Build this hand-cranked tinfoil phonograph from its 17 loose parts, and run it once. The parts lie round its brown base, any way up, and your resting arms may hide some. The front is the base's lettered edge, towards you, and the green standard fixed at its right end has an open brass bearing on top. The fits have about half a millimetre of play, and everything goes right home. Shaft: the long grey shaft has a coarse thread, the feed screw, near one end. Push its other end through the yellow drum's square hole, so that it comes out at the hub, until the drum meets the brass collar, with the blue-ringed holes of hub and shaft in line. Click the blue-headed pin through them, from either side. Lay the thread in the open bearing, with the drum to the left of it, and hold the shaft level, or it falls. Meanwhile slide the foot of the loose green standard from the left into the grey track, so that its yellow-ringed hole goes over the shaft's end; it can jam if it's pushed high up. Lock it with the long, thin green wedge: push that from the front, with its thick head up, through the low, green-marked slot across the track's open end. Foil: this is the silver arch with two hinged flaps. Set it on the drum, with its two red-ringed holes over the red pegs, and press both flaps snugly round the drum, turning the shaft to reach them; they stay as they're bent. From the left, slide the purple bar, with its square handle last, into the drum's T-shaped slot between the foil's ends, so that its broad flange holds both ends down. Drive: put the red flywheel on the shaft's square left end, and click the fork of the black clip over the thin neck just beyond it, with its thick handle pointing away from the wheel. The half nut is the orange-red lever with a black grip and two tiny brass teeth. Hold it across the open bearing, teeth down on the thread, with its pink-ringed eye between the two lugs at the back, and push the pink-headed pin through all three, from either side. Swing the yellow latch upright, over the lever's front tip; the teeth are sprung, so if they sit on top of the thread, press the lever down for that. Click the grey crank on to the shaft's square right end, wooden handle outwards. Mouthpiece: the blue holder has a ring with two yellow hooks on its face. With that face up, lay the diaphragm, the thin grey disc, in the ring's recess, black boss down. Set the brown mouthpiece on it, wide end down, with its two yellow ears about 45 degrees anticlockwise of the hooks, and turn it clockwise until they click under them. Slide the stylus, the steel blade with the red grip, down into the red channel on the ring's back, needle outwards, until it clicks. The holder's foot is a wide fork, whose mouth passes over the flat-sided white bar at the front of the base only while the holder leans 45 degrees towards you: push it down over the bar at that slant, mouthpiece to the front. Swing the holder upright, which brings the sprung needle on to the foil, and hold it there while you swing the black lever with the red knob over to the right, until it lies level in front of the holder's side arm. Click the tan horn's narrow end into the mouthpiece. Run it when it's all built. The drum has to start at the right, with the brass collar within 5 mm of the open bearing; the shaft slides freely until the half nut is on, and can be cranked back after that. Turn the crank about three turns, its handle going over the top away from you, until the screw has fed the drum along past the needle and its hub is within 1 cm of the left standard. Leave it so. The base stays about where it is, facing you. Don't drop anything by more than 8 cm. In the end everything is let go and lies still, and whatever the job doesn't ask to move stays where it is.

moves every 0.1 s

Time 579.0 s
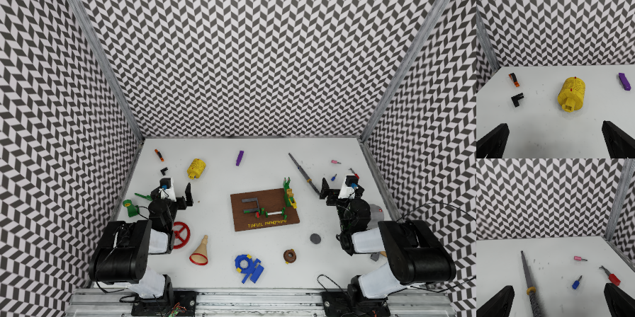C551 R592685374507508599600499493095 L439692376503517598600498497094

R505524499484505504485 L504517489486506502500
R509549497468510508485 L509533477473511503500
R511546500465513510476 L510524472472514504500
R509537502467513511484 L507514472474514505500
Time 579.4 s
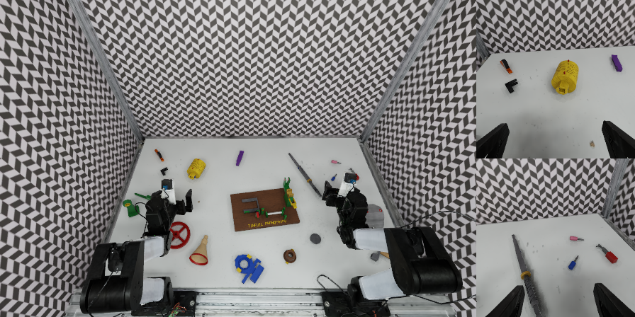C551 R594693375513530594599503485069 L440695370510533594599499489094

R509531500468513511476 L506507473476514505500
R509528498468514511483 L506503472477515505500
R508525498468514512476 L506501469477515506500
R508523498467514512484 L506499467476516506500
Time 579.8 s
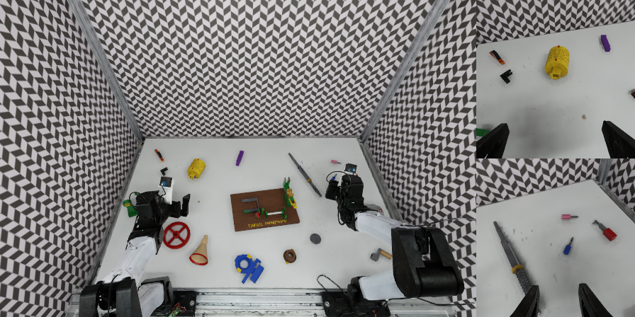C551 R596697379518556581596508473038 L440691364518549585597502478094

R508527497465515512488 L506496464475517506500
R507530494463515512500 L506493462475517506500
R508529492462516512500 L506491458474518507500
R509526491462516512500 L507489455473519507500
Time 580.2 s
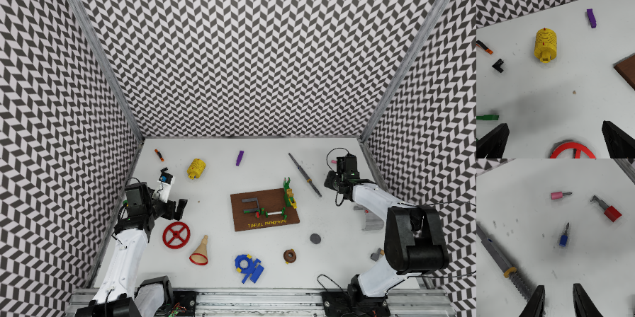C551 R598702384520579558590508458031 L440685357524567570593504464094

R508523492462515513500 L505486453472519507500
R506521491462515513500 L504486451470520507500
R505519490463514513500 L503480465475517506500
R503518488464513512500 L502471480481515506500
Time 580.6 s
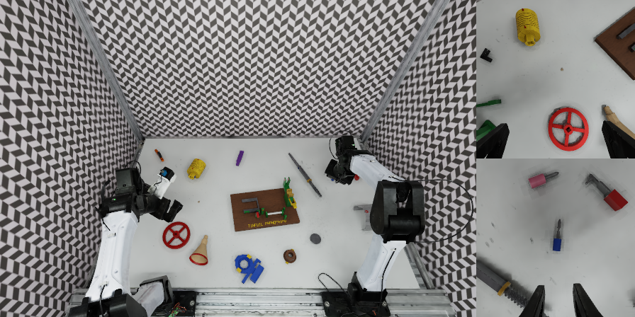C551 R601706390515594529583504444031 L440676349528582550586502449094

R506515502473511510500 L501479487488510504500
R508512518481509508500 L501491488492507502500
R505509511488506505500 L502503485493504501500
R502507497491504503500 L503504489495503500500
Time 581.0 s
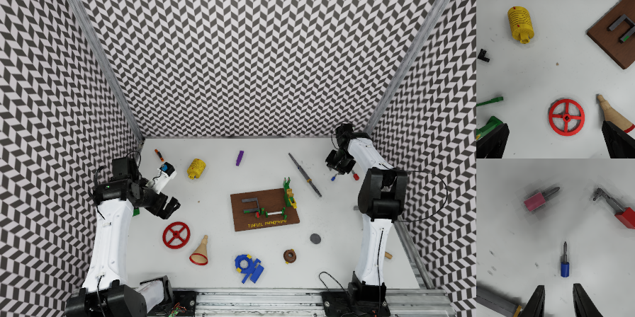C551 R604708400511598516578502437031 L440672348528586543582501443094

R498505483491502502500 L501501493497502500500
R498503485493501502500 L501500495
R498502490495501502500 L501500497
R498502492496501501500
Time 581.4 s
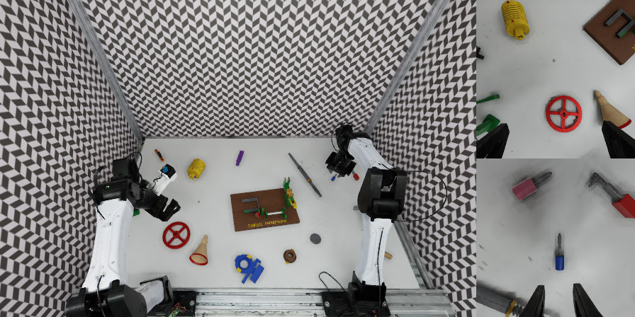C551 R604709397510599511577500436031 L440673346529587540581500442094

R499502494497501501500
R500501497 L500498501
L500498501
hold
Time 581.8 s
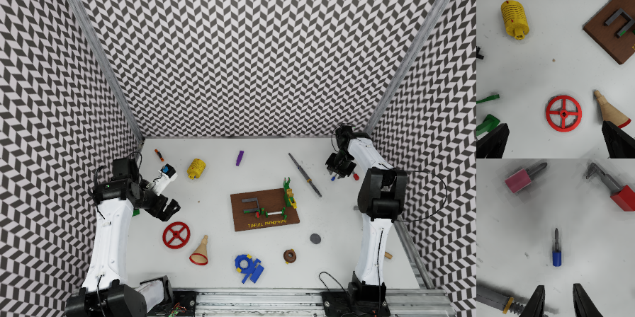C551 R603709396509599509577499436031 L440673346529587540581500442094

hold
R501501502
hold
hold
hold
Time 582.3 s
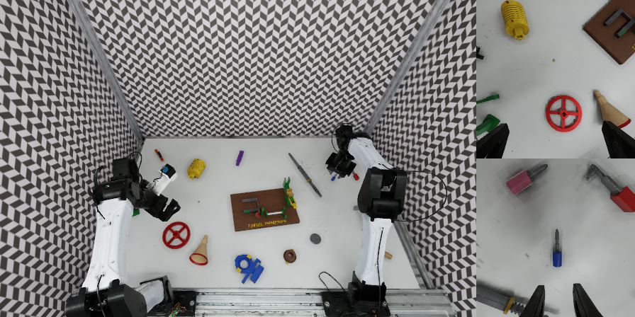C551 R604709396509599509577499436031 L440673346529587540581500442094

hold
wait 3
R501507505501500500500
R503515511503499499500
R503520511
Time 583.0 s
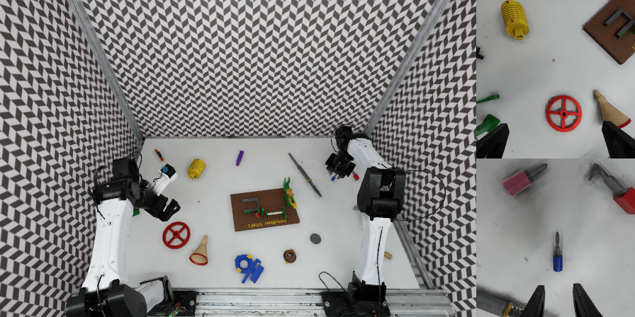C551 R604712397509599510577499436031 L440673346529587540581500442094

R503521509
R502520504501499500500
R502520500
R501518498498499500500
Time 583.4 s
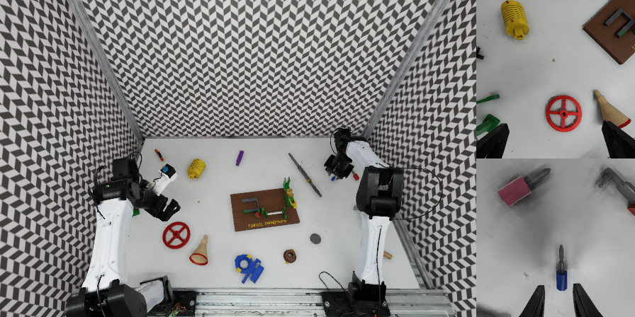C551 R605716399509599511576500435031 L440673346529587540581500442094

R501516496
R500512497
R500508498
R500506498
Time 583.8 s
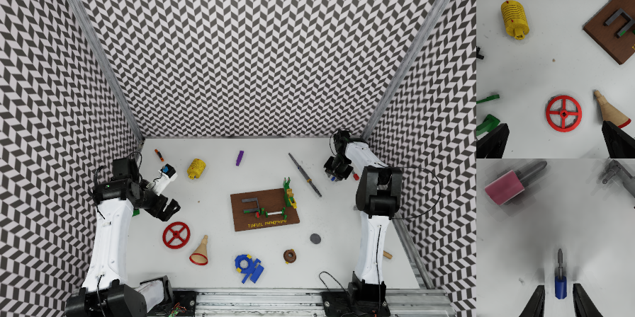C551 R605718398509599510576500435031 L440673346529587540581500442094

R500506497
R500506497
R500506497
R500505497
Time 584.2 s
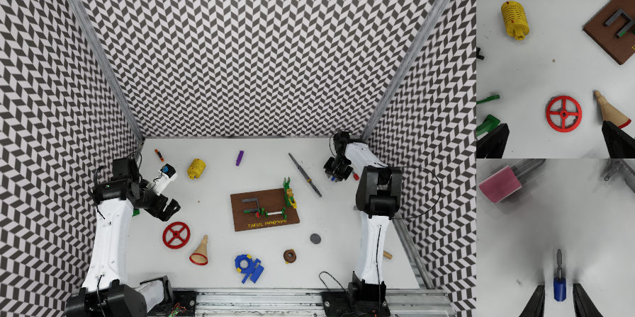C551 R605719398509599510576499436031 L440673346529587541581500442094

R500502499
hold
hold
R500500500500500500469
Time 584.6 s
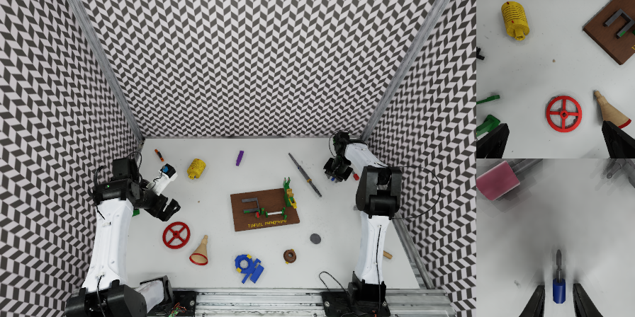C551 R605720398509599509577499436021 L440673346529587541581500442094

R500499500500500500469
R500499500500500500489
R500499500500500500490
R500499500500500500490
R500500500500500500490
R496487492497498500490
R492474484493496500490
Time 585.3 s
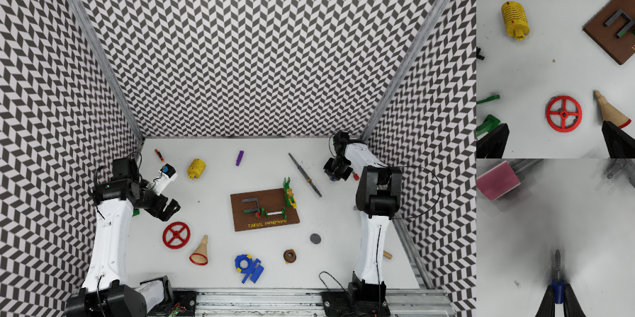C551 R605720397509599508577498437011 L440673346529587541581500442094

R486459482494491500490
R481445484498488500490
R472438480501483500490
R463430476502479501490
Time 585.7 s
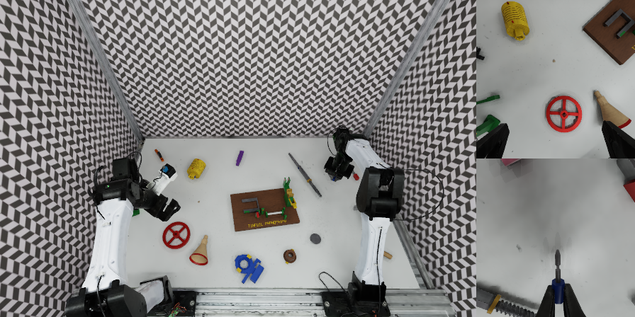C551 R601710392508600504584495445011 L440673346529587541581500442094

R459431470503477501490
R459439462500476501490
R460449458499474501490
R460455459500472501490
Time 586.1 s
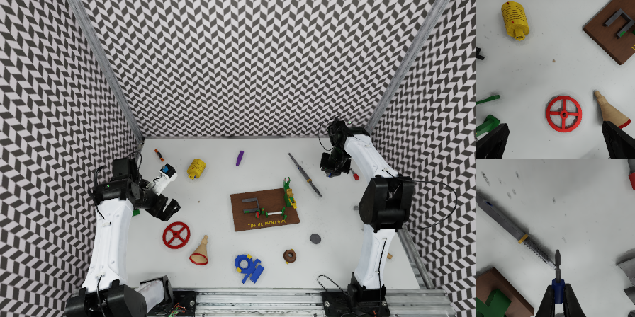C551 R588693384506599508594497467011 L440673346529587541581500442094

R456462459501467501490
R452466461502463502490
R448474461502459502490
R446481461502456502490
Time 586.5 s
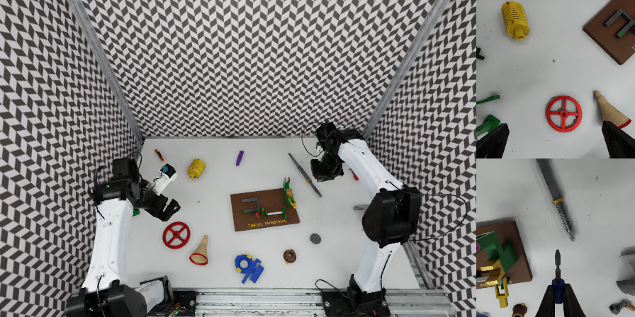C551 R573685372502600509600497503011 L440673346529587541581500442094

R447486457502454502490
R448488454502453502490
R452488452503453502490
R454488452504453503490
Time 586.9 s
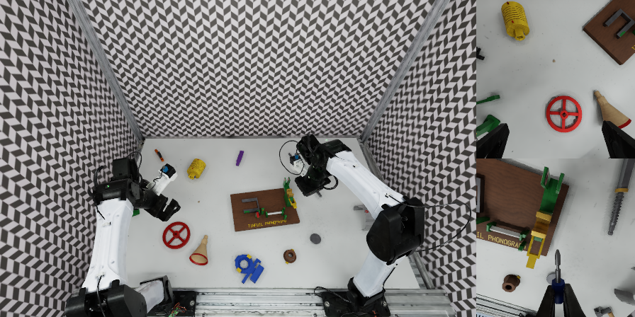C551 R557685357498600507587498549011 L440673346529587541581500442094

R458489452505453504490
R460490453506453505490
R460496459507456506490
R458502466508458507490
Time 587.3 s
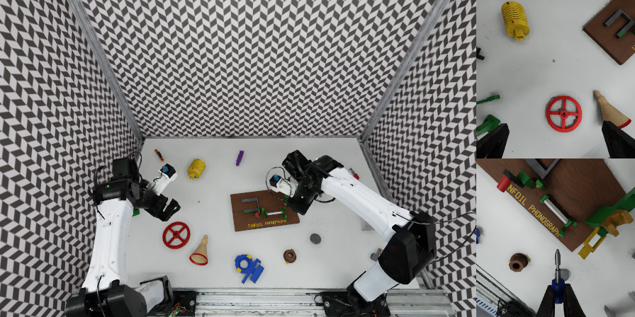C551 R545685342493600507556498583011 L440673346529587541581500442094

R457516475508462507490
R456526482507465507490
R458535485506468506490
R459540486505470506490
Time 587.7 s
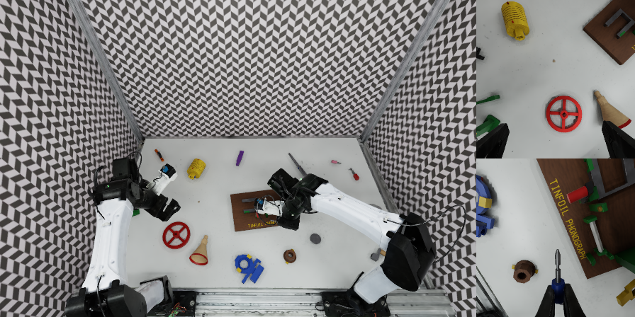C551 R535696334488599507523496597011 L440673346529587541581500442094

R465545485503475505490
R470545485501479504490
R481538485499486502490
R490533486498491500490
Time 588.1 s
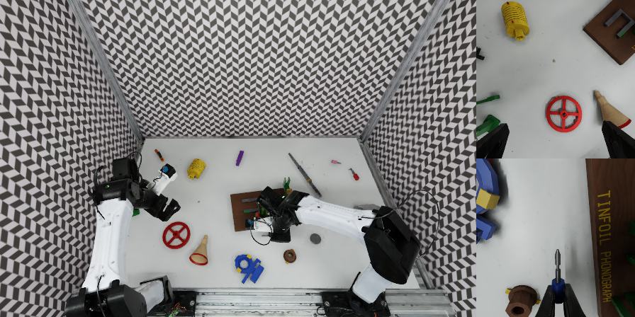C551 R529711328489599503504498600011 L440673346529587541581500442094

R494520489498495501490
R495509493499497502490
R493500497500498503490
R493498496500498503490
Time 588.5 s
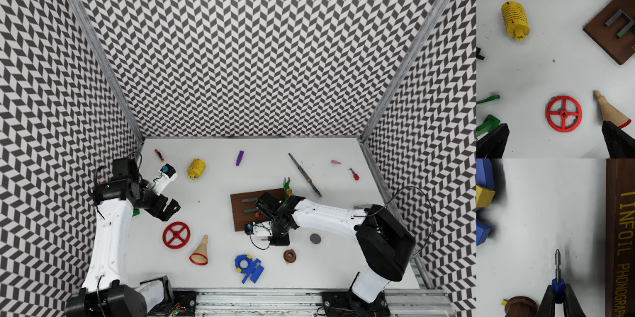C551 R529715328490599502502498600011 L440673346529587541581500442094

R495498495499498502490
R495498495499498502490
R496499495
R498499496
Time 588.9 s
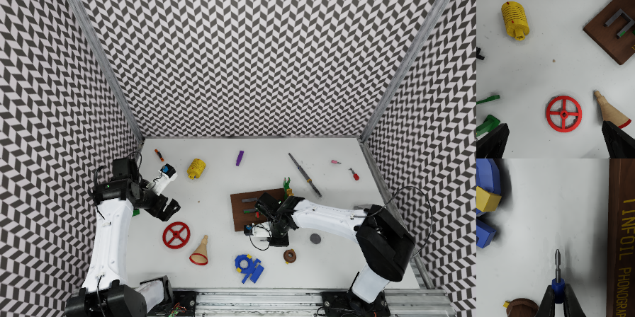C551 R528715327489599501501499600011 L440673346529587541581500442094

R499499498
hold
R500498500
R500498500
R500498500
R500498500
R500498500
hold
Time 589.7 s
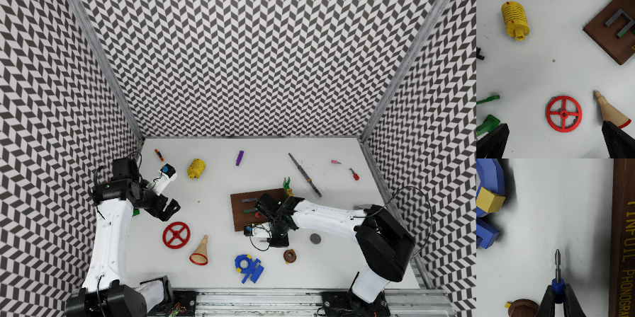C551 R528715326488599501500499600011 L440673346529587541581500442094

hold
hold
hold
R499503501
R499506502500501500490
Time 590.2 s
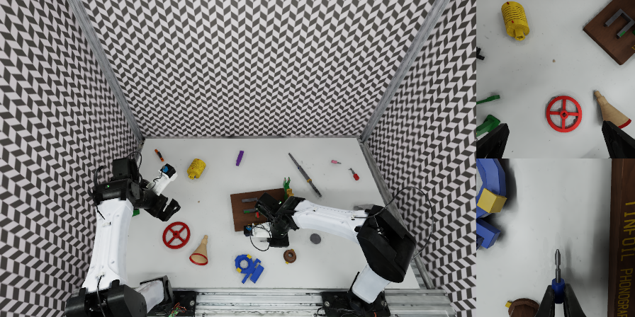C551 R528715326488599501500499600011 L440673346529587541581500442094

R498508502501501501490
R497511502
R497509503
R497509503
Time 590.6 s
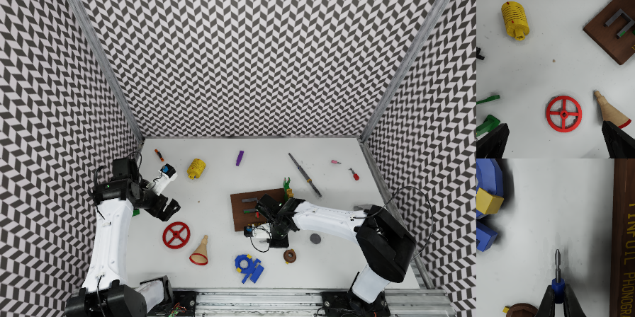C551 R527716326487599502500498600011 L440673346529587541581500442094

R497512503
R499514502
R500515501
R502516499
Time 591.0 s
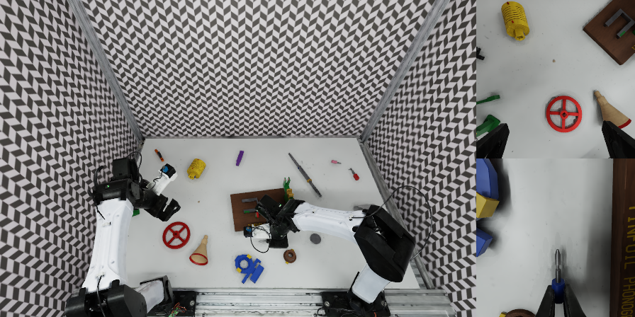C551 R527718327486599503500497600011 L440673346529587541581500442094

R502514499
R501511500
R499509501
R499508501
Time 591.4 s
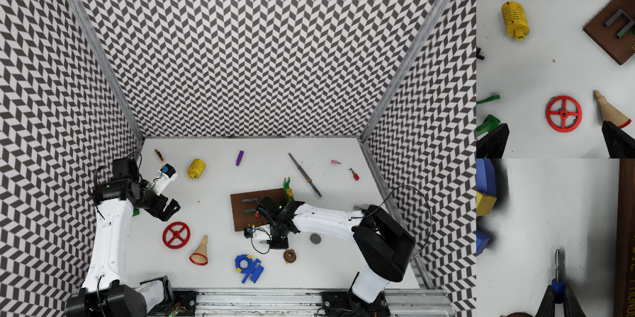C551 R528719326485599503500497600011 L440673346529587541581500442094

R500508501
R500509500498501498490
R500507501
R500503501
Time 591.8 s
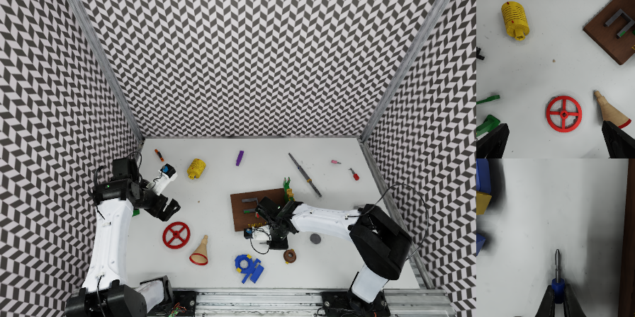C551 R528720326487599502500498600011 L440673346529587541581500442094

R500500500500500500490
hold
R500499500
hold
R502499499499500499516 L499504532508495499500
R503500497499500499516 L498508563517490498500
R505498497498500498513 L502521576517489496495
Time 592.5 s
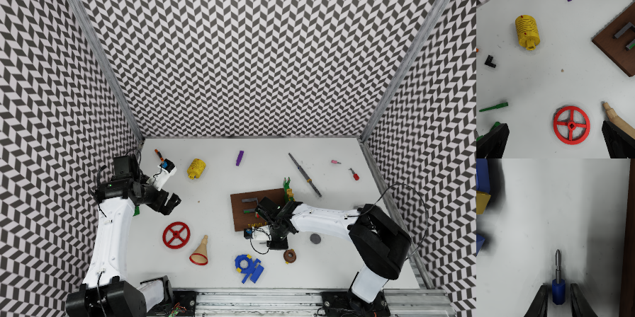C551 R528721326487599502500498600025 L440673355528582549584504446093

R507495497 L505532576514489495495
R509489496498500497500 L505534571512489495493
R512484494497500496500 L505531569512490496500
R514474496498502498500 L505532566511490496495
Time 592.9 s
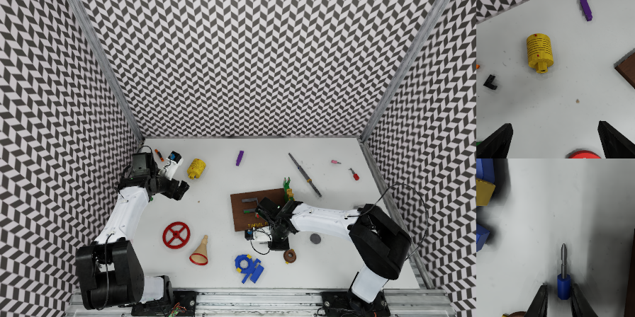C551 R530720324490600499500501600025 L443685374529577558588503453085

R513464501500504501500 L506534563510491496500
R518454507502508505500 L506535557508491497500
R523449512504512508500 L507535553507492497500
R537451513504518510500 L506531547507493498500
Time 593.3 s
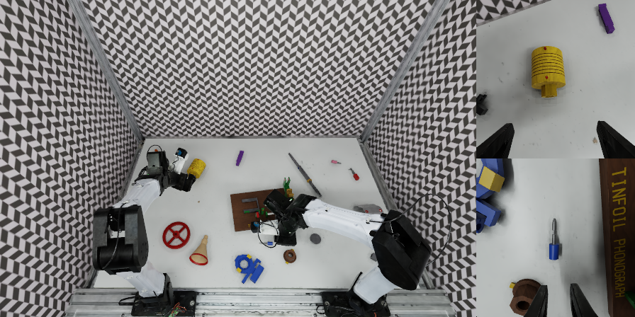C551 R535709327485599503509499600025 L445698389528573562591500459083

R547455511503521510500 L505527545507493498500
R554461508502522510500 L505522540506494499500
R555465506502522510500 L506521536504496499500
R553466506502521510500 L505514525503497500500
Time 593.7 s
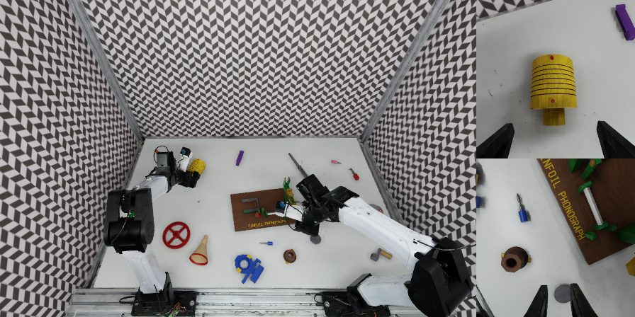C551 R552696333477596514536496593025 L447707399527572564593499462083

R551465506503521511500 L503508515502498500500
R550465507503520511500 L502503508
R548463508504520512500 L501502507
R547459511506520512500 L501502506
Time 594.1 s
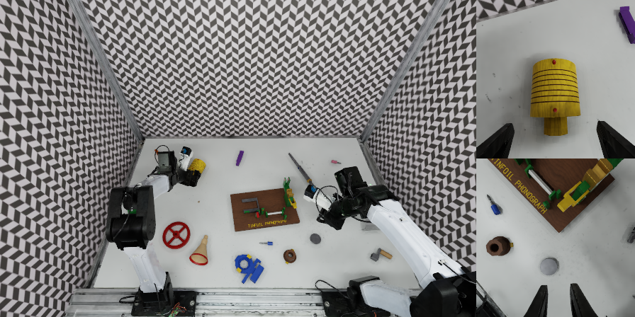C551 R570687338472593524561498579025 L447708401527571565593498463083

R546456513507521512500 L501503506
R549455516509521509500 L501504505
R553456518510522507500 L501505502
R534469511507514504500 L501503500
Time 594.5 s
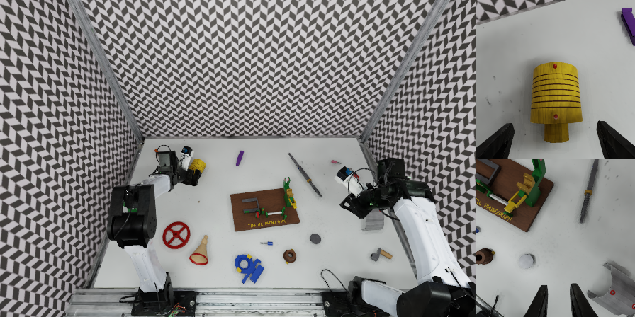C551 R589675344475588540582498558025 L448708402526571566593499463083

R514483504504505503500
R498493497502498502500
R497494497502498502500
R498493498
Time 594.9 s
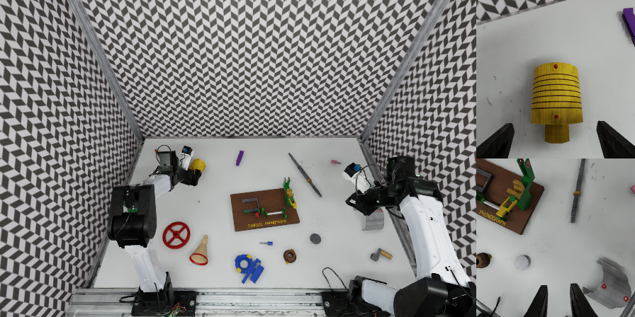C551 R590674345474587541583499555025 L448708402526571566593500464083

R498493498
R499494498
R500494499
R500494499
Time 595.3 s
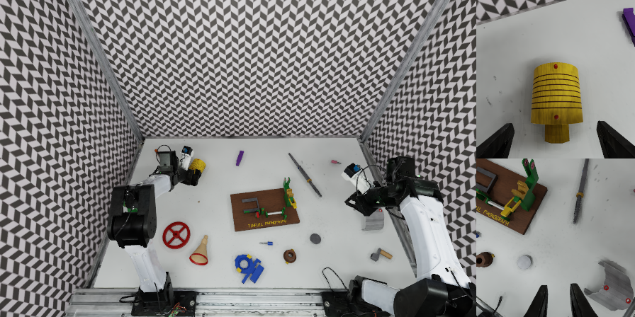C551 R590673345472587541582500557025 L448708402526571566593500464083

R501495500
R501497501
hold
hold
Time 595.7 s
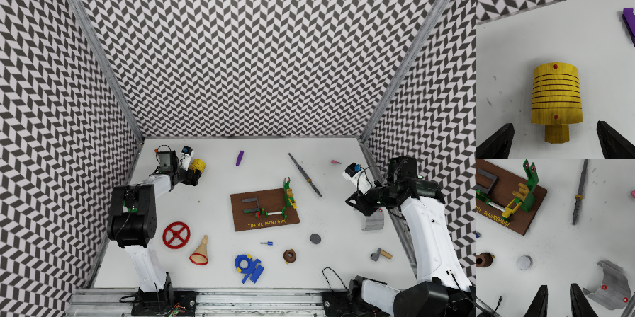C551 R590672345473586542582499557025 L448708402526571566593500464083

hold
L502505507500499500500
L503510514
L505514518
L504515519
L503512516
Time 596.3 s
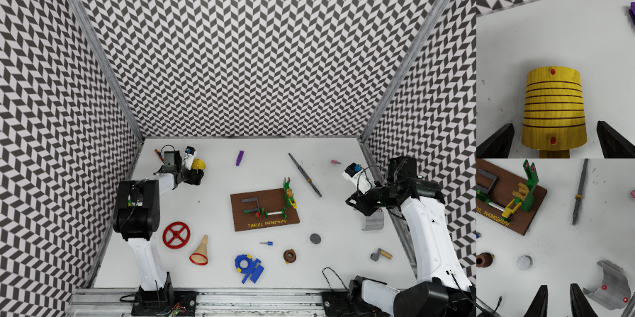C551 R590672345473586542582499557025 L450713406526572565593499464083

L503509515
L502506513
L501504511
L500502508
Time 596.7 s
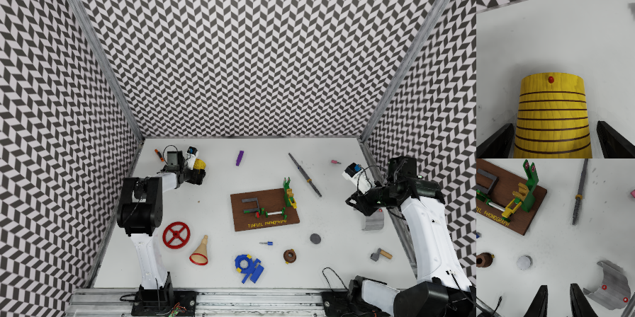C551 R590672345473586542582499557025 L451716408526572565593499464083

L499500507
L499499506
L499499505
L499500505
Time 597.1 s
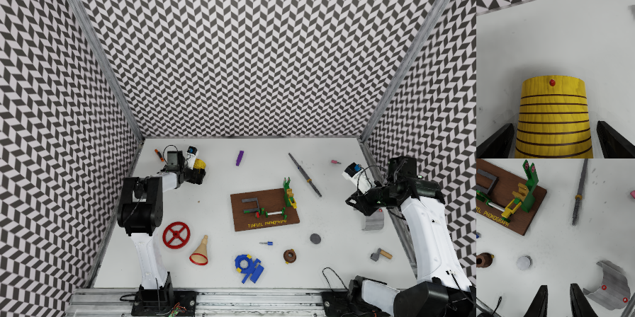C551 R590672345473586542582498557025 L451716409526571565593499464083

L499500504
L499500504
L499500502
hold
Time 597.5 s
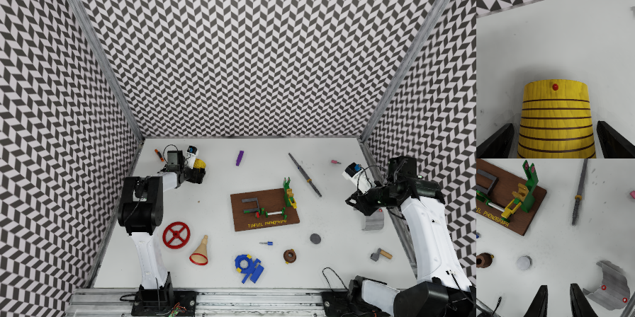C551 R590672345473586542582498557025 L451716410525571566593500464083

hold
L500500500499500500460
L500501500499500500460
L500501499499500500460
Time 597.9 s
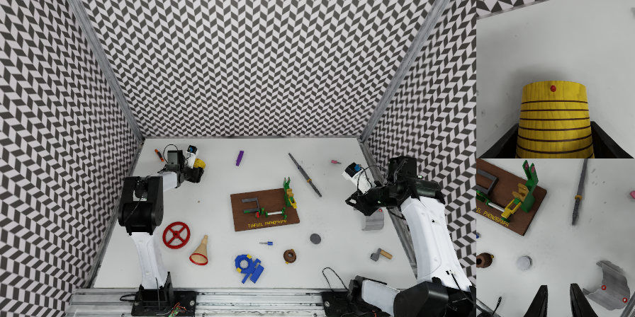C551 R590672345473586542582498557025 L451716410525571566594500465064

L500501499499500500460
L500501498499500500460
L500501498499500500460
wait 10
R502507526510505501500 L503487498501504502490
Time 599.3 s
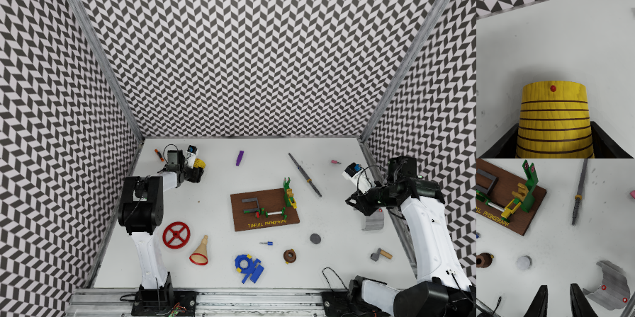C551 R590672345473586543583498556025 L451716410525571566594500465064

R504513553520510502500 L507474497503508503490
R502527559521512503500 L515457496511517506490
R498532555519511504500 L524441498520525508490
R497532550518510505500 L533433496529533510490
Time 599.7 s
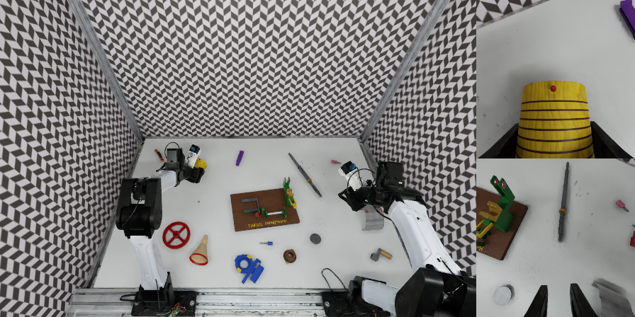C551 R590683358476579556588494547025 L453710408530570565588506453064

R497531548517509505500 L539433491533538511490
R496531545517509505500 L542441485535541511490
R495530544516508505500 L543446483535542511490
R492542528508506504500 L543447482536543511490
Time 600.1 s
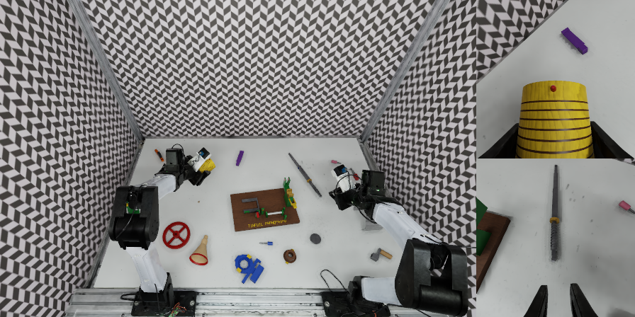C551 R589699368477573564592496539025 L464701401548560564564525428064

R490553513499504504500 L543446481537543511490
R491537505498502503500 L542445480538543510490
R494517503 L542446478537544510490
R497498506505500500500 L537445484535538508490
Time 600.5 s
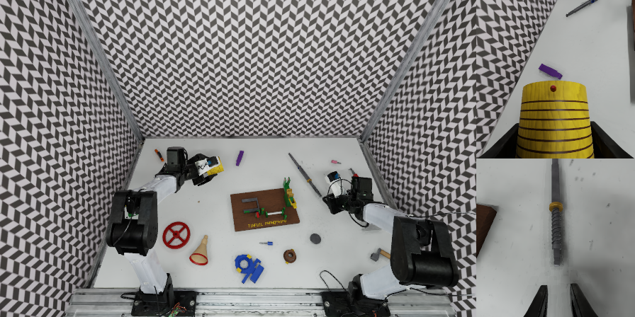C551 R588711369476575561593500536025 L474692395566550555530550419064

R497495505505500499500 L534442490532531506490
R497498502503499499500 L524448497526521502490
R497499500 L515456498520514500490
R497500499 L508466498514509499490
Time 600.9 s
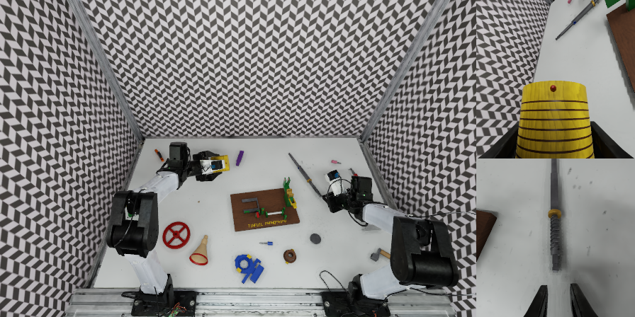C551 R587710370476574563593499536025 L480686394574545550513563424064

R498500498 L506472498511506498490
L505471499510505498490
L504471500510504498490
R500497501 L504473501510504498490
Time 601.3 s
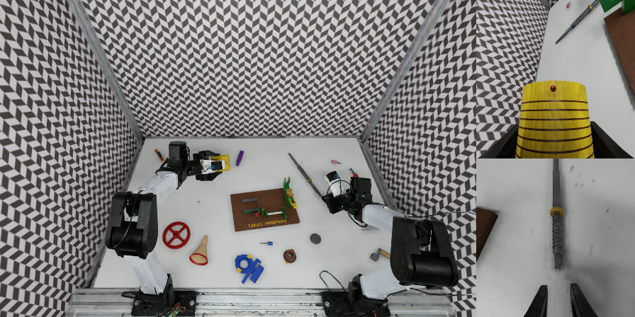C551 R587711370476574563593499536025 L481682393576543549511566426064

R500497501 L503480502507503498490
L502489502505501499490
L500498502
L500502501
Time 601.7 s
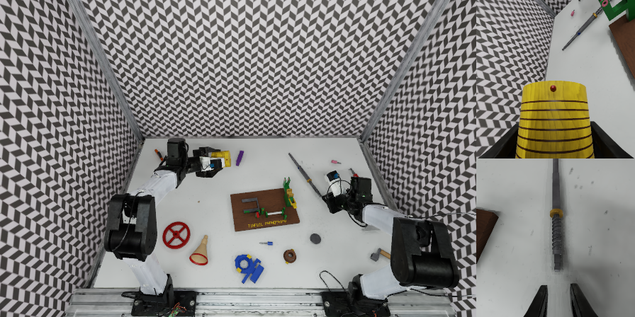C551 R587710370476573564593499536025 L482678394578539550510570430064

L499503500
L499504500
L499504499
L499505499
L499505499
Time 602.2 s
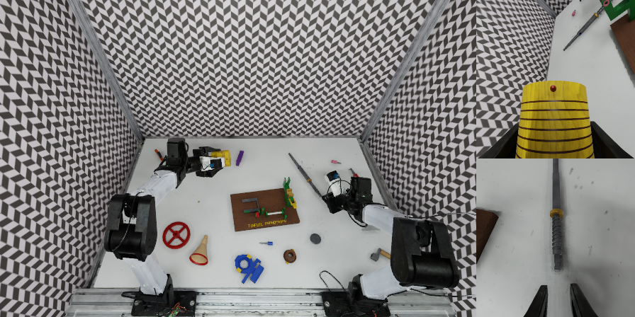C551 R587710370476573564593499536025 L482678394578538550510571430064

L498505499
L499504500
L499502500
hold
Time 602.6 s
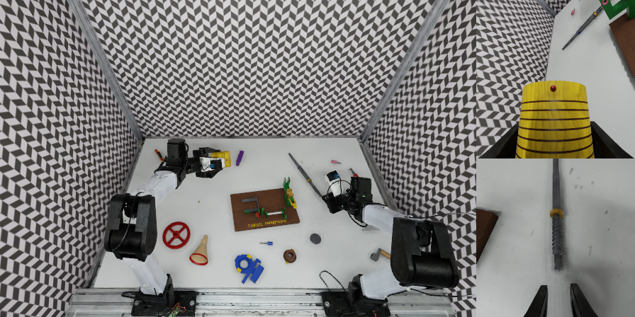C551 R587710370476573564593499536025 L482678394577539550510571430064

hold
hold
R499503509502501500500
R497507517504501499500
R496512520503501499500
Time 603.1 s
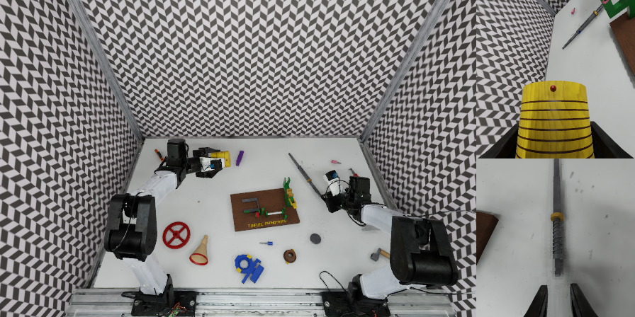C551 R586711372476573565593497537025 L481678394577539550510570430064

R496517519
R497515516
R497513515501502500500
R498511512500501501500
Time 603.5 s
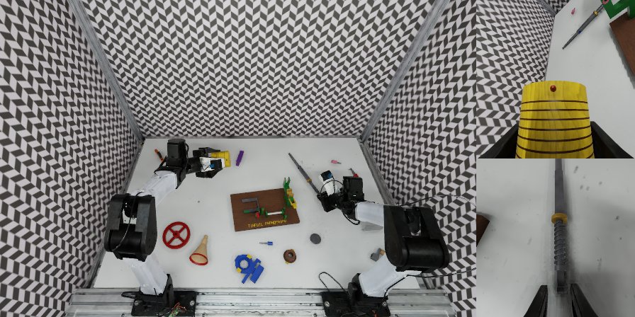C551 R584716375477573564593496538025 L481678394577539550510570430064

R499510510
R500508507
R500506505
R500505504
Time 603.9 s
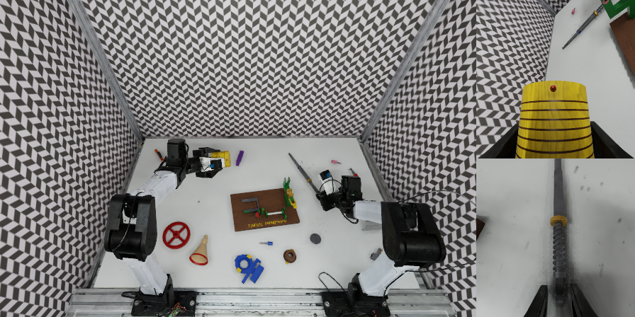C551 R584717376477573565593496537025 L481678394577539550510570430064

R500505503
R500505503
R500505503
R500504502
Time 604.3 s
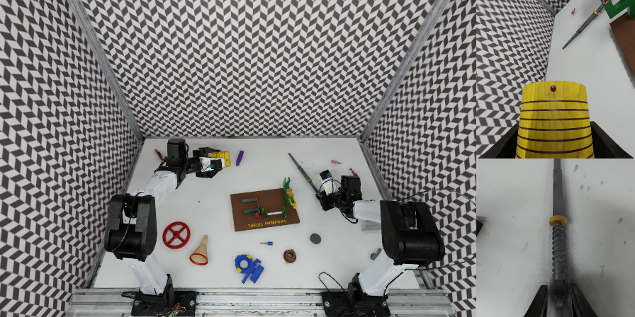C551 R584718377477573564593497537025 L481678394577539551510570430064

R500502502
hold
R500500501499500500475
R500500500499500500475
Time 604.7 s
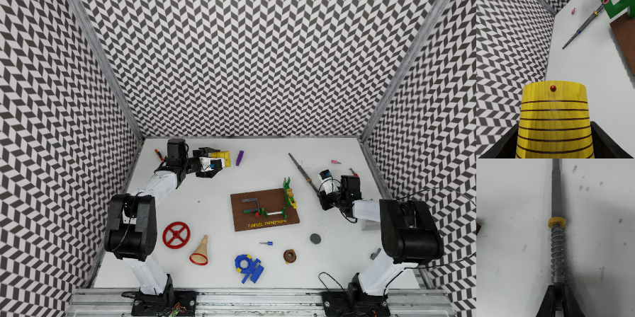C551 R584718378477573565593497537009 L481678394577539550510570430064

R500501499499500500491
R500501498499500500493
R500501498499500500493
R500501498499500500493
hold
R500501498
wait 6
R500501499
R500501499
R500501499
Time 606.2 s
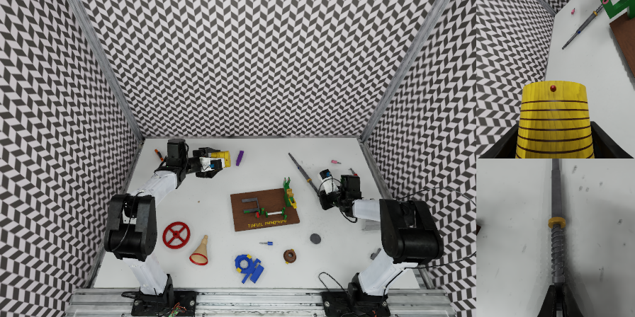C551 R584718378477573564593497536008 L481678394577539550510570430064

R500502498
R500502498
R500502498
R500501498
R500501499
R500501499
R500501499
R500501499
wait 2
R497490497500496499493 L494507492493500513490
R493478495500492498493 L488513484487499527490
R486461502508484495493 L494485495495499527490
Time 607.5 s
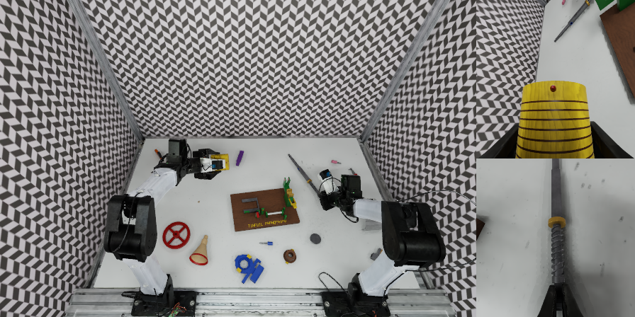C551 R584716376476575562592497539008 L480680392571551548503566425064

R479446513518476494493 L502455506506501522490
R470440522528468493493 L502462507507501514490
R465436528534463492493 L499480504504501509490
R462439527537460492493 L496501499499500506490
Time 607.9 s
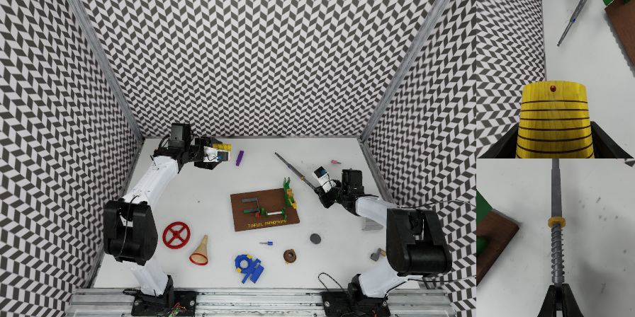C551 R577707377465570562578486560008 L482668394566556550493571430064

R461439526538458492493 L496508499498500504490
R462439526539458492493 L498504502
R461440525539458493493 L498502503
R463446523536460494493 L499501503
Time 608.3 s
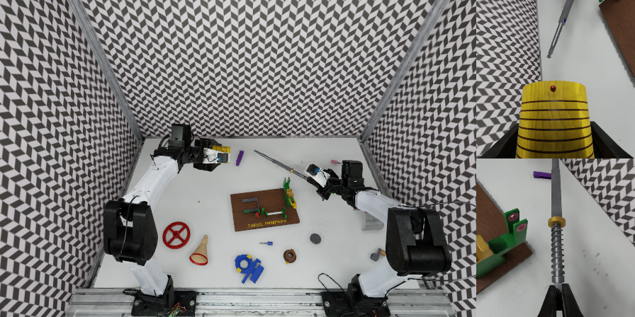C551 R568695382446556562550462578008 L481669393564559549491570429064

R465454520533462494493 L500501503
R468459517530466495493 L500500503
R470462514527468495493 L501500503
R475463516524474497493 L500500503
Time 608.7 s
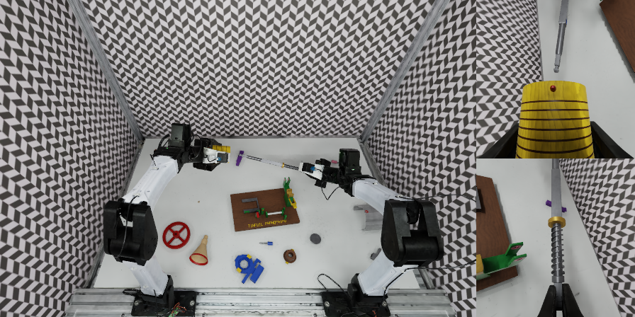C551 R560686387432548555523442578008 L481669393564558550491570430064

R479463520522479498493 L501502502
R485472515516486500493 L500504501
R490480508512490501493 L501504501
R493486503508493502493 L500502500
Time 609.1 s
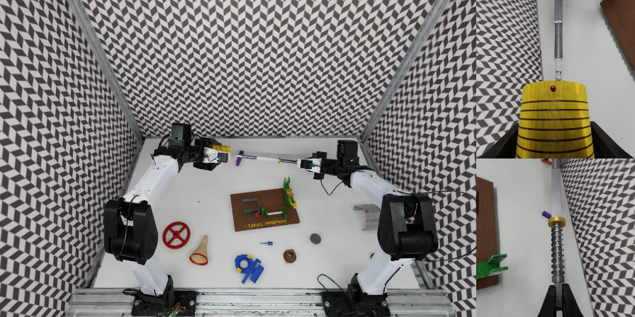C551 R557681391427544552513434574008 L481669394564559550491570429064

R494488503507494503493 L500501500
R495487504507495503493
R495487504507496503493
R496487505507497502493
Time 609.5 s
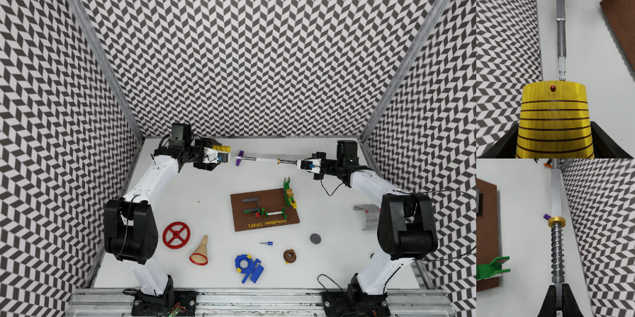C551 R556681390425543551511433573008 L481669394564559550491570429064

R497488505506498502493
R498491505504499501493
R499496503
hold
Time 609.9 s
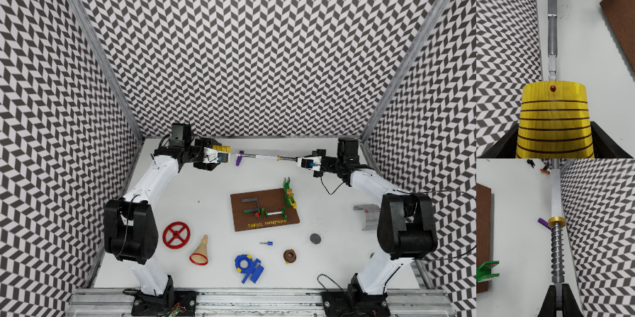C551 R555678392424539552511429570008 L481669394564559550491570429064

R501502500
R501502499
R501502499
R501503499
R501503499
R501502499
R501502499
R501502499
R500502499
R500502499
R501502499
R501502499
hold
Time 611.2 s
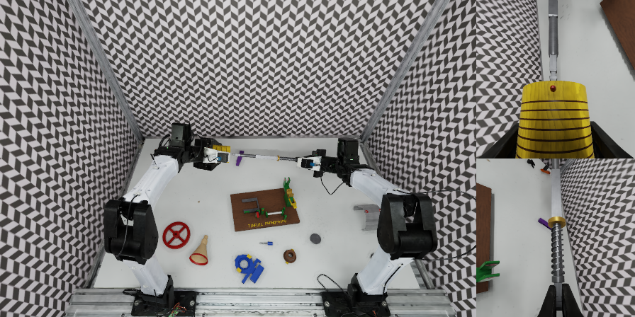C551 R555678392424539552511429570008 L481669394564559550491570429064

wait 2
L503500499
L506499499
L505499499
L503499500
hold
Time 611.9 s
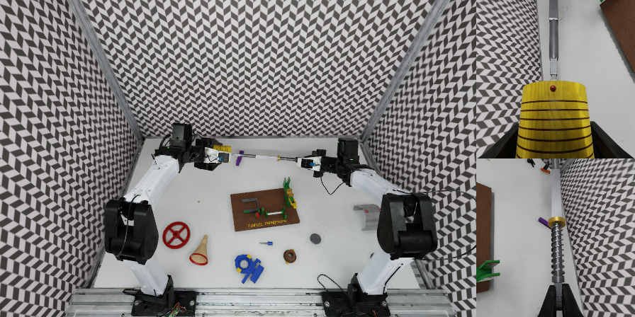C551 R556678392424540552511430570008 L482669394564558550491570429064

hold
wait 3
L501501502
L501503502
L501503502
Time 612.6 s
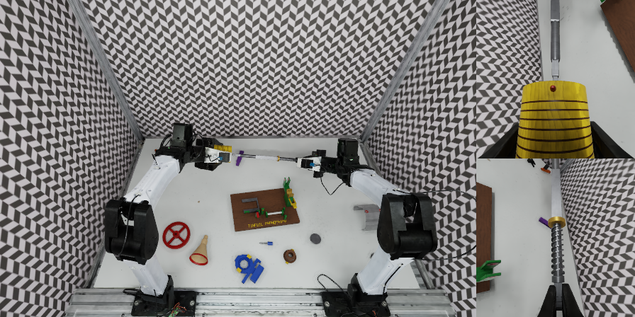C551 R556678392424540552511430570008 L483669394564558550491570429064

L500503502
L500504501
L499504501
L499504501
L499504501
L499504501
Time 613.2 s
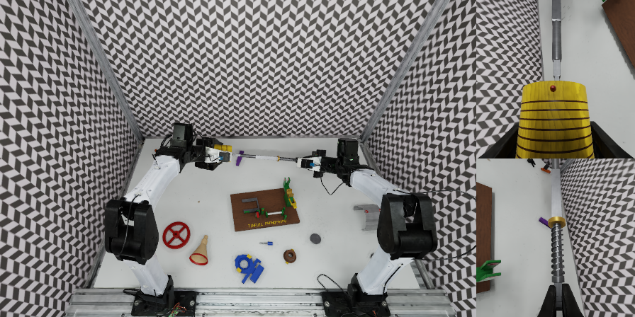C551 R556678392424540552511430570008 L483669394564558550491571430064

L500504500
L500503500
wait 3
L501501500
L502500500
L504500500
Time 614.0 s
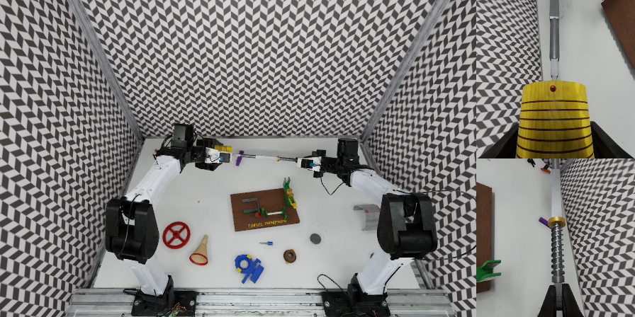C551 R556678392424540552511430570008 L483670394564559550491570429064

L505500500
L504500501
L504500501
L504500501
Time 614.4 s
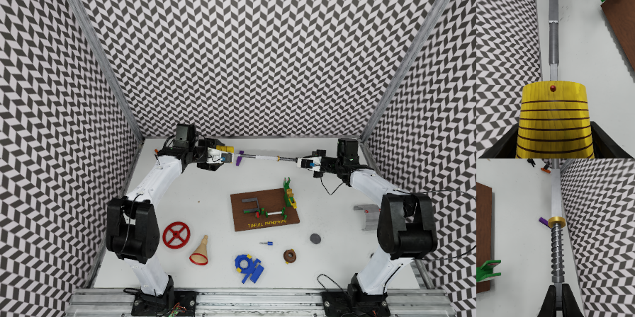C551 R556678392424540552511430570008 L485670394564559550491570429064

L504500501
L506500501
L507500501501499499490
L506500501
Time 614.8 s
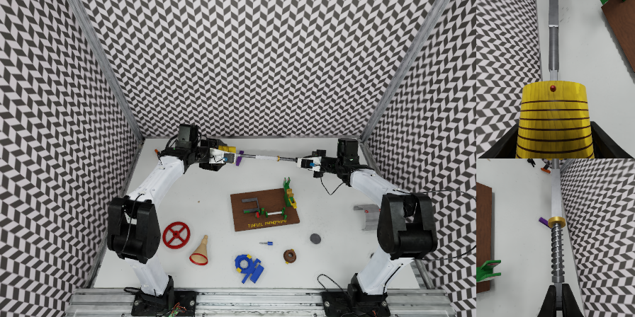C551 R556678392424540552511430570008 L487671394564559550491570429064

L506500501
L506498502
L505497502
L506499502
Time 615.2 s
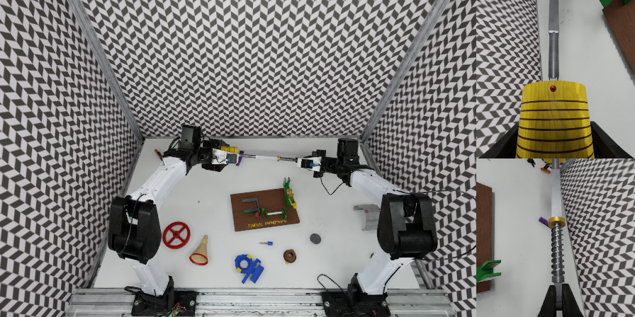C551 R556678392424540552511430570008 L489671394564558550491570430064

L506499502501500500490
L505499502
L506498502
L507498502
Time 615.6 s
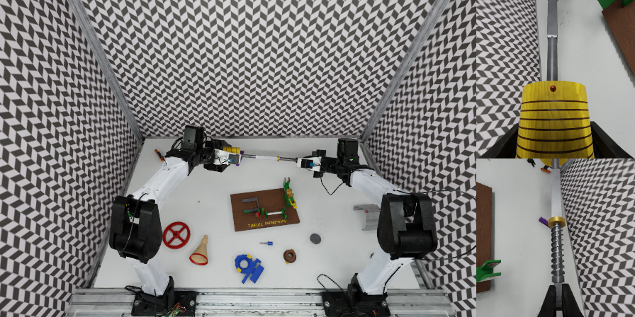C551 R556678392424540552511430570008 L491672394564558550491570430064

L506498502
L506498502501501499490
L506499501
L507499501
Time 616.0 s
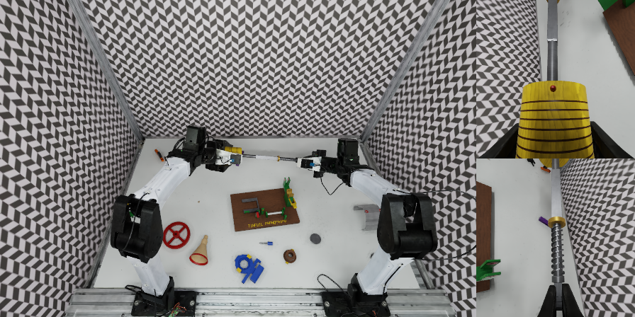C551 R556679392425540552511430570008 L492672394564558550491571430064

L506498500
L506498500
R498499500 L505499499
R498499500 L504499499
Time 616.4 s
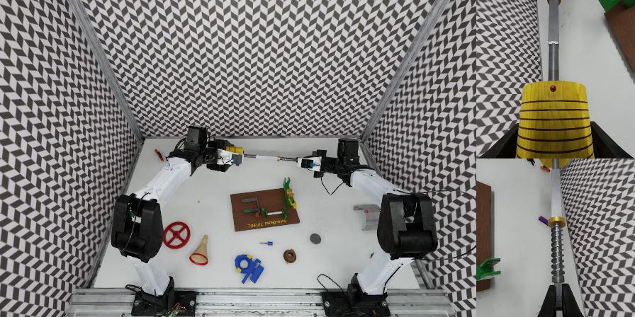C551 R556679392425540552511430570008 L493672394565557550491571430064

R498499500 L502499499
R498499500
R498499500
R498499500
R498499500
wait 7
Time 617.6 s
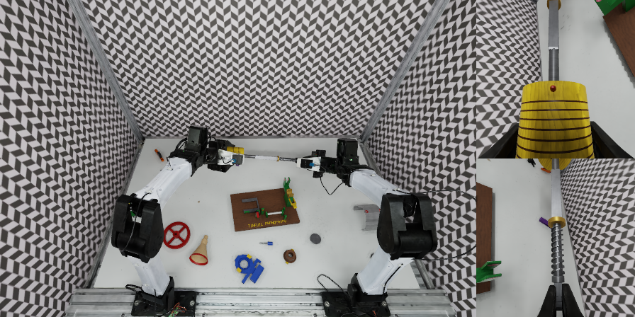C551 R555679392424540552511430571008 L494672394565557549491571430064

L498499501
L498499501
R498499501501500500507 L501500501500500500507
R495498500 L504500500
R492498500 L506501500
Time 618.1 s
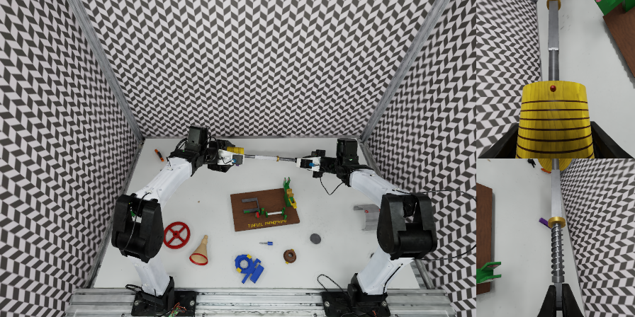C551 R555678392424540551511430571008 L494672394566557549490571430064

R494499500 L505500500
R494499501 L506500500
R495499501 L506499501
R494499501500501500500 L507499501
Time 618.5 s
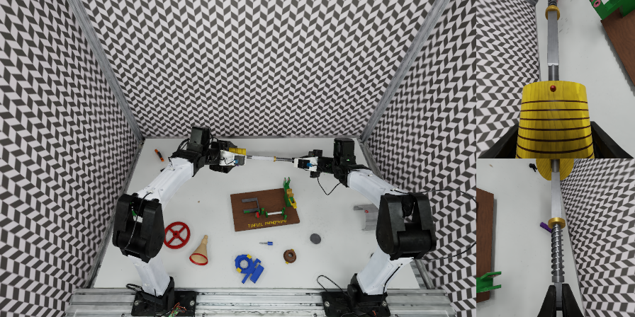C551 R552678391423539550510430571008 L496672393566557548490570430064

R495499501 L506499502
R496499502 L505499503
R496498503 L505499504502499500500
R494498503 L507498503
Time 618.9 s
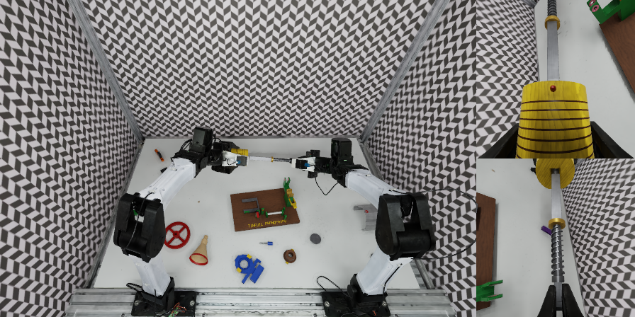C551 R549678390422539549510431571008 L498673392567558547490570429064

R496498503 L506498503
R496498504502502499500 L506497504
R497498505502503499500 L506497504
R495497504502503499500 L507497504
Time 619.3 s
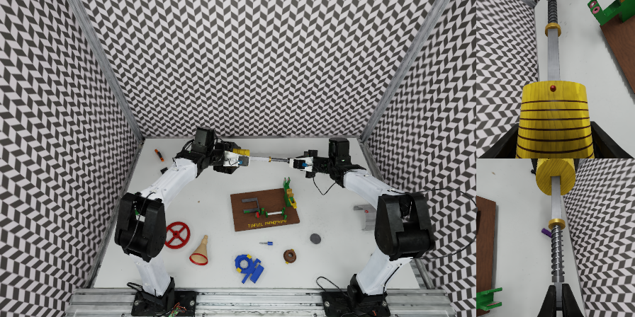C551 R547677390421539548510431571008 L500673392567558547490570429064

R493497504501503498500 L508498503
R494498504501503498500 L508498503
R495497505502503498500 L508497503
R494497505502503498500 L509496503
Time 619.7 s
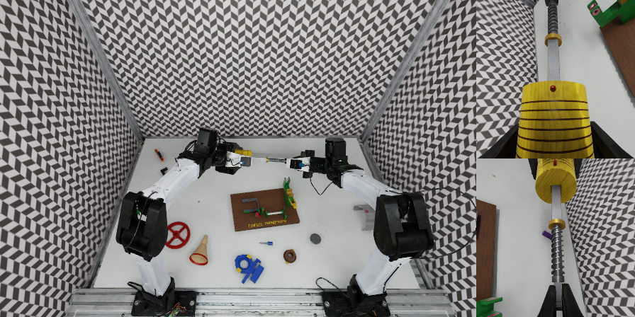C551 R544677390421539548510431572008 L501674392566558547490569429064

R494496505502503498500 L509496504
R493495506503503498500 L509495504
R493495506503502499500 L509494504
R491494506503502499500 L511494503503501500500
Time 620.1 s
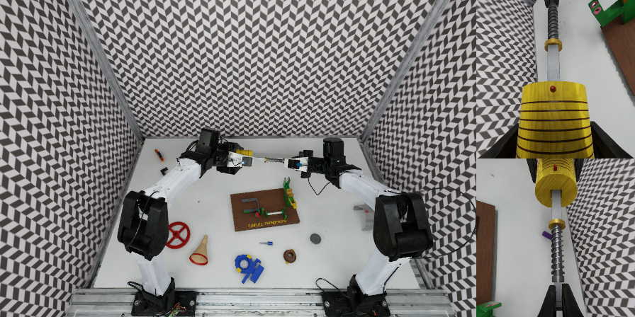C551 R543678390422540549510431572008 L502675393565559548490569428064

R490494505503502499500 L513494502503501499500
R487494504 L515494500503501499500
R485493503 L517494499503502499500
R485493503 L518493499503502499500
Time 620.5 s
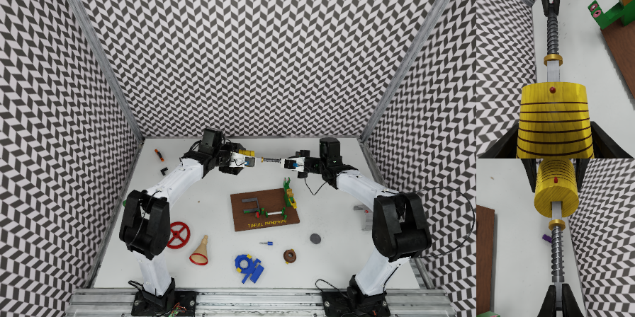C551 R540677390422540548510431572008 L504675392565559547490569428064

R491494506502502499500 L513493502503501499500
R491493507503502499500 L512492502504501499500
R491494507503502499500 L511492502504501499500
R491495507503502499500 L511494503504500499500
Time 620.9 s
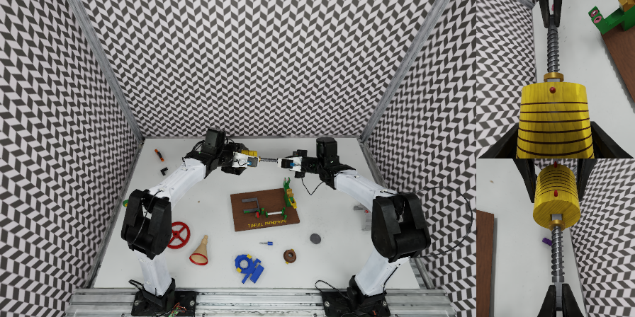C551 R537677390422540548510432572008 L507675392566559547490569428064

R491495507503502499500 L511494503503500499500
R491495507503502499500 L511494503504500500500
R494495508503502499500 L508493504504500500500
R494495507503501499500 L508493503504500500500
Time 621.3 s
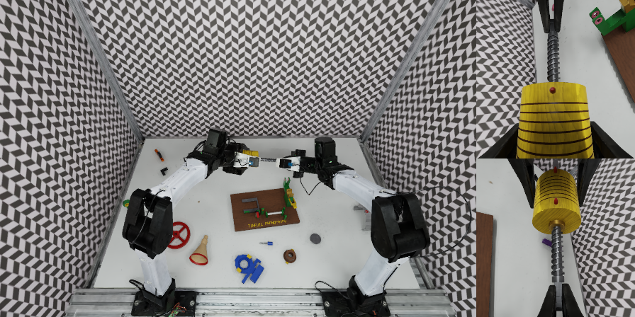C551 R536676390422540549510432572008 L508675392566559547490569428064

R494495507503501499500 L508493502504501499500
R494496506503501499500 L508494502503501499500
R495497506503501499500 L508495501503501499500
R494497506503501499500 L508495501503501499500
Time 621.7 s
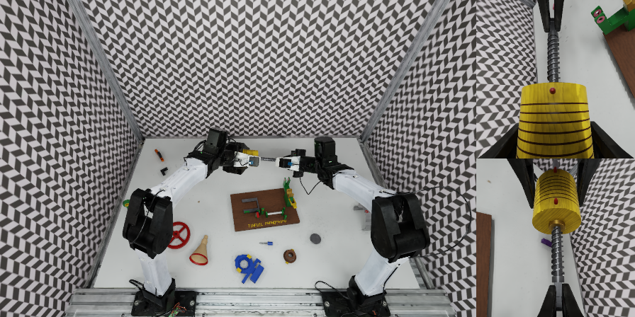C551 R536676390423540550510431572008 L508675393565559548490569429064

R495497505 L508495500503501499500
R496498504 L508495499502502499500
R497498503 L509495498502503499500
R497499501 L509496497501503498500
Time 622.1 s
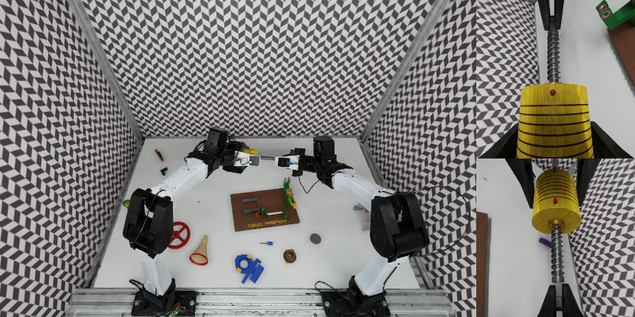C551 R535676391424540551511430571008 L507675394564559550491570429064

R497499501 L508496496501503498500
R497499500 L508496495501503498500
R497499500 L508496495501503498500
R498499500501499500490 L506497496500502499490
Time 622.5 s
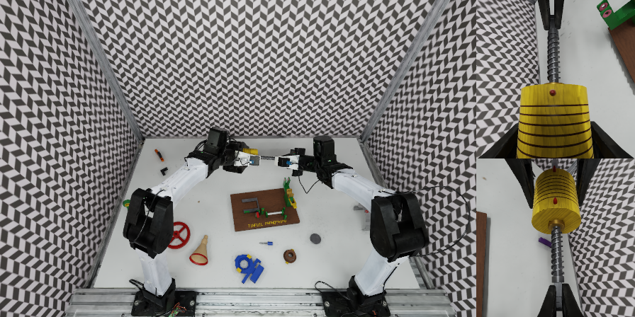C551 R536675391424540551511430571008 L507675394563559551491570430064

R499500500 L503499498
R500500500500500500493 L501500499500500499490
L500500499
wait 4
R500501500500500500514
R500501500500500500514
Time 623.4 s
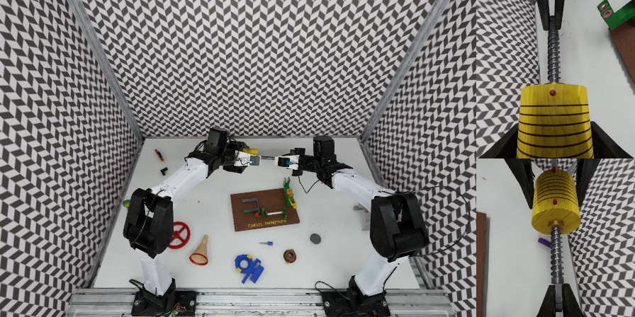C551 R535675392424539552511429570014 L507675394563559551491570430064

R502501498499500500511
R503504494
R507503489497498500500
R511502485496497500500
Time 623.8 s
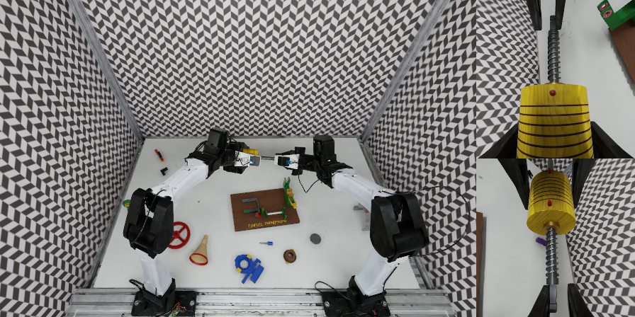C551 R536675392424539552511429570020 L508675394563558551492570429064

R521495481497498500500
R531489478499500500500
R529491481 L498498501
R525499487498502498500 L494500503
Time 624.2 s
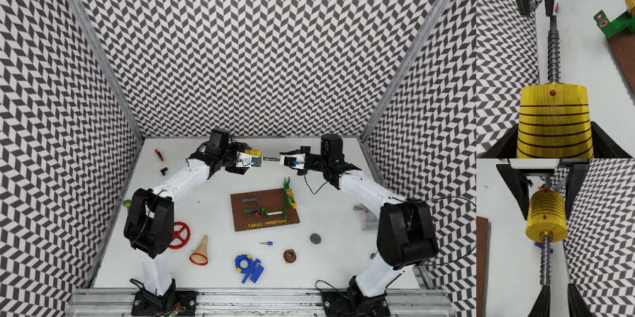C551 R539668388422535551511427567020 L510675393566557549491571430064

R518512492495502497500 L492501504500498502490
R516520493493502496500 L493501503500498502490
R515519494493503497500 L494501502
R515518494493503497500 L495500502
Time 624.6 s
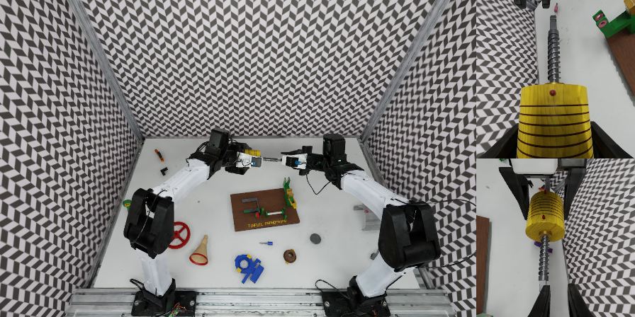C551 R540668387422536551510427568020 L510675393566558548490570429064

R513516495494503497500 L495500503
R510511496496502498500 L495499503
R504504497 L497498503
R502499499 L498497502
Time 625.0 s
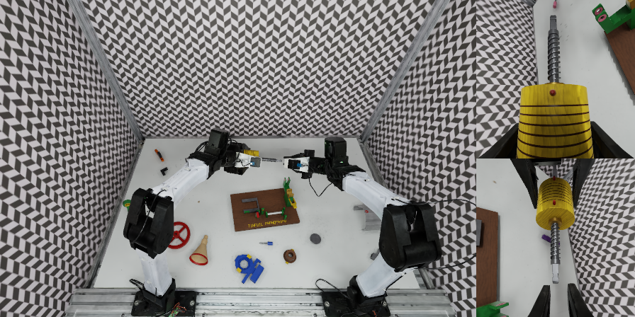C551 R542672386423540550510431571020 L508676393564559549490570429064

R501497500 L500497501
R501498501 L501496501
R500499502 L501496501
L501496501
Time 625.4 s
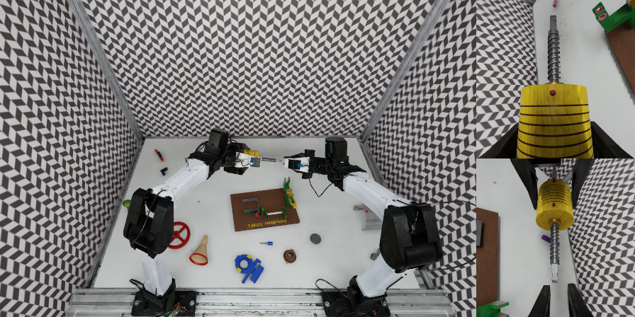C551 R542672386423540550510430571020 L508676393564559549490570429064

L501496501
L501497501
L501497501
L501498500
hold
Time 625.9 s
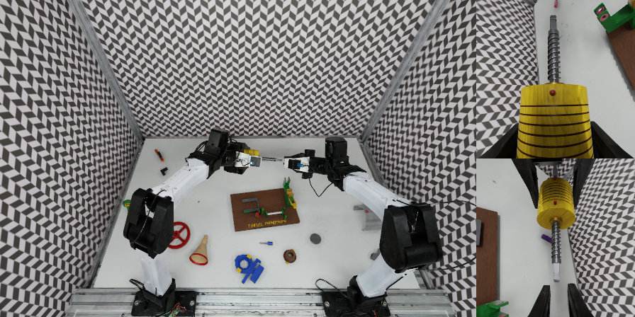C551 R542672386423540550510430571020 L508675394564559550490570429064

hold
hold
R513512487501500493500 L509513481479495498490
R525524474502500486500 L517527461458490496490
R537532461501501482508 L525530453450488495490
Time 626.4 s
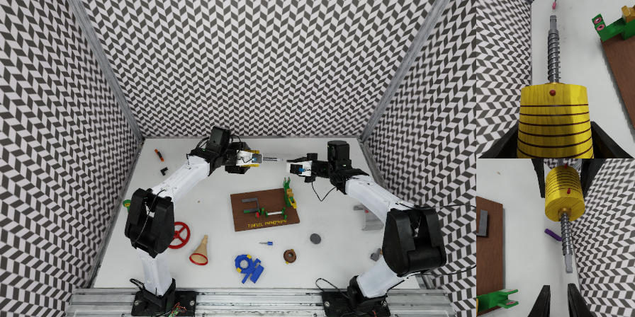C551 R547675382427544552506429570022 L510675390563564544496559419064

R540532457501501482508 L533535448448490495490
R540531456501501482508 L534537448448491495490
R539533455500500482500 L532533451450491495490
R538532457499502484505 L531528454453492495490
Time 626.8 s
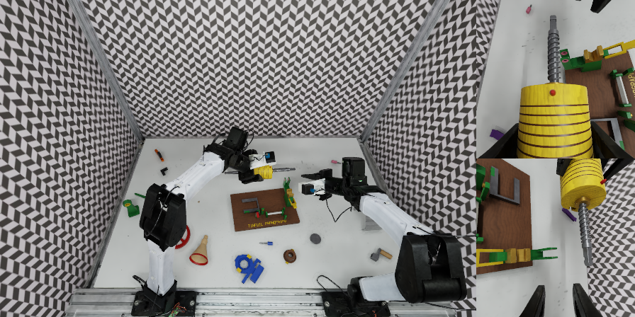C551 R560683369437554555497427568031 L521681379564574519506520402064

R537529459499503487500 L532524456455493495490
R524521471498502491500 L531522461461495495490
R512513483498500495500 L529522466467497495490
R502508493498498497500 L523524473475498496490
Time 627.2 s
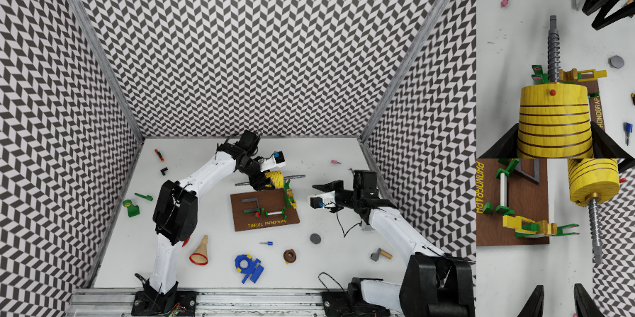C551 R568688362444559558493426567033 L531686371567574501512490401064

R500508494497498499500 L519525480481500497490
R499508494497499499500 L513530483485501499490
R499508494496499500500 L508535483487501501490
R499507494496499500500 L505529485489501501490
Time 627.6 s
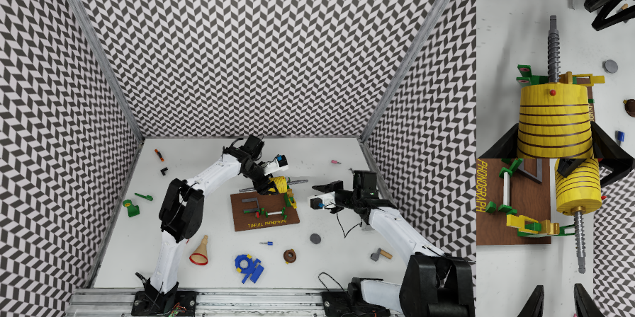C551 R568688361444560558492427568033 L534691369567574495514481403064

R500505496 L503523484491502500490
R499504497 L502518485492502500490
R499502499 L502516486492502500490
L502514486492502500490
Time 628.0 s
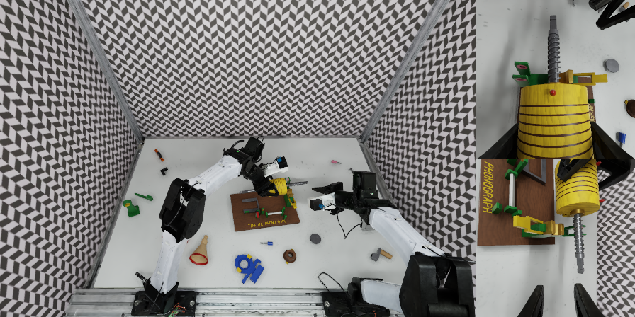C551 R568689360444561556491428569033 L534693369567574494514480403064

L502514486492502500490
L501514487493502500490
L501512490494502501490
L500507495497501501490
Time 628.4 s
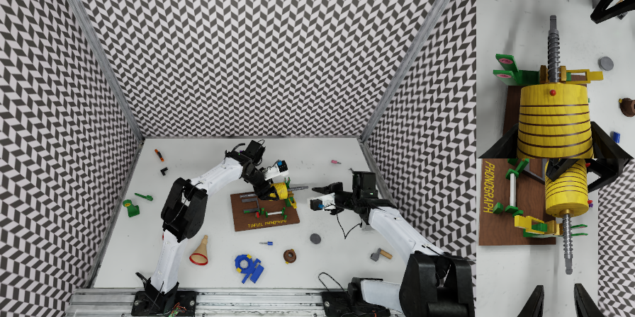C551 R568690360444561556491429570033 L534697366567573489512474404064

L500501498
L499497499
L499496499
L499497499
L499496500
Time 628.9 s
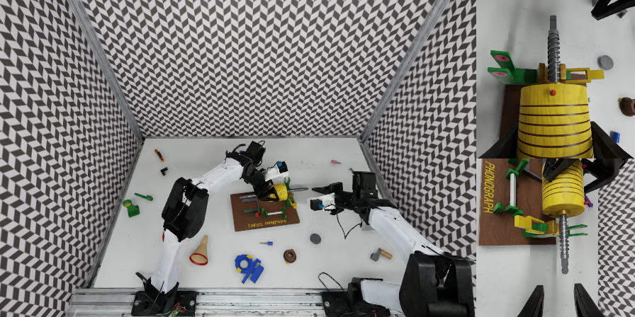C551 R568690360444561556491429570033 L534697365567573488512473404064

L500496500
L500496500
L500496501
L500496501
L500496502
L500496501
L500496501
L500496502
L500496502
L500496501
L500496501
L501499502502500499490
L502502503503501499490
L502503503503501499490
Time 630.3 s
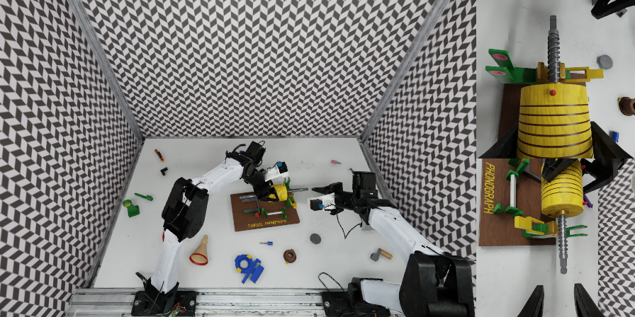C551 R568690360444561555491429570033 L534697365567574488512473405064

L502506503503501499490
L502509502
L502509502
L502512500501500501490
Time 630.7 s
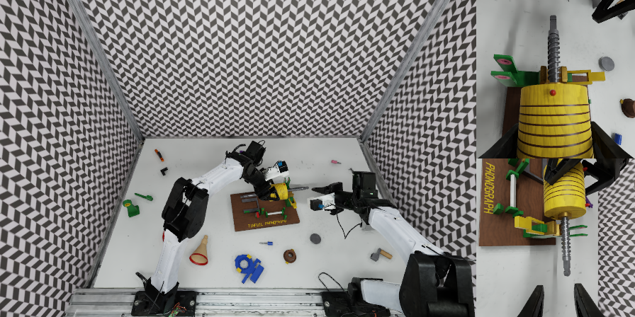C551 R568690360444561555491429570033 L535697366568573489512475404064

L502514499
L505514499
L506515500
L505515500
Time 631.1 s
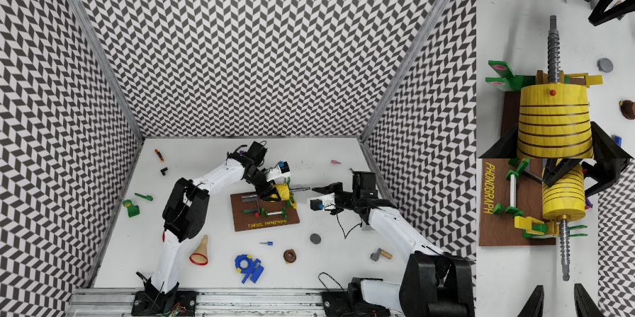C551 R568690360444561555491429570033 L536697365568573489511475404064

L503515502
L501515504
L501515504
L501515503
L501515504
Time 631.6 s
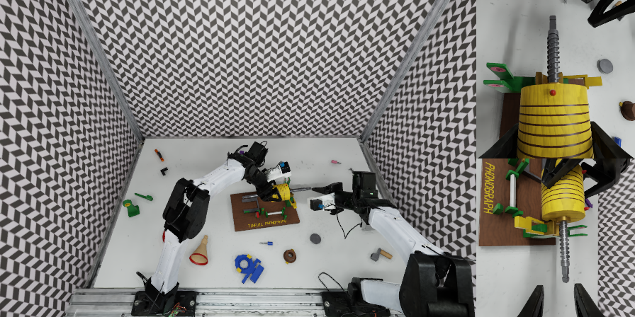C551 R568690360444561556491429570033 L537697365568573489511475404064

L500515503
L500514502
L499511500
L498509498
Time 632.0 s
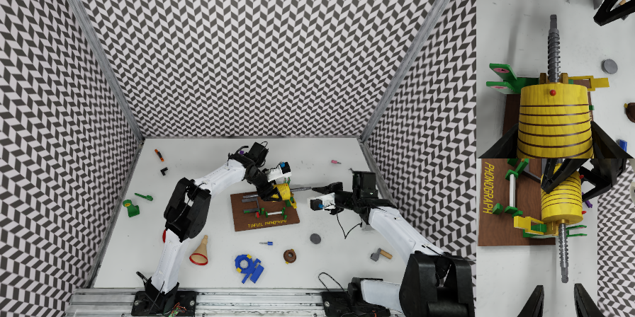C551 R568689360444561556491429570033 L537698366568573490511476403064

L498509498
L500500500500500500490
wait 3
L494499498498500502490
L488498496497500503490
L487494497497500503490
L486491498498500502490
L488491497498500502490
L489492497
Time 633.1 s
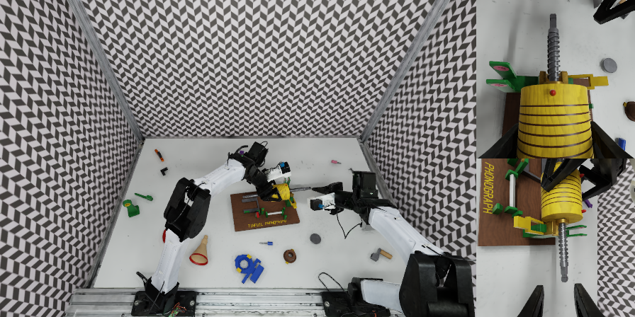C551 R568689360444561556491429570033 L537698366567573490512476404064

L490492497
L490492497
L490492497
L490492497
L490492497
L493492497
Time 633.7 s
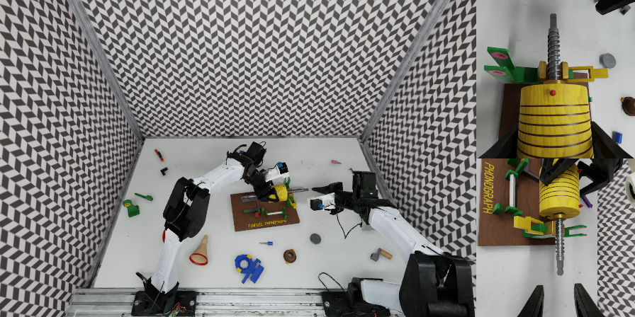C551 R568689360444561556491429570033 L534699365565575487513473405064

L499489499
L504487501503501497490
L505487502504501497490
L505487502504501497490
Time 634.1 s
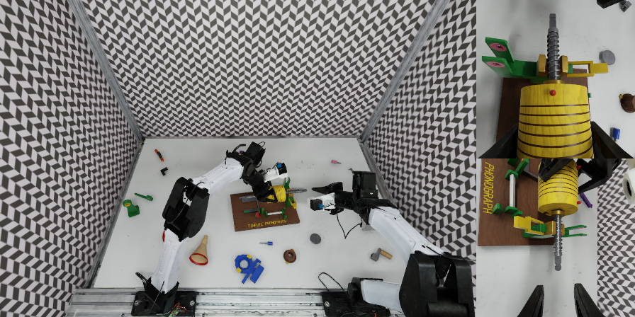C551 R568689360444561556491429570033 L533699365564575487513473405064

L505488502503501497490
L504492502502501497490
L504496502
L503498502
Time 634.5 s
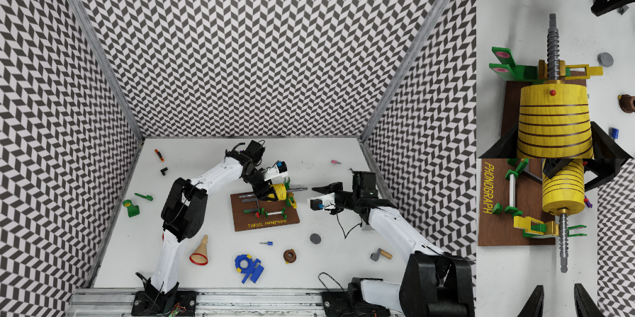C551 R568689360444561556491429570033 L533697365565575488513474404064

L503498501
L503499501
L503500500
hold
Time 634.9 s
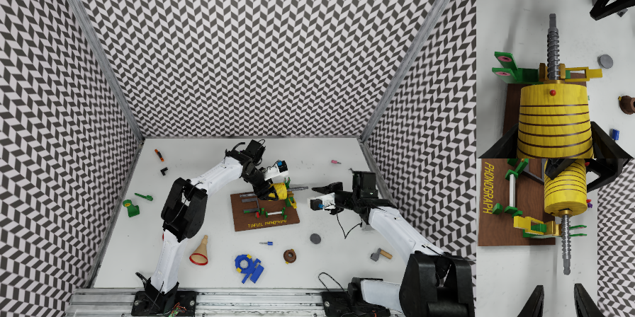C551 R568689360444561556492429570033 L534696366566574489512475404064

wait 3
L500502500
L499502500
L501504500
L503506498
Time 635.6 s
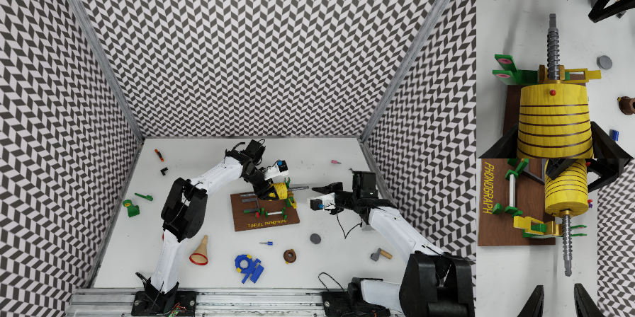C551 R568689360444561556492429570033 L534695366567574489512475404064

L504508498
L503511499
L502514498
L501517498
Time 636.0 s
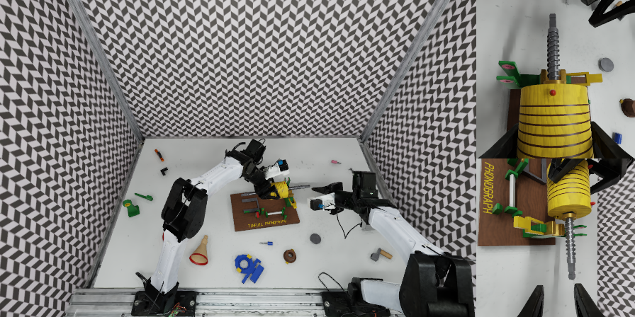C551 R568689360444561556492429570033 L535695367568573490511477403064

L500520497498499503490
L499523495497499503490
L500525494496499504490
L501524494495499504490
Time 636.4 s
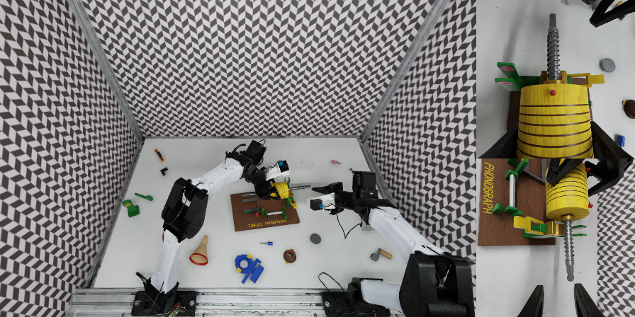C551 R568689360444561556492429570033 L536696367568572491510478403064

L503521496496499504490
L504522497496499504490
L503521498496499504490
L502520499496498504490
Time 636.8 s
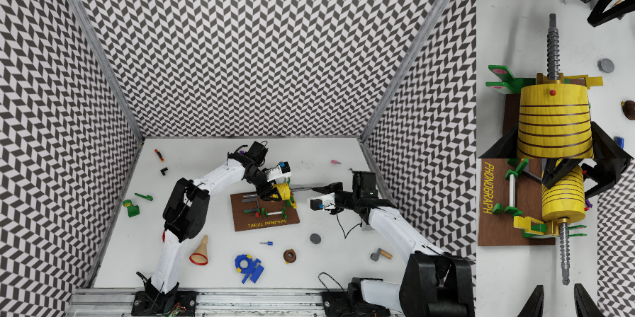C551 R568689360444561556492429570033 L537697366568572490510477403064

L500518500497498504490
L500517500497498503490
L500517500497498503490
L500517500497498504490
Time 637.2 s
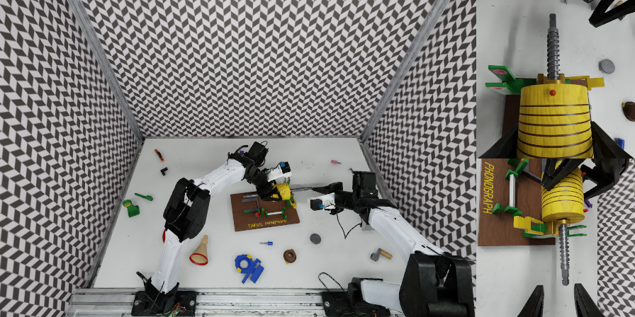C551 R568689360444561556492429570033 L537697366568572490510476403064

L499516500497499504490
L498514499498499503490
L500500500500500500490
hold
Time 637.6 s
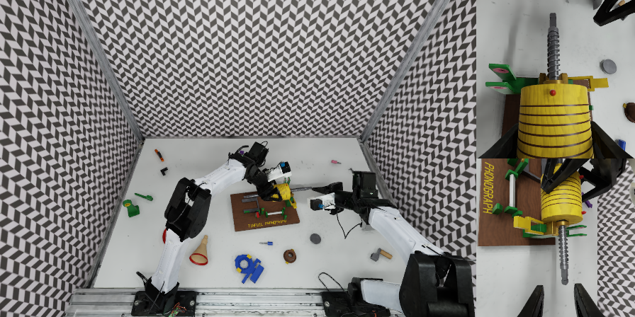C551 R568689360444561556492429570033 L538698366568573490511476404064

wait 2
L494499499499500501490
L489498497498500503490
L487494498
L486491498499500502490
L487492497
L488492497
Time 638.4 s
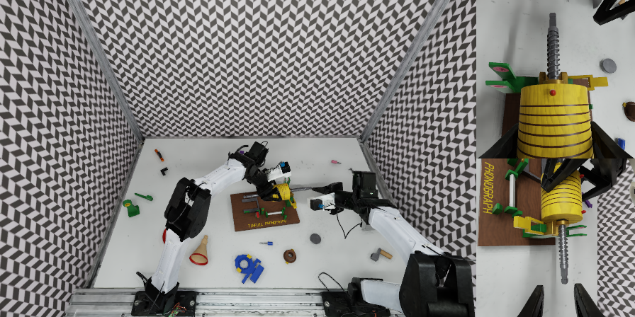C551 R568689360444561556492429570033 L537698366567573489511476404064

L489492497
L489492497
L489492497
L490492497
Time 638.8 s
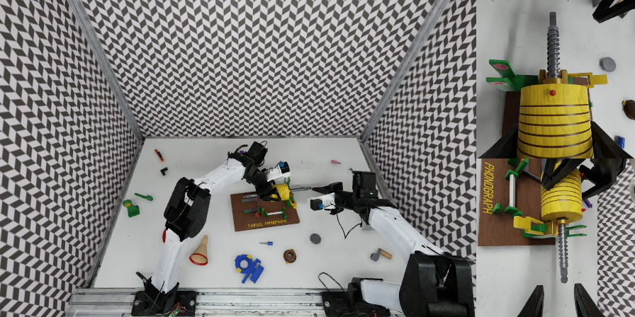C551 R568689360444561556492429570033 L536698366567573489511475404064

L492492497
L495493498
L501491500
L504490502503500498490
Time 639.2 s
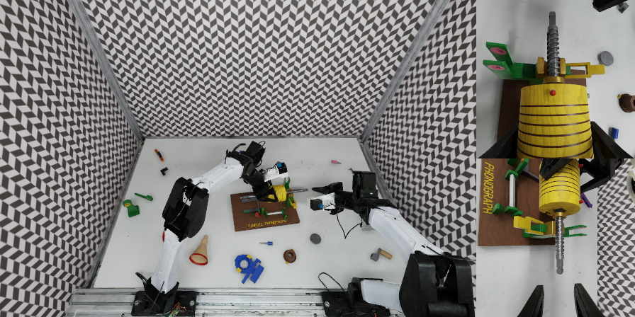C551 R568689360444561556492429570033 L533698365565575487512473405064

L504492502503500498490
L504495502502500498490
L504498502
L503499503
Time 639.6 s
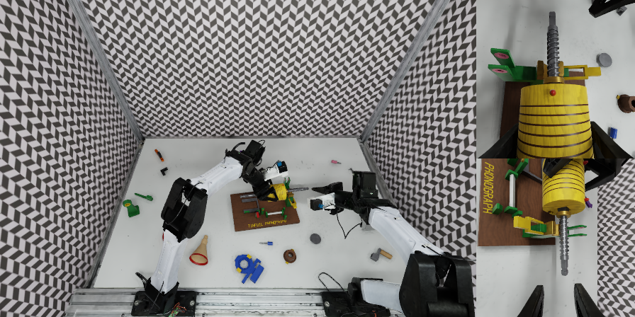C551 R568689360444561556492429570033 L533696365566575488512474404064

L503500503
L502500502
L502500501
hold
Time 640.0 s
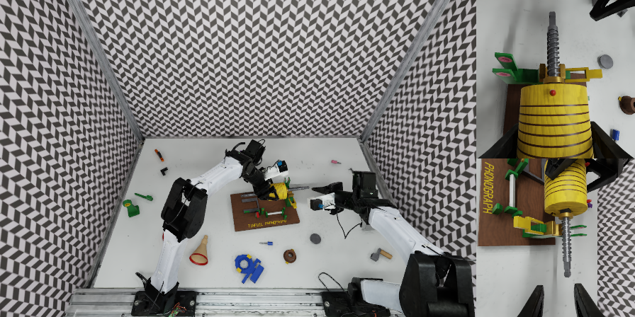C551 R568689360444561556492429570033 L534696366566574489512475404064

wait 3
L502503499
L504504498500501499490
L504506498
L504509498
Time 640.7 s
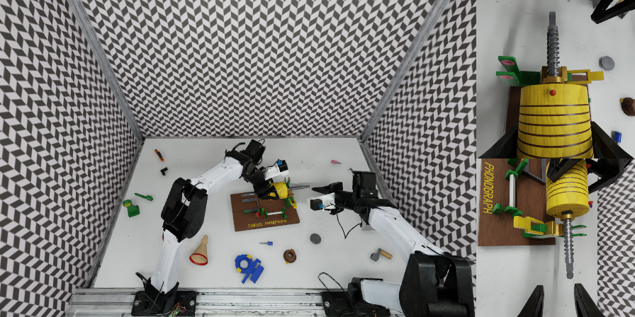C551 R568689360444561556492429570033 L534696366567574490512476404064

L503512496
L503513496
L502514497
L502515497
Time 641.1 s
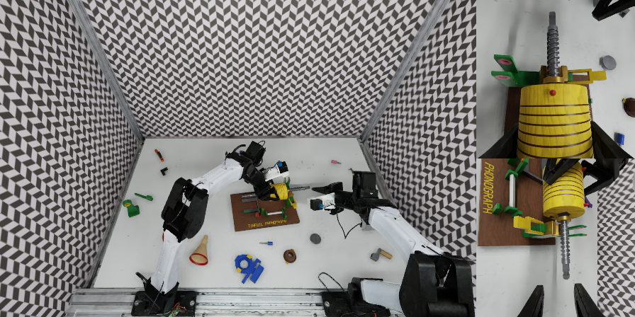C551 R568689360444561556492429570033 L535697366567573490511477403064

L503514497
L504515496497500501490
L507513497497500501490
L508513497497501502490
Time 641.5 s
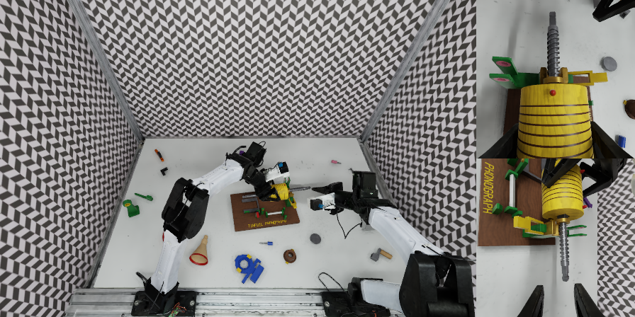C551 R568689360444561556492429570033 L536698366568573490512477403064

L507513498498501502490
L505513499
L503515499497500502490
L502515500497500502490
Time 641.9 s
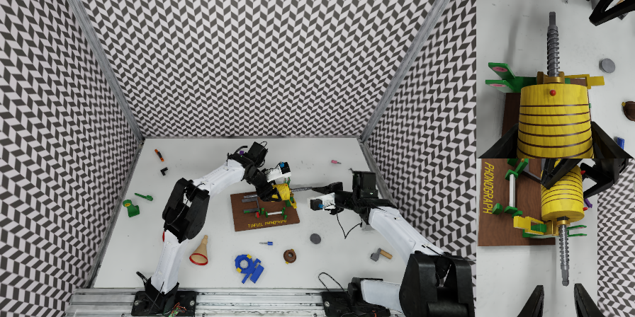C551 R568689360444561556492429570033 L537697365568573490511477403064

L502516500497500502490
L502515500497500502490
L501514500498500502490
L500512498498500502490
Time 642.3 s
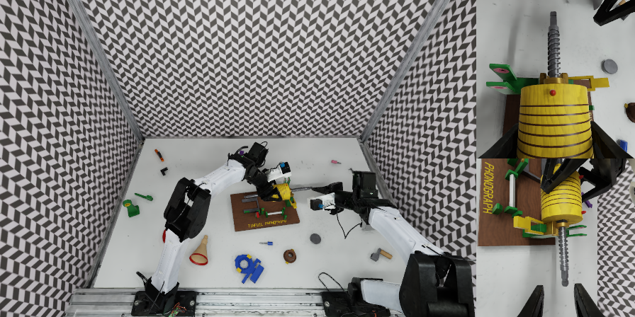C551 R568689360444561556492429570033 L537698366568572490511477403064

L499511497498500502490
L499511497498500502490
L500500500500500500490
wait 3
L494499498498500502490
L488498496497500503490
L487495497497500503490
L486491498498499503490
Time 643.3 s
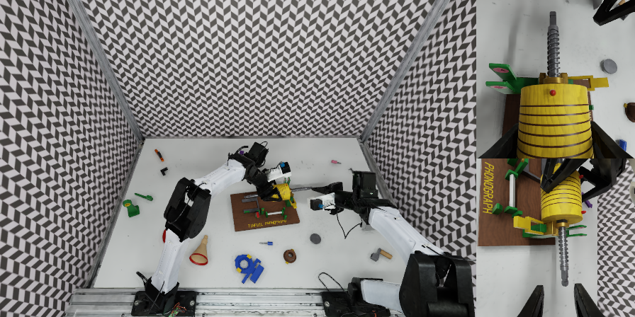C551 R568689360444561556492429570033 L537698366568573490511476404064

L488492497498500502490
L489492497
L490492497
L490492497
L490492497
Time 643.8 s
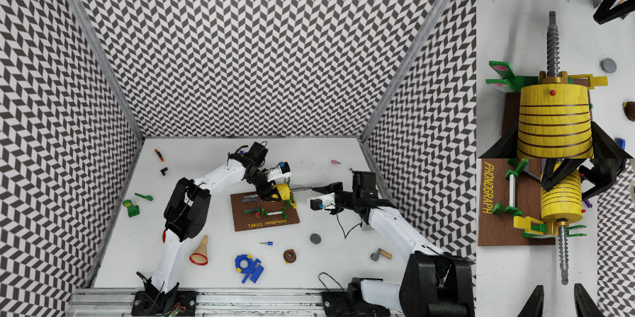C551 R568689360444561556492429570033 L537698366568573490512476404064

L490492497
L491492497
L493492497
L495493498
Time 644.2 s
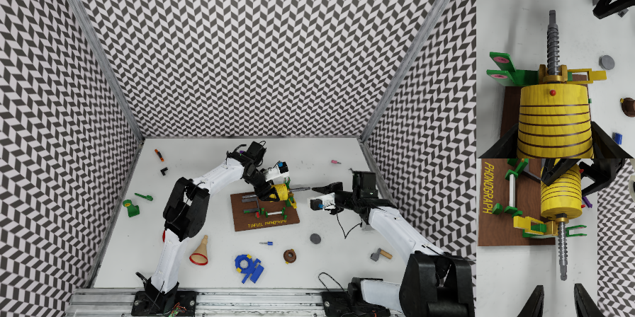C551 R568689360444561556492429570033 L534698365566574487512473404064

L497493498
L502490501503500499490
L504489502503501498490
L505490502503501497490
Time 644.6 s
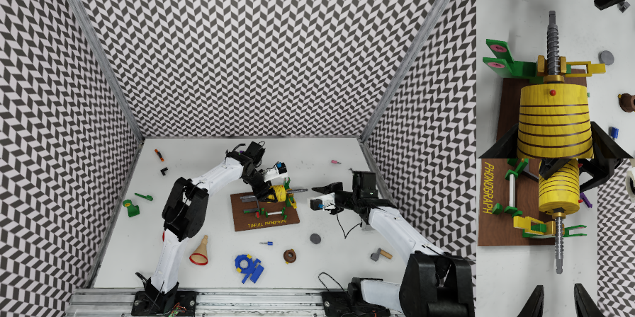C551 R568689360444561556492429570033 L533698365564575487513472405064

L505492503503500497490
L505492503503500497490
L504494503503500497490
L504496504502500498490
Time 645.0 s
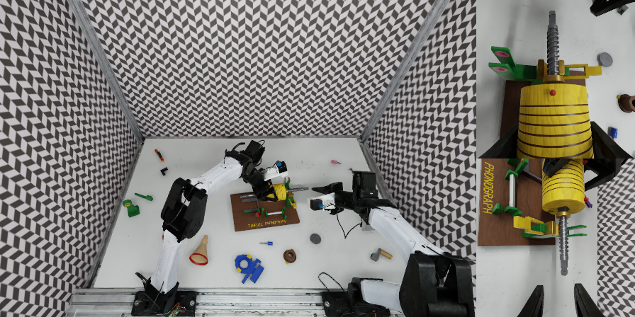C551 R568689360444561556492429570033 L533696365565575489513474404064

L503500503
L502501502
L502501502
L502502501
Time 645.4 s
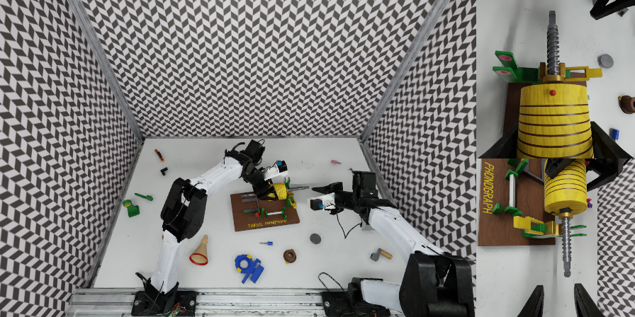C551 R568689360444561556492429570033 L533696366566574489512475404064

L501502501
hold
L501502500
L501502500
L503503499
L505505498499501499490
L506508498
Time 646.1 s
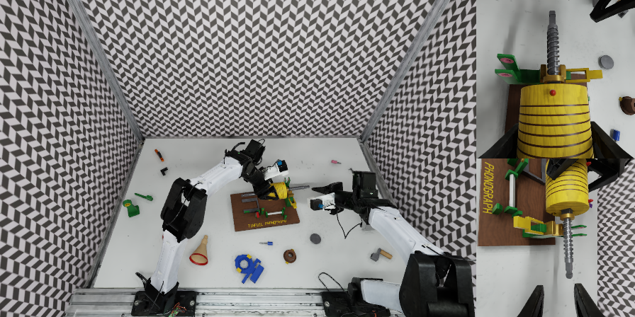C551 R568689360444561556492429570033 L534695366567574490512476404064

L506510497
L504514498
L503517498
L501520497
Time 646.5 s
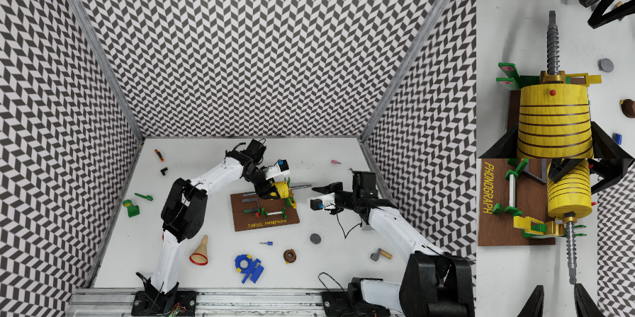C551 R568689360444561556492429570033 L535694367568573491511478403064

L501523496497500502490
L501525495496500502490
L502526494495500503490
L504524494495500503490
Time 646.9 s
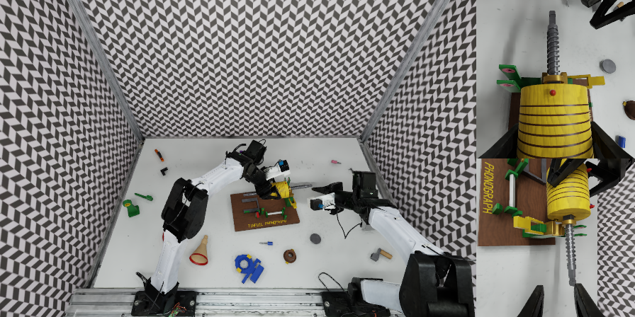C551 R568689360444561556492429570033 L536696367569572491511478403064

L506523494495500503490
L504520495495500503490
L503517497496500503490
L501514498497500502490
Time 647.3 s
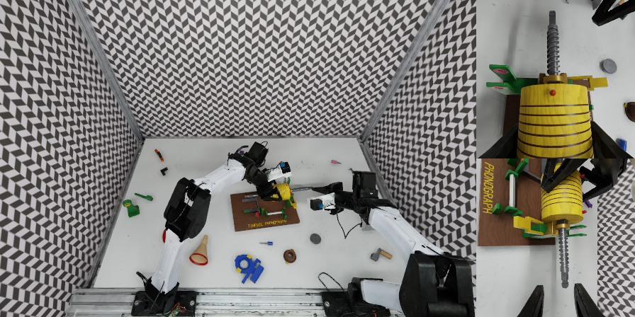C551 R568689360444561556492429570033 L537698366568573490511477403064

L500513497497500502490
L500514497497500502490
L500514497497500502490
L500513497497500502490
L500500500500500500490
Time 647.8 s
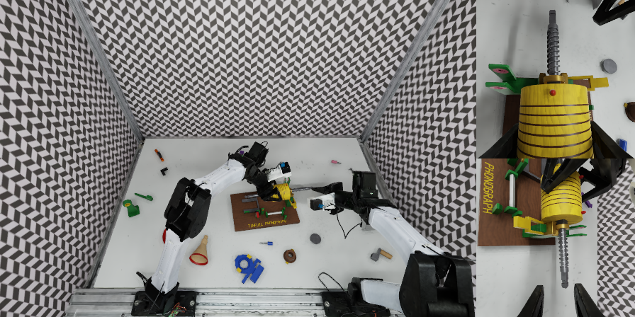C551 R568689360444561556492429570033 L537698366568573490511476403064

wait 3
L494499498499500502490
L489498497497500503490
L487495498498499503490
L486491498498499503490
L488492497
L489492497
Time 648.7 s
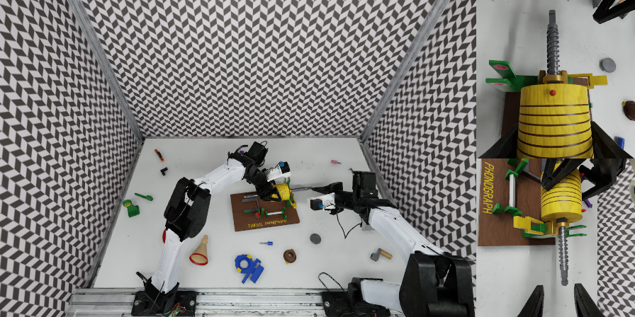C551 R568689360444561556492429570033 L537698366567573489511475404064

L491492497
L491492497
L492492497
L492492497
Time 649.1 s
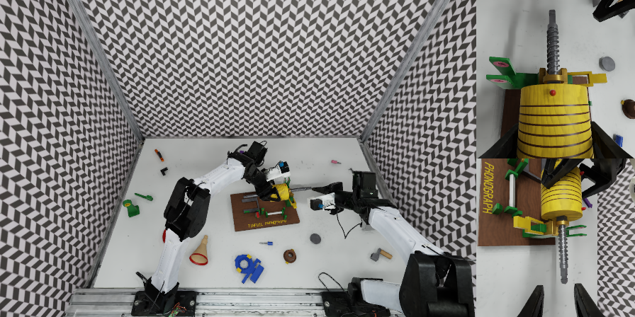C551 R568689360444561556492429570033 L536698366567574488512474404064

L494492498
L495493498
L498493498
L501493500
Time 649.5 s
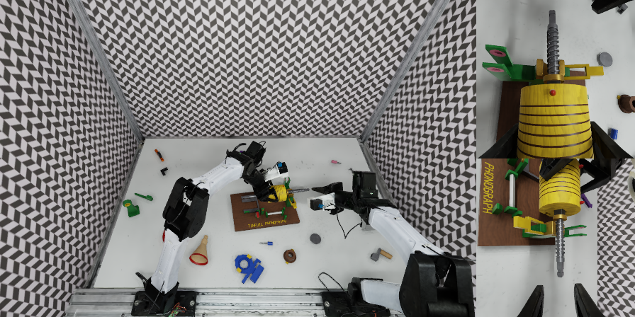C551 R568689360444561556492429570033 L534697365565575487512472405064

L502493502503500498490
L502495504503500498490
L503498504502500498490
L503501503
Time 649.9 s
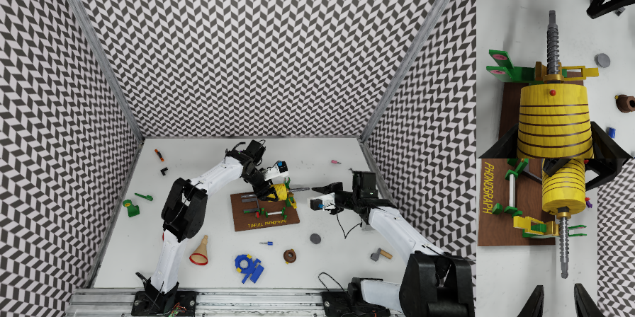C551 R568689360444561556492429570033 L534696365566574487512473404064

L503501503
L502502503
L501502501
L501503500
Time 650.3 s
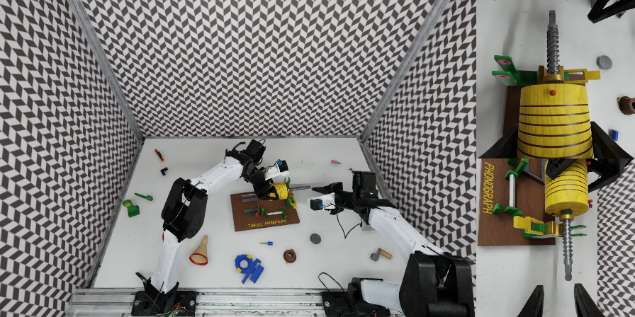C551 R568689360444561556492429570033 L534695366567574489511475404064

L500503499
L500503499
L499503499
L500503499
L500503499
L500502499
L500502499
L498503499
L496504498
L494505498
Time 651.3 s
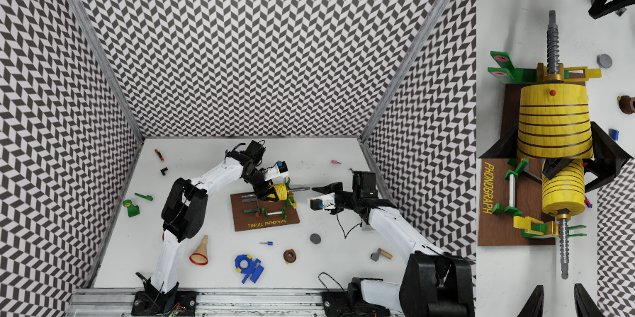C551 R568689360444561556492429570033 L534697365566574488512474404064

L493503500
L494501502502500499490
L494501501
L496500500
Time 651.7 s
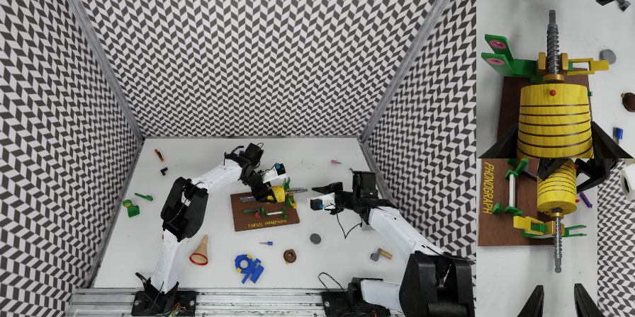C551 R568689360444561556492429570033 L532700365566574488512474404064

L497498500
L498497501
L498498500
L498500499
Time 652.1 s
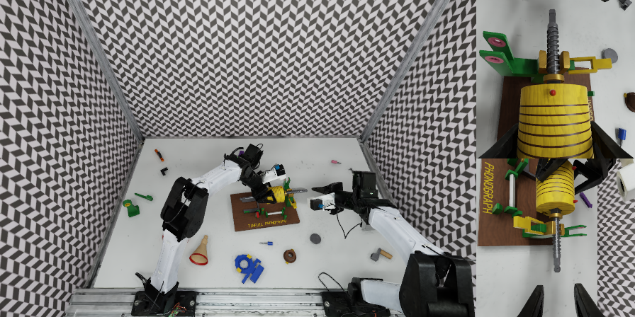C551 R568689360444561556492429570033 L532701365566574488511474404064

L497502499
L497501499
L496501499
L496501499
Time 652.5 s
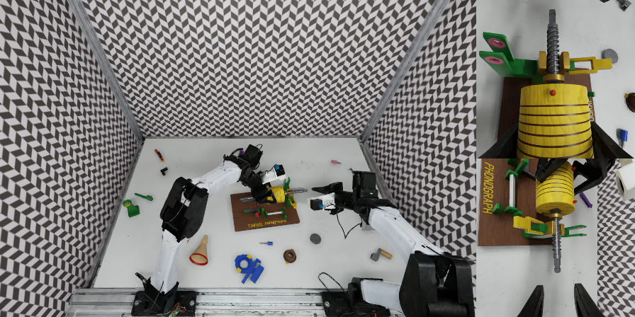C551 R568689360444561556492429570033 L533701365567573489511475404064

L496501498
L496501498
L496501499
L496501498
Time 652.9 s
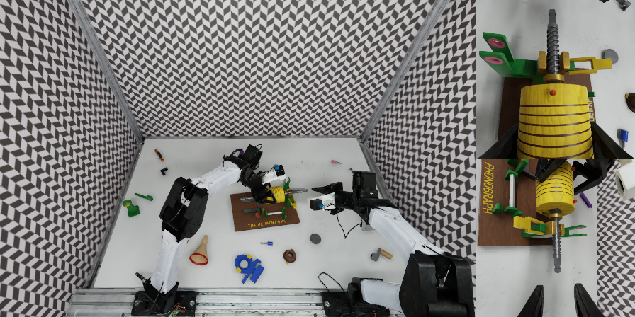C551 R568689360444561556492429570033 L532701365567573489511475404064

L496500499
L497500498
L497500499
L497500499
L498501499
hold
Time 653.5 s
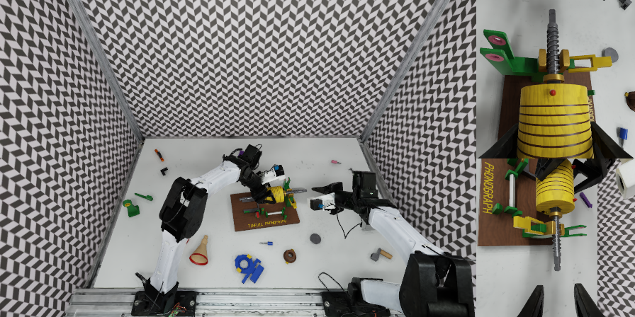C551 R568689360444561556492429570033 L532701365567574489511475404064

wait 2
L502501499499499501490
L505502498
L507502498
L508502500
L511501501498499501490
L513501501
L516502502
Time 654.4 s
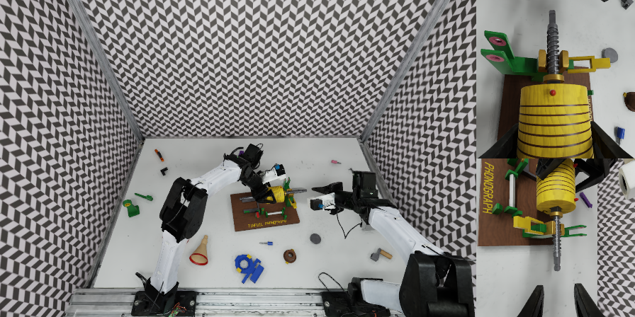C551 R568689360444561556492429570033 L532700365565575489513475404064

L517504503
L519506503
L517506503
L515506503
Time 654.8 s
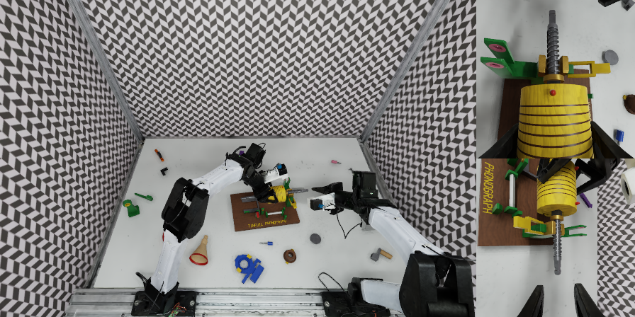C551 R568689360444561556492429570033 L533700365564576489514475404064

L514506503
L514506503
L513506503
L511505502
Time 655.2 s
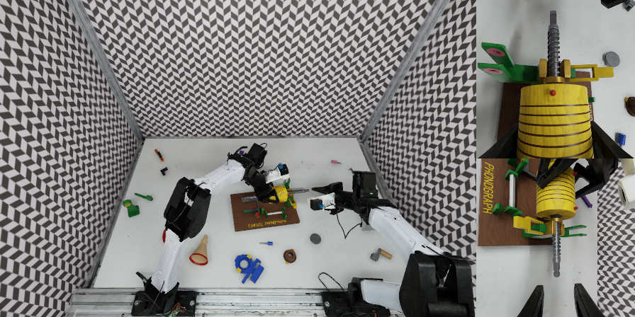C551 R568689360444561556492429570033 L535700365565575489513475404064

L508503501
L506502501
L503502501
L502502500
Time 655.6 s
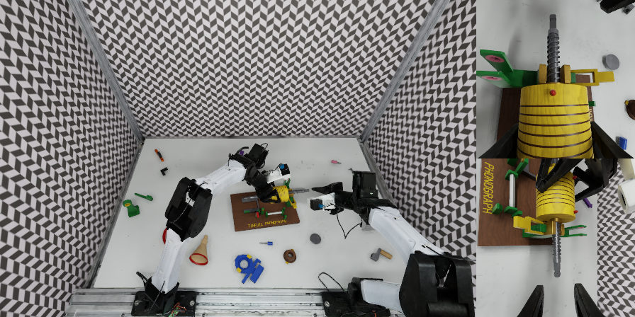C551 R568689360444561556492429570033 L536701366566575489513474404064

L500500500
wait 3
R490510508500499500500
R480519516499498500500
R482518515
R490509511
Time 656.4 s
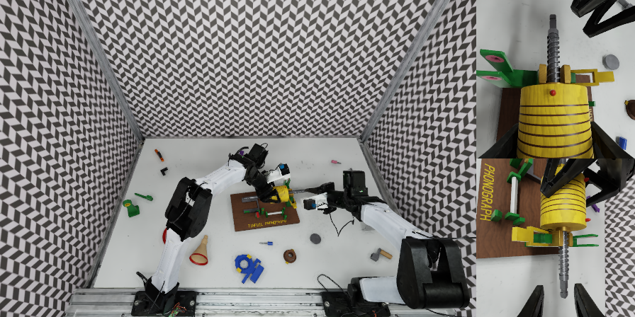C551 R563695363442563552490431572033 L536701366566574489513474404064

R499498508503502499500
R500496505503501499500
R500497503
R499497503
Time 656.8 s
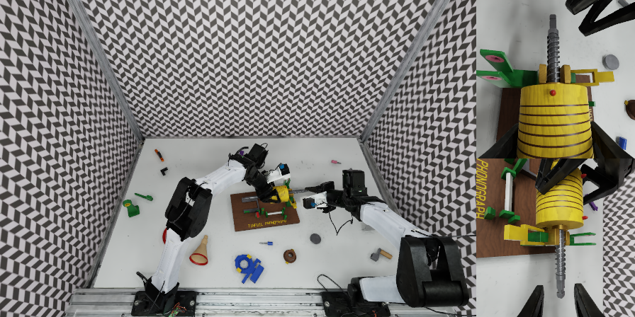C551 R563695364442562553490430571033 L536701366566574488513474404064

R499498502
R499498502
R500498501
hold
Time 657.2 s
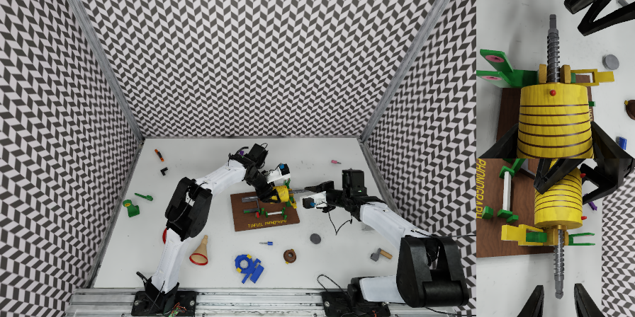C551 R563695364443562554490430570033 L536701366566574488513474404064

hold
R496501509502502500500
R491504517504503500500
R488509518503502500500
R489514516
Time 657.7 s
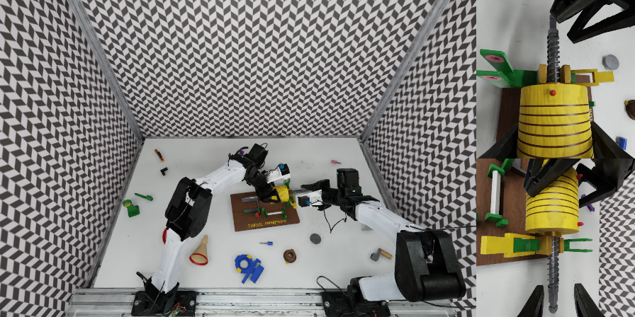C551 R560696367443561556490428569033 L536701366566574488513474404064

R492514512499501500500
R492512510
R494510507
R495509505499500500500
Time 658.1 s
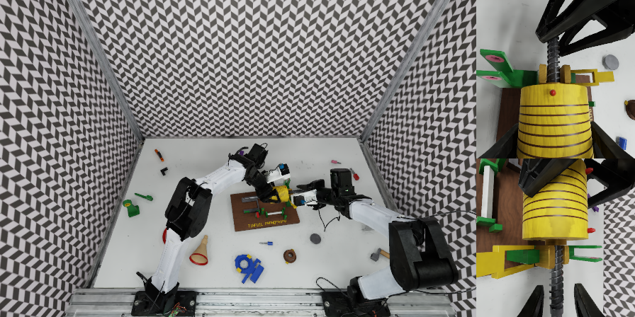C551 R557700370443561555490429569033 L536701366566574488513474404064

R497506504
R499505503
R500503502
R500502502
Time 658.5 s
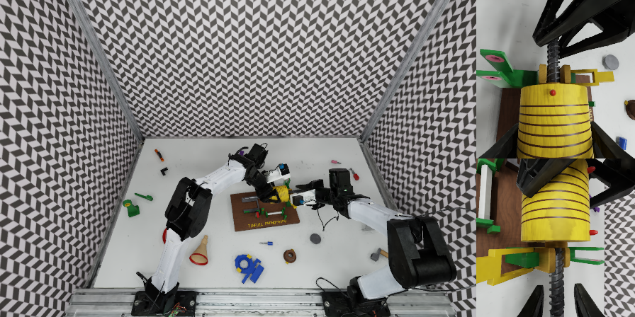C551 R557700370443562555490429570033 L536701366566574488513474404064

R500503502
R500503502
R500503501
hold
hold
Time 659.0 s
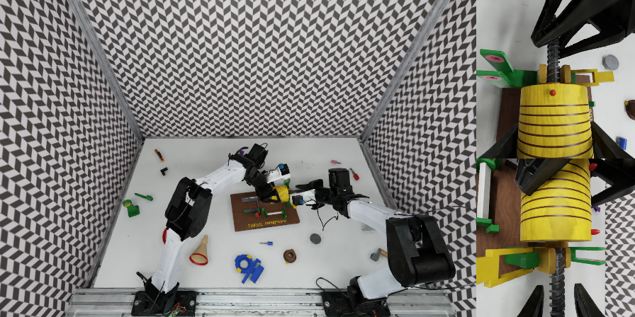C551 R557701370443562555490429570033 L536701366566574488513474404064

R500501500500500500467
R500501500500500500467
R500501500500500500486
R500500500500500500487
R500500500500500500487
R500500500500500500487
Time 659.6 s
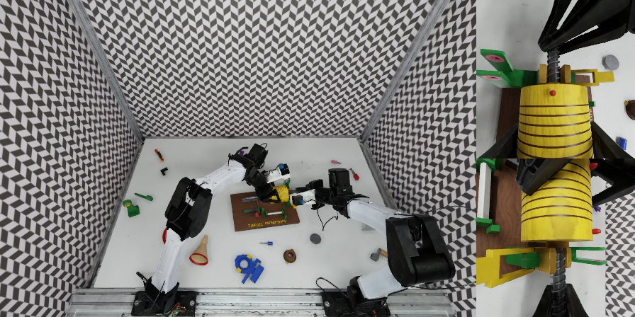C551 R557701370443562554490429570014 L536701366566574488513474404064

L500500499500500500516
L499500499500500500516
L496500499499500501512
L489501499498499503500
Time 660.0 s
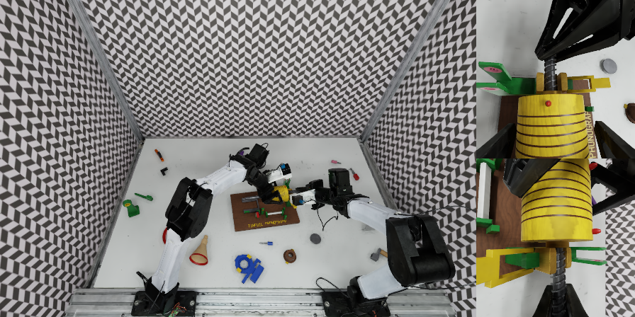C551 R557701370443562554490429570014 L538700365568572488511475404078

L482498498497499504500
L478494495496500505500
L472487499497499505500
L467479504499498504500
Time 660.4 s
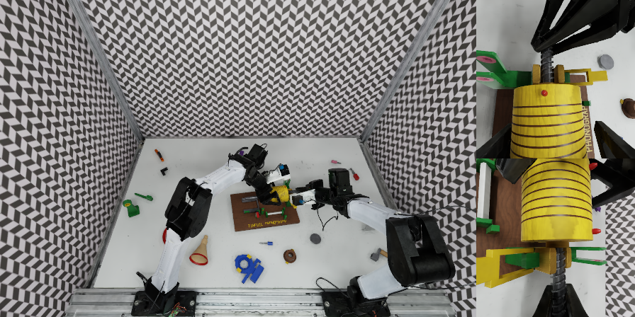C551 R557701370443562554490429570014 L535701365567573486510472405078

L464472513502495502495
L464465520505493500495
L462469522506490500489
L460477523507488501491
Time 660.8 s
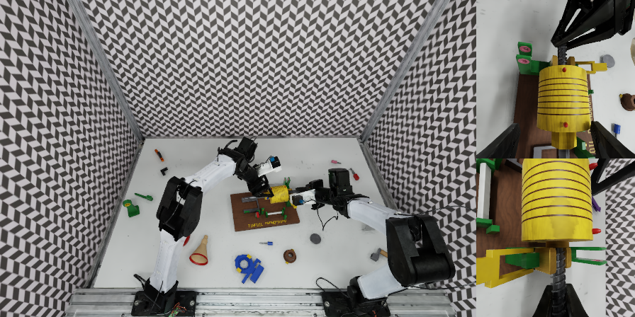C551 R557701370443562554490429570014 L528694370569572492516474405068

L453487525506485503487
L450492527506483503491
L445493528506481504487
L440492529507479504491
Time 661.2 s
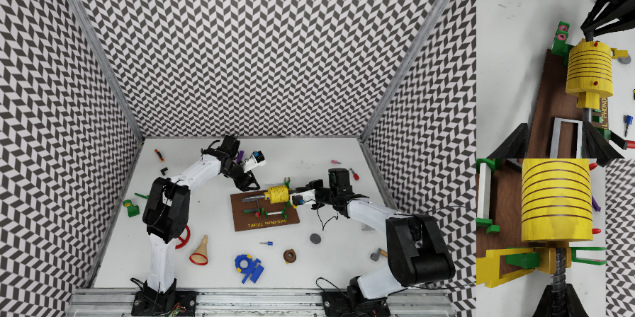C551 R557701370443562554490429570014 L514694376569572504529477407052

L436490528508477504491
L434490526508476503500
L432490523508476503500
L431491521508475504500
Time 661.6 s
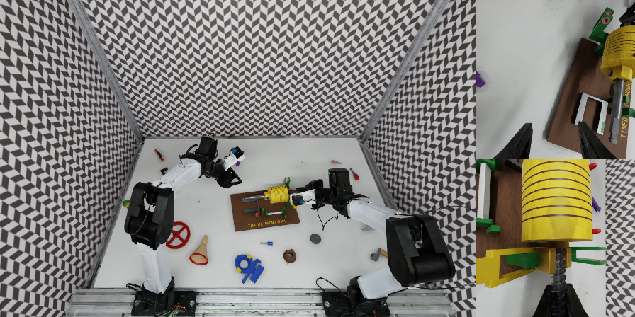C551 R557701370443562554490429570014 L496694383566572522549481415045

L430492517508475504500
L429493514508474504500
L426493510509473504500
L425494508509473504500
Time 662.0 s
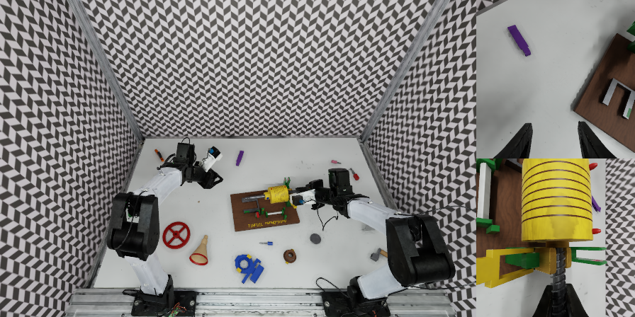C551 R557701370443562554490429570014 L476695385558571540568486428045

L423494503509472504500
L423495500509471504500
L423496494509470504500
L423496490509470505500
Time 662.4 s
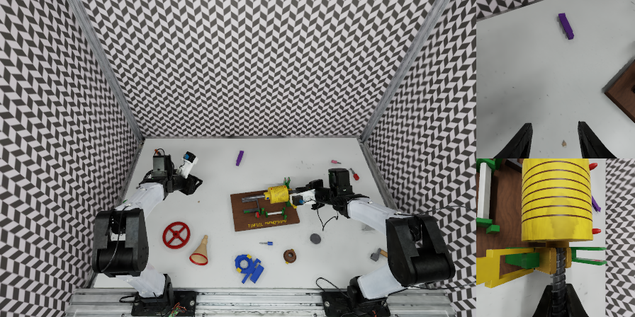C551 R557701370443562554490429570014 L454696382544568558584490447045

L424497485509469505500
L424497482510469505500
L427499476510468505500
L428500473510468505500
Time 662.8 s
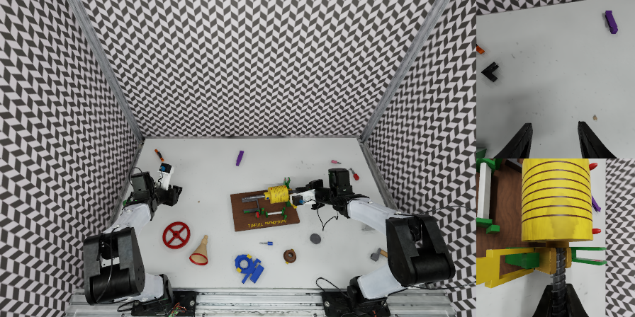C551 R557701370443562554490429570014 L434699374525564572596494473045

L431498469511468505500
L432497467512467506500
L434495469514467507500
L434493472515468508500
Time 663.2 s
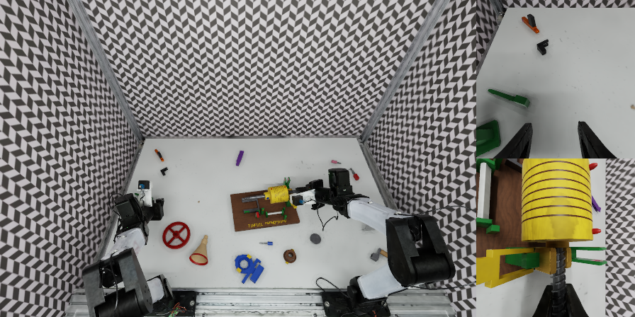C551 R557701370443562554490429570014 L417702363501557582600497501045

L434493479515469508500
L433493484515470508500
L442509484508473505500
L450528479500476501500
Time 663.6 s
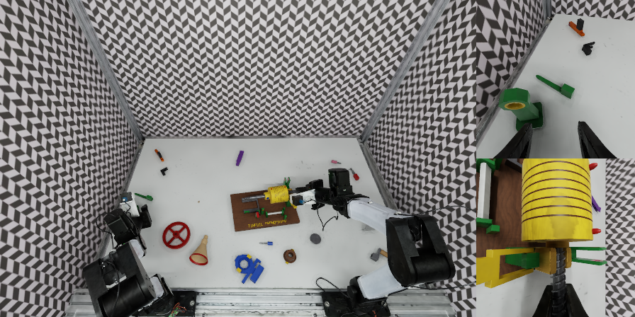C551 R557701370443562554490429570014 L401706357479550584597498526045

L465521483499482500500
L475507489500488502500
L482493496502492504500
L484493497502493504500
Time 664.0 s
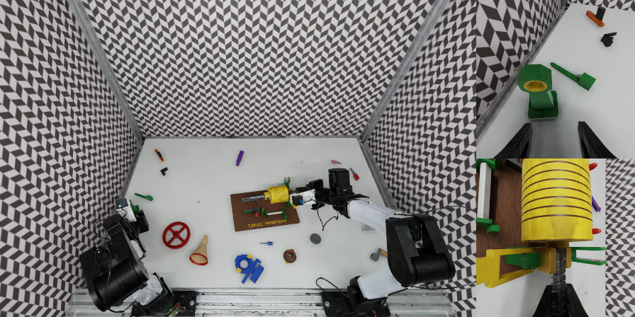C551 R557701370443562554490429570014 L397711355474551582595497533045

L486496496500493503500
L487497495500493503500
L489499495499494502500
L492499497499496501500
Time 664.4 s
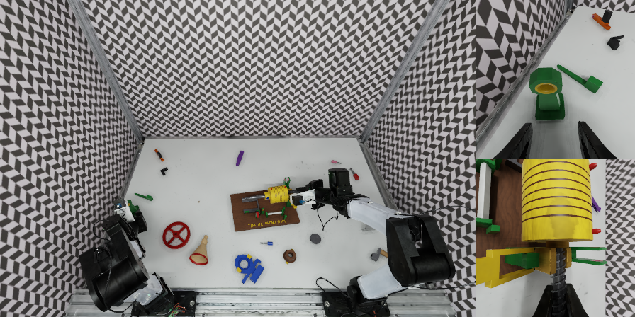C551 R557701370443562554490429570014 L395710354469550581593499536045

L495499498
L498499500
hold
hold
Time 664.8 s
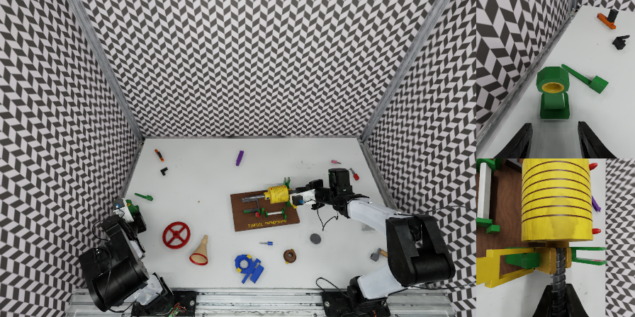C551 R557701370443562554490429570014 L394710353468551580592499538045

hold
hold
hold
hold
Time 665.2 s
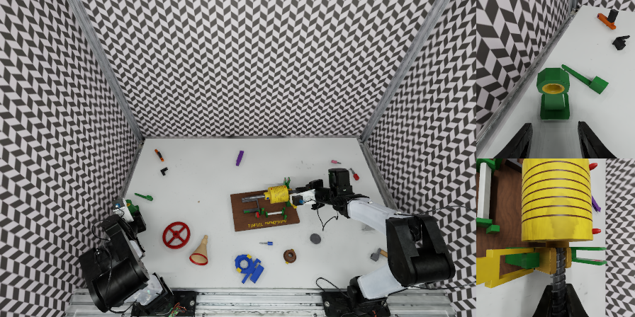C551 R557701370443562554490429570014 L394710354468551580592499538045

hold
hold
L496499510503500502500
L491499519506500504500
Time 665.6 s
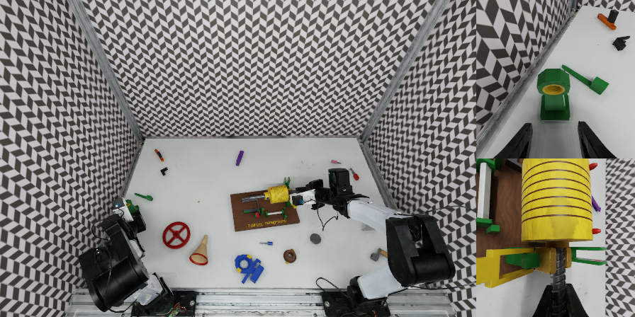C551 R557701370443562554490429570014 L393710354467551580592499538045

L490505522505500503500
L491509521503500502500
L493506518503500502500
L494505516502500502500
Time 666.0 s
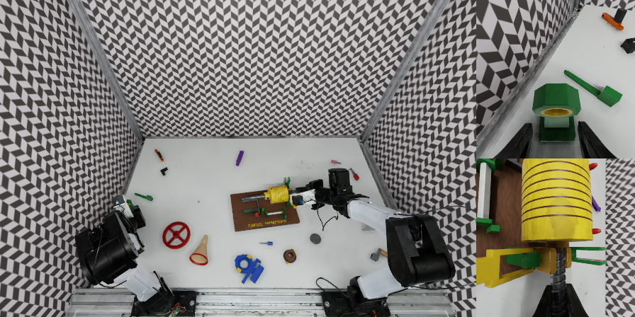C551 R557701370443562554490429570014 L390714360467550580592499538045

L497505512
L498506509501501500500
L500505506
L501504504
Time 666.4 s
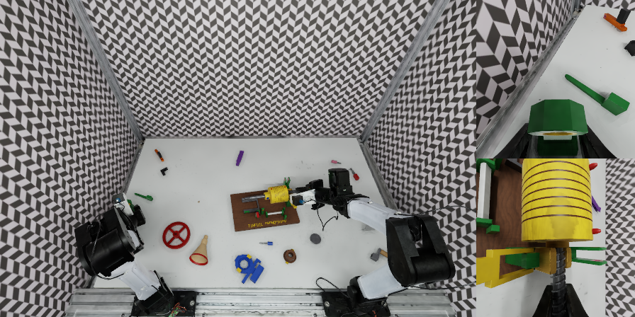C551 R557701370443562554490429570014 L389715362467549580592499538045

L502503503
L502503502
L502503501
L502503501
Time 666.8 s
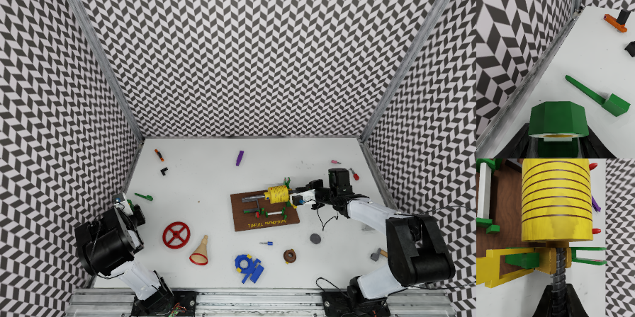C551 R557701370443562554490429570014 L389715363467549581592499538045

L502503501
L501502501
hold
hold
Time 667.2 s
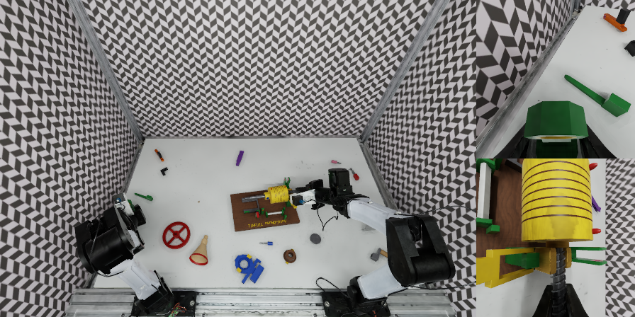C551 R557701370443562554490429570014 L389716363467549581592499538045

L501501499499500500460
L501501499499500500460
L501501498499500500474
L500501498499500500474
L500501498499500500474
L500501499
L501501499
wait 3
L501501499
L501501499
L500501499
hold
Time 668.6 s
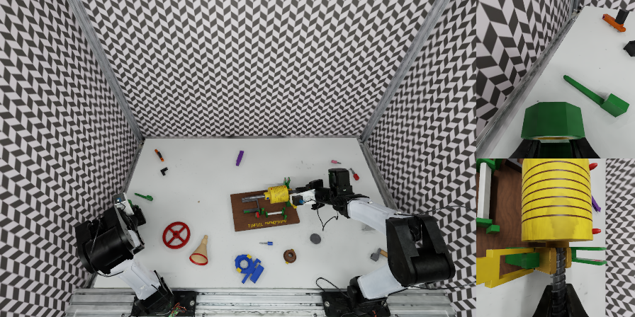C551 R557701370443562554490429570014 L390715363468549581593499538027

hold
hold
L507498494495502497490
L514495489490503494490
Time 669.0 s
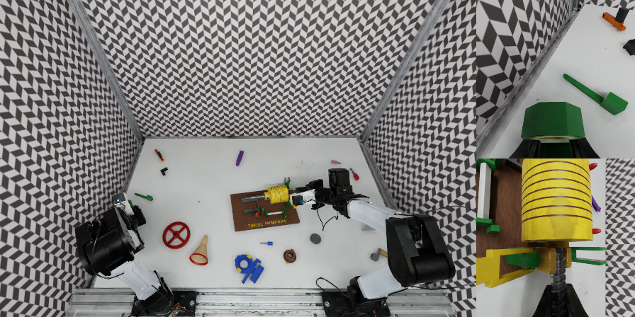C551 R557701370443562554490429570014 L390715362469551580593498538027

L522484490491507496490
L526476494494511499490
L536480494496517500490
L546486493496521500490
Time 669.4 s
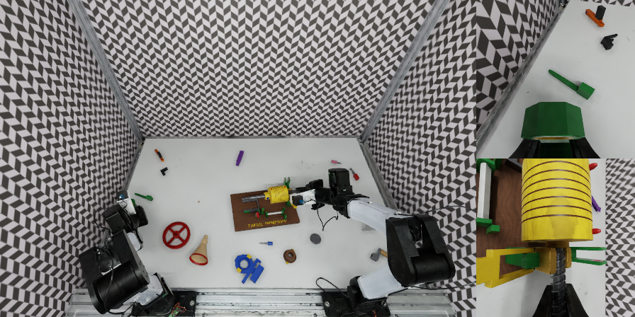C551 R557701370443562554490429570014 L398708359476556579596500529027

L555488499497527501490
L561490504498531501490
L565494513498536501490
L566495520499538501490
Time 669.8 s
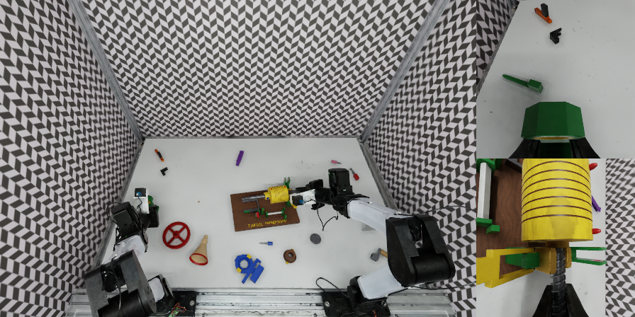C551 R557701370443562554490429570014 L417706359500559580600501499027

L566492525500540501490
L566490528502540501490
L567491524503540500490
L569493520503541499490
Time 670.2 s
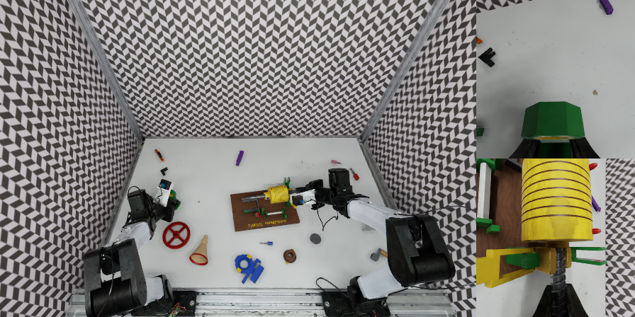C551 R557701370443562554490429570014 L438705366531562572591501460027

L570493514504540497490
L571492511504540496490
L572491505505539495490
L571492502505538495490
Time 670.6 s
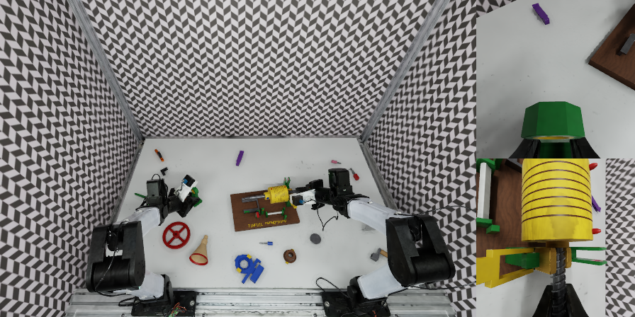C551 R557701370443562554490429570014 L459705368558561555569500428027

L568492497505537494490
L566493494505535493490
L561493491504533492490
L559493488504531491490
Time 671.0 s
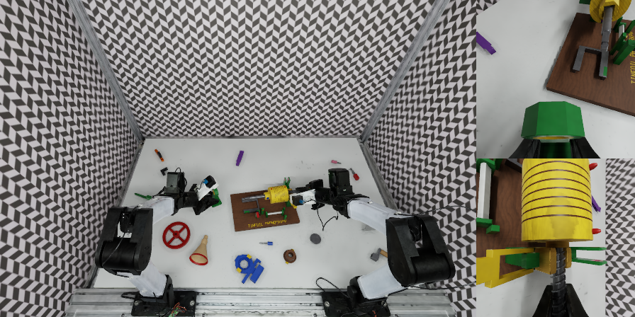C551 R557701370443562554490429570014 L479705366575557533541500409027

L552493489504527491490
L548493490504524491490
L539497495505519492490
L532500500505515493490
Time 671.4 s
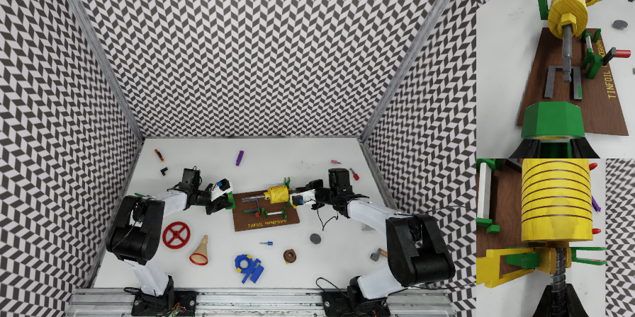C551 R557701370443562554490429570014 L492705362583554517520500402027

L522511499502510494490
L516518499500507495490
L511512500500505495490
L508505501501504495490
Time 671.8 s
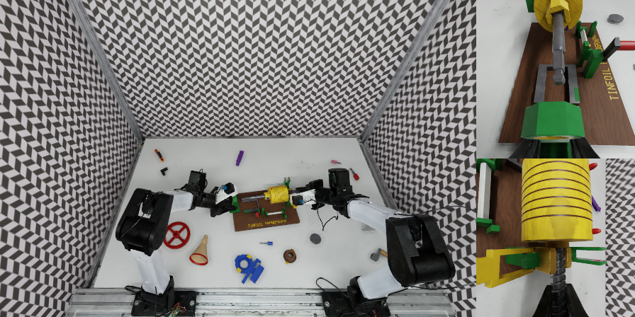C551 R557701370443562554490429570014 L495711362584554512515499401027

L507498501502504495490
L506498500501504495490
L506498500501504495490
L506498500501503495490
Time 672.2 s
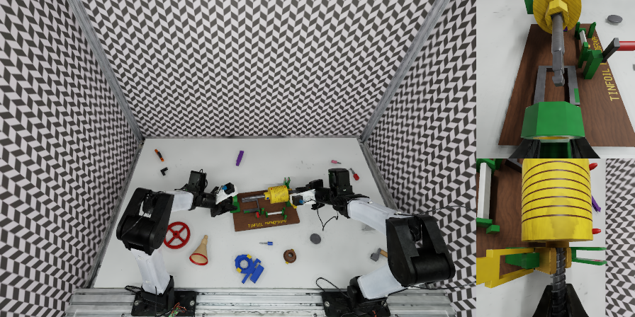C551 R557701370443562554490429570014 L496711361585552512514499401027

L505497500501503496490
L503497501501502497490
L502497501
L501498502
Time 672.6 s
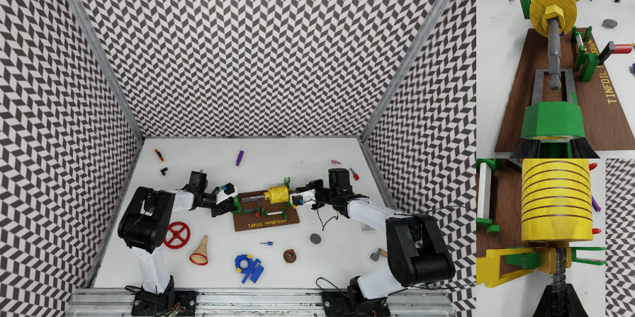C551 R557701370443562554490429570014 L497711361586550510512499401027

L501498502
hold
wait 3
L501501501
L503502502501499500490
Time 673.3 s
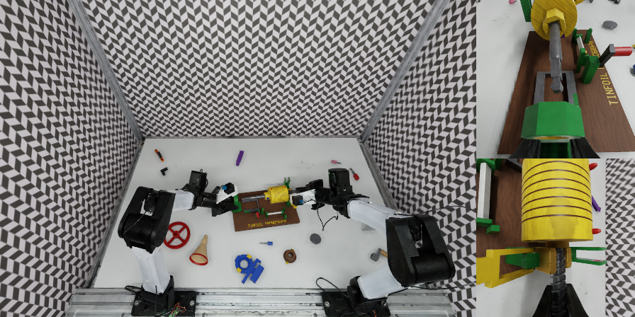C551 R557701370443562554490429570014 L497710362587549510512500401027

L504503501
L504504501
L502504500
L502505499
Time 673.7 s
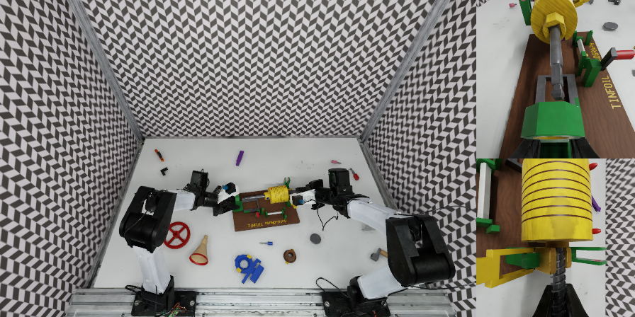C551 R557701370443562554490429570014 L499710362587548510511501401027

L503505499
L504505499
L505505499
L506505498
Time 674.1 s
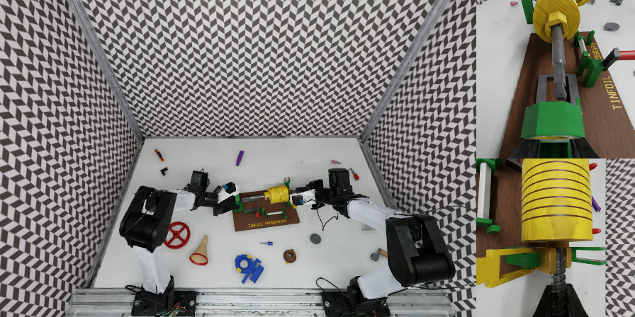C551 R557701370443562554490429570014 L499710362587548511513500401027

L500500500500500500490
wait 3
L498500498
L495501497
L494501496
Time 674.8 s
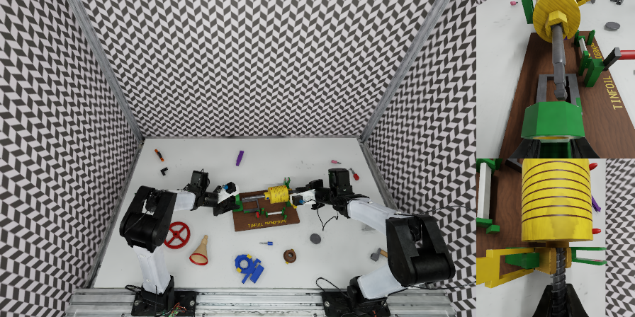C551 R557701370443562554490429570014 L499710362587549511512501401027

L495501495
L496501495
L496501495
L496501495
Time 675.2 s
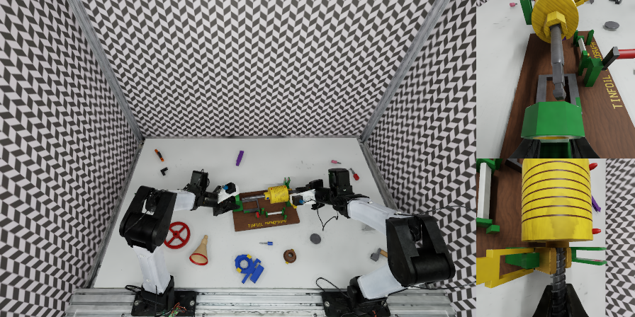C551 R557701370443562554490429570014 L498710362587548511511501401027

L496502495
L497502496
L497501498
hold
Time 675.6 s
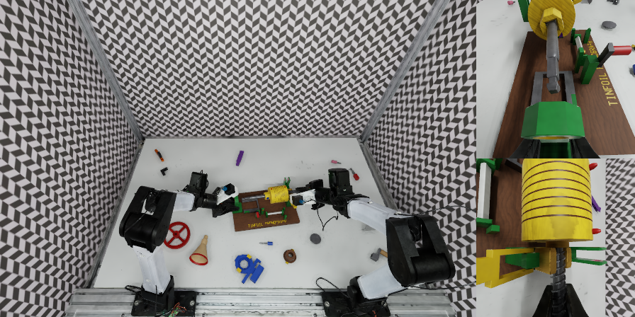C551 R557701370443562554490429570014 L498711361587548510511499401027

L499498501
L500498501
L500498501
L500498501
L500498501
L500498501
L500498501
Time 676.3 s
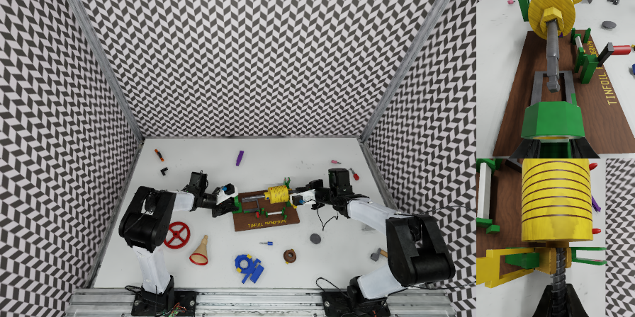C551 R557701370443562554490429570014 L497711361587548510511499401027

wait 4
L502501502500499501490
L505501502
L506502502
L506502503
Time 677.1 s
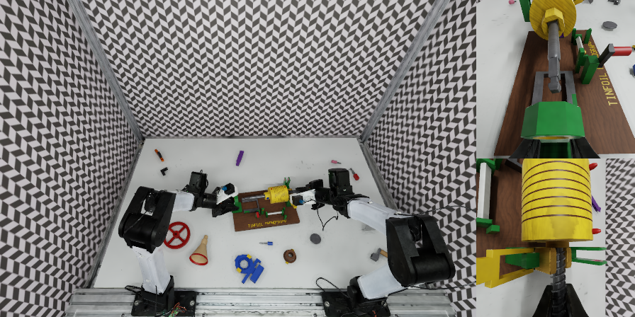C551 R557701370443562554490429570014 L498711361587548510512499401027

L506502503
L507501503
L507502503
L507502503
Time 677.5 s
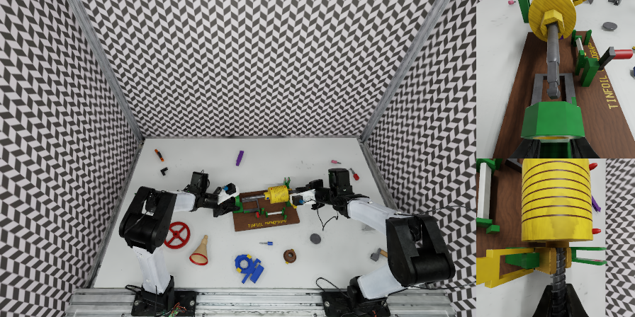C551 R557701370443562554490429570014 L499711361587549510512499401027

L506502503
L505502503
L504502503
L504502503
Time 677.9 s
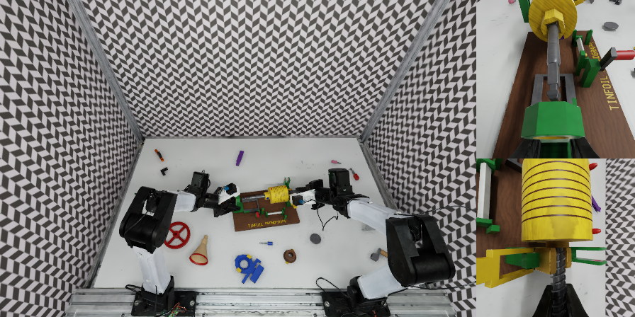C551 R557701370443562554490429570014 L499711361587549511513499401027

L504502503
L503502503
L502501502
L502501502
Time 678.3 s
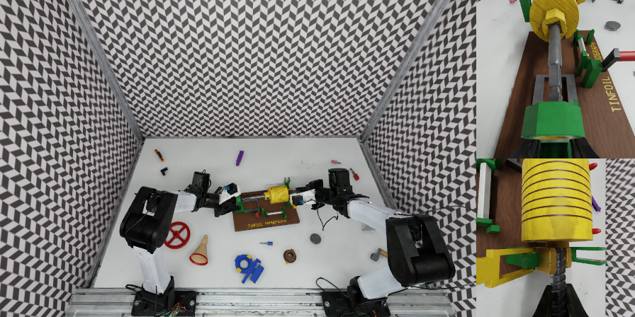C551 R557701370443562554490429570014 L500711362586549511513500401027

L502501501
hold
hold
hold
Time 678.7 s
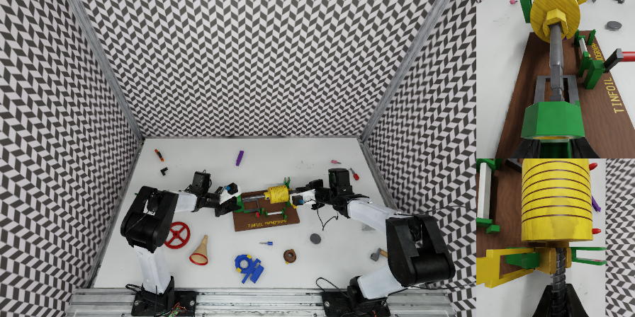C551 R557701370443562554490429570014 L500711362586549512513500401027

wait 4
R500500500500500501490
hold
R500500500500501501490
hold
hold
hold
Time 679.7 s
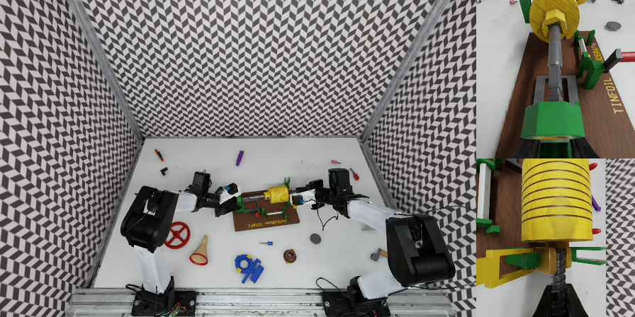C551 R557701370443562554491430571014 L500711362587549511513500401027

hold
hold
L501500501
L503500502500499501490
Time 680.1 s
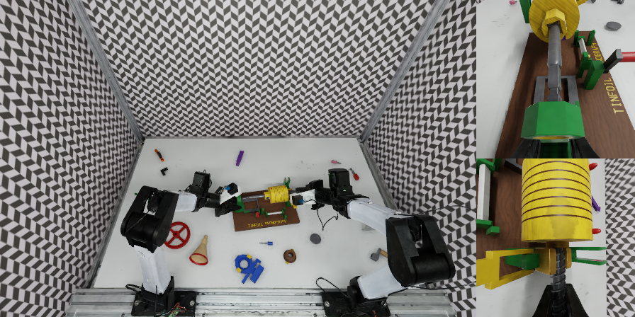C551 R557701370443562555491430571014 L500711362587549511513500401027

L505499501
L505500501
L505500503
L506500503
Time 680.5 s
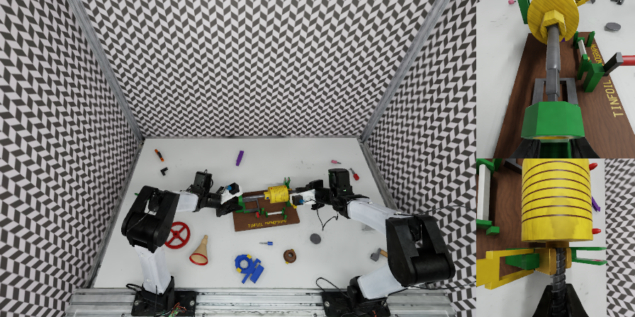C551 R557701370443562555491430571014 L501711362586549511513500401027

L507500503
L506500503
L506500503
L506500502
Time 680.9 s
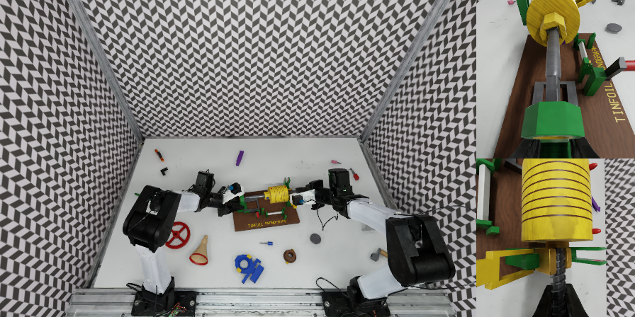C551 R557701370443562555491430571014 L503711362586549511513499401027

L508500503
L510499503
L508499503
L508499503
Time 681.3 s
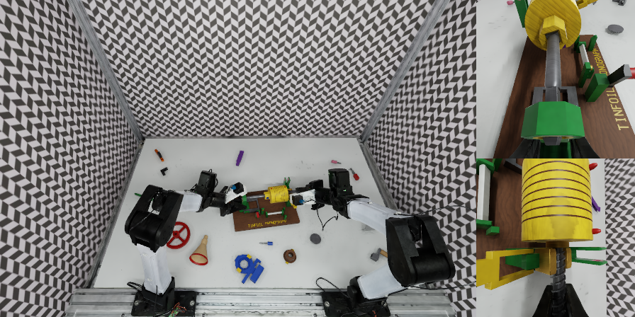C551 R557701370443562555491430570014 L505711362586549511513500401027

L509500503
L510499503
L510499504
L510500503
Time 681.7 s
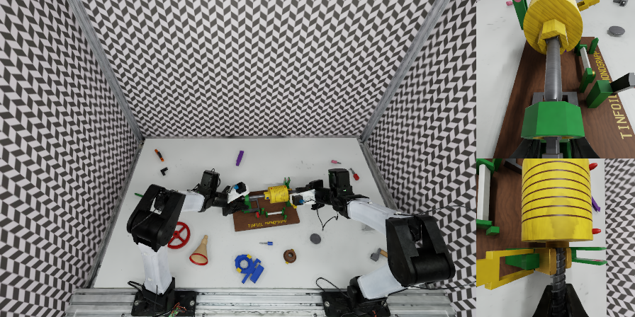C551 R557701370443562555491430570014 L508711363586550511513499401027

L510499503
L510499503
L511500503
L512499504
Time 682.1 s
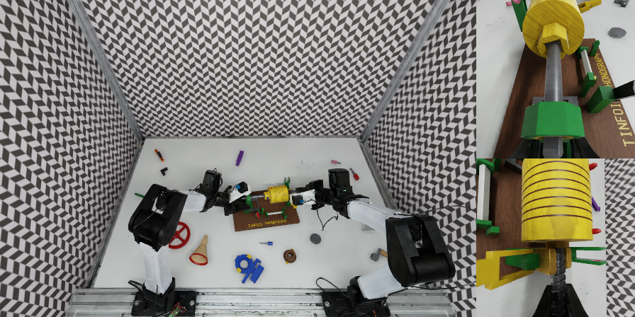C551 R557701370443562555491430570014 L509711363586550511513499401027

L514498504
L513498503502499499490
L511497503
L512496502503500498490
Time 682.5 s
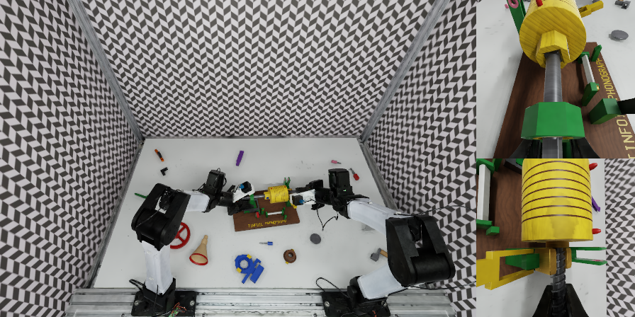C551 R557701370443561555491430570014 L513711363586549511513500401027

L511495501503501498490
L511495501503501498490
L509494501502501499490
L507495501
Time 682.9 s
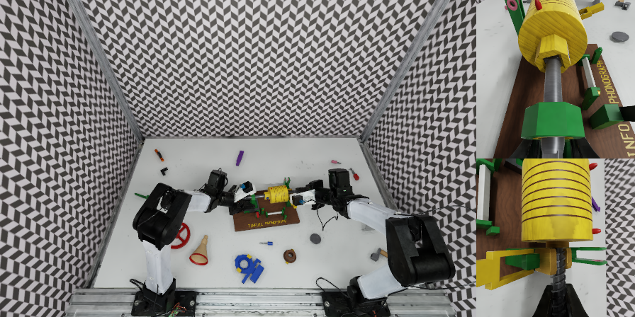C551 R557701370443561555491429570014 L514711363587549511513500401027

L507495501
L507495501503501499490
L507495501503501499490
L507495501503501499490
L507495501503501499490
L500500500500500500490
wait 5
L501500499500500500514
L500500499500501500511
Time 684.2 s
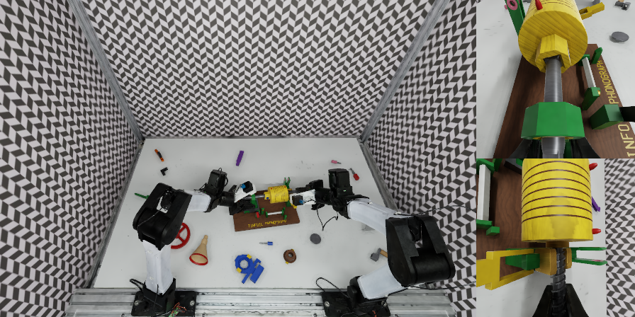C551 R557701370443561555491429570014 L514711363587549510512500401033

L497500498500501500509
L491501500
L483502497498499502500
L478501494497500503500
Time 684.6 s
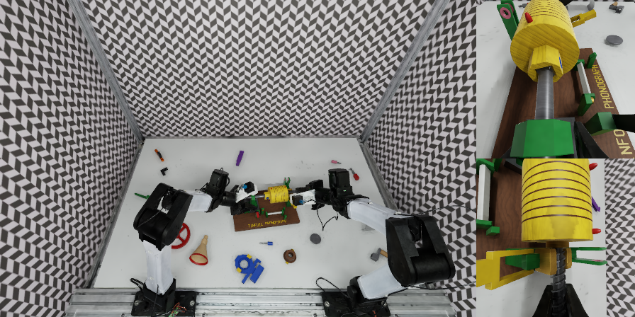C551 R557701370443561555491429570014 L515710362588548508509500400037

L468498493496498504500
L462494492496497505500
L455492494495494506500
L451494495494491508500
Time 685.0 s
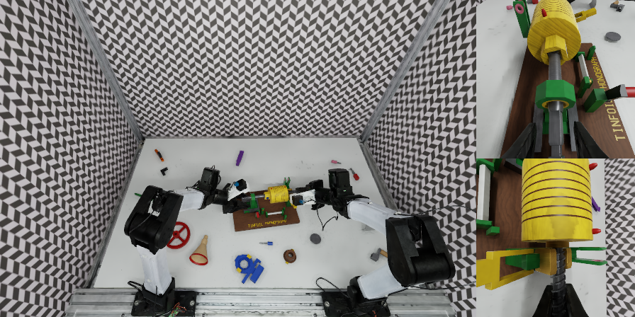C551 R557701370443561555491429570014 L506707363586550510513498401037

L447502493491488510500
L444509491489487512500
L438513491487484514500
L434514492486482516500
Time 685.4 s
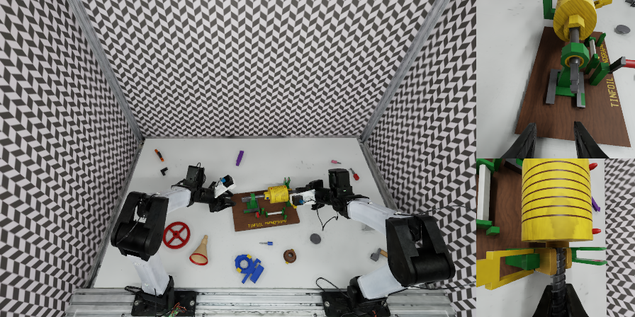C551 R557701370443561555491429570014 L492706365581557517526492404037

L429513492486481517500
L427512491485480518500
L425511491485479519500
L423508493485479519500
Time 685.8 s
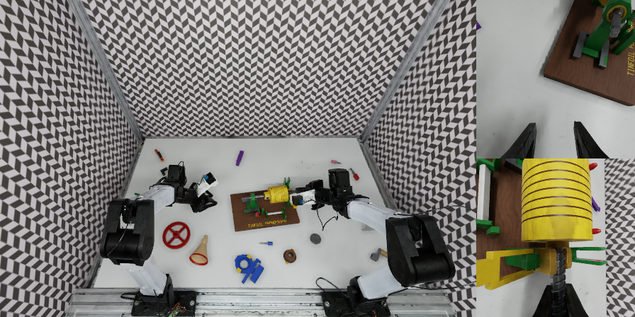C551 R557701370443561555491429570014 L472708366568569525547486413037

L422504495486478519500
L421503495486478519500
L421504493485478519500
L421504491484477518500
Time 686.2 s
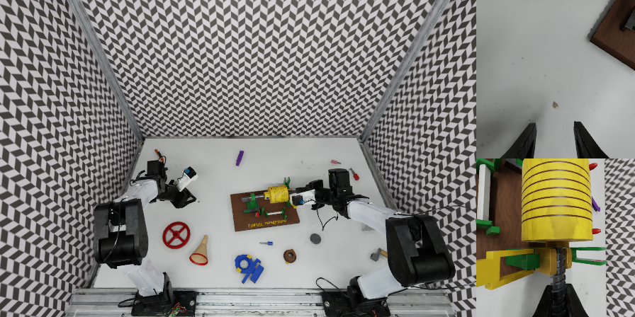C551 R557701370443561555491429570014 L449707370550581532567488427037

L421505489483477518500
L422509486481477517500
L425512485480477515500
L427513485480477514500
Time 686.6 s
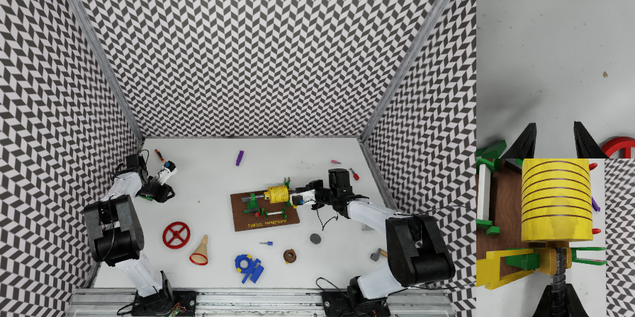C551 R557701370443561555491429570014 L427706374530589534583493444037

L434511484482479513500
L439509484483480512500
L447508486486483509500
L452507489488485507500
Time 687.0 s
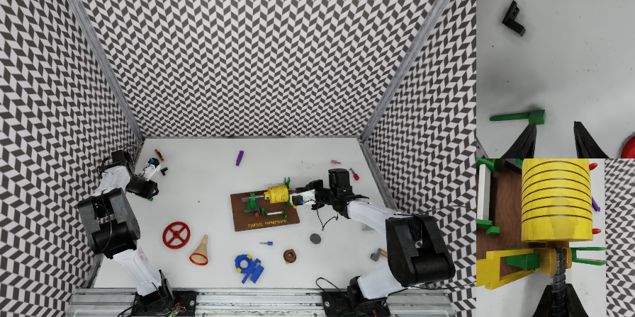C551 R557701370443561555491429570014 L410706376516594531592498460037

L467508487490490505500
L480508484490493503500
L490508481491495502500
L492507482492496502500
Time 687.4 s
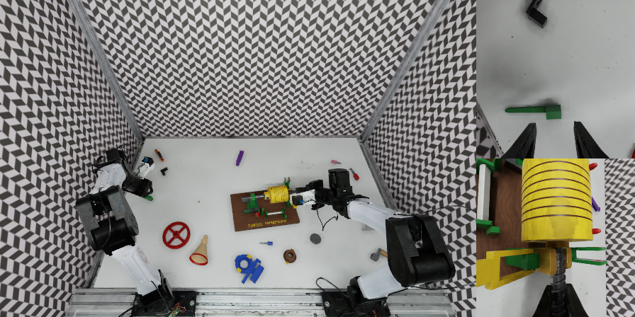C551 R557701370443561555491429570014 L405706377512595529593499464037

L492507483492496502500
L493507483492497501500
L494506485494497501500
L495505489496498500500
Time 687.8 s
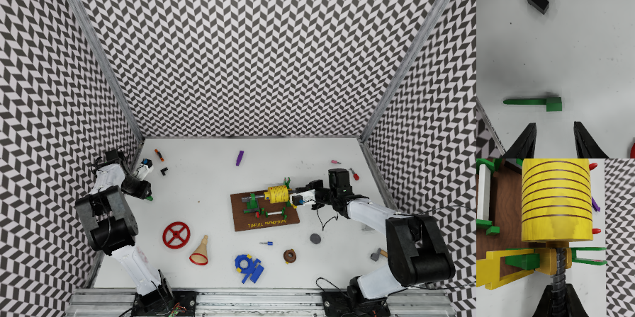C551 R557701370443561555491429570014 L404707374510596525594499466037

L498504493
L501503496
L502503497
L502503498
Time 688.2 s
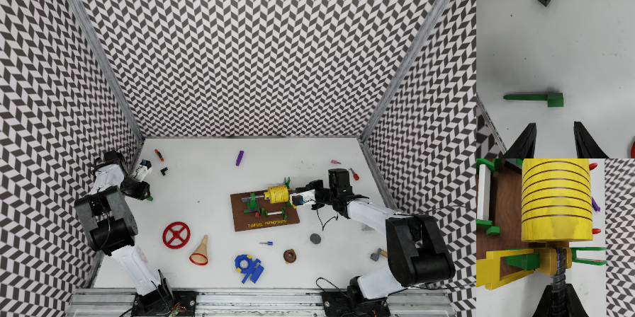C551 R557701370443561555491429570014 L403707373510597524594498467037

L502502499
hold
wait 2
L500507508502500501500
L499514516503500503500
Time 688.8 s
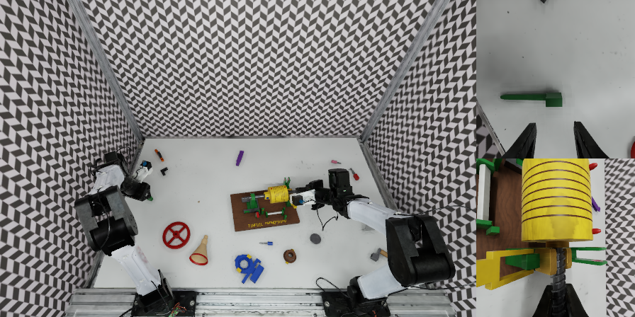C551 R557701370443561555491429570014 L403709373510597524595498467037

L501520517503500502500
L501522515
L502519511501500502500
L502515510
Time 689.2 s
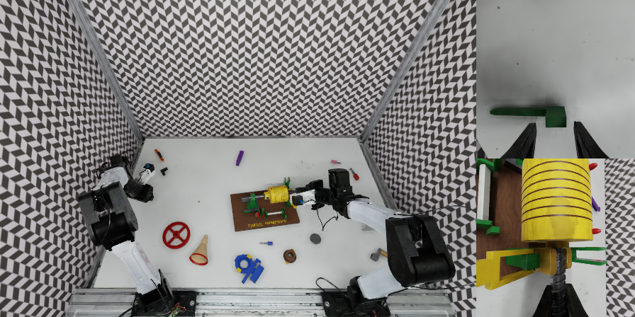C551 R557701370443561555491429570014 L404715375510597523595498468037

L501511508501500501500
L502510506
L501506505
L501504505
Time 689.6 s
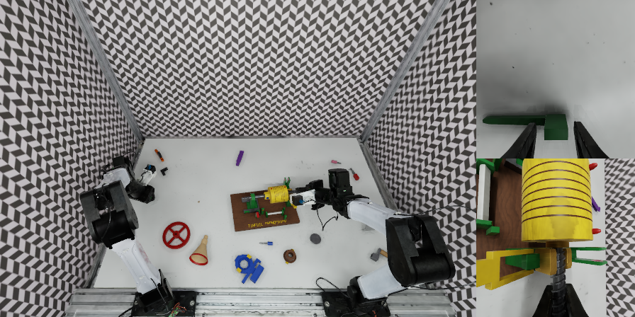C551 R557701370443561555491429570014 L404718376509597523595498468037

L501502505
L501501505
L501501504
L501501504
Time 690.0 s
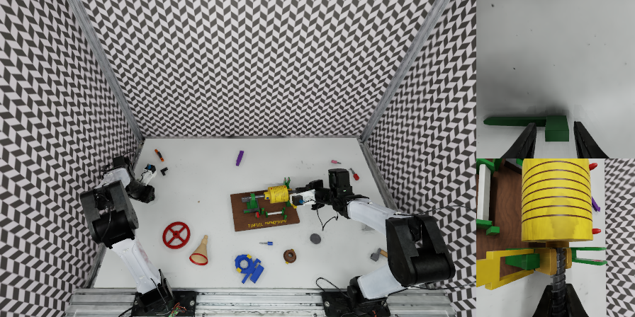C551 R557701370443561555491429570014 L404718376509597524595499468037

L501501503
L501501502
hold
hold
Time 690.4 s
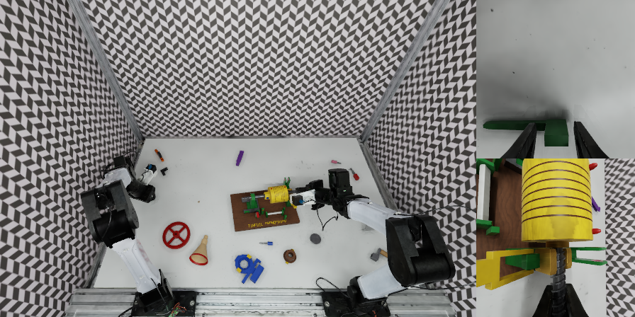C551 R557701370443561555491429570014 L404719377509597524595499468037

hold
L499500499499501500463
L499500499499501500463
L500500499499501500480
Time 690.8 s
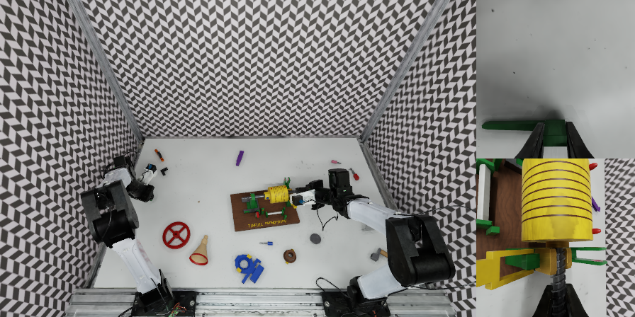C551 R557701370443561555491429570014 L404719377509597524595499468020

L500500499499501500480
L500500499499500500480
hold
L504488495497501499490
L509477492496501499490
L518468498498503500490
L525463505503506501490
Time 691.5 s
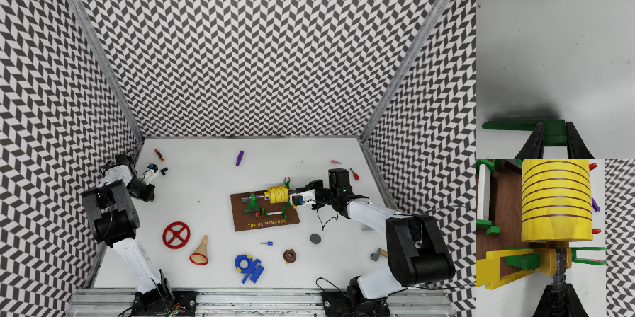C551 R557701370443561555491429570014 L407716375511598518594496465020

L540464507505509501490
L551466506506511501490
L559471503506513501490
L564478497505514500490
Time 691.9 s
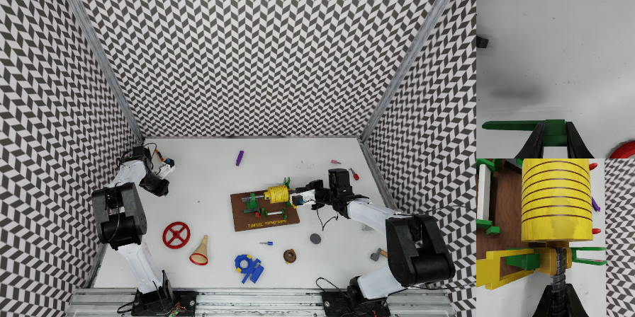C551 R557701370443561555491429570014 L425710377513597519587498451020

L563483490504514500490
L562483487504514500490
L560482484504514500490
L559482482505514500490
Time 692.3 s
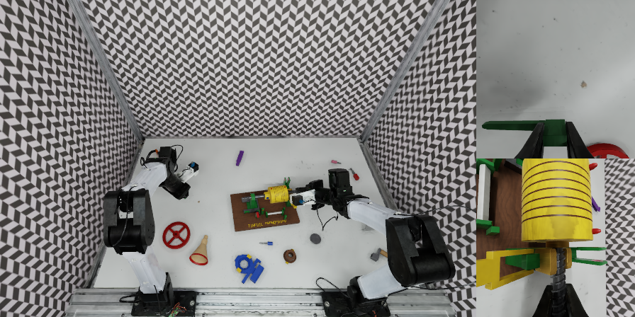C551 R557701370443561555491429570014 L446708372516597516576498435020

L558483477504514499490
L556485473504514499490
L553485470504514499490
L551486467504514498490
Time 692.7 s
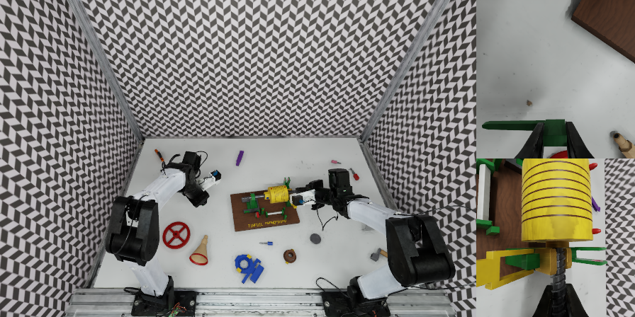C551 R557701370443561555491429570014 L466706362519597512561498421020

L547486465504514498490
L544487464504514498490
L541488462504514498490
L540488460504514497490
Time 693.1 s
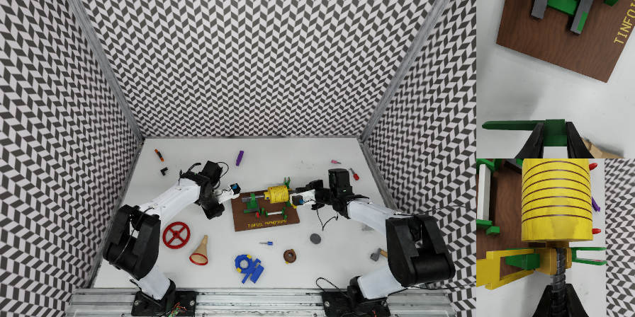C551 R557701370443561555491429570014 L481705349521597508545498411020

L539490462505514497490
L541491466505514496490
L543495476505513496490
L546497485505512495490
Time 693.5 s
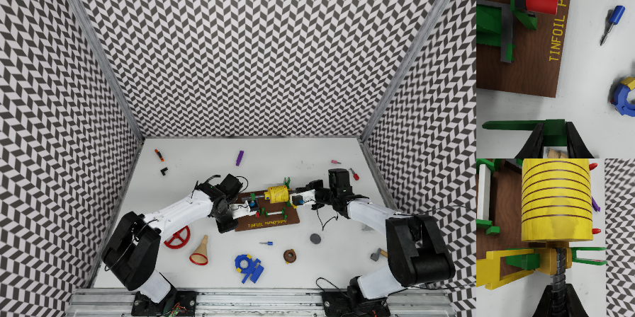C551 R557701370443561555491429570014 L494705336523597505526499404020

L547501493505510495490
L549503499504509496490
L544504505505507494490
L539504509506505493490
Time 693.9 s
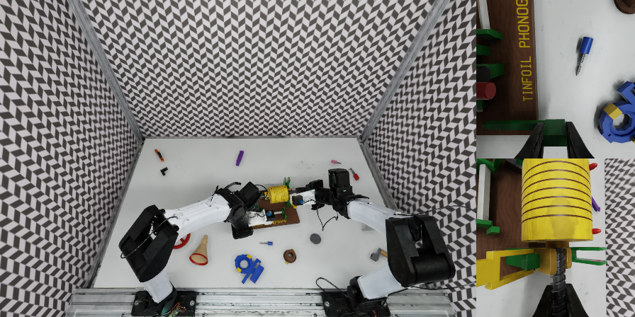C551 R557701370443561555491429570014 L507709332524597502514499401020

L523510508504502495490
L512515508502500497490
L507509508502499497490
L505503506502499497490
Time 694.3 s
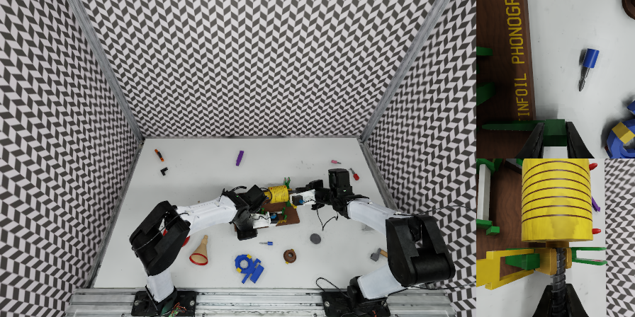C551 R557701370443561555491429570014 L510714333524597502512499401020

L504499504502500497490
L503499503502500497490
L503499502502499498490
L503498502502499498490
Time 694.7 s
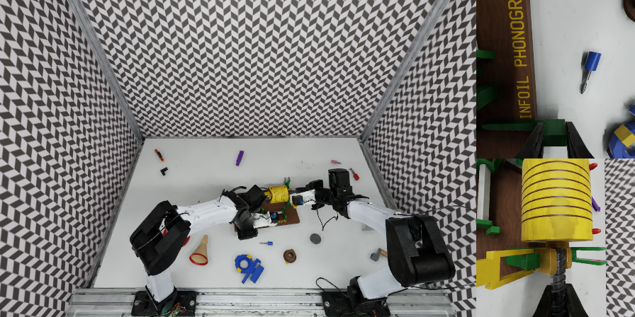C551 R557701370443561555491429570014 L510714334525597503512500401020

L502498501
L501498502
L501498501
L501498504500499498490
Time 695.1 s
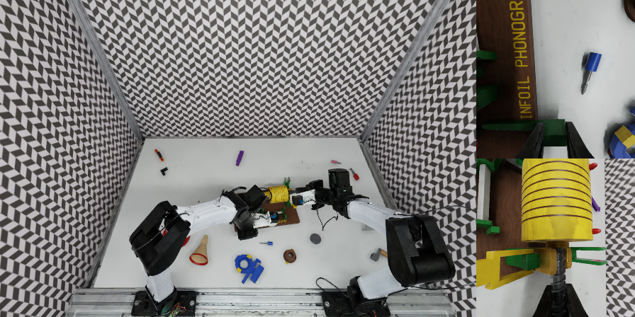C551 R557701370443561555491429570014 L510714334526597503513500401020

L500498506499499498490
L501498506
L501498505
L501499503
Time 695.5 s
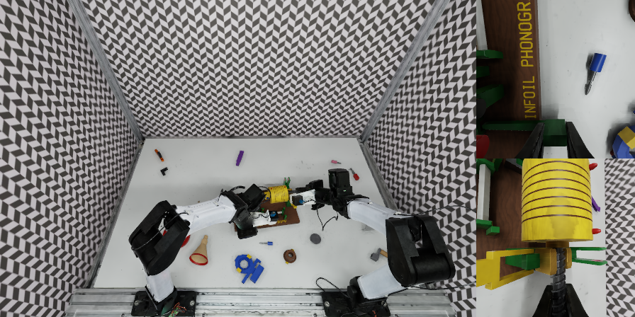C551 R557701370443561555491429570014 L510714335527596504514500401020

L501499501
hold
hold
hold
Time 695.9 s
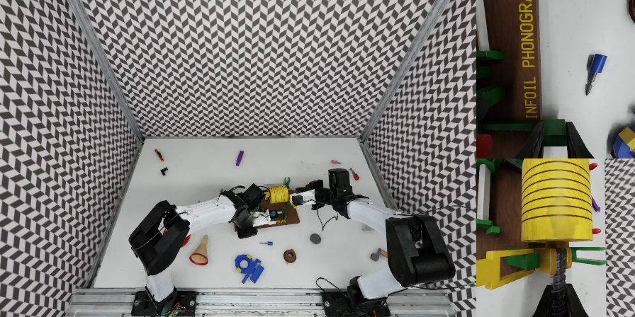C551 R557701370443561555491429570014 L510714335527596504514500401020

hold
hold
hold
hold
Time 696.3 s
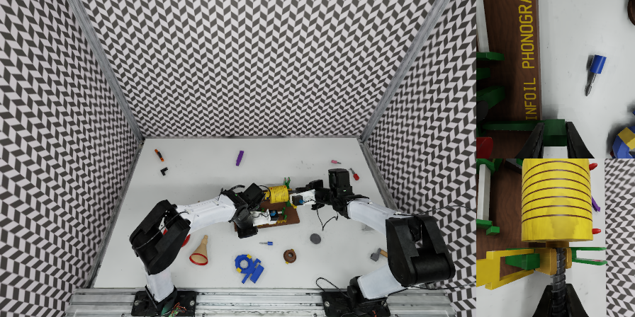C551 R557701370443561555491429570014 L511714335527596503514499401021

hold
hold
hold
L500500502
L500500502502500500490
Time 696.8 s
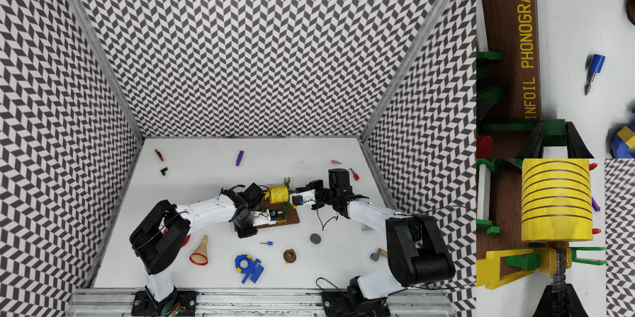C551 R557701370443561555491429570014 L510714335527596503514499401021

L500501503
L500501502
L500501503
L500501504
L500501504
L500501505
L499501507501500500490
L499501509
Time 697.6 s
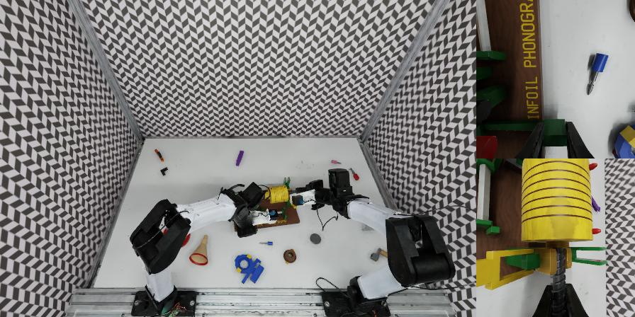C551 R557701370443561555491429570014 L510714336527596503513499401021

L499500510
L499500509499500500490
L499500508
L499500507
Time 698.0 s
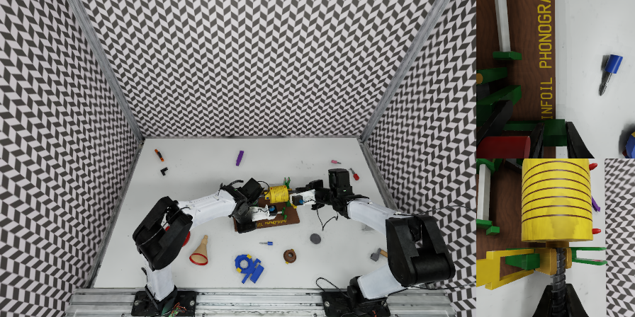C551 R557701370443561555491429570014 L510714340527596503514499401021

L498500506
L499500505
L499500506
L498500507
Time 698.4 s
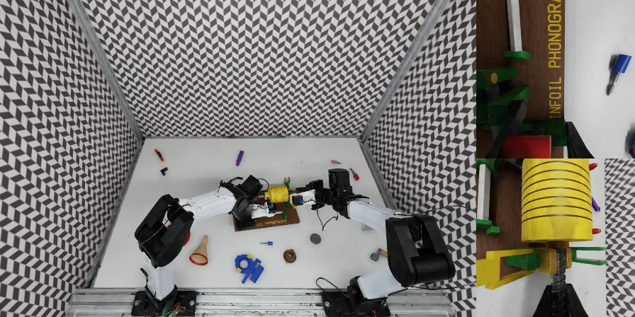C551 R557701370443561555491429570014 L510714342527596503514499401021

L498500506499500500490
L499500504
hold
hold
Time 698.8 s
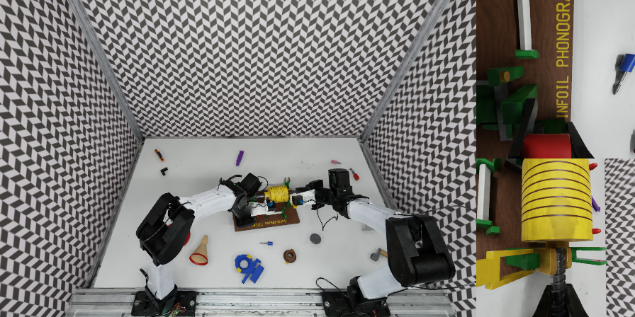C551 R557701370443561555491429570014 L509714344527596502514498401021

hold
hold
L500500499499500500514
L499500499499500500511
L497499498498500501509
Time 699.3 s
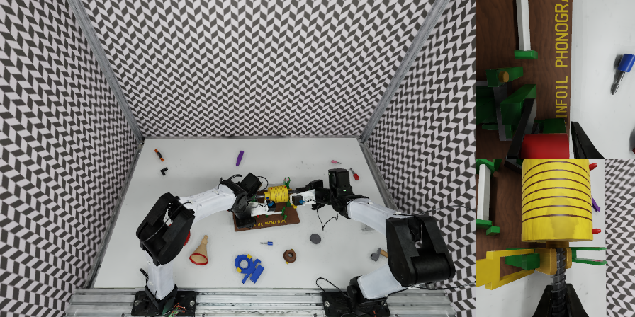C551 R557701370443561555491429570014 L509714344527596501514498401031

L495498496
L492492495498500503500
L490488494498500503500
L488479500503496504500
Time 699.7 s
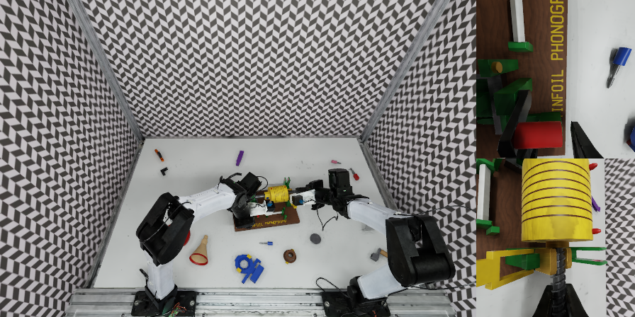C551 R557701370443561555491429570014 L508713342524597499514495401031

L487473506509491505500
L483469505519484507494
L481467502526478509494
L480477489532475509489
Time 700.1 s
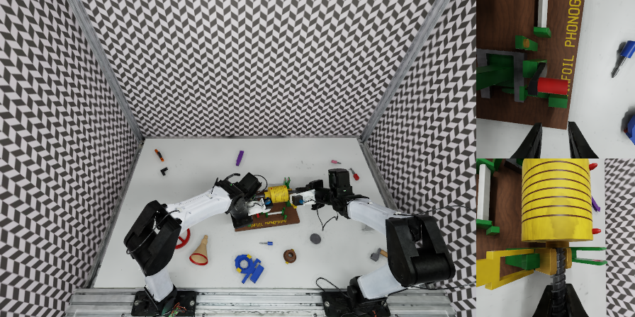C551 R557701370443561555491429570014 L504706342517597515525511404024

L480488481535473509492
L489496486538472504488
L500496497541472498492
L516496509539476492492
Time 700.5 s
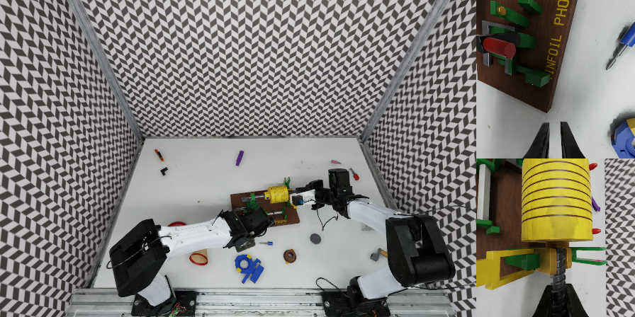C551 R557701370443561555491429570014 L502708332505589545537541416009

L525497513537479489500
L527503516529485490493
L523510515522491492500
L507512518515492496500
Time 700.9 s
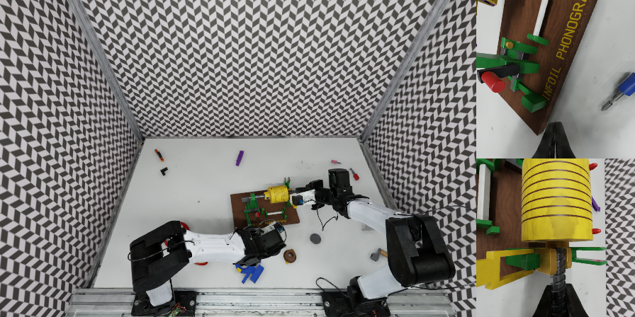C551 R557701370443561555491429570014 L511712333505577564546555430000

L495513522510492498500
L492507518508493499500
L491502514507494499500
L495497507507497499500
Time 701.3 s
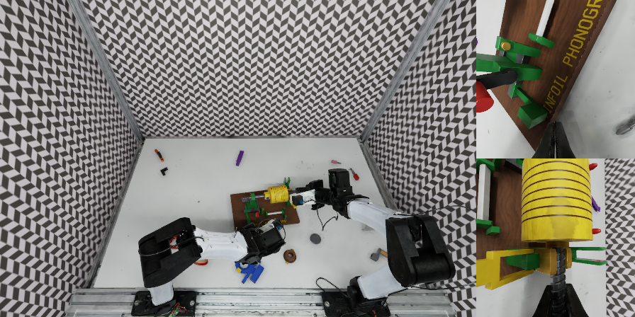C551 R557701370443561555491429570014 L510715337503575566549557434000

L495496505506497500500
L494497504506498500500
L494497504505498501500
L495498503504498500500
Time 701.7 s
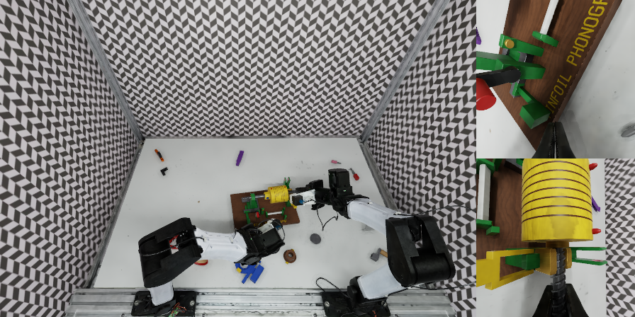C551 R557701370443561555491429570014 L510716338502573568549559436000

L498496503503498500500
L499497502
hold
hold
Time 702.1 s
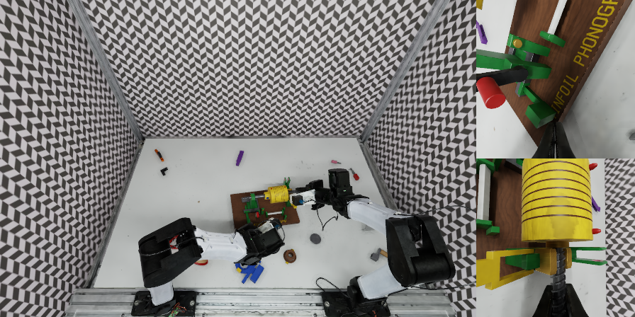C551 R557701370443561555491429570014 L509715339500571570550561438000

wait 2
L500499500
L500499501
L499499502
L499498503
L499498503
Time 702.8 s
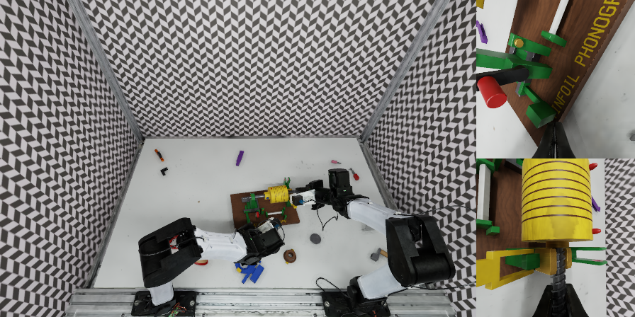C551 R557701370443561555491429570014 L509715339500571570550560438000

L499497504501500500500
L500497505
L500497506
L499497506
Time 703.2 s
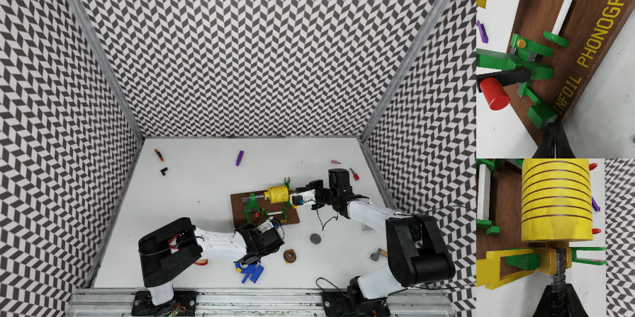C551 R557701370443561555491429570014 L509715339500571570551560439000

L499497507
L499497507
L500497507
L500497507
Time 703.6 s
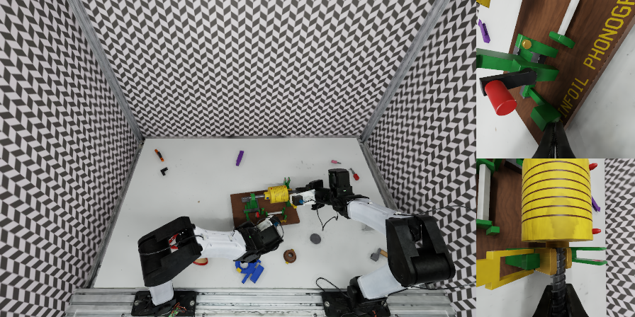C551 R557701370443562555491429570014 L508715341500571571551561439000

L501497507
L501497508
L502497510
L502497511
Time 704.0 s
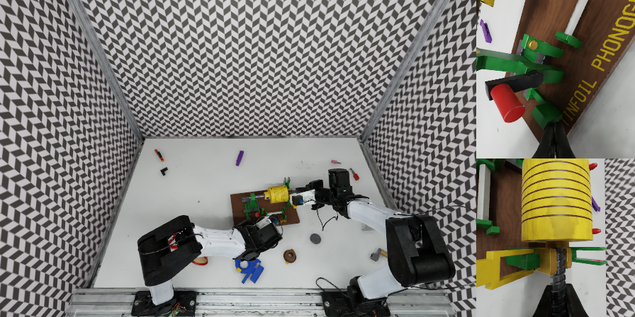C551 R557701370443562555491429570014 L507714343499570571551561440000

L503497511
L504498511
L505498511
L505498512
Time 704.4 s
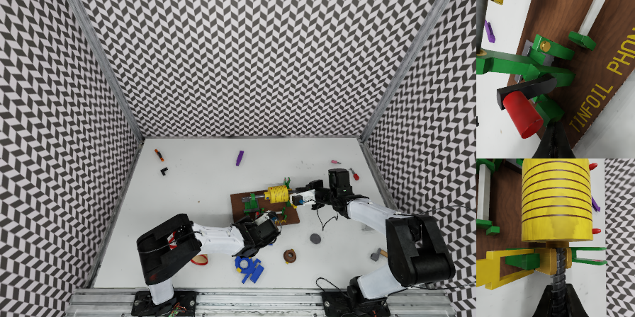C551 R557701370443562555491429570014 L506714345498570571551562441000

L506499512
L506498512500502498500
L507498512
L507499509
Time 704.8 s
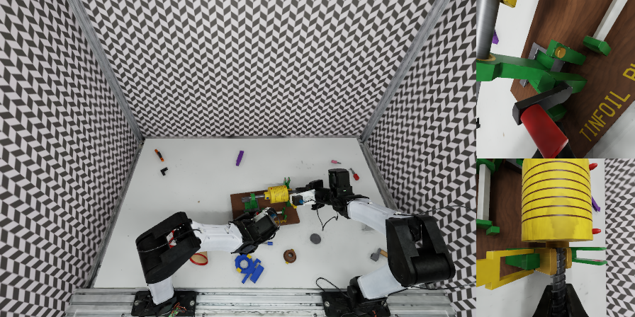C551 R557701370443562555491429570014 L506713348498569572552562441000

L506499508500502499500
L506499509500501499500
L506499508
L506499508
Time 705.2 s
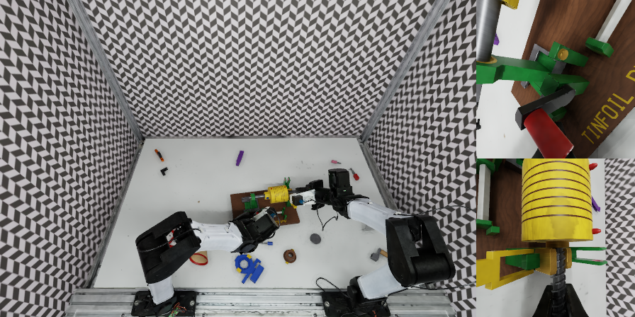C551 R557701370443562555491429570014 L506713349499569572551562441000

L506499508
L506499508
L505499508
L505499508
L504498507
L500500500500500500500
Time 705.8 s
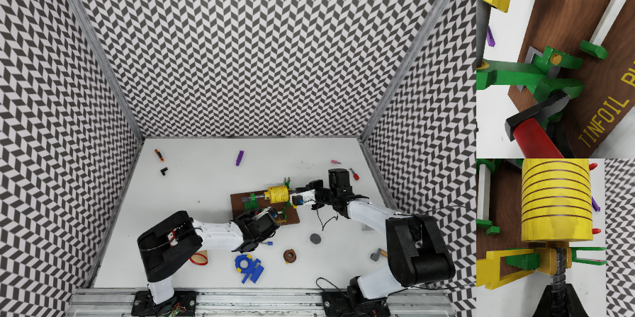C551 R557701370443562555491429570014 L507714349500571571550561439000

L500500500
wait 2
R500501499500500500516 L493498483495501505500
R500501499500500500516 L487496465490502511500
R502501497499500500514 L489492452484508515530
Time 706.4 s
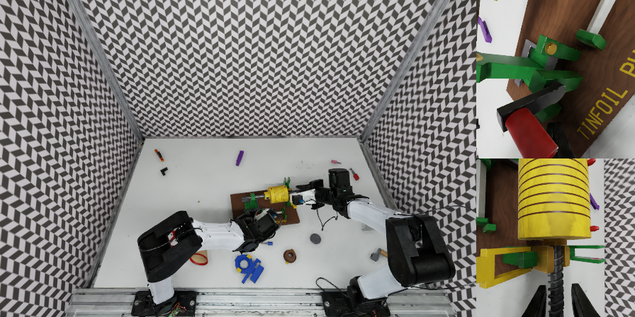C551 R557701371444561556492429570028 L505714346496573568547561436005

R502501493497499501500 L492487445479513516530
R504500485495498501500 L495482447474516516520
R506499479494497501500 L493481449469518517500
R512496472489501502500 L495482451467519517500
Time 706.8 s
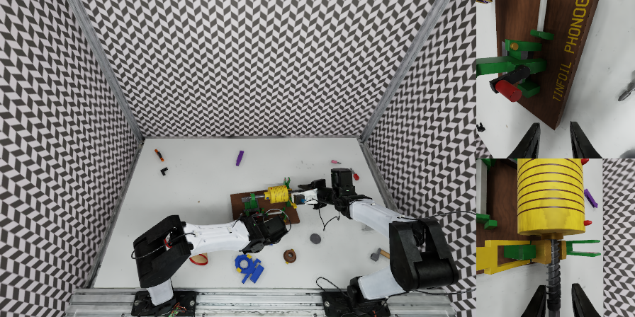C551 R559699370446562557493429570028 L509707335496585553531552420030

R516497467485504504500 L496483450465520517500
R521496462479512507500 L504490456465519517500
R524495460475519509500 L511500461465518517500
R524494458470525511500 L516513465463516517500
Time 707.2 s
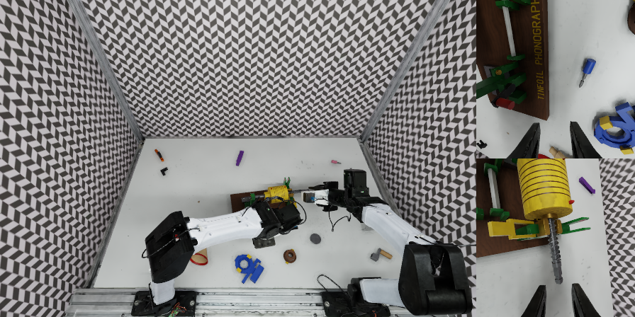C551 R567692363451565558507437577028 L517701329496595530513531406030

R524493458468528512500 L517519466462515517500
R524492460466531513500 L524521479469511512500
R524491460466533513500 L531521489475508507500
R523491459465533513500 L517515488482505506500
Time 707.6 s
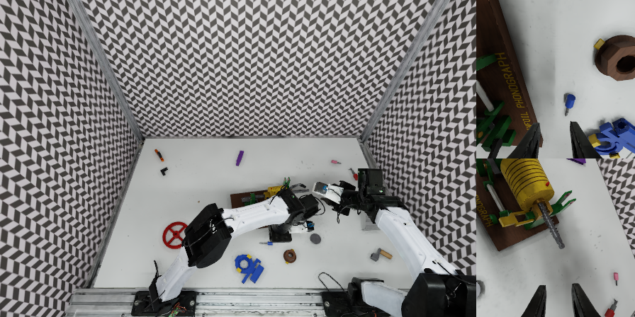C551 R576684356461573556539458582028 L532708330492599510503510401030

R523491458465533513500 L501507483487504506500
R523491457465534514500 L486501478490503507500
R522490456465534514500 L486498479491503506500
R523485466472530513500 L488499481492502505500
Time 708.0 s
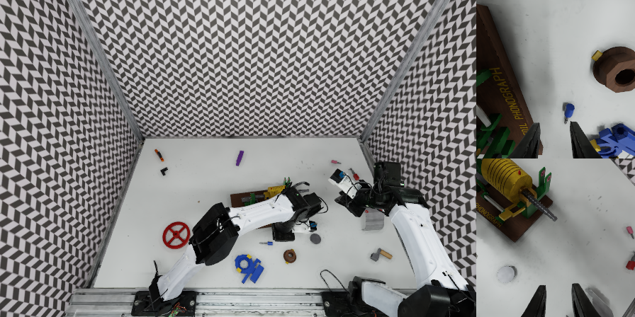C551 R585676349471582550570482570028 L533709330490599505502505400030

R524478478479527511500 L489499482493502505500
R514489485485517508500 L491499485495502504500
R503503486487508507500 L493499489496501503500
R495513485488502506500 L495499493498501502500
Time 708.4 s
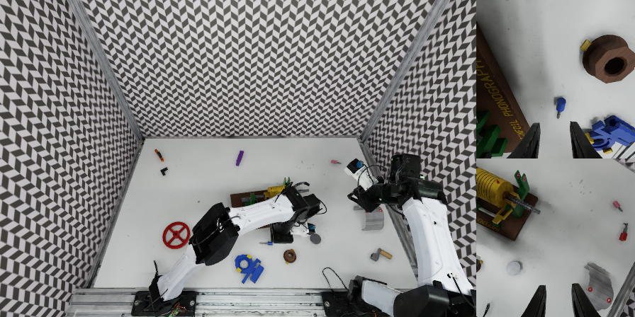C551 R592669348477584548583491556028 L530709327487599500501500400030

R494513487490500505500 L497499496
R494510490492499504500 L499499498
R494509491494499504500 L500498499
R495508493495499503500 L501497500
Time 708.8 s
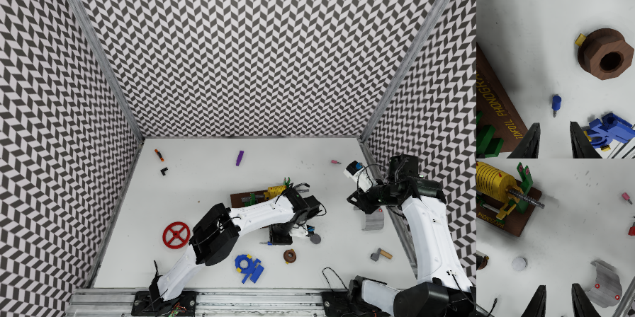C551 R591671346475586544583495555028 L529710326485599499500499400030

R496505495497499503500 L501497501
R496504497498499502500 L502496502
R497503498 L502496502
R497502499 L502496502
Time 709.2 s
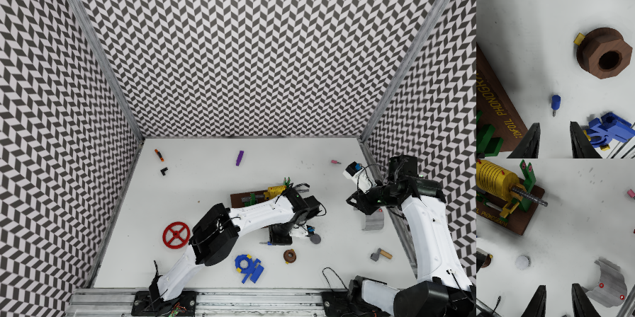C551 R590671345474587542583498556028 L529709326486599499500499400030

R499502499 L502498502
L502499502
L502500502
L501500501
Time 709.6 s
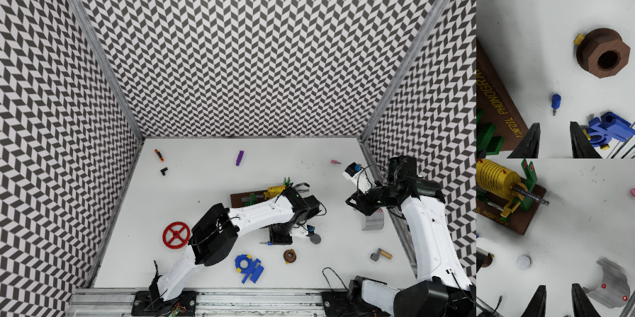C551 R590672345473587542583499556028 L529709326486599500500500400030

hold
hold
hold
hold
L504509502502505497500
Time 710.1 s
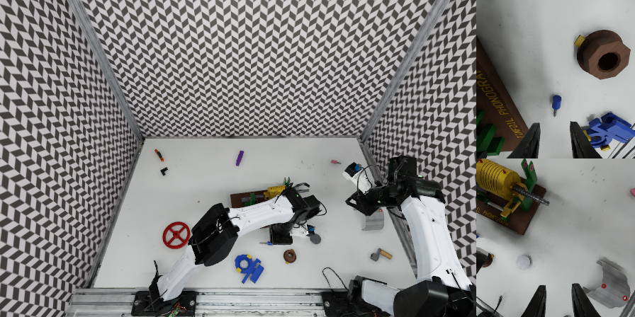C551 R590672345473587542583499556028 L530709326487599500500500400030

L508518503504511495500
L504523501503510496500
L502523500502508498500
L500519502502504499500
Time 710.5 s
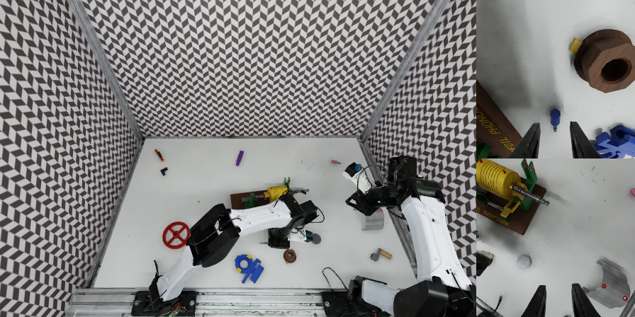C551 R590672345473587542583499556028 L529716325489599501492501400030

L498515504501502500500
L497512503
L496511502500501501500
L496509501
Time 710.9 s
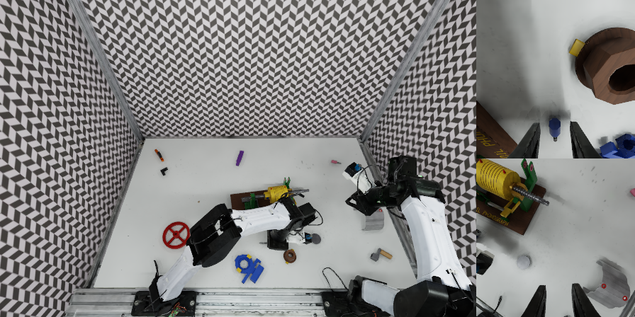C551 R590672345473587542583499556028 L529719325489599502491501400030

L497507501
L497505501
L496505500
L496505500
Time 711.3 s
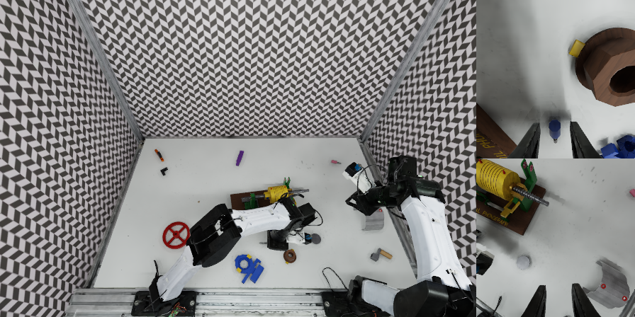C551 R590672345473587542583498556028 L529719325490599502491501400030

L496505500
L497504500
L497503501
L498503501
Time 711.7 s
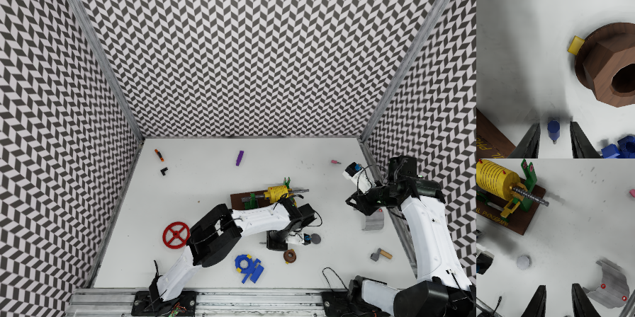C551 R590672345473587542583498556028 L529719325489599502490501400030

L499502501
L499502501
L499502500
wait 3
L500502500500499501471
L499502500500499501471
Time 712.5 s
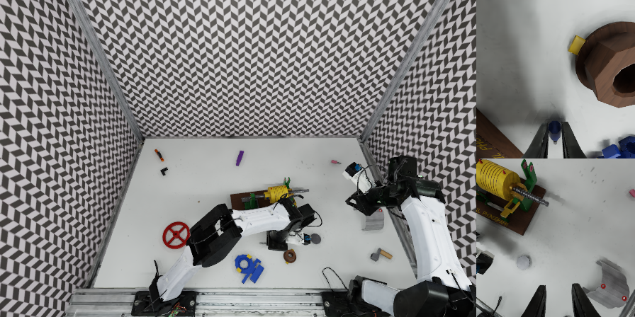C551 R590672345473587542583498556028 L529720325489599502490501401011

L499502500500499501488
L500502500500499501490
L500502500500499501490
L500502500500499501490
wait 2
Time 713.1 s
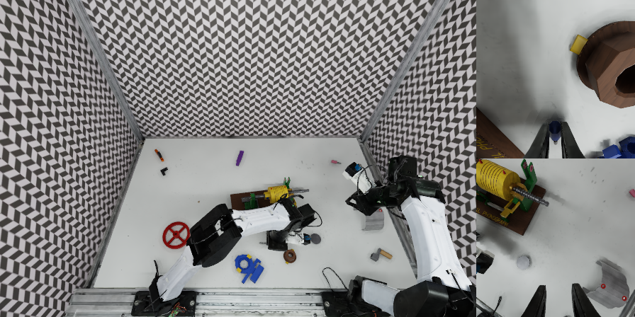C551 R590672345473587542583498556028 L528720325489599503490501400010

hold
R490500519515485493500 L498488500500499500490
R481500537531470486500 L495475499499497499490
R471505541537462483500 L491465504501494495490
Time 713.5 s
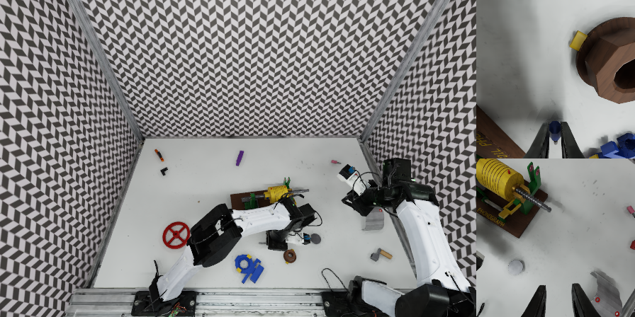C551 R587675348472583548573486567028 L528719325487599502492501400011

R468504540537460484500 L488457509503491490490
R467503537536461485500 L474453512505487486490
R466503534535462486500 L462453511506485485490
R465506531533462486505 L453458510505484485490
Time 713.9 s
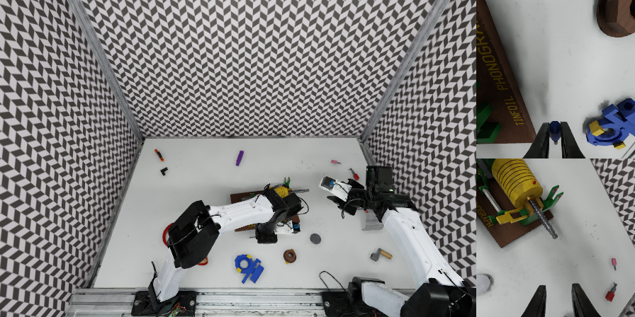C551 R578681356463572558540456580029 L516708328493600504505505400011

R465508529532463486505 L453464510505484485490
R466512527530464487500 L453467510505484484490
R466514525529465488500 L453468510506484483490
R470519519520471491500 L453467509506484483490
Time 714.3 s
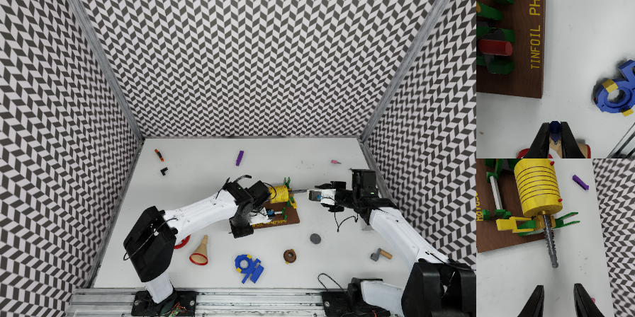C551 R569688362451564559506435576033 L497700332502600508525507404011

R473525513512476494500 L452467509506484483490
R482517508507485497500 L453468508506485482490
R489508504504491499500 L452470507506486483490
R493499503504494500500 L453470507506488483490
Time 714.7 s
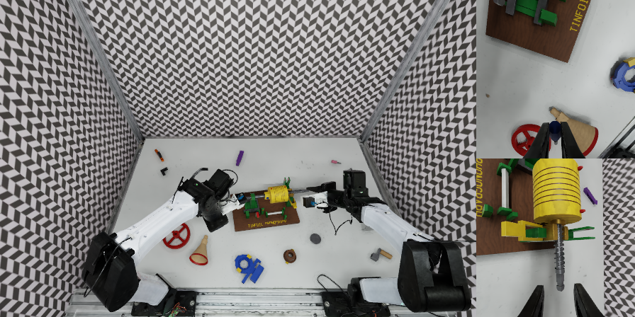C551 R565694364446563556493431572033 L479691336514598515548507412011

R494498502503496500500 L455470506507489483490
R494499502502497501500 L455471505506490483490
R494499501501497501500 L456472503506490483490
R495500501 L456472504507490484490
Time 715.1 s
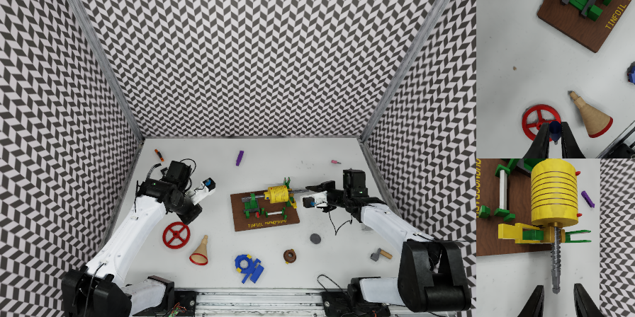C551 R564693364444562556491429570033 L460683341523594524566503425011

R497501500 L457471505508490484490
L452469510510487487490
L447465516512483490490
L467471513512490493490
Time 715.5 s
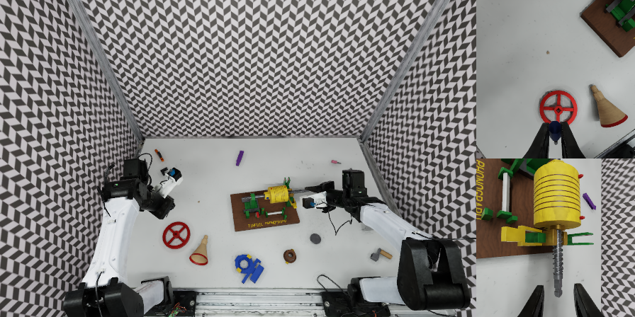C551 R563694364443562555491429570033 L440676345525590535583499445011

L490480507509499495490
R500499501 L508490502506505497490
R500499501 L509491502505506497490
R500498501 L508491503506505498490
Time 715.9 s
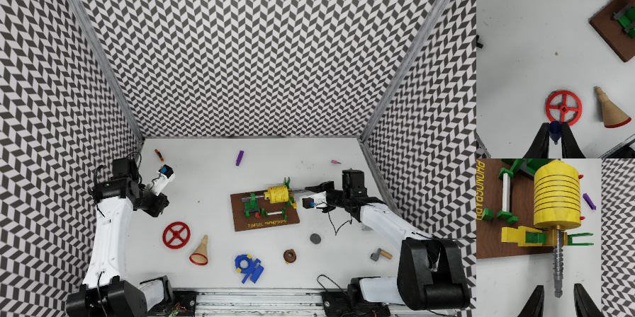C551 R563694364443562555491429570033 L438674345526589537584498446011

R500498502 L507491503506504498490
R500499502 L506491503505504499490
R500499501 L504492502505502500490
L502493502504501500490
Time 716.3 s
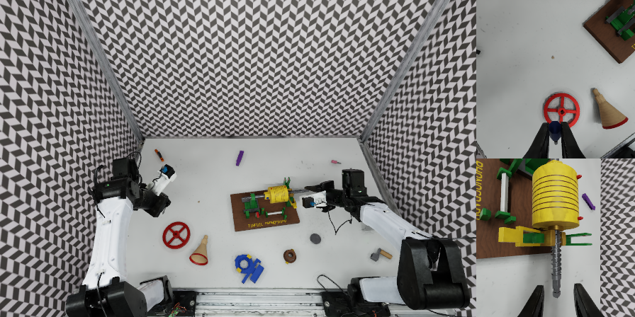C551 R563694364443562555491429570033 L440673345529588539582498444011

L500494502503500501490
L499497502
L499499502
hold
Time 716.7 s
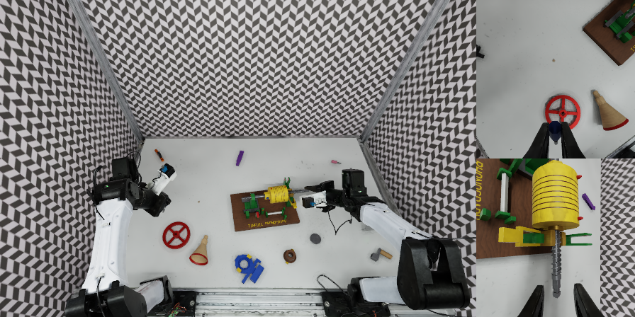C551 R563694364443562555491429570033 L440672346529587541582499443011

hold
hold
hold
hold
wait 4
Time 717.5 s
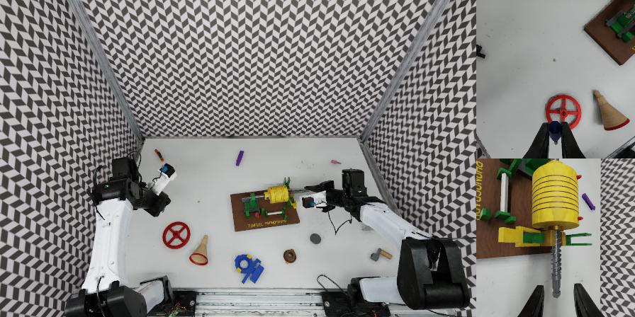C551 R563694364443561555491429570033 L440672346528587541582500443011

hold
hold
R496504507500502500500
R492508515501503500500
R489512518
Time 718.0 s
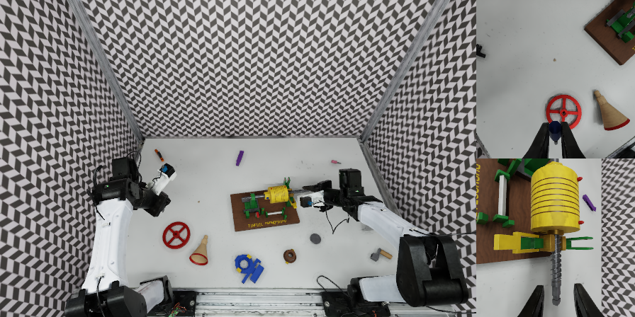C551 R561695365443562554491430571033 L440672346528587541582500443011

R490513518501502500500
R493510515
R494508513502501500500
R495507510
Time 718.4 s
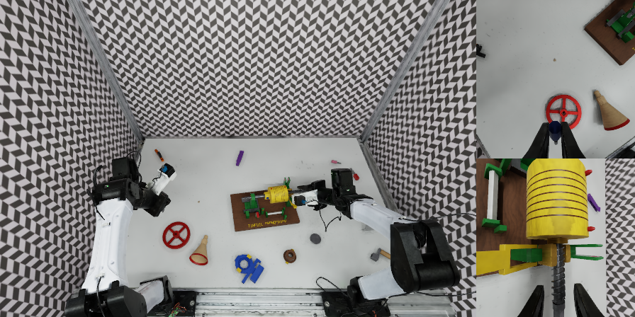C551 R558699368443562554491431571033 L440672346528587541582500443011

R495507507500501500500
R498505506
R500503505
R501501504
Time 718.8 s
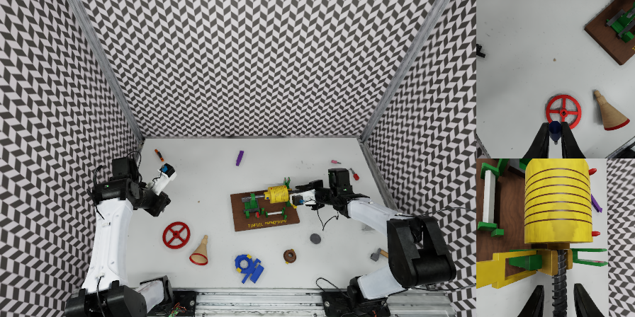C551 R556701369443563553491431572033 L440672346528587541582500443011

R501501504
R501501503
R501501503
R501501502
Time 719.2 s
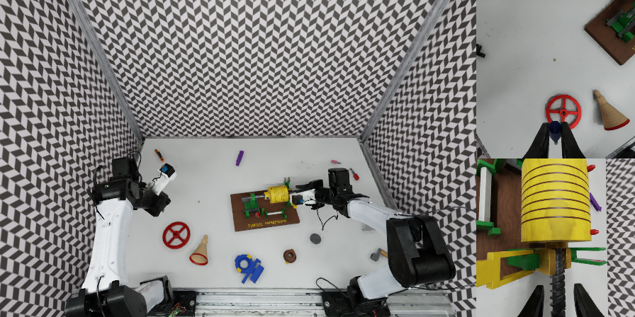C551 R557701370443562554492431572033 L440672346528587541582500443011

hold
R500501500501500499467
R500500500501500499467
R500501499500499499487
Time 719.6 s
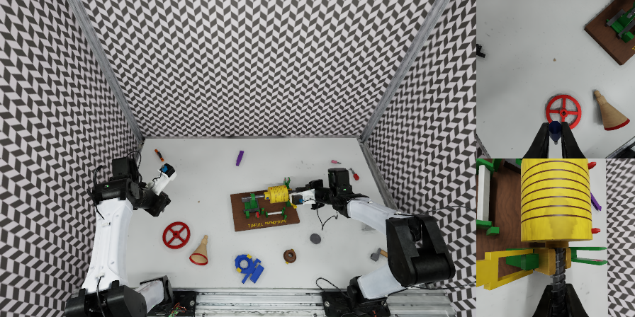C551 R557701370444563554492431571014 L440672346528587541582500443011

R500500500501499500487
R500500500501499500487
hold
R503512480479500497490
R506523460458500494490
R506519459449500493490
R505516457447500493490
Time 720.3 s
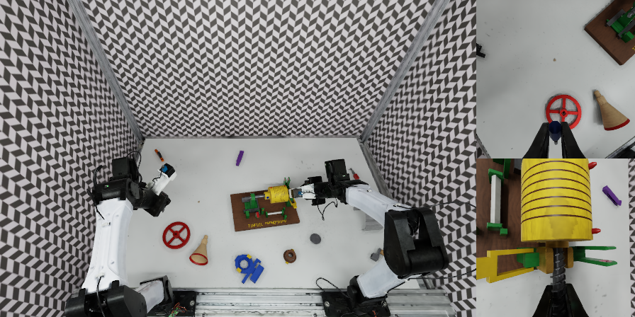C551 R557701370446576537490450586014 L440672346528587541582500443011

R505511455447500493490
R506506454447500493490
R503504477458500495490
R500501499469499496490
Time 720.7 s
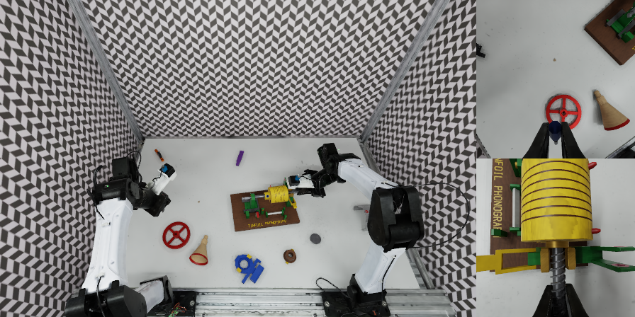C551 R557701369450586506488486598014 L440672346528587541582500443011

R500501498479499497490
R500501498488500499490
R500501498496501500490
hold
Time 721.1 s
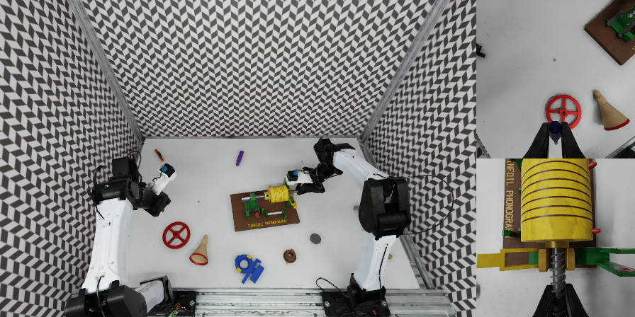C551 R557701369451587495487499599014 L440672346528587541582500443011

hold
hold
hold
hold
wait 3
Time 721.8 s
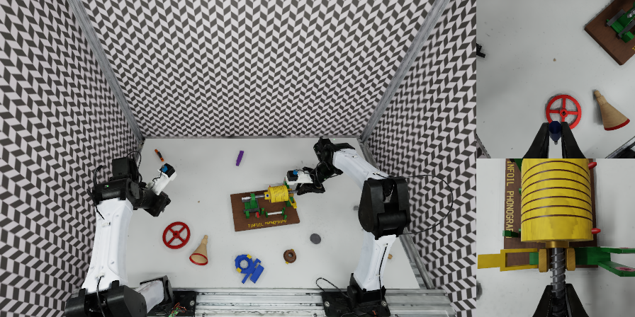C551 R557701369451587494488500599014 L440672346528587541582500443011

hold
hold
L522495513512507496490
L545490526523513492490
L562491527528518490490
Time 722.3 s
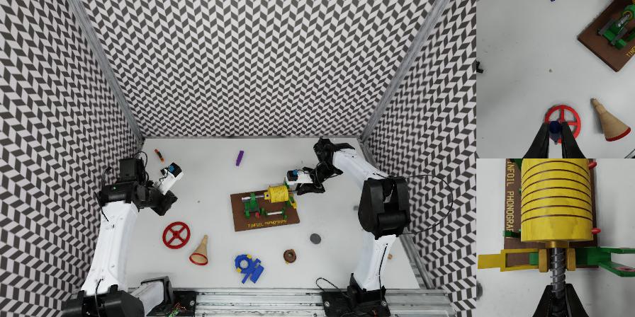C551 R557701369451587494488500599014 L448672349535582546577503436011

L566490522529519489490
L564489519528519489490
L564489518528519489490
L563488516527519488490
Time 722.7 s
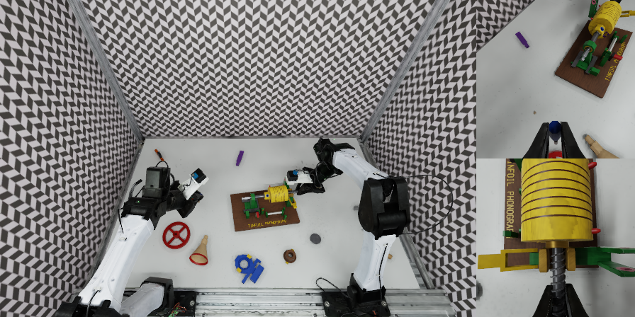C551 R557701369451587494488500599014 L469673351554567552561512421011

L563488514527519488490
L561486513527519488490
L560486512527519488490
L559488511526519488490
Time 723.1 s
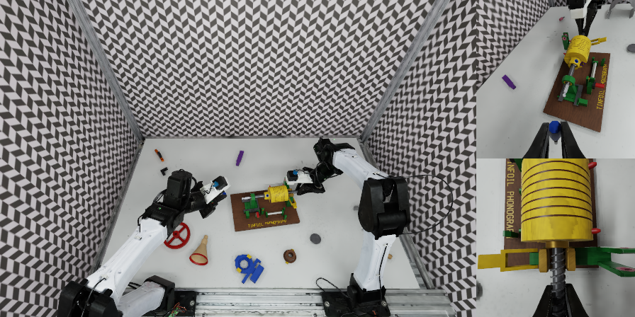C551 R557701369451587494488501599014 L489674352571550549544524413011

L558489509526519488490
L557490507525519489490
L556491505525519489490
L553494504523518490490
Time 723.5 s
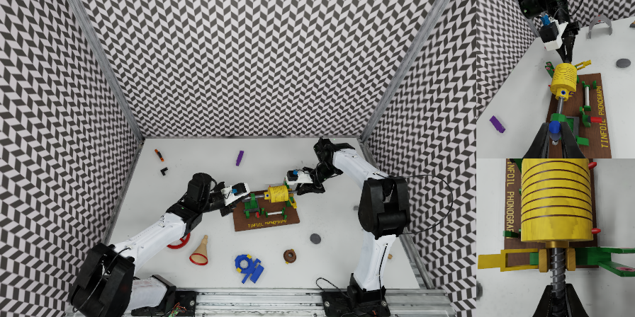C551 R557701369451587494488501599014 L508676353584536540528535410011

L550497502521517491490
L545498502519516492490
L542496503518515492490
L535492506517512491490
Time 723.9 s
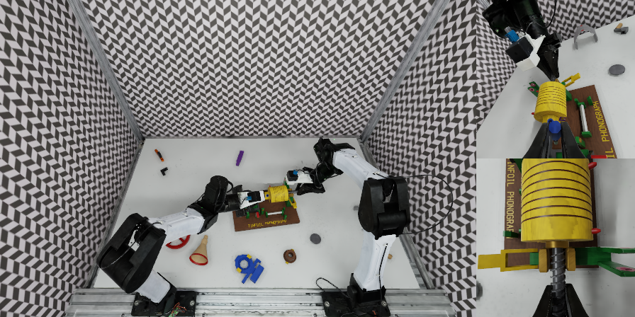C551 R557701369451587494488501599014 L522683353591529529515542411011

L528492508516510492490
L516502511511506494490
L508511514506503497490
L503508511505501498490
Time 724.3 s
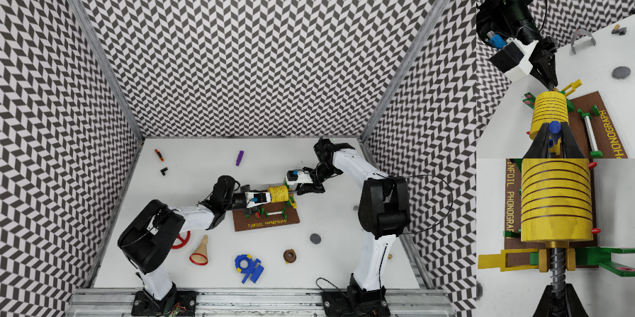C551 R557701369451587494488501599014 L527687356594526524510546412011

L501500506505500498490
L499492505506500497490
L499491505505500497490
L499492504505500498490
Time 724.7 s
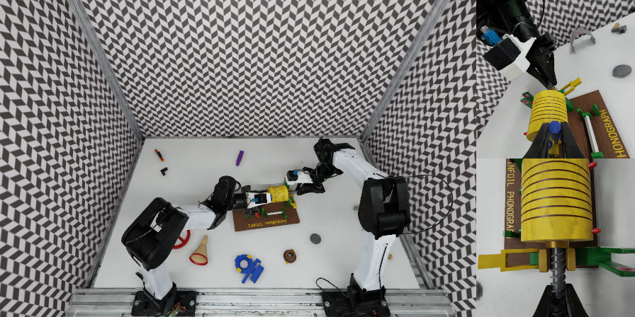C551 R557701369451587494488501599014 L528688356594525524510547412011

L499493504504500498490
L499494504504500498490
L499496503
L499498502
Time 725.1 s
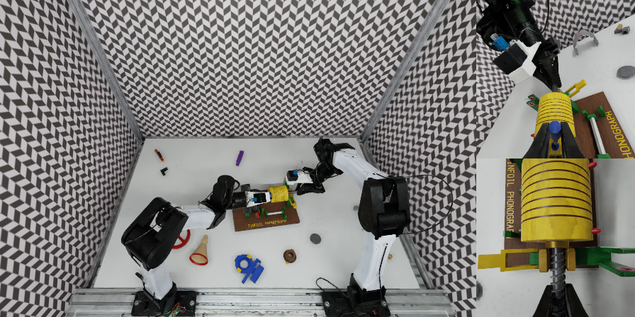C551 R557701369451587494488501599014 L528686357594522525511550414011

hold
L500502500
L500503500
L500503500
hold
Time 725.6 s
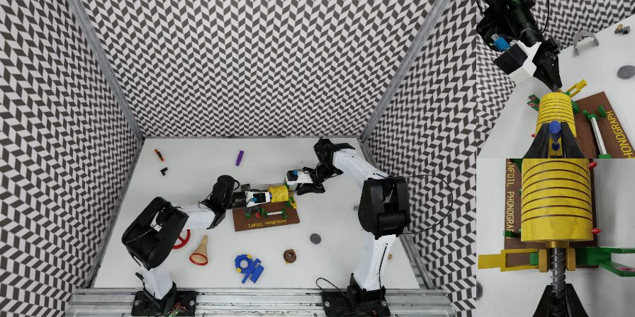C551 R557701369451587494488501599014 L528686357594522525511550414011

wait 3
L499502501
L498504502
L498503502
L499502501
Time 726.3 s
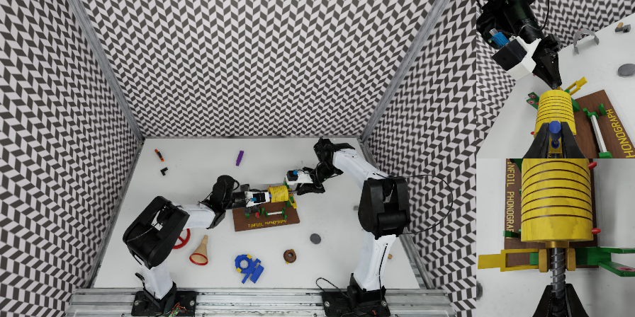C551 R557701369451587494488501599014 L527687358594522525511550414011

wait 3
L500500500
L500501501
L500502501
L500502502
L500502502
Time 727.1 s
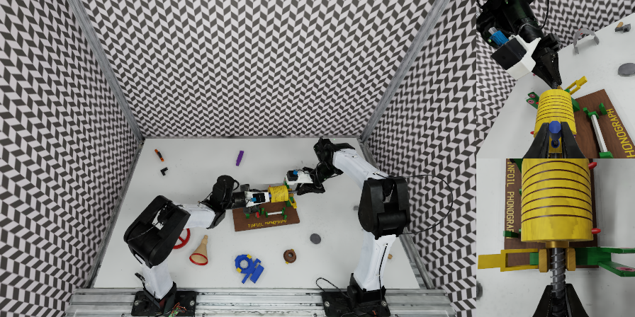C551 R557701369451587494488501599014 L527688358594522525511550414011

L500502502
L500504503
L500506505501500500490
L500506505
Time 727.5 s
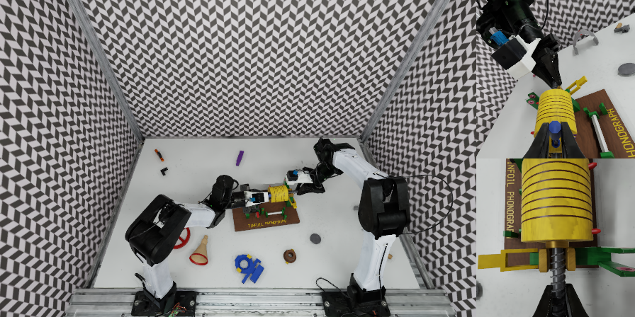C551 R557701369451587494488501599014 L527688358595521524510550414011

L500509505
L500510506
L500509505
L500508504
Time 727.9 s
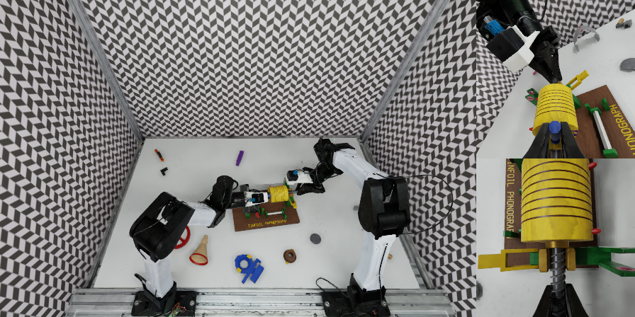C551 R557701369451587494488501599014 L527691360595521524511551415011

L500505503
L500502502
hold
hold
L500501500499500500514
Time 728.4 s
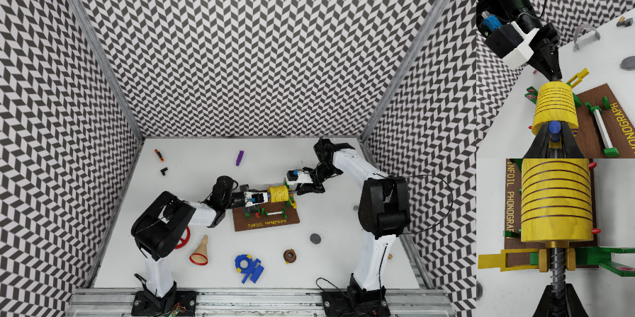C551 R557701369451587494488501599014 L527691360595521525511551415011

L500501500500500500511
L498500498500501500509
L496500497
L490500494498502501500
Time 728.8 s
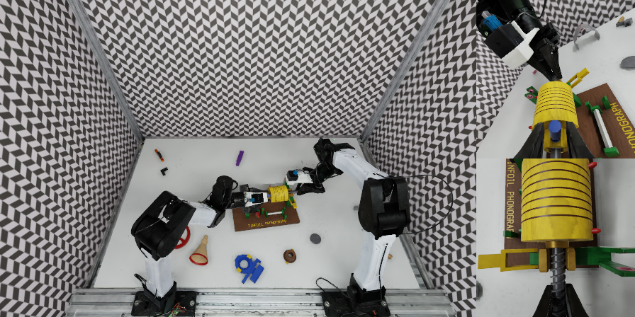C551 R557701369451587494488501599014 L527691360595521524511551415022

L484501491497502501500
L476505489490498503500
L469507487483494504500
L469504487474488505495
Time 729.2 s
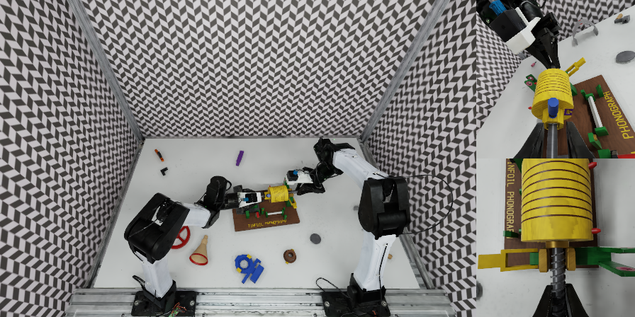C551 R557701369451587494488501599014 L520693360593525526512545411021

L471503488465483506495
L477500487460478506493
L481499485457475506500
L487499487456473506494
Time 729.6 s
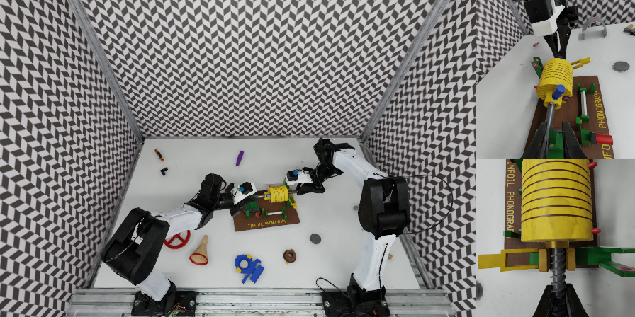C551 R557701369451587494488501599014 L514689358586538533529516406012

L492498490457471505500
L497501494458469506500
L498506495459468507500
L498509494460465508500
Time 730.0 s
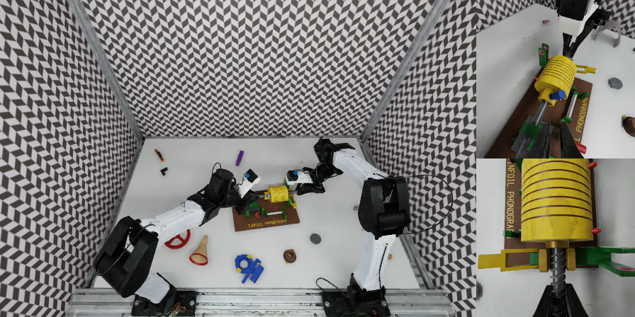C551 R557701369451587494488501599014 L516685357576554537552485416009

L496511493461463509500
L492513490463461511500
L488515488465458513500
L484511484469456513500
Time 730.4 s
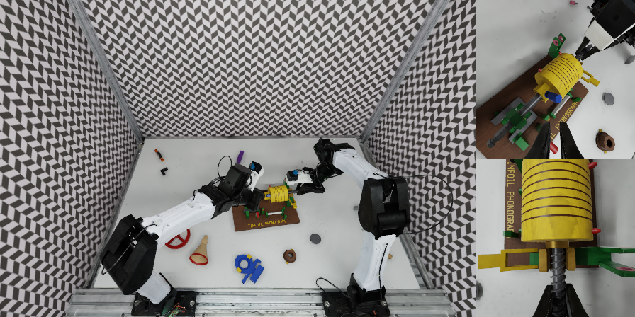C551 R557701369451587494488501599014 L520684356559571539576466445009

L481506482472454514500
L480501485478453513500
L481499489482451513500
L491502496488455512500
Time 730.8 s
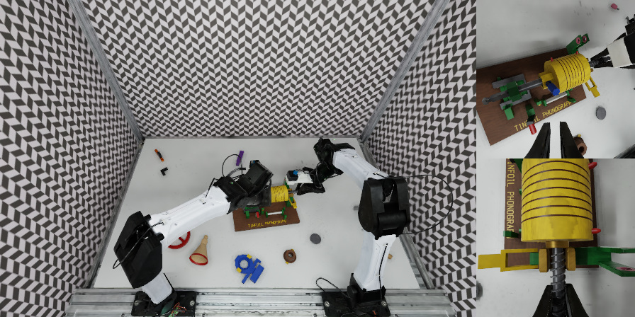C551 R557701369451587494488501599014 L522680353537582543593465486009

L501505501492459511500
L510511508496469508500
L514515512499478506500
L502522512499485507500
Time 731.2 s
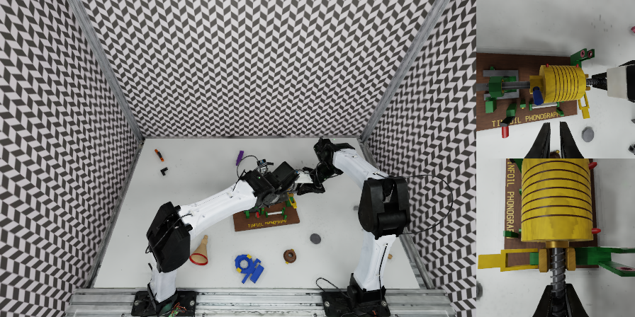C551 R557701369451587494488501599014 L531682357523585546594468512009

L492526511499490508500
L486520506499493507500
L486511503500495506500
L487506502501496505500
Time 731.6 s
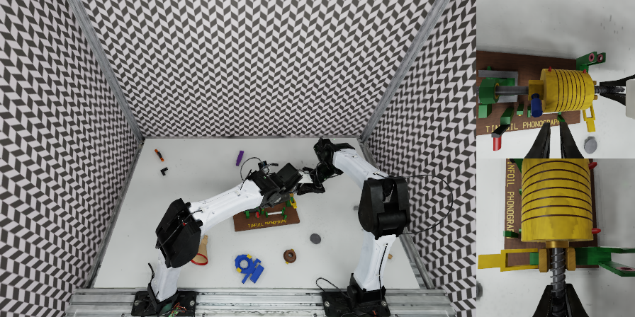C551 R557701369451587494488501599014 L531687358519587546594470517009

L488505501501496505500
L488505500501497505500
L488505500501497505500
L489506499500497505500
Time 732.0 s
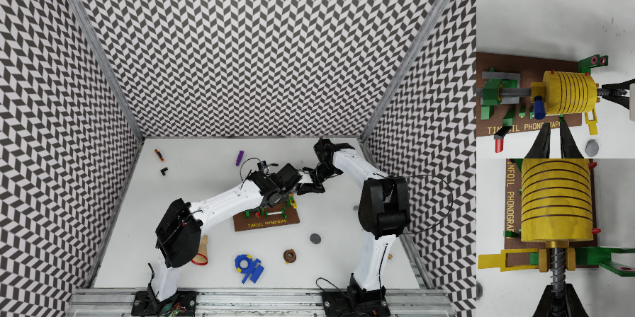C551 R557701369451587494488501599014 L530687359517586547594471518009

L491504499500498504500
L494502498499499503500
L496502498
L498502498
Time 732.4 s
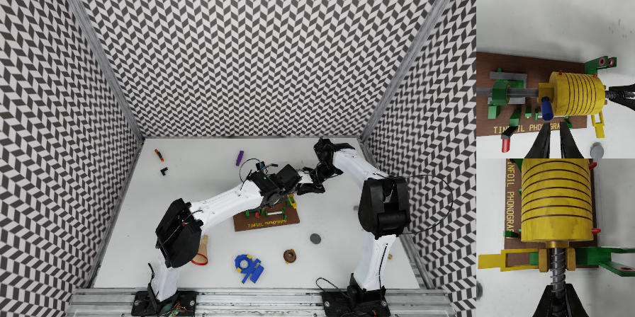C551 R557701369451587494488501599014 L528688359514587547595474519009

hold
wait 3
L501501501
L501502502
L500503503
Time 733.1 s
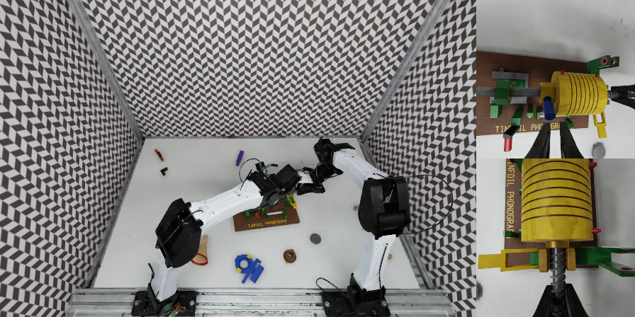C551 R557701369451587494488501599014 L528688359513587547595475520009

L500504504
L500505503
L501506502
L501506502
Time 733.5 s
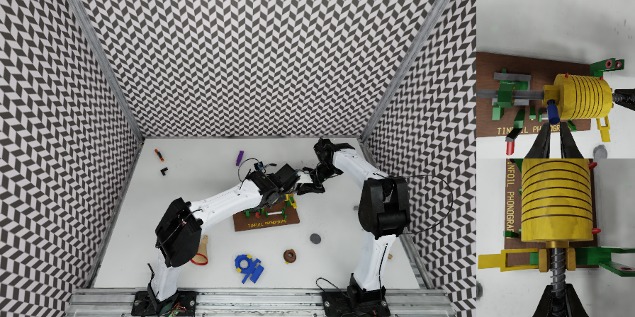C551 R557701369451587494488501599014 L527689359513587547595475521009

L502505502
L502505502
L503505502
L503504502500501500500
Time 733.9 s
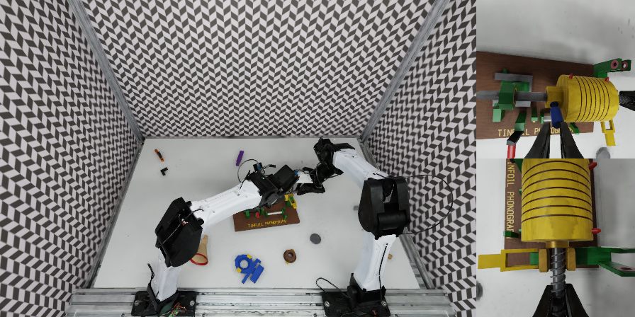C551 R557701369451587494488501599014 L526690360512588547595476521009

L503503503
L503504503
L503504504
L503504504
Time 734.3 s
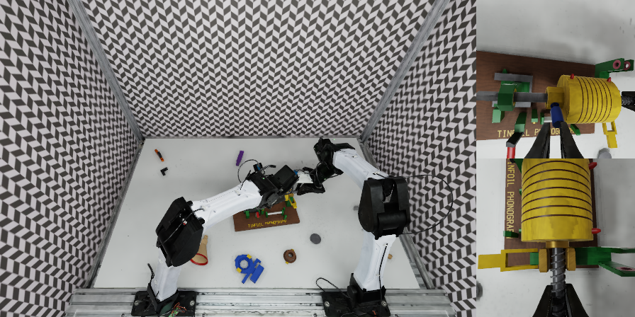C551 R557701369451587494488501599014 L526691360512588546595476521009

L503505504
L502507504
L501509504500501501500
L500510504
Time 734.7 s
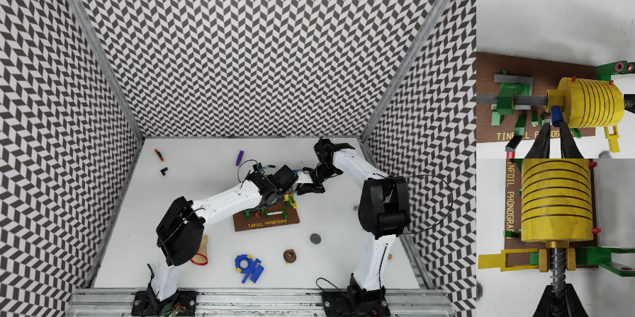C551 R557701369451587494488501599014 L526692361511588547595476522009

L499511504
L500509503
L500509503
L500500500500500500500
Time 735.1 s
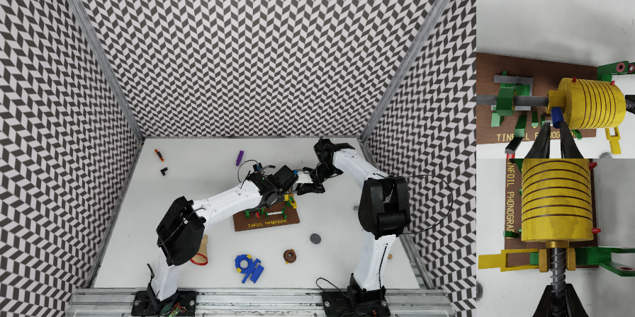C551 R557701369451587494488501599014 L526692361511588547595477522009

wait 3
L494495491498499503500
L487490481496499506500
L493477480498500503500
L501464483502501498500
L508461490504502495500
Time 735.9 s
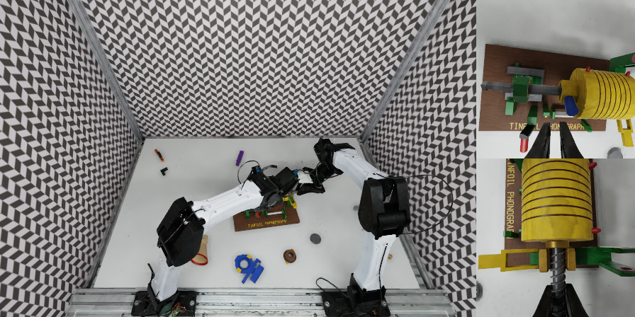C551 R557701369451587494488501599014 L524691357506590543596482523009

L507465495505501494500
L503473498504500495500
L501480498503500496500
L501481498503500496500
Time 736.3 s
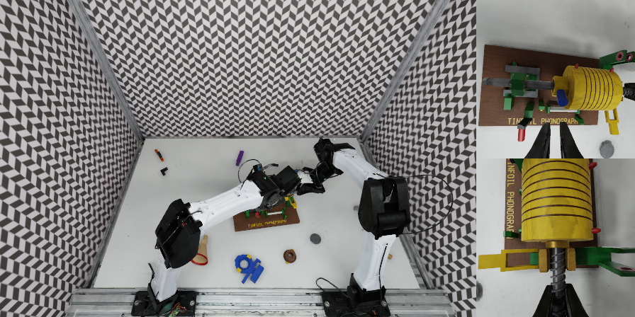C551 R557701369451587494488501599014 L525688356508589544595480522009

L502481499503500496500
L502482499503500497500
L502487499502500498500
L502494499
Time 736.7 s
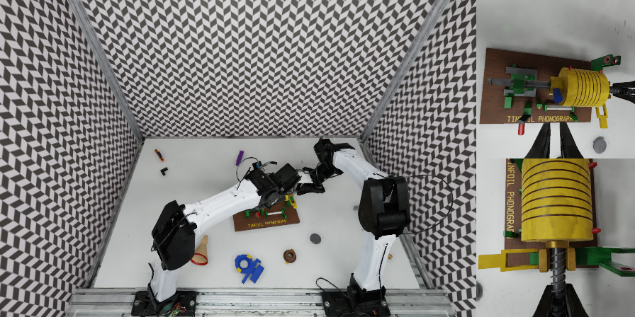C551 R557701369451587494488501599014 L525684356511588547595477522009

hold
hold
hold
R499495517522500503490
R498490534544501506490
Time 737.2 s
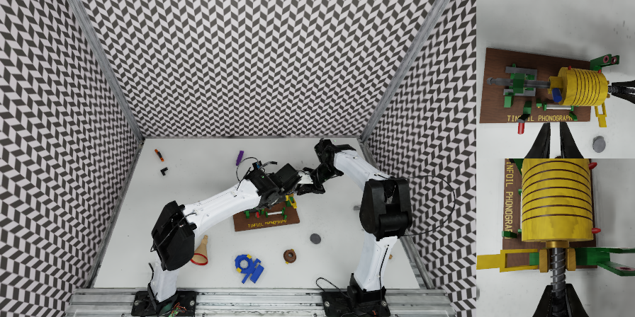C551 R557701369450586500488493599014 L525683356511588547595477522009

R498482539557501507490
R497474543562501507490
R498470538558501507490
R498466535557501507490
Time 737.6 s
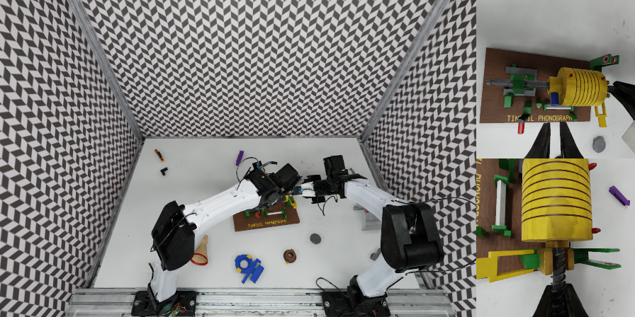C551 R556701370445574538489448585014 L525683356511588547595477522009

R499463531555502507490
R500460528554502507490
R502479515540502505490
R503498502526502503490
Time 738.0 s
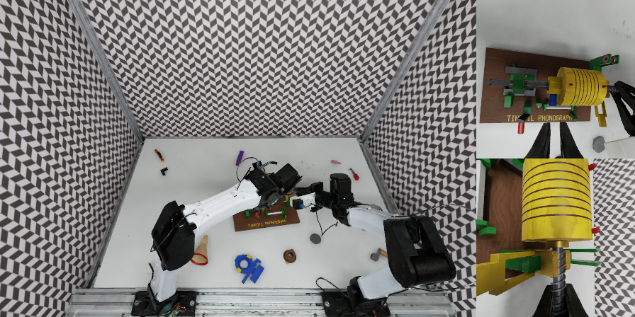C551 R556701370441551563493419559014 L525683356511588547595477522009

R504499502516503501490
R504499502508503501490
R504499503502502500490
R503500502
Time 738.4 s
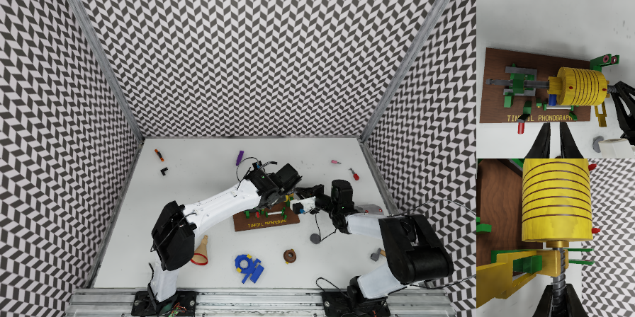C551 R556701371441543568494413550014 L525683356511588547595477522009

R503500502
R503500502
R503500502
R503500502
R503500502
R503500501
R502500501
R502500501
hold
R502500501
hold
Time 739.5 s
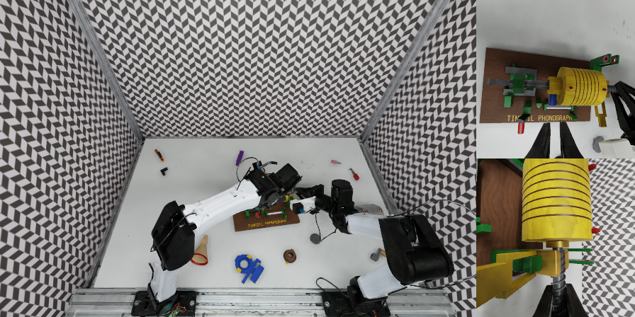C551 R556701370441543568494414550014 L525683356511588547595477522009

R500500500500500500516
R499501499500499500516
R500501497499499500514
R500496497
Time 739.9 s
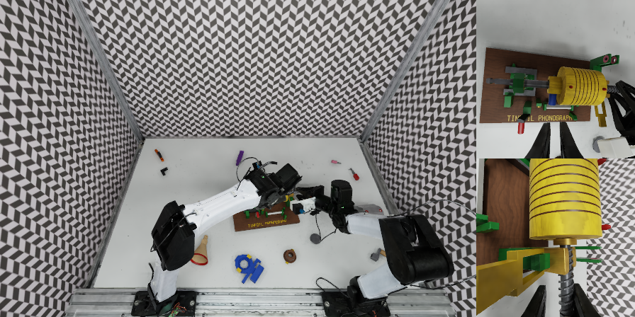C551 R557702370442546567494415553028 L525683356511588547595477522009

R502495491501497501500
R505495485499496501500
R514495478495500502500
R519497474492504503500
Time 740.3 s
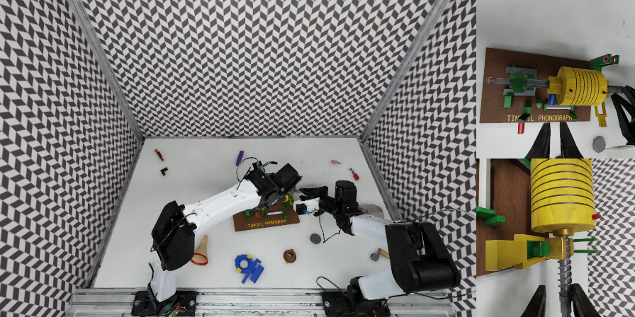C551 R561701367444548567496417556029 L525683356511588547595477522009

R528499472487513506511
R535501474483520508511
R539498479481526510521
R540498483480529510516
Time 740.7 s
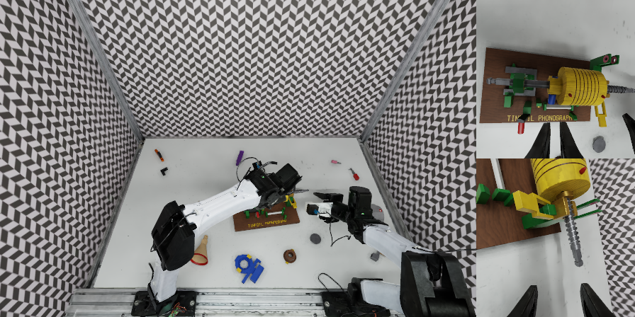C551 R572700359456557569515429568050 L525683356511588547595477522009

R540500484479531511523
R540499485478532511515
R541493489480533510523
R541489491482533510516
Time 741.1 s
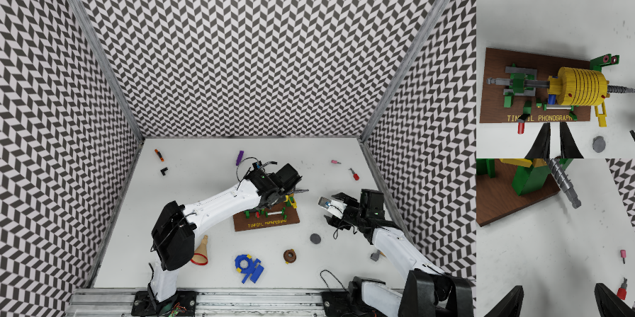C551 R586701353473571566546450573079 L525683356511588547595477522009

R540489491482533510513
R540491490481534510505
R540491490481534510500
R540492491481534510500
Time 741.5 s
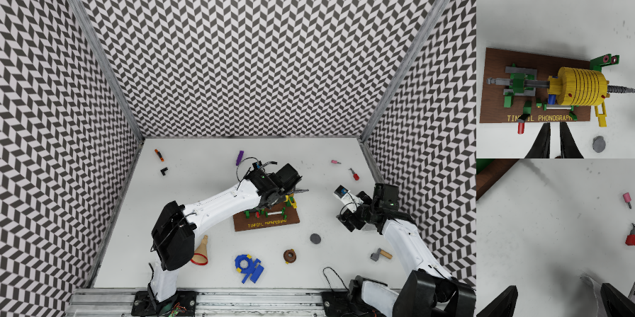C551 R599699350489582556575470559087 L525683356511588547595477522009

R540495489480534510500
R540494489480533510500
R540494489479533510500
R539494489479533510500
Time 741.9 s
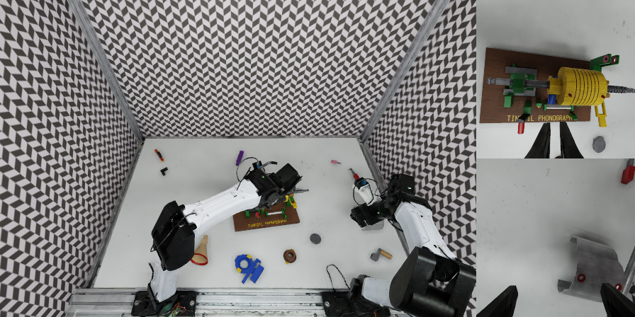C551 R613698346498593537594490533087 L525683356511588547595477522009

R541492499484529508500
R544490508490526506500
R531491510496516503500
R516494508500508501500
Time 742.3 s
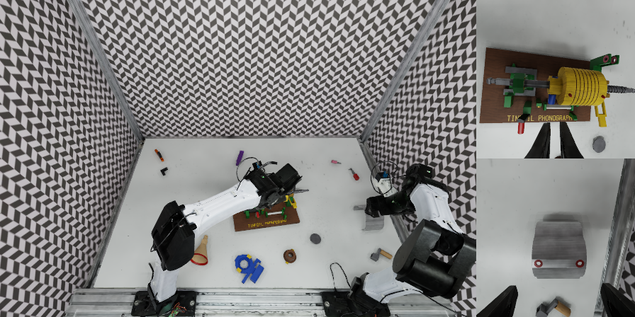C551 R625696346500597524600498507087 L525683356511588547595477522009

R503496505
R501496507
R502496510504499499500
R503496511505498499500
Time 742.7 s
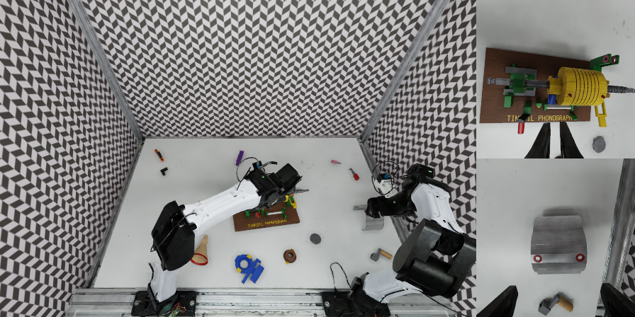C551 R625696345499598521600500505087 L525683356511588547595477522009

R503495511505498499500
R503496511505498499500
R502497509504499500500
R500499506
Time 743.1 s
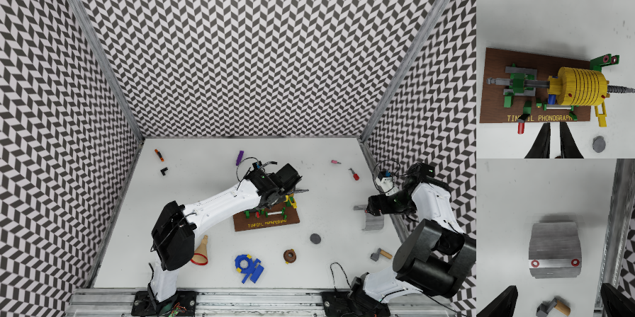C551 R626695347500597525600498505087 L525683356511588547595477522009

R499500503
hold
hold
hold
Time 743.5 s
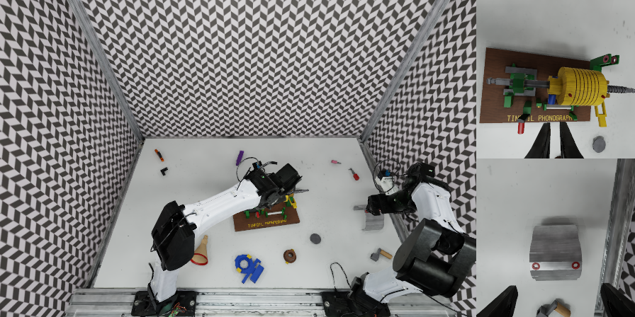C551 R626695348500597526600499506087 L525683356511588547595477522009

hold
R500508505501499499500
R501515512502499498500
R499522511
R497527506500500500500
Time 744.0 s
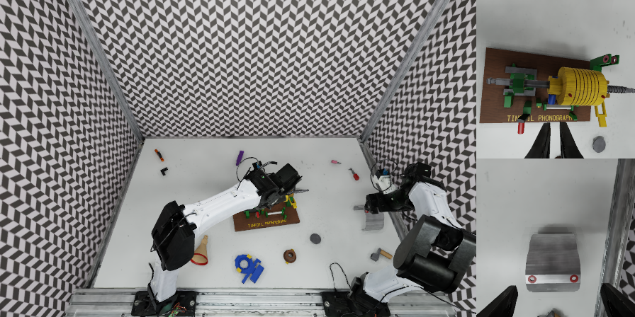C551 R626698351501596528600497508087 L525683356511588547595477522009

R496525501498501501500
R497521500
R496518498498501501500
R495517495497501501500
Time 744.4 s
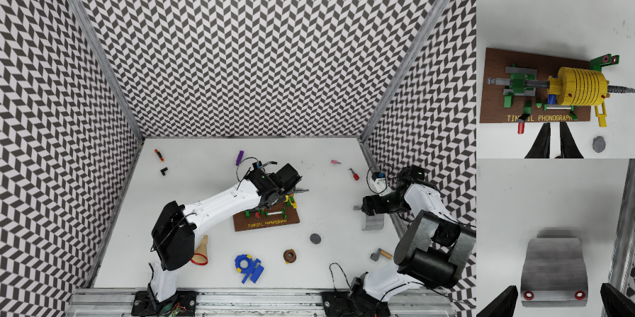C551 R626703352500596527600498508087 L525683356511588547595477522009

R496513495497501501500
R496510495497501501500
R496508495
R496507494
R496507494
R496507494498501501500
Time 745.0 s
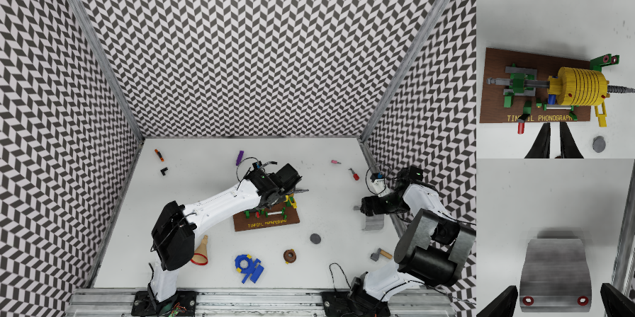C551 R626704352499596527600498508087 L525683356511588547595477522009

R497507495
R498504496
hold
hold
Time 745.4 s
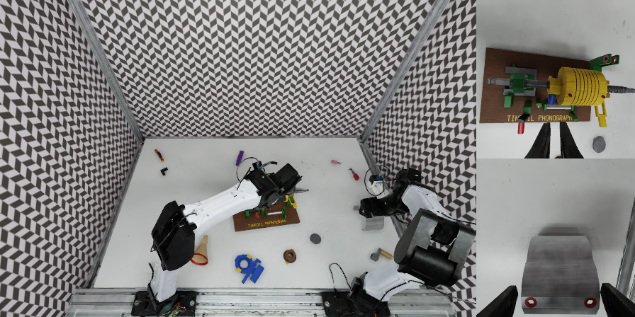C551 R625706351499597525600499508087 L525683356511588547595477522009

R501500500500501500477
R501499500500501500477
R501499500500501500487
R501500499499500500495
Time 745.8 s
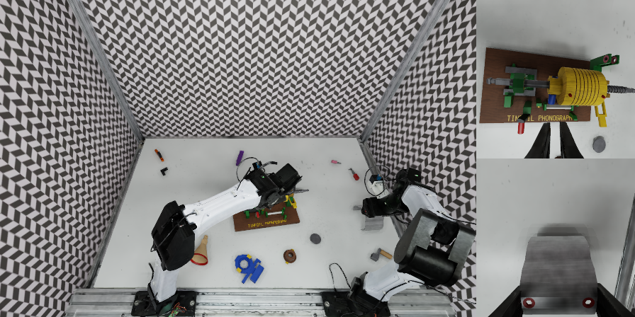C551 R625706351499597526600499507070 L525683356511588547595477522009

R501500499499500500495
R501500499499500500495
R497488495497501501505 L495502496498511500500
R494476491494502503500 L489503492495522499500
R495460503497502501500 L482502486494527499506
R498449517501502499500 L478488488496528495506
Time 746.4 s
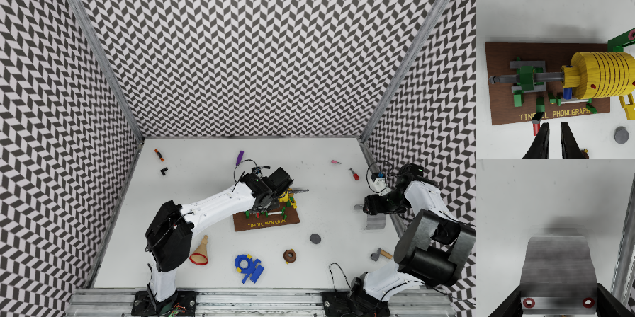C551 R624699351498597523600501506070 L520690352513592538598483508012

R497446530504502498500 L482480488499529491509
R495449535505502498500 L486482487500530490506
R490454536504501499500 L491489489501534490509
R487457536504501499500 L495493492502537489506
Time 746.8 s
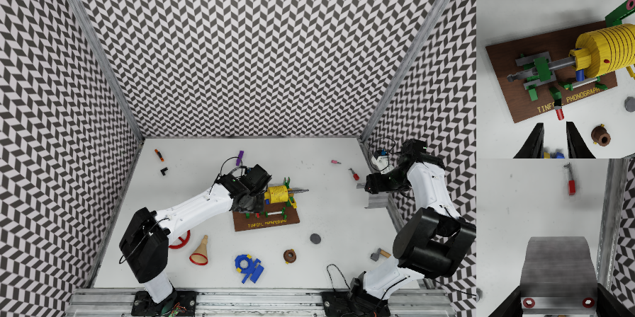C551 R623683364502595530600496506070 L512689349526592529596478484023

R484455535505502499500 L496494498504540487500
R482453534506502499500 L497493502507542485500
R479452532506502499500 L496490504512543483500
R477452530506502499500 L496487504516543481500
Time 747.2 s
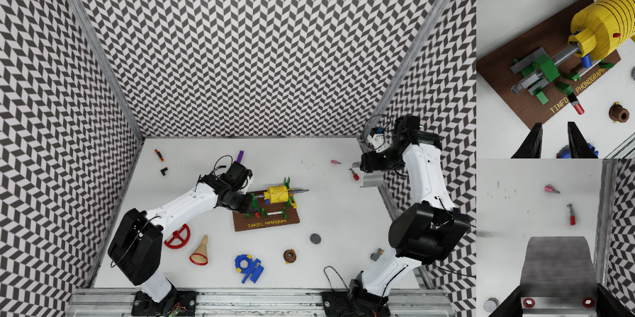C551 R617667378503592538600494506070 L506694350542589518583471453025

R474453527507502500500 L495483502520543479500
R472454523507503500500 L494479502524543477500
R469454520508503501500 L494477504528541477500
R466454518508503501500 L494475505532539476500
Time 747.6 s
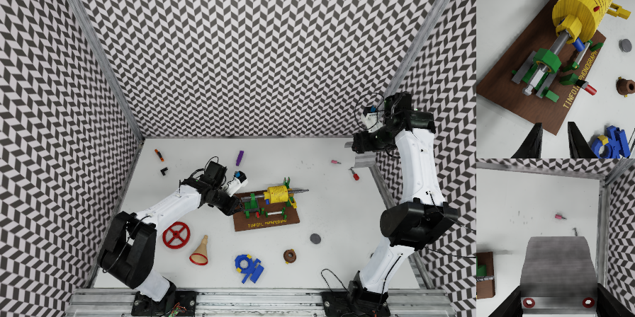C551 R607652387504588547600492506070 L499696352560579513558468425025

R462456514509502502500 L498475510534536477500
R460457510510502503500 L501475513536533477500
R459463506510502504500 L507477517535531478500
R458466506510502505500 L510482518534529480500
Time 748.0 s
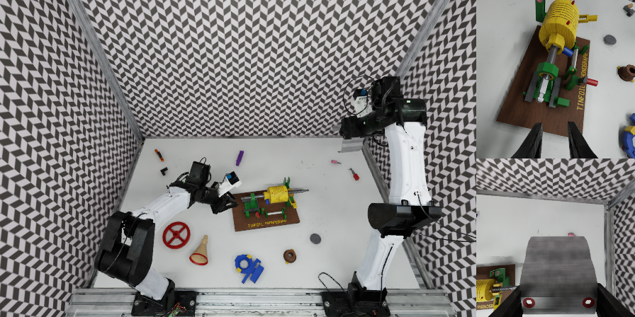C551 R592638392500582557600495507070 L496694356576564514531484406025

R457480506507502506500 L508494517525523484500
R455493506504502506500 L503500516518517487500
R456512501497502505500 L502495510513511490500
R456521499494502504500 L503488505510508492500
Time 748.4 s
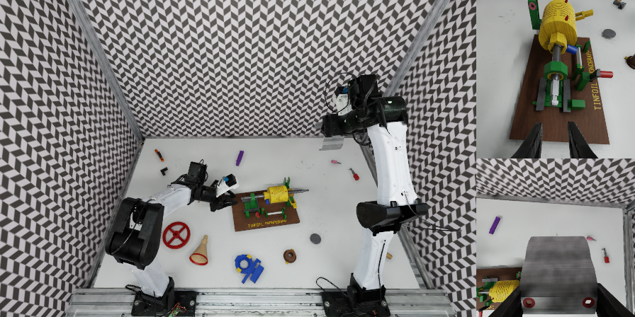C551 R576638392495583556600500509070 L496699361581557512518495402025

R457522496494502504500 L506482502508506492500
R458523495494503503500 L505483500506505493500
R459521491495503503500 L505484500505504493500
R460516488497503502500 L504484499504504494500
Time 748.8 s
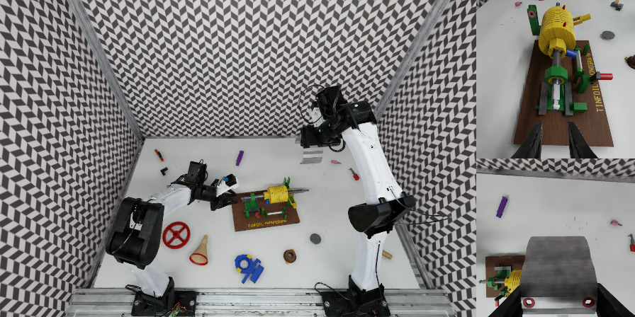C551 R561652388493590543599503510070 L497698361583554512516498401025

R462516485497502501500 L503486499503503495500
R464512482498502501500 L502489499502502496500
R469507481500502501500 L501490501502501497500
R472505480501502501500 L500492501
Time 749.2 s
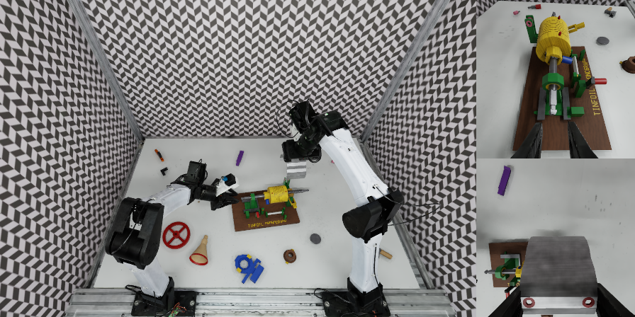C551 R548663381495595531599502511070 L498696361585551510513498401025

R477503481502502501500 L500494502
R480501483502502501500 L500496502
R483500485502502500500 L500499502
R484501485502502500500
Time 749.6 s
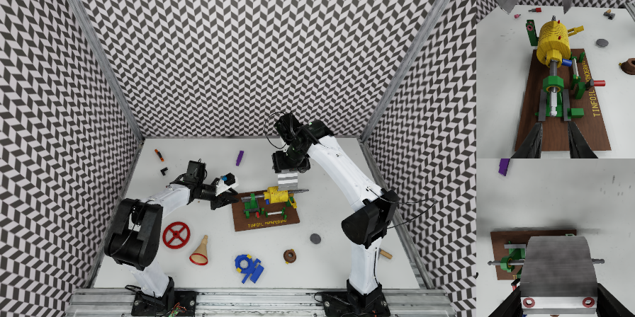C551 R540669374496597525599501512070 L498695361586550511513499401025

R486502483502500499500
R487504480501499499500
R492496488503499500500
R497489496505500501500
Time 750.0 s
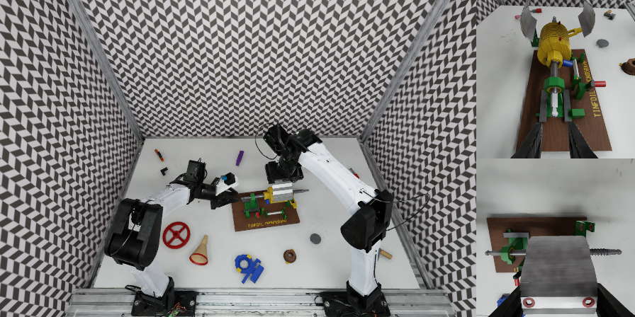C551 R535675367499598520599498514070 L498694361586550511513500401025

R501484503506501502500
R503484503506501502500
R503484503506501502500
R503484503506501502500
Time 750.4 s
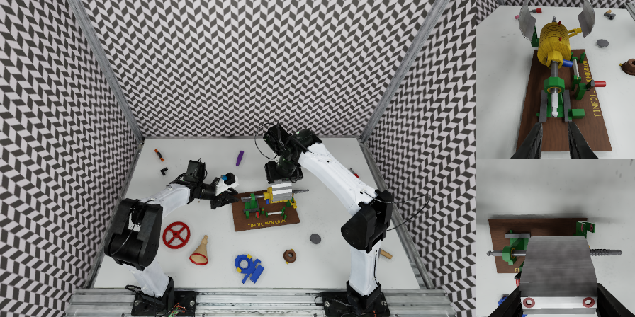C551 R535674367498598522599499514070 L498694361586550511513500401025

R503486502505501502500
R502491502503501501500
R501498502
R500502502
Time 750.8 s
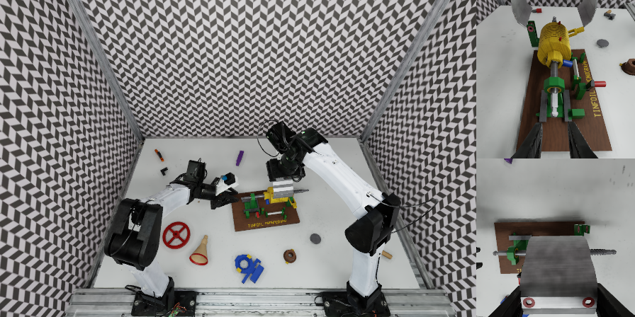C551 R536670368497597526599500513070 L498694361586550511513500401025

R500503502
R499503501
R499503501
R499503501
R499503501
R499502501
R499502501
R500502501
R499502501
R499502501
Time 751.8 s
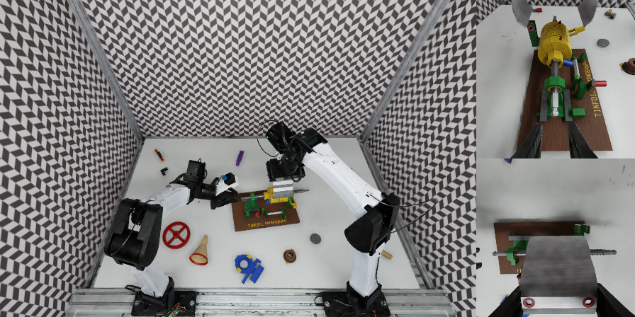C551 R536671368497597526599499513070 L498694361586550511513500401025

hold
hold
hold
hold
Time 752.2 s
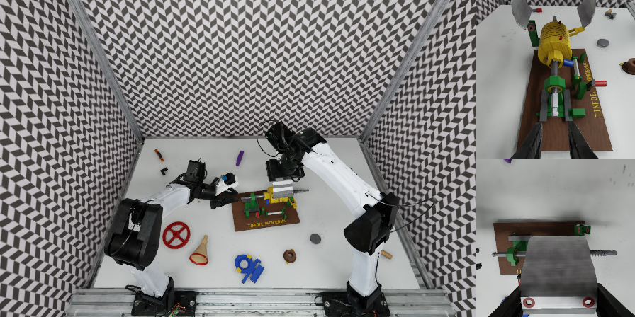C551 R536671368497597526599499513070 L498694361586550511513500401025

hold
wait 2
L508503503501499500500
L517506507
L522510506
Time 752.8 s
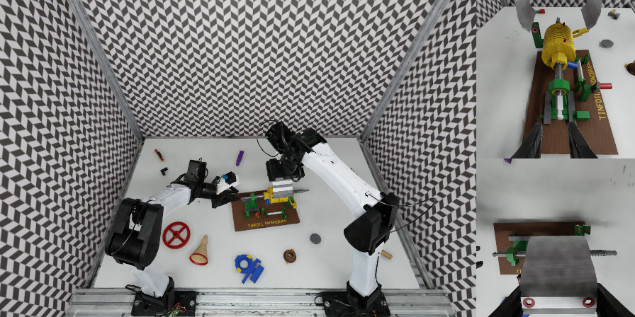C551 R536671368497597526599499513070 L499695363586550513514502401025

L523514502
L518513501
L515512500498500500500
L511513498
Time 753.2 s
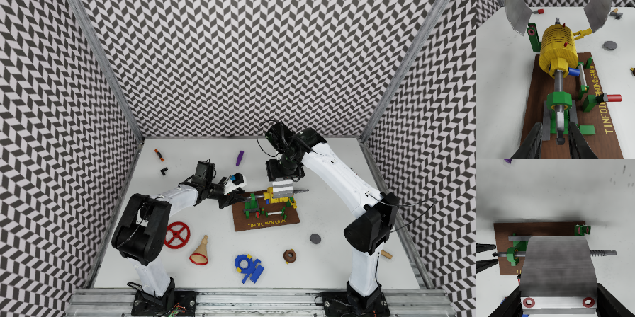C551 R536671368497597526599499513070 L505697363586550513514502401025

L510513496497501501500
L507510496
L505507497
L503506497
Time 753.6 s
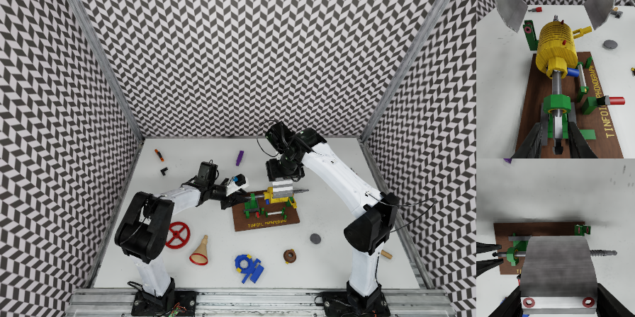C551 R536671368497597526599499513070 L506699363586550512513501401025

L502506497
L503506497
L503506497
L502506497
L501504498
L500502498
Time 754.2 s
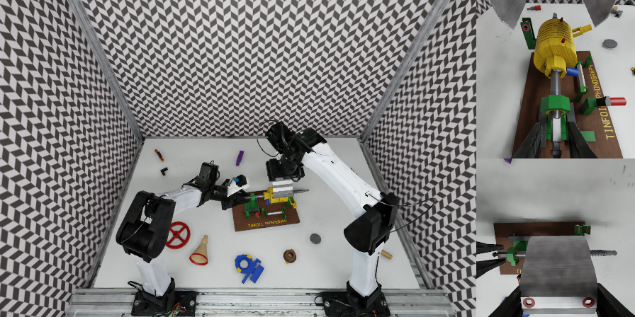C551 R536671368497597526599499513070 L507700363585551511513500401025

L500502499
L500502498
L500502499
L499501499
L499502499
L499502498
L499501499
L499501499
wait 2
L500501499499500500475
L500501499499500499475
L500501499499500500491
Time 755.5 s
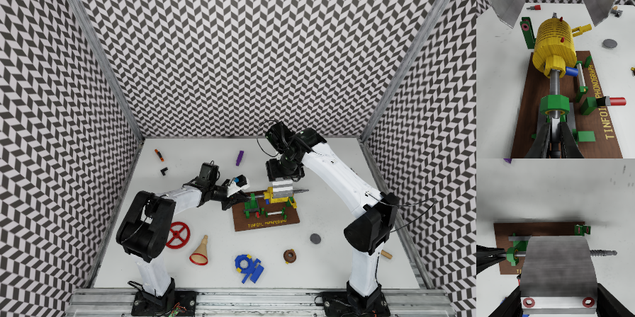C551 R536671368497597526599499513070 L507700363586551511513500401009

L500501499499500500492
L500500499499500500492
hold
R497509505503500502500
R493518510506499504500
R494526509505499503500
R495524507505499503500
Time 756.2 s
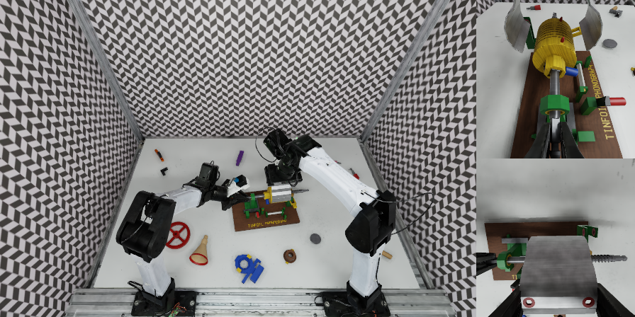C551 R535680368498597524599499513070 L507700363586551511513500401009

R495517507506499504500
R496516506506499504500
R499517501504499502500
R502520497501499501500
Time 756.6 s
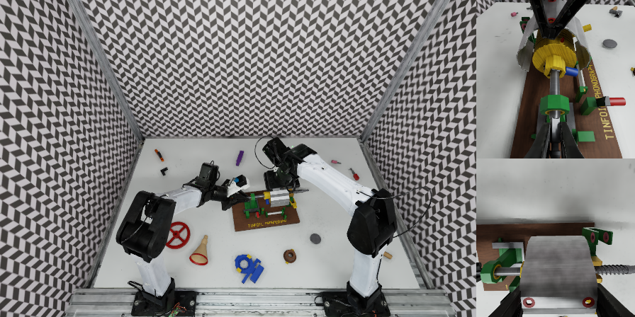C551 R536689368498597524599499513070 L507700363586551511513500401009

R502511497
R501502499
R498494501504499502500
R499494500503499502500
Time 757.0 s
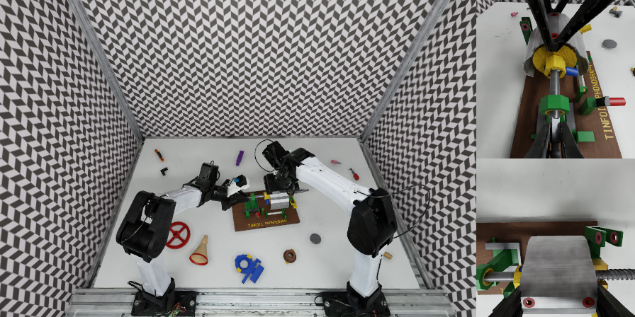C551 R536692368498597524599499513070 L507700363586551511513500401009

R500494499
R501494499
R500495499
R500497500
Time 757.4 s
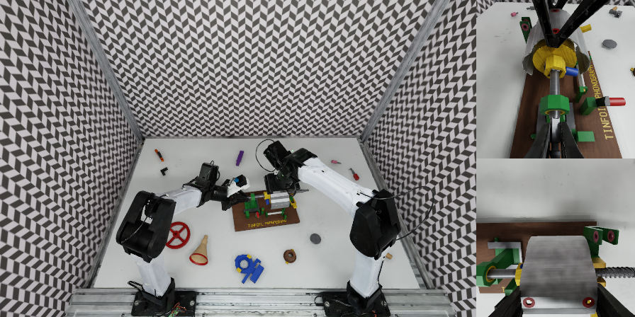C551 R536690368497597526599500513070 L507700363586551511513500401009

hold
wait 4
R501501501
R501502503501501500500
R501504503
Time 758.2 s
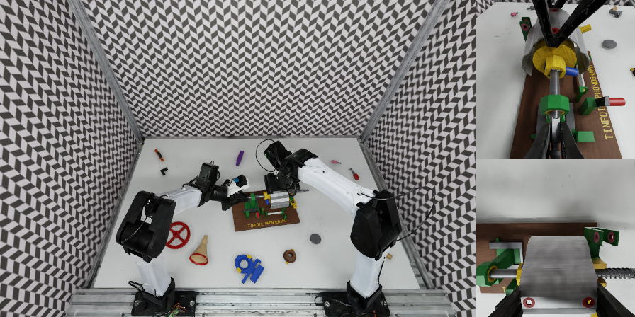C551 R536691368496596526599500514070 L507700362586551511513500401009

R502506501500500500500
R502504501
R501501502
R500499502
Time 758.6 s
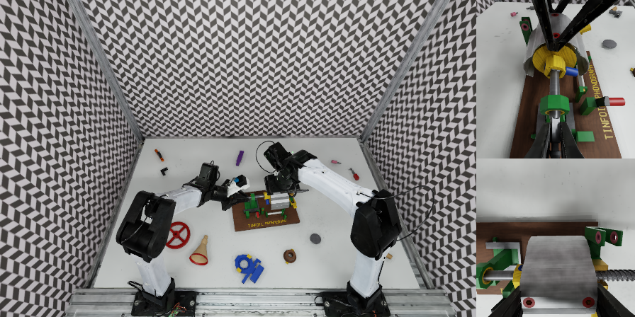C551 R536692368497597526599500514070 L507700362586551511513499401009

R500499502
R500499502
R500499502
R500499502
R500499502
R500499502
R500499502
R500499502
R500499502
R500499502
R500499502
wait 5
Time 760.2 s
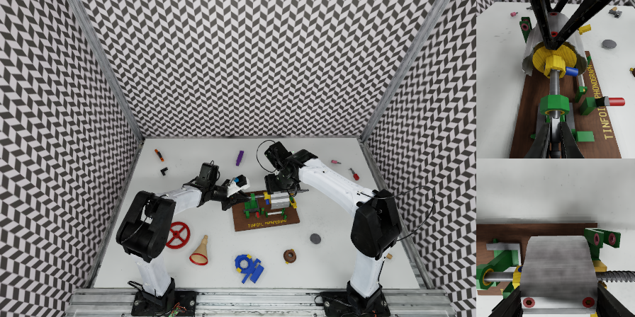C551 R536692368496596526599500514070 L507700362586551511513499401009

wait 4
R501502499499500499500
R501504499498501498500
R501505499
R501507498498501498500
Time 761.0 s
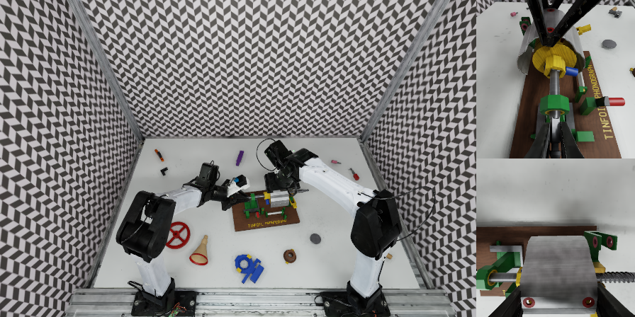C551 R536690369496596528599500513070 L507700362586551511513499401009

R503511497497501498500
R503513496496501498500
R503514496496501498500
R503515495495500497500
R503516494495500497500
R503517494495500497500
R503516493495500497500
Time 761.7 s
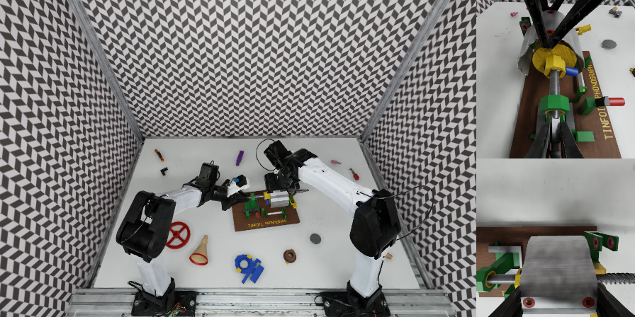C551 R536691369497596527599500513070 L507700362586551511513499401009

R504517493495501497500
R504516493495501497500
R504516493495501497500
R504516493495501497500
R504516493495501497500
R505516494495501497500
R505515494496501498500
R500500500500500500500
R500500500
R500499500
R500499500
hold
R499498497
R498497494
R498497494
R499497495
R499497495
R499497495
R499497496
R498497496
R498497496
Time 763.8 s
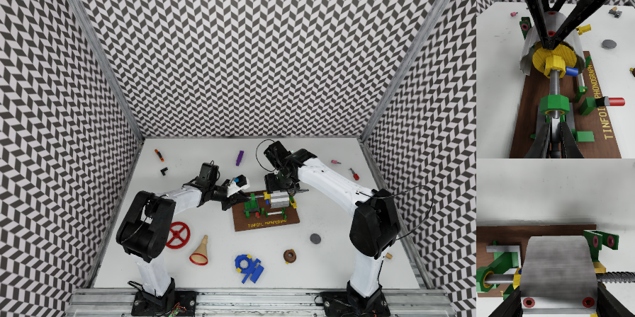C551 R536692369497596527599499513070 L507700362586551511513499401009

R499497496
R499496497
R500496499
R500496500
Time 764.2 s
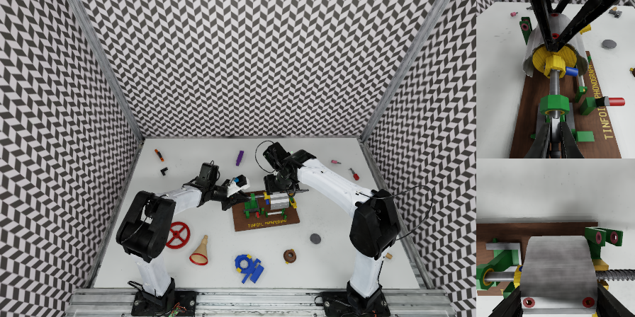C551 R536692368498597526599499513070 L507700362586551511513499401009

R500495500
R500495501
R500495501
R499496502
R499497502
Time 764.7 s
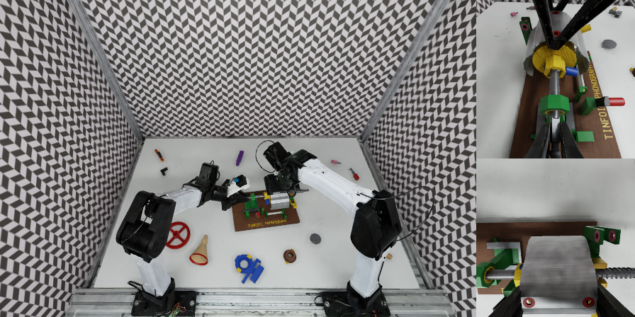C551 R536691368497596526599499513070 L507700362586551511513499401009

R499498502
R499499502
R499498502
R499499502
R499499502
R499499501
R499499501
R499499502
R499499502
R499499501
R500500503
R502501505
R502501504
R501501503
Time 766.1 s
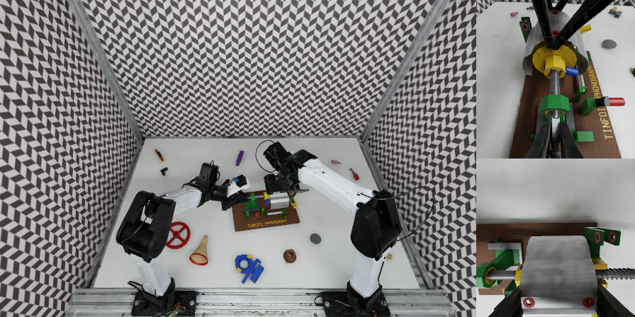C551 R536691368497596527599500513070 L507700362586551511513499401009

R500501502
R500501502
R500501502
R500501502
R500501502
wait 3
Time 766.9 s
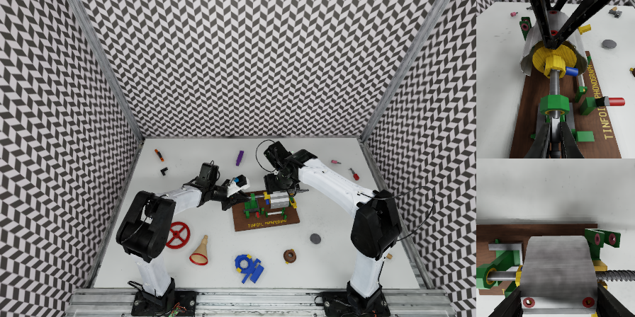C551 R536691368496596527599500514070 L507700362586551511513499401009

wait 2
R501502500499500499500
R501503500498500498500
R501503500
R501505499497500498500
R503509497496500498500
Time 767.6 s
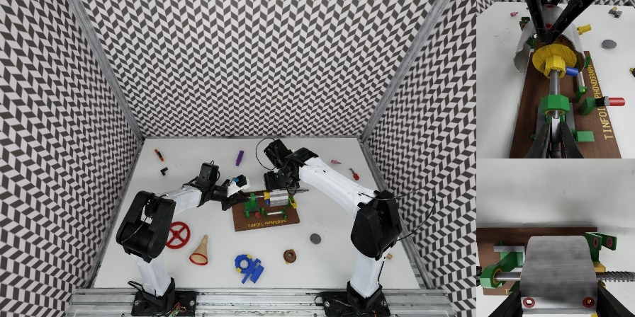C551 R535689369495596529599501514070 L507700362586551511513499401009

R503511496496500497500
R503510496496500497500
R502509496497500498500
R502505497
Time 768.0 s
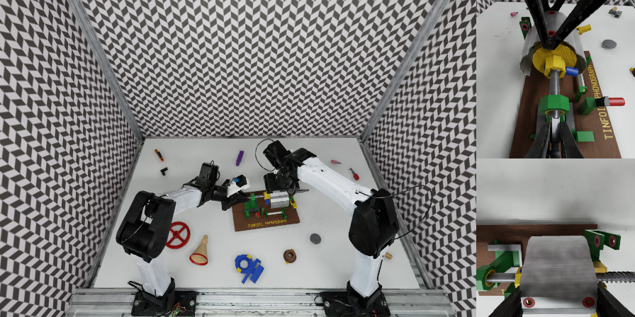C551 R536691369497597526599499514070 L507700362586551511513499401009

R501502498
R501501498
R501501498
R501501498
R501501498
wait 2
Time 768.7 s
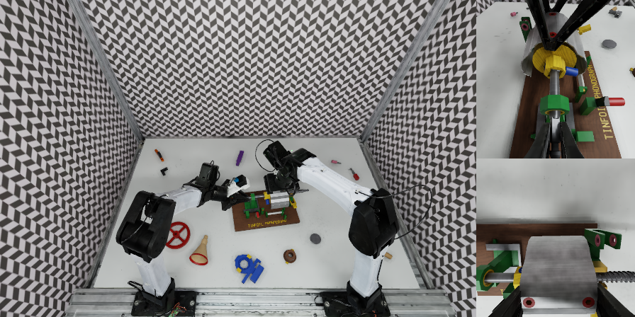C551 R536692369497597525599499514070 L507700362586551511513499401009

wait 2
R499500499
R498502498500499500500
R499503498
R500504498
R500505498499499499500
R500506497
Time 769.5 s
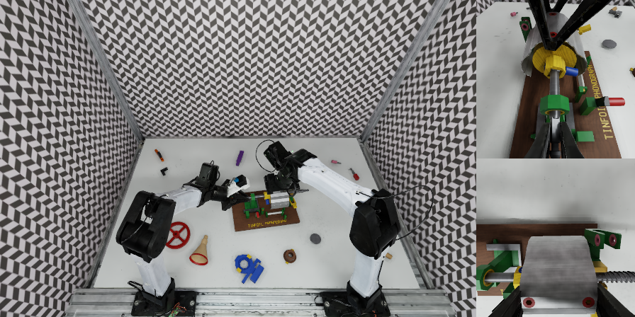C551 R536692368497597526599500514070 L507700362586551511513499401009

R501508497498500499500
R501509497497500498500
R501510496497500498500
R501511496497500498500
R501512496496500498500
R502514495496500498500
R501514495496500498500
R500500500500500500500
hold
hold
hold
R500500499
R500499499
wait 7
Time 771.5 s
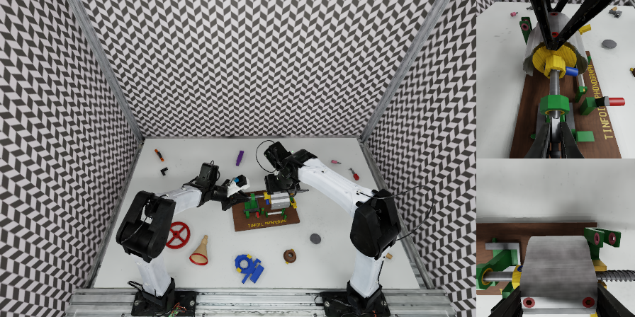C551 R536692368497597526599499514070 L507700362586551511513499401009

hold
R499499501
R498498501
R499500500
R499501499499500500500
R499502499
R499503499
R498504499499500499500
R498505499
R499506499
R499508499498500499500
R499509498
R499510498
R499511497497500499500
R500512497497500499500
R499512497497500499500
R499512497497500499500
R500500500500500500500
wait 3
R499500501
R498499502
R498499502
R498499502
R498498502
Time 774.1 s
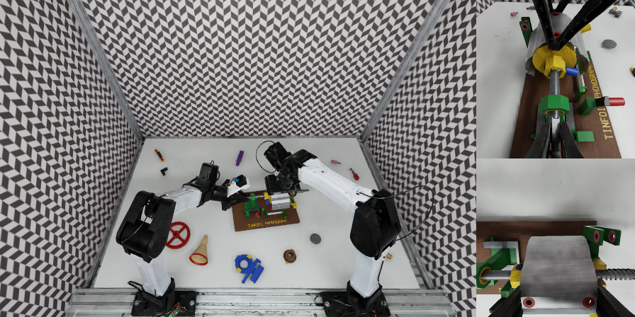C551 R536692368498597525599499514070 L507700362586551511513499401009

R498499502
R498499502
R498501502
R498502501
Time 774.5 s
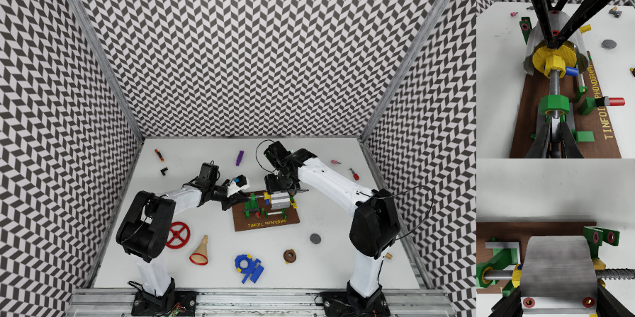C551 R536692368498597525599499514070 L507700362586551511513499401009

hold
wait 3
R498500501
R498501502
R498502502
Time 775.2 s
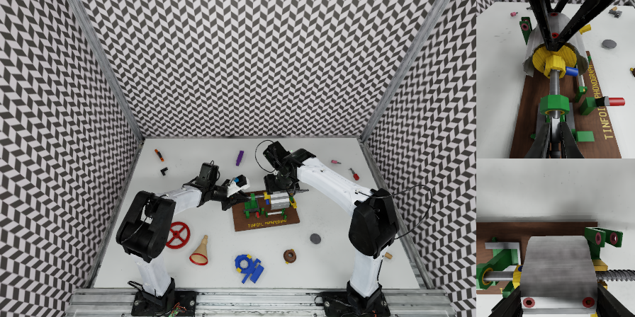C551 R536692368498597525599499514070 L507700362586551511513499401009

R499504501
R500505500
R500506499
R500507499
R501508499499500500500
R501510498
R501510498
R502512497498500499500
R502513497
R500500500500500500500
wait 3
R502499501
R503499501
R503499501
R503499501
R503499501
R503499501
R503499501
R502499501
hold
R501500500
R501502501501500500500
R500503500
R499504498500499499500
R500506498
R501507498
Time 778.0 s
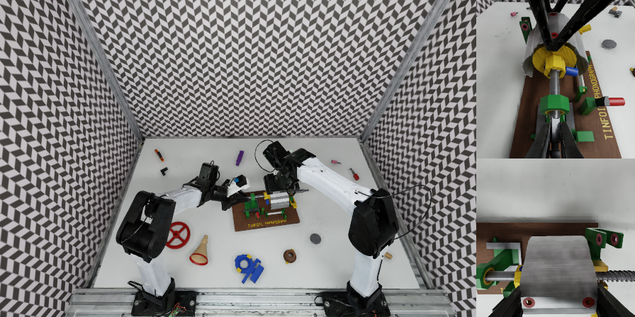C551 R536692368497597525599499515070 L507700362586551511513499401009

R502508498
R502509497
R502509497499500499500
R500500500500500500500
hold
hold
hold
R500500499
R501499499
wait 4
R501498499 L499501500
R501497500 L498501501498500500492
R500496500 L499501500494500499492
R500496500 L500501499491500499492
R499496501 L500501499487500498492
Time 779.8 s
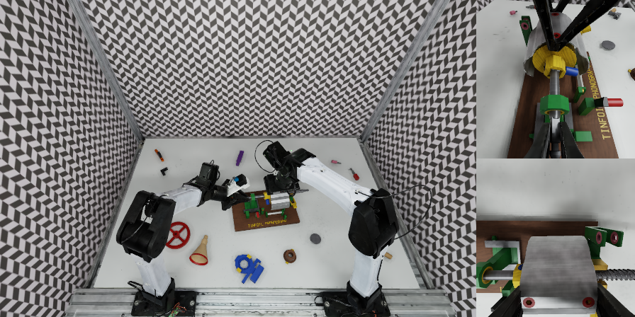C551 R536692368498597524599498515070 L507700362586551509513496401009

R499496501 L500501500485501497492
R499496501 L500501500483501497492
R499496501 L500501499483501497492
R500497501 L500500499483500497492
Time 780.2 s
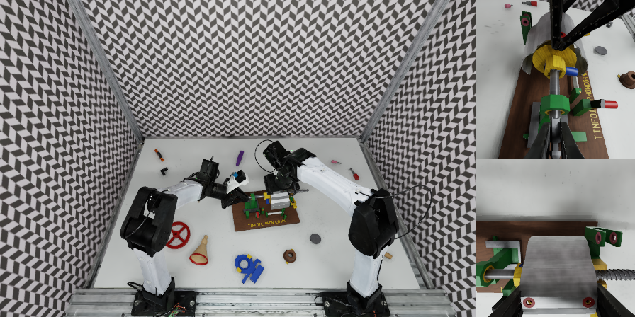C551 R536691368498597524599499515070 L507700362587550502512482402009

L500500499483500497492
L500500500487500498491
L500500500491500499492
L500500500495500499492
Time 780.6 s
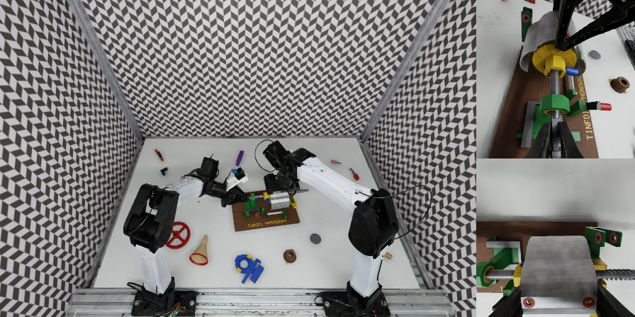C551 R536691368498597524599499515070 L507700362587549497513471405009

L500501500497500499492
hold
hold
hold
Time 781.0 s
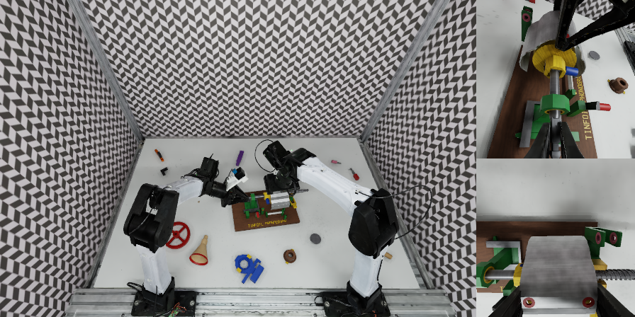C551 R536691368498597524599499515070 L507700362587549496513470406009

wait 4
R500499501
R500500501
R500501501
R499502501
R499503501
R499504502
R500505502
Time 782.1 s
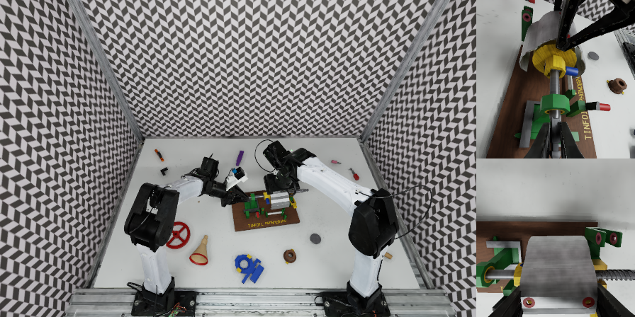C551 R536691368497597525599499515070 L507700362588548495512469406009

R500506501
R500508500
R500509499
R501509499
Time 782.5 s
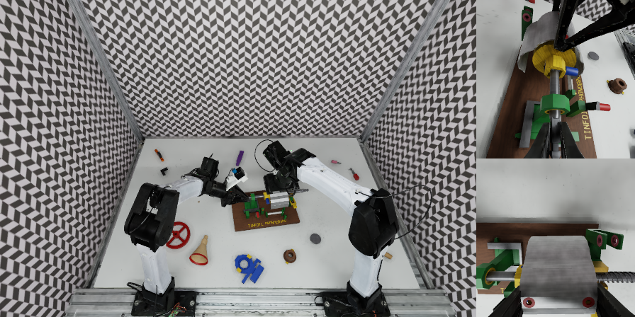C551 R535692368497597525599499515070 L507700362588548495512469406009

R501508499
R501507499
R501508499
R501508499
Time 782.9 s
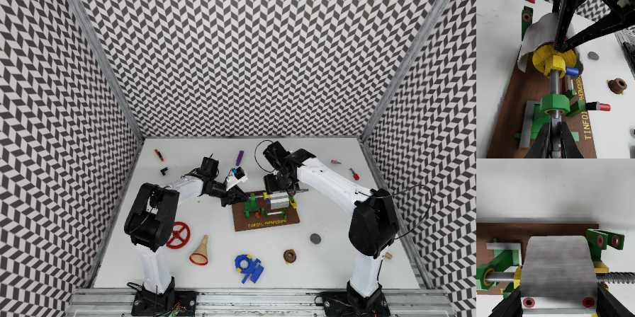C551 R535692368497597525599499515070 L507700362588548495512469406009

R501507499
R500505499
R501503499
R501502499
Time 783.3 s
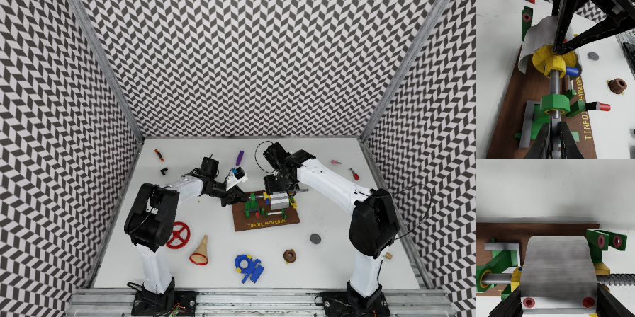C551 R536693368497597525599499515070 L507700362588548495512469406009

R501502499
hold
hold
hold
R500501499499500500514
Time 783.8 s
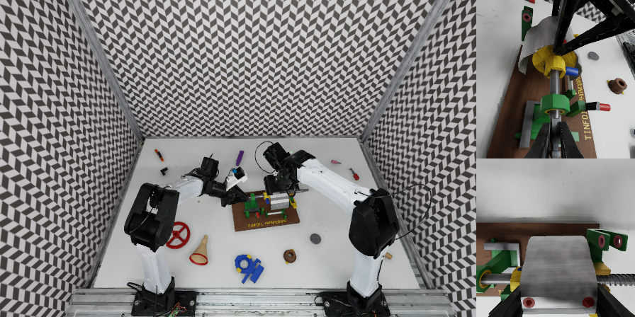C551 R536693368497597525599499515072 L507700362588548495512469406009

R501500498500500500508
R501498496499500499500
R501497494
R502490492498499499500
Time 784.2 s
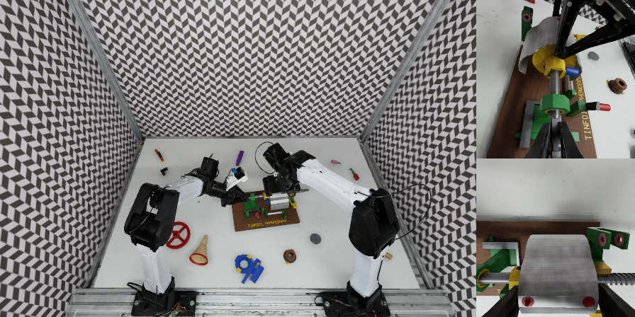C551 R536694368497597524599499515078 L507700362588548495512469406009

R505485489497500498500
R503476487497494498500
R501468488499488499500
R500465487499478501500
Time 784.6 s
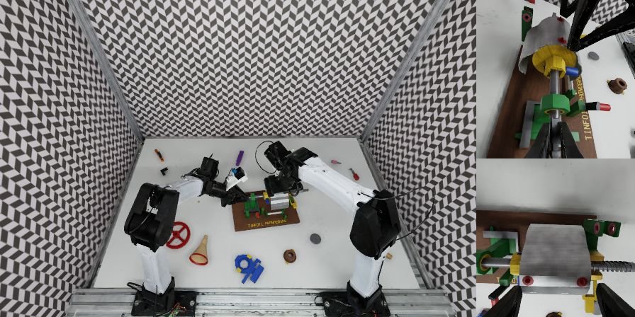C551 R537689365498598521598497521078 L507700362588548496512469406009

R502467486499470501500
R506476482497463501507
R508484479496458501507
R512489476496456501508
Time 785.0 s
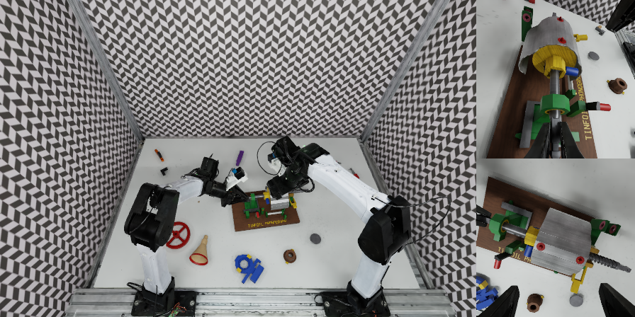C551 R538682360490598518585499553085 L507700362588548496512469406009

R513493472495454501505
R510496475496455502507
R505498481497456503505
R499501491498459504505
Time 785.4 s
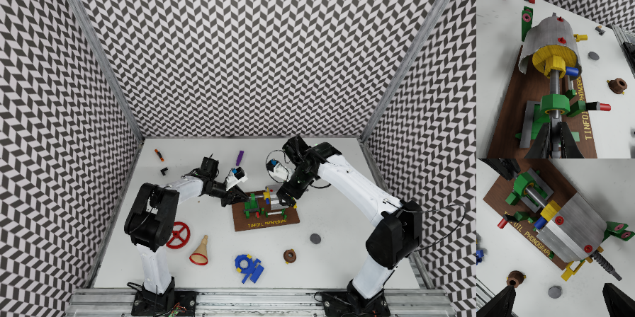C551 R542681355483598510557502582093 L507700362588548496512469406009

R494503499498461505500
R490505506499463506500
R487507513499466506500
R487510514499468506500
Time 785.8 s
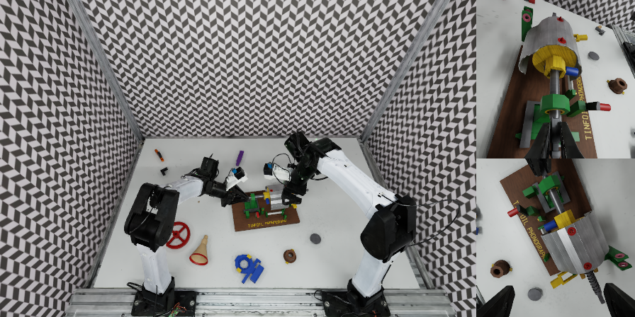C551 R540681358476597504526502597094 L507700362588548496512469406009

R487509513499470506500
R488509513500472507500
R489509513500474507500
R489512515502478507500
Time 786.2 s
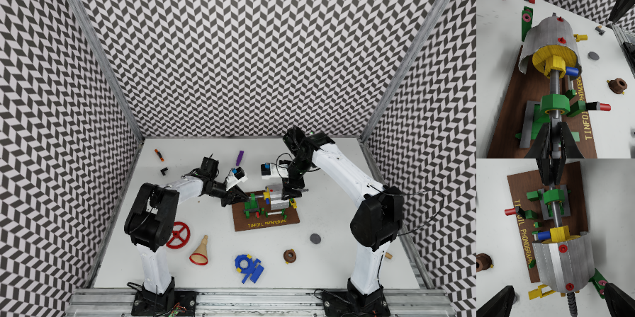C551 R538684364470595501500499600094 L507700362588548496512469406009

R489515517503482507500
R490523515502488506500
R490529515502492505500
R495537503497496502500
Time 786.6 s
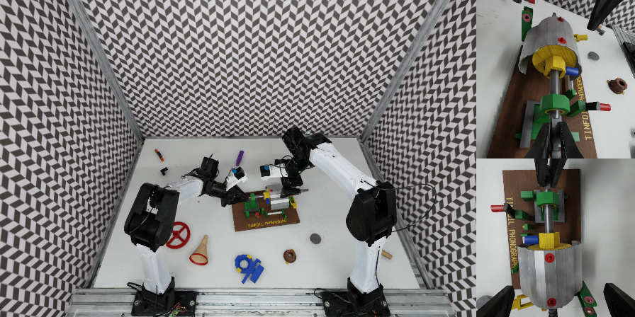C551 R536688368466594501488495599094 L507700362588548496512469406009

R500544491492497500500
R501534490491499500500
R499522494493499500500
R497511498496500501500
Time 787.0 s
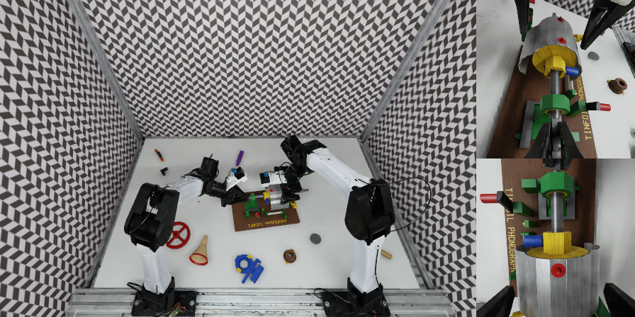C551 R537696367468595497487498599094 L507700362588548496512469406009

R497508498496500501500
R498508497496500501500
R498508496495500501500
R499508496496500501500
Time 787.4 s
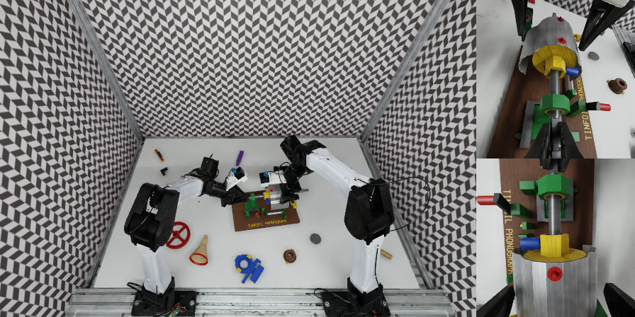C551 R536697367467594497487499599094 L507700362588548496512469406009

R499506497496500500500
R500503497
R501501498
hold
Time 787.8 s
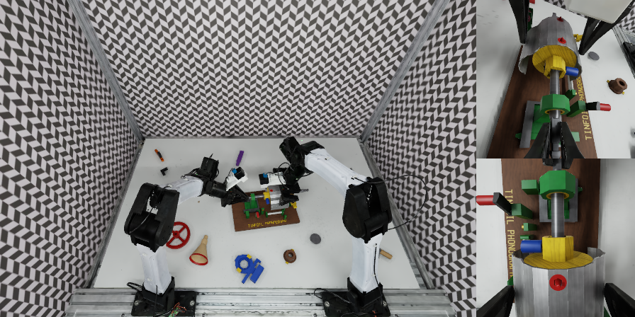C551 R536699366467594494487502599094 L507700362588548496512469406009

R500498500
R500498500
R500498500
R500498500
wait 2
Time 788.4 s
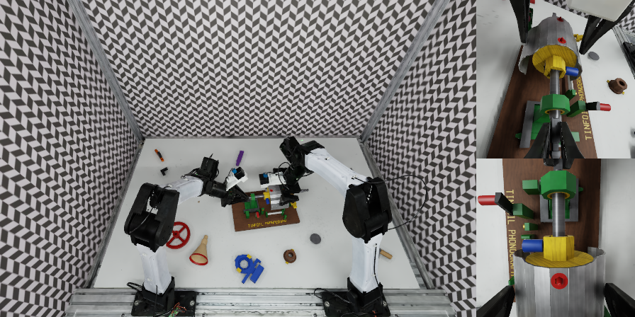C551 R536698366467594494487502599094 L507700362588548496512469406009

R500499501501500500467
R500499501501500500467
R500500500500500500481
R500500500500500500494
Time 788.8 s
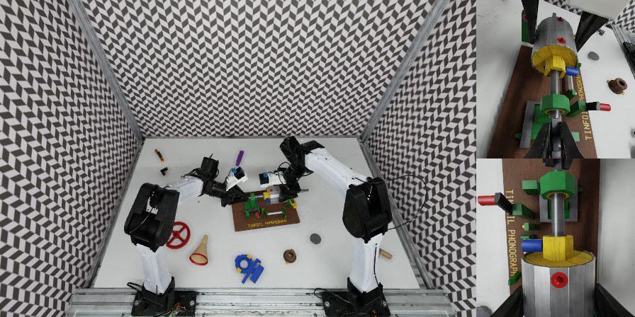C551 R536698366467594494487502599068 L507700362588548496512469406009

R500500500500500500494
R500500500500500500494
R500500500500500500504
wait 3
R501499499500500500514 L500500499499501500516
R501499499500500500514 L500501499499501500516
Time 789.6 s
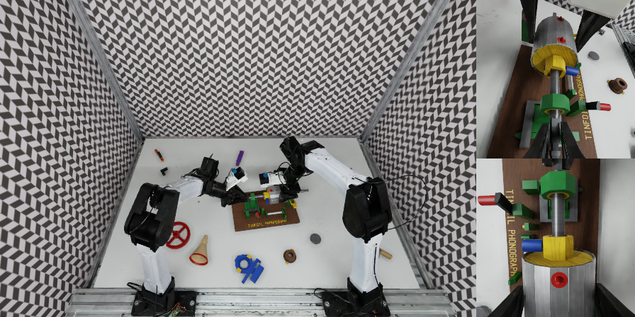C551 R536698366467594494487502599076 L507701362587549495513468406017

R503497497499500500510 L498500497499501500513
R504495496 L498493499
R507489494498499499500 L493488498502503498500
R509483493498499499500 L488485497502503498500
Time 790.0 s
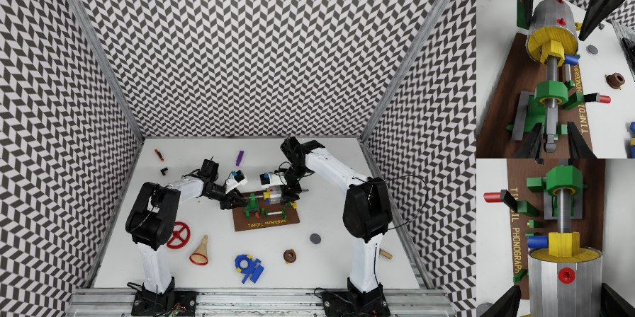C551 R538698365468594491487505599081 L505704360586551492513463408024

R510473500500502500500 L481481504501500500500
R511467504502505502500 L477477511502497503500
R517464507506513504500 L478468530506490507500
R523463506508519506500 L479462544510485512500
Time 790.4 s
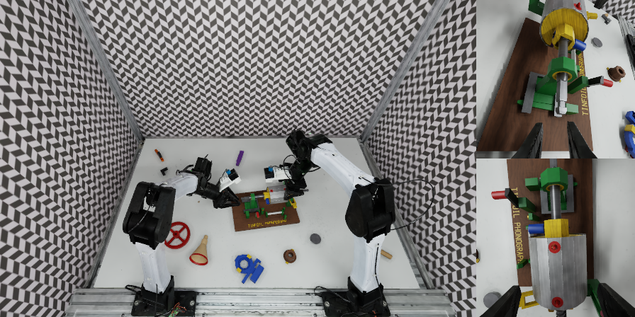C551 R542691367467594495493503600081 L498703362582557494521461410024

R534465494507526506500 L488458559516478514500
R541469486506531507500 L494457570521474515500
R547476479504534507500 L498464577523467513505
R549479478504535507500 L500470583525462511505
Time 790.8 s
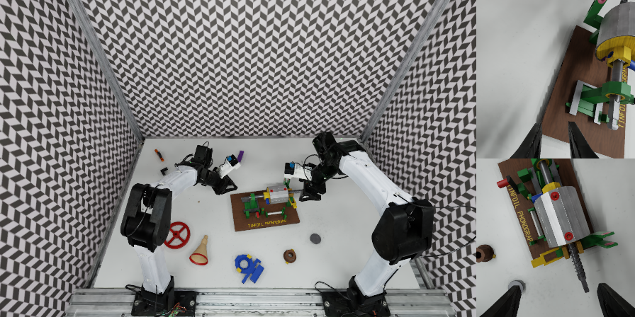C551 R557683360464593508524501597081 L495700379567571520548478415027

R549480478504535507500 L499473583526458505505
R548481478504535507500 L497472584527455501500
R548481478504536507500 L497475579528456494500
R548482477504536507500 L497479571528457490500
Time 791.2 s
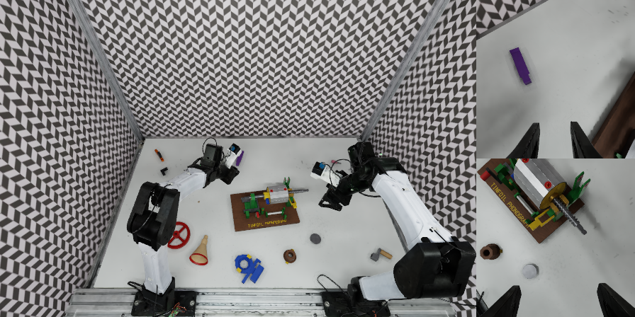C551 R574677351465591524558501581081 L496700398547569556578498437030

R551482478506535506500 L497488560527461487500
R554482479508534505500 L497490554528464485500
R535488486506523503500 L499512537520473488500
R515495493503511502500 L501531522513480491500
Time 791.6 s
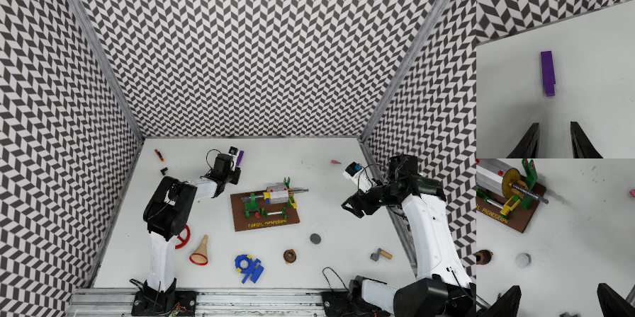C551 R591671344474587541582498557081 L495713407529559575593501463030

R499500499501502502500 L502516515510488492500
R497503501 L503494514510493493500
R498503501 L503477515511496493500
R498503502 L504477513509497495500
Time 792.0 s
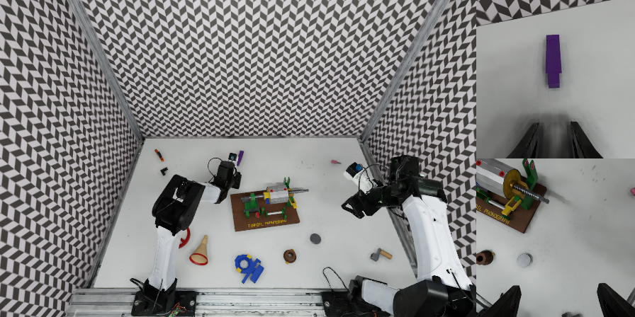C551 R590672344473587541583499556081 L495719408525558578595500470030

R499501502 L504479512509498495500
R499499503 L504479511508499495500
R500498503 L505481510507499496500
R500498502 L504484508506500497500
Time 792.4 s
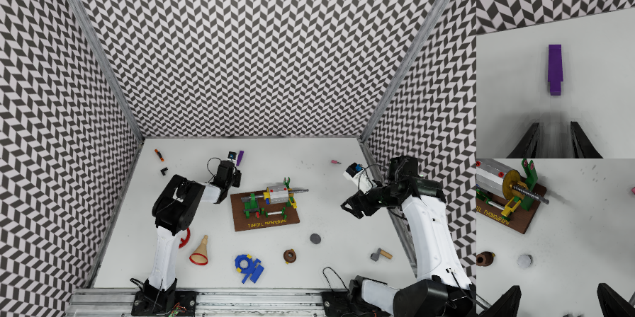C551 R590672344473587541583500556081 L495717409525554581596499471030

R499499501 L503488506504500498500
R499499500 L503490505503500498500
L502493503
L502495503
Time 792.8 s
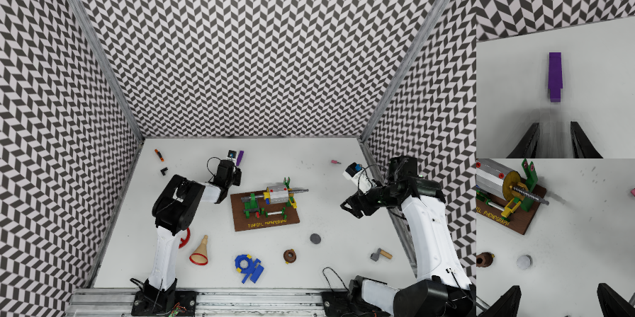C551 R590672345473587542583499556081 L495715411525551582596498472030

L502496501
L501498501
hold
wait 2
L501505507
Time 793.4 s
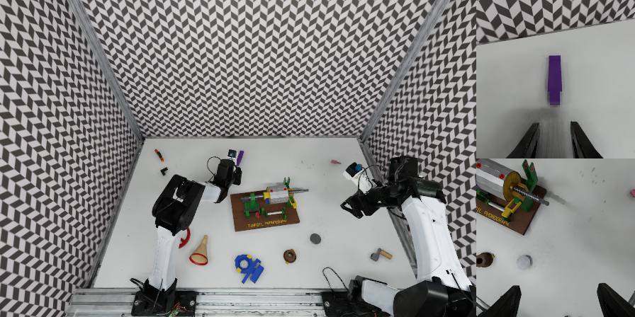C551 R590672344473587542583499556081 L496714411526550582596498472030

L502510515499500501500
L503514519
L504521516497501502500
L502524510496501502500
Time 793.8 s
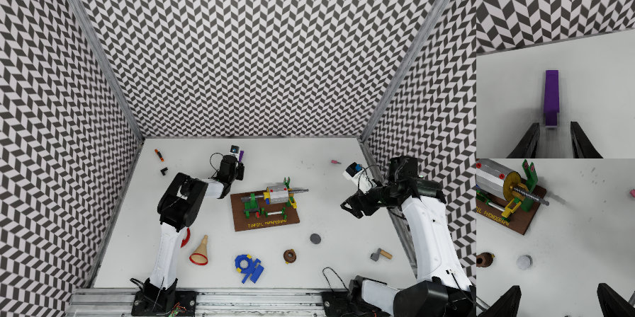C551 R590672344473587542583499556081 L499714418526547584596497471030

L500523508496501502500
L499519506496501502500
L498517506497501502500
L496515503497501502500
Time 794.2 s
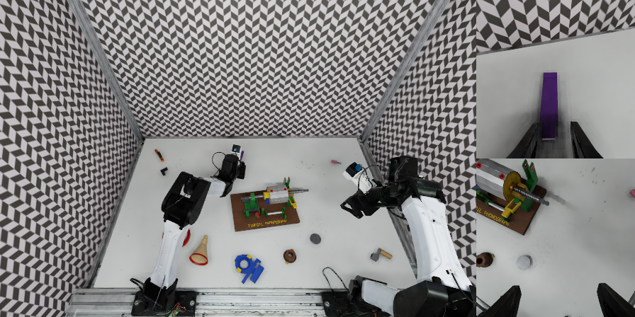C551 R590672344473587542583499556081 L500716420526547584596497471030

L494515500496501502500
L494515499496500502500
L494514499496500502500
L494514499496500502500
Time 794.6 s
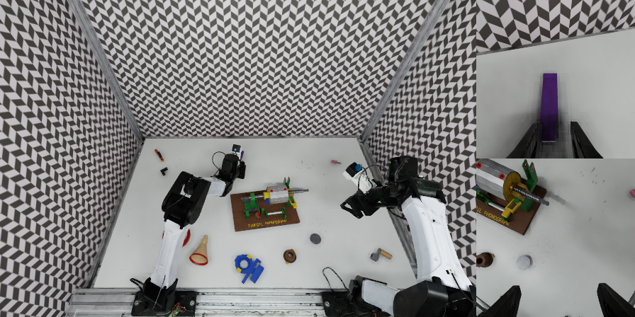C551 R590672344473587542583499556081 L500716421527548584596497471030

L494514498496501502500
L495513498497501502500
L496510498498501502500
L499505498
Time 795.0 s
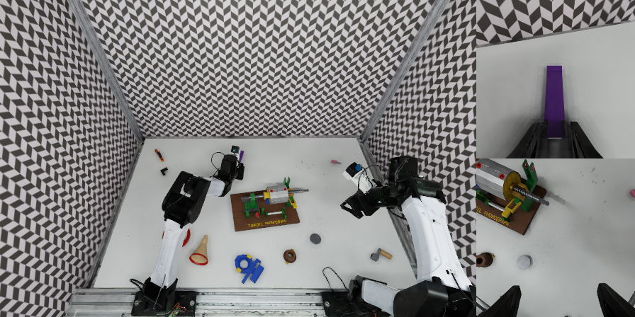C551 R590672344473587542583499556081 L499719421526550583596498471030

L500502498
hold
L500501499500500501470
L500501499500500501470
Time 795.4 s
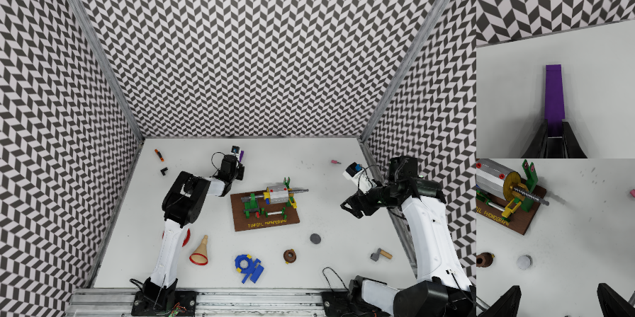C551 R590672344473587542583499556081 L499719421526550582596498471013

L500501498500499500488
L501500498500500500488
L501500499500500500488
L501500498
L501501498
R498499529507516515489 L504490494499504502490
R496498558514531530489 L507480490498508505490
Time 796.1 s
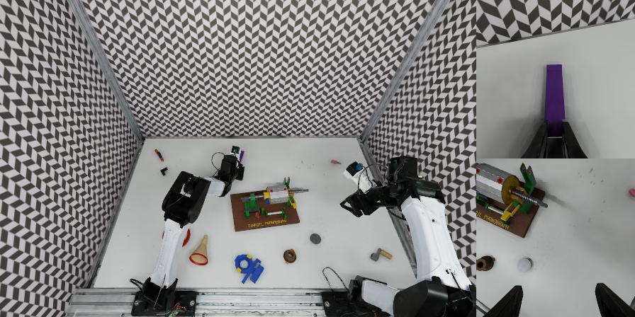C551 R590673347471584545586503550074 L499719420526551582595499470013

R494505565513536539482 L510463481501515509490
R494506562511535542488 L513446474504521511490
R492506552508530542482 L516435465509527512490
R491506544507526541488 L519428460514531512490
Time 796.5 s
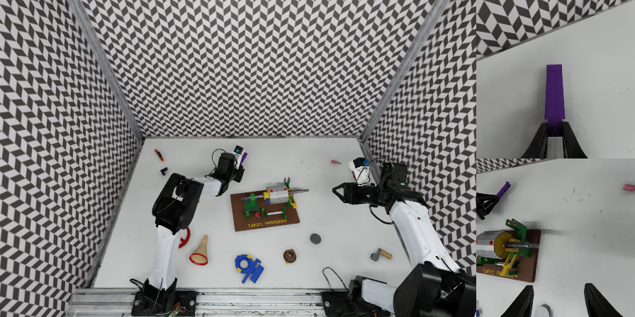C551 R588680360461569561592535518051 L500710412535553577588510453013

R490503535505522541482 L518433452516533513490
R490501530504519541487 L516441447516534514490
R488499523503516541492 L514448443517534514490
R488498517502514541500 L512451440519534513490
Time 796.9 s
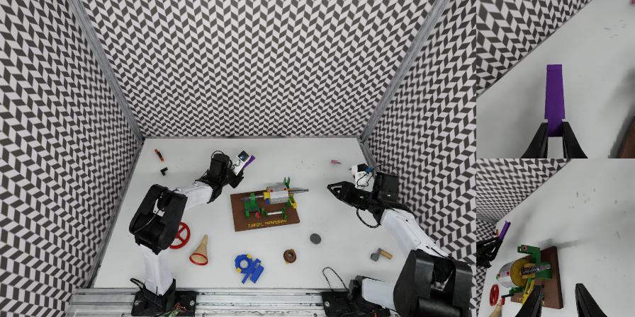C551 R584686365451554569573569498036 L503695395552550570567528431013

R487497509500511540500 L510454437521534512490
R486494505499508540500 L509457435522534511490
R485491500500505537500 L509459436524533510490
R483490497500502535500 L508461437526532508490
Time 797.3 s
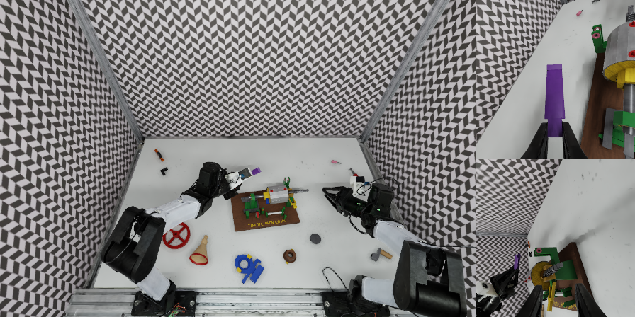C551 R579691364441538571540590485035 L503686375567544560539548421013

R482489498502498530500 L507470440529530506490
R480488501503495526500 L505477443530528504490
R476490506504492521500 L501502446522523504490
R474491508505490518500 L498519450515518504490
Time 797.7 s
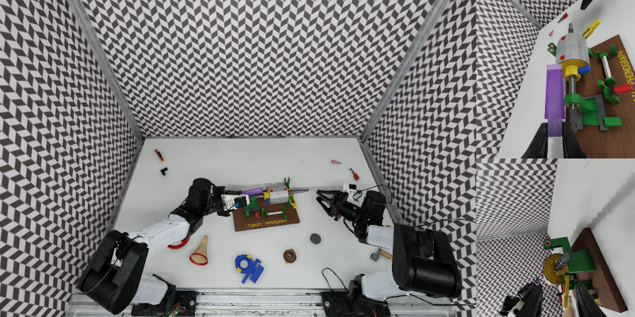C551 R572693363430524567514597480035 L501688357577540549515564425013

R474503508502490515500 L500512467510512502490
R476515505498490512500 L503497484508508499490
R484509504500493507500 L506479499509505496490
R493497504504496503500 L506476502509504495490
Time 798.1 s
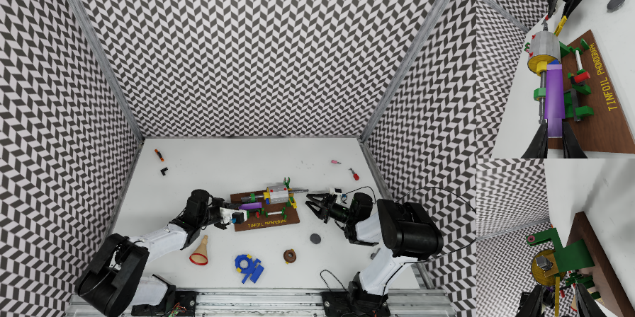C551 R565701363422520559503596471035 L500694350579541545508566425013

R499486506509499500500 L505479501507503496490
R501487506509499499500 L505480501506502496490
R501489506508500499500 L504483501505502497490
R501491505507500499500 L503488502503501497490
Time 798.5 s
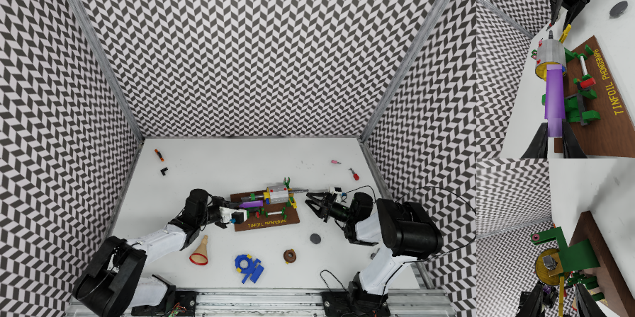C551 R565699364421518559503597475035 L501690350581537545508569428013

R501492505506500499500 L502493502
R501496504504500500500 L501496502
R500499502 L500497502
hold
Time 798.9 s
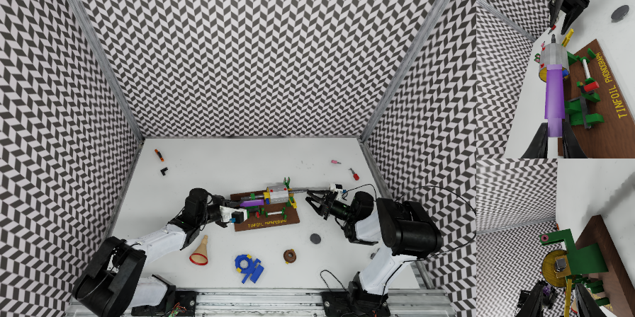C551 R565697365421515560504598480035 L502689350582535545508570429013

R500503499
R500502499
R500503499
R500503499
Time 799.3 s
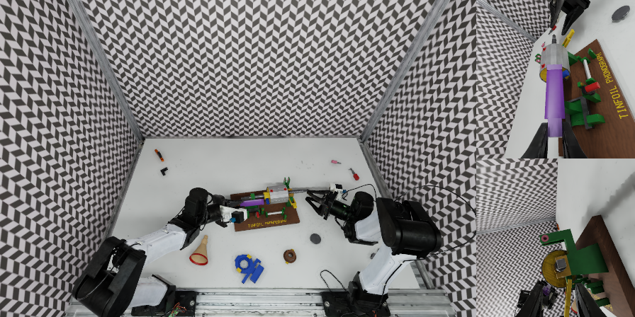C551 R565697365421515560503598480035 L502689351582535545508570430013

R500503499
hold
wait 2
R494501506499501500500
R489502513499503500500
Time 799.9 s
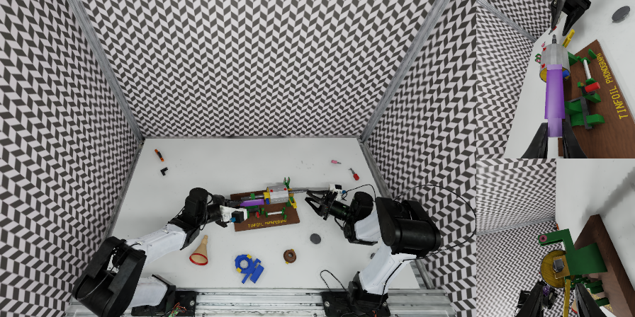C551 R564698365421516559503598478035 L502689351582535545509570429013

R484503517
R485501519501502499500
R489499517502502499500
R491498515502502499500
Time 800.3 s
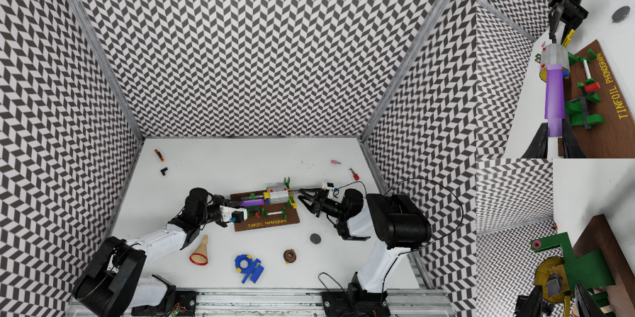C551 R558699369420517558503597477035 L502689351582535545509570429013

R492499512
R493499510502501500500
R497498508
R500497507
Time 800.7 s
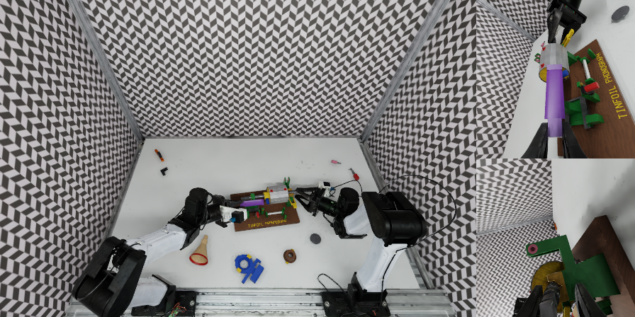C551 R556700370420517558503597476035 L502689350582536545509570429013

R501495506
R501495506
R501496506
R500496505
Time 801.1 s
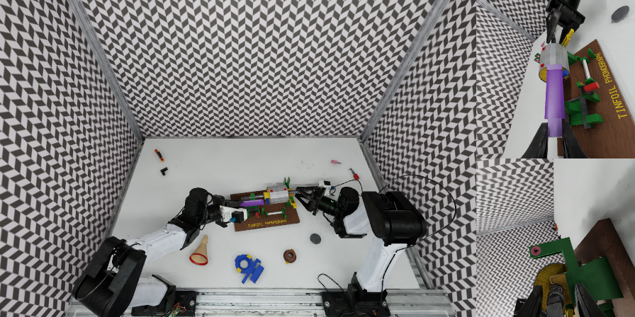C551 R556699371421516559503597478035 L502689350582536545509570429013

R500498503
hold
hold
R500500500500500500465
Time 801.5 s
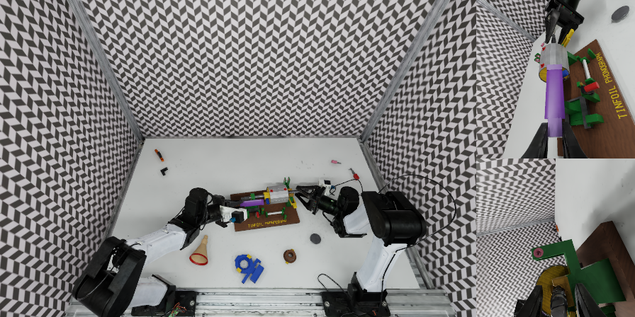C551 R556699371421516559503598479025 L502689350582536545509570429013

R499500500500500500465
R499500499500500500486
R499500499500500500487
R499500499500500500487
hold
R500517491481500498490
R501534483462500496490
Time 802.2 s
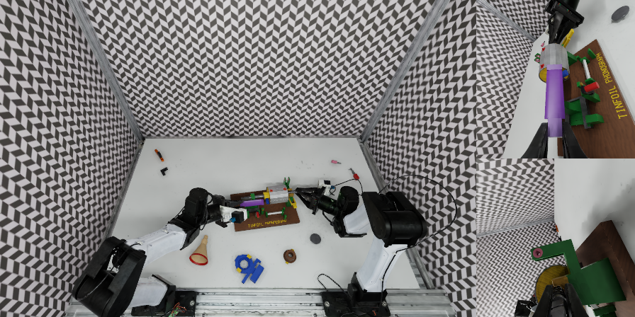C551 R556699371421518559504597475014 L502689350582536545509570429013

R502533481454500495490
R502531478453500494490
R503528475452501494490
R504526472451501494490
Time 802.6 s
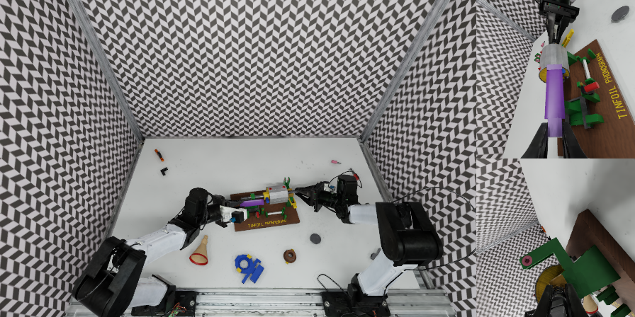C551 R556700371422538549507584446014 L502689350582536545509570429013

R505524470450501493490
R505521467449501493490
R506517465446501493490
R506514464445500492490
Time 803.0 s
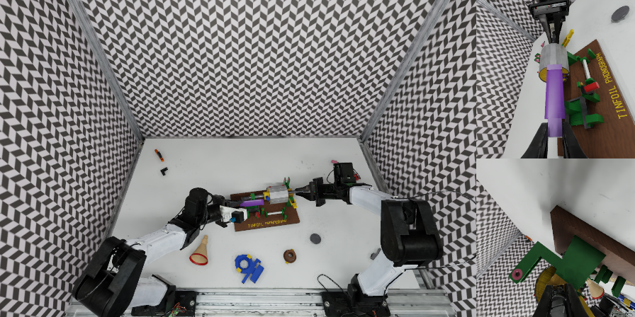C551 R556701371425558531510557418014 L502689350582536545509570429013

R506510462443500492490
R507505460442500492490
R506503479452500493490
R505501498462499494490
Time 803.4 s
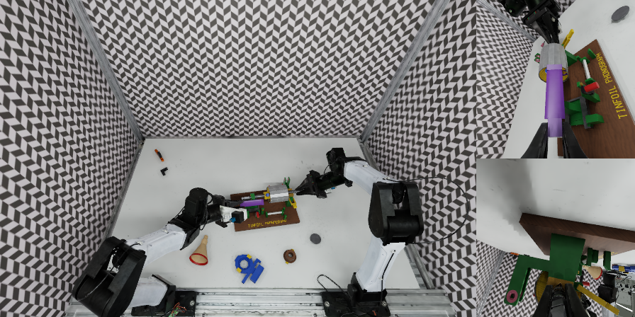C551 R557701370428570502513516402014 L502689350582536545509570429013

R504501498474500496490
R504501498486500497490
R504500498495501498490
R504500498497501499490
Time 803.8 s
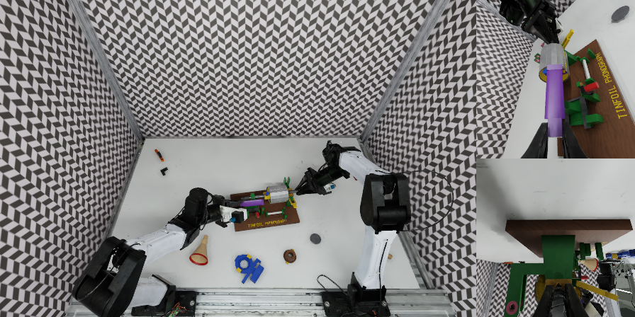C551 R557701370429570491514501401014 L502689350582536545509570429013

R504500498497501499490
R504500498
R504500499
R504500499
R503500499
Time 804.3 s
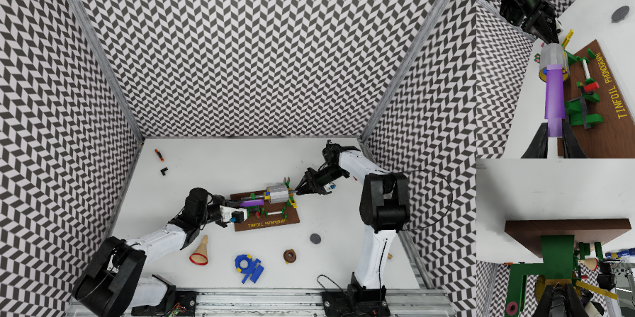C551 R557701370430570490514500401014 L502689350582536545509570429013

R502500499
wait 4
R501500498499500500516 L480512492484491504490
R500500498499499500516 L459524484467481507490
R503498497499499500513 L447518481463476506490
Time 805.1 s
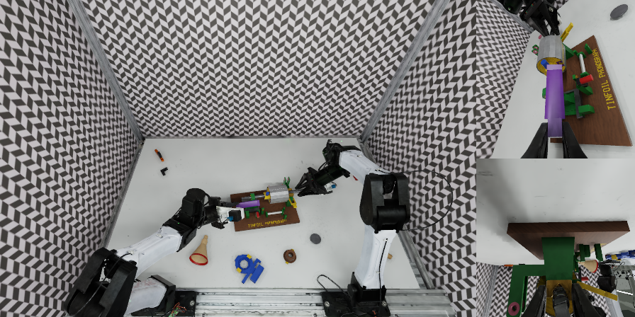C551 R558701371431572491514500401028 L496689349577543547514561422013

R503496495 L444514482463475505490
R506493491496499502500 L446510481464476505490
R508490490495498502500 L448508480465476504490
R511484497500499503500 L447504478465475504490
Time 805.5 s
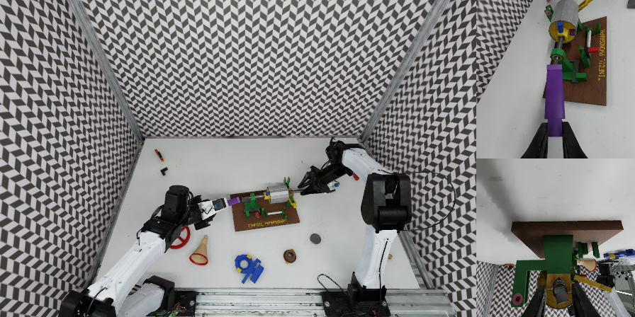C551 R560699371431572491514501401028 L479685347563558552534540415013

R513482504505500503500 L445502476465475503490
R514481511513502504500 L444499477465474503490
R513478516521503505500 L443497476465473503490
R510473511529503507500 L444496476464473502490
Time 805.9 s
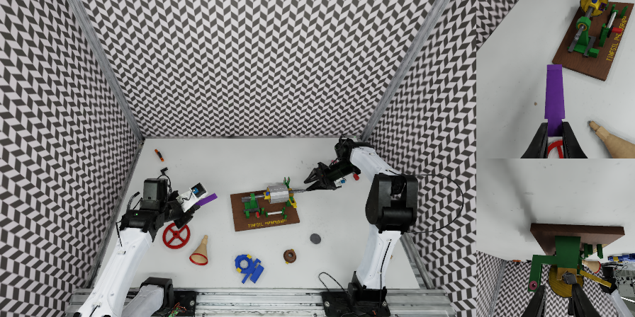C551 R567696375431572500511511401028 L461678345546572552558520421013

R507470504535503508500 L444498475463472502490
R505468496540502508500 L444493489470473501490
R504468493544502508500 L445486501478475500490
R502471487546501507505 L464491501485483499490
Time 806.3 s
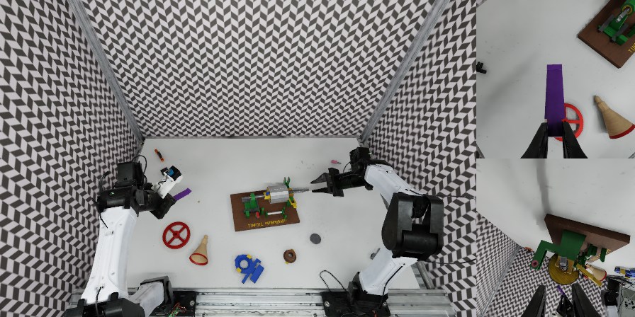C551 R571692369429565526504541409029 L442671347530583547579506439013

R502472484548500506505 L484500496489492499490
R498478490546497504500 L499510489491498498490
R495482497544495502500 L502510490492499498490
R488489509540492501500 L502508493494500498490
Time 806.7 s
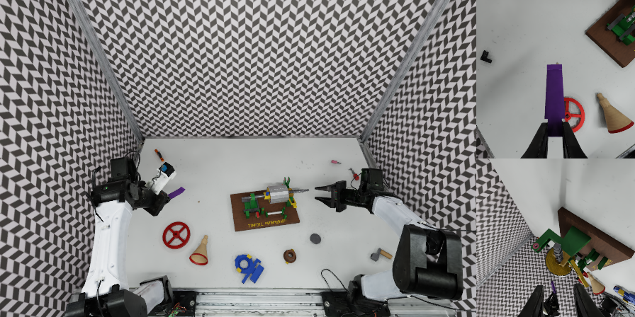C551 R571691363429551548503570429033 L440671347528585544582503442013

R483495514536490500500 L502508495495500498490
R480504511526490501500 L501507496496500499490
R477515505516489503500 L501505498
R481510500509491503500 L501504499
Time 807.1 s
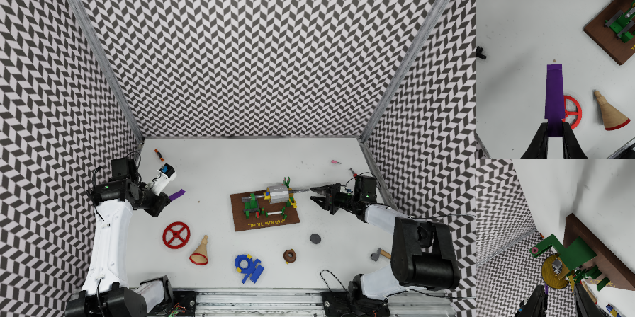C551 R568697366426543552507581442033 L440672346529586541582500442013

R487500498508493503500 L500503499
R490490498508495502500 L500502499
R491490497507495502500
R491492495506495503500
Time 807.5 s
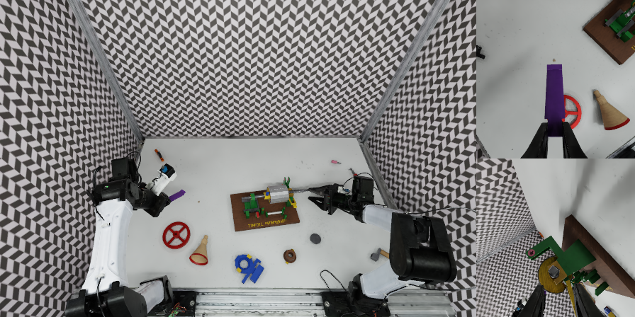C551 R567697367425542552508583444033 L440672346529587541582500442013

R491492495505495503500
R492494495504496502500
R495495496503498501500
R498496498
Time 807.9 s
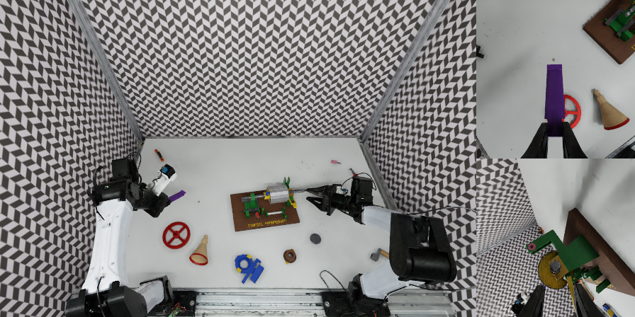C551 R565697366423539550508585447033 L440672345529587540582500442013

R500496499
R500497501
hold
hold
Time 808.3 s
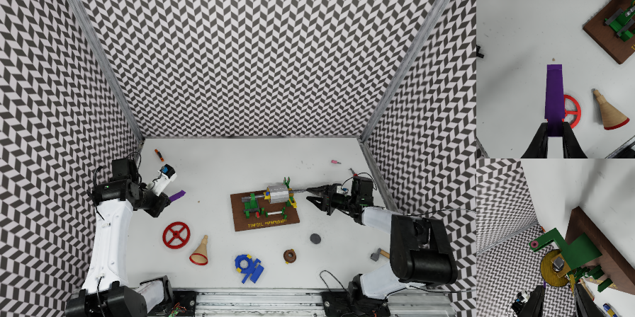C551 R565695366423538551508585449033 L440672345529587540582500442013

hold
hold
R495501508502501501500
R489501516505502501500
R485506517504502501500
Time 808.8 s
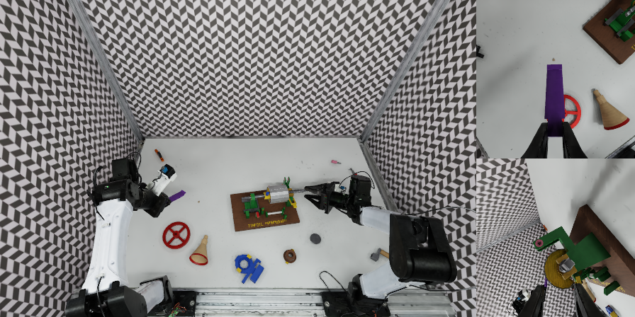C551 R562694368422535551507587452033 L440672345529587540582500442013

R486514515500503501500
R490516511498503500500
R492515510498503500500
R494513508498502499500
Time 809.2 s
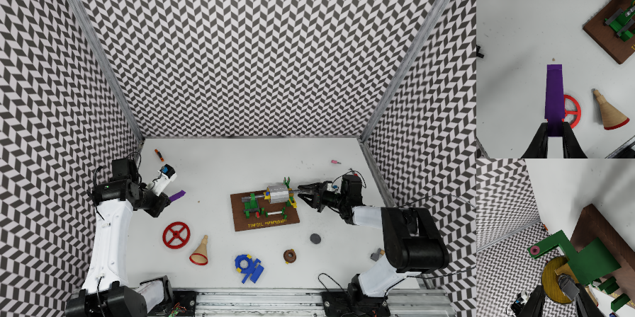C551 R557697370421534551507587451033 L440672345529587540582500442013

R495513507
R498511506
R501509506
R503507505
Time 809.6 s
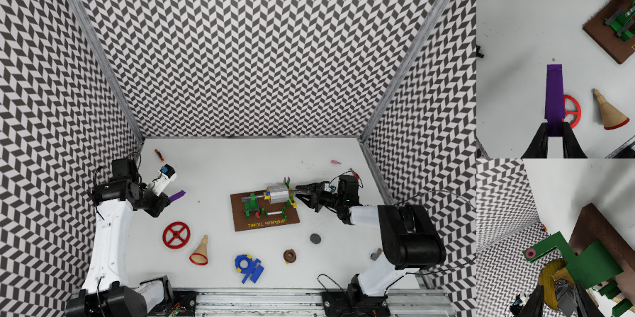C551 R556698370421535551507587451033 L440672345529587540582500442013

R503508505
R503508504
R503508504
R502506504
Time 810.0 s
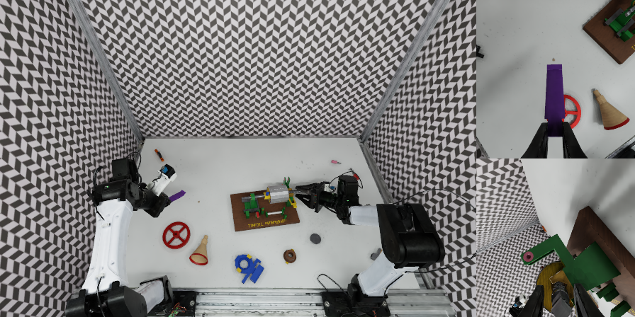C551 R556699371422536551507586450033 L440672345529587540582500442013

R502503503
R501501502
R501499502
R500499502
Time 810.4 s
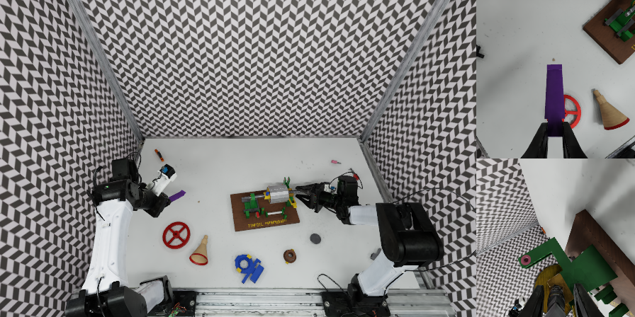C551 R556700371422536551507586450033 L440672345529587540582500442013

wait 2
R500498501
R500498501
hold
R500499500500500500467
R500499500500499501467
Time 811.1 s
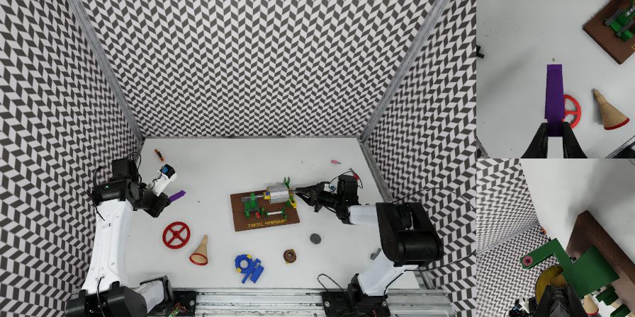C551 R556700372422536552507586450014 L440672345529587540582500442013

R500500500500499501487
R500500499499499501487
R500500499499500500487
hold
R501513486479500498490
R502526473459500495490
R503524470450501494490
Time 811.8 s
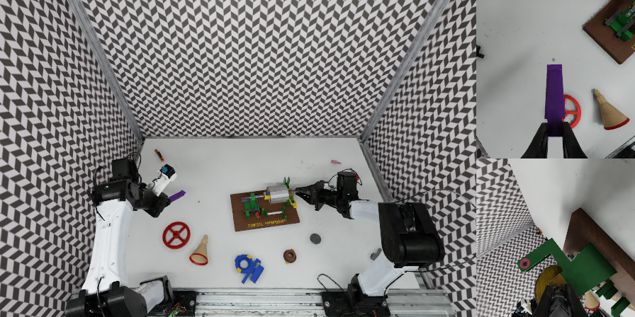C551 R556700372422544545508578439014 L440672345529587540582500442013

R504521467448502493490
R505518465447502492490
R504514464446500492490
R504510462444500493490
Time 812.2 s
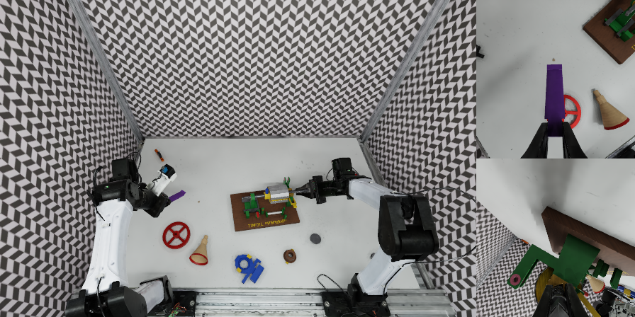C551 R557701371425562524511546412014 L440672345529587540582500442013

R505506459443500492490
R504503479453500493490
R502502499464499494490
R501502498475499496490
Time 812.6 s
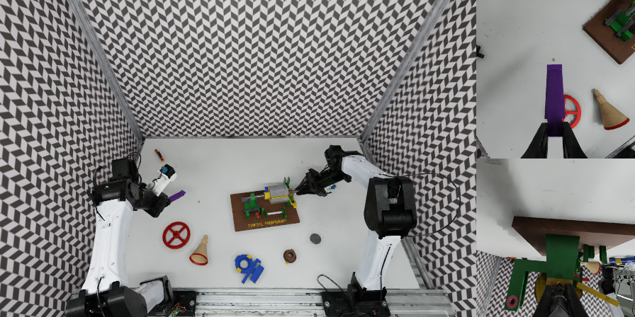C551 R557701371429570495513507401014 L440672345529587540582500442013

R502501497487500497490
R502501497496500498490
R502501498
R501501498
R501501498
R501501498
R502501499
R502501499
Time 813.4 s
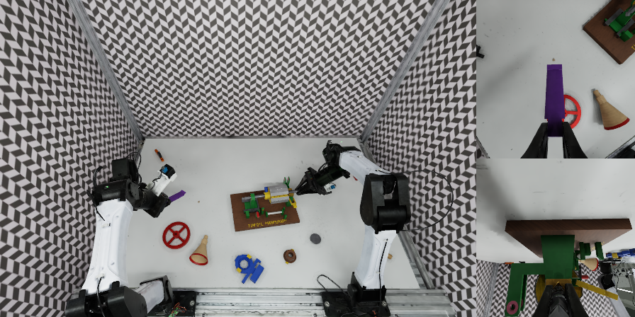C551 R557701370429570491514500401014 L440672345529587540582500442013

R501501499
R501501498
hold
R501501499
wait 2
L522496517517509501490
L543493533535519502490
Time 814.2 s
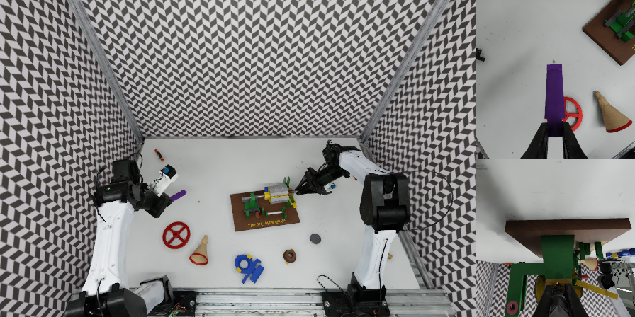C551 R557701370429570490514500401014 L443674346530585544579504439013

L562494534542527502490
L565490533544528501490
L565489530542527500490
L566490526541527499490
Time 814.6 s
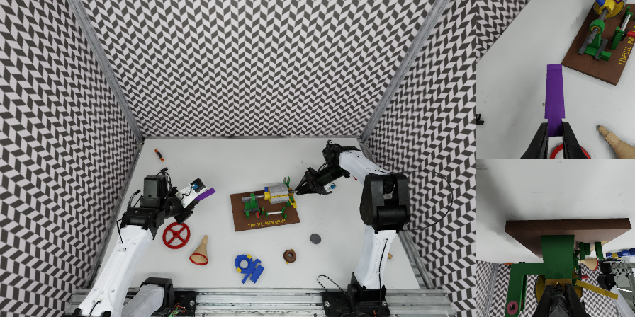C551 R557701370429570490514500401014 L465679350547567557556527422013

L563490522539526499490
L561489520538525498490
L556489518535522498490
L553492516532521498490
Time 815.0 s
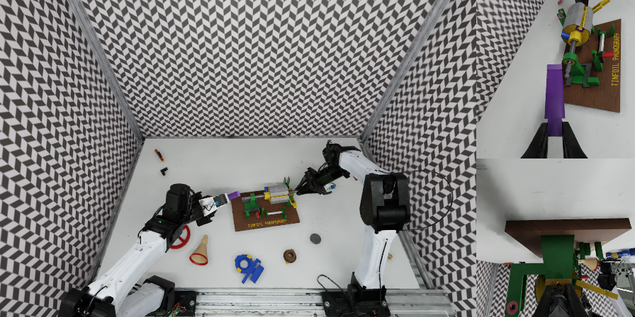C551 R557701370430570490514500401014 L484684351564551557534548419013

L548492515530519498490
L545491514529518497490
L542492512527517497490
L541494510525516497490
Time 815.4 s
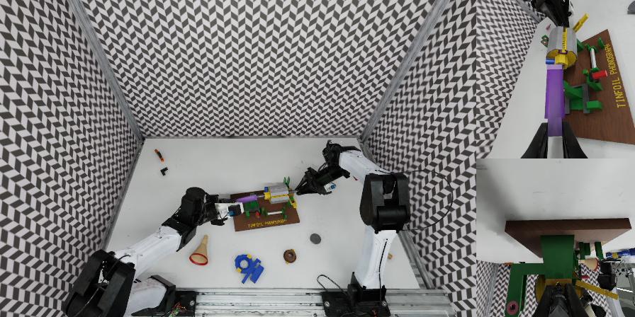C551 R557701370430570490514500401014 L497688352575540552518564425013

L536498511521514498490
L532503512517511498490
L522509517511507499490
L516513521506503499490
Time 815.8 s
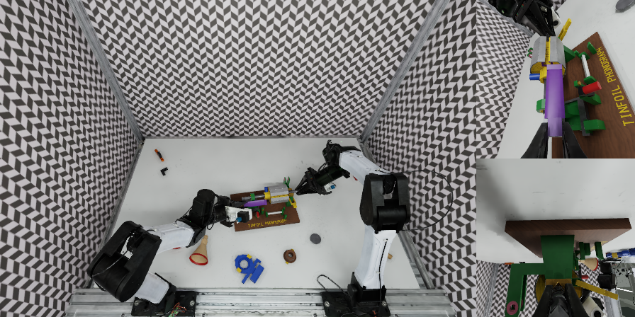C551 R557701370430570490513500401014 L505696354580538546508569428013

L511502520506501498490
L508492515506501497490
L506485511507501497490
L505486509506501497490
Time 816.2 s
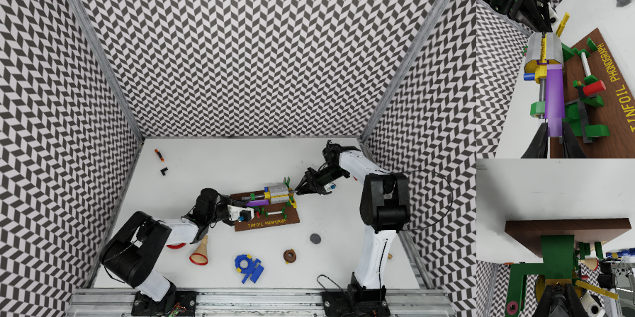C551 R557701370430570490513500401014 L507698356581538545507570429013

L504488509505500498490
L503490508505500498490
L503492507504500498490
L501497504
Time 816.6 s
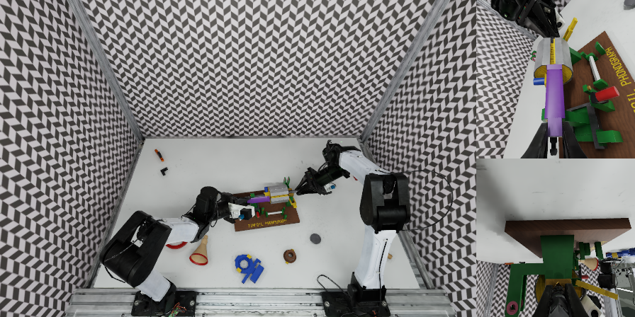C551 R557701370430570490513500401014 L508695357582534546509573432013

L500500502
hold
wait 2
L502501502
L505502502
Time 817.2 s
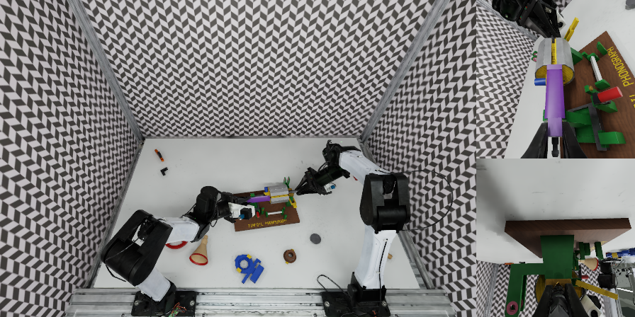C551 R557701370430570490513500401014 L509695358582533547509573432013

L505502502
L504501500
L502500500
hold
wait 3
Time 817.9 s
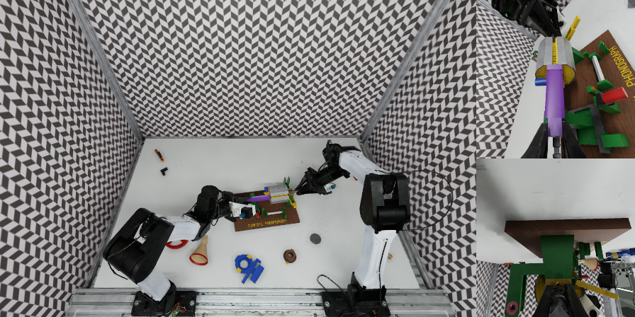C551 R557701370430570490513500401014 L509695359582533547509573432013

hold
L501500500
L501500500
L502500500
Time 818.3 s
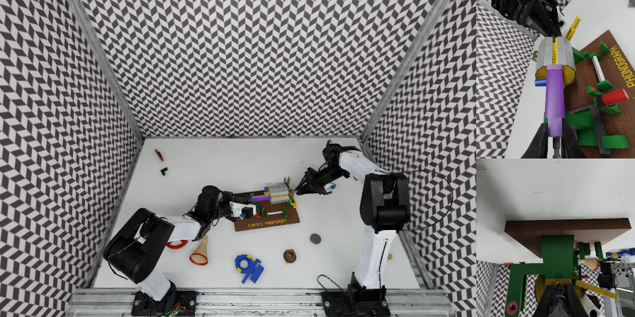C551 R557701370430570490513500401014 L509695359582533547509573432013

L502501499
L502501499
L502501500
L502501500
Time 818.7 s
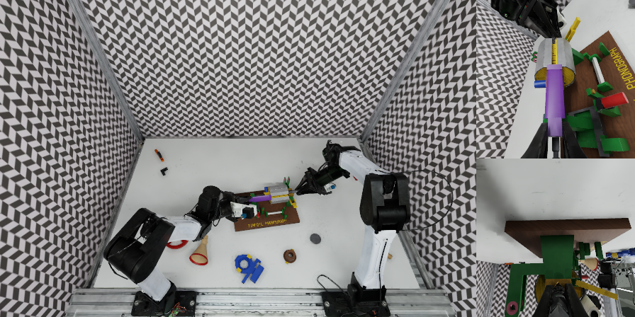C551 R557701370430570490513500401014 L510695359582534547509573432013

L502501500
L502500500
L503500500
L504500500
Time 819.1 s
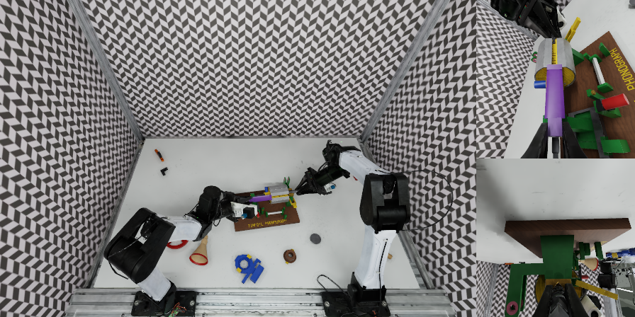C551 R557701370430570490513500401014 L510695359581534547509573432013

L505500501
L506500501
L500500500
hold
L499500499
hold
L499500501
L499501501
L499500502
L500499502
L500498501
L501497500
L501497498
L501497497
L501498497
L500499497
L500500497
L500502497
L501503498
L501503499
L501503500
L500503502
L499502502
L498501503
L498499502
L498498501
L499498499
L499498498
L500499498
L500500498
hold
hold
hold
hold
L500500500
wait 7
L497500500
L494500500500499500490
L495500499
L495500499
L495500499
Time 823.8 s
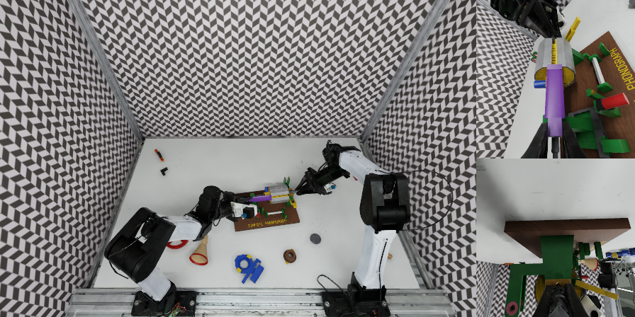C551 R557701370430570490513500401014 L510696359582534547509573432013

L496499499
L496499498
L496499498
L496500498
L497503498
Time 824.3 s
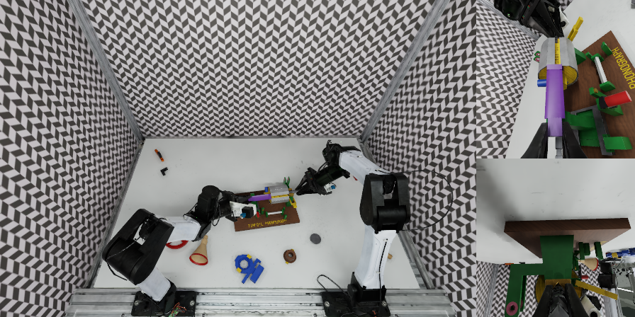C551 R557701370430570490513500401014 L509695359581533548510573433013

L499503498
L500502499
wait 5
L502501498
L504501497
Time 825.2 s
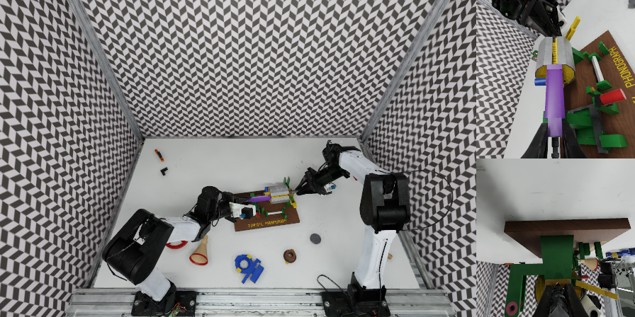C551 R557701370430570490513499401014 L509696358581534547510573432013

L504501497
L503499499
L502499500
L502499500
L502499500
L503499500
L502499501
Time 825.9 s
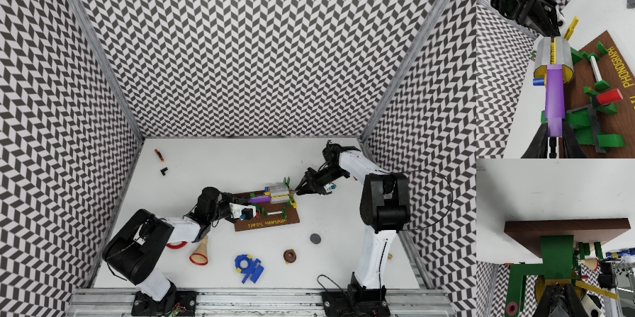C551 R557701370430570490513499401014 L509696358581534547509573432013

hold
hold
hold
hold
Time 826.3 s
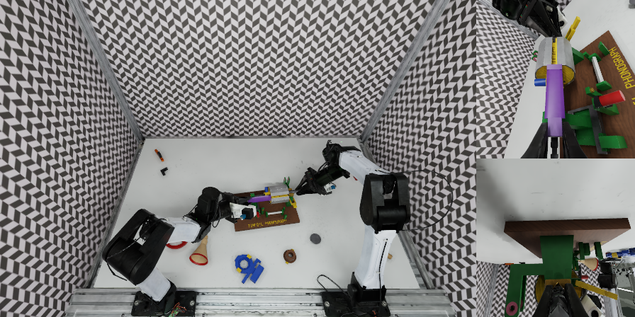C551 R557701370430570490513499401014 L509696358581533548510573432013

hold
hold
L500501501
L499501502
L499500502
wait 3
L502500500
L504500499
L504500500
L504499501
L504498501
L504498502
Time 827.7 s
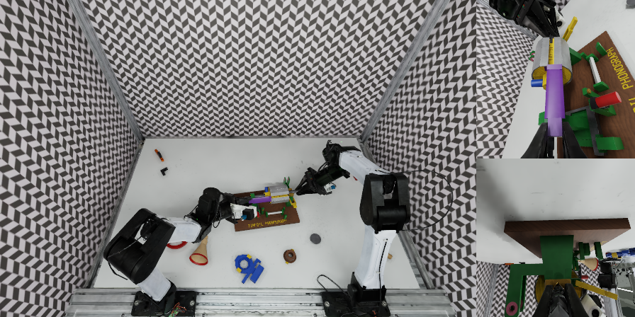C551 R557701370430570490513499401014 L510696357581534547509572432013

L504497503
L504497504
L504496504
L504496504
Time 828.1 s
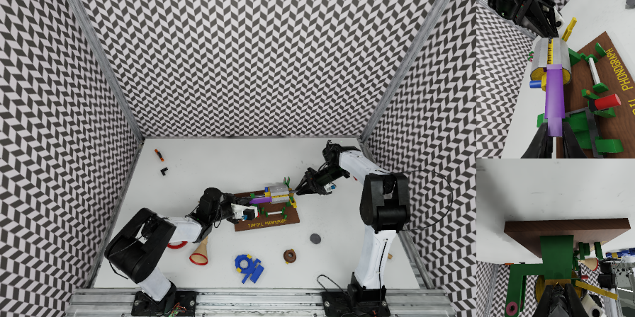C551 R557701370430570490513499401014 L510697357581534547509572431013

L505496504
L506496504
L508495504
L500500500500500500490
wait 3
L498500501
L495500501499500501490
L495497502500500500490
L497494503
L497494503
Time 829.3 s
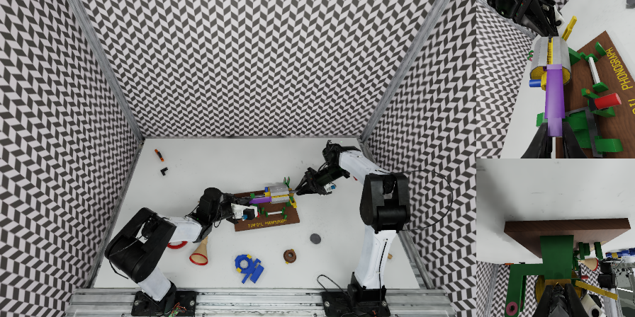C551 R557701370430570490513500401014 L510697358581535547509572431013

L497494502
L497494502
L497494502
L498494502
L498494502
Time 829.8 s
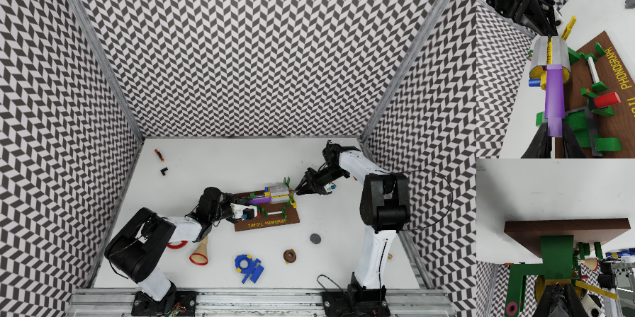C551 R557701370430570490513500401014 L510697358581535547509571430013

L498494502
L499494502
L500495501
L501498500
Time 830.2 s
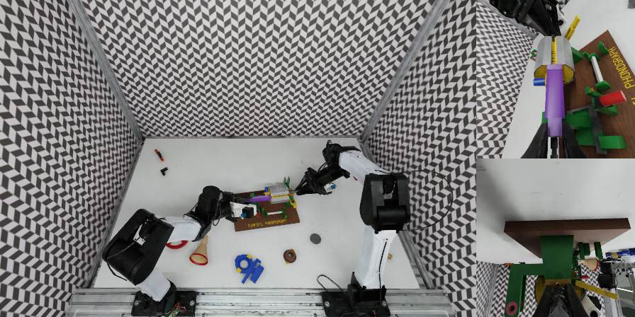C551 R557701370430570490513500401014 L509696358581535547509572431013

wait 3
L502499499
L504499499
L504499499
L504498499
L503499499
L503500499
L504500499
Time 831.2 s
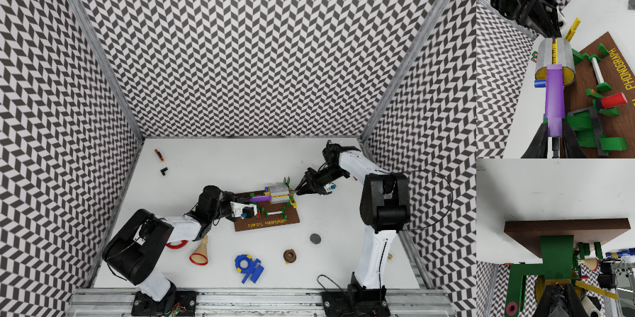C551 R557701370430570490513500401014 L510695358581534547509572431013

L503501500
L502501502
L500502503
L500502503
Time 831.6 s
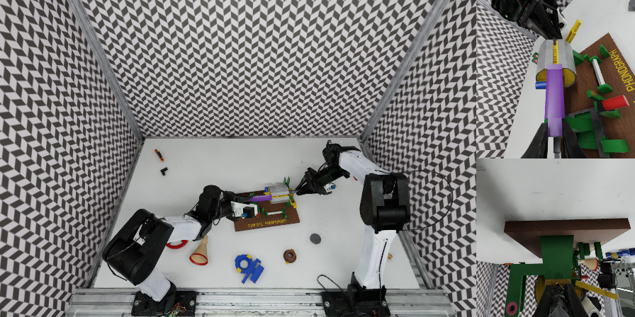C551 R557701370430570490513500401014 L510695358582534547509572432013

L501502502
L503502500
L503501498
L503501498
L502501498
L502501498
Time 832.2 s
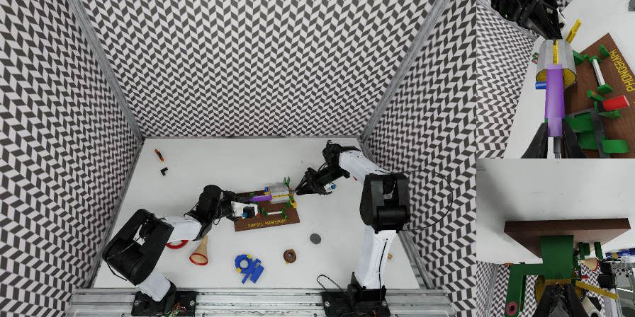C551 R557701370430570490513500401014 L511695358582534547509572431013

L502501498
L501503500
L500504501
L500504502
L500504503
L501503502
L501503502
L502502501
L504501499
L503501499
L502502500
L502502501
L502501501
L502502501
L502502501
L501502501
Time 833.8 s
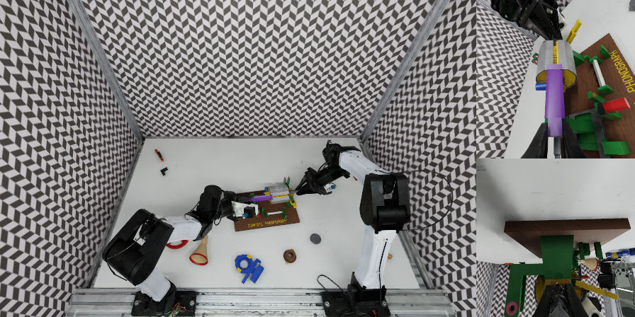C551 R557701370430570490513500401014 L511695358581534547509572432013

hold
hold
hold
hold
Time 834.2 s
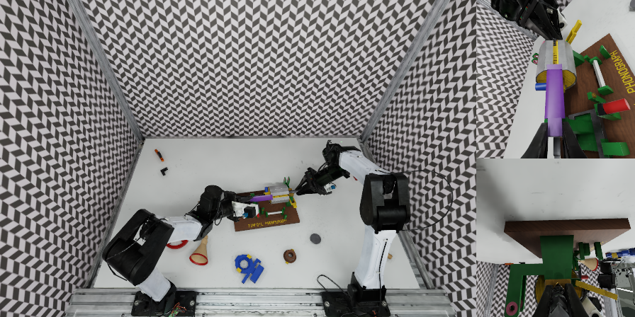C551 R557701370430570490513500401014 L511695358581534547509572431013

hold
L500501500
hold
L502501500
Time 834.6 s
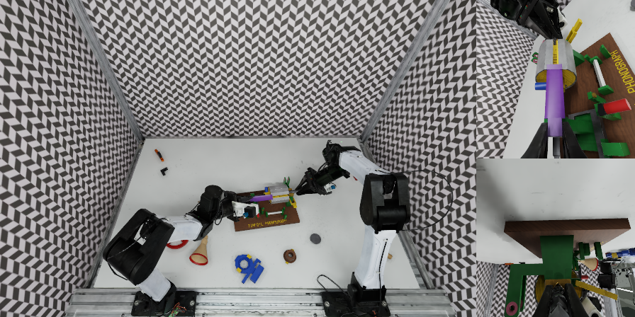C551 R557701370430570490513500401014 L511695359581535547510572431013

L503501500
L505500501
L506500501501500500490
L507499501
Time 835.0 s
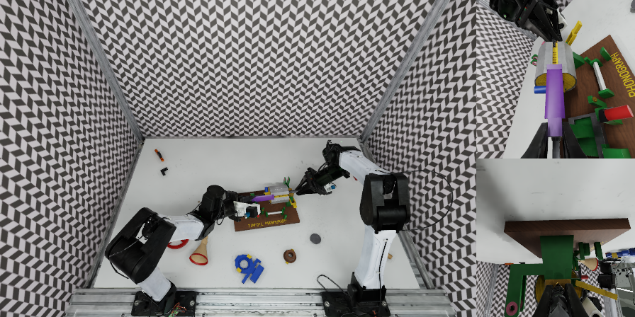C551 R557701370430570490513500401014 L513695359581535547509572431013

L507499501
L507499501502500500490
L507499501
L508499501
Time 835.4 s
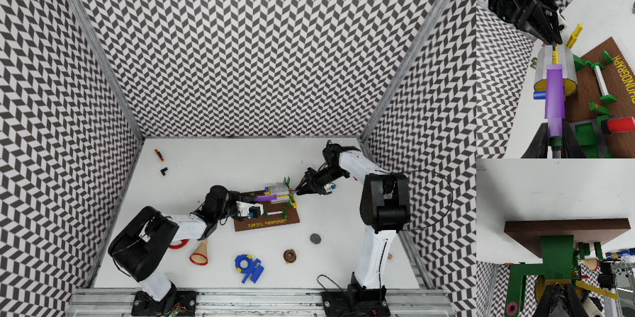C551 R557701370430570490513500401014 L515695359581534548509573432013

L508499501
L509499501
L509499501
L508499501
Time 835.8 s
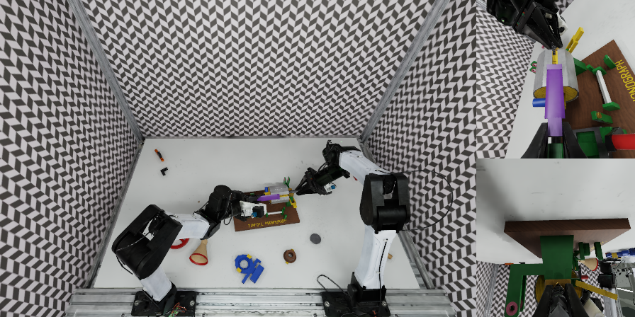C551 R557701370430570490513500401014 L518695359581534548509573432013

L508500501
L508500501
L508500501
L508499501
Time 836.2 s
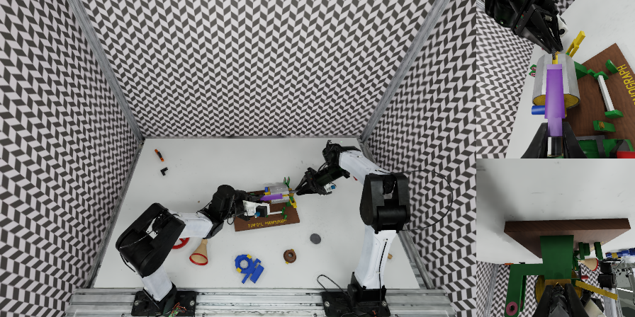C551 R557701370430570490513500401014 L521695360581534548509573432013

L508500501
L508500501
L508500501
L508500501
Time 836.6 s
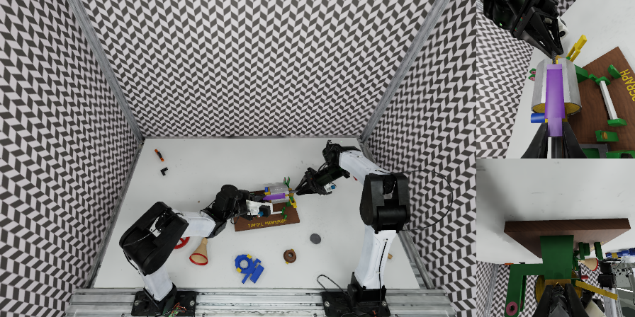C551 R557701370430570490513500401014 L523695360581534548509573432013

L508500501
L508499500
L508499500500500499490
L508498500
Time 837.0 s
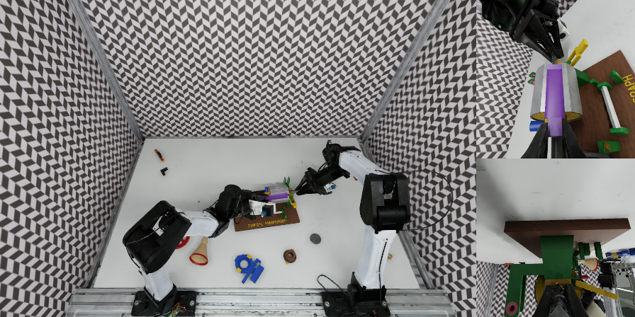C551 R557701370430570490513500401014 L526695360581534548509573432013

L509497499501502498490
L509496498501502498490
L508495497501503498490
L508495497501503498490
L508495497501503498490
L500500500500500500490
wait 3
L501500500500500500514
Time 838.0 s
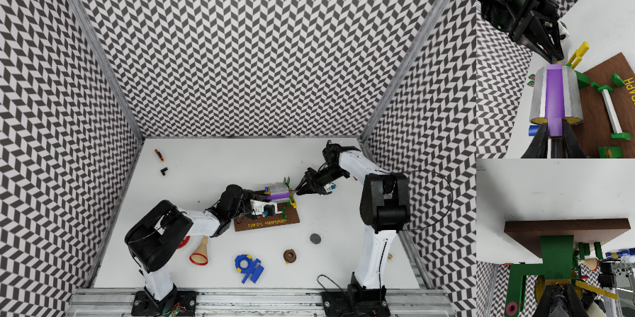C551 R557701370430570490513500401014 L527695360581534548510573432013

L501500499500500500511
L498500499500500500509
L495501498
L490500494499501501500
L485500489
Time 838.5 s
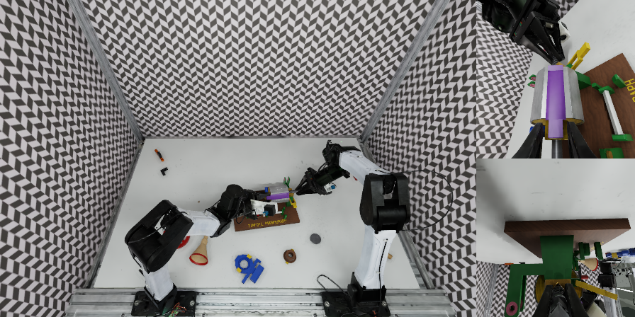C551 R557701370430570490513500401014 L527695360581534548510573432024

L475493483
L465486480500500500500
L472486485
L484494489
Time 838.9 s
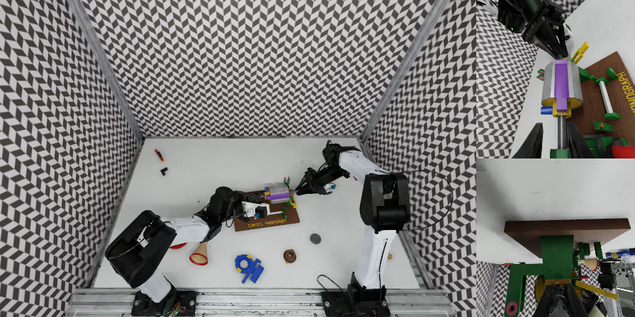C551 R557701370430570490513500401014 L519689357581531550513574434024

L493505492499502502500
L494510493498502503500
L494510493498502503500
L494510493498502503500
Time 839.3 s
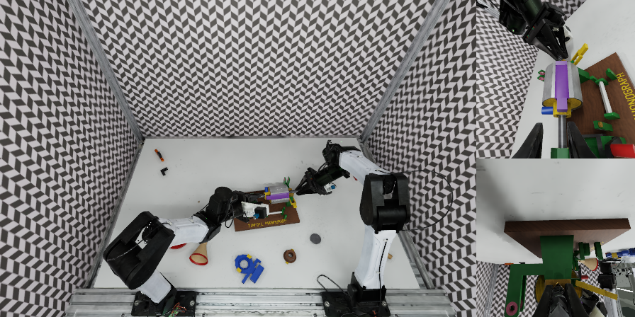C551 R557701370430570490513500401014 L519690356581532549512573433024

L495508495499502503500
L496503497
L498498499
L499496499
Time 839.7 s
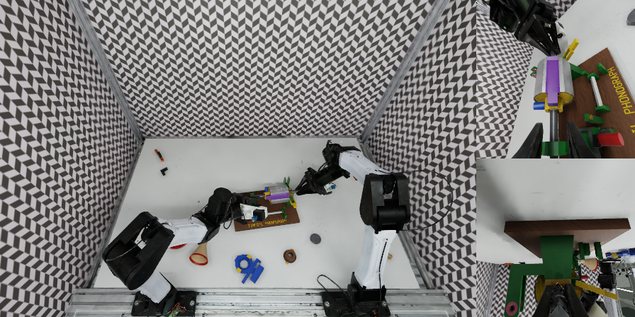C551 R557701370430570490513500401014 L518692355581534548509573432024

L500497500
hold
hold
hold
R501500504507500501490
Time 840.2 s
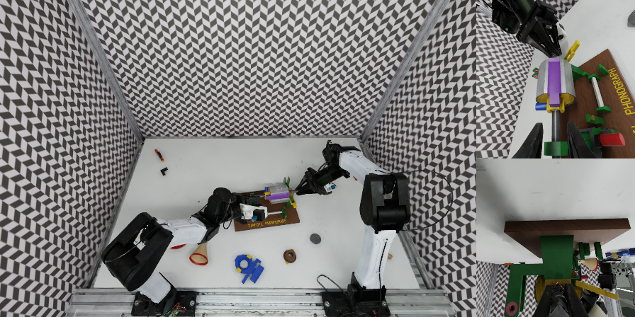C551 R557701370430570490513500401014 L518691355581534548509573433024

R501500508512500502490
R500500509513500502490
R500500509514500502490
R500500508516500502490
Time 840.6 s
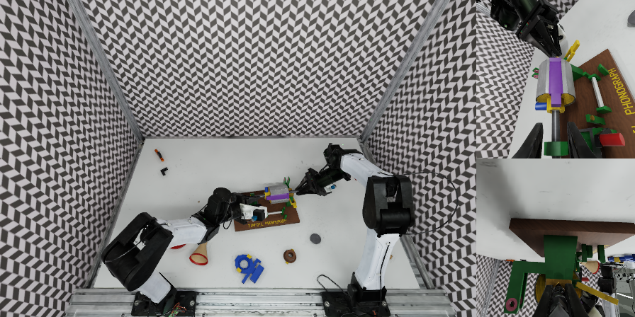C551 R557701370429570497513509401014 L518691355581534548509573433024

R500499509518500502490
R499499509519500502490
R499499509519500502490
R499498510519500502490
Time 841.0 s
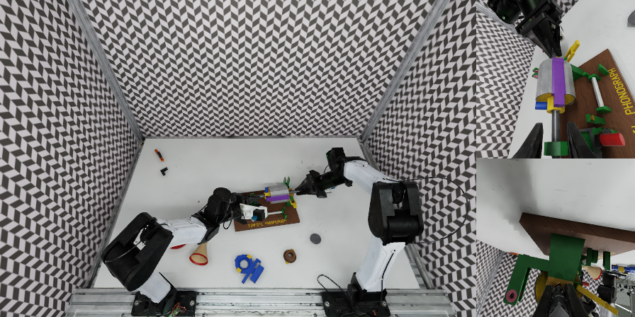C551 R557701371428569507513524404014 L518691355581534548509573433024

R499498510519500502490
R498498510518500502490
R498497510518500502490
R498497509518500502490
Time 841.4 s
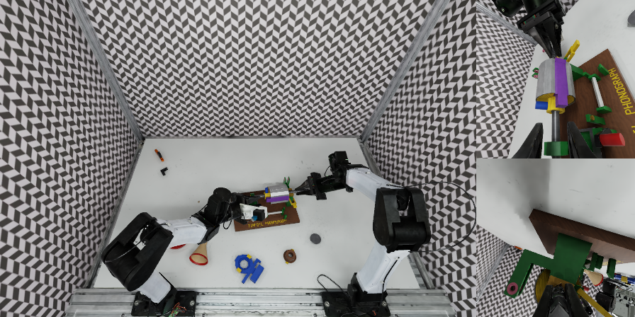C551 R557701371427566517512537408014 L518691355581534548509573433024

R499498506515500502490
R500500503513501502490
R500500502510501502490
R499501502507500501490
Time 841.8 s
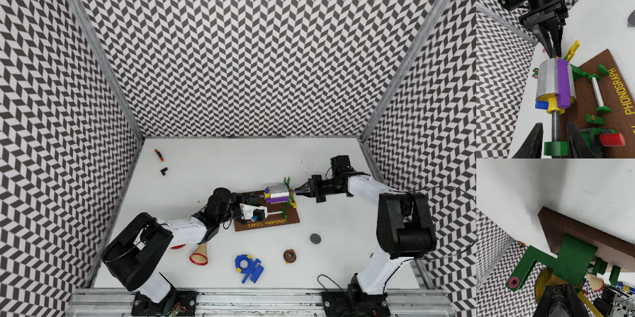C551 R556701371426562524512547413014 L518691355581534548509573433024

R499500502504500501490
hold
hold
hold
R497500500504500501490
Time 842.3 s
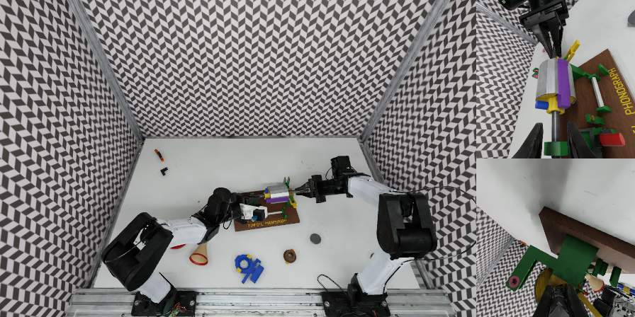C551 R556701371425562525512549414014 L518691355581534548509573433024

R495500499505499501490
R496500499504500500490
R497500500
R497500500
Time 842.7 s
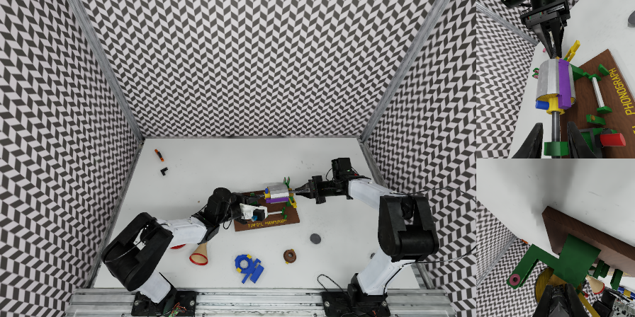C551 R556701371425560527511552415014 L518691355581534548509574433024

R497500499
R497500499
R497500499
R497500500
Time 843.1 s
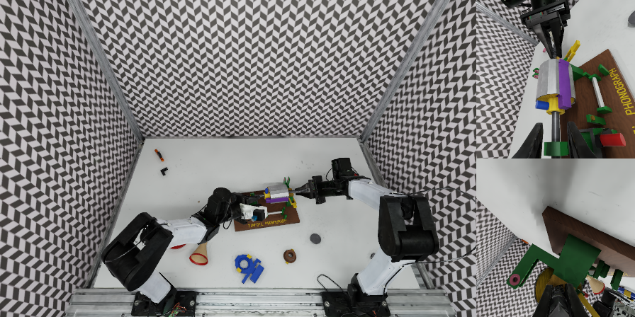C551 R556701371425560528511552415014 L518691355581534548509574433024

R497500499
R497499499
hold
hold
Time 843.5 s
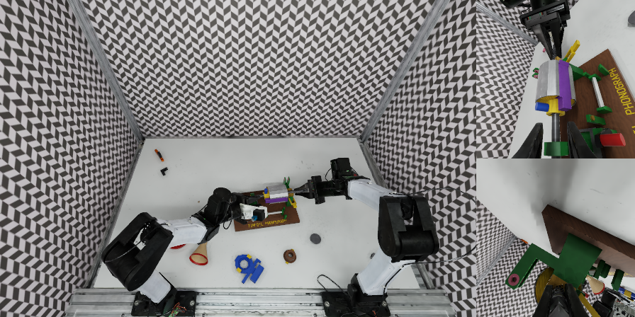C551 R556701371425560528511552415014 L518691355581534548509573433024

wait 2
R500500499500500500516 L482502506491490500500
R500501498499500500516 L465505511482480501500
R503500497498500500514 L453495516480474498500
R506496498 L450482518483472495500
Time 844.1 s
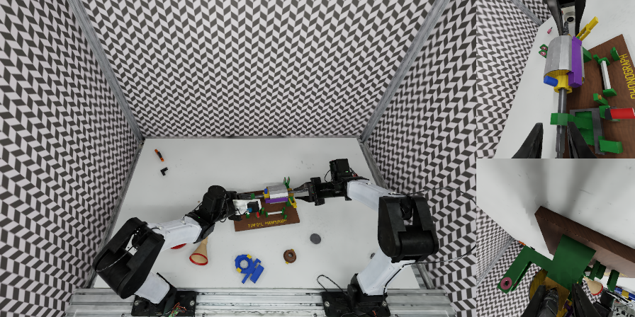C551 R555702370426562526512550414029 L508690359572539557523565427024

R510491495500499501500 L454479523487473493500
R513489490499497501500 L457483528488473492500
R520485488501495499500 L462490537487473492505
R526485486502494497500 L466489544489472491505
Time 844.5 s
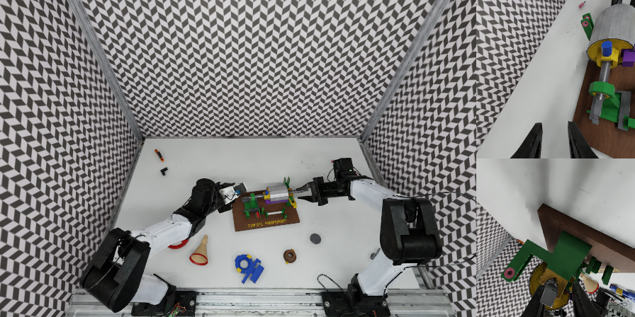C551 R558699368427563526515553416029 L495687369557542571548553430027

R533485486508491491500 L468492549490472490500
R537485487513488485500 L466500549489472491500
R537484494520483479500 L462505547489471490500
R536482502527478476500 L459504547490470490500
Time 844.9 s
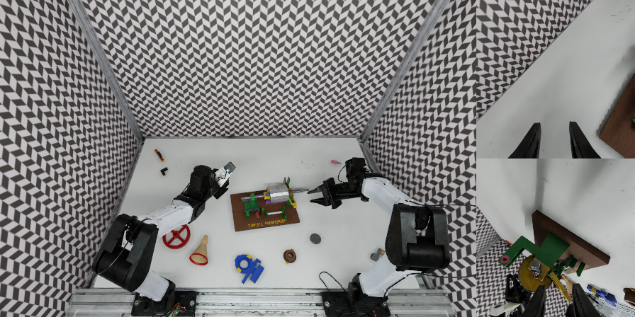C551 R568697363434571525532556424029 L484688385538546580571541442028

R534485515529474473500 L456503546492469489500
R534489524529471472500 L454503545493469489500
R531493536528468471495 L451505543494469489500
R530501542526465471495 L449506541494469489500
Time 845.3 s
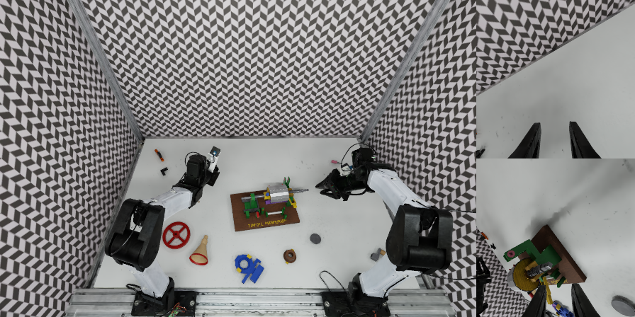C551 R577693370448581529566559454027 L470691400517550585589529466028

R529508544522464471500 L447507538495469489500
R529510544520463470500 L446508535496469489500
R530508544519463470500 L444509531497469489500
R531508543518462470500 L443510529498469490500
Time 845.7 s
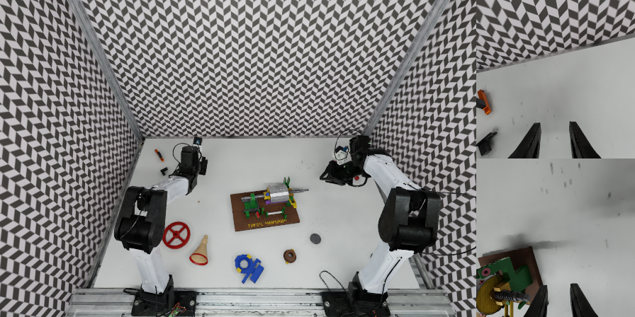C551 R584695383464588530591540491025 L453695412495553585598518495028

R530509542516461470500 L441511526499469490500
R529511541514460470500 L440512524500469490500
R528513539511459470500 L439513520501469491500
R527513538509458470500 L439514517501469491500
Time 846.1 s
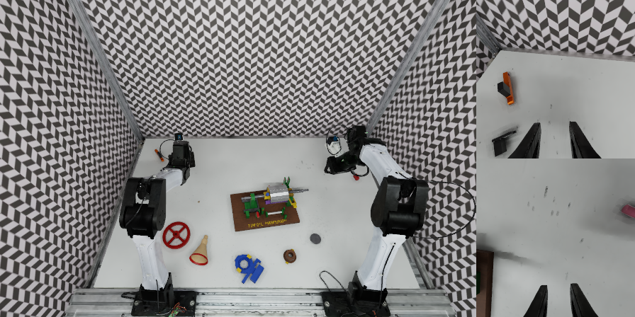C551 R593698395480593531595510531025 L434700420475554580596508526028

R527514537507458470500 L440515513502470492500
R527515535505458470500 L441515511502471493500
R527517532503458470500 L446514509502475495500
R527518531501458470500 L450513510502479497500
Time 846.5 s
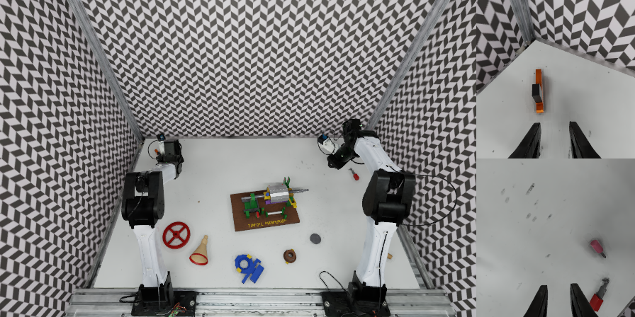C551 R600701405497595531574482565025 L415706425457555572586499551028

R527518530499458470500 L468507506501487499500
R527519530497458470500 L484502503500493500500
R523519529497465475500 L496498500499497500500
R520520528498472479500 L501496502
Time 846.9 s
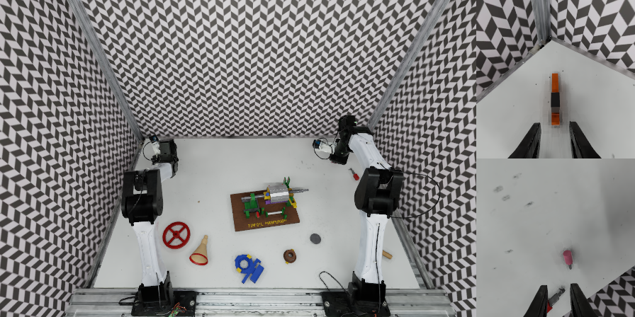C551 R607705414512594531537466586025 L409709426453555569581497558028

R514517519498482487500 L501496502
R509512511498489493500 L501495502
R505508506499494498500 L501496501
R503506505500497500500
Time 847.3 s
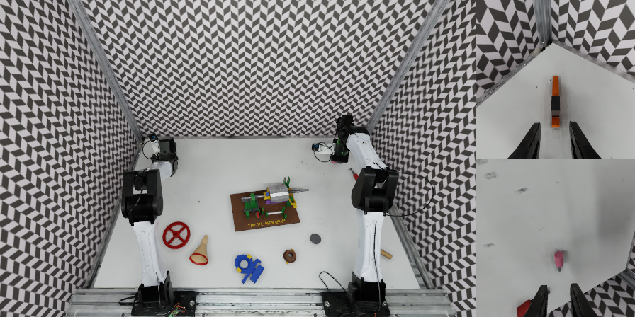C551 R609707416517593531524465591025 L409707426452555568581498559028

R502507505
R502507505
R501507504
R501506502
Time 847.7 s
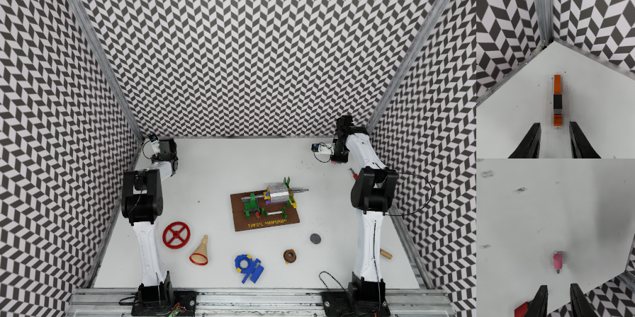C551 R609708417517593531523465591025 L408708426451556567580498559028

R501504502
R501502502
hold
R499499502
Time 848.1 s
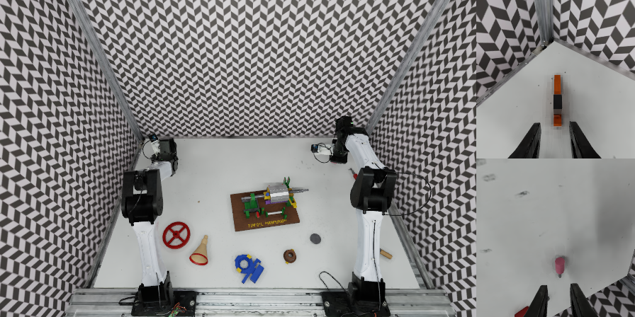C551 R609710417516594531523466591025 L408708426451556567580498559028

R500498501
R500498501
R500498501
hold
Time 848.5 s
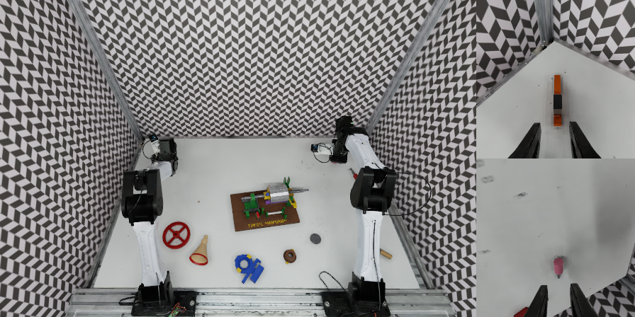C551 R609709418515594532523466591025 L408708426451556567580498559028

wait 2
R504506504501499501500
R507514509502498503500
R508520509502498503500
R509524508
R506522505499500501500
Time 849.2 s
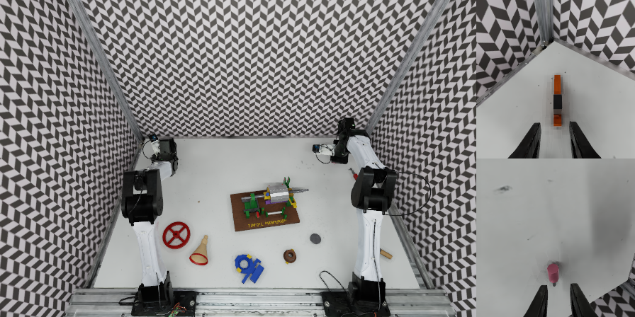C551 R611714420513593534523464590025 L408708426451556567580498559028

R502521503
R501518502
R501513502
R501508501
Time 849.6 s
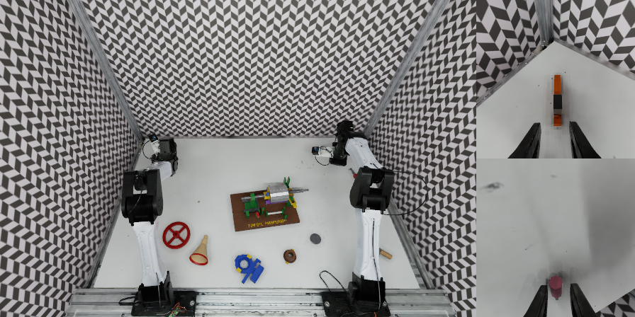C551 R612718421513593533523465591025 L408708426451556567580498559028

R501506500
R500507498
R500507498
R500507497
R500507497
R500507497
R500507497
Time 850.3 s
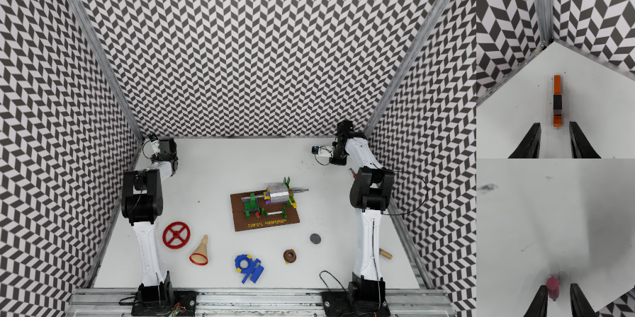C551 R611718422513593534523464590025 L408707426451556567580498559028

R500507497
R500505497
R501502499
hold
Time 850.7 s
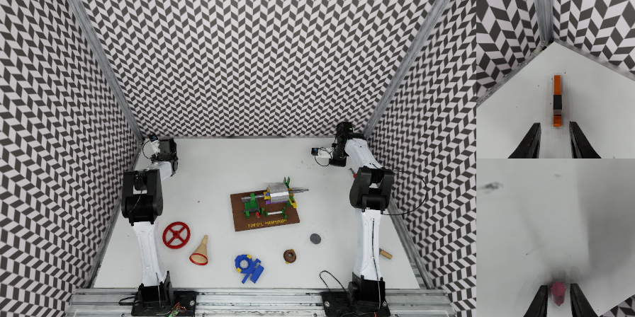C551 R611719421513594533523465591025 L408707426451555567580498559028

R501500500499500500475
R501499500499500500475
R501498500500500500489
R500498499500500500489
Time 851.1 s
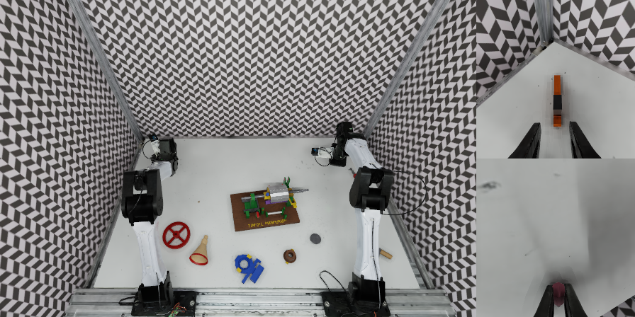C551 R612720421513594532523465591013 L408707426451555567580498559028

R500499499500500500489
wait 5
L498486510513500507500
L497472519526501514500
L497489515524501516500
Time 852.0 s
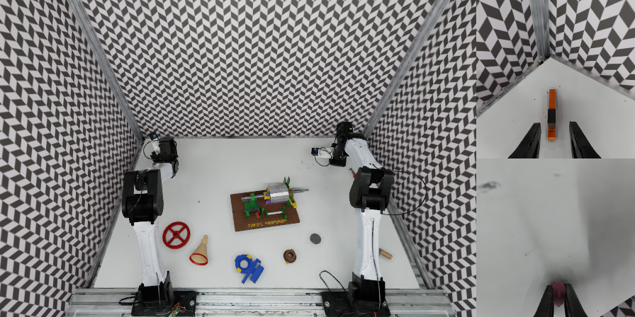C551 R612720421513594533523465591013 L408702430449542575581495558028

L497512506516500515500
L493528501506499510500
L490532499500499506500
L488520502499498503500
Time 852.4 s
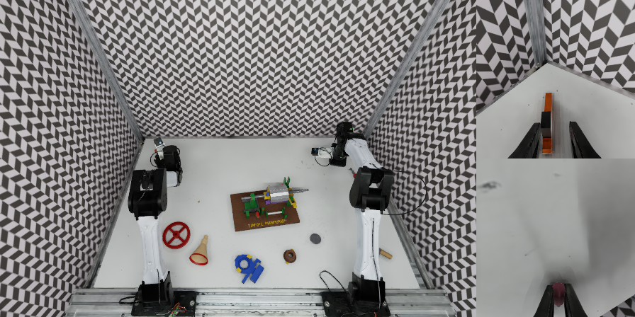C551 R612720421513594533523465591013 L408710432447532579583498556028

L488510505
L487504507
L486503506
L488506501
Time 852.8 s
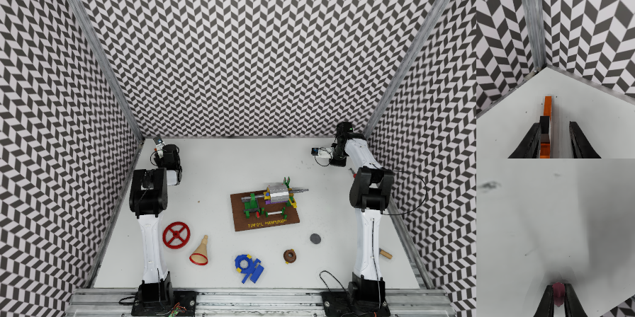C551 R612720421513594533523465591013 L407709435446530579582498557028

L491510498
L493512497
L494512497
L494512497
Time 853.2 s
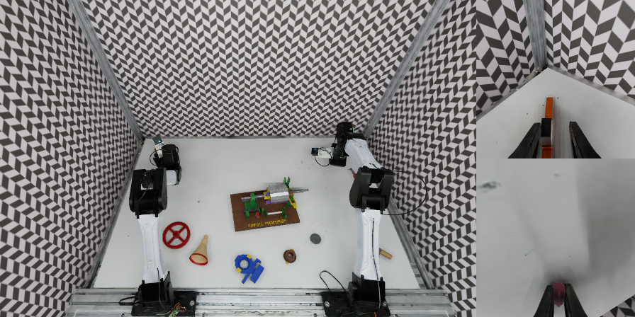C551 R612720421513594533523465591013 L406709435446530579582498557028

L495510497
L496509497
L498509497
L501508498
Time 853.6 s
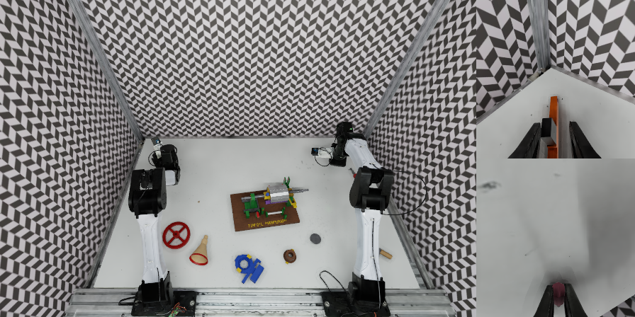C551 R612720421513594533523465591013 L404710434445530578582499558028

L502507498
L503504499
L502499500
L502496500
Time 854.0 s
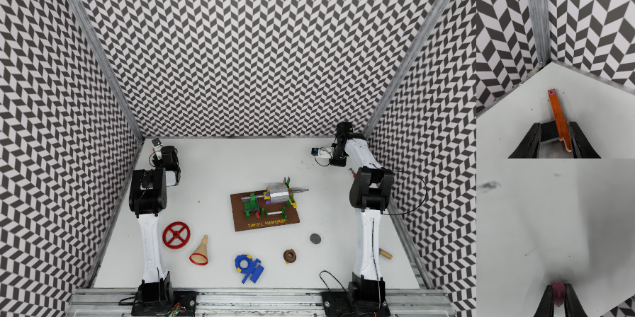C551 R612720421513594533523465591013 L404713434445532577582500558028

L502496500
L502496500
L502496500
L502496500
L501496500
L500495500
L500494501
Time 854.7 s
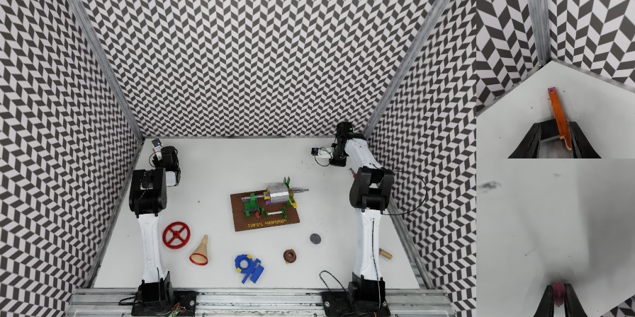C551 R612720421513594533523465591013 L404713434445533577582500558028

L500494501
L500494501
L500494501
L500494501
L500494501
L499493501503500500472
L499493501503500500472
L500493501503500500489
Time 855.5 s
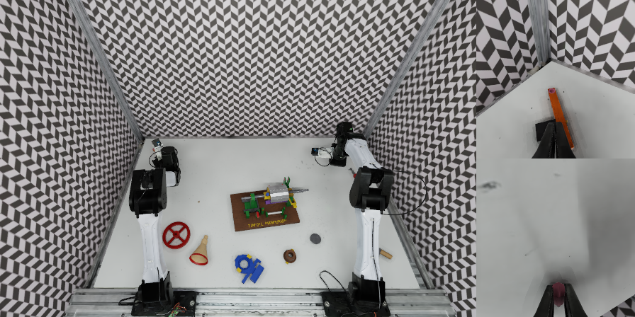C551 R612720421513594533523465591013 L404713434445532577582500558000

L500494501
L500494501
L500496501
hold
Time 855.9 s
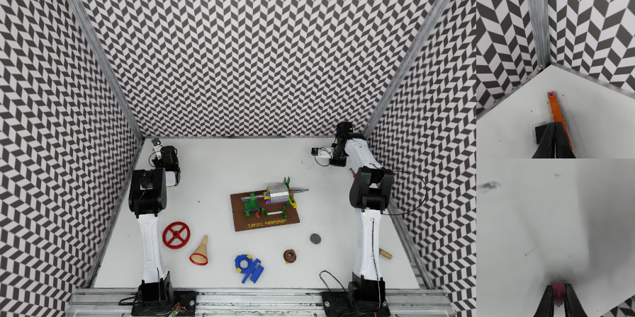C551 R612720421513594533523465591013 L404711434445531578582499558000

hold
L500499500500500500529
L500498501501500500529
L500498501501500500520
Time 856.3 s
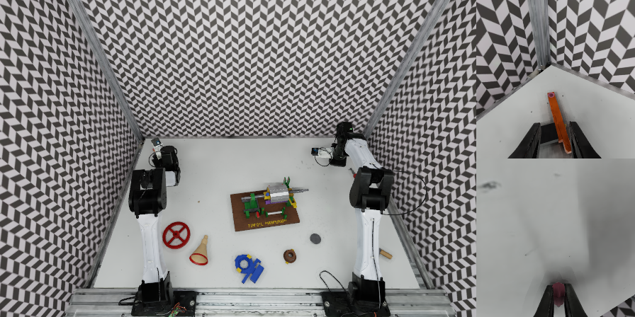C551 R612720421513594533523465591013 L404711434445530578582498558028

hold
L502498500
L504497500
L505496496501499500500
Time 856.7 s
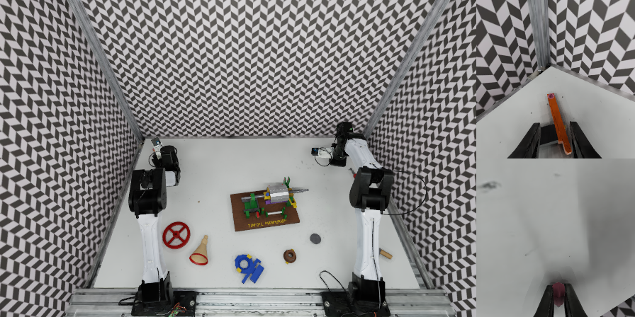C551 R612720421513594533523465591013 L404711434445530578582498558029

L505495493
L508495487
L509495484
L512495479500498500500
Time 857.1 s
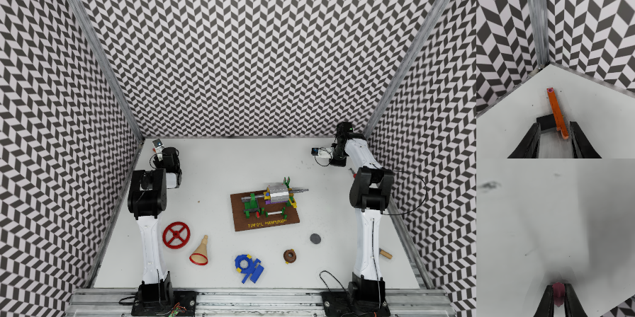C551 R612720421513594533523465591013 L408709430446530579582498557029

L515495478499499500500
L510496484
L504497492
L498500498
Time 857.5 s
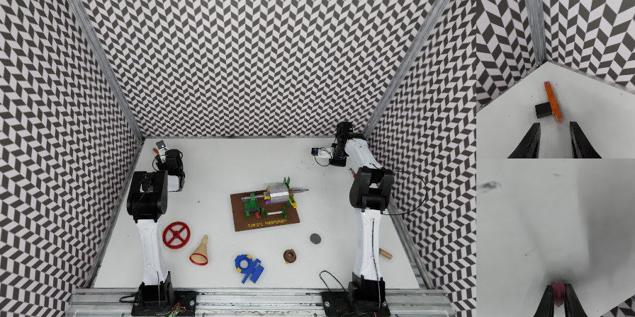C551 R612720421513594533523465591013 L412707426448530580583498555029

L497504498
L497504497
L498504498
L498504498
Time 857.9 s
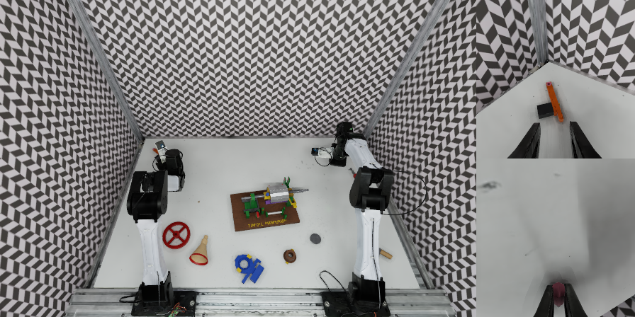C551 R612720421513594533523465591013 L412707426446530579582498557029

L499504499
L500505499
L500505499
L500504500
L500504500
L501504500
L500504500
L500504500
L500504500
L500504500
L501504500
L500504500
L500504500
L501503500
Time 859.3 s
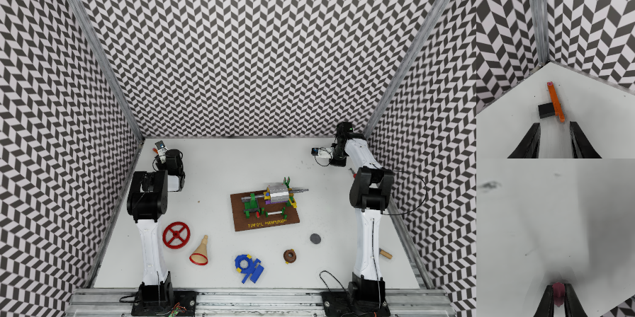C551 R612720421513594533523465591013 L411707425446530579582498557029

L500503500
L500502500
hold
hold
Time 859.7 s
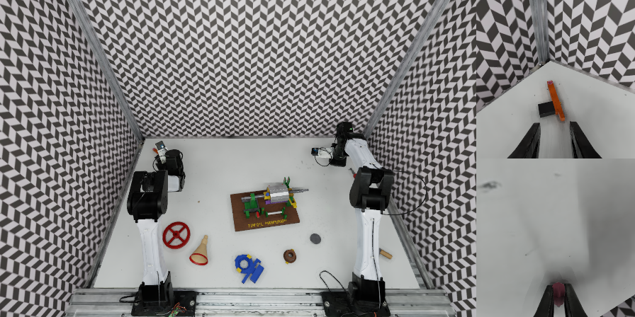C551 R612720421513594533523465591013 L411708425446530578582499557029

hold
R496488492496500501490 L501513498490497495500
R491476483492500501490 L502526496481495489500
R484460483494501502490 L502520499478493486500
R478449489 L502510500480491486500
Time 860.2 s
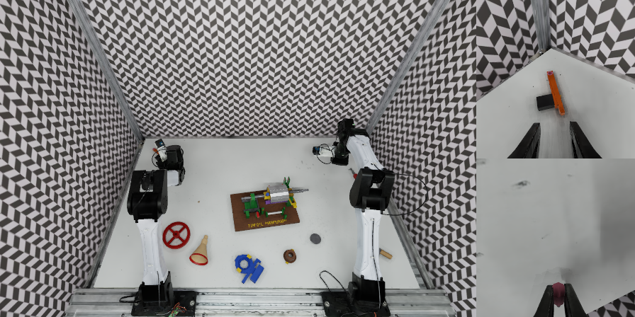C551 R611713417512596526524472593013 L411710427446544572580499561029

R468446485499500502490 L503506495481490486500
R457443482500499502490 L504507490480489486500
R452443475499498502490 L504515483479487486500
R452443473499499502490 L506521479477486486500
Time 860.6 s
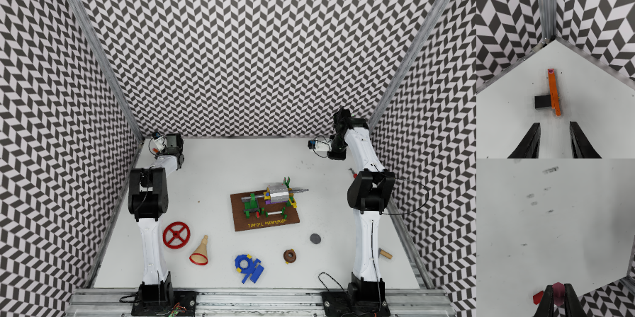C551 R599697411509597524522474594013 L412708429446560560573496569029

R457447470499500503490 L507519488483488488500
R461450468 L507513499489490491500
R461453468500501503490 L506508499493493494500
R458457470501501503490 L504504496494496497500
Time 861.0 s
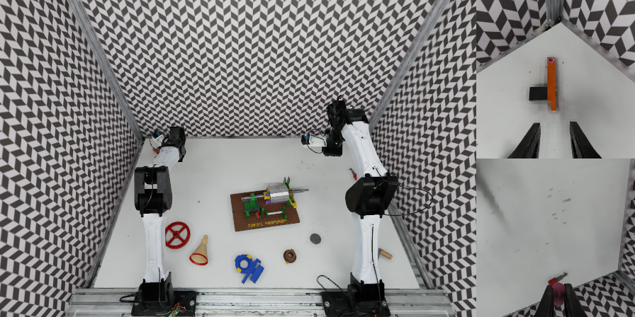C551 R587681402507597525521474594013 L413711430447569550566496575029

R452469469499500503490 L503502492495498499500
R448478469498500504490 L502500494497498499500
R444488466497499503490 L502499496
R443494464495499503490 L501498497
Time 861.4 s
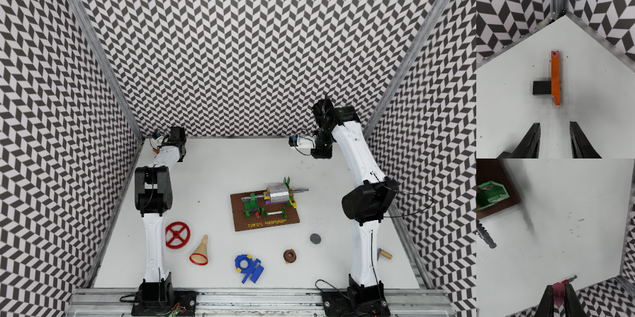C551 R570673391504598522519478596013 L413712429447571547565498576029

R444497462495499503490 L501498499
R446497461496500503490 L501497500
R449498456496500502490
R451496455497500502490
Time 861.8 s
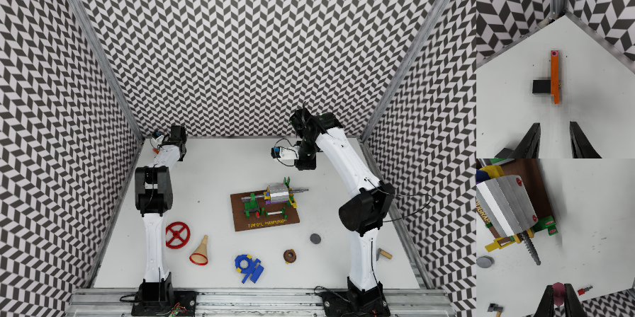C551 R553673377502599515515485598013 L414711429448571546564498576029

R454496453497500502490
R458498450497501502490
R463500447496501501490
R465501446496500501490
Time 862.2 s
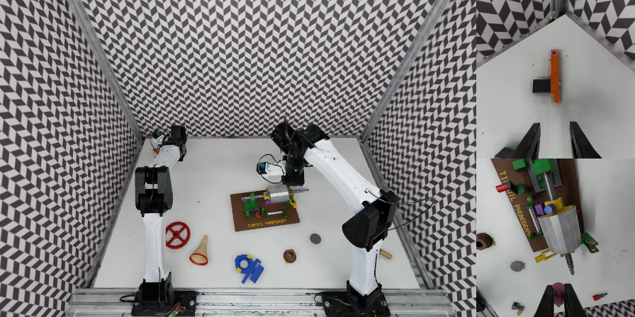C551 R541672359502599510511490599013 L414712429448572546564498576029

R464504451498499502490
R464508455500499502490
R462520466501499503490
R459530475502499504490
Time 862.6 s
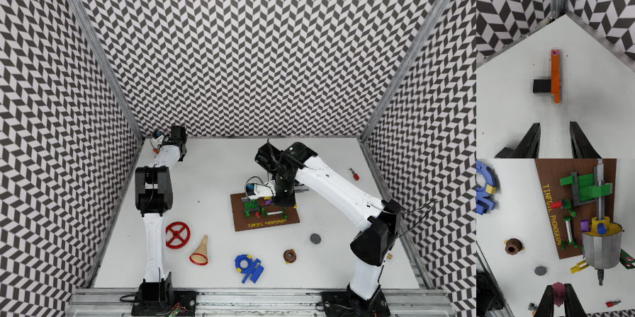C551 R531676342503600506506494600013 L414712429447571546564498577029

R460544484502500504490
R460552488502501504490
R462556487502501504490
R464558485501500503490
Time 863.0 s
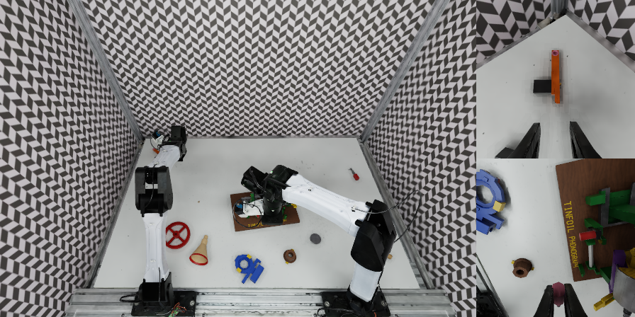C551 R524692334503600504504495600013 L414712429447571546564498577029

R469559484501499502490
R473559484500499501490
R484555486499499498490
R492549488498499496490
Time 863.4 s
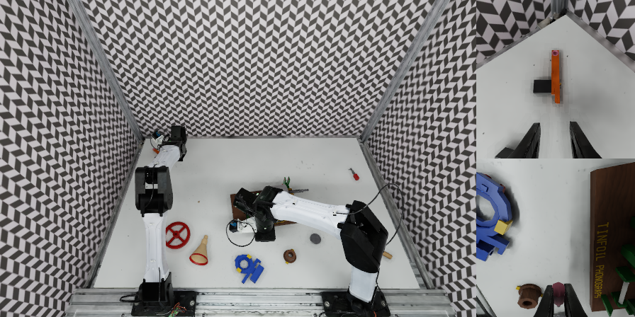C551 R520707328506600502501498600013 L414712429447571546564498577029

R494533494
R493521498
R492512500
R493511500
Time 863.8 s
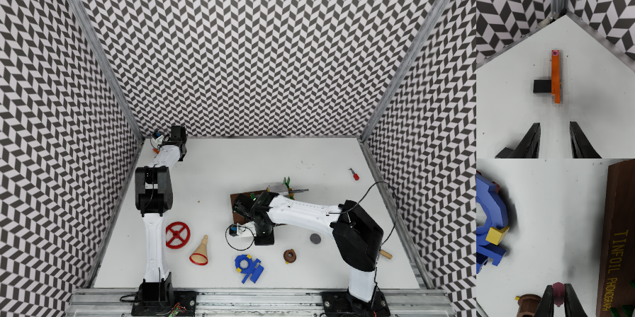C551 R520712327507600501501498600013 L414712429447571546564498577029

R494511499
R495510499
R496510499
R498507500
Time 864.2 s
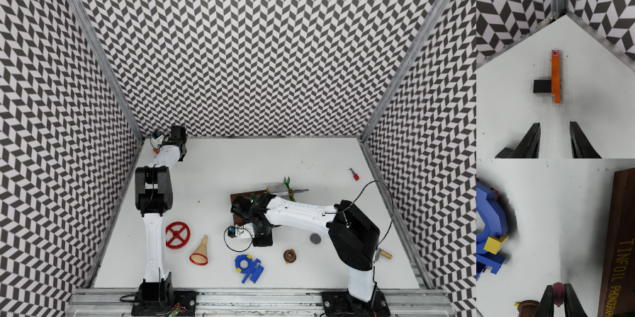C551 R519714326508600501501499600013 L414712429447571546564498577029

R499503500
hold
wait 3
R500502501500500501490
R500505502
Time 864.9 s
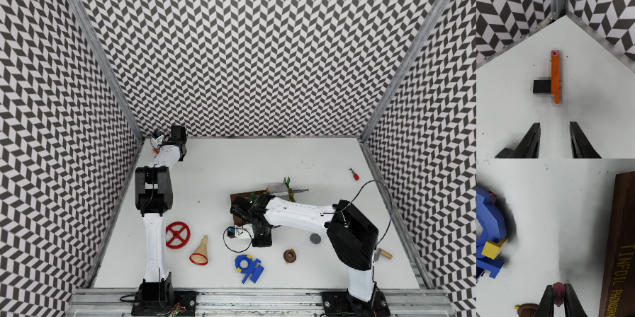C551 R518715326507600501501498600013 L414711429447571546564498577029

R500508502500501502490
R499509503
R499507503
R498507504
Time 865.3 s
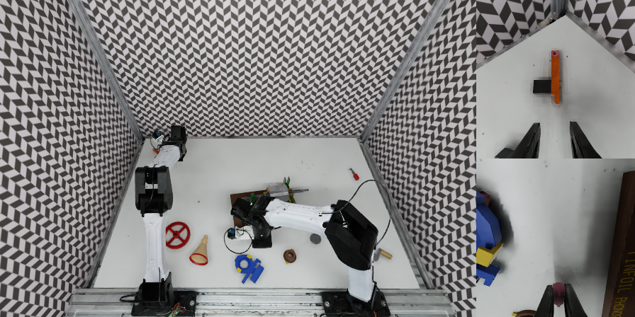C551 R518717326507600502501498600013 L414711429447571546564498577029

R499508503500501502490
R501508502
R502509501
R502508501499501501490
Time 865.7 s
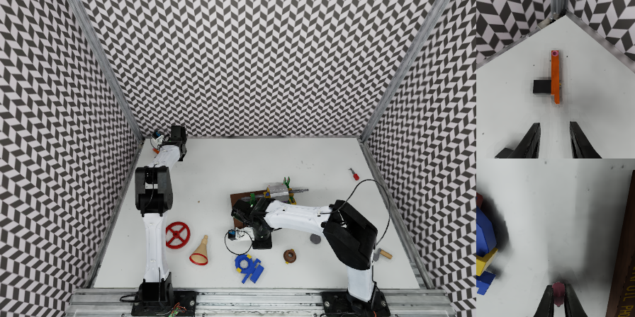C551 R519719326506600502501498600013 L414711429447571546564498577029

R501505502
R501504502
R500500500500500500490
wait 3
L495507505
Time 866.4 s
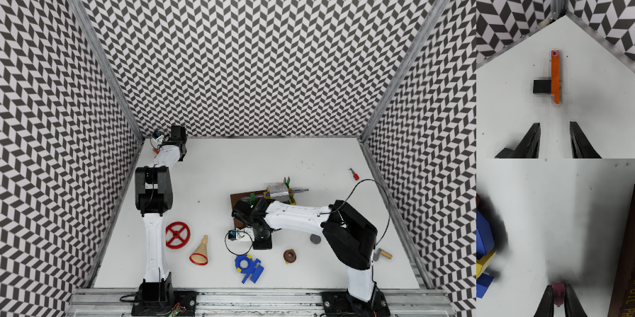C551 R519720326506600502501498600013 L414712429447571546564498577029

L490513510500501500500
L488516513
L486517511
L486512509
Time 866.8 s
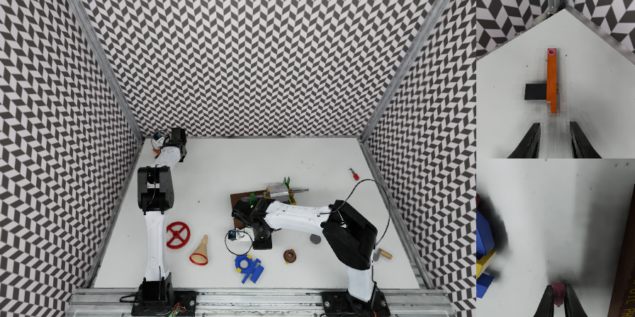C551 R519720326506600502501498600013 L412718432447571545564499577029

L487507509
L491504509
L493503508
L496502505
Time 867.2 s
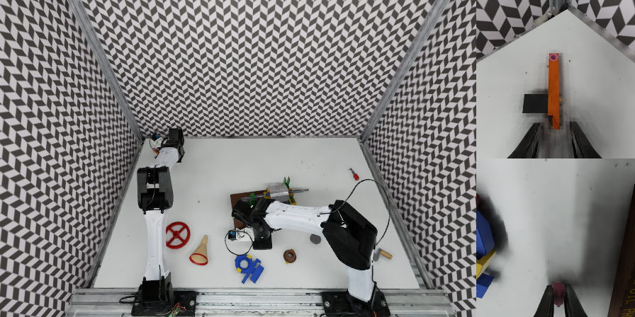C551 R519720326506600502501498600013 L409720433446571546564499577029

L497501504
L498500503
L498499503
L498500502
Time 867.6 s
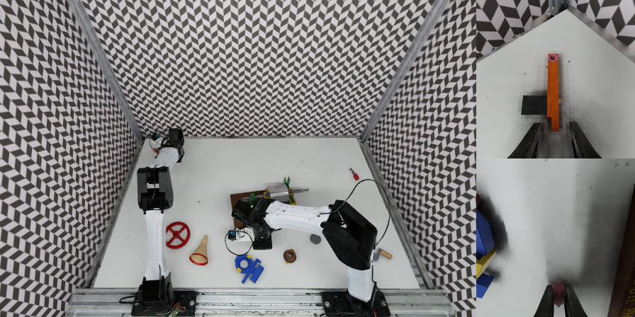C551 R519720326506600502501498600013 L409720434446571546564499576029

L498500502
L498500502
L499500501
L500500501
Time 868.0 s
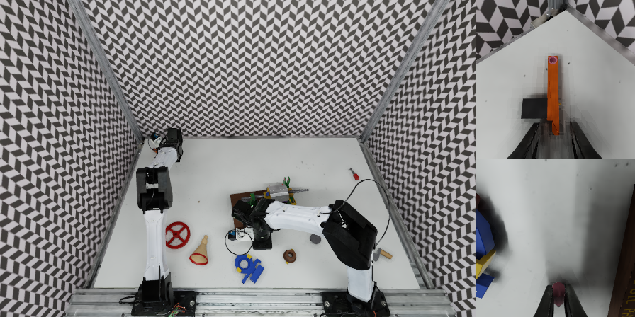C551 R519720326506600502501498600013 L408720434448571547565498576029

hold
hold
L500500500500499500471
L500500500500499500471
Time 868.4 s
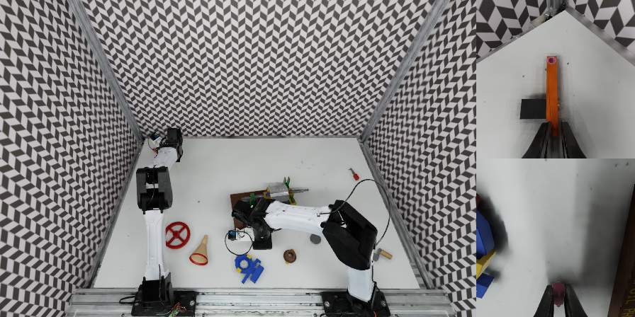C551 R519720326506600502501498600013 L408720435448571547565498576009

L500500499500499500489
L500500498500499500495
L500500498500499500495
L500500498499499500495
L500500498
L500500498
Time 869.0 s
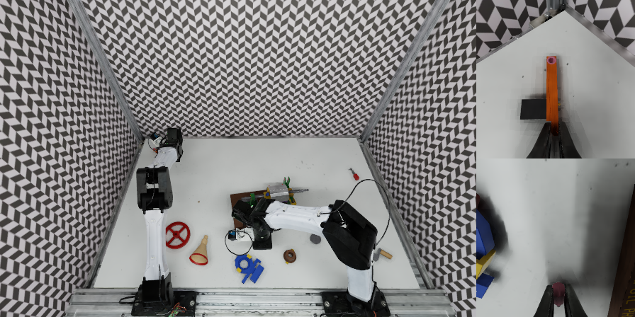C551 R519720326506600502501498600013 L408720435448571547565498576006

hold
hold
R501500499500500500516
R501500498500500499516
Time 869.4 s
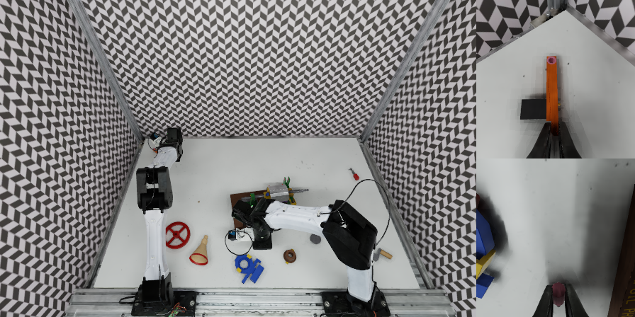C551 R519720326506600502501498600020 L408720434448572546565498576006

R502498497499500499513
R503495497
R505488494498500497500
R507482492497501496500
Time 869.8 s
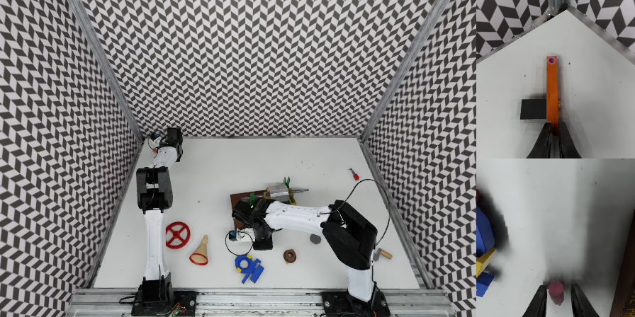C551 R520720325508600501501499600027 L408720434448572546564498576006

R504469492495504498500
R499457494495507501500
R486444500495514509500
R478436504494520515500
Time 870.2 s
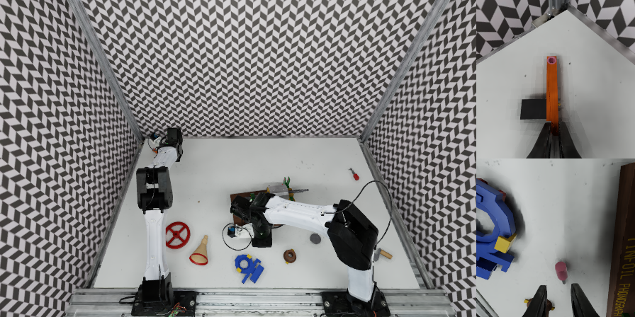C551 R518711325506600496509503600027 L408720434447572546564498576006

R468433513493527523506
R463434519491531527506
R463441523488534530506
R463444525486535532500
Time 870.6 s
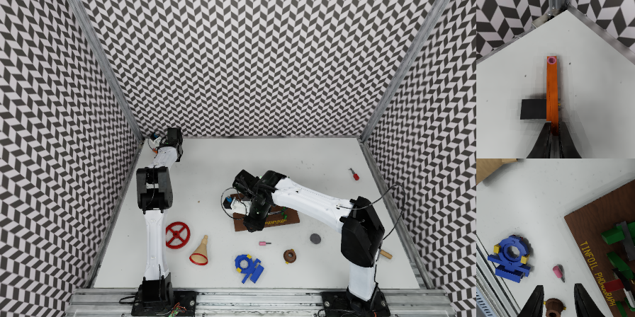C551 R508695334480598492537515592034 L408720434447572546564498577006

R466444527483535533500
R466439530482535534500
R468430535481533536500
R470425537481531538500
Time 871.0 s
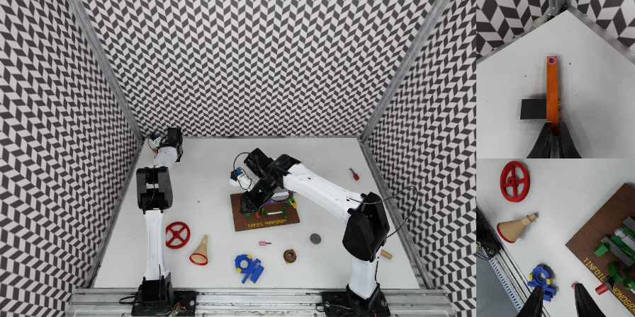C551 R502683345450586489560543567034 L408720434447572546564498577006

R482428539485526534500
R492432540490521530500
R494445527496513521500 L503489497496504503495
R492458513500506515500 L506477493491508506495
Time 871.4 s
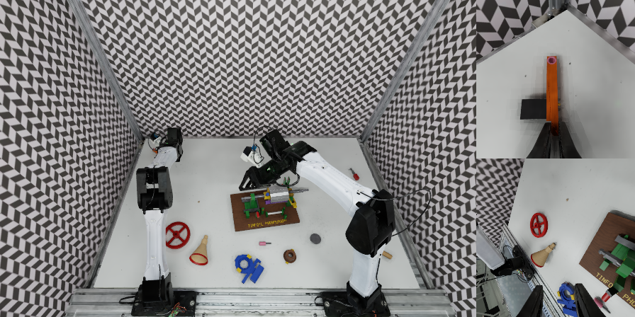C551 R502671358431572495563564544034 L408720434447572545565500576006

R491469502502501510500 L512461491487515512495
R490474497503498508500 L518445490485520517495
R491475498505498507500 L529432487483526522495
R492476499505498507500 L536421484482531525495
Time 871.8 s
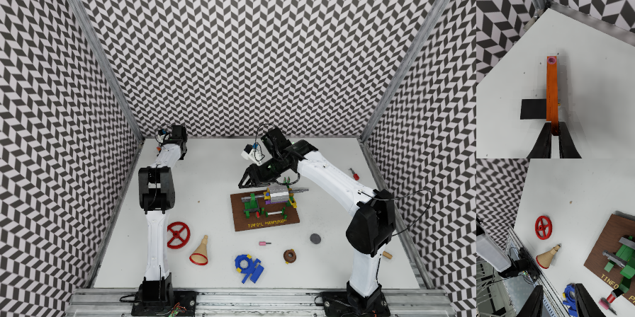C551 R501669358428570494561567542034 L415713431446572543577522560006

R493478499505498506500 L538420478481533527495
R496482499505498505500 L536426473479533529495
R498487500504499503500 L532436468477532529495
R500494500 L530443465476531530495
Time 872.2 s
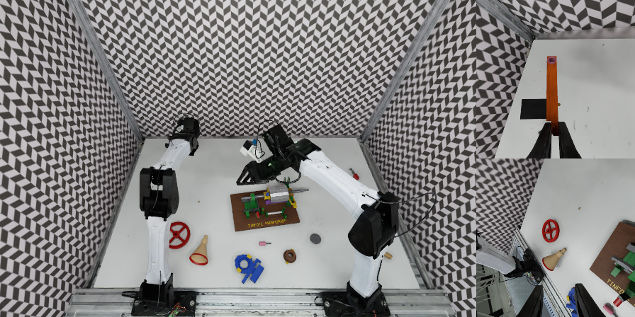C551 R500663358425566496557568546034 L429695425444567549582551524006

L517457473483522522495
R500503500 L505468482490513514495
R500504500 L496477490496505507495
R500504500 L491483491499501504495
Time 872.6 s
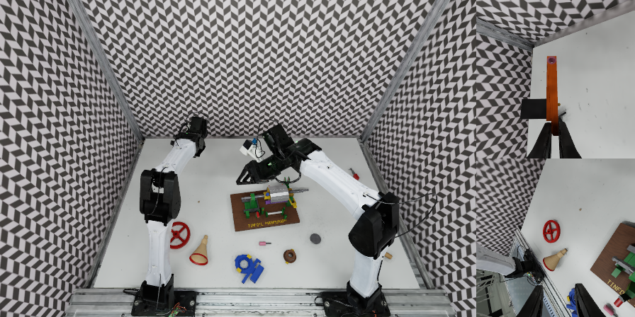C551 R500663358425566496557568546034 L434690421443565551577564504006

R501504501 L492483492
R501504501 L492483493
R501503501 L494482496
R501503501 L496483498503499500495
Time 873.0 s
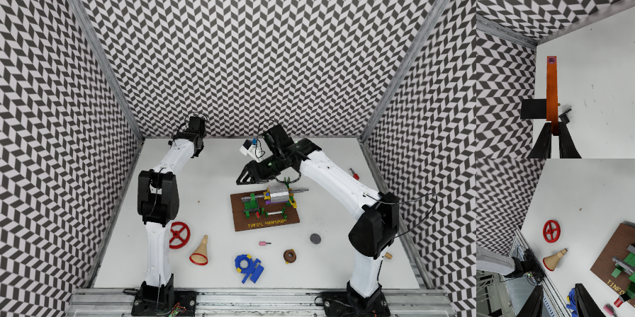C551 R500663358425566496557568547034 L432687419442564550575566504006

R501503501 L499490499
R501503501
R501503501 L501503500
R501503501 L501503501
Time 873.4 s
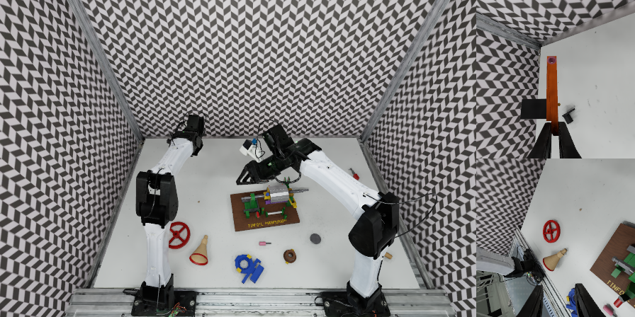C551 R500663358425566496557567547034 L432685419442563551575566505006

R501503501 L501503501
R501503501 L501502501
R501503500 L501502501
R501503500 L501502501
R501503500 L501502501
R500503500 L501502501
R500503500 L501502501
R500502500 L501502501
R500502500 L501502501
R500502500 L501502501
R500502500 L501502501
R500502500 L501501501
R500502500 L501501501
R500503499 L511490491494509508495
R500504499498500499500 L522480481487518515495
R500503499 L526470471482524522495
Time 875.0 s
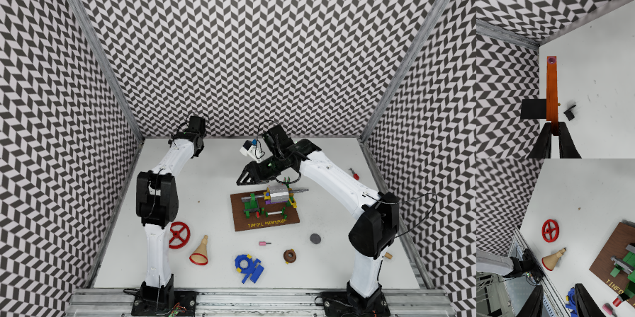C551 R500664358425566496557567547034 L434685416442563551571570494006

L530459465480527526495
L525453461480527528495
L518457459479527530495
L513465457477526532495
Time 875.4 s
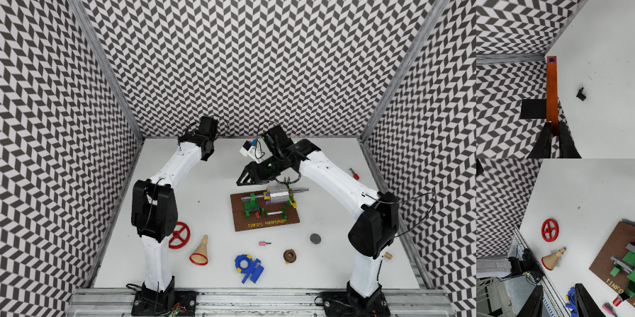C551 R500664357426567496558567546034 L445672406443559558547581464006

L512470456476526533495
R499498500 L511472457477525533495
R499497500 L511472456477525533495
R499496501 L507472456478524533495
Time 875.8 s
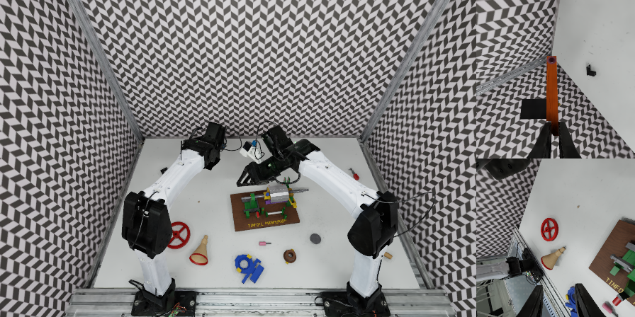C551 R500665357426567495558567546034 L450664394443554562510579440006

R499497500 L505473456479523533495
R499497500 L502477457479522533495
L501479458479522533495
L500482460480520532495
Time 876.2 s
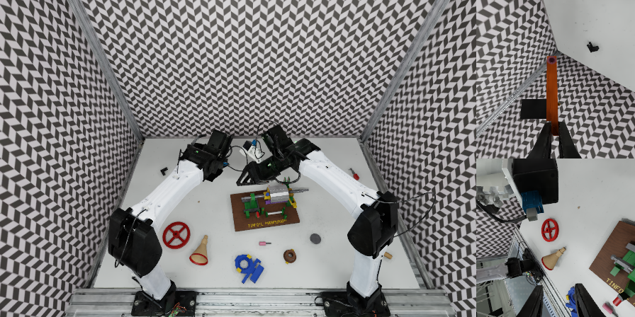C551 R500664358426567495558567546034 L453657383443549567474566430006

L499484460482519531495
L497486463483518530495
L496488466485516528495
L500491473490515522495
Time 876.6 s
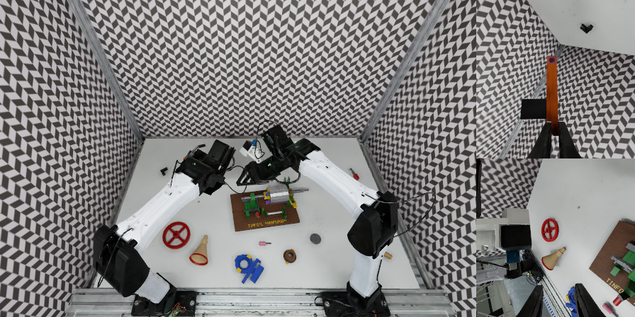C551 R500664358426567495558567546034 L454652373445544571446547430006

L505494477494514516495
L517501482501514505495
L526505487506514497495
L535514488509515489495
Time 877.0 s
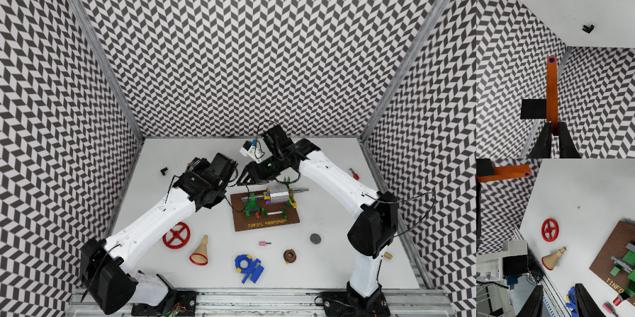C551 R500664358426567495558567546034 L460653366454541579434543439006

L541521489510516485495
L545524487510517481495
L546524486510518479495
L546520484511518476495
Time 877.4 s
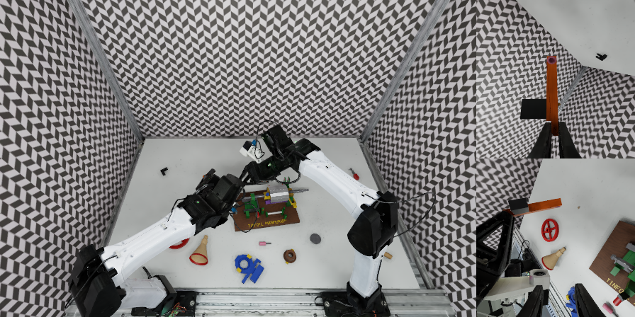C551 R500664357426567495558567546034 L472663361474541588431556454006

L545518482511518474495
L539525476508518478495
L533533470504518484495
L521523478502513489495
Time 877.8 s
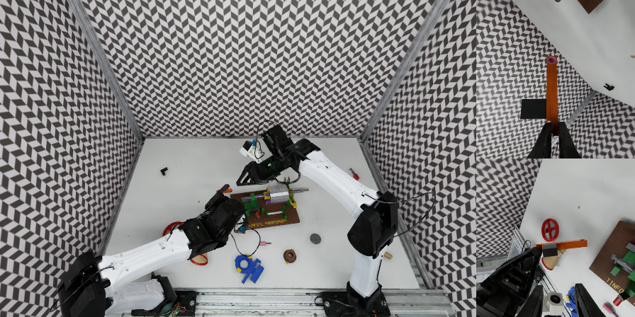C551 R500664357426567495558567546034 L482674352496540592433567468006

L513508489502507491495
L508495499503503492495
L505495500503502493495
L504497499502502495495
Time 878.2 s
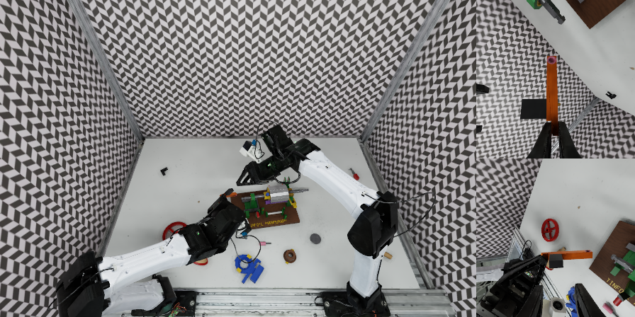C551 R500664357426567495558567546035 L484675351501539592435570471006

L502499498501502496495
L501500498
L501501499
L501502499
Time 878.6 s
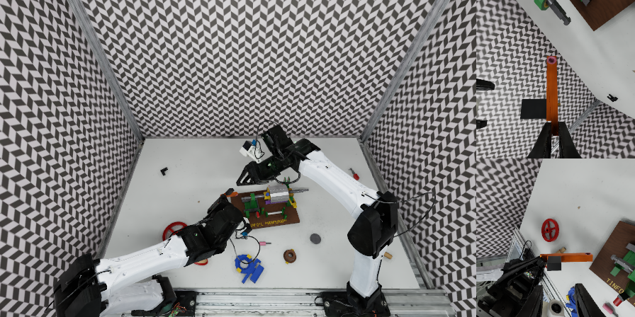C551 R500664357426567495558567546035 L485674350504538593437573473006

hold
hold
hold
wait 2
R492504500501500501500
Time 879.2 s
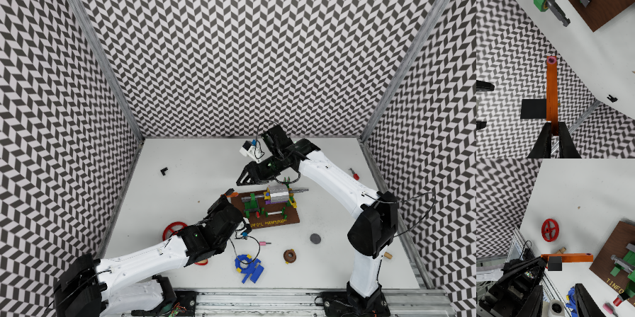C551 R500664358426567496558567546035 L485674350504538592437573473006

R483508500502501501500
R480512499
R482518498
R488521502499502498500
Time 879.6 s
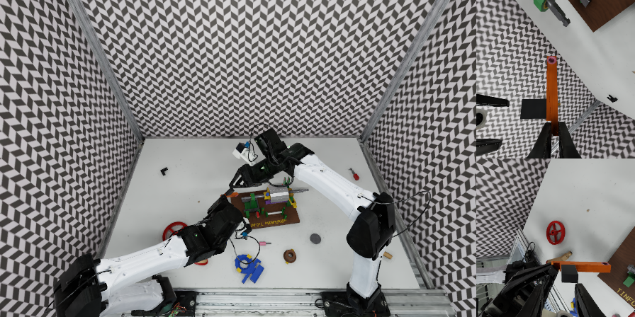C551 R494665355424564495555568548035 L485674350504538592437573473006

R492522504499502497500
R494522505498502496500
R495523503498501496500
R498521503498501496500
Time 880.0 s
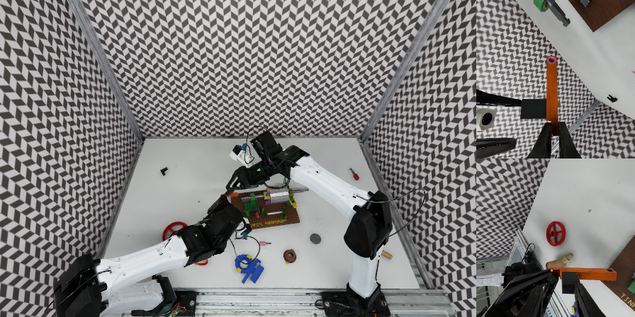C551 R491667355424564495555568548035 L485674350504538592437573473006

R500518503498502496500
R501516503499502496500
R501516503499502496500
R502516503498502496500
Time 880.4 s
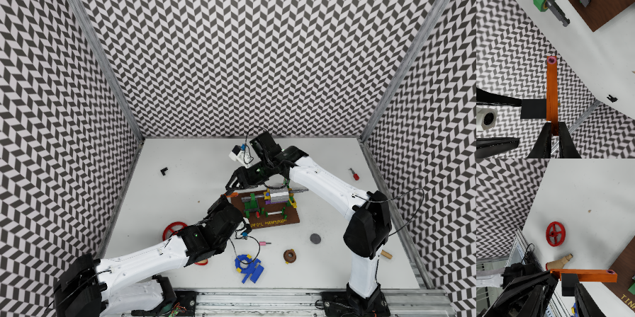C551 R491667355424565495555568548035 L485675350504538592437573473006

R502515503498502496500
R502515502498501496500
R501513502498501497500
R501509501 L501498501
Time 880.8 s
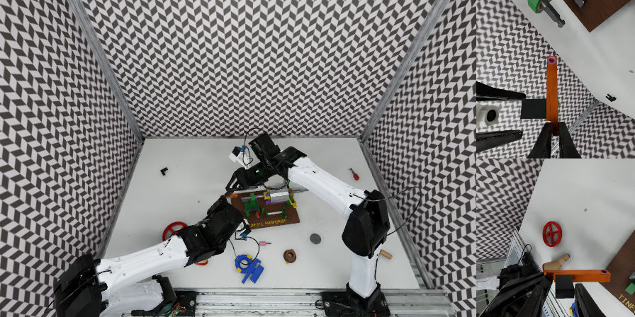C551 R491670356426567495557567547035 L484675350503539592436571472006

R501505500 L501496502
L501497501
R501495499 L501498501
R501495499 L501498500
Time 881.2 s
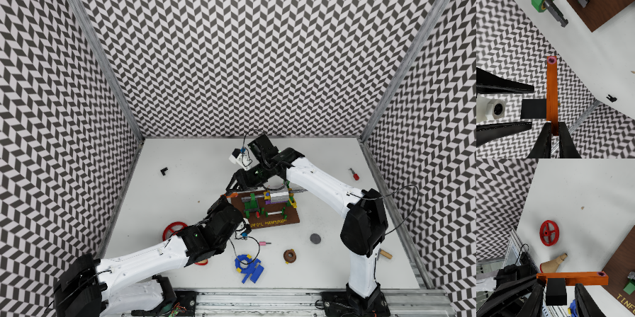C551 R491672356426567495558567546035 L485675350504538592437572473006

R501495499
R501495499
R501495499
R501495499
R501495499
R500495499
R500495499
R500495499
R500495499
R500495500
R500495500
R500496500
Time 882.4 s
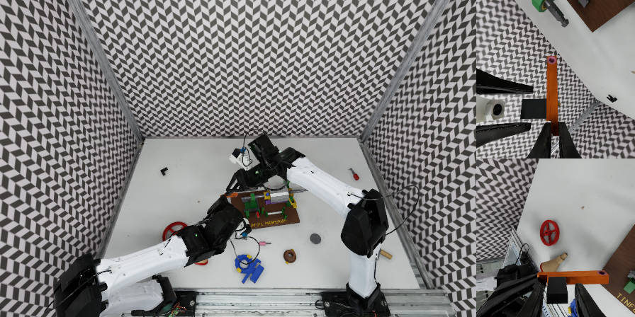C551 R491672356426567495558567546035 L485675350504538592437572473006

R500497500501500501466
R499496500501500501466
R500497501501500501482
R499498501501500501482
R499498501501500501482
R499498501
hold
R499498501
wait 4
L500501500500500500520
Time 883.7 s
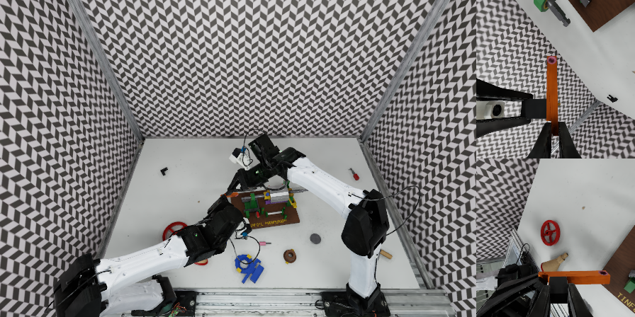C551 R491671356426567495558567546019 L485674350504538592437573473008

L500501500500500501520
L498502499499499501515
R500503499 L496503498
R501505499 L494503494498498502500
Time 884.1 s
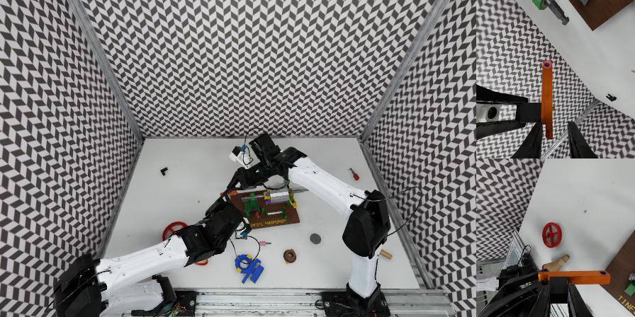C551 R491669356425566497557567547019 L484674350503538592437572472025

R501506498 L492503490498497503500
R501505498 L488502483498496504500
R501505499 L485501478498495505500
R501503500 L495492473499499502500
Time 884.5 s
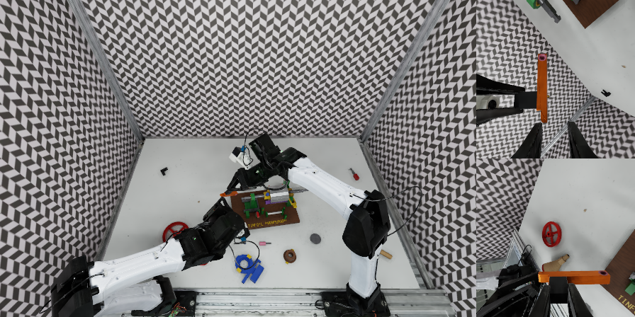C551 R491670356425566496557567547019 L482674345500539592437571470025

R501503500 L507484471501503498500
R501503500 L507487480501503498500
R501503500 L500495490
R501503500 L494503498499498503500
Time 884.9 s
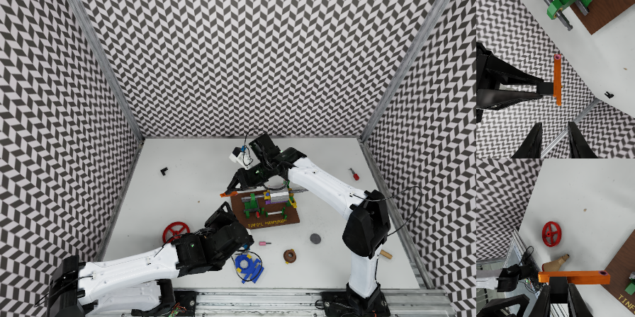C551 R491670356425566496557567547019 L486669339506537593438574474025

R500503500 L495505499499499503500
R500502500 L497504500
R500502501 L497503500
L498503500
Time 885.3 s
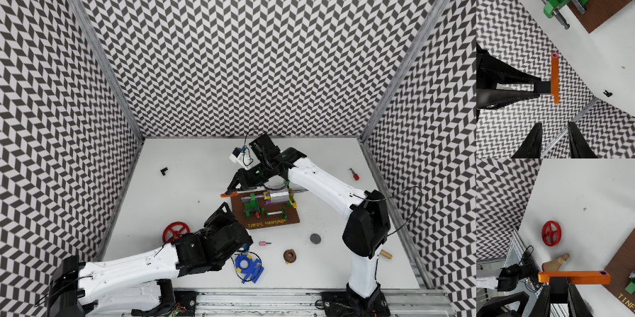C551 R491670356425566496557567547019 L485669339505538593438574474025

L498503500
L498502500
L498502500
L499502500
L499502500
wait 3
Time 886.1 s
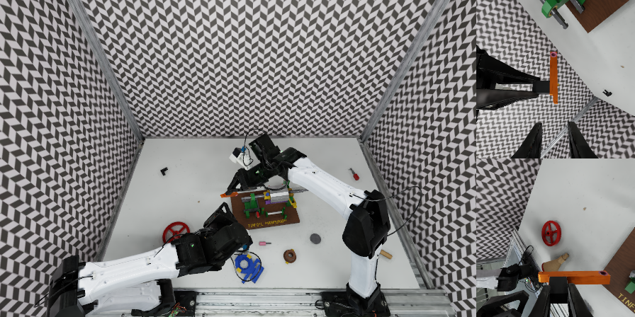C551 R491671356426567495557567546019 L485669339505538592437573473025

hold
hold
hold
hold
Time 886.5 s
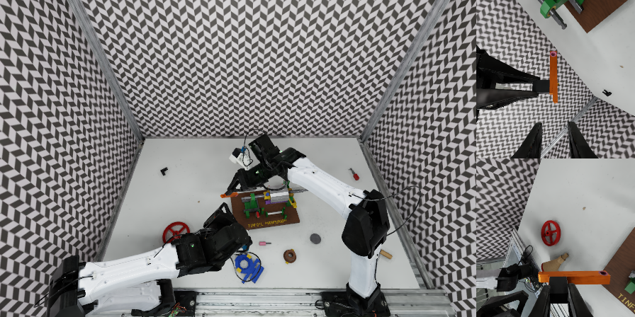C551 R491671356426567495558567546019 L485670339504538592437573473025

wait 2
R519499508506500498490 L514521491482500485500
R539499516511500495490 L527541482465501470500
R554498520513501494490 L538546479456501462500
R563494519514502493490 L543542478455501459500
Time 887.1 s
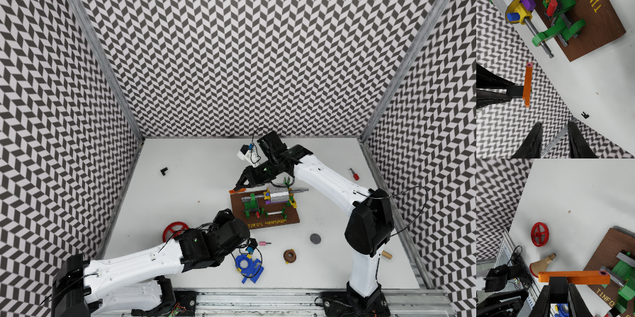C551 R501673362428570501561562549019 L489680336514559580453575453025

R561488511515501494490 L546535477456502459505
R558486506515500494490 L548530477457503459505
R558489501514499493490 L550524479459503458505
R558493500513499492490 L551522480460504458500
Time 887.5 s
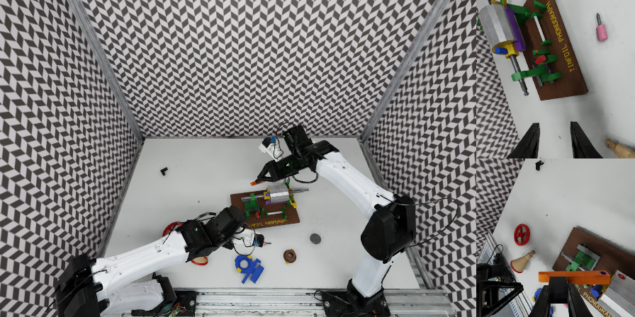C551 R520669367433573513566551555019 L498690332536577553480562424031

R560496497512500491490 L549523480460505458500
R561497495512500490490 L548521482461505458500
R560497490511500489490 L546517484463505458500
R559497488511499489490 L545512487465505458500
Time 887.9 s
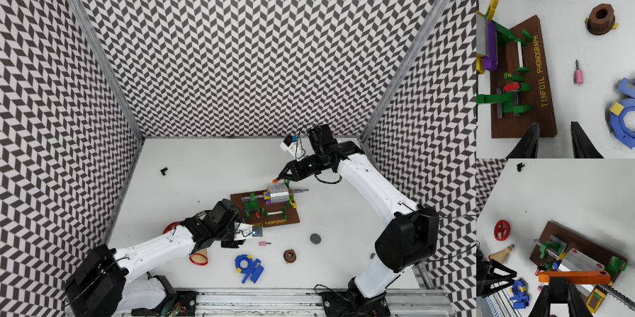C551 R539668368440576523572539558019 L506701329560576526500532405031

R559499484510499488490 L531525487467503468500
R559501481509499488490 L517538486469501479500
R558503476509498487490 L512526488479502486500
R556504474508498486490 L512507491489503489500
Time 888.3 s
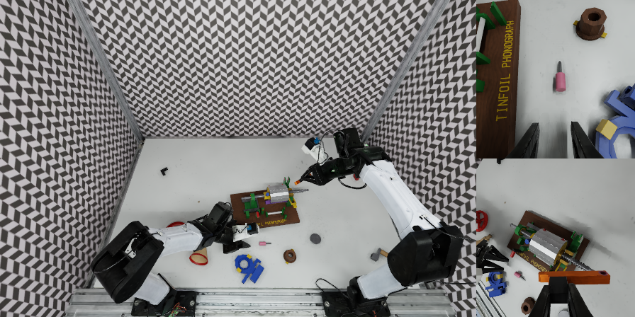C551 R558668365449580532577526559019 L507715326570571507507503400031

R555506469507497485490 L515489496496504490500
R555507467506497485490 L513488498498503491500
R554509461505496484490 L510491497498503494500
R553511457505496484490 L509492497498503494500
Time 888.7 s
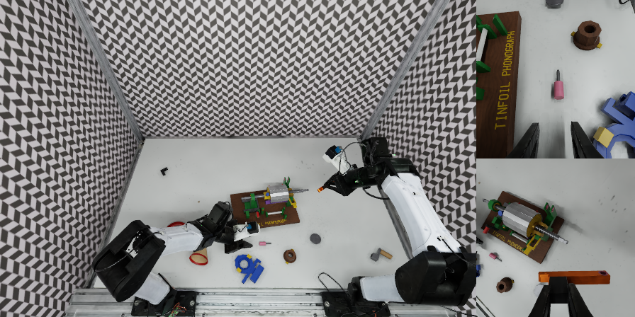C551 R576669357461584539580510559019 L509713326574567505506502400031

R549511456503500486490 L507494497499503496500
R546511456502504488490 L506496498499502497500
R528508468501503492490 L504498499
R512507479499500495490 L502500500
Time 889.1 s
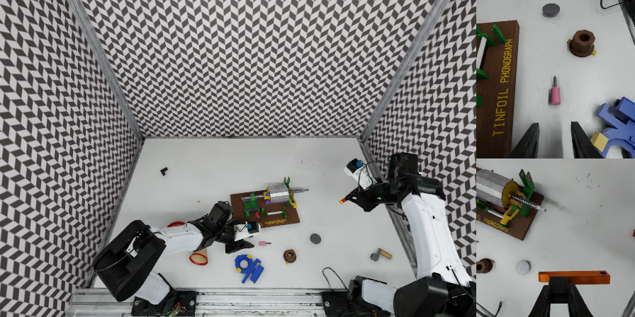C551 R590670347473585544584499554019 L510712325576565503504500400031

R500507488498497498490
R498507491497498499490
R498507491497499500490
R498507492
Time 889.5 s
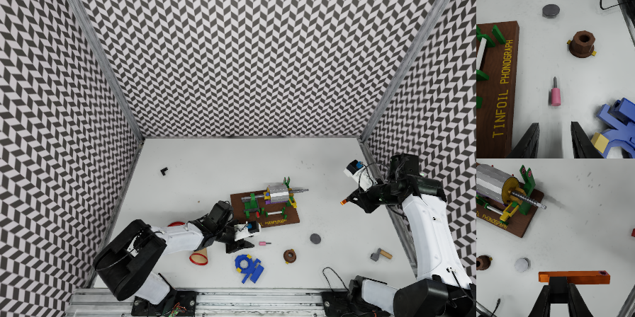C551 R591671346473586543583498556019 L511712325576565503504500400031

R498506493
R498503495
R499500497
R499499498
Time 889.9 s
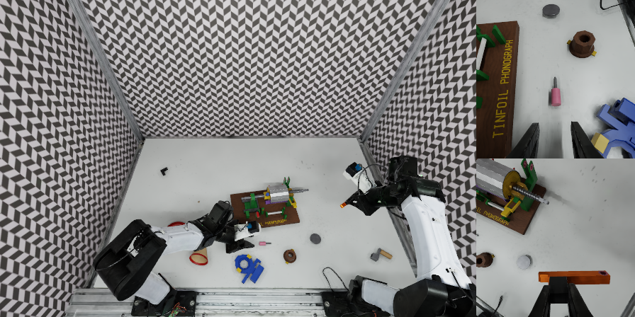C551 R590672345473587542583499556019 L511712325576565503504500400031

hold
hold
hold
hold
L509504504501497500500
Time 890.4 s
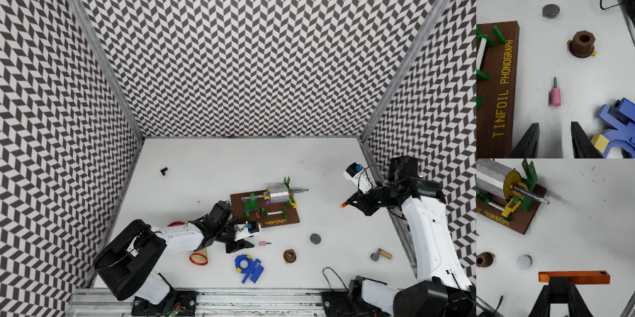C551 R590672344473587542583499556019 L511712325576565503504500400031

L517507507502494500500
L521510505502495500500
L520509504502496499500
L515507506502497499500
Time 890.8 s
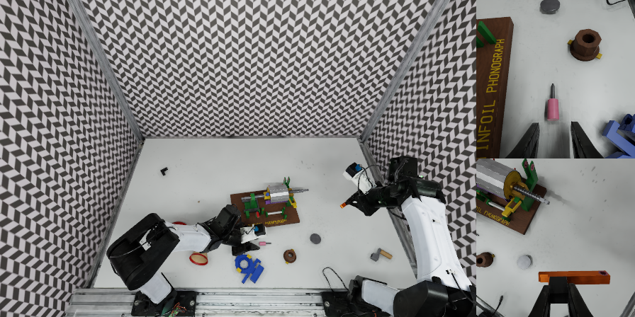C551 R590672344473587542583499556019 L516717324575566504505500400031

L513507505
L510506504501498500500
L508505502
L504502503
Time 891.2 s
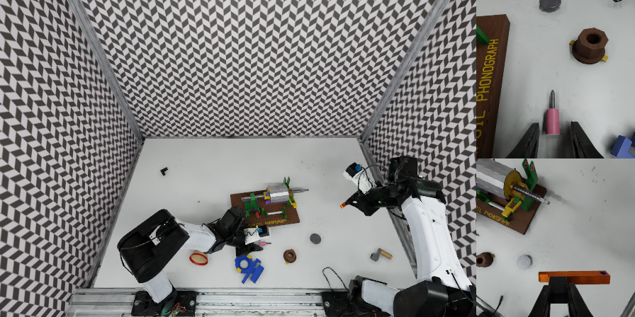C551 R590672344473587542583499556019 L519719325575566505506500400031

L502500503
L501500503
L501500502
hold
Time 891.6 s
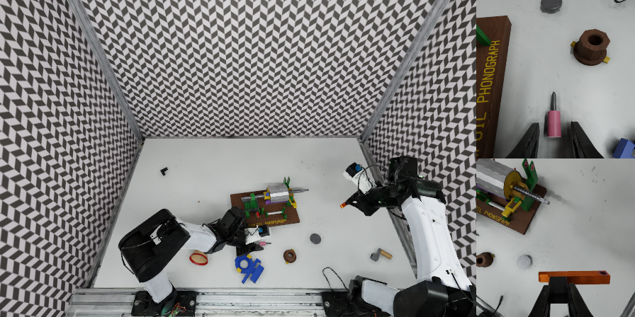C551 R590672344473587542583499556019 L519719325575566505506501400031

L500500501500499501469
L500501501500499501469
L500501501499500501487
L500501500499500500489
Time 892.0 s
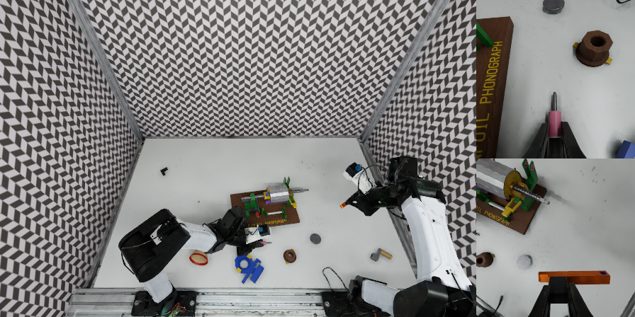C551 R590672344473587542583499556019 L520719326575566506507501400012

L499501499499500500489
L498502498499500501489
L498501498
L498501498
L499501499
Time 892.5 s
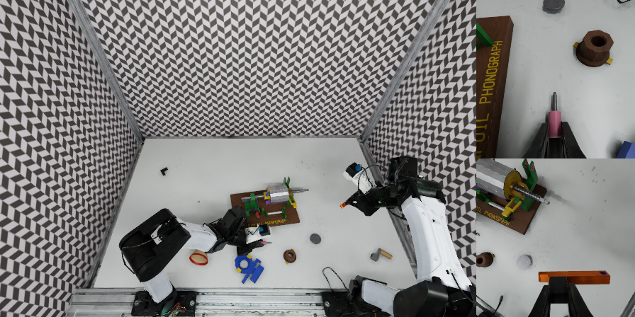C551 R590672344473587542583499556019 L520719326575566506507501400012

hold
hold
L493494494495500504490
L488487489490500508490
L491471492489500507490
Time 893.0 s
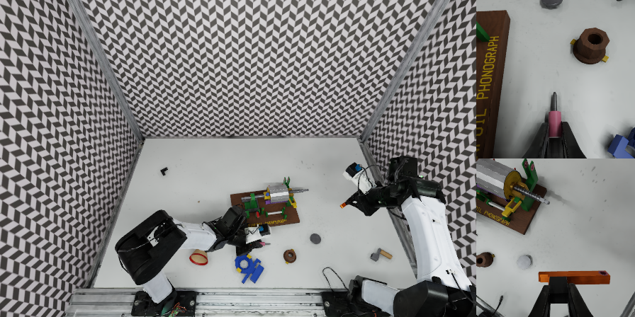C551 R590672344473587542583499556019 L518717324572569503507497400012

L498456498490501504490
L504447505490501501490
L504446509489500500490
L502445509487500499490
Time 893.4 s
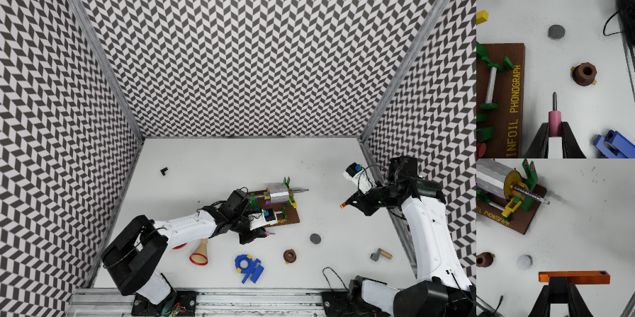C551 R590672344473587542583499556019 L522700329572569499508491401012

L501444507486501498490
L502445511484501495490
L504449515481501493490
L504463526477500493490
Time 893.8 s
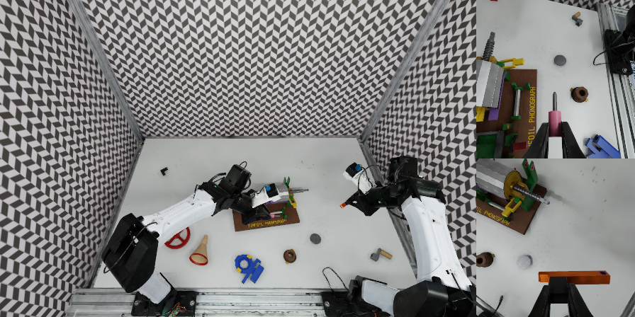C551 R590672344473587542583499556019 L525681337577564493508480402012

L504476533474500494490
R487498508497484495490 L501484541473499493490
R475497515493468490490 L499484545474498491490
R465495525492459488490 L497488547479497489490
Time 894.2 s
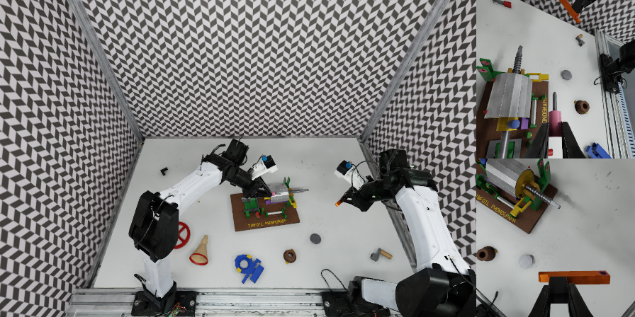C551 R584672349469589533571499571019 L526675355581557485511459409012

R464494527493458488490 L496492548483497488490
R462498523494460489490 L495506540487498489490
R460501520494461490490 L495517535489499490490
R458507516494462491490 L495526524490499492490
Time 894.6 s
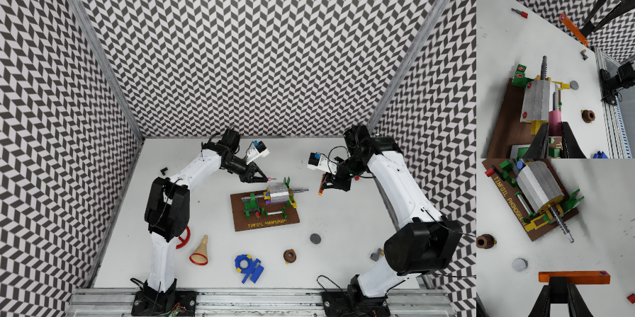C551 R570671360468593515534497594019 L524679370586548482513447416012

R458510513494464491490 L496529520492500492490
R460512511495468492490 L496526517494500492490
R461513509496471493490 L495526515495500492490
R468515508498477494490 L493528514494499493490
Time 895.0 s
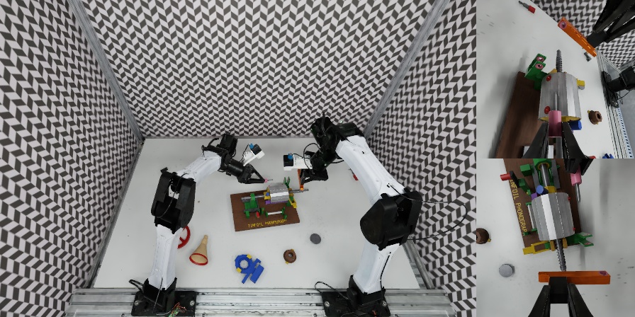C551 R554676367471596503501497600019 L522689375588544481512440421012

R473516508500481496490 L491530512493499495490
R486520501497488496490 L493523507494499496490
R494523496496493497490 L496514502496500497490
R501517496496497497490 L499504499498501496490
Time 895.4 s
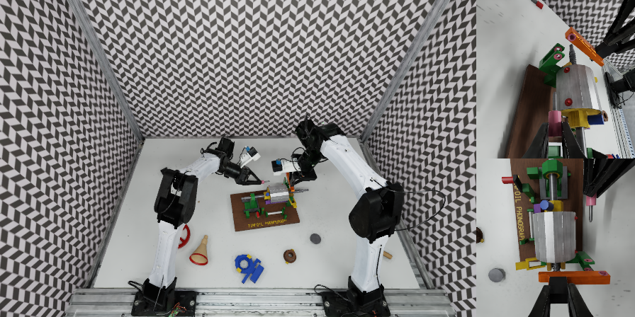C551 R548681368473596498488499599019 L521696378588542480514437424012

R503512496497498497490 L500500499499501496490
R502505497498498498490 L500501498499501497490
R502504497498499498490 L500501498499501497490
R503504496497499498490 L499502498498501497490
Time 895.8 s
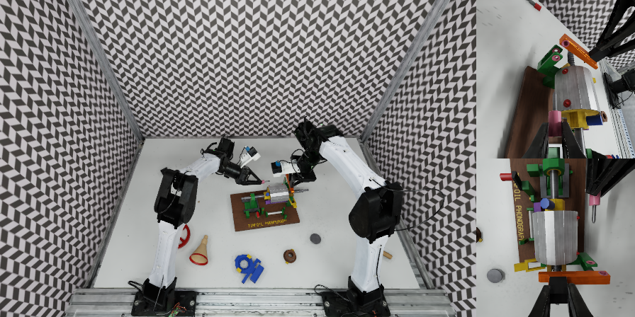C551 R548683368473596498488498599019 L521695378589541480512436424012

R503505496497499498490 L499502499
R503504496497499498490 L499502500
R502504496497499499490 L499503500
R502503496 L499503500
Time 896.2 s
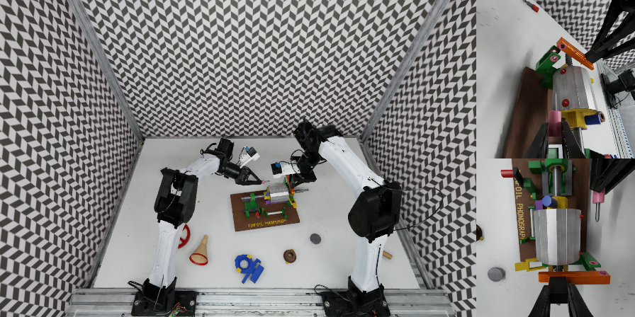C551 R548684368474597496487500599019 L521695378590539479510435424012

R501500498 L500502500
hold
hold
hold
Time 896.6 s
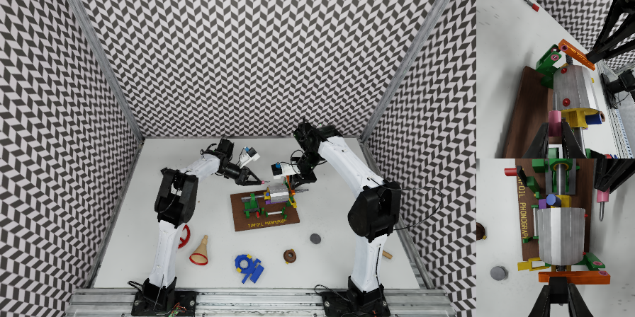C551 R548684367475597495486502599019 L521696378590539479510435425012

hold
hold
hold
hold
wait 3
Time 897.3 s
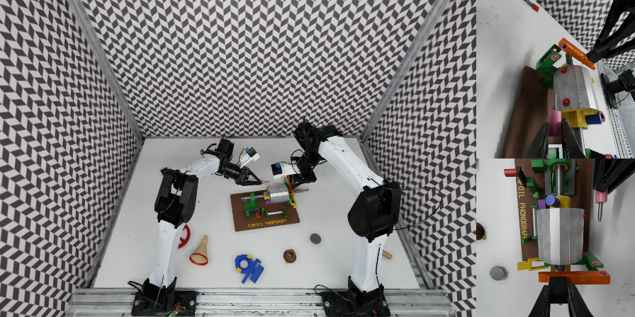C551 R548684367475597495486501599019 L521696378590539479510435425012

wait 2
R501502501500501500490
R502504501
R502504501
R501504501
R500504500
R500504500
R500504500
R500504500
R501504500
R501503500
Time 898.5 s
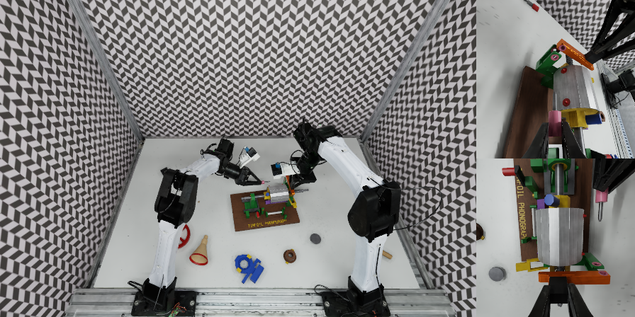C551 R548684367475597495486501599019 L521696378590539479510435425012

hold
hold
R500501500
R500502501
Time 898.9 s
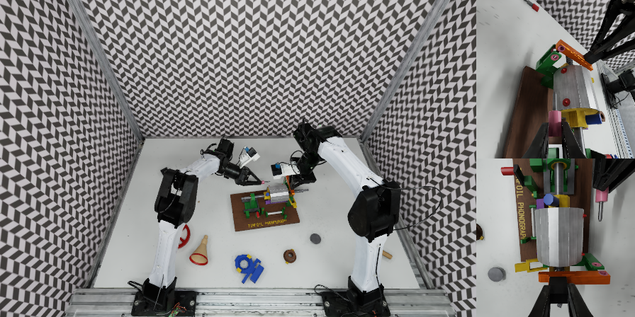C551 R548685367475597495486501599019 L521696378590539479510435425012

R500503501500501500490
R500504501
R500506501
R500507501501501501490
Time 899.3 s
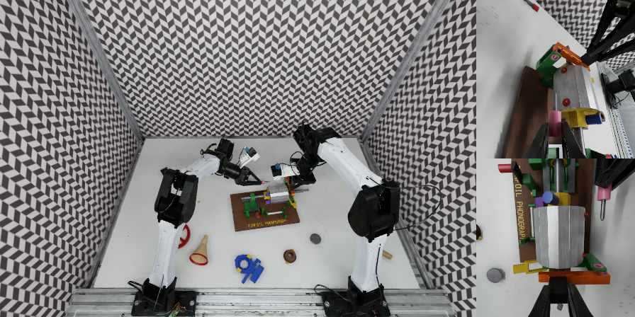C551 R548687367475597495487502599019 L521696378590539479510435425012

R499507500
R500506499501501500490
R499500501
R499498501
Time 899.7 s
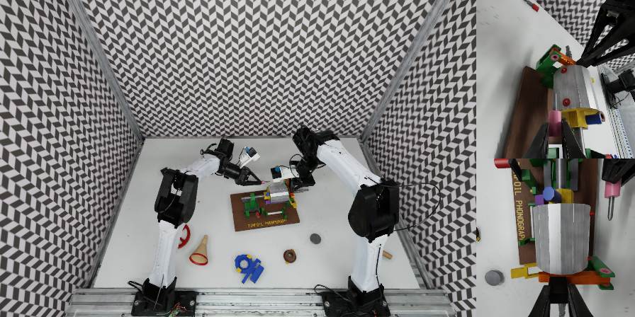C551 R548689367475597494487503599019 L521696378590539479510435425012

R499498501
R500500500500500500490
hold
hold
hold
R498499501
R497498501502500500490
R497498501
R498498501
R499498501
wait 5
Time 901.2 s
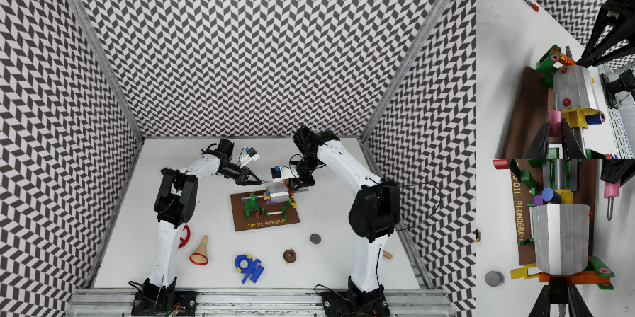C551 R548689367475597495488502599019 L521696378590539479510435425012

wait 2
R500498501
R500497501
R500496502
R500496502
R499496503
R499496503
R499496503
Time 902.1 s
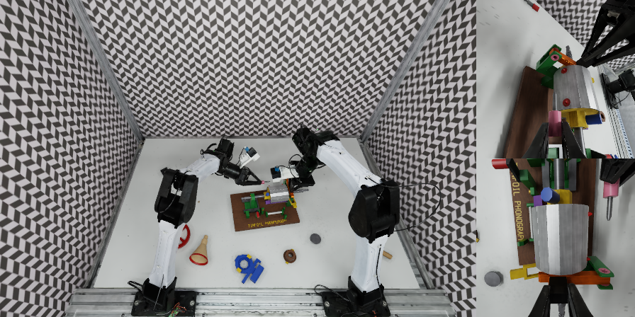C551 R548689367475597495488502599019 L521696378590539479510435425012

R499496503
R499496503
R499497502
hold
hold
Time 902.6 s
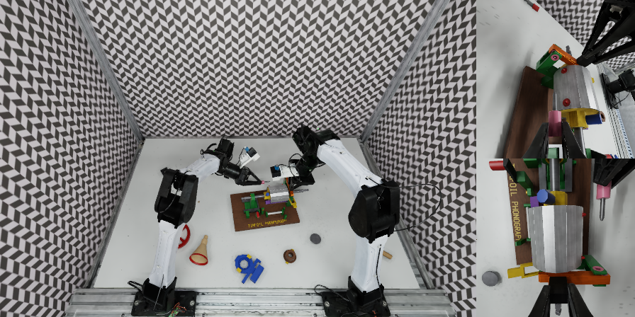C551 R548688368475597497488500599019 L521696378590539479510435425012

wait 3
R500501498
R501501499
R502501499
R502502499
R502502499
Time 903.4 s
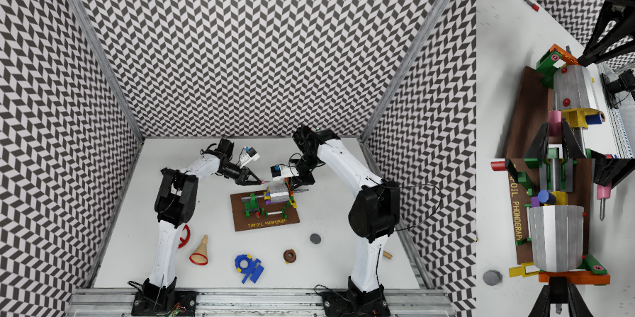C551 R548688368475597497488500599019 L521696378590539479510435425012

R502502499
R502503499
R502503499
R502502499
R502503499
R501503498
R500502498
hold
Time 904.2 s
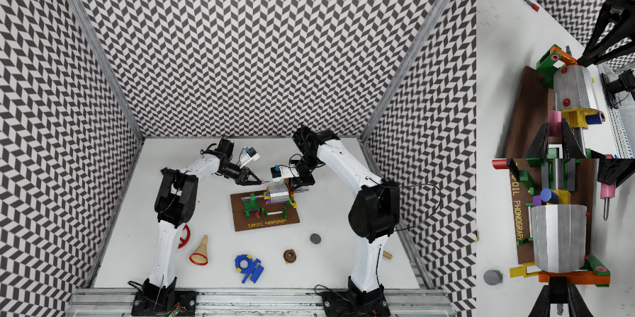C551 R548688368475597496487501599019 L521696378590539479510435425012

hold
hold
hold
R500500500
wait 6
R500500500
R500501500
hold
hold
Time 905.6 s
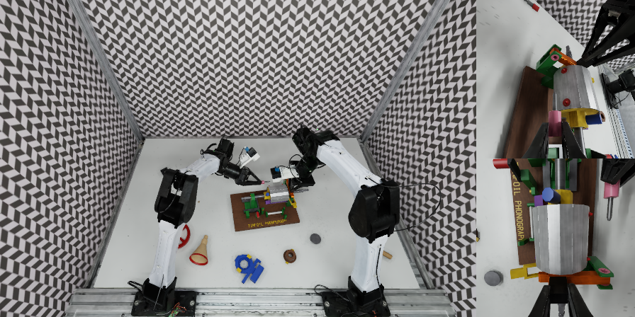C551 R548689367475597495487502599019 L521696378590539479510435425012

R500498501
R500498501
R500498501
R500498501
R500498501
R500498501
R500498501
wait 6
L511500503500499501490
L522499507500498501490
L529499508
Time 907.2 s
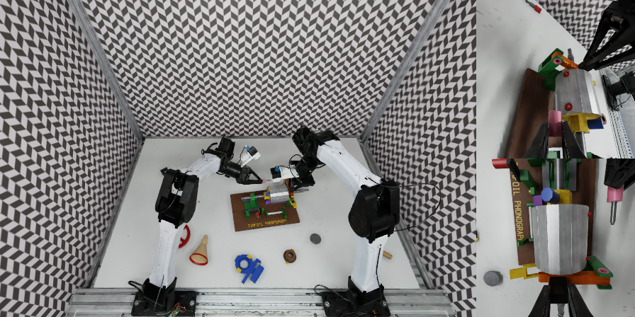C551 R548689367475597495487502599019 L523695379590539480512435425012

L533501506
L531502502500500500490
L527502502500501500490
L517501503
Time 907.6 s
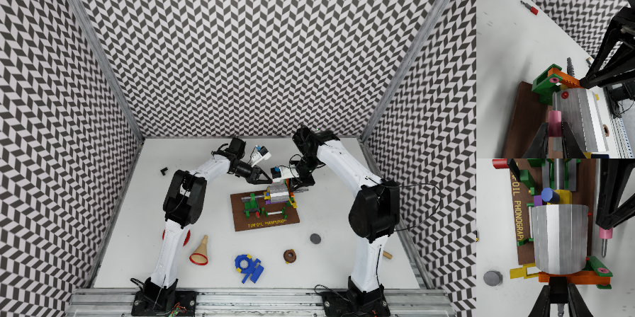C551 R548689367475597495487501599019 L532695379589540478510435425012

L510501503
L504501502
L502501502
L502501502
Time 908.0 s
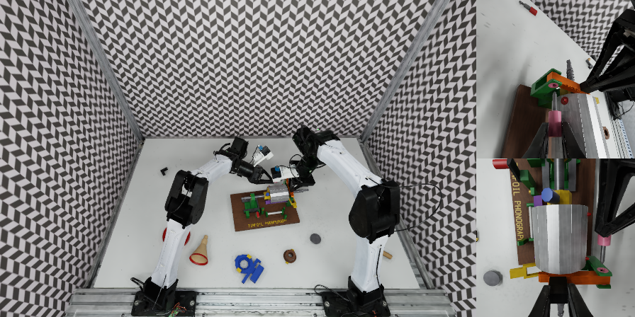C551 R548689367475597496487501599019 L533695379589540478510435425012

L502501502
L502501502
L501501502
hold
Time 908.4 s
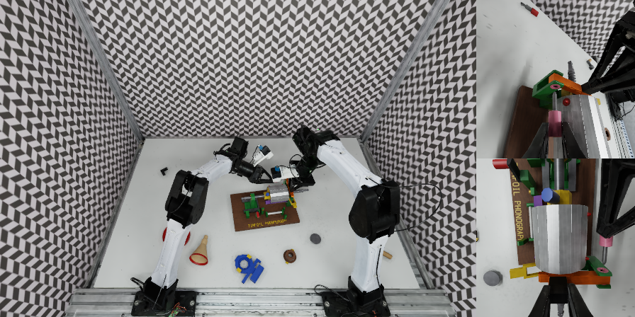C551 R548689367475597496487501599019 L534696379589540479511435425012

hold
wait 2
L502499499
L504499499
L504499499
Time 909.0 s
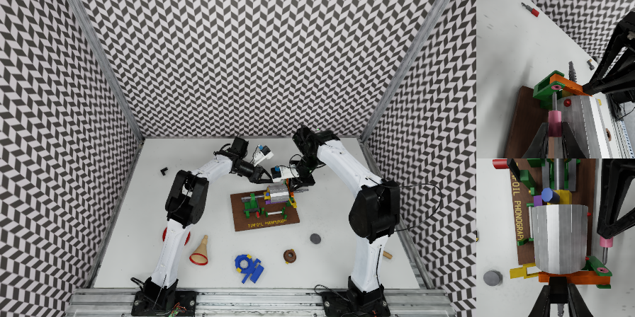C551 R548689367475597496487501599019 L534696380589540479511435425012

L503499499
L502500499
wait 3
L501500500
L502500499
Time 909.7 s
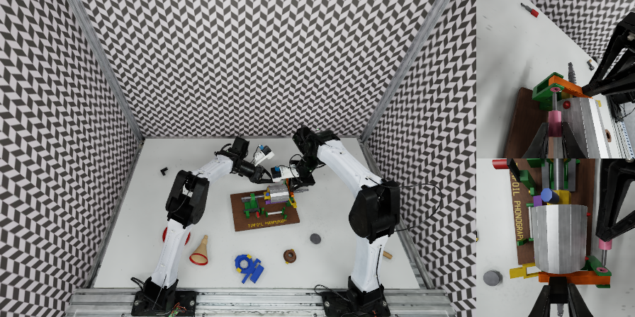C551 R548689367475597496487501599019 L535695380589540479511435424012

L503500499
L503500499
L502500500
L502500501
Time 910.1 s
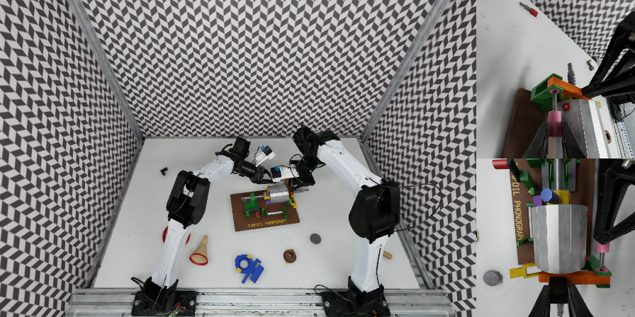C551 R548689367475597496487501599019 L535696379589540479511435425012

hold
L503499501
L503499500
L506499501
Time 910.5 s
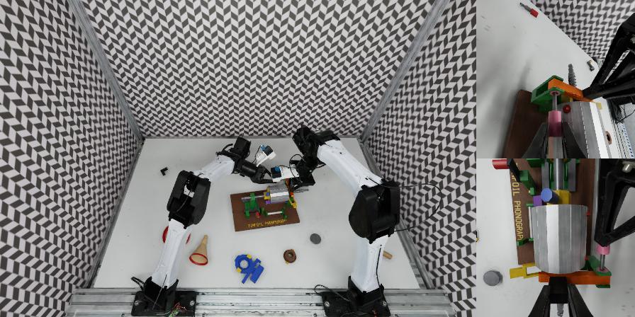C551 R548689367475597496487501599019 L536696379589540479511435425012

L508499501
L507500502
L507500501
L508500501500500499490
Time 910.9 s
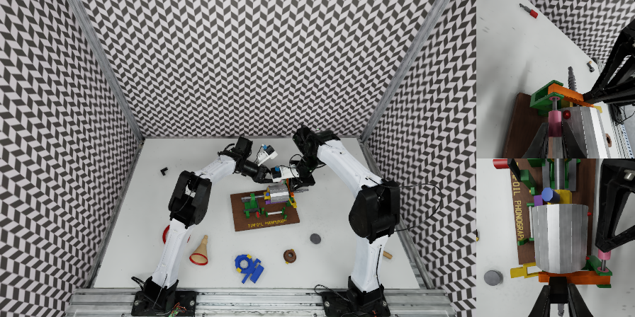C551 R548689367475597495487501599019 L538695380589540479511435425012

L500500500500500500490
hold
hold
hold
R499501501500500500514
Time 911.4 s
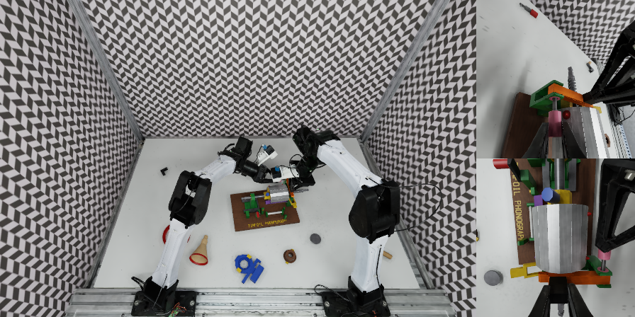C551 R548689367475597495487501599020 L538695380589539478511434426012

R499500501500500500507
R499500501500500500505
hold
R501503499
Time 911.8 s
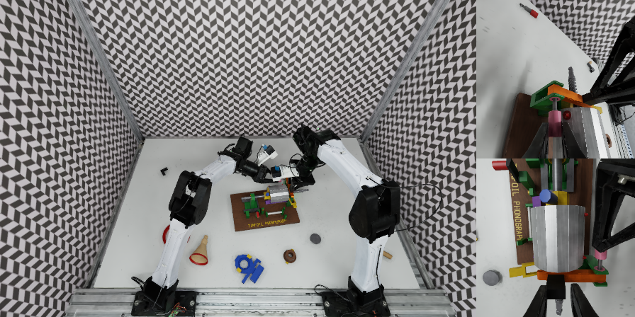C551 R548688368475597496487500599026 L538695380589540479511435425012

R501503499
R500503499
R500503498
R500503499
R501503499
R501503499
R500503499
R500503499
R500503499
R501503499
R501503499
R500502499
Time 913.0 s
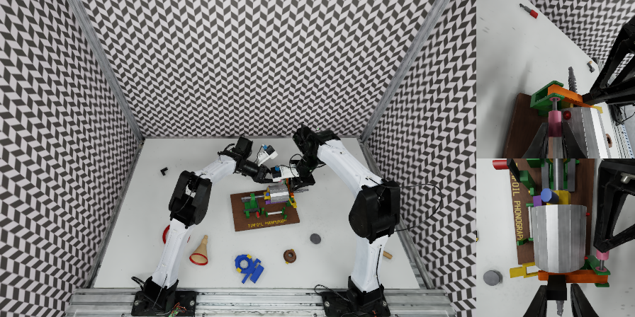C551 R548689367475597496487501599026 L538695380589540479511435425012

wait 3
L500501500
L502501501
L503500502
L505499503
L506498503
L507497502
L507497500
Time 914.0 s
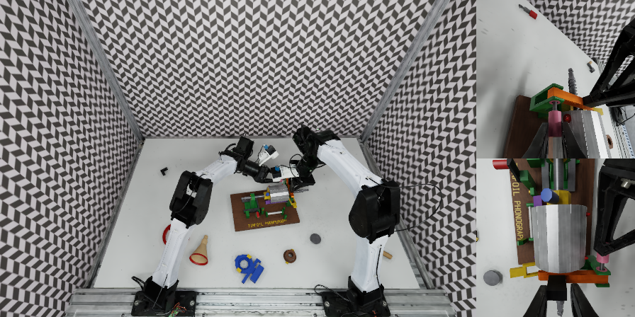C551 R548689367475597496487501599026 L539695380589540478510435424012

L508497499
L509498499
L509499498
L509500498
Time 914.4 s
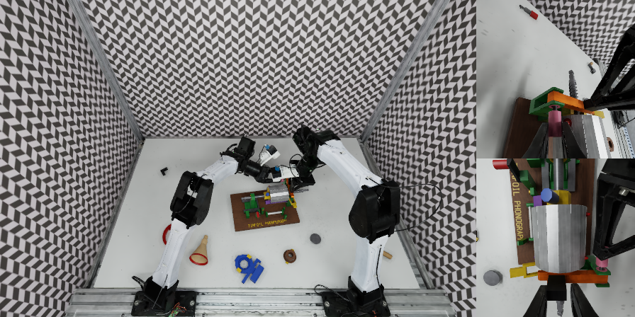C551 R548689367475597496487501599026 L540695380589540479511436424012

L509502498
L509503499
L509504501
L509503502
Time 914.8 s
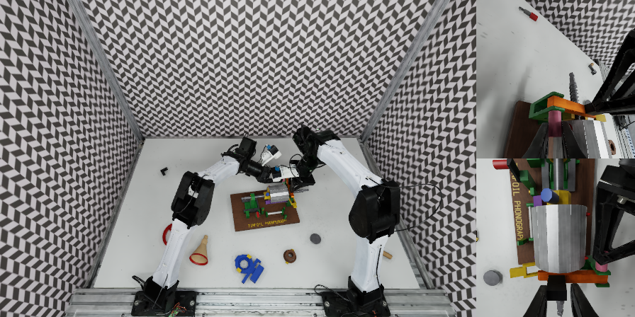C551 R548689367475597496487501599026 L541696380590540479511436424012

L508503503
L507502504
L506501504
L506499504
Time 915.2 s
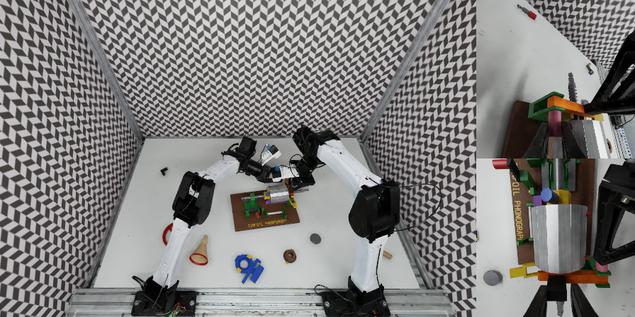C551 R548689367475597496487501599026 L541696380589539478510434426012

L506498504
L506498502
L506498501
L506499501
L506500501
L506500501
L506500501
L506500501
L507500501
L500500500500500500490
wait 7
R500500499500500500504 L500500499500500500514
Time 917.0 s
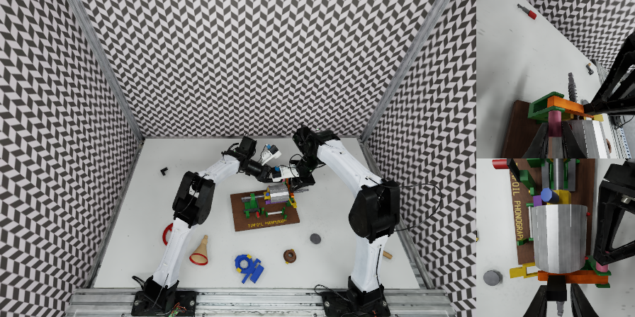C551 R548689367475597496487501599026 L541696380589539477510434426012

L500500499500500500511
R501498498 L497500499499501500509
R502497497498500499500 L492500499
R504492493497500499500 L485499498497501502500
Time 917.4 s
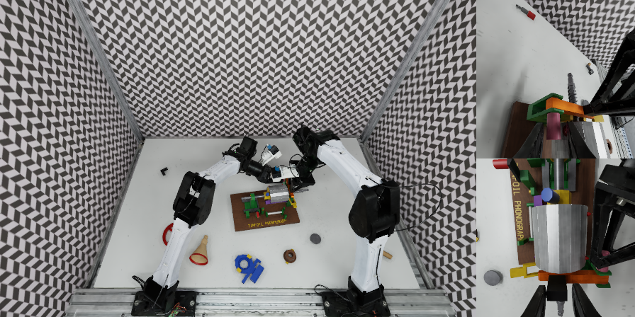C551 R548689367475597495487502599029 L542696380589539477509434425023

R506487490496499499500 L480497496496501502500
R507479495498502500500 L472489497494501502500
R509472500499504501500 L466481500494500502500
R515468505503511503500 L464463499493498501495
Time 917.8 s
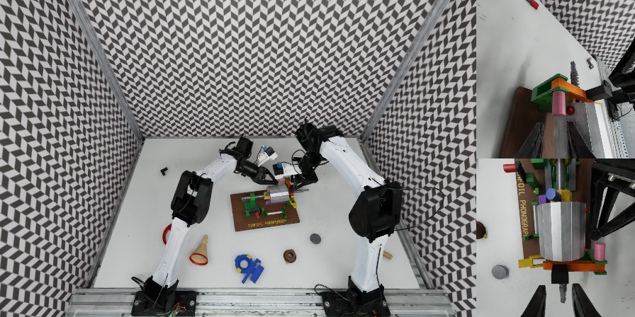C551 R550683367475597495489502599029 L536697380587542475513431429021

R520467507504517505500 L467447496494498500495
R531469500504525506500 L472431488495499499491
R538464494507530508500 L476417482497499498494
R543463486509534509500 L477414479499499498493
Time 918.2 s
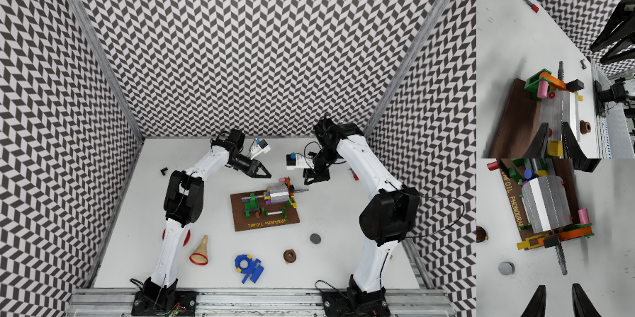C551 R561677367471596504515501599029 L529684378587543476516429432011

R543466484510536510500 L477418478500498499500
R541473482510537511500 L483434485506496503500
R540480480510537511500 L488450490511494506500
R538486477510537512500 L501474496518491513494
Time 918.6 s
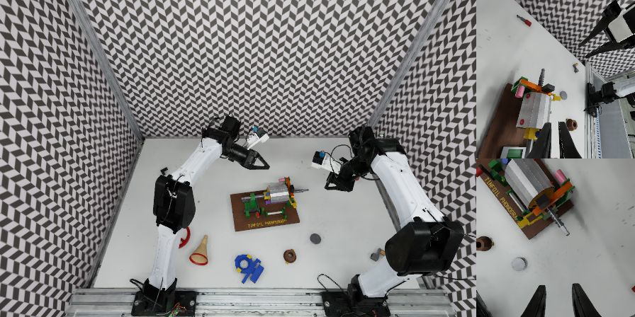C551 R577672358469593520552499585029 L525667376587547483520436426003

R536488475510537512500 L512492500522488517494
R532494469510534510500 L525507497526486519500
R530500463509531508500 L531514497528483519500
R518499476508520505500 L529509499531478515500
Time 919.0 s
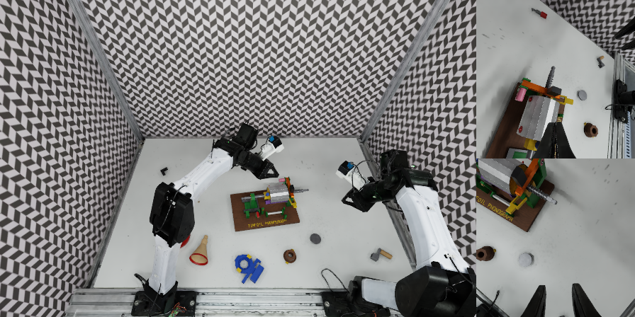C551 R589673345472589536579500561029 L535674369576565500536459416000

R508495492507510503500 L526497502535474511500
R500492506506503501500 L520482501536471504500
R499495507505500501500 L516469501537469498500
R499496506504500500500 L507460498536466491500
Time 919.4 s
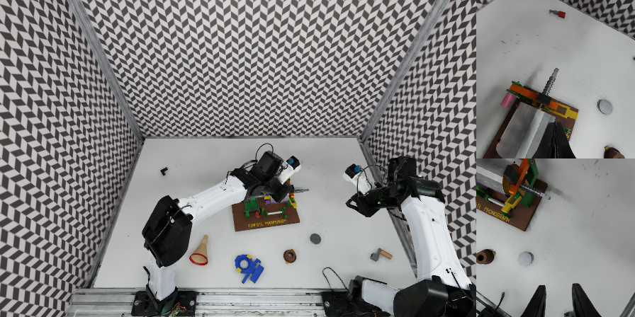C551 R590673343473588539583500556029 L545679359566568533553490416000

R499496506504500500500 L500454495535464486500
R499496504504500500500 L489450488531463480500
R499497502 L481446483529463475500
R498498500 L477450478524468472500
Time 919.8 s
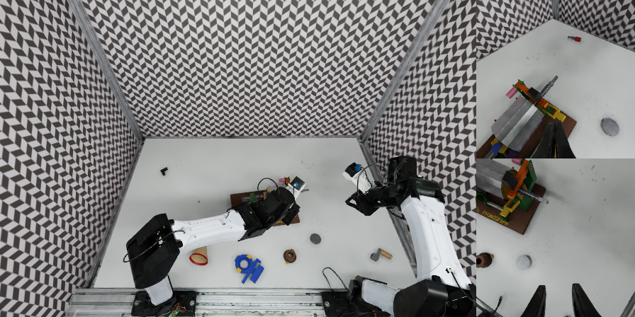C551 R590672345473587542583499555029 L545676347559548565572505430000

R499498499 L476455475520472471500
R499498499 L485472482514480475500
L493487489510485479500
L503506507506488484500
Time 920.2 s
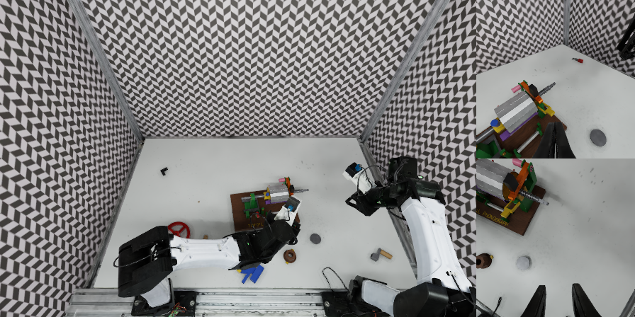C551 R590672345473586543583498556029 L544673337557528577580500440000

L510525520504489488500
L512542524502491493500
L510546523501492496500
L506540522501493496500
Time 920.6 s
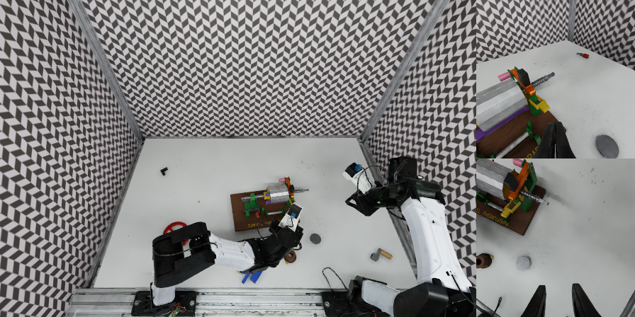C551 R590672345473586543583498556029 L549690341554527580583499444000

L504536520501494496500
L505529521501496497500
L506523522501497498500
L509510527501496497500
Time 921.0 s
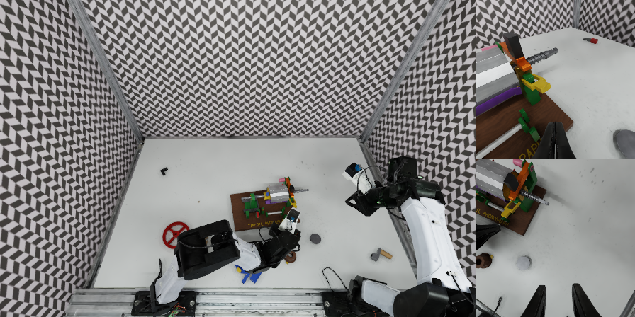C551 R590672345473586543583498556029 L550705345551529581585501447000

L512501531502496496500
L509495525502497496500
L504494517501498497500
L500496509
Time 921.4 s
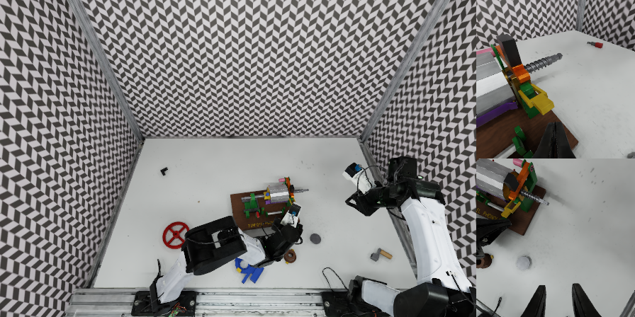C551 R590672345473586543583498556029 L552705350550528582586499448000

L500496507
L500496507
L499496507
L500496507
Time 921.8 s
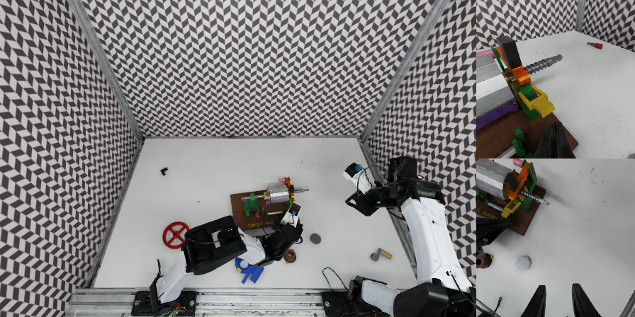C551 R590672345473586543583498556029 L553705351550527582586499449000

L500497505
L500499503
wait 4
L498498501500500503500
L497494503500500504500
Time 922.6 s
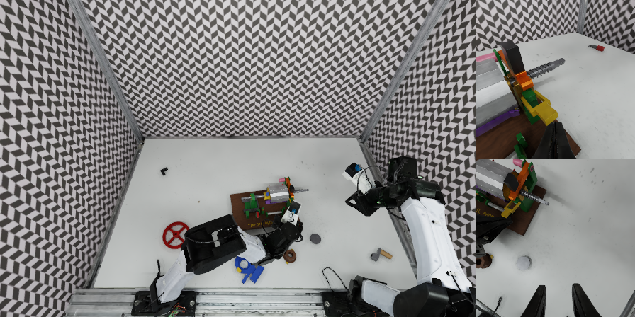C551 R590672345473586543583498556029 L553704352549527583586499449000

L497487506500501504500
L498479507
L499471509
L501464511
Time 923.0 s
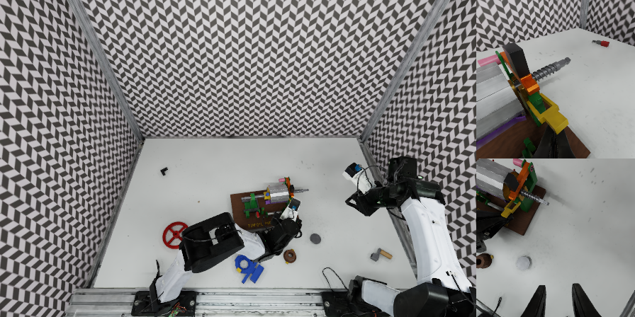C551 R590672345473586543583498556029 L552703355548530582586503449000

L500464514501500497500
L498466516502500496500
L496468515502499496500
L494468515503497495500
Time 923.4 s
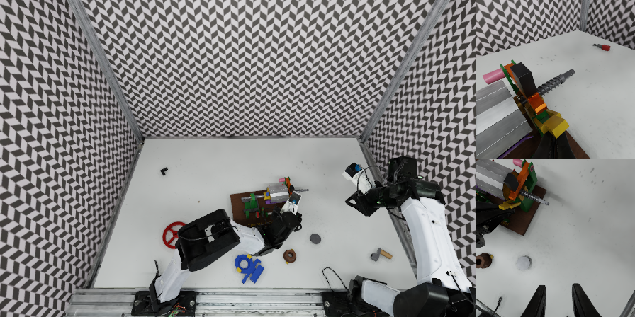C551 R590672345473586543583498556029 L552700358549530582585502448000

L494469514503496495500
L493470514503496495500
L494472511503496495500
L494473509503497496500
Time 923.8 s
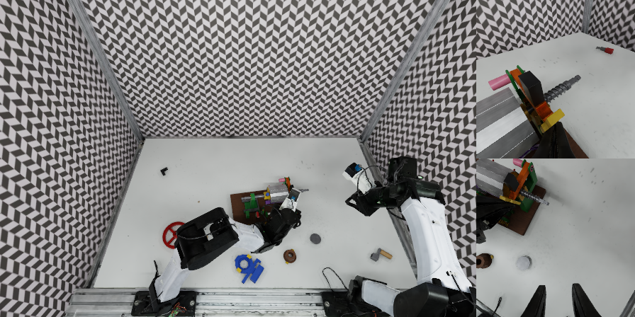C551 R590672345473586543583498556029 L551699360548530582586502449000

L495473507503497496500
L495473507503497496500
L495473507503497495500
L495473507503497495500
L496475506503497495500
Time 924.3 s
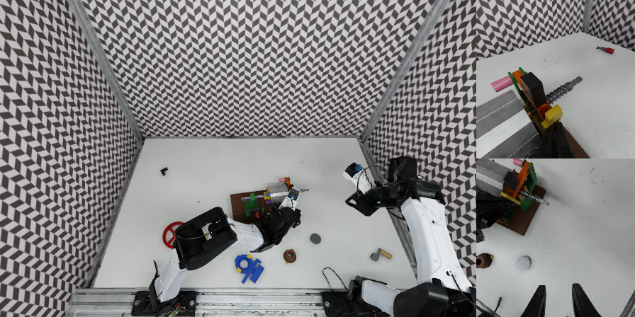C551 R590672345473586543583498556029 L550699360548531582586503449000

L497477505503497495500
L498478506503497494500
L498480506504497494500
L499484506503497495500
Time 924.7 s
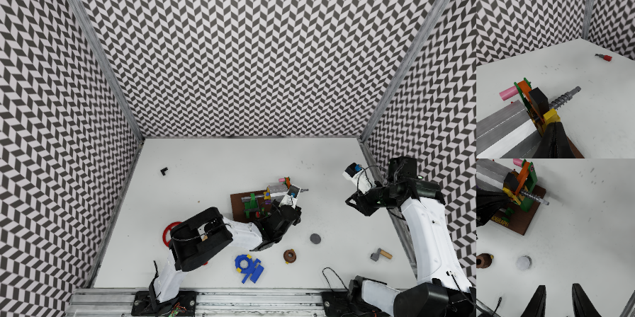C551 R590672345473586543583498556029 L550693361549527583586500449000

L499497504501498498500
L498505504
L498506503
L498506504
L498506503
L498506503
R509507494492519505510 L491505488498499502500
R517514488485539511510 L484504472495501504500
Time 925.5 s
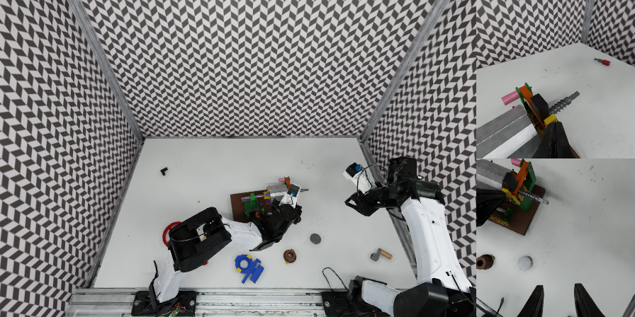C551 R590673344474587542587502550036 L550691361548526584587499451000

R523519483481549513515 L470506465492503507500
R525520481481552513510 L463513458488507511500
R525519481483550511515 L457525461484510516500
R523519481484550511510 L453537463480512520500
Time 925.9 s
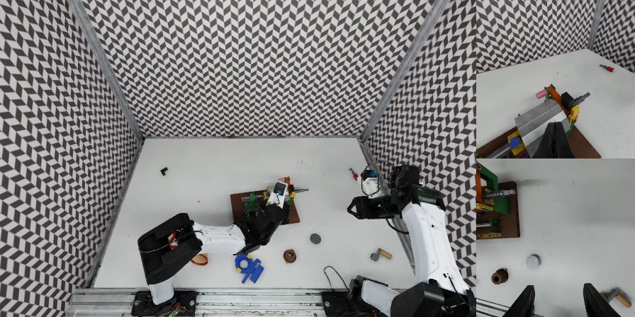C551 R596679338481591536598519503054 L536681356545527585589497454000

R523518480485550510515 L449543467478513522500
R522518479485550509510 L447543468477513522500
R521517478486550508507 L448544464476515522500
R521517478486550508500 L449546461474516522500
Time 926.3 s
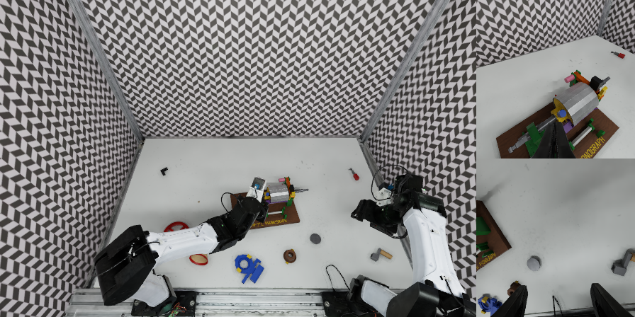C551 R601685332487595529586525455067 L517677355544538581588499453000

R520517476486550507500 L448547459473517522500
R519518474486550506500 L448548458472518522500
R517518472486550505500 L448548455471519521500
R517516472487551505500 L449547453470520520500
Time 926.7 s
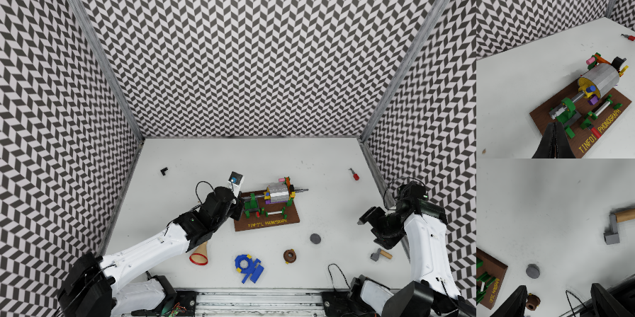C551 R606691324492597521553522418068 L497674354542551575587502451000

R516515473488551504500 L449544452470521519500
R515515473488551503500 L450540452471521517500
R514515473489549502500 L453532453472521515500
R514514474489547501500 L457524455473521512500
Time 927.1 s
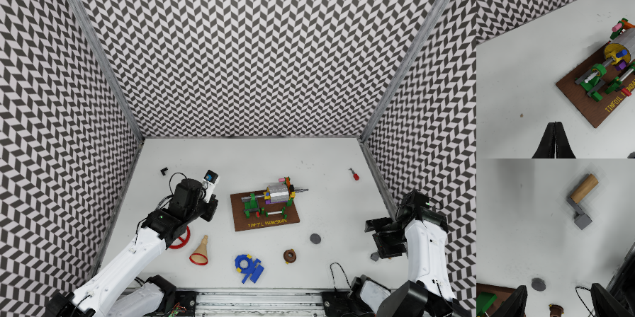C551 R609696317495599514508515401068 L475675351536565567585506448000

R516514480491544500500 L459520456473521510500
R518513486493540499500 L460519457472520509500
R522514495494536498500 L461519457472519507500
R526516502494533497500 L463518459472519506500
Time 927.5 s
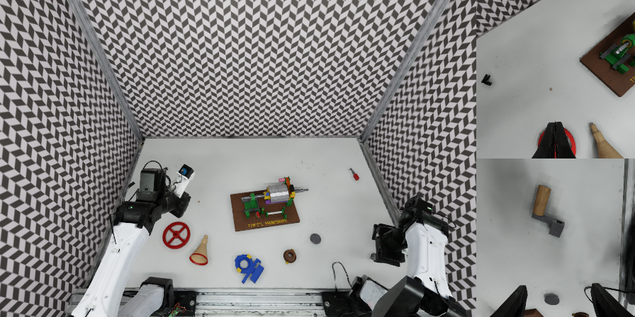C551 R613700313497600509471507405068 L452671350526576560584512447000

R529519508494530498500 L462515470474512502500
R530520510494529497500 L462510482478505498500
R527520507493524498500 L485512483482506494500
R524519505492520499500 L509516481484510491500
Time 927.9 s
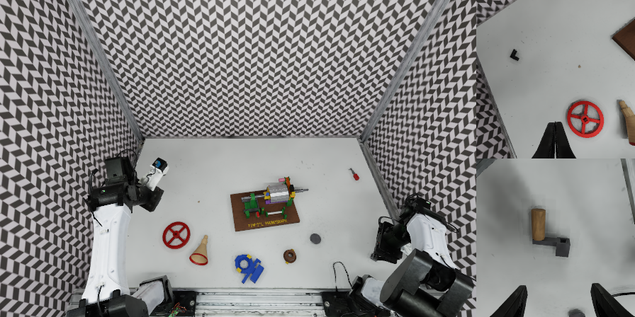C551 R618707316496600502448500415068 L432668351515583554587515452000

R519511502494514498500 L527520478485512489500
R515504502496509497500 L530519479486511488500
R513497502499505495500 L529518481487510488500
R512497501499503496500 L529517482488509488500
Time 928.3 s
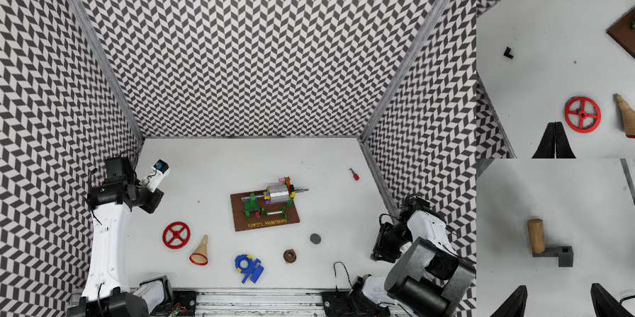C551 R620709316495600500442497419068 L434669349518585550585512448000

R511497500498502496500 L525515484489508489500
R510497500498502497500 L520512486491506491500
R508498499498501497500 L513509488493503493500
R505500498 L508506492496502496500
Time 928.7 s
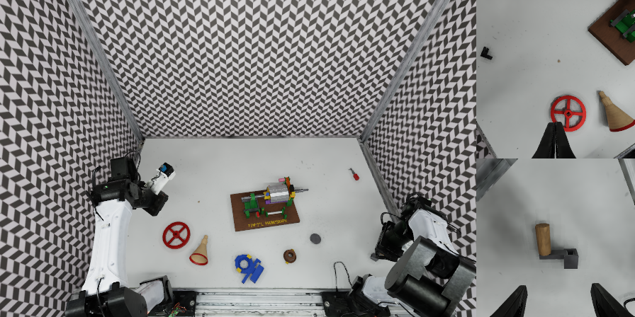C551 R622709317498600499440498420068 L439672347527586543582503443000

R502500498 L504505495498501498500
L502503498
hold
hold
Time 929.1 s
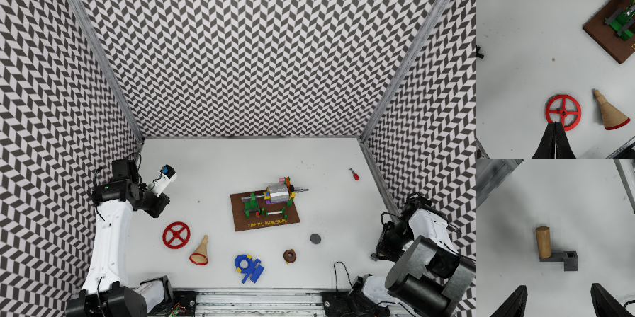C551 R623709316499600498440498420068 L440673345529587541582500442000

hold
L498499501
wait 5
R501509503502500500500
R504518506503499499500
R503524505
R500527502501499500500
R498523500
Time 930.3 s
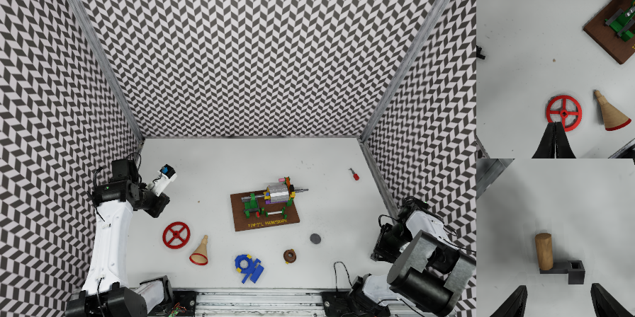C551 R623714317499600498440498420068 L440672346529586541582501442000

R498520500501499501500
R496517499
R495515498500499502500
R495511498
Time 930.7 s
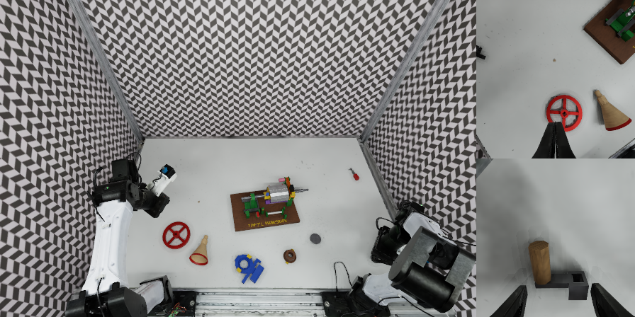C551 R623718316498600497440497420068 L440672346528586541582501442000

R496507499
R496506499
R495505499
R495505499
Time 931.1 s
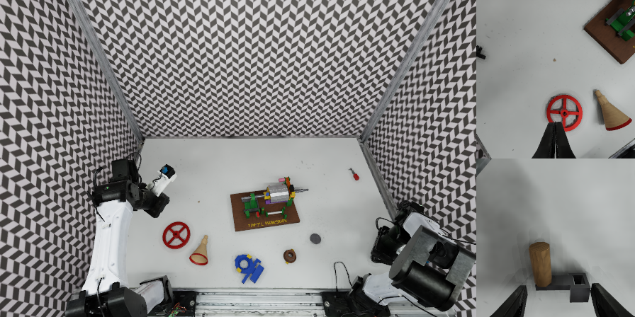C551 R623719316498600498440497420068 L440673346528587541582501442000

R495505499
R496504499
R498503500
hold
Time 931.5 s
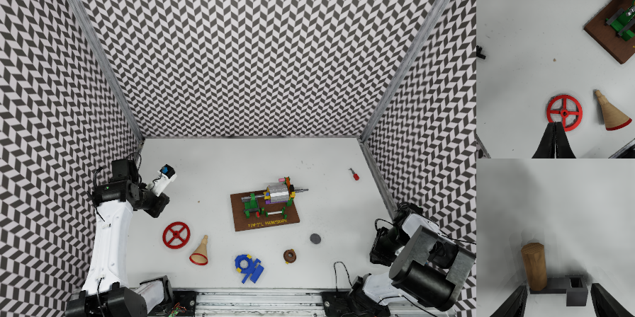C551 R622720316497600498440497420068 L440673346528587541582501442000

hold
R500500499499499500460
R499500499499499500460
R500500499499500500460
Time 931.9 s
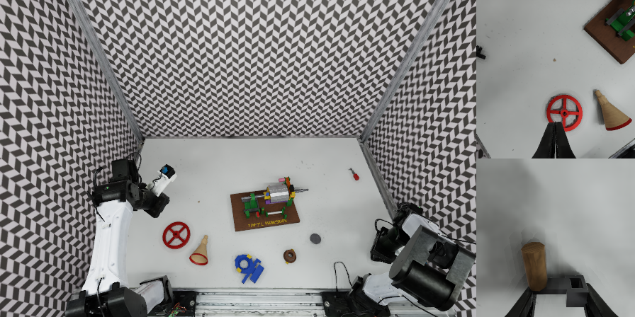C551 R622720316497600498441497420049 L440673346528587541582501442000

R500500499499500500460
R500500499499500500460
R500500499499500500460
hold
hold
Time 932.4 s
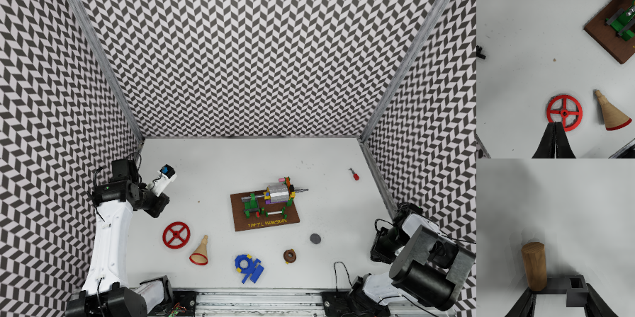C551 R622720316497600498441496420049 L440673346528587541582501442000

R496488496498500501490
R491475494497500504490
R491468503500499502490
R493465516505498498490
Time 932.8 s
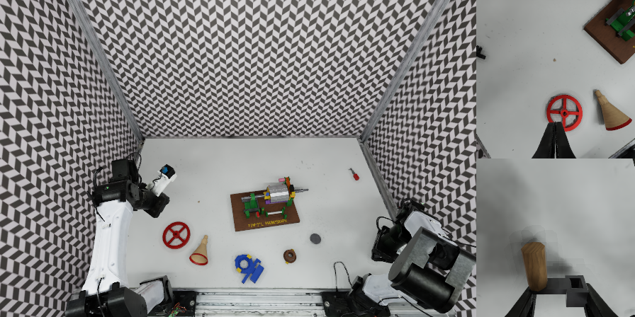C551 R621715316495600496442494419049 L440673346528587541582501442000

R488472526508495497490
R483480530509494497490
R477484535509492498490
R475484541511491498490
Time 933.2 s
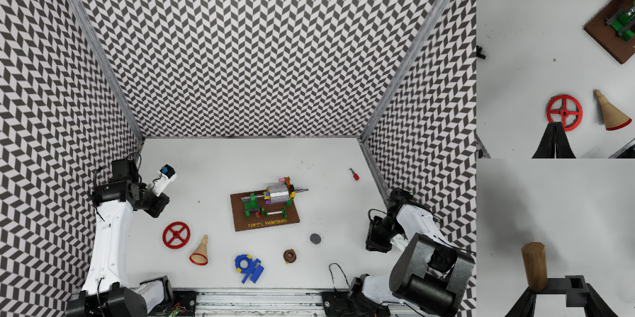C551 R615711324498600500452499413049 L440673346528587541582501442000

R473482550514489497490
R471482555515487497490
R467483559515485497490
R464484561515484498490
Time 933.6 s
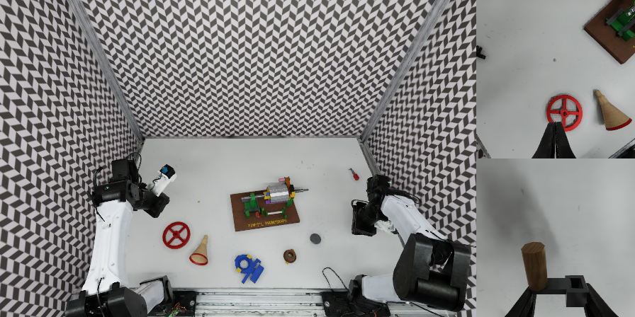C551 R604707339500599510470510405049 L440673346528587541582501442000

R463483563516483498490
R463482564517483497490
R463481564517483497490
R462480563516482497490
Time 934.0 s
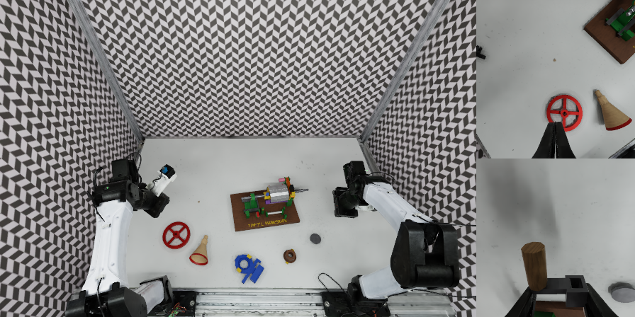C551 R591704355498598520490520403049 L440673346528587541582501442000

R464481560515483497490
R465481558515484497490
R468483549513488498490
R469484541512491498490
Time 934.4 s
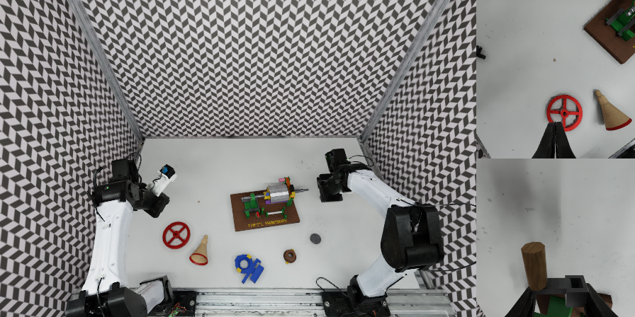C551 R580702370496596529506529404049 L440673346528587541582501442000

R470486529509493499490
R469487521508494500490
R479489515507497500490
R489490513506499501490
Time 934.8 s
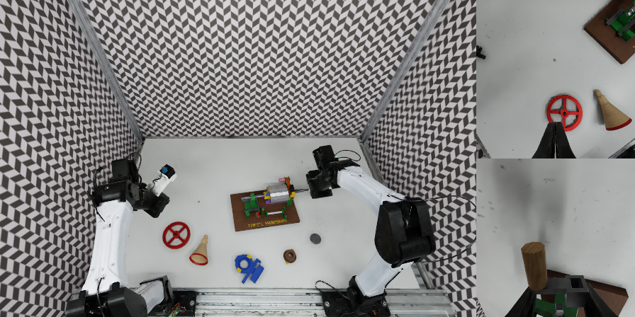C551 R571701373494595531514531406049 L440673346528587541582501442000

R497490512505501501490
R499490512505502501490
R499490512505502501490
R499490511505502501490
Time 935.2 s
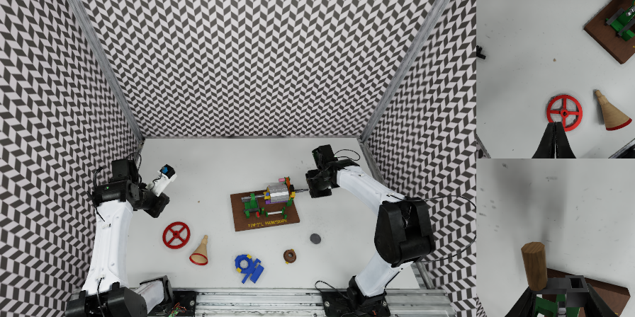C551 R571700374494595532514532406049 L440673346528587541582501442000

R499492510505502501490
R499494507504501500490
R500496505
R499497502
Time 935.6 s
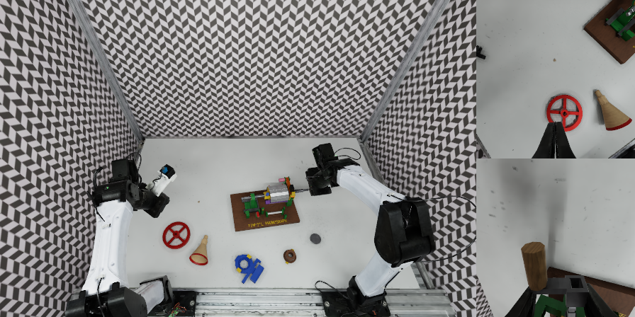C551 R571699376494594535513535407049 L440673346528587541582501442000

R499498501
hold
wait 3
R497499499
R495499499
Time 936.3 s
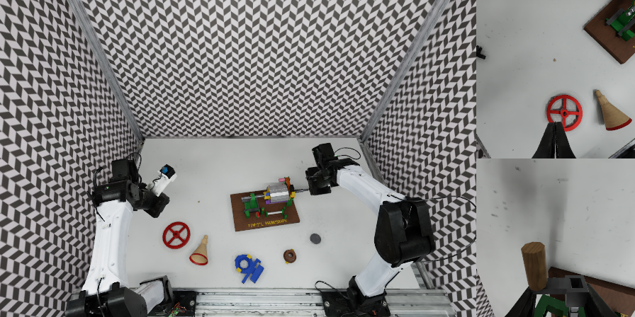C551 R571699376495593536513536408049 L440673346528587541582501442000

R495499499
R497499499
hold
hold
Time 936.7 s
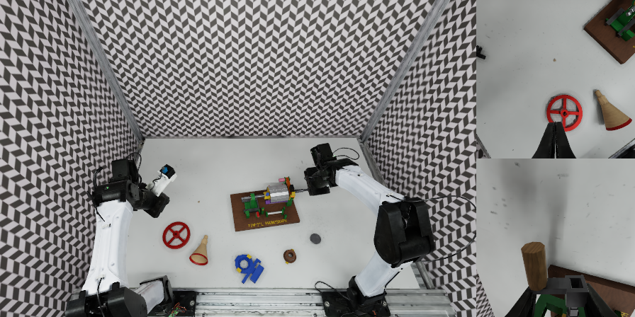C551 R570699376494593536513536408049 L440673346528587541582501442000

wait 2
R499499500
R498499499
R497499499
R497499499
R498498500
R498499500
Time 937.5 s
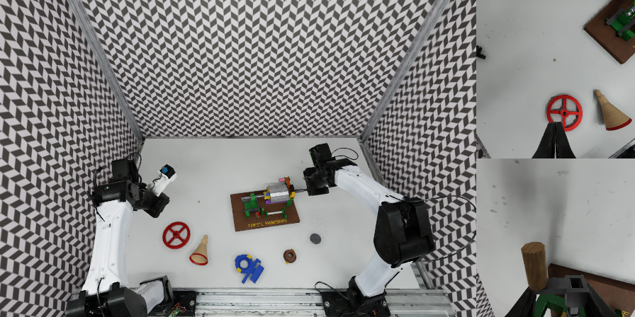C551 R569698376495593536513536408049 L440673346528587541582501442000

R498499500
R497499499
R496499499
R493499499
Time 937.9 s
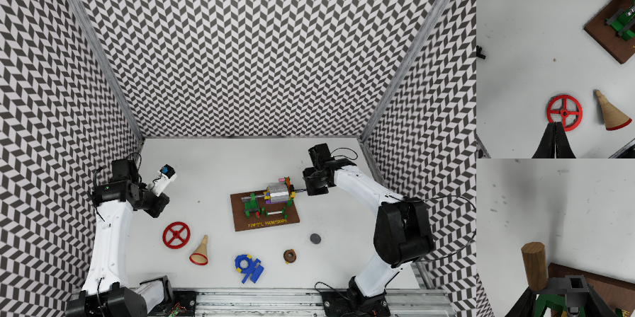C551 R568698376495593536513536408049 L440673346528587541582501442000

R492499499500501501490
R493499500
R493499500
R492500500
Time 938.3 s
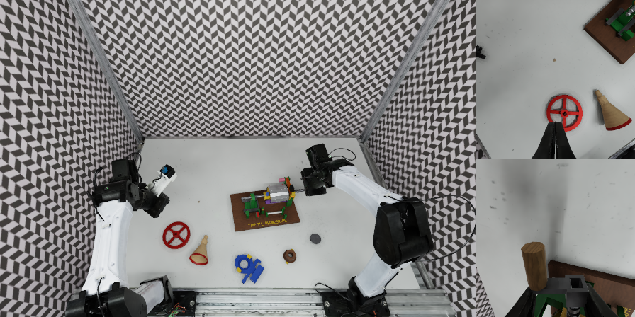C551 R567698376495593536512536408049 L440673346528587541582501442000

R490500499500500502490
R488499499500499503490
R488499499500498503490
R486499499500497504490
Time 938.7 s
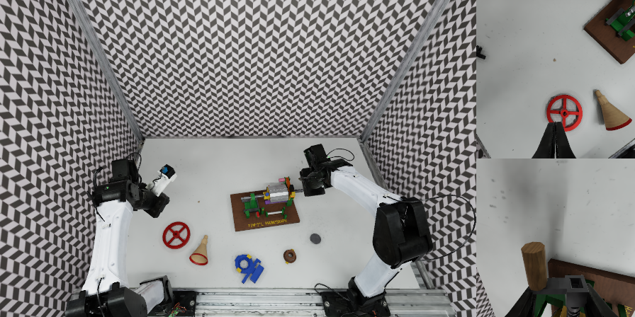C551 R566698375496593536512537408049 L440673346528587541582501442000

R483499499500497505490
R481499499500496506490
R480499499500496506490
R480499499500496506490
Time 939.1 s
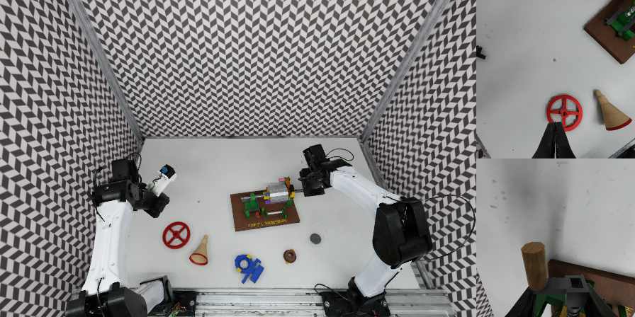C551 R565698375497593537512537408049 L440673346528587541582501442000

R481499499500496507490
R481499499499496507490
R481499499499496507490
R481499499499496507490
R482499499499496507490
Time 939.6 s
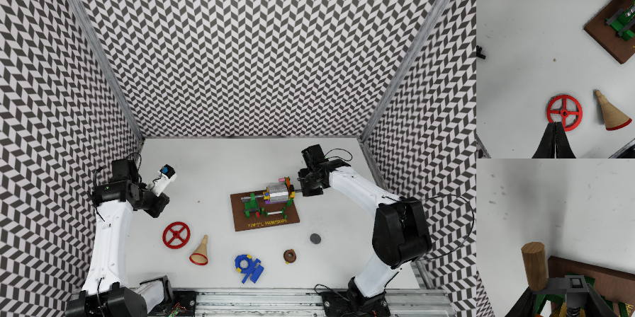C551 R564698375496593537513537408049 L440673346528587541582501442000

R500500500500500500490
R500500500
hold
hold
R499500499500500500514 L496517498499501505540
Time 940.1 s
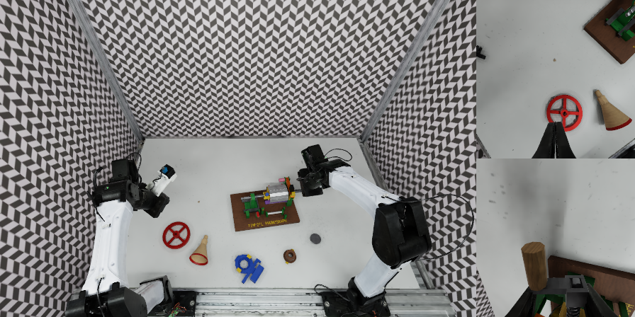C551 R564698375496593537513537408049 L440673346528587541582501442007

R499501498499500500511 L491533497498502510540
R500499496499500500510 L489547492496503512527
R508498495498501497500 L488548492496503512500
R516495492497502495500 L488547493496503511500
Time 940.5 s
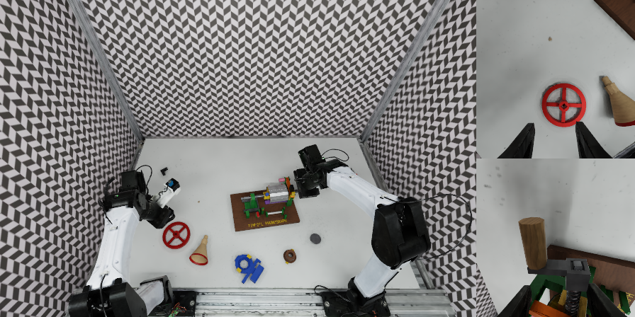C551 R559697374490593536514537408059 L438689340522592532580502440041

R518490488497502494500 L489546494497502511500
R520482487499495492500 L494547487493503508500
R522474486501488490500 L499550480490503505500
R524469487506477487500 L499533486492502503500
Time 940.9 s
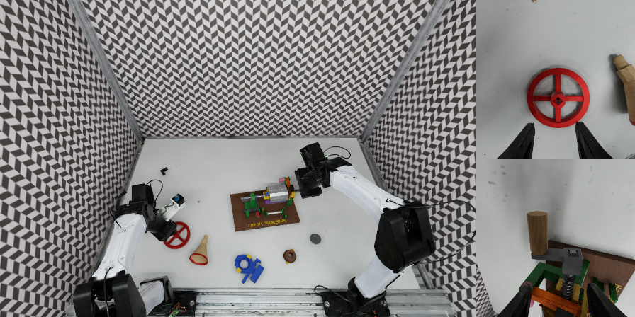C551 R559692372490593536522537410059 L437704333518596522578500438041

R526469486509468485500 L498518494496501502500
R532478481509461481500 L497503503
R537489475508458479500 L498501504
R540499471507457477500 L498501502
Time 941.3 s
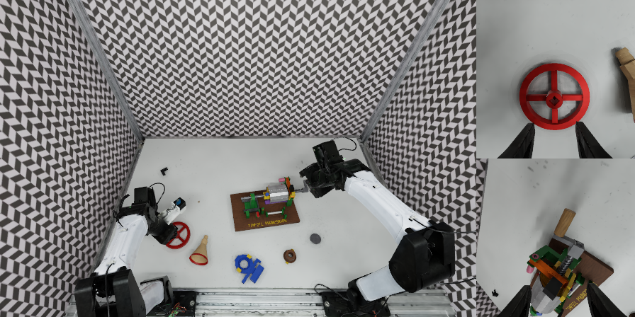C551 R563682368485589543556544430059 L437707333517596521578500437041

R538501470507456477500 L498501501
R535499471507455478500
R533498472508454478500
R531499472508455479500
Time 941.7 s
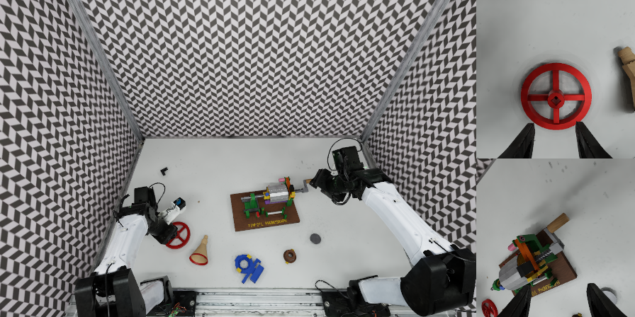C551 R570678361481587546586538465059 L437707333516597521578500437041

R530501470507455479500
R529502470507456480500
R528502470507457480500
R527503470506458481500
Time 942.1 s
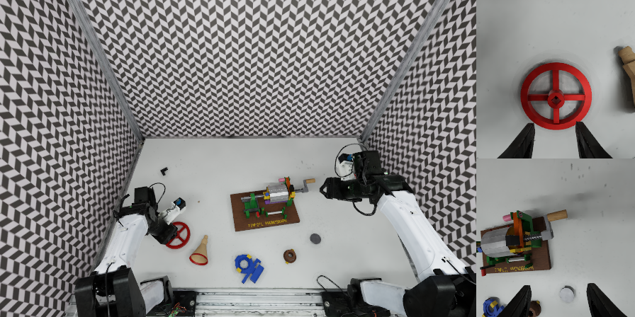C551 R577674355476585546597524506059 L437707333516597520578500437041

R525503470506458482500
R524503470506459482500
R523500470507459483500
R525496476506468485500
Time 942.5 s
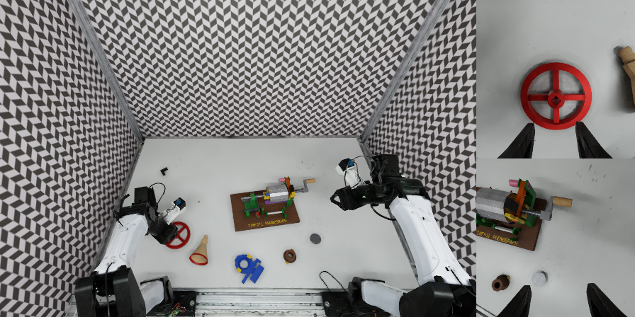C551 R583674348472586543590509542059 L437707333516597520578500437041

R529492483506477487500
R521494488504486491500
R513500490501491494500
R507505490498495497500
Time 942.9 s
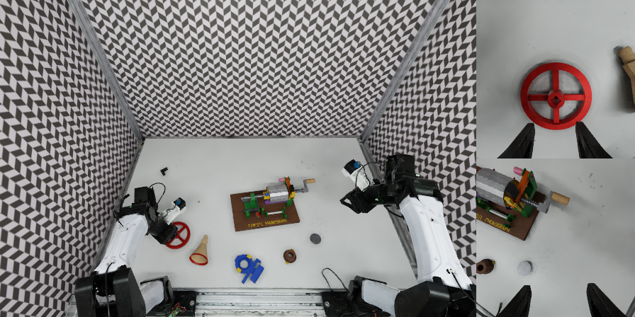C551 R588671347472585544583499555059 L437707333516597520578500437041

R506505491498498498500
R507504492
R506504492
R506504493
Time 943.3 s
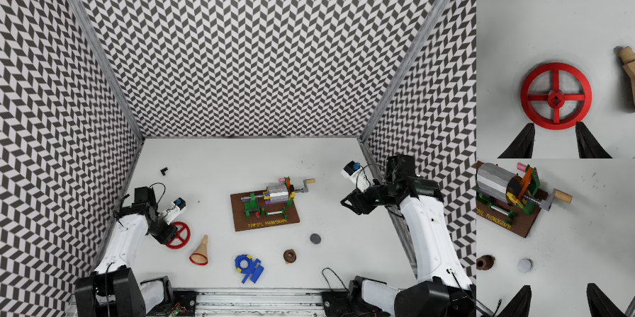C551 R589671346472586543582499557059 L437707333516597520578500437041

R504503494
R503503496
R501503497
R501503499
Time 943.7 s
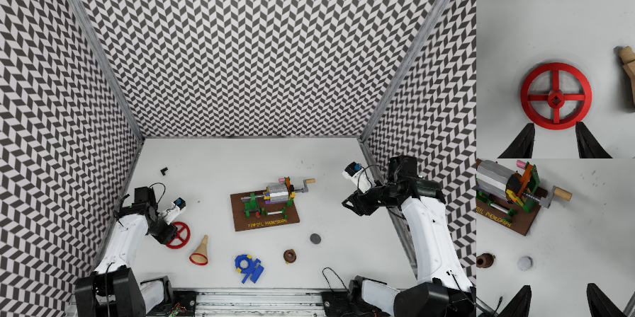C551 R589671345472586543582498557059 L437707333516597520578500437041

R501504499
R501503499
R501503500
hold
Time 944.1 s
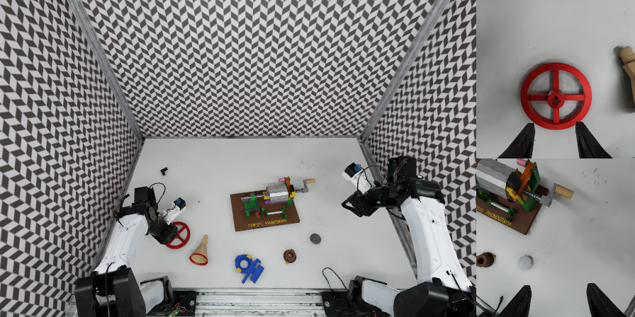C551 R589672344472586542582499557059 L437707333516597520578500437041

hold
hold
hold
L501507507502500501500
L501515514504499501500
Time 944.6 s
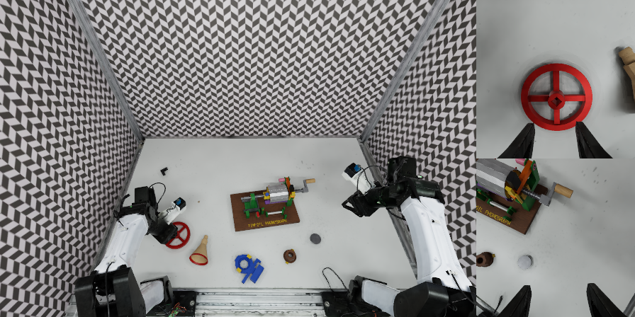C551 R589672344473587542582499557059 L437707334516596521577501436041

L502521513503499501500
L502525508
L503522503500498500500
L502519502
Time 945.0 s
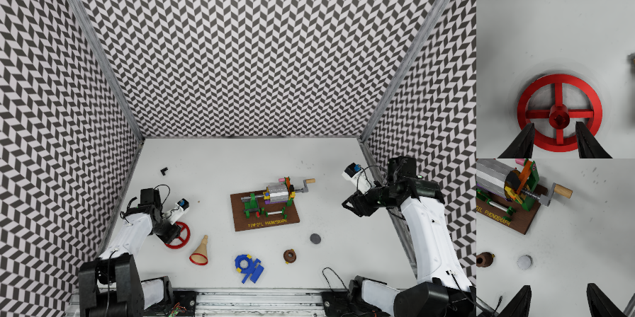C551 R590672344473587542582499557059 L438714336516596521577501436041

L502516499499498500500
L502514497498499500500
L501510497
L500507497
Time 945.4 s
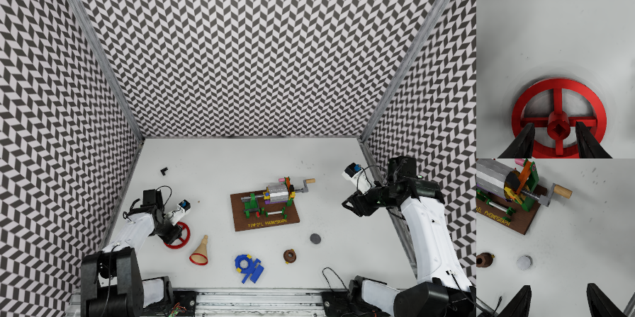C551 R590672344473587542582498557059 L439716337517596521577501436041

L500506496
L500505495
L500505495
L500505495
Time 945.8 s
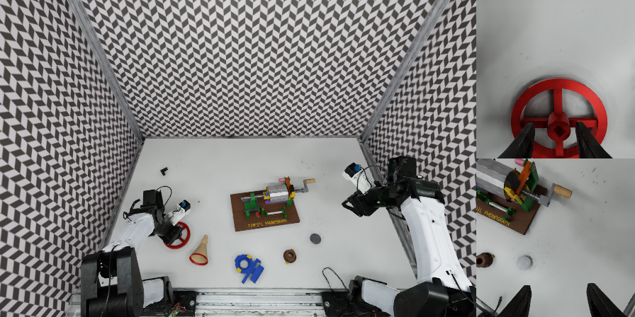C551 R590672344473587542582499557059 L439717336516597520577500436041

L500504496
L500502498
hold
hold
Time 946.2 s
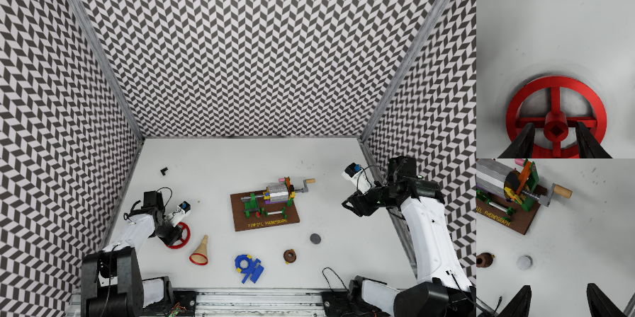C551 R590672344473587542582499557059 L439718335516597520577500437041

L500500500500500500460
L500500500500500500460
L500500500500500500477
L500500500500500500477
L501500500500500500477
hold
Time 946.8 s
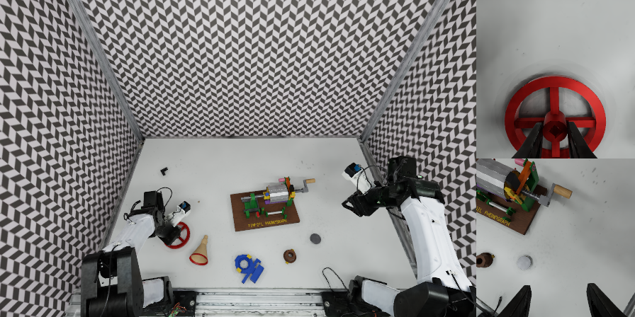C551 R590672344473587542582499556059 L439718335516597520577500437024

L504487504501494496490
L506474507501489493490
L512462529508480486490
L517452553517473480490
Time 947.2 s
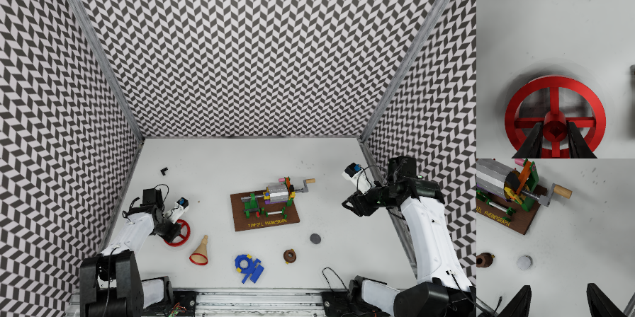C551 R590672344473587542582499556059 L440713338518596523584497447024

L526458565519469472490
L532466568518467466490
L537469566514468460490
L540468565512469457490
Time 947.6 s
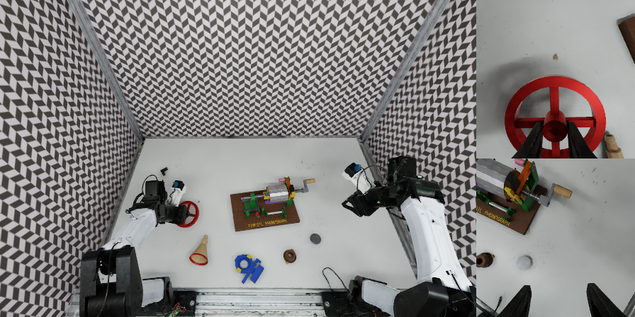C551 R590672344473587542582499556059 L449707354533585541594476475024

L542462561510473454490
L544457559510476452490
L545456552508481450490
L546456546506485449490
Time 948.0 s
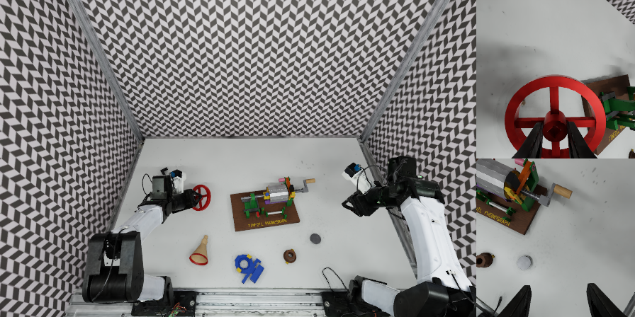C551 R590672345473587542582499556059 L461701368552565555579439498024

L546461535502491449490
L545464528501495450490
L544468517497500451490
L543470507495504453490
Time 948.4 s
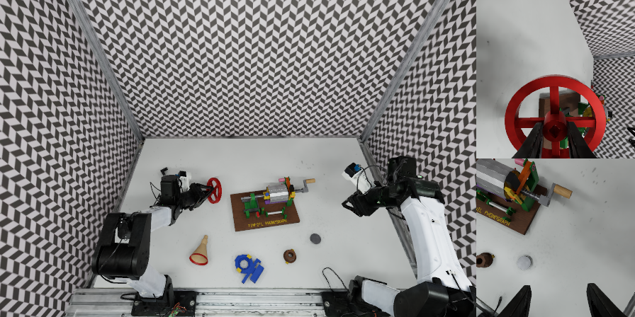C551 R590672345473587542582499556059 L473700373571543555543411513024

L541470497494507457490
L538471490493510460490
L533474484492511465490
L529477481492512469490
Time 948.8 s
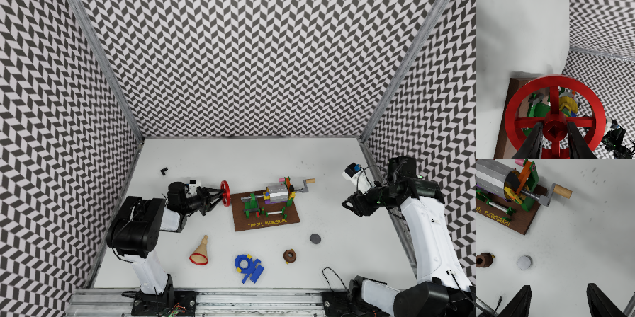C551 R590672345473587542583499556059 L484701369586524546510405530024

L525482482493510476490
L523486485495508481490
L525488489499507488490
L528490492502507492490
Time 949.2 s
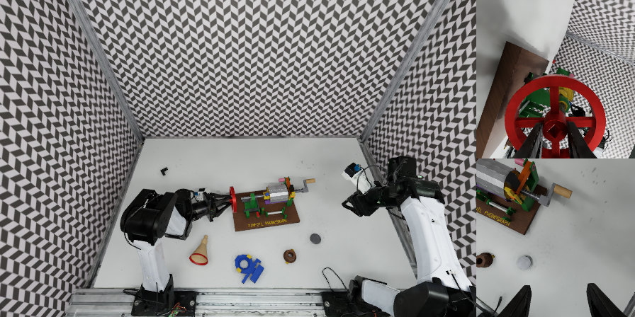C551 R590672345473587542582499556059 L492702363592515537497410543024

L520488496505505495490
L510487502506502497490
L502486507507500498490
L499487509508499498490
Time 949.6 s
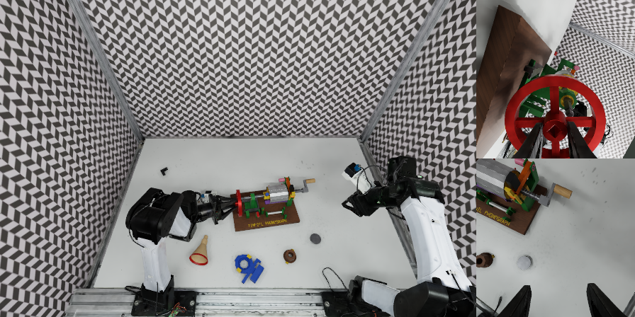C551 R590672345473587542583499556059 L496702360594514533498411545024

L499487508508499498490
L499487508508499498490
L499488508507499499490
L499492506506499499490
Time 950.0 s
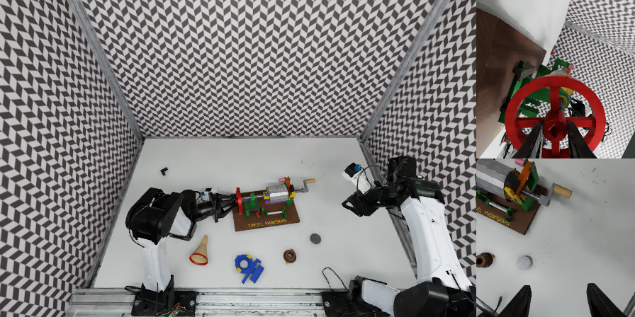C551 R590672345473587542583499556059 L496700361594511533496409541024

L499496504503499500490
L499498501
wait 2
L500500500
L501500501
L502500501
L503500501
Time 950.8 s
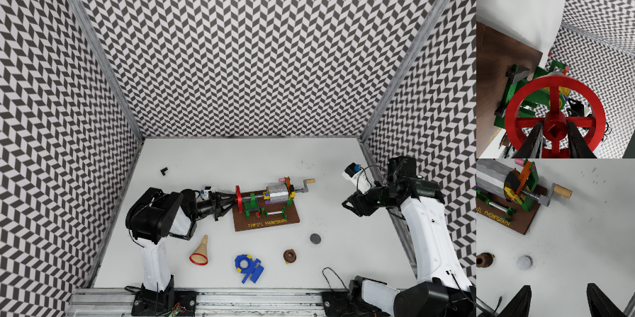C551 R590672345473587542583499556059 L496699363593510535495408539024

L503501500
L504501500
L504501499
L505501499
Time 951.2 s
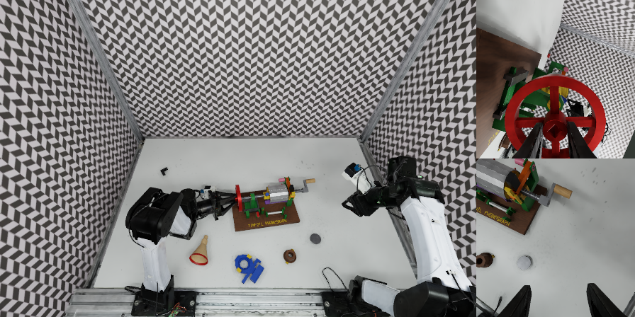C551 R590672345473587542583499556059 L496699363593510536495408538024

L505501499
L505501499
L506502499
L506502498
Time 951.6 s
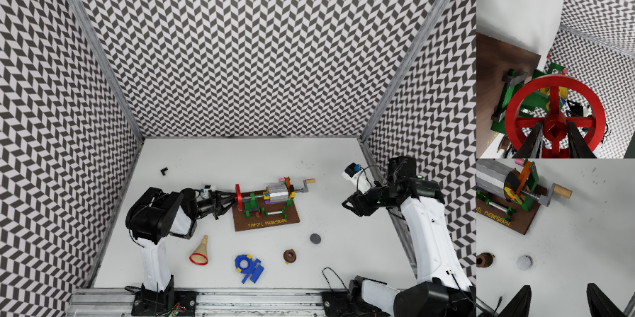C551 R590672345473587542583499556059 L496698364593510536495407538024

L507502498
L507502498
L509502499
L512503500498500500490
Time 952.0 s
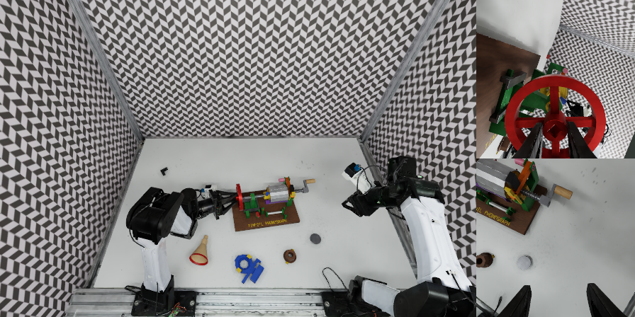C551 R590672345473587542583499556059 L497698364593510536495407537024

L512503499
L513503499
L500500500500500500490
hold
L500500499
L502500498
L500500497
L498500496
L499502493
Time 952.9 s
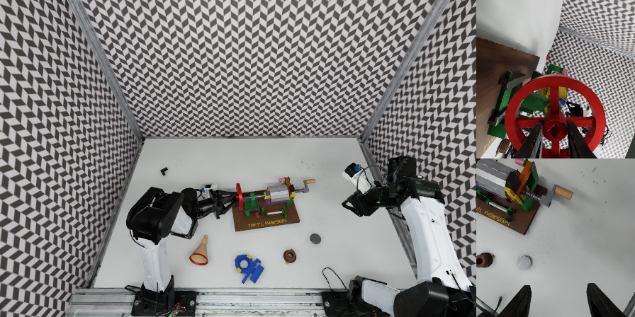C551 R590672345473587542583499556059 L497698365592510538495407537024

L500503491
L501503489
L501502492
L502501494
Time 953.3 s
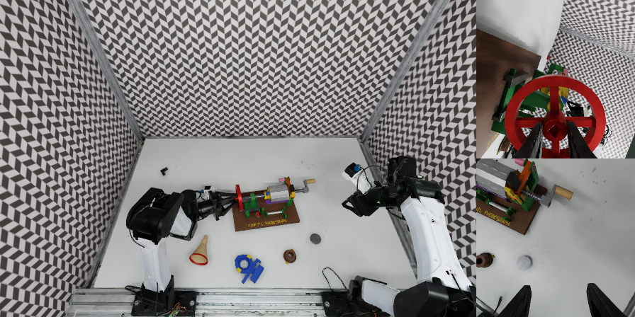C551 R590672345473587542583499556059 L497699363592510538495407537024

L502501495
L502501494
L502502494
L502502495
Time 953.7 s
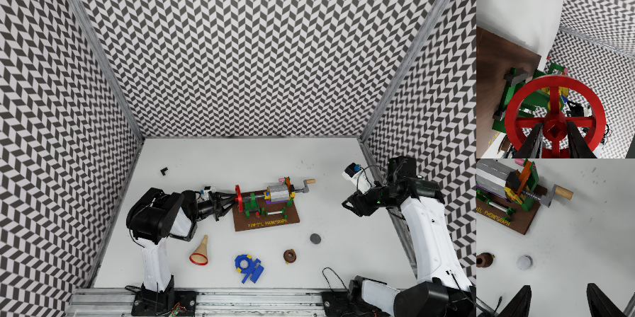C551 R590672345473587542583499556059 L496699363592510538494407537024

L501501498
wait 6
L501501500
hold
L502501500
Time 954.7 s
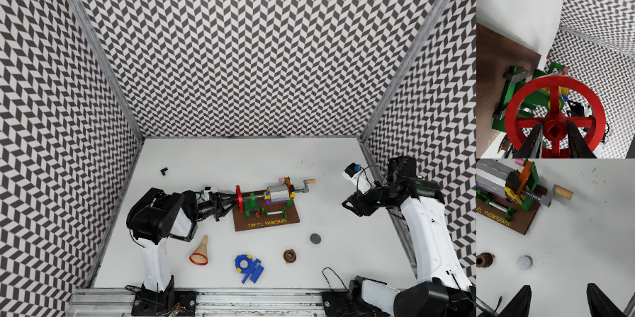C551 R590672345473587542583499556059 L497699362592509537495407537024

L502501501
L503501501
L503501501
L503500502
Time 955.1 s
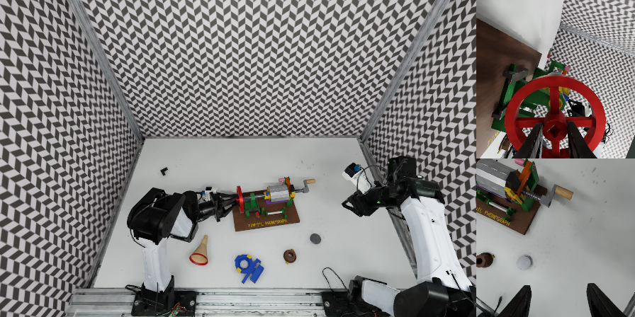C551 R590672345473587542583499556059 L498699362592510537495407537024

L502500502
L503500503
L503500503
L506500503
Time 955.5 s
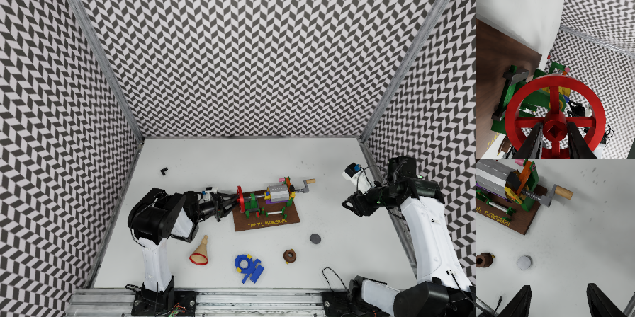C551 R590672345473587542583499556059 L498699362592510538495407537024

L509500503499500500490
L508500503
L510501503498502500490
L500500500500500500490
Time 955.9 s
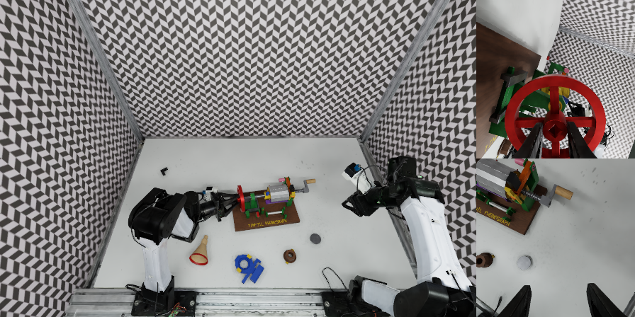C551 R590672345473587542583499556059 L498699363592510539495407536024

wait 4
L500501501
L501501502
L501500503
L502499503
L503498503
L503497502
L504497500
L504497499
L505498498
L505499497
L505501497
L504502497
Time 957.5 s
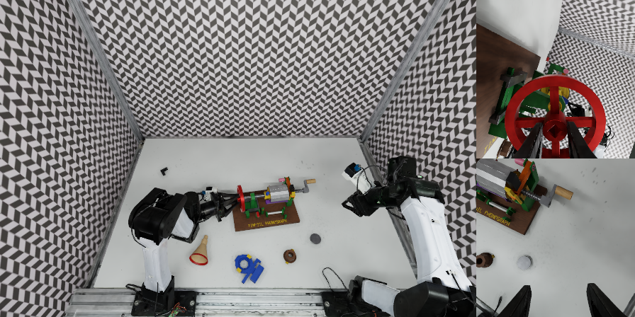C551 R590672345473587542583499556059 L498699363591509540494407535024

L504503498
L504504499
L504503501
L503503502
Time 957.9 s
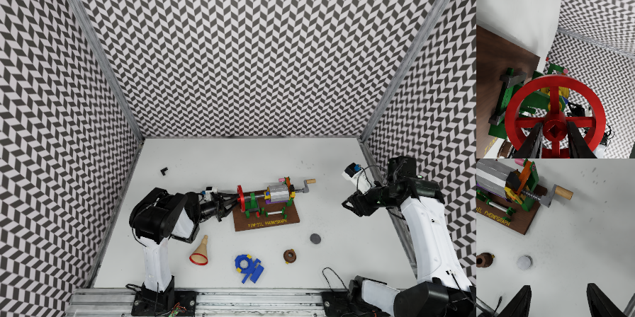C551 R590672345473587542583499556059 L498699363591509540494406535024

L502502503
L501501503
L501500503
L501499503
L501499502
L502499500
L502500500
L502500500
L502500500
L502500500
L502500500
L502500500
L500500500500500500490
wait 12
L502500500
L503500500
L503500500
L503500501
L504500501
L504500501
L504500501
L504500501
L505500500
L505500501
L505500501
L505500500
L505500500
L505500500
L505500500
L505500500
L505500500
L505500500
L505500500
L505500500
L505500500
L505500500
L505500500
L505500500
L505500500
L505500500
L505500500
L505500500
L505500500
L505500500
L505500500
L504500500
L500500500
hold
hold
hold
hold
hold
hold
hold
hold
L501500501
hold
hold
hold
L504500501
L504500501
L505500501
L506500501
L506500501
L506500501
L507500501
L507500501
L507500501
L507500501
L507500501
L507500501
L507500501
L507500501
L507500501
L507500501
L507500501
L507500501
L507500501
L507500501
L507500501
L507500501
L507500501
L507500501
L507500501
L507500501
L507500501
L507500501
L507500501
L507500501
L507500501
L507500501
L500500500
hold
L499500500
hold
hold
hold
hold
hold
L497500499
L495501497499502500490
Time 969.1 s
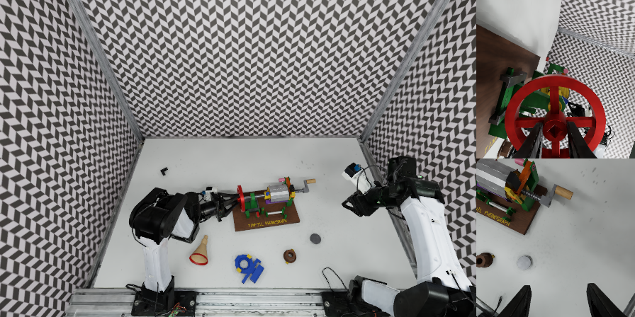C551 R590672345473587542583499556059 L498699362591509540494406535024

L495501497
L495500498500503500490
L493500501500504500490
L495499501500503500490
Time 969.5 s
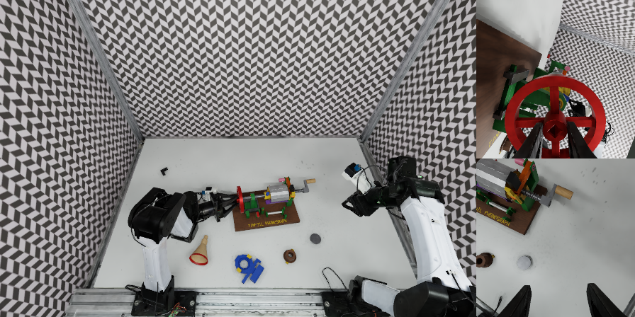C551 R590672345473587542583499556059 L497699362593509537495407536024

L496499502
L498500500
L498500501
L497499502
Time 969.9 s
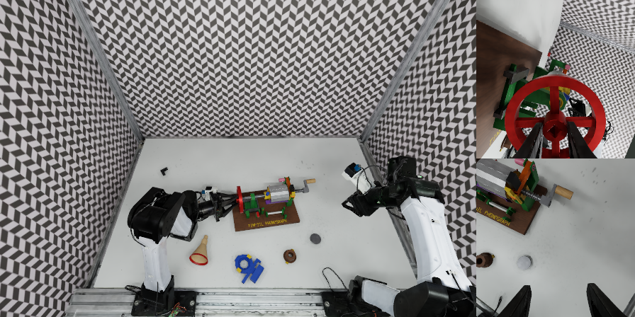C551 R590672345473587542583499556059 L497699362593509535496407536024

L497499502
L497499502
L498499502
hold
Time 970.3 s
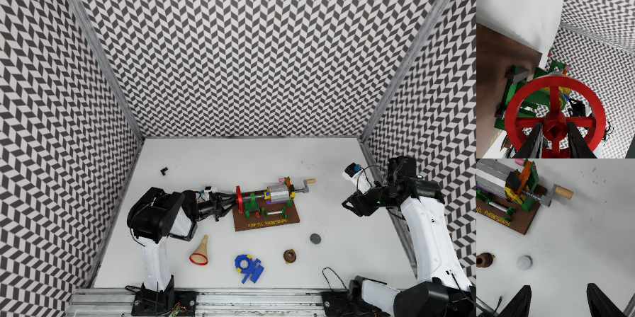C551 R590672345473587542583499556059 L497699362593509535496407536024

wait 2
L502499500
L504499500
L504499500
L504498500
L504499500
L504499500
L504499501
L504499501
L503500501
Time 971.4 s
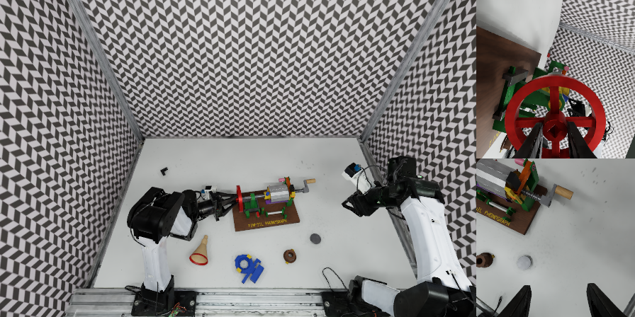C551 R590672345473587542583499556059 L497699363593509536495407535024

L503501501
L502501502
L501500503
L501500502
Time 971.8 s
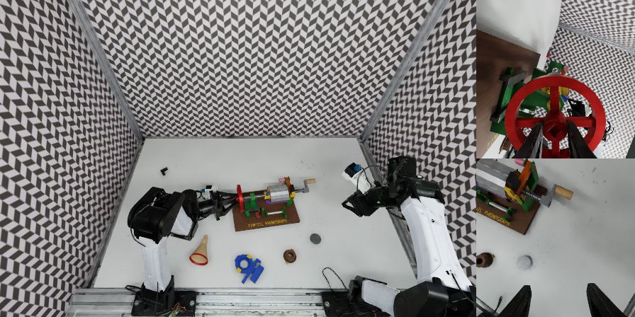C551 R590672345473587542583499556059 L497698363593509536495406535024

L502500500
L502499499
L502498498
L502498498
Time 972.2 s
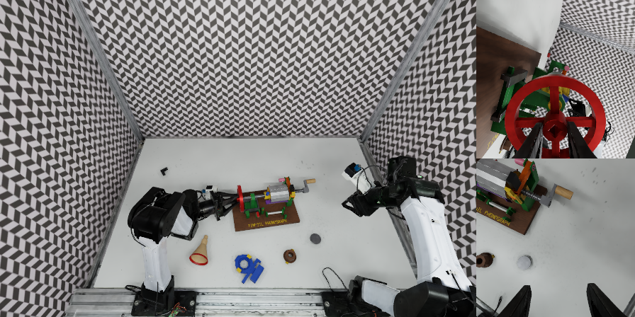C551 R590672345473587542583499556059 L498699363593509535496407536024

L501499498
L501500498
L501501498
L499501500
L498501501
L498501502
L499500502
L501499501
L502499500
L502499500
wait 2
L502499500
L505499501
L507499502
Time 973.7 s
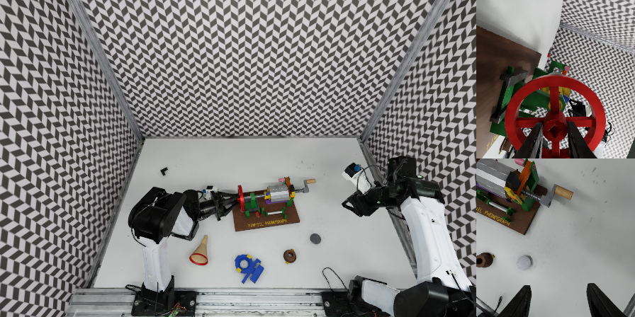C551 R590672345473587542583499556059 L498699363593509536496407536024

L507499502
L500500500
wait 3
L501500499
L500501498
L500501497
L500501496
L500501496
L500502495
L500502494
L500502494
L502502494
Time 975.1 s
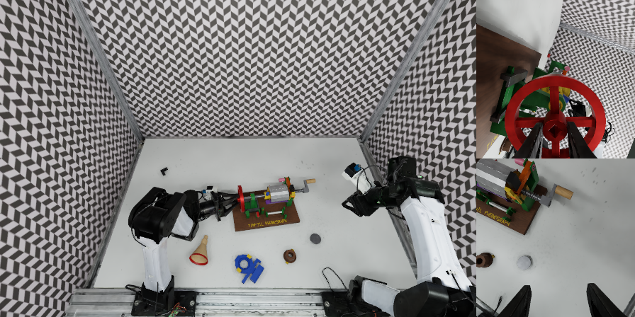C551 R590672345473587542583499556059 L498699363593509536496407536024

L504502495
L504502494
L504503494
L503503493
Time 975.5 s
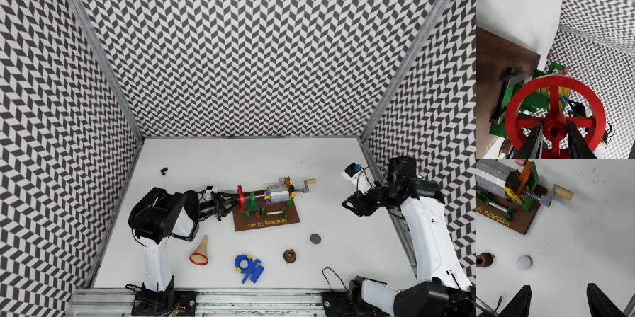C551 R590672345473587542583499556059 L498699363592509537495406535024

L503503493
L503503494
L503502496
L503502497
L502501498
L502501498
L502501498
L502501498
L502501498
L500500500500500500490
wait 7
L500500501
L500501502
L500500502
L500499503
L500498502
L500497501
L501497500
L501497499
L501498498
L501499497
L501500497
L501502497
L501503498
L501503499
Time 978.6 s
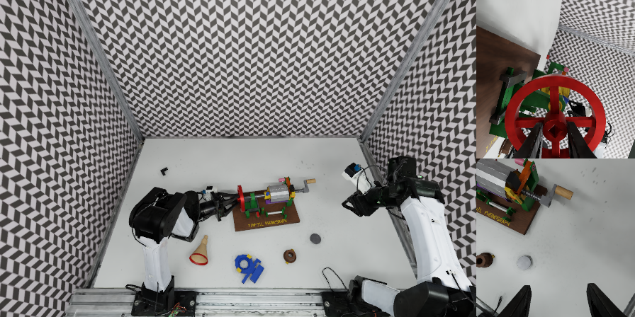C551 R590672345473587542583499556059 L498699363592509538495406535024

L501503500
L500503501
L499502502
L499501503
L499500503
L499498502
L499498501
L499498500
L499499499
L499500499
hold
hold
hold
hold
L500500500500500500490
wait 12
L502500500
L503500501
L503500501
L504500501
L504500501
L504500501
L504500501
L505500501
L505500501
L505500501
L505500501
L505500501
L505500501
L505500501
L505500501
L505500501
L505500501
L505500501
L505500501
L505500501
L505500501
L505500501
L505500501
L505500501
L505500501
L505500501
L505500501
L505500501
L505500501
L505500501
L505500501
L505500501
L500500500
hold
hold
hold
hold
hold
hold
hold
hold
L501500500
hold
hold
hold
L504500501
L505500501
L505500501
L505500501
L506500501
L506500500
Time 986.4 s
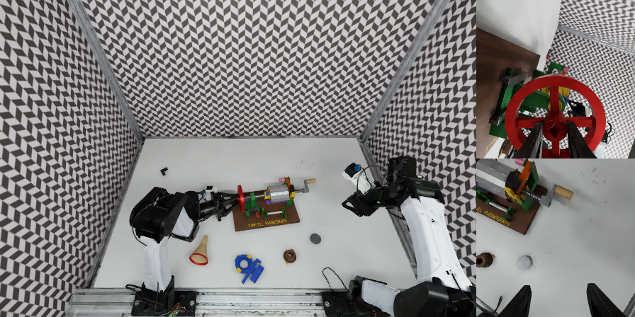C551 R590672345473587542583499556059 L499699363592509537495406534024

L506500500
L504500502
L501500503
L502500503
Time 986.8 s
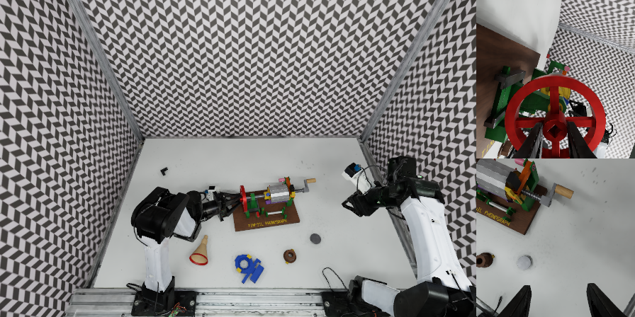C551 R590672345473587542583499556059 L501699363592509537495406534024

L503500503
L504500503
L503500503
L503500503
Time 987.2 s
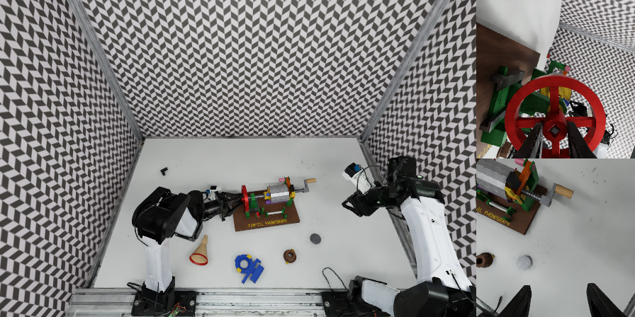C551 R590672345473587542583499556059 L502699363593509537496406535024

L503500503
L504500503
L504500503
L504500503
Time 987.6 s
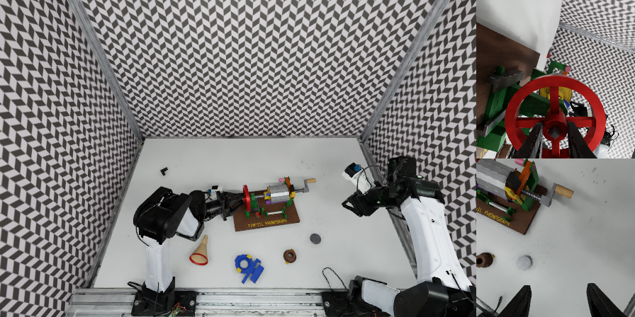C551 R590672345473587542583499556059 L504699363592509537496406535024

L504500503
L504501503
L504500503
L503500503
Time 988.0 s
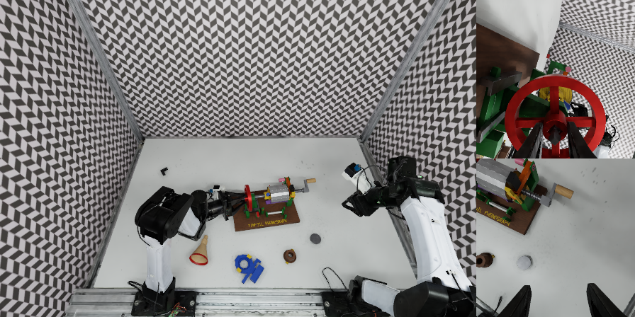C551 R590672345473587542583499556059 L505699363592509537496406535024

L503501503
L505500503
L506500503
L506500502
L507500502
L507500502
L507500502
L507500502
L507500502
L507500502
L500500500
L500500500500500500490
L499500499
L499500500
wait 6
L499500500500500500514
L500500500500500500511
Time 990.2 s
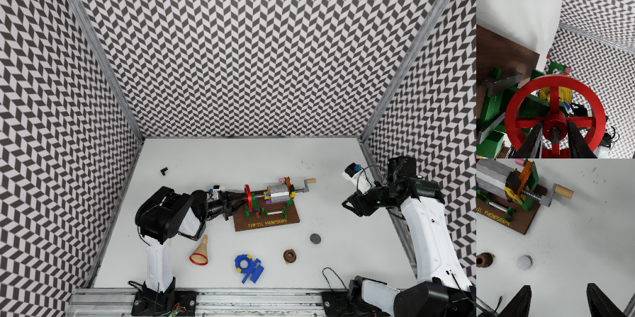C551 R590672345473587542583499556059 L506699363592509537495406535029

L497499499500500500510
L494499498
L489499495501501500500
L486500490500502500500
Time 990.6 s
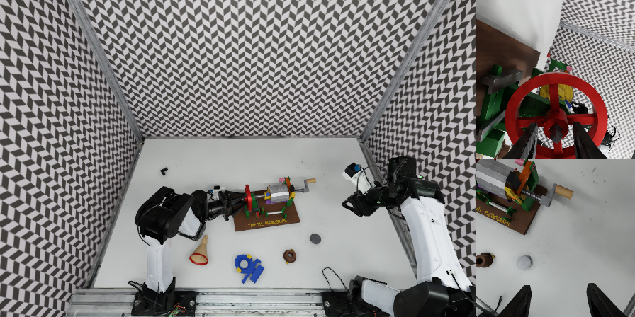C551 R590672345473587542583499556059 L505699362593510536496407536035

L474507492498499504500
L466512495496495507500
L455518504495488513500
L448523511493483518500
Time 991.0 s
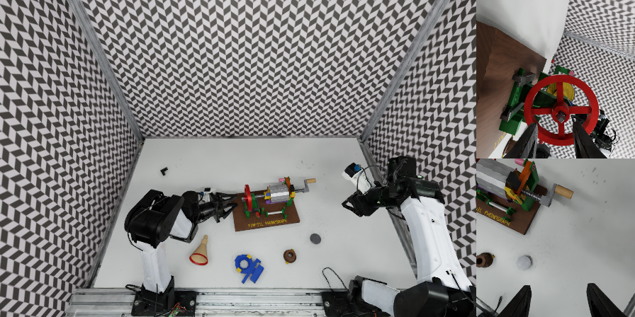C551 R590672345473587542583499556059 L495701363589516542499407537035

L444519519494480523500
L443516525496478526500
L443518529496479530500
L443522533496481533500
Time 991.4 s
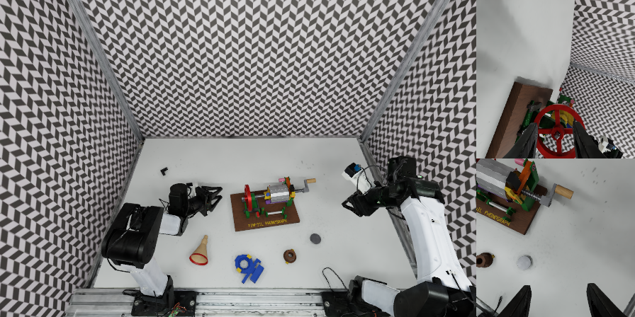C551 R590672345473587542583499556059 L480700373573533560512408537035

L442530534492483537500
L441536532489486539500
L437537525486489543495
L432539518482492545495
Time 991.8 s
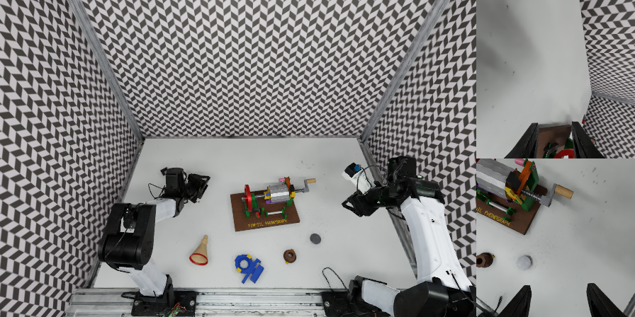C551 R590672345473587542583499556059 L465702387548555568537417541031

L426539507477495547500
L422535499474497548500
L421527492472501547500
L422521489470503546500
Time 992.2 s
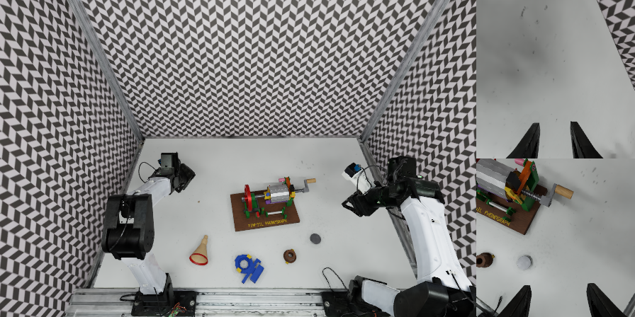C551 R590672345473587542583499556059 L445705395516578560565446553030

L423520488467506542500
L424521489465507539500
L428521503470505532500
L433519517476502526500
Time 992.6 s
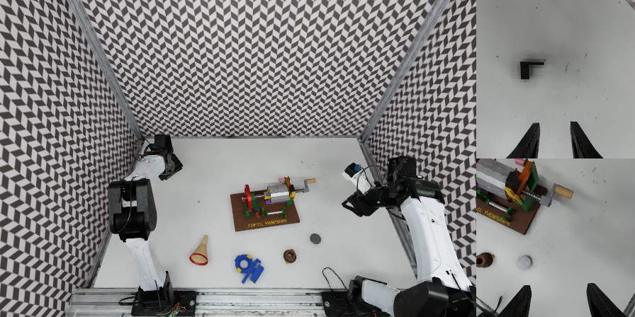C551 R590672345473587542583499556059 L425705403489589544580482557030

L454518508482501517500
L472516494486501511500
L485514480488500506500
L489512483490500504500
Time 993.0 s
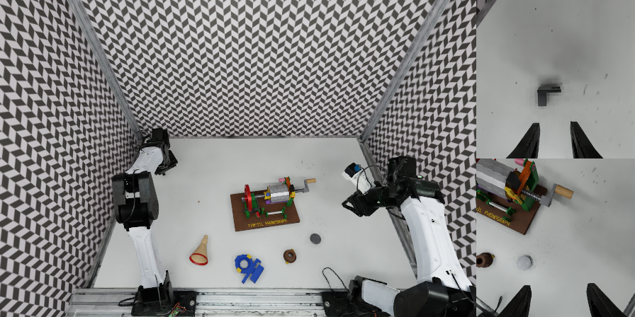C551 R590672345473587542583499556059 L418707407481591537582494556030

L490510486492499503500
L491509488493499503500
L492508491495499502500
L493507494497499501500
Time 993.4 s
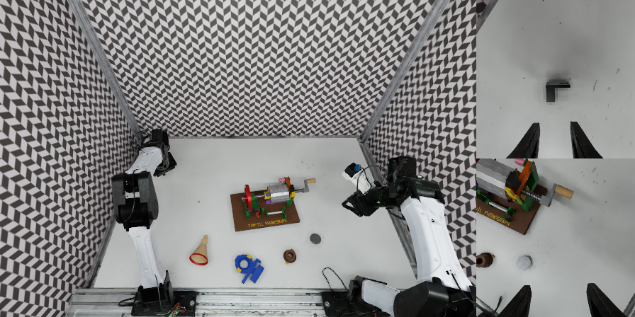C551 R590672345473587542583499556059 L417708404479592533582499557030

L496506497
L499504499
L501503499
L502502500
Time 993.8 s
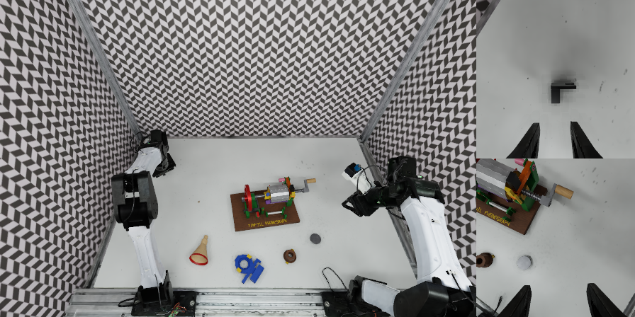C551 R590672345473587542583499556059 L415709404478592532582500557030

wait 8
L499508505
L497516510502501500500
L496521512
L495521511
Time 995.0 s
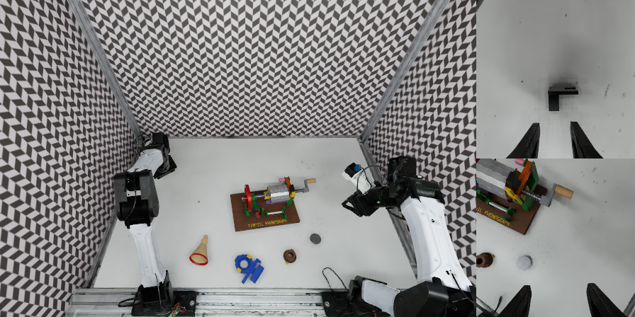C551 R590672345473587542583499556059 L415715405478593531582500557030

L494516509
L493512509502500500500
L493509508
L494507507
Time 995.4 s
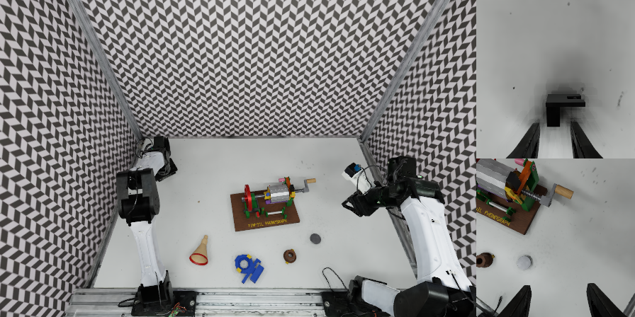C551 R590672345473587542583499556059 L415721406478593530582501557030

L495501507
L496499506
L496499504
L496499504
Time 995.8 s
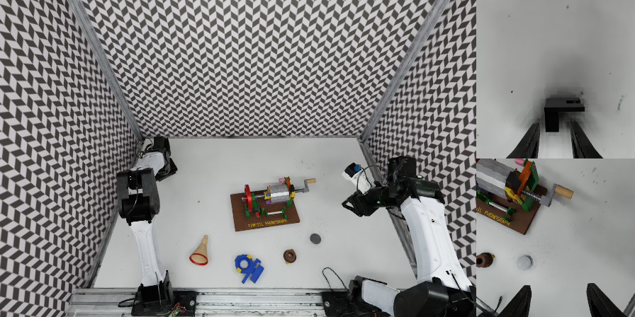C551 R590672345473587542583499556059 L414721407478592531582500557030

L496499503
L496499503
L497499503
L498499502
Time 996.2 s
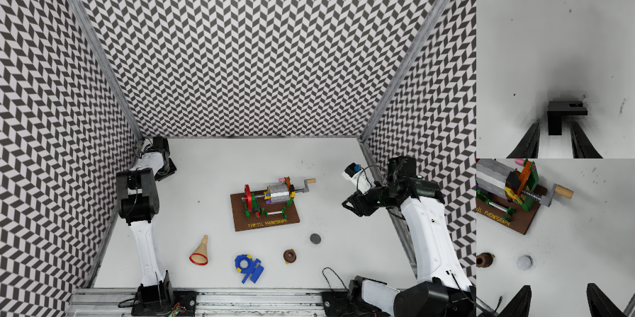C551 R590672345473587542583499556059 L413721407478592532582500557030

L500499502
hold
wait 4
L500499501499500500470
L500498500499500500470
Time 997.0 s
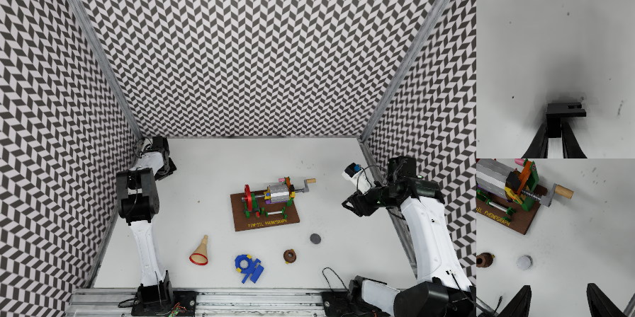C551 R590672345473587542583499556059 L413721408478592533582499557011

L500498499499500500488
L500498497499500500490
L500499497499500500490
L500498497499500500490
L500498497
L500499497
L500499497
L500499498
L500499498
L500499498
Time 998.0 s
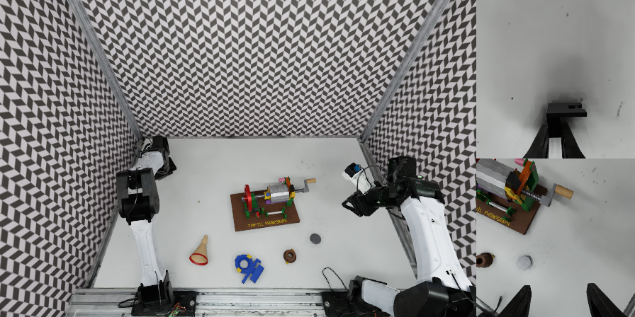C551 R590672345473587542583499556059 L413721408478592532582500557011

L500499498
hold
hold
hold
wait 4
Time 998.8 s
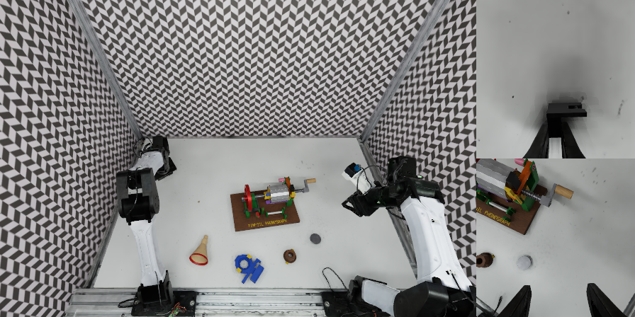C551 R590672345473587542583499556059 L413721408479592532582500557011

L504487500499505501490
L509474500499510503490
L521462501502521506490
L531452507508529509490
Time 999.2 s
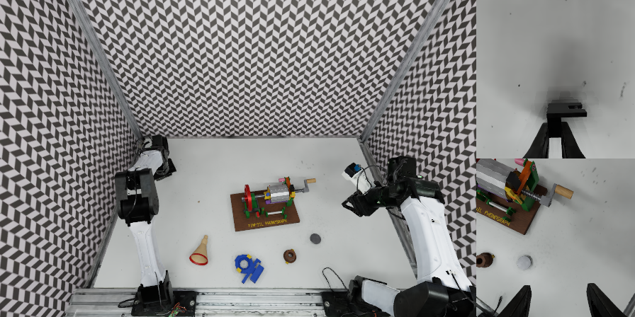C551 R590672345473587542583499556059 L415717404479594529588505548011

L547455501509539511490
L560466493508545512490
L567478487506549512490
L568484485506550512490
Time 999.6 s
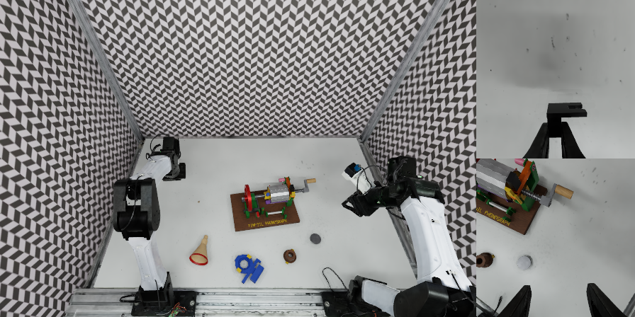C551 R590672345473587542583499556059 L433709395485592536599513506011

L566483487507550511490
L565480488508550511490
L565478489509550511490
L566479487508551510490
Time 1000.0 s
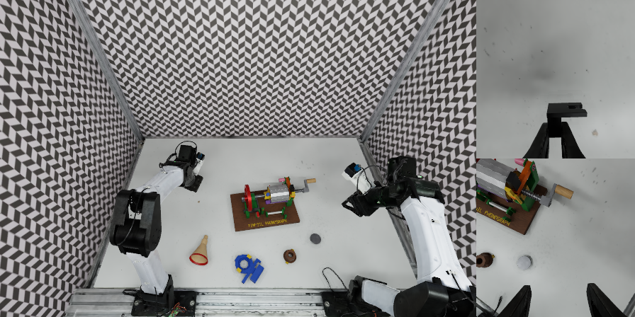C551 R590672345473587542583499556059 L452706384495591540588523458011

L566480485507550510490
L566482483507549509490
L564483481506547509490
L562485480505545508490
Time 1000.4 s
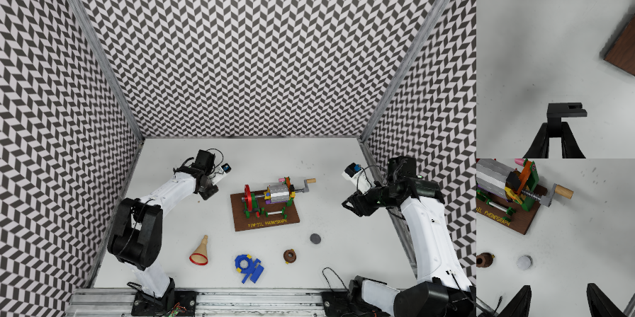C551 R590672345473587542583499556059 L471702376507591542555532422011

L556486483505539507490
L552486486505535505490
L546484492505527503490
L544481499506521500490
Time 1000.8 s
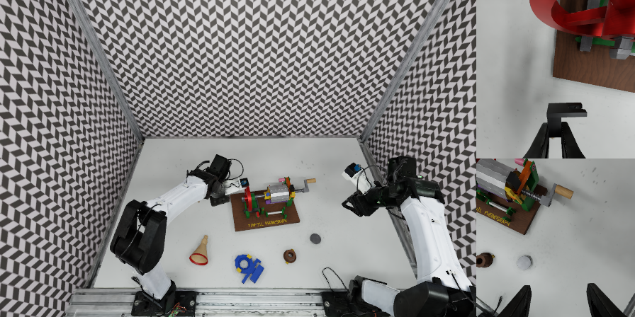C551 R590672345473587542583499556059 L484701368513592537523534409011

L544481506507514498490
L544486509506510496490
L534493510504506497490
L522498510503503497490
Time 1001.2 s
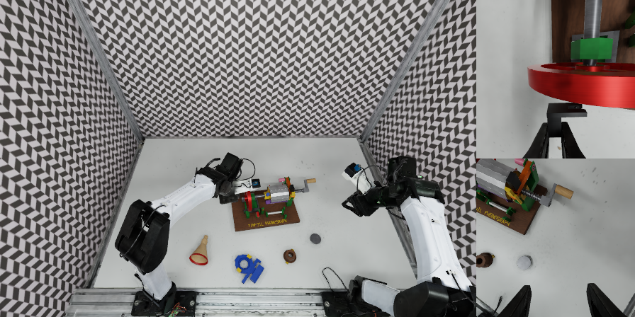C551 R590672345473587542583499556059 L493697368518590539513537408011

L513500509502501498490
L512499509503501497490
L512498509503501497490
L512498510503501497490
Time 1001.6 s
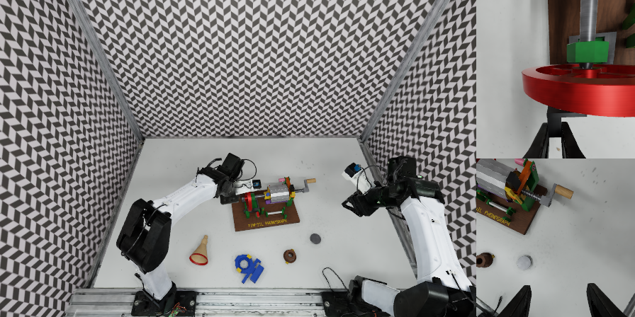C551 R590672345473587542583499556059 L494697368517591538513536408011

L511497510503501497490
L509496509503501497490
L506497505503501498490
L504498502
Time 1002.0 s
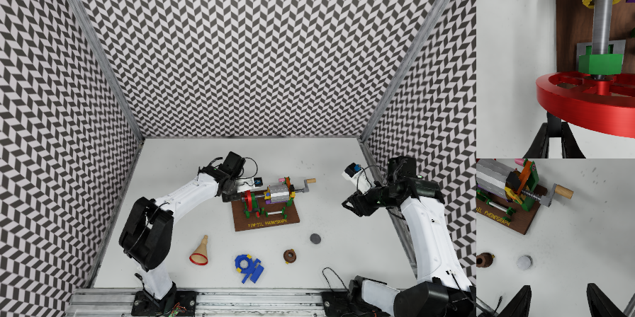C551 R590672345473587542583499556059 L496697370519589541513539409011

L503499500
hold
L500501498
hold
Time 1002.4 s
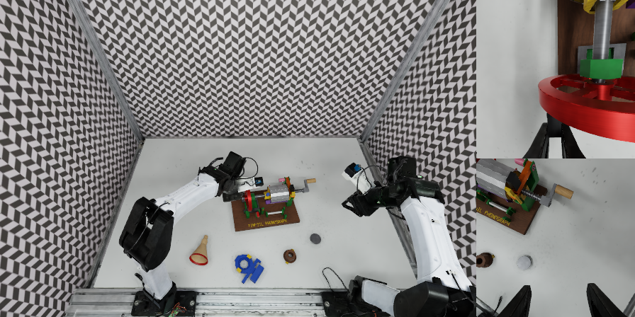C551 R590672345473587542583499556059 L496696370520589541513539409011

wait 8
L501502498
L503502498500502500490
L504503497
L504504496499502500490
L502503497
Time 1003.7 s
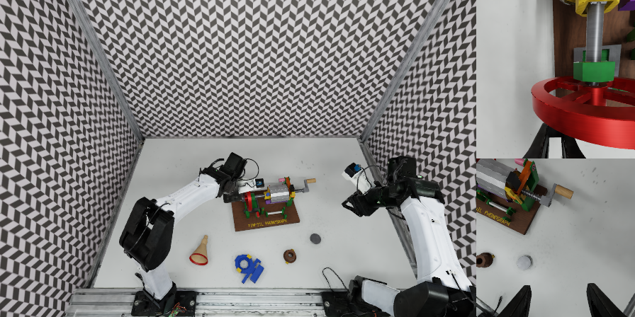C551 R590672345473587542583499556059 L497697369521589540512539409011

L501502499
hold
hold
hold
L500502499
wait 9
L500501499
hold
hold
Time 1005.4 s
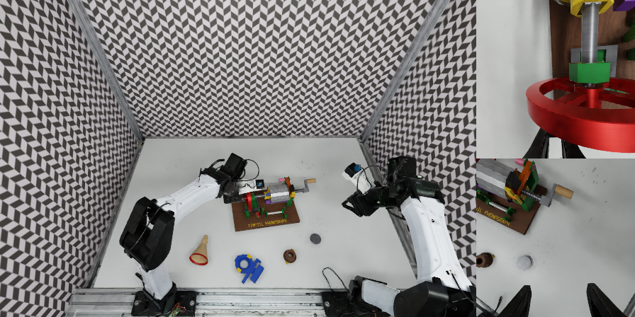C551 R590672345473587542583499556059 L497698369521589540511538408011

hold
L501502496
L501502494
L501502494
L501501494
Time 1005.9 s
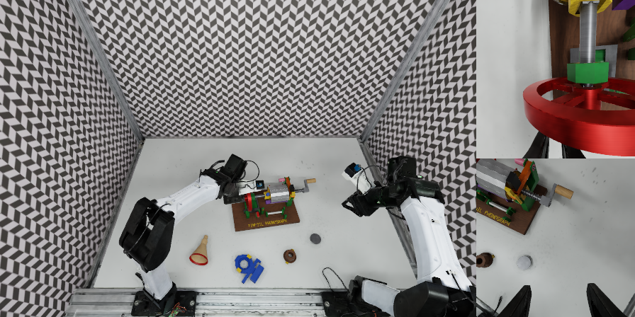C551 R590672345473587542583499556059 L497698369521589540511539409011

L501502493
L501502492
L501503491
L501503490
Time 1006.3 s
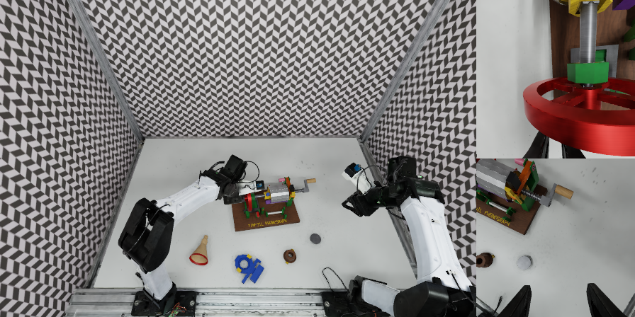C551 R590672345473587542583499556059 L497698369521589542511540409011

L501504490
L502504489
L502504488
L502505488
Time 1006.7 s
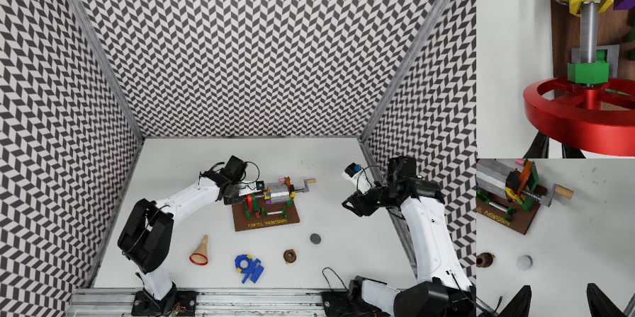C551 R590672345473587542583499556059 L497698369520588543512541410011

L502505487
L502506487497501500490
L502506486497501500490
L502506486496501500490
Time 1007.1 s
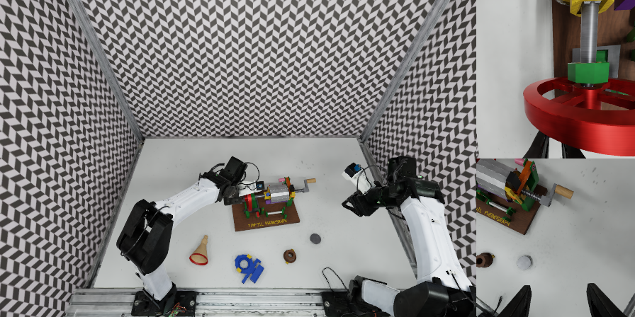C551 R590672345473587542583499556059 L497698368520587544512542410011

L502507485496502500490
L502507485495502500490
L503507484495502500490
L503507484495502501490
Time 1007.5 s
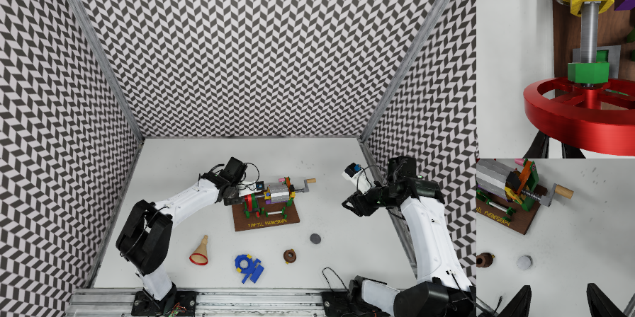C551 R590672345473587542583499556059 L497698368520587545512543411011

L503507484495502501490
L503508483495502500490
L503508482494502500490
L503508482494502500490
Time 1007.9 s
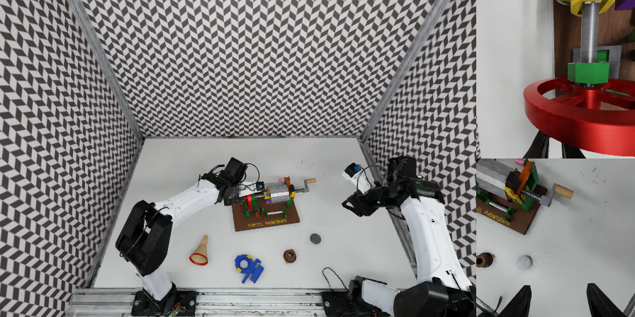C551 R590672345473587542583499556059 L497698368520587545512544411011

L500500500500500500490
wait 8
L501499499
hold
L501499498
L501499498
L501498498
L501498498
L501498498
L501498497
L501497497
L501497497
L501497497
L501497497
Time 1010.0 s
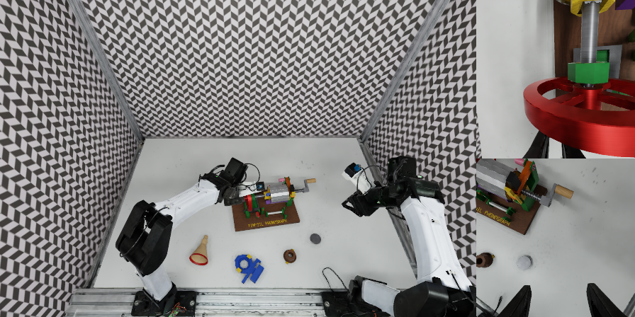C551 R590672345473587542583499556059 L497698368520587546512544411011

L500497497
L500498498
hold
L500499501
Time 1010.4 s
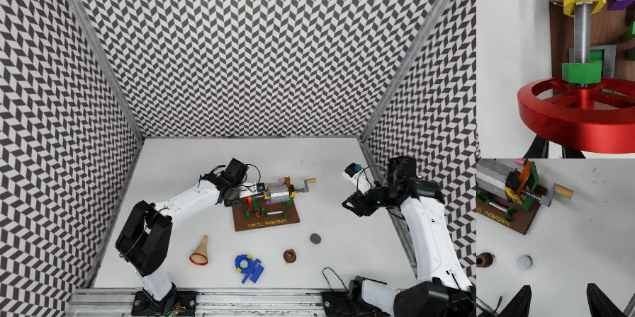C551 R590672345473587542583499556059 L498698367520587545511543410011

L500499503
L500499503
L500499503
L500499503
L500499503
L500500500500500500490
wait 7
L499502498498501500490
L499504495496501500490
L499504494496501500490
L499506492494502500490
L499507491493502501490
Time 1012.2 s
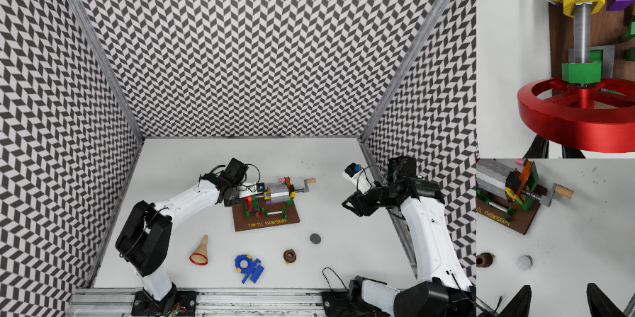C551 R590672345473587542583499556059 L498698367520588543511542410011

L498509489492503501490
L498509490492502501490
L498508493493502502490
L498509491493502502490
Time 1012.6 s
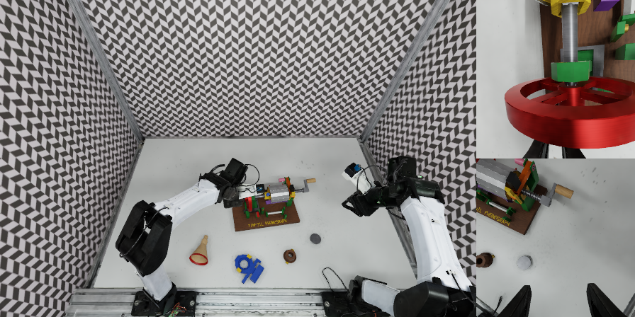C551 R590672345473587542583499556059 L498699365521589540511538408011

L498510489493503502490
L499512486492503502490
L499513484492503503490
L499514482491504503490
L498515480490504503490
L498517478489504503490
L499518477489504503490
L499519475488505503490
L499520473488505504490
L499521472487505504490
L498522470487505504490
L498522468486506504490
L498523467486506504490
L498524465485506505490
L498524465485506505490
L498524465485506505490
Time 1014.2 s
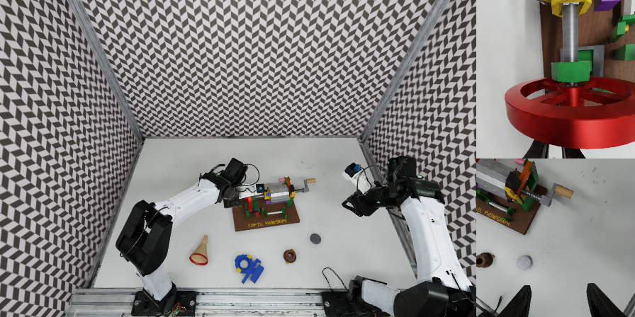C551 R590672345473587542583499556059 L498699365521589539511538408011

L498524465485506505490
L498524465485507505490
L498524466485507505490
L498524466485507505490
L498524466485506505490
L498524466485506505490
R496519495493507493500 L499512483493503502490
R493539491487515487500 L500500500500500500490
R482554484483515485500
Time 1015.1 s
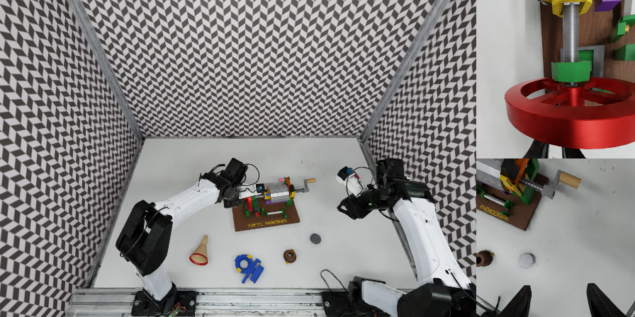C551 R586679342479591534584499554059 L498699365521589539512538408011

R480556481483515485500 L500502498
R479553483485514485500 L500502497499501501514
R478553485485512485500 L499502497499501501511
R477555481482506486500 L498501495498501501508
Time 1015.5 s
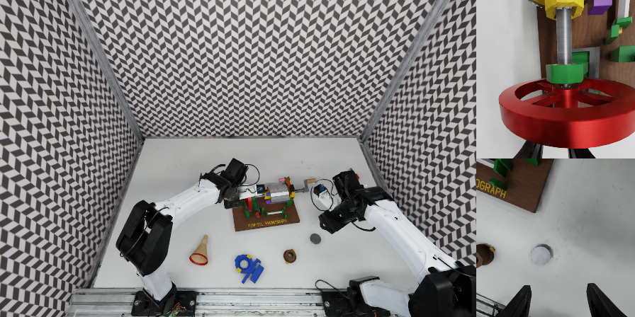C551 R575697335493599515586498551059 L498699364522590538511537408022

R477554476481501486500 L495500497
R487535483488501490500 L493496493498500503500
R496518491495502493500 L490493489497499503500
R503504500500504496500 L486484486496497502500
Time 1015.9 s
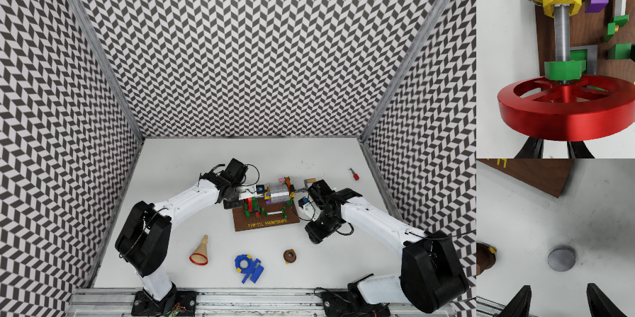C551 R569708329500600501585499553059 L497698363521590537511536407021

R505502501501503497500 L484477484496495500500
R505502500500502498500 L476471481495491496500
R505502499 L470468482495487492500
R504502498 L457470483495482489500
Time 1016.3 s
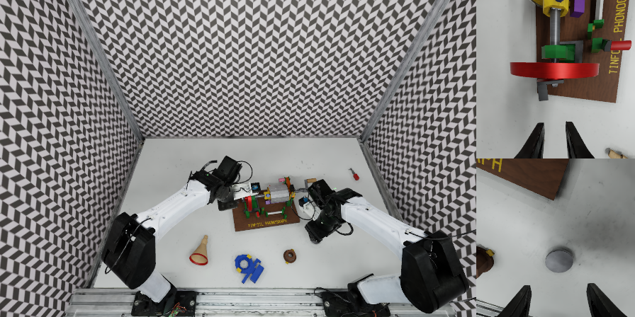C551 R569708330501600502585498552059 L492689357525590535519531407021

R503502498 L445477482494478488500
R502501498 L438486479491477489500
L439488477490477488500
L442488478490477488500
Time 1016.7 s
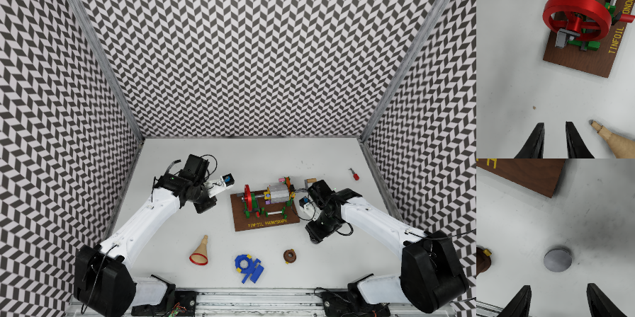C551 R570708330502600502585497552059 L473681352528589536545520413021

L443488476490478487500
L445487476490479487500
L445488475490479486500
L441487483493477489500
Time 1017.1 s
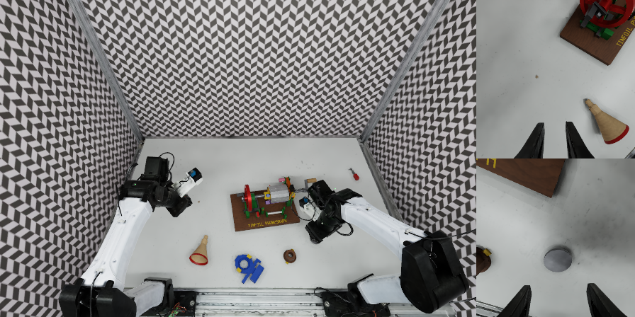C551 R570708330502600502585497552059 L453676347531588537570505429021

L436484491497475492500
L457486497500484496500
L479489499502493499500
L497494499
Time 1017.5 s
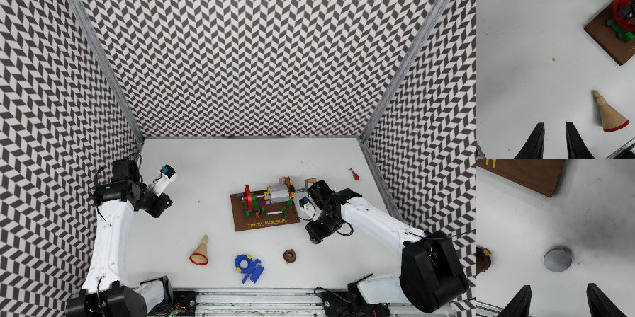C551 R570708330502600502586497552059 L440673346529587540583498444021

L499496500
L497496501
L497496502
L497496502
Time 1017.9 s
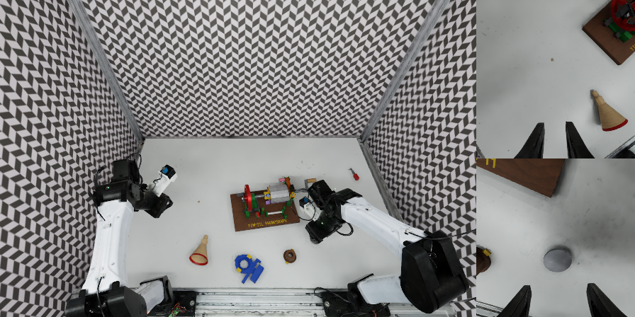C551 R570708330502600502586497552059 L440673345529587540582498443021

L498496502
L498498501
L498499500
hold
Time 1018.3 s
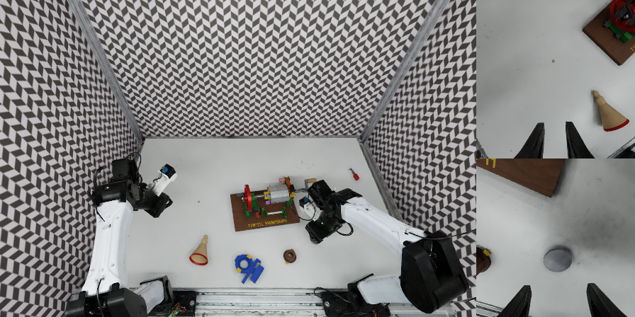C551 R570708330502600502586497552059 L440672346529586541582500442021

hold
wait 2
R498509505502500502500
R496518509504501505500
R498523507503501505500
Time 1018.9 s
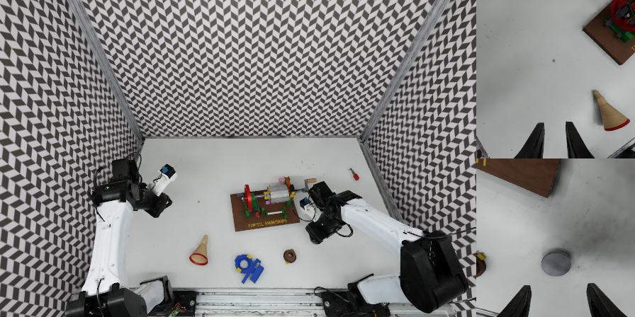C551 R571711330502600503586497550059 L440672346529586541582500443021

R498523506502500504500
R496519504501499503500
R496516503
R496513500499498502500
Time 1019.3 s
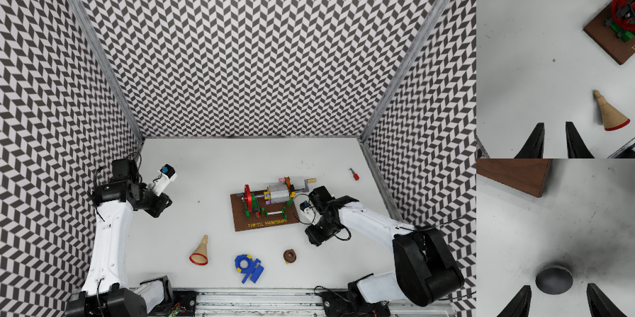C551 R571718330501600503587498550059 L440672346528586541582500443021

R497510499
R497507499
R497504499
R497502500
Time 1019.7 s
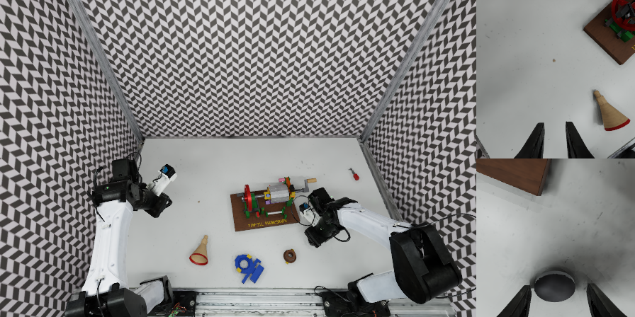C551 R571719330501600503587498550059 L440672346528587541582500443021

R497501500
R497501499
R497501499
R498501499
R498501499
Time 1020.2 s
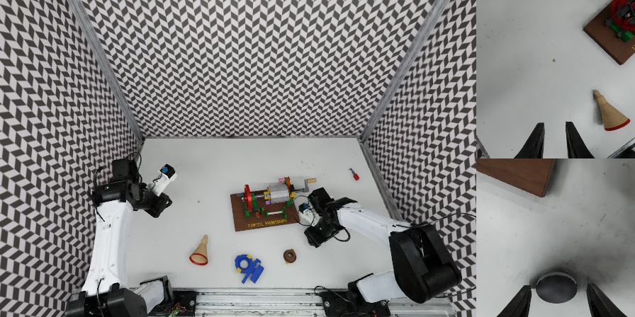C551 R571720330500600502586499551059 L440672346528587541582500443021

hold
R499500500499500500460
R500500500499500499460
R500500500500500499460
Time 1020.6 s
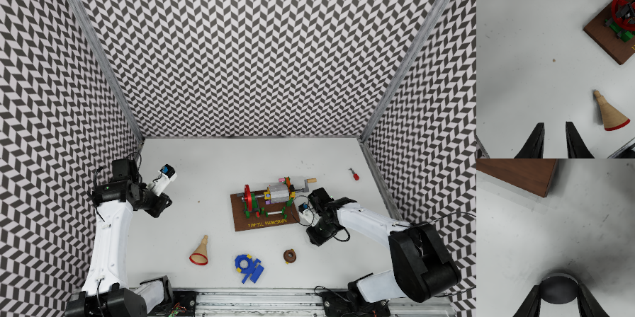C551 R570720330499600502586500551039 L440672346528587541582500443021

R500500501500500499462
R500500501500501500462
R501500501500501500462
R501487491497498499490 L500501501
R502475481493495498490 L499501501499500500500
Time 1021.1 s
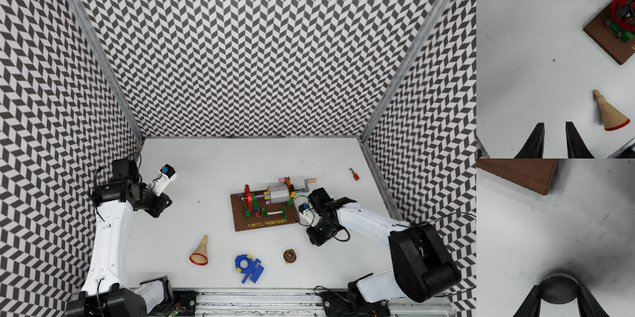C551 R571719329500600500586500551039 L440672346528587541582500443021

R496465478497490499490
R488458480502485502490
R474462480507476505490
R465469482508471507490
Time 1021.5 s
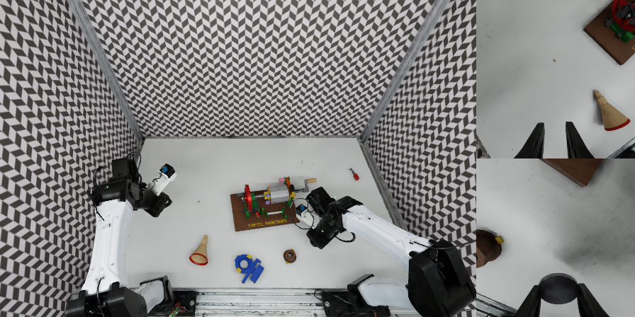C551 R566709324498600503576500565039 L440672346528587541582500443021

R453479485509466508490
R444484490509465509490
R438488492508465509490
R434489494508465510490
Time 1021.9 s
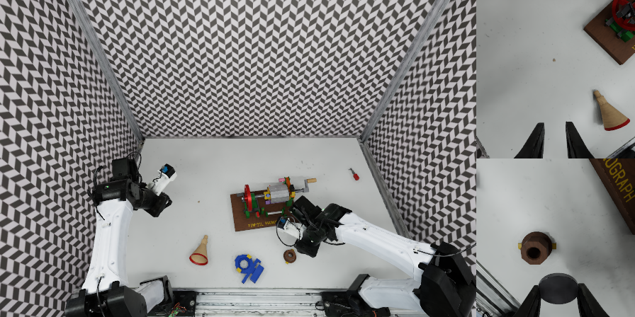C551 R550706318490599506547499588039 L440672346529587541582500443021

R433492492507467509490
R434493488507469510490
R434494487506472510490
R434495488505474510490
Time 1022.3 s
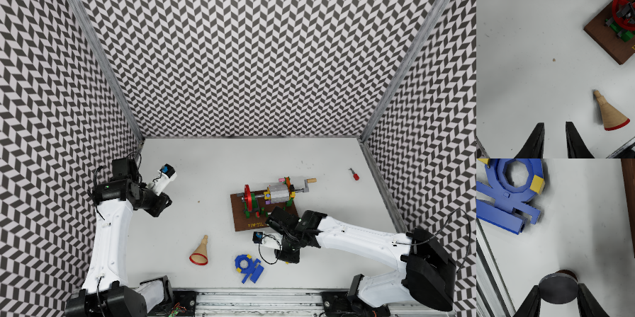C551 R531707313484599505515498599039 L440672346529587541582500443021

R435497491504478509490
R437498493504481508490
R442499493503484508490
R445500493503486508490
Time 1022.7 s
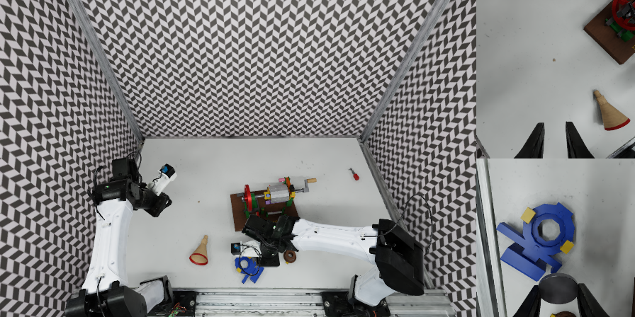C551 R514709310480598503496496600039 L440672346528587541582500443021

R453502494502489508490
R458504495502491508490
R472509495501494506490
R482513495500496503490
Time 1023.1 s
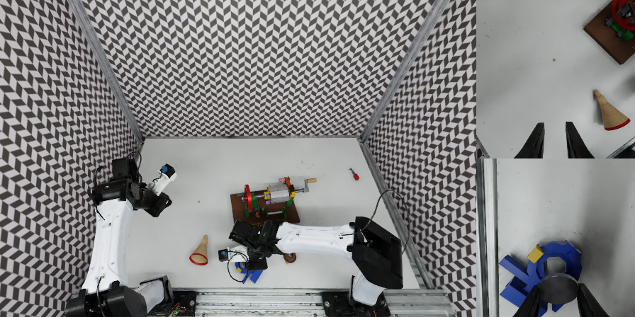C551 R505713308477597502488495599039 L440672346528587541582500443021

R488508496500497503490
R492503497500498503490
R493500497500498503490
R494500496500498502490
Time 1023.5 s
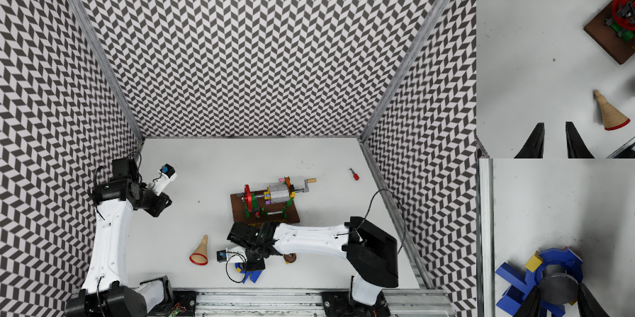C551 R503715309476597503488494599039 L440672346528587541582500443021

R495500496
R496500496
R496500497
R497499498
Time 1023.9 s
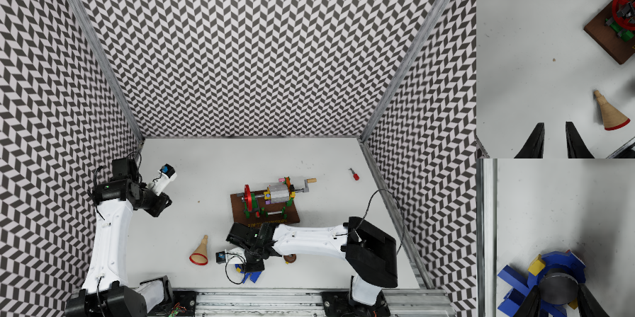C551 R502715308476597502486494599039 L440672346528587541582500443021

R499499499
hold
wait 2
R499501499497499501490
R498502499495499503490
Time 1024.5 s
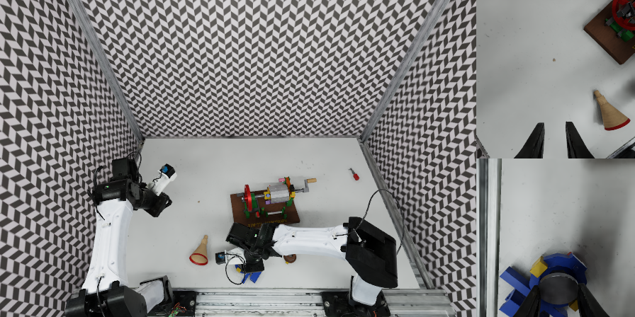C551 R502715307475597501485495599039 L440672346528587541582500443021

R500504501495499502490
R502506504495500501490
R504505505497501500490
R503504504
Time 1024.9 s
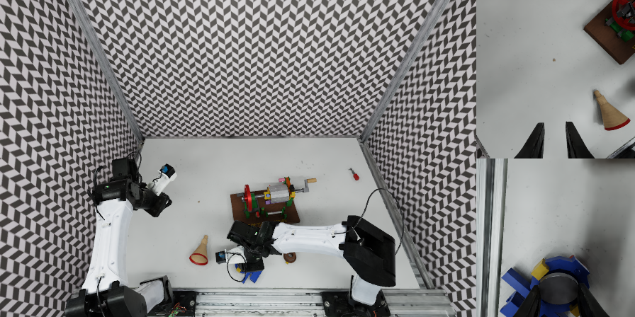C551 R502716307473596497484499599039 L440672346528587541582500443021

R502503502
R502502502
R502502502
R503502502
R502502502
R502502502
R501501502
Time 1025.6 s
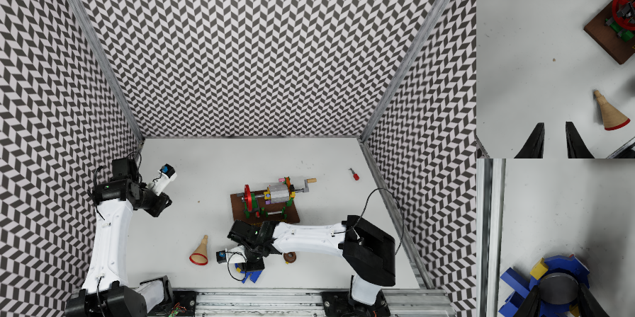C551 R502716307473596496485500599039 L440672346528587541582500443021

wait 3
R501500500
hold
R502500500500500500514
R502500501500500500508
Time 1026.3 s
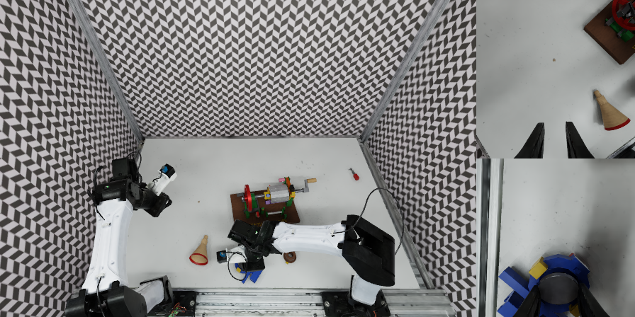C551 R502716307473596496485500599043 L440672346528587541582500443021

R503500500499500499507
R504500500
R508497498499500497500
R512494495498500495500
R506482497499500497500
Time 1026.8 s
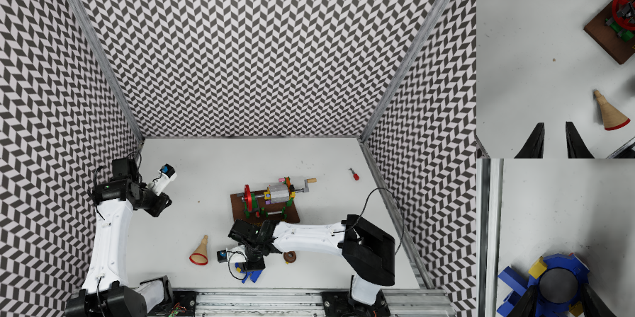C551 R503716307474596495485501599047 L440672346528587541582500443021

R499469498500500501500
R497470500
R495474501502500504500
R497480501502500503500
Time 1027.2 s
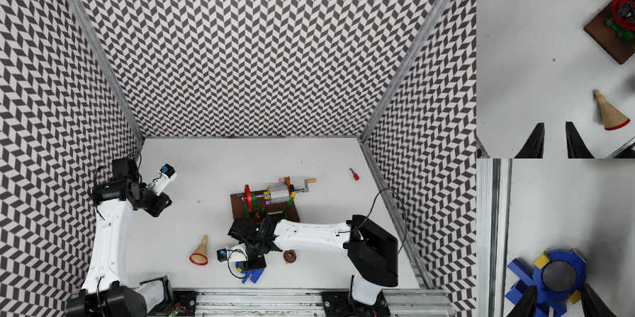C551 R503713307475597495484502599047 L440672346528587541582500443021

R497484500
R497485501
R496485502501501503500
R496486503502501503500
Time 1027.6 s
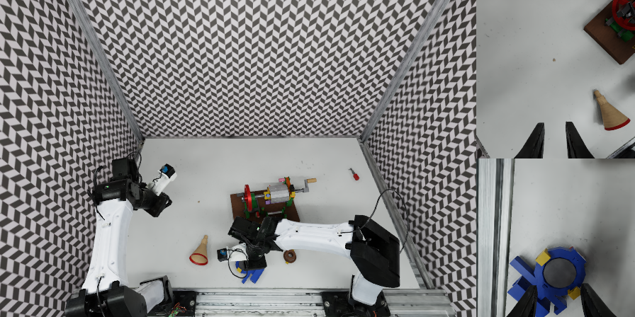C551 R503711307474597495484501599047 L440672346528587541582500443021

R497490502
R499495501
hold
hold
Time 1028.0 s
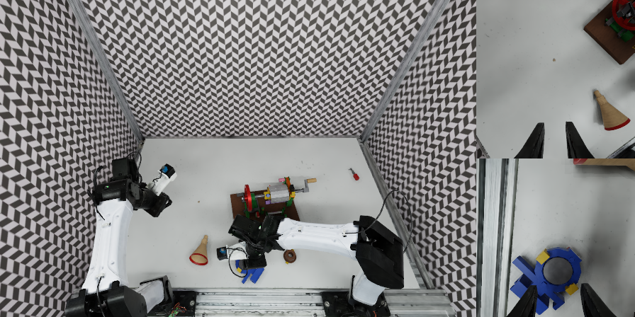C551 R503709307473596496485500599047 L440672346528587541582500443021

hold
hold
hold
hold
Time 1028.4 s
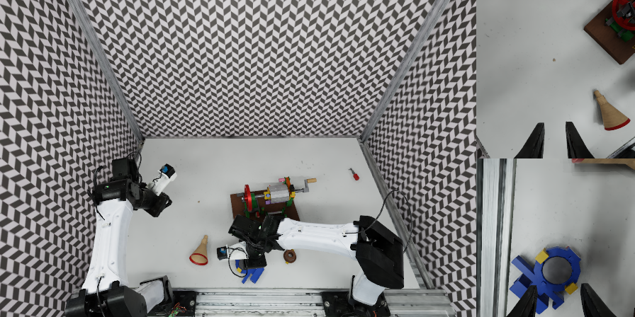C551 R503709308473596496485500599047 L440672346528587541582500443021

hold
R526496505502496493500
R553492510504493487500
R568488514506492485500
R575489516506492485500
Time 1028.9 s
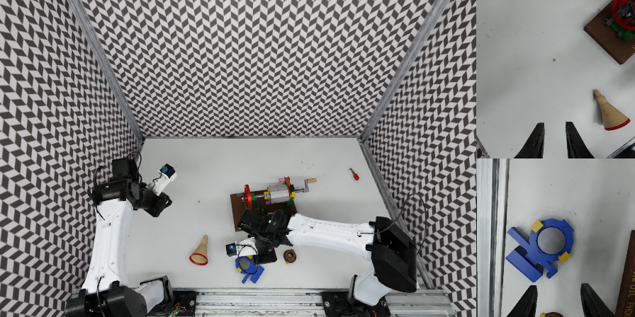C551 R514704312479598500482496598047 L440672346528587541582500443021

R576500511505492484504
R575509507504491483500
R573517500501494484505
R569520496499497485500
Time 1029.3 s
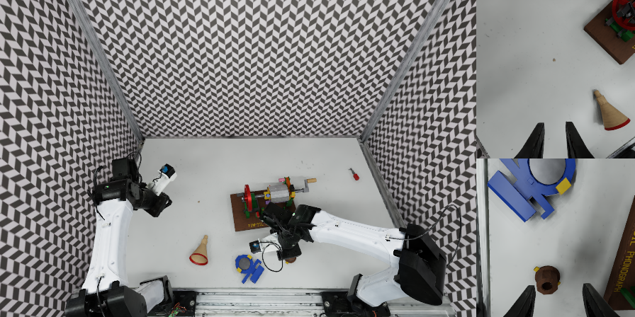C551 R535704315491599505479493598051 L440672346528587541582500443021

R548516495498497489500
R528511495498497493500
R512507496499496496500
R509507495498497497500
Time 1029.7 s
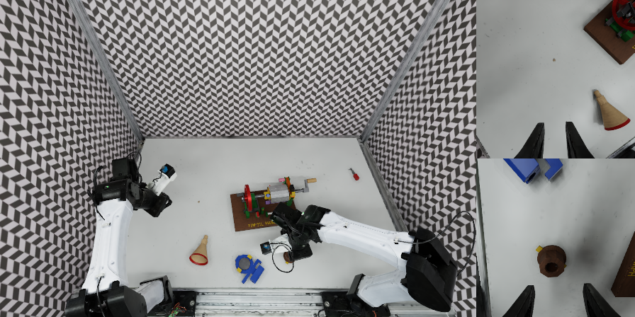C551 R542706315497600505479494598052 L440672346528587541582500443021

R508507495498498497500
R508506495498498497500
R506505496499498498500
R504503498
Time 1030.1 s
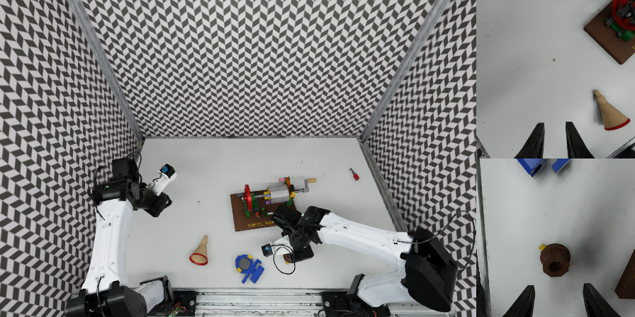C551 R544707314498600504477496597052 L440672346528587541582500443021

R502502499
hold
hold
hold
R497508502
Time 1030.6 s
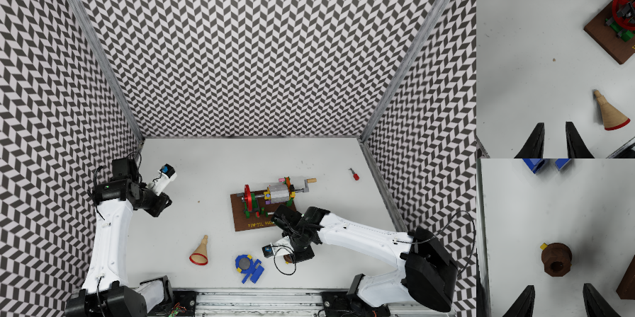C551 R544708314499600504476496597052 L440672346528587541582500443021

R493517505500500502500
R494522505
R495525504498500500500
R496522502
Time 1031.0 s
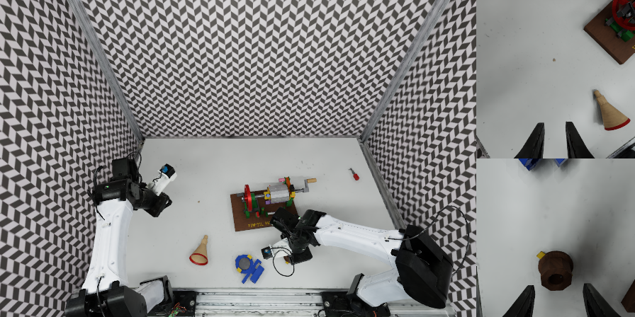C551 R544713314499600504476496597052 L440672346528587541582500443021

R497519501
R499516498498501500500
R500514497497501499500
R499510498497501499500
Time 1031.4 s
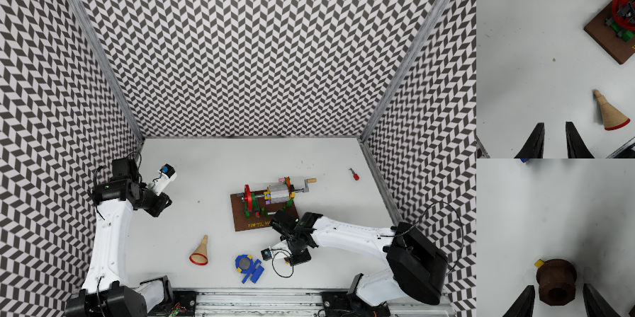C551 R544717314499600503476497597052 L440672346528587541582500443021

R499507498
R499505498
R499505498
R499505498
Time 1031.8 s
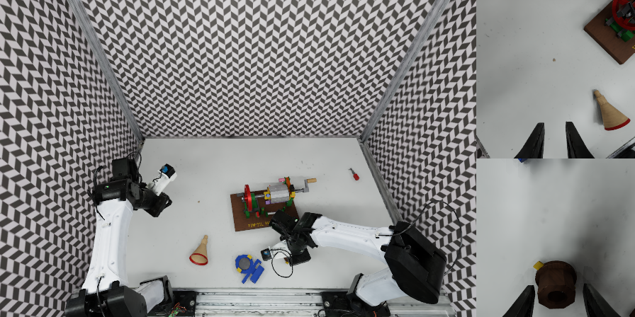C551 R544717314499600503476497597052 L440672346528587541582500443021

R499505498
R500504498
R499502499
hold
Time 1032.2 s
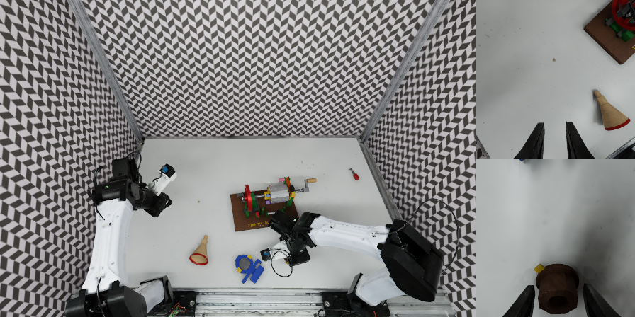C551 R544718314500600501476499597052 L440672346528587541582500443021

R499500499500500500460
R500500499500500500460
R500500499500500500467
R500500500500500500468
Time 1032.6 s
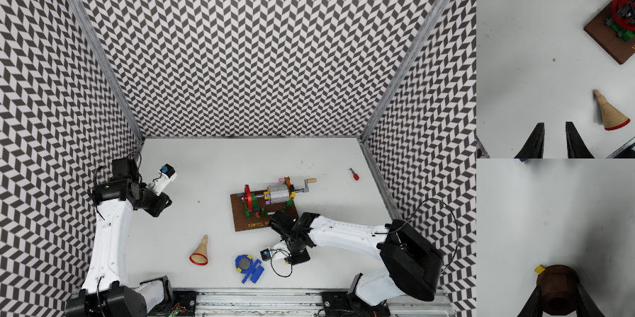C551 R544719314500600501476499597033 L440672346528587541582500443021

R500500500500500500468
R500500500500500500468
R502487494497497498490
R505475488494494496490 L499500500
R491464490494488500490
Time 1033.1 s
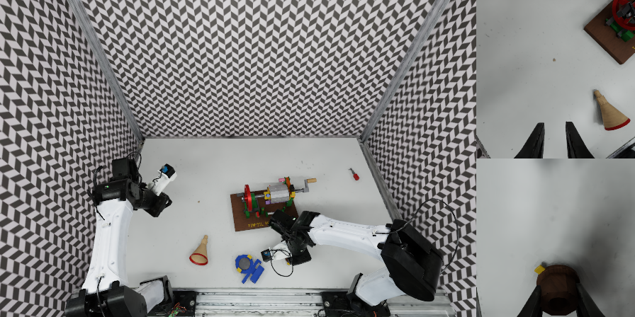C551 R545716313502600498475503597033 L440672346528587541582500443021

R476458494495483505490
R458461495496476509490
R448467494496472510490
R442479492495470509490
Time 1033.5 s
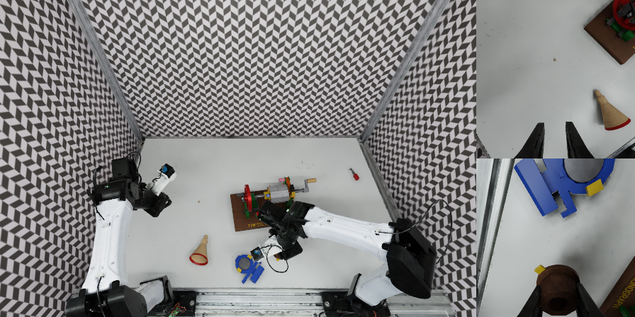C551 R531705313493600495455501590033 L440672346528587541582500443021

R440488490495469509490
R442496488495470509490
R443500486496471509490
R449505486497475509490
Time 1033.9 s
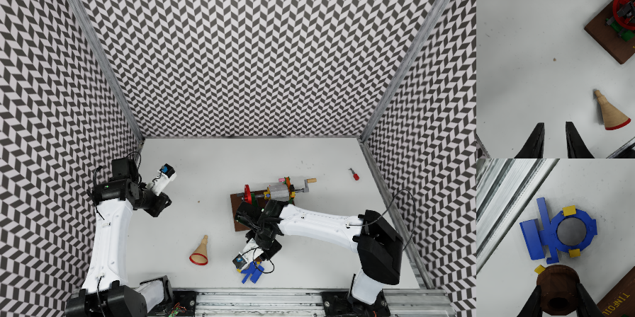C551 R513705311488599488433501574033 L440672346528587541582500443021

R453508488498479509490
R468513490498485506490
R480516493499490503490
R488511495499493502490
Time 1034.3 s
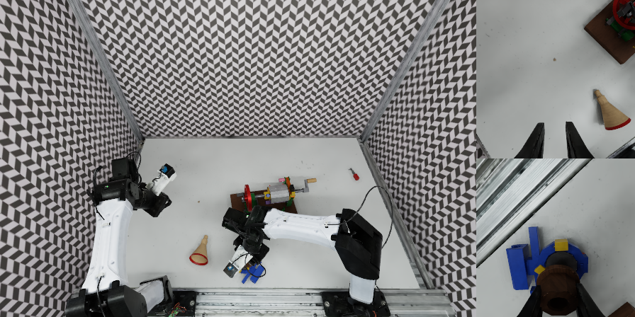C551 R505710308487598484424501565033 L439672346528587541582500443021

R492504497500495502490
R494500497500496502490
R495498497500497502490
R495498496500497502490
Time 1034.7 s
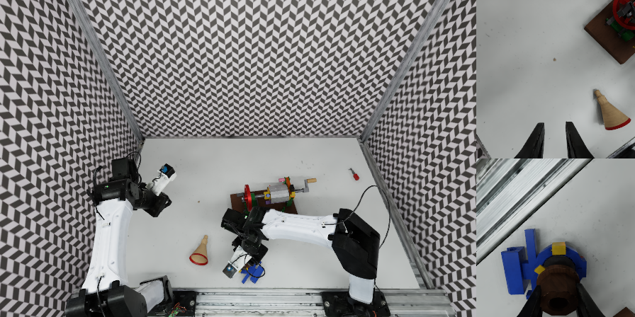C551 R504711308487598484423500564033 L439672346528587541582500443021

R496498496500497501490
R497498497500497501490
R497499499
R498499500
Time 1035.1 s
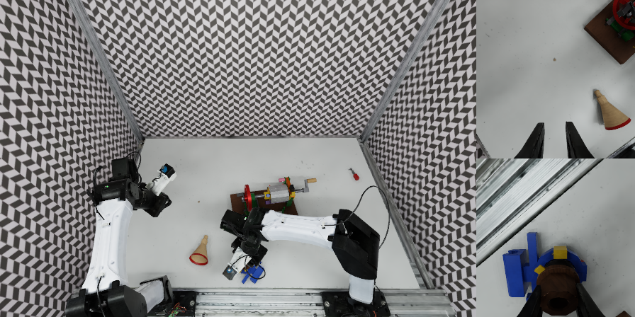C551 R504711307486598484421500562033 L439672346528587541582500443021

R498499501
hold
hold
hold
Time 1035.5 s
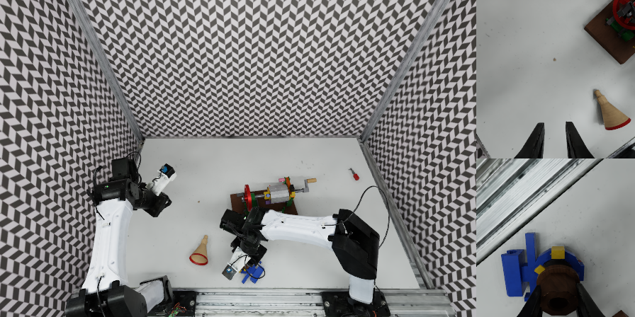C551 R503711308486598484421499562033 L439672346528587541582500443021

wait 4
R500500500
R499501500
R498502500
R499503500
R499503500
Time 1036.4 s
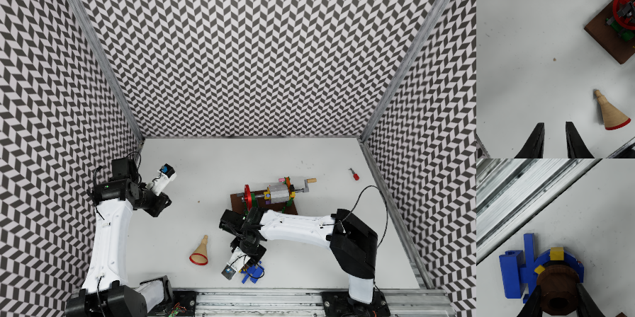C551 R503712308486598483421499562033 L439672346528587541582500443021

R500503500
R501503502
R502502503
R503503504
R504503505
R504503505503502498490
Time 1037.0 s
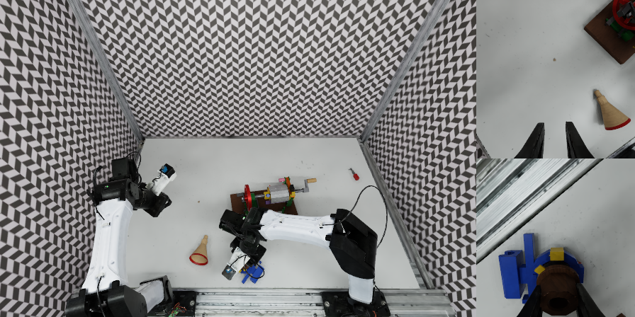C551 R503712308486598483421499561034 L440672346528587541582500443021

R505504504505502496490
R505504504507503494490
R505504504509503493490
R504504503508502493490
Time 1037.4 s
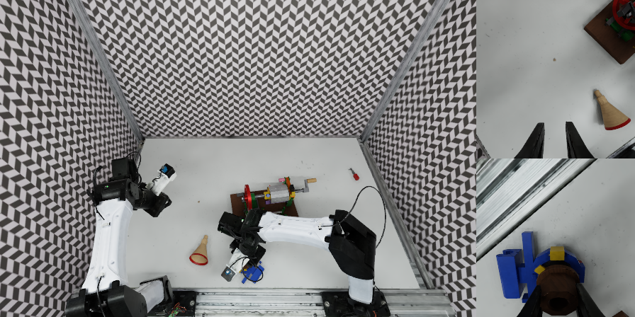C551 R503712308490599488421499561034 L440672346528587541582500443021

R504503504508502494490
R505502506508503494490
R505502506508503494490
R505502505507503494490
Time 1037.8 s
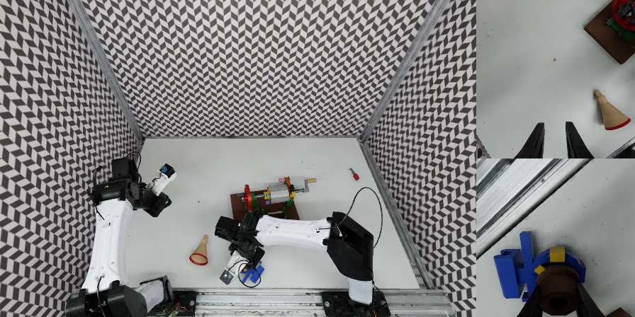C551 R503713308494600493421499561034 L440672346528587541582500443021

R505502505507502494490
R506502505507502494490
R506502505508502494490
R505502504507502495490
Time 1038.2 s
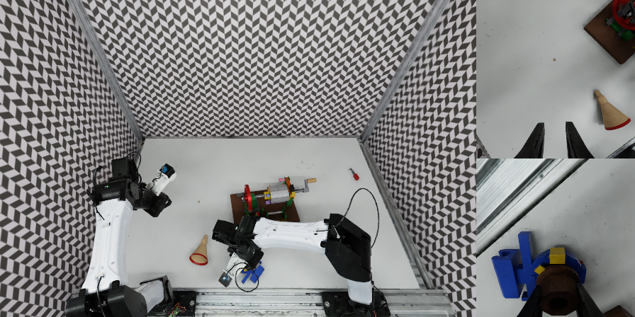C551 R503713308497600498421499561034 L440672346528587541582500443021

R504502504507502495490
R504501504505502496490
R503500504504502497490
R504500504503502497490
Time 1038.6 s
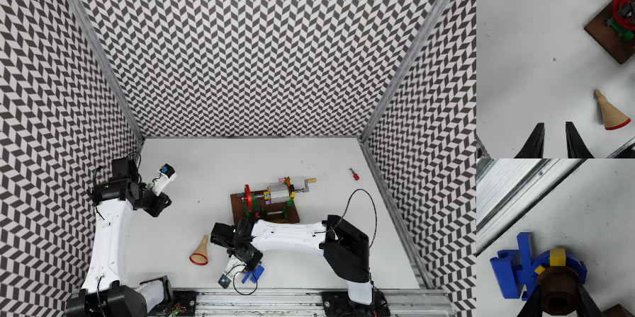C551 R503714308499600501421499561034 L440672346528587541582500443021

R504500504503502498490
R504501504503502498490
R504501504503502498490
R504501503502502498490
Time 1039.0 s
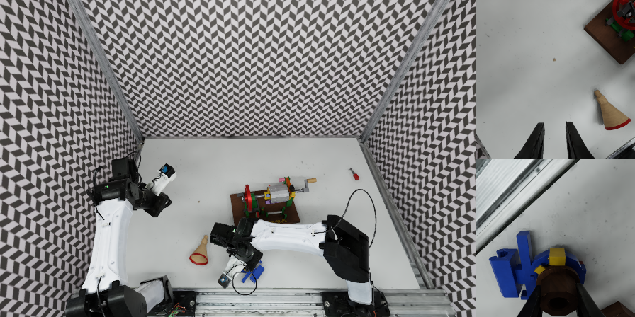C551 R503714308500600502421499562034 L440672346528587541582500443021

R504501502
R503501501
R502501500
hold
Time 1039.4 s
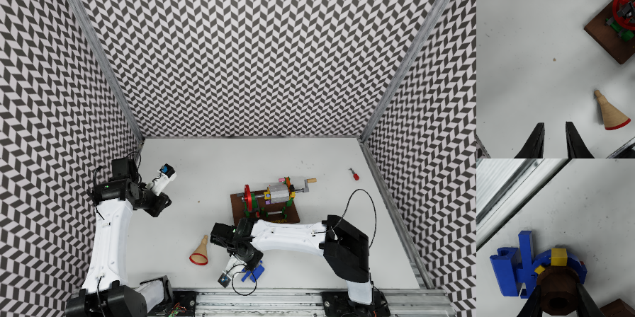C551 R504714309501600503422499563034 L440672346528587541582500443021

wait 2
R499500500501502502490
R497500502503505504490
R497500501504506504490
R500500500500500500490
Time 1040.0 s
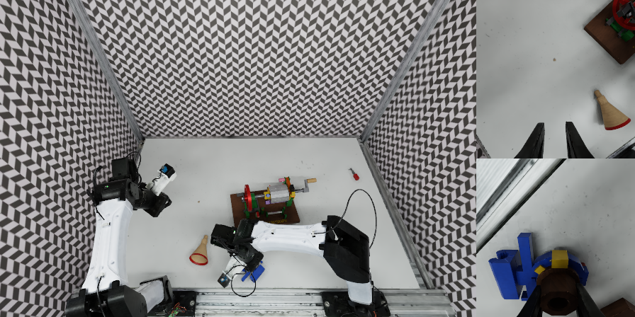C551 R504714309501600505424498565034 L440672346528587541582500443021

R500500500500500500490
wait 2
R499499500
R500499499
hold
R501499498
R502499497
R504499497499500500490
R504499497498500499490
R505500498497500498490
R505500498497500498490
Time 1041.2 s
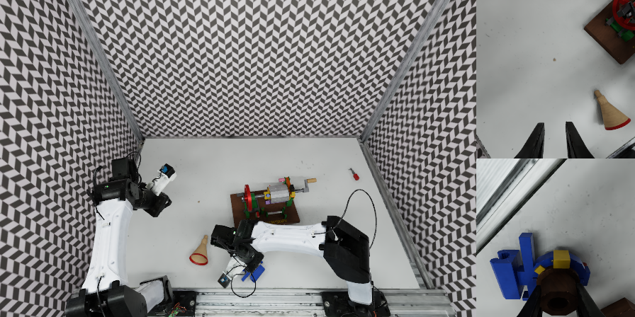C551 R505714308502600505424499565034 L440672346528587541582500443021

R505500497497500497490
R503500498496500498490
R502501498496500498490
R501501499496500498490
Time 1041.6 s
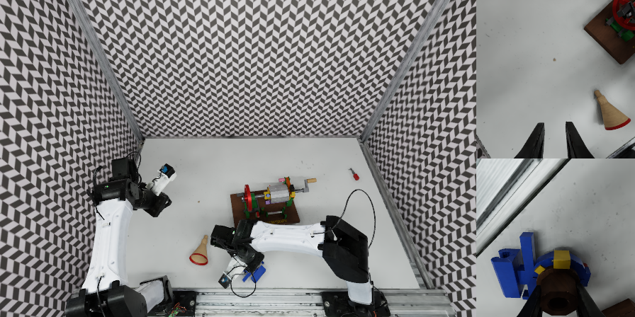C551 R505714308504600504424501565034 L440672346528587541582500443021

R500501498496500499490
R500501497497500499490
R500501497497499500490
R501501498497499500490
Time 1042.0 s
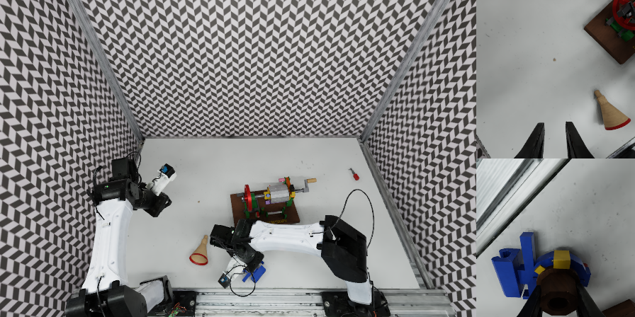C551 R505714308505600503424502565034 L440672346528587541582500443021

R501501498
R500501498
R500501498
hold
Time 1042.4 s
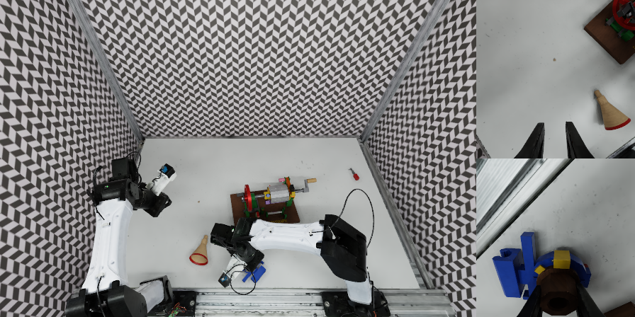C551 R505714308504600501424503565034 L440672346528587541582500443021

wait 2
R500500499500502499490
R499498498499504499490
R499498498499505499490
R499498498500505499490
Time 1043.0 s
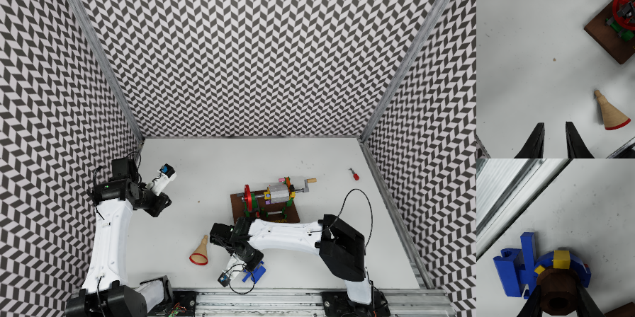C551 R505714308506600500425504566034 L440672346528587541582500443021

R498499498500504500490
R497499499500503501490
R498500499
R498501499
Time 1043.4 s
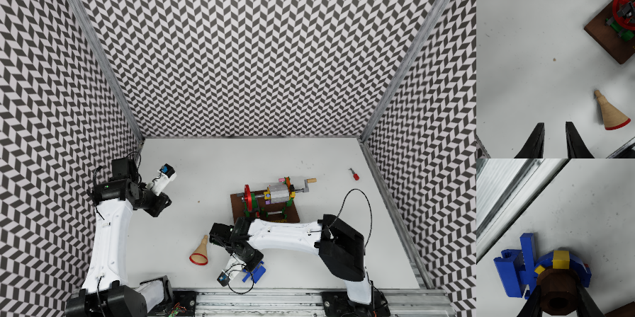C551 R505714308506600500426505567034 L440672346528587541582500443021

R498501499
R498501499
R498501499
R498501499
R498501499
R498501499
R498501499
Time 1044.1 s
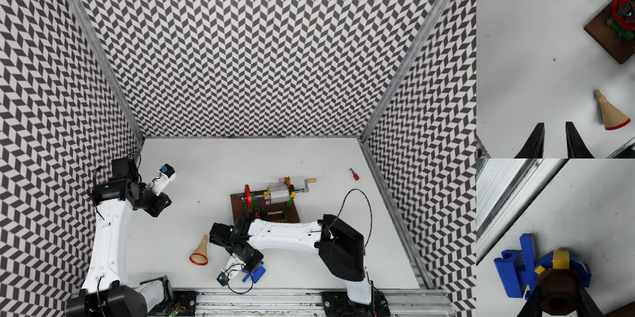C551 R505714308506600499427505569034 L440672346528587541582500443021

R498501499
R500500500500500500490
hold
R500499500
R500498500
R500497500
R501496500
R501495500
R501494500
R501493501
R501492501
R501491501
R501491501
R501491502
R501491504
R500491504
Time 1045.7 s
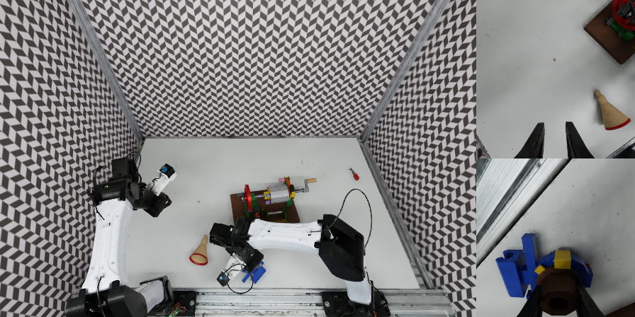C551 R505714307506600498428506569034 L440672346528587541582500443021

R499491505
R496492507502500502490
R495493508503500502490
R494494507503500503490
R493494506504500504490
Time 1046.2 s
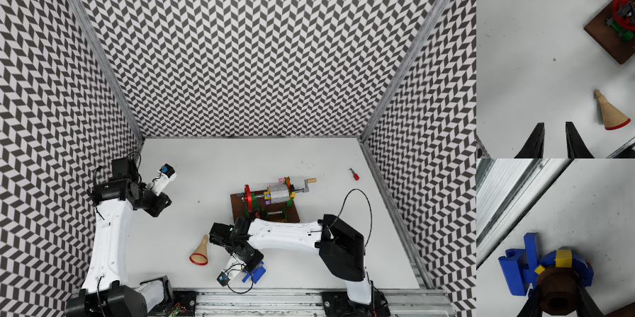C551 R505714307507600498428506569034 L440672346528587541582500443021

R493494507504500504490
R494494507505500505490
R496495507505500504490
R497495507505500504490
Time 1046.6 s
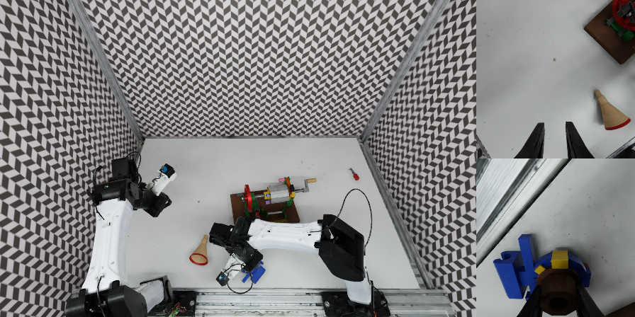C551 R504714308505600499428504569034 L440672346528587541582500443021

R497493506505500504490
R498493506505500504490
R498493506505500503490
R498493506505500503490
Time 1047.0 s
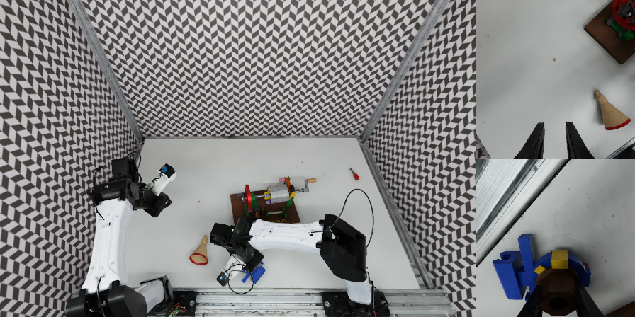C551 R504714308504600500428503569034 L440672346528587541582500443021

R498493506505500503490
R499493504503500502490
R498494502
R499496501
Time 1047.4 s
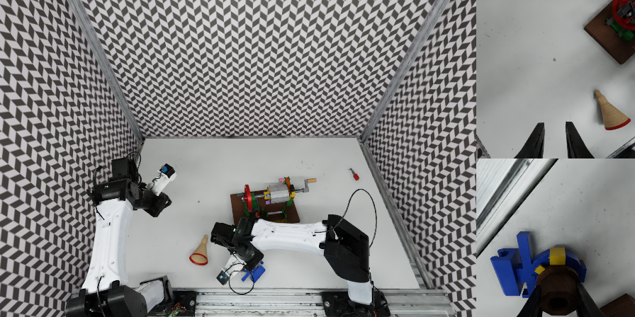C551 R504713309502600503428499569034 L440672346528587541582500443021

R499498500
R499498500
R499498500
hold
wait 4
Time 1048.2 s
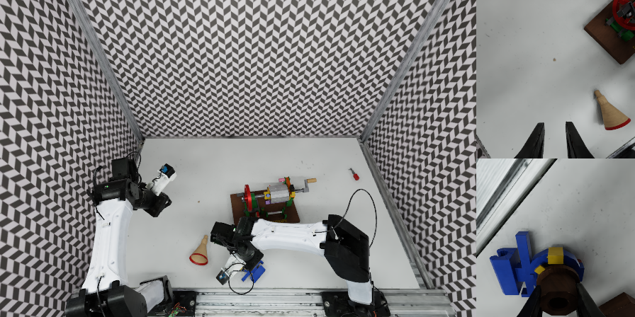C551 R504713309501600503428499569034 L440672346528587541582500443021

hold
hold
hold
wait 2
R501493500
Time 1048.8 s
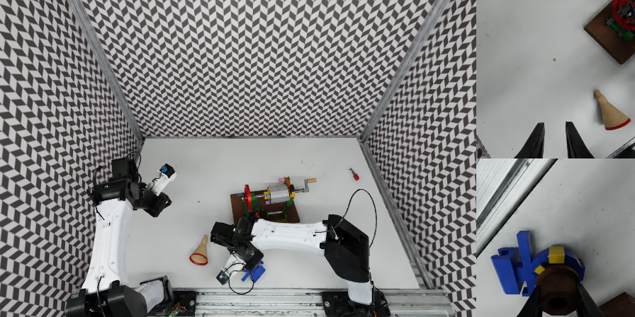C551 R504713309502600503428499569034 L440672346528587541582500443021

R502486501
R502484501
R503486500
R503491500
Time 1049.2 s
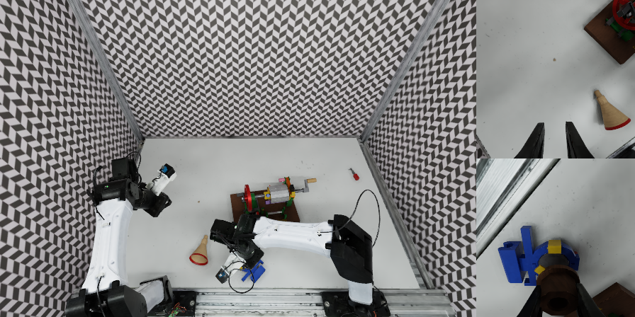C551 R504708309501600504428498569034 L440672346528587541582500443021

R503495500
R500498501498500501490
R498500501497500503490
R498501500494500506490
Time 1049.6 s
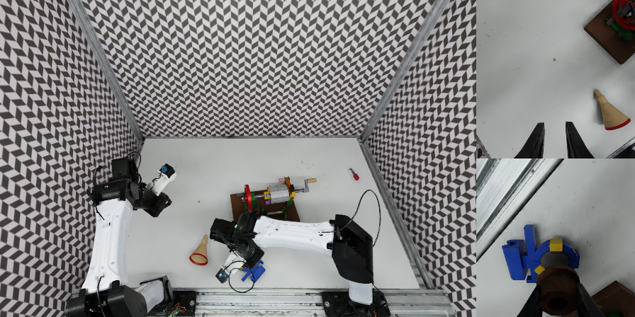C551 R504707309500600502428498569034 L440672346528587541582500443021

R497502498491500509490
R498503498490500511490
R500505498489500510490
R502507498490500508490
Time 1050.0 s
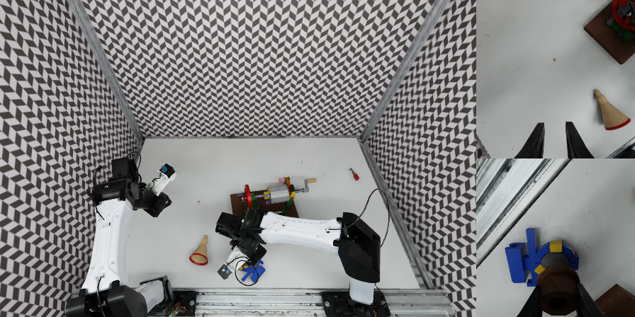C551 R504706309492600495429498570034 L440672346528587541582500443021

R503507499492501507490
R504507499493501505490
R502505499495500504490
R500504499497499503490
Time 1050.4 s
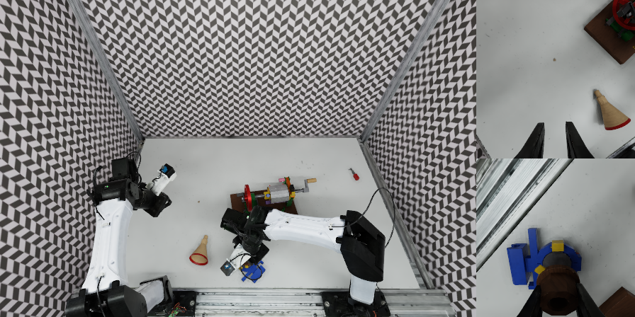C551 R505707309488599490430499571034 L440672346528587541582500443021

R500505498498499502490
R501505498
R501505499
R502505499
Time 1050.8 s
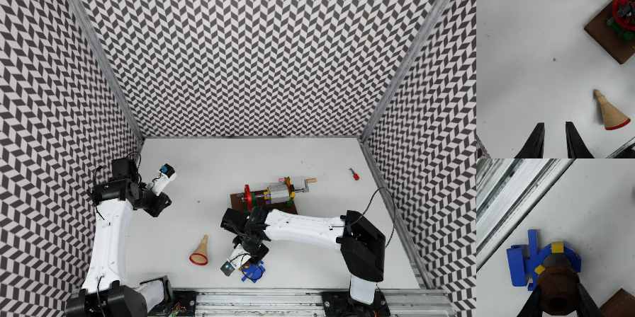C551 R505707309487599489429499571034 L440672346528587541582500443021

R501504499
R500502500
hold
hold
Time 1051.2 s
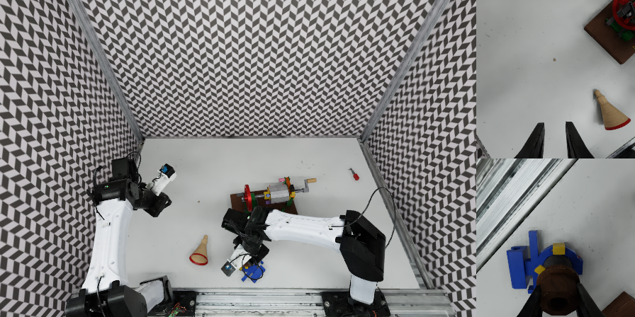C551 R505708309486598488429499571034 L440672346528587541582500443021

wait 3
R500502499
R499502498
R499504498
R498505498
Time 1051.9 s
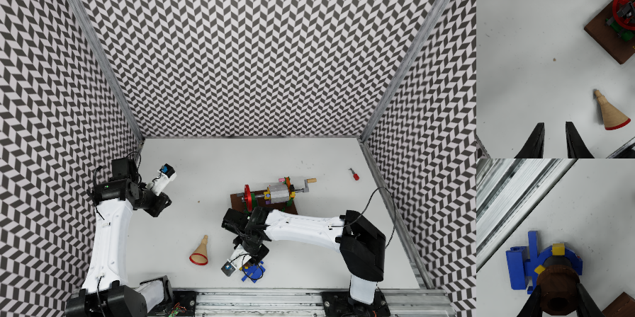C551 R505708309486598488429498571034 L440672346528587541582500443021

R499506499
R499506499
R499507499
R499508499
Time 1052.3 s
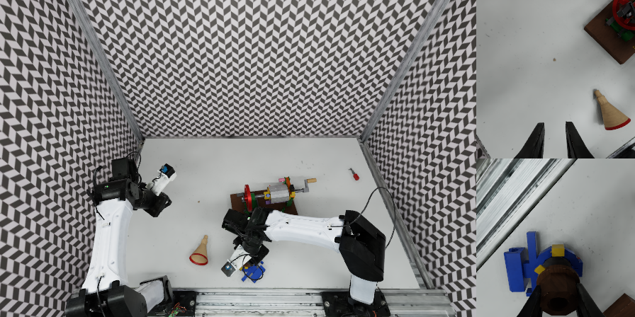C551 R505709309486598489429498571034 L440672346528587541582500443021

R499508499
R499508499
R499509499
R500509499
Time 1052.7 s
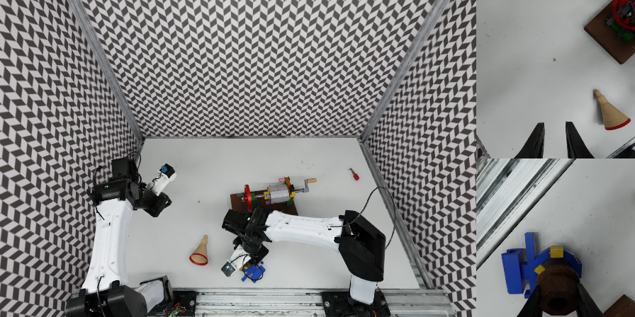C551 R504710309485598489429497571034 L440672346528587541582500443021

R502510500
R503509501
R503508502
R503507502
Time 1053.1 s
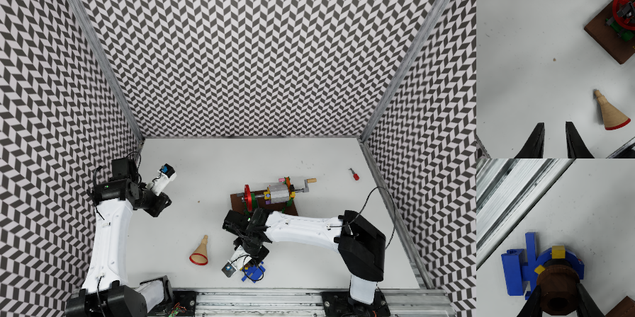C551 R505711309485598489429497571034 L440672346528587541582500443021

R503507501500500497490
R504507501502501495490
R503507500503501494490
R504507501504502493490
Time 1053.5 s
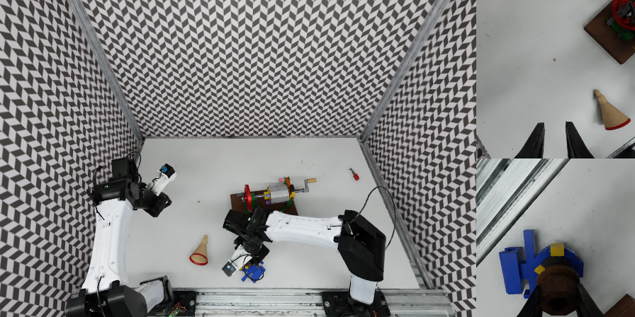C551 R505711310486598490430497571034 L440672346528587541582500443021

R504507501505502492490
R503507500505501492490
R502507501505501492490
R501507502506501492490
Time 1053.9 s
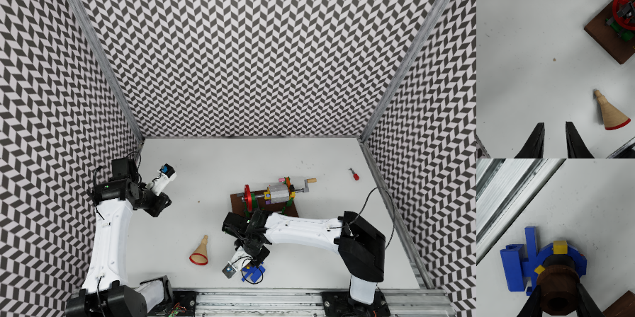C551 R506711309489599494430497571034 L440672346528587541582500443021

R500507502506501491490
R501508501506501491490
R501508501506502491490
R502509502506502491490
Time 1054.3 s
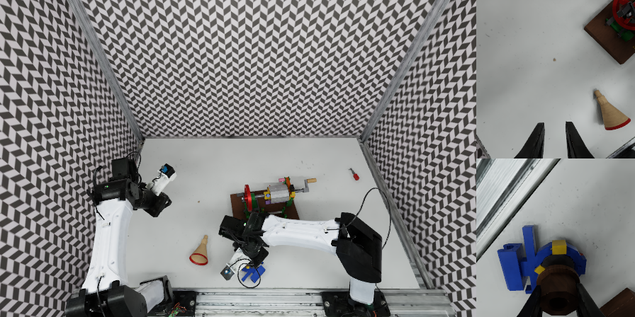C551 R506711309494600498430497571034 L440672346528587541582500443021

R501508501505501491490
R499508500505501492490
R500508500504501493490
R500507500503501494490
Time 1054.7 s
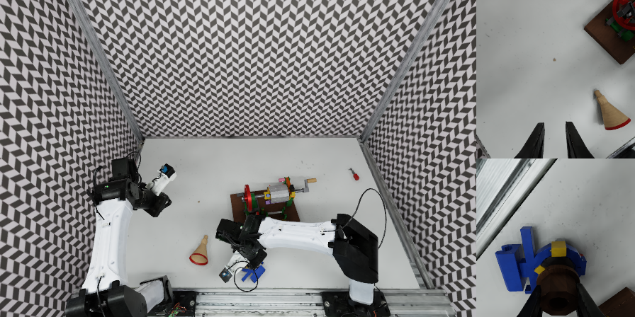C551 R506712309497600502429497571034 L440672346528587541582500443021

R501507501502501495490
R500507501502501495490
R500507501502501495490
R500507501502501496490
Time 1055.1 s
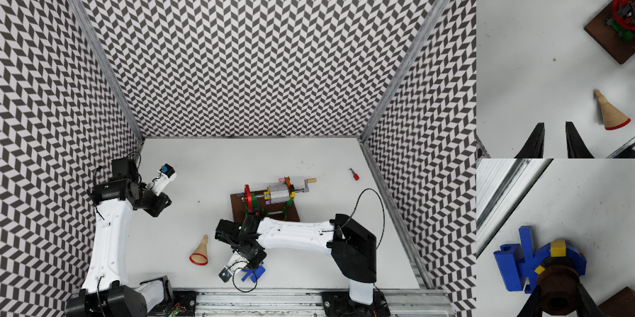C551 R505712310499600502430497571034 L440672346528587541582500443021

R501506500501500496490
R502503500
hold
hold
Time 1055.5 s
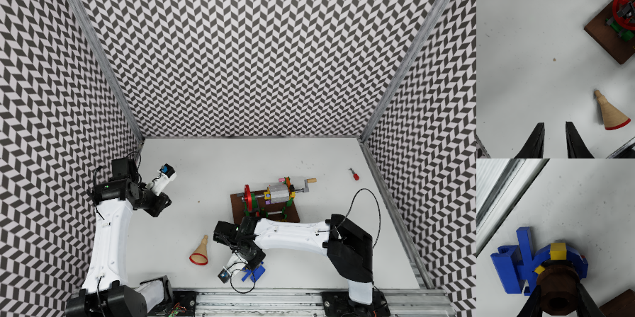C551 R506713310501600503430498571034 L440672346528587541582500443021

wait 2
R501498499
R502494499499500500490
R502491499
R500489499
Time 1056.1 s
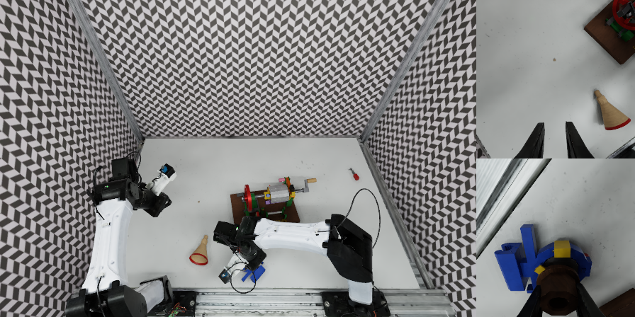C551 R507713309503600503430500571034 L440672346528587541582500443021

R498488500
R496488501500500503490
R495490501498500505490
R494492500497500507490
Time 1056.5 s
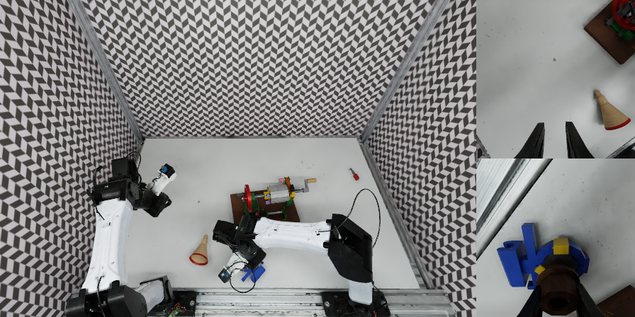C551 R506711309503600502430500571034 L440672346528587541582500443021

R493493499494499510490
R491493497491499513490
R492493497490499514490
R493491497490499515490
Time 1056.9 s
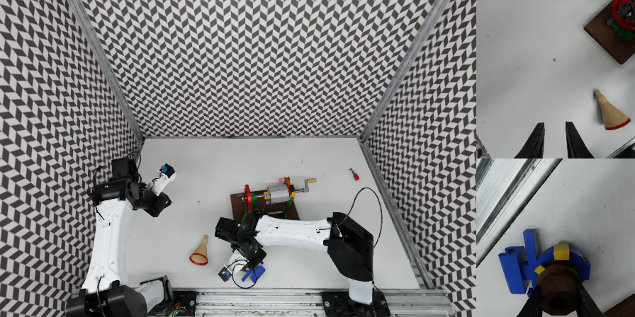C551 R506713309498600495430502572034 L440672346528587541582500443021

R495490498491499514490
R497491498492499513490
R497491498494499510490
R496492498497499508490
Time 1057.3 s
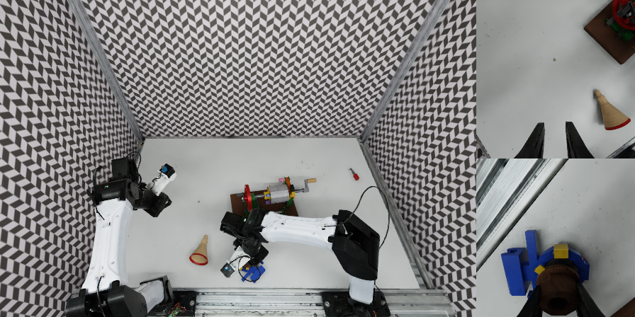C551 R506712309491599489431502572034 L440672346528587541582500443021

R496492498498498507490
R497492499498499506490
R497492499498499506490
R497492499498499506490
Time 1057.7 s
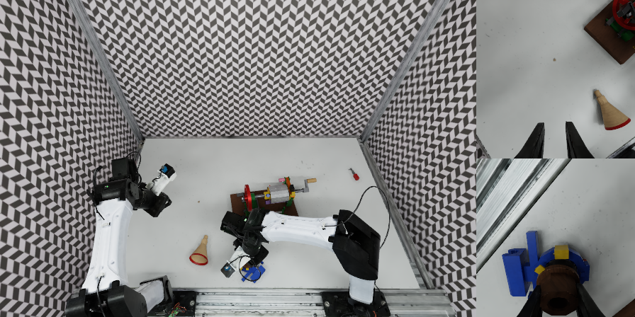C551 R506712308490599488430502572034 L440672346528587541582500443021

R497493499499499506490
R497494501500499504490
R498497501
hold
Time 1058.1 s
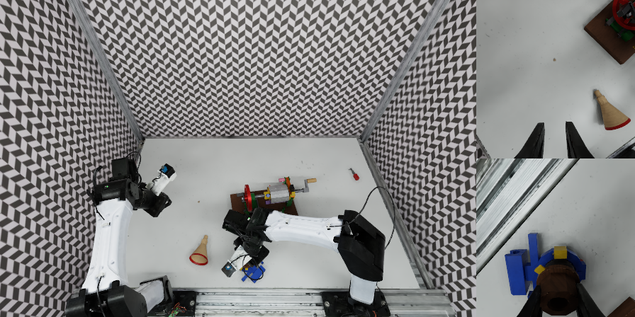C551 R505710308486598487430499571034 L440672346528587541582500443021

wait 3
R500501501
R499503501500500501490
R499504501
R500505501
R501506500
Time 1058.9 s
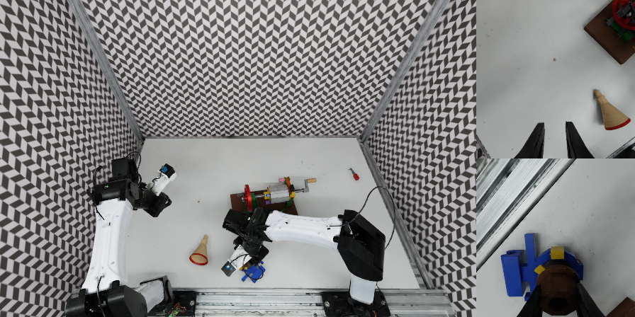C551 R504711309484598488430498571034 L440672346528587541582500443021

R501506499
R502505499
R503505499
R503504500
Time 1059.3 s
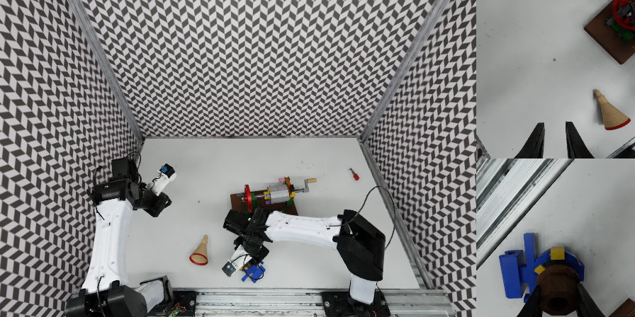C551 R505711309484598488430498571034 L440672346528587541582500443021

R504503501
R504503501501500497490
R505503500503501495490
R505504499504501493490
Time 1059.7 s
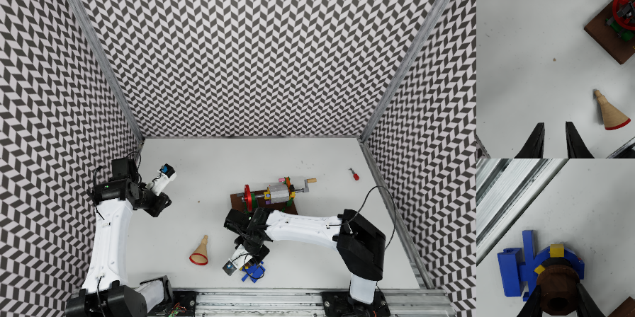C551 R505712310485598488430498571034 L440672346528587541582500443021

R505504501505502492490
R503504499506501491490
R501504500506501492490
R501505500506501492490
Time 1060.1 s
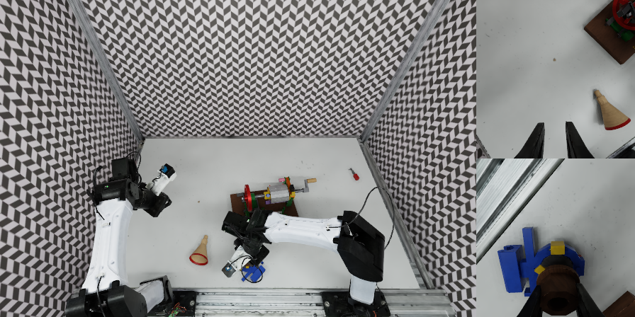C551 R506711310489599493430497571034 L440672346528587541582500443021

R503507501505502491490
R503508501505502491490
R503508500505501491490
R503508500506501491490
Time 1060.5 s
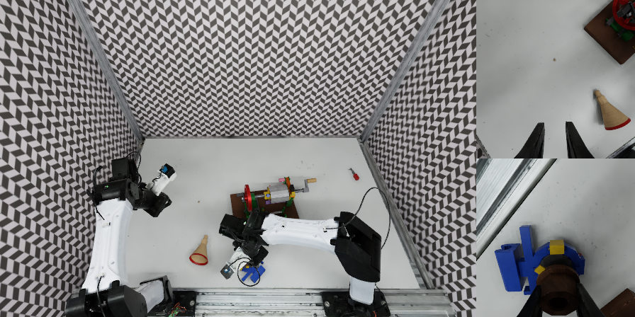C551 R506712310493600497430497571034 L440672346528587541582500443021

R503507500506501491490
R502507500505501491490
R501507499505501492490
R501507499504501493490
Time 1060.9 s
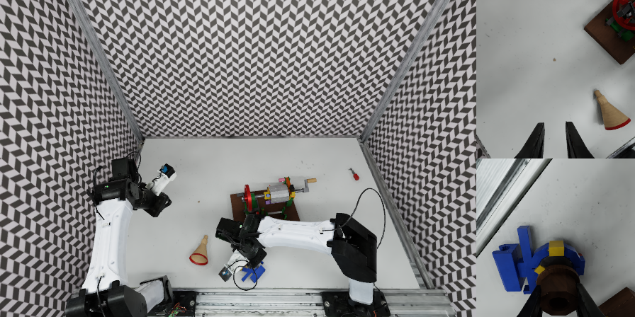C551 R505712310497600501430497571034 L440672346528587541582500443021

R502507499503501494490
R502506500502501495490
R502506500501501496490
R502506500501501496490
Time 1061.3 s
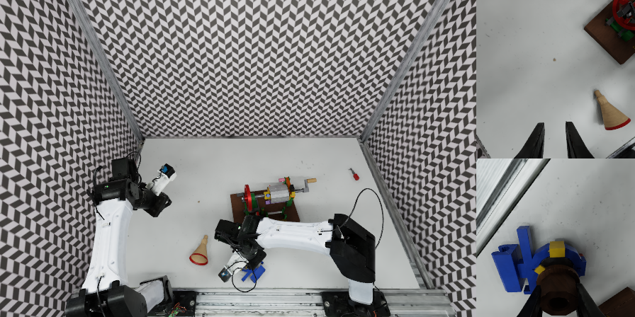C551 R506713310499600503430498572034 L440672346528587541582500443021

R502505499501500496490
R501503499
R501502499
R501502500
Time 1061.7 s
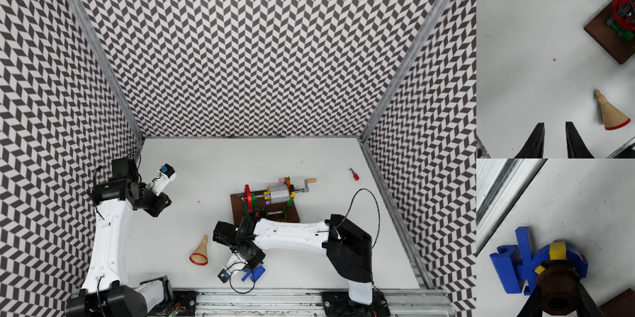C551 R506713310502600504430498571034 L440672346528587541582500443021

R501502499
R501502499
R501502499
hold
hold
hold
R500500500
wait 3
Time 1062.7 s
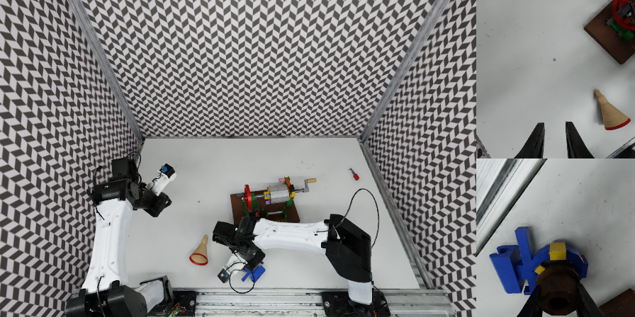C551 R506713310502600504430499572034 L440672346528587541582500443021

hold
R501497500
R502495499
R502492499
R502489499
R501488500
R497487501
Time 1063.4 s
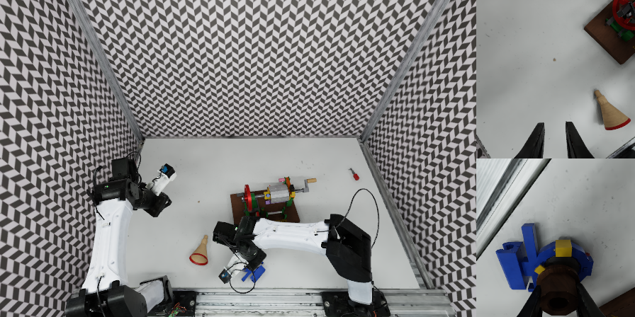C551 R507713309505600503430501571034 L440672346528587541582500443021

R494488501499500505490
R492490501498500507490
R491491499495499510490
R490491499492499513490
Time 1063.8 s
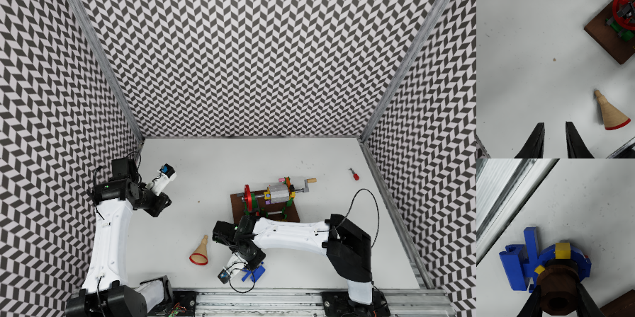C551 R506712308502600500430502571034 L440672346528587541582500443021

R491491498491498515490
R492490499491499516490
R494487500492499515490
R495485501494500515490
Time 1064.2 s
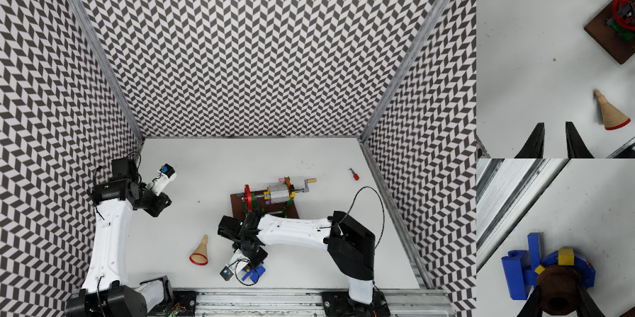C551 R506714308495599490430504572034 L440672346528587541582500443021

R495486501496499512490
R495486501498499510490
R494487501500499508490
R494487502500499507490
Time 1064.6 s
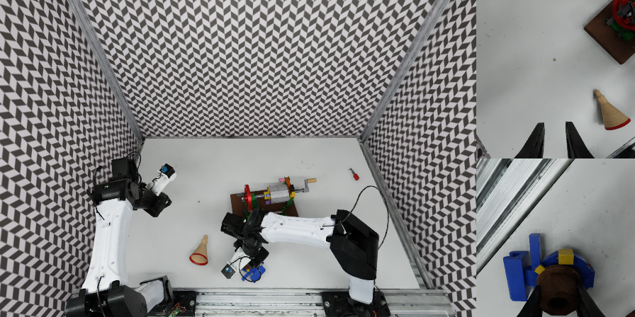C551 R506714308491599487430503572034 L440672346528587541582500443021

R495487502501499507490
R495487502501499507490
R496488502501500506490
R497492502500500504490
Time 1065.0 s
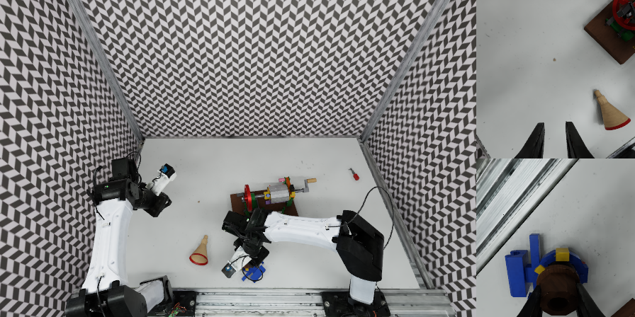C551 R505711308486598488430499571034 L440672346528587541582500443021

R498497501
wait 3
R500503501
R500504501
R500505501
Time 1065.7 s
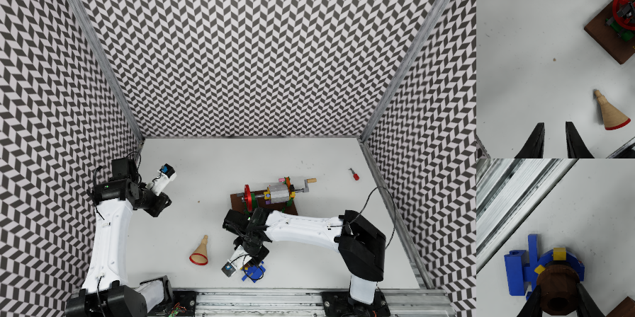C551 R505710308485598487430498571034 L440672346528587541582500443021

R501506501
R502508501
R502508500
R502508500
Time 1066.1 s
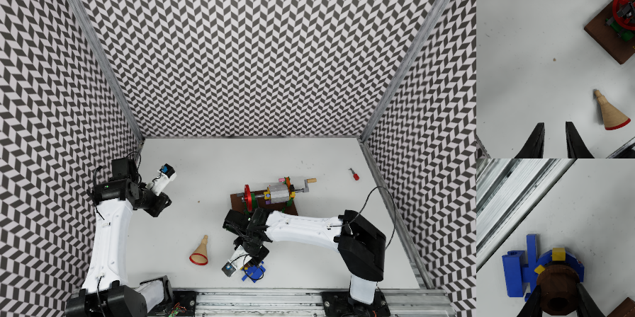C551 R505711309484598488430498571034 L440672346528587541582500443021

R502508500
R504508501
R505507502
R505506503500500498490
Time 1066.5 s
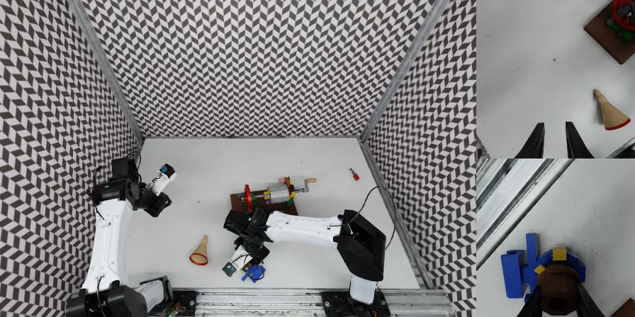C551 R505712309484598488430498571034 L440672346528587541582500443021

R505505503501501498490
R504505501502501496490
R504505500504502494490
R504505501505503492490
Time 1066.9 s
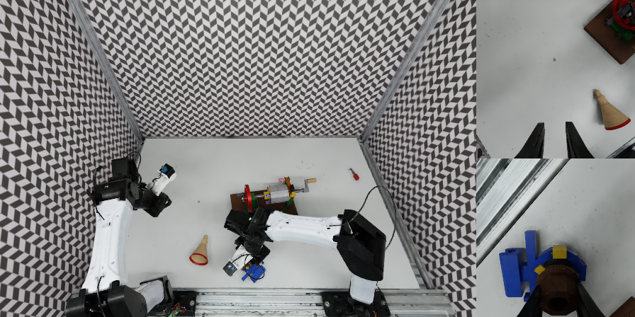C551 R506712309485598489430498572034 L440672346528587541582500443021

R504505502505504491490
R504505502506503491490
R503505503506502491490
R503506502506502491490
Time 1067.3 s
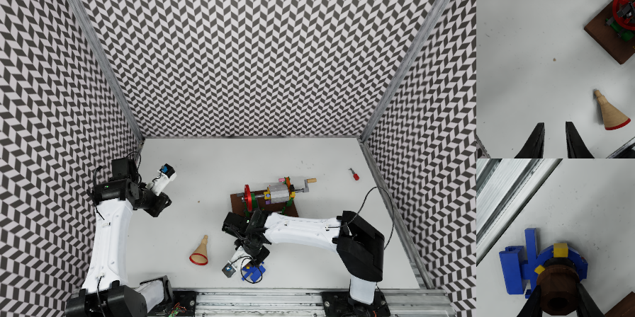C551 R506712310490599493431498572034 L440672346528587541582500443021

R502506502506502491490
R502506502506502491490
R503506502506502491490
R503506502506502492490
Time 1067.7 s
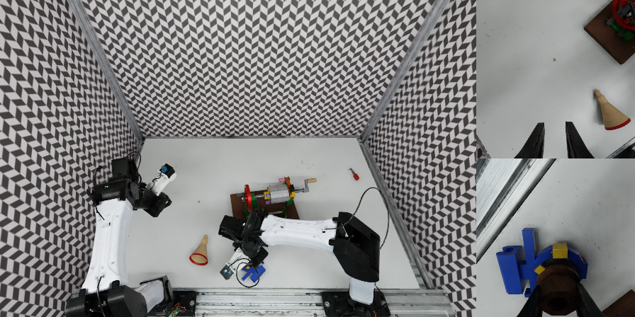C551 R506712310494600497431498573034 L440672346528587541582500443021

R503506502506501492490
R502506501505501492490
R500506501505501493490
R500505501504501494490
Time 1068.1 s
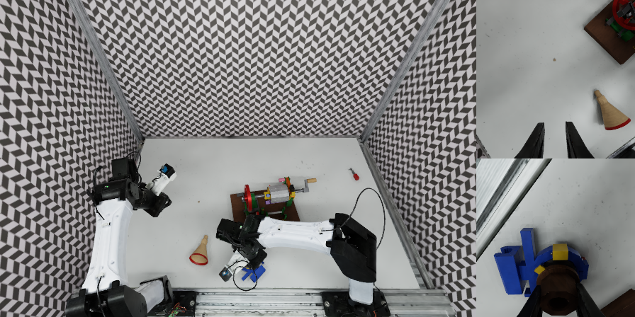C551 R506713309498600501431498572034 L440672346528587541582500443021

R501505501503501494490
R502504501502501495490
R502504501502501495490
R502504500502501496490
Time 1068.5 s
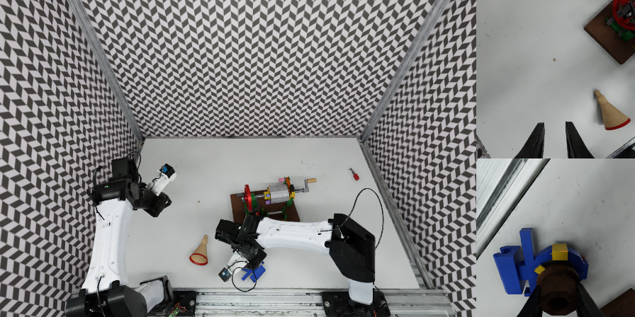C551 R506713310499600502431498572034 L440672346528587541582500443021

R502504501502501496490
R501504500502501497490
R501504500
R501503500
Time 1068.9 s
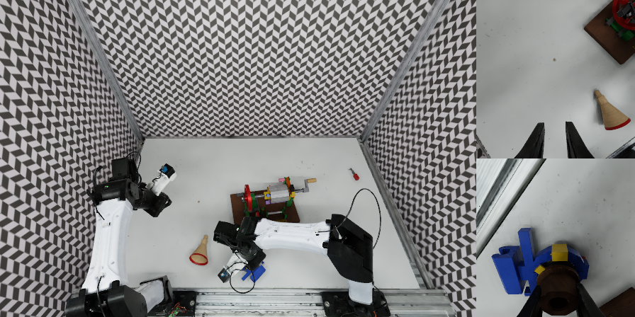C551 R506713310501600504432498573034 L440672346528587541582500443021

R501503500
R501503500
R501503500
R500500500
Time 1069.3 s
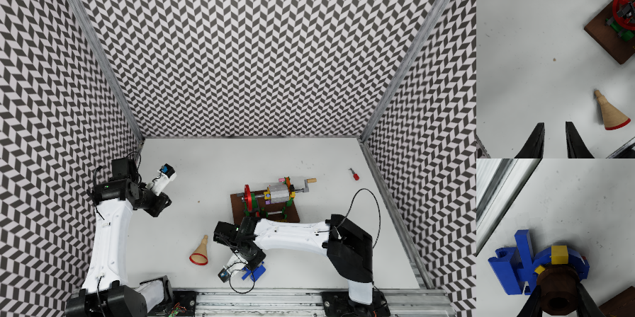C551 R506713310502600504432498573034 L440672346528587541582500443021

hold
hold
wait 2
R501497500
R502494499500500499490
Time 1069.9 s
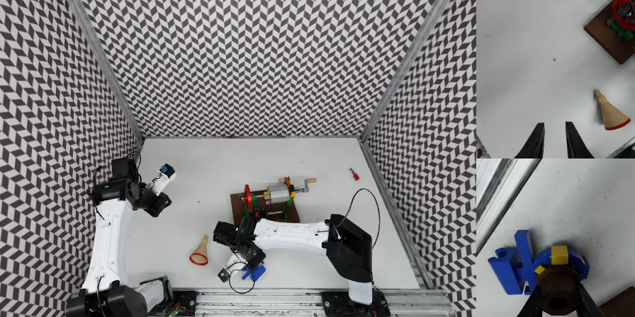C551 R506713310502600504432499573034 L440672346528587541582500443021

R502492499
R502489499
R500489500
R498488501501500502490
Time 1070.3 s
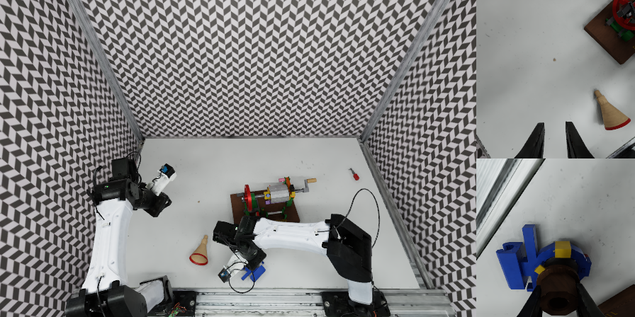C551 R507712310504600504432500573034 L440672346528587541582500443021

R496490501499500504490
R495492500497500506490
R493492499494499509490
R492492497492498512490
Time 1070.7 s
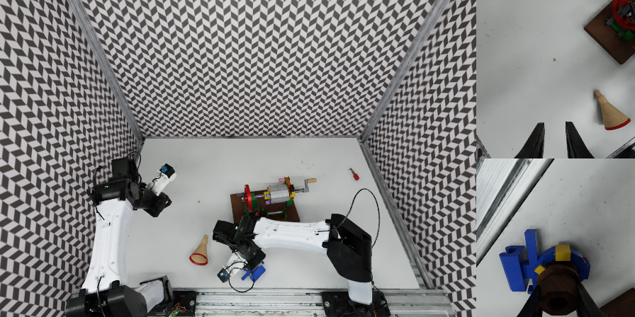C551 R506712309501600500432501573034 L440672346528587541582500443021

R493492498491498514490
R494490497491498515490
R495487499492499515490
R496485500493499514490
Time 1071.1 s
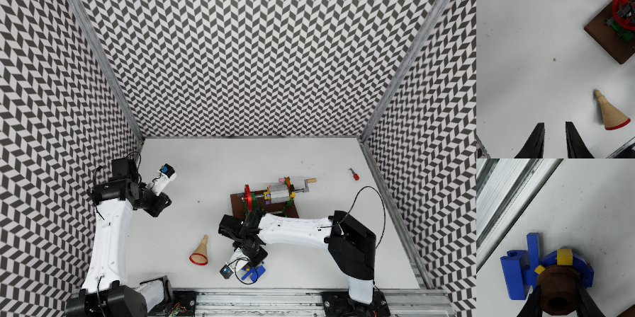C551 R506714309494599490432503574034 L440672346528587541582500443021

R496487500496499511490
R496487500498499509490
R496487500500499507490
R496488501501499506490
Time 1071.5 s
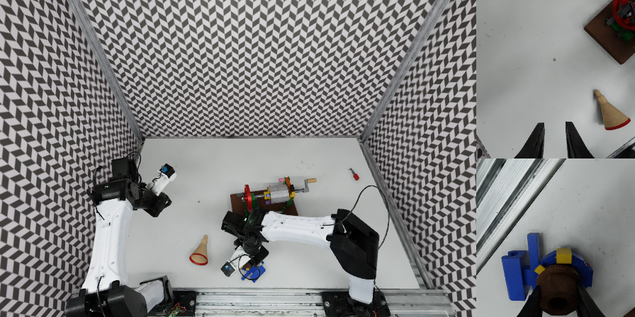C551 R506713309490599487433503574034 L440672346528587541582500443021

R496488500501498506490
R497488501501499506490
R498489501501499505490
R498492501501499504490
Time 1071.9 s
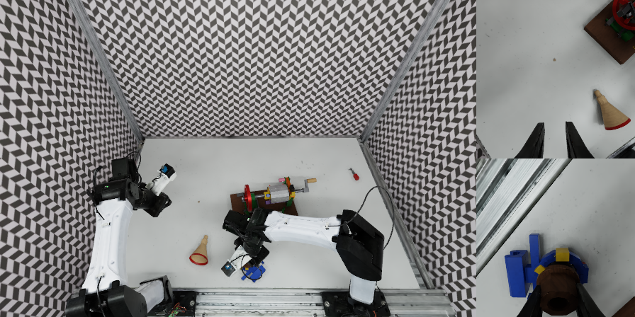C551 R505711308486598488432499573034 L440672346528587541582500443021

R499497501
hold
hold
hold
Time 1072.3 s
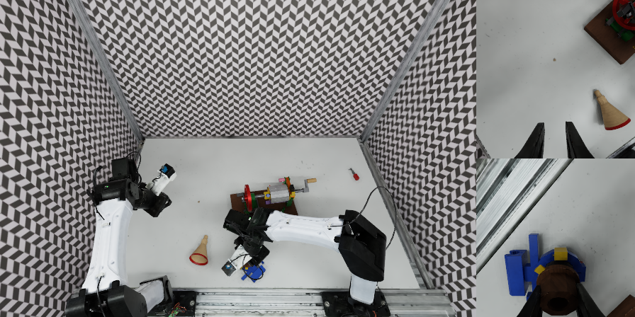C551 R505710309485598488431498573034 L440672346528587541582500443021

hold
R500501501
R500503502
R500504502
R500505502
R500506501
R501507500
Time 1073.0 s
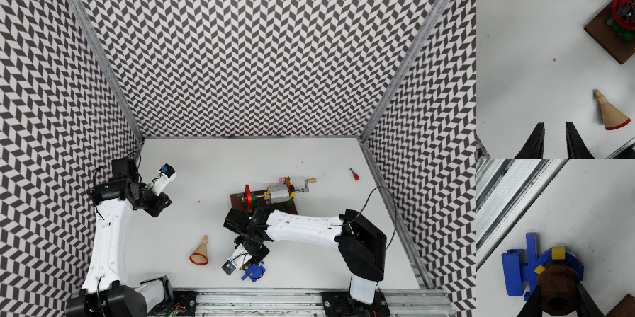C551 R505711309484598488431498573034 L440672346528587541582500443021

R501508499
R502508499
R501507500
R500505500
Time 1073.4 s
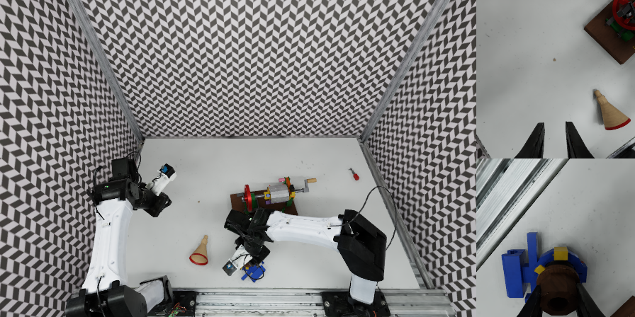C551 R506712309484598488431498573034 L440672346528587541582500443021

R500504500
R500504500
R500504500
R500504500
R500504500
R500504500
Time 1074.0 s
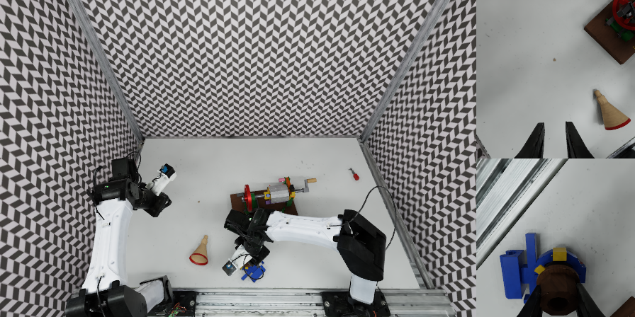C551 R505712309484598488431498573034 L440672346528587541582500443021

R500503500
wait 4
R500500501
R501500501500500499490
R502500502
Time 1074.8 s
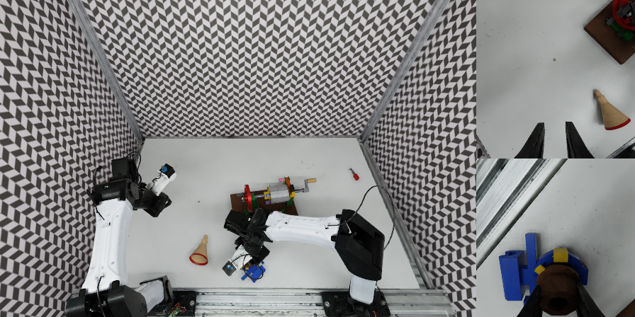C551 R506713309485598488431499573034 L440672346528587541582500443021

R502500503
R502499502501501498490
R502499501502502497490
R502499500503502496490
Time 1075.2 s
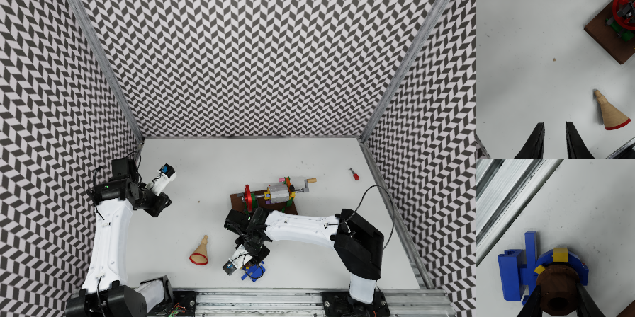C551 R506713310486598488432499573034 L440672346528587541582500443021

R502499502503503496490
R502500502504503495490
R502500500504503495490
R502500499504502495490
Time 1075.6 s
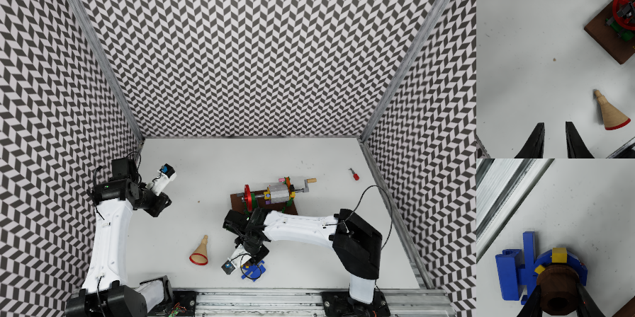C551 R506714310488599490433499574034 L440672346528587541582500443021

R502499499504501495490
R502499500504501496490
R502499500504501496490
R502499499503501496490
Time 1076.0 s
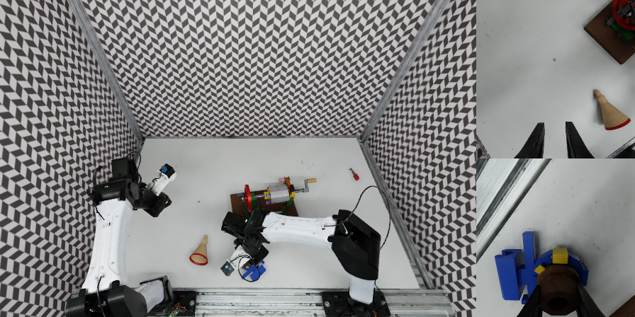C551 R506714310491599493433499574034 L440672346528587541582500443021

R500499499503501496490
R500500499502500497490
hold
hold
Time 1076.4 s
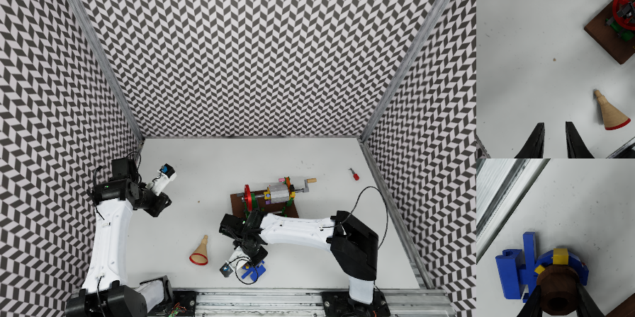C551 R506713310493600495433500575034 L440672346528587541582500443021

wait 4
R501500501
R502500503500501500490
R502500503500502499490
R502500502501502498490
R502500502502503498490
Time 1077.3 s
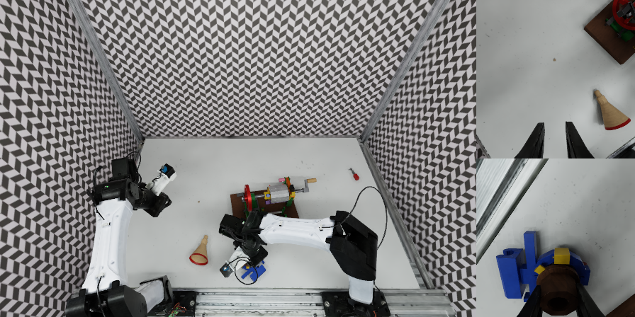C551 R506714310495600495434500575034 L440672346528587541582500443021

R502500502503503498490
R501500502503503498490
R501500502503503497490
R501500502503503497490
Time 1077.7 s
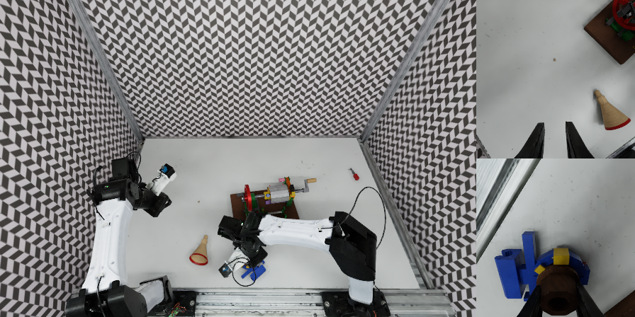C551 R506714310497600498436499577034 L440672346528587541582500443021

R501501501503502497490
R502501500502501497490
R501500500502501497490
R501500501502501497490
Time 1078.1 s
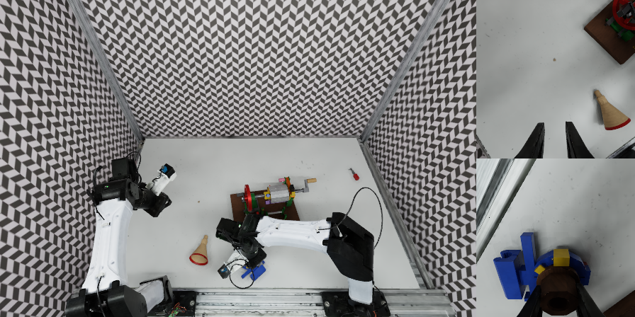C551 R506714310499600500437500577034 L440672346528587541582500443021

R501500501503500497490
R501500500502500498490
R500500500502500498490
hold
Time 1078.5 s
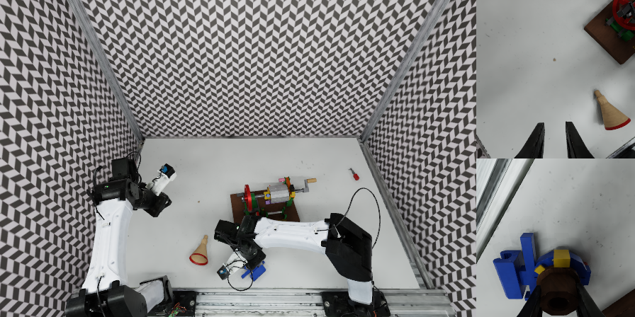C551 R506714310502600502437499577034 L440672346528587541582500443021

hold
hold
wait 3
R499500501
hold
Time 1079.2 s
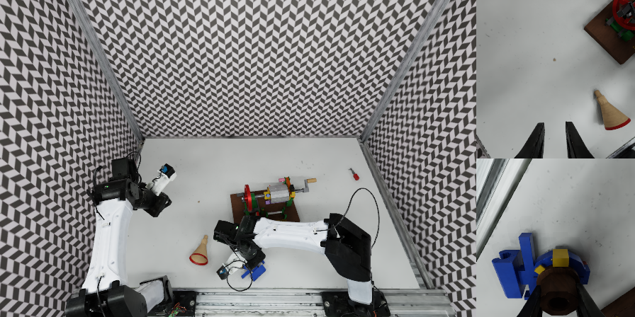C551 R506714310502600503437499577034 L440672346528587541582500443021

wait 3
R500501501
R500502500
R500503501
R500503501
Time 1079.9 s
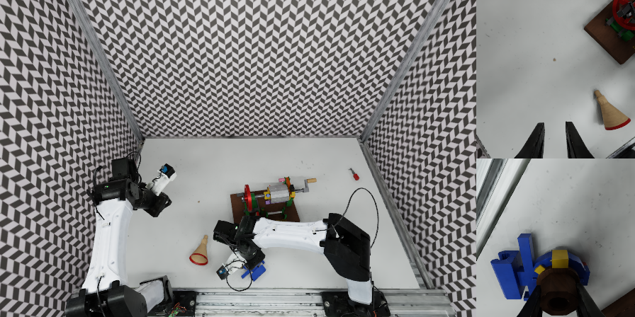C551 R506714310502600503437500577034 L440672346528587541582500443021

R500503501
R500502501
hold
hold
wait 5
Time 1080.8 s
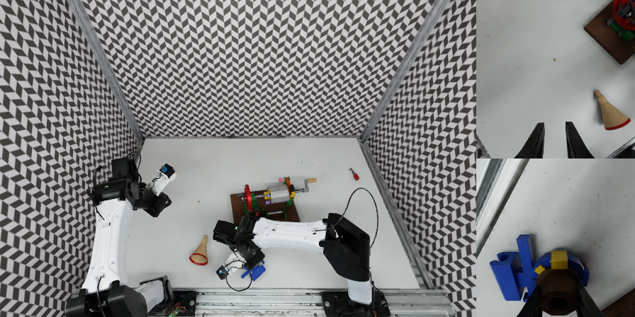C551 R506714310502600503437499577034 L440672346528587541582500443021

R501502500
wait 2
R500500500
hold
R500499500
R500498500
R500497500
R500497500
R500497500500500500514
R500497500500500500506
R500497500500500500505
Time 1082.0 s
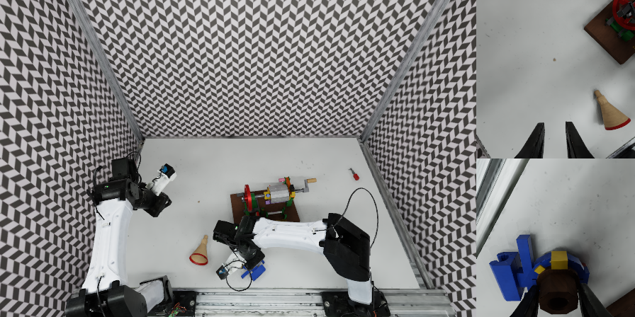C551 R506715310502600503437499577041 L440672346528587541582500443021

R500497501
R500497501
R500497501
R500497500
R500497500
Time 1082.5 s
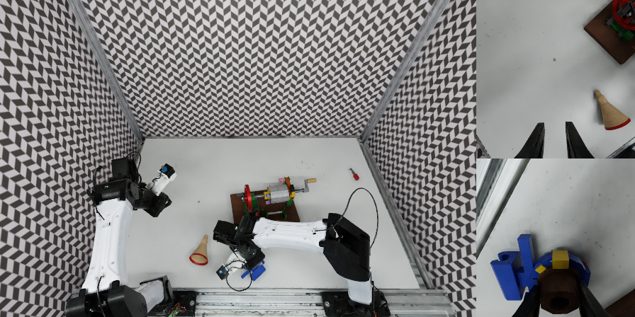C551 R506715310502600503437500577040 L440672346528587541582500443021

R499497501
R499497501
R498498501
R498498500
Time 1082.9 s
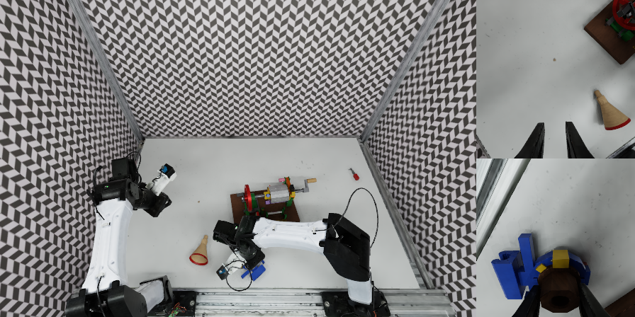C551 R506714310502600503437500577040 L440672346528587541582500443021

R499498500
hold
R500499501500500500461
R500499501500500500461
R499499500500500500468
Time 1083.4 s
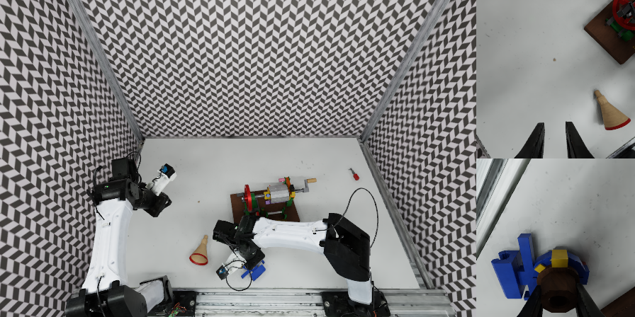C551 R506714310502600503437499577033 L440672346528587541582500443021

R500500500500500500468
R500500500500500500468
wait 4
R501502498
R502506497
R504510497500500499490
R505514497500500498490
R507517496
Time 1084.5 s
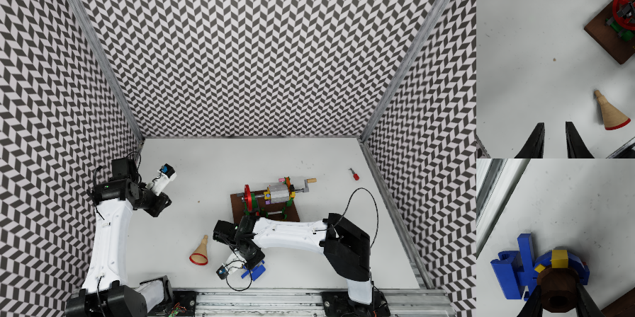C551 R506714310502600503437499577033 L440672346528587541582500443021

R508521496499500497490
R509522497499508496490
R509523498499516496490
R510523497499522495490
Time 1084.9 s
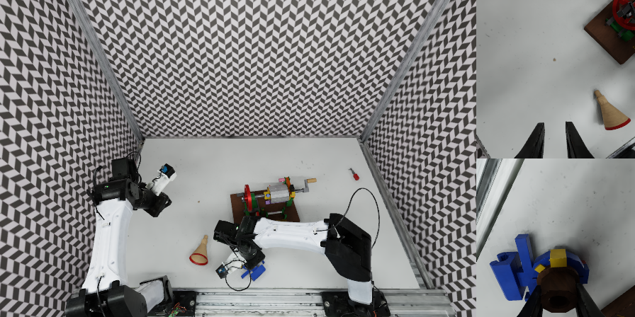C551 R506714311502600504441498581033 L440672346528587541582500443021

R509523497498525496490
R509524496498527496490
R509524496498528495490
R509524495498529495490
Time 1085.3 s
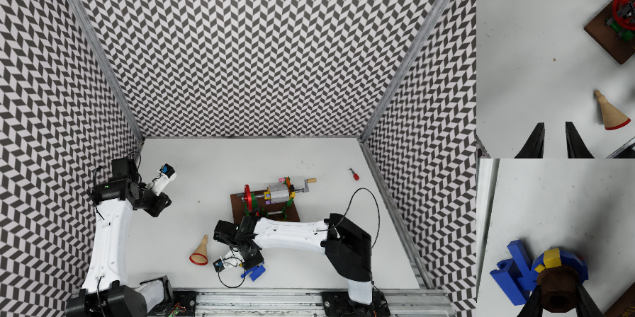C551 R506714311502600504460497591033 L440672346528587541582500443021

R509524496498530495490
R509524496497530495490
R509524496497530496490
R508525495497529496490
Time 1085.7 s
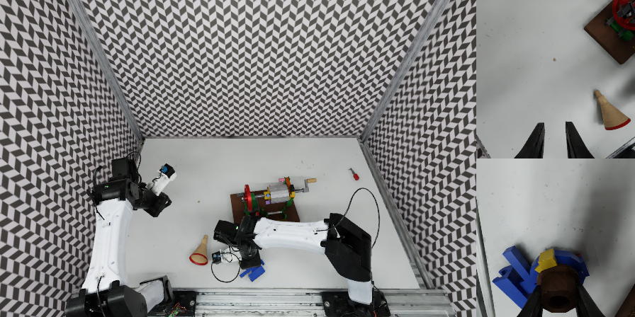C551 R506714311502600503483497599033 L440672346528587541582500443021

R508527495497530496490
R508527495497530496490
R508527495497530495490
R508528495497530495490
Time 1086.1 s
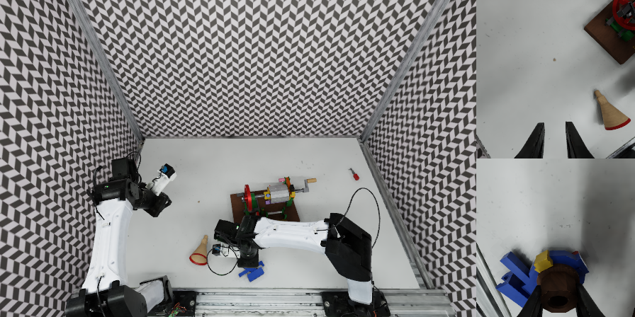C551 R506714311502600503507497600034 L440672346528587541582500443021

R507528495497529495490
R507528495497522495490
R507528495497515495490
R507529495497510495490
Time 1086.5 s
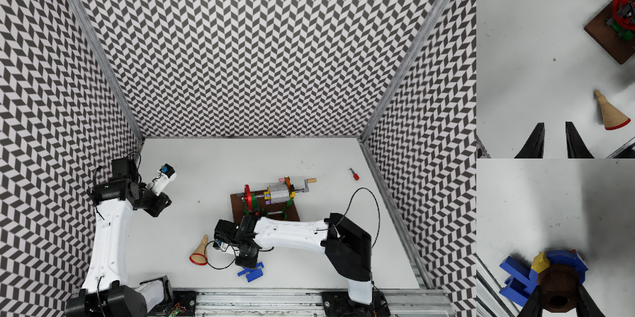C551 R505714311502600502524497597034 L440672346528587541582500443021

R507529496497507495490
R500500500500500500490
hold
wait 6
R500501500500501500515
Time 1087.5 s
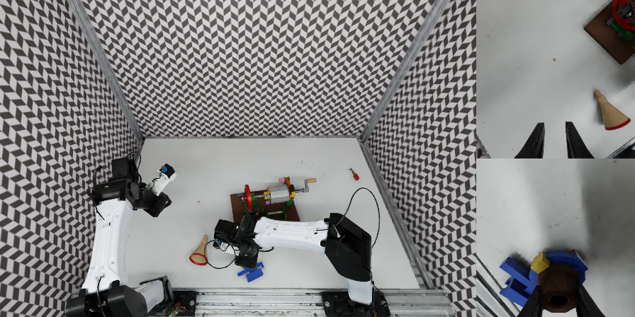C551 R505714311502600502525497597034 L440672346528587541582500443021

R500501500500501500515
R502499499500501499514
R504497498499501498500
R507490496499500497500
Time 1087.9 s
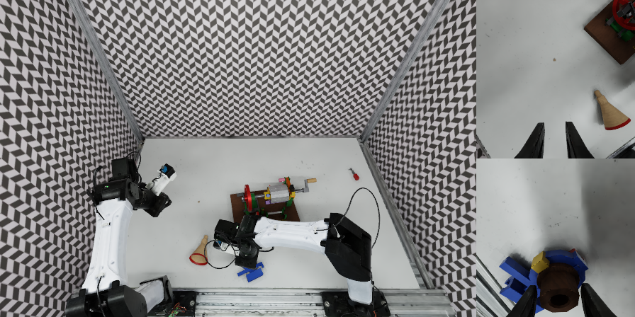C551 R506714311503600502525497597047 L440672346528587541582500443021

R510484494498500495500
R502471497500500499500
R495460501501501503500
R495466501501501503500
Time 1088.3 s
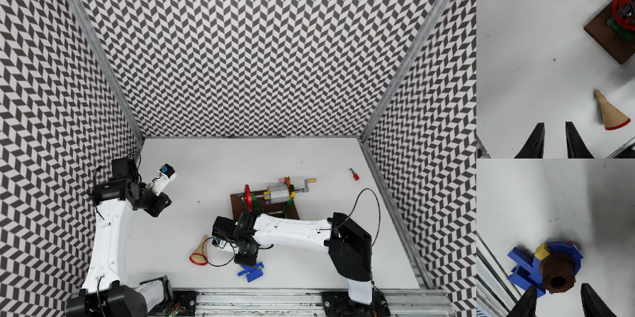C551 R505708311503600502525497597047 L440672346528587541582500443021

R499476499
R505488497
R506493497
R504493497
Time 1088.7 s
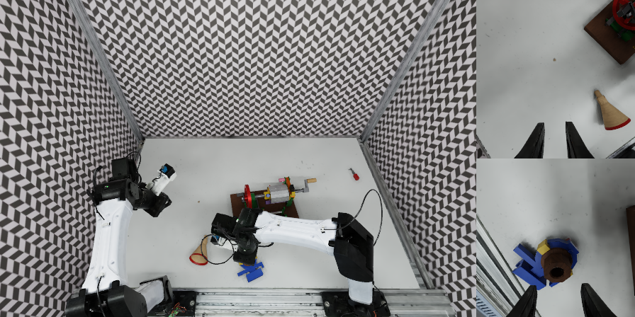C551 R505705311503600502525497597047 L440672346528587541582500443021

R503493498
R502493498
R500494499
R499496499
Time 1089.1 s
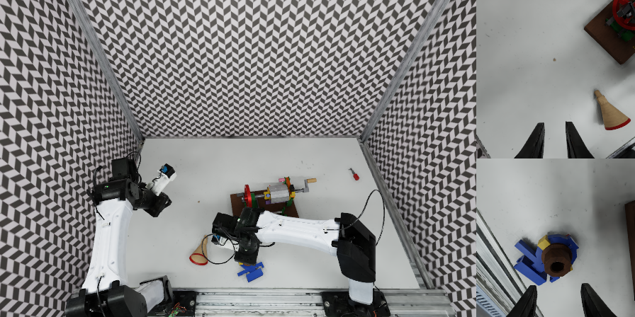C551 R505703311503600502525497597047 L440672346528587541582500443021

hold
hold
hold
R498501501500481501500 L501499501
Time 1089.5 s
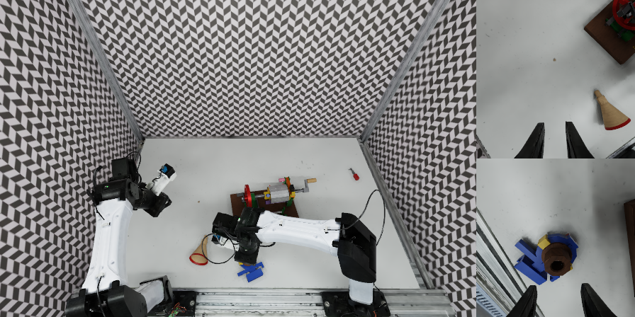C551 R505703311502600502525497597047 L440672346528587541582500443021

R498502501499463502500 L502499501499501500500
R499502502498454502500 L502499501
R499503501498453502500 L502499501
R500503501498455502500 L501498501
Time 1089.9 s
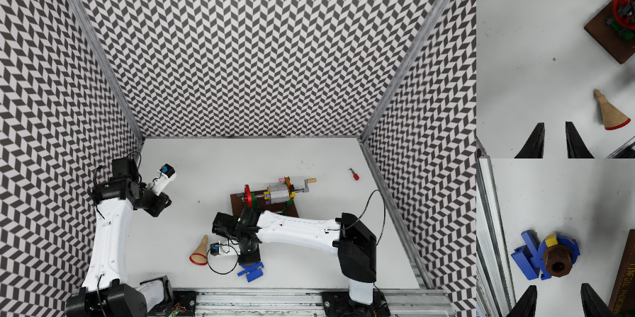C551 R505703310501600501487499599047 L440673346529587540582499443021

R500504501498457502500 L501497501
R501505501498465501505 L501497500
R502505502498472501505 L501499500
R503505502498482501500
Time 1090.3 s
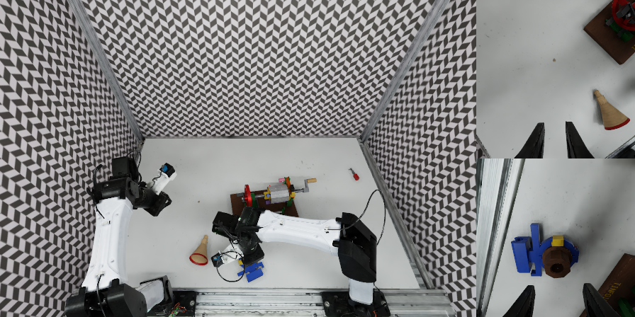C551 R505703311500600501456499590051 L440672346529587540582500442021

R503505502498489500500
R503505501498494500500
R503505500498496500500
R503505500498497500500
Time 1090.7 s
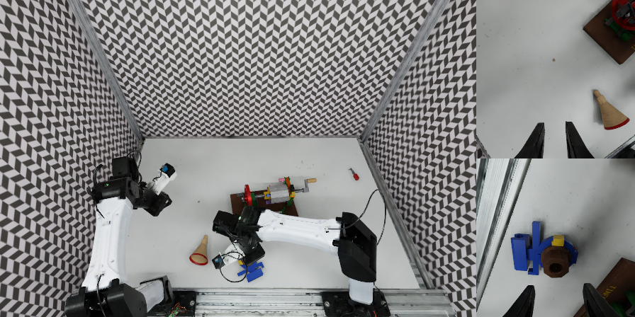C551 R505703311499600500450499587051 L440672346529587540582499442021

R503505500
R503505500
R502504499
hold
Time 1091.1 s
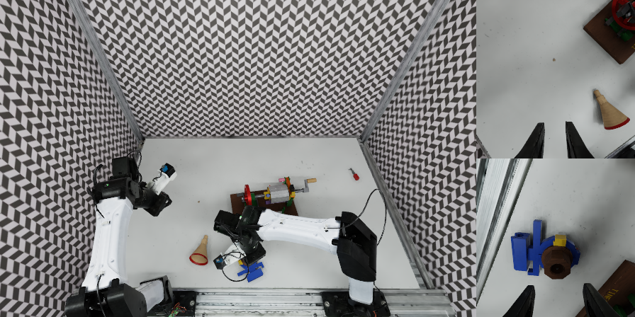C551 R506704311500600499449501586051 L440672346529587540582500442021

hold
hold
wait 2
R497509501501500501500
R493517501502500502500
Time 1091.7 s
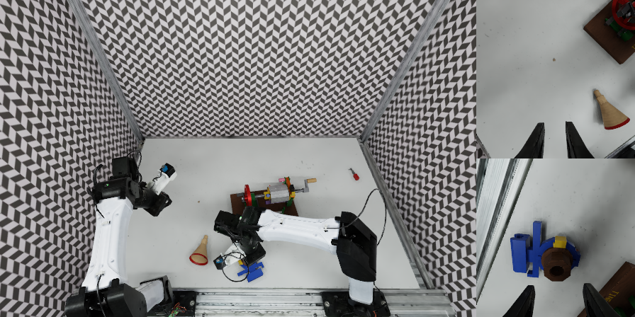C551 R505705311499600499449500586051 L440672346528587540582500442021

R494522500
R495523501
R497522501501501499500
R498521501
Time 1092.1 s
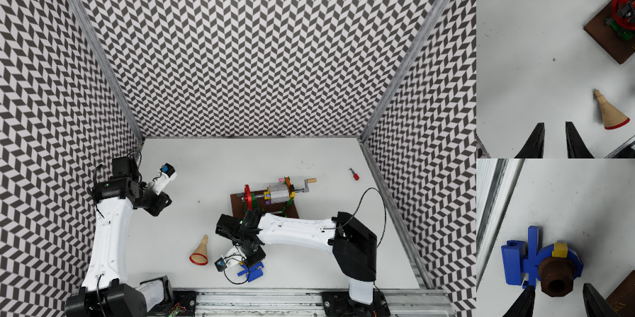C551 R505710311497600500449499586051 L440672346528587540582500442021

R500520500500501497500
R503521499499501496500
R503519499499500495500
R502515499499500496500
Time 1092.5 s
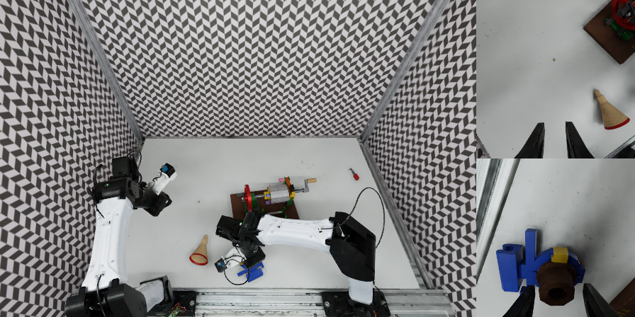C551 R505712311497600500449499586051 L440672346528587540582500442021

R502513500500501496500
R502512499500501497500
R502512499500501496500
R502512499499501496500
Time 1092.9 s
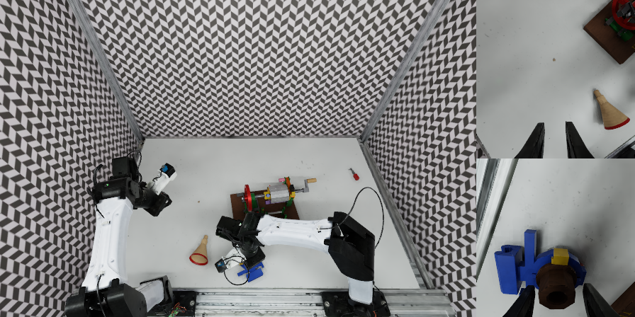C551 R505713311498600499449499586051 L440672346528587540582500442021

R501510499500500497500
R500505500
hold
hold
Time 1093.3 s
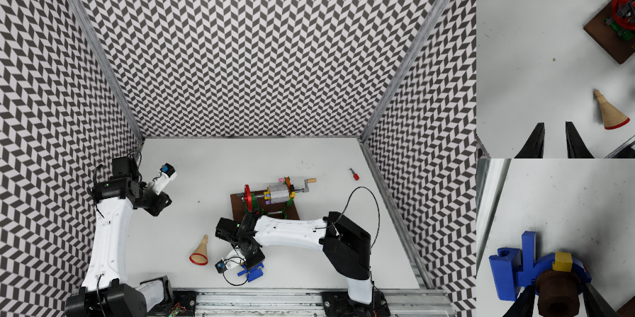C551 R506716311500600499449501586051 L440672346528587540582500442021

R499499500500500500460
R499499500500500500460
R499499500500500500466
R499499500500500500468
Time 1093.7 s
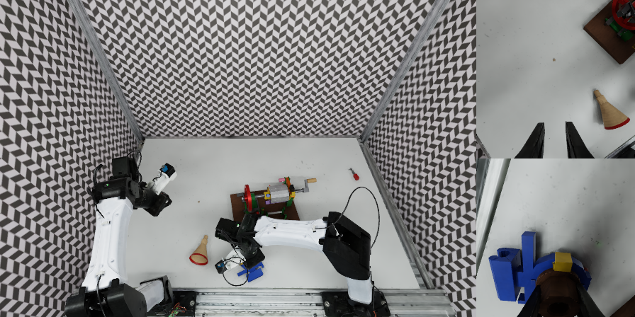C551 R506716311500600499449501586033 L440672346528587540582500442021

R499499500500500500468
R499499500500500500468
R501502499
R503507498500500498490
R505512498
R507516497500500497490
R507519497499500497490
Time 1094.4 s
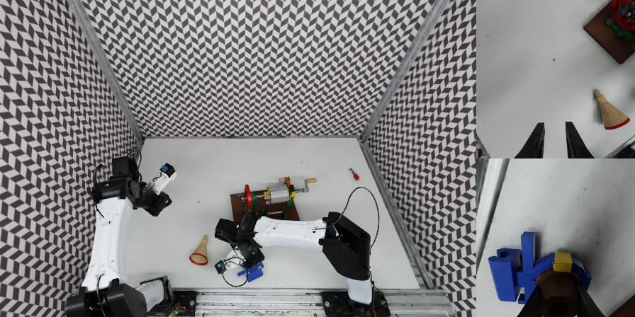C551 R506716311501600500449500586033 L440672346528587540582500442021

R510523496499500496490
R512527495498500495490
R512529495498500495490
R512529495498506494490
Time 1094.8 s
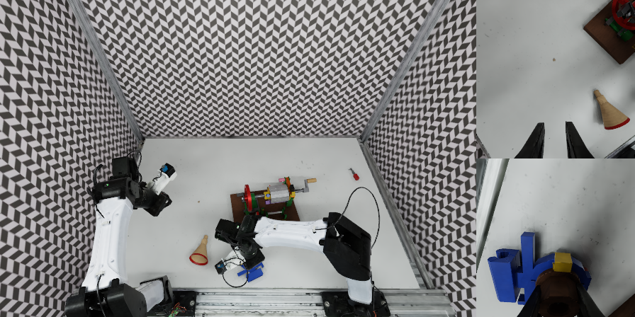C551 R506716311500600501450499586033 L440672346528587540582500442021

R513529495498513494490
R513529496498518494490
R514529497498521494490
R515529498498522494490
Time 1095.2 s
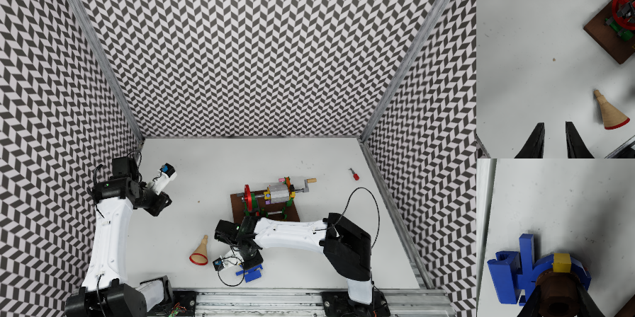C551 R505716310499600501462499593033 L440672346528587540582500442021

R516529498497523494490
R517529498497518493490
R516529497497513493490
R516528497497508493490
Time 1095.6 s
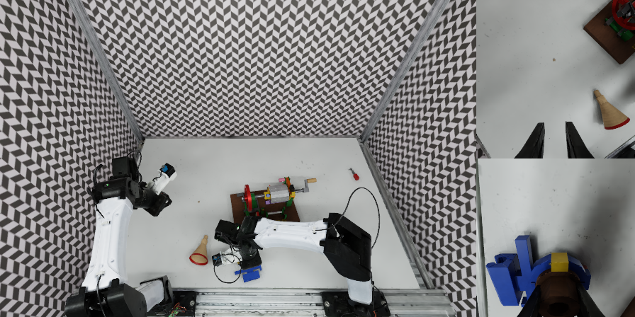C551 R505716311499600502474498597033 L440672346528587540582500442021

R516528497497506493490
R500500500500500500490
hold
hold
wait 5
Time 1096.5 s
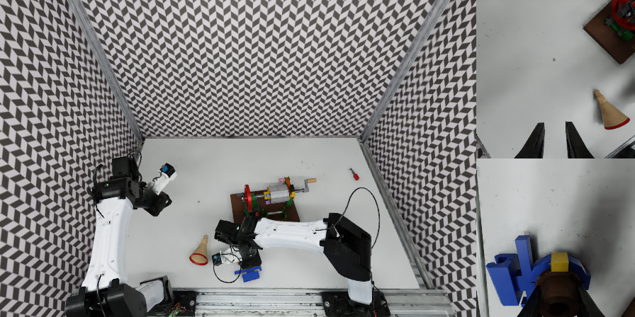C551 R505716311499600502476498597033 L440672346528587540582500442021

R500489504503498499490 L512495501489486491515
R502476507505495499490 L524490501478472482515
R490467520513491503490 L533483505474468479523
R480463530520487508490 L534479506474467480515
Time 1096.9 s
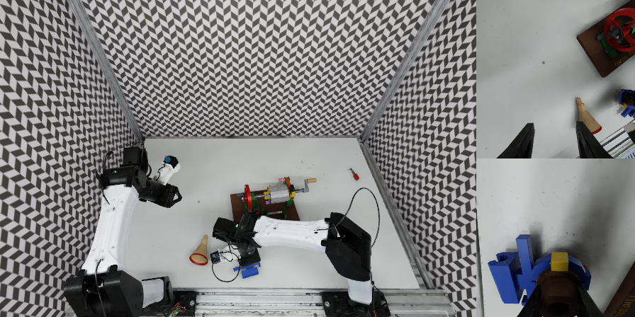C551 R503712314499600508471492596033 L447669349534589531589481459045

R472462541528484511490 L536480504474469483522
R467461548534482513490 L538481503473470484515
R464454554539481513490 L539484501472471486522
R464447557543482513490 L539485499472471488515
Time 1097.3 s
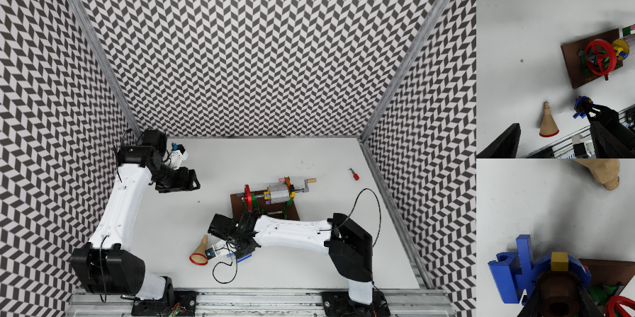C551 R495707326489594533457465583033 L460663354539590520592463488074

R469441556545485510490 L541487498473472490516
R475437554545488508490 L541488498474473492509
R481432549545492506490 L541493499476475493505
R486428546544496506490 L539498499477476494500
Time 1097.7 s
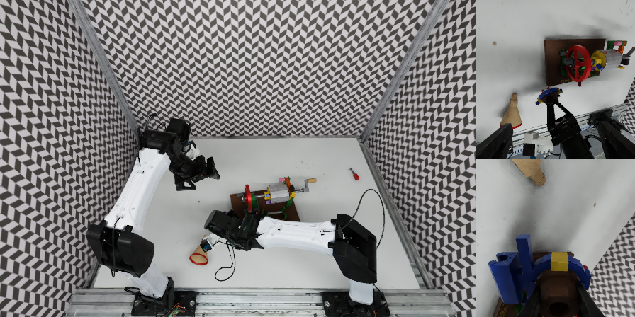C551 R489697340480575563448437557033 L475660356543590509589456516086

R493424541542500505490 L535507496480482497500
R497420537541503505490 L532512494483489498500
R503428528534505505490 L520509494488493499500
R508437520528506505490 L509503497493495499500
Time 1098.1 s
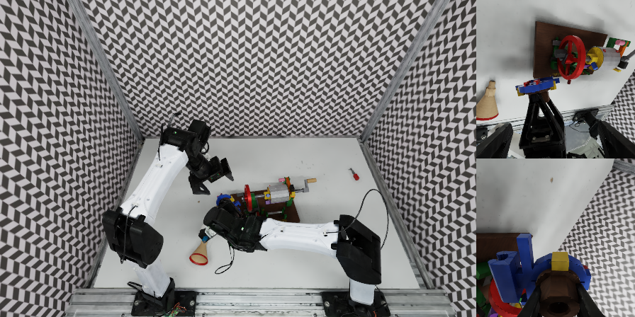C551 R487684350480551583445424534033 L485664354543590499586459530086

R508450512520505505490 L502498499497496500500
R507459508514504506490 L499496500498497500500
R504465505510503507490 L499497500
R504469503507503508490 L499497499
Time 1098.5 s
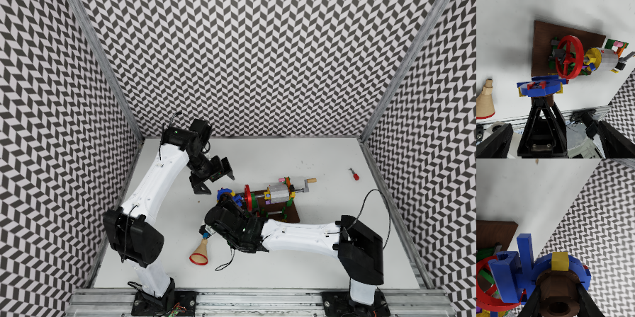C551 R488680352482544588444422527033 L485663355544590500585459532086

R504471502506503508490 L499500498
R504472501506502508490 L499501498
R504474501505502507490 L499501498
R502482501503501505490
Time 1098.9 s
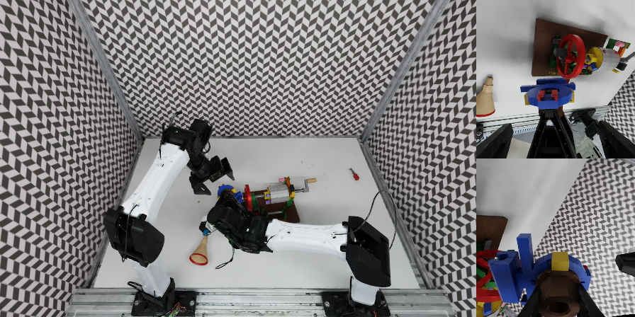C551 R489674352481538590449418524033 L485664354543590498585460534086

R500493501502501502490
hold
R499504500
R499505500
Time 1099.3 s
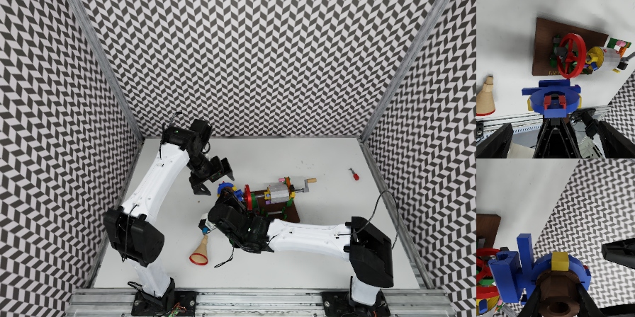C551 R489672352481536591450416523033 L485664354543590498585460534086

R499505500
R499505500
R499505500
R499505500
R499505500
R499505500
R499505500
R499504500
R499502500
hold
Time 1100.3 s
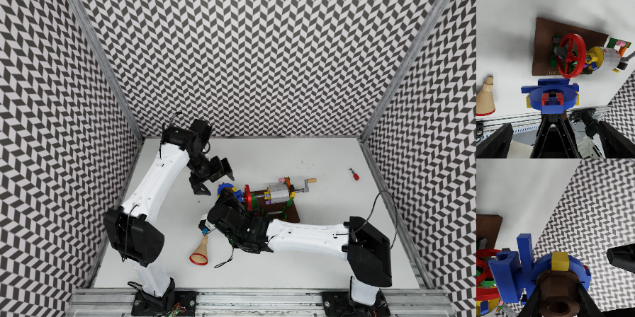C551 R489673352481537591450417523033 L485664354543590498585460534086

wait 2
L503507506503499501500
L507515512506497502500
L509521509505498502500
L509522505504499502500
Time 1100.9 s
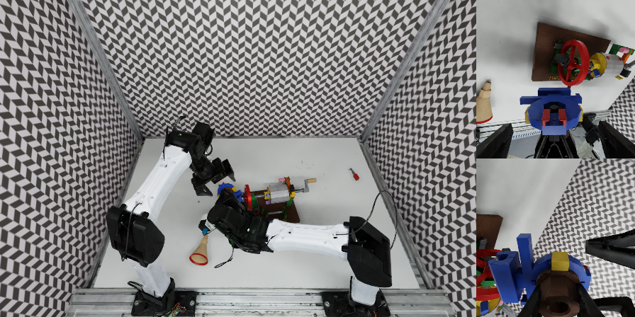C551 R489673352481537591449417523033 L486669356542591499585461536086

L508515501504500501500
L507511500504500501500
L504507498503500501500
L503506497
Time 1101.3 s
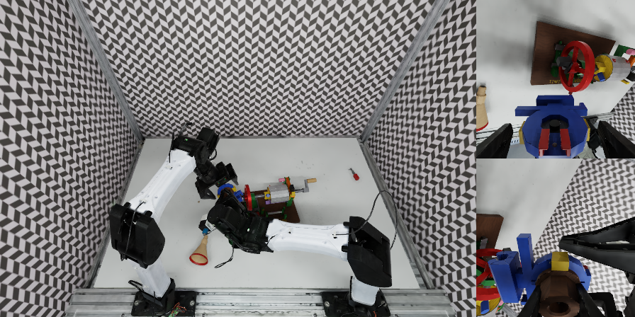C551 R489673352481537591449417523033 L488674356542591499585461536086

L502503497
L501501497
L501498498
L500498497
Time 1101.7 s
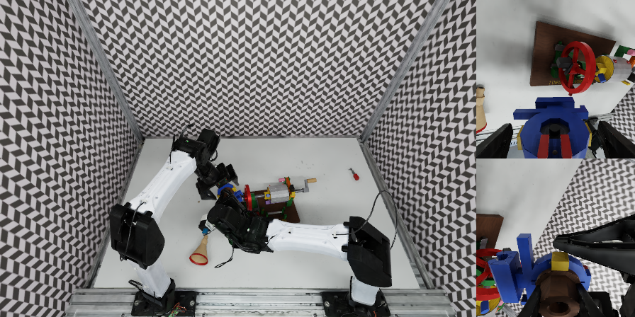C551 R489673352481537591449417523033 L489674356542591500585461536086

L500499497
L500498497
L500499497
hold
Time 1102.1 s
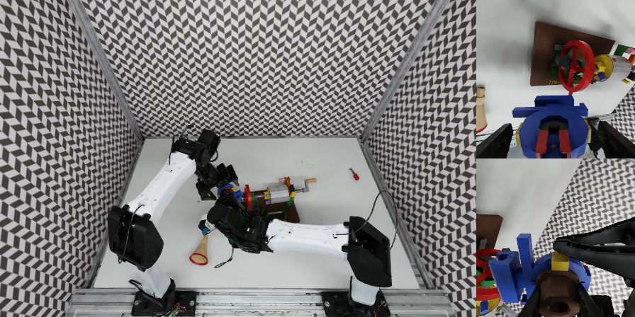C551 R489673352481537591449417523033 L489674355542591501585461535086

hold
hold
L500501501499500501460
L500501500499500501460
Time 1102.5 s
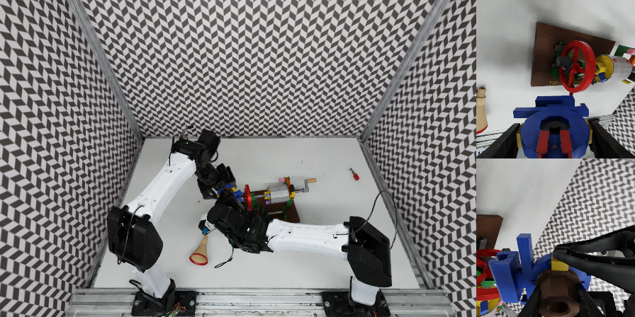C551 R489673352481537591449417523033 L489674355541591502585461534068

L500501500499501501460
L500500500499501500460
L500500500499500500460
L500500500499500500460
R501500500499500500520
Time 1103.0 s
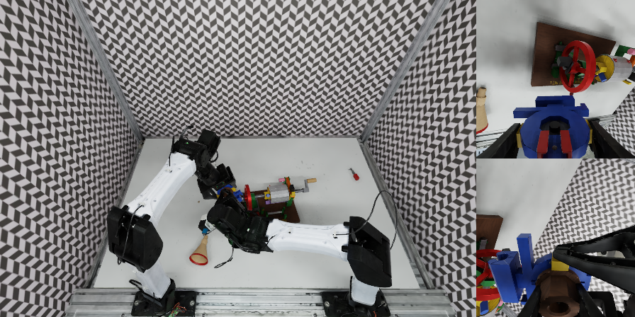C551 R489673352481537591449417523034 L488674355541591502585461535067

R501500500499500500520
R502501499499500500517
R504503498
R506503495499501498500 L501500502
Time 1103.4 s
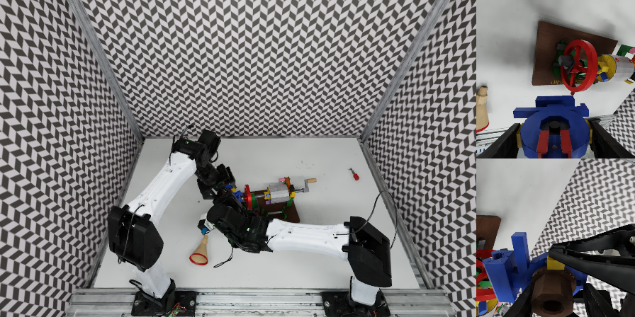C551 R488672352481537591450417523052 L488674355540592501586462535067

R508503492498502498500 L501500502
R512501485498503497500 L501499501
R516497480499504497500
R513487473500502500500
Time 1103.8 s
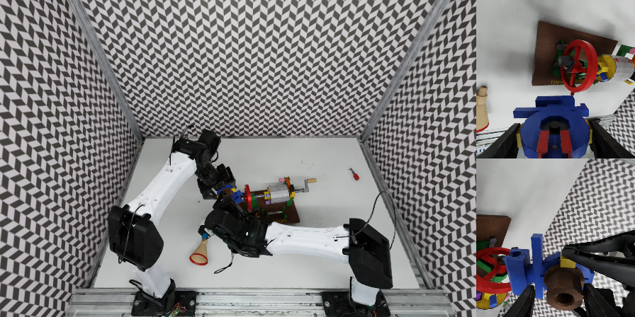C551 R489674348482539590447419525052 L488674355540592501586462535067

R510477469501499503500
R509478478501500504500
R511486489
R512496499
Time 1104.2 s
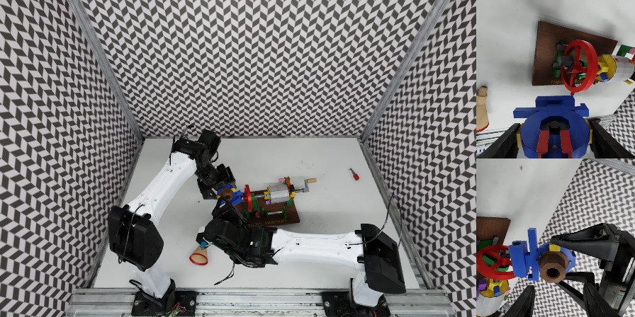C551 R488669341478538590450417523052 L488674355540592501586462535067

R511499501
R510499501
R510498501
R509498501
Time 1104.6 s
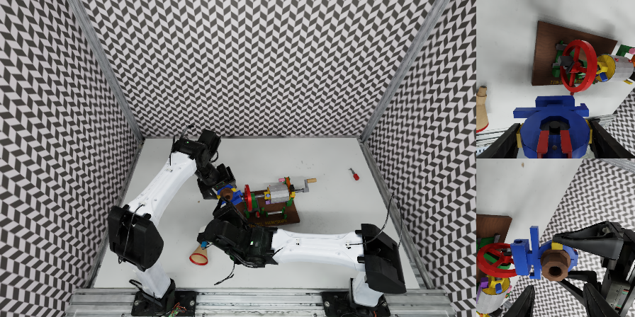C551 R489669341480538590450417524052 L488674355541591501586462535067

R507498501
R505500501
R503502501
R502503500
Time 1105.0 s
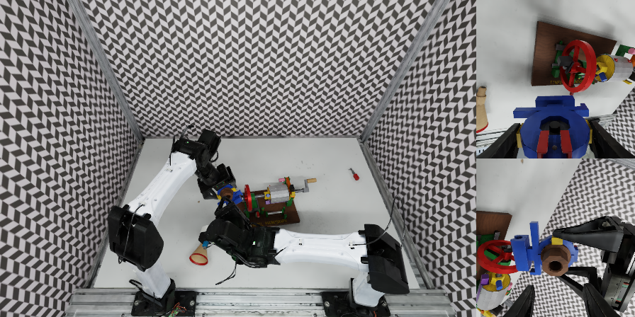C551 R491668340481538591450417524052 L489674355541591501585462535067

hold
hold
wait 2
R504492497500496493495
R509485493499491486495
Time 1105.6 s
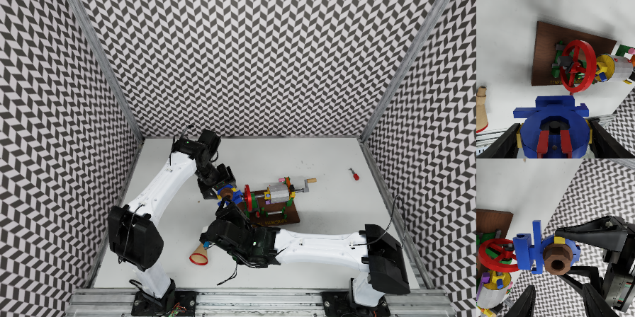C551 R492668340481538590447418524049 L489674355541591501585462535067

R513475490500488482492
R514468489500487482494
R515463488501485482491
R516461487501484482494
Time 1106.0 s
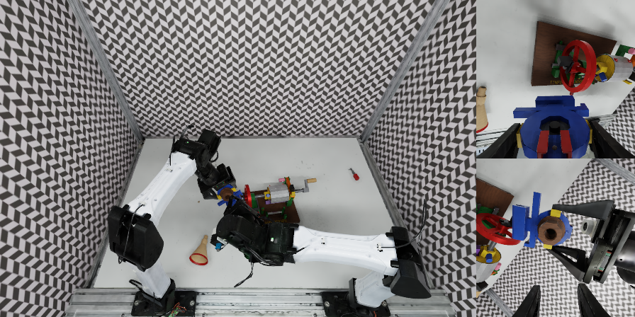C551 R499658338478540589434427517039 L489674355541591501585462535067

R520459484501483481491
R523457482502482481494
R526458481502482483500
R527460479501481484500
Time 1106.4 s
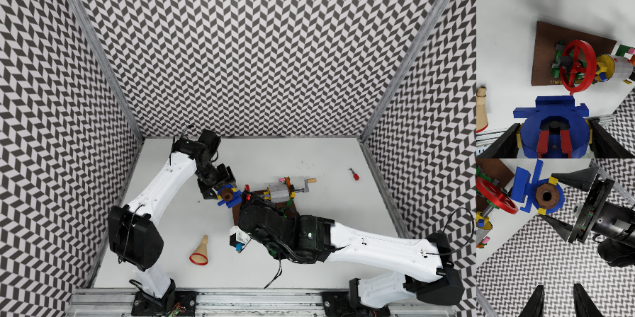C551 R508642334472541587424435506032 L489674355541591501585462535067

R526469487498485489500
R524478495496489493500
R523495511491497497500 L499480504502499499490
R523506523488502500500 L498461508505498498490
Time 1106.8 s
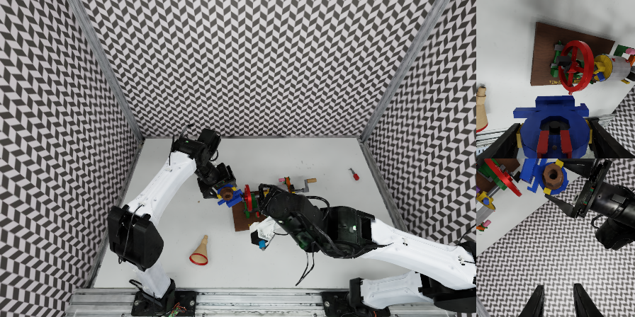C551 R519634334469545584422438504032 L489671356542591503585460534067

R523515531485507503500 L499443511509498496490
R524518533484509505500 L498441509510498496490
R526518532483511508500 L493445507509497497490
R526518531483511510500 L490448507509496498490
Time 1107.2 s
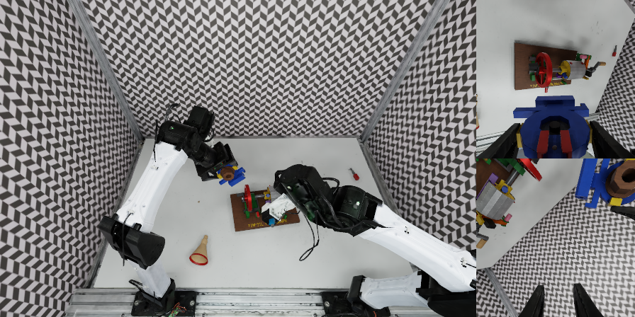C551 R532639346480555581427436525032 L490647361549585520581448526068

R527519529482512511500 L490456510512493502490
R528520527482512511500 L490463513514490506490
R530520525482513513500 L499489511513488514490
R531521523482514514500 L508510511511487521490
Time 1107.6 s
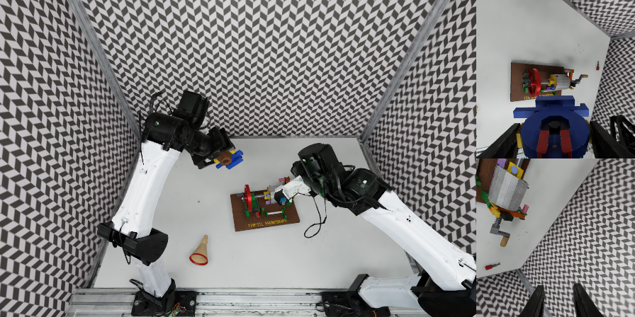C551 R547643356490565576442434548032 L490634363544582536582447522068

R533520520482514516500 L521533504510488527490
R533519518483515517500 L526539503512487529490
R534518514483515519500 L527540498519487530490
R535517512484516520500 L528531495526487529490
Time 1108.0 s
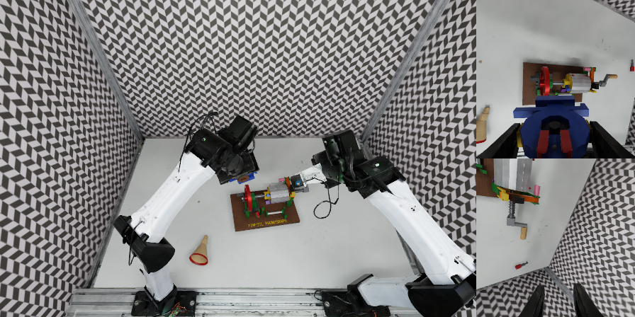C551 R564648362497573568466435568032 L503649356518589542594472518068

R537516509484517522500 L528523487533489527490
R538515507485518524500 L528511482540491523490
R541513505487520526500 L529506472543495517490
R543511504488522527500 L529500465544498512490
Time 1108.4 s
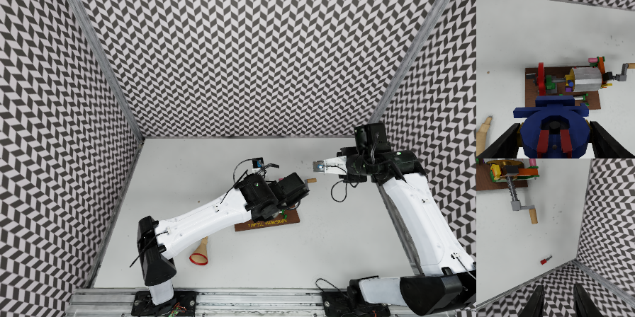C551 R583651364498580560499440580032 L517661342500575566600493507068

R544510508492524527500 L530503468539500504490
R545508513495526527500 L532506475534501498490
R540515524497526526500 L530521492525498494490
R535521534499526525500 L529534506518495493490
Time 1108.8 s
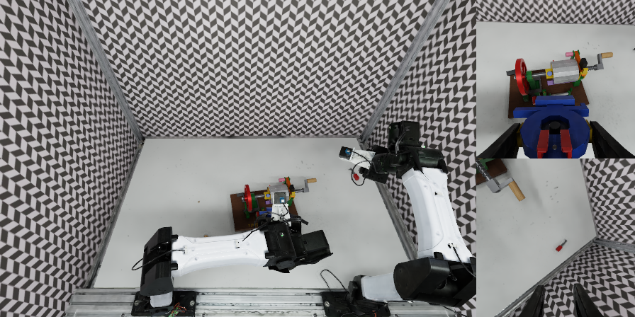C551 R602655366500583556539448576032 L529668329506558582600493497068

R526531544500523524500 L525546517513493494490
R522537549500522523500 L521550521511493495490
R521544548500522523500 L514547521509493496490
R523550546499522523500 L510542522509493497490
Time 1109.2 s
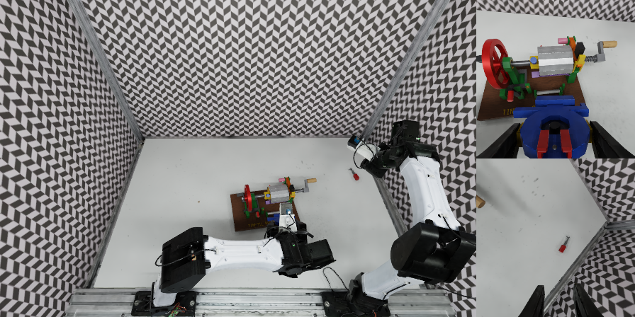C551 R611666378499584554566459563032 L537685332506555583599490500068

R524553541499523522500 L506536522509494498490
R525554539499522521500 L502533521508495499490
R524555534499522521500 L493529522507495502490
R523556530499521520500 L485527524507495505490
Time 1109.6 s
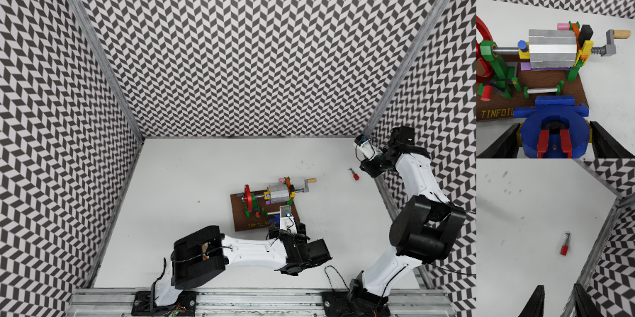C551 R621683387499586552586474545032 L539696337505554584599487503068

R521555524499519519500 L485517519506496506490
R518553521499517517500 L488510513506496505490
R515548517499515516500 L491503509506497504490
R513545515500513515500 L491502508506497504490
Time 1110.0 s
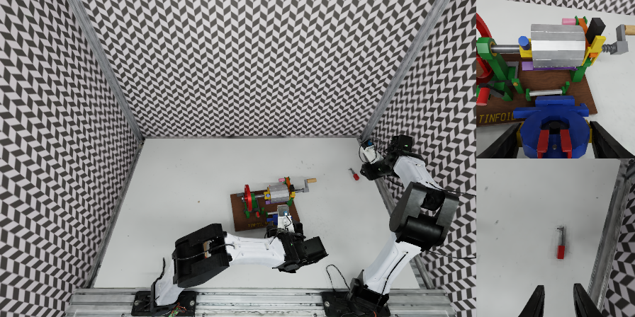C551 R629697391498587550595487527032 L538699339504554584599488503068

R510543510498510513500 L491502508506497504490
R508543505497508512500 L491502508506496504490
R502533504498504510500 L491502508506496504490
R498523504499502508500 L491501508506496503490
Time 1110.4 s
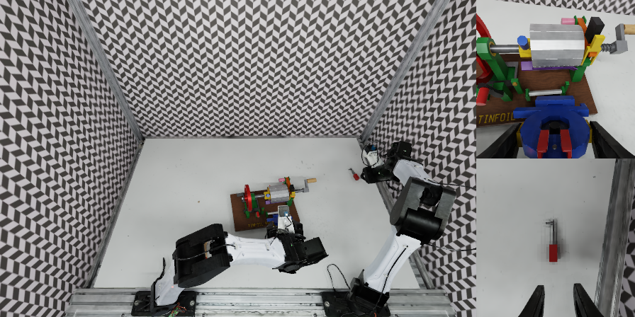C551 R634706392497588547598494517032 L538700339504553585599489503068

R495515504500499506500 L490501508505496503490
R494512505500498505500 L490501508505496503490
R493513504500498505500 L490501508505496503490
R493513504500498505500 L490501508505496503490
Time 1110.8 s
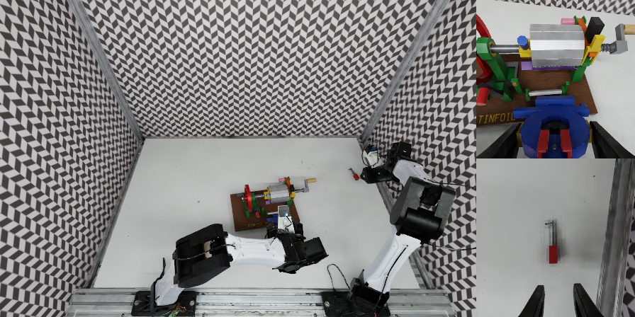C551 R633707392496588548599496517032 L538700339504553585599489503068

R494511503500498504500 L490501508505496503490
R496507502500498503500 L490501508505496503490
R497503501 L490501508505496503490
L490501508505496503490
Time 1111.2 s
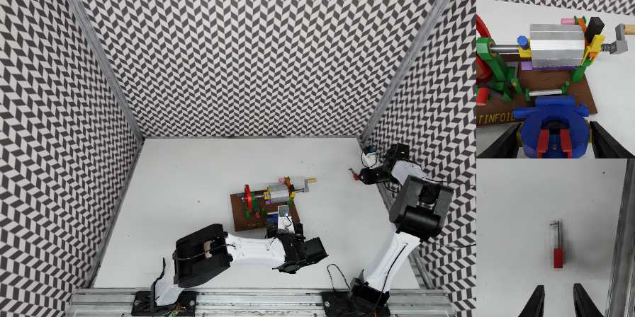C551 R632709393492588548598499518032 L538700339504553585599489503068

L490501508505496503490
L490501508505496503490
L492500504504497502490
L493499501503498502490
L494498498503498502490
L495498496502499501490
L495497493
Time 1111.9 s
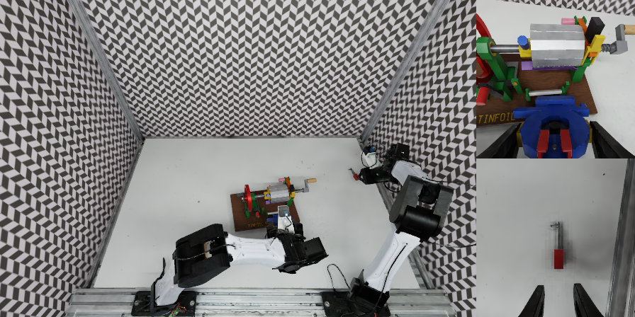C551 R632709393492587548598499518032 L538700339504553585599488503068

L496496491500500501490
L495496492
L496496492
L496496492
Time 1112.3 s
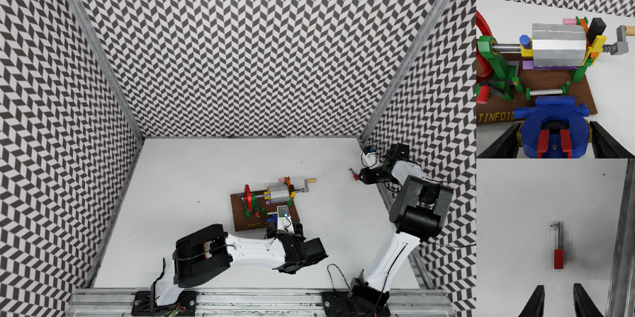C551 R632709393492587548598499518032 L537700338503553585599487504068

L496496493
L496496493
L497496493
L497496493
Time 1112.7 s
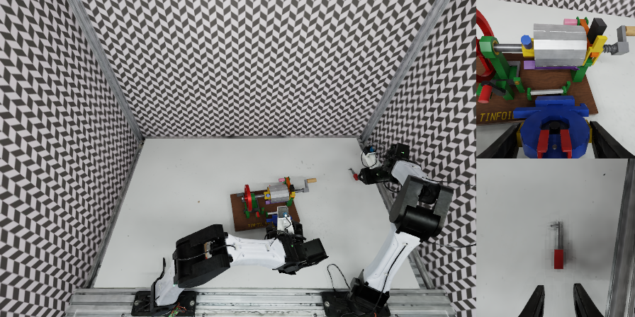C551 R632709393492587548598499518032 L537700338503552585599488504068

L497497494
L498497495
L499497497
L499498499
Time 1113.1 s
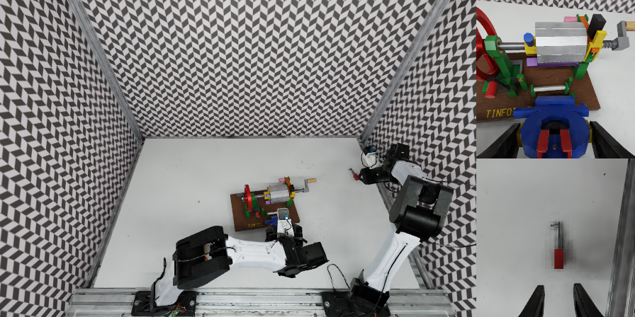C551 R632709393492587548598499518032 L536700336502553585600491503068

L500497501
L501495503501499497490
L501495503501499497490
L501496503
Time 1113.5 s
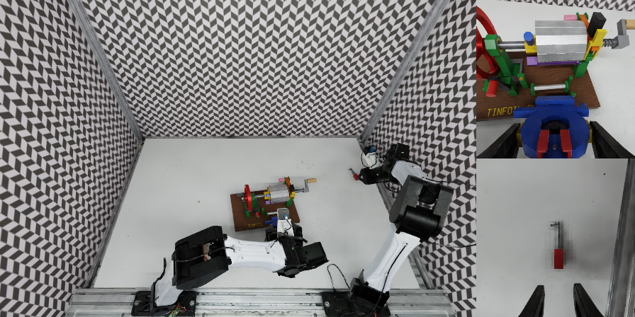C551 R632709393492587548598499518032 L536699336503554584600491503068

L502498502
L502499501
hold
hold
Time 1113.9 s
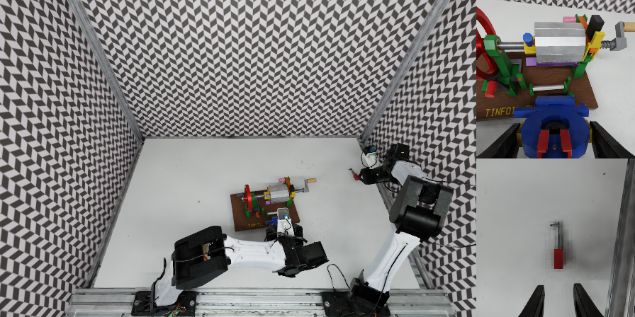C551 R632709393492587548598499518032 L537699336503554584599489503068

hold
hold
hold
hold
L499496507504499500490
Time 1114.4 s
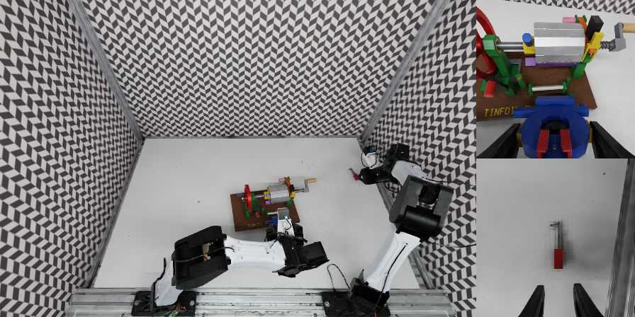C551 R632709393492587548598499518032 L537699336504553585599489503068

L500493513507497500490
L496498517507497502490
L491506519505496504490
L491509515503497505490
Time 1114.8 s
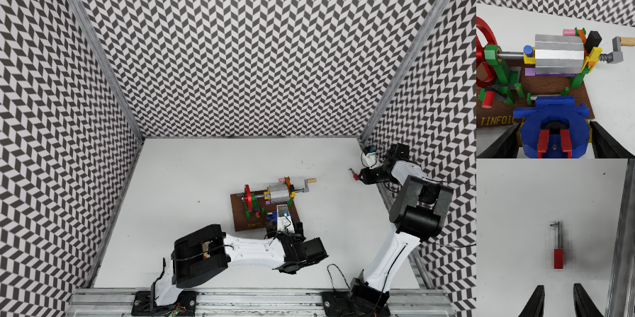C551 R632709393492587548598499518032 L537697340503549587599485505068

L493511509502498505490
L495511504501500506490
L496511503501500506490
L495512502501500506490
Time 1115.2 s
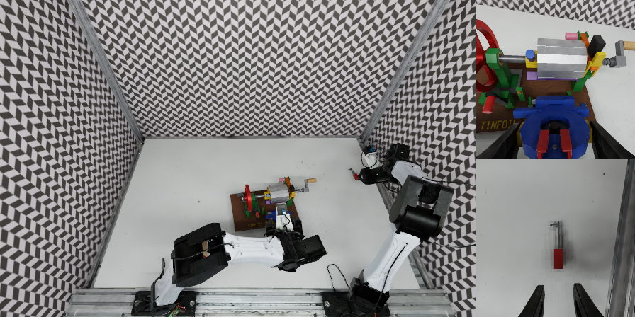C551 R632709393492587548598499518032 L537697341502549587599485506068

L495511502501500506490
L496511502500500505490
L497509502500500504490
L498505502
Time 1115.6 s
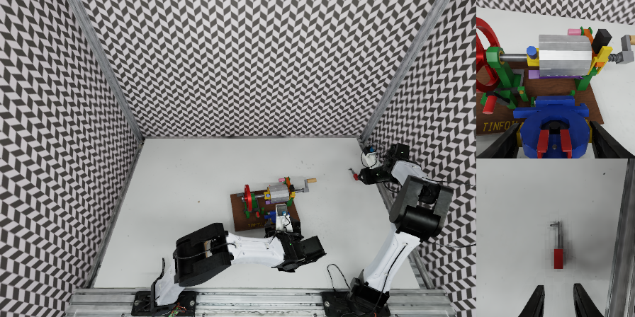C551 R632709393492587548598499518032 L536699341500548588599490506068

L499502501
hold
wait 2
L500501500
L500502501
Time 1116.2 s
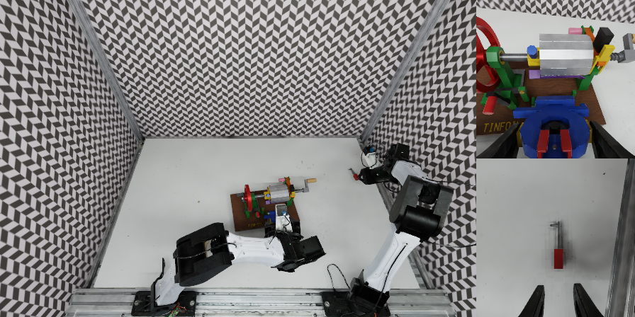C551 R632709393492587548598499518032 L535699341500548588599490505068

L500504501
L499504501
L499504502
L499504502
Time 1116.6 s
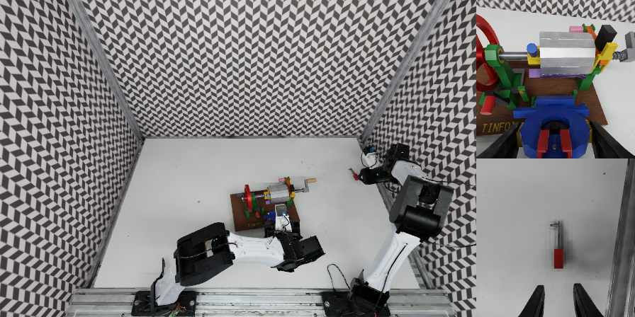C551 R632709393492587548598499518032 L535700342500548588599490506068

L499503502
L498503501
L497502501
L496501501
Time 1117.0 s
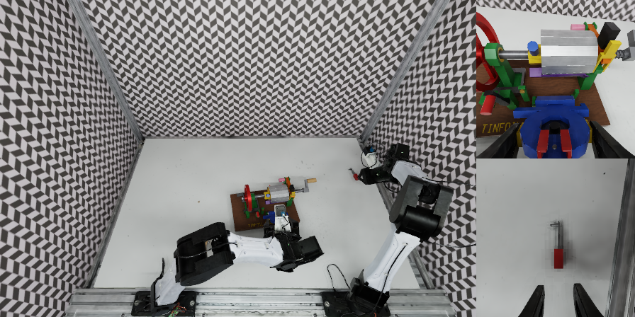C551 R632709393492587548598499518032 L535701342500548588599491505068

L495500501
L494500500
L494500501499498501490
L500500500500500500490
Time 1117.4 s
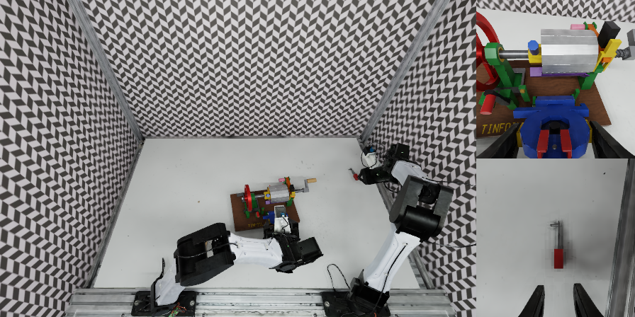C551 R632709393492587548598499518032 L535702342500547588599491505068

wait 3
L500499497
L500497495
L500496493
L501495494
L502495495499500500490
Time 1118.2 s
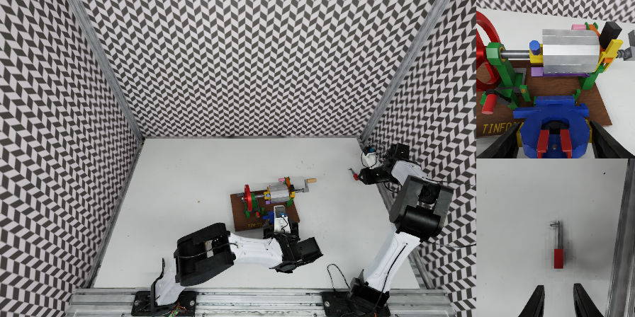C551 R632709393492587548598499518032 L534702342500547588599490506068

L501495497
L500495498498500501490
L501495499
L502494498
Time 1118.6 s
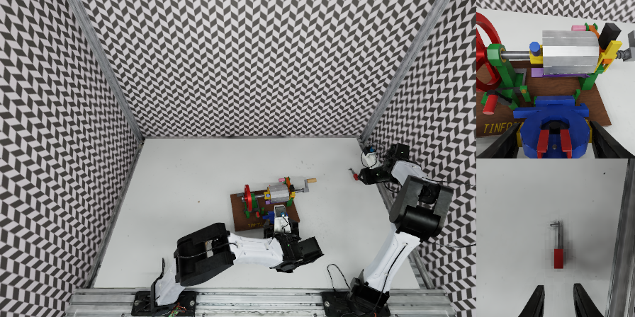C551 R632709393492587548598499518032 L534701342499547588599491506068

L503495497
L502495498
L502496498
L502496498
L502496498
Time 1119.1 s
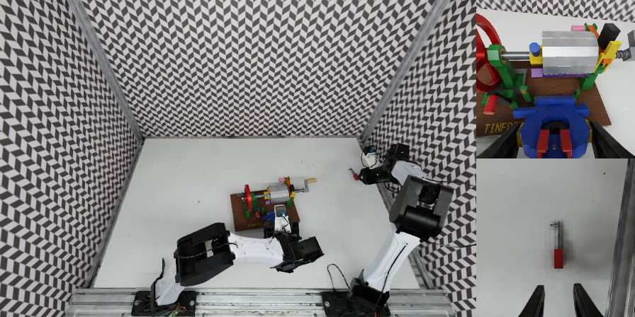C551 R632709393492587548598499518032 L534701342499548588599492506068

L502496497
L502496498
L502497498
L502498498
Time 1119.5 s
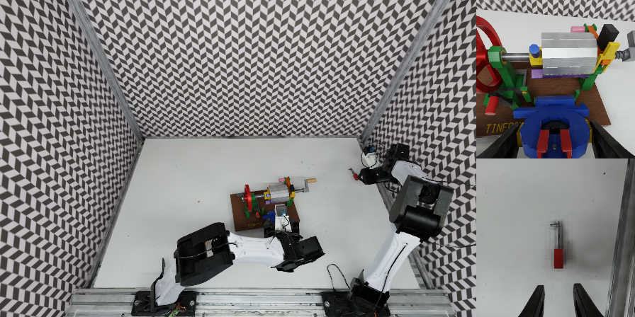C551 R632709393492587548598499518032 L534700342499548588600492506068

L502499498
L501499499
hold
L502500498
L504500497
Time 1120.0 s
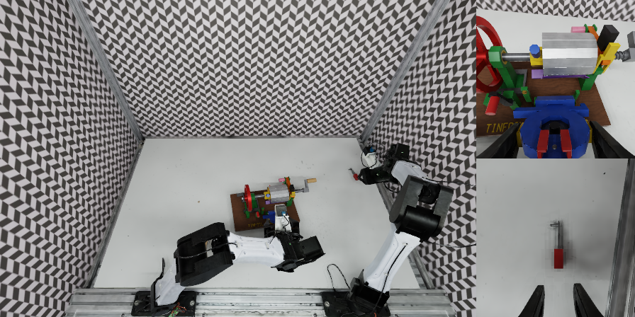C551 R632709393492587548598499518032 L534700342498548588599492506068

L504501499
L504502501
L503504502
L502506502
L501506502
L501506501
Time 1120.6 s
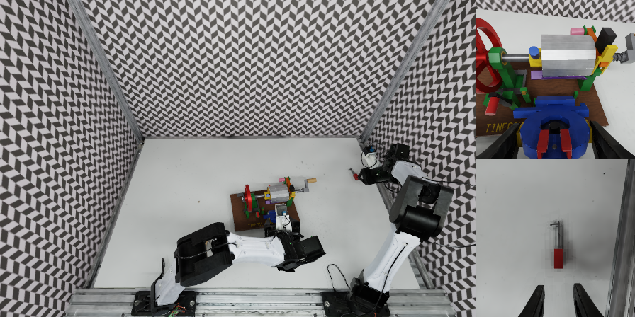C551 R632709393492587548598499518032 L535699342499548588599491506068

L500507500
L498507500
L496508500499500501490
L494508499
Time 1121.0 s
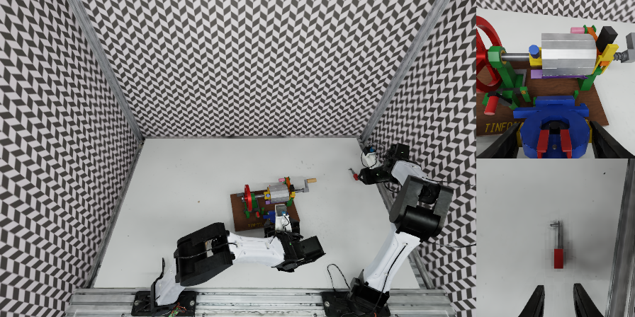C551 R632709393492587548598499518032 L535700342499548588599491506068

L495507500498499502490
L495507500498498503490
L496506501498498503490
L497507501498498503490
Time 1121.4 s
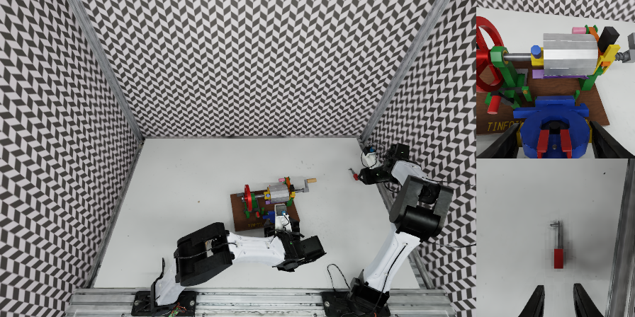C551 R632709393492588548598499518032 L534699342498549587599492507068

L496509502498498504490
L496510502498497505490
L497510502498497505490
L497510503498497505490
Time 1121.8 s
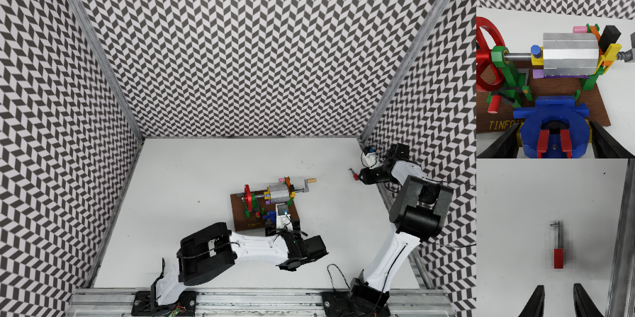C551 R632709393492588548598499518032 L535700342495550587599494509068

L496510503499497505490
L496511503499497505490
L498511504499497505490
L499511505499497504490
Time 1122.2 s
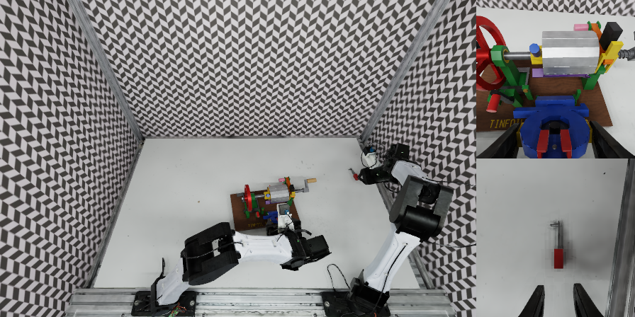C551 R632710393492588548598499518032 L535700342492551586599497511068

L501511506500498503490
L502511507500498501490
L501510508
L501510509
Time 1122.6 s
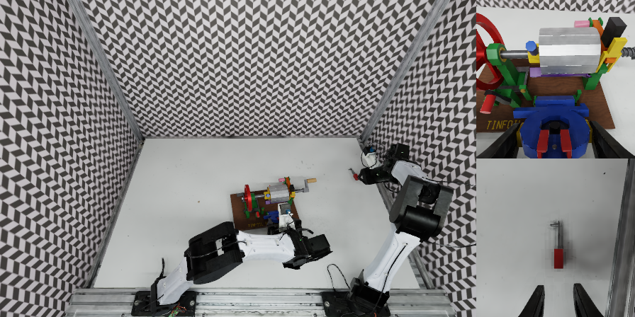C551 R632710393492588548598499518032 L536702343491551586599498512068

L501510507
L501509506
L501508505
L501508504
L501508505
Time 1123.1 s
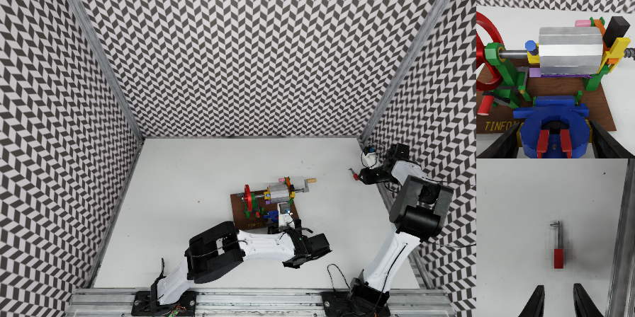C551 R632710393492588548598499518032 L536702344490551586599498513067

L501507504
L501507504
L501505502
L501503500
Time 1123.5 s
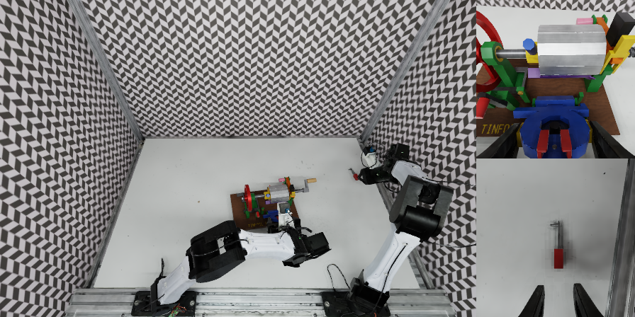C551 R632710393492588548598499518032 L536704345489550586599498513067

L501502500
L501502500
L501502500
L501502500
hold
hold
L500500500
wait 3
R500507506499502499500
R499514512499503498500
R499519514499503498500
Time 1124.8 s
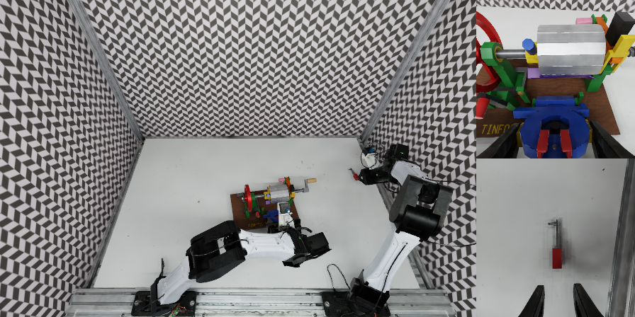C551 R632712393493588546599499517032 L536704345490550586599498513068

R498520517
R498515517
R500511517
R502507516502500498500
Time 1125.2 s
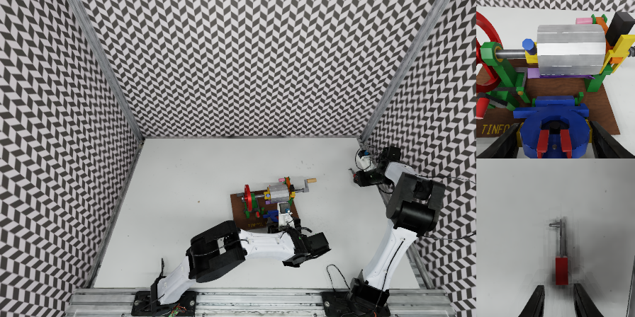C551 R631718395494589544599499516032 L536704345490550586599498513068

R501506514
R501503513
R500500511
R501499510
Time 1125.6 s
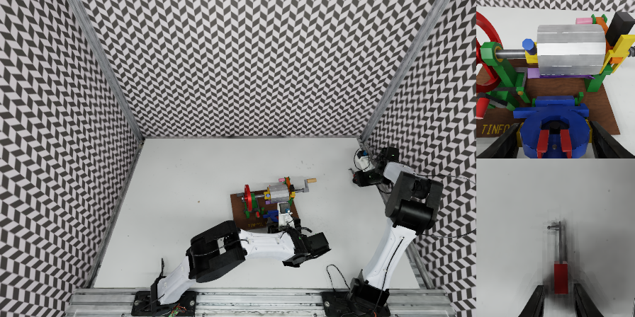C551 R631720395494590544599499516032 L536704345490550586599498513068

R501498510
R501499510
R501499510
R500499508
R500499505
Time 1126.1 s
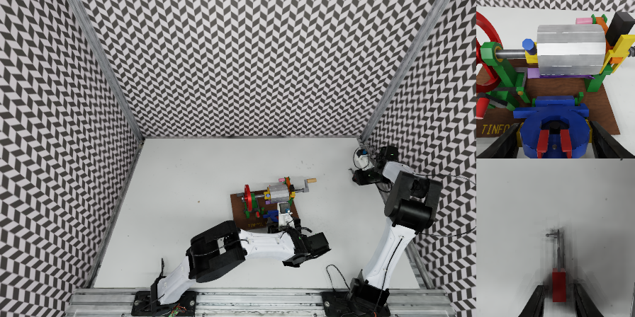C551 R631719397495589545599498516032 L536704345490550586599499513068

R500499502
hold
hold
R500501500500500501469
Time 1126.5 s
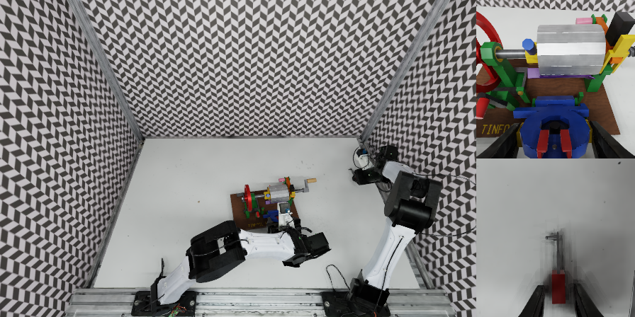C551 R631719398495589546599497516022 L536704345490550586599499513068

R500501500500500501469
R500501500500500501488
R500501499500500501490
R500501499500500501490
R500501499500500501490
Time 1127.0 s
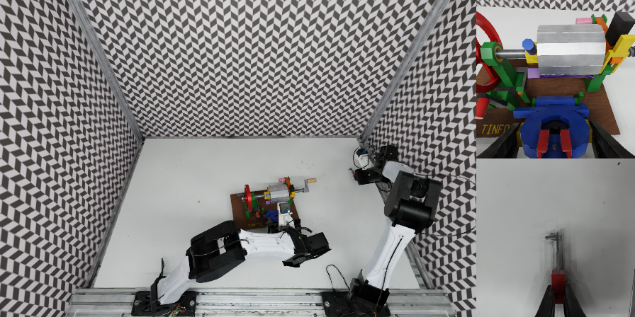C551 R631719398495589546599497516011 L536704345490550586599499513068

R496489497499502503490 L499500500500500500514
R493476494498503505490 L499500500500499500510
R487463498500506507490 L498500497500499501509
R481451503504508509490 L493500493499499504500
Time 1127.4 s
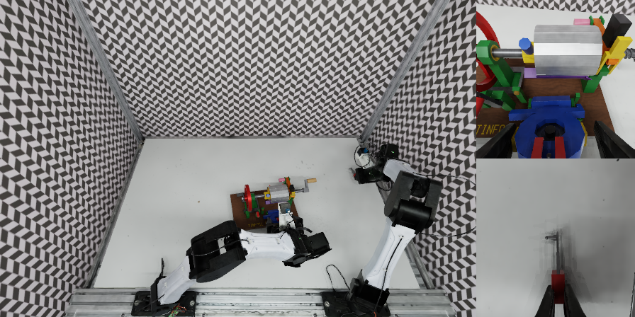C551 R630717398493590544599502512011 L537704345491550586599496513077

R468445502507510512490 L490496487498499506500
R457442501509511515490 L488492482498498507500
R447444496508511519490 L488486477498499508500
R441452489506512522490 L491479472499500508500
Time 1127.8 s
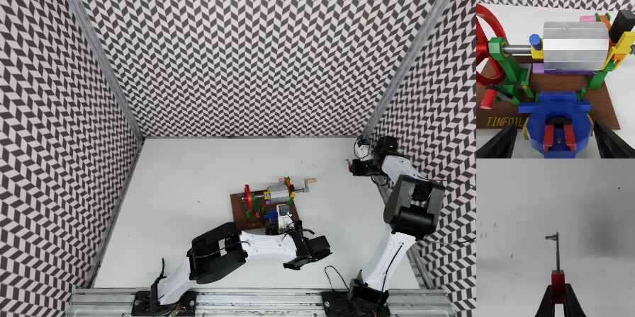C551 R618703399486585551599515502011 L535703341488551585599498515077

R439457485505512524490 L488470470499502510500
R438457481504513525490 L484461471499503511500
R439455479504512526490 L475450475499503512500
R440453478504512527490 L468437479499504511500
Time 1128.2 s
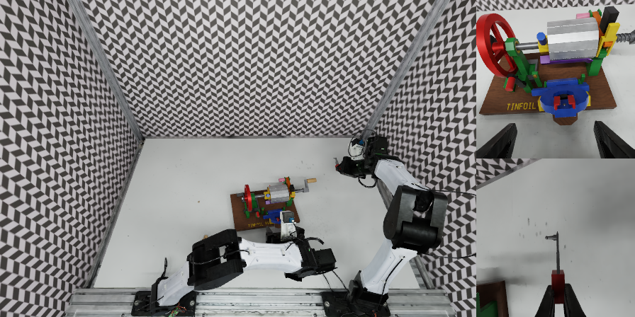C551 R599693393473579554592538491011 L533698333487551585599507511077

R441456474502511527490 L464430483497504510500
R441459471500510528490 L463432485494505510500
R442462466498509529490 L459450494488506513500
R444464463497508529490 L457467501483506516500
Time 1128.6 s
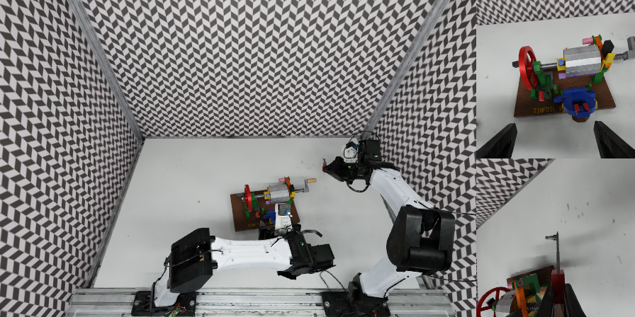C551 R581684384458571556578560482011 L526681331489555583599510507077

R446466459495508529490 L449484513478505518500
R447467457494507530490 L440497523474503520500
R449470453492505530490 L435504523471505519500
R452472451490504530490 L437504519469507516500
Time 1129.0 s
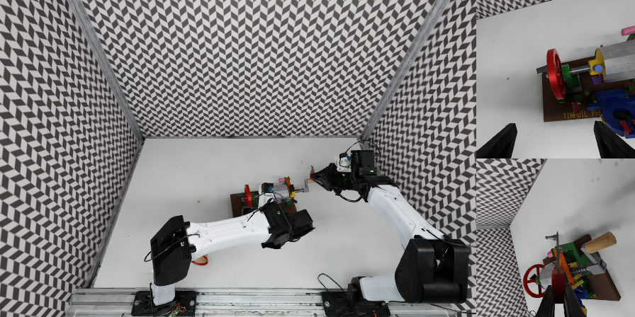C551 R565676370443562554557577472011 L510681342478569569597526505077

R455475448487503530490 L439503512468511512500
R457478445485502530490 L441501508467513508500
R460481443484501529490 L441501504468517503500
R462483442484500529490 L444500501469520498500
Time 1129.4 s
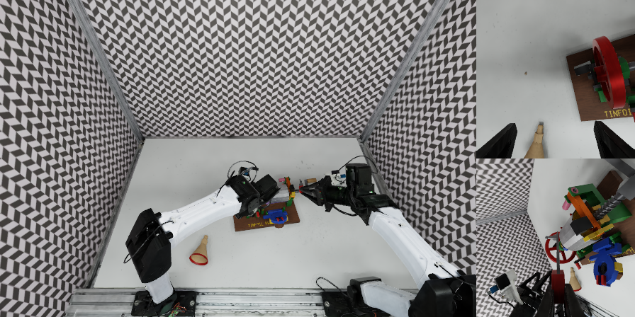C551 R551672353427551546533584458011 L490683350476585547595531492077

R466489444485498527490 L445497495472523493500
R470495446485496526490 L449495492475526489500
R475506450487495522490 L452492488481529485500
R479514452488494520490 L455489486486530482500
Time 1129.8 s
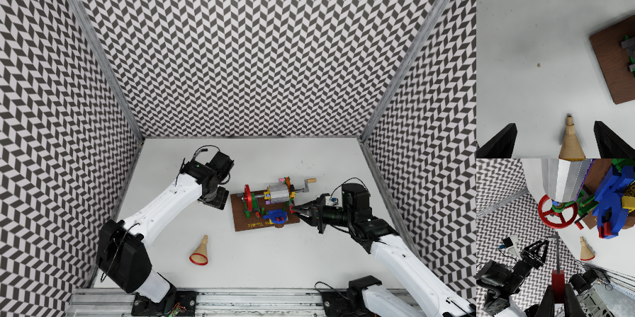C551 R542675336415540535515581443011 L469683353490595529594518472077

R483517463493494515490 L460485483493532480500
R487516474497494512490 L466481482499533479500
R492518491498497507490 L472478480507534479500
R496523500497499504490 L476475479514535480500
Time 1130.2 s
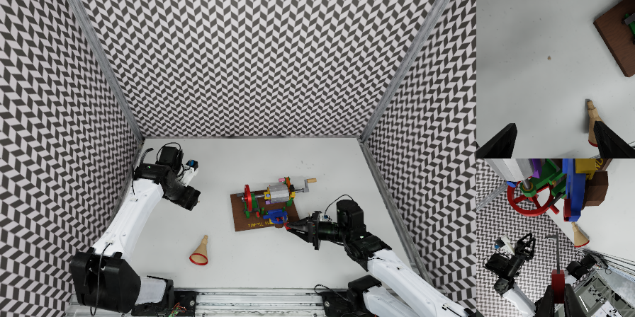C551 R538684328410535527510575435011 L451679351513595528589502454077

R498515503 L471476478517524485500
R499506502 L464476479518513489500
R500496501505500502490 L481482484513508493500
R502496502506501501490 L499487489508508494500
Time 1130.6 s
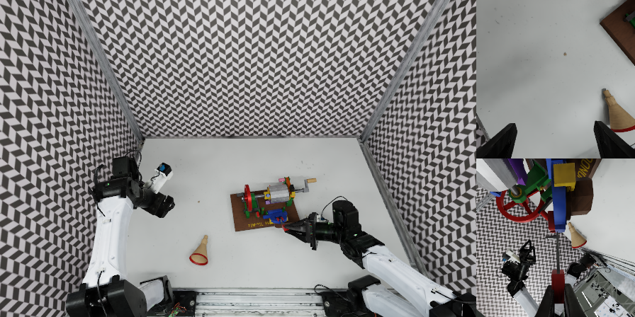C551 R537687328409535524510573432011 L436674347521589540586502450077

R502497501505501500490 L515492493504510495500
R502498500505501500490 L515494493502508495500
R501499499504500500490 L514494493502506495500
R502500500503500500490 L513495493501505495500
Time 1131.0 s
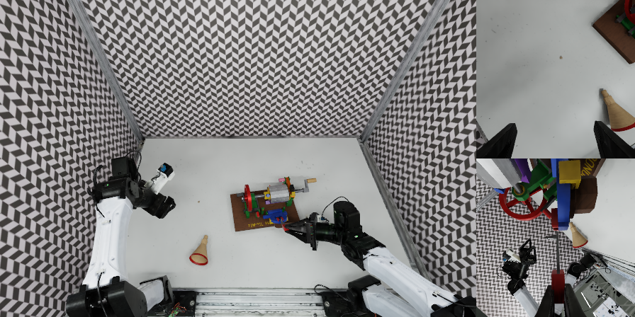C551 R538687328409534525509574434011 L437673347525588541583502445077

L511495493501503496500
L507496494500502497500
L505498495
L502501496
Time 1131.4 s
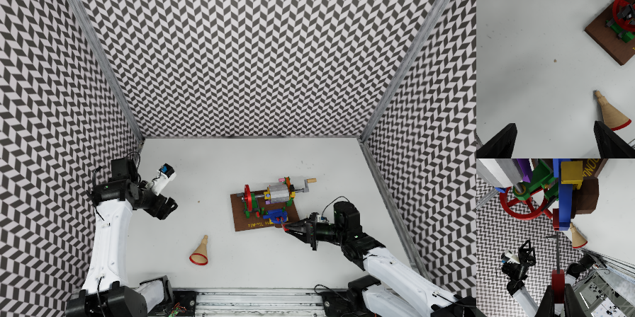C551 R538687328409533525510575435011 L440672346529586541582500443077

L500501498
hold
hold
hold
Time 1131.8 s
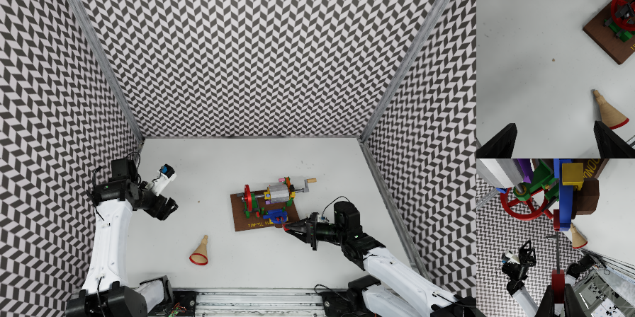C551 R538687328409533526510576435011 L440672345529587541582499443077

hold
R498499499498496499490
R497499499496492499490
R497498500496492499490
R497495500498494500490
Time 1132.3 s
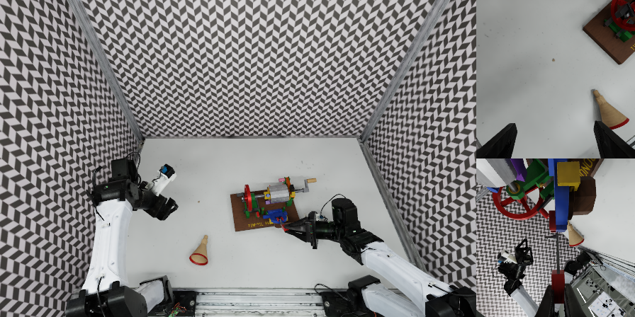C551 R537688328408535520514574434011 L440672345529587541582499443077

R499496499
R499497499
R499496500
R499495500
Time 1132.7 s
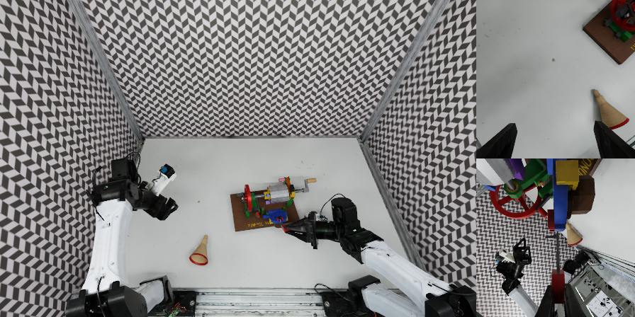C551 R537688328408535519515574434011 L440672345529587541582499443077

R499495501
R499497501
hold
hold
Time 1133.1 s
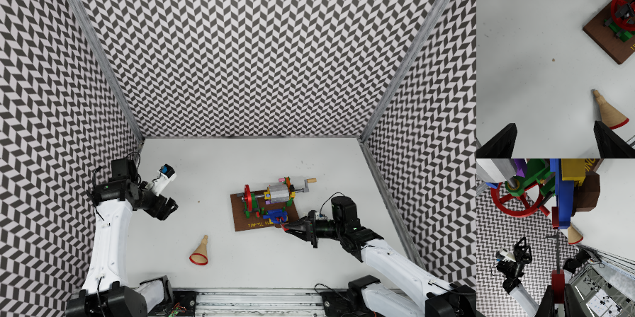C551 R537687328408535518515573434011 L440672345529587541582499443077

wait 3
R500500501
R499500502
R499501503
R499501504
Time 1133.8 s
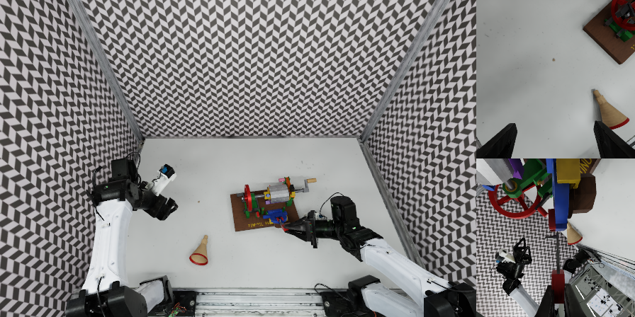C551 R537688328408536517515572432011 L440672345529587541582499443077

R499500505
R499500506503500501490
R499501507504501500490
R500501508504502500490
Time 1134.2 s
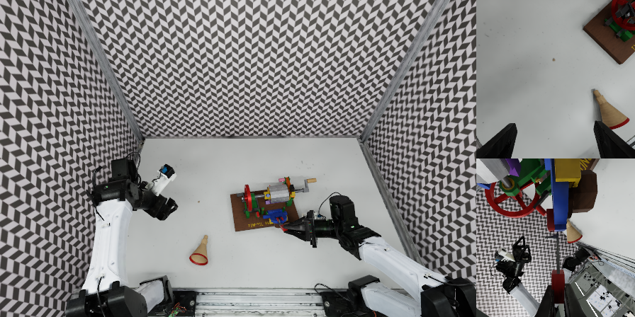C551 R536688328407534515516572432011 L440672345529587541582499443077

R501503509504502499490
R501505510503503499490
R501507510502503498490
R500500500500500500490
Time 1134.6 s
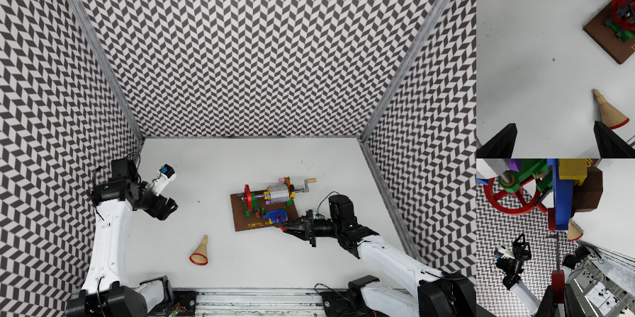C551 R536687328406532513516573433011 L440672345529587541582499443077

R500500500500500500490
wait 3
R501500499
R501499497499501498490
R502499497500502498490
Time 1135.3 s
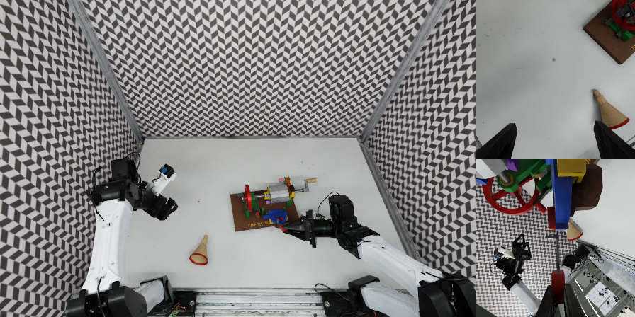C551 R536687328406533513516572432011 L440672345529587541582500443077

R502498498501503498490
R503499500502504498490
R503500500501504497490
R503502499500504497490
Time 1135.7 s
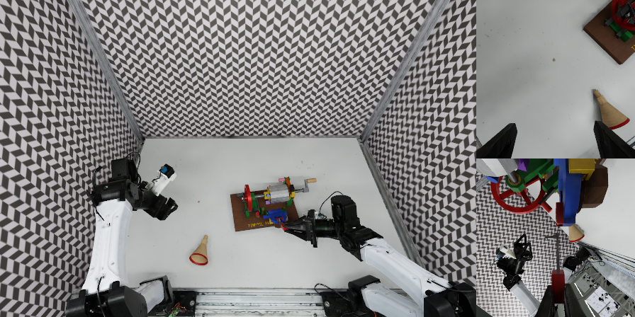C551 R537686328407534516515574434011 L440672345529587541582500443077

R503503499499504497490
R502502499500503498490
R501503499
R501504500499502499490
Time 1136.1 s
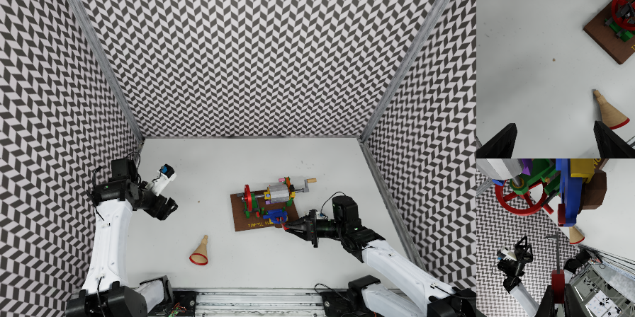C551 R537685328408535519515575435011 L440672345529587541582500443077

R501504501
R501505501
R501506502
R500506501
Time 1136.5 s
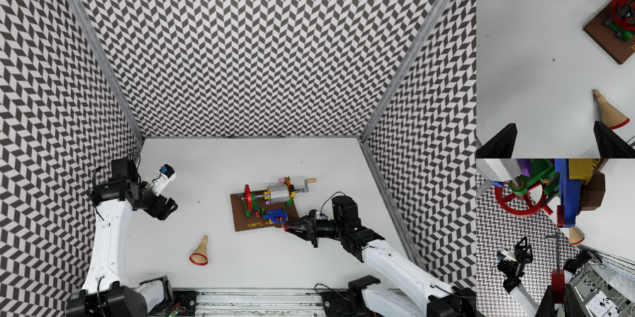C551 R537686328408535519515574434011 L440672345529587541582500443077

R500505501
R500504501
R500503501
R500503501
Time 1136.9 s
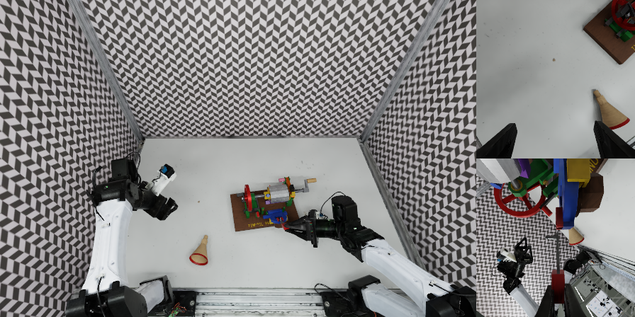C551 R537686329408535519515574434011 L440672345529587541582500443077

R501503500
R501504500
R501504499
R500503499
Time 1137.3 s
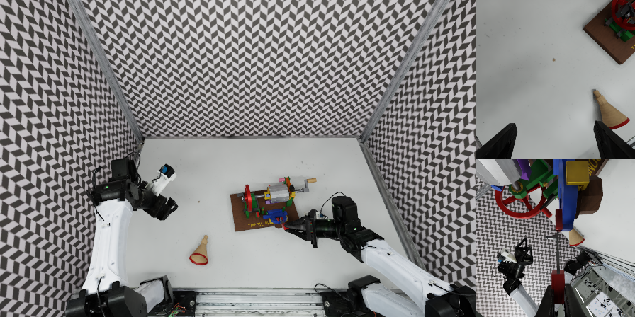C551 R537687329409535520514574434011 L440672345529587541582500443077

hold
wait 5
R499501498
R497501498
R497501497
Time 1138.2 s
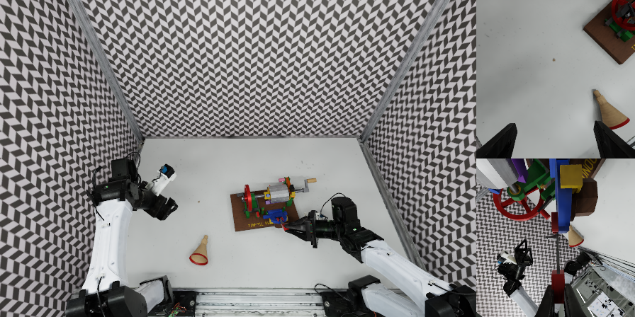C551 R537687329409536520514573434011 L440672345529587541582500443077

R497500496
R498500496
R499499497
R499499497
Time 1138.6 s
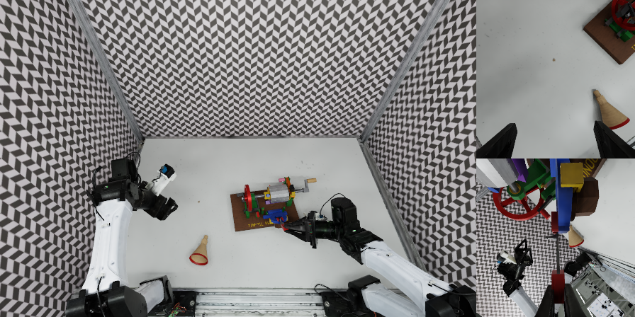C551 R537688328409535520514574434011 L440672345529587541582500443077

R499499497
R499499497
R499499497
R499500497
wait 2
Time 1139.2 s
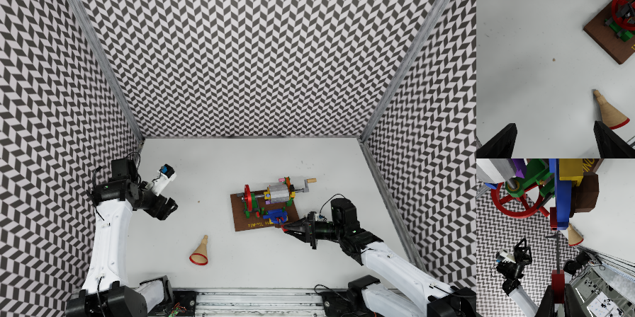C551 R537687328409535520514574434011 L440672345529587541582500443077

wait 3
R500499501
R501499501
R501498502
R500498502
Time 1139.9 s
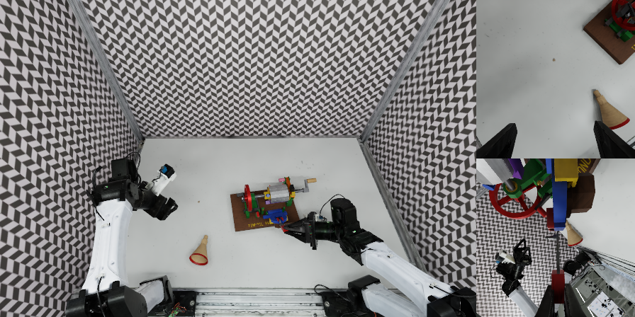C551 R537688327409536520515573433011 L440672345529587541582500443077

R500497503
R500497504
R500498504
R500499505
R500499506
R500499507
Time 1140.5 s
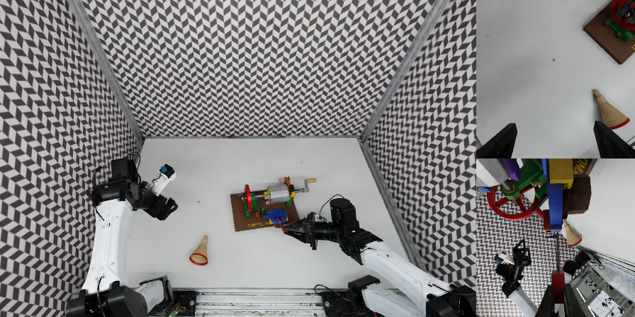C551 R537688327409536519515572432011 L440672345529587541582500443077

R500498507
R500497507
R500497507503500500490
R500497507503501500490
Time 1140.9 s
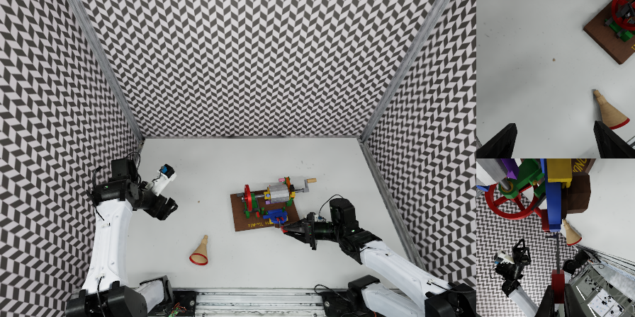C551 R536689327408536518515572432011 L440672345529587541582500443077

R500497507503501500490
R500500500500500500490
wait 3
R501499499
R501498497
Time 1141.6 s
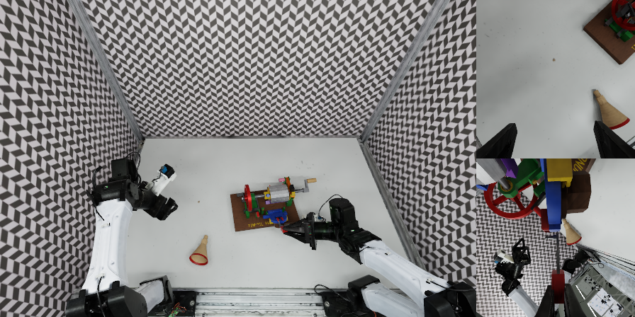C551 R536689327408536517515572432011 L440672345529587541582500443077

R502496498
R503495500501501500490
R503494500
R502492501502500501490
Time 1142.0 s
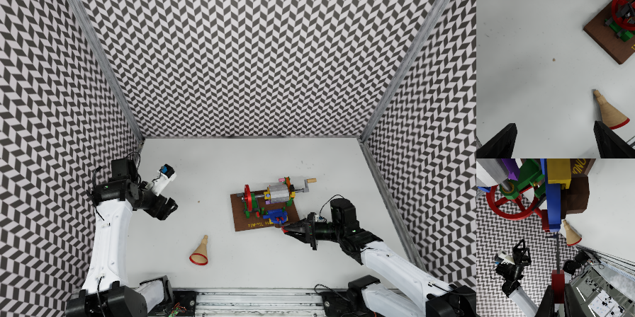C551 R537689327409536519515572432011 L440672345529587541582500443077

R501491501
R501491502503499501490
R500493502
R500495502
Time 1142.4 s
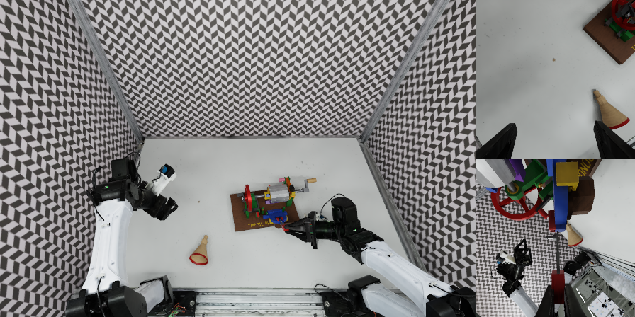C551 R537688328409536520515573433011 L440672345529587541582500443077

R499496501
R499496501
R499495501
R499495501
R499495500
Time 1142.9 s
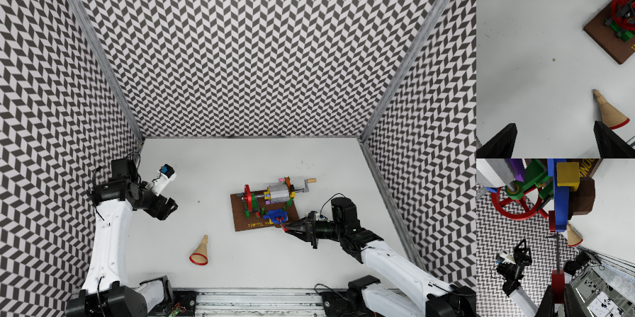C551 R537688328409536520515573434011 L440672345529587541582500443077

R499496500
R500497499
R500498499
R499498499
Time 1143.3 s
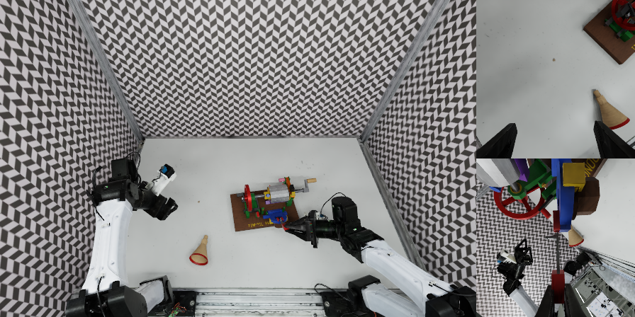C551 R537687329409536520514574434011 L440672345529587541582500443077

R499498498
hold
hold
hold
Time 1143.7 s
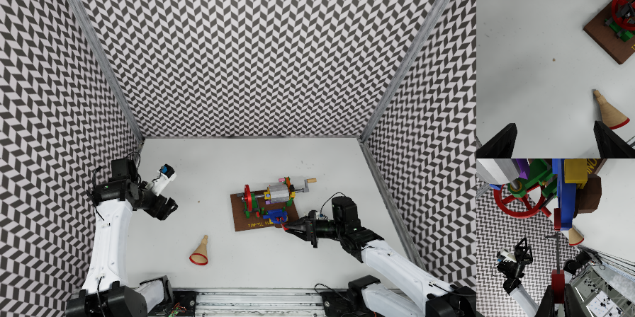C551 R537687328408535519515574434011 L440672346529587541582500443077

hold
R500500500
R500501501
hold
R499502501
R499502501
R499502502
R499503503
R499503503
R499503504
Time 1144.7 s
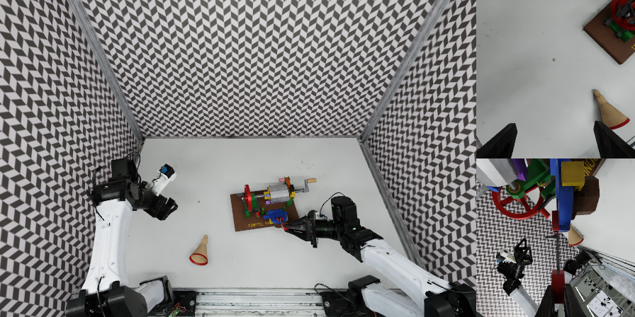C551 R537687329408535519515573434011 L440672345529587541582500443077

R499503504
R499502503
R499502502
R500501502
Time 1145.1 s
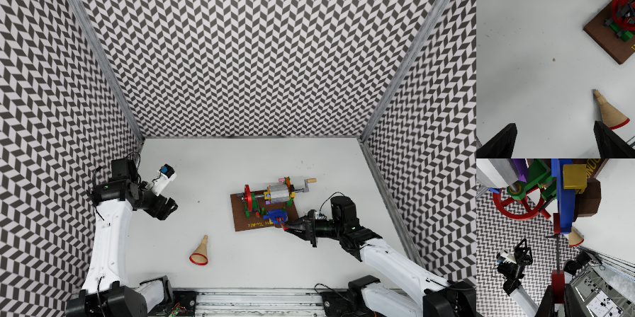C551 R537687329408535519515574434011 L440672345529587541582500443077

R500502502
R500502501
R500502501
hold
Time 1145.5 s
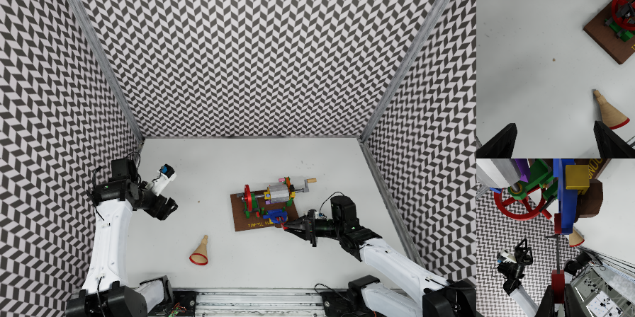C551 R537687329408535519514574434011 L440672345529587541582500443077

R500502500
R500502500
R500503500
R500503499
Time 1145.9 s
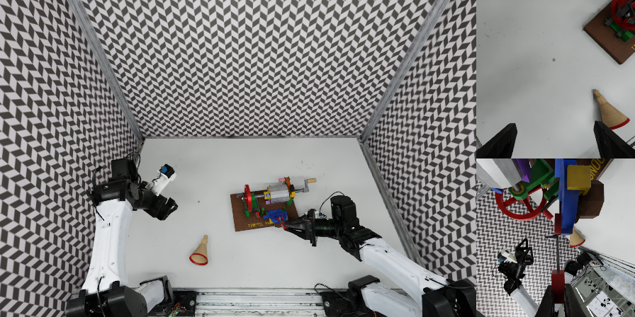C551 R537687330408535520514574435011 L440672345529587541582500443077

R500503499
R500503499
R500502499
R500502499
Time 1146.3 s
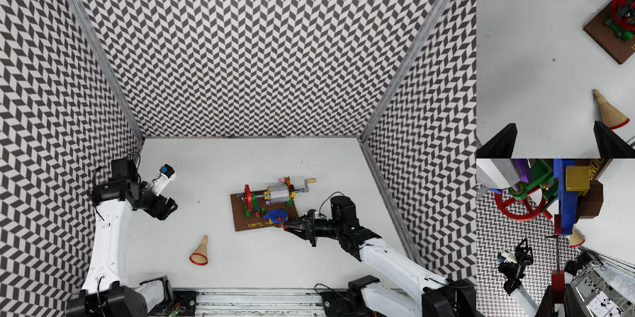C551 R537688330408535519514574434011 L440672345529587541582500443077

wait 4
R501502500
R502502499
R502502499
R502503498
R501501499
R500501500
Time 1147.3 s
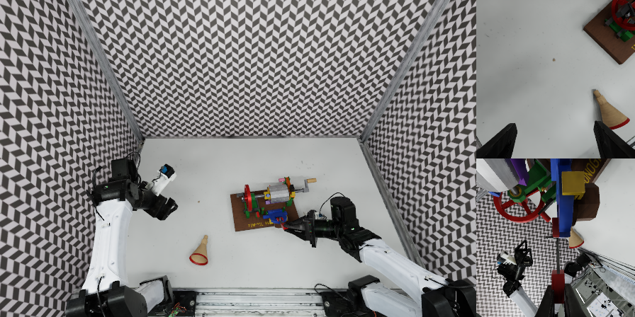C551 R537688330409535520514574434011 L440672346529587541582500443077

R500502501
R500503502
R500504502
R500504502
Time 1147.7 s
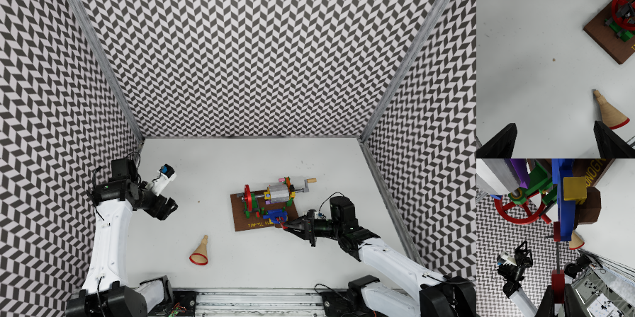C551 R537689331409535521514574435011 L440672346529587541582500443077

R500503501
R500502500
R501502499
R501501499
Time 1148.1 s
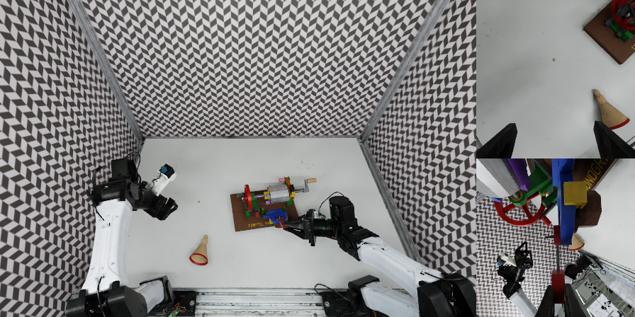C551 R537689331409535521514574435011 L440672346529587541582500443077

R501501498
R500501498
R500501497
R500501497
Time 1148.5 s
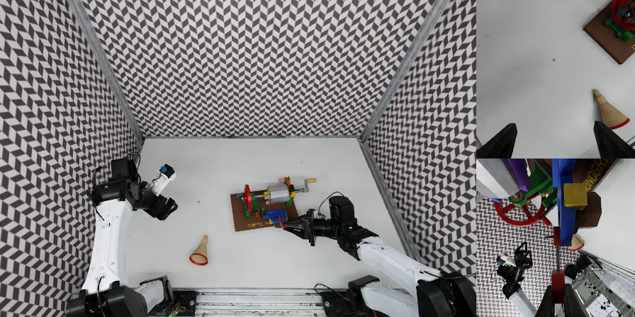C551 R537690331409535521514575435011 L440672346529587541582500443077

R500500497
R499500497
R499500497
R500501498
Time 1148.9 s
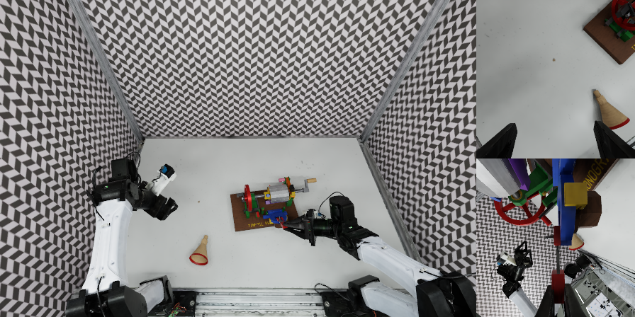C551 R537690331408535520514575435011 L440672346529587541582500443077

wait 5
R499501500
hold
R499502501
R499502502
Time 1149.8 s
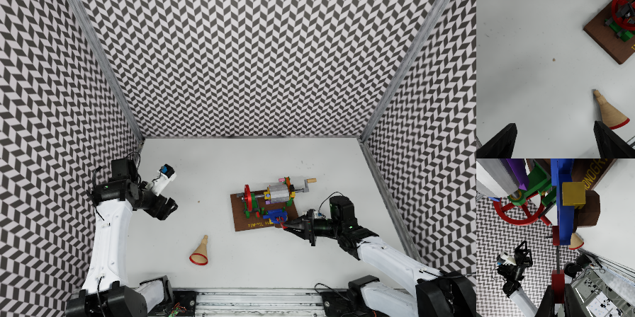C551 R537690331408535520514574435011 L440672346529587541582500443077

R498503503
R500500500
R500500500
hold
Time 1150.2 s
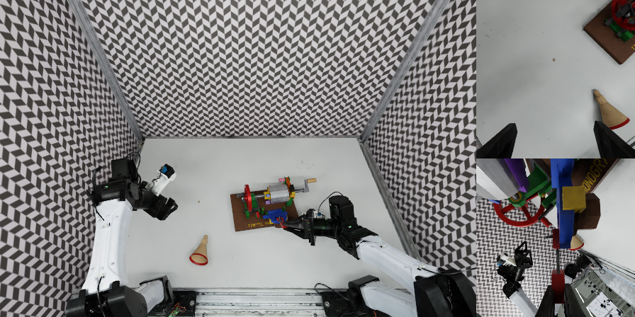C551 R537690332408535520514574435011 L440672346529587541582500443077

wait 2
R499499499
R498499499
R498499500
R498499500
R497499500
R497500500
R497500501
R498501502
R498501502
R497503504
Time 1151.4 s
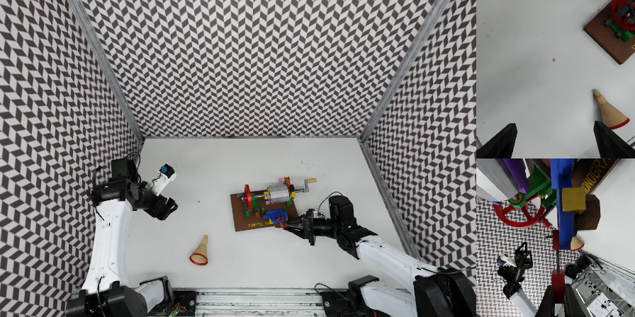C551 R537690332409535520514574434011 L440672346529587541582500443077

R497504505
R497504505
R500500500
R500500500
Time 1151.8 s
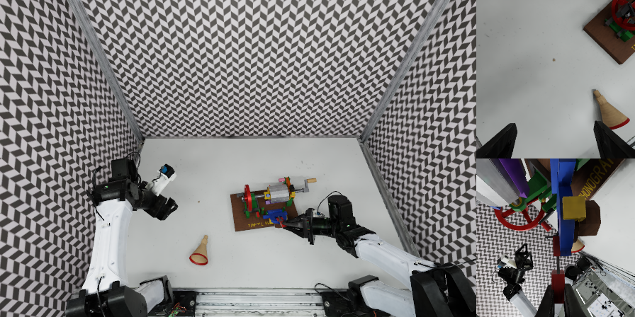C551 R537691333409535521514574434011 L440672346529587541582500443077

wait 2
R500500501500500500490
R501501503
R501502504500501500490
R501503505
R501503506
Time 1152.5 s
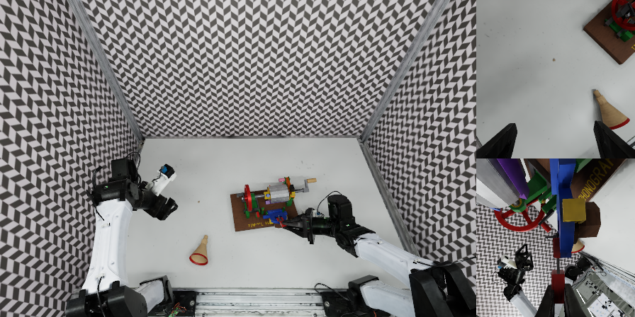C551 R537692333409535520514574434011 L440672346529587541582500443077

R501504507501501499490
R501504507
R501505508
R502505508502502499490
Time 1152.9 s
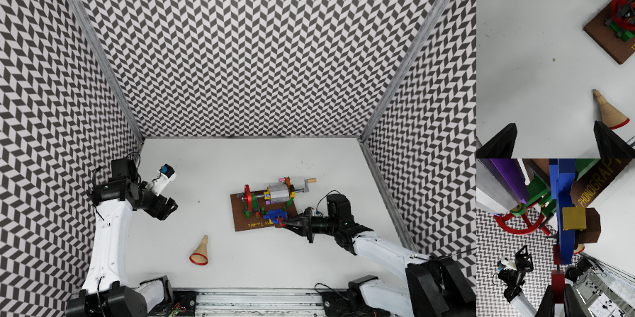C551 R537693334409536520514573433011 L440672346529587541582500443077

R502506508502503499490
R503506508502503498490
R503507509501503498490
R504507509501504498490
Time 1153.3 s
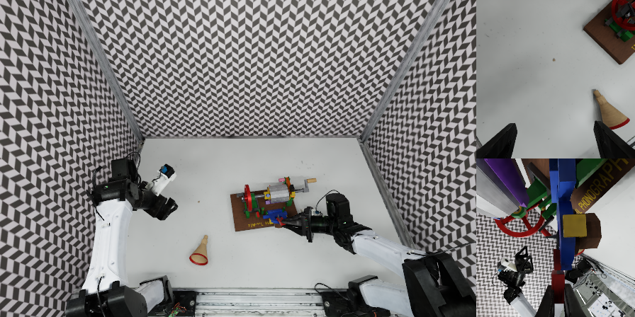C551 R536693335409536520514573434011 L440672346529587541582500443077

R504508509501504498490
R504507508501504498490
R504506507501504498490
R504506507501504498490
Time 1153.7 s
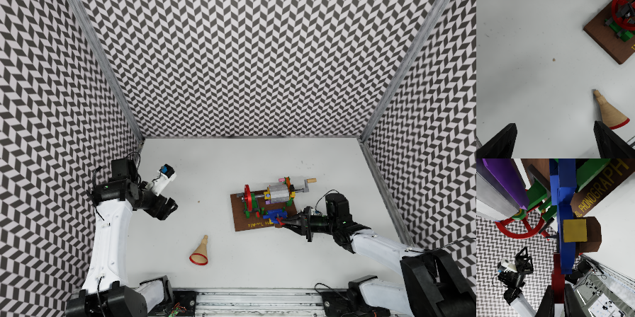C551 R536694336409536521514573434011 L440672346529587541582500443077

R504506507501504498490
R504505506501504498490
R505505506501504498490
R504505505500503498490
R503504505500503498490
R503505504500502498490
R501502502500501499490
R500499500500500500490
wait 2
R501501501500501499514
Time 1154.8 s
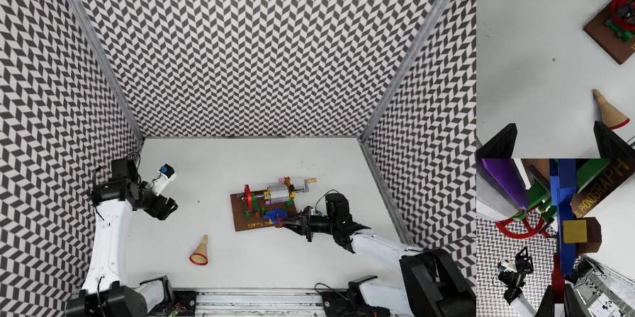C551 R536694336409536520514573434012 L440672346529587541582500443077

R501501500499500499510
R503502498499500499508
R503498497500498500500
R507498490500496500500
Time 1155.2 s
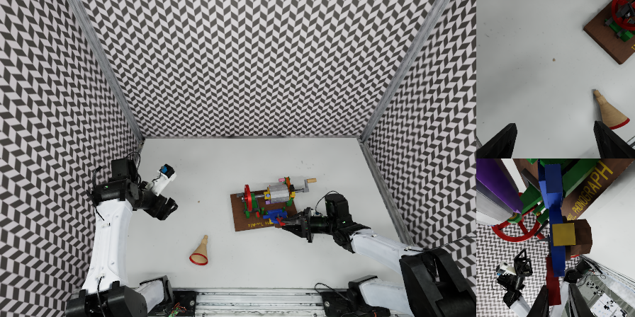C551 R537695335409538520515572432021 L440672346529587541582500443077

R511498483498494500500
R519500482500495496500
R524503482502496492500
R529508483507498484500
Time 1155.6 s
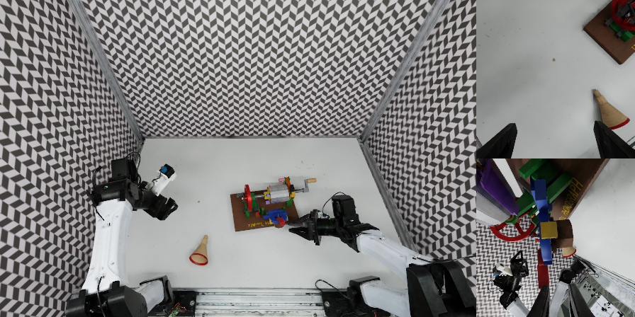C551 R544697332412543519519569431021 L440672346529587541582500443077

R530507489516499478500
R527505491526495471491
R524507490531492466491
R520505495536489464492
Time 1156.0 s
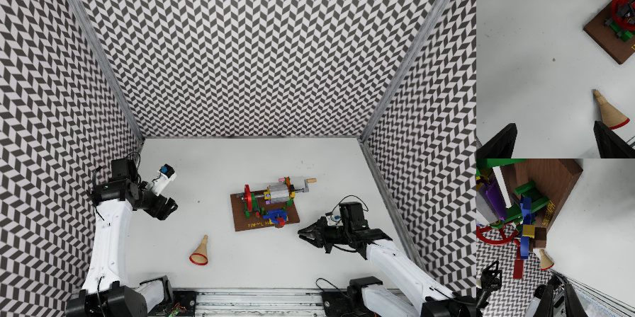C551 R552700327426561528540573445012 L440672346529587541582500443077

R517504501539487464500
R509504511540485467495
R502503518541484469500
R491501524539481472495
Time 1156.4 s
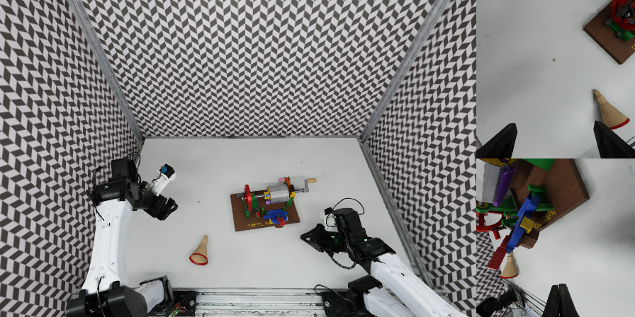C551 R553703326442572538571568479001 L440672346529587541582500443077

R483497529539479475500
R478495529537480478500
R476494527535482481500
R474489524532484487500
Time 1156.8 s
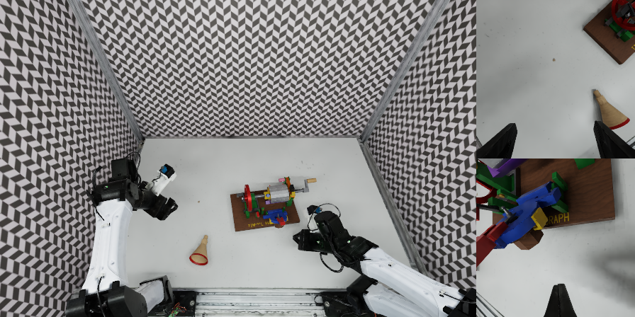C551 R547708328451577542587548513000 L440672346529587541582500443077

R472484523530486492500
R471483523526489497500
R469485522522491501500
R475496520514494501500
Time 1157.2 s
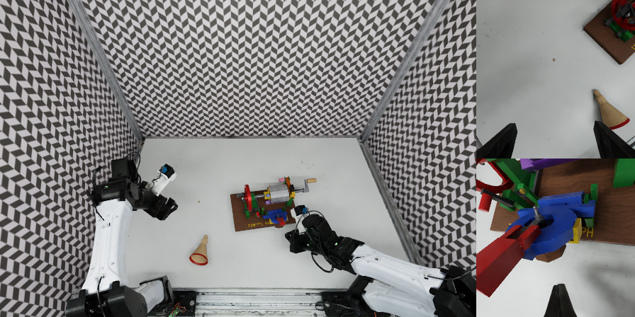C551 R540710331453574548588536530000 L440672346529587541582500443077

R479505517508496500500
R484500514506497502500
R485490513508498505500
R485480513510498507500
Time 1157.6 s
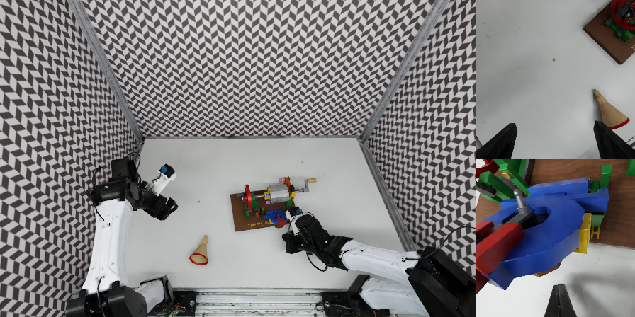C551 R539716332456577546589533531000 L440672346529587541582500443077

R486480512509498507500
R488482510508498506500
R488483509507498505500
R490484508506498505500
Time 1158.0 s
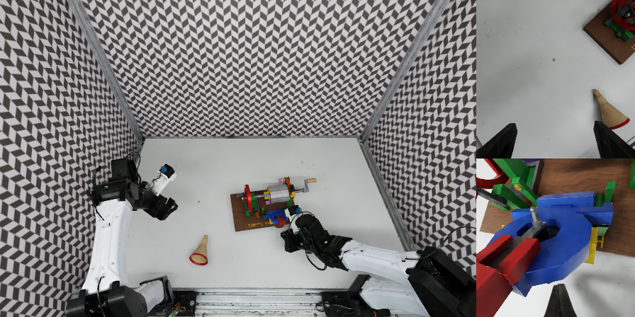C551 R538714333454574548588533533000 L440672346529587541582500443077

R492487506505499504500
R494489506504499503500
R495492504502499502500
R497495502
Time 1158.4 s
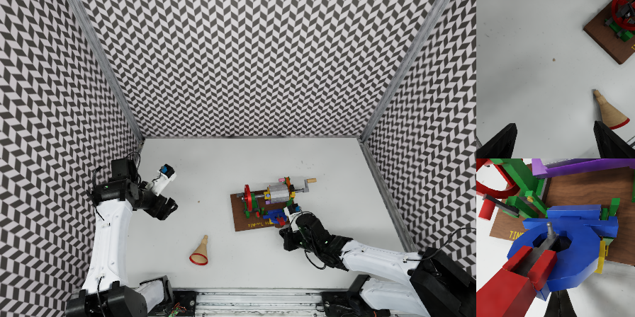C551 R536712334452571551587534535000 L440672346529587541582500443077

R498497501
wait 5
R501502499
R501502499
R501502499
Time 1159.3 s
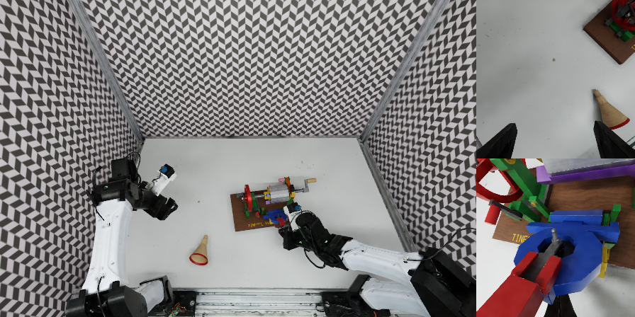C551 R536711335451571551587534535000 L440672346529587541582500443077

R501501499
R501501500
hold
hold
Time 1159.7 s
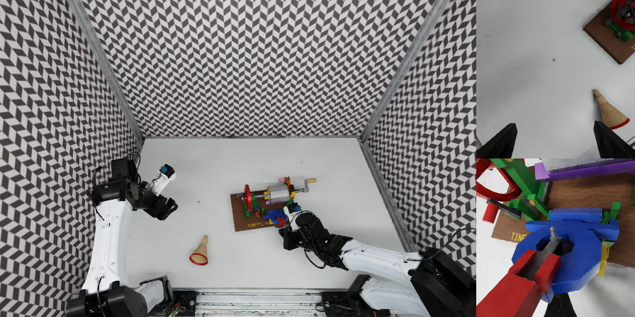C551 R536711335452571551587534535000 L440672346529587541582500443077

hold
R502497501498500499500
R504494501496499498500
R501486504497499498500
R500482507498499499500
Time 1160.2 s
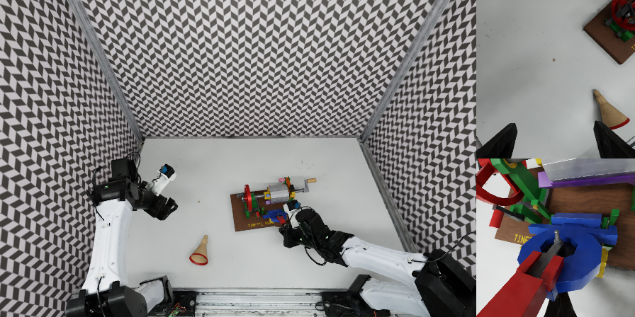C551 R536708336452573548587534535000 L440672346529587541582500443077

R498480511500499500500
R498480514
R498480516502500501500
R498482518502500501500
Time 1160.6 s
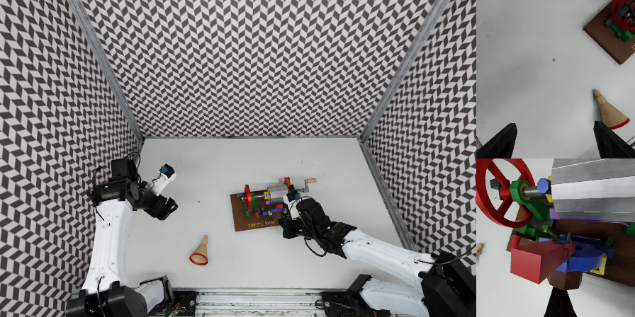C551 R535700341451571550587535536000 L440672346529587541582500443077

R499488515502501500500
R499494512501501500500
R500499508501501499500
R502500508
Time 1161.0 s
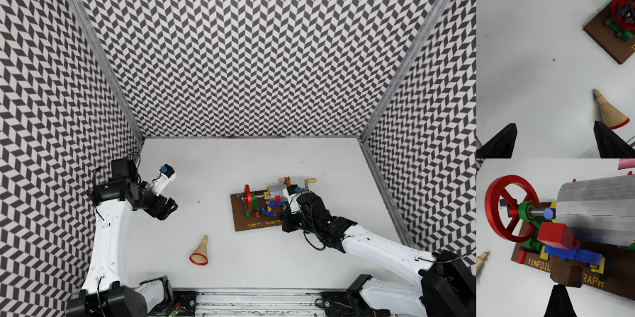C551 R534697344450569552587535536000 L440672346529587541582500443077

R502499509501502499500
R501498510
R501500507
R501499507
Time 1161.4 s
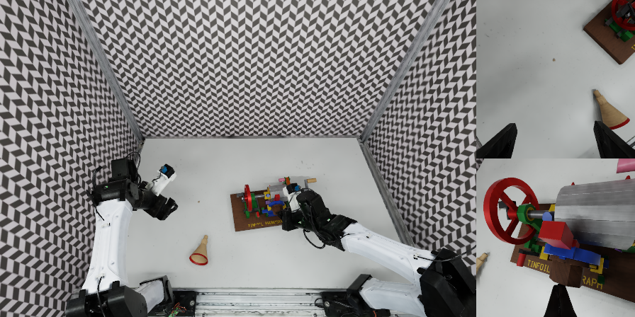C551 R534696345451570552587535535000 L440672346529587541582500443077

R500499506
R500499506
R500499506
R500499506
R500499506
R501499506
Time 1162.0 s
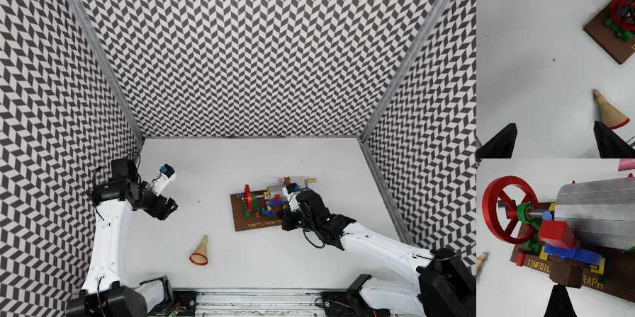C551 R534697345451570551587535535000 L440672346529587541582500443077

R501498506503502500500
R501497506503502501500
R501497506503502501500
R501497506503502501500 L518502510508497496480
R501497506503502501500 L536505521516494492480
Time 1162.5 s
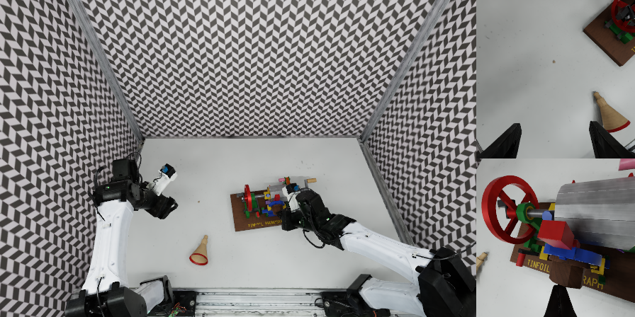C551 R534697345451570551587535535000 L443673346530585543582500442063

R501497506503502501500 L551510518518495490470
R501497506503502501500 L553509516519495489480
R501497506503502501500 L551506517519495489470
R501497506503502501500 L551506517519495488480
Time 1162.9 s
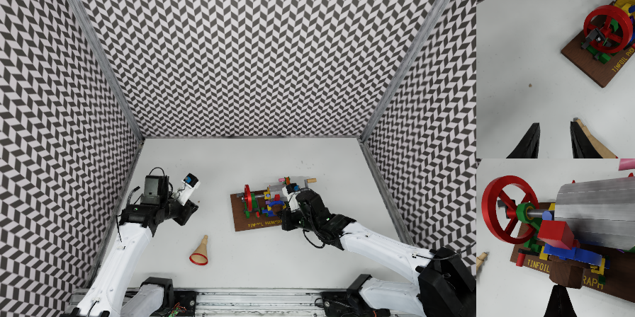C551 R534697345451570551587535535000 L462681346540576551579499439025

R501498506503502501500 L551504517520496487470
R501498505503501501500 L552501517520496486481
R501497506503502501500 L554498516521496485494
R501497506503502501500 L555495516521497484500
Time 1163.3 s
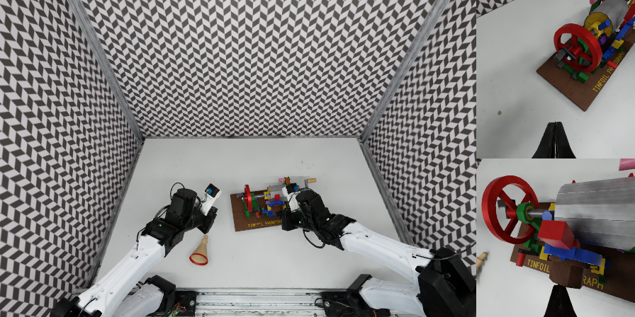C551 R534697345451570551587535535000 L481688344551565557575499434000

R501497506503502501500 L554498514519497484500
R501497506503502501500 L552500513518497484500
R501497506503502501500 L548503510515498486500
R501498506503502501500 L545504507513499487500
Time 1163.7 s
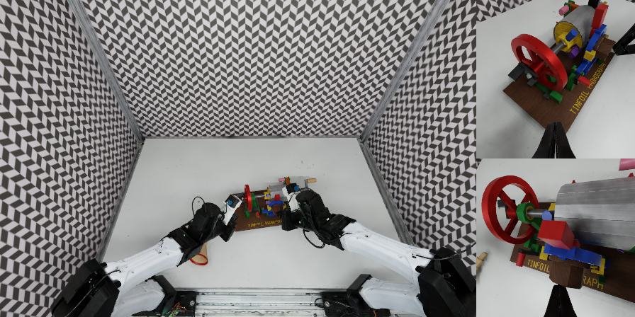C551 R534697345451570551587535535000 L499696342559556559571499430000

R501497506503502501500 L538504509510498490500
R501498506503502500500 L533507510508499492500
R501497506503502501500 L525509514505498495500
R501497506503502501500 L520512517503497497500
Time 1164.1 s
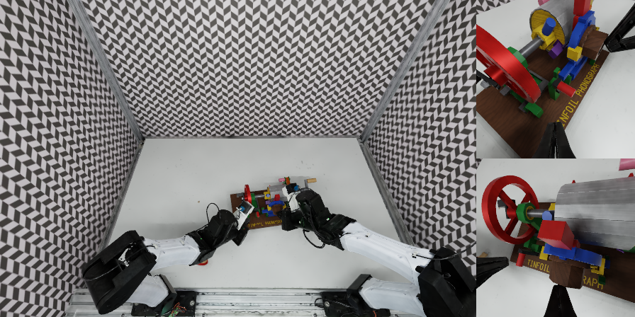C551 R534697345451570551587535535000 L508705342561555557569499428000

R501497506503502501500 L514501516504497497500
R501497506503502501500 L511490514505497495500
R501497506503502501500 L507483511506497494500
R501498505503502501500 L505485509505497495500
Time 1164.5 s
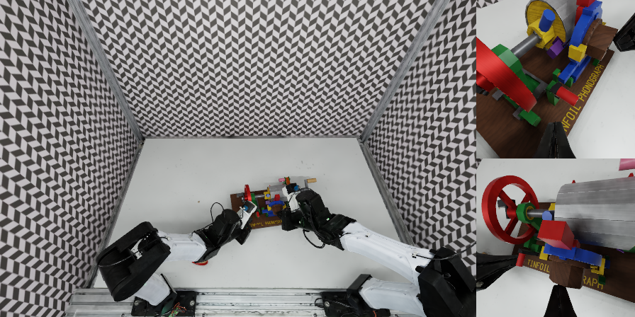C551 R534697345451570551587535535000 L510707344561555558569499428000

R501498506503502500500 L504487507504497496500
R501497506503502501500 L503489507504498497500
R501497506503502501500 L503490506503498497500
R501497506503502501500 L501493504502499498500
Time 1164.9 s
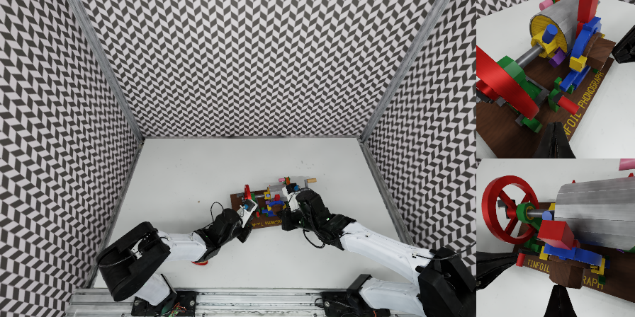C551 R534697345451570551587535535000 L511705346561551560570499429000

R501497506503502501500 L500497502
R501497506503502501500
R501497506503502501500
R501497506503502501500
R501497506503502501500
R501498506503502500500 L504500500499499501500
R501497506503502501500 L508499501498498502500
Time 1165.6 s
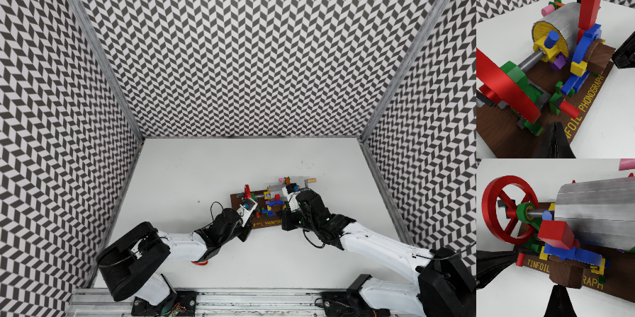C551 R534697345451570551587535535000 L512703346561550561571499430000

R501497506503502501500 L513496502498498501500
R501497506503502501500 L514497502
R501497505503502501500 L514501502498499502500
R501497505503502501500 L516502502498500502500
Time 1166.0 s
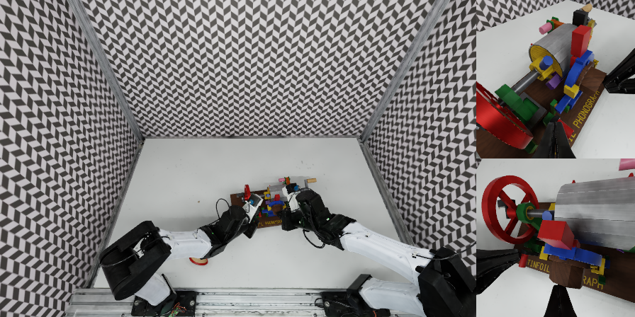C551 R534697345451570551587535535000 L517699348561548563572499431000

R501498506503502500500 L519504502499501501500
R501498506503502500500 L520505502499501500500
R501498506503502501500 L516514499498501502500
R501497506503502501500 L512519498498501502500
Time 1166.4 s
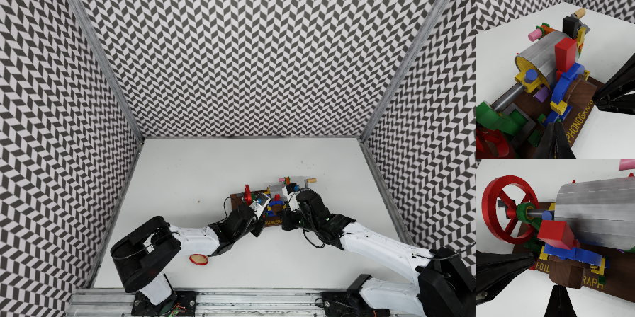C551 R534697345451570551587535535000 L523699349562548562571499430000

R501497506503502501500 L506520497497501504500
R501497506503502500500 L501523495496501505500
R501497506503502501500 L497524494495501506500
R501497506503502501500 L495526493495500507500
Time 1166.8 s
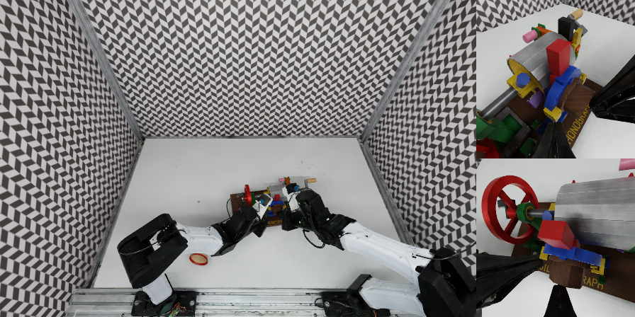C551 R534697345451570551587535535000 L525700349563547562571499430000

R501497506503502501500 L494528493494500508500
R501497506503502500500 L493529492494500508500
R501497506503502501500 L492529492494501508500
R501497506503502501500 L492528492494501508500
R501497506503502501500 L492528492494501508500
R501497506503502501500 L492528492494501508500
R501497506503502501500 L492528492494501508500
R501497506503502501500 L492528492494501508500
R501497505503502501500 L492528492494501508500
R501497506503502501500 L492528492494501508500
R501497506503502501500 L488515490495499507500
R501497506503502501500 L484501489496498506500
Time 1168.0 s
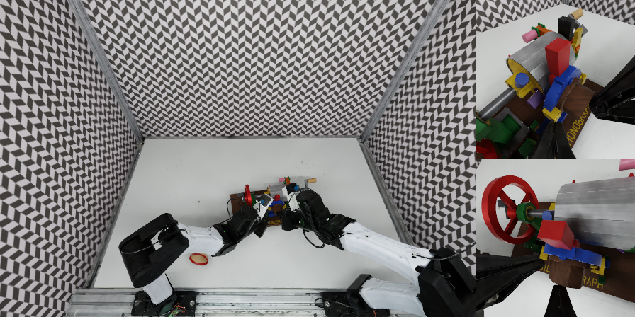C551 R534697345451570551587535535000 L525700349562547563571499430000

R501497506503502501500 L481490484498499503500
R501497506503502501500 L479479480501500500500
R501497506503502501500 L485482485
R501497506503502501500 L492490491
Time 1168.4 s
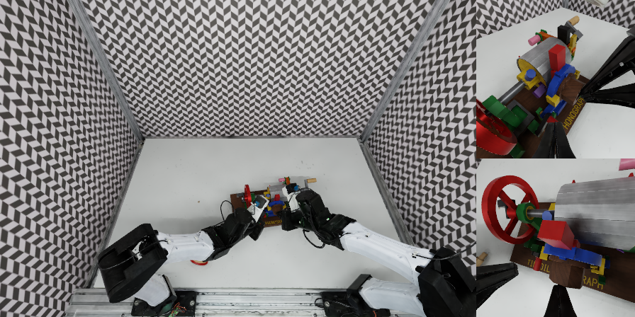C551 R534697345451570551587535535000 L521694345563546563571499430000

R501497506503502501500 L495500496
R501497505503502500500 L495504497
R501498505503502501500 L496503497
R501497506503502501500 L496502497
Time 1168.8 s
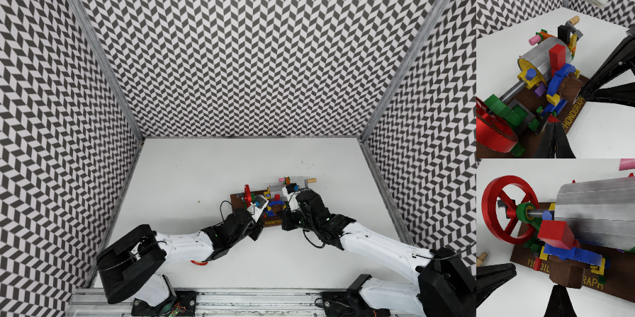C551 R534697345451570551587535535000 L521695344562547563571499430000

R501497506503502501500 L497501497
R501497506503502501500 L498499498
R501497506503502501500 L499497500
R501497506503502501500 L500497500
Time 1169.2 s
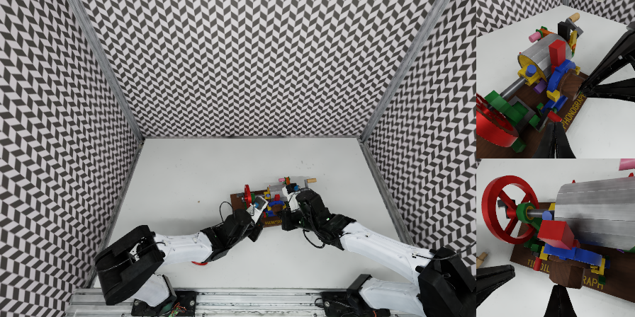C551 R534697345451570551587535535000 L520695344562547563571499430000

R501497506503502501500
R501497505503502501500
R501497506503502501500
R501497506503502501500 L497501503499502500500
R501497506503502501500 L495502506498503501500
R501497506503502501500 L499508510497503502500
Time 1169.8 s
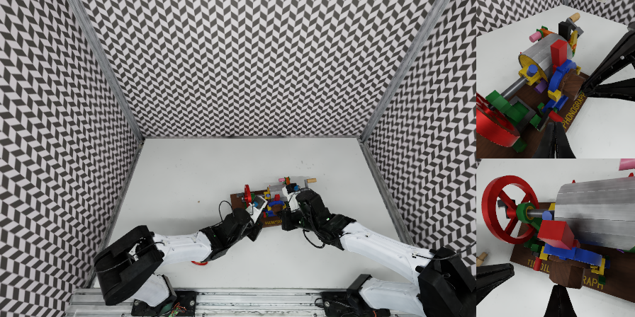C551 R534697345451570551587535535000 L519695344562548562571499430000

R501497506503502501500 L503514514497502503500
R501497505503502501500 L507512510498502502500
R501497505503502501500 L508508507
R501497506503502501500 L507500505
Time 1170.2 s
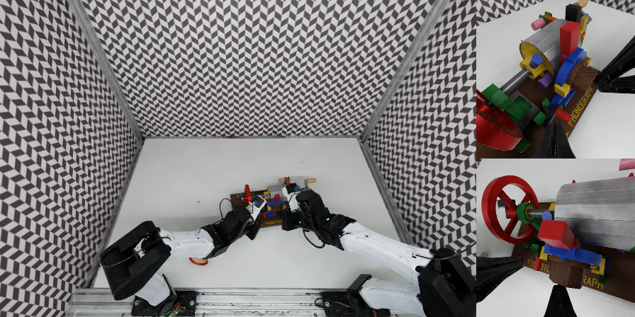C551 R534697345451570551587535535000 L519700346560552561572499430000

R501497506503502501500 L507496506
R501497506503502501500 L507496506
R501498505503502500500 L507496506
R501497506503502501500 L505496505
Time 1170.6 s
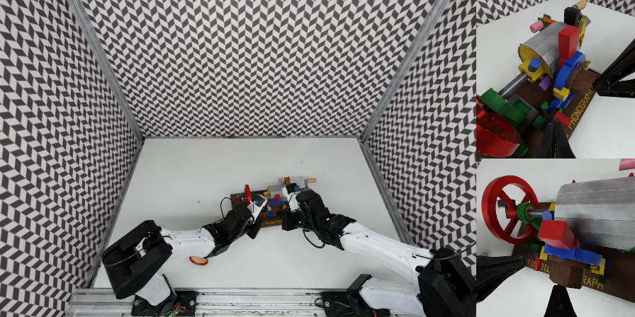C551 R534697345451570551587535535000 L520699347561551560571499429000

R501497506503502501500 L503498503
R501497506503502501500 L502498502
R501497506503502501500 L501499501
R501497506503502501500
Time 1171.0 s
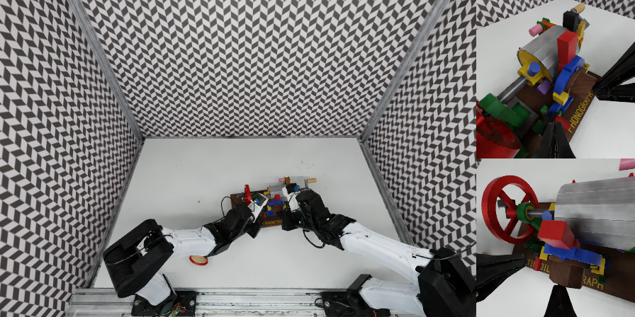C551 R534697345451570551587535535000 L520699347562550560570499429000

R501497506503502501500
R501497505503502501500
R501497506503502501500
R501497506503502501500 L505502502501499499500
R501497506503502501500 L511504504502498498500
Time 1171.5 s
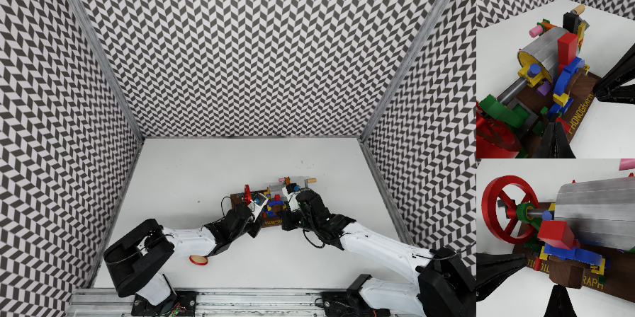C551 R534697345451570551587535535000 L521699348562550561570499429000

R501497505503502501500 L513510502501499499500
R501497506503502501500 L513513501500499500500
R501497506503502501500 L509511498499500501500
R501497506503502501500 L506512496498500502500
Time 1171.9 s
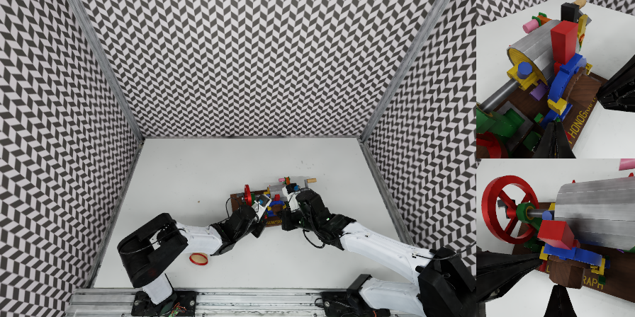C551 R534697345451570551587535535000 L524703349562550561571500429000

R501497506503502501500 L502512494497500503500
R501497505503502501500 L499514493497500503500
R501497506503502501500 L498516493496500504500
R501497506503502501500 L497518492496500504500
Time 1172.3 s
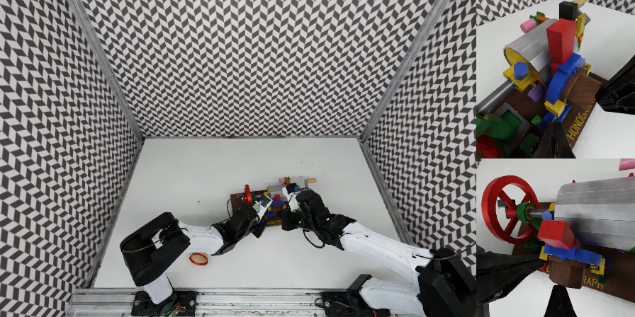C551 R534697345451570551587535535000 L524703349562550561570500429000

R501497506503502501500 L497517492496500504500
R501497505503502501500 L496516492496500504500
R501497506503502501500 L496515492496500504500
R501497506503502501500 L496515492496500504500
R501497506503502501500 L496515492496500504500
R501497506503502501500 L496515492496500504500
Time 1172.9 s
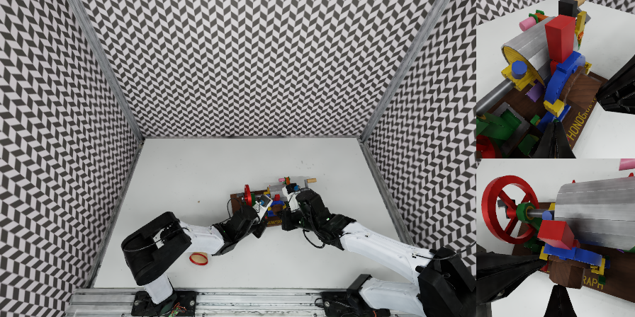C551 R534697345451570551587535535000 L525704349562550561570500429000

R501497505503502501500 L496514492496500504500
R501497506503502501500 L496514493496500504500
R501497506503502501500 L496513493496500504500
R501497506503502501500 L495513494496500504500
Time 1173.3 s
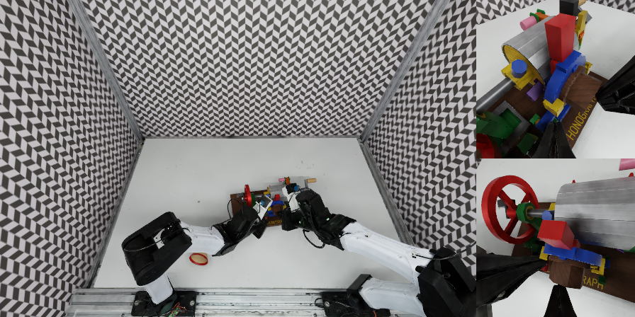C551 R534697345451570551587535535000 L525704349561550562571500430000

R501497505503502501500 L495513494496500504500
R501497506503502501500 L495513494496501504500
R501497506503502501500 L496512494497501504500
R501497506503502501500 L490507492496500505500
R501497505503502501500 L484500489496498505500
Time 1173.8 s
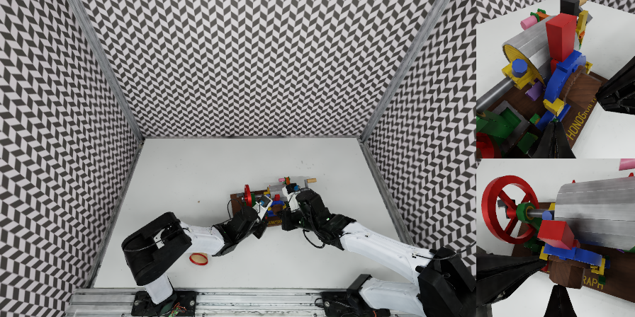C551 R534697345451570551587535535000 L524704348560551561572499430000

R501497506503502501500 L482487484498499502500
R501497506503502501500 L482475483502500498500
R501497506503502501500 L493465494506500493500
R501497506503502501500 L506455507509499488500
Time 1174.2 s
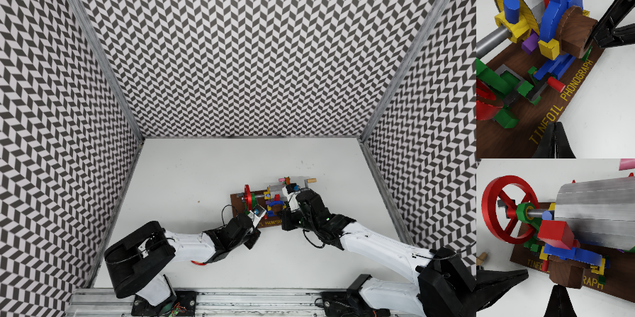C551 R534697345451570551587535535000 L516708340556561556570501429000

R501497506503502501500 L512457514510498488500
R501497506503502501500 L512462514509498489500
R501497506503502501500 L512460514509498488500
R501497506503502501500 L512459515510498487500
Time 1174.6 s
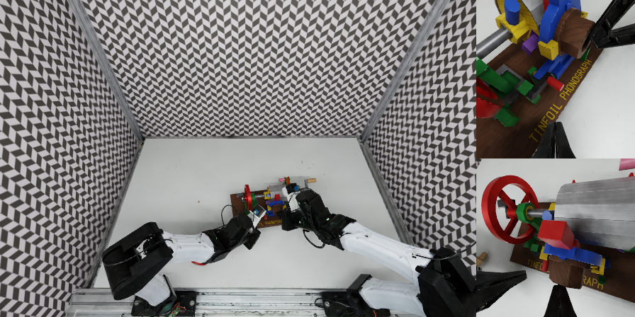C551 R534697345451570551587535535000 L516708339556561556570501429000

R501497505503502501500 L512460515510498488500
R501497506503502501500 L512465514509498489500
R501497506503502501500 L510474511507499492500
R501497506503502500500 L505485507504499495500
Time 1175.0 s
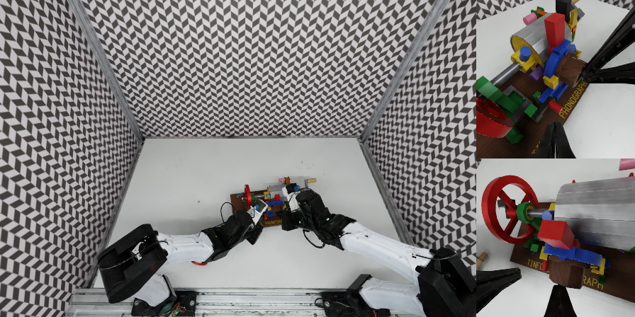C551 R534697345451570551587535535000 L519700342560553560571499429000

R501497506503502501500 L502494503502500497500
R501497506503502501500 L500498501
R501497506503502501500 L500500501
R501497506503502501500 L499502500
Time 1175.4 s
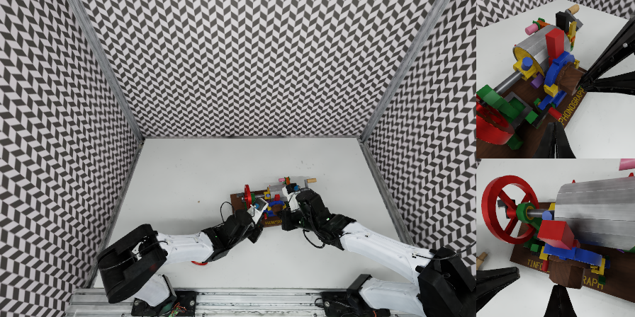C551 R534697345451570551587535535000 L520698343562550561571499429000

R501497505503502501500 L498503500
R501497506503502501500 L498503499
R501497506503502501500 L498503499
R501497506503502500500 L499503499
R501497506503502501500 L499503499
R501497506503502501500 L499503498
R501497506503502501500 L499503498
R501497506503502501500 L499503498
R501497506503502501500 L499503499
R501497506503502501500 L499503499
R501497505503502501500 L499503499
R512500484497497496500 L497498497498500504540
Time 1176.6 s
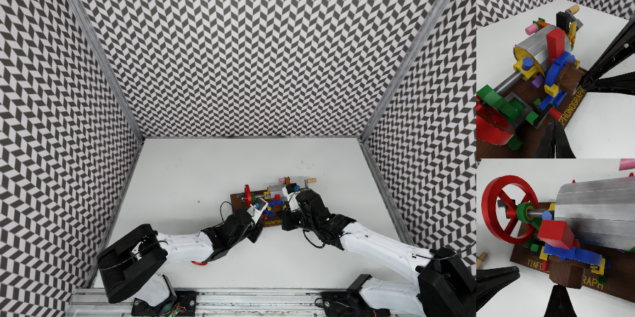C551 R534697345451570551587535536000 L520698343562550561571498429007

R523502463492492491500 L495494496496500507540
R535493459493487489500 L495482496495500506540
R539487458493483489500 L498472497496500504540
R544488469494482487500 L494474496494499504539
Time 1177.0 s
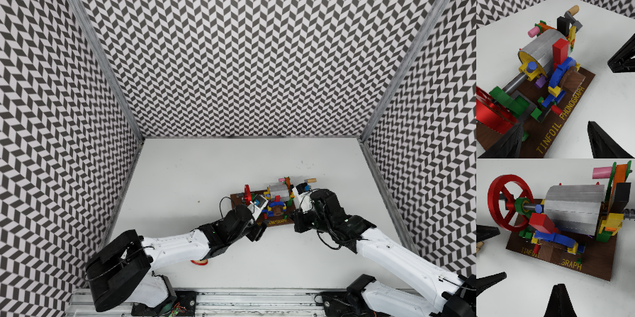C551 R545690342454573551587527540000 L518692342560554559571499429073

R545490474493482486500 L488483493490498506520
R547492477493482486500 L476499489484495510500
R547492477493481486500 L466510486479493513500
R545490478493481487500 L454519480474489516500
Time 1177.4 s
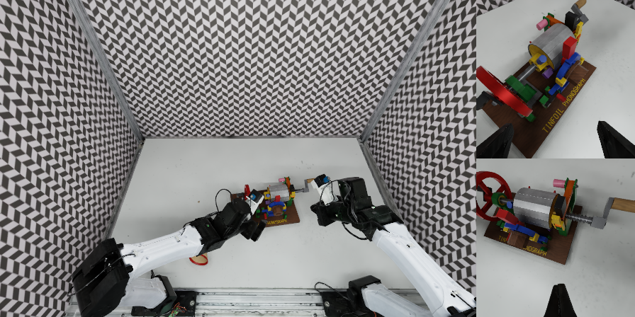C551 R564682344463578550588513546000 L512689340553565554574496433084

R542489478493481487500 L446523475470487518500
R540491479492481488500 L440520469468485519500
R539492479491481489500 L436517464467484519500
R539489487492488492500 L434510457468483519500
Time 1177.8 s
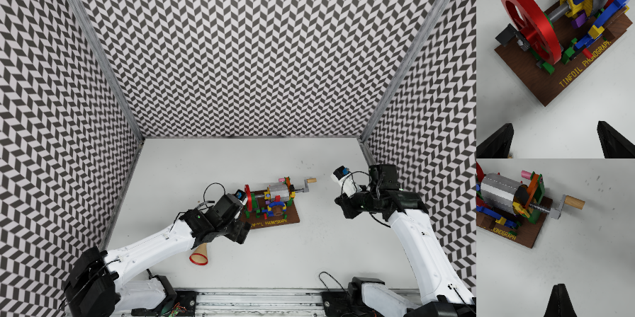C551 R583675346473584548586498552000 L495693334533586539584492447084

R539484494494494495500 L433505453468482519500
R519491491494495499500 L434499449469482518500
R499499486494493503500 L435495447470481518500
R484507480492492506500 L442491449473482516500
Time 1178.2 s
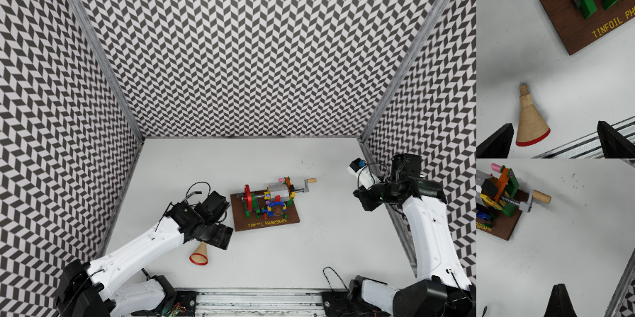C551 R595670349480585549585490551000 L477692322514597519594493465084

R482508480492494507500 L449487452476483514500
R483507482493495507500 L464494466483486509500
R483506483493496507500 L475502478489489505500
R485506485494497506500 L486518488493492503500
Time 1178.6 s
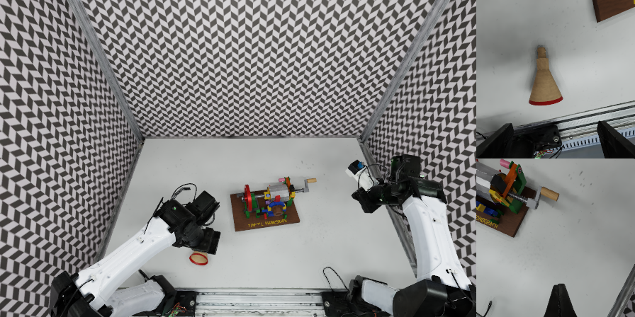C551 R593671347477586546584494554000 L468691315507599508598495479084

R488505488495498505500 L492531493495495502500
R492504491497499503500 L490539489494497505500
R496503494 L489539486493498506500
R499502497 L491526490495499504500
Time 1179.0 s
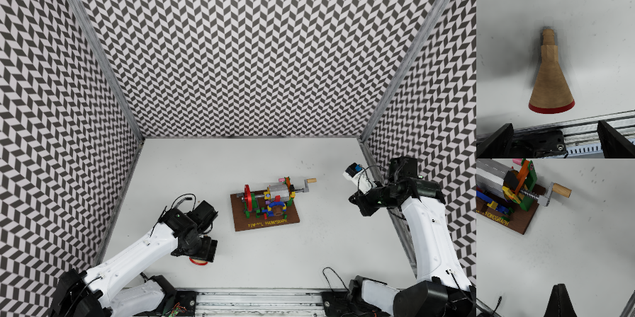C551 R590672344473587542583499556000 L464702311502600501598498482084

R500500499 L495513495497499503500
L498503499
L498502499
L497502497498499503500
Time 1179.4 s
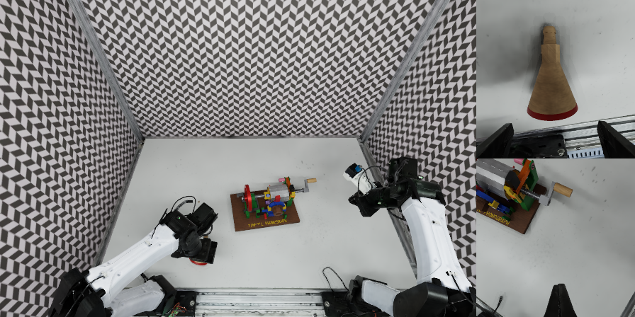C551 R590672344473586542583499556000 L464704311503600502598498483084

L496502496497499503500
L496502496497499503500
L496501496498500503500
L497500497
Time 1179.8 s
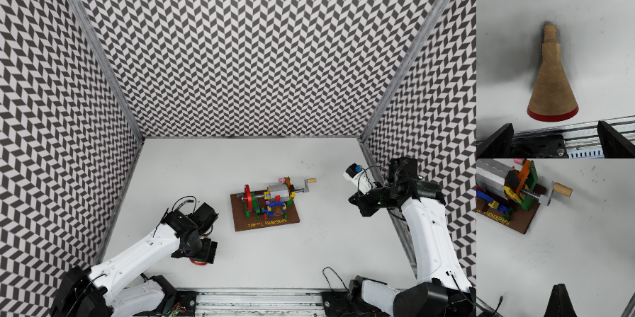C551 R590672344473587542583499556000 L464705311502600501599498483084

L498499498
L498499499
hold
hold
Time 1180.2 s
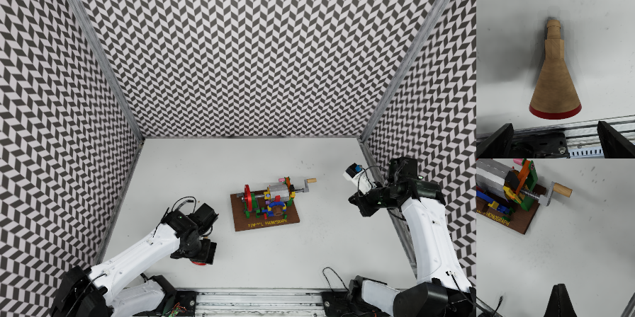C551 R590672344473586542583499556000 L463705310500600500599500484084

hold
hold
hold
L501499501
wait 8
L504509505501500498500
L507518509502501497500
L505524507502501497500
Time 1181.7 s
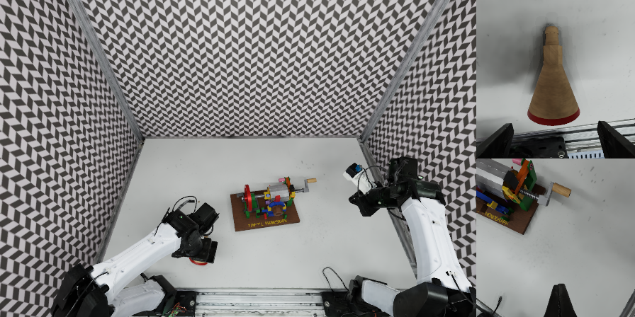C551 R590672344473586543583498556000 L464706312501600501599499484084

L502527502500501499500
L500524499
L499521499499500500500
L498518497
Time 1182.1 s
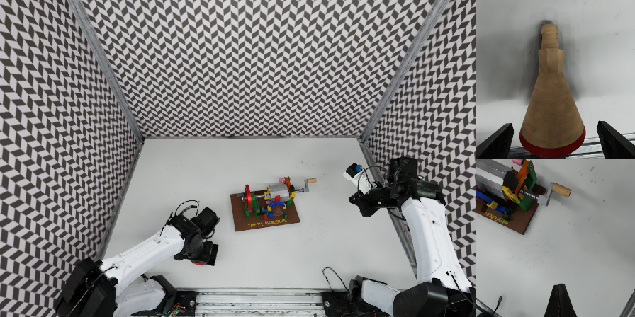C551 R590672344473586543583498556000 L464712311501600501599500483084

L497515496498500500500
L497511496
L497509497
L497507497
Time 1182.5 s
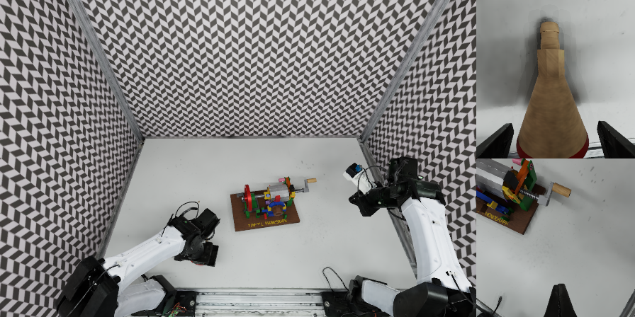C551 R590672344473586543583498556000 L464714311501600501599499483084

L497507496
L497507496
L497507496
L498505496
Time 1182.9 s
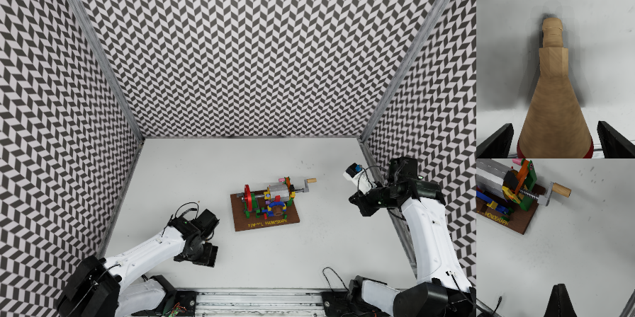C551 R590672344473586543583498556000 L463715311500600500599500483084

L500503498
hold
L501501499499500500460
L500500499499500500460
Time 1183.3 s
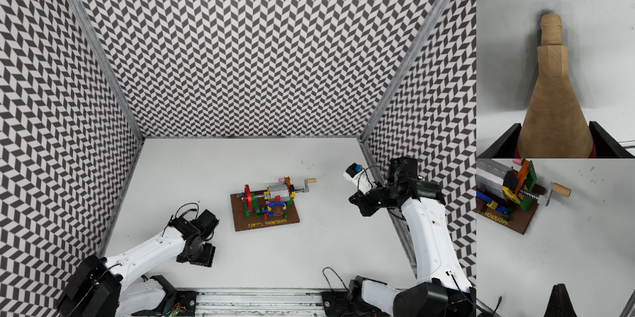C551 R590672344473586543583498556000 L463716311501600499599499483067

L500500499499500500460
L500500499500500500460
L500500499500500500460
hold
R499500501499499500500 L502488497499497500490
R498499501 L504476495498493500490
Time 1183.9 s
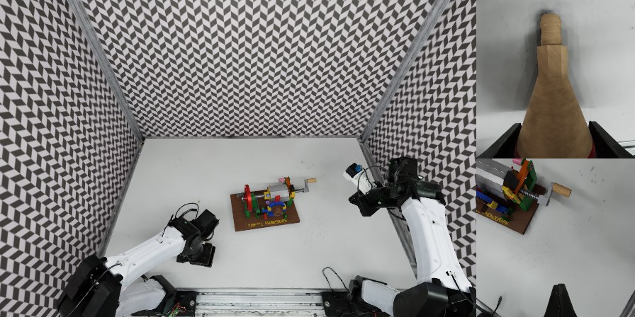C551 R590672344473586543583498556000 L463715310501600498599499484066

L522468504502489494490
L539465514508486489490
L555472516510486485490
L565479515511486483490
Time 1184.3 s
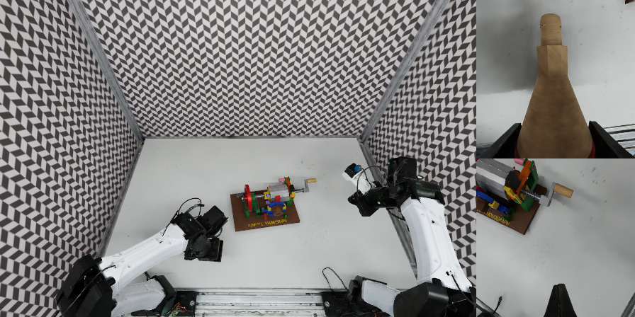C551 R590672344473587542583499556000 L474707312509600504599492492066

L571485515511486482490
R501498501 L574486516511486482490
R501498501 L575485518511485481490
L576483519512485481490
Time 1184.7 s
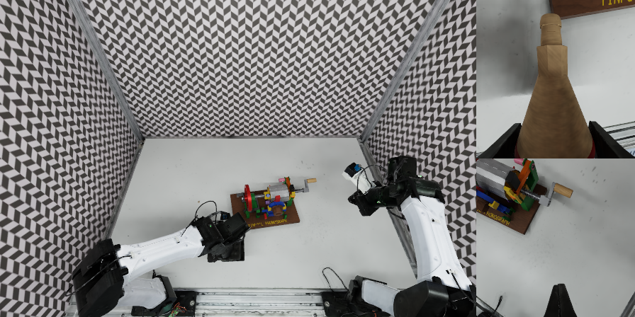C551 R590672344473587542583499556000 L494706313521597511598479498066

L575483518512485481490
L574482517511485481490
L572482517511486481490
L571481517511486481490
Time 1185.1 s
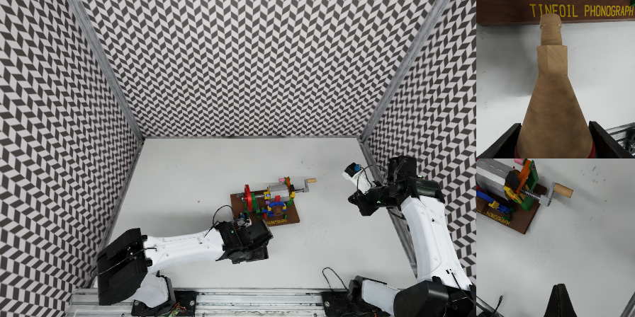C551 R590672344473587541583499556000 L514705314531593519594467505066

L570482515510488482490
L569483513510489483490
L561484513509492485490
L553485514508494487490
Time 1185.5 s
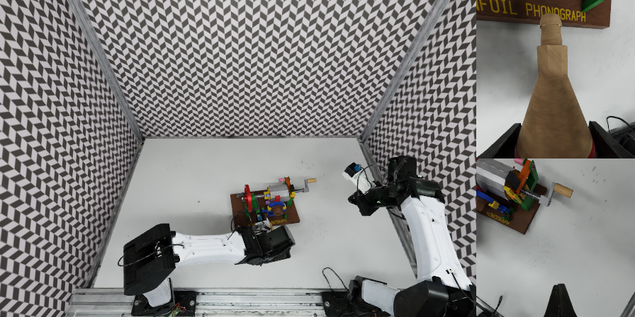C551 R590672344473587541583499556000 L532705315540588527590457509066

L536486522506494490490
L524487528505494492490
L515488523505495494490
L511488518504496495490
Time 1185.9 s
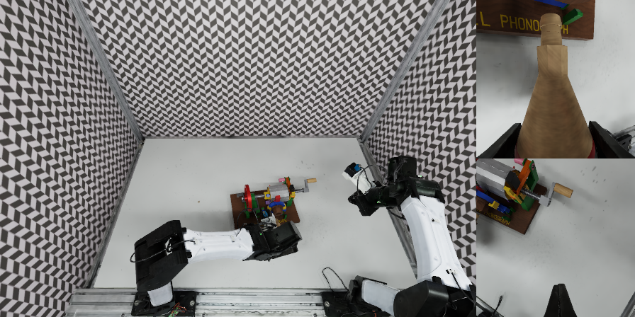C551 R590672344473587541583499556000 L537705319542586529588453511066

L511488510504498495490
L511488508504498495490
L510489508504498496490
L510489508504498496490
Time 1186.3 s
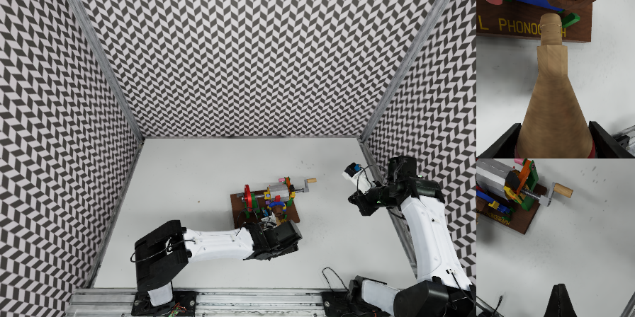C551 R590672344473587541583499556000 L538704320543585530587452511066

L509490507503499496490
L506494505502499497490
L503498503
hold
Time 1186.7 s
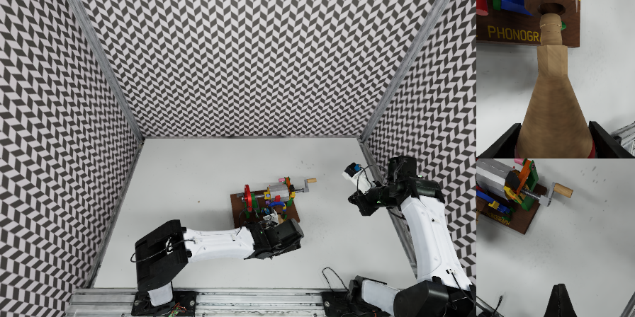C551 R590672344473587541583499556000 L540702322545583533586449511066

hold
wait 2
L499500502
L498500503
L498500503
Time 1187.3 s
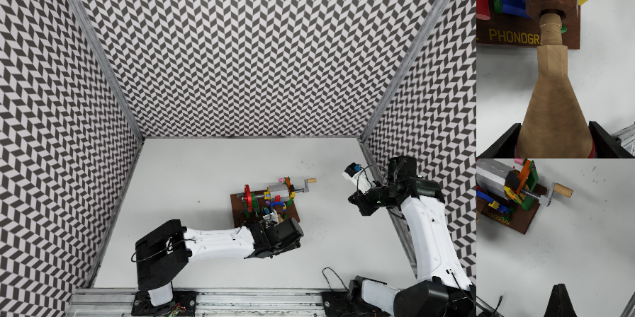C551 R590672344473587541583499556000 L539702323545583533585449512066

hold
hold
hold
hold
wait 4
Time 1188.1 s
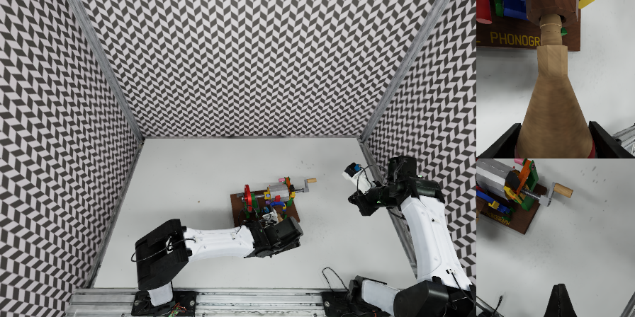C551 R590672344473587541583499556000 L539702323545583533585449511066

hold
hold
hold
hold
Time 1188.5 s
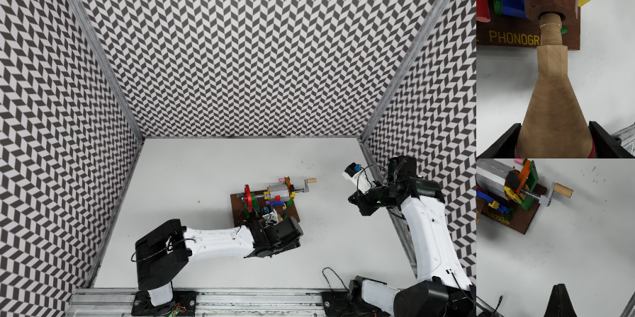C551 R590672344473587541583499556000 L539702323545583533586449511066

hold
L500500501
L499500502
L499500502
L500499502
L500499502
L500499503
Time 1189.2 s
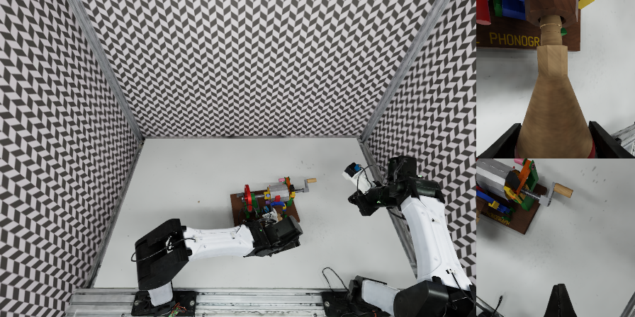C551 R590672344473587541583499556000 L539702323545583533585449511066

L500499503
L500499504500501500490
L500499505501502500490
L499499508
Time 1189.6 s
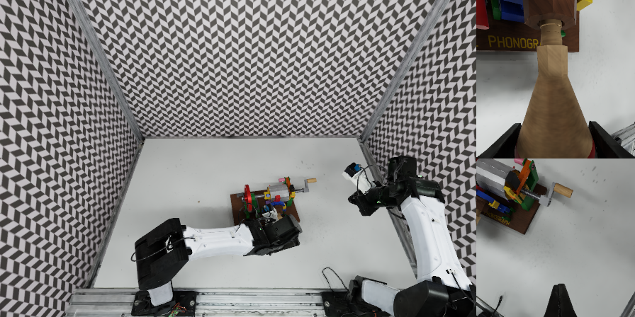C551 R590672344473587541583499556000 L539702324546583532586449510066

L498499509502502500490
L498499508
L499499507502501500490
L498499507502499500490
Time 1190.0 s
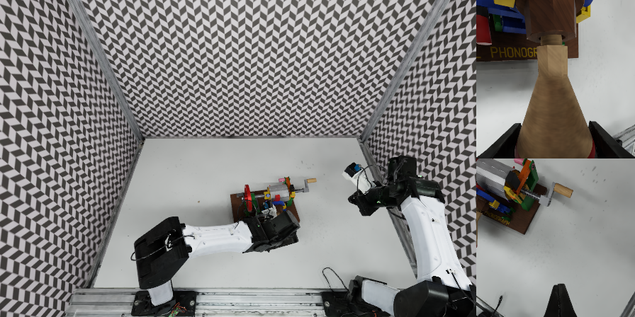C551 R590672344473587541583499556000 L539702327546583533586449508066

L497498509502498499490
L497499508502498500490
L497498510503497500490
L496497512504497500490
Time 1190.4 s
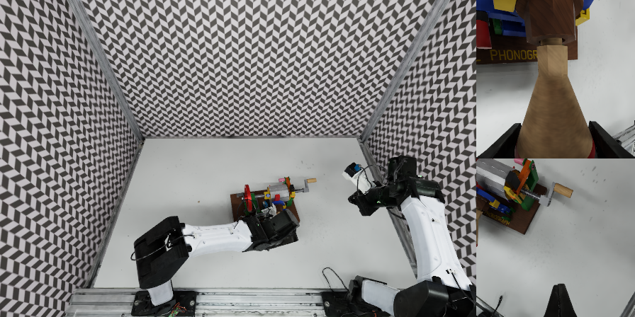C551 R590672344473587541583499556000 L539701327546582533585449508066

L496497513504496500490
L496496516505495500490
L495496518505495500490
L495496518505495500490
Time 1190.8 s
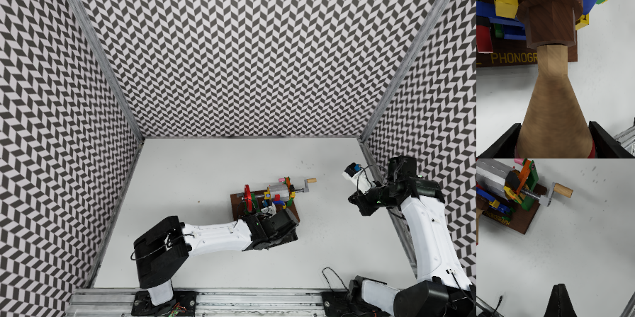C551 R590672344473587541583499556000 L539701328546582533585448508066

L496496516505495500490
L496496516505495500490
L496496516505495500490
L496496516505495500490
L496496516505495500490
L496496516505495500490
L496496515505495500490
L496496515505495500490
R498504507491519508540 L498498507502498500490
R496508514482538516540 L500500500500500500490
R492511521477546520526 L499501500500500500514
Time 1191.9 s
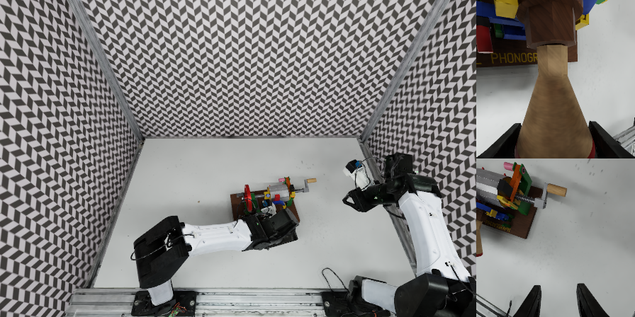C551 R589673347473589538591510541039 L539701328546582533585448508067

R490511522476546520500 L499501500500500501511
R490509522477544519500 L497500498500500501510
R489508521477543519500 L497500491
R489509520477542519500 L494496484497503503500
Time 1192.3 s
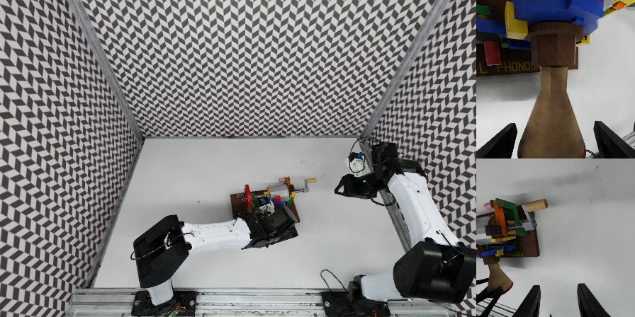C551 R587677356470591530595532497040 L538701331545582536585448510077

R487510519476541519500 L490492480497503504500
R485510518475541520500 L484484477497505504500
R483509517474540520500 L482476476498507503500
R483508517474540520500 L476475479500509503500
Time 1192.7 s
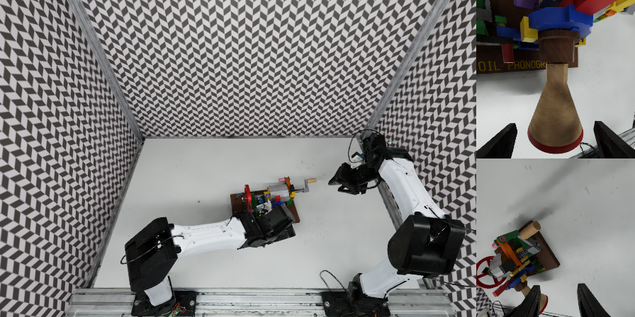C551 R585680365465591522579542454040 L534695330545582536586449508077

R483508517474540520500 L471480482501511505500
R484509518475539520500 L463492484500514509491
R484509518475539520500 L457499487500515512491
R484509518475537519500 L450502489500518513491
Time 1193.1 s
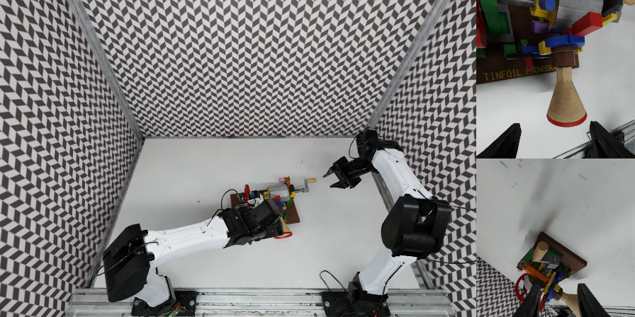C551 R582684372456588518547540421040 L524689330544582537588453499068

R485508519476536518500 L446501487500520514500
R487509516480528515500 L442498487501522514494
R489511513484522512500 L441497487501523514500
R491508507489513508500 L440497487501525513500
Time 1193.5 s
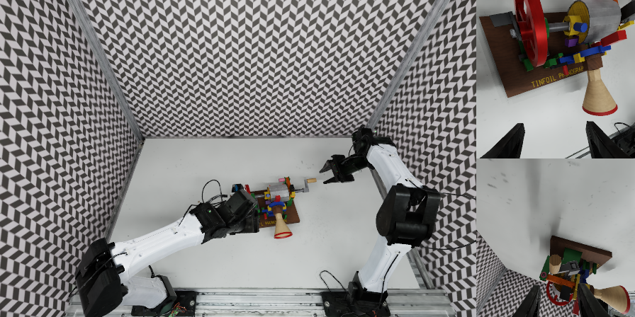C551 R580687378450585517519529406040 L505685334540584538592463485062

R493504503493508505500 L440497486500527513500
R494501500496504503500 L440497486501528513500
R494500498497502502500 L442496486501528512500
R495501498497501502500 L444496486502529512500
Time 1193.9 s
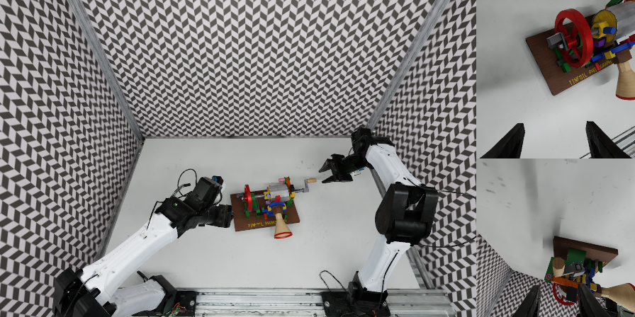C551 R580688379449584517514527405040 L483681338535585539592476469062

R495501497497500502500 L446496487502529511500
R496501497 L448494489503529510500
R497501497 L451489492504529509500
R498502498 L455483495505528507500
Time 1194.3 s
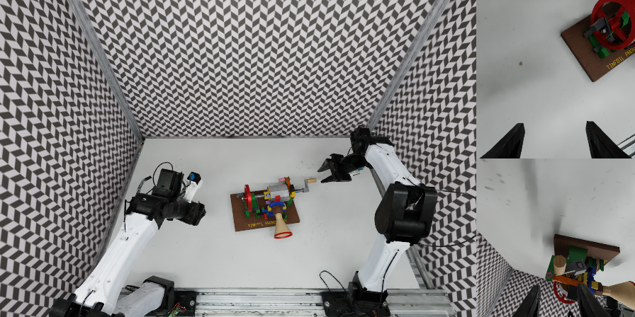C551 R579687379448584516513527405040 L460679342529588539589491455062

R499501498 L457481497507528506500
L455483503505519505500
L452485508503511504500
L475489504501509500500
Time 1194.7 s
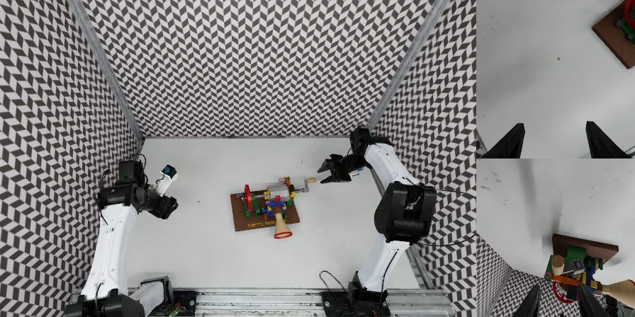C551 R578688379447584515513526404040 L438674347521588544587504450062

L498493498500510497500
L517497493499511494500
L521498492498509493500
L520497494498507493500
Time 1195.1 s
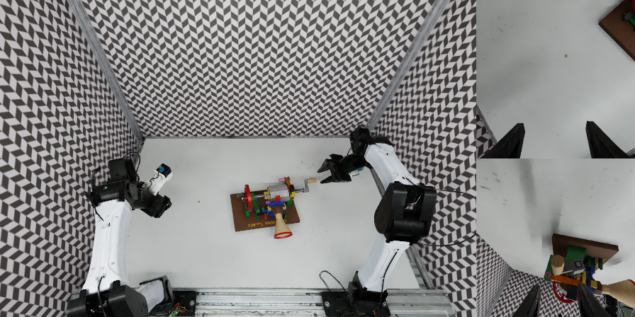C551 R578688379447584515513526404040 L435673347521588543584506446062

L519497494498506493500
L516497496499504494500
L511498497499502495500
L506499498499501497500
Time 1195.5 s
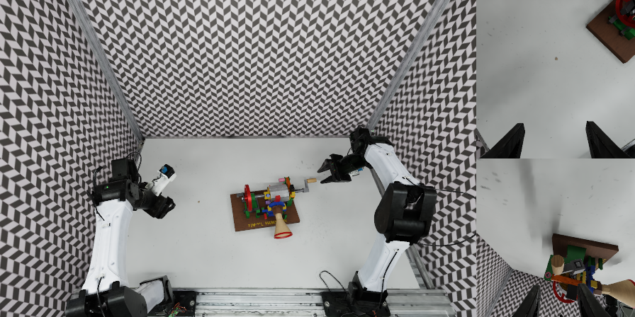C551 R578688379447584515513526404040 L439673346527587541582501443062

L502499499
hold
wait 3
R496508507503501499500
R491516514505502499500
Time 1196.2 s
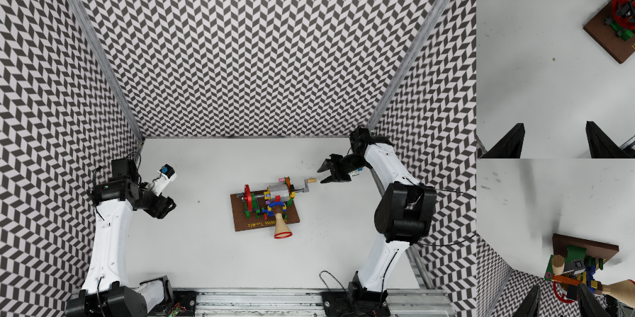C551 R578688379447583516513526404040 L440672345529587540582500442061

R487523511503502500500
R487526506501501500500
R490523501499500499500
R492521498498500499500
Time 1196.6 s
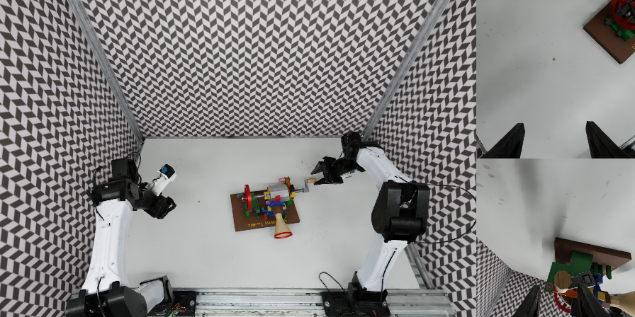C551 R573694381447583516513527405040 L440672345529587540582500443061

R496515498
R499511498
R501508499
R502508498
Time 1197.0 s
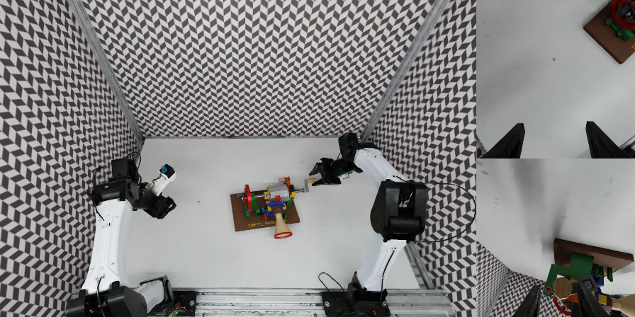C551 R572695381447583516513527405040 L440672345528587540582500443061

R502508498
R502507498
R501504499
R501502500
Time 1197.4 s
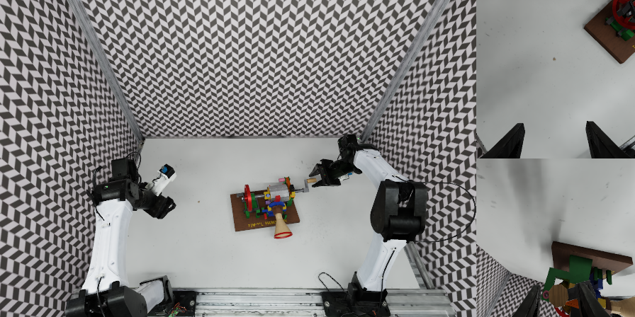C551 R573697381447584516513526404040 L439672345528587540582500443061

hold
hold
R500500499500500500470
R499500499500500500470
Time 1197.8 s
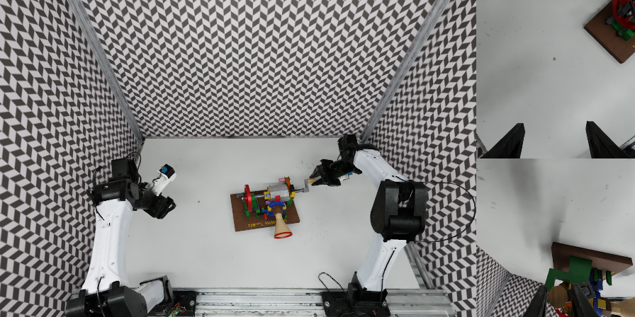C551 R573697381448584516513526404021 L439672345528587540582500443061

R499500499500500500484
hold
hold
R500499499500500500495
R500499499500500500505
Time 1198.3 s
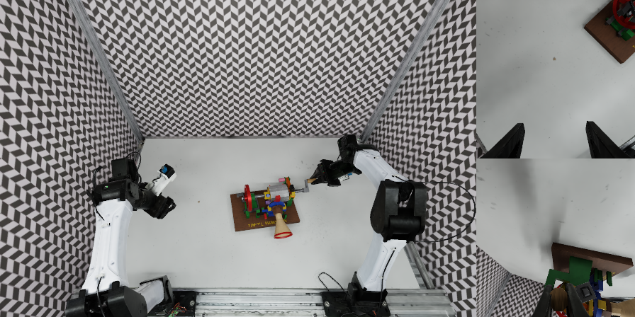C551 R573697381448584516513526404015 L439672345528587540582500443061

hold
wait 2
R499506504502500500500
R499513510504500500500
R499518508504500500500
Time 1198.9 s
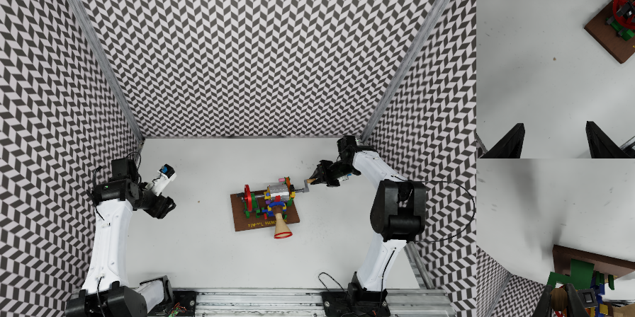C551 R573699381448584517513528405015 L439672345528587540582500443061

R499521506
R501523500
R503524496
R503521489499500500500
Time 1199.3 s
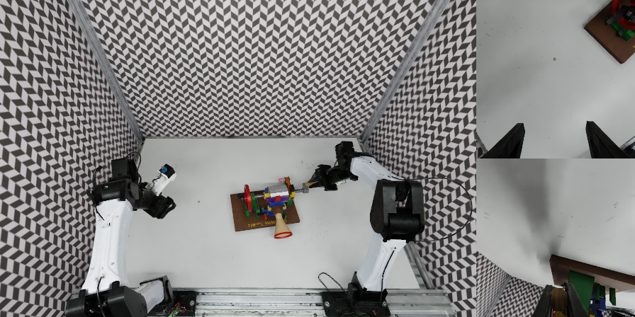C551 R572706380448583519513529405015 L439672345528587541582500443061

R504517484
R504510481499500500500
R505503481
R505497483502500499500
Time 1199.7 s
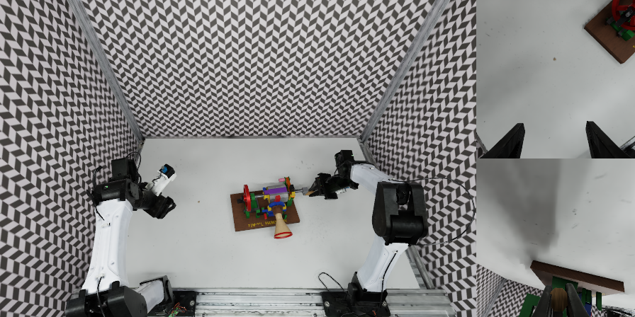C551 R572710373448584516512526404015 L439672345528587541582500443061

R505495478
R505491477499500499500
R505487477498500500500
R504483479
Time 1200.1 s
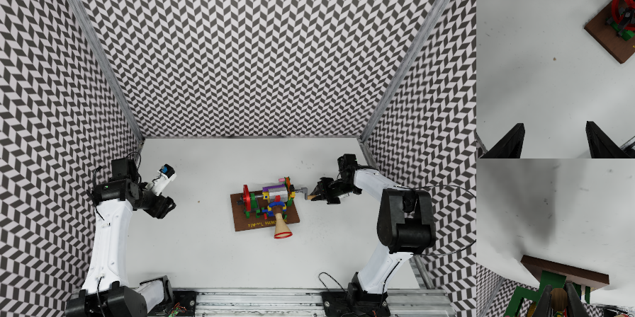C551 R573708368448584516512526404015 L439672345528587541582500443061

R503480480
R501477484
R499474487
R499473494
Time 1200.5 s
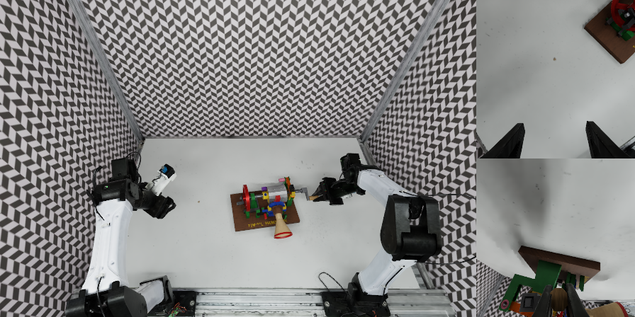C551 R573703365449584516512525404015 L439672345528587541582500443061

R499471499
R498471506
R497472512
R496477518502499501500
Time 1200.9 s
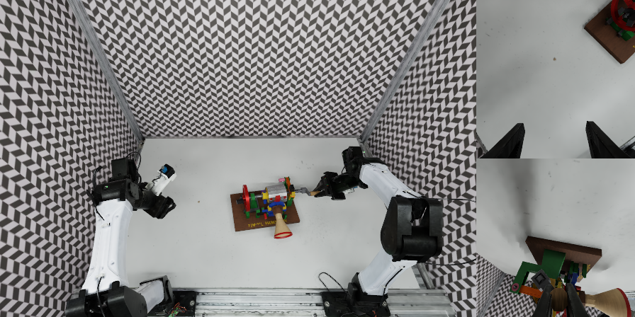C551 R573696367449584516512525404015 L439672345528587541582500443061

R495483522
R495491523501500501500
R494494526
R494500530504500501500
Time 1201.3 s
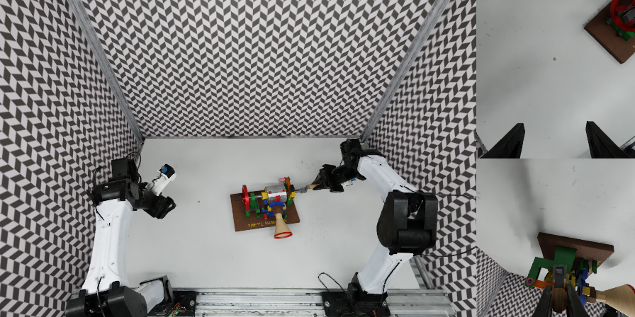C551 R572693373448584515513525404015 L439672345528587541582500443061

R494504531504500501500
R495510528504500500500
R496514525503500500500
R497517520
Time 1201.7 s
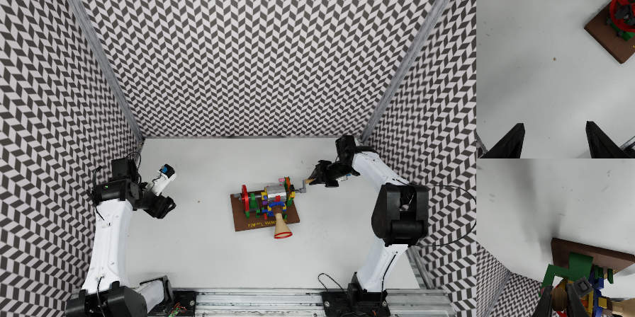C551 R570697380448584518512528405015 L439672345528587541582500443061

R498518517503500500500
R499519511
R499521506
R501522500
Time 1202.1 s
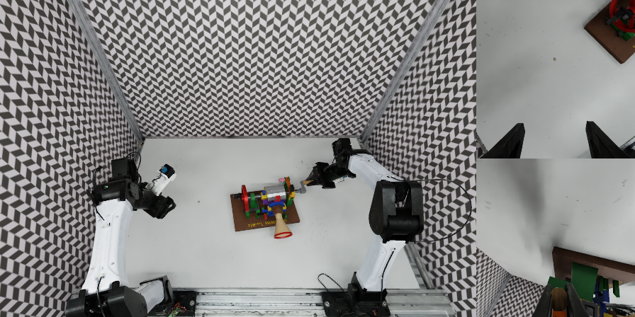C551 R569702381448583519513529405015 L439672345528587541582500443061

R503523496
R504520489500500500500
R504515486
R504507483500500500500
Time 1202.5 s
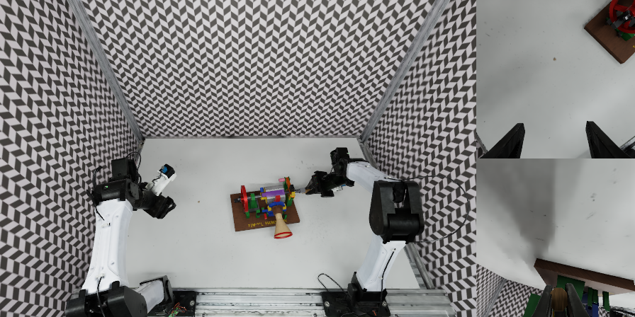C551 R569710375448584515512525404015 L439672345528587541582500443061

R505500484
R505497482502500499500
R505495476499500500500
R505490478
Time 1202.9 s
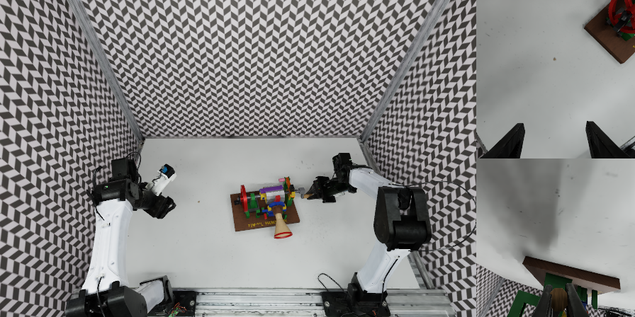C551 R570710370448584517512526404015 L439672345528587541582500443061

R505485482500500500500
R504488487
R503490491
R502493495
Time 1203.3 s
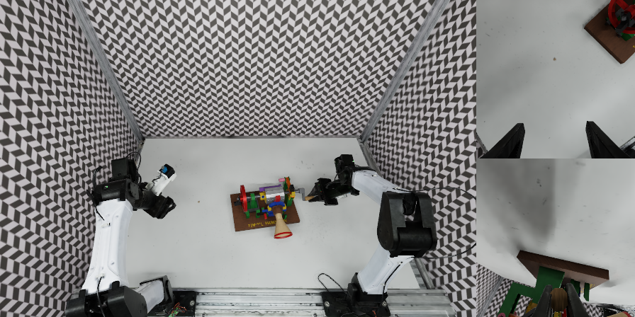C551 R570708367448584516512526404015 L439672345528587541582500443061

R502494497
R503494497
R503494497
R502495497
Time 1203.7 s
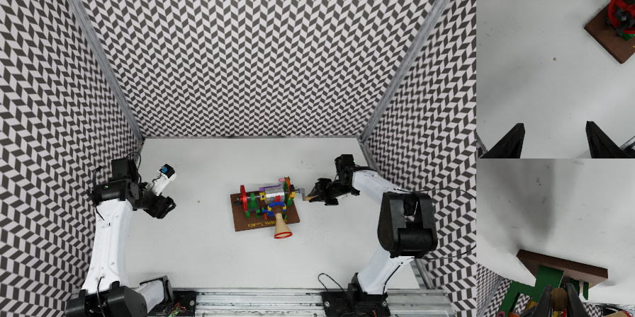C551 R570707366448584516512526404015 L439672345528587541582500443061

R501496498
R501498499
hold
hold
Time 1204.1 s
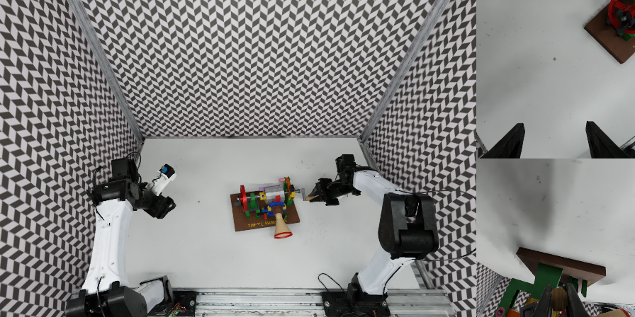C551 R570706366448584516513526404015 L439672345528587541582500443061

hold
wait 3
R500494494498500500500
R500489487496500500500
R499483487496500499500
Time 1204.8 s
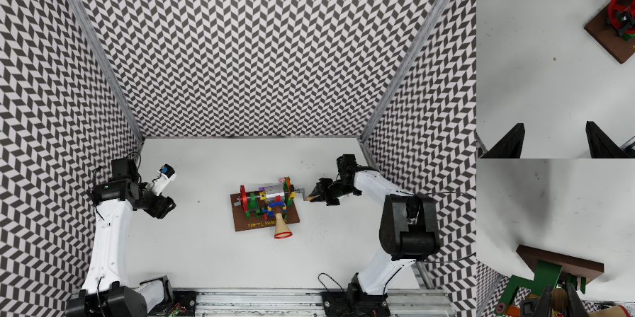C551 R570704365448584516513527404015 L439672345528587541582500443061

R497479489496500499500
R496479494496500499500
R496479499496500499500
R496479505497501499500
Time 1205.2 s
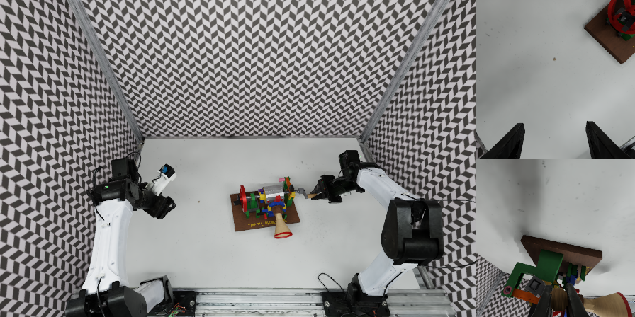C551 R570698365448584516512526404015 L439672345528587541582500443061

R496479510
R495484515498501499500
R495488519
R493493523499500500500
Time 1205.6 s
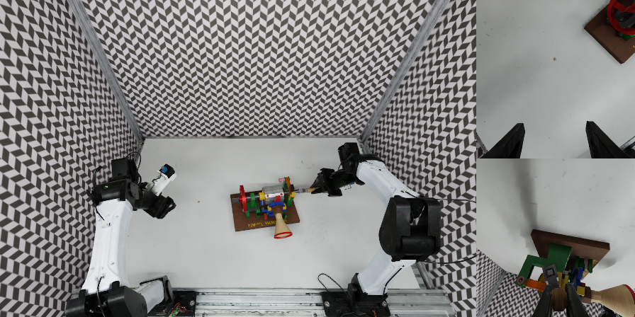C551 R569694368449585515513525404015 L439672345528587541582500443061

R493495528
R493499531503501500500
R492503535505501500500
R492509534505501500500
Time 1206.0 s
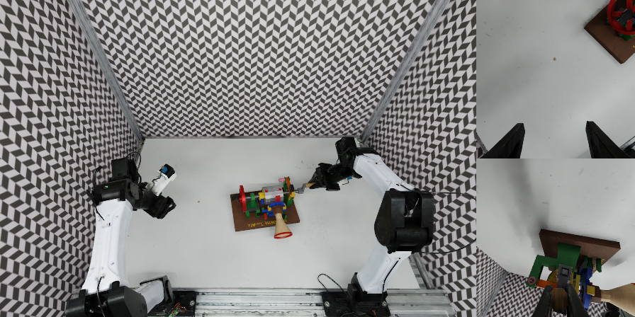C551 R568693374448584515513524404015 L439672345528587541582500443061

R493515535506500500500
R493521531505500500500
R494525526505500499500
R495528519503500499500
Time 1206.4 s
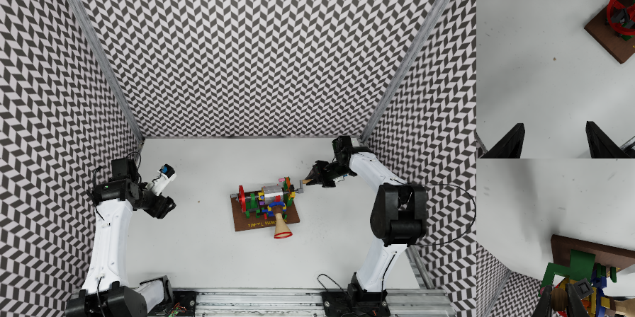C551 R567697380447583518512528405015 L439672345528587541582500443061

R496530513503500498500
R497532505
R498533499500500498500
R500531491
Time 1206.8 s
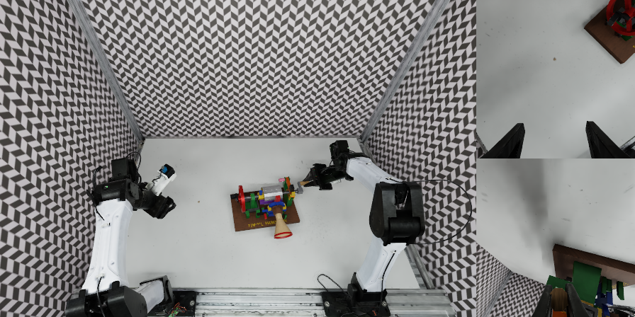C551 R567703381447582521512532406015 L439672345528587541582500443061

R502528484497500498500
R503522478496500497500
R502513475496500498500
R502501478
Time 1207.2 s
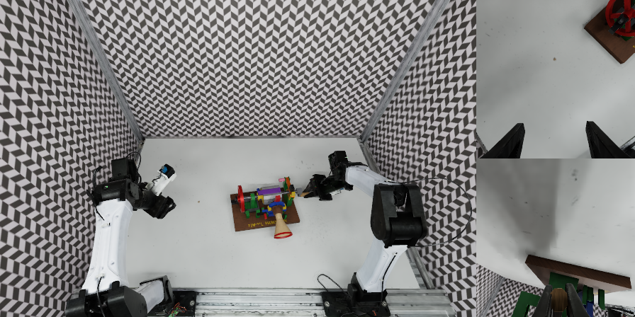C551 R567710372447583515512525404015 L439672345528587541582500443061

R502496481501500498500
R501493482500500498500
R501491482499500498500
R501488483
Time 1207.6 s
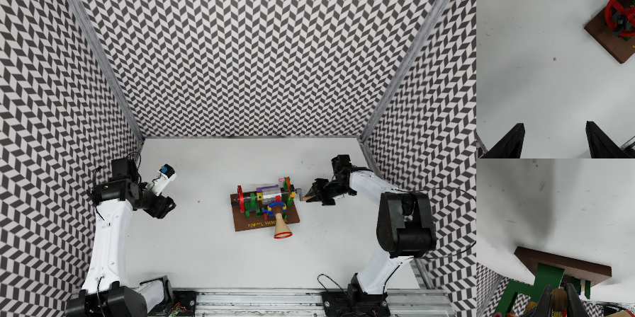C551 R567707366447584516512526404015 L439672345528587541582500443061

R501486484
R499484487497499499500
R498483490496499499500
R497482495496499499500
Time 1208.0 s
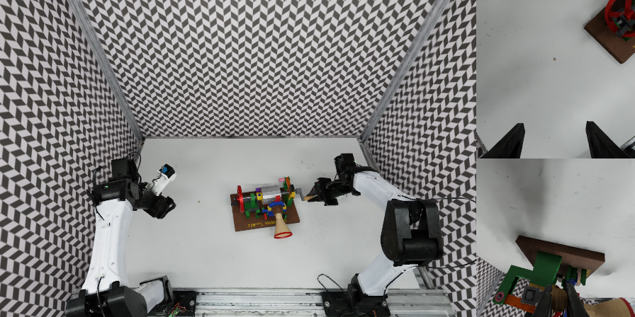C551 R567702364447583516512526404015 L439672345528587541582500443061

R496479498496500499500
R496478504
R496478510499500499500
R495482516
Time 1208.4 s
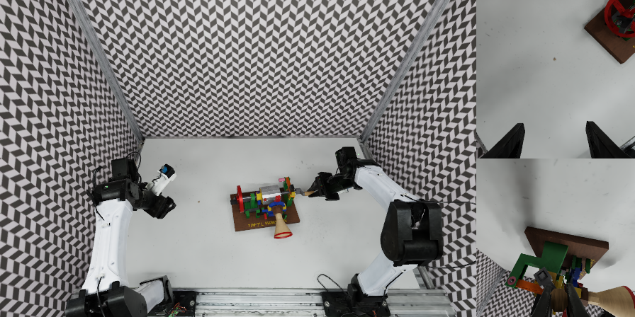C551 R567695366448584517513527405015 L439672345528587541582500443061

R495487519
R493492522498501500500
R493494528501501500500
R493499531503501500500
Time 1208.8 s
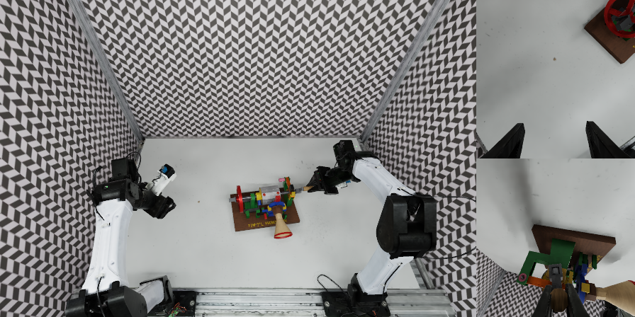C551 R566693370448584514513524404015 L439672345528587541582500443061

R492503535505501500500
R493510532504500500500
R493516529503500499500
R494515523
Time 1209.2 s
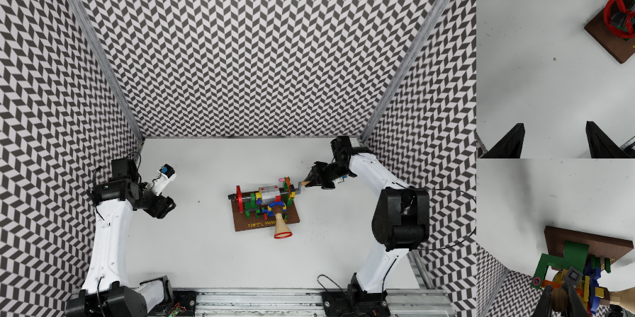C551 R565694376447583516513526404015 L439672345528587541582500443061

R495513517
R496510512
R497509510
R497508508
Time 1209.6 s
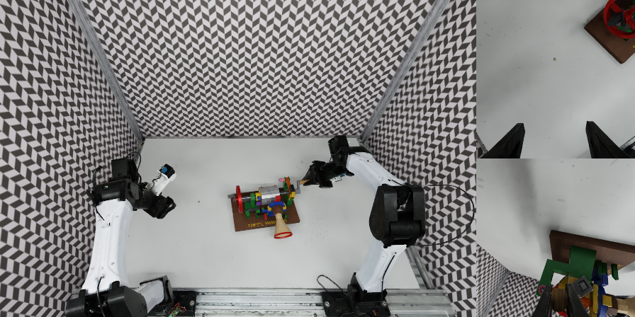C551 R564696379448584517513527405015 L439672346528587541582500443061

R498505505
R499501502
hold
hold
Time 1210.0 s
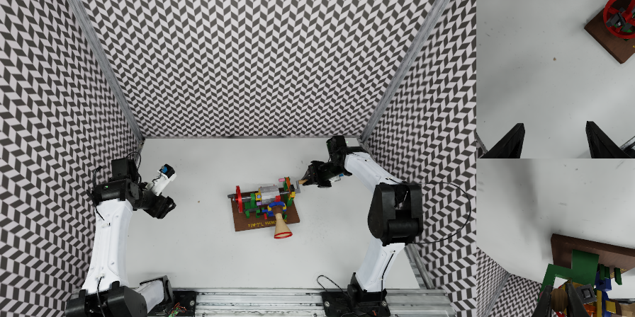C551 R564697380449584516513526404015 L439672346528587541582500443061

R499498500
R499498500
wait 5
R500499499500500500520
R500500499499500500520
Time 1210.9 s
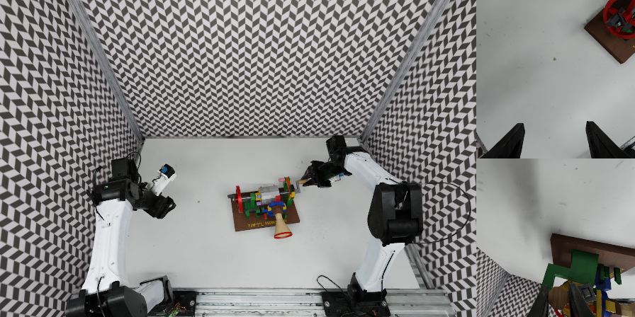C551 R564697379449584516513526404028 L439672346528587541582500443061

R503499497499500500513
R505498495498500500500
R508495492497500500500
R510491490497499500500
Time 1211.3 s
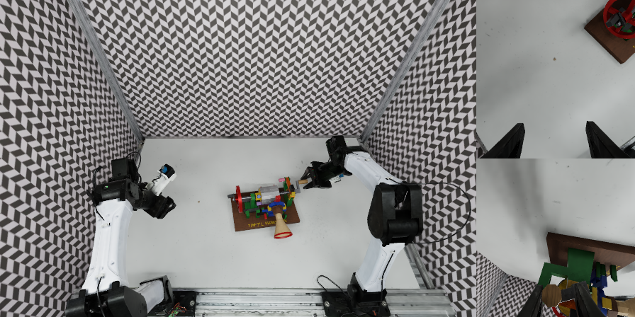C551 R564697378449585513513523404034 L439672346528587541582500443061

R514483491502494499500
R518477492506490498500
R522471492514483495500
R524466491521477493500
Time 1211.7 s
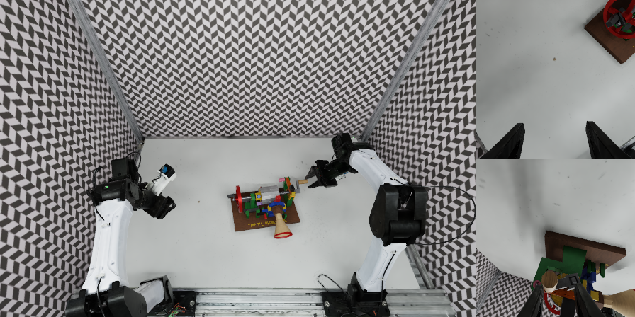C551 R568693376450586513523527407034 L439672346528587541582500443061

R524465486527470490510
R525467484530466488510
R524473480530463486512
R524481476529461484507
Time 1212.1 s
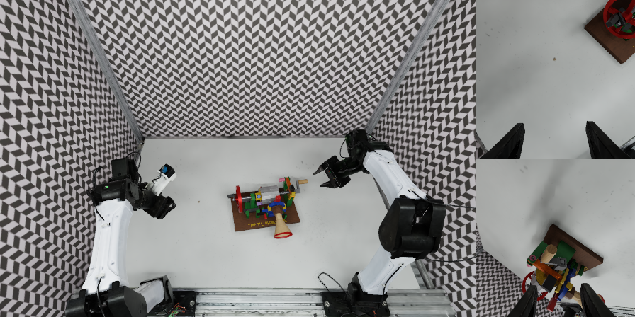C551 R574682373453586521553546429048 L439672346528587541582500443061

R523485474528460483510
R523486473528460482507
R521486473528460481508
R521487473527460480500
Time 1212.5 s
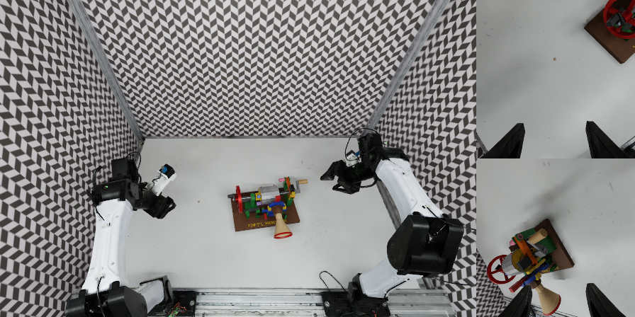C551 R580678365458587527580549467059 L439672346528587541582500443061

R519489473526460479500
R519491473526460478500
R518493472525459478500
R518493472524459477500
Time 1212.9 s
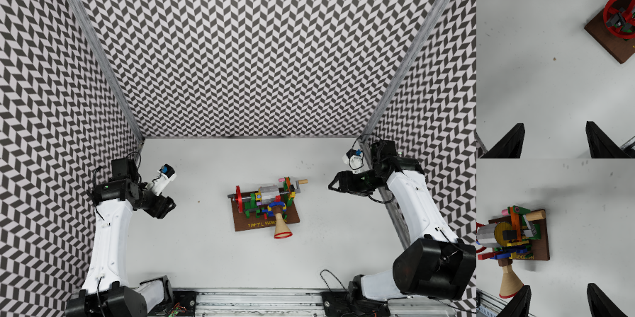C551 R584674357464587533593535510060 L439672346528587541582500443061

R517494472523459476500
R515496471522459475500
R513498472518467479500
R513498473515475482500
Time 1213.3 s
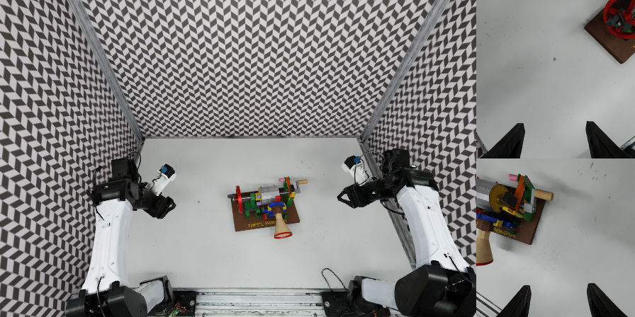C551 R588672348469587539588510547060 L439672346528587541582500443061

R509500481510485488500
R506502489506491493500
R503503495503495496500
R503505497501498498500
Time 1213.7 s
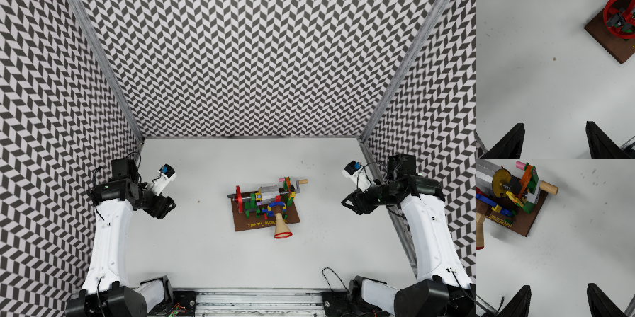C551 R589671345472587542583500556060 L439672346528587541582500443061

R503505497
R502504497
R502502498
R502499500
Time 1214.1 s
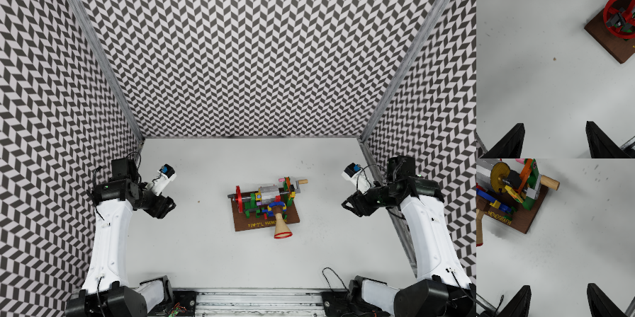C551 R589672344472587541582500557060 L439672346528587541582500443061

R501498501
R501499501
hold
hold
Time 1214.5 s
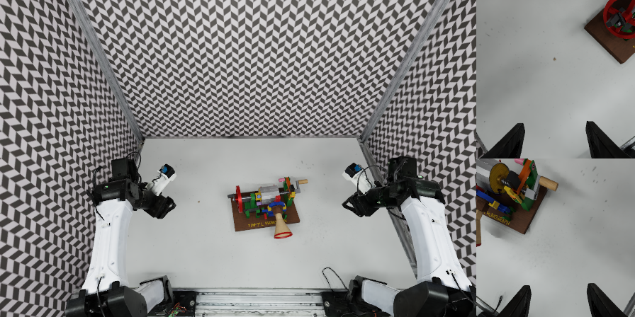C551 R590672344473587542583499556060 L439672346528587541582500443061

hold
hold
hold
hold
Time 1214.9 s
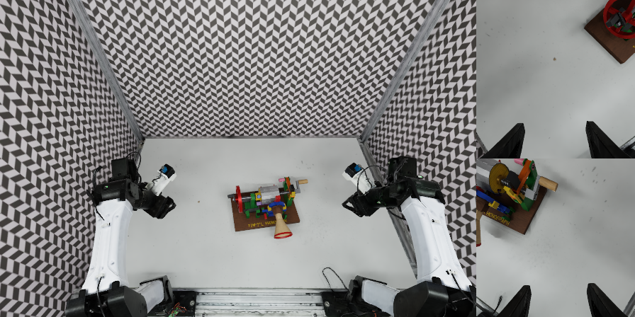C551 R590672344473587542583499556060 L439672346528587541582500443061

hold
hold
hold
hold
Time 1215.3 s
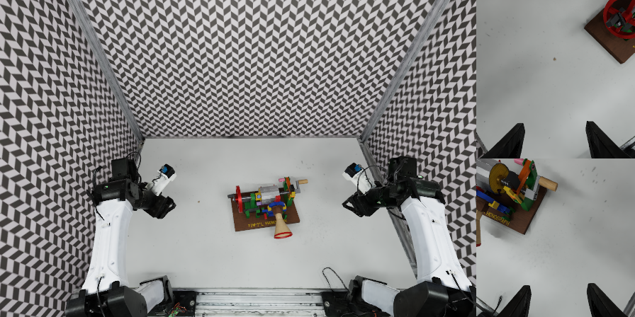C551 R590672344473587542583499556060 L439672346528587541582500443061

hold
hold
hold
hold
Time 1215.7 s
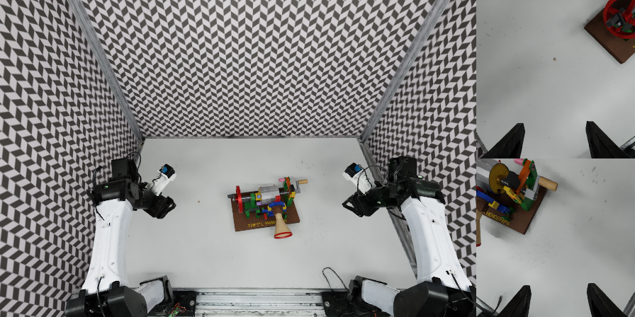C551 R590672344473587542583499556060 L439672346528587541582500443061

done
